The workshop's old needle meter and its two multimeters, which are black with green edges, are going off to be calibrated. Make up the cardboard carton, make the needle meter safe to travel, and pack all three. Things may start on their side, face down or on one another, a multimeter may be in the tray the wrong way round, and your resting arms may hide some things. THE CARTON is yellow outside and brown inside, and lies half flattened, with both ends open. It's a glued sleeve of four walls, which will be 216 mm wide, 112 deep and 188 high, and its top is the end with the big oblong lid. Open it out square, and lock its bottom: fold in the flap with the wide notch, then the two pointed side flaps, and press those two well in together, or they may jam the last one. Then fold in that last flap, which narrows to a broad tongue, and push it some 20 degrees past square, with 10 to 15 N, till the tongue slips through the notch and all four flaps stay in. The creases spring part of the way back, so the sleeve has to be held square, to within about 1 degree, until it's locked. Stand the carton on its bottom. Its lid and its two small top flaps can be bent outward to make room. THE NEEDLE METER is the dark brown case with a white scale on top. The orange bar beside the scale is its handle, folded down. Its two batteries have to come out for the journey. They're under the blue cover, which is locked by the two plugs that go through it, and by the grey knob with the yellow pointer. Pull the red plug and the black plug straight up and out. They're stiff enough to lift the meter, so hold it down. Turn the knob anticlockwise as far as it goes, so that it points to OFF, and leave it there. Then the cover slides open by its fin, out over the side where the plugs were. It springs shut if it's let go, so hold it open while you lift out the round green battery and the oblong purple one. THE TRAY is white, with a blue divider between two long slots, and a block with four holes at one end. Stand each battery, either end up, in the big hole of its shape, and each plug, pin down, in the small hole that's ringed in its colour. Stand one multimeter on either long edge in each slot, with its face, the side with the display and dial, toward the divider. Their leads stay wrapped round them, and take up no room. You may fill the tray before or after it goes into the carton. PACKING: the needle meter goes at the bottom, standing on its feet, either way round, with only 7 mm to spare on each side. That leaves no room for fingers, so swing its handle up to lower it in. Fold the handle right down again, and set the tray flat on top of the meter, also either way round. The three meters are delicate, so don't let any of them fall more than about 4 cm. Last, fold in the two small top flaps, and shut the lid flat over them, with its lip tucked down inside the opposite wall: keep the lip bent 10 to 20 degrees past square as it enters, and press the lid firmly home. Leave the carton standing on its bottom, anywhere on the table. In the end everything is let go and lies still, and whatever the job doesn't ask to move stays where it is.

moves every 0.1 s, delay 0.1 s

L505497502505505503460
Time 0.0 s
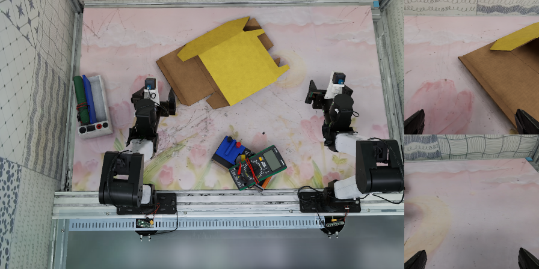C576 R608803373502539592600501497093 L464804370508544590600496493093

L510495503511510507460
L515492505516514510462
L518486507520517511482
L520476510524519512491
L520470511526519512500
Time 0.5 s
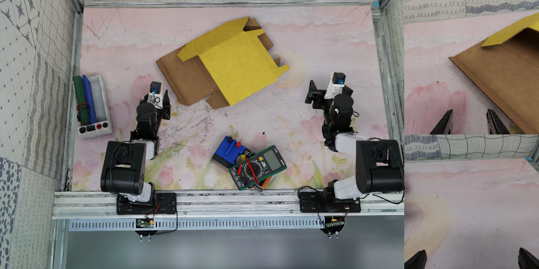C576 R608803373502539592600501497093 L468807370516538591598505481036

L521470510527520512500
L521470508527520512500
L520471507526520513500
L521469506525520513500
L522468507520522514500
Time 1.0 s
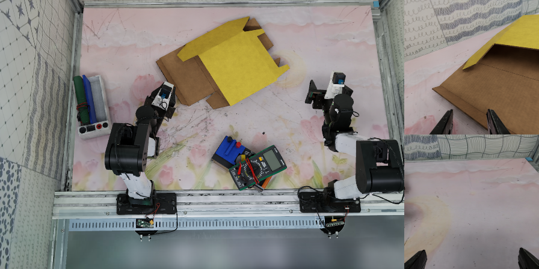C576 R608803373502539592600501497093 L475803372533520592590523462036

L523469508514523516500
L522474508514523516500
L522480505514523515500
L522491502514523514500
L521496501515523513500
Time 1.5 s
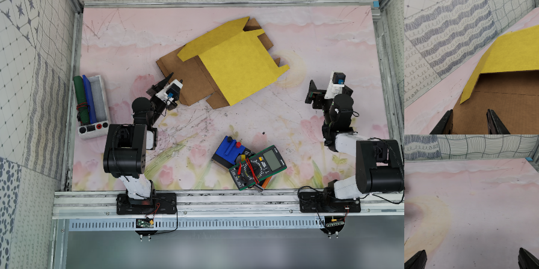C576 R608803373502539592600501497093 L482792376554509584573545448036

L521496501516523512500
L520492501519522511500
L520488501522522510500
L519487501523522510500
L518489501523522510500
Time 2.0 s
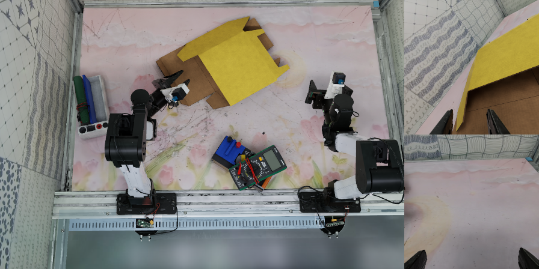C576 R608803373502539592600501497093 L489792377572504569552562441036

L518491501522522510500
L518495500522522510500
L518499499521522510500
L517503499521522510500
L517505498520521510500
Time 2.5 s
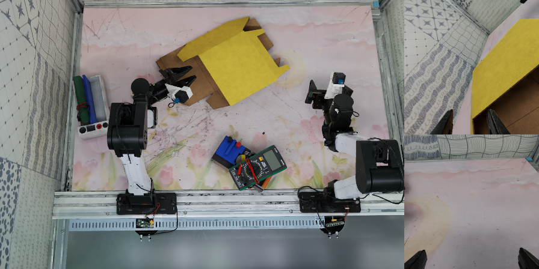C576 R608803373502539592600501497093 L496790379587498549530580449036

L517510498519521510500
L517514498517522510500
L517519498517521509500
L518522497517521508500
L514520494511516506500
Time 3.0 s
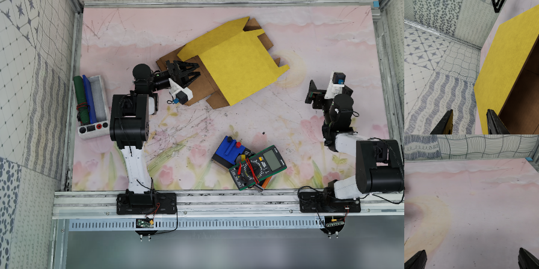C576 R608803373502539592600501497093 L501791382596499527510594468036

L512520494511513504500
L509518495512511502500
L509518497513511502500
L507513497510508501500
L506508497510508501500
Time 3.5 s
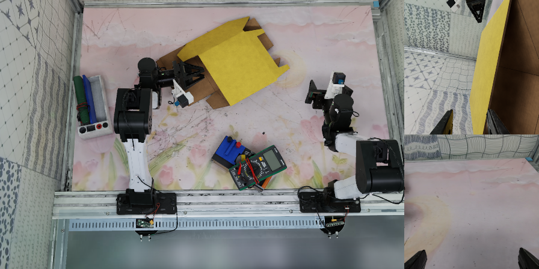C576 R608803373502539592600501497093 L505797381599500514502598482036

L506508497510507500500
L507511498510507500500
L507513497510508500500
L507510497509507500500
L505505498507506500500
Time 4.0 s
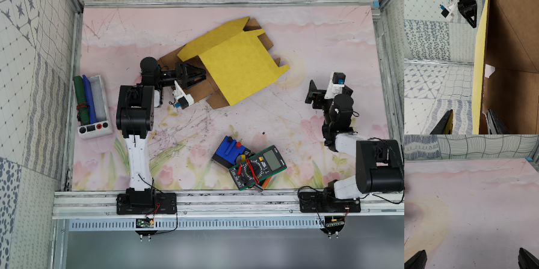C576 R608803373502539592600501497093 L507800381600499508501600494036

L503503497504504500500
L503503498502503500500
L503504498
L503504498
L503504498
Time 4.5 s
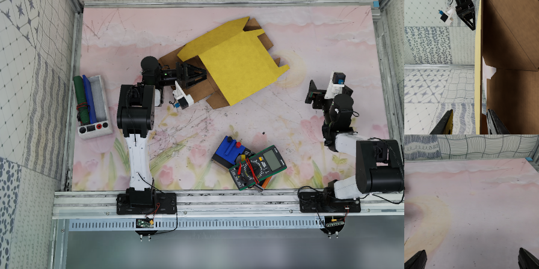C576 R608803373502539592600501497093 L507800381600499506501600499036

L503504498
L503504498
L502503499
L501503499
hold
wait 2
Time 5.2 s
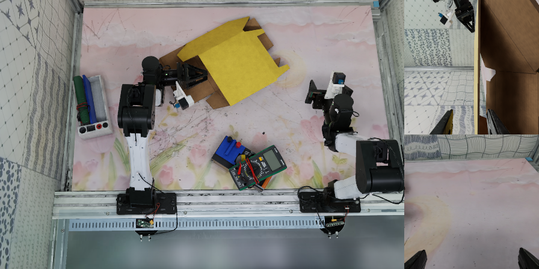C576 R608803373502539592600501497093 L508801380600499504501600499036

L506504498
L512508497
L518507497
L521505499
L519501502
L516500505499497500500
L512499506499496500500
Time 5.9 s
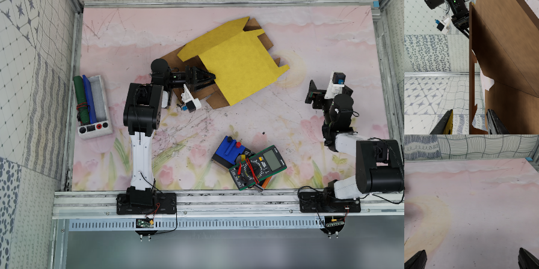C576 R608803373502539592600501497093 L515803378600499501501600500036

L507500507499496500500
L506500506498497500500
L506500506498497499500
L508499505498497499500
L509499504498497500500
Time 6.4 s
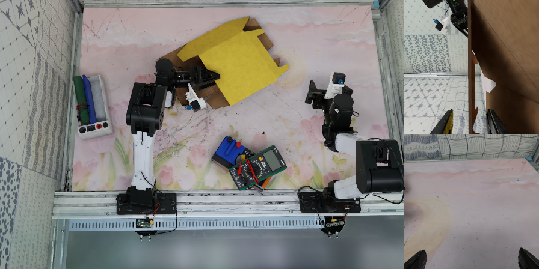C576 R608803373502539592600501497093 L519803379600499501501600501036

L507498504498497500500
L505498505498497500500
L502498505498497500500
L501498505
L500498504
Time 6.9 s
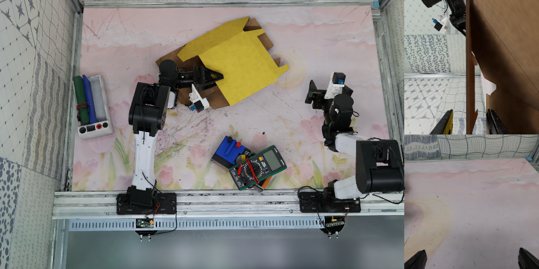C576 R608803373502539592600501497093 L521803379600499502501600500036

L500498504
L500498504
L500498504
L500498504
L500498504
L500498503
L500498502
L500498501
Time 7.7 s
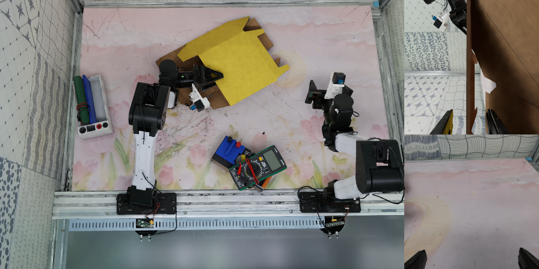C576 R608803373502539592600501497093 L521803379600499503501600499036

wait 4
L500498500
L500498500
L500498500
L500498500
L500498500501501500464
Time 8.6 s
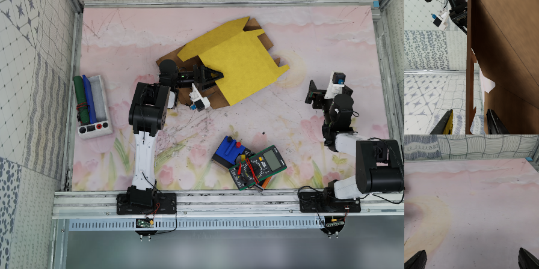C576 R608803373502539592600501497093 L521804380600499504501600498036

L500498500501500500464
L500498500501500500485
L500498501
L500498501
L500498501
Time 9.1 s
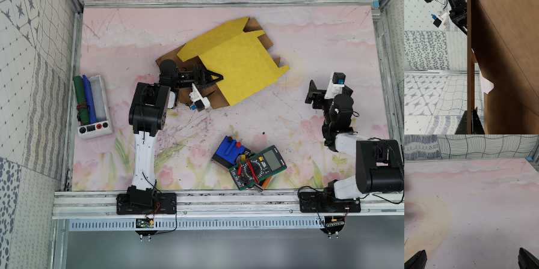C576 R608803373502539592600501497093 L521804379600499504501600498003

L502495500501497500498
L504493500501495500498
L507491499501490500498
L508490499501487500498
L510491501502482499498
L512492503502478499498
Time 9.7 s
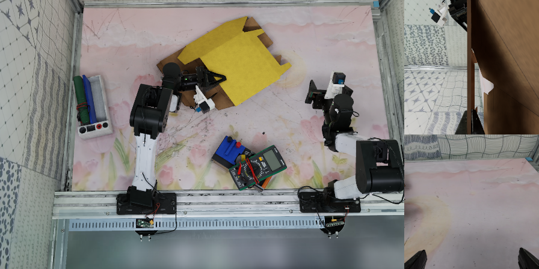C576 R608803373502539592600501497093 L524803378599500511500600496003

L512492506503475499498
L511492509503474499498
L509491513503472499498
L506491515503471498498
L505491517503471498498
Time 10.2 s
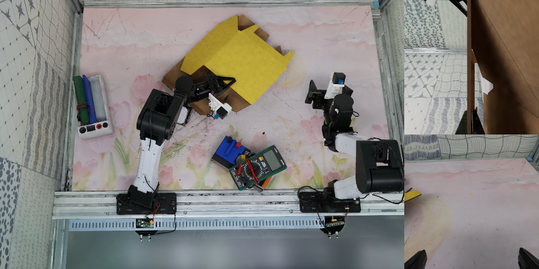C576 R608803373502539592600501497093 L532803378593502535499600496003

L503491518503471498498
L501490519503470498498
L500490519503470498498
L498489520504470498498
L497488520504470498498
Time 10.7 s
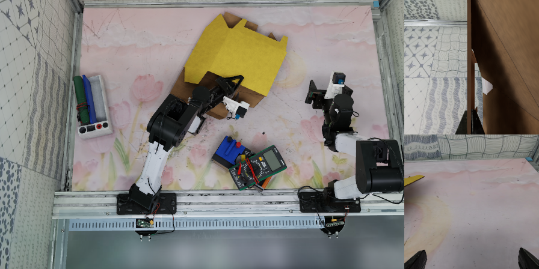C576 R608803373502539592600501497093 L538804381579504561498600496003

L496488523504470498498
L497488524504470498498
L497489525505471498498
L496493524504471498498
L494499523503471499498
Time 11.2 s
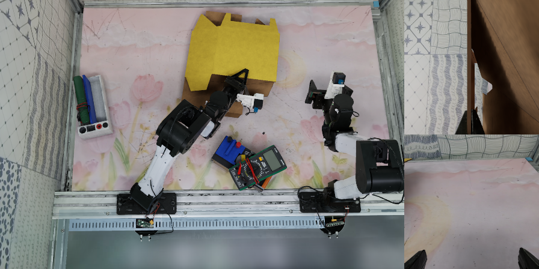C576 R608803373502539592600501497093 L541801387556502583499600498003

L493501522502471499498
L492500522502472499498
L491499521502472499498
L489499521502473500498
L489500520501473500498
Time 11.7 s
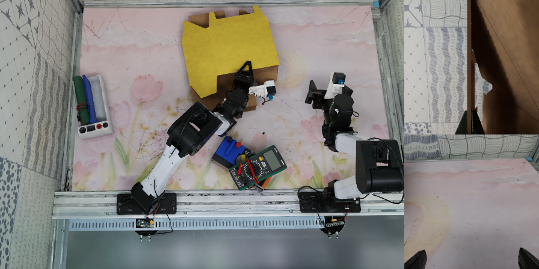C576 R608803373502539592600501497093 L542800395527501596500600499003

L488502519501473501498
L488503519501473501498
L487505518500473502498
L486507517500474502498
L485508515499475503498
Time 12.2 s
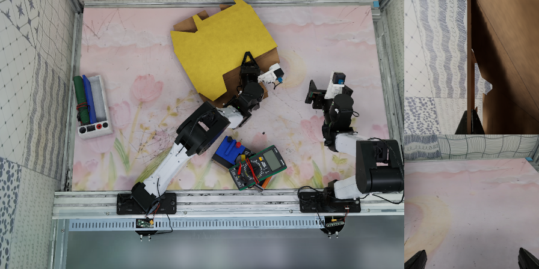C576 R608803373502539592600501497093 L540799403496499600502600501003

L486509513499478503498
L488509508499483503498
L490510506499486503498
L491510506499488503498
L492510506499490502498
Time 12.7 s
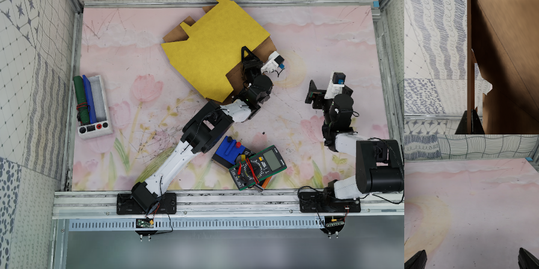C576 R608803373502539592600501497093 L537800407473499596501600501003

L493511506499491502498
L492512506499491502498
L493511506499492502498
L493510504499495503498
L494508503499497503498
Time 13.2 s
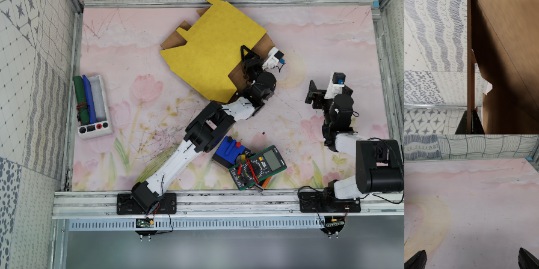C576 R608803373502539592600501497093 L536801408463500593501600501003

L495507503500498502498
L495506503
L496506503
L496506503
L496506503
L496506503
L496506503
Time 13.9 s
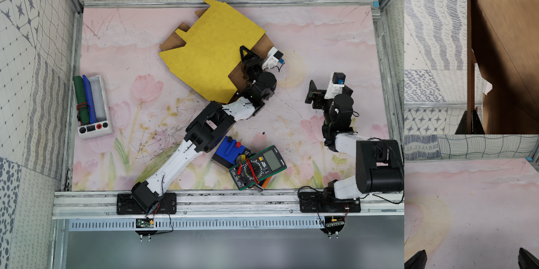C576 R608803373502539592600501497093 L535802408462500592500600500003

L496504503
L497501503
L497500503
L497500503
L496501503
L496501503
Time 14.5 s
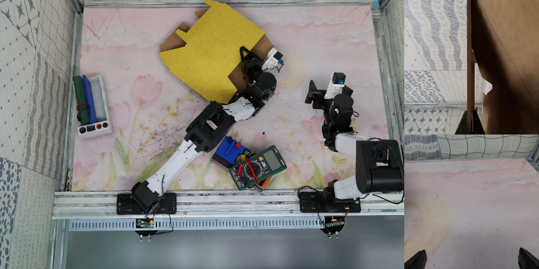C576 R608803373502539592600501497093 L535803408462500592499600500003

L498501502
hold
hold
L498499501
L498499501
hold
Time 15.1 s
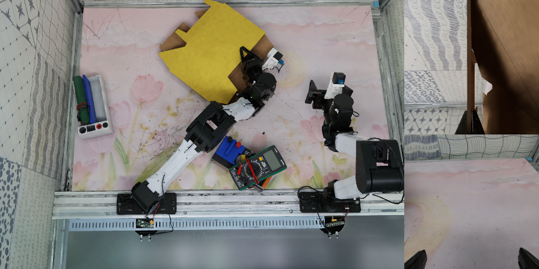C576 R608803373502539592600501497093 L535803408462500592499600500003

hold
hold
hold
L499501501
L499502501
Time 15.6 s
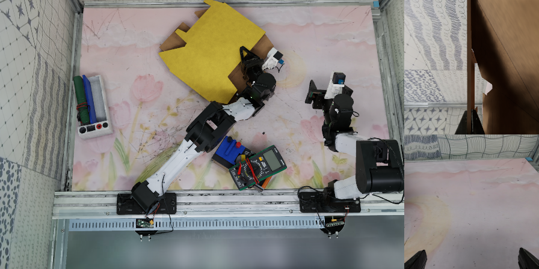C576 R608803373502539592600501497093 L535803408462499592499600501003

hold
hold
hold
hold
hold
L501499500500500500534
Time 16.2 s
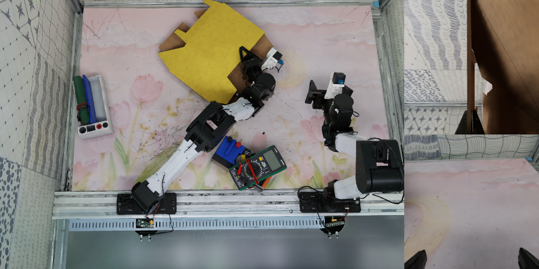C576 R608803373502539592600501497093 L535803408461499592499600501003

L501499501500500500534
L501500500500500500522
hold
L500503499
L500503499
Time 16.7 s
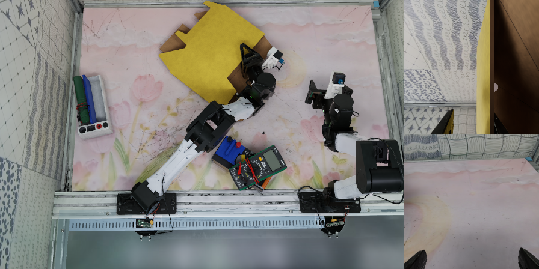C576 R608803373502539592600501497093 L535802409461498592500600501035

L500504500
L500504500
L504503490
L508503481
L509503474
L513502468
L510486467499500499500
L503469470499498496500
L488444477499496492521
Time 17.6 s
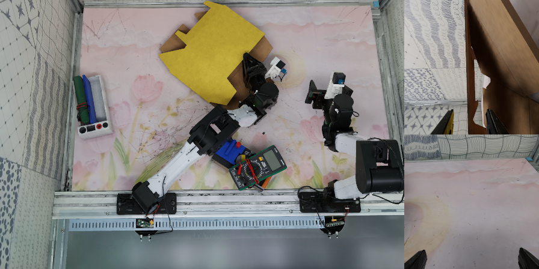C576 R608803373502539592600501497093 L538806400462500593496600498035

L477423485500494488521
L463422486498491484511
L452435485495489483500
L448463482491489485500
L444488482489489489500
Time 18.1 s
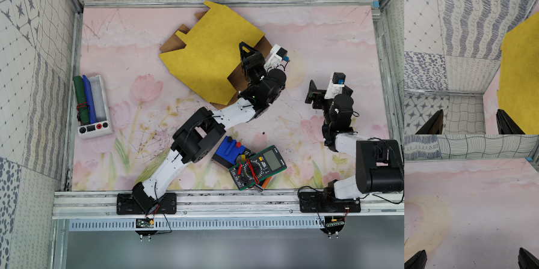C576 R608803373502539592600501497093 L530777396458507590516599500056

L445501481487489491500
L460503482490492493500
L461495481492492491500
L458489480493492488500
L452484479493491486500
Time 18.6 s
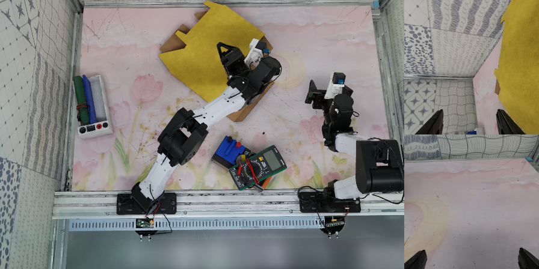C576 R608803373502539592600501497093 L514777392449523583527596490056

L448481479494490484500
L445483479494489484500
L448487479493489485500
L450494477492490485500
L450499475491490486500
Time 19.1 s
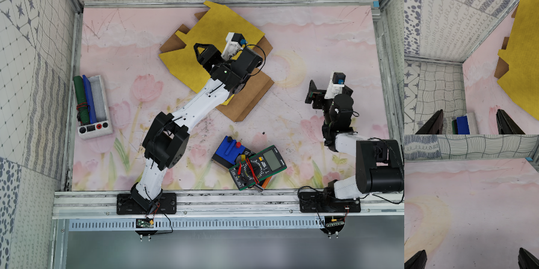C576 R608803373502539592600501497093 L497772389446539575547588489056

L451501474491490486500
L451502474490490486500
L451504474490491486500
L453505474490491487500
L453507474490491486500
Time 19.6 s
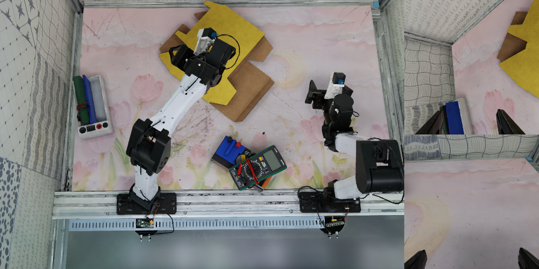C576 R608803373502539592600501497093 L479771385446555564564576489056

L455507474491491486500
L456509473490492486500
L457509473490492486500
L458509473490492485500
L459510473490492486500
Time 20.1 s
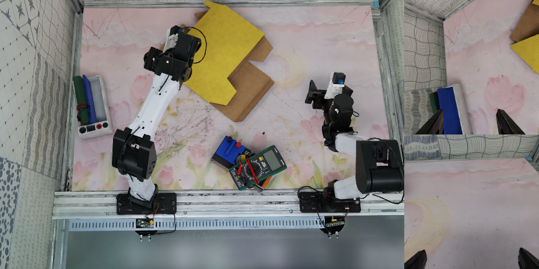C576 R608803373502539592600501497093 L460773380450569552578562493056

L460512472489492485500
L462513472489493485500
L463513472489494485500
L464513471489494485500
L465514471489495485500
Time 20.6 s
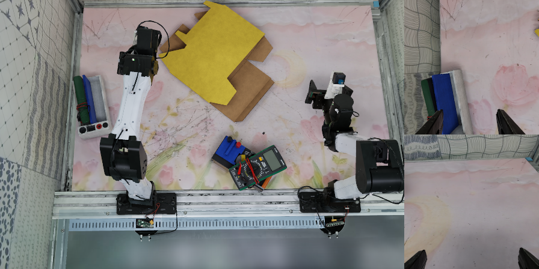C576 R608803373502539592600501497093 L442776376458581540589545502056

L467513472489495485500
L468513473489495484500
L469512475489495484500
L469514477489495484500
L470519477488495483500
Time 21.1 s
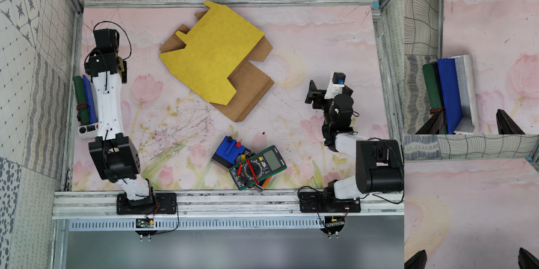C576 R608803373502539592600501497093 L424780370470590530595529510056

L472521477488496483500
L475519477489496483500
L487514480491498486500
L493513482492499487500
L496513483492499489500
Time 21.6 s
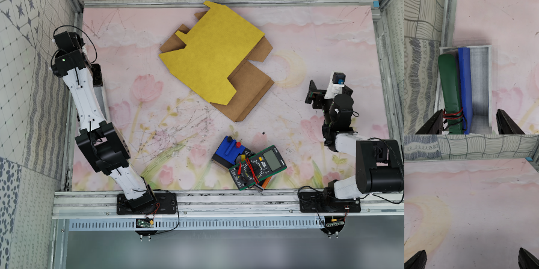C576 R608803373502539592600501497093 L408786366482596520597514519056

L496513484492499489500
L496513483492499490500
L497511483493499491500
L501509485493499492500
L503507486494499493500
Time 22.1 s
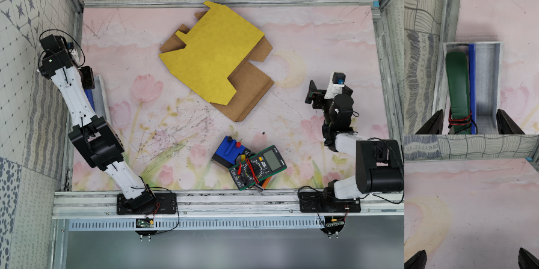C576 R608803373502539592600501497093 L403790365489598517598507521056

L503507487494499493500
L503507486494499493500
L502507486494499493500
L504506486494500494500
L507504487494500495500
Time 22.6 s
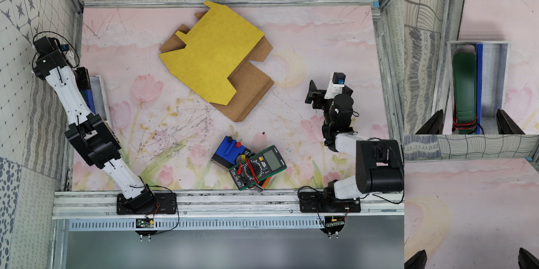C576 R608803373502539592600501497093 L400792364492598516597504523056

L509503487494500495500
L510502488495500496500
L510502488495500496500
L510503488495500496500
L510503488495500496500
L510503488495500496500
L510503488495500496500
L510503488495501496500
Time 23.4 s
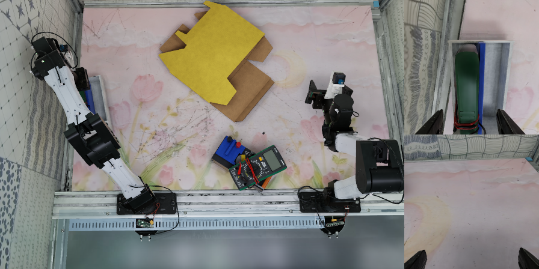C576 R608803373502539592600501497093 L400792364493599515597503523056

L509502489495500496500
L508502491496500497500
L506502493497500497500
L505501494497500498500
L505501494497500498500
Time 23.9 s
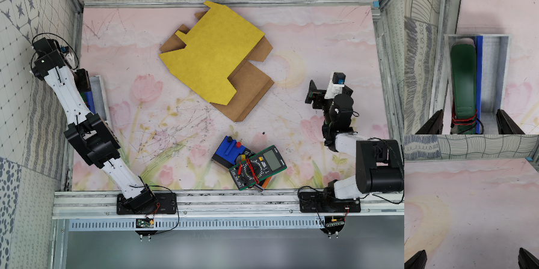C576 R608803373502539592600501497093 L401792362495599513597502523056

L505501495498500498500
L504501496
L504501496
L504501496
L504501496
L504501496
L504501496
L504501496
L503501496
L502501497
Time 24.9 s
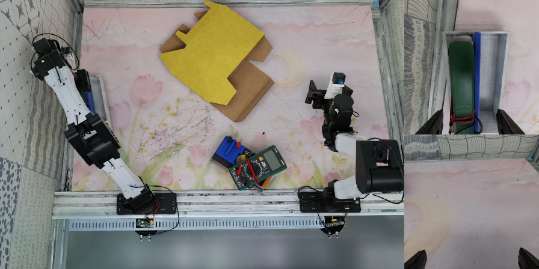C576 R608803373502539592600501497093 L402792362496599512597501523056

L502501498
L501501498
L501501498
L501501498
L501501498
L501501498
L501501499
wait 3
L498508500
L496517500
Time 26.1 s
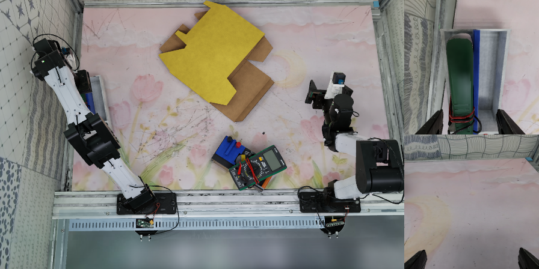C576 R608803373502539592600501497093 L402793361497599511597501523056

L495524501
L492522504
L490515506502501502500
L491514507502501502500
L493515507
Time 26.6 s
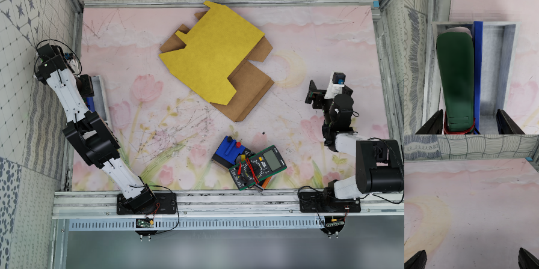C576 R608803373502539592600501497093 L402799360498600509597500522056

L494517505
L495514504
L495512504
L495512504
L495513504
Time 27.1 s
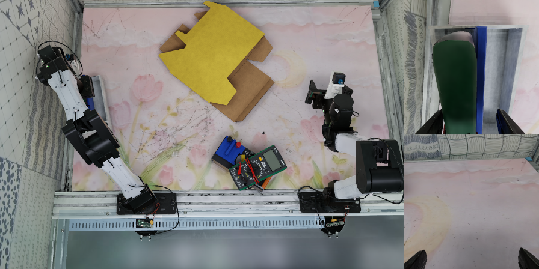C576 R608803373502539592600501497093 L402803361497599510598500522056

L495514504
L495512504
L496509503
L496507502
L496506502
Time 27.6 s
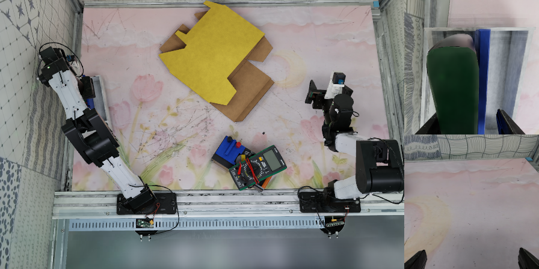C576 R608803373502539592600501497093 L401805361497599510598500522056

L496505502
L496505502
L496505502
L496505502
L497505502
L496505502
L497504501
L497504501
L497503501
L497503501
L497503501
L497503501
L497503501
L497503501
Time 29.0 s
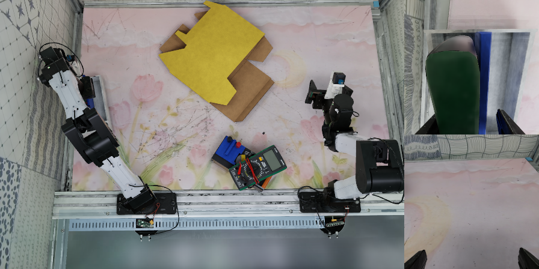C576 R608803373502539592600501497093 L401806361497599510598501522056

L498501501
hold
hold
hold
L499499500501500500460
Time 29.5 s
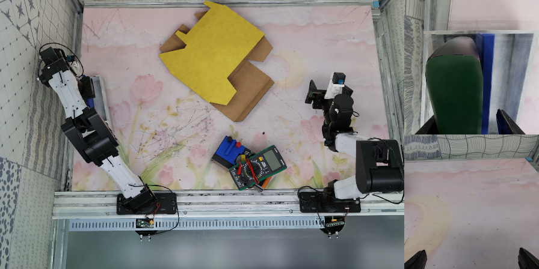C576 R608803373502539592600501497093 L401807362497599510598501522056

L499499500501500500460
L499500500500500500463
L501500499500500500466
L501500499500499500466
L502500499500499499465
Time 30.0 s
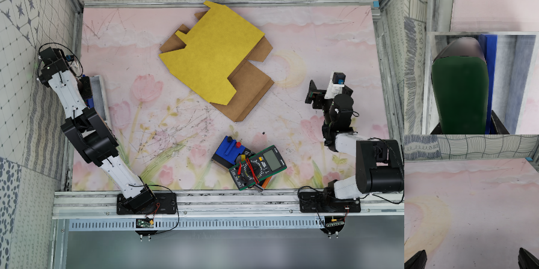C576 R608803373502539592600501497093 L400807362496599511598502521035

L502494499
L503488499
L503483498
L503477499500500499490
L515477497501508500490
L526480495501516500469
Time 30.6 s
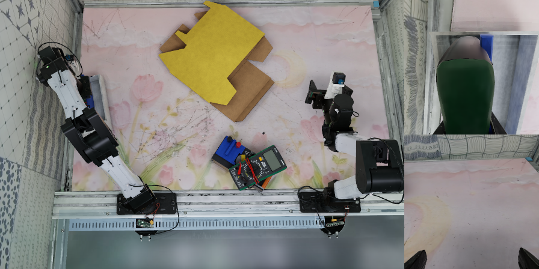C576 R608803373502539592600501497093 L400805362496599510598502521030

R488498497501492501500 L538484490501523500472
R475497494502484503500 L545484490502527500472
R465495490503477503500 L547484492503530500472
R459492489505473504500 L545485493504530499490
R456487489506472504500 L542486493504530499490
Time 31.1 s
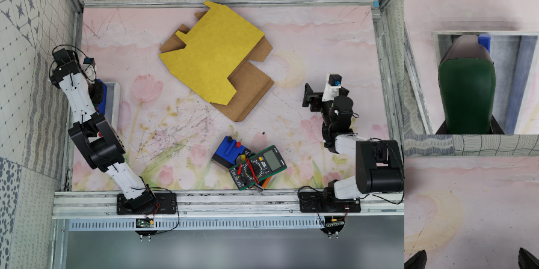C576 R603804371490540591599504510093 L412804357499600508600501495029

R455486490507471505500 L542487493504530500490
R454486488507470505460 L542487493504531500490
R453487487507469505460 L543488493504531500490
R452489485506469504479 L543488493504531499490
R451491485506469504500 L543488492503530499490
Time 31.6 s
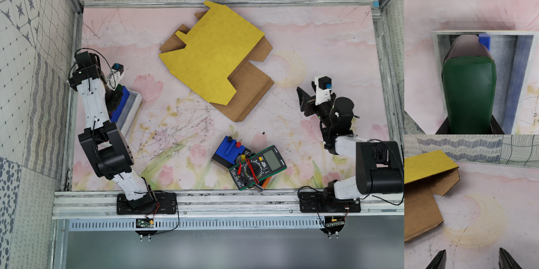C576 R589801369459533585591508541053 L427803353503600507591501460029

R451492485505469504500 L543489490503530499490
R453490487506469505500 L543490489503530499490
R454487487507469505500 L543491487502530498490
R454488486507469505500 L543490488502530498490
R454489485506469505500 L543491488502530498490
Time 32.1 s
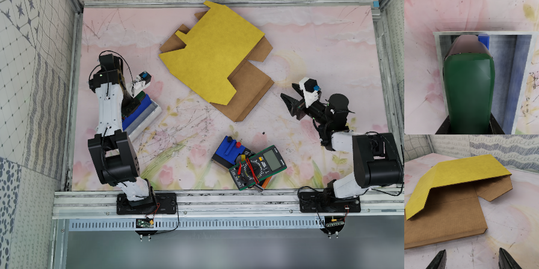C576 R573799365430527566571510570053 L441803350505600507571501430029

R455490484506469505500 L544492487501530498490
R457490483506470505500 L544493486501531498490
R458491482505470505500 L544494485500530497490
R458492481505470505500 L543494483500529497490
R459493481504470505500 L543491484501528497490
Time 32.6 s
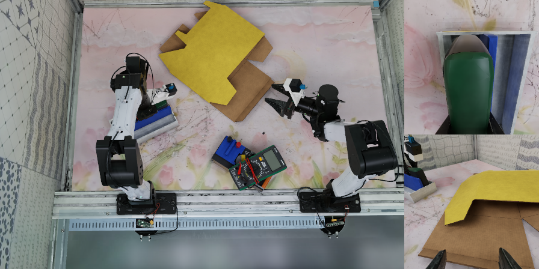C576 R557795362410518539541508591053 L457803347507600504540501408029

R460496480503470505500 L543491483501529497490
R461498479502470504500 L543491483500529497490
R462499479501470504500 L542491483500528497490
R463499478501470504500 L541491483500528497490
R465500478500471503500 L539493484500526497490
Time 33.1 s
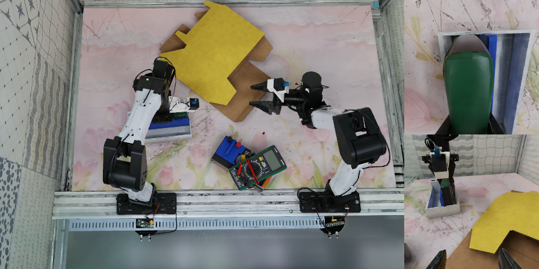C576 R540792359401511507507501600053 L472803343508600501504501400029

R468501478499473503500 L534495485500523498490
R477503481498478502500 L526496488499518498490
R482505482496482501500 L516499492499511498490
R486506484496484501500 L509502495499506498490
R486506485496486500500 L506503496500504498490
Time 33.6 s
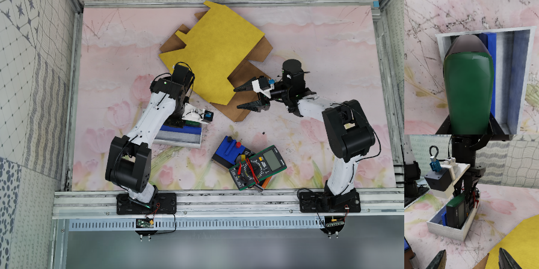C576 R528789356402507480480495598053 L482803339509600499480500402029

R488506486496487500500 L506504496500503498490
R493507488495490500500 L506503496500503498490
R495507488494492500500 L506506495499503498490
R496508488494492500500 L506509495499503498490
R496506490494493500500 L506509495499503498490
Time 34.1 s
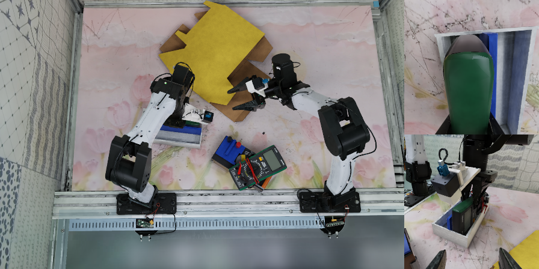C576 R524789354405507470470494595053 L482804339509600499480500402029

R497504492495494500500 L506512495499503498490
R499505491494496500500 L506515495499503498490
R500505491494496499500 L506515495499503498490
R500505492494497500500 L506515495498503499490
R499505492494497500500 L506515495498503499490
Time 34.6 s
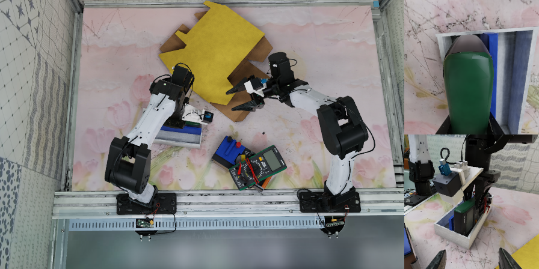C576 R523789354406507468467493594053 L482804339509600500480502402029

R499505492495497500500 L506515495498503499490
R500505492494497500500 L506515495497503499490
R500506491494497499500 L506515495497503499490
R500506491494497499500 L506515495497503499490
R500506491493497499500 L506515495497503499490
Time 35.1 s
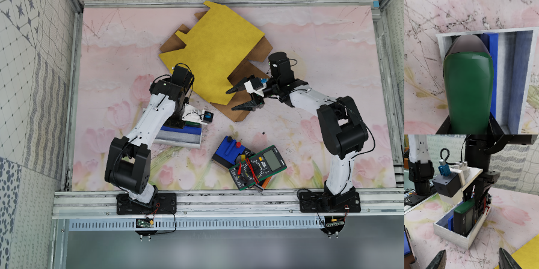C576 R523789354406507468467492594053 L482804339509600500480502402029

R500505491494497499500 L506515495497503499490
R499505492494497500500 L506515495497503499490
R499505492494497500500 L506515495497503499490
R499505492494497500500 L506515495497503499490
R500506491494497499500 L506515495497503499490
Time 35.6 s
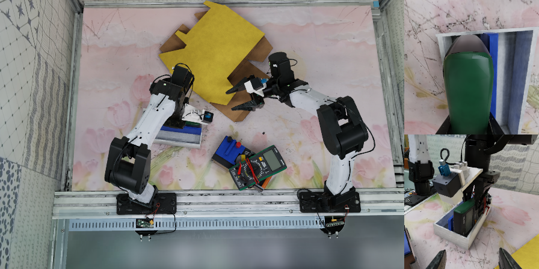C576 R523789354406507468467492594053 L482804339509600500480502402029

R500506491493497499500 L506515495497503499490
R500507491493496499500 L506515495497503499490
R500506491494497499500 L506515495497503499490
R500505492494497499500 L505515495497503499490
R499504492494497500500 L506515495497503499490
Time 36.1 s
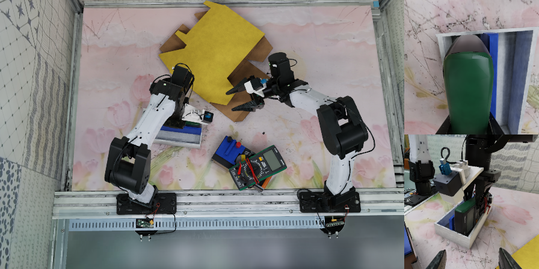C576 R523790354406507468467493594053 L482804339509600500480502402028

R499504493495497500500 L506515495497503499490
R499504493495497500500 L506515495497503499490
R499505492494497500500 L506515495497503499490
R500505492494497500500 L506515495497503499490
R500505492494497499500 L506515495497503499490
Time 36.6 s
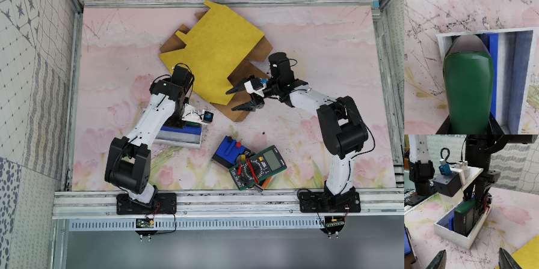C576 R523789354406507468467493594053 L482804339509600500480502402028

R500506491494497499500 L506515495497503499490
R500506491494497499500 L505515495497503499490
R499505492494497500500 L506515495497503499490
R499504492494497500500 L506515495497503499490
R499505492494497500500 L505511496498502500490
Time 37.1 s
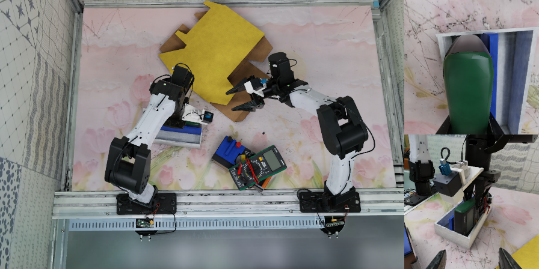C576 R523789354406507468467493594053 L482804339509600500480502402028

R500505492494497499500 L504508496498500501490
R500506491494497499500 L503505497498499502490
R500506491493497499500 L502502497499498503490
R500505492494497499500 L501498498499497503490
R500505492494497500500 L500495498500496504490
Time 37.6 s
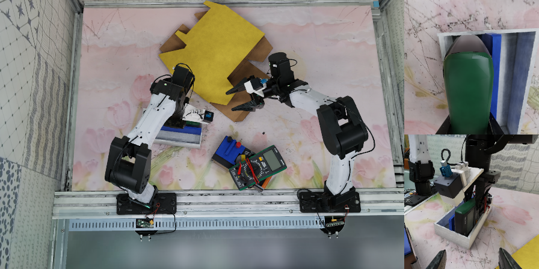C576 R523789354406507468467493594053 L482804340508600500483502402029

R499505492494497500500 L500491500500496504490
R499504493495497500500 L499487500501496504490
R500505492494497499500 L499480500501496503490
R500506491494497499500 L500473500501497502490
R500505492494497499500 L501469499
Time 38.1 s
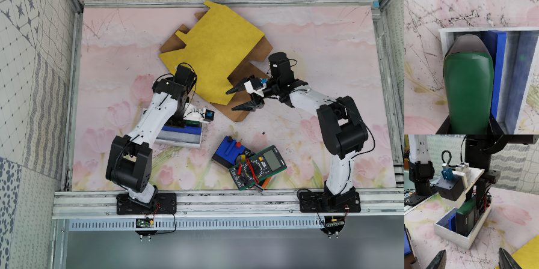C576 R523789354406507468467493594053 L481803340505600500486501401028

R499504492494497500500 L501468498
R499504493495497500500 L500466495
R499504493495497500500 L500464494
R500505492494497499500 L500461493
R500505492494497499500 L500459492
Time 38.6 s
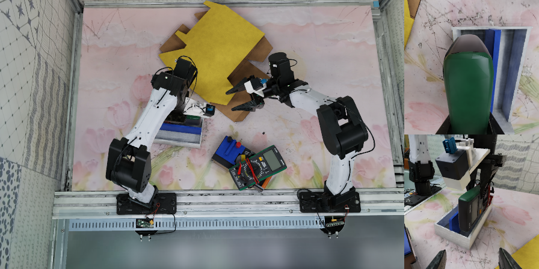C576 R523789354406507468467493594053 L482794341504600501486502401028

R500505492494497499500 L499462486501499500490
R499504493495497500500 L498466480
R499503493495497500500 L497475472503499500490
R499503494495497500500 L497479471504498500490
R499503493495497500500 L497484475504498500490
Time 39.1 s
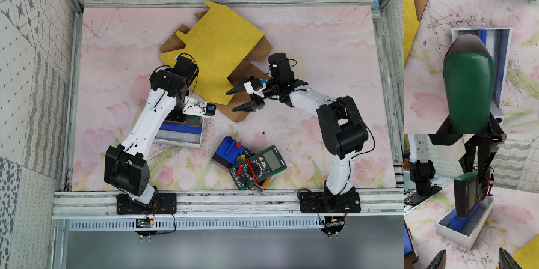C576 R523790353406507468467494594053 L482785338504600502486503401028

R499503493495497500500 L497490478503498500490
R499503493495497500500 L497495482503498500490
R499503493495497500500 L498495483503498500490
R499503493495497500500 L499493489504498499490
R499503494495497500500 L500492492505498499490
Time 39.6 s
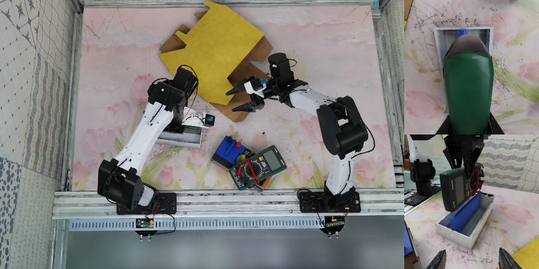C576 R523790353406507467467494594053 L481784330504600503486504401028

R500503496496498500500 L500494491505498499490
R500502498 L500494489505499499490
L500494490505499499490
L500493493504498499490
L500493496504498499490
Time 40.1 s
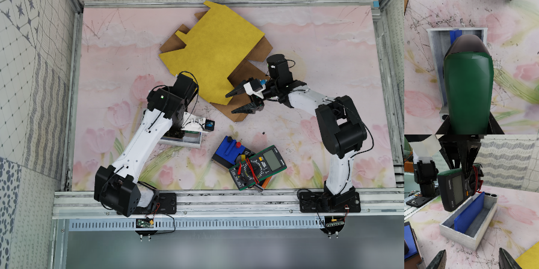C576 R523791352406506465465497594053 L481785327504600505485505401028

L500493498503498499490
L500493498503498499490
L500492498503499499490
L500492498503499499490
L500492498503499499490
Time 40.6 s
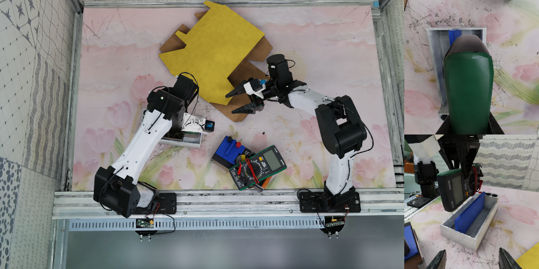C576 R523791352407506465465498593053 L481785327503600505486505401028

L500492498503499499490
L500492498503499499490
L500493498503499499490
L501495499
L500497499
hold
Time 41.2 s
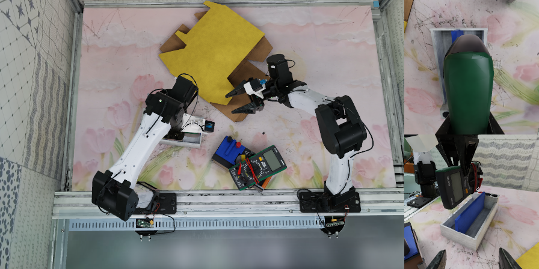C576 R523791352407506465465498593053 L481783327505600508487508401028

hold
L500502500
L501505500502500500490
L500511498504500499490
L500516497506500499490
L500517499507500499490
L502516502508499498490
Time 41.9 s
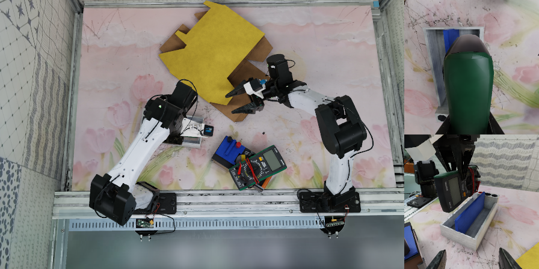C576 R523791352407506465465498593053 L480787324504599510486510401028

L503515505509499498490
L502515505509499498490
L502510507508499498490
L501505508506499498490
L500502509505500499490
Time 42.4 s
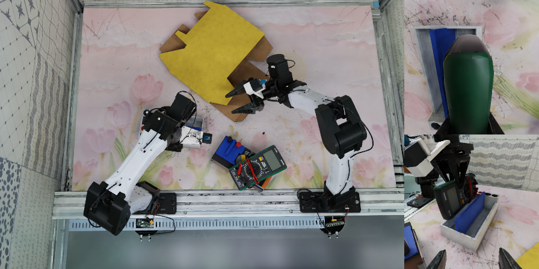C576 R523791352407506465465498593053 L479793323505599516487517402028

L499501508504500499490
L498502506
L497502506
L497505506
L498509506
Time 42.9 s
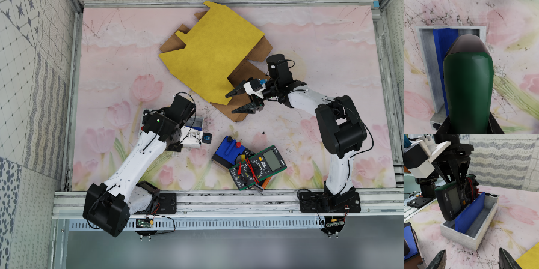C576 R523791352407506465465498593053 L479794324506598518487519403028

L500511505
L500512505
L501511506
L501511506
L501511506499501500490
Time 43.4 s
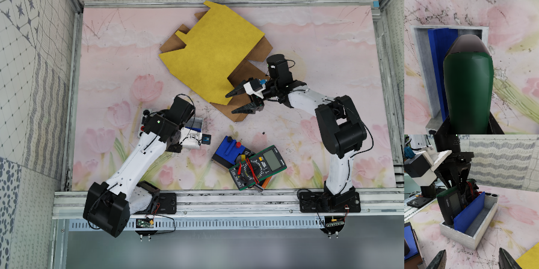C576 R523791352407506465465498593053 L479798324506598519487519403028

L501511507496500500490
L501509506496500500490
L502508506495501500490
L504506507495501499490
L504505507496501499490
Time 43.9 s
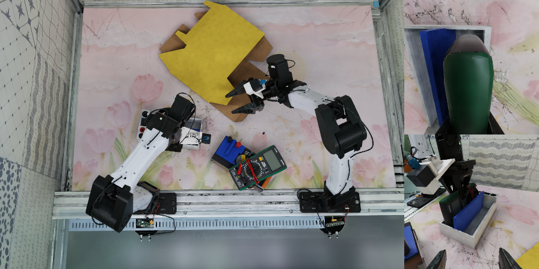C576 R523791352407506465465498593053 L478802324503599514487515402028

L505504508495501498490
L505504508495501498490
L505503508496501498490
L504501505497502498490
L504500504
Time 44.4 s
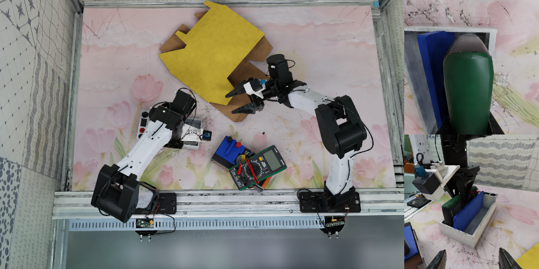C576 R523791352407506465465498593053 L479804325503600508488509401028

L503500503
L503500503
L503500503
L503500503
L503499503
L502499503
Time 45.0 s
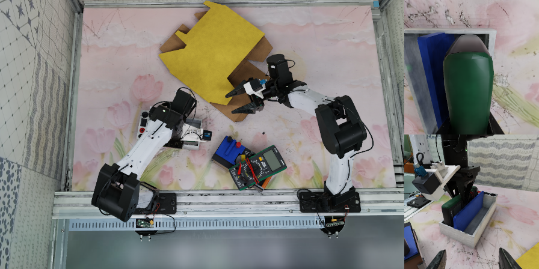C576 R523791352407506465465498593053 L479804325504600508487508401028

L502499502
L501499502
L501499502
L501499502
L501499502
L501499502
L501499502
L501499501
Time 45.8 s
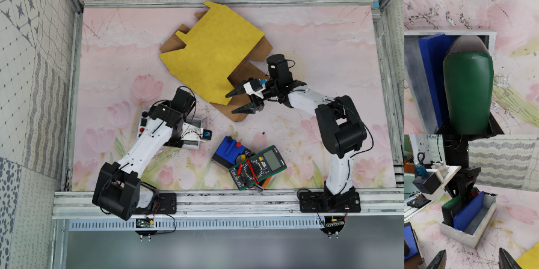C576 R523791352407506465465498593053 L479804326504600507486507401028

hold
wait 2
L500500500500500500514
L500500501500500500509
L500500500500500500508
L500501498
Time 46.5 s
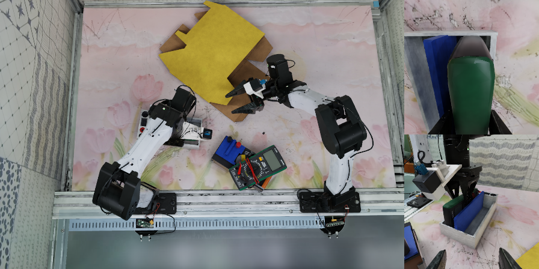C576 R523791352407506465465498593053 L480804327505600508486508401038

L499503497
L499503497
L499503497
L499503497
L499504497
L499495496
L498485496
L498477496
L498474495
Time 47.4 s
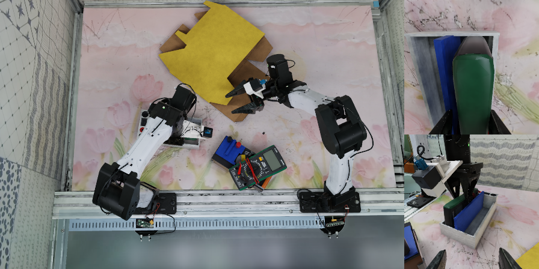C576 R523791352407506465465498593053 L480801328505600508486509401037

L498474492
L498474488498499501500
L510482480497494500500
L522490473496490498500
L530496469496488497500
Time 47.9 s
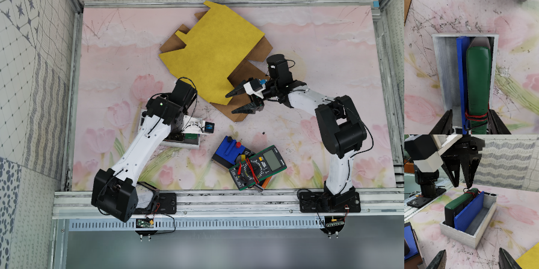C576 R523791352407506465465498593053 L483790327507599510487511401037

L533498471496484496500
L534497473497481495500
L534497475497481495500
L535497476497480495540
L536498476497479495540
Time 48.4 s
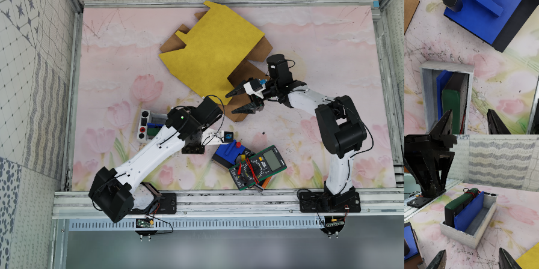C576 R523791352407506465465498593053 L497789316511599509499509400047

L536500477497480495536
L537500478498480495516
L539499480499479494508
L539499482499479494500
L539499483500479494500
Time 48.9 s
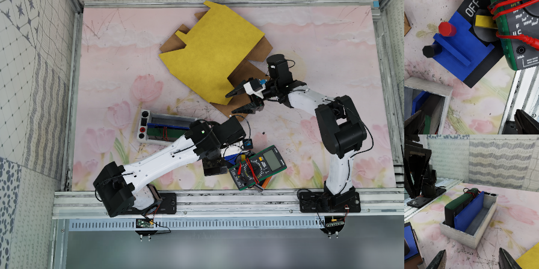C576 R523791352407506465465498593053 L512788306516598508516505401092

L538499484500479495500
L537499485501481495500
L527500492501484496500
L522501494501485496500
L518501496502487497500
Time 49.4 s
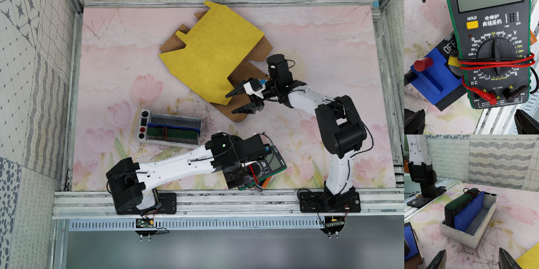C576 R523791352407506465465498593053 L526787298520598508532501405092

L519500495502489497500
L518500495502491498500
L514501498502491498500
L512501499502492498500
L510502499503493499500
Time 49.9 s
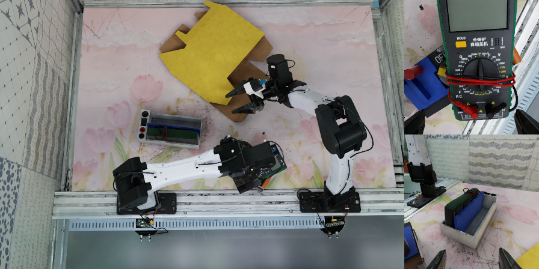C576 R523791352407506465465498593053 L532786295522597509540499409092

L510502499503494499500
L511502499503495499500
L509502500503495499500
L508502500503495499500
L506502501503496499500
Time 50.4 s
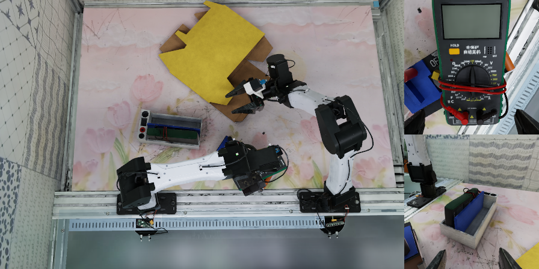C576 R523791352407506465465498593053 L535786293523597510544499410092

L504502502503497499500
L504502503503497500500
L503502503503497500500
L503502503503498500500
L502503503503498500500
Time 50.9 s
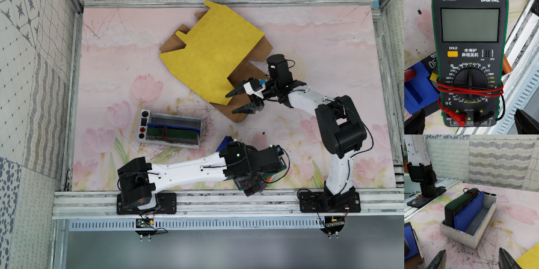C576 R523791352407506465465498593053 L536786293523597510545499411092

L502503502503498500500
L502503502503498500500
L502503503503498500500
L502503502503498500500
L502503502503498500500
L502503502503498500500
L502503502503498500500
L502503503503498500500
L501503502
L500503502
L499504501
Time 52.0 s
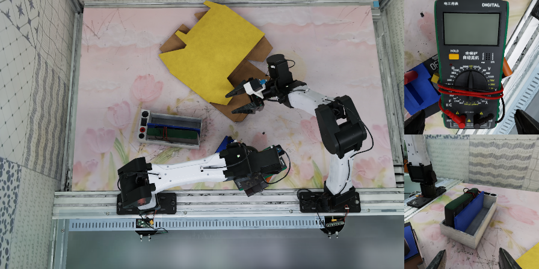C576 R523791352407506465465498593053 L537786293524596512547500412092

L499504501
L499504501
L502511501500500504500
L506519502500500507500
L507523502500500507500
L506521502500500506500
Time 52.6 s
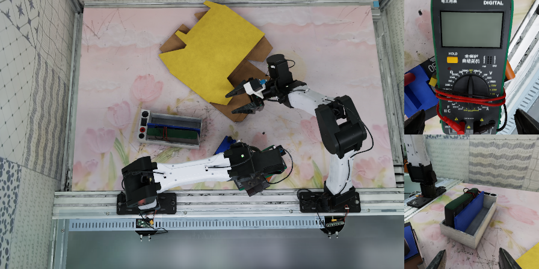C576 R523791352407506465465498593053 L538789293520597512547501412092

L503512502
L503510502
L503510503
L502512503
L499511502
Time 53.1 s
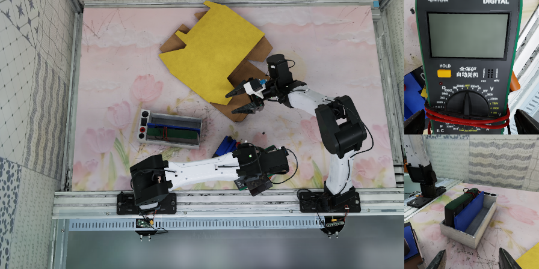C576 R523791352407506465465498593053 L540793294518598512547502412092

L497513502
L496515502
L496517502
L496517502
L495514502
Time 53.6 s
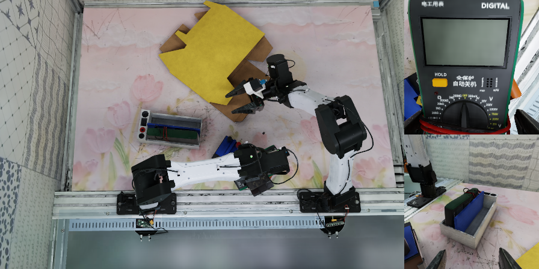C576 R523791352407506465465498593053 L541796294519598512547502412092

L495511502
L495509502
L494508502
L494508502
L494508502
L494508502
L494508502
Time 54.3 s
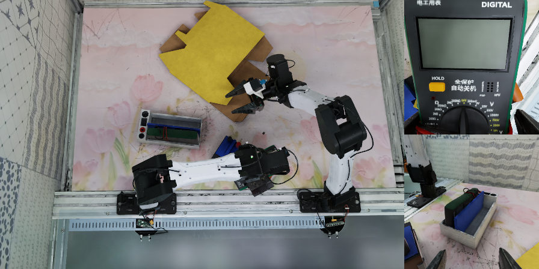C576 R523791352407506465465498593053 L541797294519598512547502412092

L495507501
L497505500
L498503501
L499502501
L498502501
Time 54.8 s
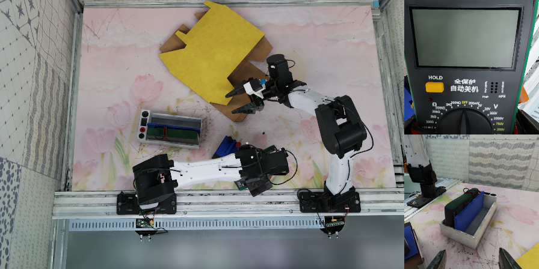C576 R523791352407506465465498593053 L540798294517598512547503412092

L498501500
L498501500
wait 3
L499501500500501500460
L499500500500501500460
L500500500500501500460
L500500499500501500460
L500500499499501500460
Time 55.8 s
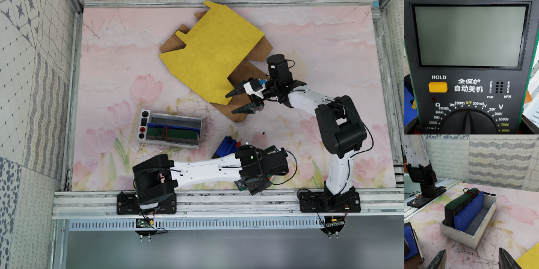C576 R523791352407506465465498593053 L540799294516598513547504412082

R495486500497501495500 L500493499
R490472499495503490500 L500486499
R487463499494504487500 L500481499
R486455497493504485500 L501475500
R487453498492505484500 L503471500
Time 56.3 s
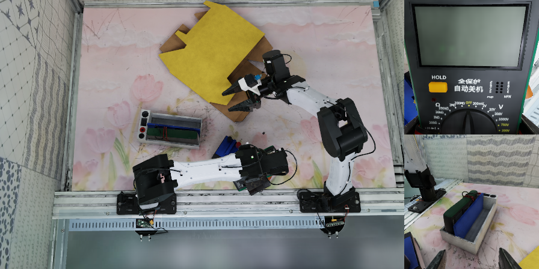C576 R519784352407511465465504594053 L539797294514598512546504411082

R487457498490506482500 L504470501500501497490
R489460495488507480500 L499470504504503498490
R491460493487507479500 L494469507507506500490
R493462492488507480500 L491469510509507501490
R500461486487507479500 L487467515512509501490
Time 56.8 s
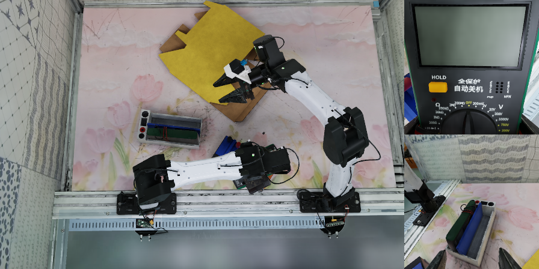C576 R512767353409525468471517594053 L537792295511598514543508410082

R505463480486508478500 L484465518515511501490
R508472480487507480500 L486467517515510500490
R518478473487507481500 L485467517515511500490
R527482468488506481500 L484470518515511501490
R532481465489506482500 L483472517515511501490
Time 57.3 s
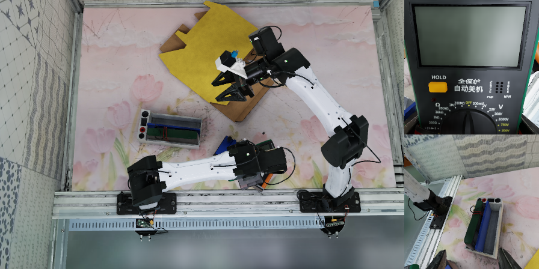C576 R512755347413539469482534592053 L532786300508596526531522408082

R535481463493505485500 L479471519518512503490
R538485461494504488500 L475471522520514505490
R534492466495503490500 L473469524522515506490
R529498474496503492500 L472468525523516506490
R520501485497503494500 L472467526523517506490
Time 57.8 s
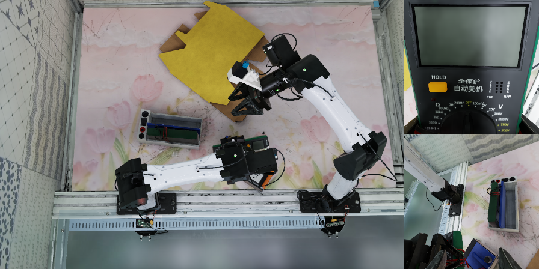C576 R523749334419549468491544590053 L524780306507591541513540409082

R515503490498502495500 L473467527523517506490
R511500494499502497500 L476467527524517505490
R509498496 L478466528525516504490
R509498497 L479466529525515504490
R508497497 L480464529525515504490
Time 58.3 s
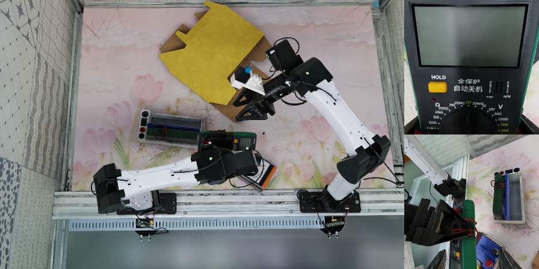C576 R526750332420551467494547588053 L511773315510579560484561422082

R508497498 L489469524520511501490
R508496498 L490470522519510501490
R508496498 L493471520518509500490
R508496498 L491472519518509499490
R508496498 L495473516514506497490
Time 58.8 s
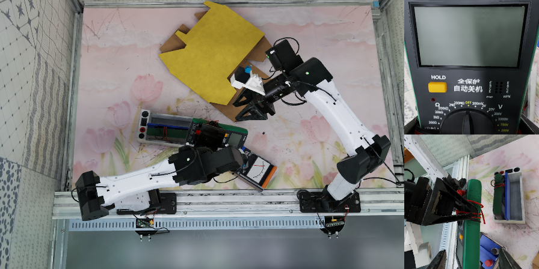C576 R526750331420551467494547588053 L505769320514570570469570436082

R508496498 L497473515513505496490
R508496498 L499474514512504496490
R508496498 L498476513512503495490
R507496498 L497475512512503495490
R504498499 L498475512512502494490
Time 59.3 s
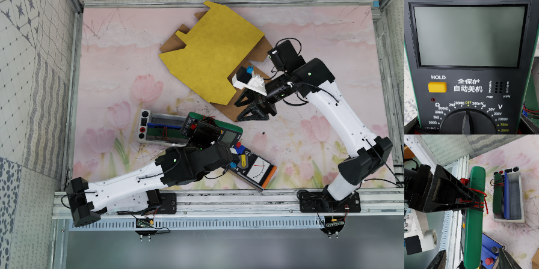C576 R527749331420551468494546589053 L502766324517565574460573446082

L499475511511501493490
R500503501 L500476511510501493490
R500503501 L500476511509501493490
R500502501 L501477510508500492490
R499502501 L503478508507499491490
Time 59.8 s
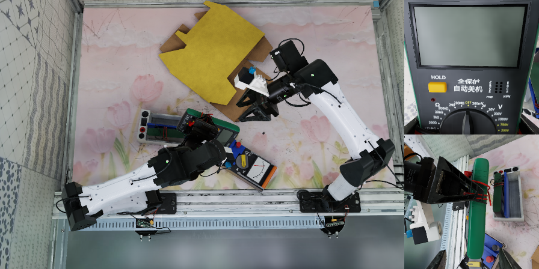C576 R528749331420552469495546589053 L500764326519561577455575452082

L505479506506499490490
L505480505506499490490
L504481505506498490490
L504481505505498490490
L504480505505498490490
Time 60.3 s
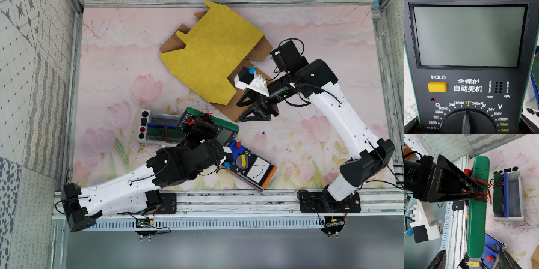C576 R528749331420552469495546589053 L500764326520560578454575453082

L504480505505498490490
L504480505505498490490
L504480505505498490490
L504479505505498490490
L504481505505498491490
L503484504504498492490
L503487504503498494490
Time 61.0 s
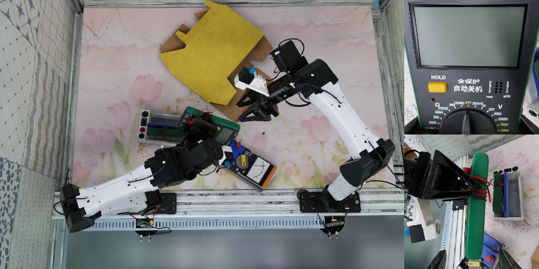C576 R528749331420552469495546589053 L500762327522558579457578455082

L502488504503498495490
L502488503503498495490
L502488503503498495490
L502488503503498495490
L502488503503499495490
L502488503503499495490
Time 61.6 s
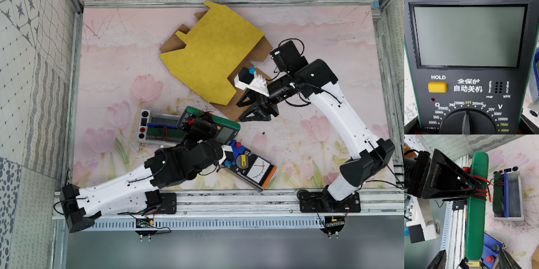C576 R528749331420552469495546589053 L500762327522557579457578455082

L502489503502499495490
L502490502502499496490
L502491502502499496490
L502491502502499496490
L502491502502499496490
L502491502502499496490
L502491502502499496490
L501492502501499497490
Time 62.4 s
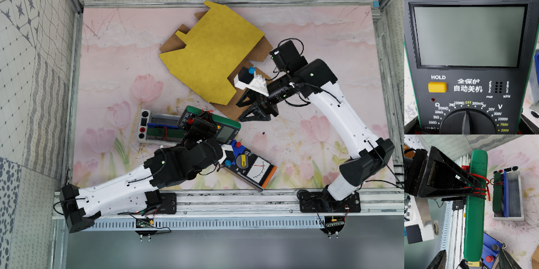C576 R528749331420552469495546589053 L501761327522556580459580456082

L501493501501499497490
L501494501
L501495501
L501496501
L501495501
L501496500
L501496500
L501496500
L500496501
L500496501
L501496500
L501496500
R493506497 L501496500
R486512494499501500500 L501496501
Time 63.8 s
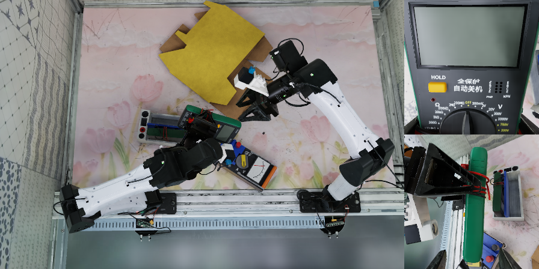C576 R528749331420552469495546589053 L501760328523555580460580456082

R481517492498502501500 L501496500
R480512491 L501496500
R484501495503502504500 L501496500
R487492498506502505500 L500496501
R488490498506502505500 L501496501
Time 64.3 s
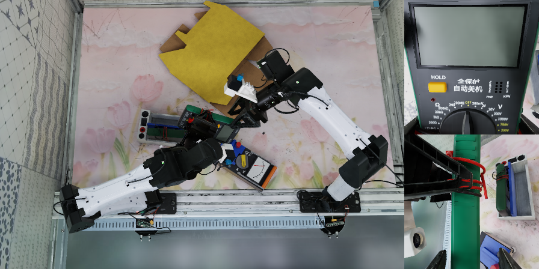C576 R522759328422552466498553585053 L501760328523555580460580456082

R489492496505501504500 L501496500
R492492496505501503500 L501496500
R493493497505501503500 L501496500
R493493497505501503500 L501496500
R492493496504500503500 L501496500
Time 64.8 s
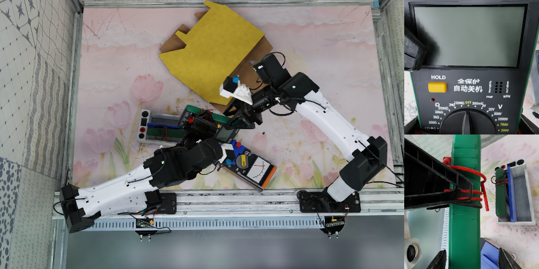C576 R519760328421552468499551586053 L501760328523555580460581456082

R491493495504500503500 L500497500
R493492496504500503500
R496493497504500503500
R498492498504500503500
R498491498504500503500
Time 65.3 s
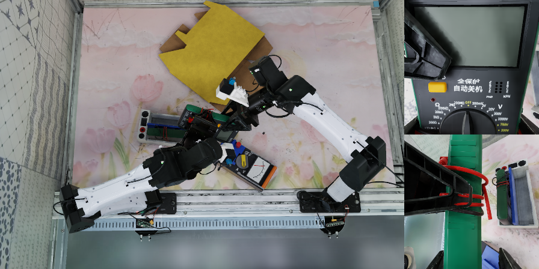C576 R517761327421552468499551586053 L501759328523554581462581456082

R499491498504500503500
R499491498504500503500
R499491497504500503500
R499490497504500503500
R499490497504499503500
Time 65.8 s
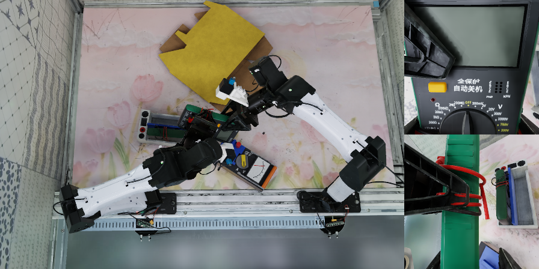C576 R517761327420552468499551586053 L501759328523554581462581456082

R499489497504499503500
R499489497504499503500
R499489497504499503500
R499489497504499503500
R499489497504499503500
R499489497504499503460
R499489497504499503460
R500491500505500502466
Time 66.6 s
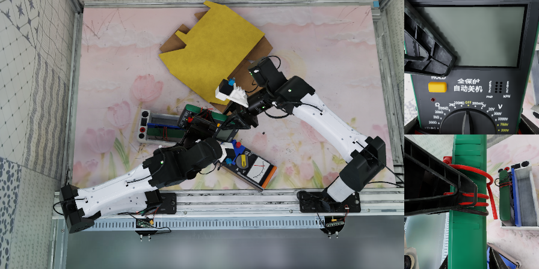C576 R516760326420550467497552585031 L501759328522554581462581456082

R501494503505501501473
R502494503505501501473
R501494503505501501473
R501494503504501502490
R501495503504501502490
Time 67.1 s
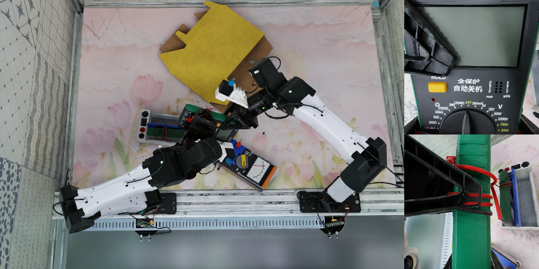C576 R516760325420551467498552586028 L501759328523554581462581456082

R501495503504501502490
R501495503504501502490
R501495503504501502490
R501495503504500502490
R500495503504500502490
R499495502503499502490
R499495502503499502490
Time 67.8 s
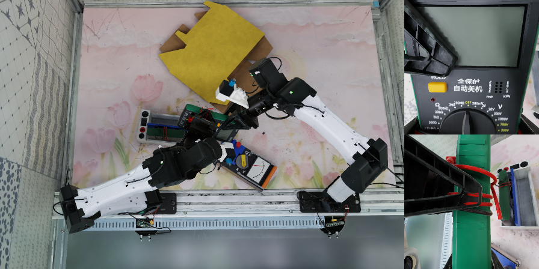C576 R516760325420551468499551586028 L501759328523554581462582456082

R499495502503499502490
R499495502503499502490
R499495502503499502490
R499495502503499502490
R499495501503499502490
R499495501503499502490
R499496501503499502490
R499496501503499502490
R499496501503499502490 L500501500500500501514
R499496501503499502490 L500501500500500501511
R499496501503499502490 L500501500500500501510
R498493499 L499502500
R498492498498500503490 L499503500
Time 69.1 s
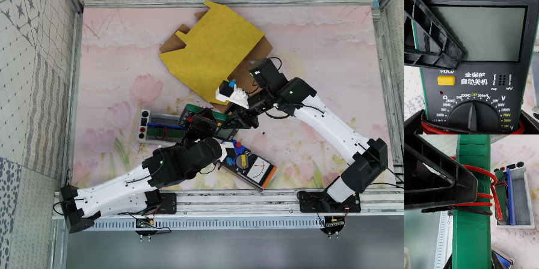C576 R517761326421553470499547588028 L501758328523554581464582456092

R498492497498500503490 L499503500
R498493497498500503490 L497497490
R499493497497500502490 L494490480
R499495497497500502490 L492485474
R499496497496500501490 L488485474
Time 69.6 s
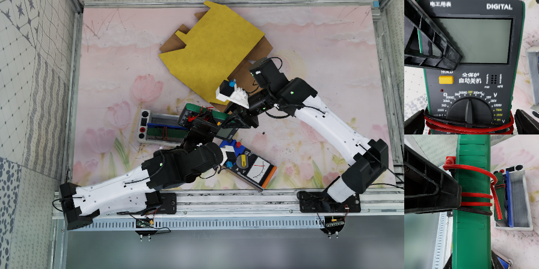C576 R516760327420553471498546589028 L502756324525554581463582457092

R499496497496500501490 L486493482499497503500
R499495497496500501490 L486499489499497504500
R499496497496500501490 L489504496500496505500
R499496497496500501490 L493505499500498505500
R499496497496500501490 L496504500501499504500
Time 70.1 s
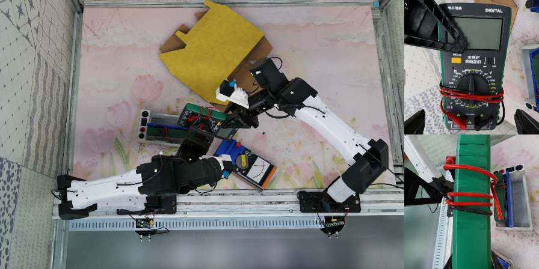C576 R516760327420553471498546589028 L499751318525554580464582456092

R499496497496500501490 L497503500
R499496497496500501490 L498503500
R499496497496500501490 L499504500500500503500
R499496497496500501490 L500504500500500503500
R499497496497499501490 L500504500500500503500
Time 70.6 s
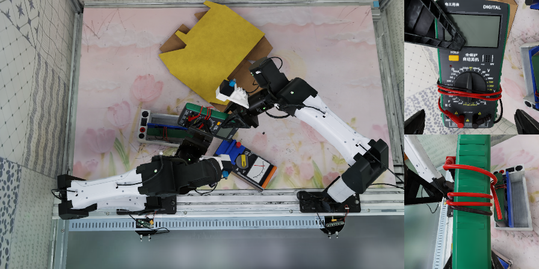C576 R516759327420553471498546589028 L498751318524554581465582456092

R499498496497499501490 L500503500500500503500
R500499497 L499503500
R500499497 L499503500
R500499497 L500503500
R500499497 L500503500501500503500
R500499497 L500503500501500503500
R500499497 L500503500
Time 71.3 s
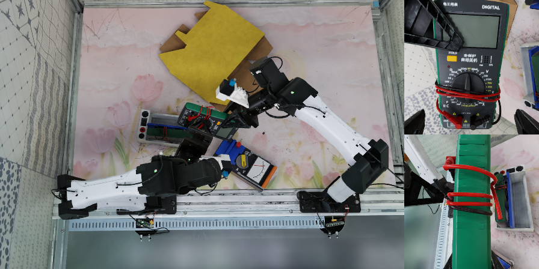C576 R516759327420552471498546589028 L498751318524554581465582456092

R500499497 L500503500
R500500497 L500503500500501503500
L500503500500501503500
L500503500500501503500
L500503500500501503500
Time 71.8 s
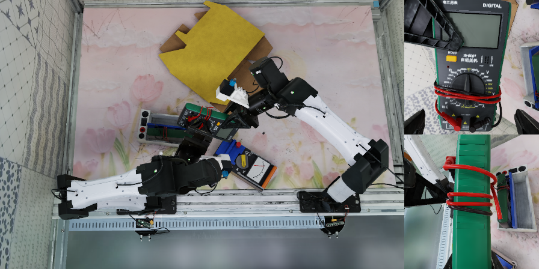C576 R516758326419551470497548588028 L498751318524554581465583456092

L500503499500501503500
R490511506504500495490 L493510501496499498500
R480521512509500490490 L485516504492497492500
R481523514509501490490 L486517503492498492500
R477534516511501486490 L486521502489499490500
R477542519513502483490 L490523501487500488500
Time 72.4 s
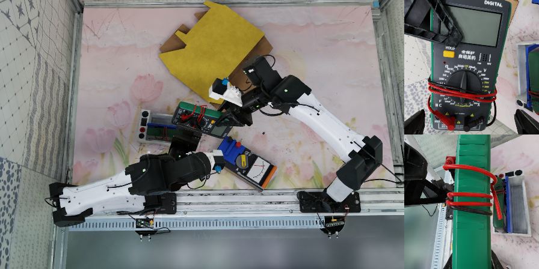C576 R512759328422555472498544590028 L492752319525555580476583450092

R480534519513502486490 L495524501489501492500
R479537520515502485490 L495523500488503490500
R478538522516502484490 L496523500488504487500
R481532521515502486490 L497521501490503489500
R479536521515502485490 L499521500489505488500
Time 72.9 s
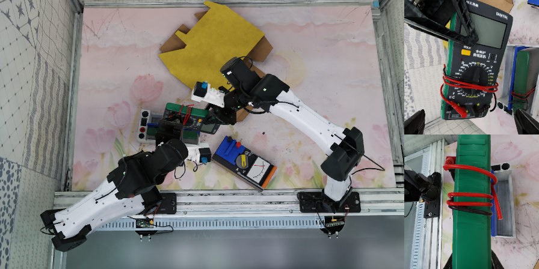C576 R502768333430568480504532595028 L483759321527561575495578438092

R480540522516502482490 L501521500488506486500
R483534520515502485490 L501519500490506488500
R482537521516502484490 L501518499490507486500
R483540521516502482490 L504519498489510484500
R484533521515502485490 L503517500491508487500
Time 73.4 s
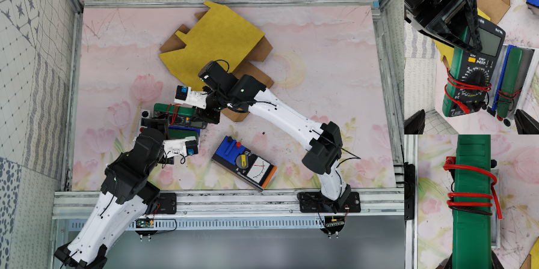C576 R494776338440579490508519598028 L476765323531566569512569429092

R492527516511502488490 L504518499491510484500
R504521509507502490490 L505519498490511482500
R506514509506502492490 L494524501487507479500
R503511509506501494490 L496526500486508477500
R502511508506501495490 L499526497486510475500
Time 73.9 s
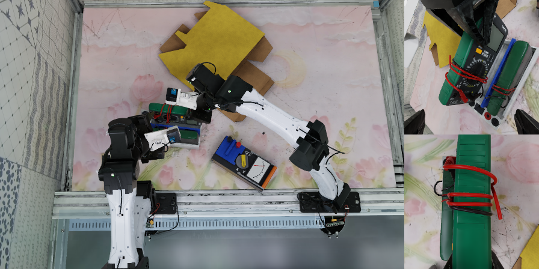C576 R491781340446584495510512599028 L467770326537568564532555423092

R501512508505501495490 L500524496487510474500
R501513508505501495490 L499521496488508473500
R501513508505501495490 L497520497489506473500
R501514508505501495490 L504510495495506480500
R501513508505501495490 L504506496497505481500
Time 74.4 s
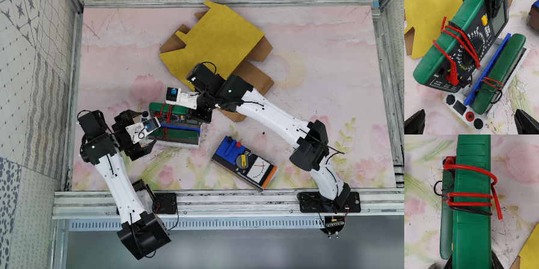C576 R491780340447584496510511599028 L459781328553568550546526415092

R501514508505501495490 L503503497498504483500
R501513508505501496490 L500505498495502481500
R501513508505501496490 L502502499497502485500
R501513508505501496490 L504499499499502486500
R501514508505501495490 L505495498500501488500
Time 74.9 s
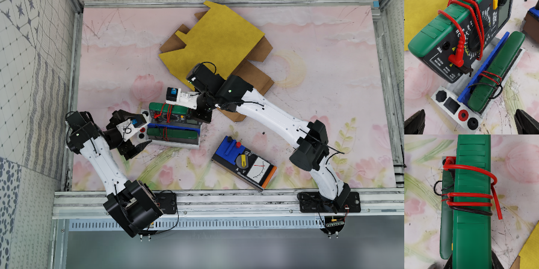C576 R491780340447584496510511599028 L456786328563564544549512414092

R501514507505501495490 L503497499499500487500
R500513507504501496490 L503499499498500487500
R500513506504500496490 L503498499498500487500
R500512505503500497490 L503498499498500487500
R500512505503500496490 L504497499498500487500
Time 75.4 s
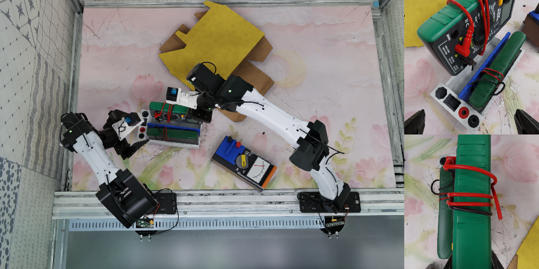C576 R491780341447585497510510599028 L453788329566562543551506414092

R500513505503501496490 L507495498500500489500
R500512505503501497490 L509493498501500491500
R500512505503501497490 L510492498501500491500
R500512505503501497490 L510493497501500492500
R500512505503501497490 L510493497501500492500
R500512505503501496490 L509493497501500492500
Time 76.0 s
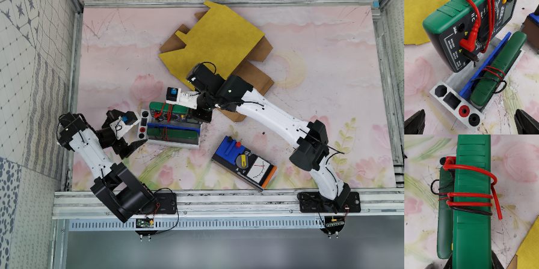C576 R491781341447585498511509599028 L452789329568560542551502414092

R500511504503500497490 L510493497501500492500
R499509503502500498490 L510493497501500492500
R498507501 L510493497501500492500
R499506501 L509493498501500492500
R499506501 L509493497501500492500
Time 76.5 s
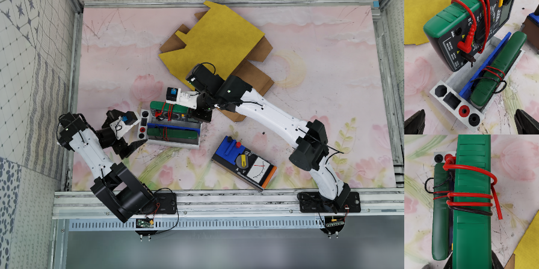C576 R491782342449586499511508599028 L452788329568560542551502414092

R499506500 L508494498501500493500
R499506500 L507495498501500493500
R499506500 L507495498501500494500
R499506500 L507496498501500494500
R499506500 L507496498500500494500
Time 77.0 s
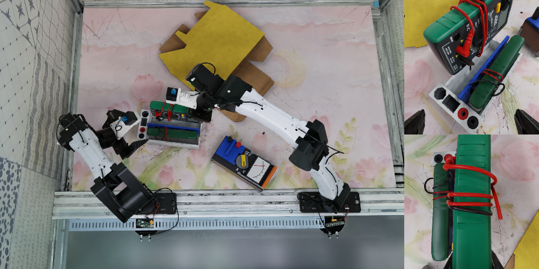C576 R491782342449586499511507599028 L453788329569559542551502414092

R499506500 L506496498500500494500
R499505500 L506496498500500494500
R499504500 L506496498501500494500
R500503501 L506496498501500494500
R500502501 L506496498501500494500
L506497498500500494500
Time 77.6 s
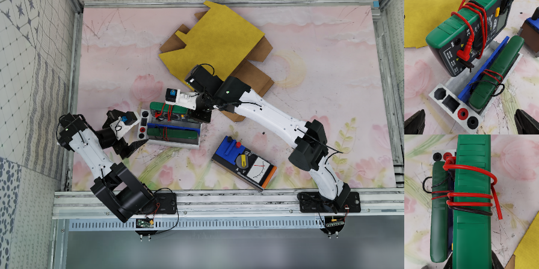C576 R491783342449586500511507599028 L453787329569558543551502414092

L506497498500500494500
L506497498500500494500
R498502500500499499490 L506497498500500494500
R496503500 L506497498500500494500
R494502500500499498490 L506497498500500494500
R493500499500498498490 L506497498500500495500
R496502499498499499490 L505498498500500497500
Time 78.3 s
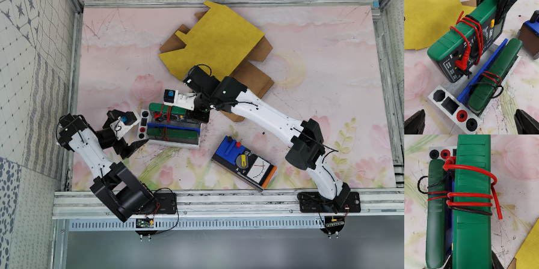C576 R490786343451587499510507599028 L454787329571557543551501414092

R500507499496499500490 L503500498
R503512500493499500490 L502501499
R503516501492499500490 L502501499
R502519501491499501490 L502501498
R502518503491500501490 L502501498
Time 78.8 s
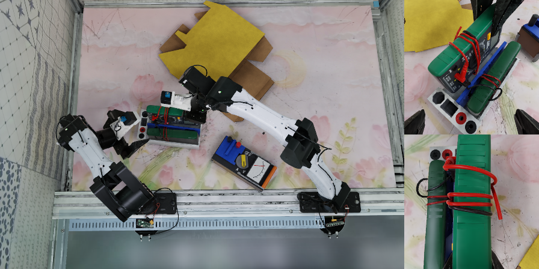C576 R488790342452587496508510599028 L454786329571555543551501414092

R501511503493500502490 L502501498
R498505502495500502490 L502501498
R497500500496500502490 L502501498
R496497500497500503490 L502501499
R495495501497500503490 L502501499
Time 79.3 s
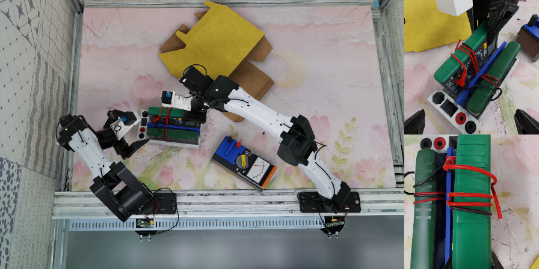C576 R488796343453588491509514599028 L454786329572555543551501414092

R495493501497500503490
R496496501497500503490
R499501500497500502490
R500504500497501502490
R500508500497501502490
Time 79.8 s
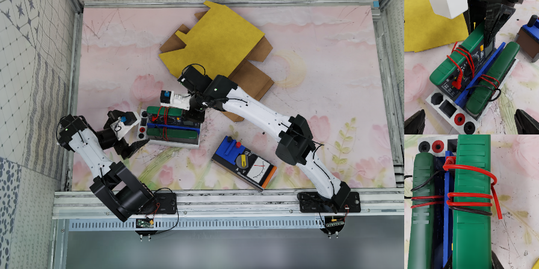C576 R487796344452587491509514599028 L455787328572555543551500414092

R500509500497500502490
R500506500498500503490
R499504500500500503490
R500505498503500502490
R500496499503501503490
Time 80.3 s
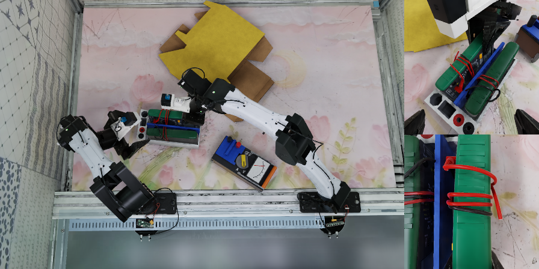C576 R487803344453588491509515598028 L455787328572555543551500414092

R501493500505501502490
R502495499506501501490
R502495499506501500490
R502498499507501500490
R502501499507501499490
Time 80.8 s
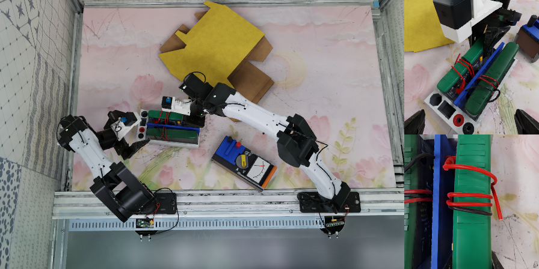C576 R487804343451587495508511599028 L455787328572555543551500414092

R502502499507501499490
R502502501505501499490
R503501501503501499490
R503501502
R503501502
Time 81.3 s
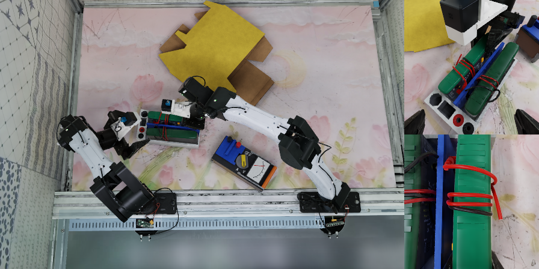C576 R487804342451587499508506599028 L455787328572555543551500414092

R503501502
R503501502
R503501502
R503501502
R503501502
R503501501
R503501501
R502501501
R502501501
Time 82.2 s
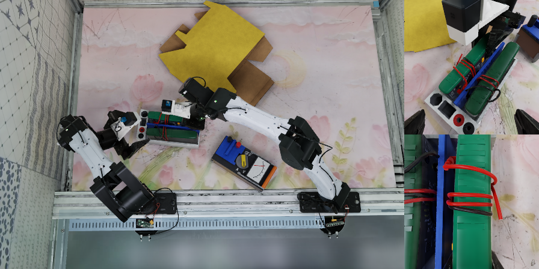C576 R487804342451587500508505600028 L455787328572555543551500414092

R502501501
R502501501500501499514
R502501501500501499509
R502501501500501499508
R504502498
R505502496
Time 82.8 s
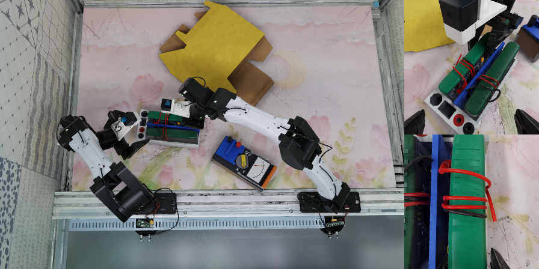C576 R486804344451587503509502600037 L455787328572555543551500414092

R505502496497500498500
R504501496
R504501496
R504501496
R506491496
R509482496
R511472496
R512462497
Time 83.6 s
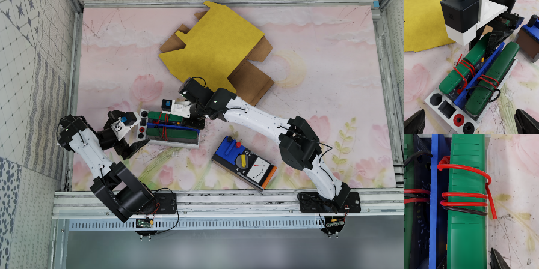C576 R487804343452588502509503600037 L455787328572555543551500414092

R514458495497503502500
R518458491495506503500
R523469485491513505500
R527483482487518507500
R527494480484522508500 L513501499495494502460
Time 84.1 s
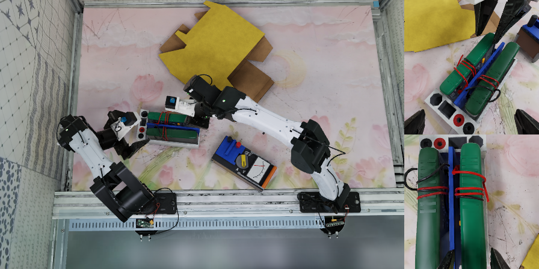C576 R492793340449586503514505599037 L455787328572555543551500414092

R522493484484524511500 L525502498490488504460
R516488487484526513500 L535502498486483506460
R514484488485526515500 L532504502483478507475
R513483488485526515500 L526508506479474506484
R514485488485526515500 L523510509478470507500
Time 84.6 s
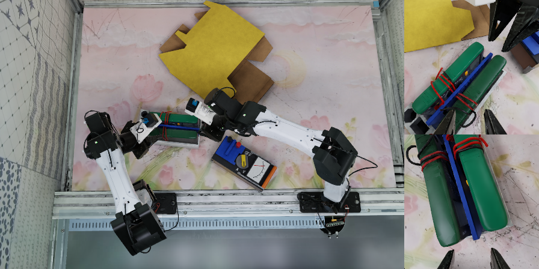C576 R503796331444583504540523589037 L470786324565563542557496418030

R514486488485526515464 L520509512479467508500
R515487488485526514463 L519508514481465509500
R514487487485526514485 L518507517483463510500
R514487488485526514500 L518505519484462511500
R515489488486526514500 L519499522487462512500
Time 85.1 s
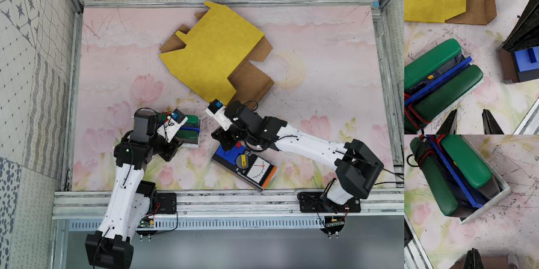C576 R513795324435575512562544565000 L487791318548583531575480437028

R515490487486526513500 L521493525491462511500
R515490486486526513500 L524491524493464510500
R515490488486526512500 L526493520493465510500
R516491488486526512500 L528493518492467510500
R517492489486526512500 L529494515492468510500
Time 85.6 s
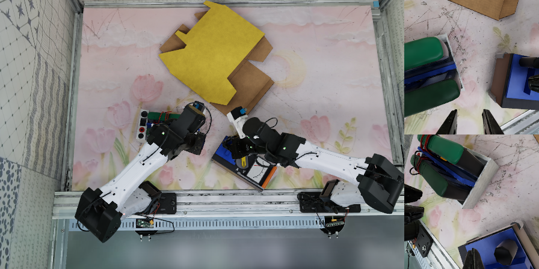C576 R520795316430569519570560540000 L499792320528593524592482464028

R518494488485527512500 L529496513491469510500
R519494489485527511500 L530497509491471510500
R519495489485527511500 L530497508490472510500
R519496490486527511500 L529498506490474510500
R514497495489521508500 L518498505494480509500
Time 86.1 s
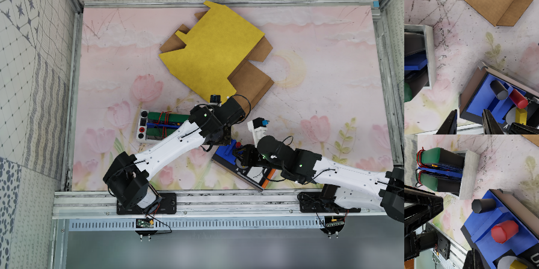C576 R528794308428563529568573509000 L515792321511599511599489496028

R513498497490519506500 L515499503494483508500
R512498498491518505500 L512499501494485508500
R514501495492516504500 L515499502495487507500
R514502495492514503500 L514501502496489507500
R511504499494511501500 L506501501498492506500
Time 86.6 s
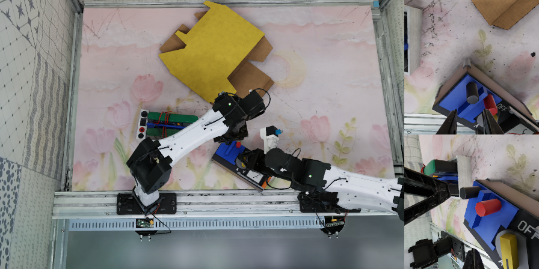C576 R531792305429559537560579489000 L524791321504600502599496516028

R511505498494510500500 L501500503500495505500
R512506497494510500500 L498500504501497504500
R513506495494510500500 L499500505502499503500
R514505496494510500500 L500500507503499503500
R513506496494510500500 L500500507504500503500
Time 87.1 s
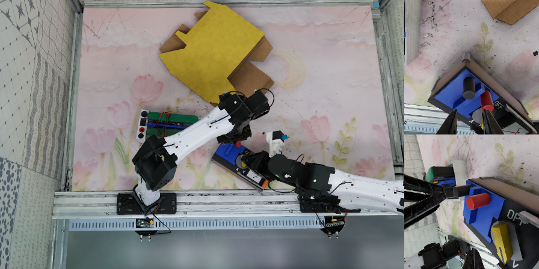C576 R534791303430558541554581478000 L525791320502600498598499521028

R514507496494510499500 L500500507504500503500
R511507498495508498500 L500501508504500503500
R509507500497506498500 L500501507504500503500
R508506501498504497500 L500501507504500503500
R507506501499503497500 L500500508504500503500
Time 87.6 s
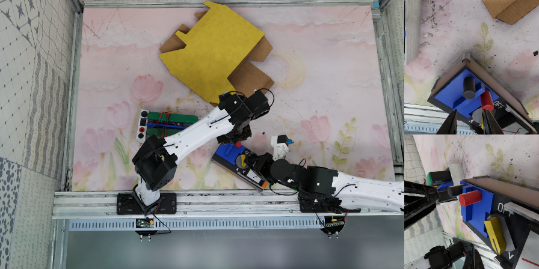C576 R535792302431558543550581470000 L525791320502600498598499521028

R505504500499502497500 L500500508504500503500
R505505500499502497500 L500500508504500503500
R505505500499501497500 L500500508504500503500
R505505500499501497500 L500501508504500503500
R505505500499501497500 L499501507504500503500
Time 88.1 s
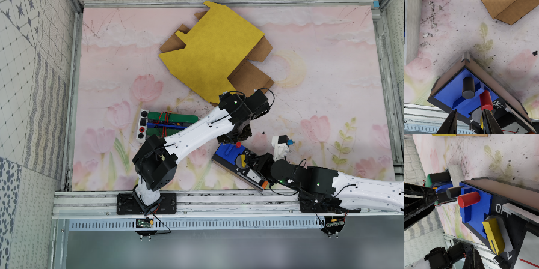C576 R536792302432558544550581470000 L525791320501600498598499521028

R505505500499501497500 L498501505503500503500
R505505500499501497500 L499501504502500502500
R505505500499501497500 L499501504502500502500
R504505500499501497500 L499501504
R503503500 L499501504
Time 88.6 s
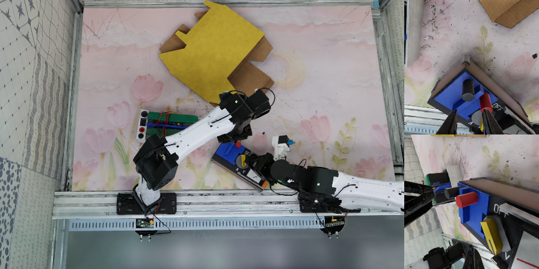C576 R536792302432559544551581470000 L525791321501600499598500521028

R502502500 L499501504
L499500504
L499500503
L500500502
hold
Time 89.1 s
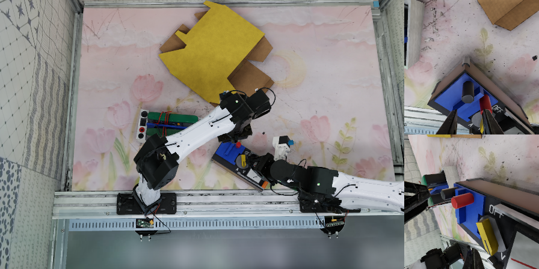C576 R537793302433560544552580469000 L525791321500600500598500521028

hold
hold
hold
hold
R498503500 L499505500501501500500
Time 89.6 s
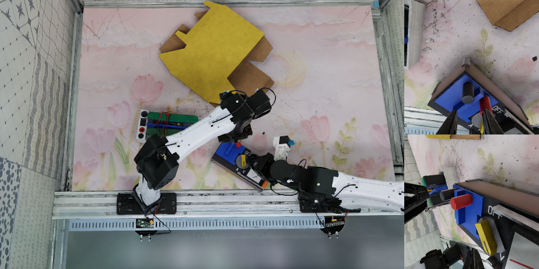C576 R537793302434561544552579469000 L525792322499600500598501521028

R497507500500501500500 L498511500500502500500
R496511499500502500500 L497515500
R495513499 L497517500
R496511501 L499516501
R497507503501502503500 L500514502
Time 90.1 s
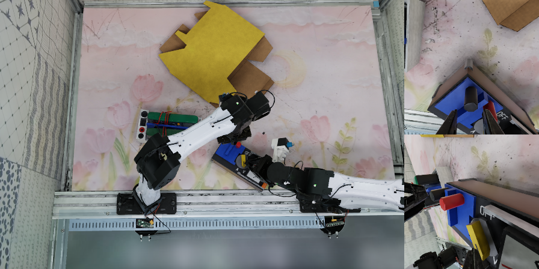C576 R537797301436563544554578468000 L524795321498600500598502521028

R497503502501502503500 L501510503
R497503502501501503500 L500510503
R497504501 L500511502
R498504501 L498512501
R498505501 L498509501
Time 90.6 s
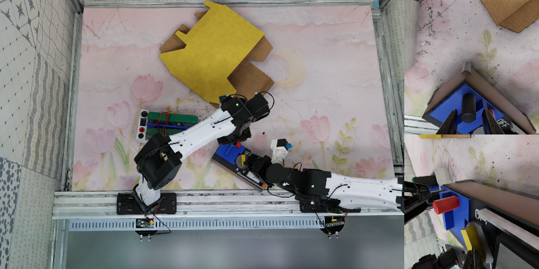C576 R536799301435561545552579468000 L525798321499600500598501521028

R499508501 L499506502
R500508501 L499505502
R501508500 L498505501
R502508500 L498505501
R502508500 L498505501
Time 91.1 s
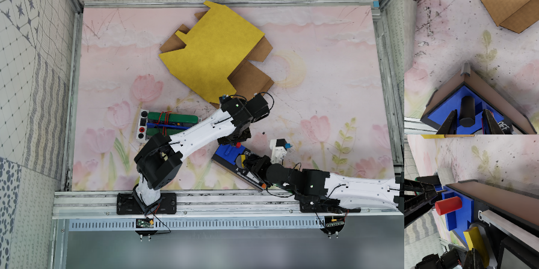C576 R535799302434559546550581468000 L525799321499600501598501521028

R503508500 L497505501
R503508499 L498505501
R503508499 L498505501
R503508499 L498505501
R503508499 L498505501
R503508499 L498505501
R503508499 L498504501
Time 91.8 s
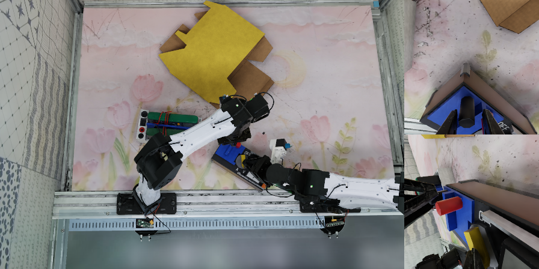C576 R535799302433558546549581468000 L525799321499600501598501521028

R503507499 L499503500
R504507499499500497500
R504507499499500497500 L499501500500501500472
R504507499499500497500 L499500500500501500472
R504507499499500497500 L499500500500501500486
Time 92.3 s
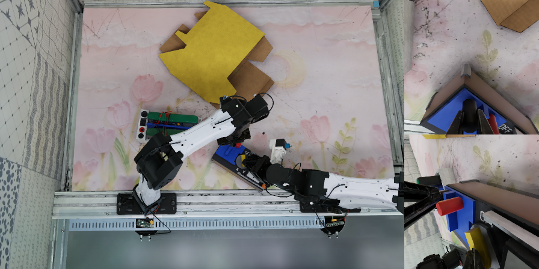C576 R535799302433558547548582468000 L525800321499600501598501519014

R504507499499500497500 L499500500500500500486
R504507498499500497500 L499500500500500500486
R504507499499500497500 L500496500
R504507498499500497500 L499492500
R504507498499499497500 L499488500
R504507499499499497500 L499484500
R504507498499499497500 L499481500
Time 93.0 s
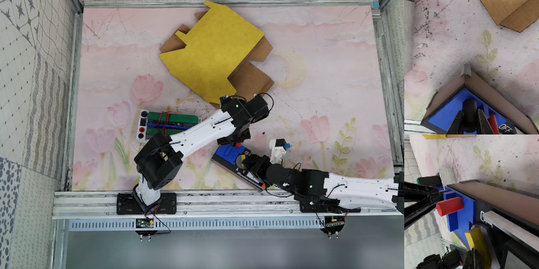C576 R535799302433558547548582468000 L525800321499600501598501519014

R504507498499499496500 L499478500
R505507499499500496500 L499474501
R505508498499500496500 L500471501
R505508498499499496500 L501468502502499497490
R505507498499499496500 L501468501501499497490
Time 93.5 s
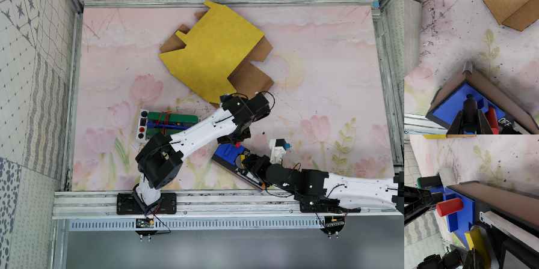C576 R534799302433558547548582468000 L524796321496600499598504518014

R504507498498499496500 L500470501501499497490
R505507498498499496500 L500470500
R505507498498499496500 L498471498
R504507498498499497500 L496472497
R504507498499499497500 L496479496
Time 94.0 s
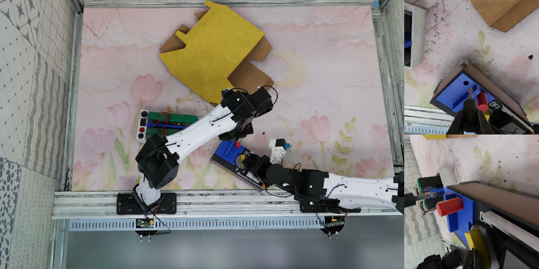C576 R534799302433558547548582468000 L525788322499600501598501519014

R504507497499499497500 L496486496
R504507497498499496500 L496491496
R505507498498499496500 L497492498
R505507498498499496500 L498492498
R504507498499499497500 L498492498
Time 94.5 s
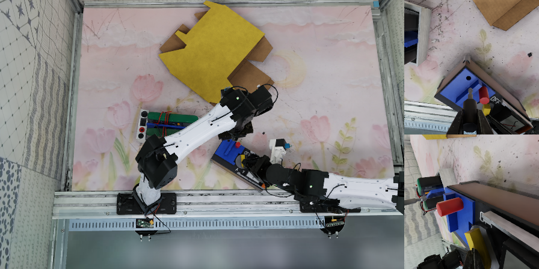C576 R534799302433558547548582468000 L525786322498600501598502519014

R504507498499499497500 L499492498
R504507498498499496500 L499492498
R505507498498499496500 L499492499
R505507498498499496500 L499492499
R504507498498499496500 L499492498
R504507498499499497500 L499492498
R504506498499499497500 L499492499
R504507498498499496500 L499492499
R505507498498499496500 L499492499
R504506498498499496500 L484488499500501499490
R504504498498499496500 L470484500500503499490
R504502498499499497500 L458481500500505499490
R503502498499499497500 L465484498500504499490
R504501498499499497500 L465488497500506500490
R504500498499499497500 L463493497499507500490
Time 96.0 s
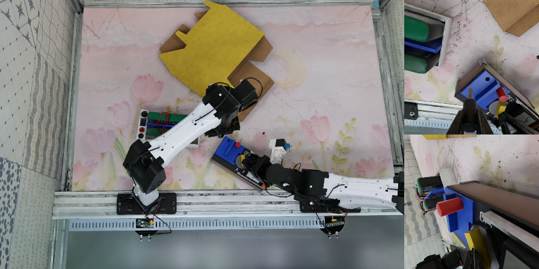C576 R535799302433558547548582468000 L514781324499600502599500517014

R504498498499499497500 L455495497499508501490
R503498498499499497500 L465493499500506500490
R502498499499499497500 L466493498500507499490
R501498499 L464496498500508500490
R501498499 L456499498499508500490
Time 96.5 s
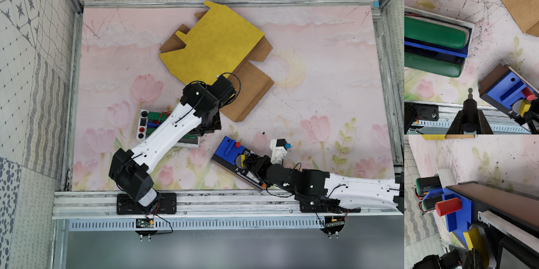C576 R535799302434559547549581468000 L501779324499600501599501511014

R501498499 L467497498500506500490
R501498499 L468498498500508499490
R501498499 L466500497500509499490
R501498499 L458502498500509500490
L469500499501507499490
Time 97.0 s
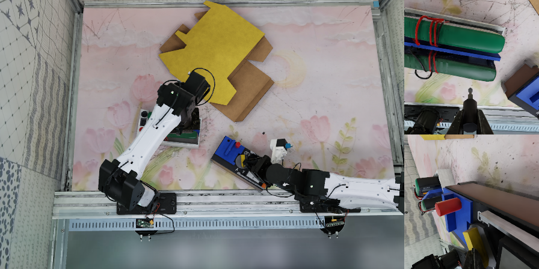C576 R535799302434559547550580468000 L485780325498600500600502506014

L471501499501509499490
L468504499500510499490
L460506500500509499490
L471503501501508499490
L473504501502510498490
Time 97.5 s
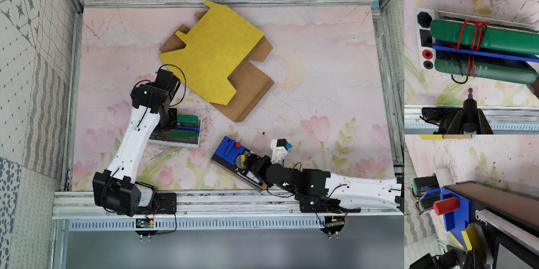C576 R536799301435561546551579467000 L469781325498600499600502502014

L471507502503510498490
L464509502502509498490
L474506503503508498490
L481507505503509498490
L484510505503509498490
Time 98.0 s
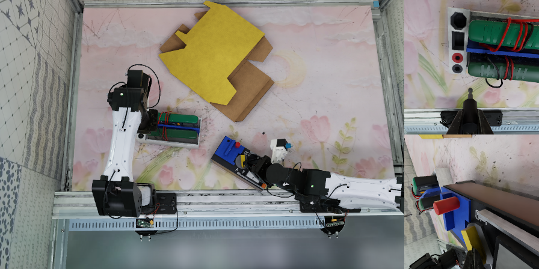C576 R536799301435561546552579468000 L456784325498600498600502496014

L484511504503507499490
L485510504503506499490
L493509504504505499490
L498509504504504499490
L501510504503503499490
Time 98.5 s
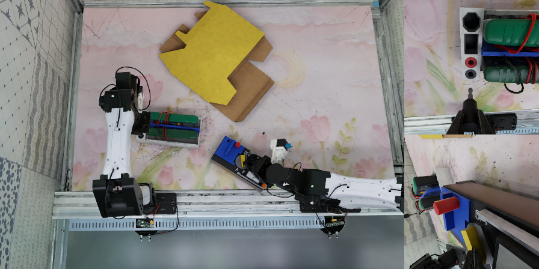C576 R536799301435561546552579468000 L450789325498600498599502490014

L501508504504501499490
L501508504504501499490
L501508504504500499490
L501506504504500499490
L500503504504500499490
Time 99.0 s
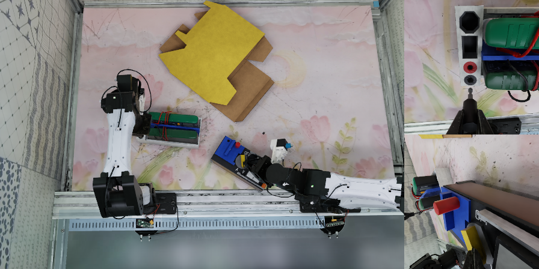C576 R536799301435561546552579468000 L450793325498600498599502488014

L500501503503500499490
L500499503503500499490
L501499502503500499490
L501499502503500499490
L501499502503500499490
L501499502
hold
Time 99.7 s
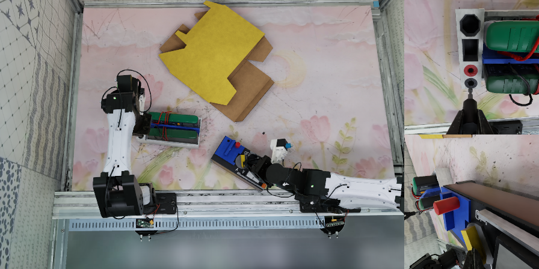C576 R536799301435561546552579468000 L450793326498600499599502488014

hold
hold
hold
hold
hold
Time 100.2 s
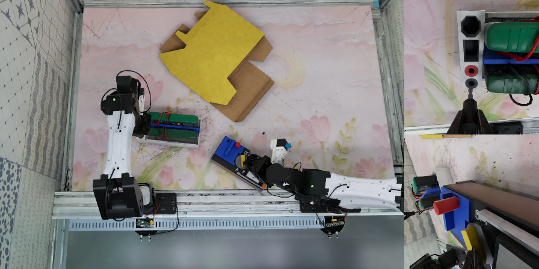C576 R536799301435561546552579468000 L450793326498600501599502488014

L501502500
L501504500
L500505500
L500505501
L500503502
L500501502
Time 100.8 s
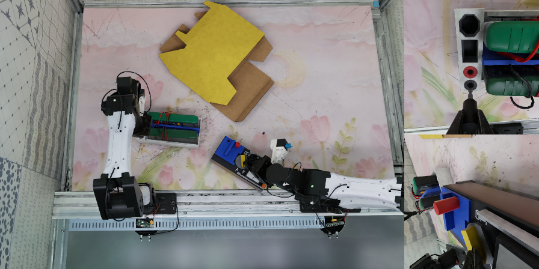C576 R536799301435561546552579468000 L450795326499600500599501488014

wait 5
L500501501
L501502502
L500503502
L500505501
L501507500
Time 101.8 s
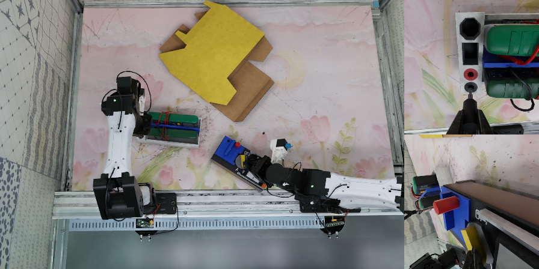C576 R536799301435561545552579468000 L450795327499600502599501488014

L501509500
L501509500
L500509501
L500507501
L500505501
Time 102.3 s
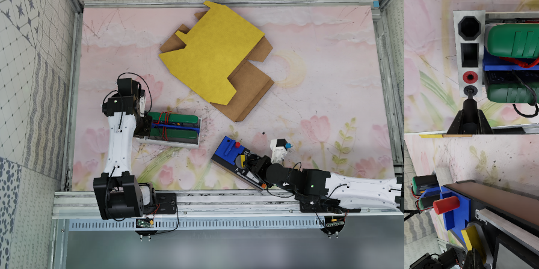C576 R536799301435561545552579468000 L450797326499600501599501488014

L500503501
L500503501
L500503501
L500503501
L500502501
L500502501
L500502501
L500502501
L500502501
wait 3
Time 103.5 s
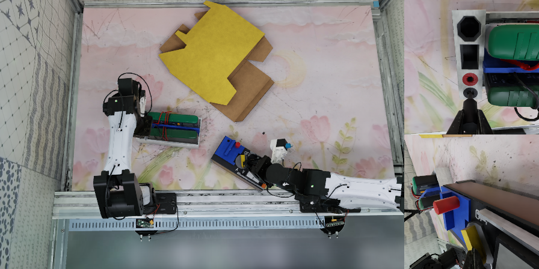C576 R536799301435561545552579468000 L450798326499600500599501488014

L500503501
L500505501
L500507501
L500508501
L500508501
L500508501
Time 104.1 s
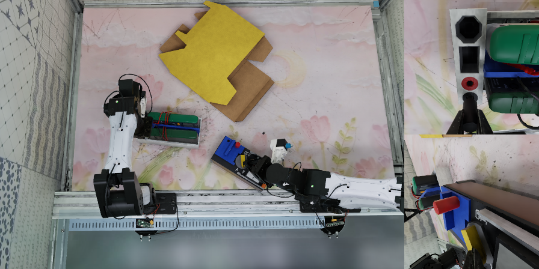C576 R536799301435561545552579468000 L450801326499600500599501488014

L500505501
L500502501
hold
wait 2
L500500501500500499514
L500500501500500499506
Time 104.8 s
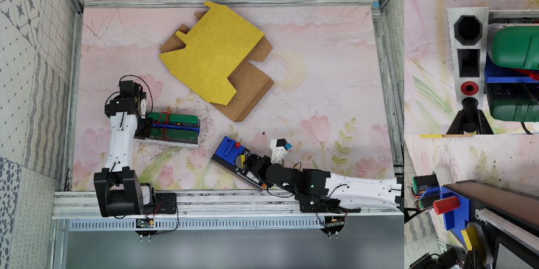C576 R536799301435561545552579468000 L450802326499600500599501488015

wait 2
L500499498
L500499497
L500499498
L500491498
L500483499
L500476499
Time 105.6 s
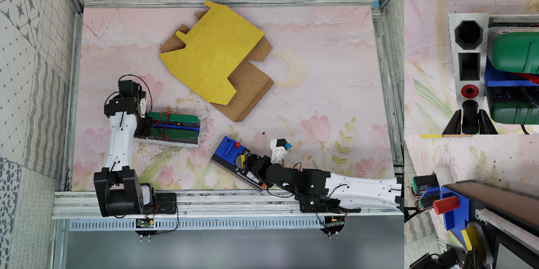C576 R536799301435561545552579468000 L450802327500600501599500488020

L500471499
L510473495499499500500
L519475491499498500500
L532482489499496500500
L540487489499494500500
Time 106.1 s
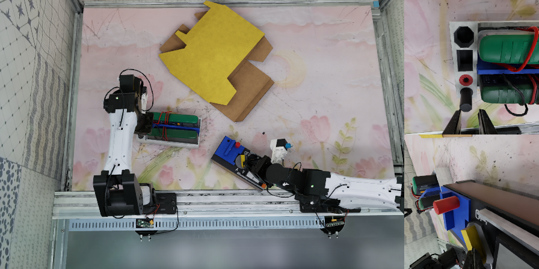C576 R536799301435561545552579468000 L454795328500600502599500487020

L542491489499491500500
L542492491500489501508
L541492492500487501508
L541492494500487501505
L540494494500486501500
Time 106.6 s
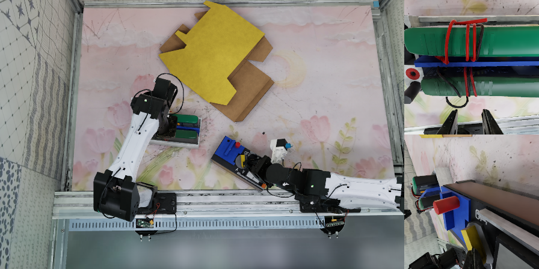C576 R536799301435561545552579468000 L472793324500600501599500489027

L541495494500486501500
L540495494500487501500
L541494496501487501500
L542494497501487501500
L542495497501487501500
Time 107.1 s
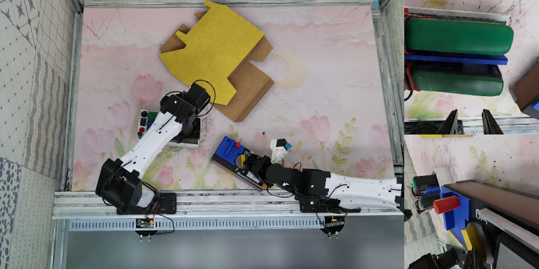C576 R536799301435561545552579468000 L490793321500600500600500497027

L543495497502488500500
L543495497502488500500
L542494496502488500500
L543495497502488500500
L542495496501489501500
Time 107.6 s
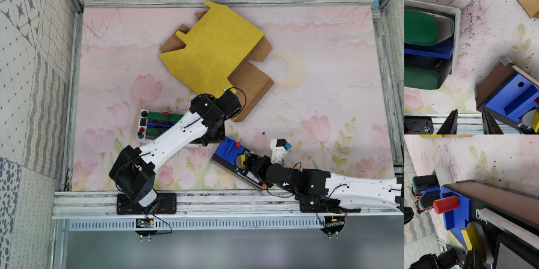C576 R536799301435561545552579468000 L508793319500600500600500505027

L540496496501490501500
L527496497501491501500
L520496496501492502500
L517495496500493502500
L518495496500494502500
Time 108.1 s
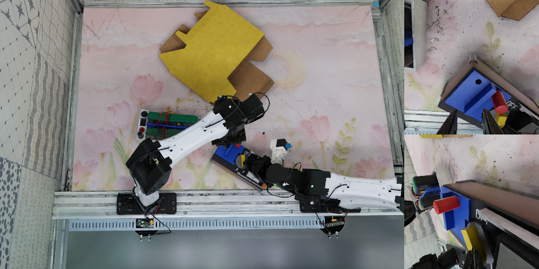C576 R536799301435561545552579468000 L522792319501600501599499512027

L514496495500495502500
L510497494500495503500
L507497495500496503500
L507497495500496503500
L506497495500497503500
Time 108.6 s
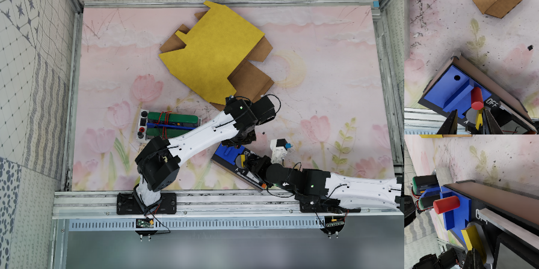C576 R536799301435561545552579468000 L529792318501600501599498516027

L506497495500497503500
L505497496500497503500
L502497496500498503500
L499497496500498503500
L498497496500499503500
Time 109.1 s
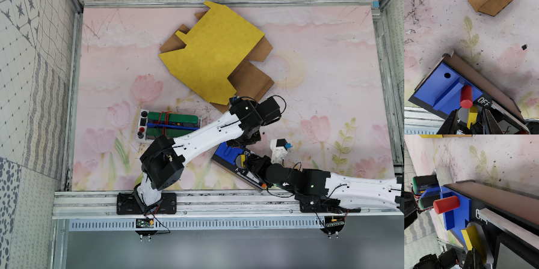C576 R536799301435561545552579468000 L532792318501600501598499518027

L498497496500499503500
L498497497
L498497497
L498497496
L498497496
L498497497
L498497497
L498497497
L498498496
L498498496
L498498497
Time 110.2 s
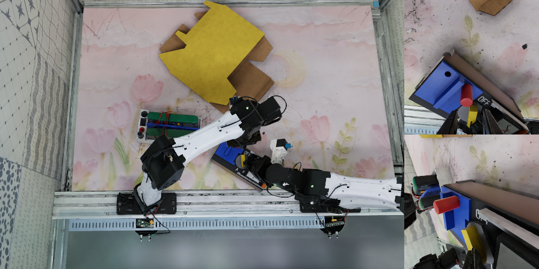C576 R536799301435561545552579468000 L532792317501600500598499518027

L497498498
L498498499
L498499499
L498499499
L498499499
L498499499
L498499499
L498499499
L498499499
L498499499
L498499500
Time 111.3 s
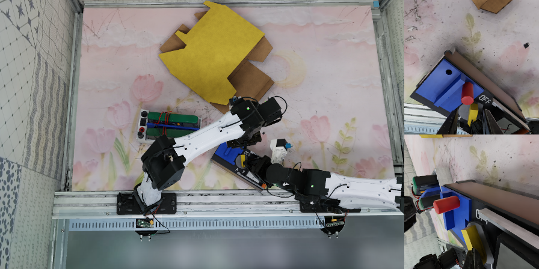C576 R536799301435561545552579468000 L532792317500600500598500519027

L498499500
hold
hold
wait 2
R500502500 L499505501
R500504500 L499510501
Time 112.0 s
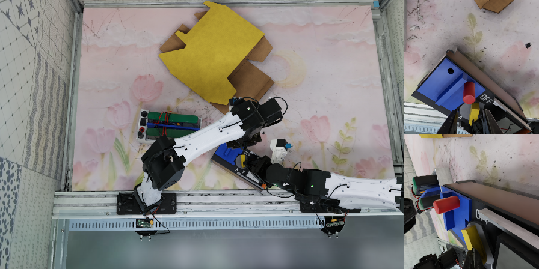C576 R536799301435561545552579468000 L531792317499600500598501519027

R500506500 L499514500501499500500
R501508500 L499517500
R502508499 L499514500
R503508499 L501511501
R504508499 L501511501
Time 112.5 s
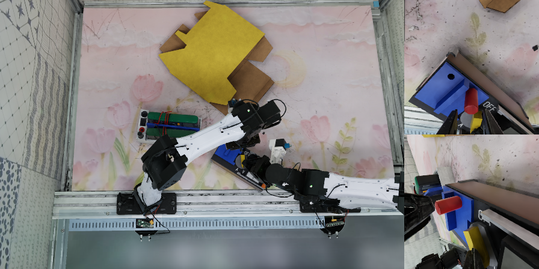C576 R535799301433559546550581468000 L531795317498600500598502519027

R504508499 L501509501
R504508499 L500510501
R504508498 L501511501
R505508499 L500511500
R505508499 L500508501
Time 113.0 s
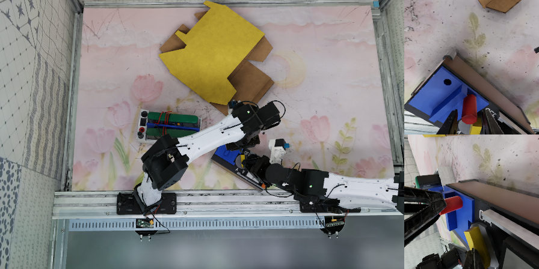C576 R534799301433559546549581468000 L531798317498600501598502520027

R505508499 L500506501
R505508498 L499505500
R505508498 L499505500
R505508499 L498505500
R505508499 L498505500
R505508499 L498505500
R505508499 L498505500
R505508499 L498505500
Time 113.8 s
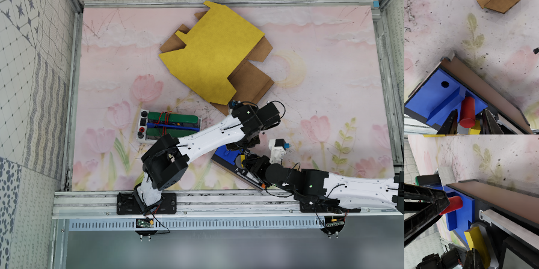C576 R534799301433559546549581468000 L531799317499600501598501520027

R505508499 L499503500
R505508499
R505508499
R505508499
R505508499
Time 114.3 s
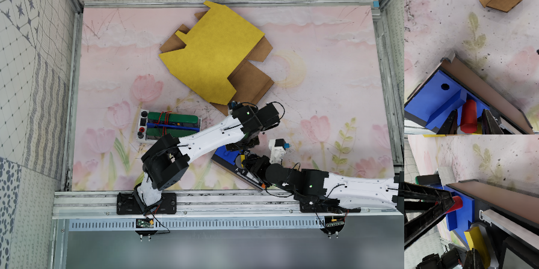C576 R534799301433559546549581468000 L531800317499600501598501520027

R505508499 L499499500500500500472
R505508498 L499500500500500500472
R505508498 L499500500500500500487
R505508498 L499500500500500500487
R505508499 L499500500500500500487
R505508499 L499495500
R505508499 L499492500
R505508499 L499487500
R505508499 L499484500
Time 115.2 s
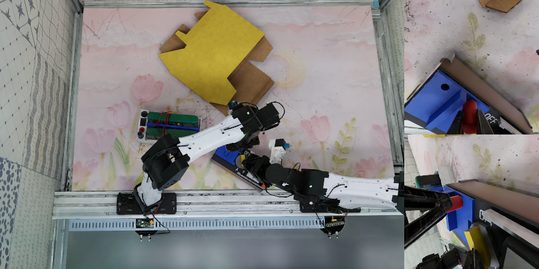C576 R534799302433559546549581468000 L531800317499600501598501520014

R505508498 L499480500
R505508498 L499477500
R505508498499500497500 L501475501
R505508499499500497500 L500475500
R505508498499500497500 L500476500
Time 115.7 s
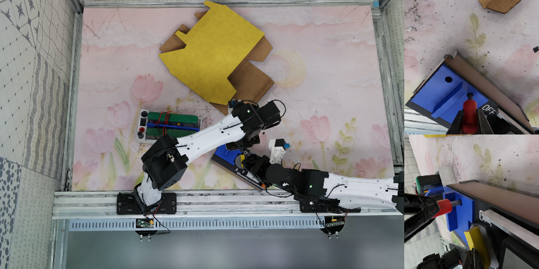C576 R534799302433558546549581469000 L531796317498600501598502520014

R505508498499500497500 L500476500
R505508498499500497500 L500474499
R505508499499500496500 L498475498
R505508499499500496500 L497475498
R505508498498500496500 L497477497
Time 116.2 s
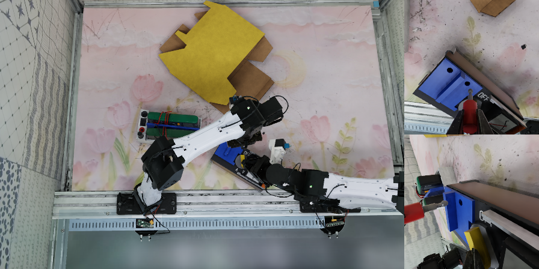C576 R534799302433558546548582469000 L532789317499600502598500520014

R505508498498500496500 L497483497
R505508498499500496500 L497489497
R505508498499500496500 L497495497
R505508498499500496500 L499495498
R505508499498500496500 L500495498
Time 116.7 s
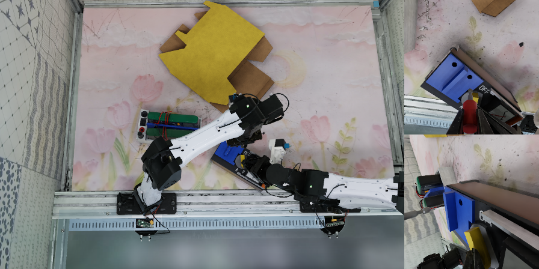C576 R534799302433558546548582469000 L531785317499600501598501520014

R506508499498500496500 L501495499
R505507498499500496500 L501495499
R505507498499500496500 L501495499
R505507498498500496500 L501495499
R506508499498500496500 L501495499
R505507498499500496500 L501495499
R505507498499500496500 L501496499
R505507498499500496500 L501499499
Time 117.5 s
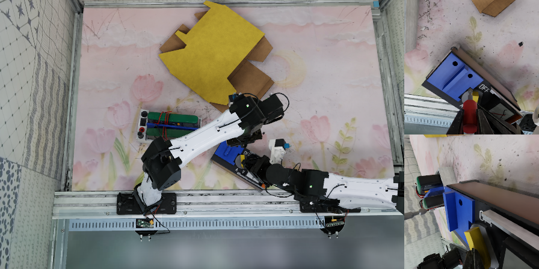C576 R534799302433558546548582469000 L531783317499600502598501520014

R505508499499500496500
R505508499498500496500
R505508499499500496500
R505507498499500496500
R505507498499500496500
R505507499499500496500
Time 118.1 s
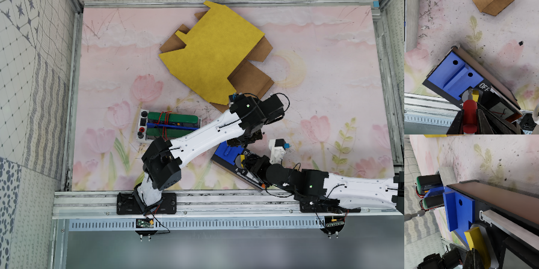C576 R534799302433558546548582469000 L531783317499600501598501520014

R505508499499500496500
R505507499499500496500
R505507498499500496500 L487499506500501499490
R505507498498500496500 L473498512500502499490
R505507499499500496500 L461498517500504500490
R505507499499500496500 L468494515500504498490
R505507498499500496500 L468492512501506497490
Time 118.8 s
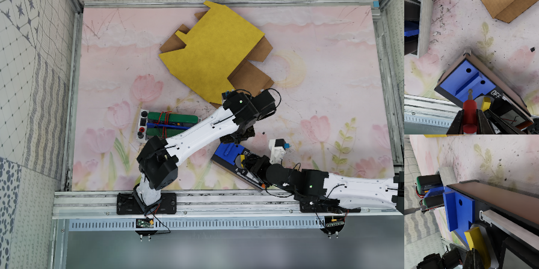C576 R534799302433558546548582469000 L524784320496600500598503520014

R505507498499500496500 L464494509501507498490
R505507499499500496500 L457496508501508499490
R506508499499500496500 L467495508501506498490
R506503499499500496500 L467494506502507497490
R505498498499500496500 L464496503501508498490
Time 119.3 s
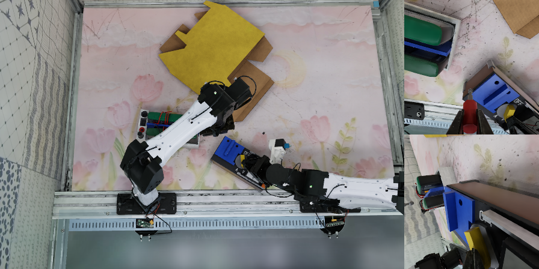C576 R534799302433558546548582469000 L510782324497600500599503517014

R505494498499500496500 L456496501501508499490
R504494499499500497500 L467495502501506498490
R503490500 L467496498501507498490
R501486500 L463498495500508499490
R499481500 L455498493500509500490
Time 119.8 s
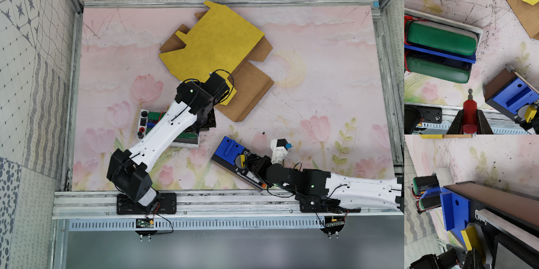C576 R536799301435561546552579468000 L497781326498600501599502512014

R497481501 L466496495500507499490
R495477501500500503540 L467497492500509499490
R495475501500500503540 L463500489500509500490
R494472501500499503525 L456501486499510500490
R497482500 L466499489500508499490
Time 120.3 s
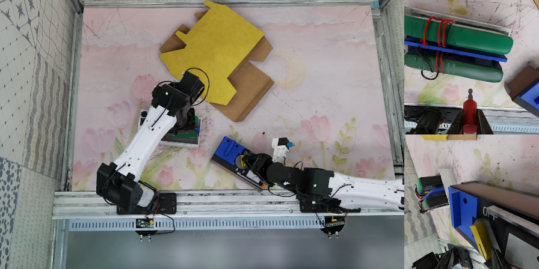C576 R536795301436562546553578467039 L482780324498600501600501507014

R496485499498496498500 L468500491500510499490
R495486500498494496500 L465505493499511500490
R494486500498493494500 L457507492499511500490
R494488499499493496500 L469505493500510499490
R495491498498492494500 L473507501501512499490
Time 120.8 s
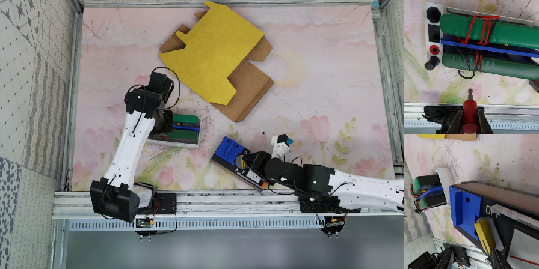C576 R537793302439567542559574467040 L466780323498600501600502503014

R496492498498492493500 L473512510501512499490
R495491499497491493500 L467517517500511499490
R495490498498493496500 L477515515501510499490
R496491499498492495500 L484516518502510498490
R495491498498492493500 L488515519503509498490
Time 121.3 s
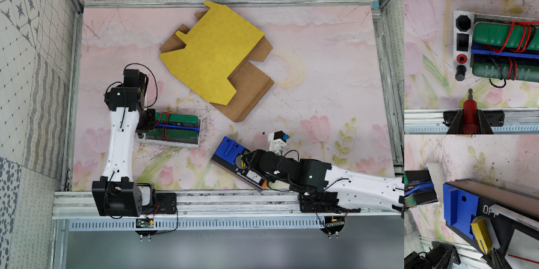C576 R537793301444575535569566469040 L455783326498600499600502496014

R494490500498492493500 L488517520502507498490
R494490499498493496500 L491514516502505498490
R497492499497492494500 L495514511503505499490
R497493499497490491500 L498514505503504499490
R495491500497491493500 L499513502502503499490
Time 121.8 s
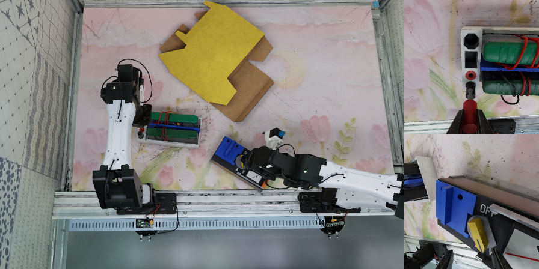C576 R537793302451582529578556472040 L451788331498600500599502490014

R496491499497491493500 L500512502502502498490
R498492498497492493500 L500511503503501498490
R497493498497492492500 L500512502
R497492499498493495500 L499511502
R498493499497491492500 L499507502
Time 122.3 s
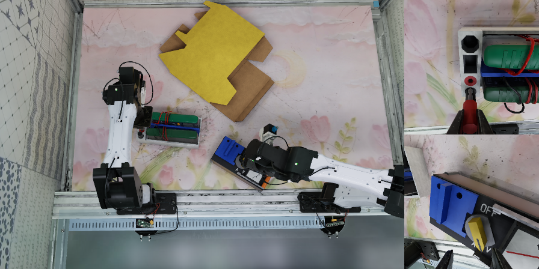C576 R536792302459589522586545477040 L451792331498600499599502489014

R499493500496490490500 L499505502
R497493500495488487500 L500504501
R498494499495488486500 L500504500
R501495498495487485500 L500504500
R503495497494487484500 L500504500
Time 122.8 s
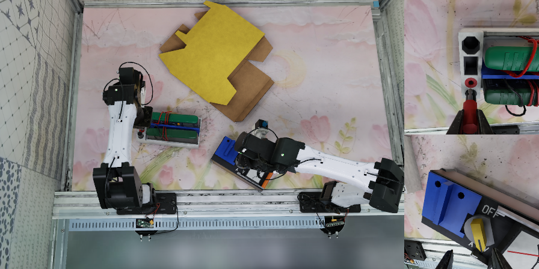C576 R535792303472595514594530485040 L451793332498600500599502489014

R504495498494487484500 L500504500
R504495498494488484500 L500504500
R506496497493488483500 L500504500
R506496497493488483500 L500502500
R507496497495491488500
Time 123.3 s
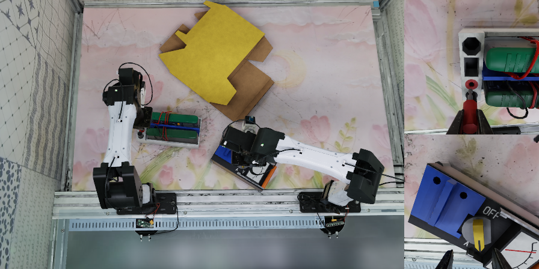C576 R534792304490599506599511497040 L451794332498600500599502489014

R508495496496494492500
R508495496498497496500
R504494498498498498500
R501494499
R500494499
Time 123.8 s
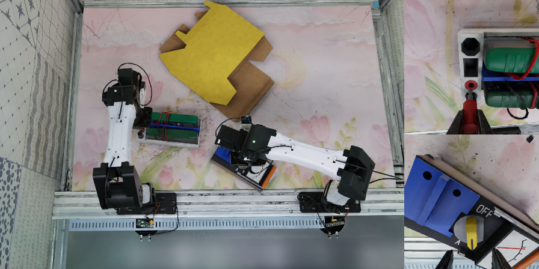C576 R536792303498600502600502503040 L451794332499600500599501488014

R500494500
R500494500
R500495500
R500497499
R500497500
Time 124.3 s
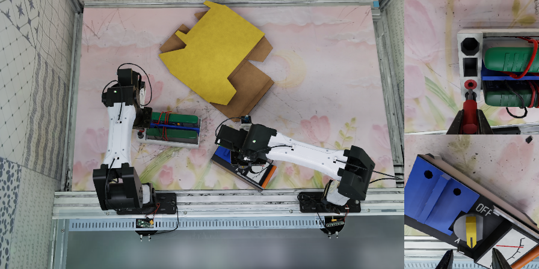C576 R536791303498600502600502504040 L451793332499600501599501488014

R500497500
R500497500
R500497500
R500497500
R500497499
R499497499
R499498499
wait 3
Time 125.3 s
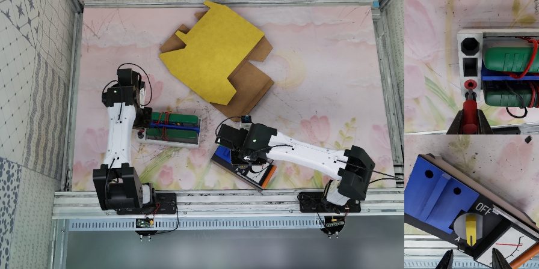C576 R536790303498600502600502504040 L451793332499600501599501488014

L500502500
L500504500
L500505500
L500505501
L500503502
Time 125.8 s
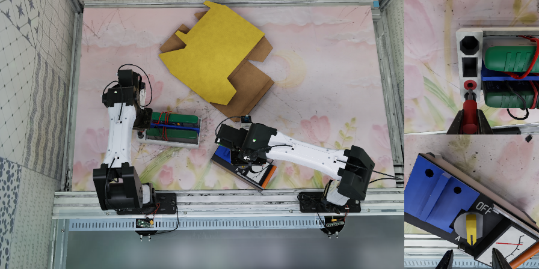C576 R536790303498600501600502504040 L451795331499600500599501488014

L500501502
L500500502
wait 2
L500501502
L500501502501500500490
L500503502
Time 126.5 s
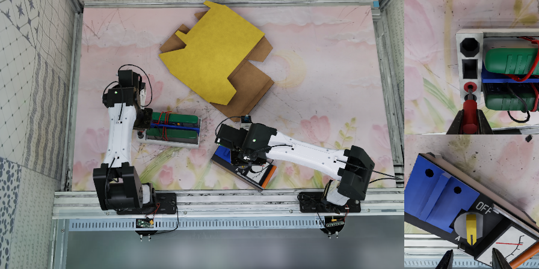C576 R536790303498600501600502504040 L451795332499600501599501488014

L500505501
L500506501
L500506501
L500507502
L500507502
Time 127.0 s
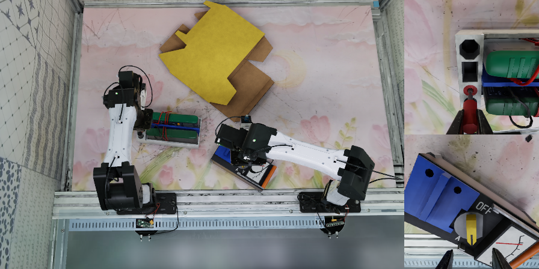C576 R536790303498600501600502504040 L451797332499600501599501488014

L500505501
L500503501
L500502501
hold
L500504501
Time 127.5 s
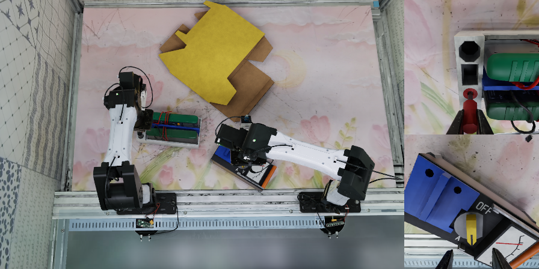C576 R536790303498600501600502504040 L451798332499600502599501488014

L500506501
L500508501
L500509501
L500510502
L500510502
L500508502
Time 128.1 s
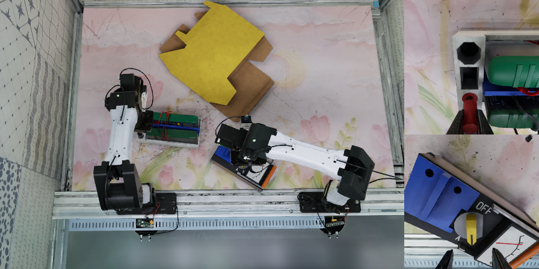C576 R536790303498600501600502504040 L451801332499600502599501488014

L500505502
L500504502
L500503501
L500503501
L500503501
L500503501
L500503501
L500503501
L500503501
hold
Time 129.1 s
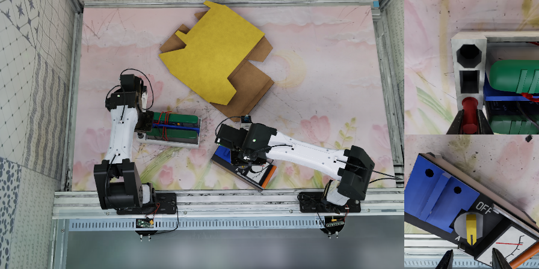C576 R536790303498600501600502504040 L451802332499600502599501488014

hold
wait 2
R500506501 L500500501500500500514
R499511501500499500500 L500500501500500500506
R499517501500498500500 L500493501
R500522501 L500485500
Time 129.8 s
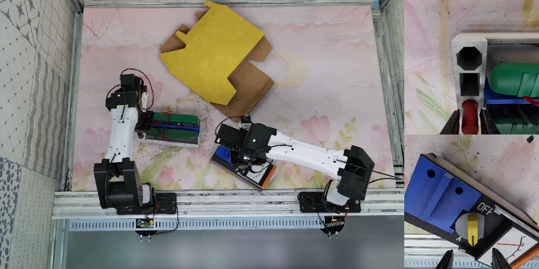C576 R535791303497600501600503504040 L451803332499600502599501488021

R500521501 L500480500
R499516502 L500477500
R499512502 L500478498
R500510501 L500483496
R501510500 L500484496
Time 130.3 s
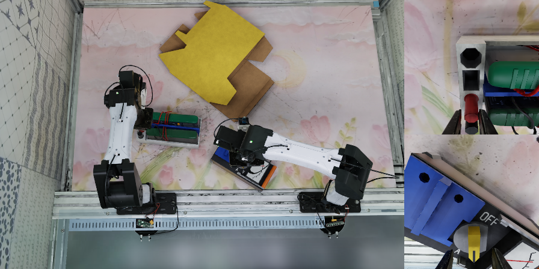C576 R535796303498600501600502506040 L451798333499600503599501488020

R502511500 L500484496
R502511500 L500483497
R502511500 L500482498
R502509500 L500484498
R502508500 L501485497
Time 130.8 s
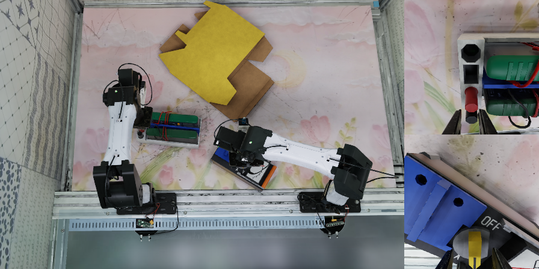C576 R535798303497600501600503506040 L451796333499600502599501488020

R502507500 L501487497
R502506500 L501488498
R503506500 L500489498
R503506500 L500490499
R503506500 L500490499
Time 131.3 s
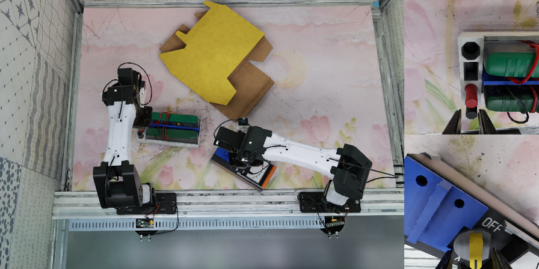C576 R534798304497600501600503506040 L451795333499600501599501488020

R503506500 L500490499
R503506500 L501490499
R502505500 L500490499
R501503500 L500490499
L501490499
L500490499
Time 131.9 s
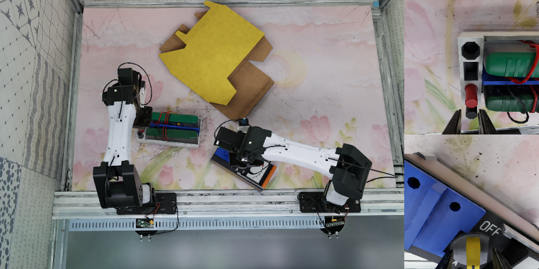C576 R535799304498600501600502505040 L451795333499600501599501488020

L500490499
L501490499
L500490499
L500490499
L501490499
L500490499
R500500500500499500460 L500490499
R500500500500499500460 L500490499
R500500500500499500484 L500490499
R499500500501500500489 L500490499
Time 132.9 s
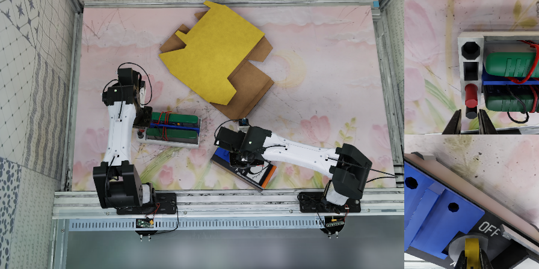C576 R535800304498600501600502506012 L451794333499600501599501488020

R499500500501500500489 L501491499
R499500500501500500489 L501494499
R499500500501483500490 L501497499
R499500500501466500490
R499500500501452500490
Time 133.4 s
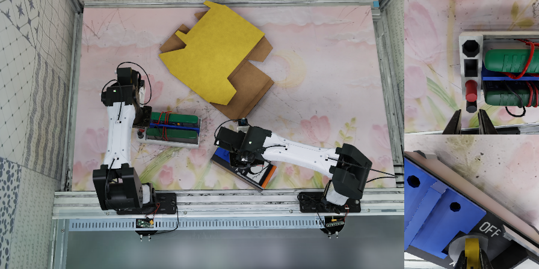C576 R535800304498600501599502513012 L451792332499600502599501488020

R499500500501444500490
R500500500501441500490
R500500500501439500490
R500500500501438500490
R500500500501438500490
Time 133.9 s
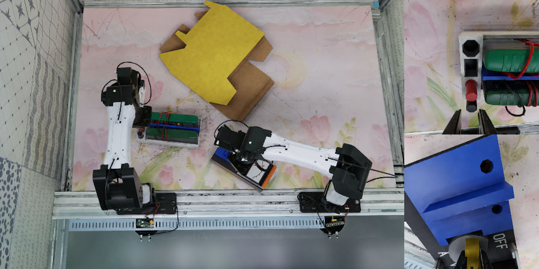C576 R536800305497600500571502570012 L451792332499600502599501488020

R500500500501437500490
R500500500502437500490
R500500500502437500490
R500500500502438500490
R500500501502437500490
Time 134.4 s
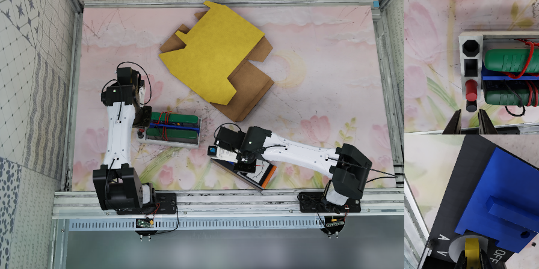C576 R535800306497600498505502600012 L451792332499600502599501488020

R500500501502437500490
R500500501502438500490
R500500501502438500490
R500500501502449500490
R500500502502458500490
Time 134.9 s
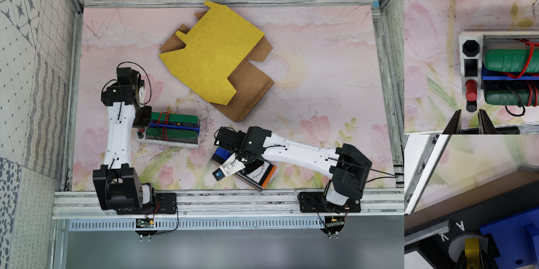C576 R533800307498600497437501578012 L451792332499600502599501488020

R500500502502466500490
R500500502502470500490
R499500502502480500490
R499500502502487500490
R499500502502493500490
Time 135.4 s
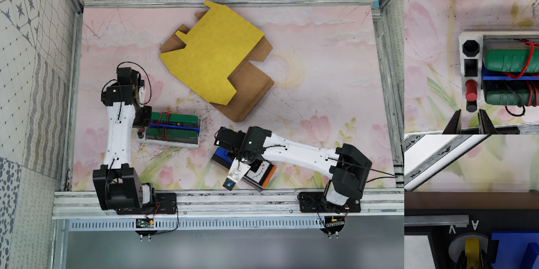C576 R533800307499600497414501551012 L451792332499600502599501488020

R499500502502494500490
R499500502502494500490
R499500502502495500490
R499500502502495500490
R499500502502495500490
R499500502502495500490
R499500502502495500490
R499500502502496500490
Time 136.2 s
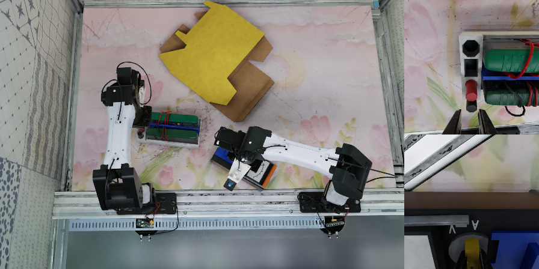C576 R533800307499600497413501549012 L451792332499600502599501488020

R500500502502497500490
R500500503
R499500502
R499500502
R499500502501502500519
R499500502501504500519
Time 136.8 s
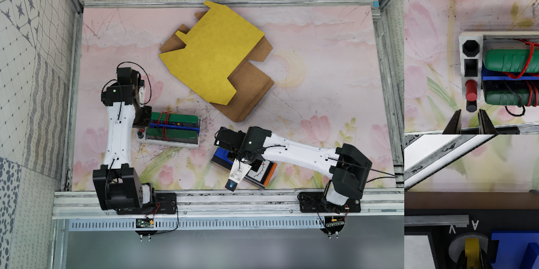C576 R533800307500600498411501546013 L451792332499600502599501488020

R499500501501506500516
R500500498499509500500
R501493497498509500500
R501486496498508500500
R501479496497509500500
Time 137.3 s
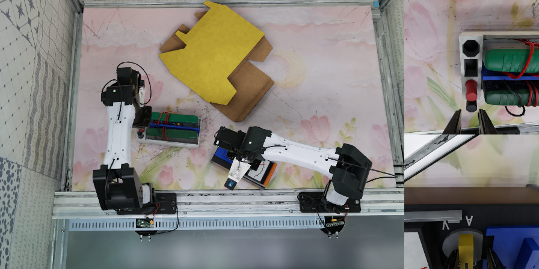C576 R532799309499600502411499546030 L451792332499600502599501488020

R501473496497509500500
R502478496496517500500
R503485495494524500500
R504491496492530499500
R502492497491533500500
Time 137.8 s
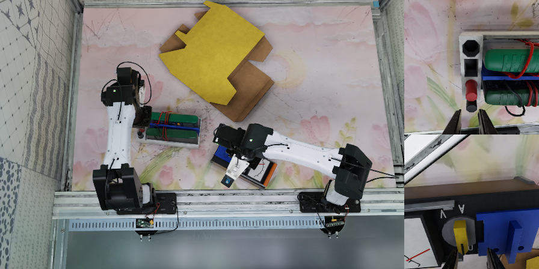C576 R532794310499600502417498555030 L451792332499600502599501488020

R499493497491535501500
R498495496490535500500
R498496495490535500500
R497495496490536500500
R498495495490536500500
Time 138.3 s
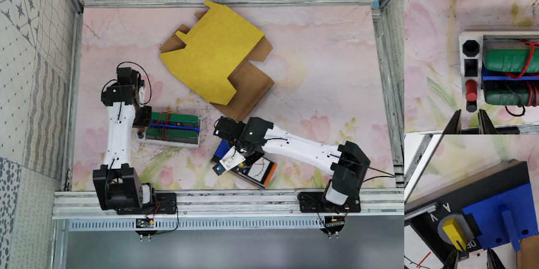C576 R532794312498600497440501580030 L451792332499600502599501488020

R497494496489536500500
R497494496489536500500
R496494496489536499500
R496494495489535499500
R496494495489535499500
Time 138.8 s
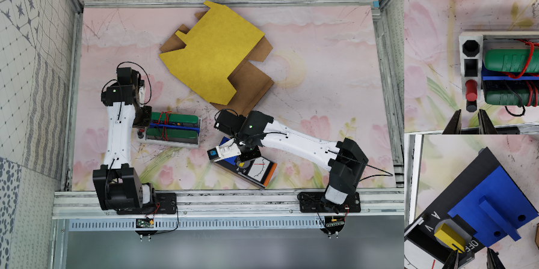C576 R533794313495600492471507596030 L451792332499600502599501488020

R497494496489536499500
R496494496489536499500
R495494496489536498500
R495494496489535498500
R495493497489535498500
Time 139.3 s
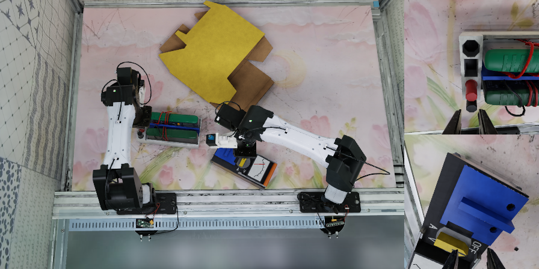C576 R533794314493599487506514599030 L451792332499600502599501488020

R495493497489535498500
R495493497488536497500
R494493497488535497500
R495494497488535497500
R495493497488535497500
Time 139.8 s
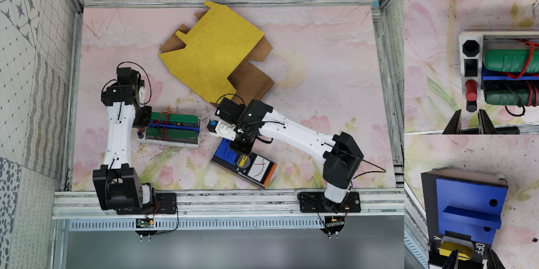C576 R532794315490598482540520590030 L451792332499600502599501488020

R495493497488535496500
R494493497488535496500
R494493497488535496500
R495493497487535495500
R495492498487535495500
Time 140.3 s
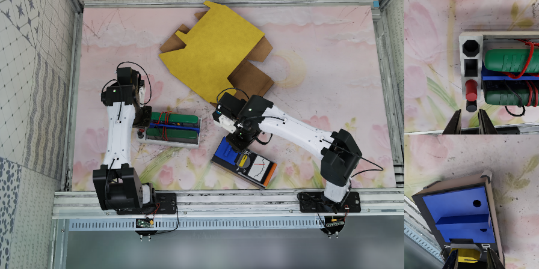C576 R532794315487597478568525569030 L451792332499600502599501488020

R494492499487535495500
R495493498487535495500
R495493498487534495500
R494493498487534494500
R494493499487534494500
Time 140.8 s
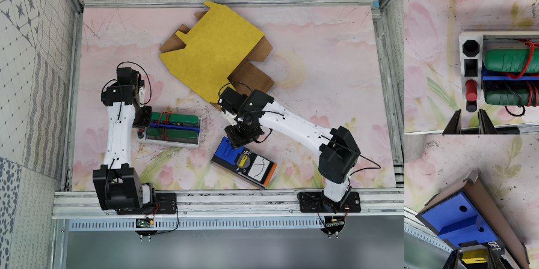C576 R531794316484595474588526539030 L451792332499600502599501488020

R494492499486534494500
R495492498486534494500
R494492499486534493500
R494492498486534493500
R494493499485534493500
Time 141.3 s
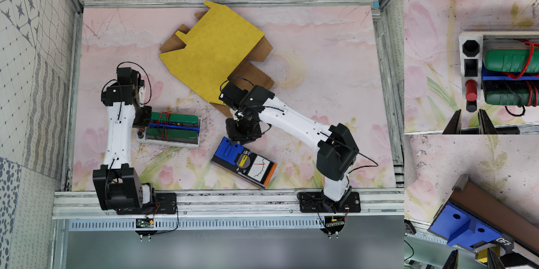C576 R529793317480593470597522505030 L451792332499600502599501488020

R495493499485534493500
R495493500485533493500
R494492500485533492500
R493492500485533492500
R494492499484533492500
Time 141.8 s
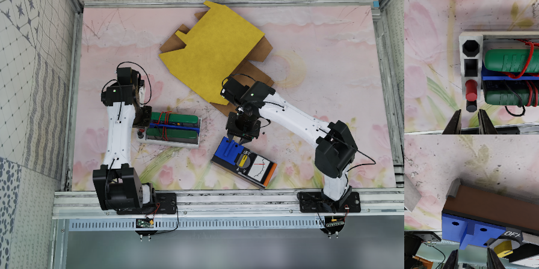C576 R528793318476591467595514470030 L451792332499600502599501488020

R496493497487525494500
R497493497490518496500
R497493496492512497500
R497494496493509498500
R497494496494508499500
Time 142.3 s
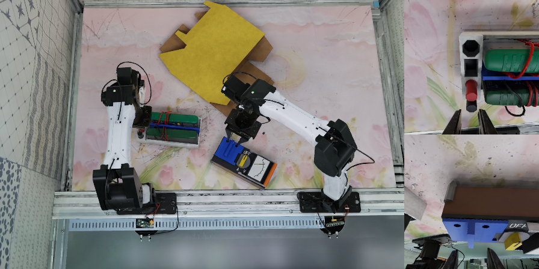C576 R527792318474590465588506452030 L451792332499600502599501488020

R498494496494507499500
R498494496494507499500
R498494497495506499500
R498494497495506499500
R498494497495506499500
R498494497495506499500
R498494497495506499500
R499494497495505499500
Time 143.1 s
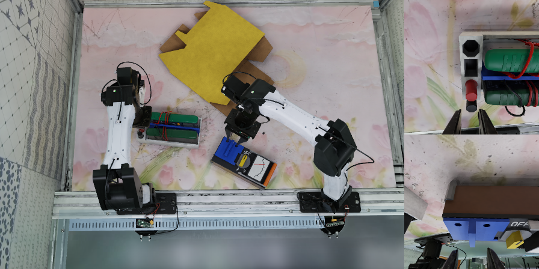C576 R526792318473589464587506450030 L451792332499600502599501488020

R500496497496504499500
R501498497497503499500
R501499498
R501500498
R501500498
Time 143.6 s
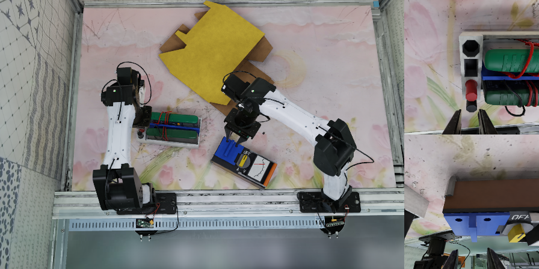C576 R526791318472588462585504447030 L451792332499600502599501488020

R501500498
R501500498
R501500498
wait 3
R502505500
R502509501
R502513502500501500500
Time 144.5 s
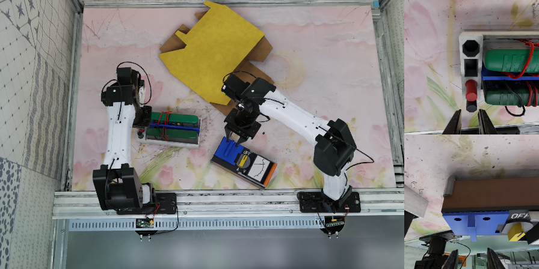C576 R526791317472588462584503446030 L451792332499600502599501488020

R500514504
R498512505
R497510505
R497511504
R498510503
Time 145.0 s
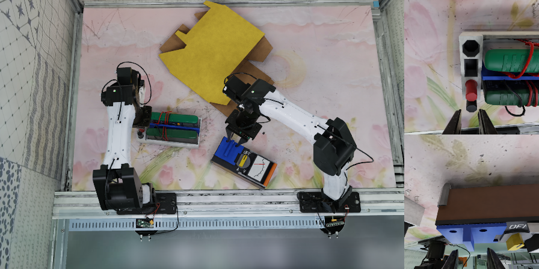C576 R527794318473588461584502445030 L451792332499600502599501488020

R497511503
R497512503
R497510503
R498508503
R497505503
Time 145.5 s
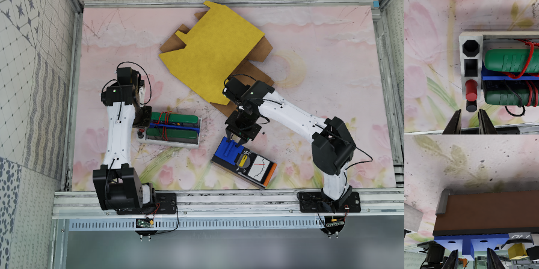C576 R527797318473588461584502445030 L451792332499600502599501488020

R498504502
R498504502
R499504502
R498504502
R498504502
R498504502
R499504502
R499504502
R499503502
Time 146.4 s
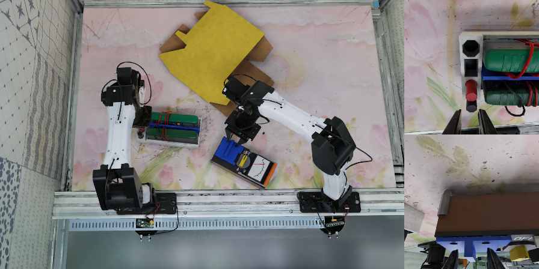C576 R527797318472588462584502445030 L451792332499600502599501488020

R499503501
R499503501
R499503501
R499502501
R499502501
R499502501
R499502501
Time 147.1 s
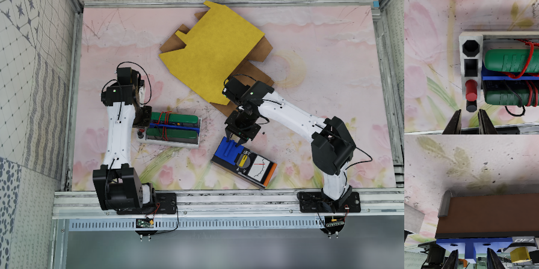C576 R527798318472588462584503445030 L451792332499600502599501488020

R499502501
hold
hold
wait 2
R500501499500497500485
R499501499500494500485
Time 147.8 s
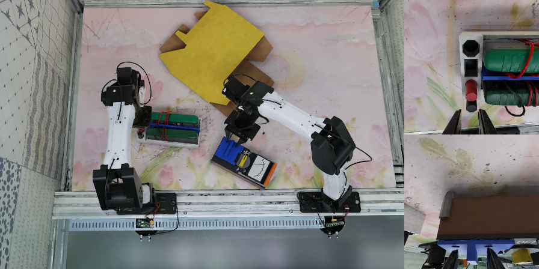C576 R526798318472588462584503445026 L451792332499600502599501488020

R498501498500492499492 L510497496500508500505
R497499498501490500500 L521494493500516500505
R499497499501491500485 L530493490500523500500
R500497499501493500485 L532492488500526500500
R499498499502495500493 L531494487500526500500
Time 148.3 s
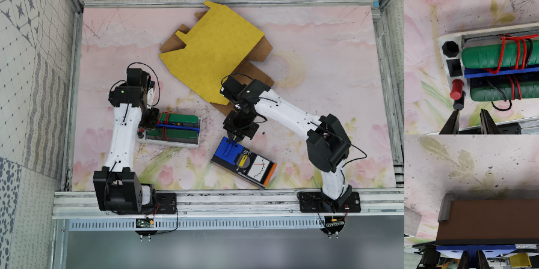C576 R526799318475588459587502450008 L457791331500600503597501474024

R499498499502497500493 L530496487499527501500
R502497505502497500494 L530497487499527501500
R505497510502497500494 L530498487499527501500
R507497514502497500494 L529499488499527501500
R509497517502497500494 L529499488500527501500
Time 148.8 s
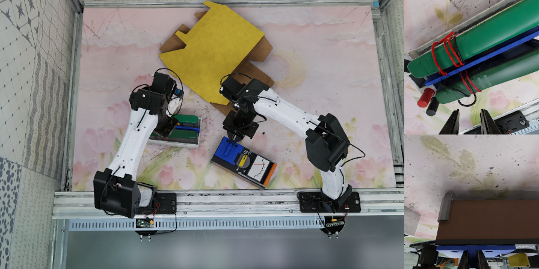C576 R527799319475587458588502452007 L471789327501600502582500443024

R510497519 L529499489500526501500
R510497520 L530500490500526501500
R510497519 L530501491500526501500
R510497519 L530502492500527501500
R510496519 L531503493500527501500
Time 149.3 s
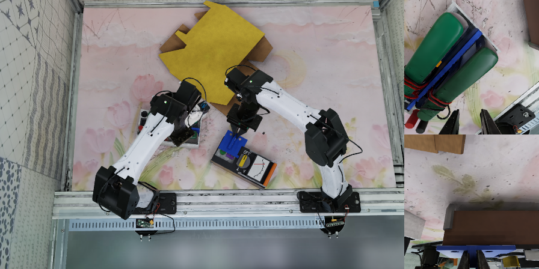C576 R530799325476587458588502453007 L483789322502600502558500418024

R510496519 L532503494501527501500
R507496514 L533504495501527501500
R504496509 L533505495501527500500
R502497505 L533506496501527500500
R502496505 L534506496502527500500
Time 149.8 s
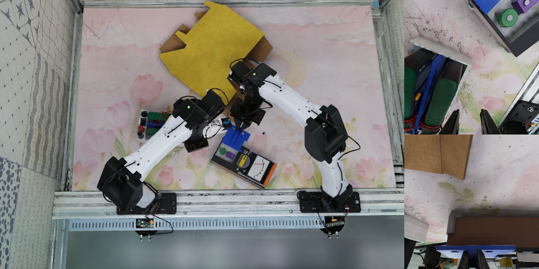C576 R532799329476587458588502453008 L495790317500600500527500404024

R502496505 L536506496502528499500
R502496505 L536507495502528499500
R502497505 L535508495501528499500
R502497505 L536509495501528499500
R502497504 L534510496501527499500
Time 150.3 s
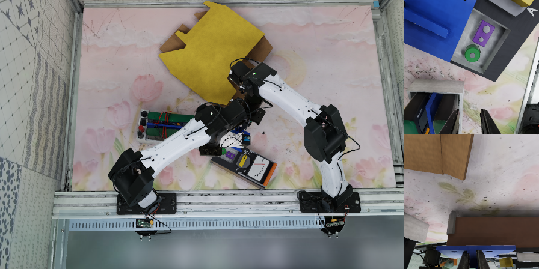C576 R532799329476587458588502453008 L509793314501600500490500401024

R501497504 L531510496501524499500
R501497504 L526509497501521499500
R502497504 L518506499501514499500
R501497504 L516505499501512499500
R501497503 L514505499501511499500
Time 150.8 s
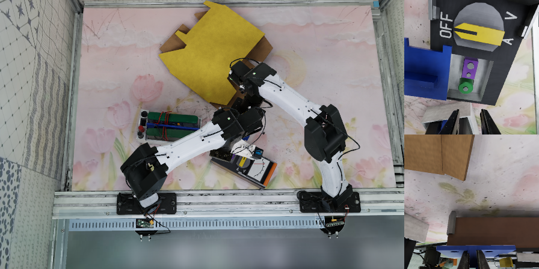C576 R532799330476587458588502453008 L517796312501600500469500405024

R502497504 L515506499501511499500
R502497504 L514507499501510500500
R501497504 L514506499501509500500
R502497504 L514506499501509500500
R501497503 L513506499501509500500
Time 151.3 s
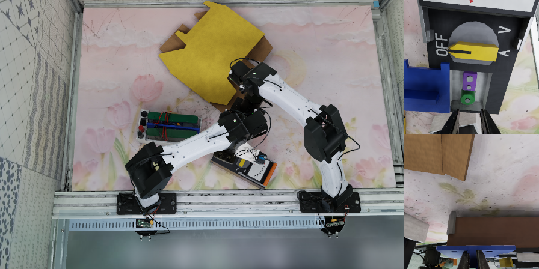C576 R532799330476587458588502453008 L520798311501600500460500409024

R501497504 L510505500500507499500
R502497504 L508504501500506499500
R502497503 L506503501500504499500
R501497503 L505502500500503500500
R502497503 L505502500
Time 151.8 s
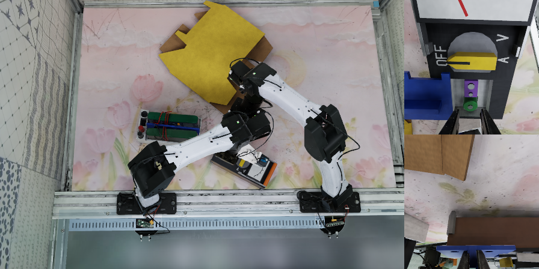C576 R532799330476587458588502453008 L522798311501600500455501411024

R502497504 L505503500
R502497504 L504503500
R501497503 L504503500
R501497503 L504503500
R502497503 L504503499
R501497504 L503503499
R502497504 L503503499
R502497504 L503503499
R502497504 L503503499
R502497503 L503503499
R501497504 L503503500
R501496503 L502502500
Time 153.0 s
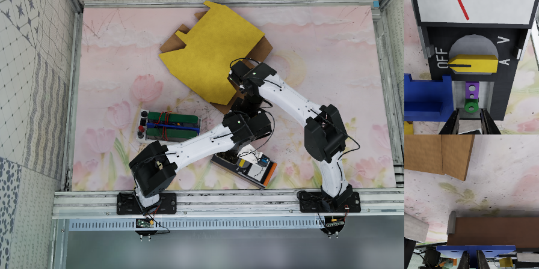C576 R532799330476587458588502453008 L523799311501600500454501411024

R501496503 L502500501
R501496503
R501496503
R501496503
R501496502
R501497502
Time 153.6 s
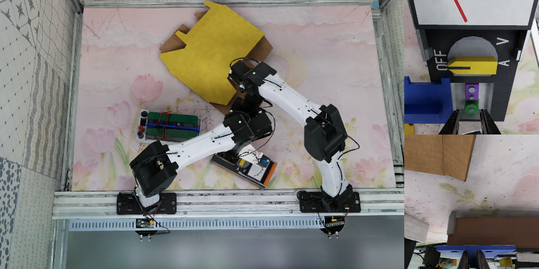C576 R532799330476588458588502453008 L523799311501600500453500412024

R500497501
R500497501
R500497501 L501505498
R499497500 L502510497
R499498500 L502514496500501500500
R499498500 L499517495
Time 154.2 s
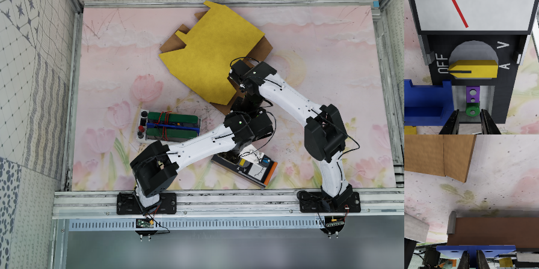C576 R533799330476588458589502454008 L525799311502600501452502412024

R499498500 L497518495
R499498500 L496516496
R499498500 L496515497
R499498500 L496515497
R499498500 L496515497
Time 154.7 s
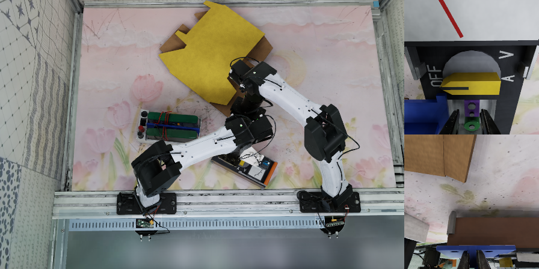C576 R533799330476588458589502454008 L525804311503600501452502412024

R499498500 L496515497
R499498500 L495512497
R499498500 L495509497
R499498500 L495507497
R500498500 L495506497
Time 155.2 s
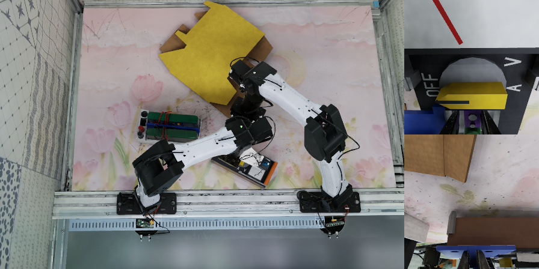C576 R533799330476588458589502454008 L525806311503600501452502412024

L494506497
L494506497
L494506497
L494506497
L494506497
L494506497
L494505497
L495505497
L495504497
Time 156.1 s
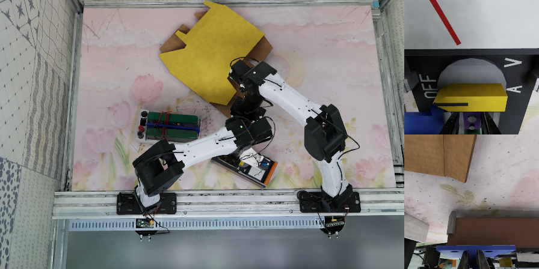C576 R533799330476588459589502454007 L525807311503600501452502412024

L495504497
L495504498
L495504498
L495504497
L495504497
L495504497
L495504498
L495504498
L496503498
L497502499
L497502499
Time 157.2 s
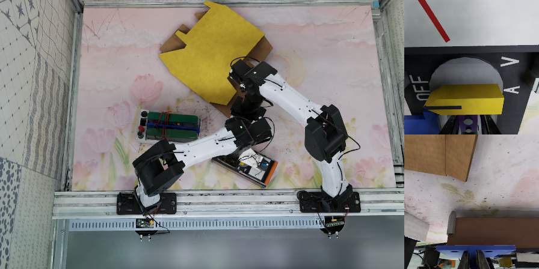C576 R533799330476588459589503454007 L525807310502600501452501412024

L498501499
L498501499
L498501499
hold
L498501499
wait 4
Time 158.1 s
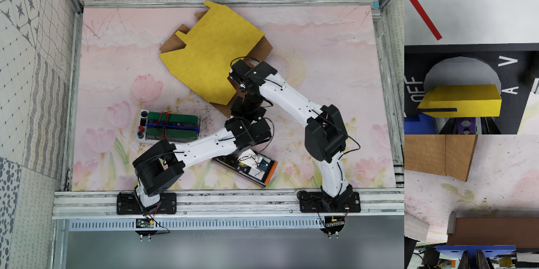C576 R533798330476588459589503454007 L524808310501600500452501412024

L500499500500500500476
L500499500500500500476
L498499498499500500484
L498499498499500500484
L498499498499500500484
L498494498
L498489498
L498484498
L498479498
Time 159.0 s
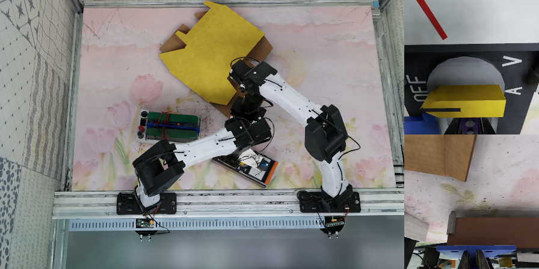C576 R533799330476588459589502454007 L524808311502600501452502412017

L498475498
L498473498
L498469498
L498465498
L499462498
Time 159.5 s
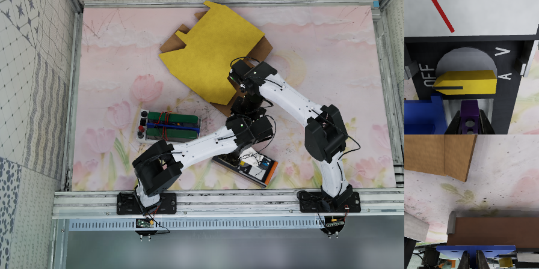C576 R533799330476588459589502454007 L524803311501600500452501412017

L498461498
L493463500500496499490
L486464502500491499490
L477469506500484499490
L470472510500478499490
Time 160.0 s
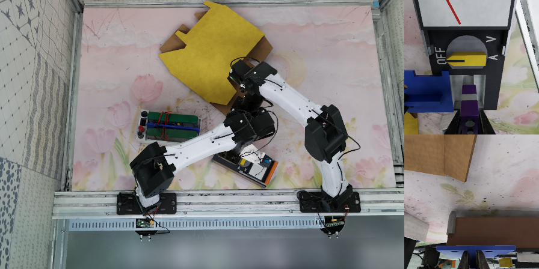C576 R533799330476588459589502454007 L523792310500600500454500411017

L466477513500474499490
L465481513500473499490
L464486511500473500490
L464488510499472500490
L465489510500472500490
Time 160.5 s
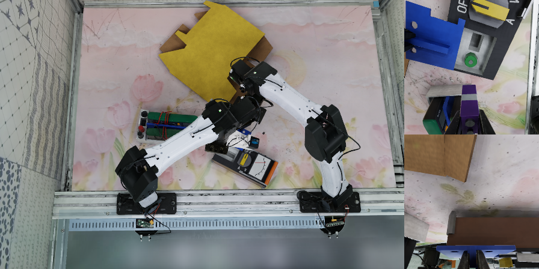C576 R533799330477588459589502454007 L511786316501600501484501401017

L465489510500472500490
L465491510500472499490
L465491511500472499490
L465492511500473499490
L467492511500473499490
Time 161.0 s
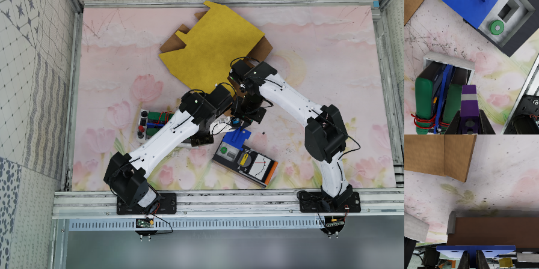C576 R533799330477588459589502454007 L497784321500600501519501402017

L467494510500473499490
L467494509500473499490
L467495509500473499490
L468495509500473499490
L468496509500474499490
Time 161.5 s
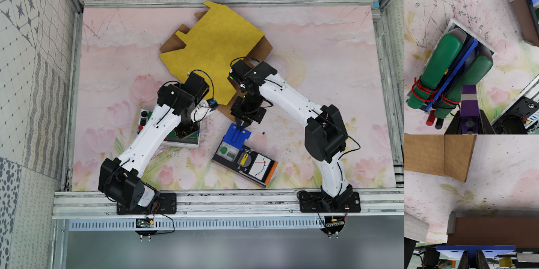C576 R533799330477588459589502454007 L484783326500600501552501414017

L468497509500474499490
L468498510501474499490
L469498510501473499490
L469498511501473499490
L470499512502473499490
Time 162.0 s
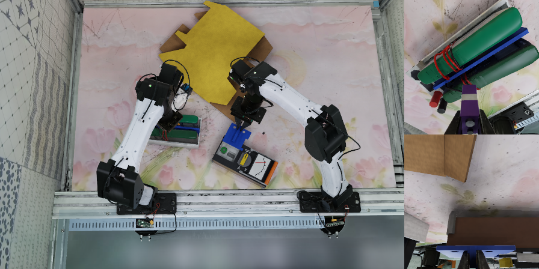C576 R533799330477588459589502454007 L471784331499600500578501437017

L470500513502474499490
L470502515502474499490
L470505516502474499490
L471506517502475499490
L480504514502481499490
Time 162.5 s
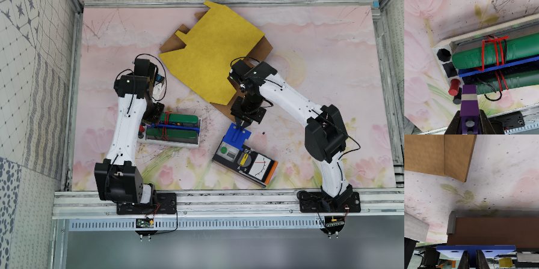C576 R533799330477588459589502454007 L458785334498600499594501466017

L484505513502484499490
L487506512502487499490
L488507511503488499490
L492509508502491500490
L496510506502495500490
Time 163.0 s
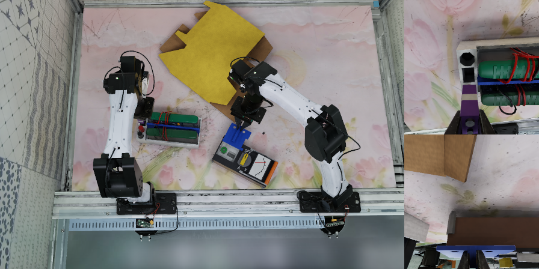C576 R533799330477588459589502454007 L452788338499600500599501484017

L498509505502497500490
L498509505
L498508505
L498508506
L498506506
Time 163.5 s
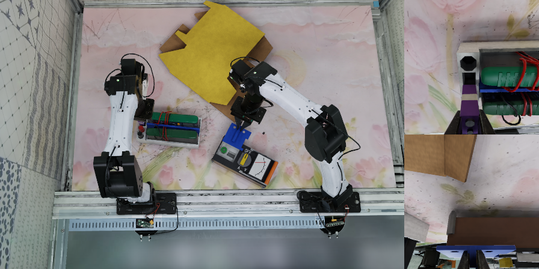C576 R533799330477588459589502454007 L452793338499600500599501486017

L498504505
L498502505
L498500504
L498499504
L498500503
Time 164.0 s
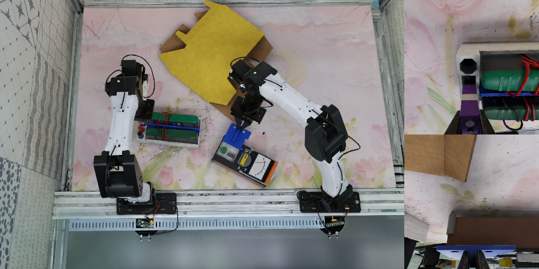C576 R533799330477588459589502454007 L452794338499600500599501486017

L498499503
L498499503
L498499503
L498499503
L498499503
L498499503
L498500503
L499500503
L500499502
hold
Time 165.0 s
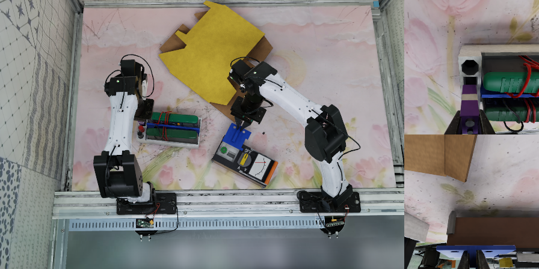C576 R533799330476588459589502454007 L452794338499600501599501487017

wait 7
L500501503
L500503503
L500504504501501499490
L500505504
L500504502
L500503500
L500503499
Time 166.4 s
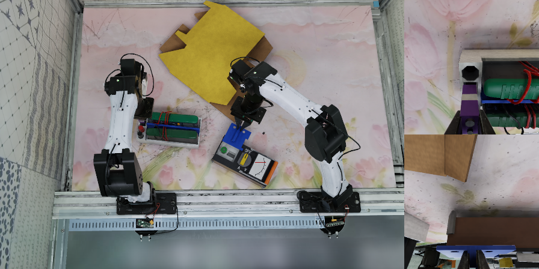C576 R533799330476588459589502454007 L452795340499600502599501488017

L500503498
L500503498
L500503498
L500503497
L500503497
L500503497
L500502497
L500502497
L500502498
hold
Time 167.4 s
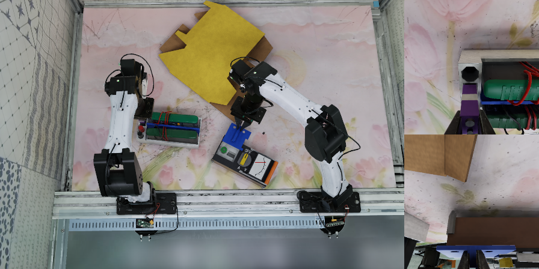C576 R533799330476588459589502454007 L452795340500600502599501488017

hold
hold
hold
hold
hold
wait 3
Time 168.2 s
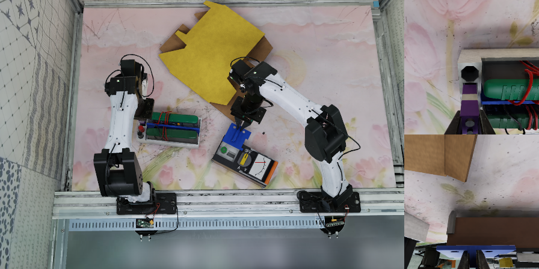C576 R533799330476588459589503454007 L452796340500600501599500487017

L500500499
L500502499
L500504499
L500505500
L500505501
L500505502
L500505501
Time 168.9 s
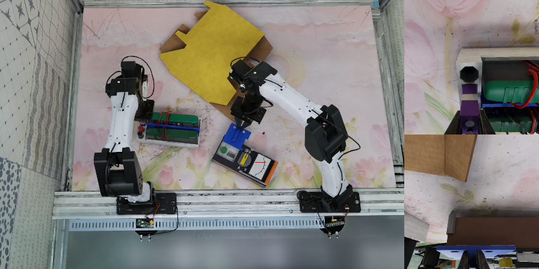C576 R533799330476588459589502454007 L452798339500600501599500487017

L499503502
L499502502
L500500502
hold
L500500502
hold
hold
hold
L500499502
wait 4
L500503502
L500506502
L500506502
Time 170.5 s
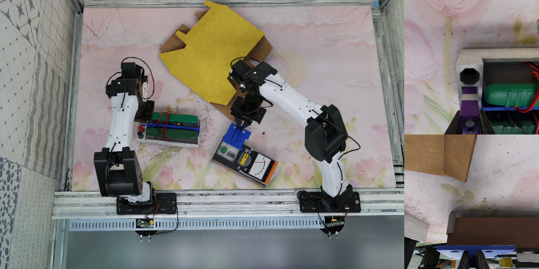C576 R533799330476588459589502454007 L452799339500600501599500487017

L500507502
L500508502
L500508502
L500506502
L500503502
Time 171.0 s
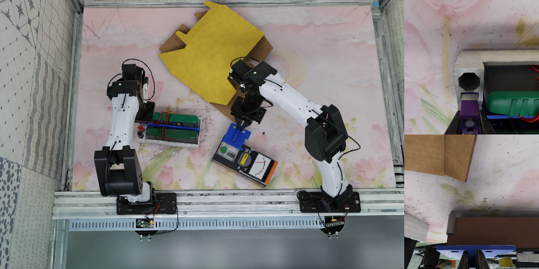C576 R533799330476588459589502454007 L452802339500600501599500487017

L500501502
L500501502
L500501502
hold
L500501502
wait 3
L500500502501500500514
L500500502501500500507
L500500501501500500505
L500500497
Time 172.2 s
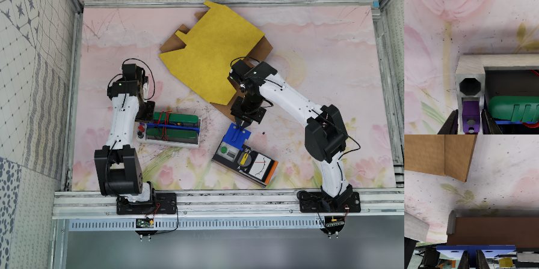C576 R533799330476588459589502454007 L452802340500600503599501487025

L500500495
L500500493
L501500493
L501492493497501499500
L501484492497501499500
L501476493
L500469494
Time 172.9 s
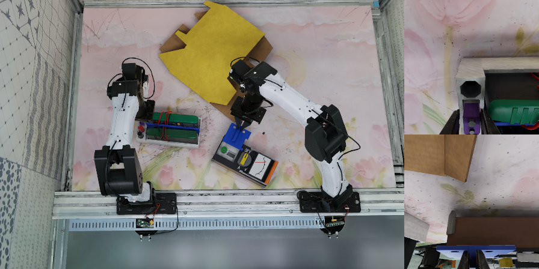C576 R533799330476588459589502454007 L452801341500600504599501487023

L507469490498505500500
L513471485497510500500
L522476479496517500500
L528479477497523500500
L530482477498526501500
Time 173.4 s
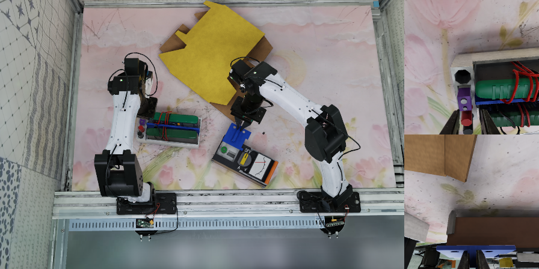C576 R533799330476588459589502454007 L456794341500600504597501477023

L529485477498527501500
L529488477498527501500
L527491477497527501500
L526492477497527502500
L526494476497527502500
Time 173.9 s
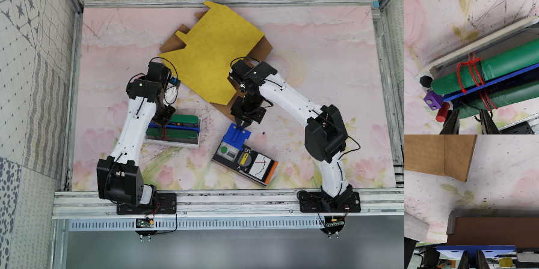C576 R533799330476588459589502454007 L469790336502600505583501445023

L526495475498527502500
L525495476498527502500
L524496476498527503500
L523497478498527503500
L522499478498527503500
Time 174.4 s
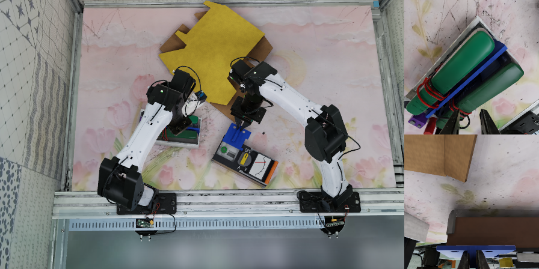C576 R533799330476588459589502454007 L482790331503600504559501419023

L522500479498527503500
L523502480498527503500
L524504481498527504500
L524505482498527504500
L524505484499527503500
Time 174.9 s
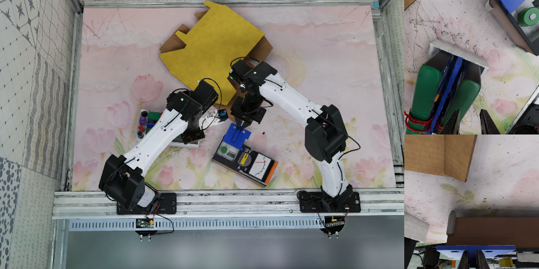C576 R533799330476588459589502454007 L494791323503600501523501403023

L525504485500527502500
L526503487500527502500
L527504487500527502500
L528503488500527501500
L527503489501526501500
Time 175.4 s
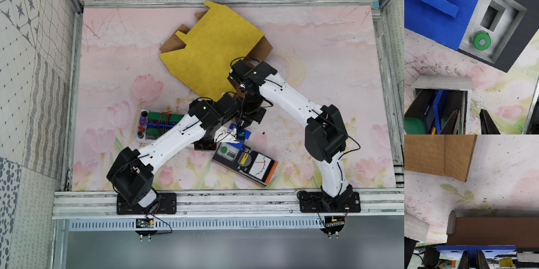C576 R533799330476588459589502454007 L504795318501600500492500400023

L524502491501523500500
L520501492501520501500
L511498496501513501500
L509498497501511501500
L508498497501510501500
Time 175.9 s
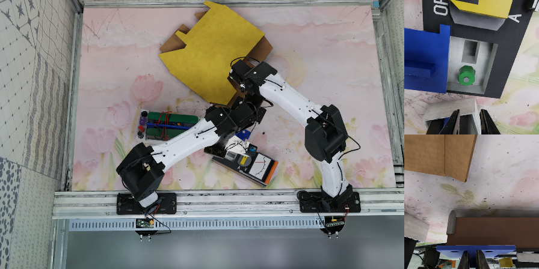C576 R533799330476588459589502454007 L513798315502600500467501405023

L509499496500510501500
L509499495500509501500
L507498495500508501500
L507498495500508501500
L508498495500508501500
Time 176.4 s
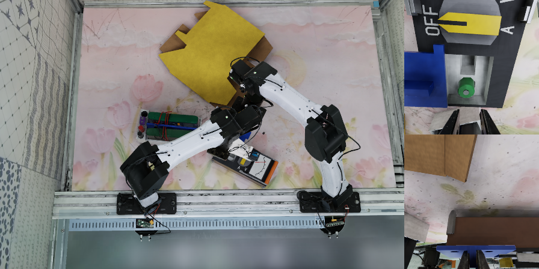C576 R533799330476588459589502454007 L516799314502600500458501409023

L506497497500507501500
L503496497500505501500
L500495498
L499494498
L499494498
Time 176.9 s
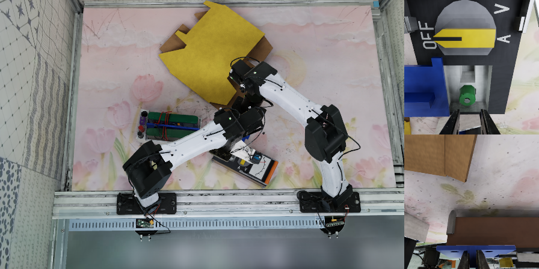C576 R533799330476588459589502454007 L518800314502600500453501412023

L499494498
L499494498
L499494498
L499494498
L498495497
L496498496
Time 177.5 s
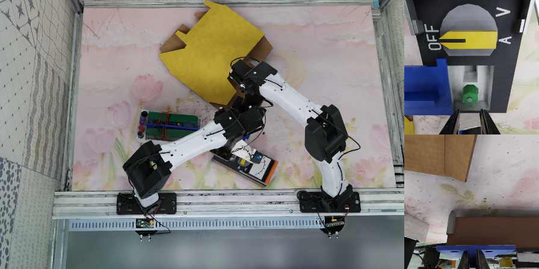C576 R533799330476588459589502454007 L519799314503600501452502412023

L496500497
L497500498
L497500498
L497500498
L497500498
L497500498
L497500498
L498500498
L498500499
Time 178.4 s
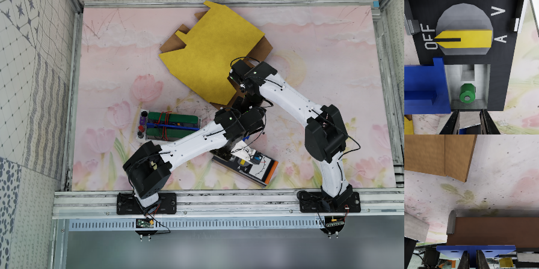C576 R533799330476588459589502454007 L518799314501600500452501412023

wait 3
L500504501500499500500
L501509502
L502513503
L502517503500498500500
L501518502
L500517502
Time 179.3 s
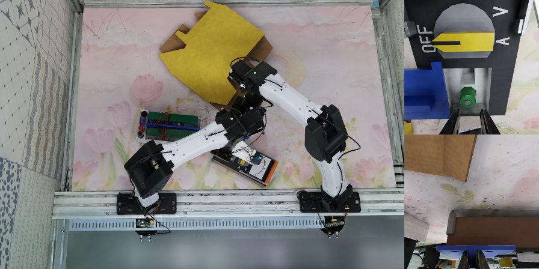C576 R533799330476588459589502454007 L518801314501600500452500412023

L500515502
L500515502
L500515502
L500516502
L499513502
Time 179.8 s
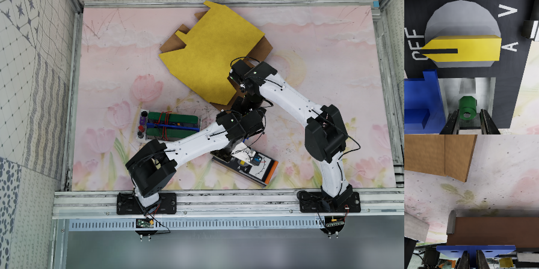C576 R533799330476588459589502454007 L519805314501600500452501412023

L499510502
L498508501
L498508501
L497508500
L497508500
L497508500
L497509500
L497508501
L497508500
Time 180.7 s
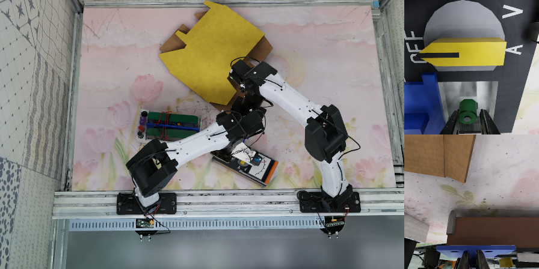C576 R533799330477588459589502454007 L519806314501600501452501412023

L497508499
L498508499
L498508499
L498505500499499501505
L498503501499499501505
L499500502
L500498504
L500498504
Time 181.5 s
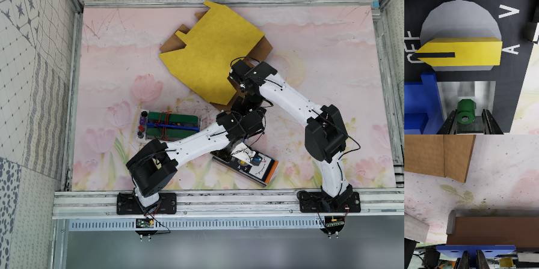C576 R533799330477588459589502454007 L519805314501600500452501412027

L500498504
L500500504
L500502504
L500504504
L500506504
L500508504
L500509503
L499509503
L499509503
L499509502
L499509502
L498509502
L498509502
L498509502
L498509502
L498509502
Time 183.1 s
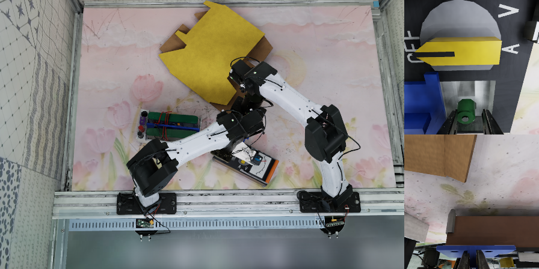C576 R533799330477588459589502454007 L519806315501600501452501412027

L498508501
L498508501
L498508501
L498508501
L498508501
L498508501
L498508501
L498508501
L498508501
L498508501
R500500502 L498508501
R501500504 L500502501
R502500505 L502497501
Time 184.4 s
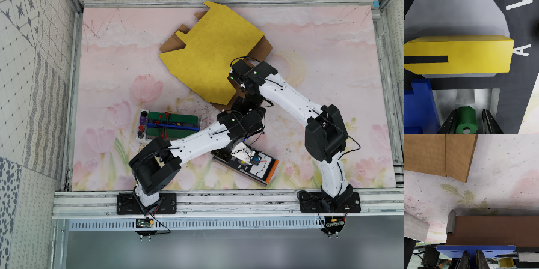C576 R533799331476588459589503455007 L518809315499600499452499412027

R503500506 L501497501
R504501507 L501497500
R504501508 L500497500
R503501506 L501494499
R502501504 L501491498
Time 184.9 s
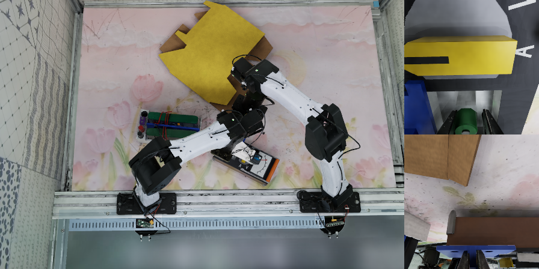C576 R534798332476588459589504455007 L519809315500600500453500412027

R501501503 L501488498500500499500
R501501503 L501485498
R501502503 L501482498
R501502502 L502480498501501498500
R502503502499502498494 L502479499
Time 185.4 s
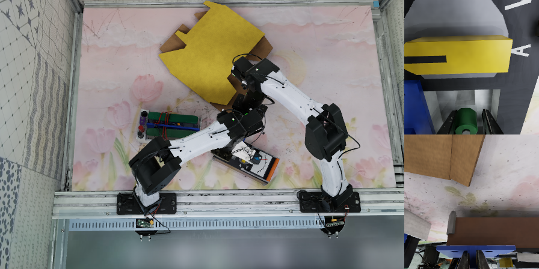C576 R534798333476588460590505456007 L519808315500600500453500412027

R502503502499502497494 L502478499
R502503502499502497494 L501477502501500498500
R502503502499502497494 L501477503500499498500
R502504501499503497494 L501479502
R503504501499503497494 L500483500
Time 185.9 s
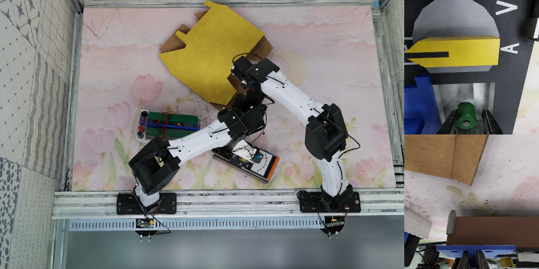C576 R533797333475588460590505456007 L519805316500600500453500412027

R503504501499503497494 L500486498
R503505501499503497494 L500487498
R503504501499503497494 L500487498
R503504501499503497494 L500487498
R503504501499503497494 L500487498
R503504501499503497494 L500487498
R503504501499503497494 L500488498
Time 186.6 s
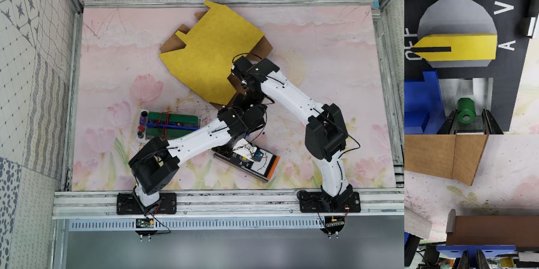C576 R533797333475588460590505456008 L519804317500600500453500412027

R503504501499502497494 L500491498
R503504500499502497494 L501493498
R502504499 L502496499
R502503499 L502497499
R502502499 L503497499
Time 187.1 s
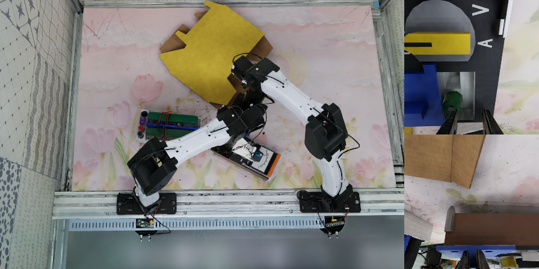C576 R534798333475588460589504454008 L519802316500600500453500412027

R502502499 L503497499
R502502499 L503497500
R502502499 L503497500
R502502499 L503497499
R502502499 L503497500
R502502499 L503497499
R502501499 L503497499
R502501499 L503497500
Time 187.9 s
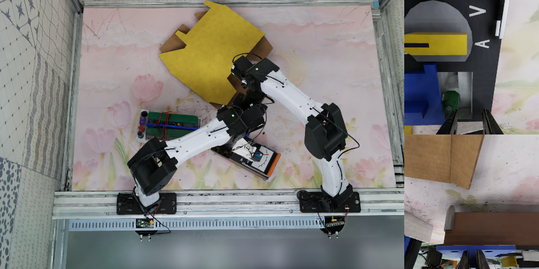C576 R534798333476588460588503453008 L519802316500600500453500412027

R502501499 L503497499
R502503499 L503497499
R502504499 L503497500
R502505499 L503497499
R502507499 L503497500
R502506499 L503497499
R502506499 L503497500
R503506502 L504496503
R505506504 L505496507
R506506507 L506496511501501498500
R507505509 L505499511
R505503508501497500494 L504502507
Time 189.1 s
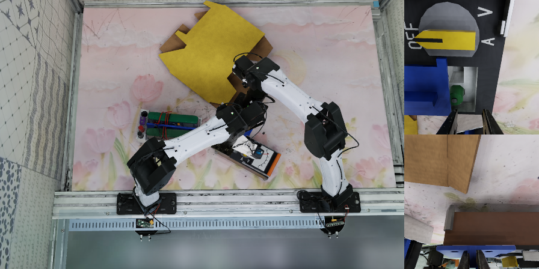C576 R534799334475588459587502451008 L520800319502600501453502412027

R505502508502497500494 L503505506
R505502508502497500494 L504505507
R505502508502497500494 L504504507
R505502509502497500494 L503504505
R506502509502497500494 L502504502
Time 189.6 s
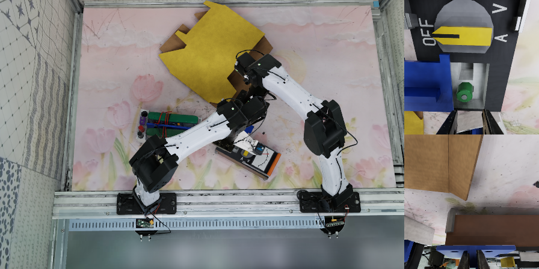C576 R536799336475588459587502451007 L520800321502600501453502412027

R505502508502497500494 L502504501
R504502506502497500494 L502504501
R502502504502497500494 L502504501
R502502503502497500494 L502505501
R502502503502497500494 L502505501
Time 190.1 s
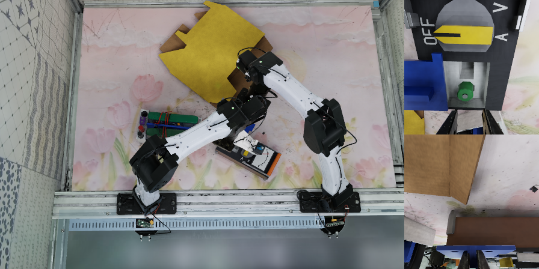C576 R537799338475588459587502451007 L520799322502600501452502412027

R502502503502497500494 L502505501
R502502503502497500494 L502505501
R502502503502497500494 L502505501
R502502503502497500494 L502504500
R501502502502497500494 L502502500
R501502502 L502500501
R500502502 L502500501
R500502502 L502500500
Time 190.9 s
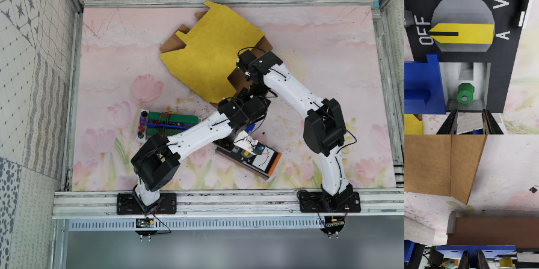C576 R537799338475588458588502452007 L520801322501600500452501412027

R500502501 L502500501
R500502501 L503500500
R500502501 L503500500
R500502501 L502500501
R500502501 L502500500
R500502501 L502500500
R500502501 L503502501
R500502501 L504505502500501499500
R500502501 L505507502
R500502501 L506508502
R500502501 L505509502
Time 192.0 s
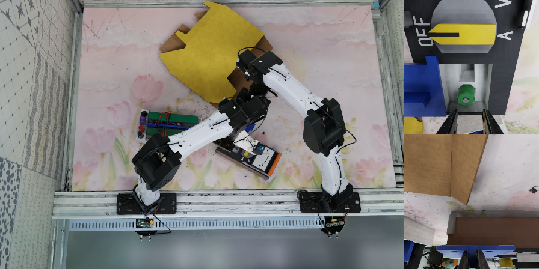C576 R537799338475588458588502453007 L521802322500600500452500412027

R500502501 L504509501
R500502501 L502508500
R501502501 L501507499
R501502502 L499507498
R501502502 L499507497
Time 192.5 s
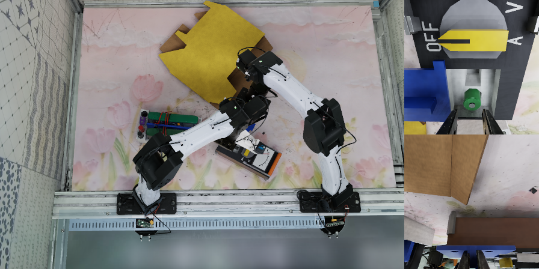C576 R537799338475588458588502453007 L522802323502600501452502413027

R500502501 L499507497
R500502501 L499507497
R500502501 L498507497
R501502502 L498507497
R501502502 L498507497
R501502501 L499506497
R500501501 L499506497
L499505498
R500501501 L499504498
R501502501 L499505498
R500501502 L499504498
R501501502 L499504498
R500501501 L499504498
L499504498
L499504498
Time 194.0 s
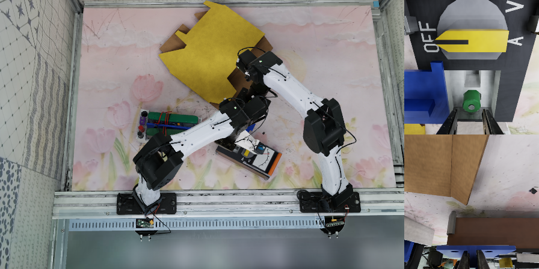C576 R537799338475588458588503453007 L522803323502600501452502413027

R501501502 L499503498
R501501502 L500502499
R500501501
R500501501
hold
R501501502 L500503499
R501501501 L500504499
R500501501 L501506499
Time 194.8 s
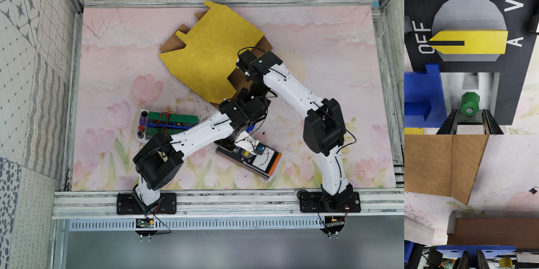C576 R537799338475588458588503453007 L522804322502600500452501413027

L502505499
L502506500
R501501502 L501506500
R501501502 L501506500
L501505500
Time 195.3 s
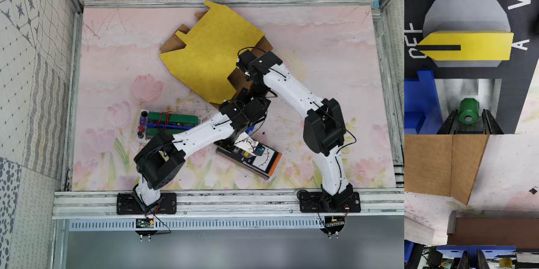C576 R537799338475588458588503453007 L522807322501600500452501413027

L502503500
L501502501
L501501500
hold
hold
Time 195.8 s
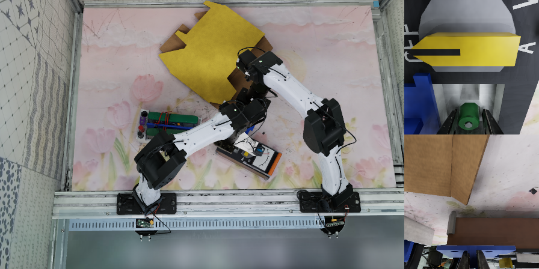C576 R537799338475588458588503453007 L522808322502600500452501413027

hold
L500499500500499500472
L500500500500499500472
L500500500500499500482
L500500500500500500482
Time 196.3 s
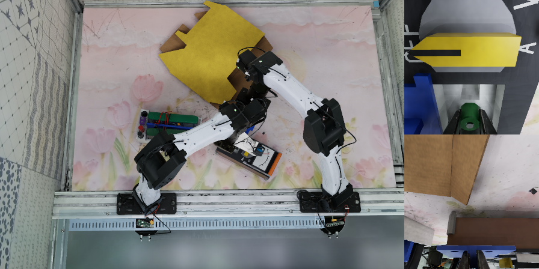C576 R537799338475588458588503453007 L522808322502600500452501413019

L500499500500500500482
L500495500
L500490500
L500485500
L500480500
L501476500
L500475500
L500470500
L499466500
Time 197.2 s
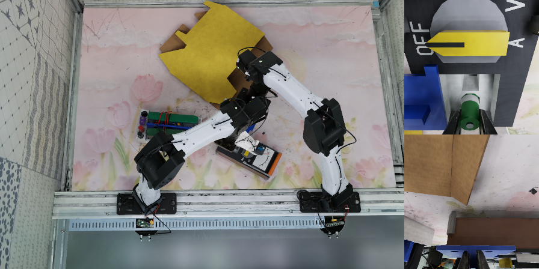C576 R537799338475588458588503453007 L522804322501600500452500413019

L499462500
L499460500
L487459500501494499490
L474459498501489500490
L461462498501483500490
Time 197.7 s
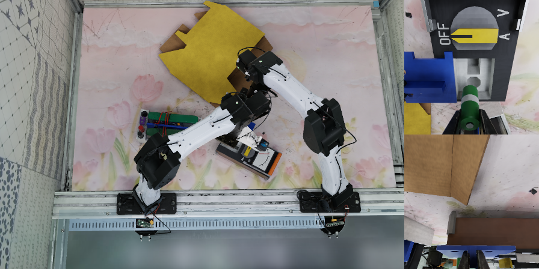C576 R537799338475588458588503453007 L522794323501600500453500412019

L455463500501478500490
L461471500501480500490
L461479498500478501490
L460482498499476502490
L457482499499473501490
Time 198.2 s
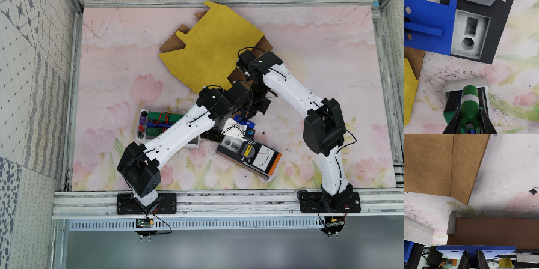C576 R537799338475588459588503454007 L508784324502600501474501403019

L456480501500471501490
L459482500500471500490
L462484499500471500490
R497501494 L464487499500471500490
R495501489 L465488499500471500490
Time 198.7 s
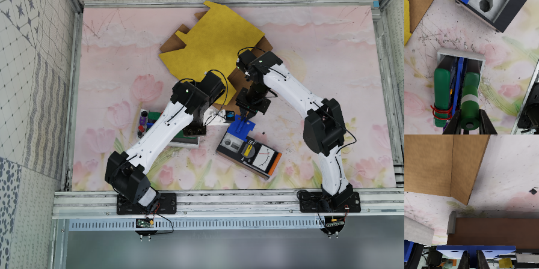C576 R537799338475588459589503454007 L493779326501600501510501400019

R493501485 L467490500500471500490
R490501483 L468491501500471500490
R489501483 L470493501500471500490
R489501483 L471494502501471500490
R489500482 L471495503501471500490
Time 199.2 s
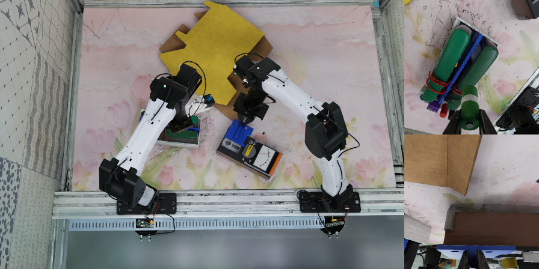C576 R535799333475588459589503454007 L481778329501600500545500410019

R489500482 L472496504501471500490
R492500487499502499522 L472497506501471500490
R494500493499502499522 L473499507502471500490
R497500496498503499516 L474501510502471500490
R501501492495505496500 L474503512502471500490
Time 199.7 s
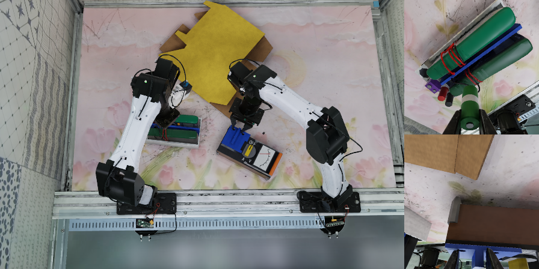C576 R531799330474589462590508457028 L470779332500600499574500432019

R501493492494505496500 L474505516503471500490
R501486491494505497500 L474509518502471501490
R501479491494505497500 L473514522502471501490
R499473488492506498500 L473515525502472501490
R496472485490507500500 L480511519502479501490
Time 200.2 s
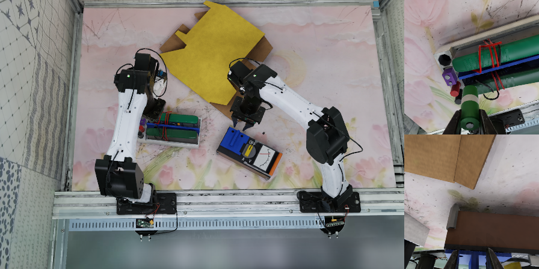C576 R533799332479592467591507459028 L460783337500600499593500463019

R496472482488508501500 L484510518503483501490
R496473480487508500500 L487508516503486501490
R495472480487508501500 L486509516503487501490
R494473481488508502500 L488508513502489501490
R495478479487508501500 L492508509502493501490
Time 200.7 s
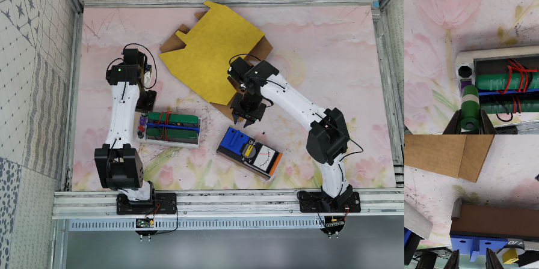C576 R533795333480593468591507460028 L454788344500600500598500482019

R495479479487508501500 L496508505502496501490
R494478480487508502500 L498509503502497501490
R494479481488508502500 L497505503502497501490
R494481481487508502500 L497504504502497501490
R494482481488508502500 L497504504502498501490
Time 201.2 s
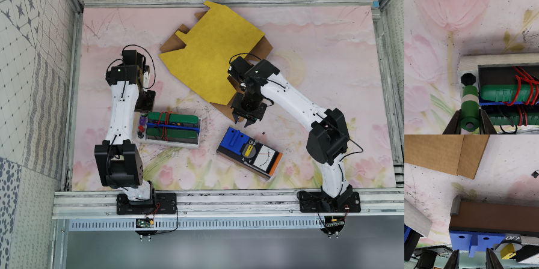C576 R533793333480593468591506460028 L453792344500600499599500485019

R493482481488508502500 L497507503
R493482481488508502500 L497507502
R493482481488508502500 L497504502
R493482481488508502500 L497501503
R493482481488508502500 L497499503
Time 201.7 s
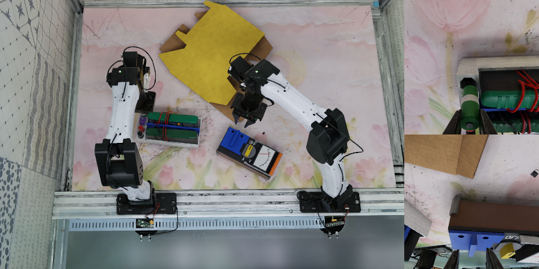C576 R533793333480593468591505460028 L453795345500600500599500485019

R493482481488508502500 L497498502
R493484482488508502500 L497498501
R494488483489507502500 L497498501
R495492486491505502500 L497498501
R495493489493504502500 L497498501
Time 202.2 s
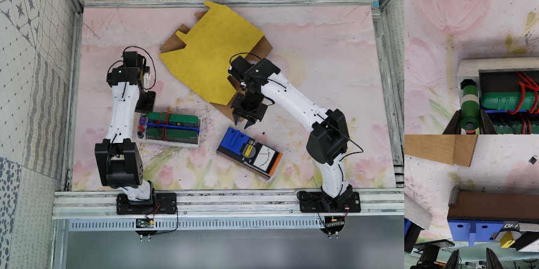C576 R533790331479591464590503457028 L453795345500600500599500485019

R495494490494504502500 L497498501
R495494491494504502500 L498498501
R495494491494503503500 L498498501
R495494491494503503500 L499498501
R495494491494503503500 L499498501
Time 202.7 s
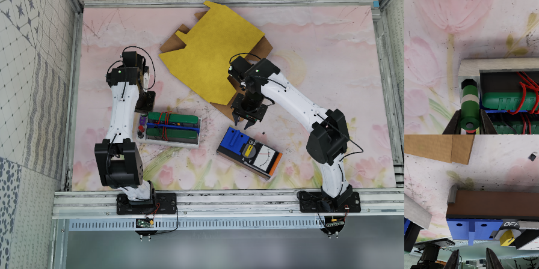C576 R533790330479591463590503456028 L453795345500600500599500486019

R495494491494503503500 L499498501
R495494492494503502500 L499498501
R495495492495503502500 L499498501
R495495492495503502500 L499498501
R495495492495503502500 L499498501
R495495492495503502500 L499499501
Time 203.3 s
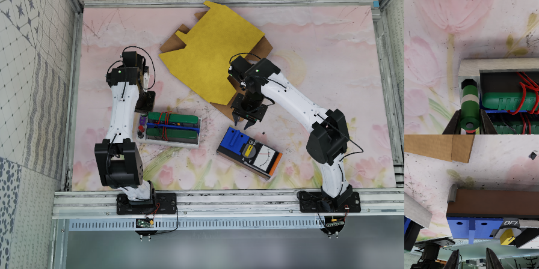C576 R533790330479591463590503456028 L453795345500600500599500486019

R496496492495503502500 L500499501
R496495492495503502500
R496496492495503502500
R496496492495503502500
R496496492495503502500
R496496492495503502500
R496496492495503502500 L499500501
R496496493495503502500 L499502501501499500490
R497497494496502501500 L499504501
R499498495497501501500 L499505500
R500498496 L499505498
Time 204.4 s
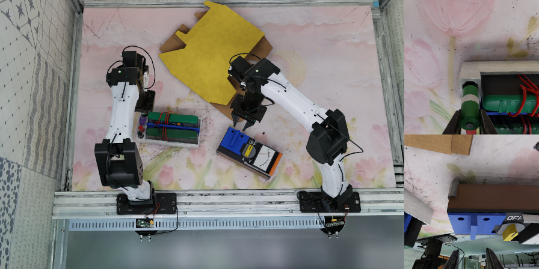C576 R532789329477589461589503454028 L453795346500600502599501487019

R500499497 L499504498
R500499498 L499503498
R501499498 L499503497
R501499498 L499502497
R501499498 L499502497
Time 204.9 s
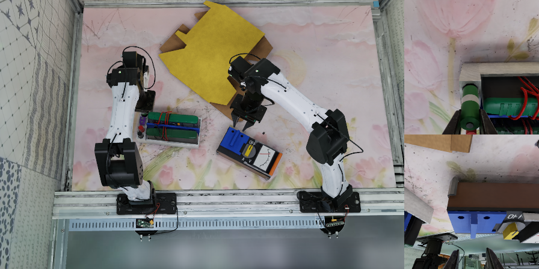C576 R532789329476589460589503454028 L453796346500600502599501487019

R501499498 L499502497
R501499498 L499502497
R501499498 L499502497
R501499498 L499502497
L499502497
L499502497
L499501498
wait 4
L500500500501499500490
L500500499
L500502499
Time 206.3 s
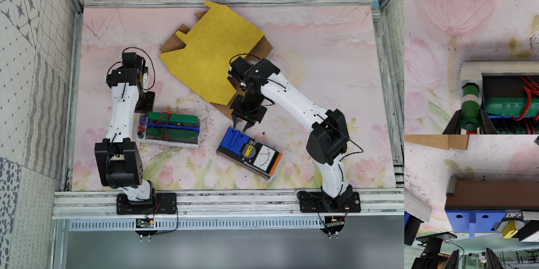C576 R532789328476588459589502454028 L452797345500600501599500488020

L500503500
L500505501
L500505501
L500506501
L500506501
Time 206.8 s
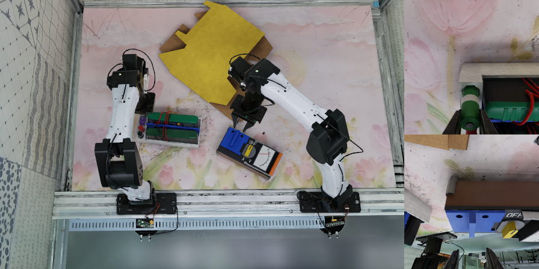C576 R532789328476588459589502454028 L452798345500600502599501488019

L500504501
L500503500
hold
hold
hold
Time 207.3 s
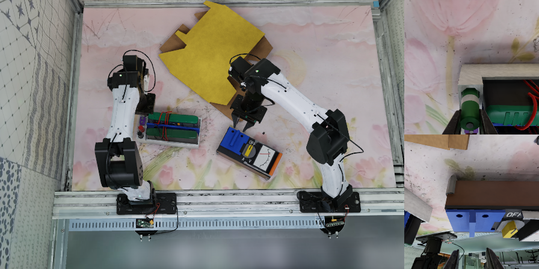C576 R532789328476588459589503454028 L452799345500600502599500488019

L500503500
L500506500
L500506500
L500507501
L500508501
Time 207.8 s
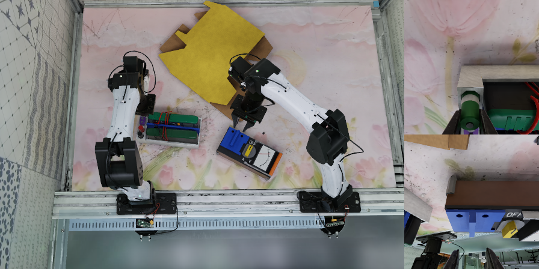C576 R532789328476588459589503454028 L453801345500600502599501488019

L500508500
L500506500
L500504501
L500503501
L500503500
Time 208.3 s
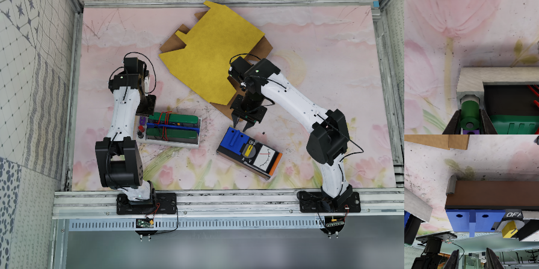C576 R532789328476588459589503454028 L453802345500600503599501488019

L500503500
L500503500
L500503500
L500502500
L500503500
L500502500
L500502500
L500502500
L500502500
R501501510506503505512 L500503500500500500514
R502502520512505510512 L500502500500500500507
R501501529517507515507 L500502500500500500505
R497498540521509518500
R494499545523509520500 L501493499
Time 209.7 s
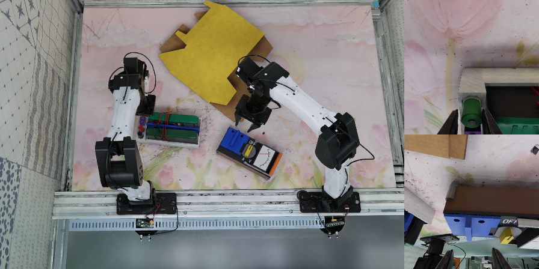C576 R535789330469589467586512451039 L452803345499600503599502488026

R491499545523509520500 L501485499
R490499546523509521500 L501477500
R489496547524509521500 L501469501
R490494549525509522500 L500470504505503497500
R490492549525509522500 L500474505508506495500
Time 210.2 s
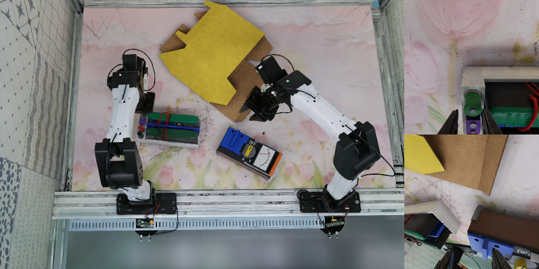C576 R537792342448585495574542447039 L452797347499600504599502489026

R490490550526509523500 L499480508514509492500
R489488551527509523500 L500483514519513490500
R489486551527509523500 L502487517522515488500
R490483552528509523500 L504491521523517488500
R491482553529509523500 L505491525525518488500
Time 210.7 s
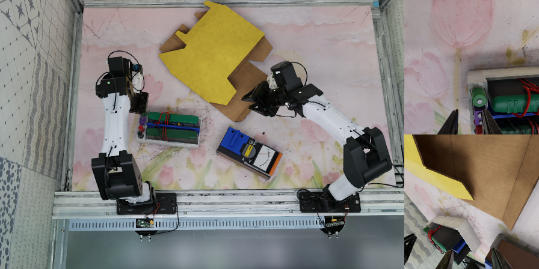C576 R538795352434573517558564450039 L449793348509598519598495482026

R492480553530509523500 L505489527527519488500
R492479552531508524500 L505487528528519488500
R493481552531508524500 L506485529529520488500
R494487551529508523500 L506484529530520488500
R496490548529509522500 L507483528530520488500
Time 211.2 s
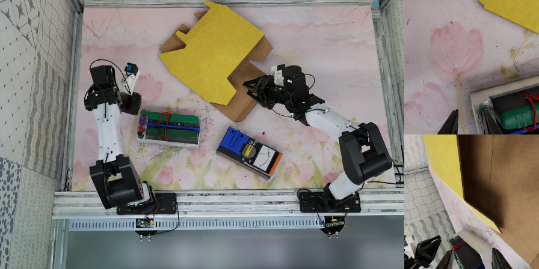C576 R538797366424549542536586464039 L448794355527588539593487466026

R498489547530509522500 L507481528531520488500
R499487545531509523500 L507481528531520488500
R501486542530509522500 L507483526529519489500
R503485536528509520500 L507486522525517490500
R503481530526508517500 L508487518522515492500
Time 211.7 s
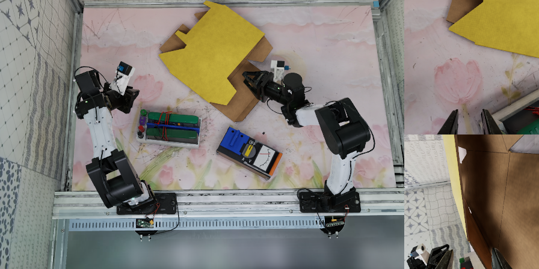C576 R538806379421524557515597480039 L447791363545570556584487448026

R502475526524507515500 L508487514519513494500
R503477519519505511500 L507487514520513493474
R504480512514504508500 L505488514520513492474
R504482509511503505500 L504489514520513492491
R503486508509503504500 L505489513520513492500
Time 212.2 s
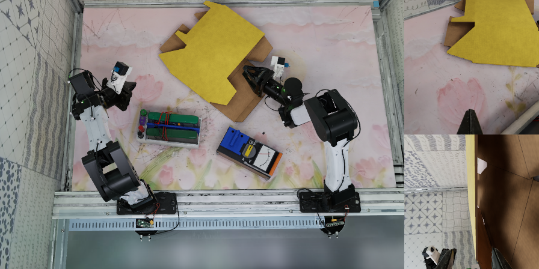C576 R537804384422506563503600495039 L448790368557555562577490438000

R503489507508503503500 L506487512520513492500
R503490507508503503500 L505486512520513492500
R503490507507502503500 L504487510518511493500
R503491507507502503500 L504487507515509496500
R502491507507502503500 L504486505512507498500
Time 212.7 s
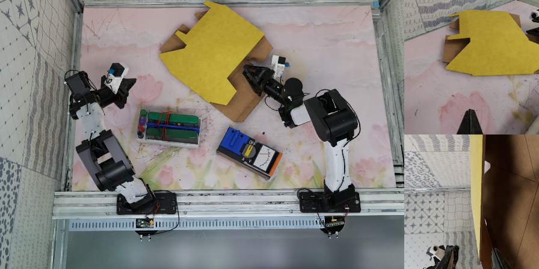C576 R538804385423505563503600496039 L448790371567540563571493430000

R502491507507502503500 L504487504510505499500
R502491506507502503500 L503489503508504499500
R502492506507502503500 L503490503507504499500
R502492506507502503500 L503491502506504498500
R502492506507502503500 L503491502506504498500
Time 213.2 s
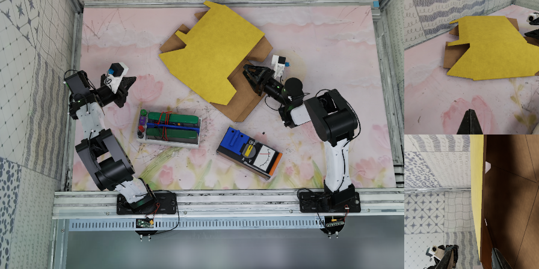C576 R538803385423504563503600496039 L448788372568537563569496428000

R502492506507502503500 L503491502506504498500
R502492506506502503500 L503492502506504499500
R502493505506502503500 L503492502505503499500
R503494505505502502500 L502492502505503499500
R503494505505502502500 L502492502505503499500
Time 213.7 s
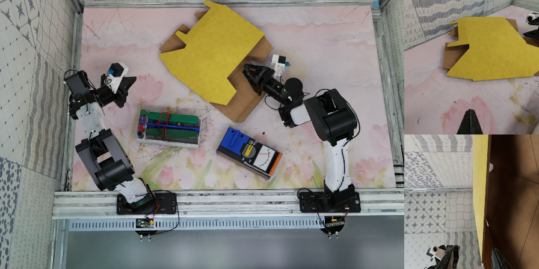C576 R538803385423503564502600498039 L448788372568537563569496428000

R502495505505502502500 L503492502505503499500
R502495505505502502500 L502492502505503499500
R502495505505502502500 L502492502505503499500
R502495504505502502500 L502492502505503499500
R502495504505501502500 L502492502505503499500
R502495503504501502500 L502492502505503499500
R502495503504501502500 L502493502505503499500
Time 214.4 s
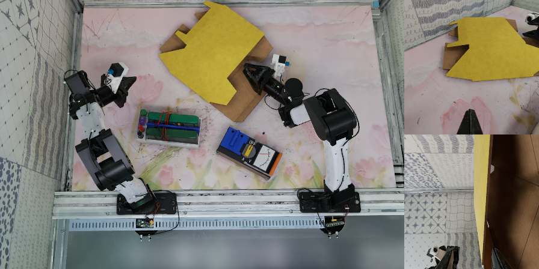C576 R538803386423502564501600499039 L448788372569536563569496427000

R501495503504501502500 L501494502504502499500
R501496502503501501500 L500496502503502500500
R501496502503501501500 L500497502
R501496502503501501500 L500497502
R501496502503501501500 L500497502
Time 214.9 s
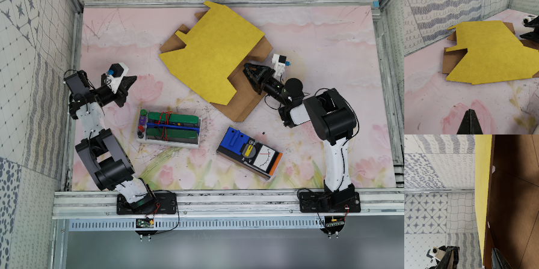C576 R538803386423501564501600499039 L449787372570534563567498426000

R501496502503501501500 L500498502
R501496502503501501500 L500498502
R501496502503501501500 L500498502
R501497502 L500498502
L500498502
L500498501
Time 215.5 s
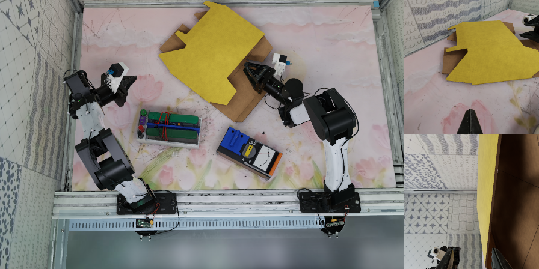C576 R538802386424499565500600501039 L449787372570534563567499426000

hold
hold
hold
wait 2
R499505504500501500500
R497510508500503500500
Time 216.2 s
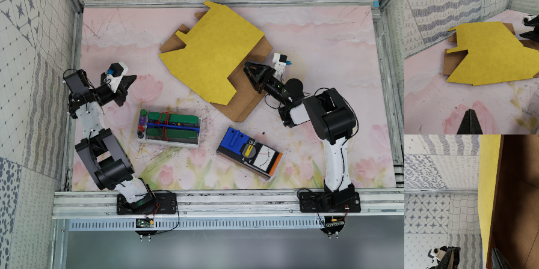C576 R538801387424498565500600502039 L449786373570533563567499425000

R496514511500504500500
R494515512500505500500
R490509513500504500500
R485502514
R485499507
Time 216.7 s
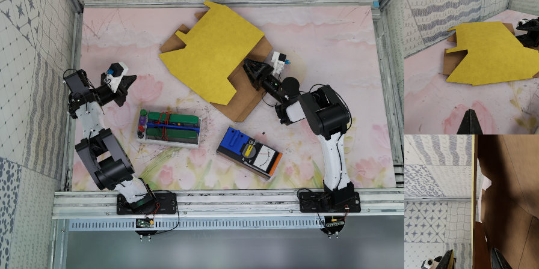C576 R538806393428498570500600503039 L449786372571533563567499425000

R484502506
R485508504497499498500
R484510505496499498500
R487510502496499498500
R488510501496498498500
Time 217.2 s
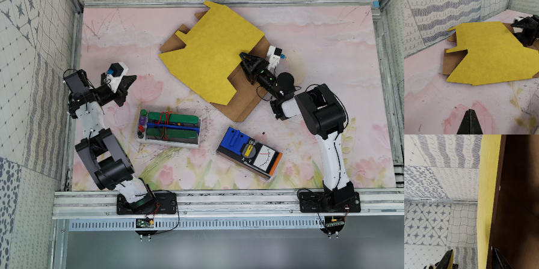C576 R534804397429495570498600506039 L449786372571533563567499425000

R488510501496498498500
R487509502496499498500
R486508502497499498500
R486508501497498498500
R488509500497498498500
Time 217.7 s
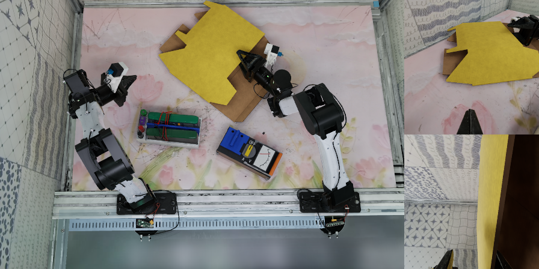C576 R531804400429495570498600505039 L449786372571533563567499425000

R491510498496498498500
R492510496496499498500
R493509495497499498500
R493508495497498498500
R493508495497498498500
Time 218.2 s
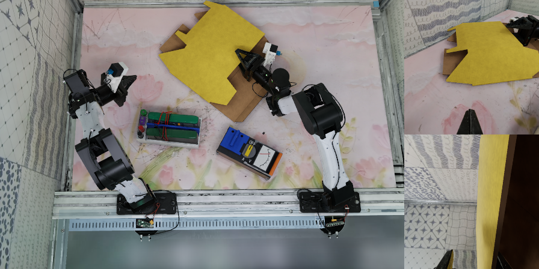C576 R531804400429496571499600505039 L449786372571533563567499425000

R493508495497498498500
R493508495497498498500
R493508495497498498500
R493507495497498498500
R493506496498498499500
R495504496
R497503498
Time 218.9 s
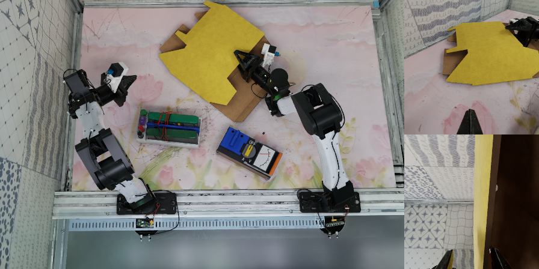C576 R530805400429498570500600503039 L449786372571533563567499425000

R498502498
R497502498
R497502498
R497502498
R498502498
R498502498
R497501498
R497502498
R498502498
R498502498
R498502498500499499461
R498502498500499499461
R497502498500499500483
R497499498
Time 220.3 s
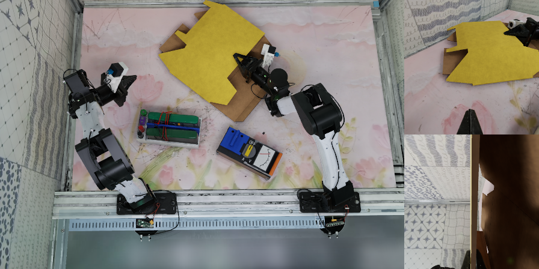C576 R530807400429499570500600502002 L449786372571533563567499425000

R497497498
R498497498
R498491498502499499499
R498485498504500498499
R498480497505500497499
R498474497506500496499
R500462505511497492499
R503453514515493489499
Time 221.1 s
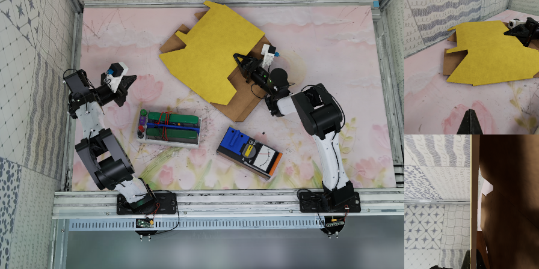C576 R529806400429500570503600502002 L449786372571533563567499425000

R506446522520489487499
R509443527522486486499
R512445526524485487499
R510447522525483487499
R507449517525481488499
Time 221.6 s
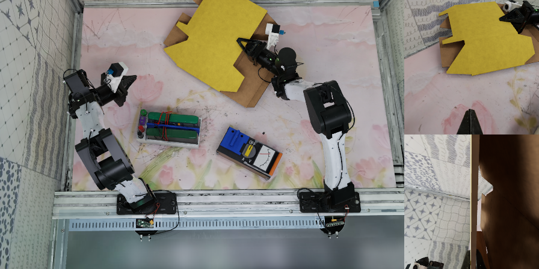C576 R533795411421500562517596522002 L449786372571533563567499425000

R505455515524480488499
R507465512523481488499
R508477510522482487499
R509488505520483487499
R510491501520483488499
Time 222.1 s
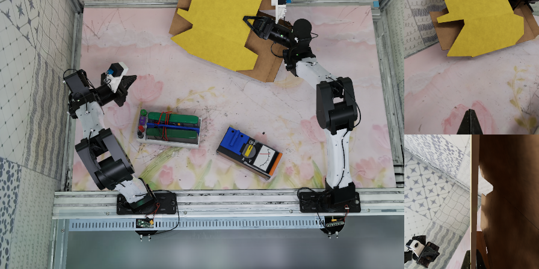C576 R537778420410495544522581554002 L449786372571533563567499425000

R510488497522484490499
R511486495524484491499
R509487488525486491499
R507490482526488492499
R503496471526491492499
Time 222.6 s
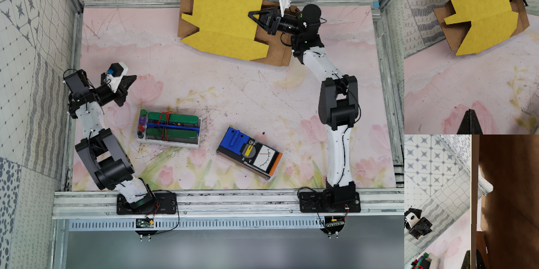C576 R541774422404496527519561577002 L449786372571533563567499425000

R500497462527493493499
R499498456528494493499
R497504455528495494499
R498510462521496495499
R498516469515498496499
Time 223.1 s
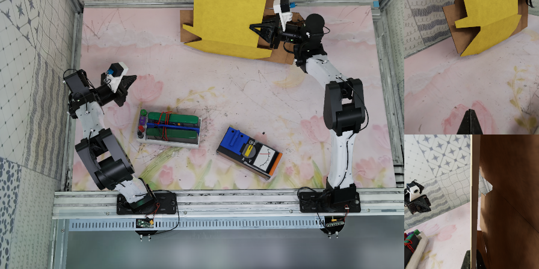C576 R541773410402496520518531593002 L449786372571533563567499425000

R498520475508499496499
R497524477504499497499
R497527478502500497499
R496530478499500497499
R495533478498500496499
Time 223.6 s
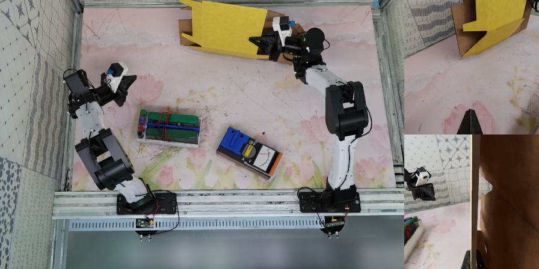C576 R540774400402493517516510598002 L449786372571533563567499425000

R494536479496501496499
R493539480494501496499
R494542481493501496499
R496543484493502496499
R498541486494503496499
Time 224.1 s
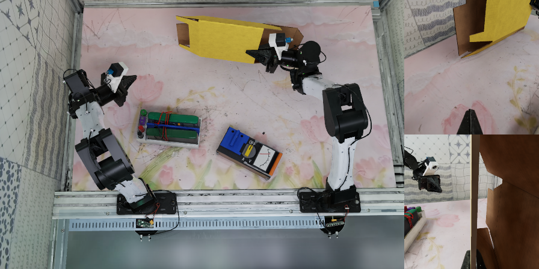C576 R538779392401493514514500599002 L449786372571533563567499425000

R499541489495503497499
R500542491495504497499
R500544493494504497499
R500544494493504497499
R501542497492505497499
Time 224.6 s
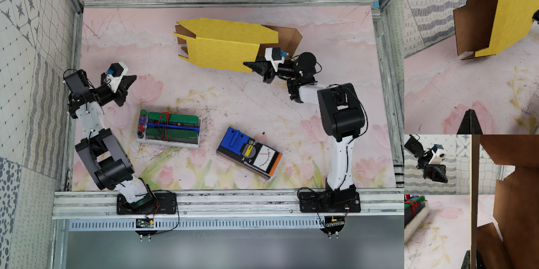C576 R537788386401494513513494599002 L449786372571533563567499425000

R502539500491505498499
R502535501491505498499
R503528502490504498499
R503525502490504498499
R503525502489504498499
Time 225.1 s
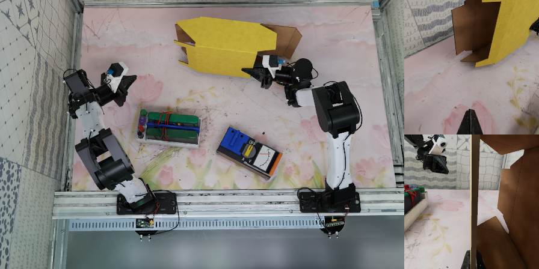C576 R536795385401494513514492599002 L449786372571533563567499425000

R503527502489504498499
R503527502489504498499
R502527503488504498499
R502527503488504499499
R502524504488504499499
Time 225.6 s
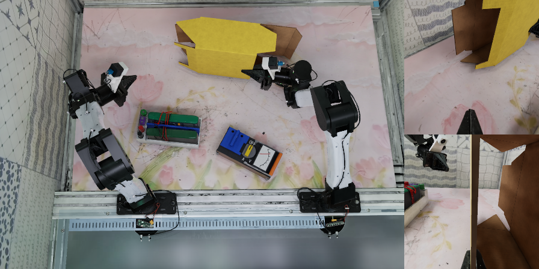C576 R536798385401494513514492599002 L449786372571533563567499425000

R502521504488504498499
R503517504487504498499
R503516504487504498499
R503515504488504499499
R503515504488504499499
R503516504488504498499
R503516504488504498499
R503516504488504498499
R503516504488504498499
R503516504488504498499
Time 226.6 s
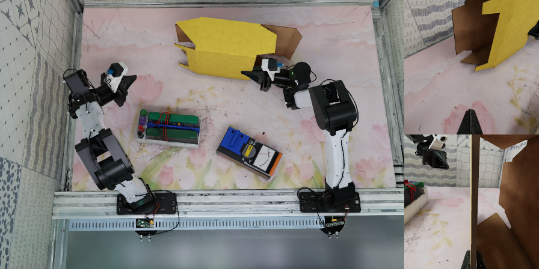C576 R536800385401494514514492599002 L449786372571533563567499425000

R502515503489503499499
R502515503489503499499
R501514502490502498499
R501514501491502498499
R501514501491502498499
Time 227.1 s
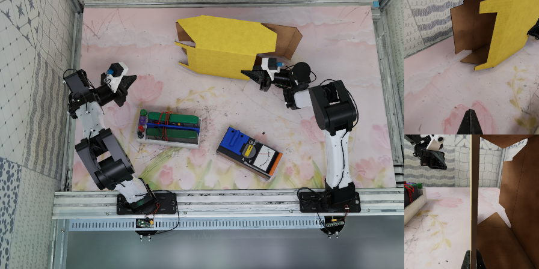C576 R536800385401494515515494599002 L449786372571533563567499425000

R501514501491502498499
R501514501491502498499
R501514501491502498499
R502514501491502498499
R502513501491501498499
R501513501492501498499
R500512501492501498499
R500512500492501498499
R501512501492501498499
R501512501492501498499
R501512501492501498499
R500512501492501498499
R501512501492501498499
R501512501492501498499
R501512501492501499499
R500512501492500499499 L512502508500502499500
R500512501491500499499 L525505516501505499500
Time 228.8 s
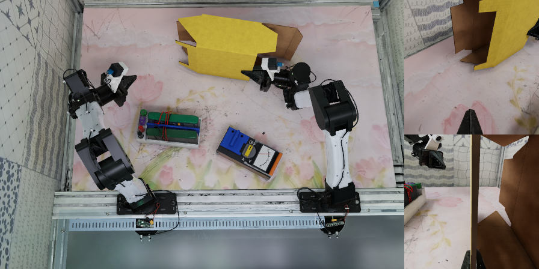C576 R536800385401494516516495599002 L449786373571533563567499425000

R500512501491500499499 L530507521501507499500
R500512501491500499499 L534509524500508499500
R500512501491500499499 L530507526501506499500
R500512501491500499499 L527504526502505500500
R500512500492499499499 L518503519
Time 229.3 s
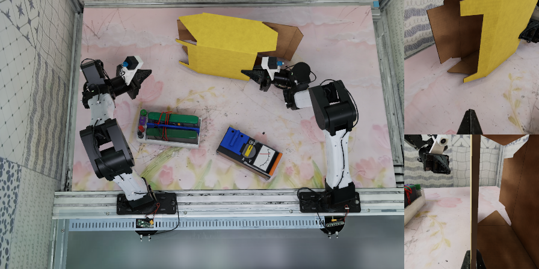C576 R536800386402494517517498599002 L464789380579531553556498417000

R500512500492499499499 L513502517501501501500
R500512500492499499499 L511503516501500501500
R500512499493499498499 L512504516501501501500
R500512499493499498499 L512505514
R500512499493499498499 L509504513500500501500
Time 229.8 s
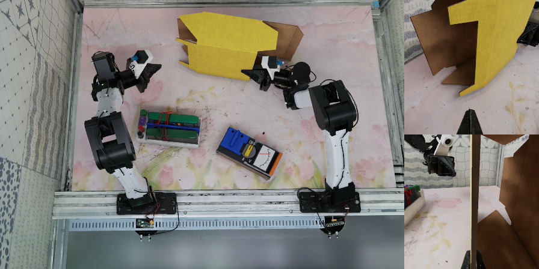C576 R536800386402494517517499599002 L469790384582529550553498415000

R500512499493499498499 L507503512500500501500
R500512499493499498499 L506503512
R500512499493499498499 L506504510500500501500
R500512499493499498499 L507504509
R500512499494499498499 L505503509
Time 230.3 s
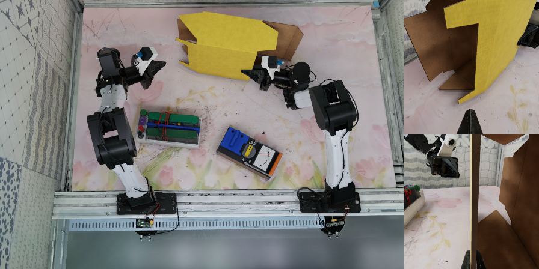C576 R536800386402494517517499599002 L473791386583529548550498414000

R500512499494499498499 L503502508
R500512499493499498499 L501502507
R500512499493499498499 L499503506
R500512499494499498499 L500503505
R500512499494499498499 L500503505
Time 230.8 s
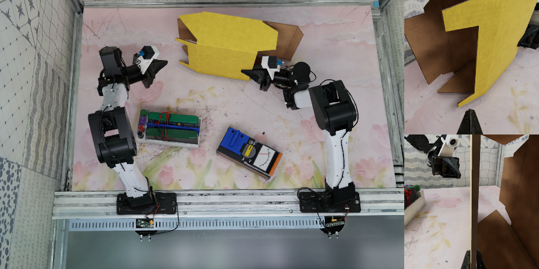C576 R536800386402495517517499599002 L474791387583528547550498413000

R500512499494499498499 L500503505
R500512499494499498499 L500504505
R500512499494499498499 L500504505
R500512499494499498499 L500503505
R500512499494499498499 L500503505
R500512499494499498499 L500504505
R500512499494499498499 L500504505
R500512499494499498499 L500504505
R500512499494499498499 L514509504501501501500
R500512499494499498499 L528514503501504500500
R500512499494499498499 L539518501501505500500
R500512499494499498499 L542522498500505499500
R500512499494499498499 L535520502500504499500
R500512499494499498499 L528517507500503499500
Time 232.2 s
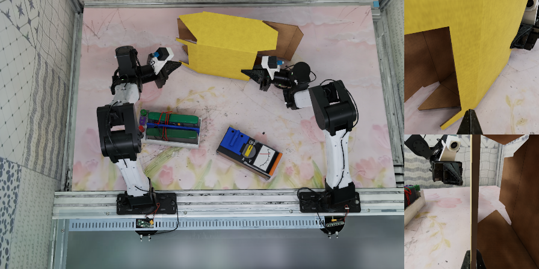C576 R536800386402495517517499599002 L487795387587527541543499410000

R500512499494499498499 L517511515501502500500
R500512499494499498499 L509503522
R500512499494499498499 L506497526503501501500
R500512499494499498499 L506497523501502501500
R500512499494499498499 L511502517499505501500
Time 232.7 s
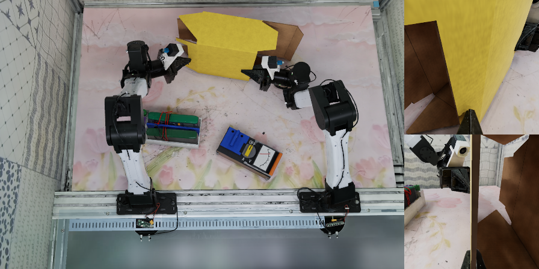C576 R536800386402495518518499598002 L493797393589525537539500408000

R500512496494498498499 L515505512498506501500
R499512493495496498499 L519505507499507501500
R499511491496495498499 L522505503499507501500
R499511490497494498499 L524505501499507500500
R498511488497493498499 L525504500499506500500
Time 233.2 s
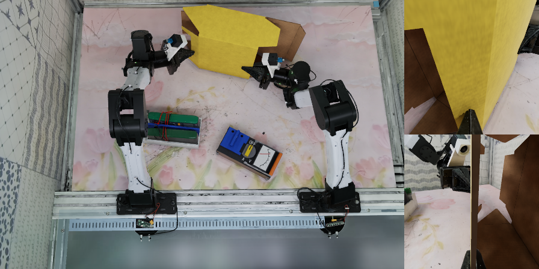C576 R537800389403495523523503597002 L497797399591526533534499406000

R498511487498492498499 L526504498499506500500
R497511486498492498499 L526504498499506500500
R496511485498491498499 L522504498499505500500
R495511484498491498499 L518504497500504500500
R494511482499490498499 L503506493500503499500
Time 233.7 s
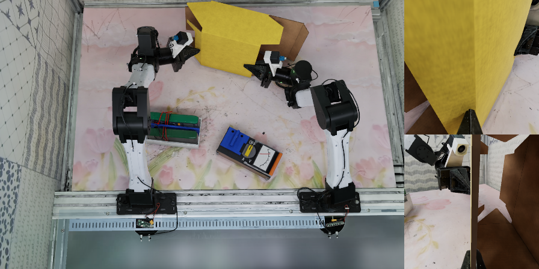C576 R539800391404495527526504596002 L501797401592526529531499405000

R493511482499490498499 L490508491500501498500
R493511482499490498499 L479510490501500496500
R493511481499490498499 L468511489501498496500
R493511482499490498499 L460505490502496496500
R493511482499490498499 L458499489503495497500
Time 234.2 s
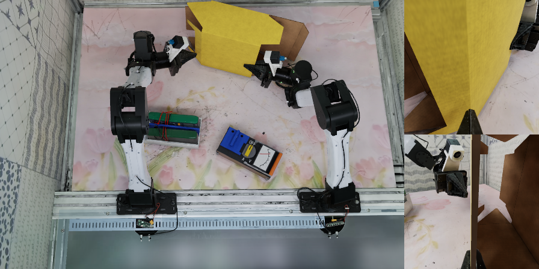C576 R539800391404495527526504596002 L496801398592524530532497405000

R493511482499490498499 L464489484503494500500
R493511482499490498499 L470479482503494502500
R493511482499490498499 L476471483504494503500
R493511482499490498499 L484476488504495503500
R493511482499490498499 L484483486501494504500
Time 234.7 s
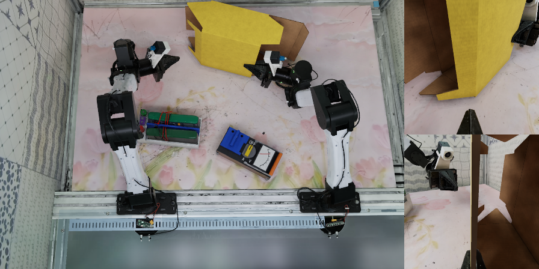C576 R539800391404495527526504596002 L483797394589524538540497408000

R493511482499490498499 L481488483498492505500
R493511482499490498499 L480489484497492505500
R493511482499490498499 L481487487499492505500
R493511482499490498499 L487492491499494504500
R493511482499490498499 L492498492498496504500
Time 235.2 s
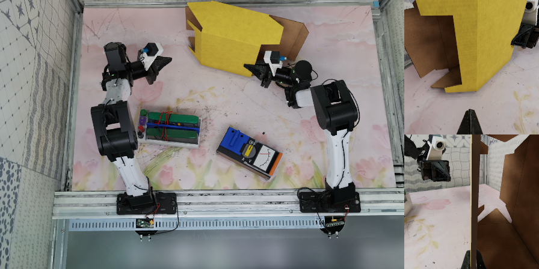C576 R539800391404495527526504596002 L477792390586527544546499411000

R493511482499490498499 L494501494498497503500
R493511482499490498499 L495500495499498502500
R493511482499490498499 L495498496
R493511482499490498499 L495498496
R493511482499490498499 L496498496
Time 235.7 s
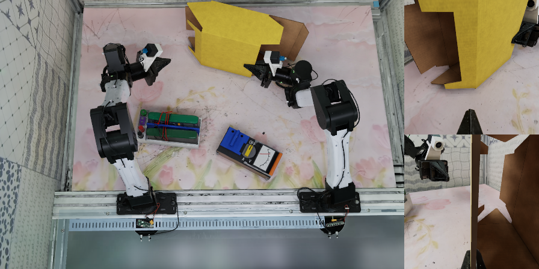C576 R539800391404495527526504596002 L476792389585528545548497412000

R493511482499490498499 L496498496
R493511482498490498499 L496498496
R493511482498490498499 L496498496
R493511482498490498499 L496498496
R493511482498490498499 L496498496
R493511482498490498499 L498498498
R493511482498490498499
R493511482498490498499
R493511482498490498499
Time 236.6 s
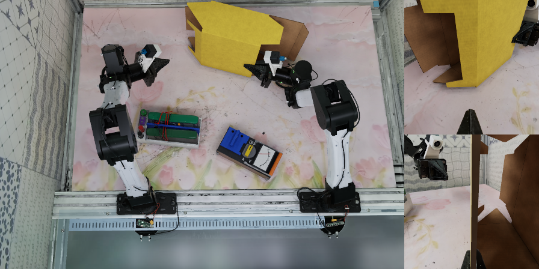C576 R539800391404495527526504596002 L475792389584529546549498413000

R493511482498490498499
R493511482498490498499
R493511482498490498499
R493511482498490498499
R493511482498490498499
R493511482498490498499
R488500483496490491499
R483488484494490484499
R478479486491491478499
R477474486490491476499
R475475488490492476499
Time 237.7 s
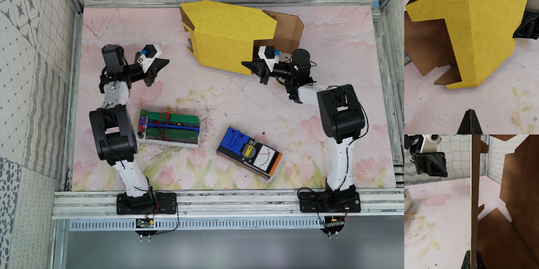C576 R536795391404510525526504597002 L475792388584529546549499413000

R475477487490492477499
R474478486490493477499
R475477486490494477499
R483487484491495483499
R491498483493495490499
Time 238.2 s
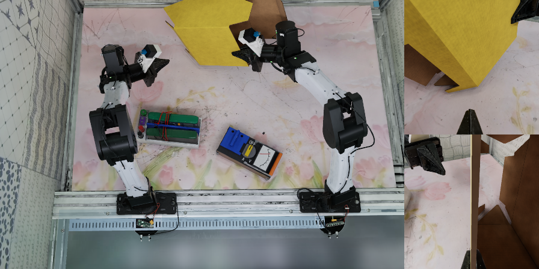C576 R527783393410539521525505597002 L475792388584529546549499413000

R506516483497496503499
R515527483499496513499
R520533483501496520499
R520533485500496524499
R510521488498496519499
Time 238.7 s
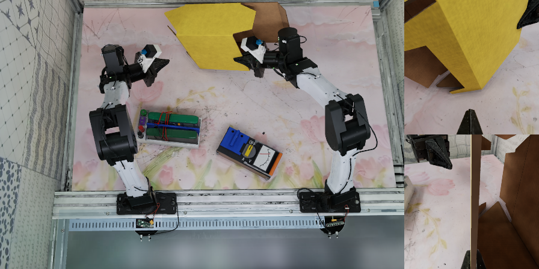C576 R531788390408532521522501597002 L475792388584529546549499413000

R506519490498496518499
R504518491499496517499
R503517491500495515499
R502516490501495513499
R500514490501495511499
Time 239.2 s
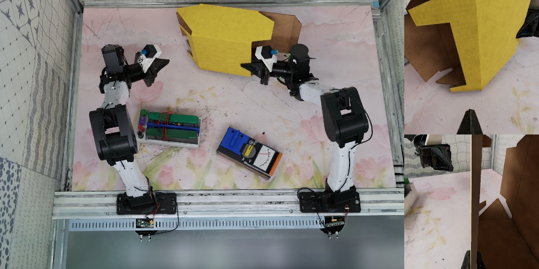C576 R536796389403513521522504597002 L475792388584529546549499413000

R500513489501495510499
R499509490500495508499
R499508489500495507499
R499508489500495506499
R499507490501495505499
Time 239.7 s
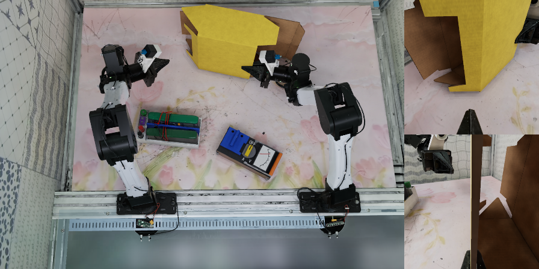C576 R537800389402504522522504597002 L475792388584529546549499413000

R500507490501495505499
R500510489501495505499
R500510489501494505499
R499511489501494503499
R498511490499494501499
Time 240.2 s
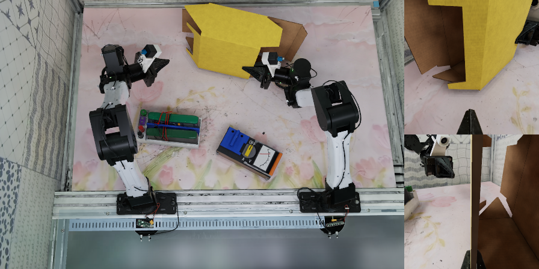C576 R538800388402497522522503598002 L475792388584529546549499413000

R498512490499495500499
R498512490498495500499
R498512490498495500499
R498512490498495500499
R498512490498495500499
R498512490498495500499
R498512490498495500499
R498512490498495500499
R498512490498495500499
R498512490498495500499
R498512490498495500499
R497512489500495499499
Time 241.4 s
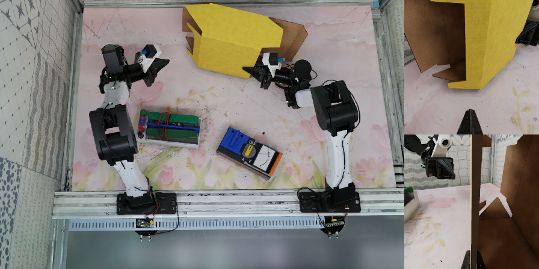C576 R538800388402496522522503598002 L475792388584529546549499413000

R497512488502495499499
R497512487504495498499
R497513486506495498499
R497513486505495498499
R497513487504495498499
R497513488502495498499
R497513489502495498499
R497513489501495498499
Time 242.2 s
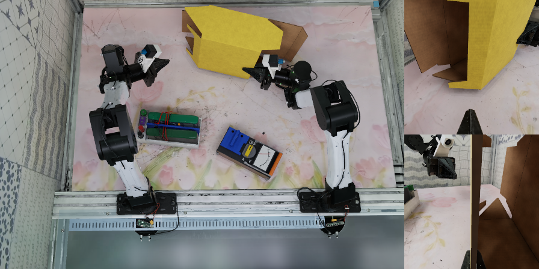C576 R538800388402496521521499598002 L475792388584529546549499413000

R497513489501495498499
R497513489501495498499
R497513489501495498499
R497513489501495498499
R497513490501495498499
R497513490501496498499
R497513490500496498499
R497513490500496498499
R497513489502496497499
R497513488503496496499
R497514487504496495499
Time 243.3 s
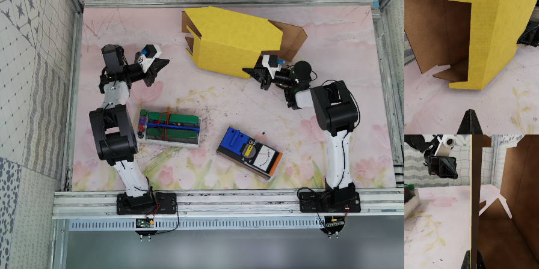C576 R537800387402496521521497598002 L475792388584529546549499413000

R497514487504496494499
R497514487504496494499
R498515487503497494499
R498514488503497494499
R499515488503497494499
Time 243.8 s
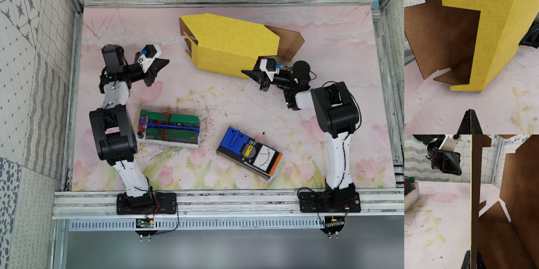C576 R537800386402499520520488597002 L475792388584529546549499413000

R499514488502497495499
R500514488502497495499
R500514489500497496499
R500514490498497497499
R500513491497497497499
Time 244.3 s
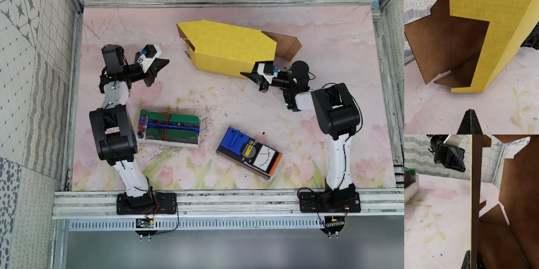C576 R536801384402501520519480596002 L475792388584529546549499413000

R500513491496497498499
R500513491496497498499
R500513491495497498499
R501513492495497498499
R501513492495497498499
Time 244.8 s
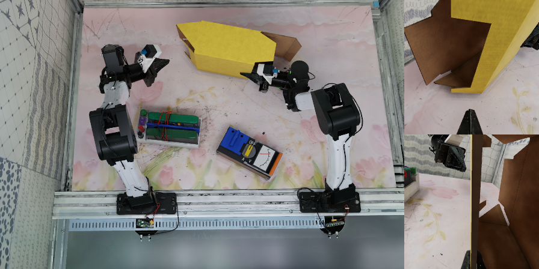C576 R536801384402502520519479596002 L475792388584529546549499413000

R500513491495497498499
R500513491495497498499
R501513492495497498499
R501513492495497498499
R500513492495497498499
R500513491495497498499
R501513492495497498499
R501512492494497499499 L506511507501500504500
R501512493492497499499 L512523515502501507500
R501512493492497499499 L510524516502501507500
R501511494490497500499 L514533522502502509500
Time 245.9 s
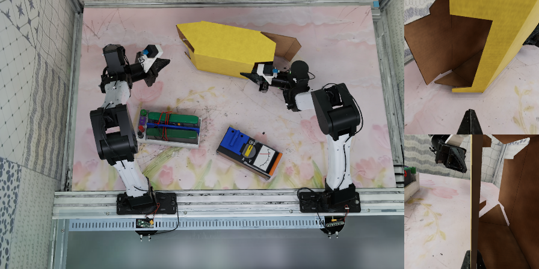C576 R536801384402502520519479596002 L476794389583531546549500413000

R501511495489497500499 L514535526504501510500
R501511495488497500499 L511528525504501509500
R501511495489497500499 L513530525504501509500
R501512495490497500499 L514531528505501510500
R501512494490497500499 L515528528505500508500
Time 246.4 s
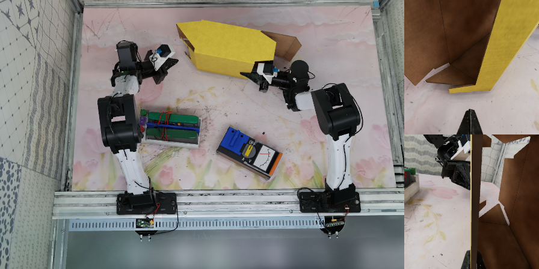C576 R536801384402502520519481596002 L482805395581539544546506411000

R501511494490497500499 L516525524503500505500
R501512494491497500499 L515517520502500503500
R501512494491497499499 L514511521502500502500
R501512494491497499499 L514506520502501502500
R501512494491497499499 L515505518
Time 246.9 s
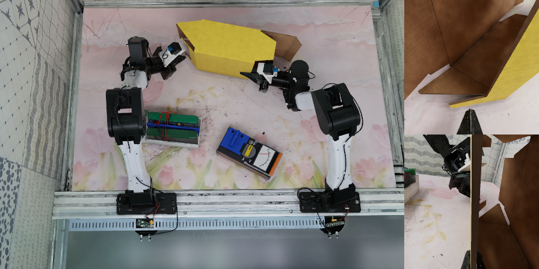C576 R536801384402502520519482596002 L488811402580542544543512410000

R501512494491497499499 L515506515500502501500
R501512494491497499499 L516508512498503501500
R501512494491497499499 L518510510498504501500
R501512494492497499499 L520511507498505501500
R501511494492497499499 L522512504498505501500
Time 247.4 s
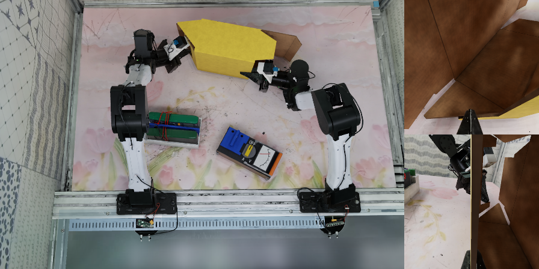C576 R536801385402502520519483597002 L492809406581542542540514409000

R501512494493497499499 L523512503498505501500
R501512494494497499499 L524512501497505501500
R501512493494497499499 L524513499497505501500
R501511493494497499499 L524514497497505501500
R501512493494497499499 L523515495497505501500
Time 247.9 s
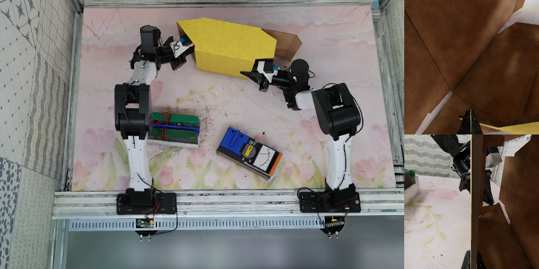C576 R536800385402502520519484597002 L498808407582542539536515408000

R501512493495497499499 L516515497497504501500
R500512493495498499499 L514515498497503501500
R500512493495498499499 L505511494497503501500
R500512493495498499499 L496506491497503501500
R500512493495498499499 L488502487497503501500
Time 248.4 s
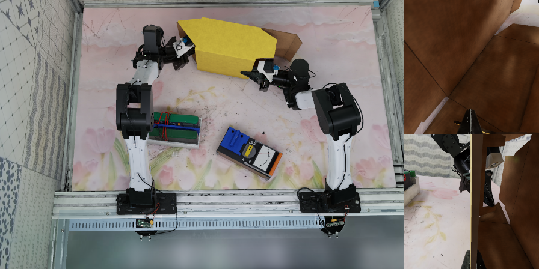C576 R536800385402502520519485597002 L499808407583542537534515407000

R500512493495498499499 L480498484497502500500
R500512493495498499499 L476493480497501499500
R500512493495498499499 L473487479499501497500
R500512493495498499499 L473479477502499493500
R500512493495498499499 L472473476504498490500
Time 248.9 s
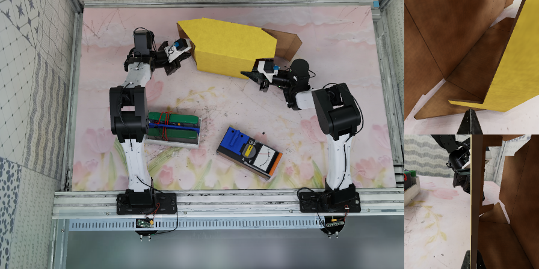C576 R536800385402502519519485597002 L491808401582544537535512407000

R500512493495498499499 L480477482504498491500
R500512493495498499499 L481475487506498490500
R500511494495498499499 L483476489506498490500
R500511494495498499499 L483477487505497490500
R500511494495498499499 L488480493504498492500
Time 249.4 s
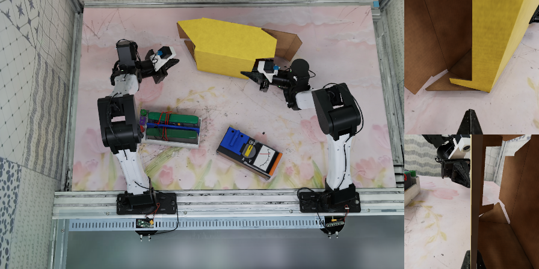C576 R536800385402502519519485597002 L481802393584535542541511409000

R500511494495498499499 L489480496505499493500
R500511494495498499499 L491483496504499493500
R500511494495498499499 L491486493503499493500
R500511494495498499499 L491486494502499494500
R500511494495498499499 L493486497503499495500
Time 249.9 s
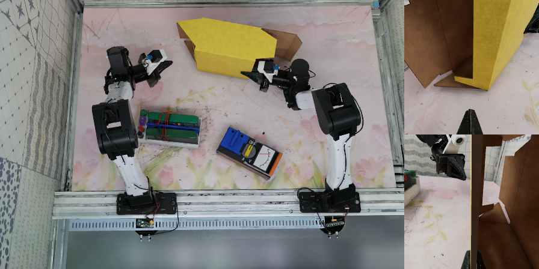C576 R536800385402502519519485597002 L477797390584529546545511411000

R500511494495498499499 L494487497503500496500
R500511494495498499499 L494489496502500496500
R500511494495498499499 L494490496502500496500
R500511494495498499499 L495490497502499496500
R500511494495498499499 L496491497502500496500
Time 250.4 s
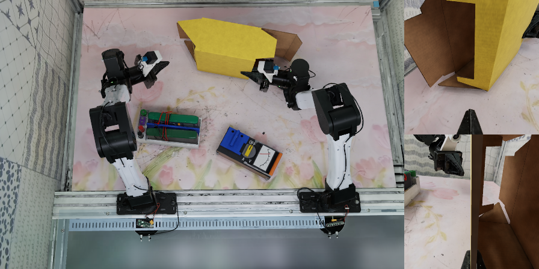C576 R536800385402502519519485597002 L474795389584525548547511412000

R500511494495498499499 L497492499502500497500
R500511494495498499499 L498492500501500497500
R500511494495498499499 L499494500
R500511494495498499499 L499494500
R500511494495498499499 L499494500
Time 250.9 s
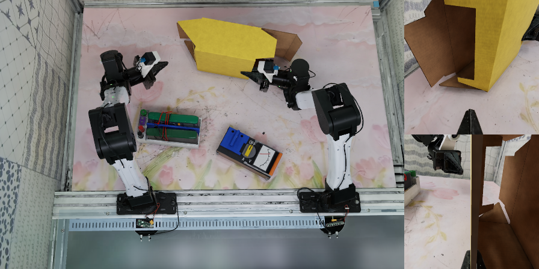C576 R536801385402502519519485597002 L474794388584523549548511413000

R500511494495498499499 L499495500
R500511494495498499499 L499495500
R500511494495498499499 L499495500
R500511494495498499499 L499495500
R500511494495498499499 L499495500
R500511494495498499499 L499495500
R500511494495498499499 L500497500
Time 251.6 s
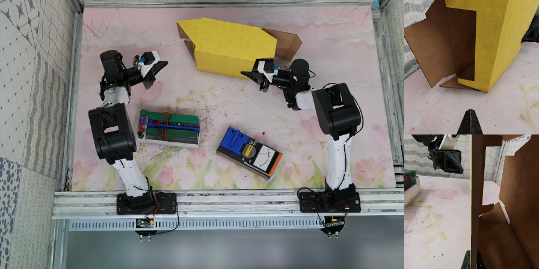C576 R536801385402502519519485597002 L474793388584522549548511413000

R500511494495498499499 L500498500
R500511494495498499499
R500511494495498499499
R500511494496498499499
R500511494496498499499
R500511494495498499499 L500510512497500503500
R500511494495498499499 L500521523494500506500
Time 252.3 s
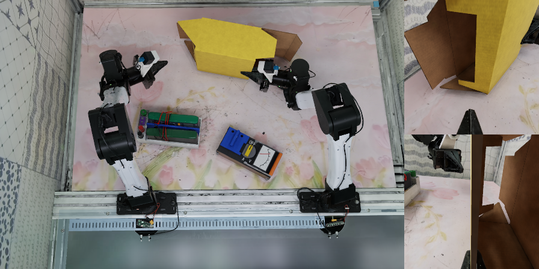C576 R536801385402502519519485597002 L474793388585522549548510413000

R500511494496498499499 L500523526493500506500
R500511494495498499499 L500536529490498508500
R500511494495498499499 L503545527486498509500
R500511494495498499499 L504542524488499508500
R500511494496498499499 L503543526487499509500
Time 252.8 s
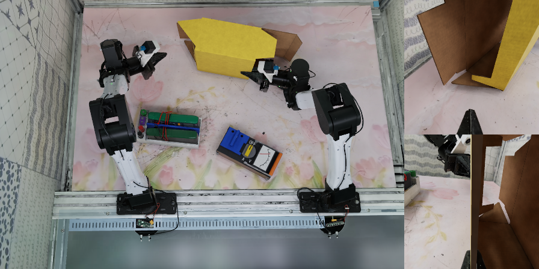C576 R536801385402502519519485597002 L472798399583529548548509413000

R500511494496498499499 L502545526486499510500
R500511494496498499499 L502540524488499509500
R500511494495498499499 L505543522487499509500
R500511494495498499499 L507546521486499509500
R500511494495498499499 L512541519489499508500
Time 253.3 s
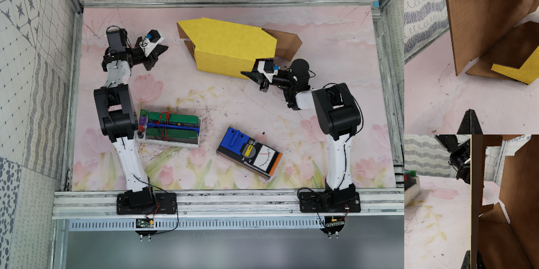C576 R536801385402502519519485597002 L472807410579540546548504413000

R500511494495498499499 L516537511491500506500
R500511494496498499499 L518532504493500504500
R500511494495498499499 L518527506495500503500
R500511494495498499499 L518524508496499503500
R500511494495498499499 L519521509497499502500
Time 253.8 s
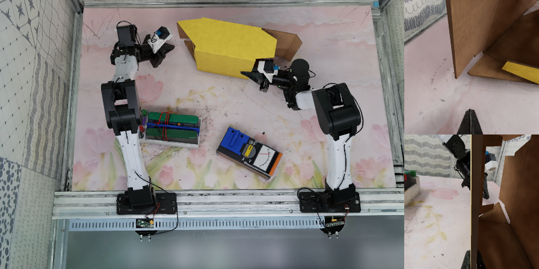C576 R536801385402502519519485597002 L478814413578547542548500412000

R500511494495498499499 L519517509498499502500
R500511494495498499499 L518515508
R500511494495498499499 L515514508498499502500
R500511494495498499499 L510515507498499502500
R500511494496498499499 L509515506498499502500
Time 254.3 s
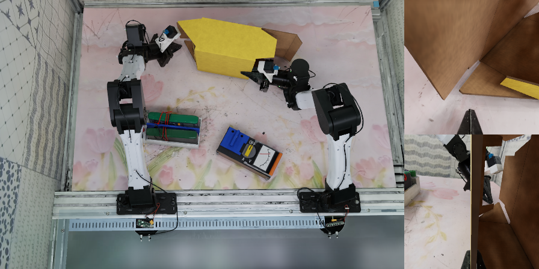C576 R536801385402502519519485597002 L483815414578547542548500412000

R500511493495498499499 L512515505
R500511494496498499499 L514516505
R500511494496498499499 L517516505
R500511494496498499499 L517516504
R500511494495498499499 L515516503
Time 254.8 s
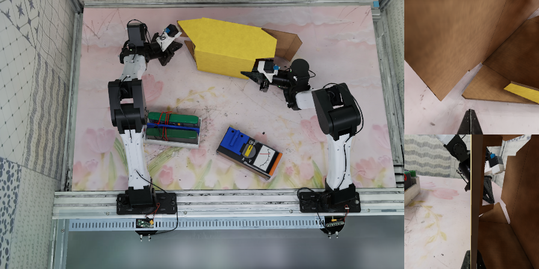C576 R536801385402502519519485597002 L485815415577547543549499413000

R500511494496498499499 L507516504
R500511493496498499499 L502516505499499502500
R500511494496498499499 L502516504499499503500
R500511493496498499499 L502516504499499503500
R500511494496498499499 L502516504499499503500
R500511493495498499499 L502516504499499503500
R500511494496498499499 L502516504499499503500
R500511493496498499499 L502514504
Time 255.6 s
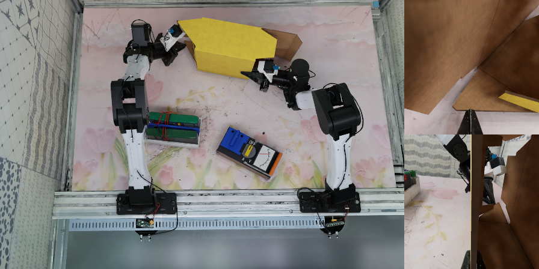C576 R536801385402502519519485597002 L487816415577548542548499412000

R500511493496498499499 L502510502
R500511493496498499499 L502502502
R500511494496498499499 L501498502
R500511494496498499499 L501497501
R500511494496498499499 L501498501
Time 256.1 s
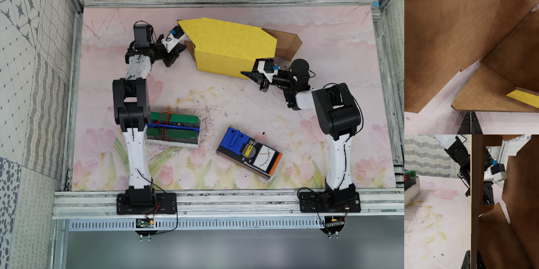C576 R536801385402502519519485597002 L488820416576550542549499413000

R500511494496498499499 L501498501
R500511493496498499499 L501498501
R500511493496498499499 L501498501
R500511494496498499499 L501498501
R500511494496498499499 L501498501
R500511494496498499499
R500511493496498499499
R500511493496498499499 L501501498
R500511494496498499499 L501501498
R500511494496498499499 L505496497500503497500
R500511494496498499499 L508490496501505496500
R500511493496498499499 L512484496502507494500
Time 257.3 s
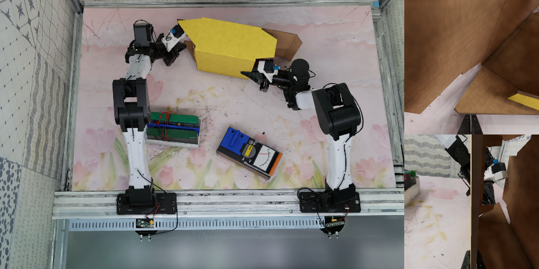C576 R536801385402502519519485597002 L488819416576549542548500412000

R500511493496498499499 L515481494502509492500
R500511493496498499499 L518480492504509489500
R500511494496498499499 L521480491505507485500
R500511494496498499499 L523481491506506483500
R500511494496498499499 L525480490506506482500
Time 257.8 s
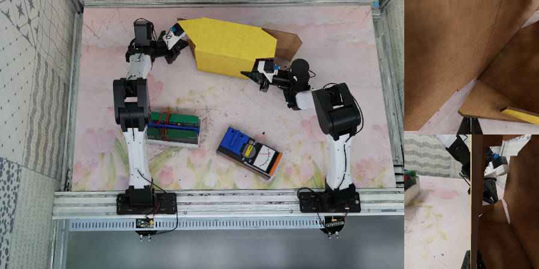C576 R536801385402502519519485597002 L491815416582541541545500410000

R500511494496498499499 L527476493508507483500
R500511493496498499499 L530474493509508484500
R500511493496498499499 L533474493509509485500
R500511493496498499499 L533477492508509485500
R500511494496498499499 L525482491506508488500
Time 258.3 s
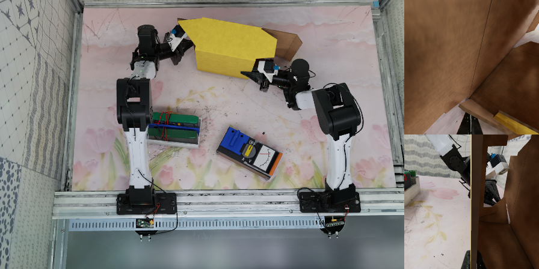C576 R536801385402502519519485597002 L497811417587526542544498410000

R500511494496498499499 L518487490505507492500
R500511494496498499499 L509489490504506494500
R500511493496498499499 L503491491503506495500
R500511493496498499499 L499495490502506495500
R500511493496498499499 L494497491502506495500
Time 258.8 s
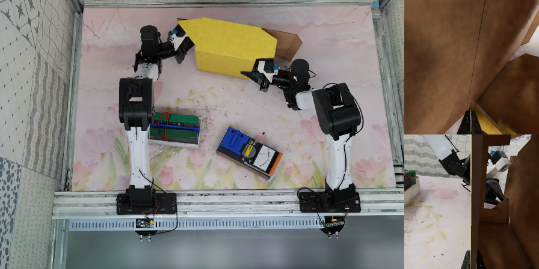C576 R536801385402502519519485597002 L500808417589518541542500409000

R500511495493498500499 L490498491501505495500
R500510497490498500499 L486498491500504496500
R501510498488498501499 L483498490499502498500
R501510499486498501499 L480499490
R501510500485497501499 L476497488498500500500
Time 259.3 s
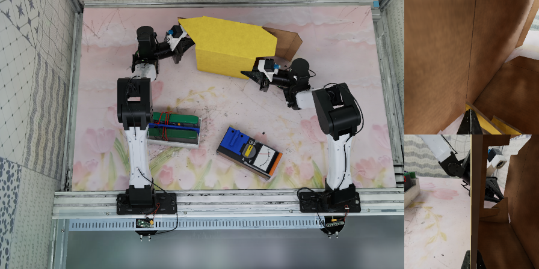C576 R536800385402502519519488597002 L498807416591514538539500408000

R501510500485497502499 L473491488
R501510498487497501499 L467482485499499502500
R500510496491497501499 L462470483501498502500
R500511494493497500499 L470468485502498502500
R500510494494497500499 L469467485502499502500
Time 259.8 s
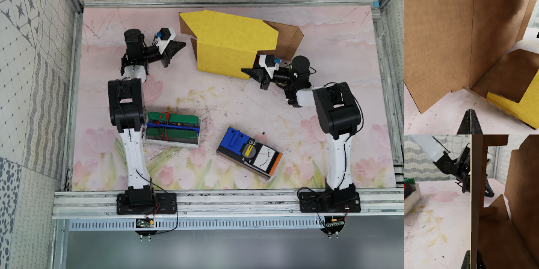C576 R537801387402503519519498598002 L487807413590517541542497409000

R500511493495497500499 L469472483500499502500
R500511493495497500499 L475480482
R500511493495497500499 L478471482
R500511493495497500499 L480462483499501500500
R500511493495497500499 L485462485
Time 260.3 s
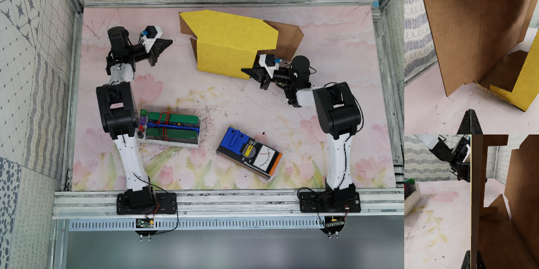C576 R537801387402503519519498598002 L476799411588519544545498411000

R500511493495497500499 L490452489
R500511493495497500499 L494445492503502499500
R500511493495497500499 L497446492502502498500
R500510493495497500499 L498442491502503498500
R500511493495497500499 L498442491502503498500
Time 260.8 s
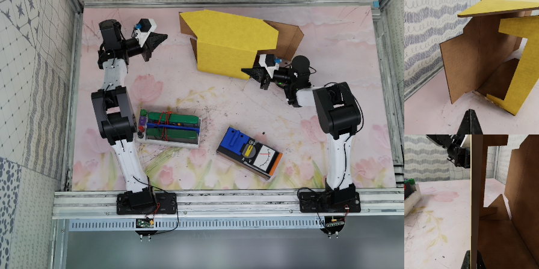C576 R537801387402503519519499598002 L474786410588520544545498411000

R500511493495497500499 L498445491501503498500
R499511493495497500499 L498458489501502498500
R499511493496497500499 L498463489500502498500
R500511493496497500499 L498467489500502498500
R500511493496497500499 L498466491501502498500
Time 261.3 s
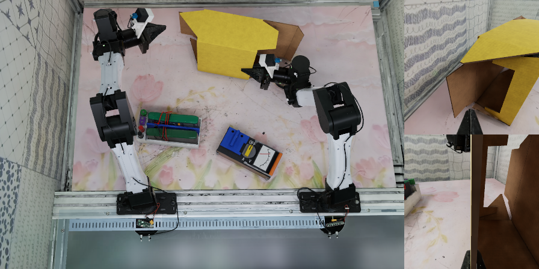C576 R537801387402503519519499598002 L474773410589519543544498410000

R500511493495497500499 L498467490502502498500
R499511493496497500499 L498471490502502498500
R499511493496497500499 L498471490
R500511493496497500499 L497470490502502498500
R500511493496497500499 L497469490502501498500
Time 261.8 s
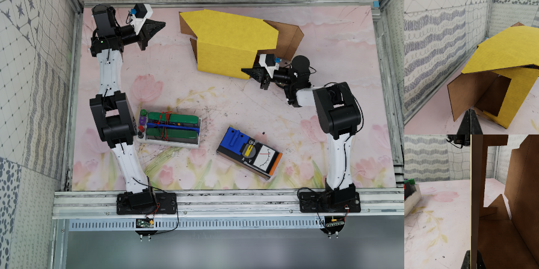C576 R537801387402503519519499598002 L474769410589518542543497410000

R499511493496497500499 L497471490502501499500
R499510493496497500499 L497473490
R500511493496497500499 L497473491503501499500
R499511493496497500499 L497476491503501499500
R499511493496497500499 L497478490503501499500
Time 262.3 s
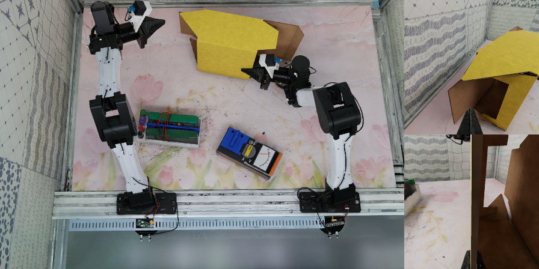C576 R537801387402503519519499598002 L474766410589518541543497410000

R499511493496497500499 L497478490503501499500
R500511493496497500499 L497478491503501499500
R499510493496497500499 L497478491503501499500
R499510493496497500499 L497478491503501499500
R499511493496497500499 L497478491503501499500
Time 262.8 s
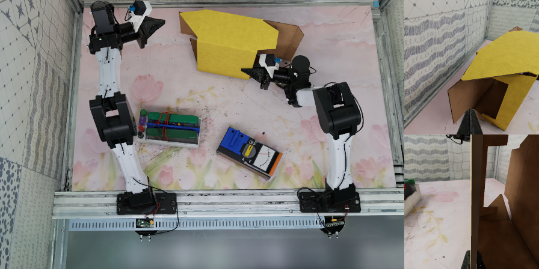C576 R537801387402503519519499598002 L474766410589518541543496410000

R500510493496497500499 L497479491503501499500
R499511493496497500499 L497479491504501499500
R499511493496497500499 L497479491504501499500
R499511493496497500499 L497479491504501499500
R500510493496497500499 L497479491504501499500
R500510493496497500499 L497479491504501499500
R499510493496497500499 L497479491504501499500
R499511493496497500499 L498482492503501499500
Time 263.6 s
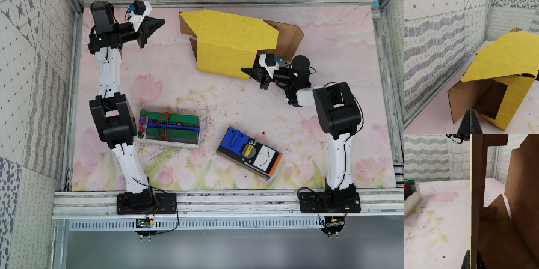C576 R537801387402503519519499598002 L474764410589518541542497410000

R499510493496497500499 L498489494
R499510493496497500499 L500500497
R499511493496497500499 L500506499
R499510493496497500499 L500507500
R500510493496497500499 L500507500
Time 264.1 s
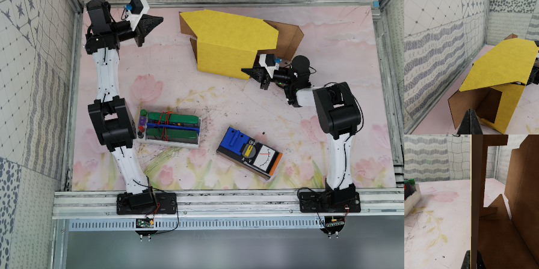C576 R537801387402503519519499598002 L473759408590516541542500409000

R500510493496497500499 L500507500
R499511493496497500499 L500507500
R499511493496497500499 L500507500
R499510493496497500499 L500507500
R499510493496497500499 L500506500
R500511493496497500499 L500506500
R500510493496497500499 L510504506
R499510493496497500499 L520503511499501498500
R499511493496497500499 L528502517
R499511493496497500499 L535502522500501498500
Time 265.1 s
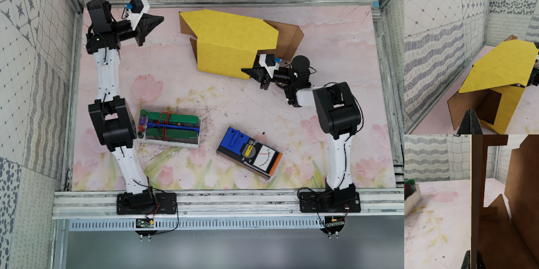C576 R537801387402503519519499598002 L475758409590515541541500409000

R499510493496497500499 L535508523
R499510493496497500499 L530512525500498498500
R499510493496497500499 L521517521500497499500
R499511493496497500499 L516520518501497500500
R500510493496497500499 L512529513500497500500
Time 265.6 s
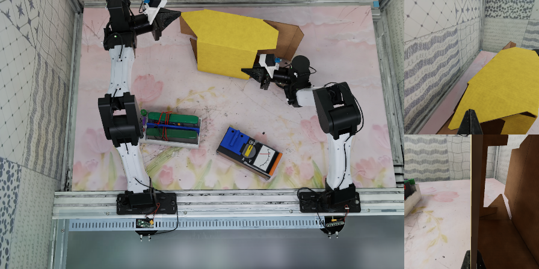C576 R537801387402503519519499598002 L487758413592512538538499407000

R500510493496497500499 L511536511499497500500
R499511493496497500499 L510539510498497501500
R499511493496497500499 L510537510499497501500
R500510493496497500499 L512534509500497500500
R499510493496497500499 L514533507
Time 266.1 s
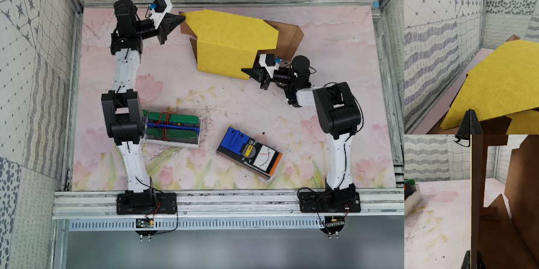C576 R537801387402503519519499598002 L490766413592512538539499408000

R499511493496497500499 L518532507501498498500
R499511493496497500499 L522530506501498497500
R499510493496497500499 L525526506501499497500
R499511493496497500499 L526521506501500497500
R499511493496497500499 L526517506501500497500
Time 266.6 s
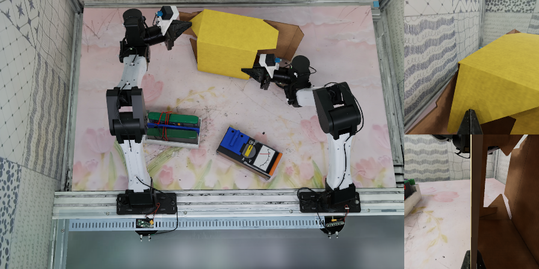C576 R537801387402503519519500598002 L496774413592509538538499408000

R499510493497497500499 L527517505501501497500
R499511493497497499499 L515519503499500498500
R499511492498497499499 L504520501498499500500
R499511492499497499499 L494521500496499501500
R499511492499497499499 L486523500495498502500
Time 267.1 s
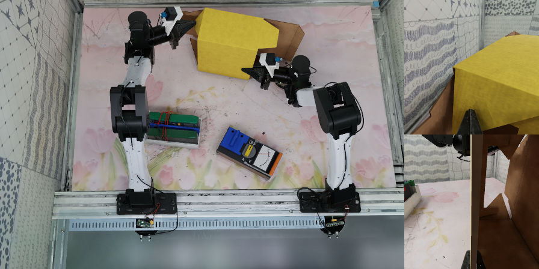C576 R537801387402503520520502598002 L498774414592505539539502408000

R498511492498497499499 L478527499495498503500
R498510492499497499499 L473530497495498504500
R499511492499497499499 L470535498496498504500
R499510492499497499499 L471539498497499505500
R499511492498497499499 L482548500498501504500
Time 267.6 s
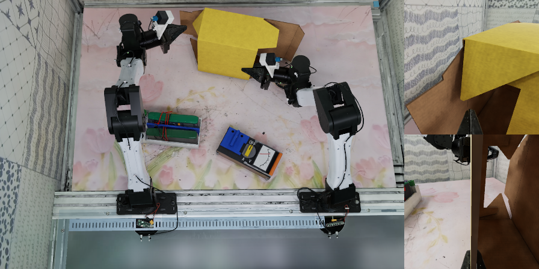C576 R537801387402503520520502598002 L489780413591510540540499409000

R498511492498497499499 L491558502497502504500
R499510492498497499499 L498551503497502503500
R499510492498497499499 L500548505498501503500
R499511492498497499499 L500542508501501503500
R498511492498497499499 L500532509502501503500
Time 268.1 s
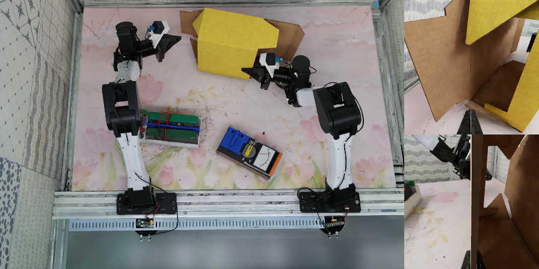C576 R537801387402503520520502598002 L485797413591515539540496408000

R498510492498497499499 L508530507501501503500
R499511492498497499499 L515526505500502503500
R499511492498497499499 L521521506501501504500
R499510492498497499499 L526521507500501504500
R498510492498497499499 L522519506499500504500
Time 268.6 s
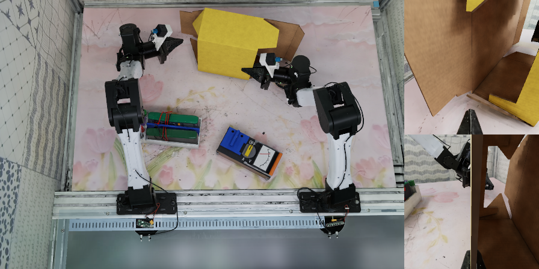C576 R537801387402503520520502598002 L487804414592516537538498407000

R498511492498497499499 L519517506500499502500
R498511492498497499499 L514514506
R499510492498497499499 L513513506
R499511492498497499499 L512514504
R499511492498497499499 L512515503
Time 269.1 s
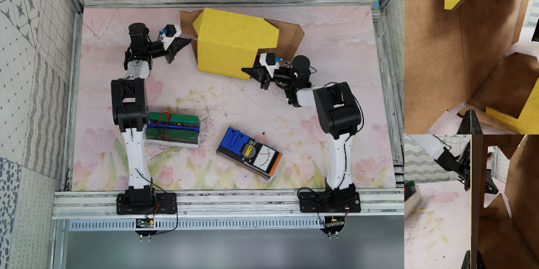C576 R537801387402503520520502598002 L493805414592517536536500407000

R499510492498497499499 L512516502498498500500
R499511492498497499499 L512515502
R499511492498497499499 L513515501498498499500
R498510492498497499499 L513515501
R498510492498497499499 L510516501
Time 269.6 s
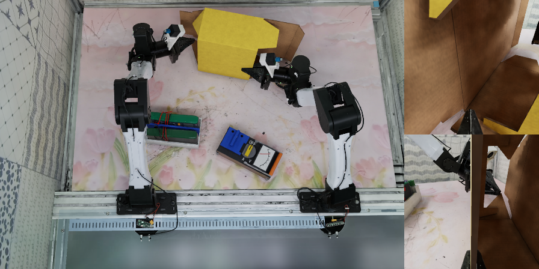C576 R537801387402503520520502598002 L497804414592516535536500407000

R499510492499497499499 L506515503
R499511492498497499499 L504516503
R499511492498497499499 L504516503
R498511492498497499499 L504516502
R498510492498497499499 L504517502
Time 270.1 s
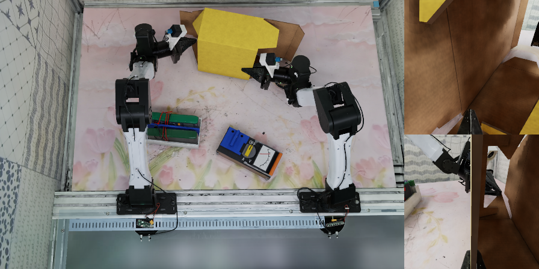C576 R537801387402503520520502598002 L498804414592515536536500407000

R498511492498497499499 L504517502
R499511492498497499499 L504517502
R499511492498497499499 L504517502
R499511492498497499499 L504517502
R498511492498497499499 L503515501
R499511492498497499499 L503510501
R499511492498497499499 L501505501
R499510492498497499499 L501502501
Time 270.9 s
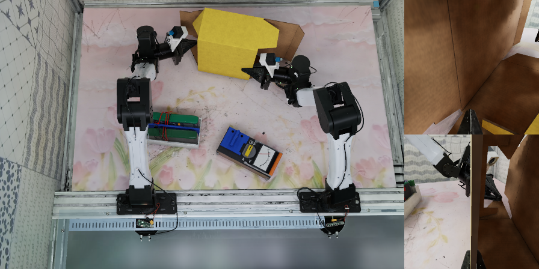C576 R537801387402503520520502598002 L499808414592516537537499407000

R498510492498497499499
R498511492498497499499
R499511492498497499499
R499511492498497499499
R499511492498497499499
R498511492498497499499 L507500499501500499500
R498511492498497499499 L514499498501500498500
R499510492498497499499 L518498498501501497500
R499510492498497499499 L519497498501501497500
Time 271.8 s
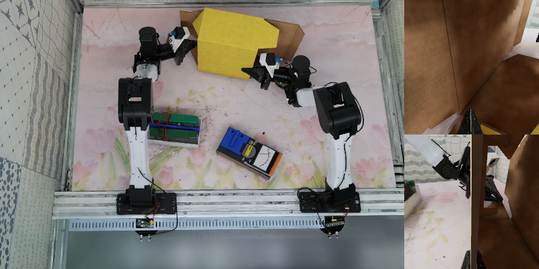C576 R537801387402503520520502598002 L501808414592515537537499407000

R499511492498497499499 L516496499502501496500
R498511492498497499499 L513496500502500496500
R498511492498497499499 L513496500502500496500
R498510492498497499499 L514496500502500497500
R499510492498497499499 L510496500
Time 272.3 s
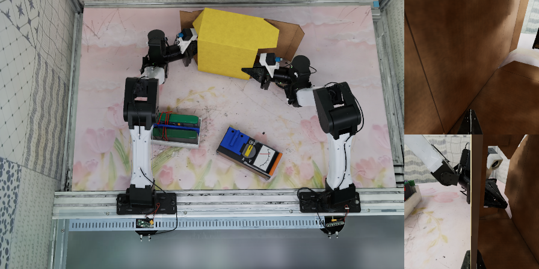C576 R537801387402503520520502598002 L508808413593511535536498407000

R499511492498497499499 L506498499
R499511492498497499499
R498511492498497499499
R498510492498497499499 L496501500
R498510492498497499499 L492501500
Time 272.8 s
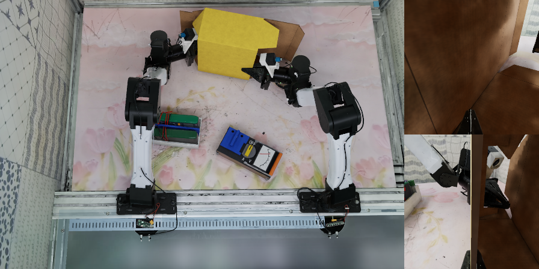C576 R537801387402503520520502598002 L510807413593509536536499407000

R499511492498497499499 L488501501499499501500
R499511492498497499499 L485501501
R499511492498497499499 L483501501498499502500
R498511492498497499499 L480501501498499503500
R498510492498497499499 L479500501499500503500
R498510492499497499499 L480497500
R499511492499497499499 L482495500
R499511492499497499499 L482493501
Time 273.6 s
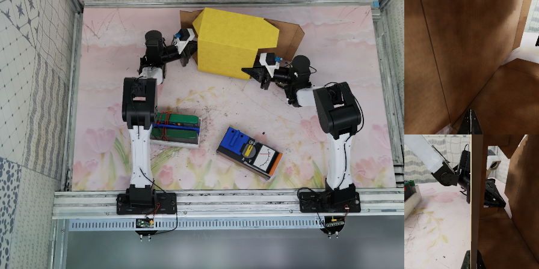C576 R537801387402503520520502598002 L505809414592512537538498407000

R499510492499497499499 L482492501500501502500
R498510492499497499499 L482491502
R498511492499497499499 L481489503
R498510492499497499499 L481484504503501501500
R499511492499497499499 L481482504504501501500
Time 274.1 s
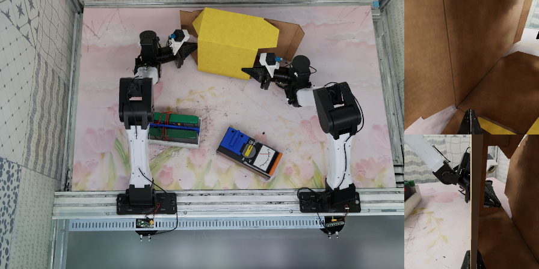C576 R537801387402503520520502598002 L500812414592515537538495408000

R499511492499497499499 L481482503504502501500
R499511492499497499499 L475478499504501501500
R498510492499497499499 L468474495504500501500
R498511492499497499499 L462470491504498501500
R498511492499497499499 L460465487505498501500
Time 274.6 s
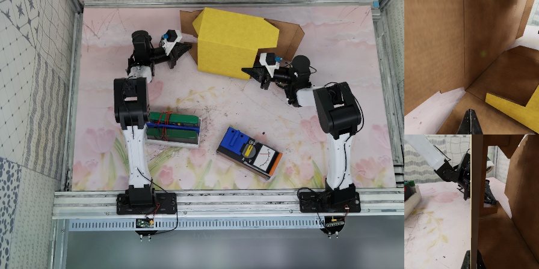C576 R537801387402503520520502598002 L490813413590518539541493409000

R499510492499497499499 L465459491506500501540
R499511492499497499499 L470457495506502502540
R499511492499497499499 L475456499504505502525
R498511492499497499499 L478453502504506502500
R498510492499497499499 L478449503504506502500
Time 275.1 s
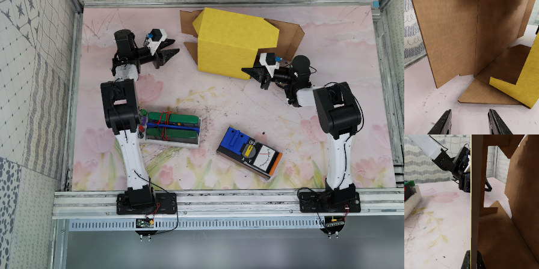C576 R537801387402503520520502598002 L480807413589520541542495410039

R498511492499497499499 L478452500502506501500
R499511492499497499499 L484463496501505500500
R499510492499497499499 L491475492500505499500
R499510492499497499499 L496489489498504498500
R498511492499497499499 L498490491499503497500
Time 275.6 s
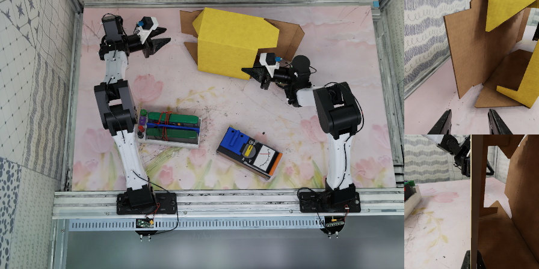C576 R537801387402503520520502598002 L474796415590522538539499408039

R498511492499497499499 L497487494501503497500
R498510492499497499499 L497486496502502497500
R499510492499497499499 L497486496502502498500
R499511492499497499499 L497486496502502498500
R499511492499497499499 L497486496502502498500
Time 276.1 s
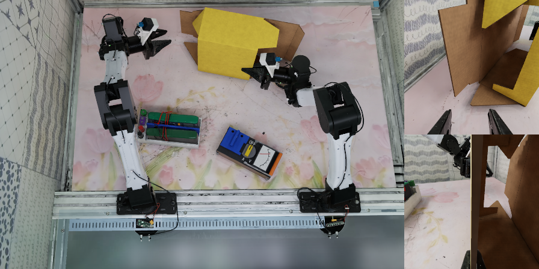C576 R537801387402503520520502598002 L474797414590522537539498408039

R498510492499497499499 L497486497503502498500
R498510492499497499499 L497486497503502498500
R498511492499497499499 L497486497503502498500
R499511492499497499499 L497486497503502498500
R499510492499497499499 L497486497503502498500
R499510492499497499499 L496486497503502498500
R498511492499497499499 L497487497502502498500
R498510492499497499499 L497487498
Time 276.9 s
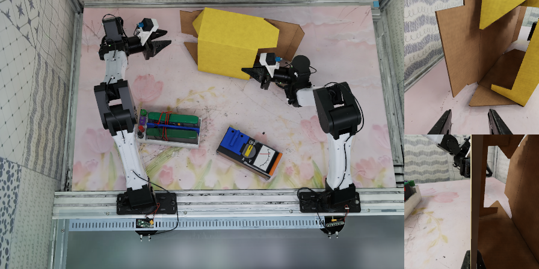C576 R537801387402503520520502598002 L474796414591521536538497407039

R498511492499497499499 L496488500
R499511492499497499499 L496488500
R499510492499497499499 L496489500
R499510492499497499499 L497490500
R498511492499497499499 L497490500
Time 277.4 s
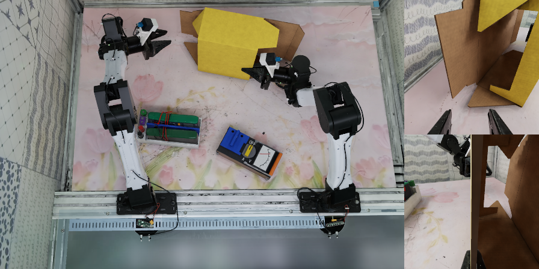C576 R537801387402503520520502598002 L474796413591521536537497407039

R498511492499497499499 L497490500
R498511492499497499499 L497490500
R499510492499497499499 L497490500
R499510492499497499499 L497490500
R499511492499497499499 L497491500
R498511492499497499499 L497492500
R498510492499497499499 L499493500
R498510492499497499499 L500494500
R499511492499497499499 L500494500
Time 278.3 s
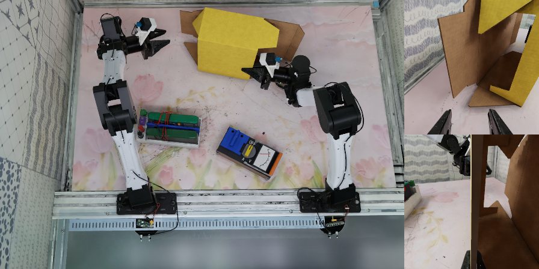C576 R537801387402503520520502598002 L473795413591520536537497407039

R499511492499497499499 L500494500
R499511492499497499499 L500494500
R498511492499497499499 L500494500
R498510492499497499499 L500494501
R498511492499497499499 L500494501
R499511492499497499499 L500495500
R499511492499497499499 L500496500
R499510492499497499499 L500497500
R498511492499497499499 L500497500
R498510492499497499499 L500497500
R498510492499497499499 L500497500
R499511492499497499499 L500508499499498504460
R499511491500497499499 L500520498497496508460
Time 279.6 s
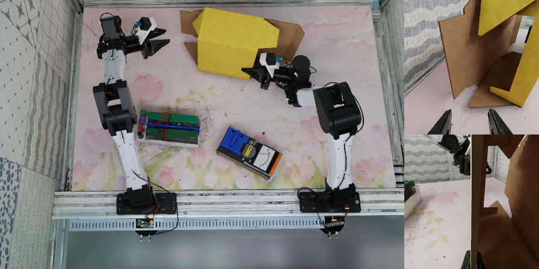C576 R537801387402503520520502598002 L473794413591520536537498407028

R499511491501497499499 L500531497495494512483
R498511491501497499499 L500541496493493515500
R498510491501497499499 L499544496492492516500
R498510491501497499499 L500543497493492517500
R499510492501497499499 L504542497493493516500
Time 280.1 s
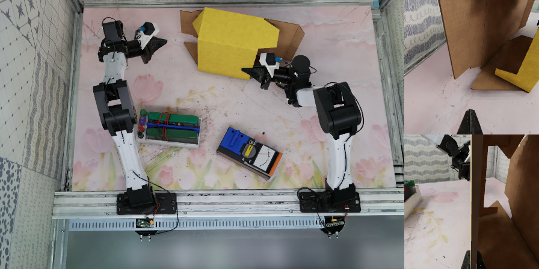C576 R537801387402503520520502598002 L472805413586532540543498410000

R499509492502497499499 L506538499494494515500
R499509492501497499499 L509529502497495512500
R498510492501497499499 L511523504499496509500
R498510492501497499499 L512519505499497506500
R498510491501497499499 L514517506499498504500
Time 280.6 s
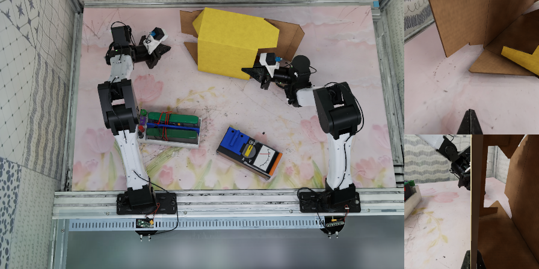C576 R537801387402503520520502598002 L474814412579545541546499411000

R499510491501497499499 L515517506498498502500
R499510492501497499499 L515519506498498502500
R499509492501497499499 L511520505497497502500
R499510492501497499499 L507520504497497502500
R499510491501497499499 L508521503496497502500
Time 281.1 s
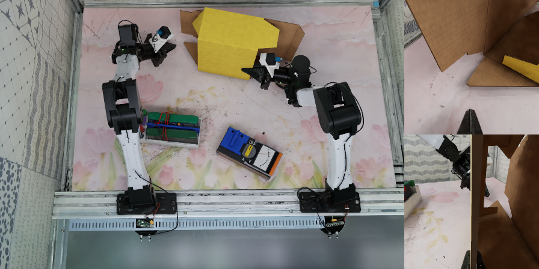C576 R537801387402503520520502598002 L479814414579545542546502411000

R498510492501497499499 L511521502496498501500
R498510492501497499499 L515522502496498501500
R498510492501497499499 L518522502496498501500
R499510491501497499499 L517522502496498502500
R499510491501497499499 L515522501496498502500
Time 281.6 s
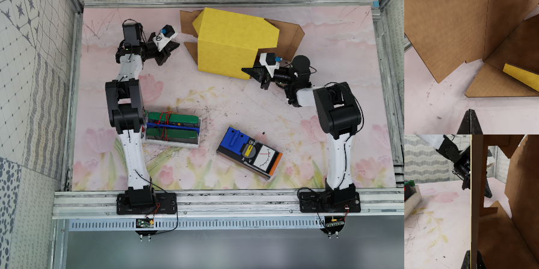C576 R537801387402503520520502598002 L482814415579545542546502411000

R499510492501497499499 L512523501495497502500
R499509492501497499499 L510523501496497501500
R499510492501497499499 L510523501496497501500
R499510491501497499499 L511523500496497501500
R498510491501497499499 L509525499495497502500
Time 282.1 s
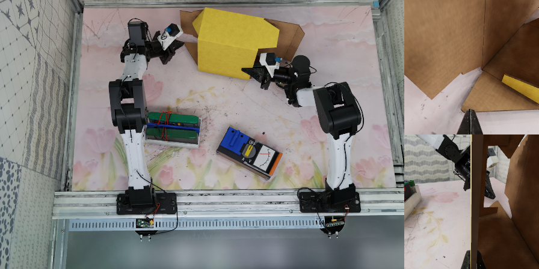C576 R537801387402503520520502598002 L486813416579545543546503411000

R498510491501497499499 L507526498495498502500
R498509492501497499499 L505526497495498502500
R499509492501497499499 L503525497495498501500
R499509492501497499499 L503525497495498501500
R499510492501497499499 L503525498495498501500
R498510492501497499499 L503525497495498501500
R498510492501497499499 L503525497495498501500
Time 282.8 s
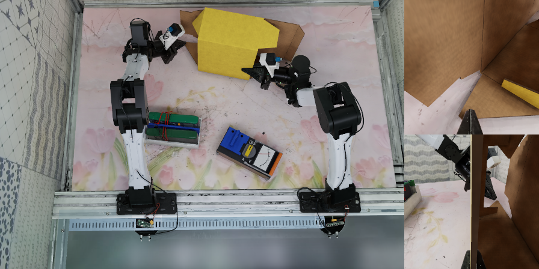C576 R537801387402503520520502598002 L487813416579545543546503411000

R499510492501497499499 L503524498495498501500
R499510492501497499499 L503524498495498501500
R499510491501497499499 L503524498495498501500
R498511491501497499499 L503523498495498502500
R499510491501497499499 L503523498496498502500
R499510492501497499499 L503520498496498501500
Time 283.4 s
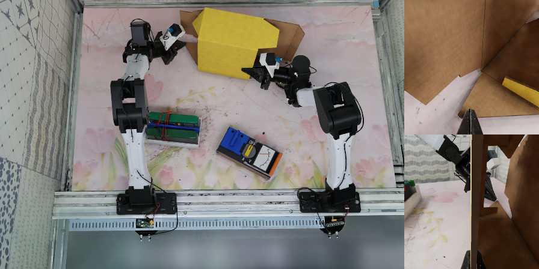C576 R537801387402503520520502598002 L487815416578545542547502412000

R499510492501497499499 L503516498497498501500
R498510492501497499499 L503515498497498501500
R498510491501497499499 L503515498498499501500
R498510491501497499499 L503515498
R499510492501497499499 L503515498
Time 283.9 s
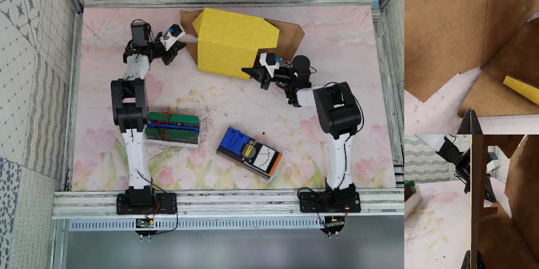C576 R537801387402503520520502598002 L487816416578546542547501412000

R499510492501497499499 L503515498
R499510492501497499499 L503515498
R499510491501497499499 L503514498
R498510492501497499499 L503512498
R498510492501497499499 L504507498
R498510492501497499499 L504506498
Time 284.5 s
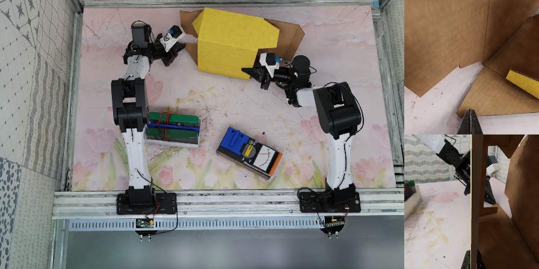C576 R537801387402503520520502598002 L487818416577547543548501412000

R499511491501497499499 L504506498
R499511492501497499499 L504506498
R499510492501497499499 L504506498
R499510492501497499499 L504506498
R499511491501497499499 L504505498
R498511491501497499499 L504503498
R498510491501497499499 L504501498
R498510492501497499499 L504500499
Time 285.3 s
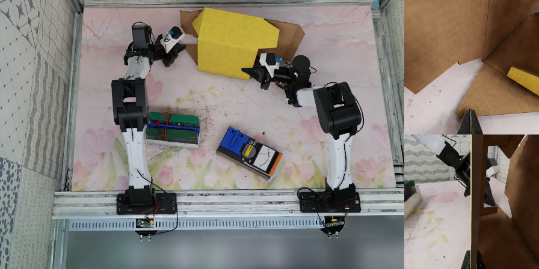C576 R537801387402503520520502598002 L487819416577547543549500413000

R499510492501497499499 L503499499
R499510492501497499499 L503499499
R499510492501497499499 L503499499
R499510491501497499499 L503499499
R499510491501497499499 L503499499
R498511491501497499499 L503499499
R498510492501497499499 L503499499
R498510492501497499499 L503499499
R499510492501497499499 L502499499
R499510492501497499499 L502499500
R499510492501497499499
R499510491501497499499
R499511491501497499499 L497496498
R498510491501497499499 L493492497
R498510492501497499499 L487489495
R498510492501497499499 L482486492
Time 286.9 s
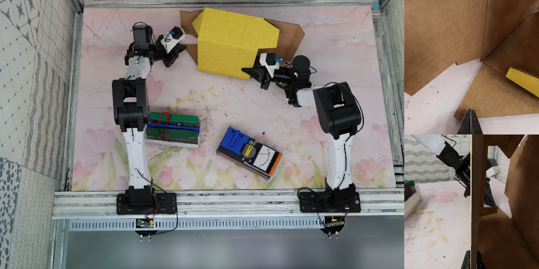C576 R537801387402503520520502598002 L488820416577547542548500412000

R499510492501497499499 L473482486500500499500
R499510492501497499499 L466478480501500498500
R499510492501497499499 L458474477502499497500
R499510492501497499499 L456470478504499497500
R499511491500497499499 L464461475506500495500
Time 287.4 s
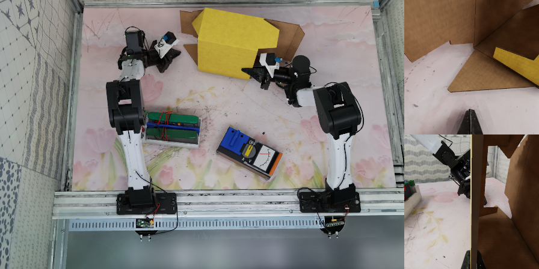C576 R537801387402503520520502598002 L481820409578547541548496413000

R498511491500497499499 L472454471508501494500
R498507491500497498499 L481448467509502492500
R497504492500497497499 L485445468510502492500
R498503492500497497499 L488453478510502493500
R498500493500497496499 L488457482510501494500
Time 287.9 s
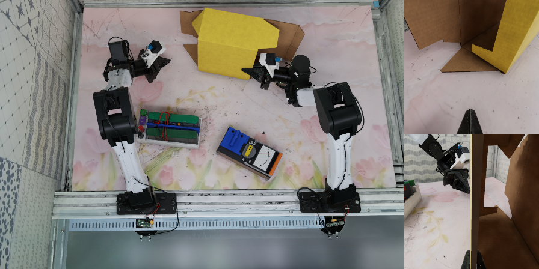C576 R537801387402503520520502598002 L474809397581540542548494413000

R498498493500497496499 L488461482509501494500
R496493493499497495499 L488466482508500495500
R495489494499498494499 L488466486508500496500
R489479496499498488499 L489470492508500497500
R484469497499498483499 L490475495506499498500
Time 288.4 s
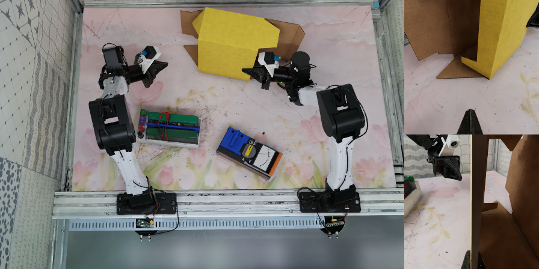C576 R537801387402511519520505598002 L473802390584534543547495412000

R478461499500497479499 L490479497505499498500
R475459498501497477499 L490481498505499499500
R474461498502497477499 L490481499505499499500
R473463498503497477499 L489481499505499499500
R474464498504497477499 L489481499504499499500
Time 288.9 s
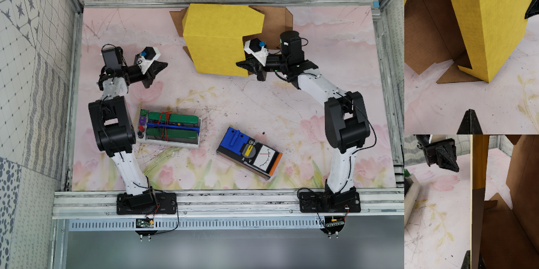C576 R531791388408537516521510597002 L473801390584532543547496412000

R474464499504497478499 L489481499504499499500
R482473501506497485499 L490481499504499499500
R490481503508497492499 L490482499504499499500
R503495501511498505499 L490482499504499499500
R511505502513499514499 L490482499504499499500
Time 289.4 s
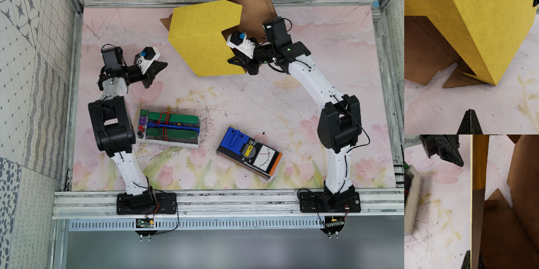C576 R525785387418556511520511597002 L473801390584532543547496412000

R517511502514499521499 L490482499504499499500
R516511503515499524499 L490482499504499499500
R511510506515500523499 L491484499503499500500
R508510506514501521499 L495489499
R505509507514501518499 L499495499
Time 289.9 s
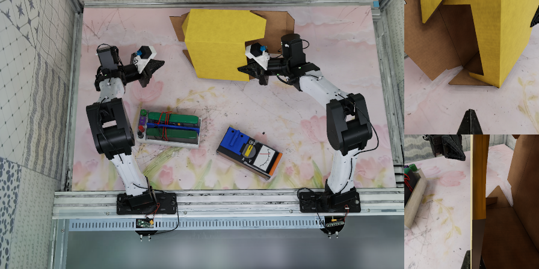C576 R534795384406532513518511598002 L470796390584530545548499412000

R503508508514501517499
R500505508513501514499
R498502508513502511499
R497500508512502508499
R496498507512503506499
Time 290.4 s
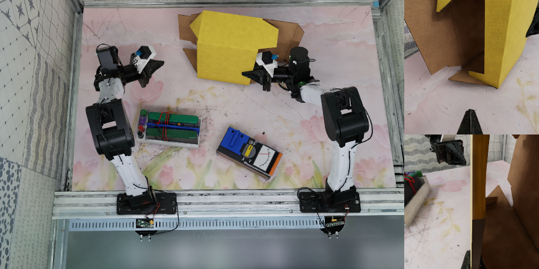C576 R537801383402516513515511598002 L470797389584530545548498412000

R497500507512502505499 L500498502
R497502506512502505499 L500498502
R498502506511502504499 L500498502
R498505506511502503499 L500499502
R499508506511503503499 L500498502
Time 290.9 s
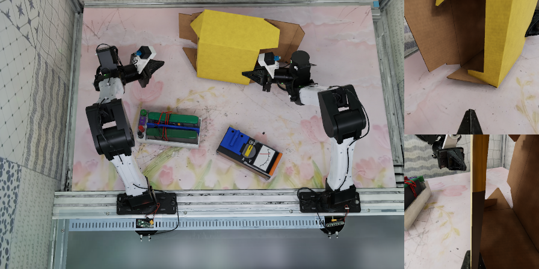C576 R537801384401510513515510598002 L470797389584530545547498412000

R499508506511503503499 L500498502
R499508506510503501499 L500499502
R499508506509504500499 L500499502
R499508506509504499499 L500499502
R499508506508504499499 L500499502
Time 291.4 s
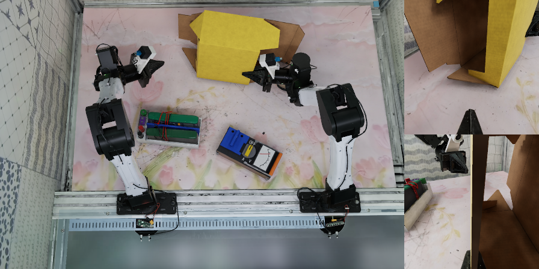C576 R537801383401507512513509599002 L470797389584530545547498412000

R499508506508504499499 L500499502
R499508506508504499499
R499508506508504499499
R499508506508504499499
R499508506508504499499
R499508506508504499499
R499508506508504499499
R499508506508504499499
R499508506508504499499
R499509504508504499499 L498509507499499502500
R498509501508503498499 L498517514498498504500
R498509501508503498499 L497518513498498504500
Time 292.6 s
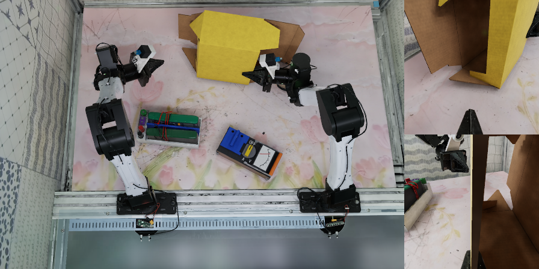C576 R537801383401507513513509599002 L470795391584530545548500412000

R498510500508503497499 L497528513495497505500
R498511499508502497499 L498532512494497506500
R498511498507502496499 L499531514494497506500
R498511499506502497499 L500526509494498505500
R498511498505502497499 L501525506494498504500
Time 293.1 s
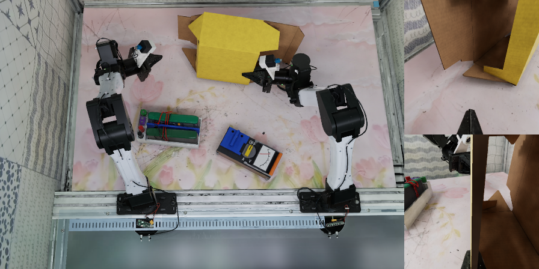C576 R537801383401507512513506599002 L468800397581534547550502413000

R498511498505502497499 L501524504494498504500
R498511498505502497499 L501525504494498504500
R498511498504502497499 L501525504494498503500
R498511498503501497499 L501525505494498503500
R498512497503501496499 L501524505494498503500
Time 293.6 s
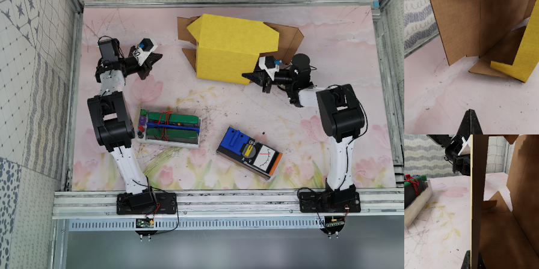C576 R537801382401507512513504599002 L468803399579538548551502414000

R498512497503501497499 L501523504494499503500
R498512497502501497499 L502520502494499502500
R499512497502502497499 L502519499495499502500
R499512498502502497499 L502518497495499501500
R499511498502502498499 L502518497495500501500
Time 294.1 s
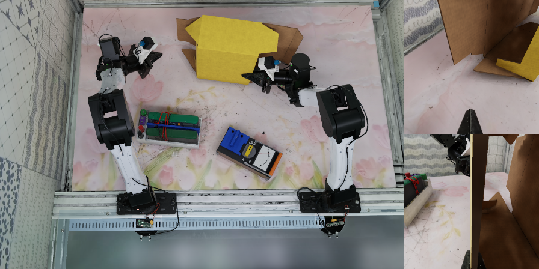C576 R537801382401508512512502599002 L467805401578540549552502415000

R499510499502502498499 L503518497495500501500
R499510499502502498499 L503518497495500501500
R499510499503502498499 L503517497495500501500
R499510499502502498499 L502517497495500501500
R499510499502502498499 L502517498495500501500
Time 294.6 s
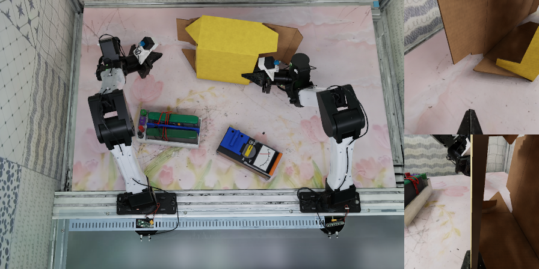C576 R537801382401508512512502599002 L467805401578540548552502415000

R499510499503502498499 L502517498496499501500
R499510499503502498499 L502517498496499501500
R499510499503502498499 L502518497495499501500
R499510499503502498499 L503518497495499501500
R499510499502502498499 L503517497495500500500
R499510499503502498499 L503517497496500500500
R498510498504501497499 L509526500494499502500
R498511498505502497499 L515534504493499504500
R498511497506502496499 L519540506492499505500
R499511497507502496499 L520541508492499506500
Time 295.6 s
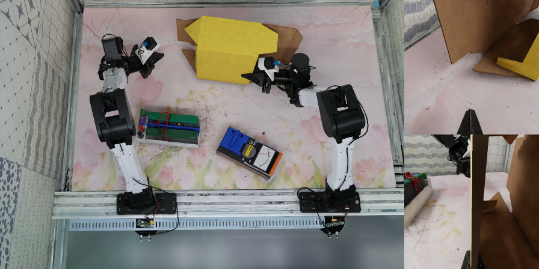C576 R537801382401509512512501599002 L470808401577543547552502414000

R499511498506502496499 L516534509494498505500
R499511499505502497499 L513526510496497503500
R499511499503502497499 L512522510497497502500
R500512499502502497499 L513522510497497501500
R500512500502502497499 L509519508497497501500
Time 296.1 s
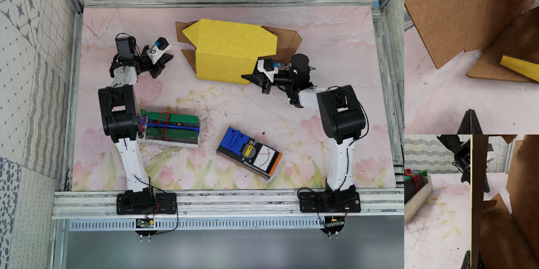C576 R536801381401509512512497599002 L476815404576547545551501414000

R499512500502502497499 L505517504497498501500
R500512500502502497499 L507515503497498501500
R500513499501502497499 L511514504497498501500
R500513499501503498499 L511515503497498501500
R500513499501503498499 L513515502497498501500
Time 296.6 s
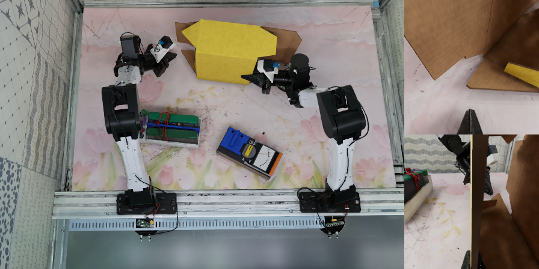C576 R536801381401509512512497599002 L480816406575547546551501414000

R500512499501503498499 L511516503497498501500
R500511501502503498499 L510516502497498501500
R500511501502503498499 L507517501496498501500
R500511501502503498499 L508517501496498501500
R500511501502502498499 L508517501496497501500
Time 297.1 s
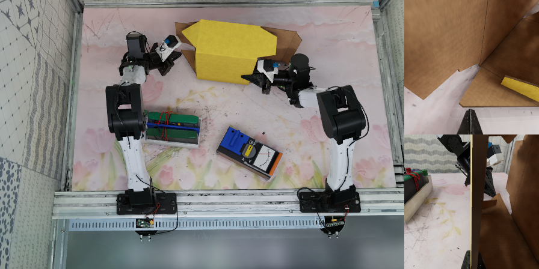C576 R536801381401509512512497599002 L484815406576547546551502414000

R500511501502503498499 L509516502497498501500
R500511500502503498499 L510516502497498501500
R500512500501502498499 L509516501497498500500
R500511501502502498499 L507516500497499500500
R500511500502502498499 L505516500497499500500
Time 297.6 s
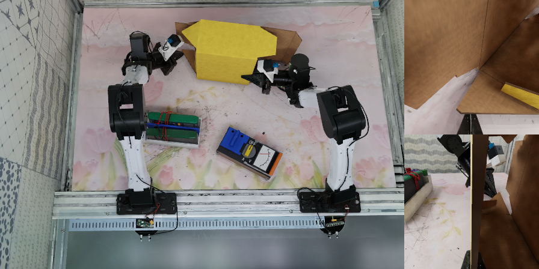C576 R536801381401509512512497599002 L486816407575548546552501414000

R500513499501502498499 L503516499497499501500
R500513499501503498499 L503515499497499501500
R500512500501503498499 L503515499497499501500
R500512500501502498499 L503515499497499501500
R500511501502502498499 L503515499497499501500
R500511500502502498499 L503515499497499501500
R500513499501503498499 L502514499497499500500
R500513499501502498499 L500510500
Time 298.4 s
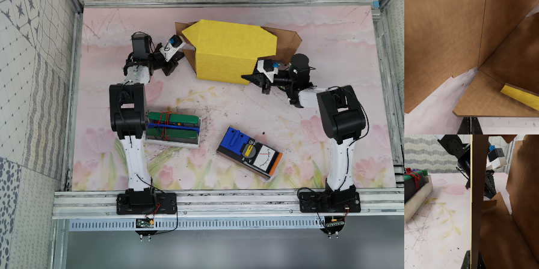C576 R536801381401509512512497599002 L487818407575548545552500414000

R500512500501502498499 L499504501
R500511501502502498499
R500512500501502498499
R500513499501503498499
R500513499501502498499
R500512499501502498499 L502495500501502499500
R500511500502502498499 L506489499502504497500
R500512500501502498499 L509484498503506496500
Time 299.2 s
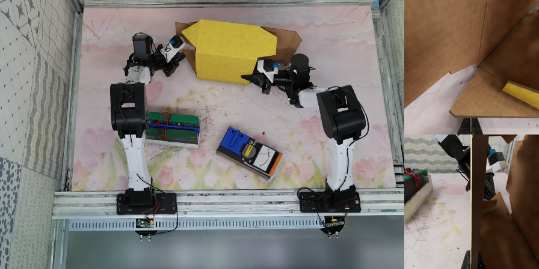C576 R536801381401509512512497599002 L487819407575549545552499415000

R500512500501503498499 L513482496503508494500
R500512500501502498499 L516480494504508491500
R500512499501502498499 L519478493506507488500
R500512500501502498499 L522478493507507485500
R500513499501502498499 L524479491508506483500
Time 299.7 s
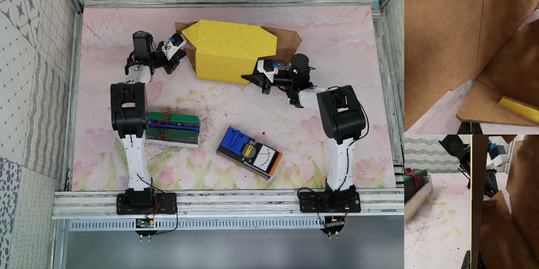C576 R536801381401509512512497599002 L490815408579542544549500413000

R500512499501502498499 L526479492508506484500
R500513499501503498499 L529479492509508484500
R500513500501503498499 L532481493509509484500
R500512500501503498499 L531484492508509485500
R500512501500502498499 L525486491506508489500
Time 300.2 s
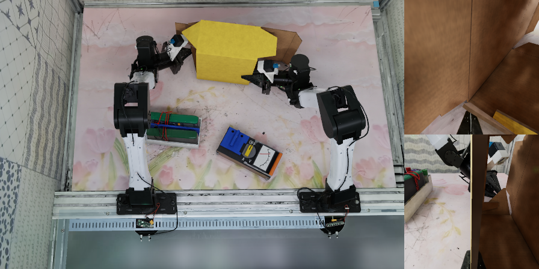C576 R536801381401509512512496599002 L496811408585526546548498413000

R500513500500502497499 L519487490505508492500
R500513500500502497499 L508489490504507495500
R500513500500502497499 L500492490503507497500
R500513500500502498499 L493496490502506498500
R500513500500503498499 L487498491501505498500
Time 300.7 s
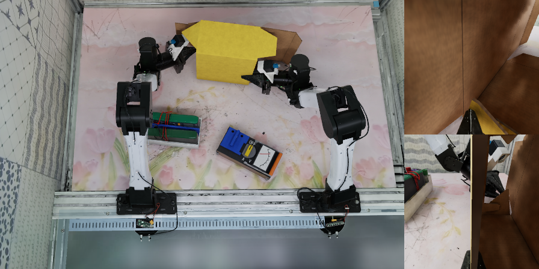C576 R536801381401509512512496599002 L499809408588518545546499411000

R500513500500503498499 L481499492501504499500
R500513500500503498499 L476500492
R500512500500502498499 L469501492500501500500
R500512501500502498499 L466500491500500500500
R500512500500502498499 L465488486500499500500
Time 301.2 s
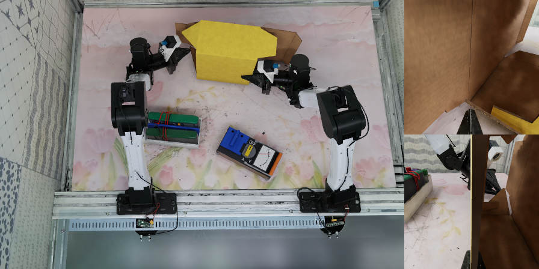C576 R536801381401509512512496599002 L491809407588517544544498410000

R500513500500502498499 L465476480
R500513500500502498499 L467458476501500499500
R500513500500503498499 L469441476503501500500
R500513500500503498499 L479433481503502499500
R500513500500502498499 L489433485501503499500
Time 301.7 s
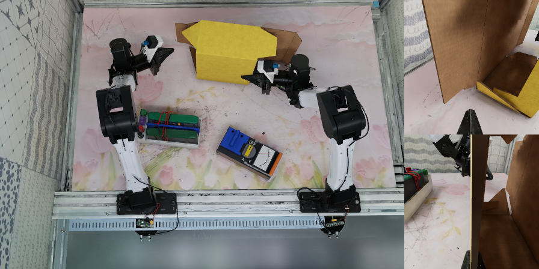C576 R536801381401509512512496599002 L477798404586517548548499413000

R500512500500502498499 L498436490500503498500
R500513500500502498499 L501435495499503498500
R500513500500503498499 L506438497499502498500
R500513500500503498499 L510441499499502498500
R500513500500502498499 L518458499498503497500
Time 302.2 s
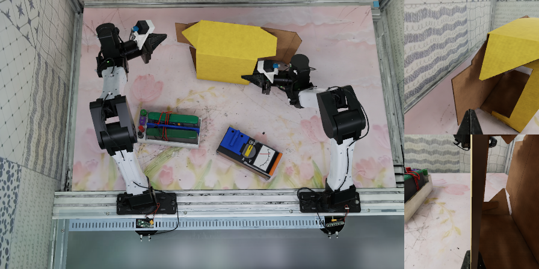C576 R536801381401509512512496599002 L475775405587515548548501412000

R500512500500502498499 L524474500498503497500
R500513500500502498499 L525486501497502498500
R500513500500503498499 L525490504499501498500
R500513500500503498499 L520495505
R500513500500502498499 L516502505
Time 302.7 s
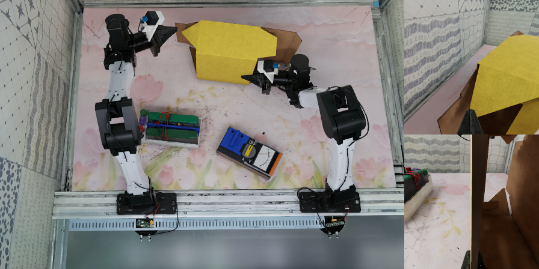C576 R536801381401509512512496599002 L484768405589513543544498410000

R500512500500502498499 L513511504
R500512500500502498499 L513520502
R500513500500503498499 L514525500
R500513500500502498499 L515525499
R500513500500502498499 L516521499500499498500
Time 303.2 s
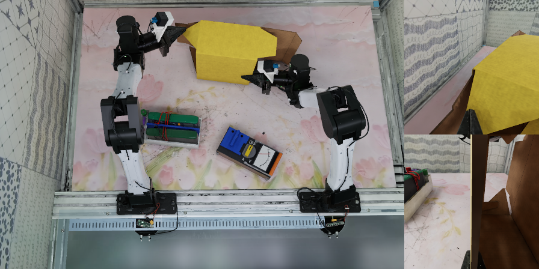C576 R536801381401509512512496599002 L491771406589512544544499410000

R500513500500503498499 L516518498502499497500
R500513500500503498499 L518516498501500496500
R500513500500502498499 L520513499501501496500
R500512500500502498499 L522511499500502496500
R500513500500502498499 L526512497500503497500
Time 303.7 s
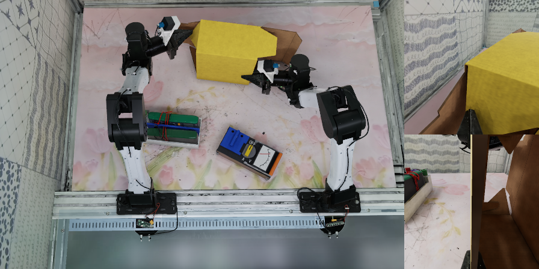C576 R536801381401509512512496599002 L496775407589507544544500410000

R500513499501502498499 L514511495499502498500
R500513499501502498499 L500510494
R500513499501502498499 L487509495498500500500
R500513500501502498499 L481509495497500501500
R500512500501502498499 L475510493497500502500
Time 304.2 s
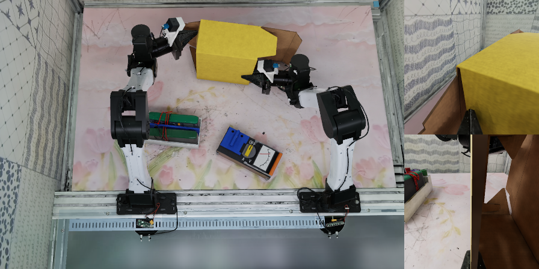C576 R536801381401509512512496599002 L499777407590505543543501410000

R500513499501502498499 L468512491496500503500
R500513499501502498499 L462512488497500504500
R500513499501502498499 L460511484497500504500
R500513499501502498499 L463515482498501504500
R500512500501502498499 L467517481498501504500
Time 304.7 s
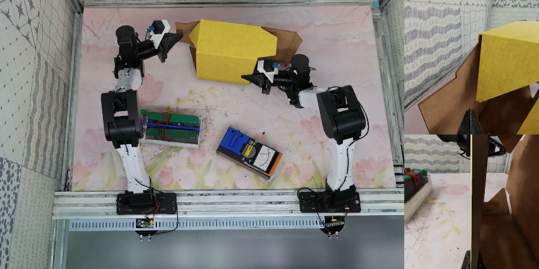C576 R536801381401509512512496599002 L486782407589510545546498411000

R500512500501502498499 L481525485500503504500
R500512499501502498499 L492533488500503503500
R500513499501502498499 L499533491500504502500
R500513499501502498499 L500543492498503501500
R500512500501502498499 L500542493499503501500
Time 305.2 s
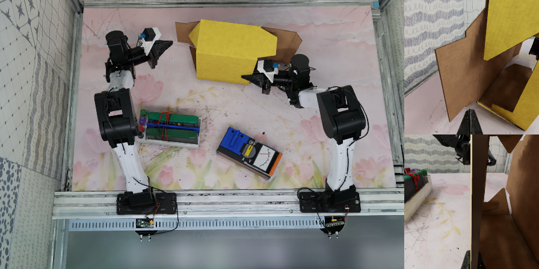C576 R536801381401509512512496599002 L478792405588514546546499411000

R500512500501502498499 L500538494
R500513499501502498499 L499525494
R500513499501502498499 L499519495
R500513499501502498499 L499516495
R500512500501502498499 L500517495501502501500
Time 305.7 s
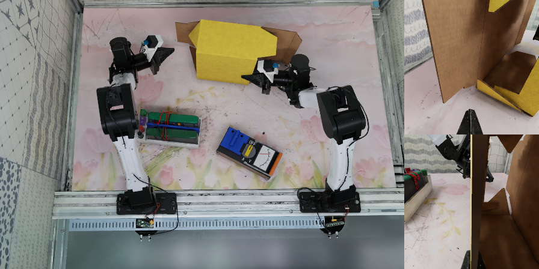C576 R536801381401509512512496599002 L478803405588516545545498411000

R500512500501502498499 L499517494
R500513499501502498499 L499514495
R500513499501502498499 L499513495
R500513499501502497499 L499513496
R500512500501502498499 L498512496
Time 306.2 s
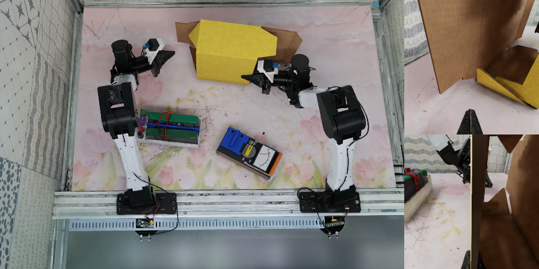C576 R536801381401509512512496599002 L479809405588516544545497411000

R500513499501502498499 L498510497
R500513499501502498499 L498506497
R500513499501502498499 L499503497
R500512500501502498499 L498501497
R500512500501502498499 L498501497
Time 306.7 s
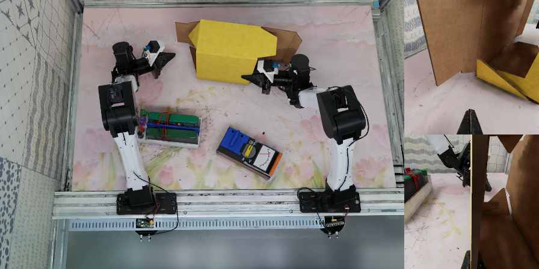C576 R536801381401509512512496599002 L479811404588517544545497411000

R500513499501502498499 L498501497
R500513499501502498499 L499501497
R500513499501502498499 L499501497
R500512500501502498499 L499501497
R500512500501502498499 L499501497
R500513499501502498499 L499501497
R500513499501502498499 L500501497
R500513499501502498499 L499501497
R500513500501502498499 L500501497
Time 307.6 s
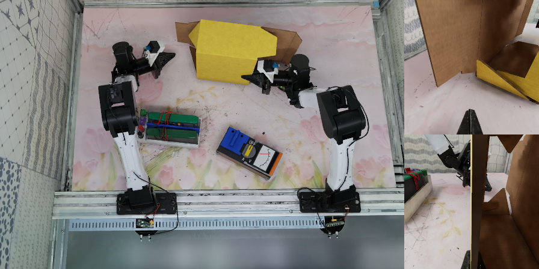C576 R536801381401509512512496599002 L479811405588516544545498410000

R500512500501502498499 L500501497
R500513499501502498499 L500501497
R500513500500502498499 L508501499
R500513500499502498499 L516500501500502500500
R500513501498502498499 L522500503
R500513501497502498499 L528500505499501501500
R500513501497502498499 L527498506
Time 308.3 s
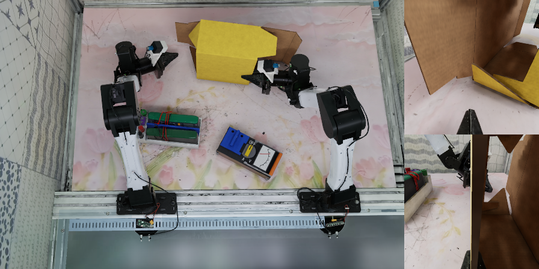C576 R536801381401509512512496599002 L483811404589516542542499409000

R500513501497502498499 L524497508
R500513501497502498499 L520495507
R500513501497502498499 L519494506500498499500
R500513501497502498499 L519493505
R500513501497502498499 L520493504500498498500
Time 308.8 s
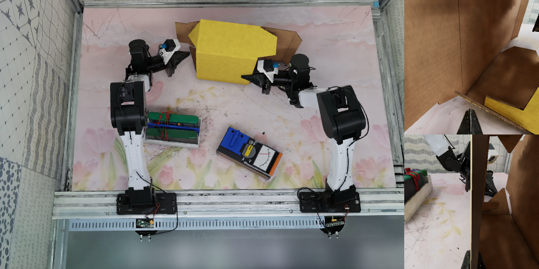C576 R536801381401510512512497599002 L493810405590516540541500409000

R499513501497502498499 L520494503500497498500
R499513500497502498499 L522494501500498498500
R500513501497502498499 L525495498500500497500
R500513501497502498499 L525497496500501497500
R500513501497502498499 L524498496501501496500
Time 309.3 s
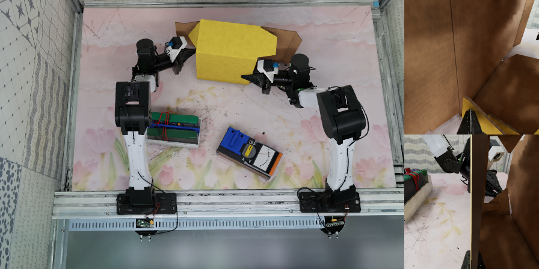C576 R536801381401510512512497599002 L499808407590514542543500410000

R499513500497502498499 L523499495501501496500
R500512501498502498499 L523499495500501496500
R500513501498502498499 L524499494500501497500
R500513501498502498499 L520499494
R500513500498502498499 L517500494
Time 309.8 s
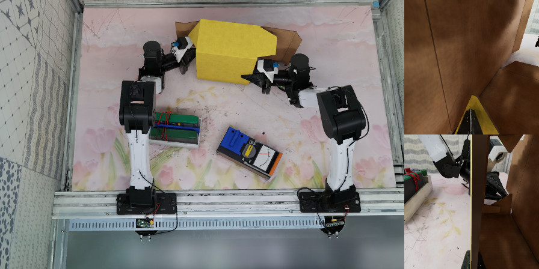C576 R536801381401510512512497599002 L504807407590510543543500410000

R500513500498502498499 L514500494
R500513500498502498499 L514501493
R500513500498502498499 L509501493
R500513500498502498499 L504501494499502500500
R500513500498502498499 L500501494498501501500
R500513500498502498499 L495501494
R500513500498502498499 L491502494497501502500
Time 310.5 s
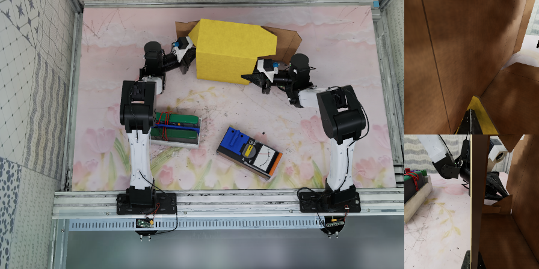C576 R536801381401510512512497599002 L504807407590510543543500410000

R500513500498502498499 L487501495497501502500
R500513500498502498499 L486500495497501502500
R500513500498502498499 L484497496
R500513500498502498499 L484495496
R500513500498502498499 L484493497
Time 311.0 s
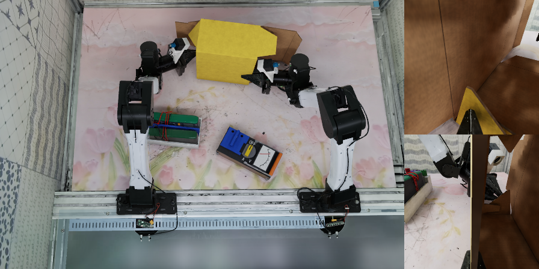C576 R536801381401510512512497599002 L500810406590513542543498410000

R500513500498502498499 L485492497
R500513500498502498499 L485491497501501501500
R500513500498502498499 L484491498
R500513500498502498499 L483490498
R500513500498502498499 L476487496501500502500
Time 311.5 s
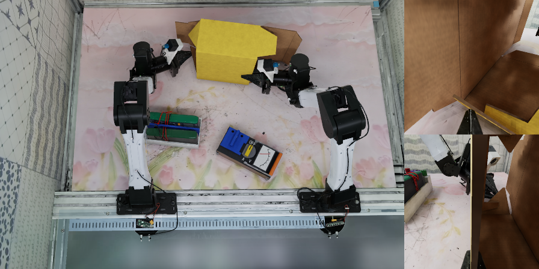C576 R536801381401510512512497599002 L494812406590514542543497410000

R500513500498502498499 L470485494
R500513500498502498499 L465481493
R500513500498502498499 L464478491502500502500
R500513500498502498499 L470473495502503501540
R500513500498502498499 L476467499502507500540
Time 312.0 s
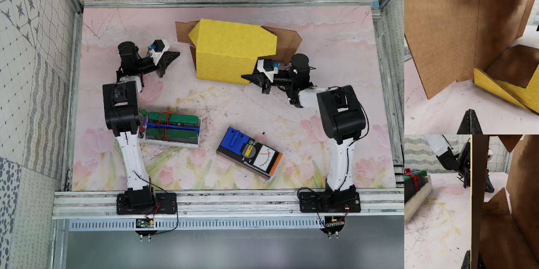C576 R536801381401510512512497599002 L482811405588516544545497411007

R500513500498502498499 L483462504502509499525
R500513500498502498499 L487463504501509498500
R500513500498502498499 L490472499499508498500
R500513500498502498499 L495484494497506498500
R500513500498502498499 L496491493496505497500
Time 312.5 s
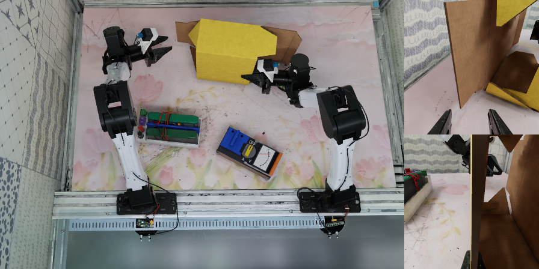C576 R536801381401510512512497599002 L475798410591514538538503408039

R500513500498502498499 L496495493495505497500
R500513500498502498499 L495493496496504497500
R500512500498502498499 L493493498496504498500
R500513500498502498499 L494495496496504497500
R500513500498502498499 L494496496496504497500
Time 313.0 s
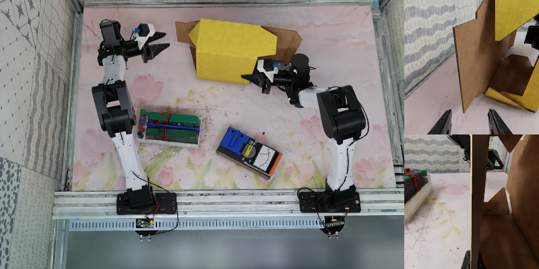C576 R536801381401510512512497599002 L473794411593514534534503406039

R500513500498502498499 L495497494495503497500
R500513500498502498499 L497498493495503497500
R500513500498502498499 L498499493495502497500
R500513500498502498499 L499500493496501497500
R500513500498502498499 L499501494496501497500
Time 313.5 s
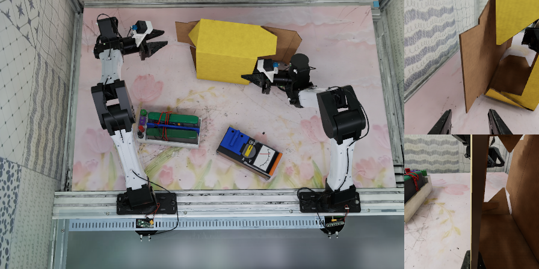C576 R536801381401510512512497599002 L472793411594514531531503405039

R500513500498502498499 L498501494496501497500
R500513500498502498499 L498501494496501497500
R500513500498502498499 L498501495497501497500
R500513500498502498499 L498500495497501498500
R500513500498502498499 L498500496497501498500
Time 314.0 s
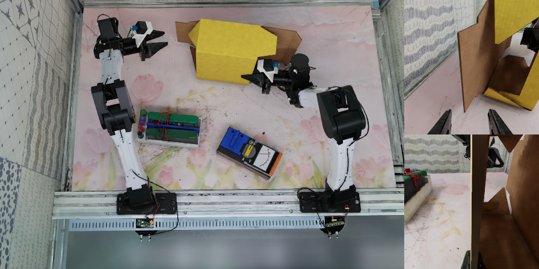C576 R536801381401510512512497599002 L472793411594514531531501405039

R500513500498502498499 L498499496498500498500
R500513500498502498499 L498499496498500497500
R500513500498502498499 L498500496497500497500
R500513500498502498499 L498498495497500497500
R500513500498502498499 L498497495497500498500
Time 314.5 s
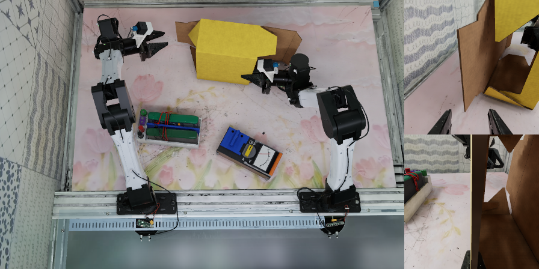C576 R536801381401510512512497599002 L472794411594514531531502405039

R500513500498502498499 L498497495497501498500
R500513500498502498499 L498497495497501497500
R500513500498502498499 L498497495497500497500
R500513500498502498499 L498498496497500497500
R500513500498502498499 L498498495497500498500
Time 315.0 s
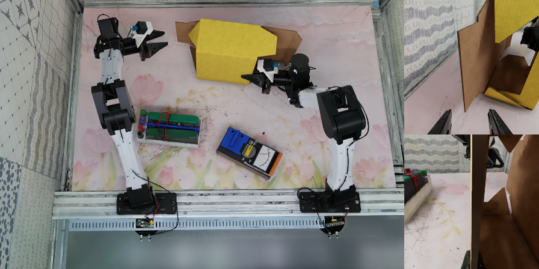C576 R536801381401510512512497599002 L472794411594514531531502405039

R500513500498502498499 L498497495497500498500
R500513500498502498499 L498497495497501498500
R500513500498502498499 L503496498497502496500
R500513500498502498499 L507495501498503495500
R500513500498502498499 L512497503499505493500
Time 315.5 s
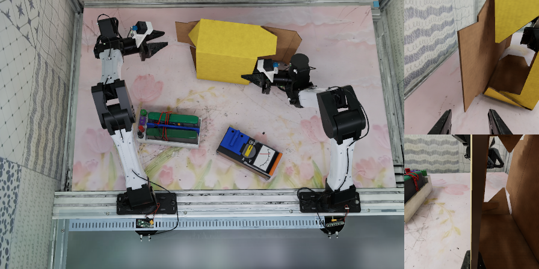C576 R536801381401510512512497599002 L472793411594513531531502405039

R500512500498502498499 L513497505499505493500
R500513500498502498499 L517496505499506493500
R500512500498502498499 L520494504499506494500
R500513500498502498499 L520493504499504495500
R500513500498502498499 L519494504499503496500
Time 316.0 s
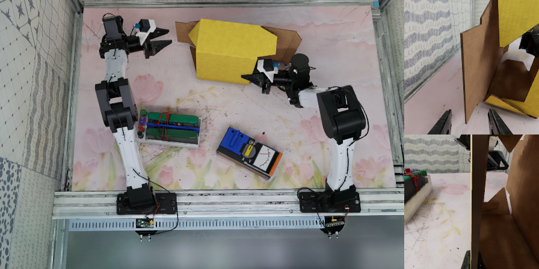C576 R536801381401510512512497599002 L477794413596508527527501404039

R500513500498502498499 L519497502498502497500
R500513500498502498499 L519497502498501497500
R500513500498502498499 L519497501
R500512500498502498499 L517497500
R500513500498502498499 L512495501
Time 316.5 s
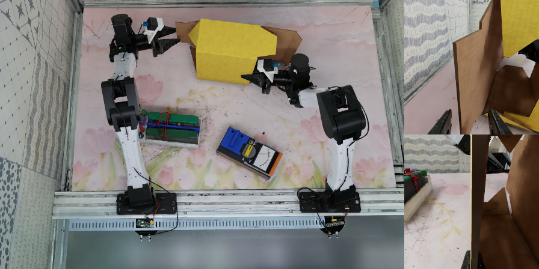C576 R536801381401510512512497599002 L484794414597505525525499403039

R500513500498502498499 L506495498499496500500
R500513500498502498499 L503496495499495501500
R500513500498502498499 L501494493499495501500
R500513500498502498499 L501484495502495501500
R500513500498502498499 L501477494504494501500
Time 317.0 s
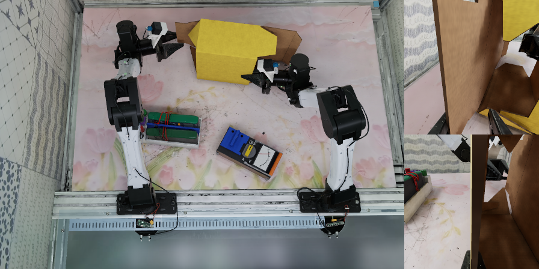C576 R536801381401510512512497599002 L486799412596506527527495404039

R500513500498502498499 L501477494504495500500
R500513500498502498499 L502478496504496500500
R500513500498502498499 L502479499504498500500
R500513500498502498499 L502480500503498500500
R500513500498502498499 L502481500
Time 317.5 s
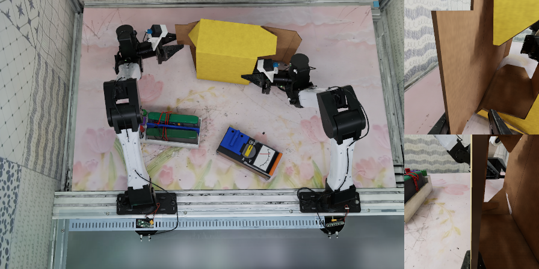C576 R536801381401510512512497599002 L486798411595505531531497405039

R500513500498502498499 L502482500
R500513500498502498499 L502483499
R500513500498502498499 L502484499
R500513500498502498499 L502484499
R500513500498502498499 L502483499
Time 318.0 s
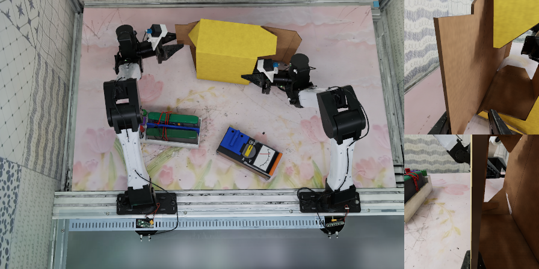C576 R536801381401510512512497599002 L486797411595505531531497405039

R500513500498502498499 L502484499
R500513500498502498499 L502484499
R500513500498502498499 L502484499
R500513500498502498499 L502484499
R500513500498502498499 L502484499
R500513500498502498499 L502485500
R500513500498502498499 L501490500
R500513500498502498499 L501498500
R500513500498502498499 L500503500
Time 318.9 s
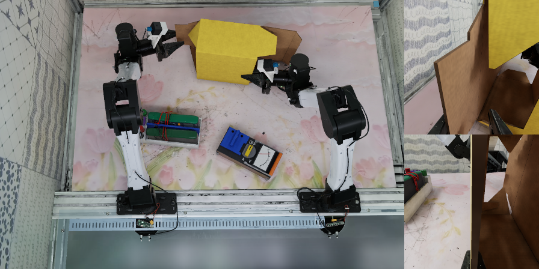C576 R536801381401510512512497599002 L486792411595505532532500405039

R500513500498502498499 L500504500
R500513500498502498499 L500503500
R500513500498502498499 L500503500
R500513500498502498499 L500503500
R500513500498502498499 L500503499
R500513500498502498499 L500504500
R500513500498502498499 L500503500
R500513500498502498499 L500503500
R500513500498502498499 L501503498499500500487
R500513500498502498499 L503503497499500500487
R500513500498502498499 L505503496499500500492
R500513500498502498499 L506502495
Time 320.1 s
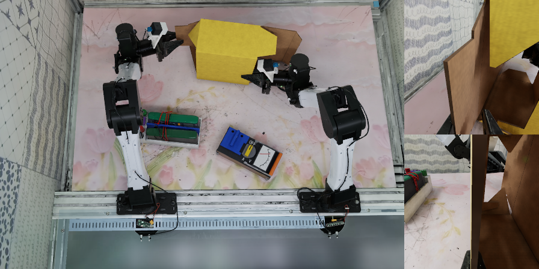C576 R536801381401510512512497599002 L486793411594505533533499406027

R500513500498502498499 L506500496499501500473
R500513500498502498499 L504499497500501500474
R500513500498502498499 L503499498500501500491
R500512499 L499499502
R500512498 L499499502
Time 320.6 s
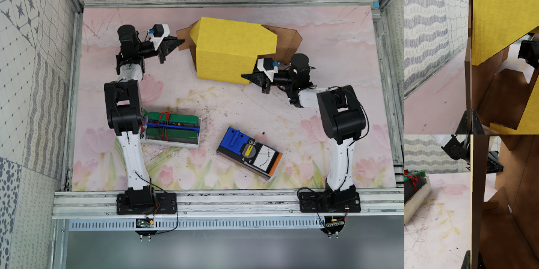C576 R537801382401510513513500599002 L488794409595505531531499405003

R500512498 L499499502
R500512498 L501499498499495500498
R500512498 L502499494499492500498
R500512498 L503499493499488500498
R500512500 L504500495499485500498
R499513501500503498499 L505500497499482499498
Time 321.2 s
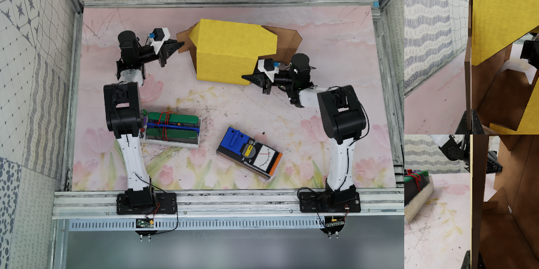C576 R537801381401509511511499599002 L488793406593505537537500407003

R498512504500504498499 L506500500499480499498
R497512505500505497499 L508500504498478499498
R497512505500505497499 L507500504498478499498
R497513504500505497499 L506500503499478499498
R497512504501504497499 L506501502500478499498
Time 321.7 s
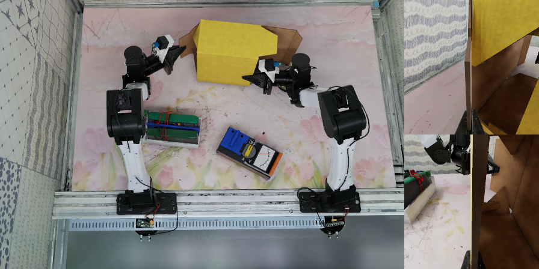C576 R537801380401509510510500599002 L489793403583506556556499417003

R497512503502504497499 L506501501500478499498
R497512503502504497499 L506501500500478499498
R497512503502504497499 L506501500500479499498
R497512503502504498499 L505501501500481499498
R497512502502503498499 L504501502501484499498
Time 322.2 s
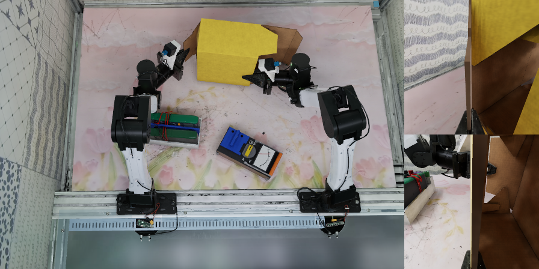C576 R537801381401510511511501599002 L492793401566507574575499434003

R498512502503503498499 L503501501501485499498
R498512502503503498499 L504501500501485500498
R497512502503503498499 L504501500501486500498
R497512502503503498499 L502501501501490500498
R497512502503503498499 L500501502501494500498
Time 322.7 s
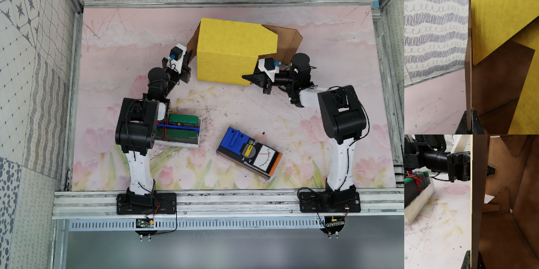C576 R537801381401510511511502599002 L494793400553507584585499447003

R498512502503503498499 L499501503501496500498
R498512502503503498499 L499501503
R497512501503503498499 L499501503
R497512501503503498499 L499501503
R497512501503503498499 L499501503
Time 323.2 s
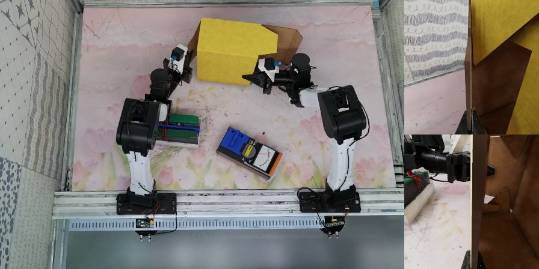C576 R537801381401510511512502599002 L494793400551507586586499449003

R497512501503502498499 L498501502
R497512501503502498499 L498501502
R497512501503502498499 L498501502
R497512501503502498499 L498501502
R497512501503502498499 L498501502
R497512501503502498499 L498501502
R497512501503502498499 L498501502
R497512501503502498499 L498501502
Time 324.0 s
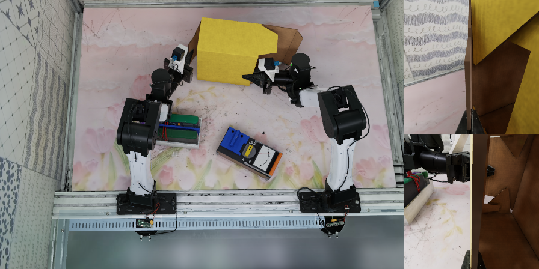C576 R537801381401510512512502599002 L495793400550507586586499450003

R497512501503502498499 L498501502
R497512501503502498499 L498501502
R497512501502502498499 L498500501
R497512500502502498499 L498500501
R497512500502502498499 L498500501
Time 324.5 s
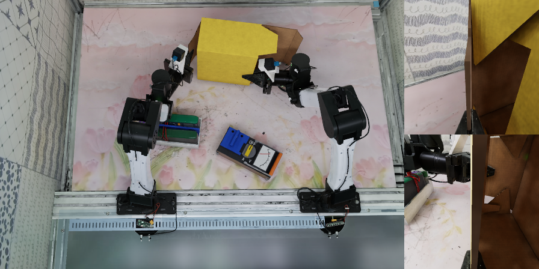C576 R537801381401510512512501599002 L495793401550506586586499450003

R497512500502502498499 L498500501500500500520
R497512500502502498499 L498500501500499500520
R497512501502502498499 L499500500499500500515
R497512500502502498499 L503502498498503500500
R497512500502502498499 L505503497498505500500
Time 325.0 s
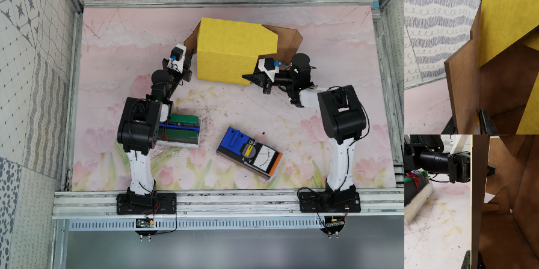C576 R537801381401510512512501599002 L493793402545505589589500454021

R497512500502502498499 L506502497498505500500
R497512500502502498499 L502500488495506501500
R497512500502502498499 L497498480493507503500
R497512500502502498499 L493496472490508504500
R497512500502502498499 L493494467489510505500
R497512501502502498499 L491497471490516505500
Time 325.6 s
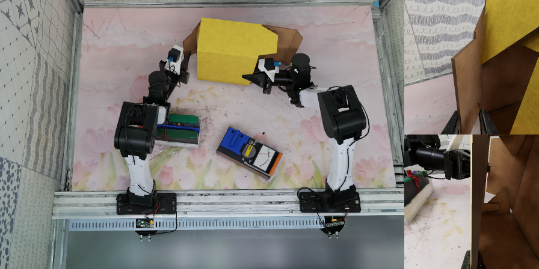C576 R537801381401510512512501599002 L489791399545508589589500455021

R497512501502502498499 L489506476491522505500
R497512501502502498499 L485515482492529503500
R497512501502502498499 L486517486493534502500
R497512501502502498499 L492511490496538500500
R497512501502502498499 L495512489496540499500
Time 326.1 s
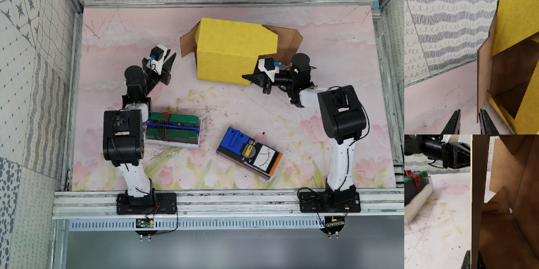C576 R537801381401510512512501599002 L477790397558513581581502442021

R497512501502502498499 L503512490496539498478
R497512501502502498499 L508511492495536497478
R497512501502502498499 L511509492495532497493
R497512501502502498499 L511507490494527496500
R497512501502502498499 L511506487493522496500
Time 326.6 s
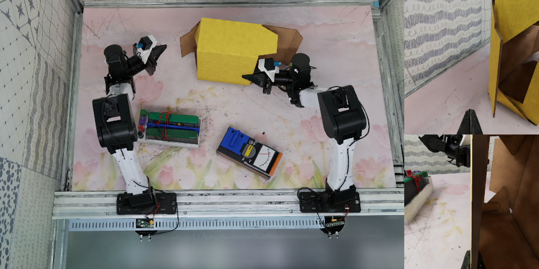C576 R537801381401510512512501599002 L473791403579514559559506420000

R497512501502502498499 L509506487493519495500
R497512501502502498499 L507505488493517495500
R497512501502502498499 L505504490493515495500
R497512501502502498499 L504503490493514495500
R497512501502502498499 L504502488494513494500
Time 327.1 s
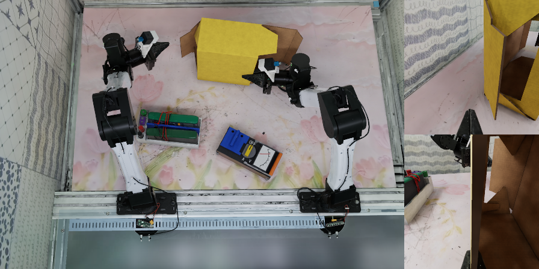C576 R537801381401510512512501599002 L475793406587515547547506412000

R497512501502502498499 L504502486494512494500
R497512501502502498499 L504501483493510494500
R497512501502502498499 L504499483494509494500
R497512501502502498499 L504497483495508493500
R497512501502502498499 L503496485495508493500
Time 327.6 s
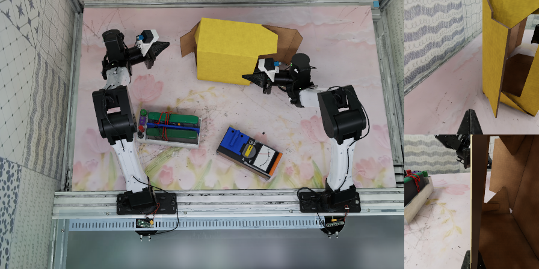C576 R537801381401510512512501599002 L475794406588516544544505410000

R497512501502502498499 L503496485495507494500
R497512501502502498499 L503497485495507494500
R497512501502502498499 L503496485495507494500
R497512501502502498499 L503496485495507494500
R497512501502502498499 L503496485495507494500
R497512501502502498499 L503496485495507494500
R497512501502502498499 L503496485495507494500
R497512501502502498499 L503496486495507494500
R497512501502502498499 L503496487496507494500
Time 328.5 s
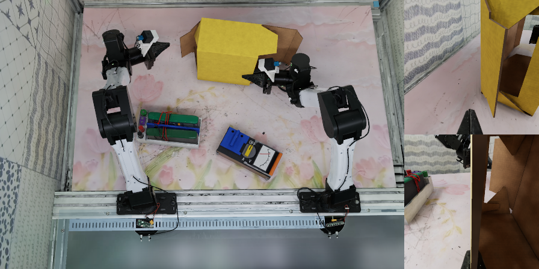C576 R537801381401510512512501599002 L475794406589516543543504410000

R497512501502502498499 L503496488496506494500
R497512501502502498499 L503495488497506495500
R497512501502502498499 L503496489496506495500
R497512501502502498499 L503496489496506495500
R497512501502502498499 L503496489496506495500
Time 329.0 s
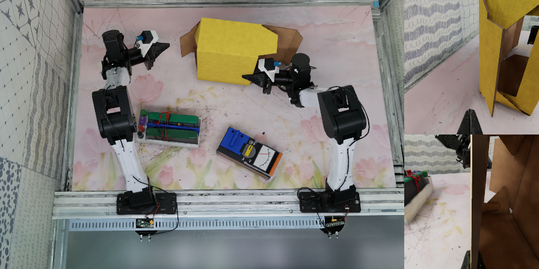C576 R537801381401510512512501599002 L475794405589516542542503409000

R497512501502502498499 L503496489497506495500
R497512501502502498499 L503496489497505495500
R497512501502502498499 L503496489497505495500
R497512501502502498499 L503496489497505495500
R497512501502502498499 L503496489496506495500
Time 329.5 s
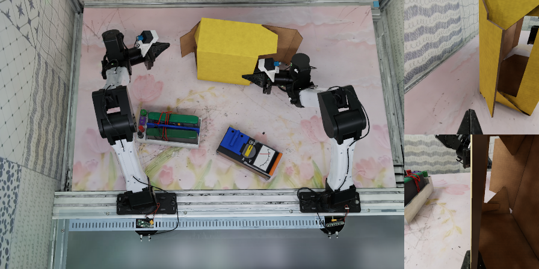C576 R537801381401510512512501599002 L475794405589515542542504409000

R497512501502502498499 L503497488496506495500
R497512500503502498499 L506497490496508493500
R497512500503502498499 L509496492497510492500
R497512499504502497499 L511496493498511491500
R497512499505502497499 L513496493498512490500
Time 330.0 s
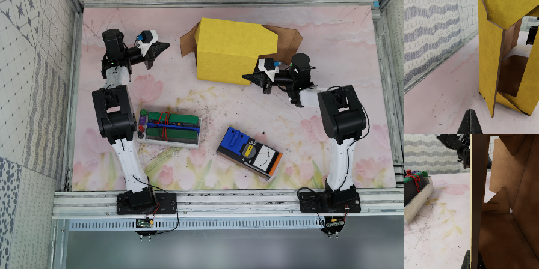C576 R537801381401510512512501599002 L475794406590514541540503409000

R497512499505502497499 L511494492498510491500
R497512499504502497499 L512493492498511491500
R497512499504502497499 L514491493499512491500
R497512500504502498499 L514492492498512492500
R497512500504502498499 L512494491498510493500
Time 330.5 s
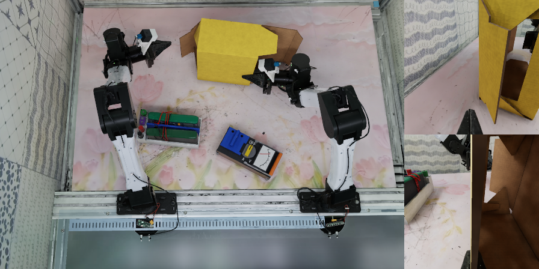C576 R537801381401510512512500599002 L477795407593508536536503407000

R497512500504502498499 L510494489497509494500
R497512500504502498499 L508494489497508495500
R497512500504502498499 L507497488496508496500
R497512500504502498499 L507499488495507496500
R497512500504502498499 L507499489495507496500
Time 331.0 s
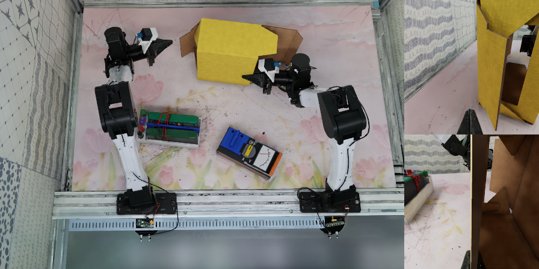C576 R537801381401510512512500599002 L478793408594506534534503406000

R497512500504502498499 L507499489496507496500
R497512500504502498499 L507499489496507496500
R497512500504502498499 L507499489496507496500
R497512500504502498499 L507499489495507496500
R497512500504502498499 L507500488495507496500
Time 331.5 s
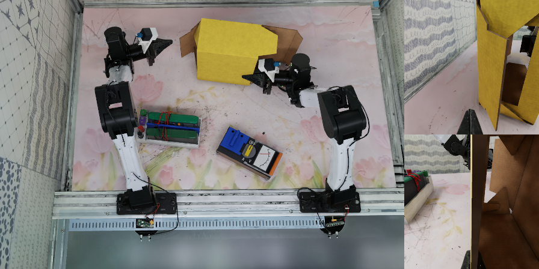C576 R537801381401510512512500599002 L478793408594506534534504406000

R497512500504502498499 L507500488495507496500
R497512500504502498499 L507500488495507496500
R497512500503502498499 L514500485495507496500
R497512501502502498499 L521500481495507496500
R497512501502502498499 L527501478495507496500
R497512501502502498499 L529499477495507497500
R497512501502502498499 L527492480497506497500
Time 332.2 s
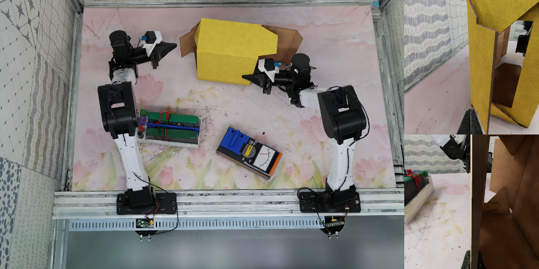C576 R537801381401510512512500599002 L483796405595505532532501405000

R497512501502502498499 L525487481499504498500
R497512501502502498499 L523484482500504498500
R497512501502502498499 L524482480500505498500
R497512501502502498499 L530481477500508498500
R497512501502502498499 L532482475499509497500
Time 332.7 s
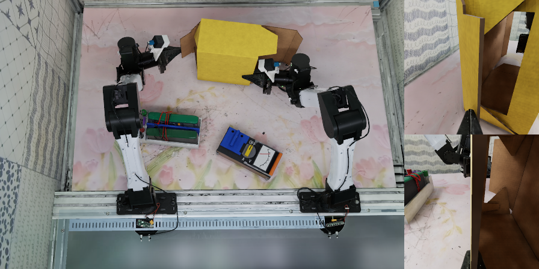C576 R537801381401510512512500599002 L488797402593506536536500407000

R497512501501503498499 L533482475499509497500
R497512501501503498499 L531484475499509497500
R497512501501503498499 L530484476499509498500
R497512501502503498499 L532484475499509498500
R497512501501503498499 L535484475499510498500
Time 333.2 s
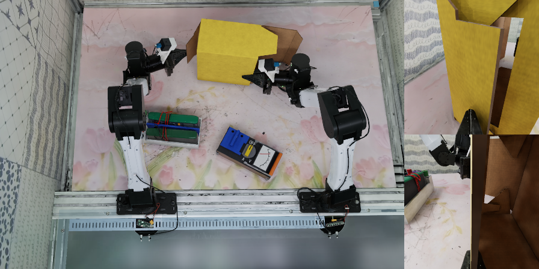C576 R537801381401510512512500599002 L493797400593505537537499407000

R497512501501503498499 L535484476500511498500
R497512501501503498499 L533484478500510498500
R497512501501503498499 L531484479500509498500
R497512501501503498499 L530484480500509498500
R497512501501503498499 L531484480500509498500
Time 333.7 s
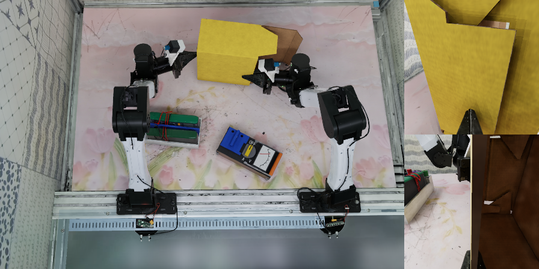C576 R537801381401510512512500599002 L500796398593505536536499407000

R497512501501503498499 L531484479500509498500
R497512501502502498499 L534484478500510498500
R497512501502502498499 L538483477500511498500
R497512500502502498499 L541483475500512499500
R495512499502501498499 L544484473500513499500
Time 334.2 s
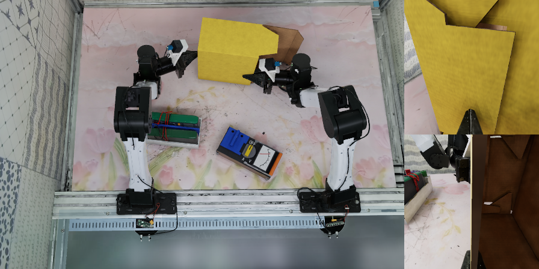C576 R538801382401510513513500599002 L502796399592505540540499408000

R494512498502501498499 L546485470500514498500
R493512497502500498499 L549485468499515498500
R492512496502500498499 L551485466499517498500
R491512496502500498499 L549486465499518498500
R490512495502499498499 L546486464500519498500
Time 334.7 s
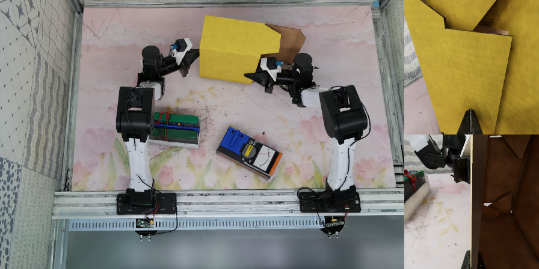C576 R539801383402510514515500599002 L505795400590506544544500410000

R490512495502499498499 L535487466500519498500
R489512495502499498499 L526488468500520498500
R489512495502499498499 L518489470499520498500
R489512495502499498499 L510490471499520498500
R489512495502499498499 L503491474499520498500
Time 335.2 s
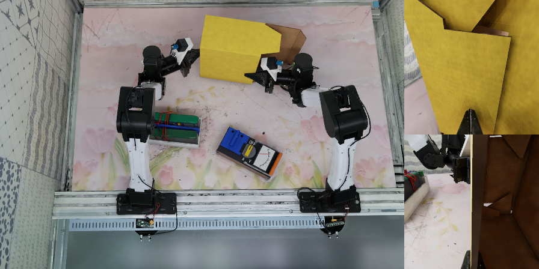C576 R539801383402510515515500599002 L505795400590506543544500410000

R489512495502499498499 L496492478499518498500
R489512495502499498499 L490493483499515499500
R490512495502499498499 L485495486499512499500
R489512495502499498499 L482497487498510499500
R489512495502499498499 L482498488498510499500
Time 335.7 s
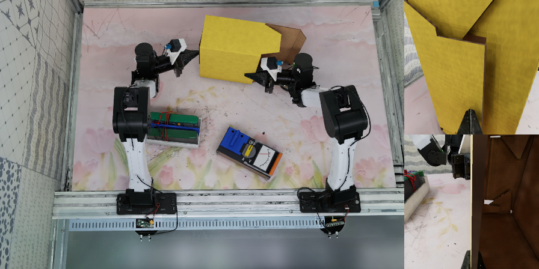C576 R539801383402510515515500599002 L500794398593504535535501406000

R489512495502499498499 L480498486497508500500
R490512495502499498499 L479497485496507501500
R489512495502499498499 L475497475494502504500
R489512495502499498499 L472491467493497507500
R489512495502499498499 L480487468495498506500
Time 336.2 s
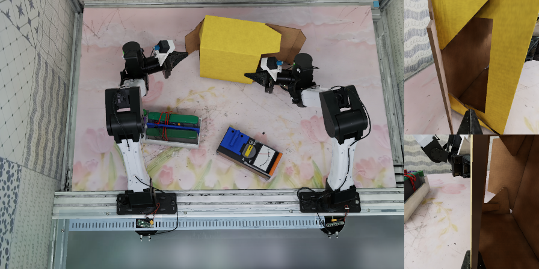C576 R539801383402510515515500599002 L490796396593508536536499407000

R489512495502499498499 L481489469495496507500
R489512495502499498499 L483498471492495507500
R490512495502499498499 L483504468490494506500
R490512495502499498499 L488501475492497504500
R489512495502499498499 L490499478493498503500
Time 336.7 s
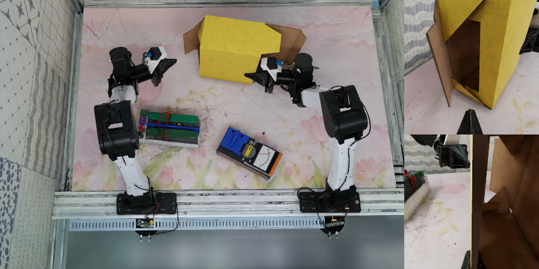C576 R539801383402510515515500599002 L481792389587519545546502411000

R489512495502499498499 L492499479494499502500
R489512495502499498499 L493498477494498502500
R489512495502499498499 L493496478494499501500
R490512495502499498499 L495495479495499500500
R489512495502499498499 L496495481495500500500
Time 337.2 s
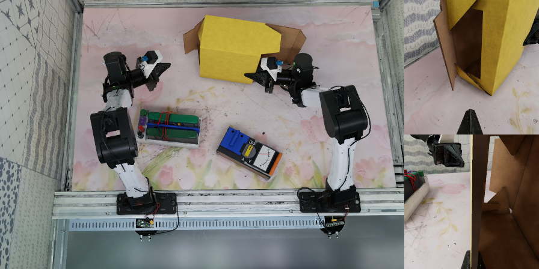C576 R539801383402510515515500599002 L476793386582526550552502414000

R489512495502499498499 L497497480495500500500
R489512495502499498499 L497496481495500500500
R490512495502499498499 L499496481496501499500
R489512495502499498499 L502496483496502498500
R489512495502499498499 L504496485496503497500
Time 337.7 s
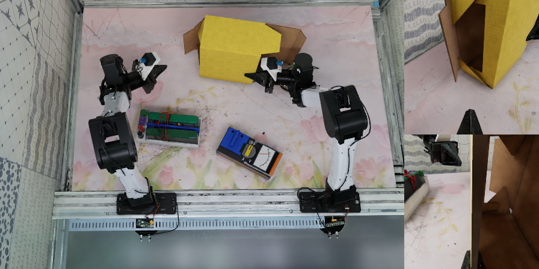C576 R539801383402510515515500599002 L473793384579530553555503416000

R489512494502499498499 L505496485496503496500
R489512495502499498499 L505495486497503496500
R489512495502499498499 L505495486497503496500
R489512495502499498499 L504494486497503496500
R490512495502499498499 L504493487497503496500
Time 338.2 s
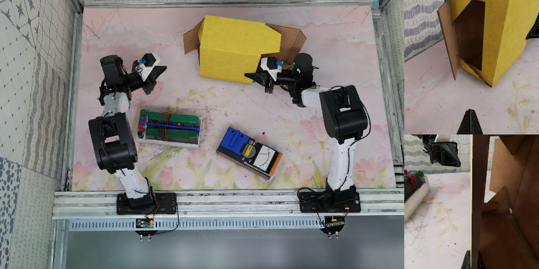C576 R539801383402510515515500599002 L473793383579531553555502417000

R490512495502499498499 L505493487497503496500
R489512495502499498499 L505493487497503496500
R489512495502499498499 L505493487497503496500
R490512495502499498499 L505493487497503496500
R489512495502499498499 L505493487497503496500
R489512495502499498499 L504494488498503497500
R489512495502499498499 L504496491498503497500
R490512495502499498499 L503499494499503497500
R489512495502499498499 L502500495499502498500
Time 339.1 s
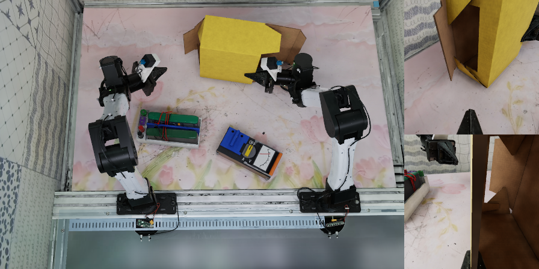C576 R539801383402510515515500599002 L473792381580531552554500416000

R489512495502499498499 L502500496
R489512495502499498499 L502500496
R489512495502499498499 L502500497
R490512495502499498499 L502499497
R489512495502499498499 L502499497
R489512495502499498499 L502499497
R489512495502499498499 L502499497
R489512495502499498499 L502499497
R490512495502499498499 L502499497
R489512495502499498499 L502499497
R489512495502499498499 L501499498
R489512495502499498499
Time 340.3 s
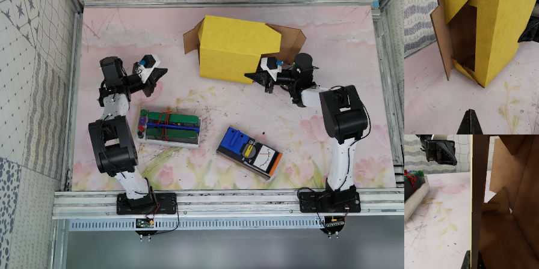C576 R539801383402510515515500599002 L474792380581531551554498416000

R489512495502499498499
R489512495502499498499
R490512495502499498499
R489512495502499498499 L502500515502504497500
R489512495502499498499 L504501529504507494500
R489512494502499498499 L504502530503506495500
R489512495503499498499 L506505534503507494500
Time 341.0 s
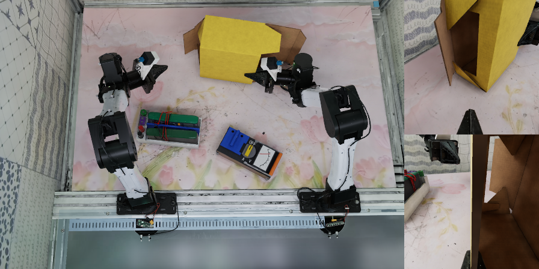C576 R539801383402510515515500599002 L474791384583527548551499414000

R489512495503499498499 L507504537504508493500
R489512495503499498499 L507501533504507494500
R489512494503499498499 L511504533503509493500
R489512494503499498499 L514503533503511491500
R489512494503499498499 L518502535504513490500
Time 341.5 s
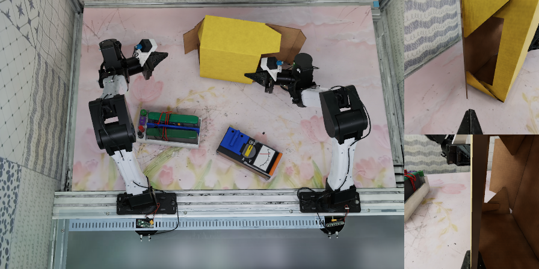C576 R539801383402510515515500599002 L474792397588519543543500410000

R489512494503499498499 L521505528502513490500
R489512494503499498499 L525504519501513490500
R489512494503499498499 L526502517501513490500
R489512494503499498499 L527502508501510493500
R489512494503499498499 L527503500500507496500
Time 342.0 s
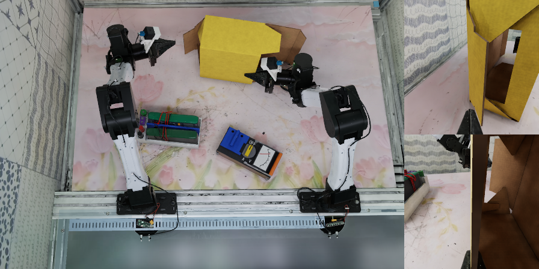C576 R539801383402510515515500599002 L481792406595506530530499405000

R489512494503499498499 L527502494500505498500
R489512494503499498499 L527505492499504499500
R489512494503499498499 L526504492
R489512494503499498499 L525500492500502500500
R489512494503499498499 L529498492
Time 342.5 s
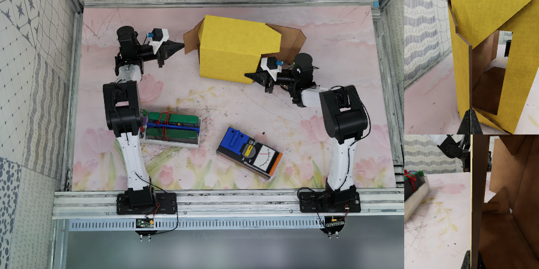C576 R539801383402510515515500599002 L488793404597504524524498403000

R490512494503499498499 L534497490500503500500
R489512494503499498499 L539497488500505500500
R489512494503499498499 L543496488501505500500
R489512494503499498499 L544496489501505500500
R488512493504498498499 L543496490501504500500
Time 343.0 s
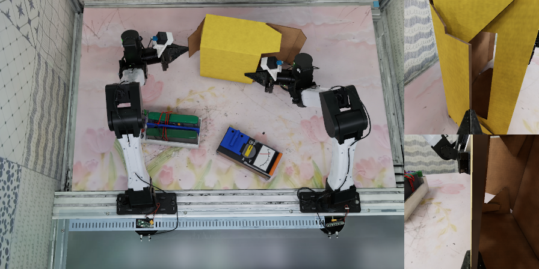C576 R540801383402510516516501599002 L493793400597503522522498403000

R487512492504498498499 L540496494
R486512492504497498499 L536496497
R486512492504497498499 L532495501
R485512492504497498499 L528495503502497501500
R485512492504497498499 L527495504502496501500
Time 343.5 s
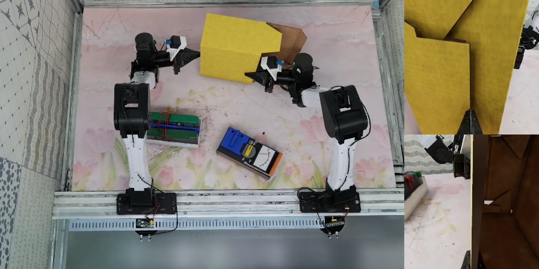C576 R540801383402510516516501599002 L503793395599502515515497401000

R484512492504497498499 L527495503502496501500
R484512492504497498499 L532494502502497501500
R483512492504497498499 L537494502502497501500
R482512492504497498499 L541494500
R482512492505497498499 L543494498
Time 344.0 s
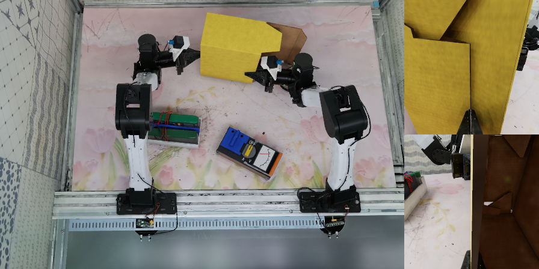C576 R540801384402510517517502599002 L506793396598503518518497402000

R481512491505496498499 L543494497
R481512491505496498499 L544494496
R480512491505496498499 L543494495
R479512491505496498499 L540494493
R480512491505496498499 L539494491
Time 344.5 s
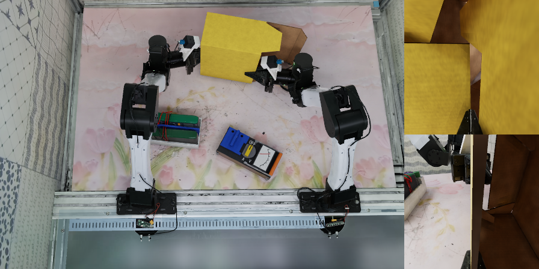C576 R540801384402510517517502598002 L513793397597505522522497403000

R480512491505497498499 L541494489502503499500
R480512491505497498499 L538494487502505499500
R480512492504497498499 L534494487502505499500
R481512492504497498499 L524494488502506499500
R484512492504497498499 L516495490502506499500
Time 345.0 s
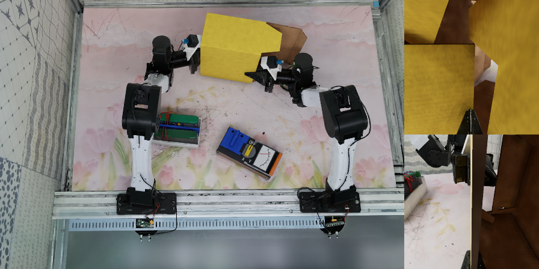C576 R540801384402510517517501599002 L515793398597505525525496403000

R485512491504497498499 L508495492503506499500
R487512491504497498499 L500496493503507499500
R489512490504497498499 L493496495503507499500
R490512491504497498499 L486497499502505499500
R492512491503498498499 L483497503502504500500
R494512491502498498499 L483498505502503500500
R494512491502498498499 L487499504501503500500
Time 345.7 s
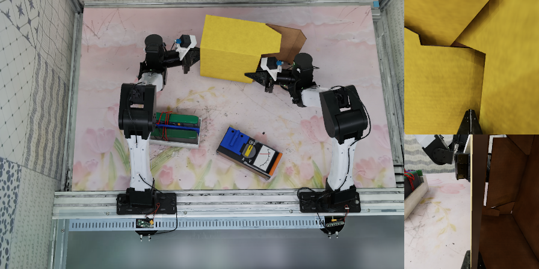C576 R539801383402510515515499599002 L509793397598504521521497402000

R493512492502498498499 L490500504
R493512492502499498499 L491501506
R494512492502499498499 L491501506
R493512492 L490502507
R493510493502499498499 L488504508
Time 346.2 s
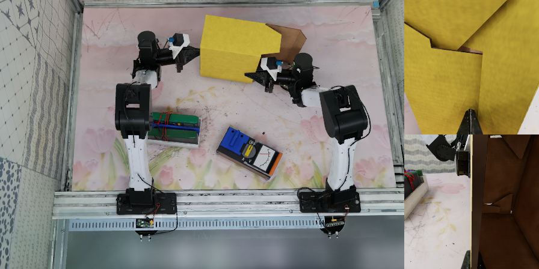C576 R539801383402510515515499599002 L505792397598503518518498402000

R493510493502499498499 L483505509
R493511493502499498499 L480505509
R493510493502498498499 L478507506500498501500
R493510493502499498499 L476508504
R493511493502499498499 L473507493497493505500
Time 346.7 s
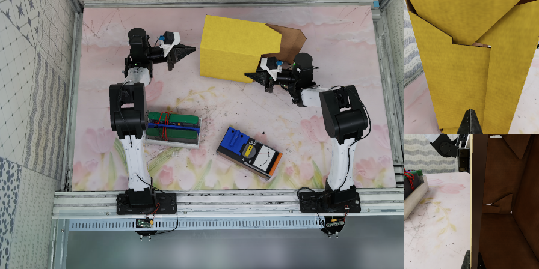C576 R539801383402510515515499599002 L497791399598503519519499402000

R494512492 L470503484496487509500
R493511493502499498499 L478499484497488509500
R493511493502499498499 L480497484498487511500
R493510493502499498499 L481502487498486512500
R493511493502499498499 L481510484495485512500
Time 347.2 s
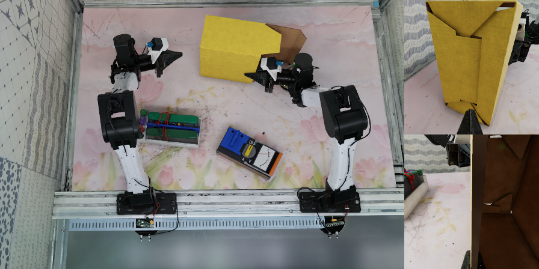C576 R539801383402510515515499599002 L486790393595511530530498405000

R493510493502499498499 L485509491496488510500
R493510493502499498499 L486506495497490509500
R493510493502499498499 L487507496497491508500
R493510493502499498499 L488507494497491507500
R493510493502499498499 L488505495498492507500
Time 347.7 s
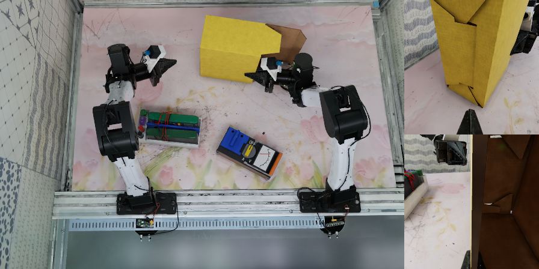C576 R539801383402510515515499599002 L481790387589521540541497409000

R493510493502499498499 L490504497498492506500
R493510493502499498499 L491504498498493506500
R493510493502499498499 L491505497498493505500
R493510493502499498499 L491504497498493505500
R493510493502499498499 L492505498498494505500
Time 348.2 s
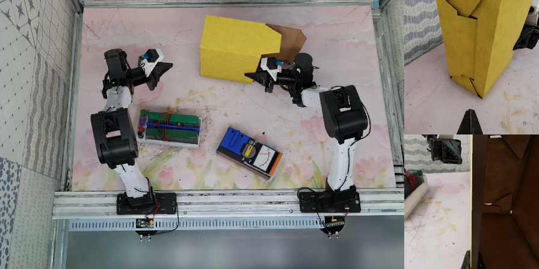C576 R539801383402510515515499599002 L478791384585526545547498412000

R493510493502499498499 L494504501499496504500
R493510493502499498499 L496504503499497503500
R493510493502499498499 L497505503499497503500
R493510493502499498499 L497504503499497502500
R493510493502499498499 L497504503499497502500
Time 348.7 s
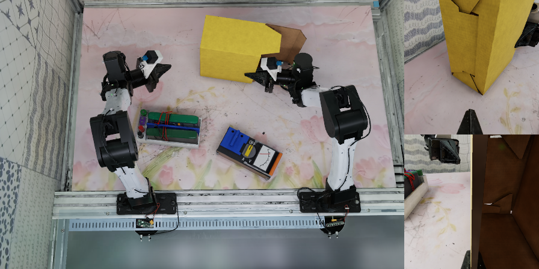C576 R539801383402510515515499599002 L477791383584528547549498413000

R493510493502499498499 L497504503499498502500
R493510493502499498499 L497503503499498502500
R493510493502499498499 L497503504500498502500
R493510493502499498499 L497502504500498502500
R493510493502499498499 L498502504500498502500
R493510493502499498499 L498502504500498502500
R493510493502499498499 L498502504500498502500
R493510493502499498499 L498502504500498502500
R493510493502499498499 L498502504500498502500
R493510493502499498499 L498502504
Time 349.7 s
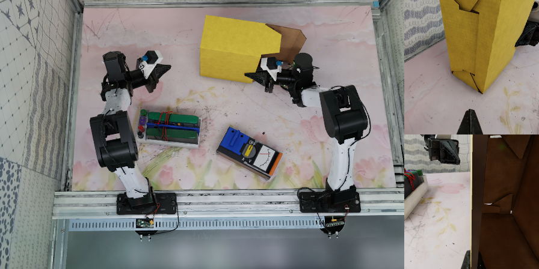C576 R539801383402510515515499599002 L476791383583529547550498413000

R493510493502499498499 L498501503
R493510493502499498499 L499500503
R493510493502499498499 L499500502
R493510493502499498499 L500500502
R493510493502499498499 L500500502
R493510493502499498499 L500500502
R493510493502499498499 L500499502
R493510493502499498499
R493510493502499498499
R493510493502499498499
R493510493502499498499
R494508495
R496505496502499499499
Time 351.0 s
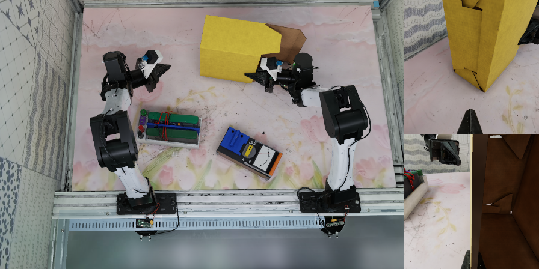C576 R539801383402510515515499599002 L476792384582530548551498414000

R497503497
R498502497502500499499
R499500498
R501498500502501500499
R501498500
R500498499
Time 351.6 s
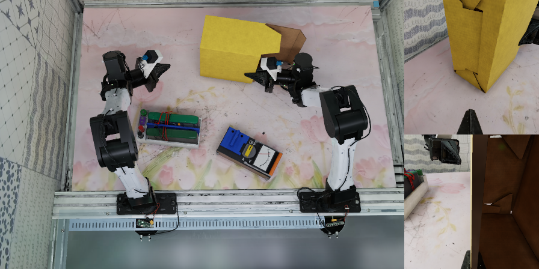C576 R539801383402510515515499599002 L476791384582530548551499414000

R499498499503500500514
R499498499503500500511
R499495500505500500507
R496474509517500503500
R495459515524499505500
R494456516526499506500
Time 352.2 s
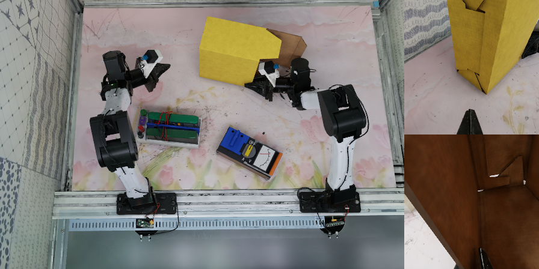C576 R541813378403518513517520597012 L476791384582530548551499414000

R493455516527500508500
R491455516528500511500
R491454517530500513500
R491453516530500515500
R491450515531500516500
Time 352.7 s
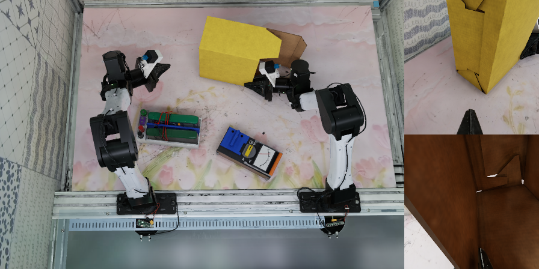C576 R540814379402514514517522596012 L476791384582530548551499414000

R490451513530500516500
R491453511529500513500
R492455510527500510500
R492456508525500508488
R492457508525500507488
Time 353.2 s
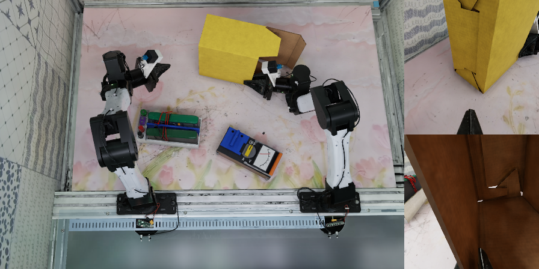C576 R540812381401504516517517597009 L476791384582530548551499414000

R493459507524500506495
R493468503518499504500
R493468503518499504500
R493468502518499504500
R493467503519499505499
R493467503519499505499
R493468502518499504499
R493468502518499504499
R493468502518498504499
R493467502518498505499
R493467503519499505499
R493467503519499505499
R493468503518499504499
R493468503518499504499
R493468503518499504499
R493467503518499505499
R493467503519499505499
R493468502518499504499
R500500500500500500499
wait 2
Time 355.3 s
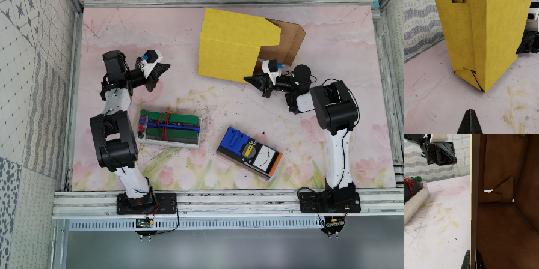C576 R539809382402502517517512598002 L476791384582530548551499414000

R499497500
R500498500
R500499500
R500500500500500500499
hold
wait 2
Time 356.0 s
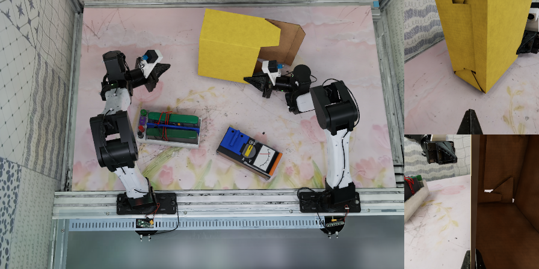C576 R539810382402502517517511598002 L476791384582530548551499414000

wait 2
R500490500
R500481500
R500473500
R500466500
R501461499503500500499
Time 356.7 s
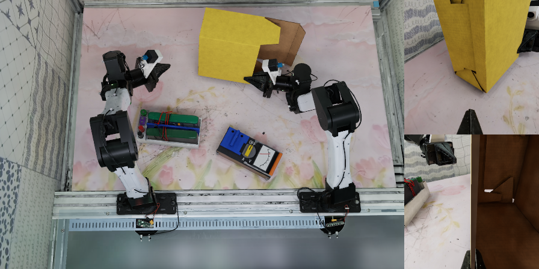C576 R540808382402504517518516597002 L476791384582530548551499414000

R501456498506500500499
R508453488507500496499
R514451480508501492499
R515453477510500491499
R518455477512500488499
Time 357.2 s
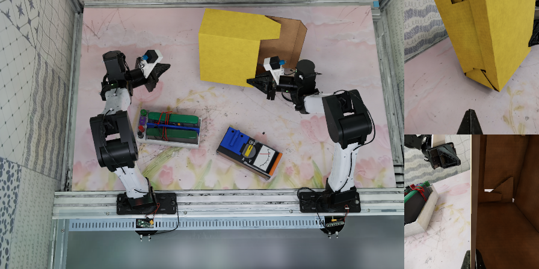C576 R542801375402513517520529594002 L476791384582530548551499414000

R520457479514500487499
R521458478514500486499
R522458477514500485499
R523458477515499483499
R522460479515499484499
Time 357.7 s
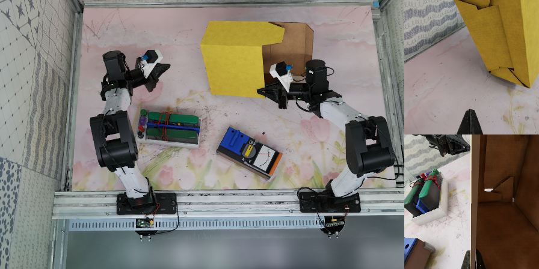C576 R550792362407533515526533591002 L476791384582530548551499414000

R523458481514499482499
R523456482513498481499
R520458487514498483499
R518461489514498484499 L509490496500501501500
R516463491515497485499 L519479491499503502500
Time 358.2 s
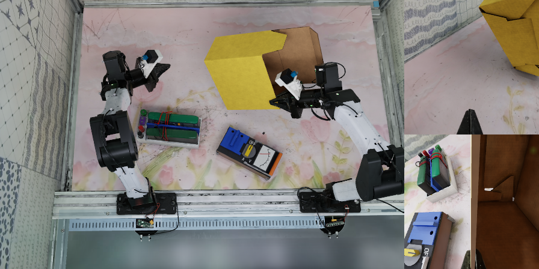C576 R558784350417554512534533588002 L476791384582530548551499414000

R515461493515497484499 L525468488499504503500
R510465498516497488499 L523467488500504502500
R508467500516497488499 L522464488500504502500
R504468500516497488499 L522468486498503503500
R503467498515497486499 L527466483496504503500
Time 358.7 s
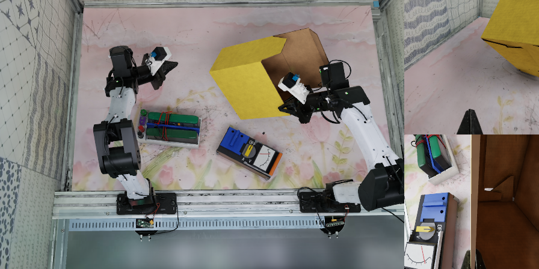C576 R564779343428569508540531586002 L483783382584532545547501412000

R503469502516497489499 L523471484497503502500
R501471503515499489499 L522470484497503502500
R499472505515499489499 L522471484496503503500
R497473504514500487499 L526466483496503503500
R499474507514500491499 L521470484497503502500
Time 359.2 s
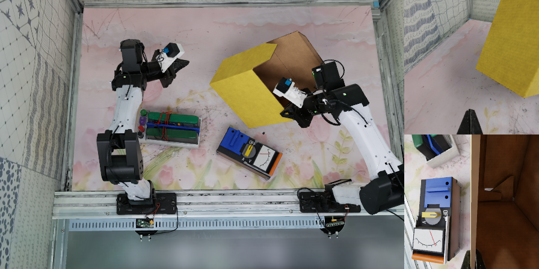C576 R564775337442582505544526586002 L493772378585535539541501409000

R497476509513501491499 L520469483497502502500
R495478510513502490499 L520470483496502503500
R492479509512502488499 L526466481496503503500
R492480513513501493499 L520471482497503503500
R493481515512502493499 L519470481497503503500
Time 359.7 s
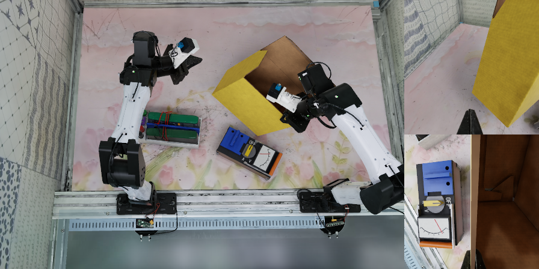C576 R564773332459591502549520585002 L503761374586538533536501407000

R493482515511503492499 L519470481496502503500
R490483514510502491499 L523468480496503503500
R490483515511501494499 L519474482497503502500
R491484515511502494499 L515478484496502502500
R492484515511502494499 L512484486495501503500
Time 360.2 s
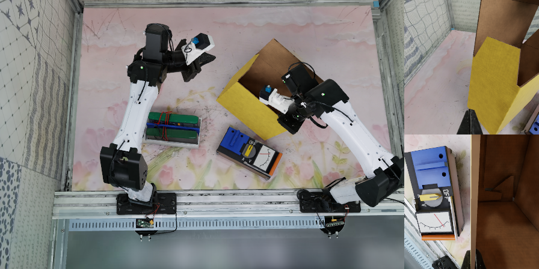C576 R563773330476597499556515582002 L512749370587540529530502405000

R490484516511501495499 L512484487496501503500
R488483518512501498499 L511489488496501502500
R488482519513500501499 L508496490495501502500
R486482519513499501499 L506499492495500502500
R483481521513499501499 L506497494496500502500
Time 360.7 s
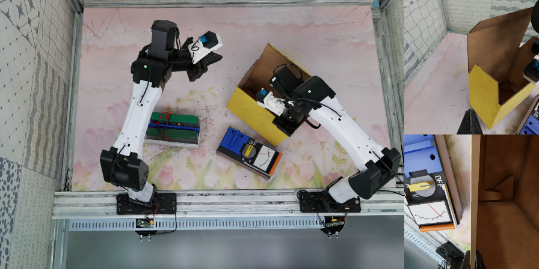C576 R565774327493600493562509578002 L516743367587542526528502404000

R480481521513499500499 L507495493496500502500
R481483521512499500499 L507495493497501502500
R483483519512498502499 L505497494497501501500
R488483516511498505499 L503499494497500501500
R491482512510497506499 L503499495497500501500
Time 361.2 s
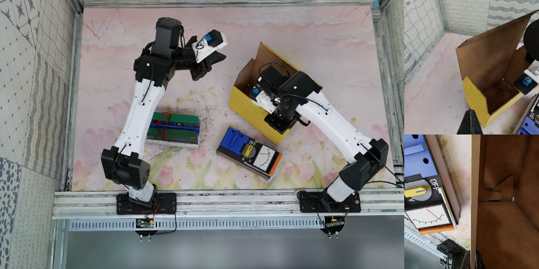C576 R562774329503600493565503576002 L518740366587543525527501404000

R492482511510496507499 L503499495
R492482511510495507499 L503499495
R491482511510495507499 L502501496
R491482511510495507499 L501501496
R491482511510495507499 L501501496
R491482511510494508499 L501501496
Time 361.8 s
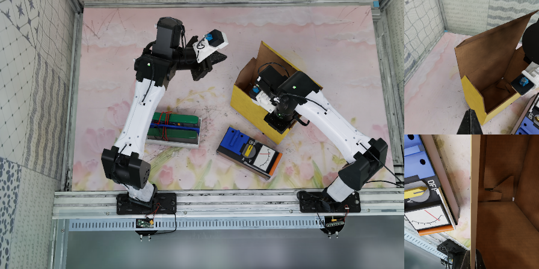C576 R562774329504600494566502575002 L519740365587544525527501404000

R491482511510494508499 L501501496
R490482510510494508499 L501501496
R490482511510494508499 L501500496
R490482511510494508499 L501499497
R491482511510494508499 L500499498
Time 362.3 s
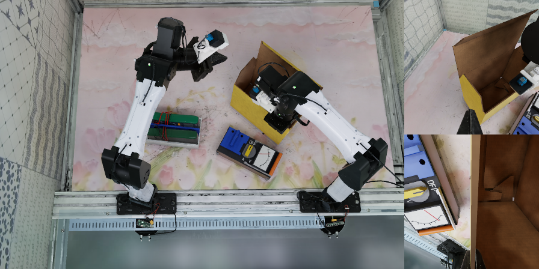C576 R562774329504600494566502575002 L519740365586544524527499404000

R491482511510494508499 L500498499
R491482510510494508499 L500498499
R490482510510494508499 L500498499
R490482511510494508499 L500498499
R491482511510494508499 L500498499
R491482511510494508499 L500498499
R490482511510494508499 L500498499
R490482510510494508499 L500498499
R500500500500500500499 L500500500
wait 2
R499494500502497502499
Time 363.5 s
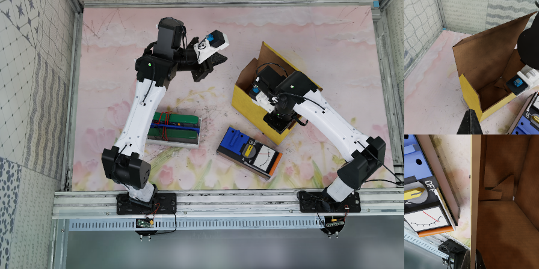C576 R562775329506600492568502573002 L519741365586545524527499404000

R497489503504495504499
R493481508509492508499
R490476511511491509499
R490476510511491509499
R490477510511492509499
R491479509510493509499
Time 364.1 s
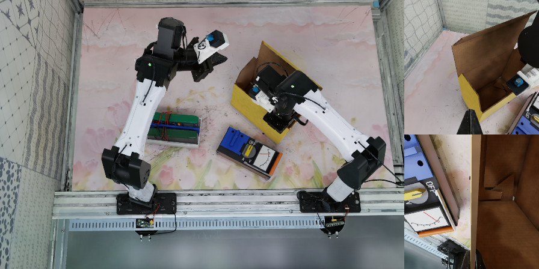C576 R562775330505600493567502574002 L519741365586545524527499404000

R492480509510493508499
R492480509510494508499
R492480509510494508499
R492479509510494509499
R492480509510494508499
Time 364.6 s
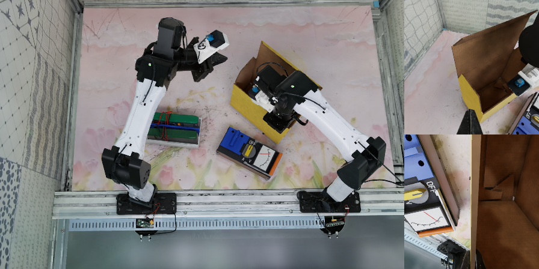C576 R561775330505600493566502575002 L519741365586545524527499404000

R492480509510494508499
R492479509510494508499
R492480509510494509499
R492479509510494509499
R492480509510494508499
R492480509510494508499
R500500500500500500499
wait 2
R499495500
R500495500
R500495500 L500499500
R500495500 L500498500
R499495500
R500495500
R500495500
R500495500
R500495500
R500496500
R500496500
R499496500
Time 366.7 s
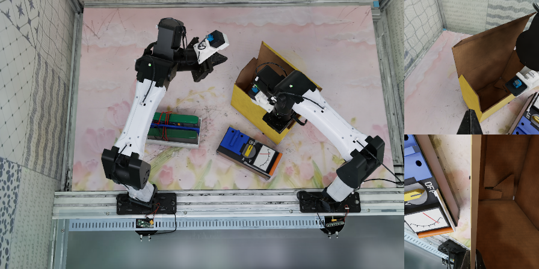C576 R562776330506600492567502574002 L519741365586544524527499404000

R500496500
R500496500
R499496500
R499496500
R500496500
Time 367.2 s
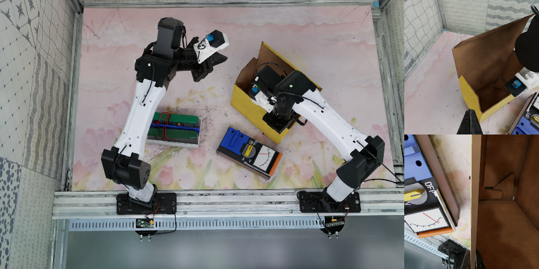C576 R562776330506600492567502574002 L519740364586544524527499404000

R500496500
R499496500 L514505503500502499500
R499496500 L528509505500503497500
R500496500 L540513508501505496500
R500496500 L545517512501504495500
R500496500 L542521515501503495500
R500496500 L540521516501502496500
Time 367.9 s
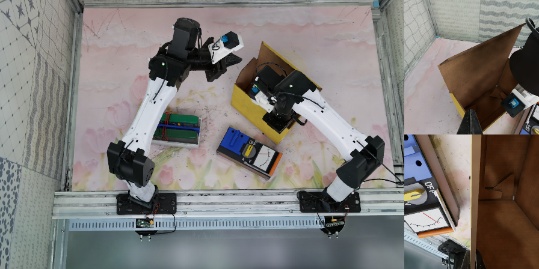C576 R562776330506600492567502574002 L531741364589541519521499402000

R499496500 L533520516501501497500
R500496500 L527518516
R499496500 L523516515
R500496500 L522515515
R500496500 L524512518
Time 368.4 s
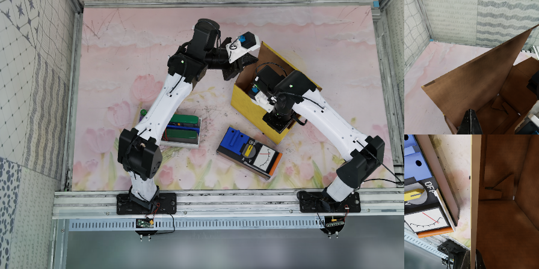C576 R562776330506600492567502574002 L543748367591539516518498402000

R500496500 L525509521
R500496500 L526503527502498499500
R499496500 L526500529
R500496500 L526504530
R500496500 L525511528
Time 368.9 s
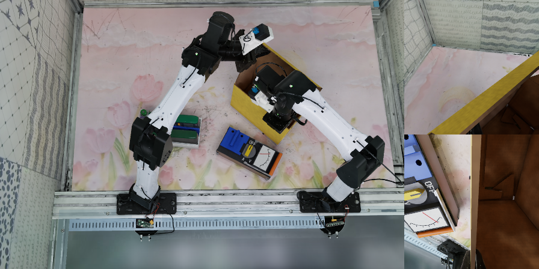C576 R562776330506600492567502574002 L552748375591537517518501402000

R500496500 L525520526
R500496500 L525524526497499501500
R500496500 L523530524497499502500
R500496500 L521534522497499502500
R499496500 L518536519497499502500
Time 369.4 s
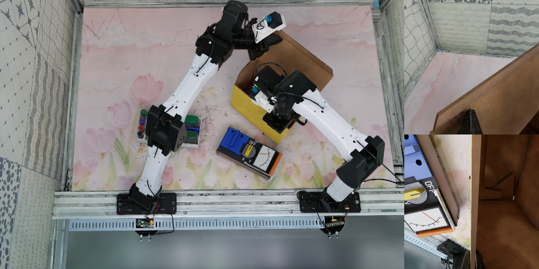C576 R562776329506600492567502575002 L562751385592536518518501402000

R499497501 L516537517497499502500
R499497502 L514537515498499502500
R499497502 L512535513
R498497502 L509528510
R499498502 L506521508
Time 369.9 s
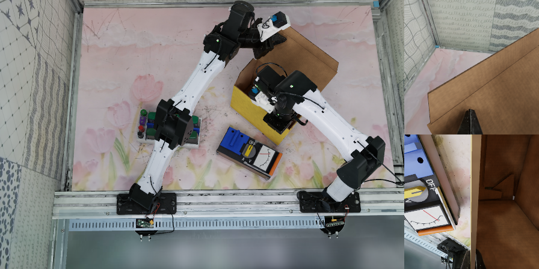C576 R562775329506599492566502575002 L566760389592537517518500402000

R499498502 L493513504
R498498502 L480507501
R499498502 L469502497
R499498503 L462490493500500501500
R498498503 L458481488502502503500
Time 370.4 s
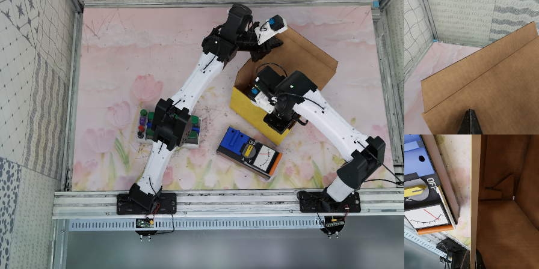C576 R562775329506599492564503576002 L563763388591539516519497402000

R498498503502503501499 L458478481502504505500
R499498504502503501499 L470484479501506505500
R499499504502503501499 L473488473499507508500
R498499504502503501499 L473490468498509510500
R498499503502503500499 L475490471498508509500
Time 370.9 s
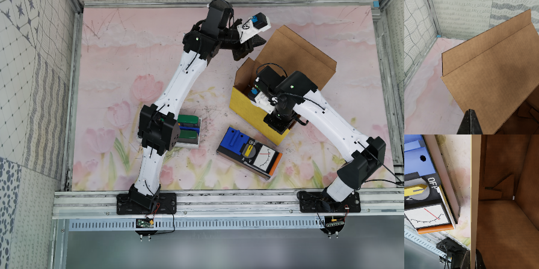C576 R562775329505600492564503577002 L549756384588544515517499402000

R498499503502503500499 L480491467499508508500
R499499504502503500499 L483495464499507508500
R499499504502503500499 L494506467499506505500
R499499504502503500499 L503516472499504504500
R499499504502503500499 L508525481500502502500
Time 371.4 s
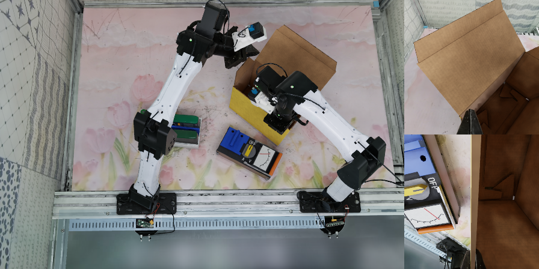C576 R562775329505600492564503577002 L543753373585552508510498401000

R499499504502503500499 L510525491
R499499504502503500499 L506521498503500499500
R499499504 L504515503505499498500
R497499505 L502511502503499499500
R497499505 L502511501
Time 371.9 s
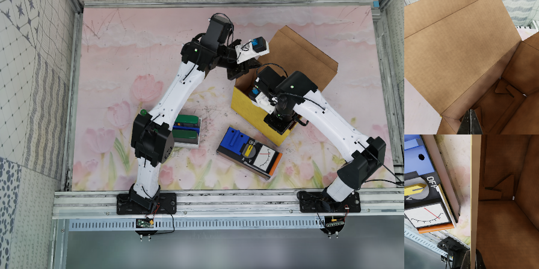C576 R562775328506599491566502575002 L546761369585553506508499400000

R497499505 L494511506
R497499505 L486511511
R497499505 L480511516
R497500505 L477510519
R497500504 L477515520
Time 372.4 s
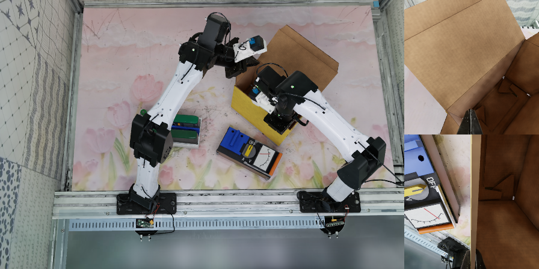C576 R562774329506600492566502575002 L543760371585552508509502400000

R497501503 L479521518497502502500
R497501503 L483526513496503502500
R497501503 L485528512497502502500
R497501503 L487529509497502501500
R497501503 L489529508497502501500
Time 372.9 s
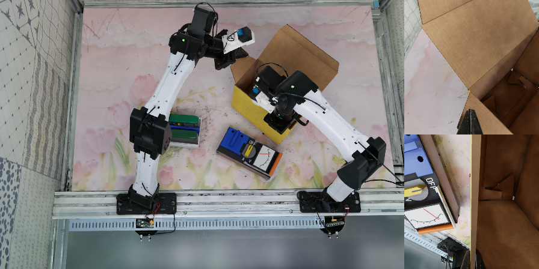C576 R562774329506600492566502575002 L536763379585552509510502400000

R497501503 L492527505497502501500
R497501503 L495526503496502501500
R497501503 L491514504496501501500
R497501503 L487504506496501501500
R497501503 L483497508496501501500
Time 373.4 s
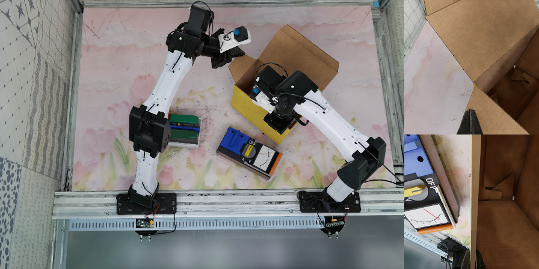C576 R562774329506600493566502575002 L534764380585552509509503400000

R497502503 L482492508496501501500
R498502502 L487496502495502501500
R498502502 L492503497494503500500
R498502502 L496511495493503500500
R498502502 L498514495494503500500
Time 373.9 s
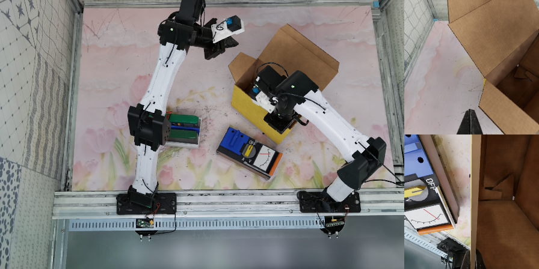C576 R562774329506600493566501575002 L529757384584553511510504401000

R498502502 L499513498495502500500
R498502502 L499511499496502499500
R498502502 L499510500497502499500
R498502502 L500510500497502499500
R498502502 L500510501497502499500
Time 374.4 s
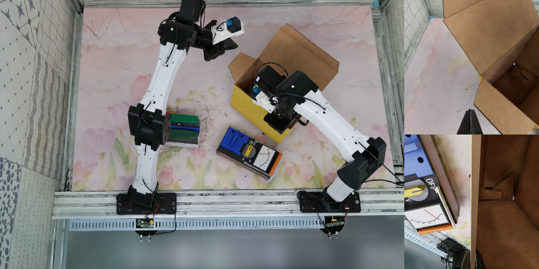C576 R562774329506600493566501575002 L528758383584554509509502400000

R498502502 L500510501497502499500
R498502501 L500510501497502499500
R499502500 L500510500497502499500
L500509500497502499500
L499509500497502499500
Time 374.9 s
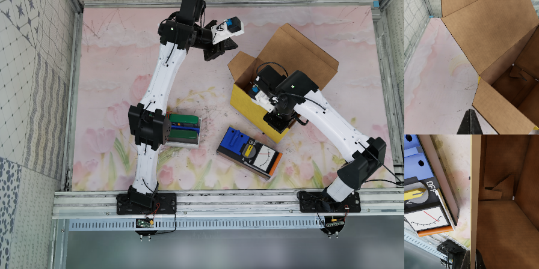C576 R561774330505600494566501575002 L528759383584554509509502400000

L500509500498502499500
L500510501498502499500
L500510501497502499500
L500510501497501499500
L500510501497501499500
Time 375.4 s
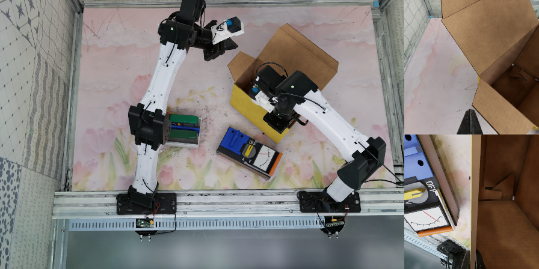C576 R562775330505600494566501575002 L528758383584554509509502400000

L499510501497501499500
R500500500500500501529 L500510501497502499500
R500500500500500501529 L500510500497502499500
R500500500499500500519 L500510501497501499500
L500510500497501499500
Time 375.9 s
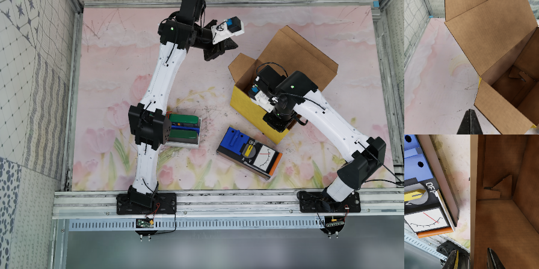C576 R561775330505600494566501575030 L528758383584554508509502400000

L500510500497501499500
L500510500497501499500
L499510500497501499500
L500510500497501499500
L499508501
L500506501
R501493499503499503500 L500506501
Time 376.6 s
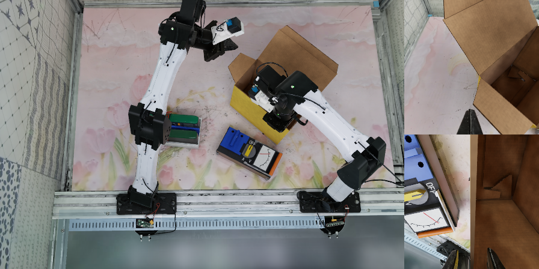C576 R561775330505600494566501575030 L528759383584554508509501400000

R501487499506499505500 L500506501
R501483499508500507500 L498504486495501502500
R501480499509500508500 L497502471492501505500
R500483500509500508500 L496499461490501508500
R498485502509499508500 L494495454490500509500
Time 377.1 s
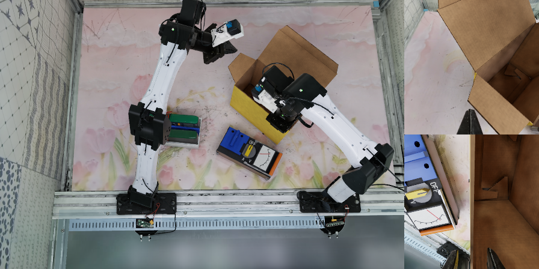C576 R562770329500600500566500575030 L528762380582557504509495401000

R498486503509499508500 L495495449491500511500
R498486503509500508500 L494502449490500511500
R498482502510499509500 L494510452489499512500
R497478502511499510500 L493517454489498513500
R497477503512499511500 L493520456489498513500
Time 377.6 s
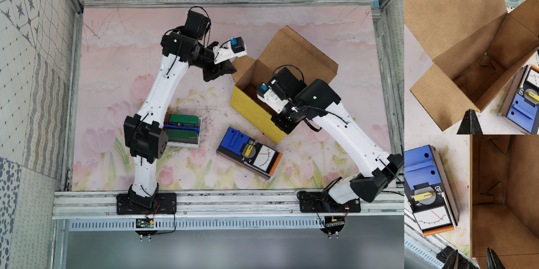C576 R562764329492599509566499575030 L526762362576565496508485402000

R497475502513497510500 L493521457490498512500
R497474501513495510500 L493521459491498511500
R496475501513493508500 L493521462492498511500
R496476500512489506500 L494523465493498510500
R496478498512486504500 L495525467494498510500
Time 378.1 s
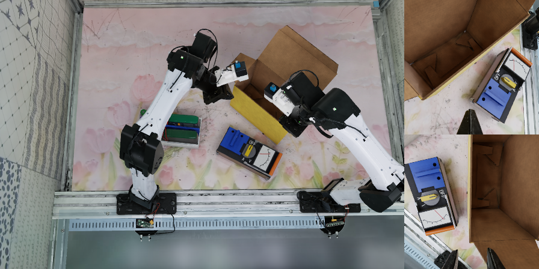C576 R564756327483597519564496577030 L524772345566574485511471405000

R496479497512484503500 L495526468494498509500
R498482495512483502500 L496527470495498509500
R498484494513482502500 L496528471496498508500
R499487494513482502500 L496528473496498508500
R498491494512482501500 L496530475496499507500
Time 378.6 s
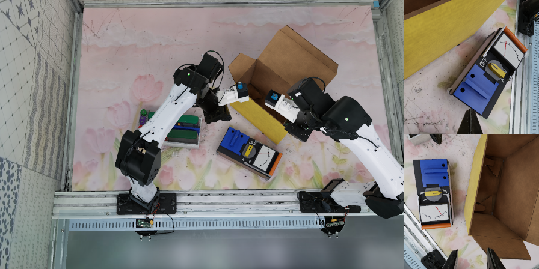C576 R564750325477594525549489586030 L523784331558578477515463408000

R498495496512482501500 L497532477497499507500
R496496497512482501500 L497532478497499507500
R496497496513480501500 L497520485499499505500
R496497495515477501500 L498507494501498503500
R496499494516476501500 L499499500503498501500
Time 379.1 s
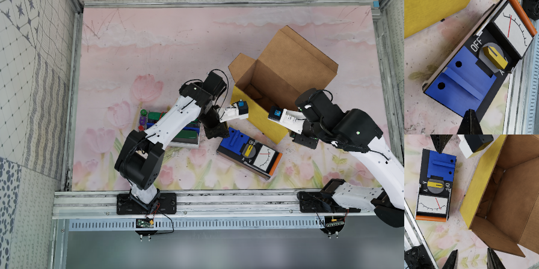C576 R565749321473592529529479593030 L522796322551581471518457411000

R495501494516475501500 L498498500
R494503494516474502500 L497499498
R493504495517474502500 L496501496
R492507494517473502500 L496501496
R491508493516473503500 L496501496
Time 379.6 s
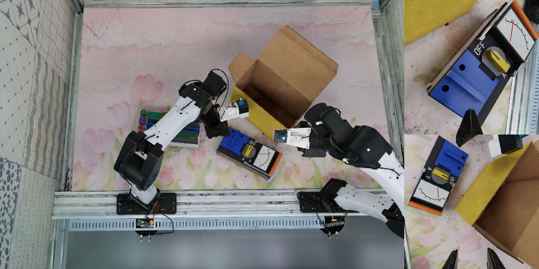C576 R567752317466588534501465594030 L523795323553581474518459411000

R490510493516472503500 L496500496
R489512492516472503500 L496500496
R489514492516472504508 L496500496
R489516492516472504508 L496500496
R489518492516472504505 L496500496
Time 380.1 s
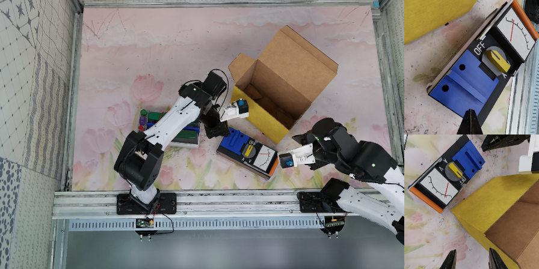C576 R568760312458584534472452583035 L522795323553581474519459411000

R489520493516472504500 L497500496
R489523493516472504500 L498500497
R489524493516473504500 L498501498
R489527493516473504500 L498501498
R489526494515475504500 L498501498
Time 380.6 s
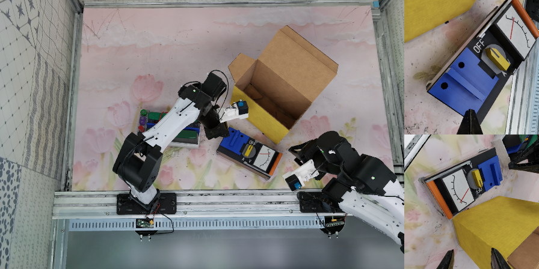C576 R568772306449580531447442563038 L522795323552582475519460410000

R489518497513479505500 L499501498
R488513499511482505500 L499500498
R488510500510486506500 L499500498
R490510500509488506500 L499500498
R491509500508490505500 L499500498
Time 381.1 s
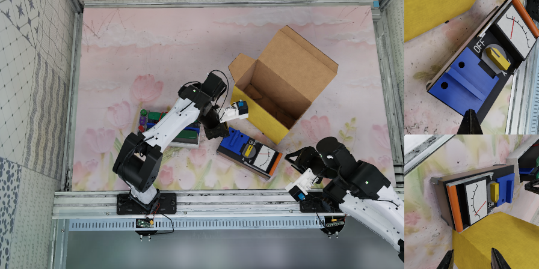C576 R568782303443578527435438544038 L522795323552582475519460410000

R491506501507492505500 L499500498
R491505501506493505500 L499500498
R492504501505493505500
R492504501505493505500
R493505501505494505500
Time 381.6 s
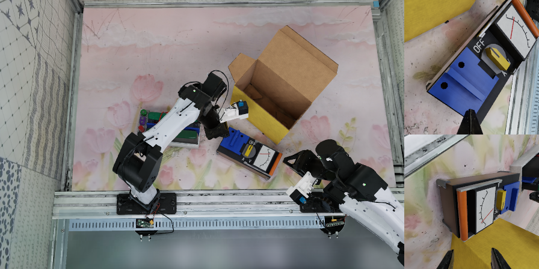C576 R567786302441577525432436537038 L522795322552582475519460410000

R493503501505495505500
R493500502504496505500
R492497503503497505500
R493497503503498504500
R493497503503498504500
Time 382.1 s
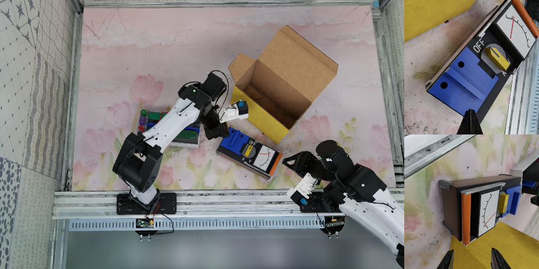C576 R567787302440576525432435533038 L522795322552582475519460410000

R493498503503498504500
R494498503502499504500
R494498503502499504500
R494498503502499504500
R494498502502499504500
R494498502502499504500
R494498502502499504500
R494498503502499504500
R494498503502499504500
R494498502502499503500
R495498502502499503500
R496499502502499503500
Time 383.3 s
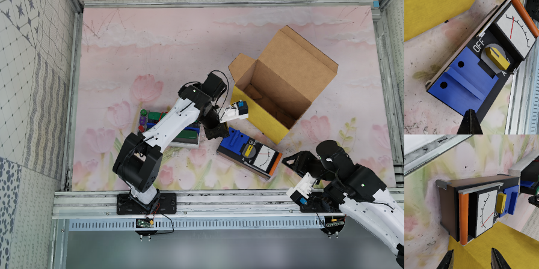C576 R567787302439575525432434532038 L522795322552582475519460410000

R496499502501499503500
R496499501501499503500
R496499501501499503500
R496499501
R496499501
R496499501
R496499501
R496499502
R496499502
R493506502502499502500 L500507500500501500500
R490513503502498502500 L501513499
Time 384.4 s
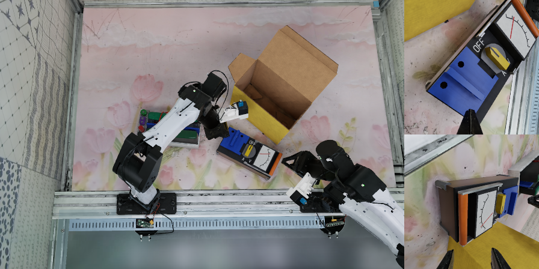C576 R566787302438575525432433532038 L522795322551582475519460410000

R488519505 L501518499500502500500
R487520507502500503500 L503520500
R485518509502500503500 L504518503
R485517510502500503500 L504517504
R484509511503501503500 L504516505
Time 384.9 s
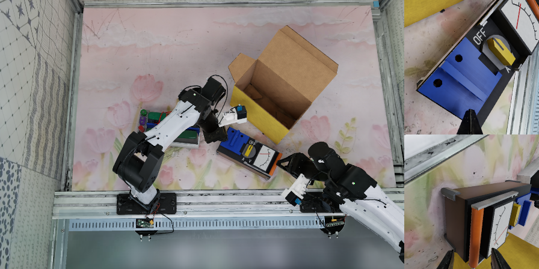C576 R564796302439576522431435531038 L521800320550582473519459411000

R483503512503501504500 L504517505
R482498512503501504500 L504514505
R483497512503502504500 L503511505
R487493509503501504500 L503507504
R491488507503502504500 L503507504
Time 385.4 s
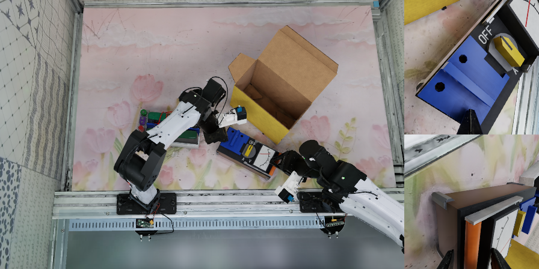C576 R559799305439576522430435530038 L521803320551582473519459411000

R494484506503502504500 L503507504
R495481505503501504500 L502507503
R493478505502501503500 L502507503
R491477506502501503500 L502507503
R489477506 L502507503
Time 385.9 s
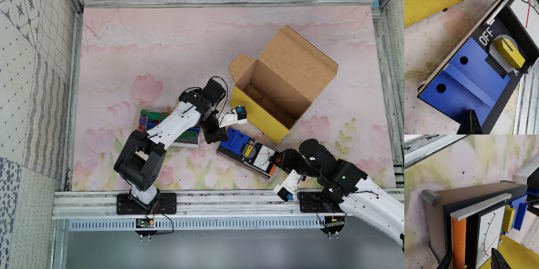C576 R558796306438575523431434530038 L521803321551582474519460410000

R487477507502501503500 L502507503
R484475508503501504500 L502507503
R482473510504501505500 L502507503
R481472511504501505500 L501507503
R481474512504502505500 L500507502
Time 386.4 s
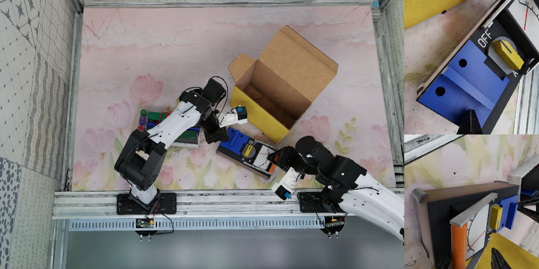C576 R555790306440576522430436531038 L522803321552581473518459410000

R481476512504502505500 L499507502
R481478511503502504500 L499507502
R479478512504502504500 L499507502
R478478513504502505500 L499507502
R478479513504502505500 L498507502
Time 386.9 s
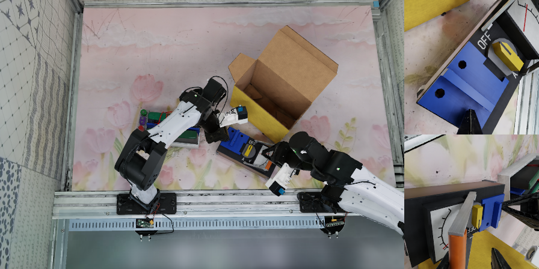C576 R550785309440577523430436531038 L522803321553581473517459410000

R479480513504503505500 L498507502
R478479513504502505500 L498507502
R477481513504502505500 L498507502
R477483513504502505500 L497507501
R477484512504502505500 L497507501
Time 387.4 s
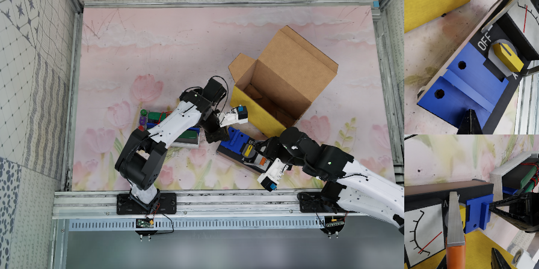C576 R544782312441577524429436531038 L523803321553581473517459410000

R477484512504502505500 L497507501
R478484512504502505500 L497507501
R482485511504502505500 L497507501
R487487508503502505500 L497507501
R490488506503502505500 L497507501
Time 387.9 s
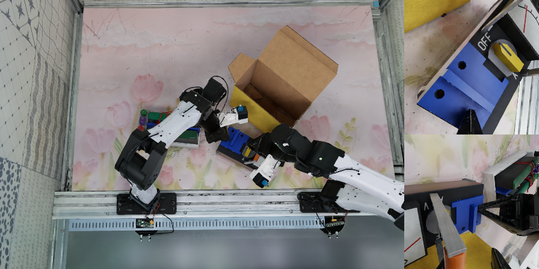C576 R539781315441577525429436531038 L523803321553581473517459410000

R493489504502502504500 L497507501
R496491502502501503500 L497507501
R498492501502501502500 L497507501
R500493500502501501500 L497507501
R503494499501501500500 L497507501
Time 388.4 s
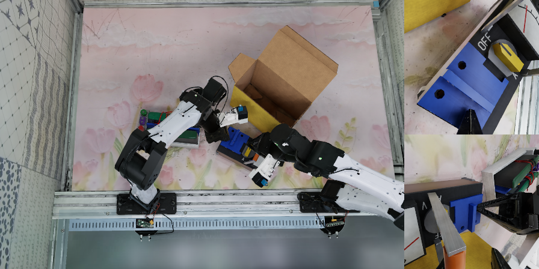C576 R539781315442577526430436531038 L523803321553581473517459410000

R504495498501501500500 L497507501
R502494499 L497507501
R500493500 L497507501
R499493500 L497507501
R498493501 L497507501
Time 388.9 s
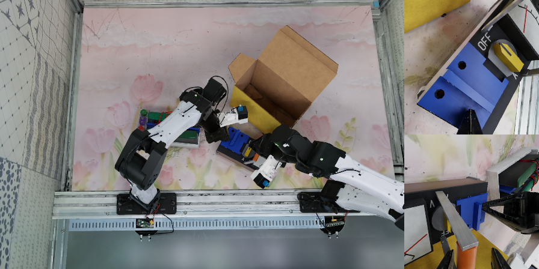C576 R541781314444579526428438532038 L523803321553581473517459410000

R497493501 L497507501
R497493501 L497507501
R497493501 L497507501
R497493501 L497507501
R497493501 L497507501
R497493501 L497507501
R497493501 L497507501
R497494501 L497507501
R497495502 L497507501
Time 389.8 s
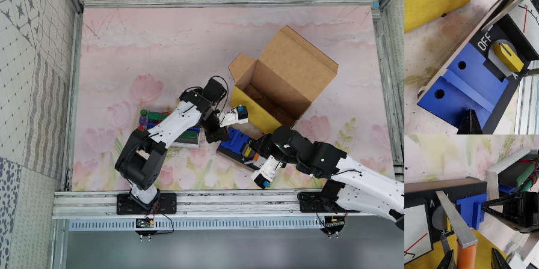C576 R541781314443578526428438531038 L523803321553581473517459410000

R497496502 L497507501
R497495502 L497507501
R497496502 L497507501
R497496502 L497507501
R497496502 L497507501
R497496502 L497507501
R497496502 L497507501
R497496502 L497507501
R498496501 L497507501
R498497501 L497507501
L497507501
L497507501
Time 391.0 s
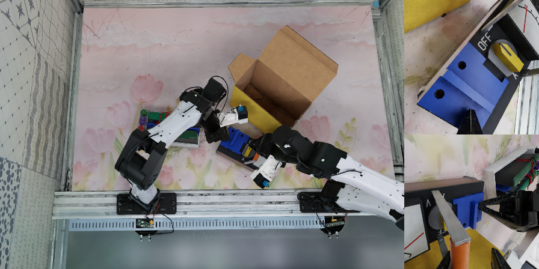C576 R541780314443577527429436531038 L523803321553581473517459410000

L497507501
L497507501
R500500500500500500462 L494497503
R500500500500500500462 L491487504
R500500500500500500485 L488477506
R500500500501499499489 L487468506
R500500500501499499489 L482460500
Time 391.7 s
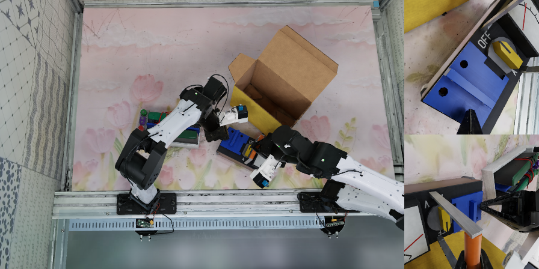C576 R540780314442577527430436533012 L522801322551582473517460410000

R500500500501499499489 L476455491500500499500
L478459487
L476457483501500497500
L475458480502500496500
L472456476501499495500
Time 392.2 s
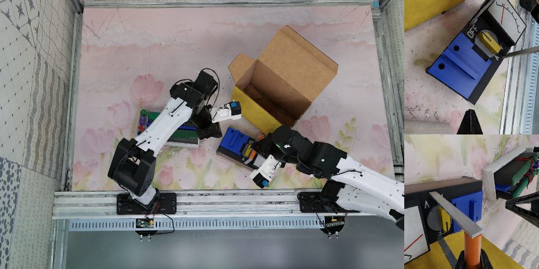C576 R540780314442577527430436533012 L515790321551582474517461409000

L478465480501500496500
R500498501 L478467477499500496500
R499497501 L478467475499500495500
R498495501501500500490 L474461472500500494500
R498495501 L481465476500500493500
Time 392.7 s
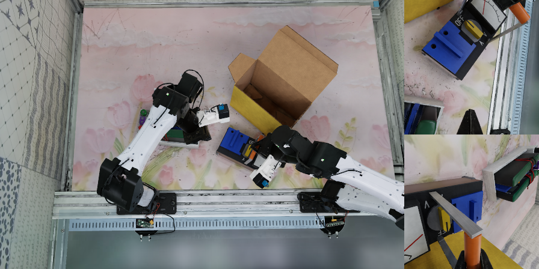C576 R540780314443578527430437532012 L506779316553582477517464408000

R498493502 L482463475502500490500
R497491503500502501490 L482460477505500486500
R496490503 L482460479506500485500
R495487503501503502490 L486461479510501482500
R494484504501503503490 L491464481511502479500
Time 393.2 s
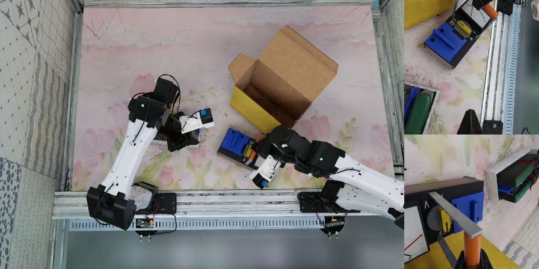C576 R540779314446580526427440532012 L497768310562577485515470406000

R494485505501503504490 L495468485514502477500
R493485506501503505490 L497472485515502476500
R493480506502503507490 L500475487516503475500
R493476506502503507490 L502475490517503474500
R492471506502503507490 L504474492517503474500
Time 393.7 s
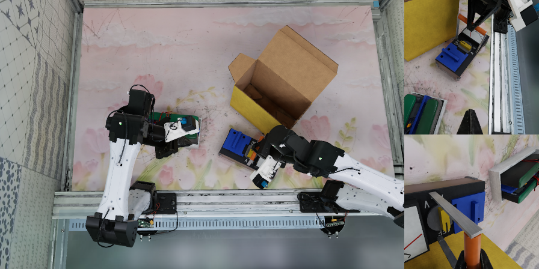C576 R541779313448582526425442533012 L493761309577563498511484402000

R490467506503503508490 L505473493518504473500
R488464507503503510490 L507471498512503478500
R487463508503503511490 L508469502505502484500
R488463507503503511490 L510472507495501493500
R488464507503503510490 L510474510488499500500
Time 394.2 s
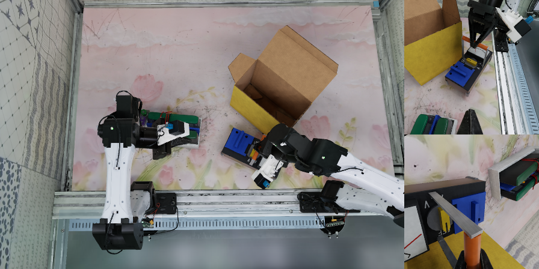C576 R542774313450583526424444533012 L494755311589546504507496400000

R489465507503503510490 L516479518489498496500
R489467507502503510490 L518488526492495491500
R489470507502503510490 L516490525497494489500
R489474506502503510490 L518491530502495484500
R488477507502503510490 L521492535506496480500
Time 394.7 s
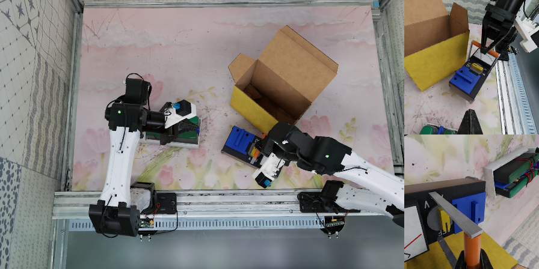C576 R542770313450583526424444533012 L500754320590544501508486401000

R488478507503503511490 L520492531507497480500
R488477507503503511490 L520491534509497480500
R487476507503503512490 L521488537511498480500
R487476507503503512490 L521488538512498480500
R487476507503503512490 L516485529511499484500
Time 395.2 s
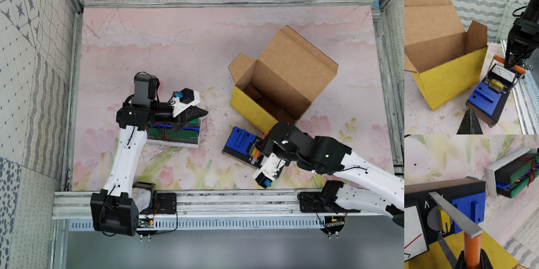C576 R542770313451583525423445533012 L507759332596527508512488401000

R487476507503503512490 L513482525511500486500
R487476507503503512490 L512480520511501488500
R487477507503502511490 L511485517509502489500
R488479507504501510490 L509489513507502491500
R490483505503501509490 L507488510507501492500
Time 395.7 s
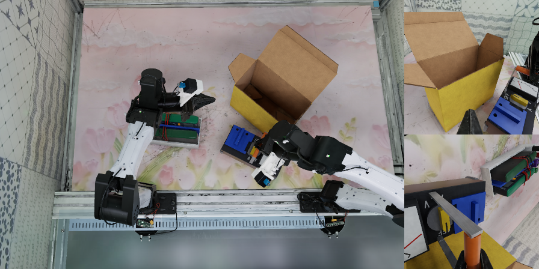C576 R541767314448581527426442535012 L513762344598514512514492401000

R493488504502501507490 L506486506507501493500
R494490503502500506490 L505487504506502494500
R495490503502500505490 L505488505506502495500
R495490503502500505490 L505490505505501496500
R495490503502500505490 L505491504505501496500
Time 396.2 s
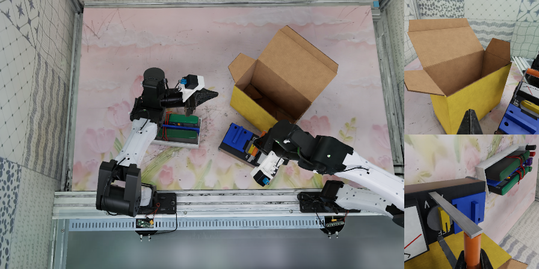C576 R540767314447581527427441535012 L515762347599510513514495401000

R495490503502500505490 L503490501504501496500
R495490503502500505490 L501490500503501497500
R494490503502500505490 L500490498503501497500
R495491502502500505490 L500490498503501498500
R496494502502500504490 L500491497502501498500
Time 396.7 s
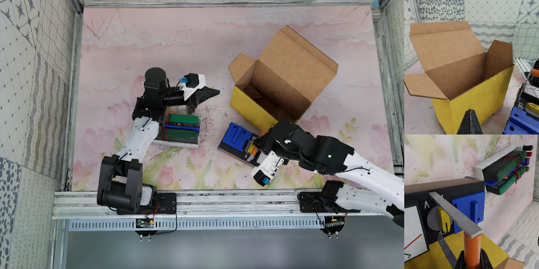C576 R540766314446579528428439534012 L516762349599507513513497401000

R497496501 L500492497
R498498501 L500491497
R498500501 L500492497
R498500501 L500492497
R498500501 L500492497
R498500501 L500492497
R498500501 L500492497
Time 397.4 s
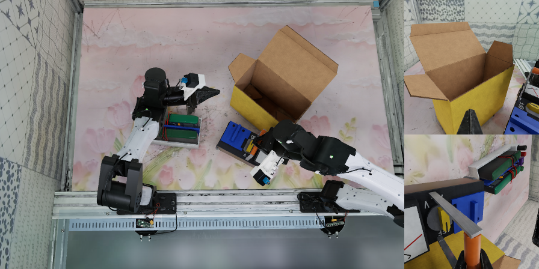C576 R539764314444578529430437534012 L516761349599507513514497401000

L500492497
L500493497
L500494497
R500502500 L500495497
R501503500 L500495497
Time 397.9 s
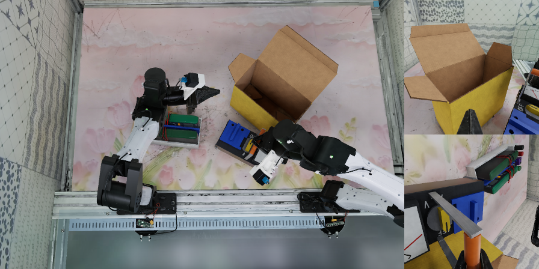C576 R539764315443577529431436534012 L516761348599506513513497401000

R501503500 L500495498
R501503500 L500496498
R501503500 L500496498
R501503500 L500496498
R501503500 L500496498
R501503499 L499496498
R501503499 L499496498
R501503500 L500497498
R501503500 L500498499
R501503500
R501503500
R501503499
R501502499
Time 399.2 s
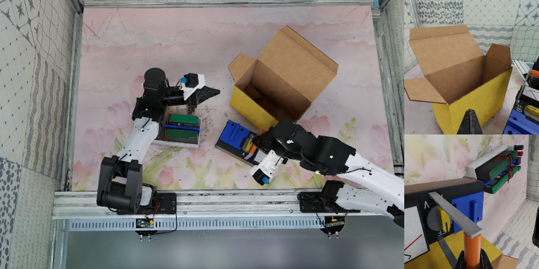C576 R539764315443577529431436534012 L516760348599506512512498401000

hold
hold
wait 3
R500488504500501499490 L495499499
R499475507500503500490 L490497499
R498463511500505500490 L486496498
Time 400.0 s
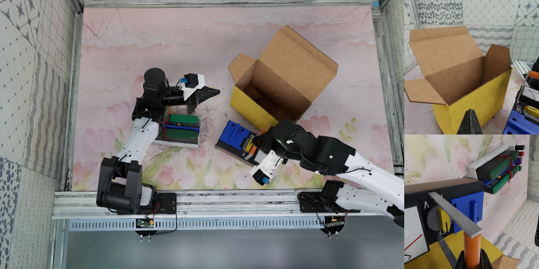C576 R539763315444577529430437534012 L516759348599505512512499401000

R497456513500507500490 L484497499
R498457514500508500490 L483498499
R502463514499509498490 L483498499
R504467514498509496490 L483496499
R505469514498509495490 L483494499
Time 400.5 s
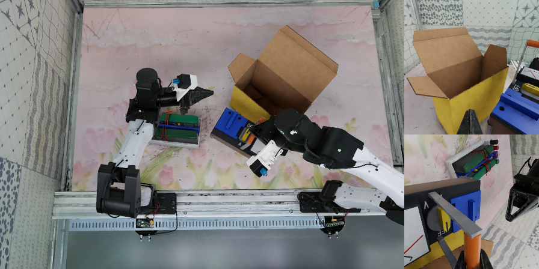C576 R536745319442574534436432536012 L511758347599505512512497401000

R505471515498510496490 L488493500
R505473514498510496490 L493494500
R505475515498510496490 L497495500
R505477515498510496490 L497495502
R506479517498510496490 L497495502
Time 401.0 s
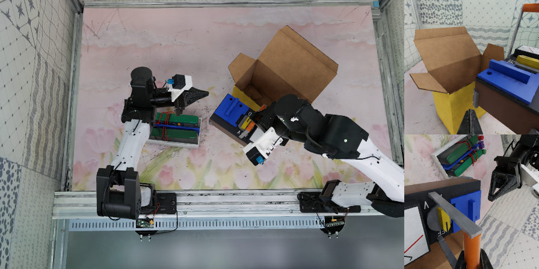C576 R534731323444574538439432541012 L508758346599505512512496401000

R508481519498510496490 L497495503
R513488522498509496490 L497494503
R518495523498507496490 L497494503
R522503524498505495490 L497494503
R521506522498502495490 L497494503
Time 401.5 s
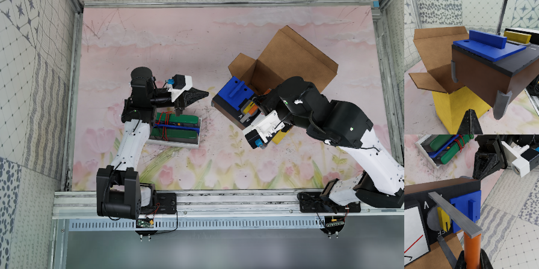C576 R537722332448573544444432548012 L508758346599506511512496401000

R517506521499499496490 L497494503
R514505520499497497490 L497495503
R513503520499497498490 L498498502
R513503521499496498490
R512503518499496498490
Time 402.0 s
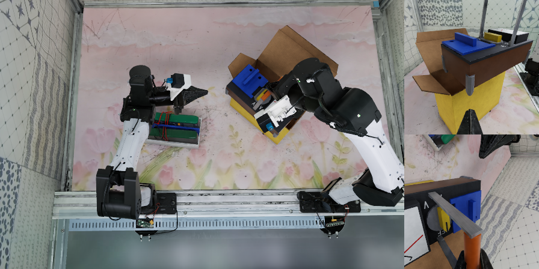C576 R545723341452575546444434550012 L507756346599505512512498401000

R512503516499496499490
R511503512499496499490
R510503511498496499490
R509503510498496499490
R507504509498496499490
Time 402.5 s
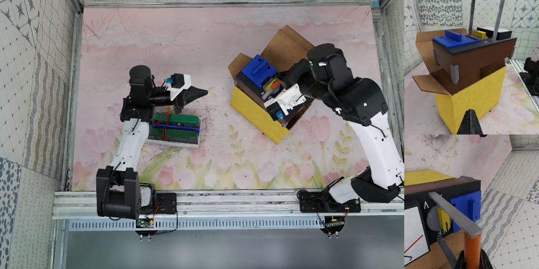C576 R551723348453575546444434550012 L507756346599505512512498401000

R506504506498496500490
R503504503498496500490
R502504502498496500490
R502504503498496500490
R503504504497497500490
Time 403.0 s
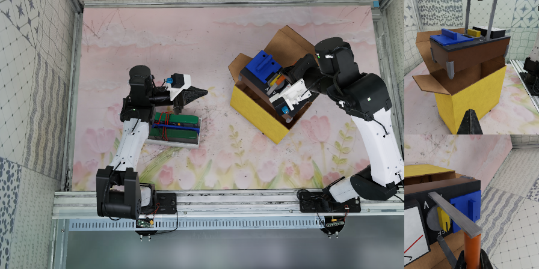C576 R554723351452575546443434549012 L507756346599505512512498401000

R504505505497497500490
R502504504497497499490
R500504501497497500490
R498503499497497500490
R498503498497497500490
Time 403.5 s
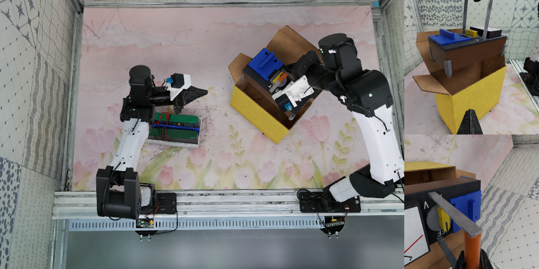C576 R556723353453575546443434549012 L507756346599505512512498401000

R499503498498497500490
R499503499498498500490
R499503499497498500490
R499503499497498500490
R499503499497498500490
R499503499497498500490
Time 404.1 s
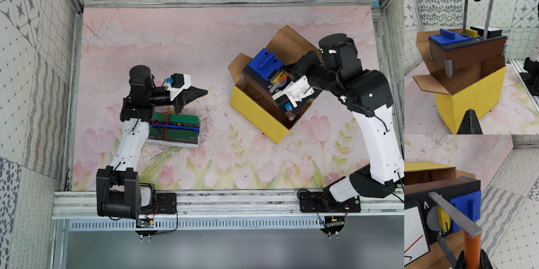C576 R556723352452575546443434548012 L507756346599505512512498401000

R499504499497498500490
R499504499497498500490
R499504499497498500490
R499504499497498500490
R499504499497498500490
R499503499
R499502499
R499501499
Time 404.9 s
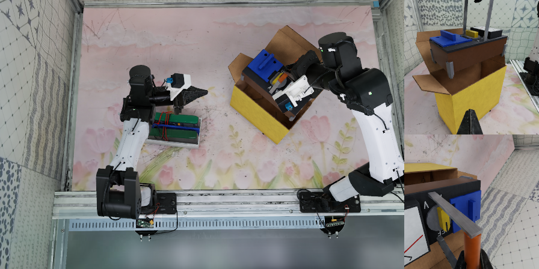C576 R556724353452576544442435549012 L507756346599505512512498401000

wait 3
R500502500
R500503500500499501490
R500505501
R500507502501498501490
R499505502502498502490
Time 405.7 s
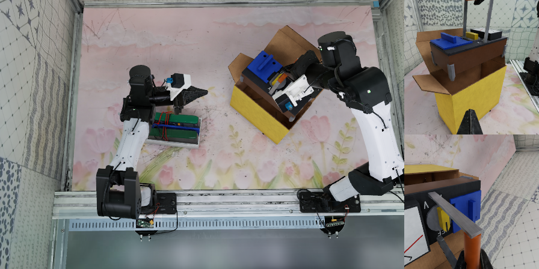C576 R556726353452577542441436550012 L507756346599505512512498401000

R500501501503498503490
R500496499505498503490
R500493496505499503490
R501493495505499503490
R501495495504499503490
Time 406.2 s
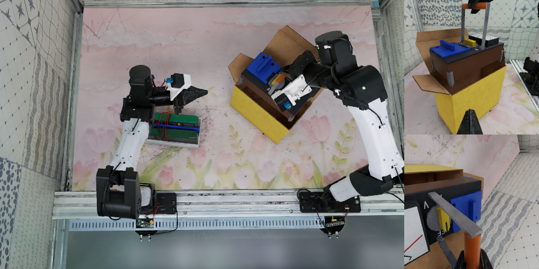C576 R556730354452577541441437550012 L507756346599505512512498401000

R501496495503499502490
R501497496503499502490
R501496496503500502490
R501495496503500502490
R501496496503500502490
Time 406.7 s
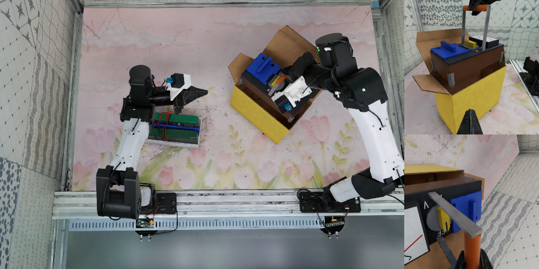C576 R556731354451577541440436549012 L507756346599505512512498401000

R501498496503500502490
R501501496503500502490
R501503496503500502490
R501502497503500502490
R501501497504500503490
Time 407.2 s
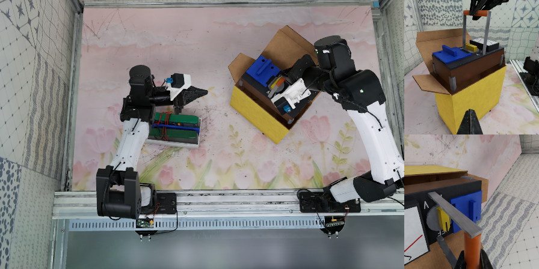C576 R556734353451578540440437550012 L507756346599505512512498401000

R500497498504500503490
R500497498504500503490
R500497498504500503490
R500497497504500503490
R501496497503500502490
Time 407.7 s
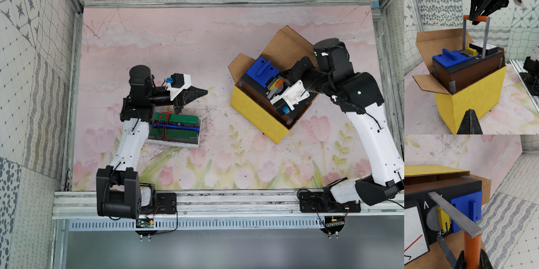C576 R556736354451577541440436549012 L507756346599505512512498401000

R501493497503500502490
R500492497504500503490
R500492497504500503490
R500493497503500502490
R501493497503500502490
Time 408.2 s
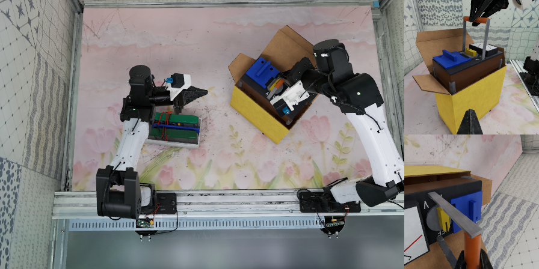C576 R556737354451577541441436549012 L507756346599505512512498401000

R501493497503500502490
R501493496503500502490
R501493496503500502490
R501493496503500502490
R501493496503500502490
R501493496503500502490
R501494497502500502490
R500496499
hold
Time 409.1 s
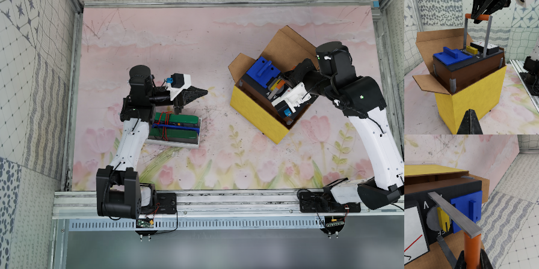C576 R557735352450575543441434547012 L507756346599505512512498401000

R498501502
R499501502
R499501502
R499501502
R499501502
R499501502
R499501502
R499501502
R499501501
R499508501
R499515501
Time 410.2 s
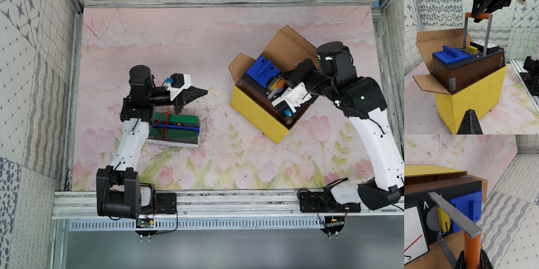C576 R556735353449575543442434547012 L507756346599505512512498401000

R499520501
R500518500
R499519501
R499520502503500501490
R498524503
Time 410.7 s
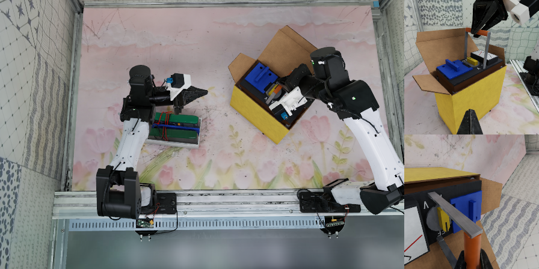C576 R556745352451577541441436549012 L507756346599505512512498401000

R498526503
R497526504
R497526504503500501490
R497524505
R497524505503500501490
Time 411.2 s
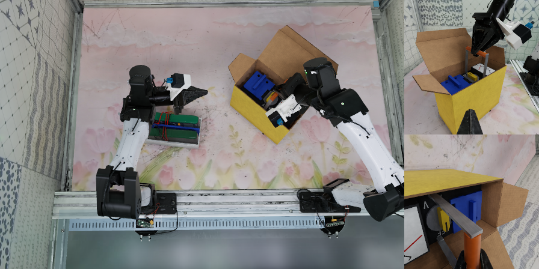C576 R556759352451578540440437550012 L507756346599505512512498401000

R497524504
R497523504
R497513503
R497507503503500501490
R497504504503500501490
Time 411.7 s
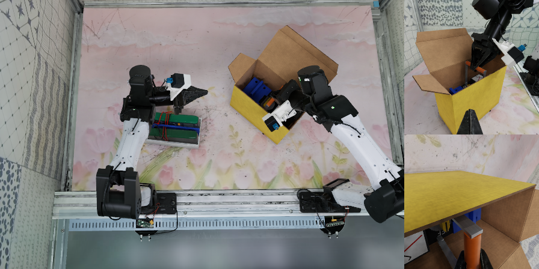C576 R556771353451578539440437550012 L507756346599505512512498401000

R497506503
R498509501
R499510499
R499509500
R499508500
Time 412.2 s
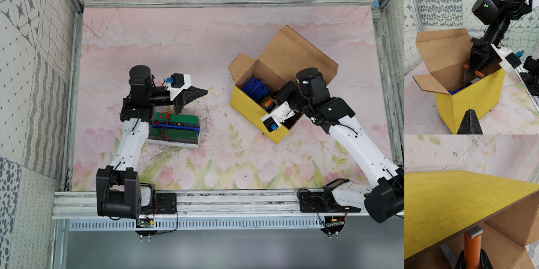C576 R556775354451577541441436549012 L507756346599505512512498401000

R499507501
R499506501
R499506500
R499507500
R499508499
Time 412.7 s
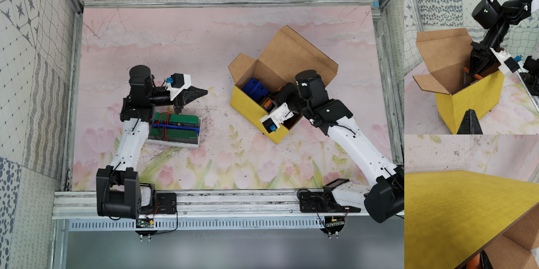C576 R556778354450576542441435548012 L507756346599505512512498401000

R500507498
R500507498
R501507498
R501507498
R501507498
R500506498
R501507498
R501506498
R501506498
R501506498
R501506498
R502506499
R501506499
R501506498
R501506498
R501506499
R501504499
R500502499500500499490
R500500499500499500490
R499498499
R498496499501498501490
R497494499501497502490
R497494499501497501519
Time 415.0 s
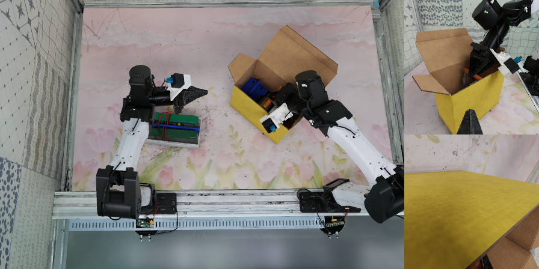C576 R555778354449575542442434547012 L507756346599505512512498401000

R497494499501498501519
R498495500501499501515
R503509494496500497500
R506521491491500494500
R508527488489501492500
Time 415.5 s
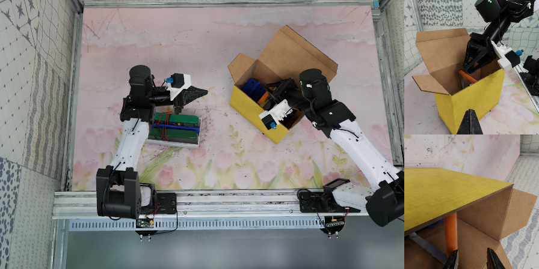C576 R552769357442565549446424537030 L507756346599505512512498401000

R509528487488501492500
R509528488488501492500
R513523484488501492500
R517517480488501492500
R521512477488501492500
R523510475487501491500
R518508478482502486500
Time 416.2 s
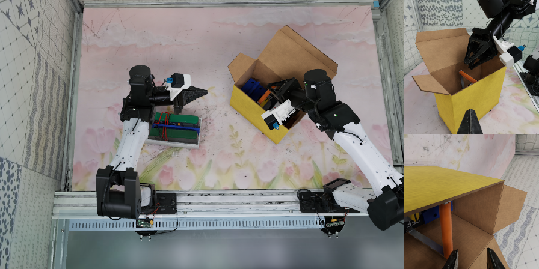C576 R554765356441563551448422535030 L507756346599505512512498401000

R512508481476503480500
R505511486471504475470
R503523488467506471470
R502542488465506470489
R504552490466506469500
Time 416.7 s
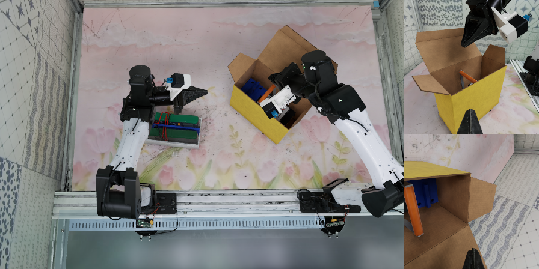C576 R550750360447571547442429541000 L507756346599505512512498401000

R506558489468505470500
R506558488470505472500
R513561482473504474500
R518562478476504476500
R521563475477503477500
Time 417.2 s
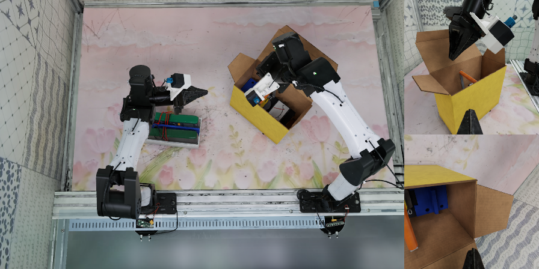C576 R543757365461586534433448554000 L507756346599505512512498401000

R520563476478502478500
R519567476478502478500
R519569476478502478500
R519558476480501480500
R519546477483501482500
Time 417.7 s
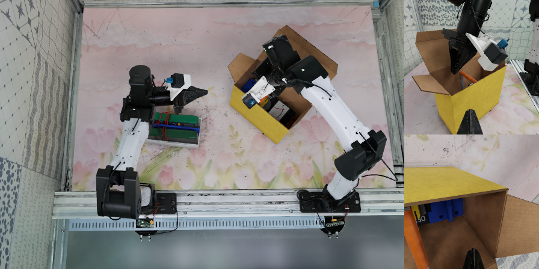C576 R544768365469591528430459559000 L507756346599505512512498401000

R525539472483501482500
R530537466482501481500
R536538461480501480500
R540535457480501479500
R542530455480501479500
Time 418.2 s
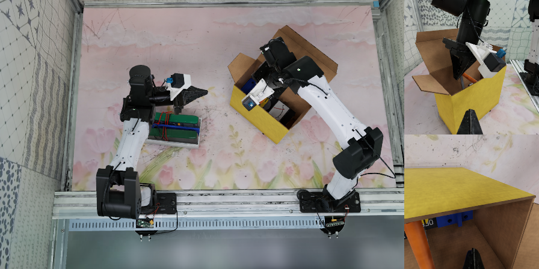C576 R545773364474593524429464561000 L507756346599505512512498401000

R544526455481500480500
R543525456481500480500
R543527456480500479500
R543529458480500478500
R543529457480500478500
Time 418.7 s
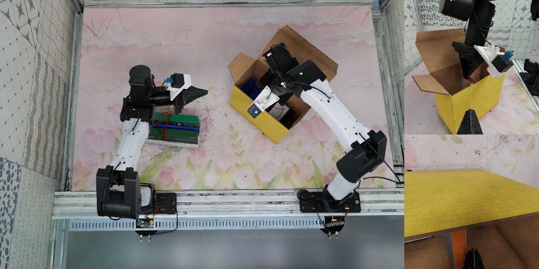C576 R550776358480596518427473563000 L507756346599505512512498401000

R543527457480499479500
R543524458481499480500
R542522459482499481500
R541522459482499482500
R540521459483499482500
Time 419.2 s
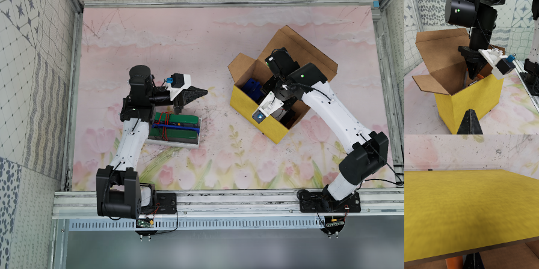C576 R555780354486598514426480564000 L507756346599505512512498401000

R539521460483499482500
R535519463483499483500
R532517467484499484500
R530516468484499484500
R529516468484499484500
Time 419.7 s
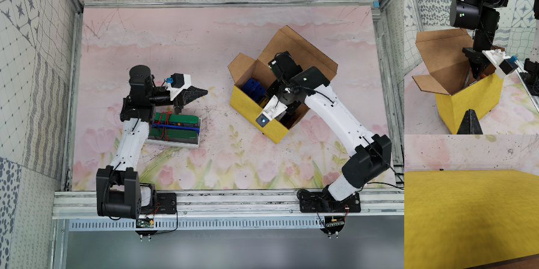C576 R558781351488598512426483565000 L507756346599505512512498401000

R527509470486499486500
R524502472488499488500
R522495474489499490500
R520490476491499492500
R520485476493499496500
R521483473494499498500
R522481472496499501500
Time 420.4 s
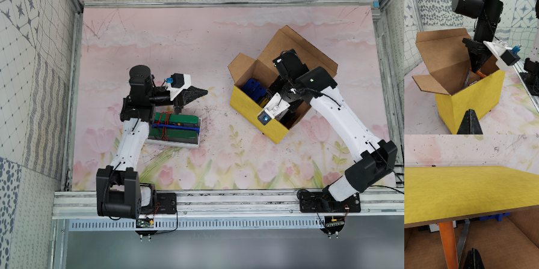C576 R558773352482597519427474563000 L507756346599505512512498401000

R520481473498498502500
R518485473498498502500
R517493475497498502500
R515507476492498498500
R514517478489499495500
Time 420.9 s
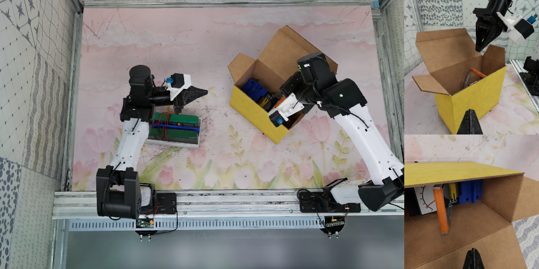C576 R561755350466587535433452556000 L507756346599505512512498401000

R512525480487499492500
R513528480486499491500
R514529480485500490500
R515528480485500490500
R515528480485500489500
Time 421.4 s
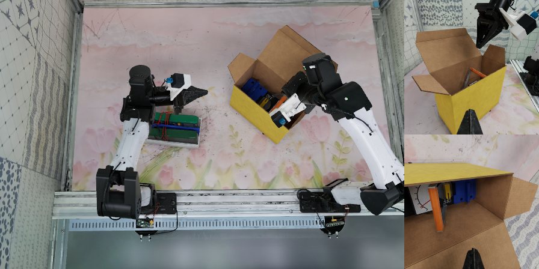C576 R560753350463585536434448554000 L507756346599505512512498401000

R515528480485500489500
R515528480485500489500
R515528480485500489500
R515528480485500489500
R515528480485500489500
R515527480486500490500
R514525481487500490500
R513520483489501492500
R512515486491501493500
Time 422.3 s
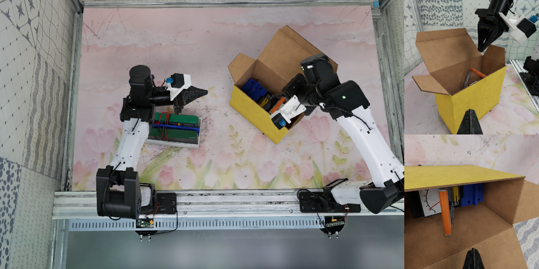C576 R561757348465588532432453556000 L507756346599505512512498401000

R511515486491501493500
R511514486491501493500
R511514486491501493500
R510514486491501494500
R510514487491501494500
R510513487492501494500
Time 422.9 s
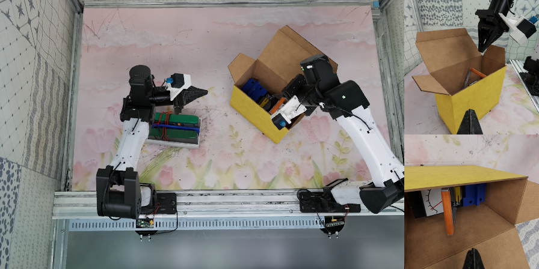C576 R561757348466589531432454556000 L507756346599505512512498401000

R510513487492501494500
R510513487492501494500
R510513487492501494500
R510513487492501494500
R509512488492500495500
R507510490493500496500
R505507493495500497500
R503504494497500498500
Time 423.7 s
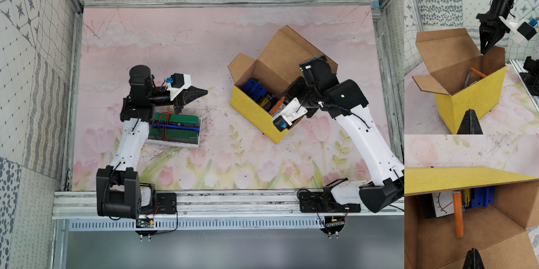C576 R563760346469591527430459559000 L507756346599505512512498401000

R502503495
R502502496
R502502496
R501502496
R501502496
R501502496
R501502496
R501502496
R501502496
R501501497
R501501498
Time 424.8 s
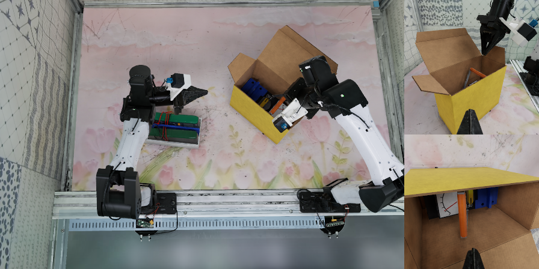C576 R564760345471592526430461560000 L507756346599505512512498401000

hold
hold
R499501501497508501500
R497503502495515502500
R496504504493522502500
R496503505493526503500
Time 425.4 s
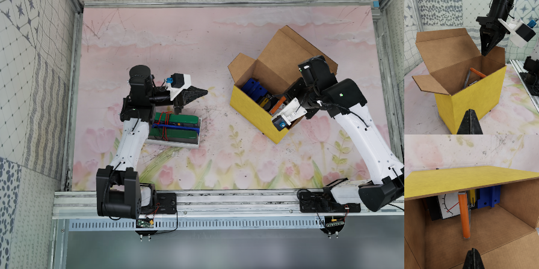C576 R564762346472593525435463566000 L507756346599505512512498401000

R494500505493527503500
R494497505494528504500
R494496506494529504500
R495497505494529504500
R494498505494529504500
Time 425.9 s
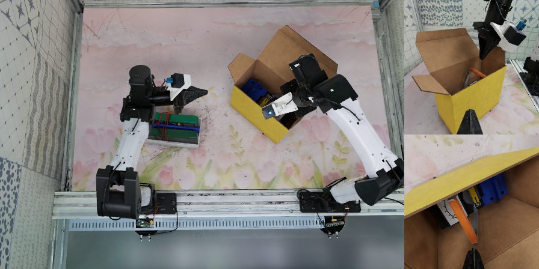C576 R564764347478595523460470586000 L507756346599505512512498401000

R494498505494529504500
R494498505494529505500
R494498505494529505500
R494498505494529505500
R493498505493529504500
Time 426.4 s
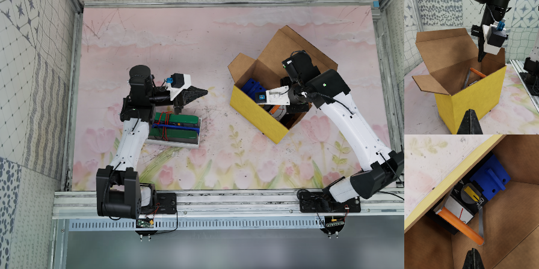C576 R563766349483596521492478597000 L507756346599505512512498401000

R492498505493529504500
R492498504493529504500
R493499503493529504500
R494499503494529504500
R493499503494528504500
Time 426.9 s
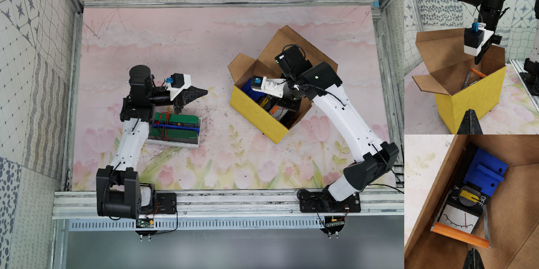C576 R562768350486598517526488596000 L507756346599505512512498401000

R493499503494528504500
R492499504493528504500
R492499504493528504500
R493505503494522503500
R494511500495517501500
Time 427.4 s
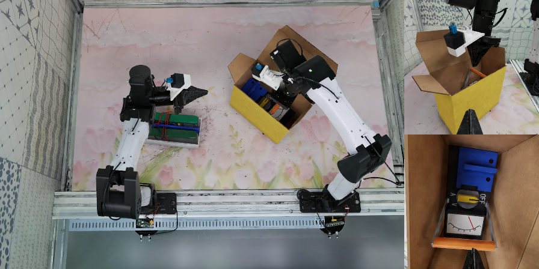C576 R561770351488599512556496583000 L507756346599505512512498401000

R495515499495510500500
R495520499496506499500
R496521499496503498500
R496519499497501498500
R499512498
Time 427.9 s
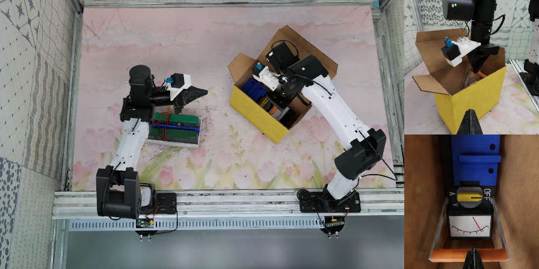C576 R562777349493600506565500576000 L507756346599505512512498401000

R501508496500500500500
R505506494500500500500
R506502494
R508499494503500501500
R508496494504500501500
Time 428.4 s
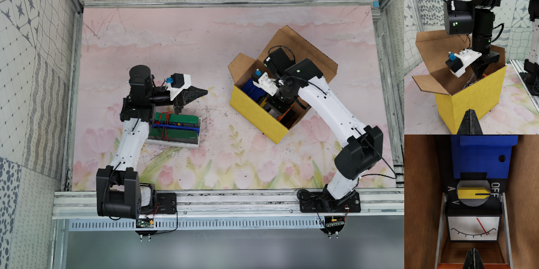C576 R564783346496600500565502576000 L507756346599505512512498401000

R508496495504500501500
R508498496503500500500
R509501496502500500500
R509502497502500500500
R509502497
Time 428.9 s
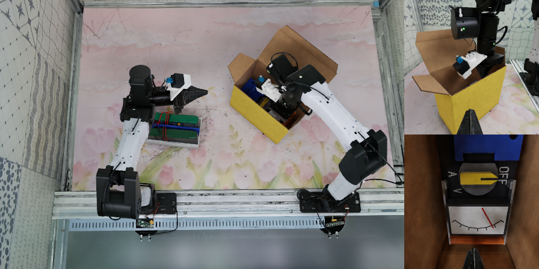C576 R567786342498600498565503576000 L507756346599505512512498401000

R508501498503500500500
R506501499504499500500
R505502501504499500500
R504503501503499501500
R504502502503499501500
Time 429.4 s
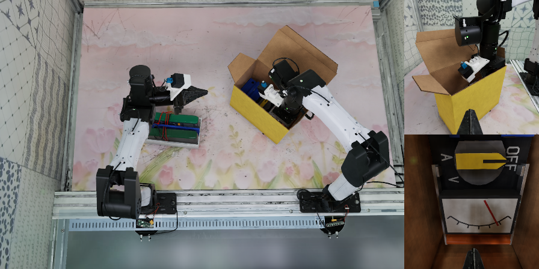C576 R570790339500600496565502576000 L507756346599505512512498401000

R503501503504500502500
R502501504504500502500
R500498504504499502500
R500495505504499502500
R497490507505499502500
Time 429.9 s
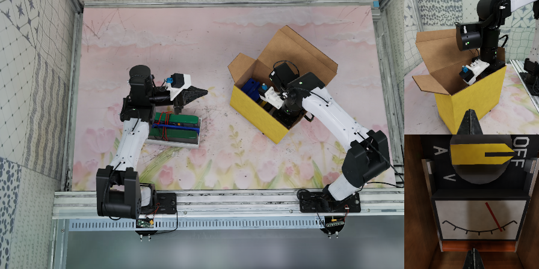C576 R571793339501600496565502576000 L507756346599505512512498401000

R495487508505500503500
R493483511506500504500
R490480513506500504500
R490475512506500505500
R491472510506500505500
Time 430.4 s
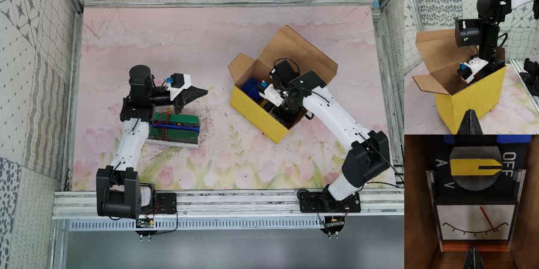C576 R569790341499600500565501576000 L507756346599505512512498401000

R493469507506500505500
R493466505506500506500
R494462504506500508500
R494459503507500509500
R494455501509499511500
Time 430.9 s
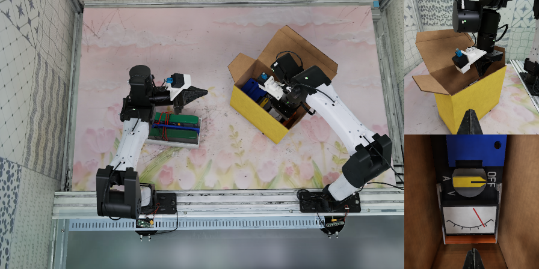C576 R567782345494600506565499576000 L507756346599505512512498401000

R495453500510499513500
R496454500510500513500
R496456501510499513500
R496465501508499510500
R496474501507499508500
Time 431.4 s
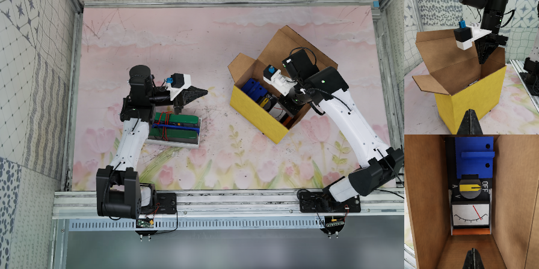C576 R566769345483597516566500575000 L507756346599505512512498401000

R497482500505499506500
R497485501504499505500
R498486501504499504500
R498487501504499504500
R498487501504499504500
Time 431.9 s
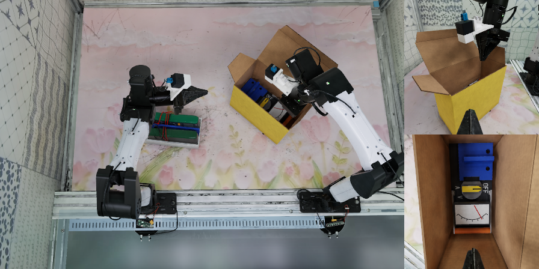C576 R566766344480597517565500576000 L507756346599505512512498401000

R498487501504499504500
R498487501504499504500
R498487502504499504500
R498488502504499503500
R498491502503500503500
R498494502
R498495502
R498495502
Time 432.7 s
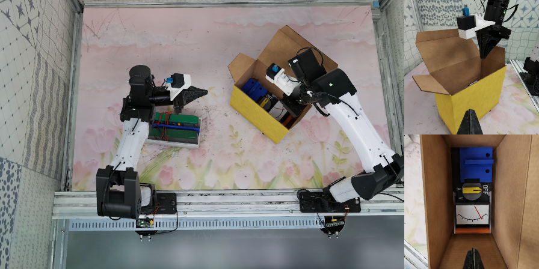C576 R565765344478596518565500576000 L507756346599505512512498401000

R499495502
R499495502
R499495502
R499496502
R498496502
R498496502
R499496502
R499496502
R485492501502497502517 L497485498500499501500
R470487499503494504517 L494471495499497502500
R460485497503492505513 L491458494500496503500
R453493495501491505500 L488453490500494504500
R452502495499492504500 L486458488497493505500
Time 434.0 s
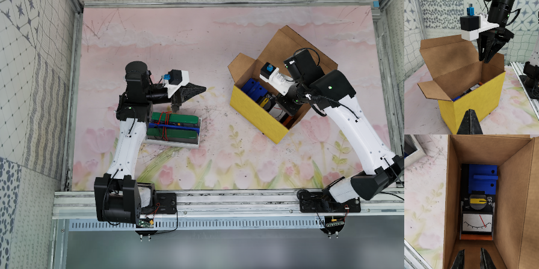C576 R558759344472593522560499580017 L505747346599506514514499401000

R453505496499493504500 L485467487494492505500
R450505498501493505500 L480482484491490507500
R449505499502493506500 L475495480490488508500
R449505500502493506500 L473502478490487509500
R448507500502492506500 L472512475491487510500
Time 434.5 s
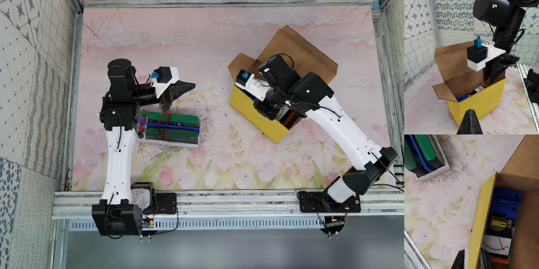C576 R541760341466592518549501587017 L497734342596513526526498403000

R447509500502492507500 L473518475492487510500
R448510500502492507500 L473523475492487510500
R447512499502492507500 L474528474492488510500
R446512500503492507500 L474534474492488510500
R446513499503492507500 L475539474491489509500
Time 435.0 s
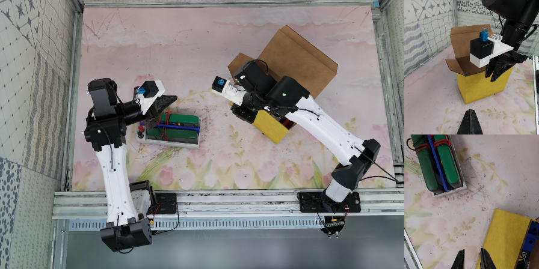C576 R524763339459590515538502592017 L485738335587525543545496411000

R446515499503492507500 L476542474491489509500
R447516499503492507500 L478542475492490508500
R447517499503492507500 L479541475492491508500
R447519499503492508500 L481541475493492508500
R447520498503491508500 L481542475493492508500
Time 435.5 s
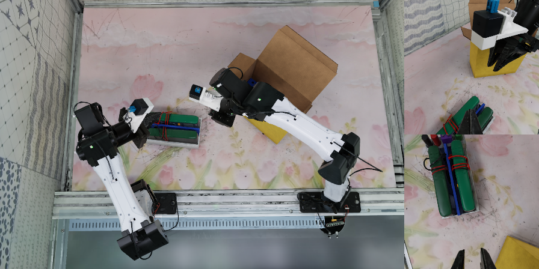C576 R508769338452587513529502596017 L473752328574538555561495421000

R448520498503491508500 L483542475494493507500
R447522498504491507500 L484542476494494507500
R448523497504491507500 L487541477495495506500
R451522497504491507500 L489539478495496506500
R462517498503493506500 L495528482496498504500
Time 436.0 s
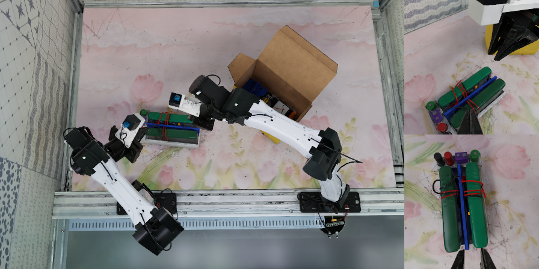C576 R492777337446584510519501598017 L462768322561548563573498432000

R467515498503494506500 L499524485497500503500
R470513498502494505500 L501521487497500502500
R471514498502495505500 L501522487497499500500
R473516497502495504500 L501518489497499500500
R477517496501496503500 L502515490
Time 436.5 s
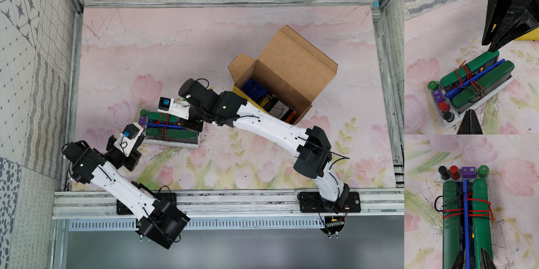C576 R484782337442581508513499599017 L458777319554553565576501435000

R479515496501496503500 L503512491497501499500
R480514496501496503500 L504512492497500499500
R480513497501496503500 L504512492497500498500
R480512497501496503500 L504512493497500498500
R481512496501497503500 L503510493
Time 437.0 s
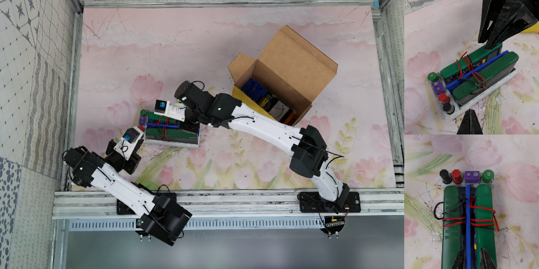C576 R480785337441580507511499599017 L456781317552555566577503437000

R484511496501497502500 L504508494498500498500
R486509496501497502500 L505506495498500497500
R488510496 L507504496498501497500
R488509497 L507503496498501497500
R488509497 L507502496498501497500
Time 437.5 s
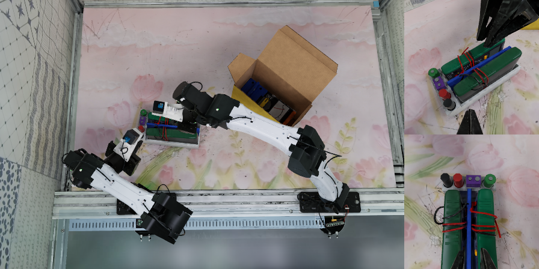C576 R478785337440580507509498600017 L455782316551555566578504437000

R489510496 L507502496498500496500
R489510497 L507502496498501496500
R489510497 L507502496498501496500
R489510496 L507502496498501496500
R489510496 L507502496498500496500
R489510496 L507502496498500496500
R489510496 L507502496498500496500
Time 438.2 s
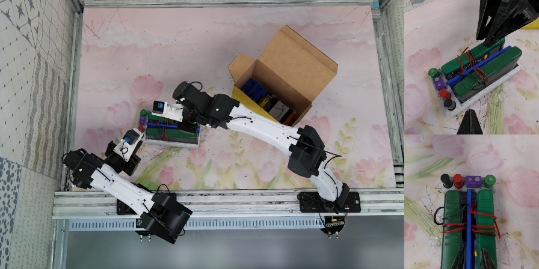C576 R478785337440580507509498600017 L455783316551555566577504437000

R489510496 L507501496498500496500
R491509497 L507501496498500496500
R494504499 L507501496498500497500
R497499501 L507501496498500497500
R498496501 L506501496498500496500
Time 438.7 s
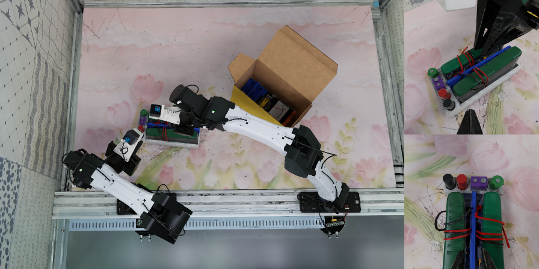C576 R476789336440580506508498600017 L456783316551555566577504437000

R499496501 L506501496497500496500
R500497501 L506501496498500496500
R500497501 L507501496498500496500
L507501496498500496500
R500498501 L507501496497500496500
L507501496497500496500
L507501496498500496500
L507501497498500496500
L507501497498500496500
R499503500 L507501497498500496500
R497508499 L506501497498500496500
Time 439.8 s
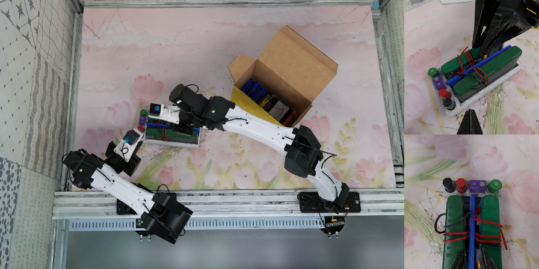C576 R475788336439579506507498600017 L455783316551555566577505437000

R497508500 L506501497498500496500
R496510499 L506501497498500496500
R496511499 L507501497498500496500
R496510499 L507501497498500496500
R496510499 L506500497498500496500
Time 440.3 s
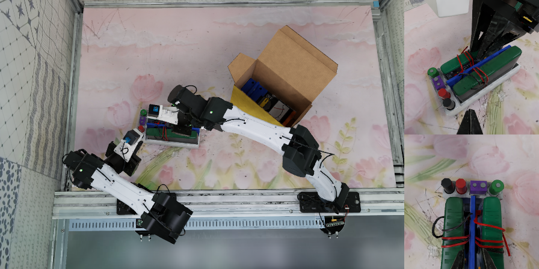C576 R474790336439579506507498600017 L456783316551555566577504437000

R496510499 L505500497498500497500
R496511499 L505500497498500497500
R497509499 L505500497498500496500
R499507499 L505500497498500496500
R500505500 L505500497498500497500
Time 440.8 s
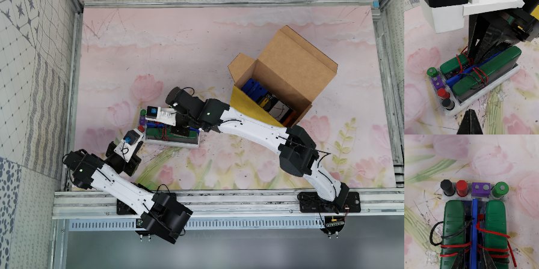C576 R472793336439579506506498600017 L456783316551555566577504437000

R501503500 L506500497498500497500
R501503500 L506500497498500497500
R501504500 L505500497498500497500
R501504500 L505500497498500497500
R501504500 L505500497498500497500
R501504500 L505500497498500497500
R501504500 L505500497498500497500
R501504500 L505500497498500497500
R502504500 L505500497498500497500
R502503500 L505500497498500497500
R502503500 L505500498498500497500
R502503500 L504500498
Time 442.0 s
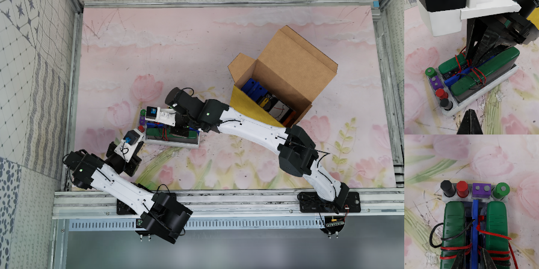C576 R472793336438578506506498600017 L456783316552555565578502437000

R502503500 L502500499
R502503500
R502503500
R502503500
R502504501499502498500
R502507503498503498500
R502508503498504497500
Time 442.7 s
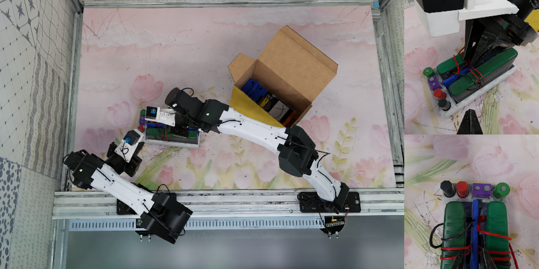C576 R472794336439579506507498600017 L457783315552555565578501437000

R502505503499503498500
R502499503
R501495502
R501495502
R501495502
R501495501
R501495502
R501495501
R501495501
R501495501
R501495501
R501495501
R501495501
R501496501
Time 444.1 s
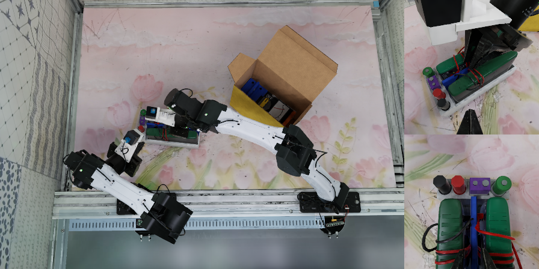C576 R472796336440580507510499600017 L457783315552555565578500437000

R501497501
R501498500
R501498500
hold
R501498500
R501498500
R501498500
hold
R500498501
R501498501
R500498501
R500502501
R500506501
R500509501
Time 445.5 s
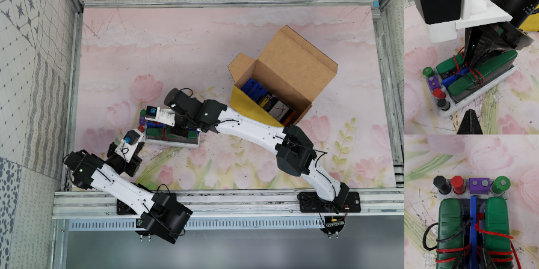C576 R472796336441580507510499600017 L457783315552555565578500437000

R500513501
R501516501
R500517501
R500518501
R499516502
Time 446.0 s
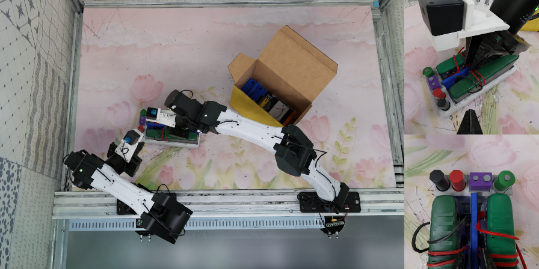C576 R472799336441580507510499600017 L457783315552555565578500437000

R500515502
R501513501
R502512500
R502514500499500499494
R502516500499500499494
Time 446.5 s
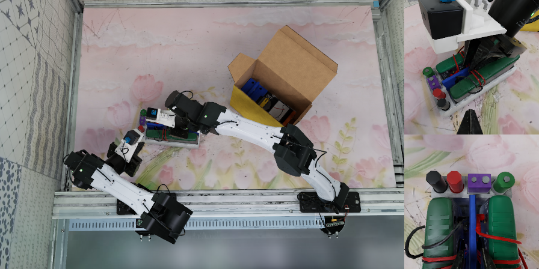C576 R472800336440579508510498599016 L457783315552555565578500437000

R502517500
R502517500
R502517500
R502518500
R503517499
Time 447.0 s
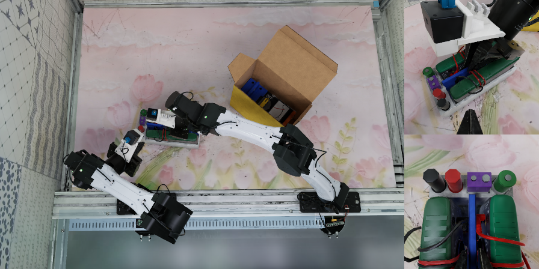C576 R471801337439579508510498599012 L457783315552555565578500437000

R503517499
R503517499
R503516499498500498500
R503516499498500498500
R503516499498500498500
R503516499498500498500
R503516499498500498500
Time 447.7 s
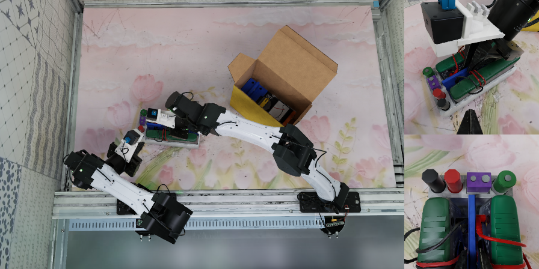C576 R471802337439579508510498599011 L457783315552555565578500437000

R504515499498500498500
R504513498498500497500
R504511497498499497500
R504511497498499497500
R504511496498499497500
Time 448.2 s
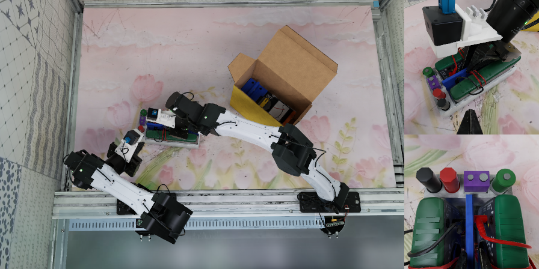C576 R471803337438578509511497599011 L457783315552555565578500437000

R504511496498499497500
R504511496498499497500
R504510496498499497500
R504511496498499497500
R504510497498499497500
R504510497498499497500
R504510496498499497500
R504510496498499497489
R504510496498499497489
R504510498499500497494
R504510498499500497494
R504509498499500497494
R504506498499500497494
R504503498499500497494
R504500498499500497494
R505497498499500497494
R505493498499500497494
R505490498499500497494
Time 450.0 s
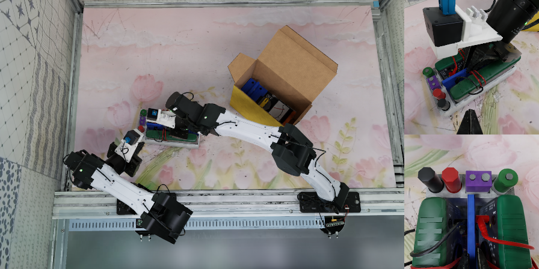C576 R471803337438578508510498599007 L457783315552555565578500437000

R504490498
R504490499
R504486499
R503482499
R503478499
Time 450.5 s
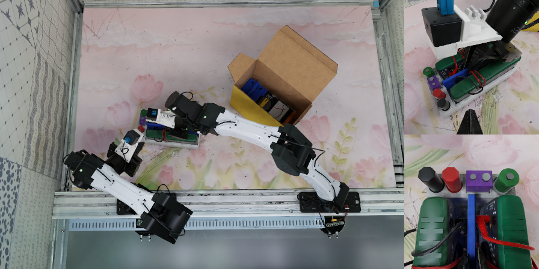C576 R471803337439579507511499599007 L457783315552555565578500437000

R504474499
R504471499
R503469500
R501466500
R499463501
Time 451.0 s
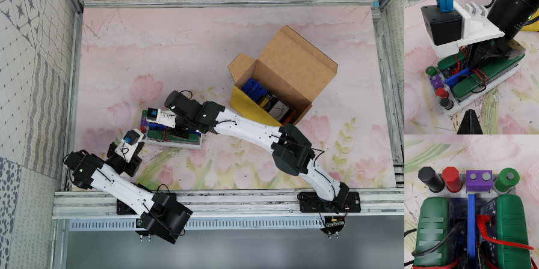C576 R473802336443582506510500599008 L457783315552555565578500437000

R498464501502500504493
R496465502502500505493
R495466503503500506493
R495466503503500506493
R494466503503500506493
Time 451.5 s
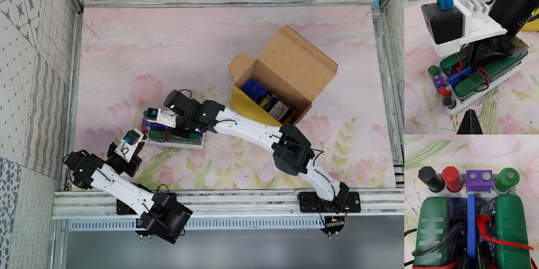C576 R474801336445583505510501599008 L457783315552555565578500437000

R494466503503500506493
R494466503503500506493
R494466503503500506493
R494466503503500506494
R493468504503500507493
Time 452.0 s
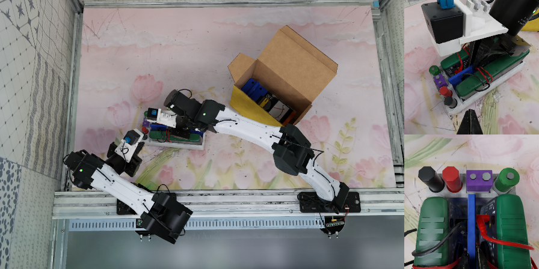C576 R474801335446584504510502599008 L457783315552555565578500437000

R491468504504500508494
R491468504504500508494
R491469505504500508493
R491469505504500508493
R491469504504500508493
R491468504504500508493
R491468505504500508494
R491468504504500508493
R491468505504500508493
R500500500500500500493
hold
hold
hold
hold
R500500500
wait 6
R500497500
R501494499501500501494
R501492499502500502494
R502489498503500503494
R503486497503500503494
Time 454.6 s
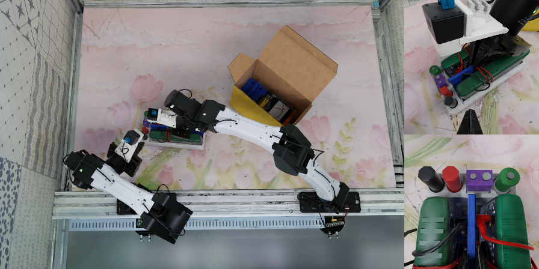C576 R474801335445584504510501599008 L457783315552555565578500437000

R504482497503500503494
R504479497503500503494
R504476497503500503494
R504473497504500503494
R504470497504500503494
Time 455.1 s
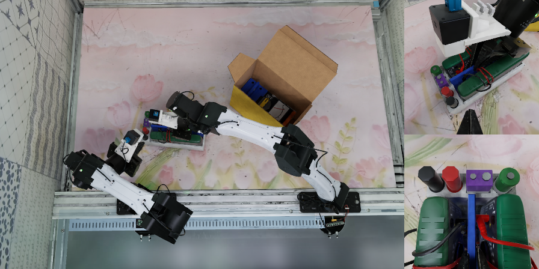C576 R475802335444582506510500599008 L457783315552555565578500437000

R504469497504500503494
R504469497504500503493
R503469497504500503493
R503469497504500503493
R502469498504499503493
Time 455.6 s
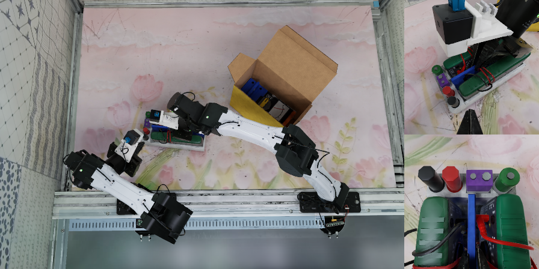C576 R475802335444582506511500599008 L457783315552555565578500437000

R502469498504499503493
R502469498504499503493
R502469498504500503493
R502470498504500503493
R501471499504499504493
R499471500504499504493
R498471500504499505493
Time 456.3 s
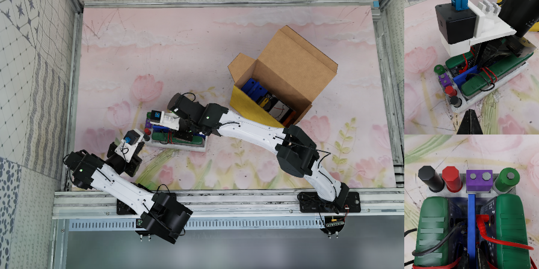C576 R476802334445583506511500599008 L457783315552555565578500437000

R498471501504499505493
R498471501504499505493
R498471500504499505493
R498471501504499505493
R498471500504499505493
R498471501504499505493
R498471501504499505493
R500500500500500500493
hold
hold
hold
hold
R500500500
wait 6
R500498500
R501495500501500501493
R502493499502500502493
R502491499502500503493
R502488499502500503493
R502485499503500503493
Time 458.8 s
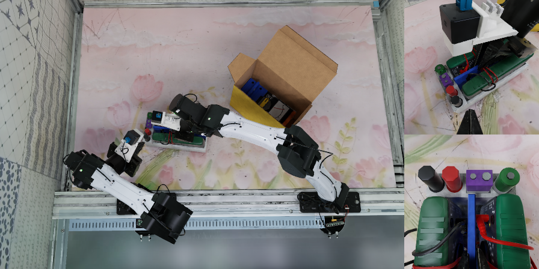C576 R477802334443582507512500599008 L457783315552555565578500437000

R502483499503499503493
R502480499503499503493
R502478499503499503493
R501476500503499503493
R500473500503499503493
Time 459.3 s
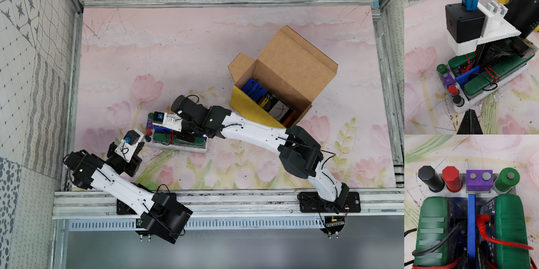C576 R478802333443582507512500599008 L457783315552555565578500437000

R499471500503499503493
R499469501503499503493
R498466501504499503493
R498464501504499504493
R497462502504499504493
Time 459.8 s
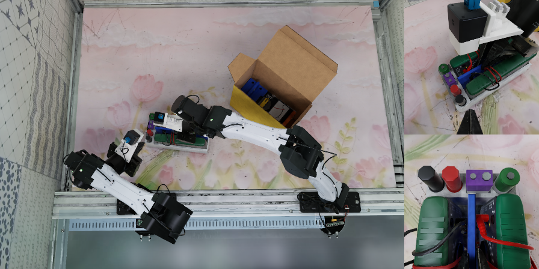C576 R479802333444583507512500599008 L457783315552555565578500437000

R496461502504500505493
R496459502504500506493
R496457503504500507493
R496455503504501507493
R497453504505502507493
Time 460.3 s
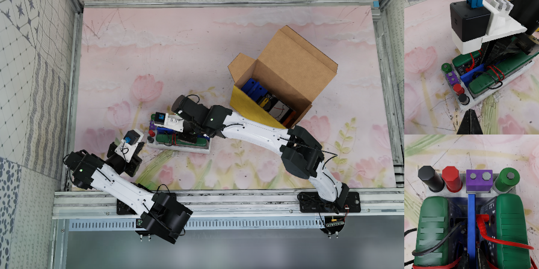C576 R480801332446584506512500599008 L457783315552555565578500437000

R498451504505502508493
R498450505505503509493
R498449506505503510493
R497447507505504511493
R496446507506504512493
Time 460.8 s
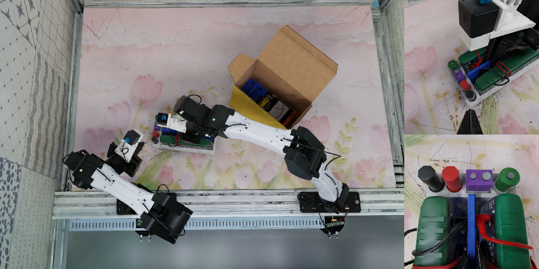C576 R484800331450587506513500599008 L457783315552555565578500437000

R495445508506504513493
R494443509506504514493
R492441510506504515493
R491440511507505516493
R489442512507504516493
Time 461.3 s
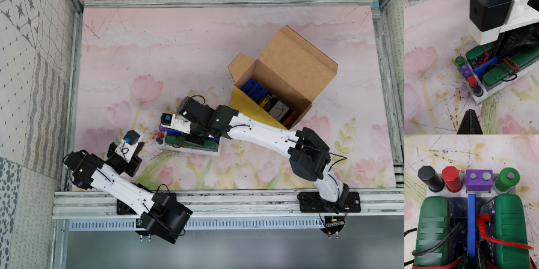C576 R488799330453588507516500599008 L457783315552555565578500437000

R487444512507503516493
R484447513507503516493
R484448513507502516493
R484448513507502516493
R484448512507502516493
R484448512507502516493
R484448512507502516493
R484448512507502516493
R483448512507502516493
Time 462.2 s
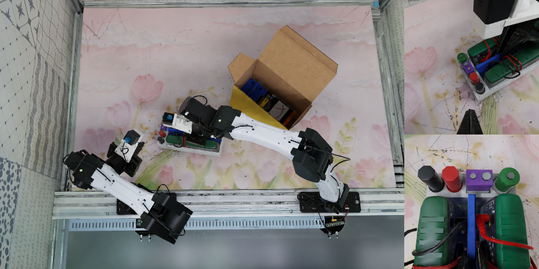C576 R489797330453588508518500598008 L457783315552555565578500437000

R484450512507502515493
R484455512506501514493
R484459512506501513493
R484459512506501513493
R483459511506501513493
R483459511506501513493
R483459511506501513493
R484459512506501513493
R484459512506501513493
R484460511506501513493
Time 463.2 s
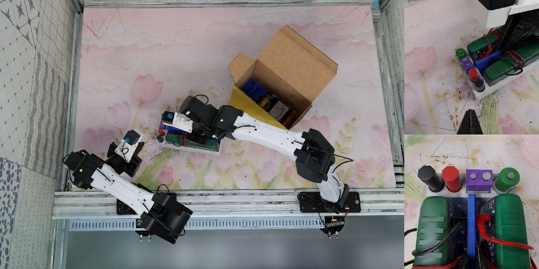C576 R489794330451587509518500598008 L457783315552555565578500437000

R484462509506501513493
R485463510506501512493
R485464510505501512493
R486465510505501512493
R486466509505501511493
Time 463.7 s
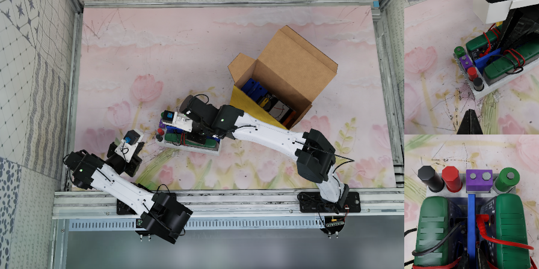C576 R489793331450586510518499598008 L457783315552555565578500437000

R485466508505501511493
R485466509505501511493
R486466510505501511493
R486466510505501511493
R486466509505501511493
R486466509505500511493
R486466509505501511493
R486466509505501511493
R500500500500500500493
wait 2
R498498502
R497497503
R496496503
R496496503
R501491503501502503493
R505487503501504503493
R509481502502505503493
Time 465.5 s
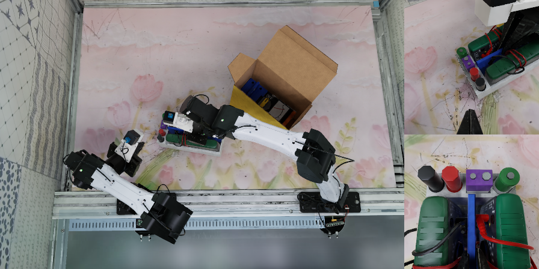C576 R490794330452587509519500598008 L457783315552555565578500437000

R510472503503506505493
R512462503504508507493
R515457504504509508493
R517456504504510507493
R519459504503511506493
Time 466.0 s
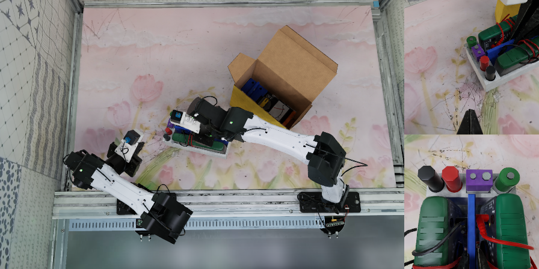C576 R496789329452587513526499597008 L457783315552555565578500437000

R521462505503511505493
R523465505503512505493
R524465505503512504493
R523465505503512505493
R522464506503512505493 L511493508502506497500
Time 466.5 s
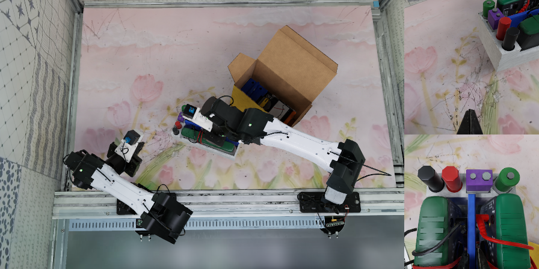C576 R505777328452585521537499593008 L457783315552555565578500437000

R521465506503511505493 L522486517504512493500
R515473507503509504493 L520485517505511493500
R515473507503509504493 L517479524507509491500
R515471507503510504493 L518475529508508490500
R511473507503508504493 L516477526508508491500
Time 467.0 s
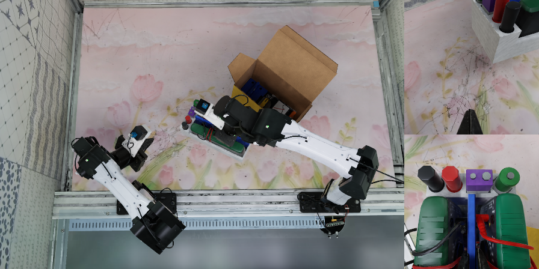C576 R512768327452584525546499589008 L466780318566550556566496425000

R513467508504509505493 L517474528509508490500
R513462509505509506493 L518472530509509489500
R509463509506508507493 L517475526509509490500
R511459509506509507493 L519473528509510490500
R513457509506510507493 L522471530510512489500
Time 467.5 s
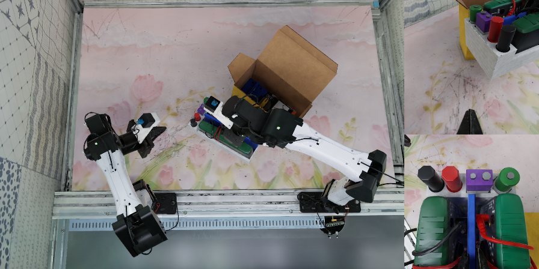C576 R519763326455584529552499585008 L475775326580539546553491415000

R510463510506509506493 L519473526510511491500
R511464510506509506493 L520471527511511489500
R513464510506509506493 L522470528511512488500
R510469510505508505493 L520472525510511490500
R508470510505507506493 L521471525511512490500
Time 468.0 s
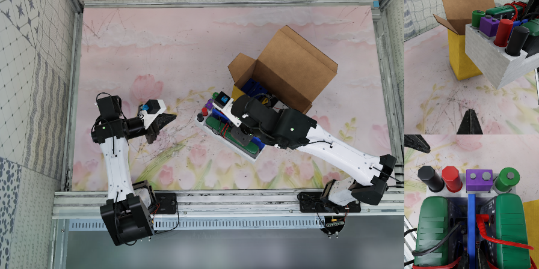C576 R524755326456583533558499581008 L484769333590527533537489408000

R506472510506507506493 L519471524511511490500
R505474509505506506493 L521471523511512490500
R502476510505505505493 L514476517510508492500
R502475510506505505493 L511478515509507493500
R502475510506506506493 L510479514509507494500
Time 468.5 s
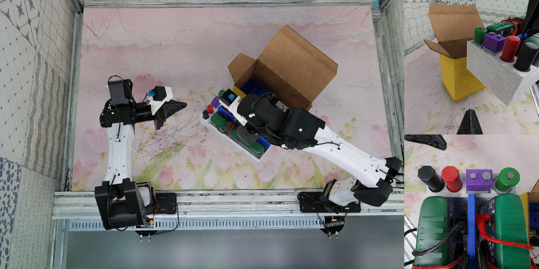C576 R527751325456583535561499579008 L492763340596517523525491404000

R502476510506506505493 L511481514508508494500
R502477510506505505493 L510482512508507495500
R501477510506505506493 L508484509508505495500
R499479510506504506493 L507484508508505496500
R499481510506504505493 L507485508507505496500
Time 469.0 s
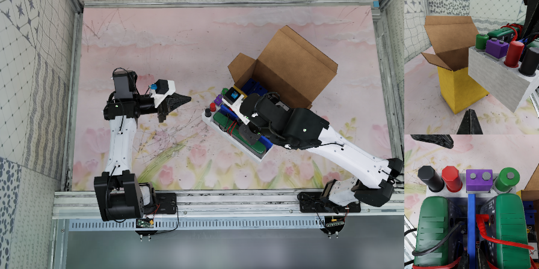C576 R528749325457583536564499577008 L495760343598511517518493402000

R498482510506503505493 L507486508506505496500
R497482511506503505493 L506487508507504496500
R497481511506503506493 L505486507507504497500
R497481511506503506493 L504488506506503497500
R497481510506503506493 L503491504505503498500
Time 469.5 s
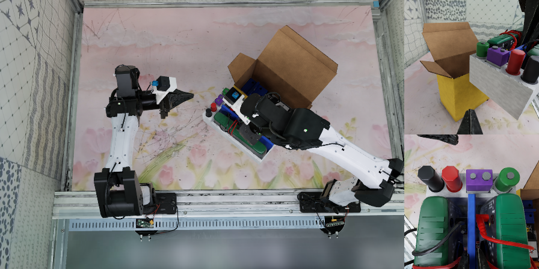C576 R529749325457583536564499577008 L497758345599508514515494401000

R496481510506503506493 L502491503505502498500
R496482510506503506493 L502492503505502499500
R496482510506503505493 L502492503505502499500
R496482510506503505493 L502492503505502499500
R496482510506503505493 L502493502505502499500
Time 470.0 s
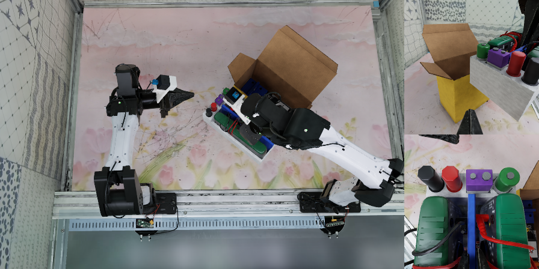C576 R529749325457583536564499577008 L497757345599507514514494401000

R496482510506503506493 L502493502505502499500
R496482510506503506493 L502493502506502499500
R496484510505503505493 L502493502506502499500
R495485509505502505493 L502493503506502499500
R495486509505502505493 L502493503506502499500
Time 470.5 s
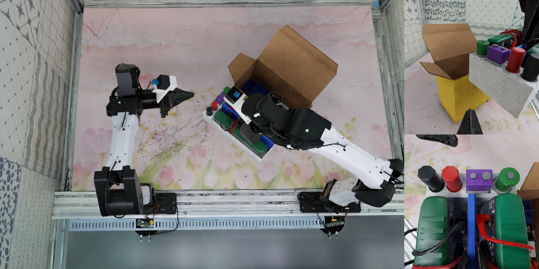C576 R529747326457582538564499576008 L497757345599507514514494401000

R496488509504502504493 L502493502506502499500
R496488508504502504493 L502493502506502499500
R496488508504502504493 L502492502506502499500
R496489508504502504493 L502492502506502499500
R496489508504502504493 L502492502506502499500
R496489508504502504493 L502492502506502499500
R496489508504502504493 L502493502506502499500
R496489508504502504493 L501494503505501499500
R496489508504502504493 L500496502504501499500
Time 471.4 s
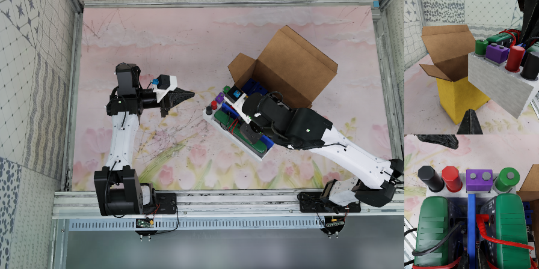C576 R529747326457582538565499576008 L497757345599507513513495401000

R496490508504502504493 L500497502503501499500
R496492507503502503493 L500498502
R496494505503501503493 L500498502
R497496504502501502493 L500497502
R497497503 L500497501
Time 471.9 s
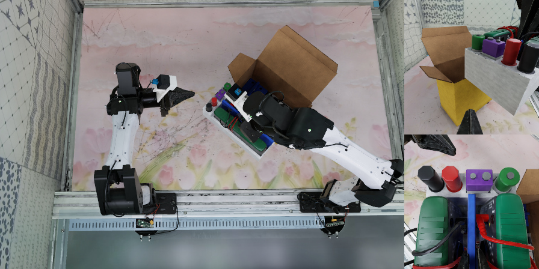C576 R529745327456580541566498575008 L498756345599506512512496401000

R497497502 L500497502
R497497502 L500497501
R497497502 L500497501
R497497502 L500497501
R497497502 L500497501
R497497502 L500497501
R497497502 L500498502
R497498502 L500498501
R497498501
R498499501
hold
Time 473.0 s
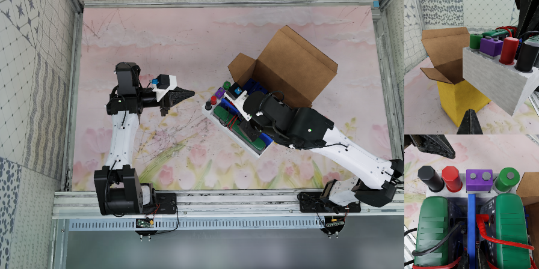C576 R528744328455579542566498575008 L498756345599506512512497401000

hold
hold
hold
R504502507
R509502514
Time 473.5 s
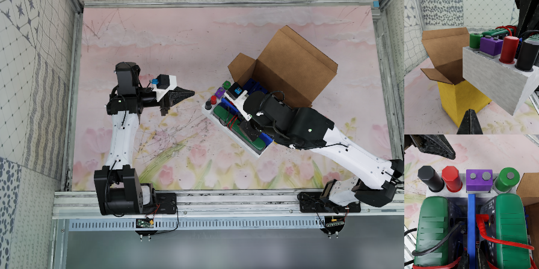C576 R528744328455579542566498575008 L498756346599505512512498401000

R513503520499499501493
R515504520
R514505517498496500494
R512506513498494500493
R512508512497493500493 L506501501
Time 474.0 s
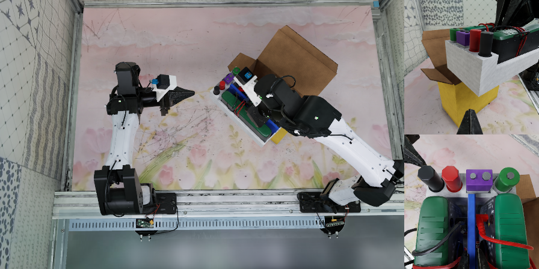C576 R534744338456578545570499571008 L498756346599505512512498401000

R512508512497493500493 L512501502
R513509512498494500493 L517503502
R514509512498494500493 L518503502
R514510512498493500493 L517500505499496501500
R515510512497493500493 L517500507500495501500
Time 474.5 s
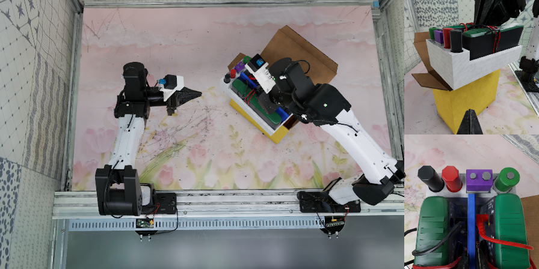C576 R542744347457578545571498571008 L503756345600504508508499400000

R514510511497493500493 L517500507500495501500
R512511509497493501493 L517501508499494501500
R504510502497492501493 L510502507499494501500
R501511500496492501493 L504505507498494501500
R500512499496492501493 L499506507497494501500
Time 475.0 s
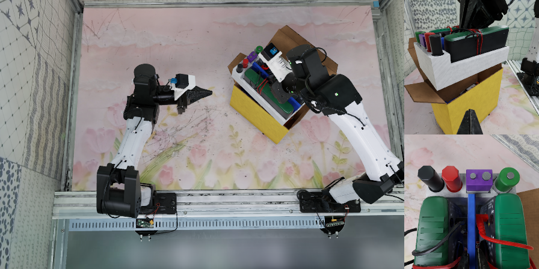C576 R550744354458578546571497570008 L510755346600504508508501400000

R501513500496493501493 L499507505497495501500
R503514502496494501493 L499508504496495501500
R501514501496494501493 L499508504497496501500
R497513498495494501493 L499508504497496501500
R496513497495494501493 L499508503497496501500
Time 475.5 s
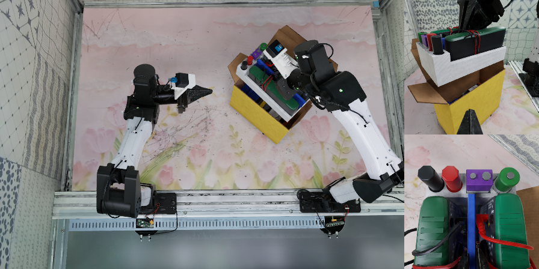C576 R554744356457578546570496571008 L510754346600504509509501400000

R497513498495494502493 L499508503497496501500
R499514500495494502493 L499509503496496501500
R499514500495494501493 L499509503496496501500
R496515498495494501493 L499509503496496501500
R492514495495494501493 L499508503497496502500
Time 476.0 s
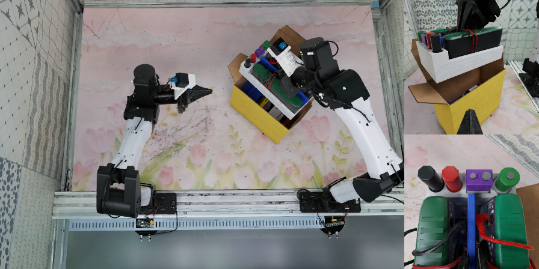C576 R556744358457578547570496571008 L510754346600504509509501400000

R491514495495494502493 L499509503497496502500
R491515495494494502493 L499509503497496501500
R491515495494494502493 L499508503497496501500
R491515494494494501493 L499508503497496501500
R492515495495494501493 L499508503497496501500
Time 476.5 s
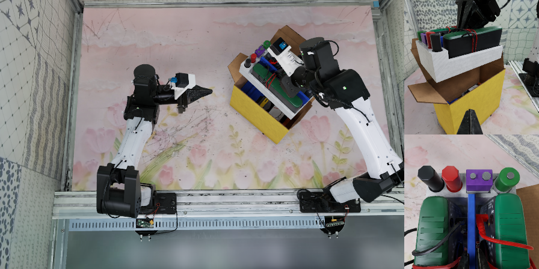C576 R556744358457577546570496571008 L510754346600504509509501400000

R492515495495495501493 L499508503497496501500
R492515495494495501493 L499508503497496501500
R492514495494495501493 L499508503497496501500
R492514495494495501493 L499508503496496501500
R492514495494495501493 L499506503497497501500
R492514495494495501493 L499504503498497501500
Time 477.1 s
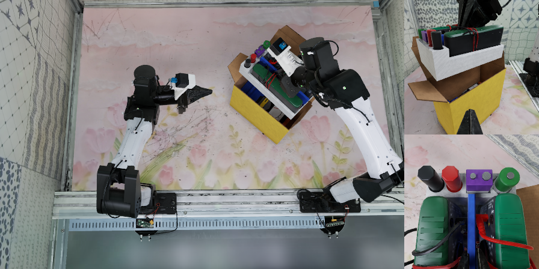C576 R556744358457577546570496572008 L510755346599504510510500400000

R492514495494495501493 L499504503498497501500
R493514495495495501493 L499505503498497501500
R495513496495496501493 L499504502498497501500
R497509497497498500493 L499504502498498501500
R498504498 L499504502498498501500
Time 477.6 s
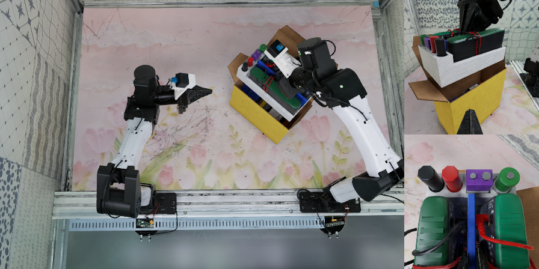C576 R554747357455579542567499574008 L510755347599504510510500401000

R499503499 L499504502498498501500
R499503499 L499504502498498501500
R499502499 L499504502498498501500
R499503499 L499504502
R499503499 L499503502
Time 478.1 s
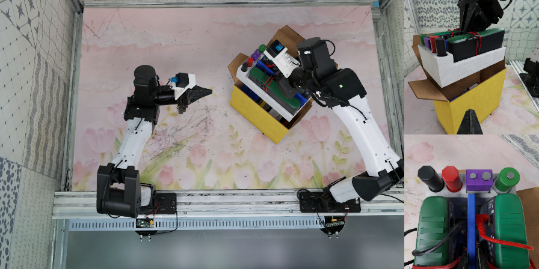C576 R554747357454579542567500574008 L510756347599505510510499401000

R499503499 L499503502
R499503499 L499503502
R499503499 L499503502
R499503499 L499503502
R499502499 L499502502
L499502501
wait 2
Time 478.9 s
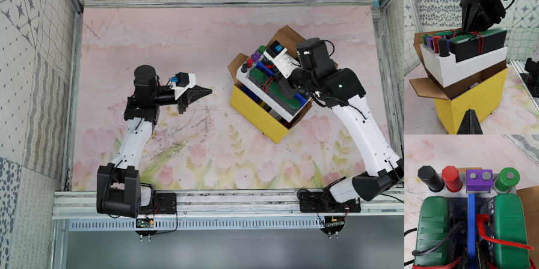C576 R554748357455579541567500574008 L510756347599505511512498401000

hold
R500502499
R500505499
R500507499
R500506498
R501503498
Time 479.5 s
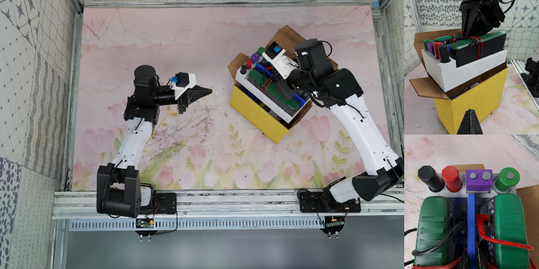C576 R554752357455580539567501574008 L510756347599506512512498401000

R502500498
R503497497503501501493
R503495496504501502493
R503495496503501501493
R503494497
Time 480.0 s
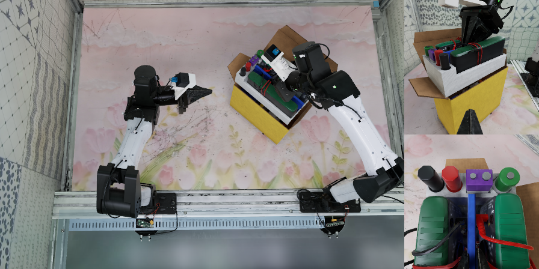C576 R554755357455580540567501574008 L510757347599506512512498401000

R503497497
R503500497
R503504497
R503506498
R503509498
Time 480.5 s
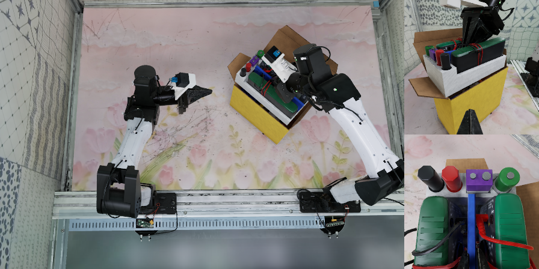C576 R554755357454579541567500574008 L510757347599506512512498401000

R502511498
R502511499
R502513499
R502516499
R503516498498501498493
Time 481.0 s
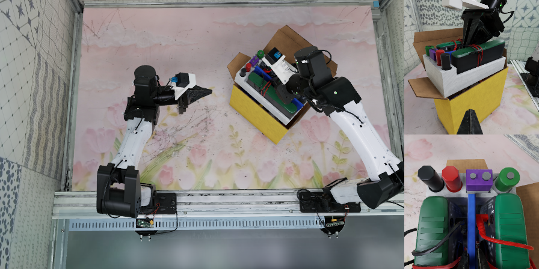C576 R554756357453577543567499575008 L510757347599506512512498401000

R504515497497501497493
R504515497496501497493
R505514497496501496493
R505514497496501496493
R505514497496501496493
R505514497496501496493
R505514497496501496493
R505514497496501496494
R505514497496501496494
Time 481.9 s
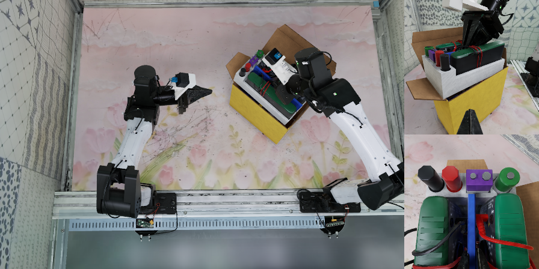C576 R553757357451576544566500575008 L510757347599506512512498401000

R505513496496501496494
R505513496496501496494
R505512496496501496494
R505512496496501496494
R505512496496501495494
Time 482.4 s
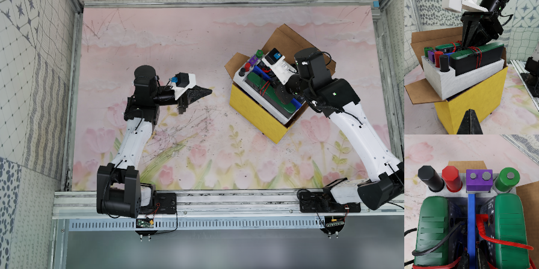C576 R553757357451575544566500575008 L510756347599506512512498401000

R505512496496501495494
R506512496496501495494
R505511495496501496494
R505511496496501496494
R505512496496501495494
R505512495496501495494
R505509496496501496494
R504506497497501497494
R503504497497501497494
R502501498498501497494
R501498498498501498494
R501496499
R501495498499500499494
R501495498
R502496497
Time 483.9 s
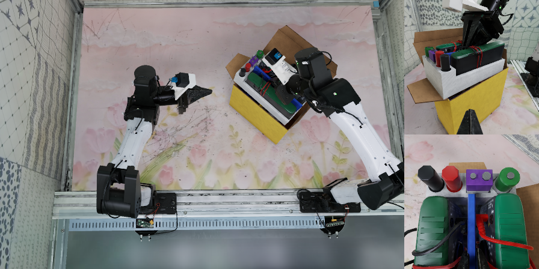C576 R554757357451576543566500575008 L510756347599506512512498401000

R503496495
R503496495
R503497495
R503496495
R503496495
R503496495
R503496495
R503496495
R503497495
R503497495
R503497496
R503497496
R503497496
R503497495
R503497495
R503497496
R502497497
R502497498
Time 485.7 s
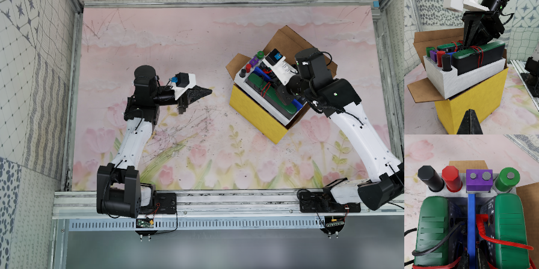C576 R554757356452576543566500575008 L510756347599506512512498401000

R502497497
R502496498
R502496498
R502496498
R502496497
R501497497
R501497498
R501496499
R501496499
R501495499
R501493499
R501492499
R501490499
R500488501
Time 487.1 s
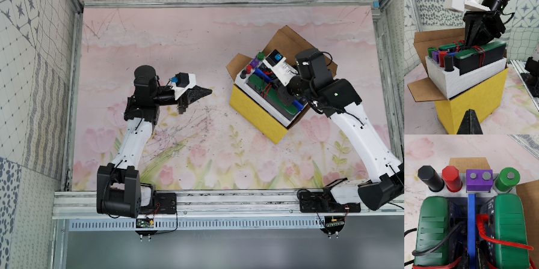C576 R554757355452577542566501575008 L510756347599506512512498401000

R500487502
R498484504504501502493
R499485503504501502493
R500486502504501502493
R501487501504501502493
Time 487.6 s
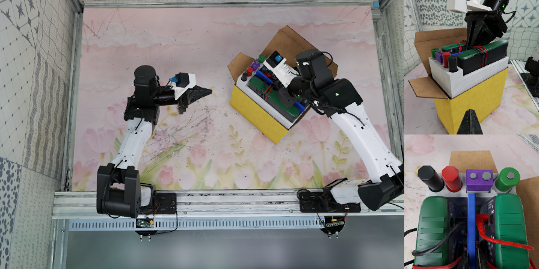C576 R555757354453579540566501575008 L510756347599506512512498401000

R501487501504501502493
R500487501504501502493
R500487501504501502493
R501487501504501502493
R501487501504501502493
R501487501504501502493
R501487501504501502493
R500487501504501502493
R500487501504501502493
R500488501504501502493
R500489502503501502493
R500490502503501502493
R499491502503501502493
R499491502503501502493
R499491502503501502493
R499490502503501502493
R499490502503501502493
R499491503503501502493
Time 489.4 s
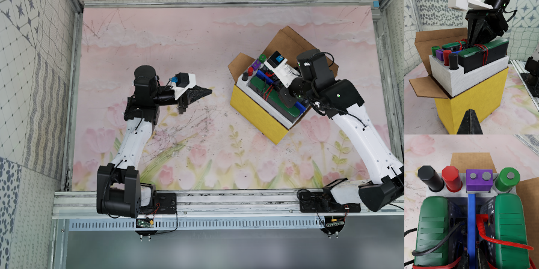C576 R555756354453578541566500575008 L510756347599506512512498401000

R499492503503501502493
R499492503502501502493
R499492503502501502493
R499492503502501502493
R499492503502501502493
R499492503502501502493
R498492503502501502493
R498493502
R498494502
R498495503
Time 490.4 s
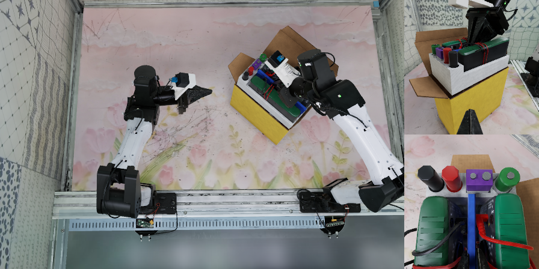C576 R556755354453578542566500575008 L510756347599506512512498401000

R499496503
R499496503
R498496503
R498496502
R498496502
R498496503
R498496503
R498496503
R498496503
R498496503
R498496504502502501493
R498496505
R499496505502503500493
R499497504
R498498504
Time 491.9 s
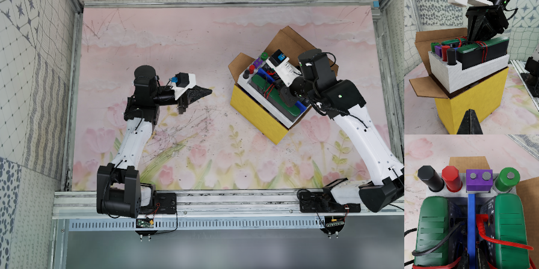C576 R556754354454577543568500573008 L510756347599506512512498401000

R497501503
R497503502
R496505503501499499493
R496507503
R496509503
R496510503500499499493
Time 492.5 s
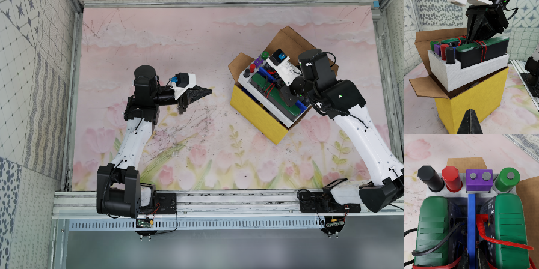C576 R556754355454577544569499572008 L510756347599506512512498401000

R496513503
R495516503499499498493
R495519503
R495520503
R495520503
R495520503
R495519504
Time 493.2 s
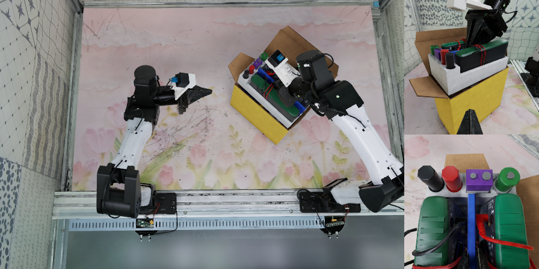C576 R556756355455578544569499572008 L510756347599506512512498401000

R496517504499499498493
R496514503
R496512503
R496512503
R496512503
R496512503
R496512503
R496512503
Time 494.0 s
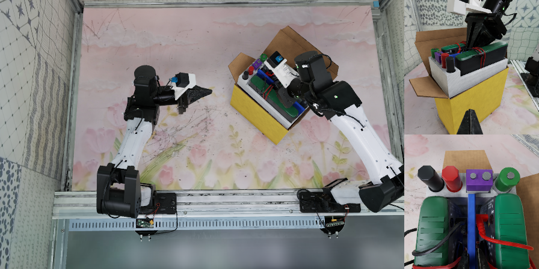C576 R556758355456578544569499572008 L510756347599506512512498401000

R497511503
R497508503
R497506503
R497505503
R498505502
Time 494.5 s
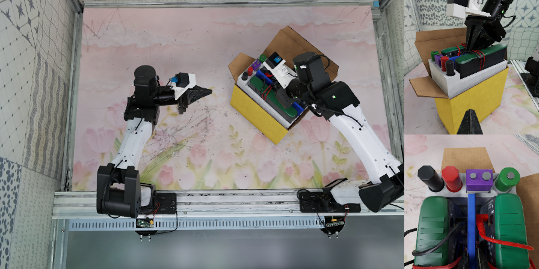C576 R555760355456579543569499572008 L510756347599506512512498401000

R498505502
R498505502
R497505502
R497505502
R497505502
R498505502
R498505502
R498505502
R498503502
R498502501
R498502501
R498502501
R498502501
R498502502
R498502502
R498501501
R498501501
R498501501
R498501502
R498507501
R497512501499499501493
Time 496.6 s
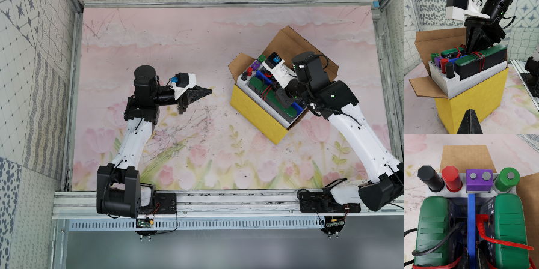C576 R555761355456579543569499573008 L510756347599506512512498401000

R496515501
R496514501499499501493
R496514500
R496516500
R496518500
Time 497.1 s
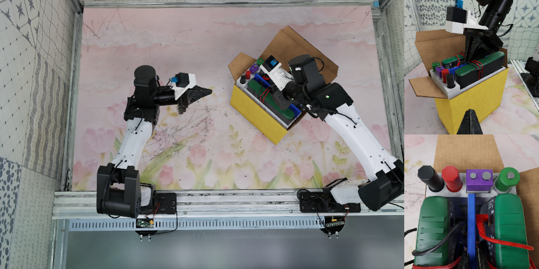C576 R555767355457580541569499573008 L510756347599506512512498401000

R496518500
R497516501
R497515501
R497511501
R497508501
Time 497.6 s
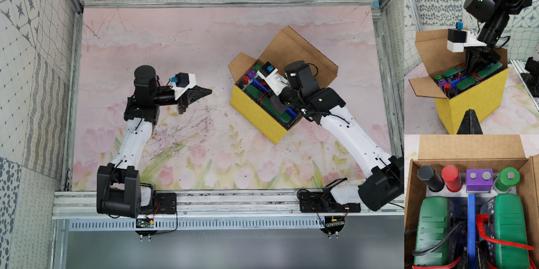C576 R555777355457581540568499573008 L510756347599506512512498401000

R498506501
R498506501
R498503501
R498502501
R498504500
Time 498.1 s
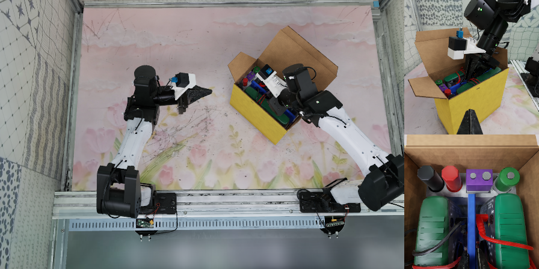C576 R554781356457580541568499573008 L510756347599506512512498401000

R498505499
R498508499
R499511499
R498513499
R499513499
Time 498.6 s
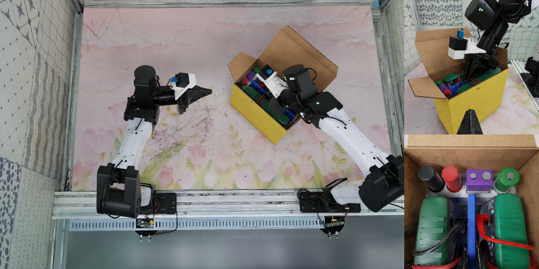C576 R554781356456579542568498573008 L510756347599506512512498401000

R499512499
R499512499
R499512499
R499512499
R499512499
R499512499497500500494
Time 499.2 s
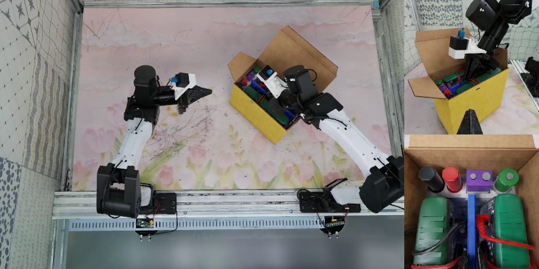C576 R554781356456579543568498573008 L510756347599506512512498401000

R499512499497500500494
R499512499497500500494
R499512499497500500494
R499512499497500500494
R499512499497500500494
R499512499497500500494
R499512499497500500514
R499512499497500500507
R500512498496500499500
R506521489491500495500
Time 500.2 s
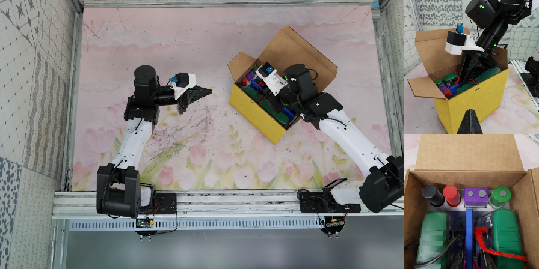C576 R552778359452573548568497573016 L510756347599506512512498401000

R510523485489500494500
R511522484490501494500
R512521484490501493500
R512521484489501493500
R512520483489501493500
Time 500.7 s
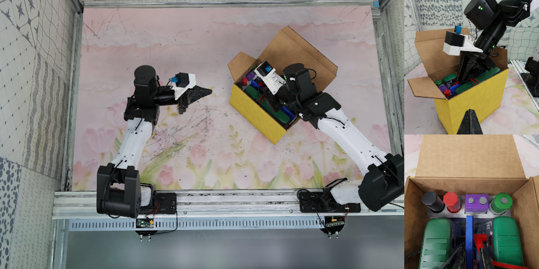C576 R551779360450572548567497574014 L510756347599506512512498401000

R512516483489501493500
R513512483489501493500
R513507483489501493500
R513503483489501493500
R512500484490501493500
R513500483490501493500
R514501482489501493500
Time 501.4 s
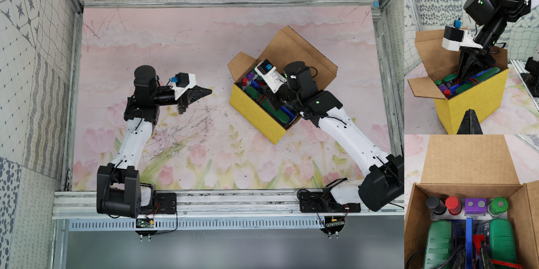C576 R551775360450572548567497574014 L510756347599506512512498401000

R514500481489501493500
R516494479489501493500
R518489478490501493500
R520486476490501493500
R522484474490501493500
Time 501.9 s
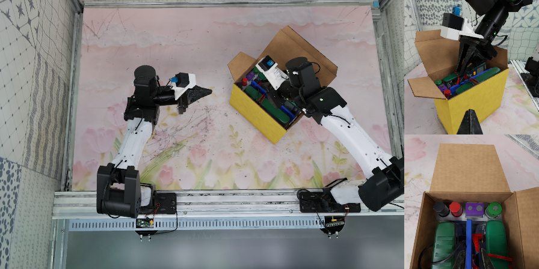C576 R551769360451573548567497574014 L510756347599506512512498401000

R523484473490501493500
R523485473490501493500
R522493474490500493500
R521500475489501493500
R520507477489501493500
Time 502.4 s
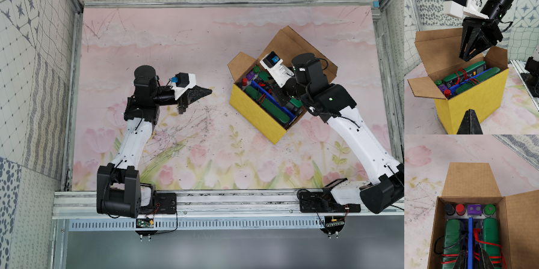C576 R552760358450573547567498574014 L510756347599506512512498401000

R518508479490501493500
R517508481491501494500
R517507482492501494500
R517506482492501494500
R517506482492501494500
R517506483492501494500
R517506483492501494500
R517506483492501494500
R516506483492501494500
R516506483492501494500
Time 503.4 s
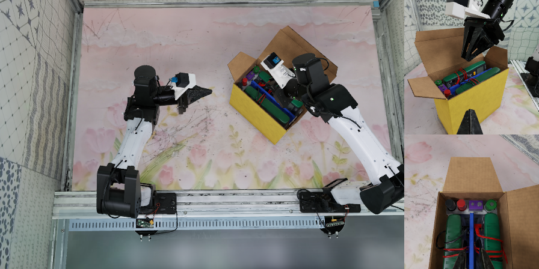C576 R553760356451574546567499574014 L510756347599506512512498401000

R515506483492500494500
R514507483493500494500
R514508484493500495500
R513508484493500495500
R513509484493500495500
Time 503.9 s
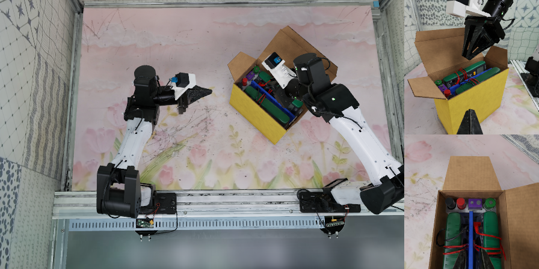C576 R554759356451574546567499574014 L510756347599506512512498401000

R513509484492500494500
R513510484492500494500
R513510484492501495500
R512509485492501495500
R512509485492501495500
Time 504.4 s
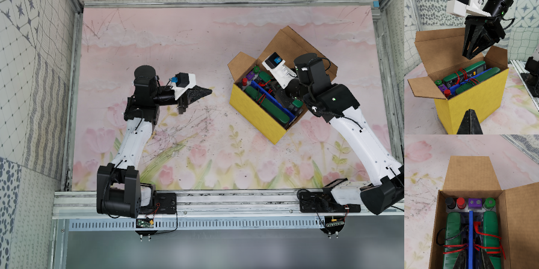C576 R554759356451575546567498574014 L510756347599506512512498401000

R512509485493501495500
R512509485493500495500
R500500500500500500500
hold
R501501499
R505507494496500497500
R506510491494500496500
R507511490494500496500
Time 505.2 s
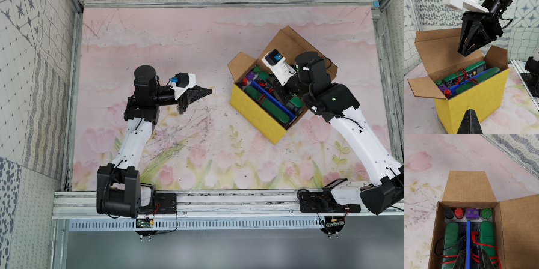C576 R552756359449570550567497574014 L510756347599506512512498401000

R507512489493500496500
R516505479494500497486 L500496503500502505500
R524498468494501497486 L499493506500505509500
R531492457495501497500 L498489509500507513500
R528498461494501497500 L498499504498506511500
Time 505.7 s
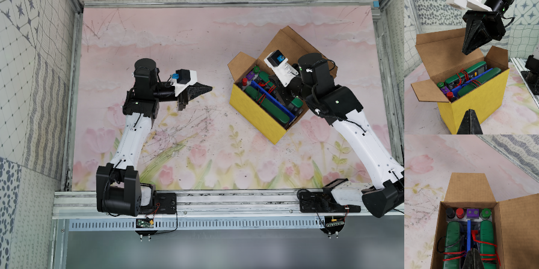C576 R554753356447567552567496574000 L510752349599509510510502400000

R530504459492500496500 L503519506493506511500
R531511459490500495500 L509531513492507511500
R535511454489500495500 L514530525494508511500
R528512460490500495500 L511523518497507508500
R529515458492500497500 L513522514498506506500
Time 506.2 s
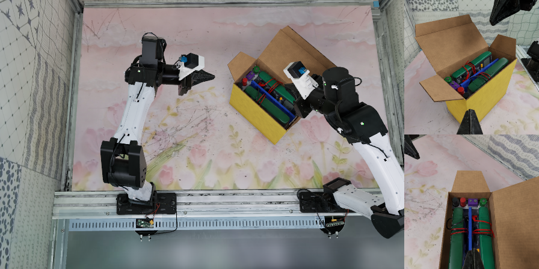C576 R562744346445562556568495573000 L512756358598522502502501400000

R530522456492500498500 L514522517498505505500
R536525452493501500500 L519524527499505504500
R527520460493500499500 L515521521498504503500
R524526463495499502500 L515523521498504503500
R522535465496498504500 L516521523499504502500
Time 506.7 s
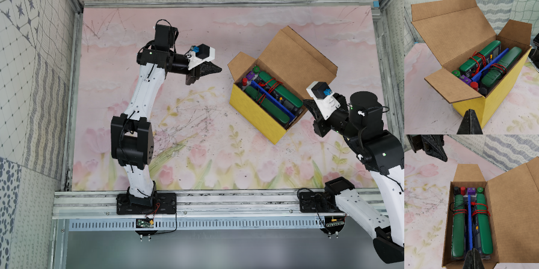C576 R573741334443555561570494571000 L517764367596527497497500400000

R527545463497499506500 L520523529499504502500
R517532468498498505500 L516522520498503502500
R507532476501496507500 L516518511497502502500
R502540483502494509500 L517512505
R506554486501497510500 L520508506
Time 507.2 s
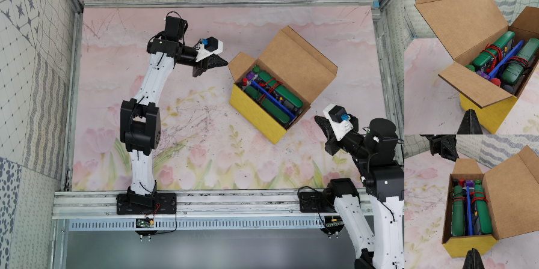C576 R582751325441544567573494568000 L523771375595530494494500400000

R496540494499497507500 L519498504499501501500
R483523501499494505500 L515488501
R477509510495495501500 L514481495499500504500
R482508517491501498500 L514480489498500506500
R486515521486505494500 L517484481497500508500
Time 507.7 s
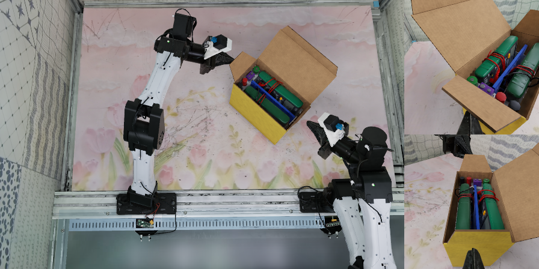C576 R578760326433536565568495573000 L529769376595532493493502400000

R490516522485507491500 L519484477498500508500
R493520520484508488500 L520488475499500510500
R495526517483508486500 L520494475499499512500
R498531512484507486500 L519504476499499515500
R502534507484507486500 L517511477499499517500
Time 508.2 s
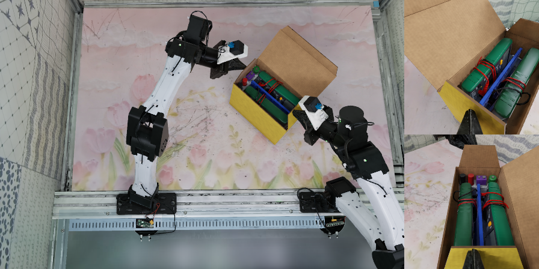C576 R569764336437552558567499574000 L537766368589545493491502400000

R506534502485506487500 L513516481499499517500
R507532498486506488500 L510519483498498517500
R509526494488505490500 L506518486498498514500
R510523492489504492500 L505518488497499513500
R513508489490504493500 L502513490497499509500
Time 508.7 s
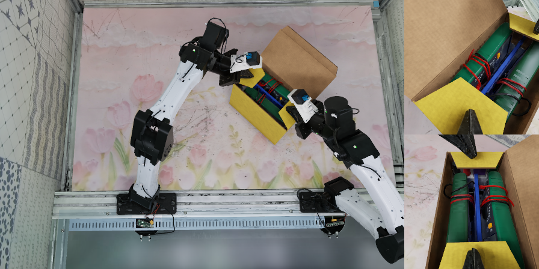C576 R567769339442559556569499572000 L541772364581558495492503400000

R514496486490503493500 L500510492496499507500
R516486483490503493500 L495497494496499505500
R516483481490502494500 L491484494496500504500
R522489482488504497500 L489474495496500503500
R527493484486507500500 L487469496496500502500
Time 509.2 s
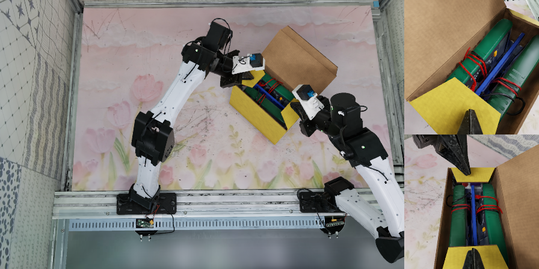C576 R569758339443558559570497571000 L541769363578562496492503400000

R530500488485509506500 L488476493492496502522
R529502490484510511500 L488483491488492501522
R528503492484511516500 L491494488483487500515
R525500493485511519500 L494493486482482498500
R523497494486511521500 L496490486482479496500
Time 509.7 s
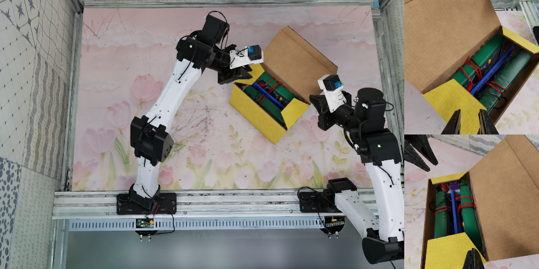C576 R582752342447554565581509558000 L538761361578563497500495400021

R521496495486511522500 L499486491484477494500
R519496496487511523500 L501485495485476493500
R519497498488511524500 L503488496485476493500
R519503500488512525500 L505489495485476493500
R520509502488512526500 L505488496486476494500
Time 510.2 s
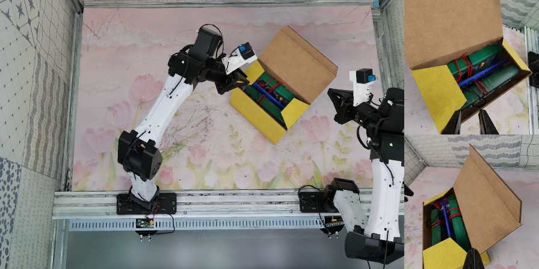C576 R593747344447544572585533542000 L535758355580560506527473407021

R520523503487512526500 L504487496486476494500
R521532503487512527500 L503487497486475493500
R520540502488511525500 L502489497486477494500
R518542502490511523500 L502490498487478494500
R514538501492509520500 L503491500490481495500
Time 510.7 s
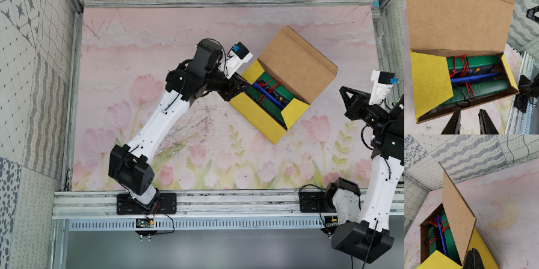C576 R603756348450535579578558524000 L536756351580558517548456424021

R507524499494506514500 L502492498489480495500
R503511497495503509500 L501492497488478495500
R499505496496501506500 L500491496487477494500
R499509495494500505500 L500490496486475494500
R498511494493501505500 L500490496486475494500
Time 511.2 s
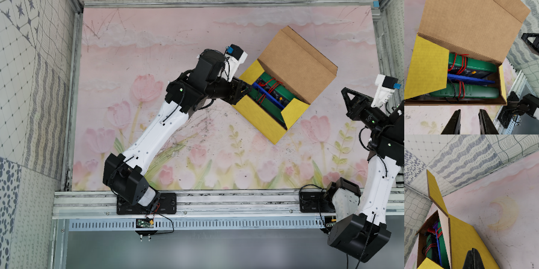C576 R606761349451529582573566520000 L536754348577559526562443446021

R498513493492501505500 L500491496485474494500
R498514493492501505500 L499493496485474494500
R498514493492501505500 L498494497485474494500
R498515493491501505500 L497495496485474494500
R498515492491501505500 L496495496484473495500
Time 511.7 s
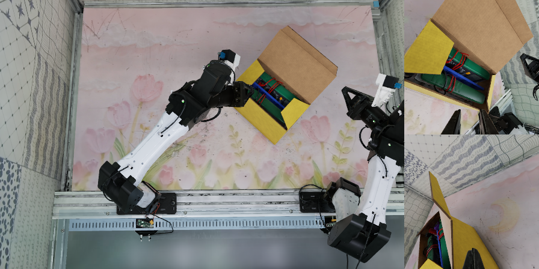C576 R606760349450528582572566521000 L537750345571560536569432476021

R498515492491501505500 L495496494484473495500
R498515492491501505500 L494496494483473496500
R498515492491501505500 L494493494484473495500
R498515492491501505500 L493489495485473494500
R498515492491501505500 L494490498490480496500
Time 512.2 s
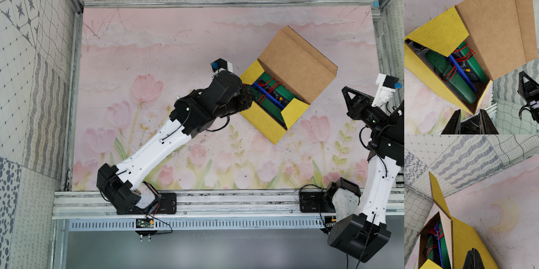C576 R606760350451528582572566521000 L538750341563565543568428510021

R498515492491500504500 L493492498490481497500
R497514493492500504500 L494492497490480497500
R497512495494500503500 L496494496491482497500
R498510496495500502500 L497496495489482497500
R498509496495500502500 L496499496488481498500
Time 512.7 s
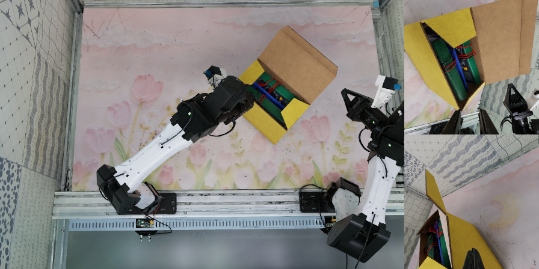C576 R606762348450530581571568518000 L537747339557568547560427533021

R498507496496500502500 L496499498489482499500
R498507497496500502500 L497501499493487500500
R498507497496500502500 L497504501496491501500
R498507497496500502500 L497504502498495502500
R498507497496500502500 L499503503499496502500
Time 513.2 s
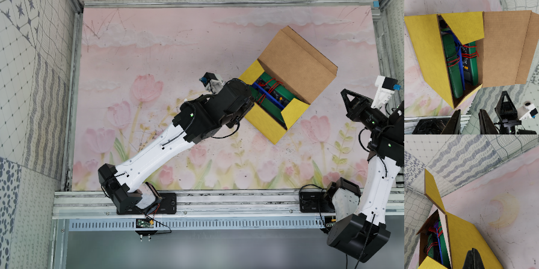C576 R606762348450530581571568518000 L536745338552571548552429548021

R498507497496500502500 L499503502499497502500
R498506497496500502500 L500502503
R499505498497500501500 L500501503
R499503499 L501501503
R500502499 L501501503
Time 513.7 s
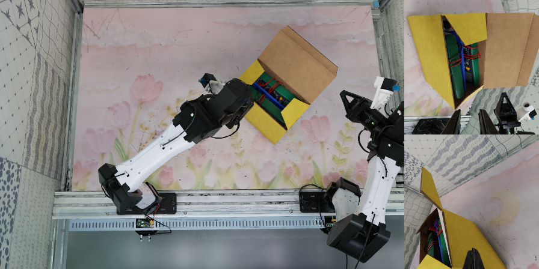C576 R606763348450532581570570516000 L536746338551572548552430550021

L501501503
L501501503
L501500503
L500501502
hold
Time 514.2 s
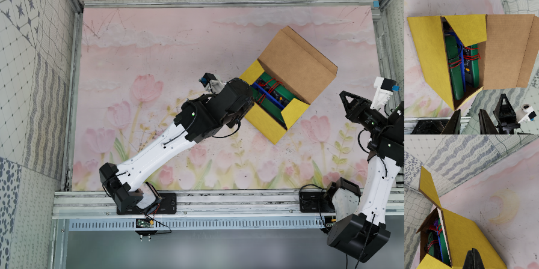C576 R605764347450532580569570515000 L536746338550572548552430550021

hold
R498500503502500500500
R495499508505500502500
R494498511506500503500
R495494510506500502500
R499490508506501500500
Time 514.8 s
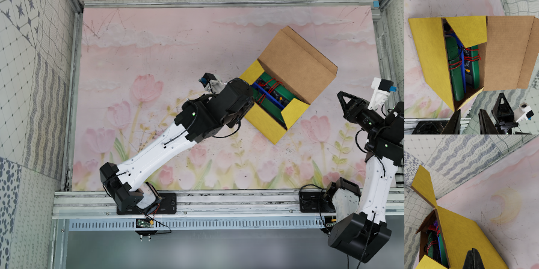C576 R604766348449530580567572516000 L536746338549572549552431550021

R501491506504501500500
R500495504
R500496504
R500497503
R500497503
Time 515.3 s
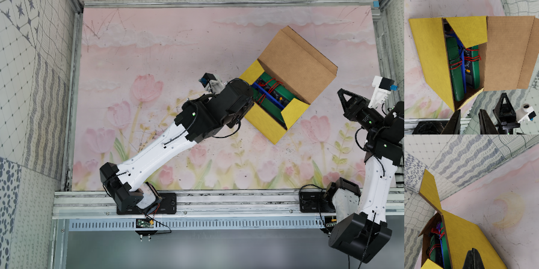C576 R604764349449528581567572518000 L536746338549572549552431550021

R500497503
R500497503
R500497503
R500497503
R500497503
R500498503
R500499502
hold
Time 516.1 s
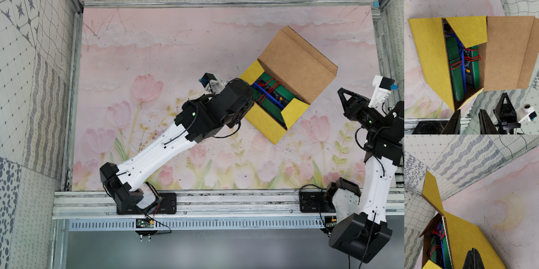C576 R604763350449527582567572519000 L536746338549572549552431550021

hold
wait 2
R496500506
R491500511500499500500
R488499515
R490498517501500500500
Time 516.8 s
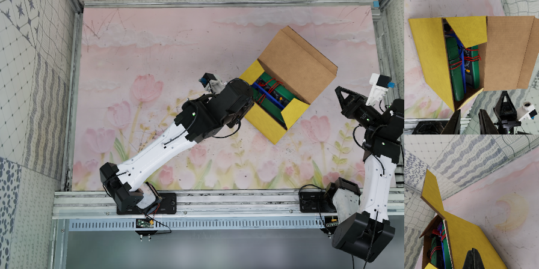C576 R602764352447527581567572519000 L536746338549572549552431550021

R492495518
R492493519503501500500
R492491520503500500500
R492489520503500500500
R496487515504501500500
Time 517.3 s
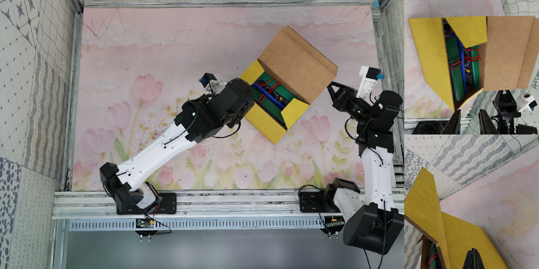C576 R596766357445528579565573519000 L536746338549572549552431550021

R499485510505502499500
R497475500502502503500
R492467493498501507500
R485460485494501512500
R481461479491501515500
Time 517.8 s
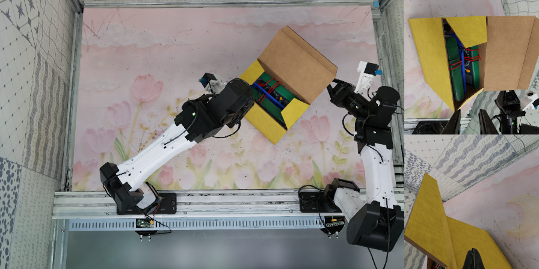C576 R594762359444526579562576519000 L536746338549572549552431550021

R478470474487501517500
R477478472483502519500
R476485471482503519500
R474489470482504520500
R477494473484505518500
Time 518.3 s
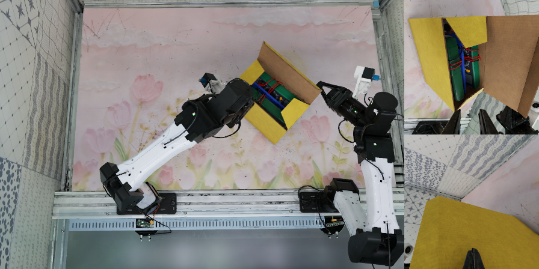C576 R583751349439525575546589508000 L536746338549572549552431550021

R481499476485506516500
R487507482485507514500
R490513485485507512500
R491513486486507511500
R490513486488506510500
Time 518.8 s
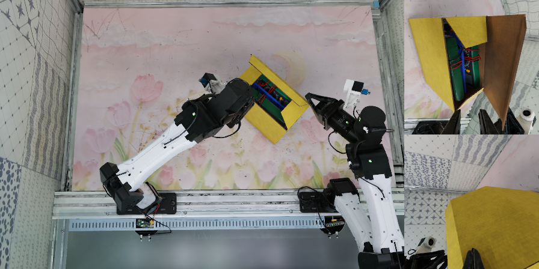C576 R574750340437524574529596493000 L536746338549572549552431550021

R495509491491505507500
R500507496494505504500
R510504493496504502500
R517504487497502501500
R521505481
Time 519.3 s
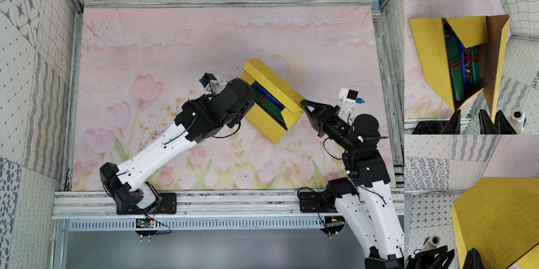C576 R572751336438524575521597485000 L536746338549572549552431550021

R522504477
R510507480498497499500
R501507481497493504528
R495505481497490510528
R492501483498489516519
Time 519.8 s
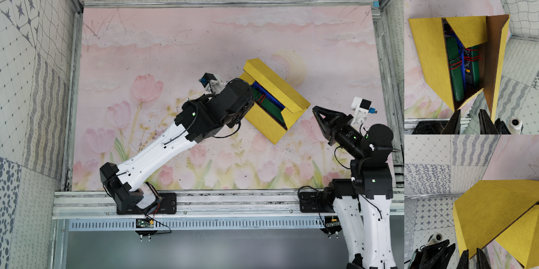C576 R579751330439523576517597485018 L536746338549572549552431550021

R488496484499488520500
R487491488501489515500
R488486490503490515500
R491484492504492514500
R492487492503493515500
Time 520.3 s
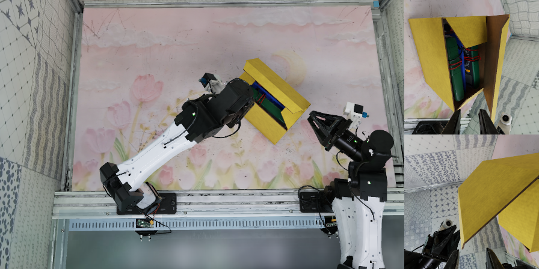C576 R576752326428512568500598482028 L536746338549572549552431550021

R492487493503493515500
R492485493503493515500
R492484492504493515500
R494484493504495511500
R496485493504496507500
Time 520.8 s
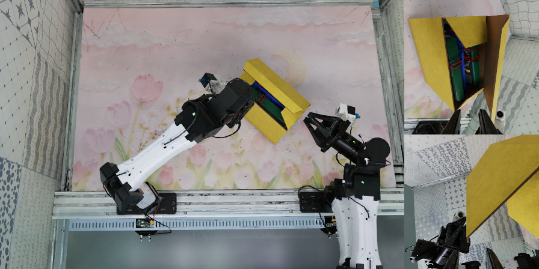C576 R573752325423499563483597481028 L536746338549572549552431550021

R497487495504497503500
R499491496504498501500
R499495497
R500497498
R500498498
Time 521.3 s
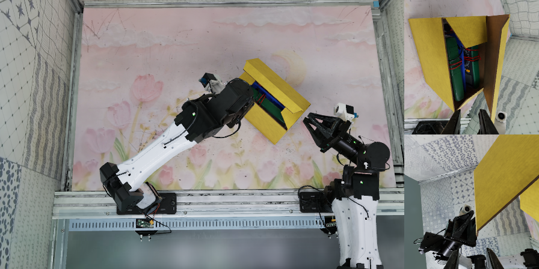C576 R573749324421494561479596483028 L536746338549572549552431550021

hold
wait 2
R495500501
R491502503502501499500
R487503505
R489504510502504498500
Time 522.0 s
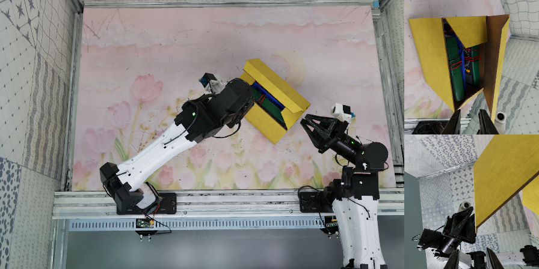C576 R570748322419493558479596482028 L536746338549572549552431550021

R492503514502506498500
R494502516502506498500
R495499515503506498500
R496497514503505499500
R497495511504505499500
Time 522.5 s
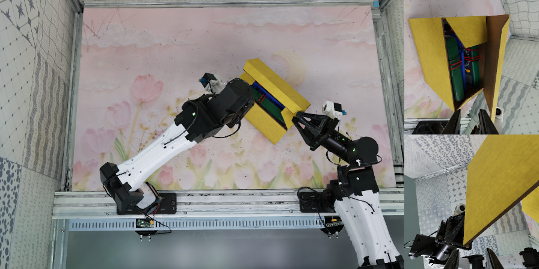C576 R565751325419495559480596481028 L536746338549572549552431550021

R497493510505504499500
R496492509505504499500
R495492509504503499500
R498492508504503499500
R501490506505503499500
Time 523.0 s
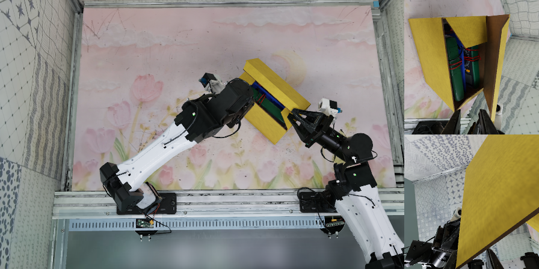C576 R562752328420496560480596480028 L536746338549572549552431550021

R502488504506503500500
R501487502506502500500
R501489502505502500500
R501490502504501499500
R501491502504501499500
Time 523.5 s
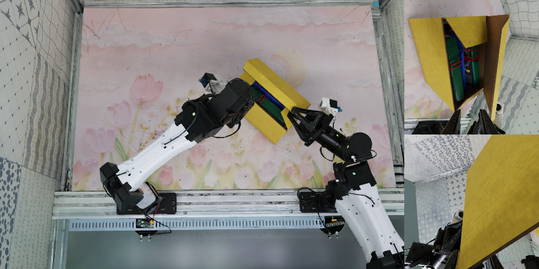C576 R562751329421495561480596482028 L536746338549572549552431550021

R501491501504501499500
R501491501504501499500
R501491501504501500500
R501490501504501500500
R501491501504501499500
R501491501504501499500
R501491501503501499500
R501491501503501499500
R501491501503501499500
R501491501503501500479
R501491501503501500479
R501492501503501499490
R501495501
R501495501
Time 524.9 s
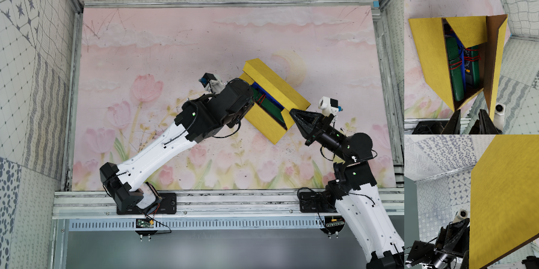C576 R562750329421494561480597483004 L536746338549572549552431550021

R500496501
R499498500507501494500
R498502499513501489500
R497505498517501484500
R497507497519501481500
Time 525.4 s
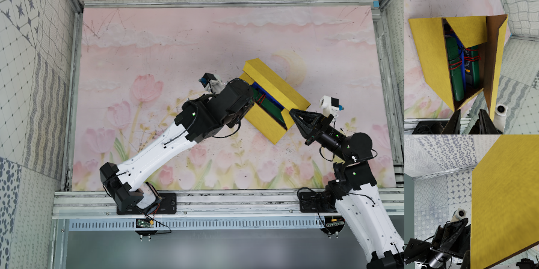C576 R562750329421494561485598490003 L536746338549572549552431550021

R497509497520501480500
R497509498522502479500
R497508498522502479500
R498509499523502478500
R499508499523502478500
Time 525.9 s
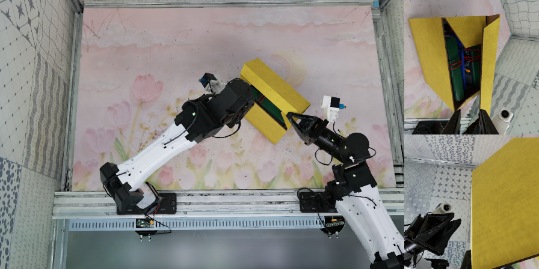C576 R561754328420499560508599512003 L536746338549572549552431550021

R499508500524502478500
R499508500524501479500
R499509500524501479500
R499510499523501478500
R498511499523500478500
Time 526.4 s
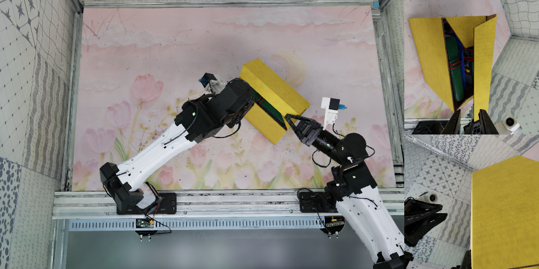C576 R561757328422503562532588536003 L536746338549572549552431550021

R499512499523500478500
R499512499523500478500
R499512499523500478500
R500512500523500478500
R500512500523500478500
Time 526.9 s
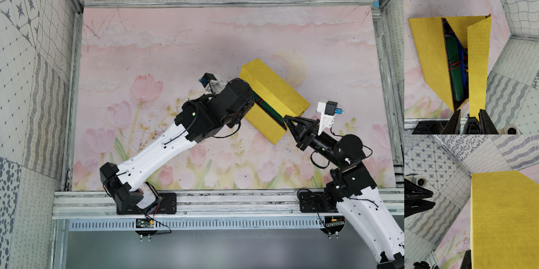C576 R562760329424506565552566555004 L536746338549572549552431550021

R499512500522500478500
R499513499522500478500
R499512500522500477500
R500512500522500477500
R501510501523500477500
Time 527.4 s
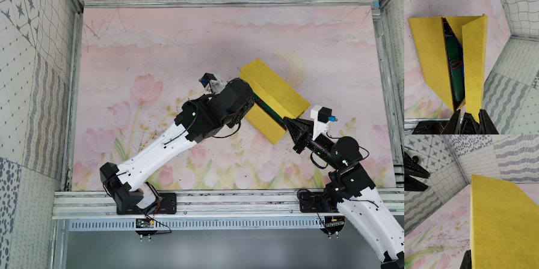C576 R562763330426509567565537567004 L536746338549572549552431550021

R502509502523500477500
R502507502524500477500
R502505502525500477500
R502504503526501477500
R503499504525501479500
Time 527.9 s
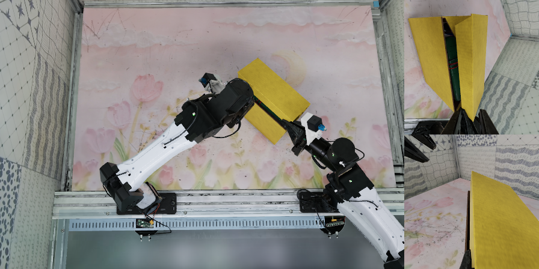C576 R563767330428513568569505572004 L536746338549572549552431550021

R504494505524501482500
R504489505522501485500
R504487506521501486500
R504487505518501490500
R503487504515501493500
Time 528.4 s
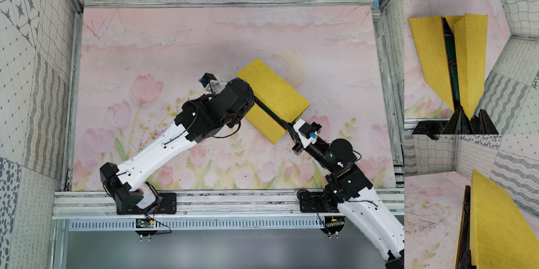C576 R564769331430515570567480571005 L536746338549572549552431550021

R503486504512501496500
R502486503511501497500
R502487503510501497500
R501486503510501498500
R502486504510501498500
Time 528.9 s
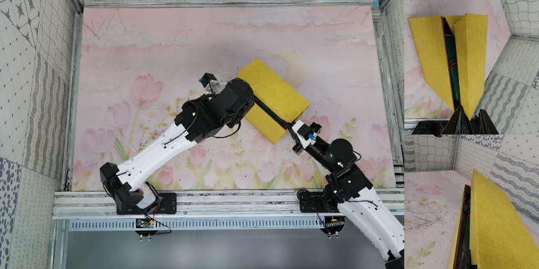C576 R564769331431515570566476571005 L536746338549572549552431550021

R502487504510501498500
R502487503510501498500
R501486503510501498500
R501486503510501498500
R502487504509501498500
R502486504509501498500
R502487503509501498500
R501487503509501498500
R501486503509501498500
R502486503509501498500
R502487503509501498500 L504506503
R502486503509501498500 L507513506
R502487503509501498500 L511519509
R502487503509501498500 L512525510500499499500
R502487503509501498500 L513526511
R502487503509501498500 L512523512
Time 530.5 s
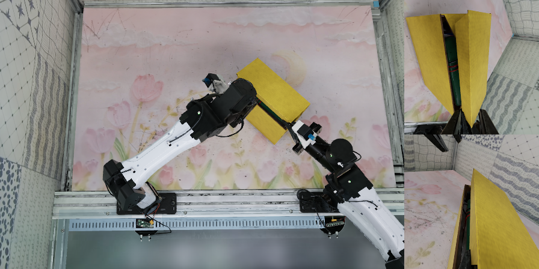C576 R564769331431515571566475570005 L538751340549573548552431551021

R502487503509501498500 L513520513502499498500
R501487503509501499500 L513521513502499498500
R501487503508501500500 L512521513
R501487502506501501500 L510519512501498498500
R501488502506501502500 L508516511
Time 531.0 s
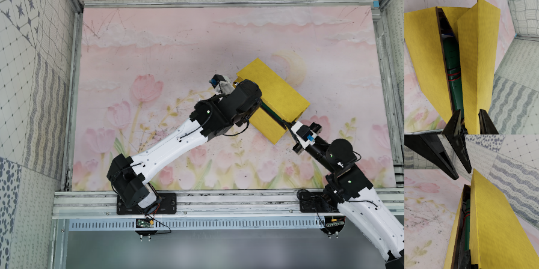C576 R564769331431515571566471570005 L543759343549572549552431550021

R501488502505501502500 L505510508
R501488503505501502500 L504507509
R501488502505501502500 L504506509
R500488502505501502500 L505507509
R500488502505500502500 L506505509
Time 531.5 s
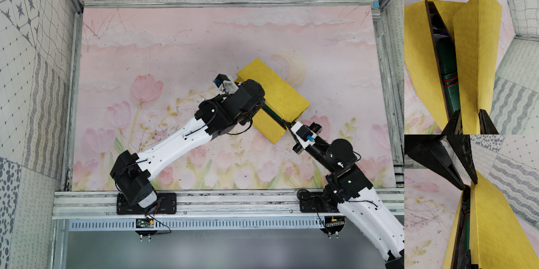C576 R564768331431515571565470569005 L545762345550571549551430550021

R501488502505501502500 L506501510
R500488502505501503500 L506499511
R500488501505500503500 L503499509501499499495
R500488502504501503500 L501498507501499499495
R500488502505501503500 L499497506
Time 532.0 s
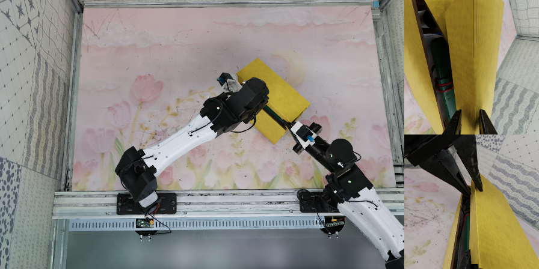C576 R564768331431515571565470569005 L548764346550572549551430550018

R500488502504500503500 L498498505
R501488502505501503500 L499498505
R500488502505501503500 L499498505
R500487501505500503500 L498498505
R500488502504501503500 L498498505
R500488502504501503500 L498498505
R500488502504500503500 L498498505
R501488502504501503500 L499498505
R500488502504501503500 L499498504
R500488501504500503500 L500498504
R500488502504501503500 L500499503
R500488502504501503500 L499499504
R500488501504500503500 L499499503
R501488502504501503500 L499499503
R500488502504501503500 L500499503
R499488501504500503500 L499499503
R500488502504501503500 L500499503
R501488502504501503500 L500499503
R500488502504501503500 L499499503
R501488502504501503505 L499499503
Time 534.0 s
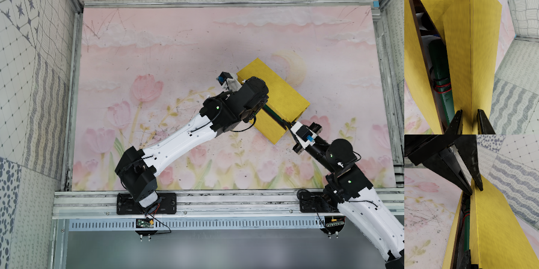C576 R564768331431515571565469569005 L548764347550571549551430550017

R500488502504501503505 L500499503
R500489502503501504500 L499500503
R500491501500501505500 L498503502
R500492501499501506500 L498504502
R500493501498501506500 L498504502
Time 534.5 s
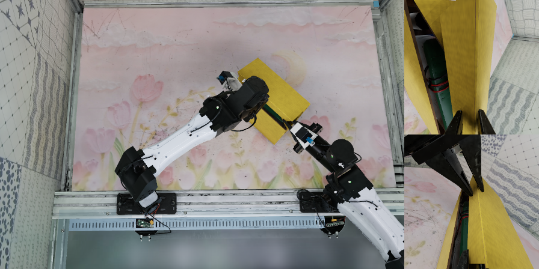C576 R564767331432513572564464567009 L548762347551570550550429549017

R504492496498501506500 L498504502
R509492491498501506500 L498505502
R511494487497500506500 L498504501
R512497487495500505500 L497505501
R509502489493499504500 L497506501
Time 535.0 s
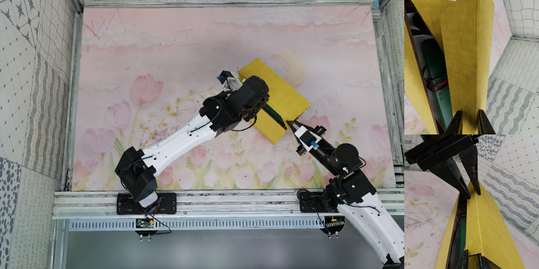C576 R568763328432507573566461565010 L549761348551569550549428549017

R504507493492499503500 L496507500
R503508492491499503500 L496507500
R503509492491499503500 L496507500
R504511491490499502500 L496507501
R504513491489498502500 L496507500
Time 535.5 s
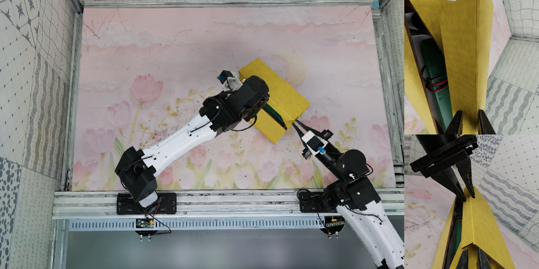C576 R570760326433504574567460563010 L549761348551569550549428549017

R502515492488498502500 L496507500
R501516493488498502500 L496507500
R499516494488497502500 L496507501
R499515495489498502500 L496507500
R498514496489498502500 L497507500
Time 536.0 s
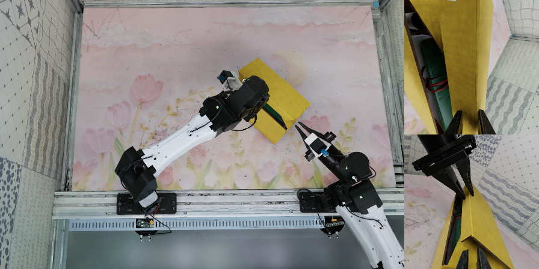C576 R572761325433505574567460563010 L549761348551569550549428549017

R497513496489498503500 L496507501
R498513496489498503500 L496507501
R498513497490498503500 L497507500
R498513497490498503500 L497507500
R497513497490498503500 L496507500
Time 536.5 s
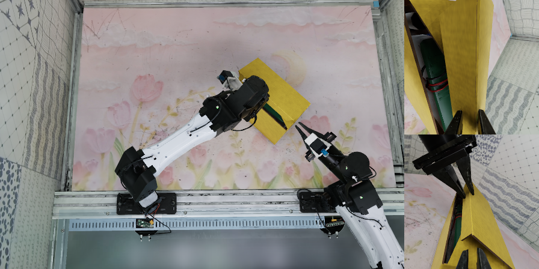C576 R572761325433505574567460563010 L549761348551569550549428549017

R498513497490498503500 L496507500
R498513497490498503500 L496507501
R498513497490498503500 L496507501
R498513497490499503500 L496507500
R498513497490499503500 L496507501
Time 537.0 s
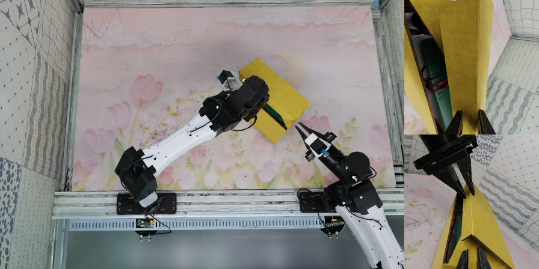C576 R572761325433505574566460563010 L549761348551569550549428549017

R498512497490499503500 L496507501
R499511498491499503500 L496507501
R499510499491500503500 L496507501
R498510498491499503500 L497507500
R498510498491499503500 L497507500
R499510499491500503500 L497506501
R498509498491499503500 L497506501
R499509498491499503500 L496506501
R499509499491500503500 L497506501
R498509498491499503500 L497506501
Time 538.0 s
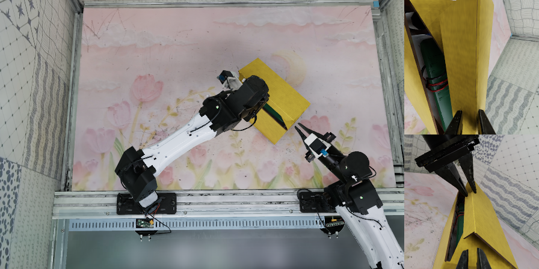C576 R572762324432507573566461564010 L549761348552570550549428549017

R498509498492499503500 L497506500
R499509499492500503500 L497506500
R498509498492500503500 L497506501
R500507499484501501490 L496508500
R501505499477502499490 L496510500
R502503499471502497500 L496512500
R503508499467503495500 L495514499
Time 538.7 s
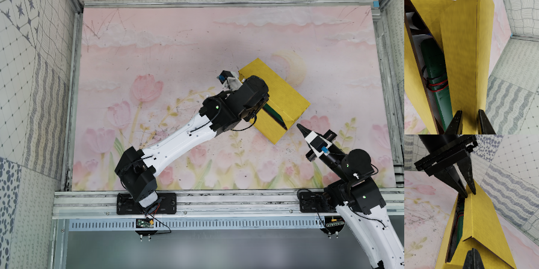C576 R572759324433512573565464567000 L549762347551570550549428549017

R504516497465504494500 L496513500
R505520495463505494500 L497510501
R506521494463505494500 L498506502
R507519493463506493500 L499503502
R505520495465506494500 L500502503502499498500
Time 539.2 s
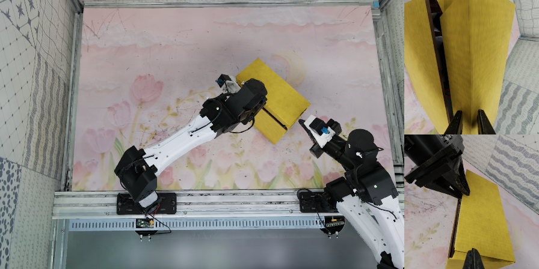C576 R572754326437539567565479573000 L547768346549573548552432551017

R501520495467506494500 L500500503502499498500
R497523498474505496500 L500499503503499497500
R493523501480505498500 L501499503503499497500
R489522503486504500500 L501499503503499497500
R487518506489504501500 L501498503503499497500
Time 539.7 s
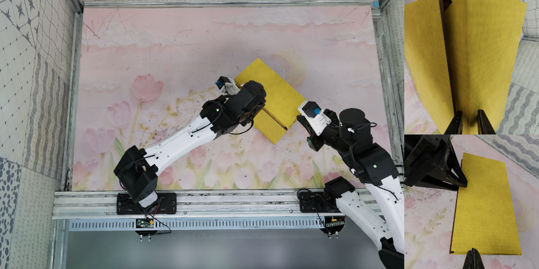C576 R571757328443559557566491575000 L547771346549573547552432551017

R485514510492504502500 L501497503503499497500
R484512513493505502500 L501498503503499497500
R484512514494504503500 L501498503502499498500
R486512512495504503500 L501498503502499498500
R490509509495504503500 L501498503
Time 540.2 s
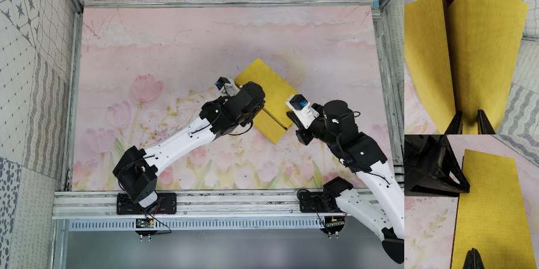C576 R565761333444563554566494575000 L547771346549573548552431551017

R493511503495504503500 L501498503
R496516500494504502500 L501498503
R497519498493503502500 L501498503
R498522497493503502500 L501498503
R499519496493503502500 L501498503
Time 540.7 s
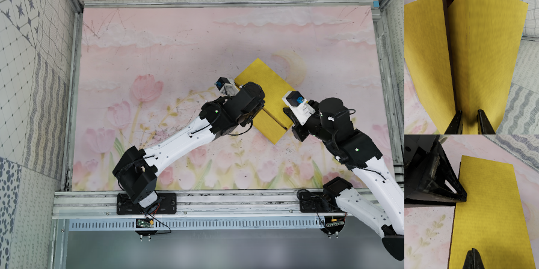C576 R563762336444561556566493575000 L547771346550572548551431551017

R499519496493503502500 L501498503
R499518496493503502500 L501498503
R499517496493503502500 L501498503
R499515495493503502500 L501498503
R500512495493503502500 L501498503
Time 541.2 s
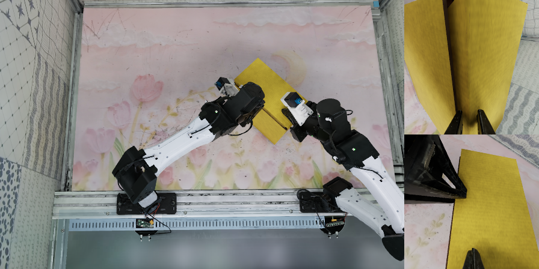C576 R563765336444561556566493574000 L547771346550572548551431551017

R500512495493503502500 L501498503
R500512494493503502500 L501498503
R500513494493503502500 L501498503
R500513494493503502500 L501498503
R500513494493503501500 L501498503
R500513495493503501500 L501498502
R500513495493503501500 L501498502
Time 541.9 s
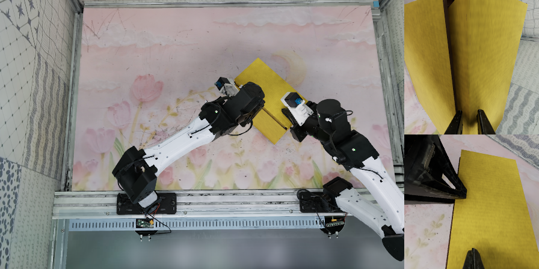C576 R563765336444561556567493574000 L547771346550572549551430551017

R499512494493503502500 L501498502
R499512494493503502500 L501498502
R499513494493502502500 L501498502
R500513494492502501500 L501498502
R500513494492502501500 L501498502
R500513494492502501500 L501499502
R499514494492503501500 L501498502
R498516494492503501500 L501498502
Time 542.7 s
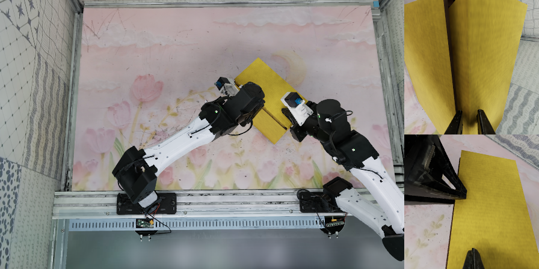C576 R563765336444560556567493574000 L547771346550572549551430551017

R497517495492503501500 L500499501
R496519495492503502500
R496520496492504501500
R496520496492504501500
R496519497493504501500
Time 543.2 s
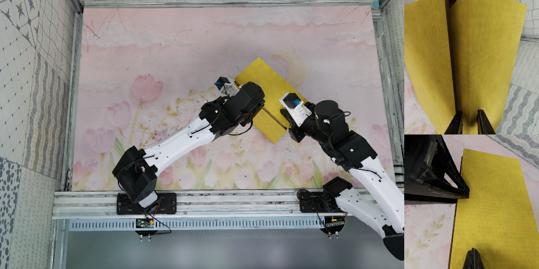C576 R562766336444560556567493574000 L547771346550571549551430550017

R497519497493504501500
R497518496492504501500 L501499500501500500504
R498516496492504501500
R499516496492504501500
R500515496492503501500
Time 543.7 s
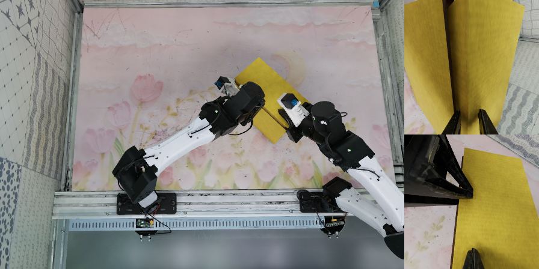C576 R561767336444560557568493573000 L547771347550571550550429550020

R500516495492503501500
R499516495492503501500
R499516495492503501500 L497496496
R500516495492503501500 L494492493
R500516495492503501500 L491488491
R500516495492503501500 L488485488
R500516495492503501500 L485479484
R500517494492503501500 L483474480
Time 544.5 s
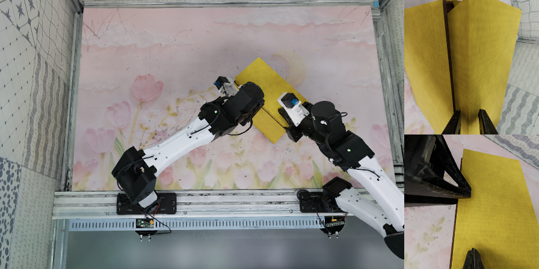C576 R561767337444559558568493573000 L546769347549570552549429550020

R500519494491503501500 L480469473497502500500
R500520493492502500500 L478466469495503502500
R501521493492502499500 L478463467494503502500
R501522492492501499500 L480465467495504502500
R502523492491501498500 L481473466494505502500
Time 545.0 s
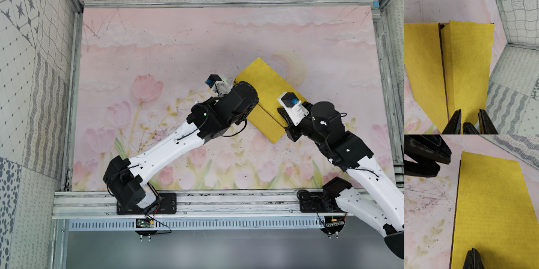C576 R560767337444558559569494572000 L540757345549567556546426549020

R502522492491501498500 L484486470493505503500
R502523491491501498500 L486489472493505503500
R502524491491501498500 L488490473493505503500
R502525491491501498500 L489487473494505502500
R503524491491501498500 L489485473495505501500
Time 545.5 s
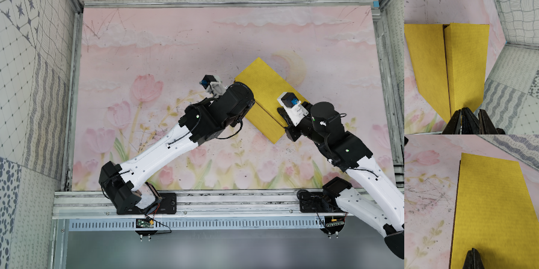C576 R560768338443557559569494572000 L537752342548568555547427549020

R503523491491501498500 L490487474495505501500
R503524490490501498500 L490488475495504501500
R503525490490501498500 L490488475495504501500
R503526490490501497500 L491488475495505501500
R503525490490501497500 L491489476495505501500
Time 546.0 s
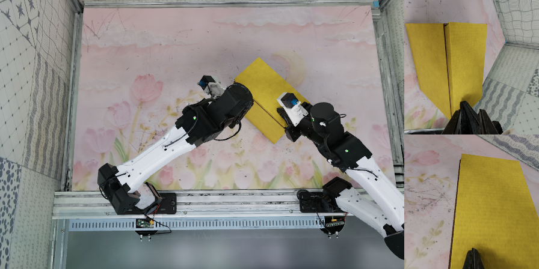C576 R560769338443557559569494572000 L535749340548568555547427550020

R503524491490501497500 L491489477495505501500
R503524491490501497500 L492492478495505501500
R503524490490501497500 L493493478495505501500
R503524491490501497500 L493494478495505501500
R503524491490501497500 L493494478495505501500
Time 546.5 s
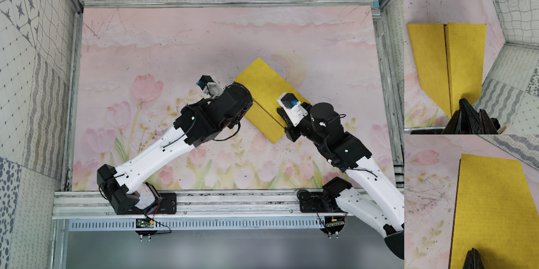C576 R560769338443557559569494572000 L534747340548569555547427550020

R503524490490501497500 L494494479496505501500
R503524490490501497500 L494493479496505500500
R503524490490501497500 L494493479496505500500
R503524491490501497500 L494493479496505500500
R503524491490501497500 L494494479496505500500
R503522491491501498500 L495495479495505501500
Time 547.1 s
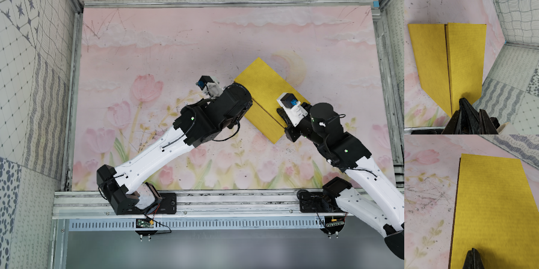C576 R560770338443558559569495572000 L534747340548569555547427550020

R503519491492501498500 L495495479495505501500
R503519491492501498500 L495495480495505501500
R503519491491501497500 L495495480495505501500
R503519491491501497500 L495496480495505501500
R503519491491501497500 L495496480495505501500
R503519491491501497500 L495496480495505501500
R503519491491501497500 L495496480495505501500
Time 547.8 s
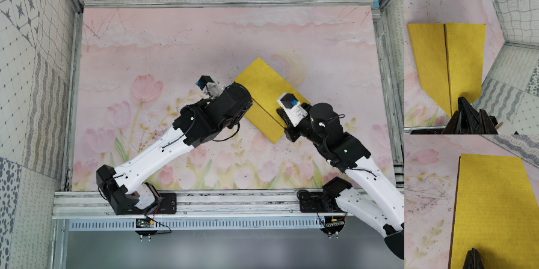C576 R560770338443557559570495572000 L534747340548569555547427550020

R503518491492500497500 L495496480495505501500
R503517491493500497500 L495496480495505501500
R502515492494499497500 L495497481495504501500
R502516492494499497500 L495499485496503501500
R502516492494499497500 L496502490497502501500
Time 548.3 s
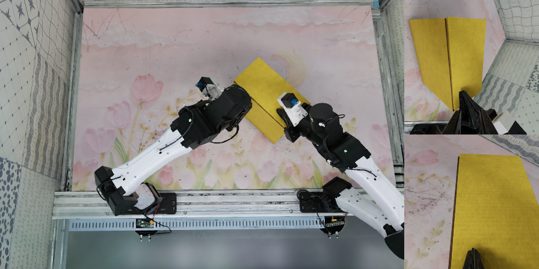C576 R560770337444558559571497571000 L534745337549569553548428549020

R503515492494499497500 L497505493497502502500
R503515492494499497500 L497506494497502502500
R502515492494499497500 L497506494497501502500
R502515492494499497500 L497506495497501502500
R503515492494499497500 L497505495498501502500
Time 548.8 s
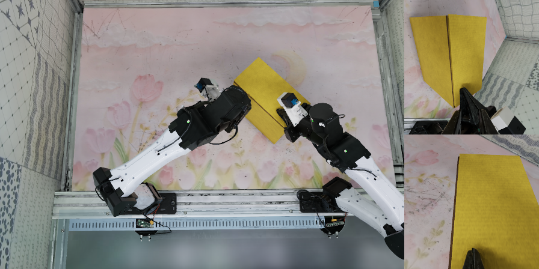C576 R560770337444558559571497571000 L533745336550569552548428550020

R503514492495499497500 L497505495498501502500
R503514492495499497500 L497505495498501502500
R502515492494499497500 L497505495498501502500
R502516492494499496500 L497505495498501502500
R503516492494499496500 L498505496
R503514492495498497500 L499505497
R503514492495498497500 L499504498
R503515492494498497500 L500504498
R502515492494498497500 L500504499
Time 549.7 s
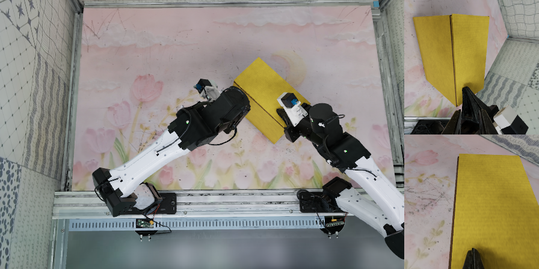C576 R560770337444558559571497570000 L533745335550570551549429550020

R502515492494498497500 L500503499
R503514492495498497500 L500503499
R503514492495498497500 L500503499
R502514492495498497500 L500503499
R502515492494498497500 L500503499
R502515492494498497500 L500503499
R502515492494498497500 L500503499
R503514492495498497500 L500503500
R503517492495498497500 L500503500
R503520492495498497500 L500503500
R502523492494498497500 L500503500
R502525492494498497500 L500503500
R503525492493498496500 L500503500
R503525491493498496500 L500503500
R504518491492499495500 L500502500
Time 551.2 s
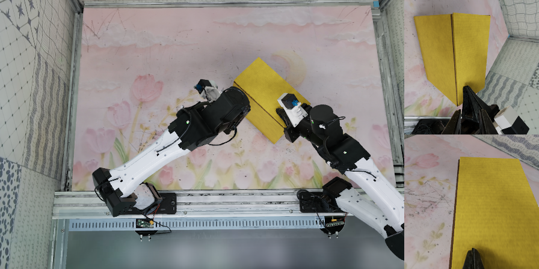C576 R560770338442555560571497571000 L533745334550571551550429550020

R505512490492499495500
R505506490492499495500
R505500490492499495500
R505494491493499496500
R504490492495499497500
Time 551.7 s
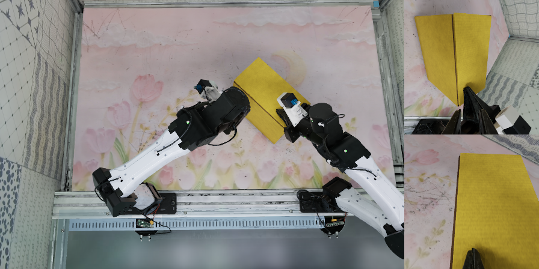C576 R560770337444559558571498571000 L533746334549571550550429550020

R504485493496499498500
R502479496
R501473497
R501466498503499502500
R504460496506499504500
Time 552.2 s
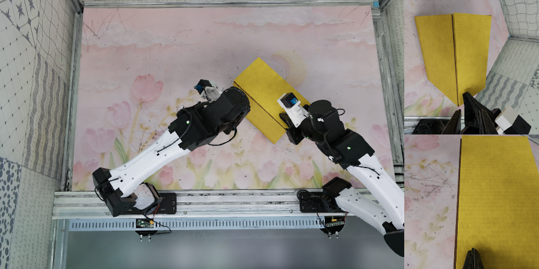C576 R562769333448568552570500571000 L533746334549571550550429550020

R508458493507499505500
R511458490507499505500
R513456489507499505500
R514456490507499504500
R514458489507499504500
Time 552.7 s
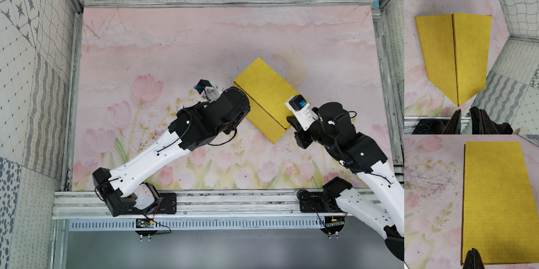C576 R566761328448568551570501571000 L533746334549571550550429550020

R514460488507498504500
R514461487507498504500
R509467492507498503500
R503473496507498503500
R500479500507498503500
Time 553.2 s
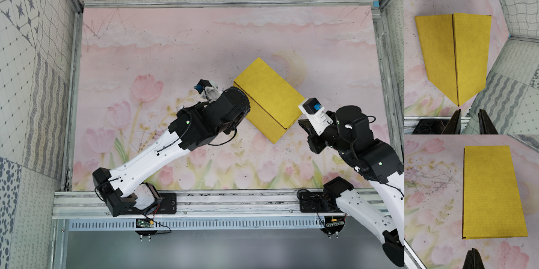C576 R572753323448568551571502571000 L533746334549571550550429550020

R499480503508498504500
R498478504509498504500
R497478505509498504500
R498478506509499504500
R497478506509499505500
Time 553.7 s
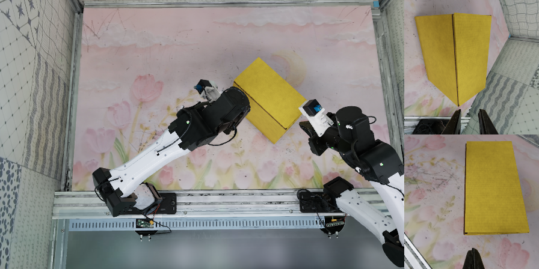C576 R572754322448570550570502571000 L533746334549571550550429550020

R497477506509499505500
R497477506509499505500
R497477506509499505500
R497477506509499505500
R497477506509499505500
R498479506509499504500
R498480506509499504500
R498480507509499504500
R498481507508499504500
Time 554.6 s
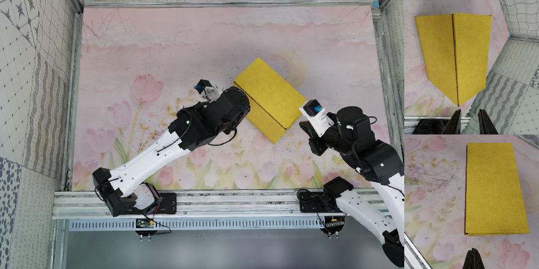C576 R572753322447569550570502571000 L533746334549571550550429550020

R498481507508499504500
R497481506508499504500
R497481506508499504500
R497481506508500504500
R497481506508500504500
R497481506508500504500
R498481507508500504500
R498475507508500504540 L491499498500500500539
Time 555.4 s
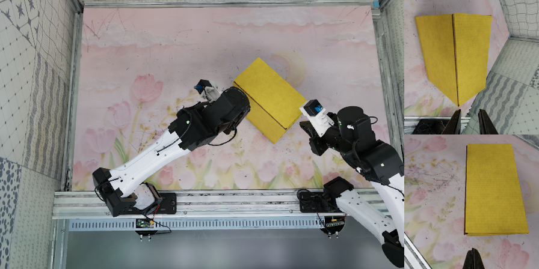C576 R572753322447569550570502572000 L533746334549571550550429550020

R498469507508500504540 L481498496500500500539
R498465506508500504540 L472497494500500500520
R498466505507500503521 L467495493
R499477504505500502513 L475495495
R500480503504500501500 L478498495
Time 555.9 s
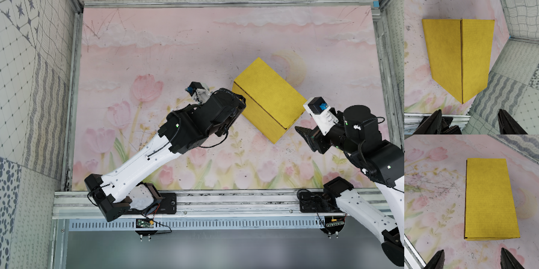C576 R572745323445565553570500572058 L526744333550570550548429551059

R501481503504500501500 L481502495
R500478503505500502500 L479503496
R500480503505500502500 L484501497
R500484503505500502500 L486500497
R500487503505500502500 L487501497
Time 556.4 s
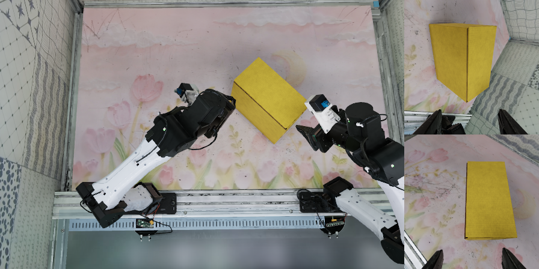C576 R572742322446566552570501572059 L521743331550571550548429551059

R499488503505500502500 L486501497
R499488504505500502500 L486500497
R500487504505500502500 L486500497
R500487504505500502500 L488501498
R499487504505500502500 L489502498
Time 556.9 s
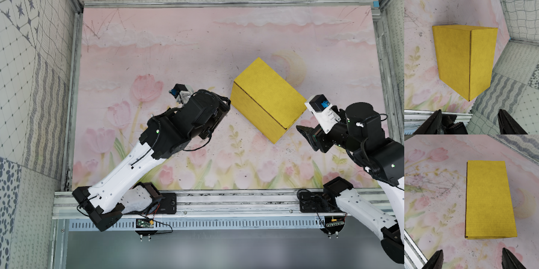C576 R572742322446566552570501572059 L517743330550571550549429551059

R499486504506500502500 L492502498
R499486504506500502500 L493502499
R500486505506500502500 L494501499
R500486505506500502500 L495501500
R499486505506500502500 L495501500
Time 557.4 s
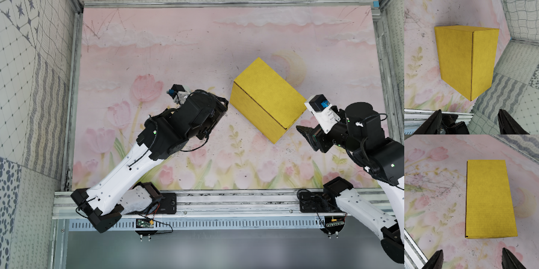C576 R572743322446567552570501572059 L516743330550571549549430551059

R499486504506500502500 L495501500
R499486504506500502500 L495501500
R500486505506500503500 L495501500
R500486505506500503500 L495501500
R499486504506500502500 L495501500
R499486504506500502500 L496500500
R499486504506500502500 L498499500
R500486505506500502500
R500486505506500502500
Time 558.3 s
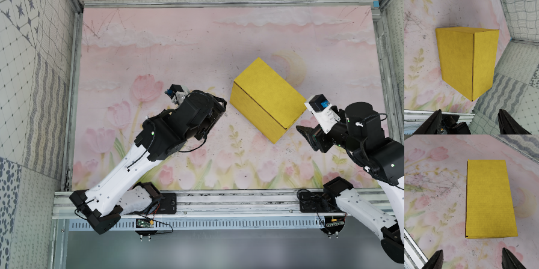C576 R572743322446567551570501572059 L515743330550571550550429550059

R500486505506500502500
R499486504506500502500
R499486504506500502500
R499487504506500502500
R499489504505500502500
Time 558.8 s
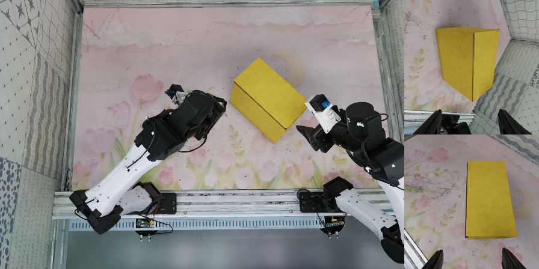C576 R572742322446566552570501572059 L515743330550571550550429550059

R500489504505500502500
R500489504505500502500
R499489504505500502500
R499489504505500502500
R499489504505500502500
R499489504505500502500
R499489504505500502500
R499489504505500502500
R499490504505500502500
R499492504504500502500
R499495503
R499497502
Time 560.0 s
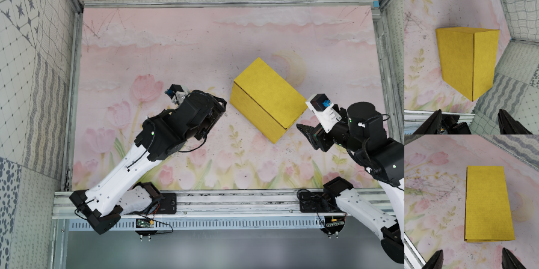C576 R572740323445564554569500572060 L515743330550571550550429550059

R500498502
R500498501
R500499501
R500499502
R499499502
R499499502
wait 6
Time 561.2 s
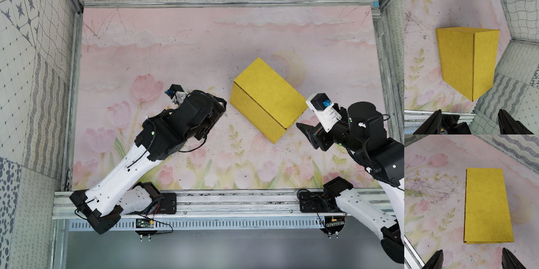C576 R572739323445563554569499572060 L515743330550571550550429550059

hold
hold
hold
hold
hold
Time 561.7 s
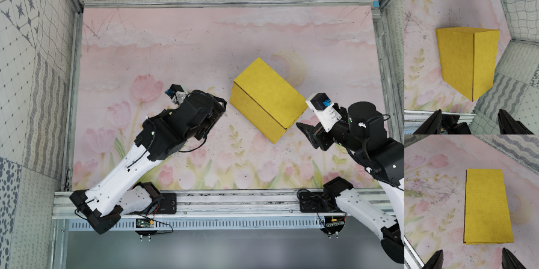C576 R572739324444563555569499572060 L515743330550571550550429550059

hold
hold
hold
hold
hold
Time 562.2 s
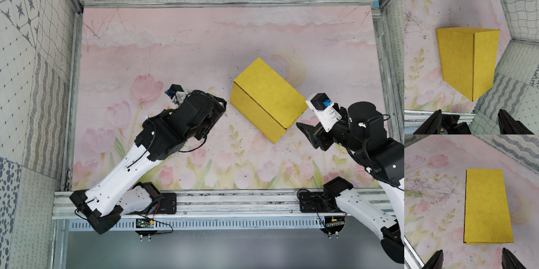C576 R572739324444563555569499572060 L515743330550571550550429550059

done
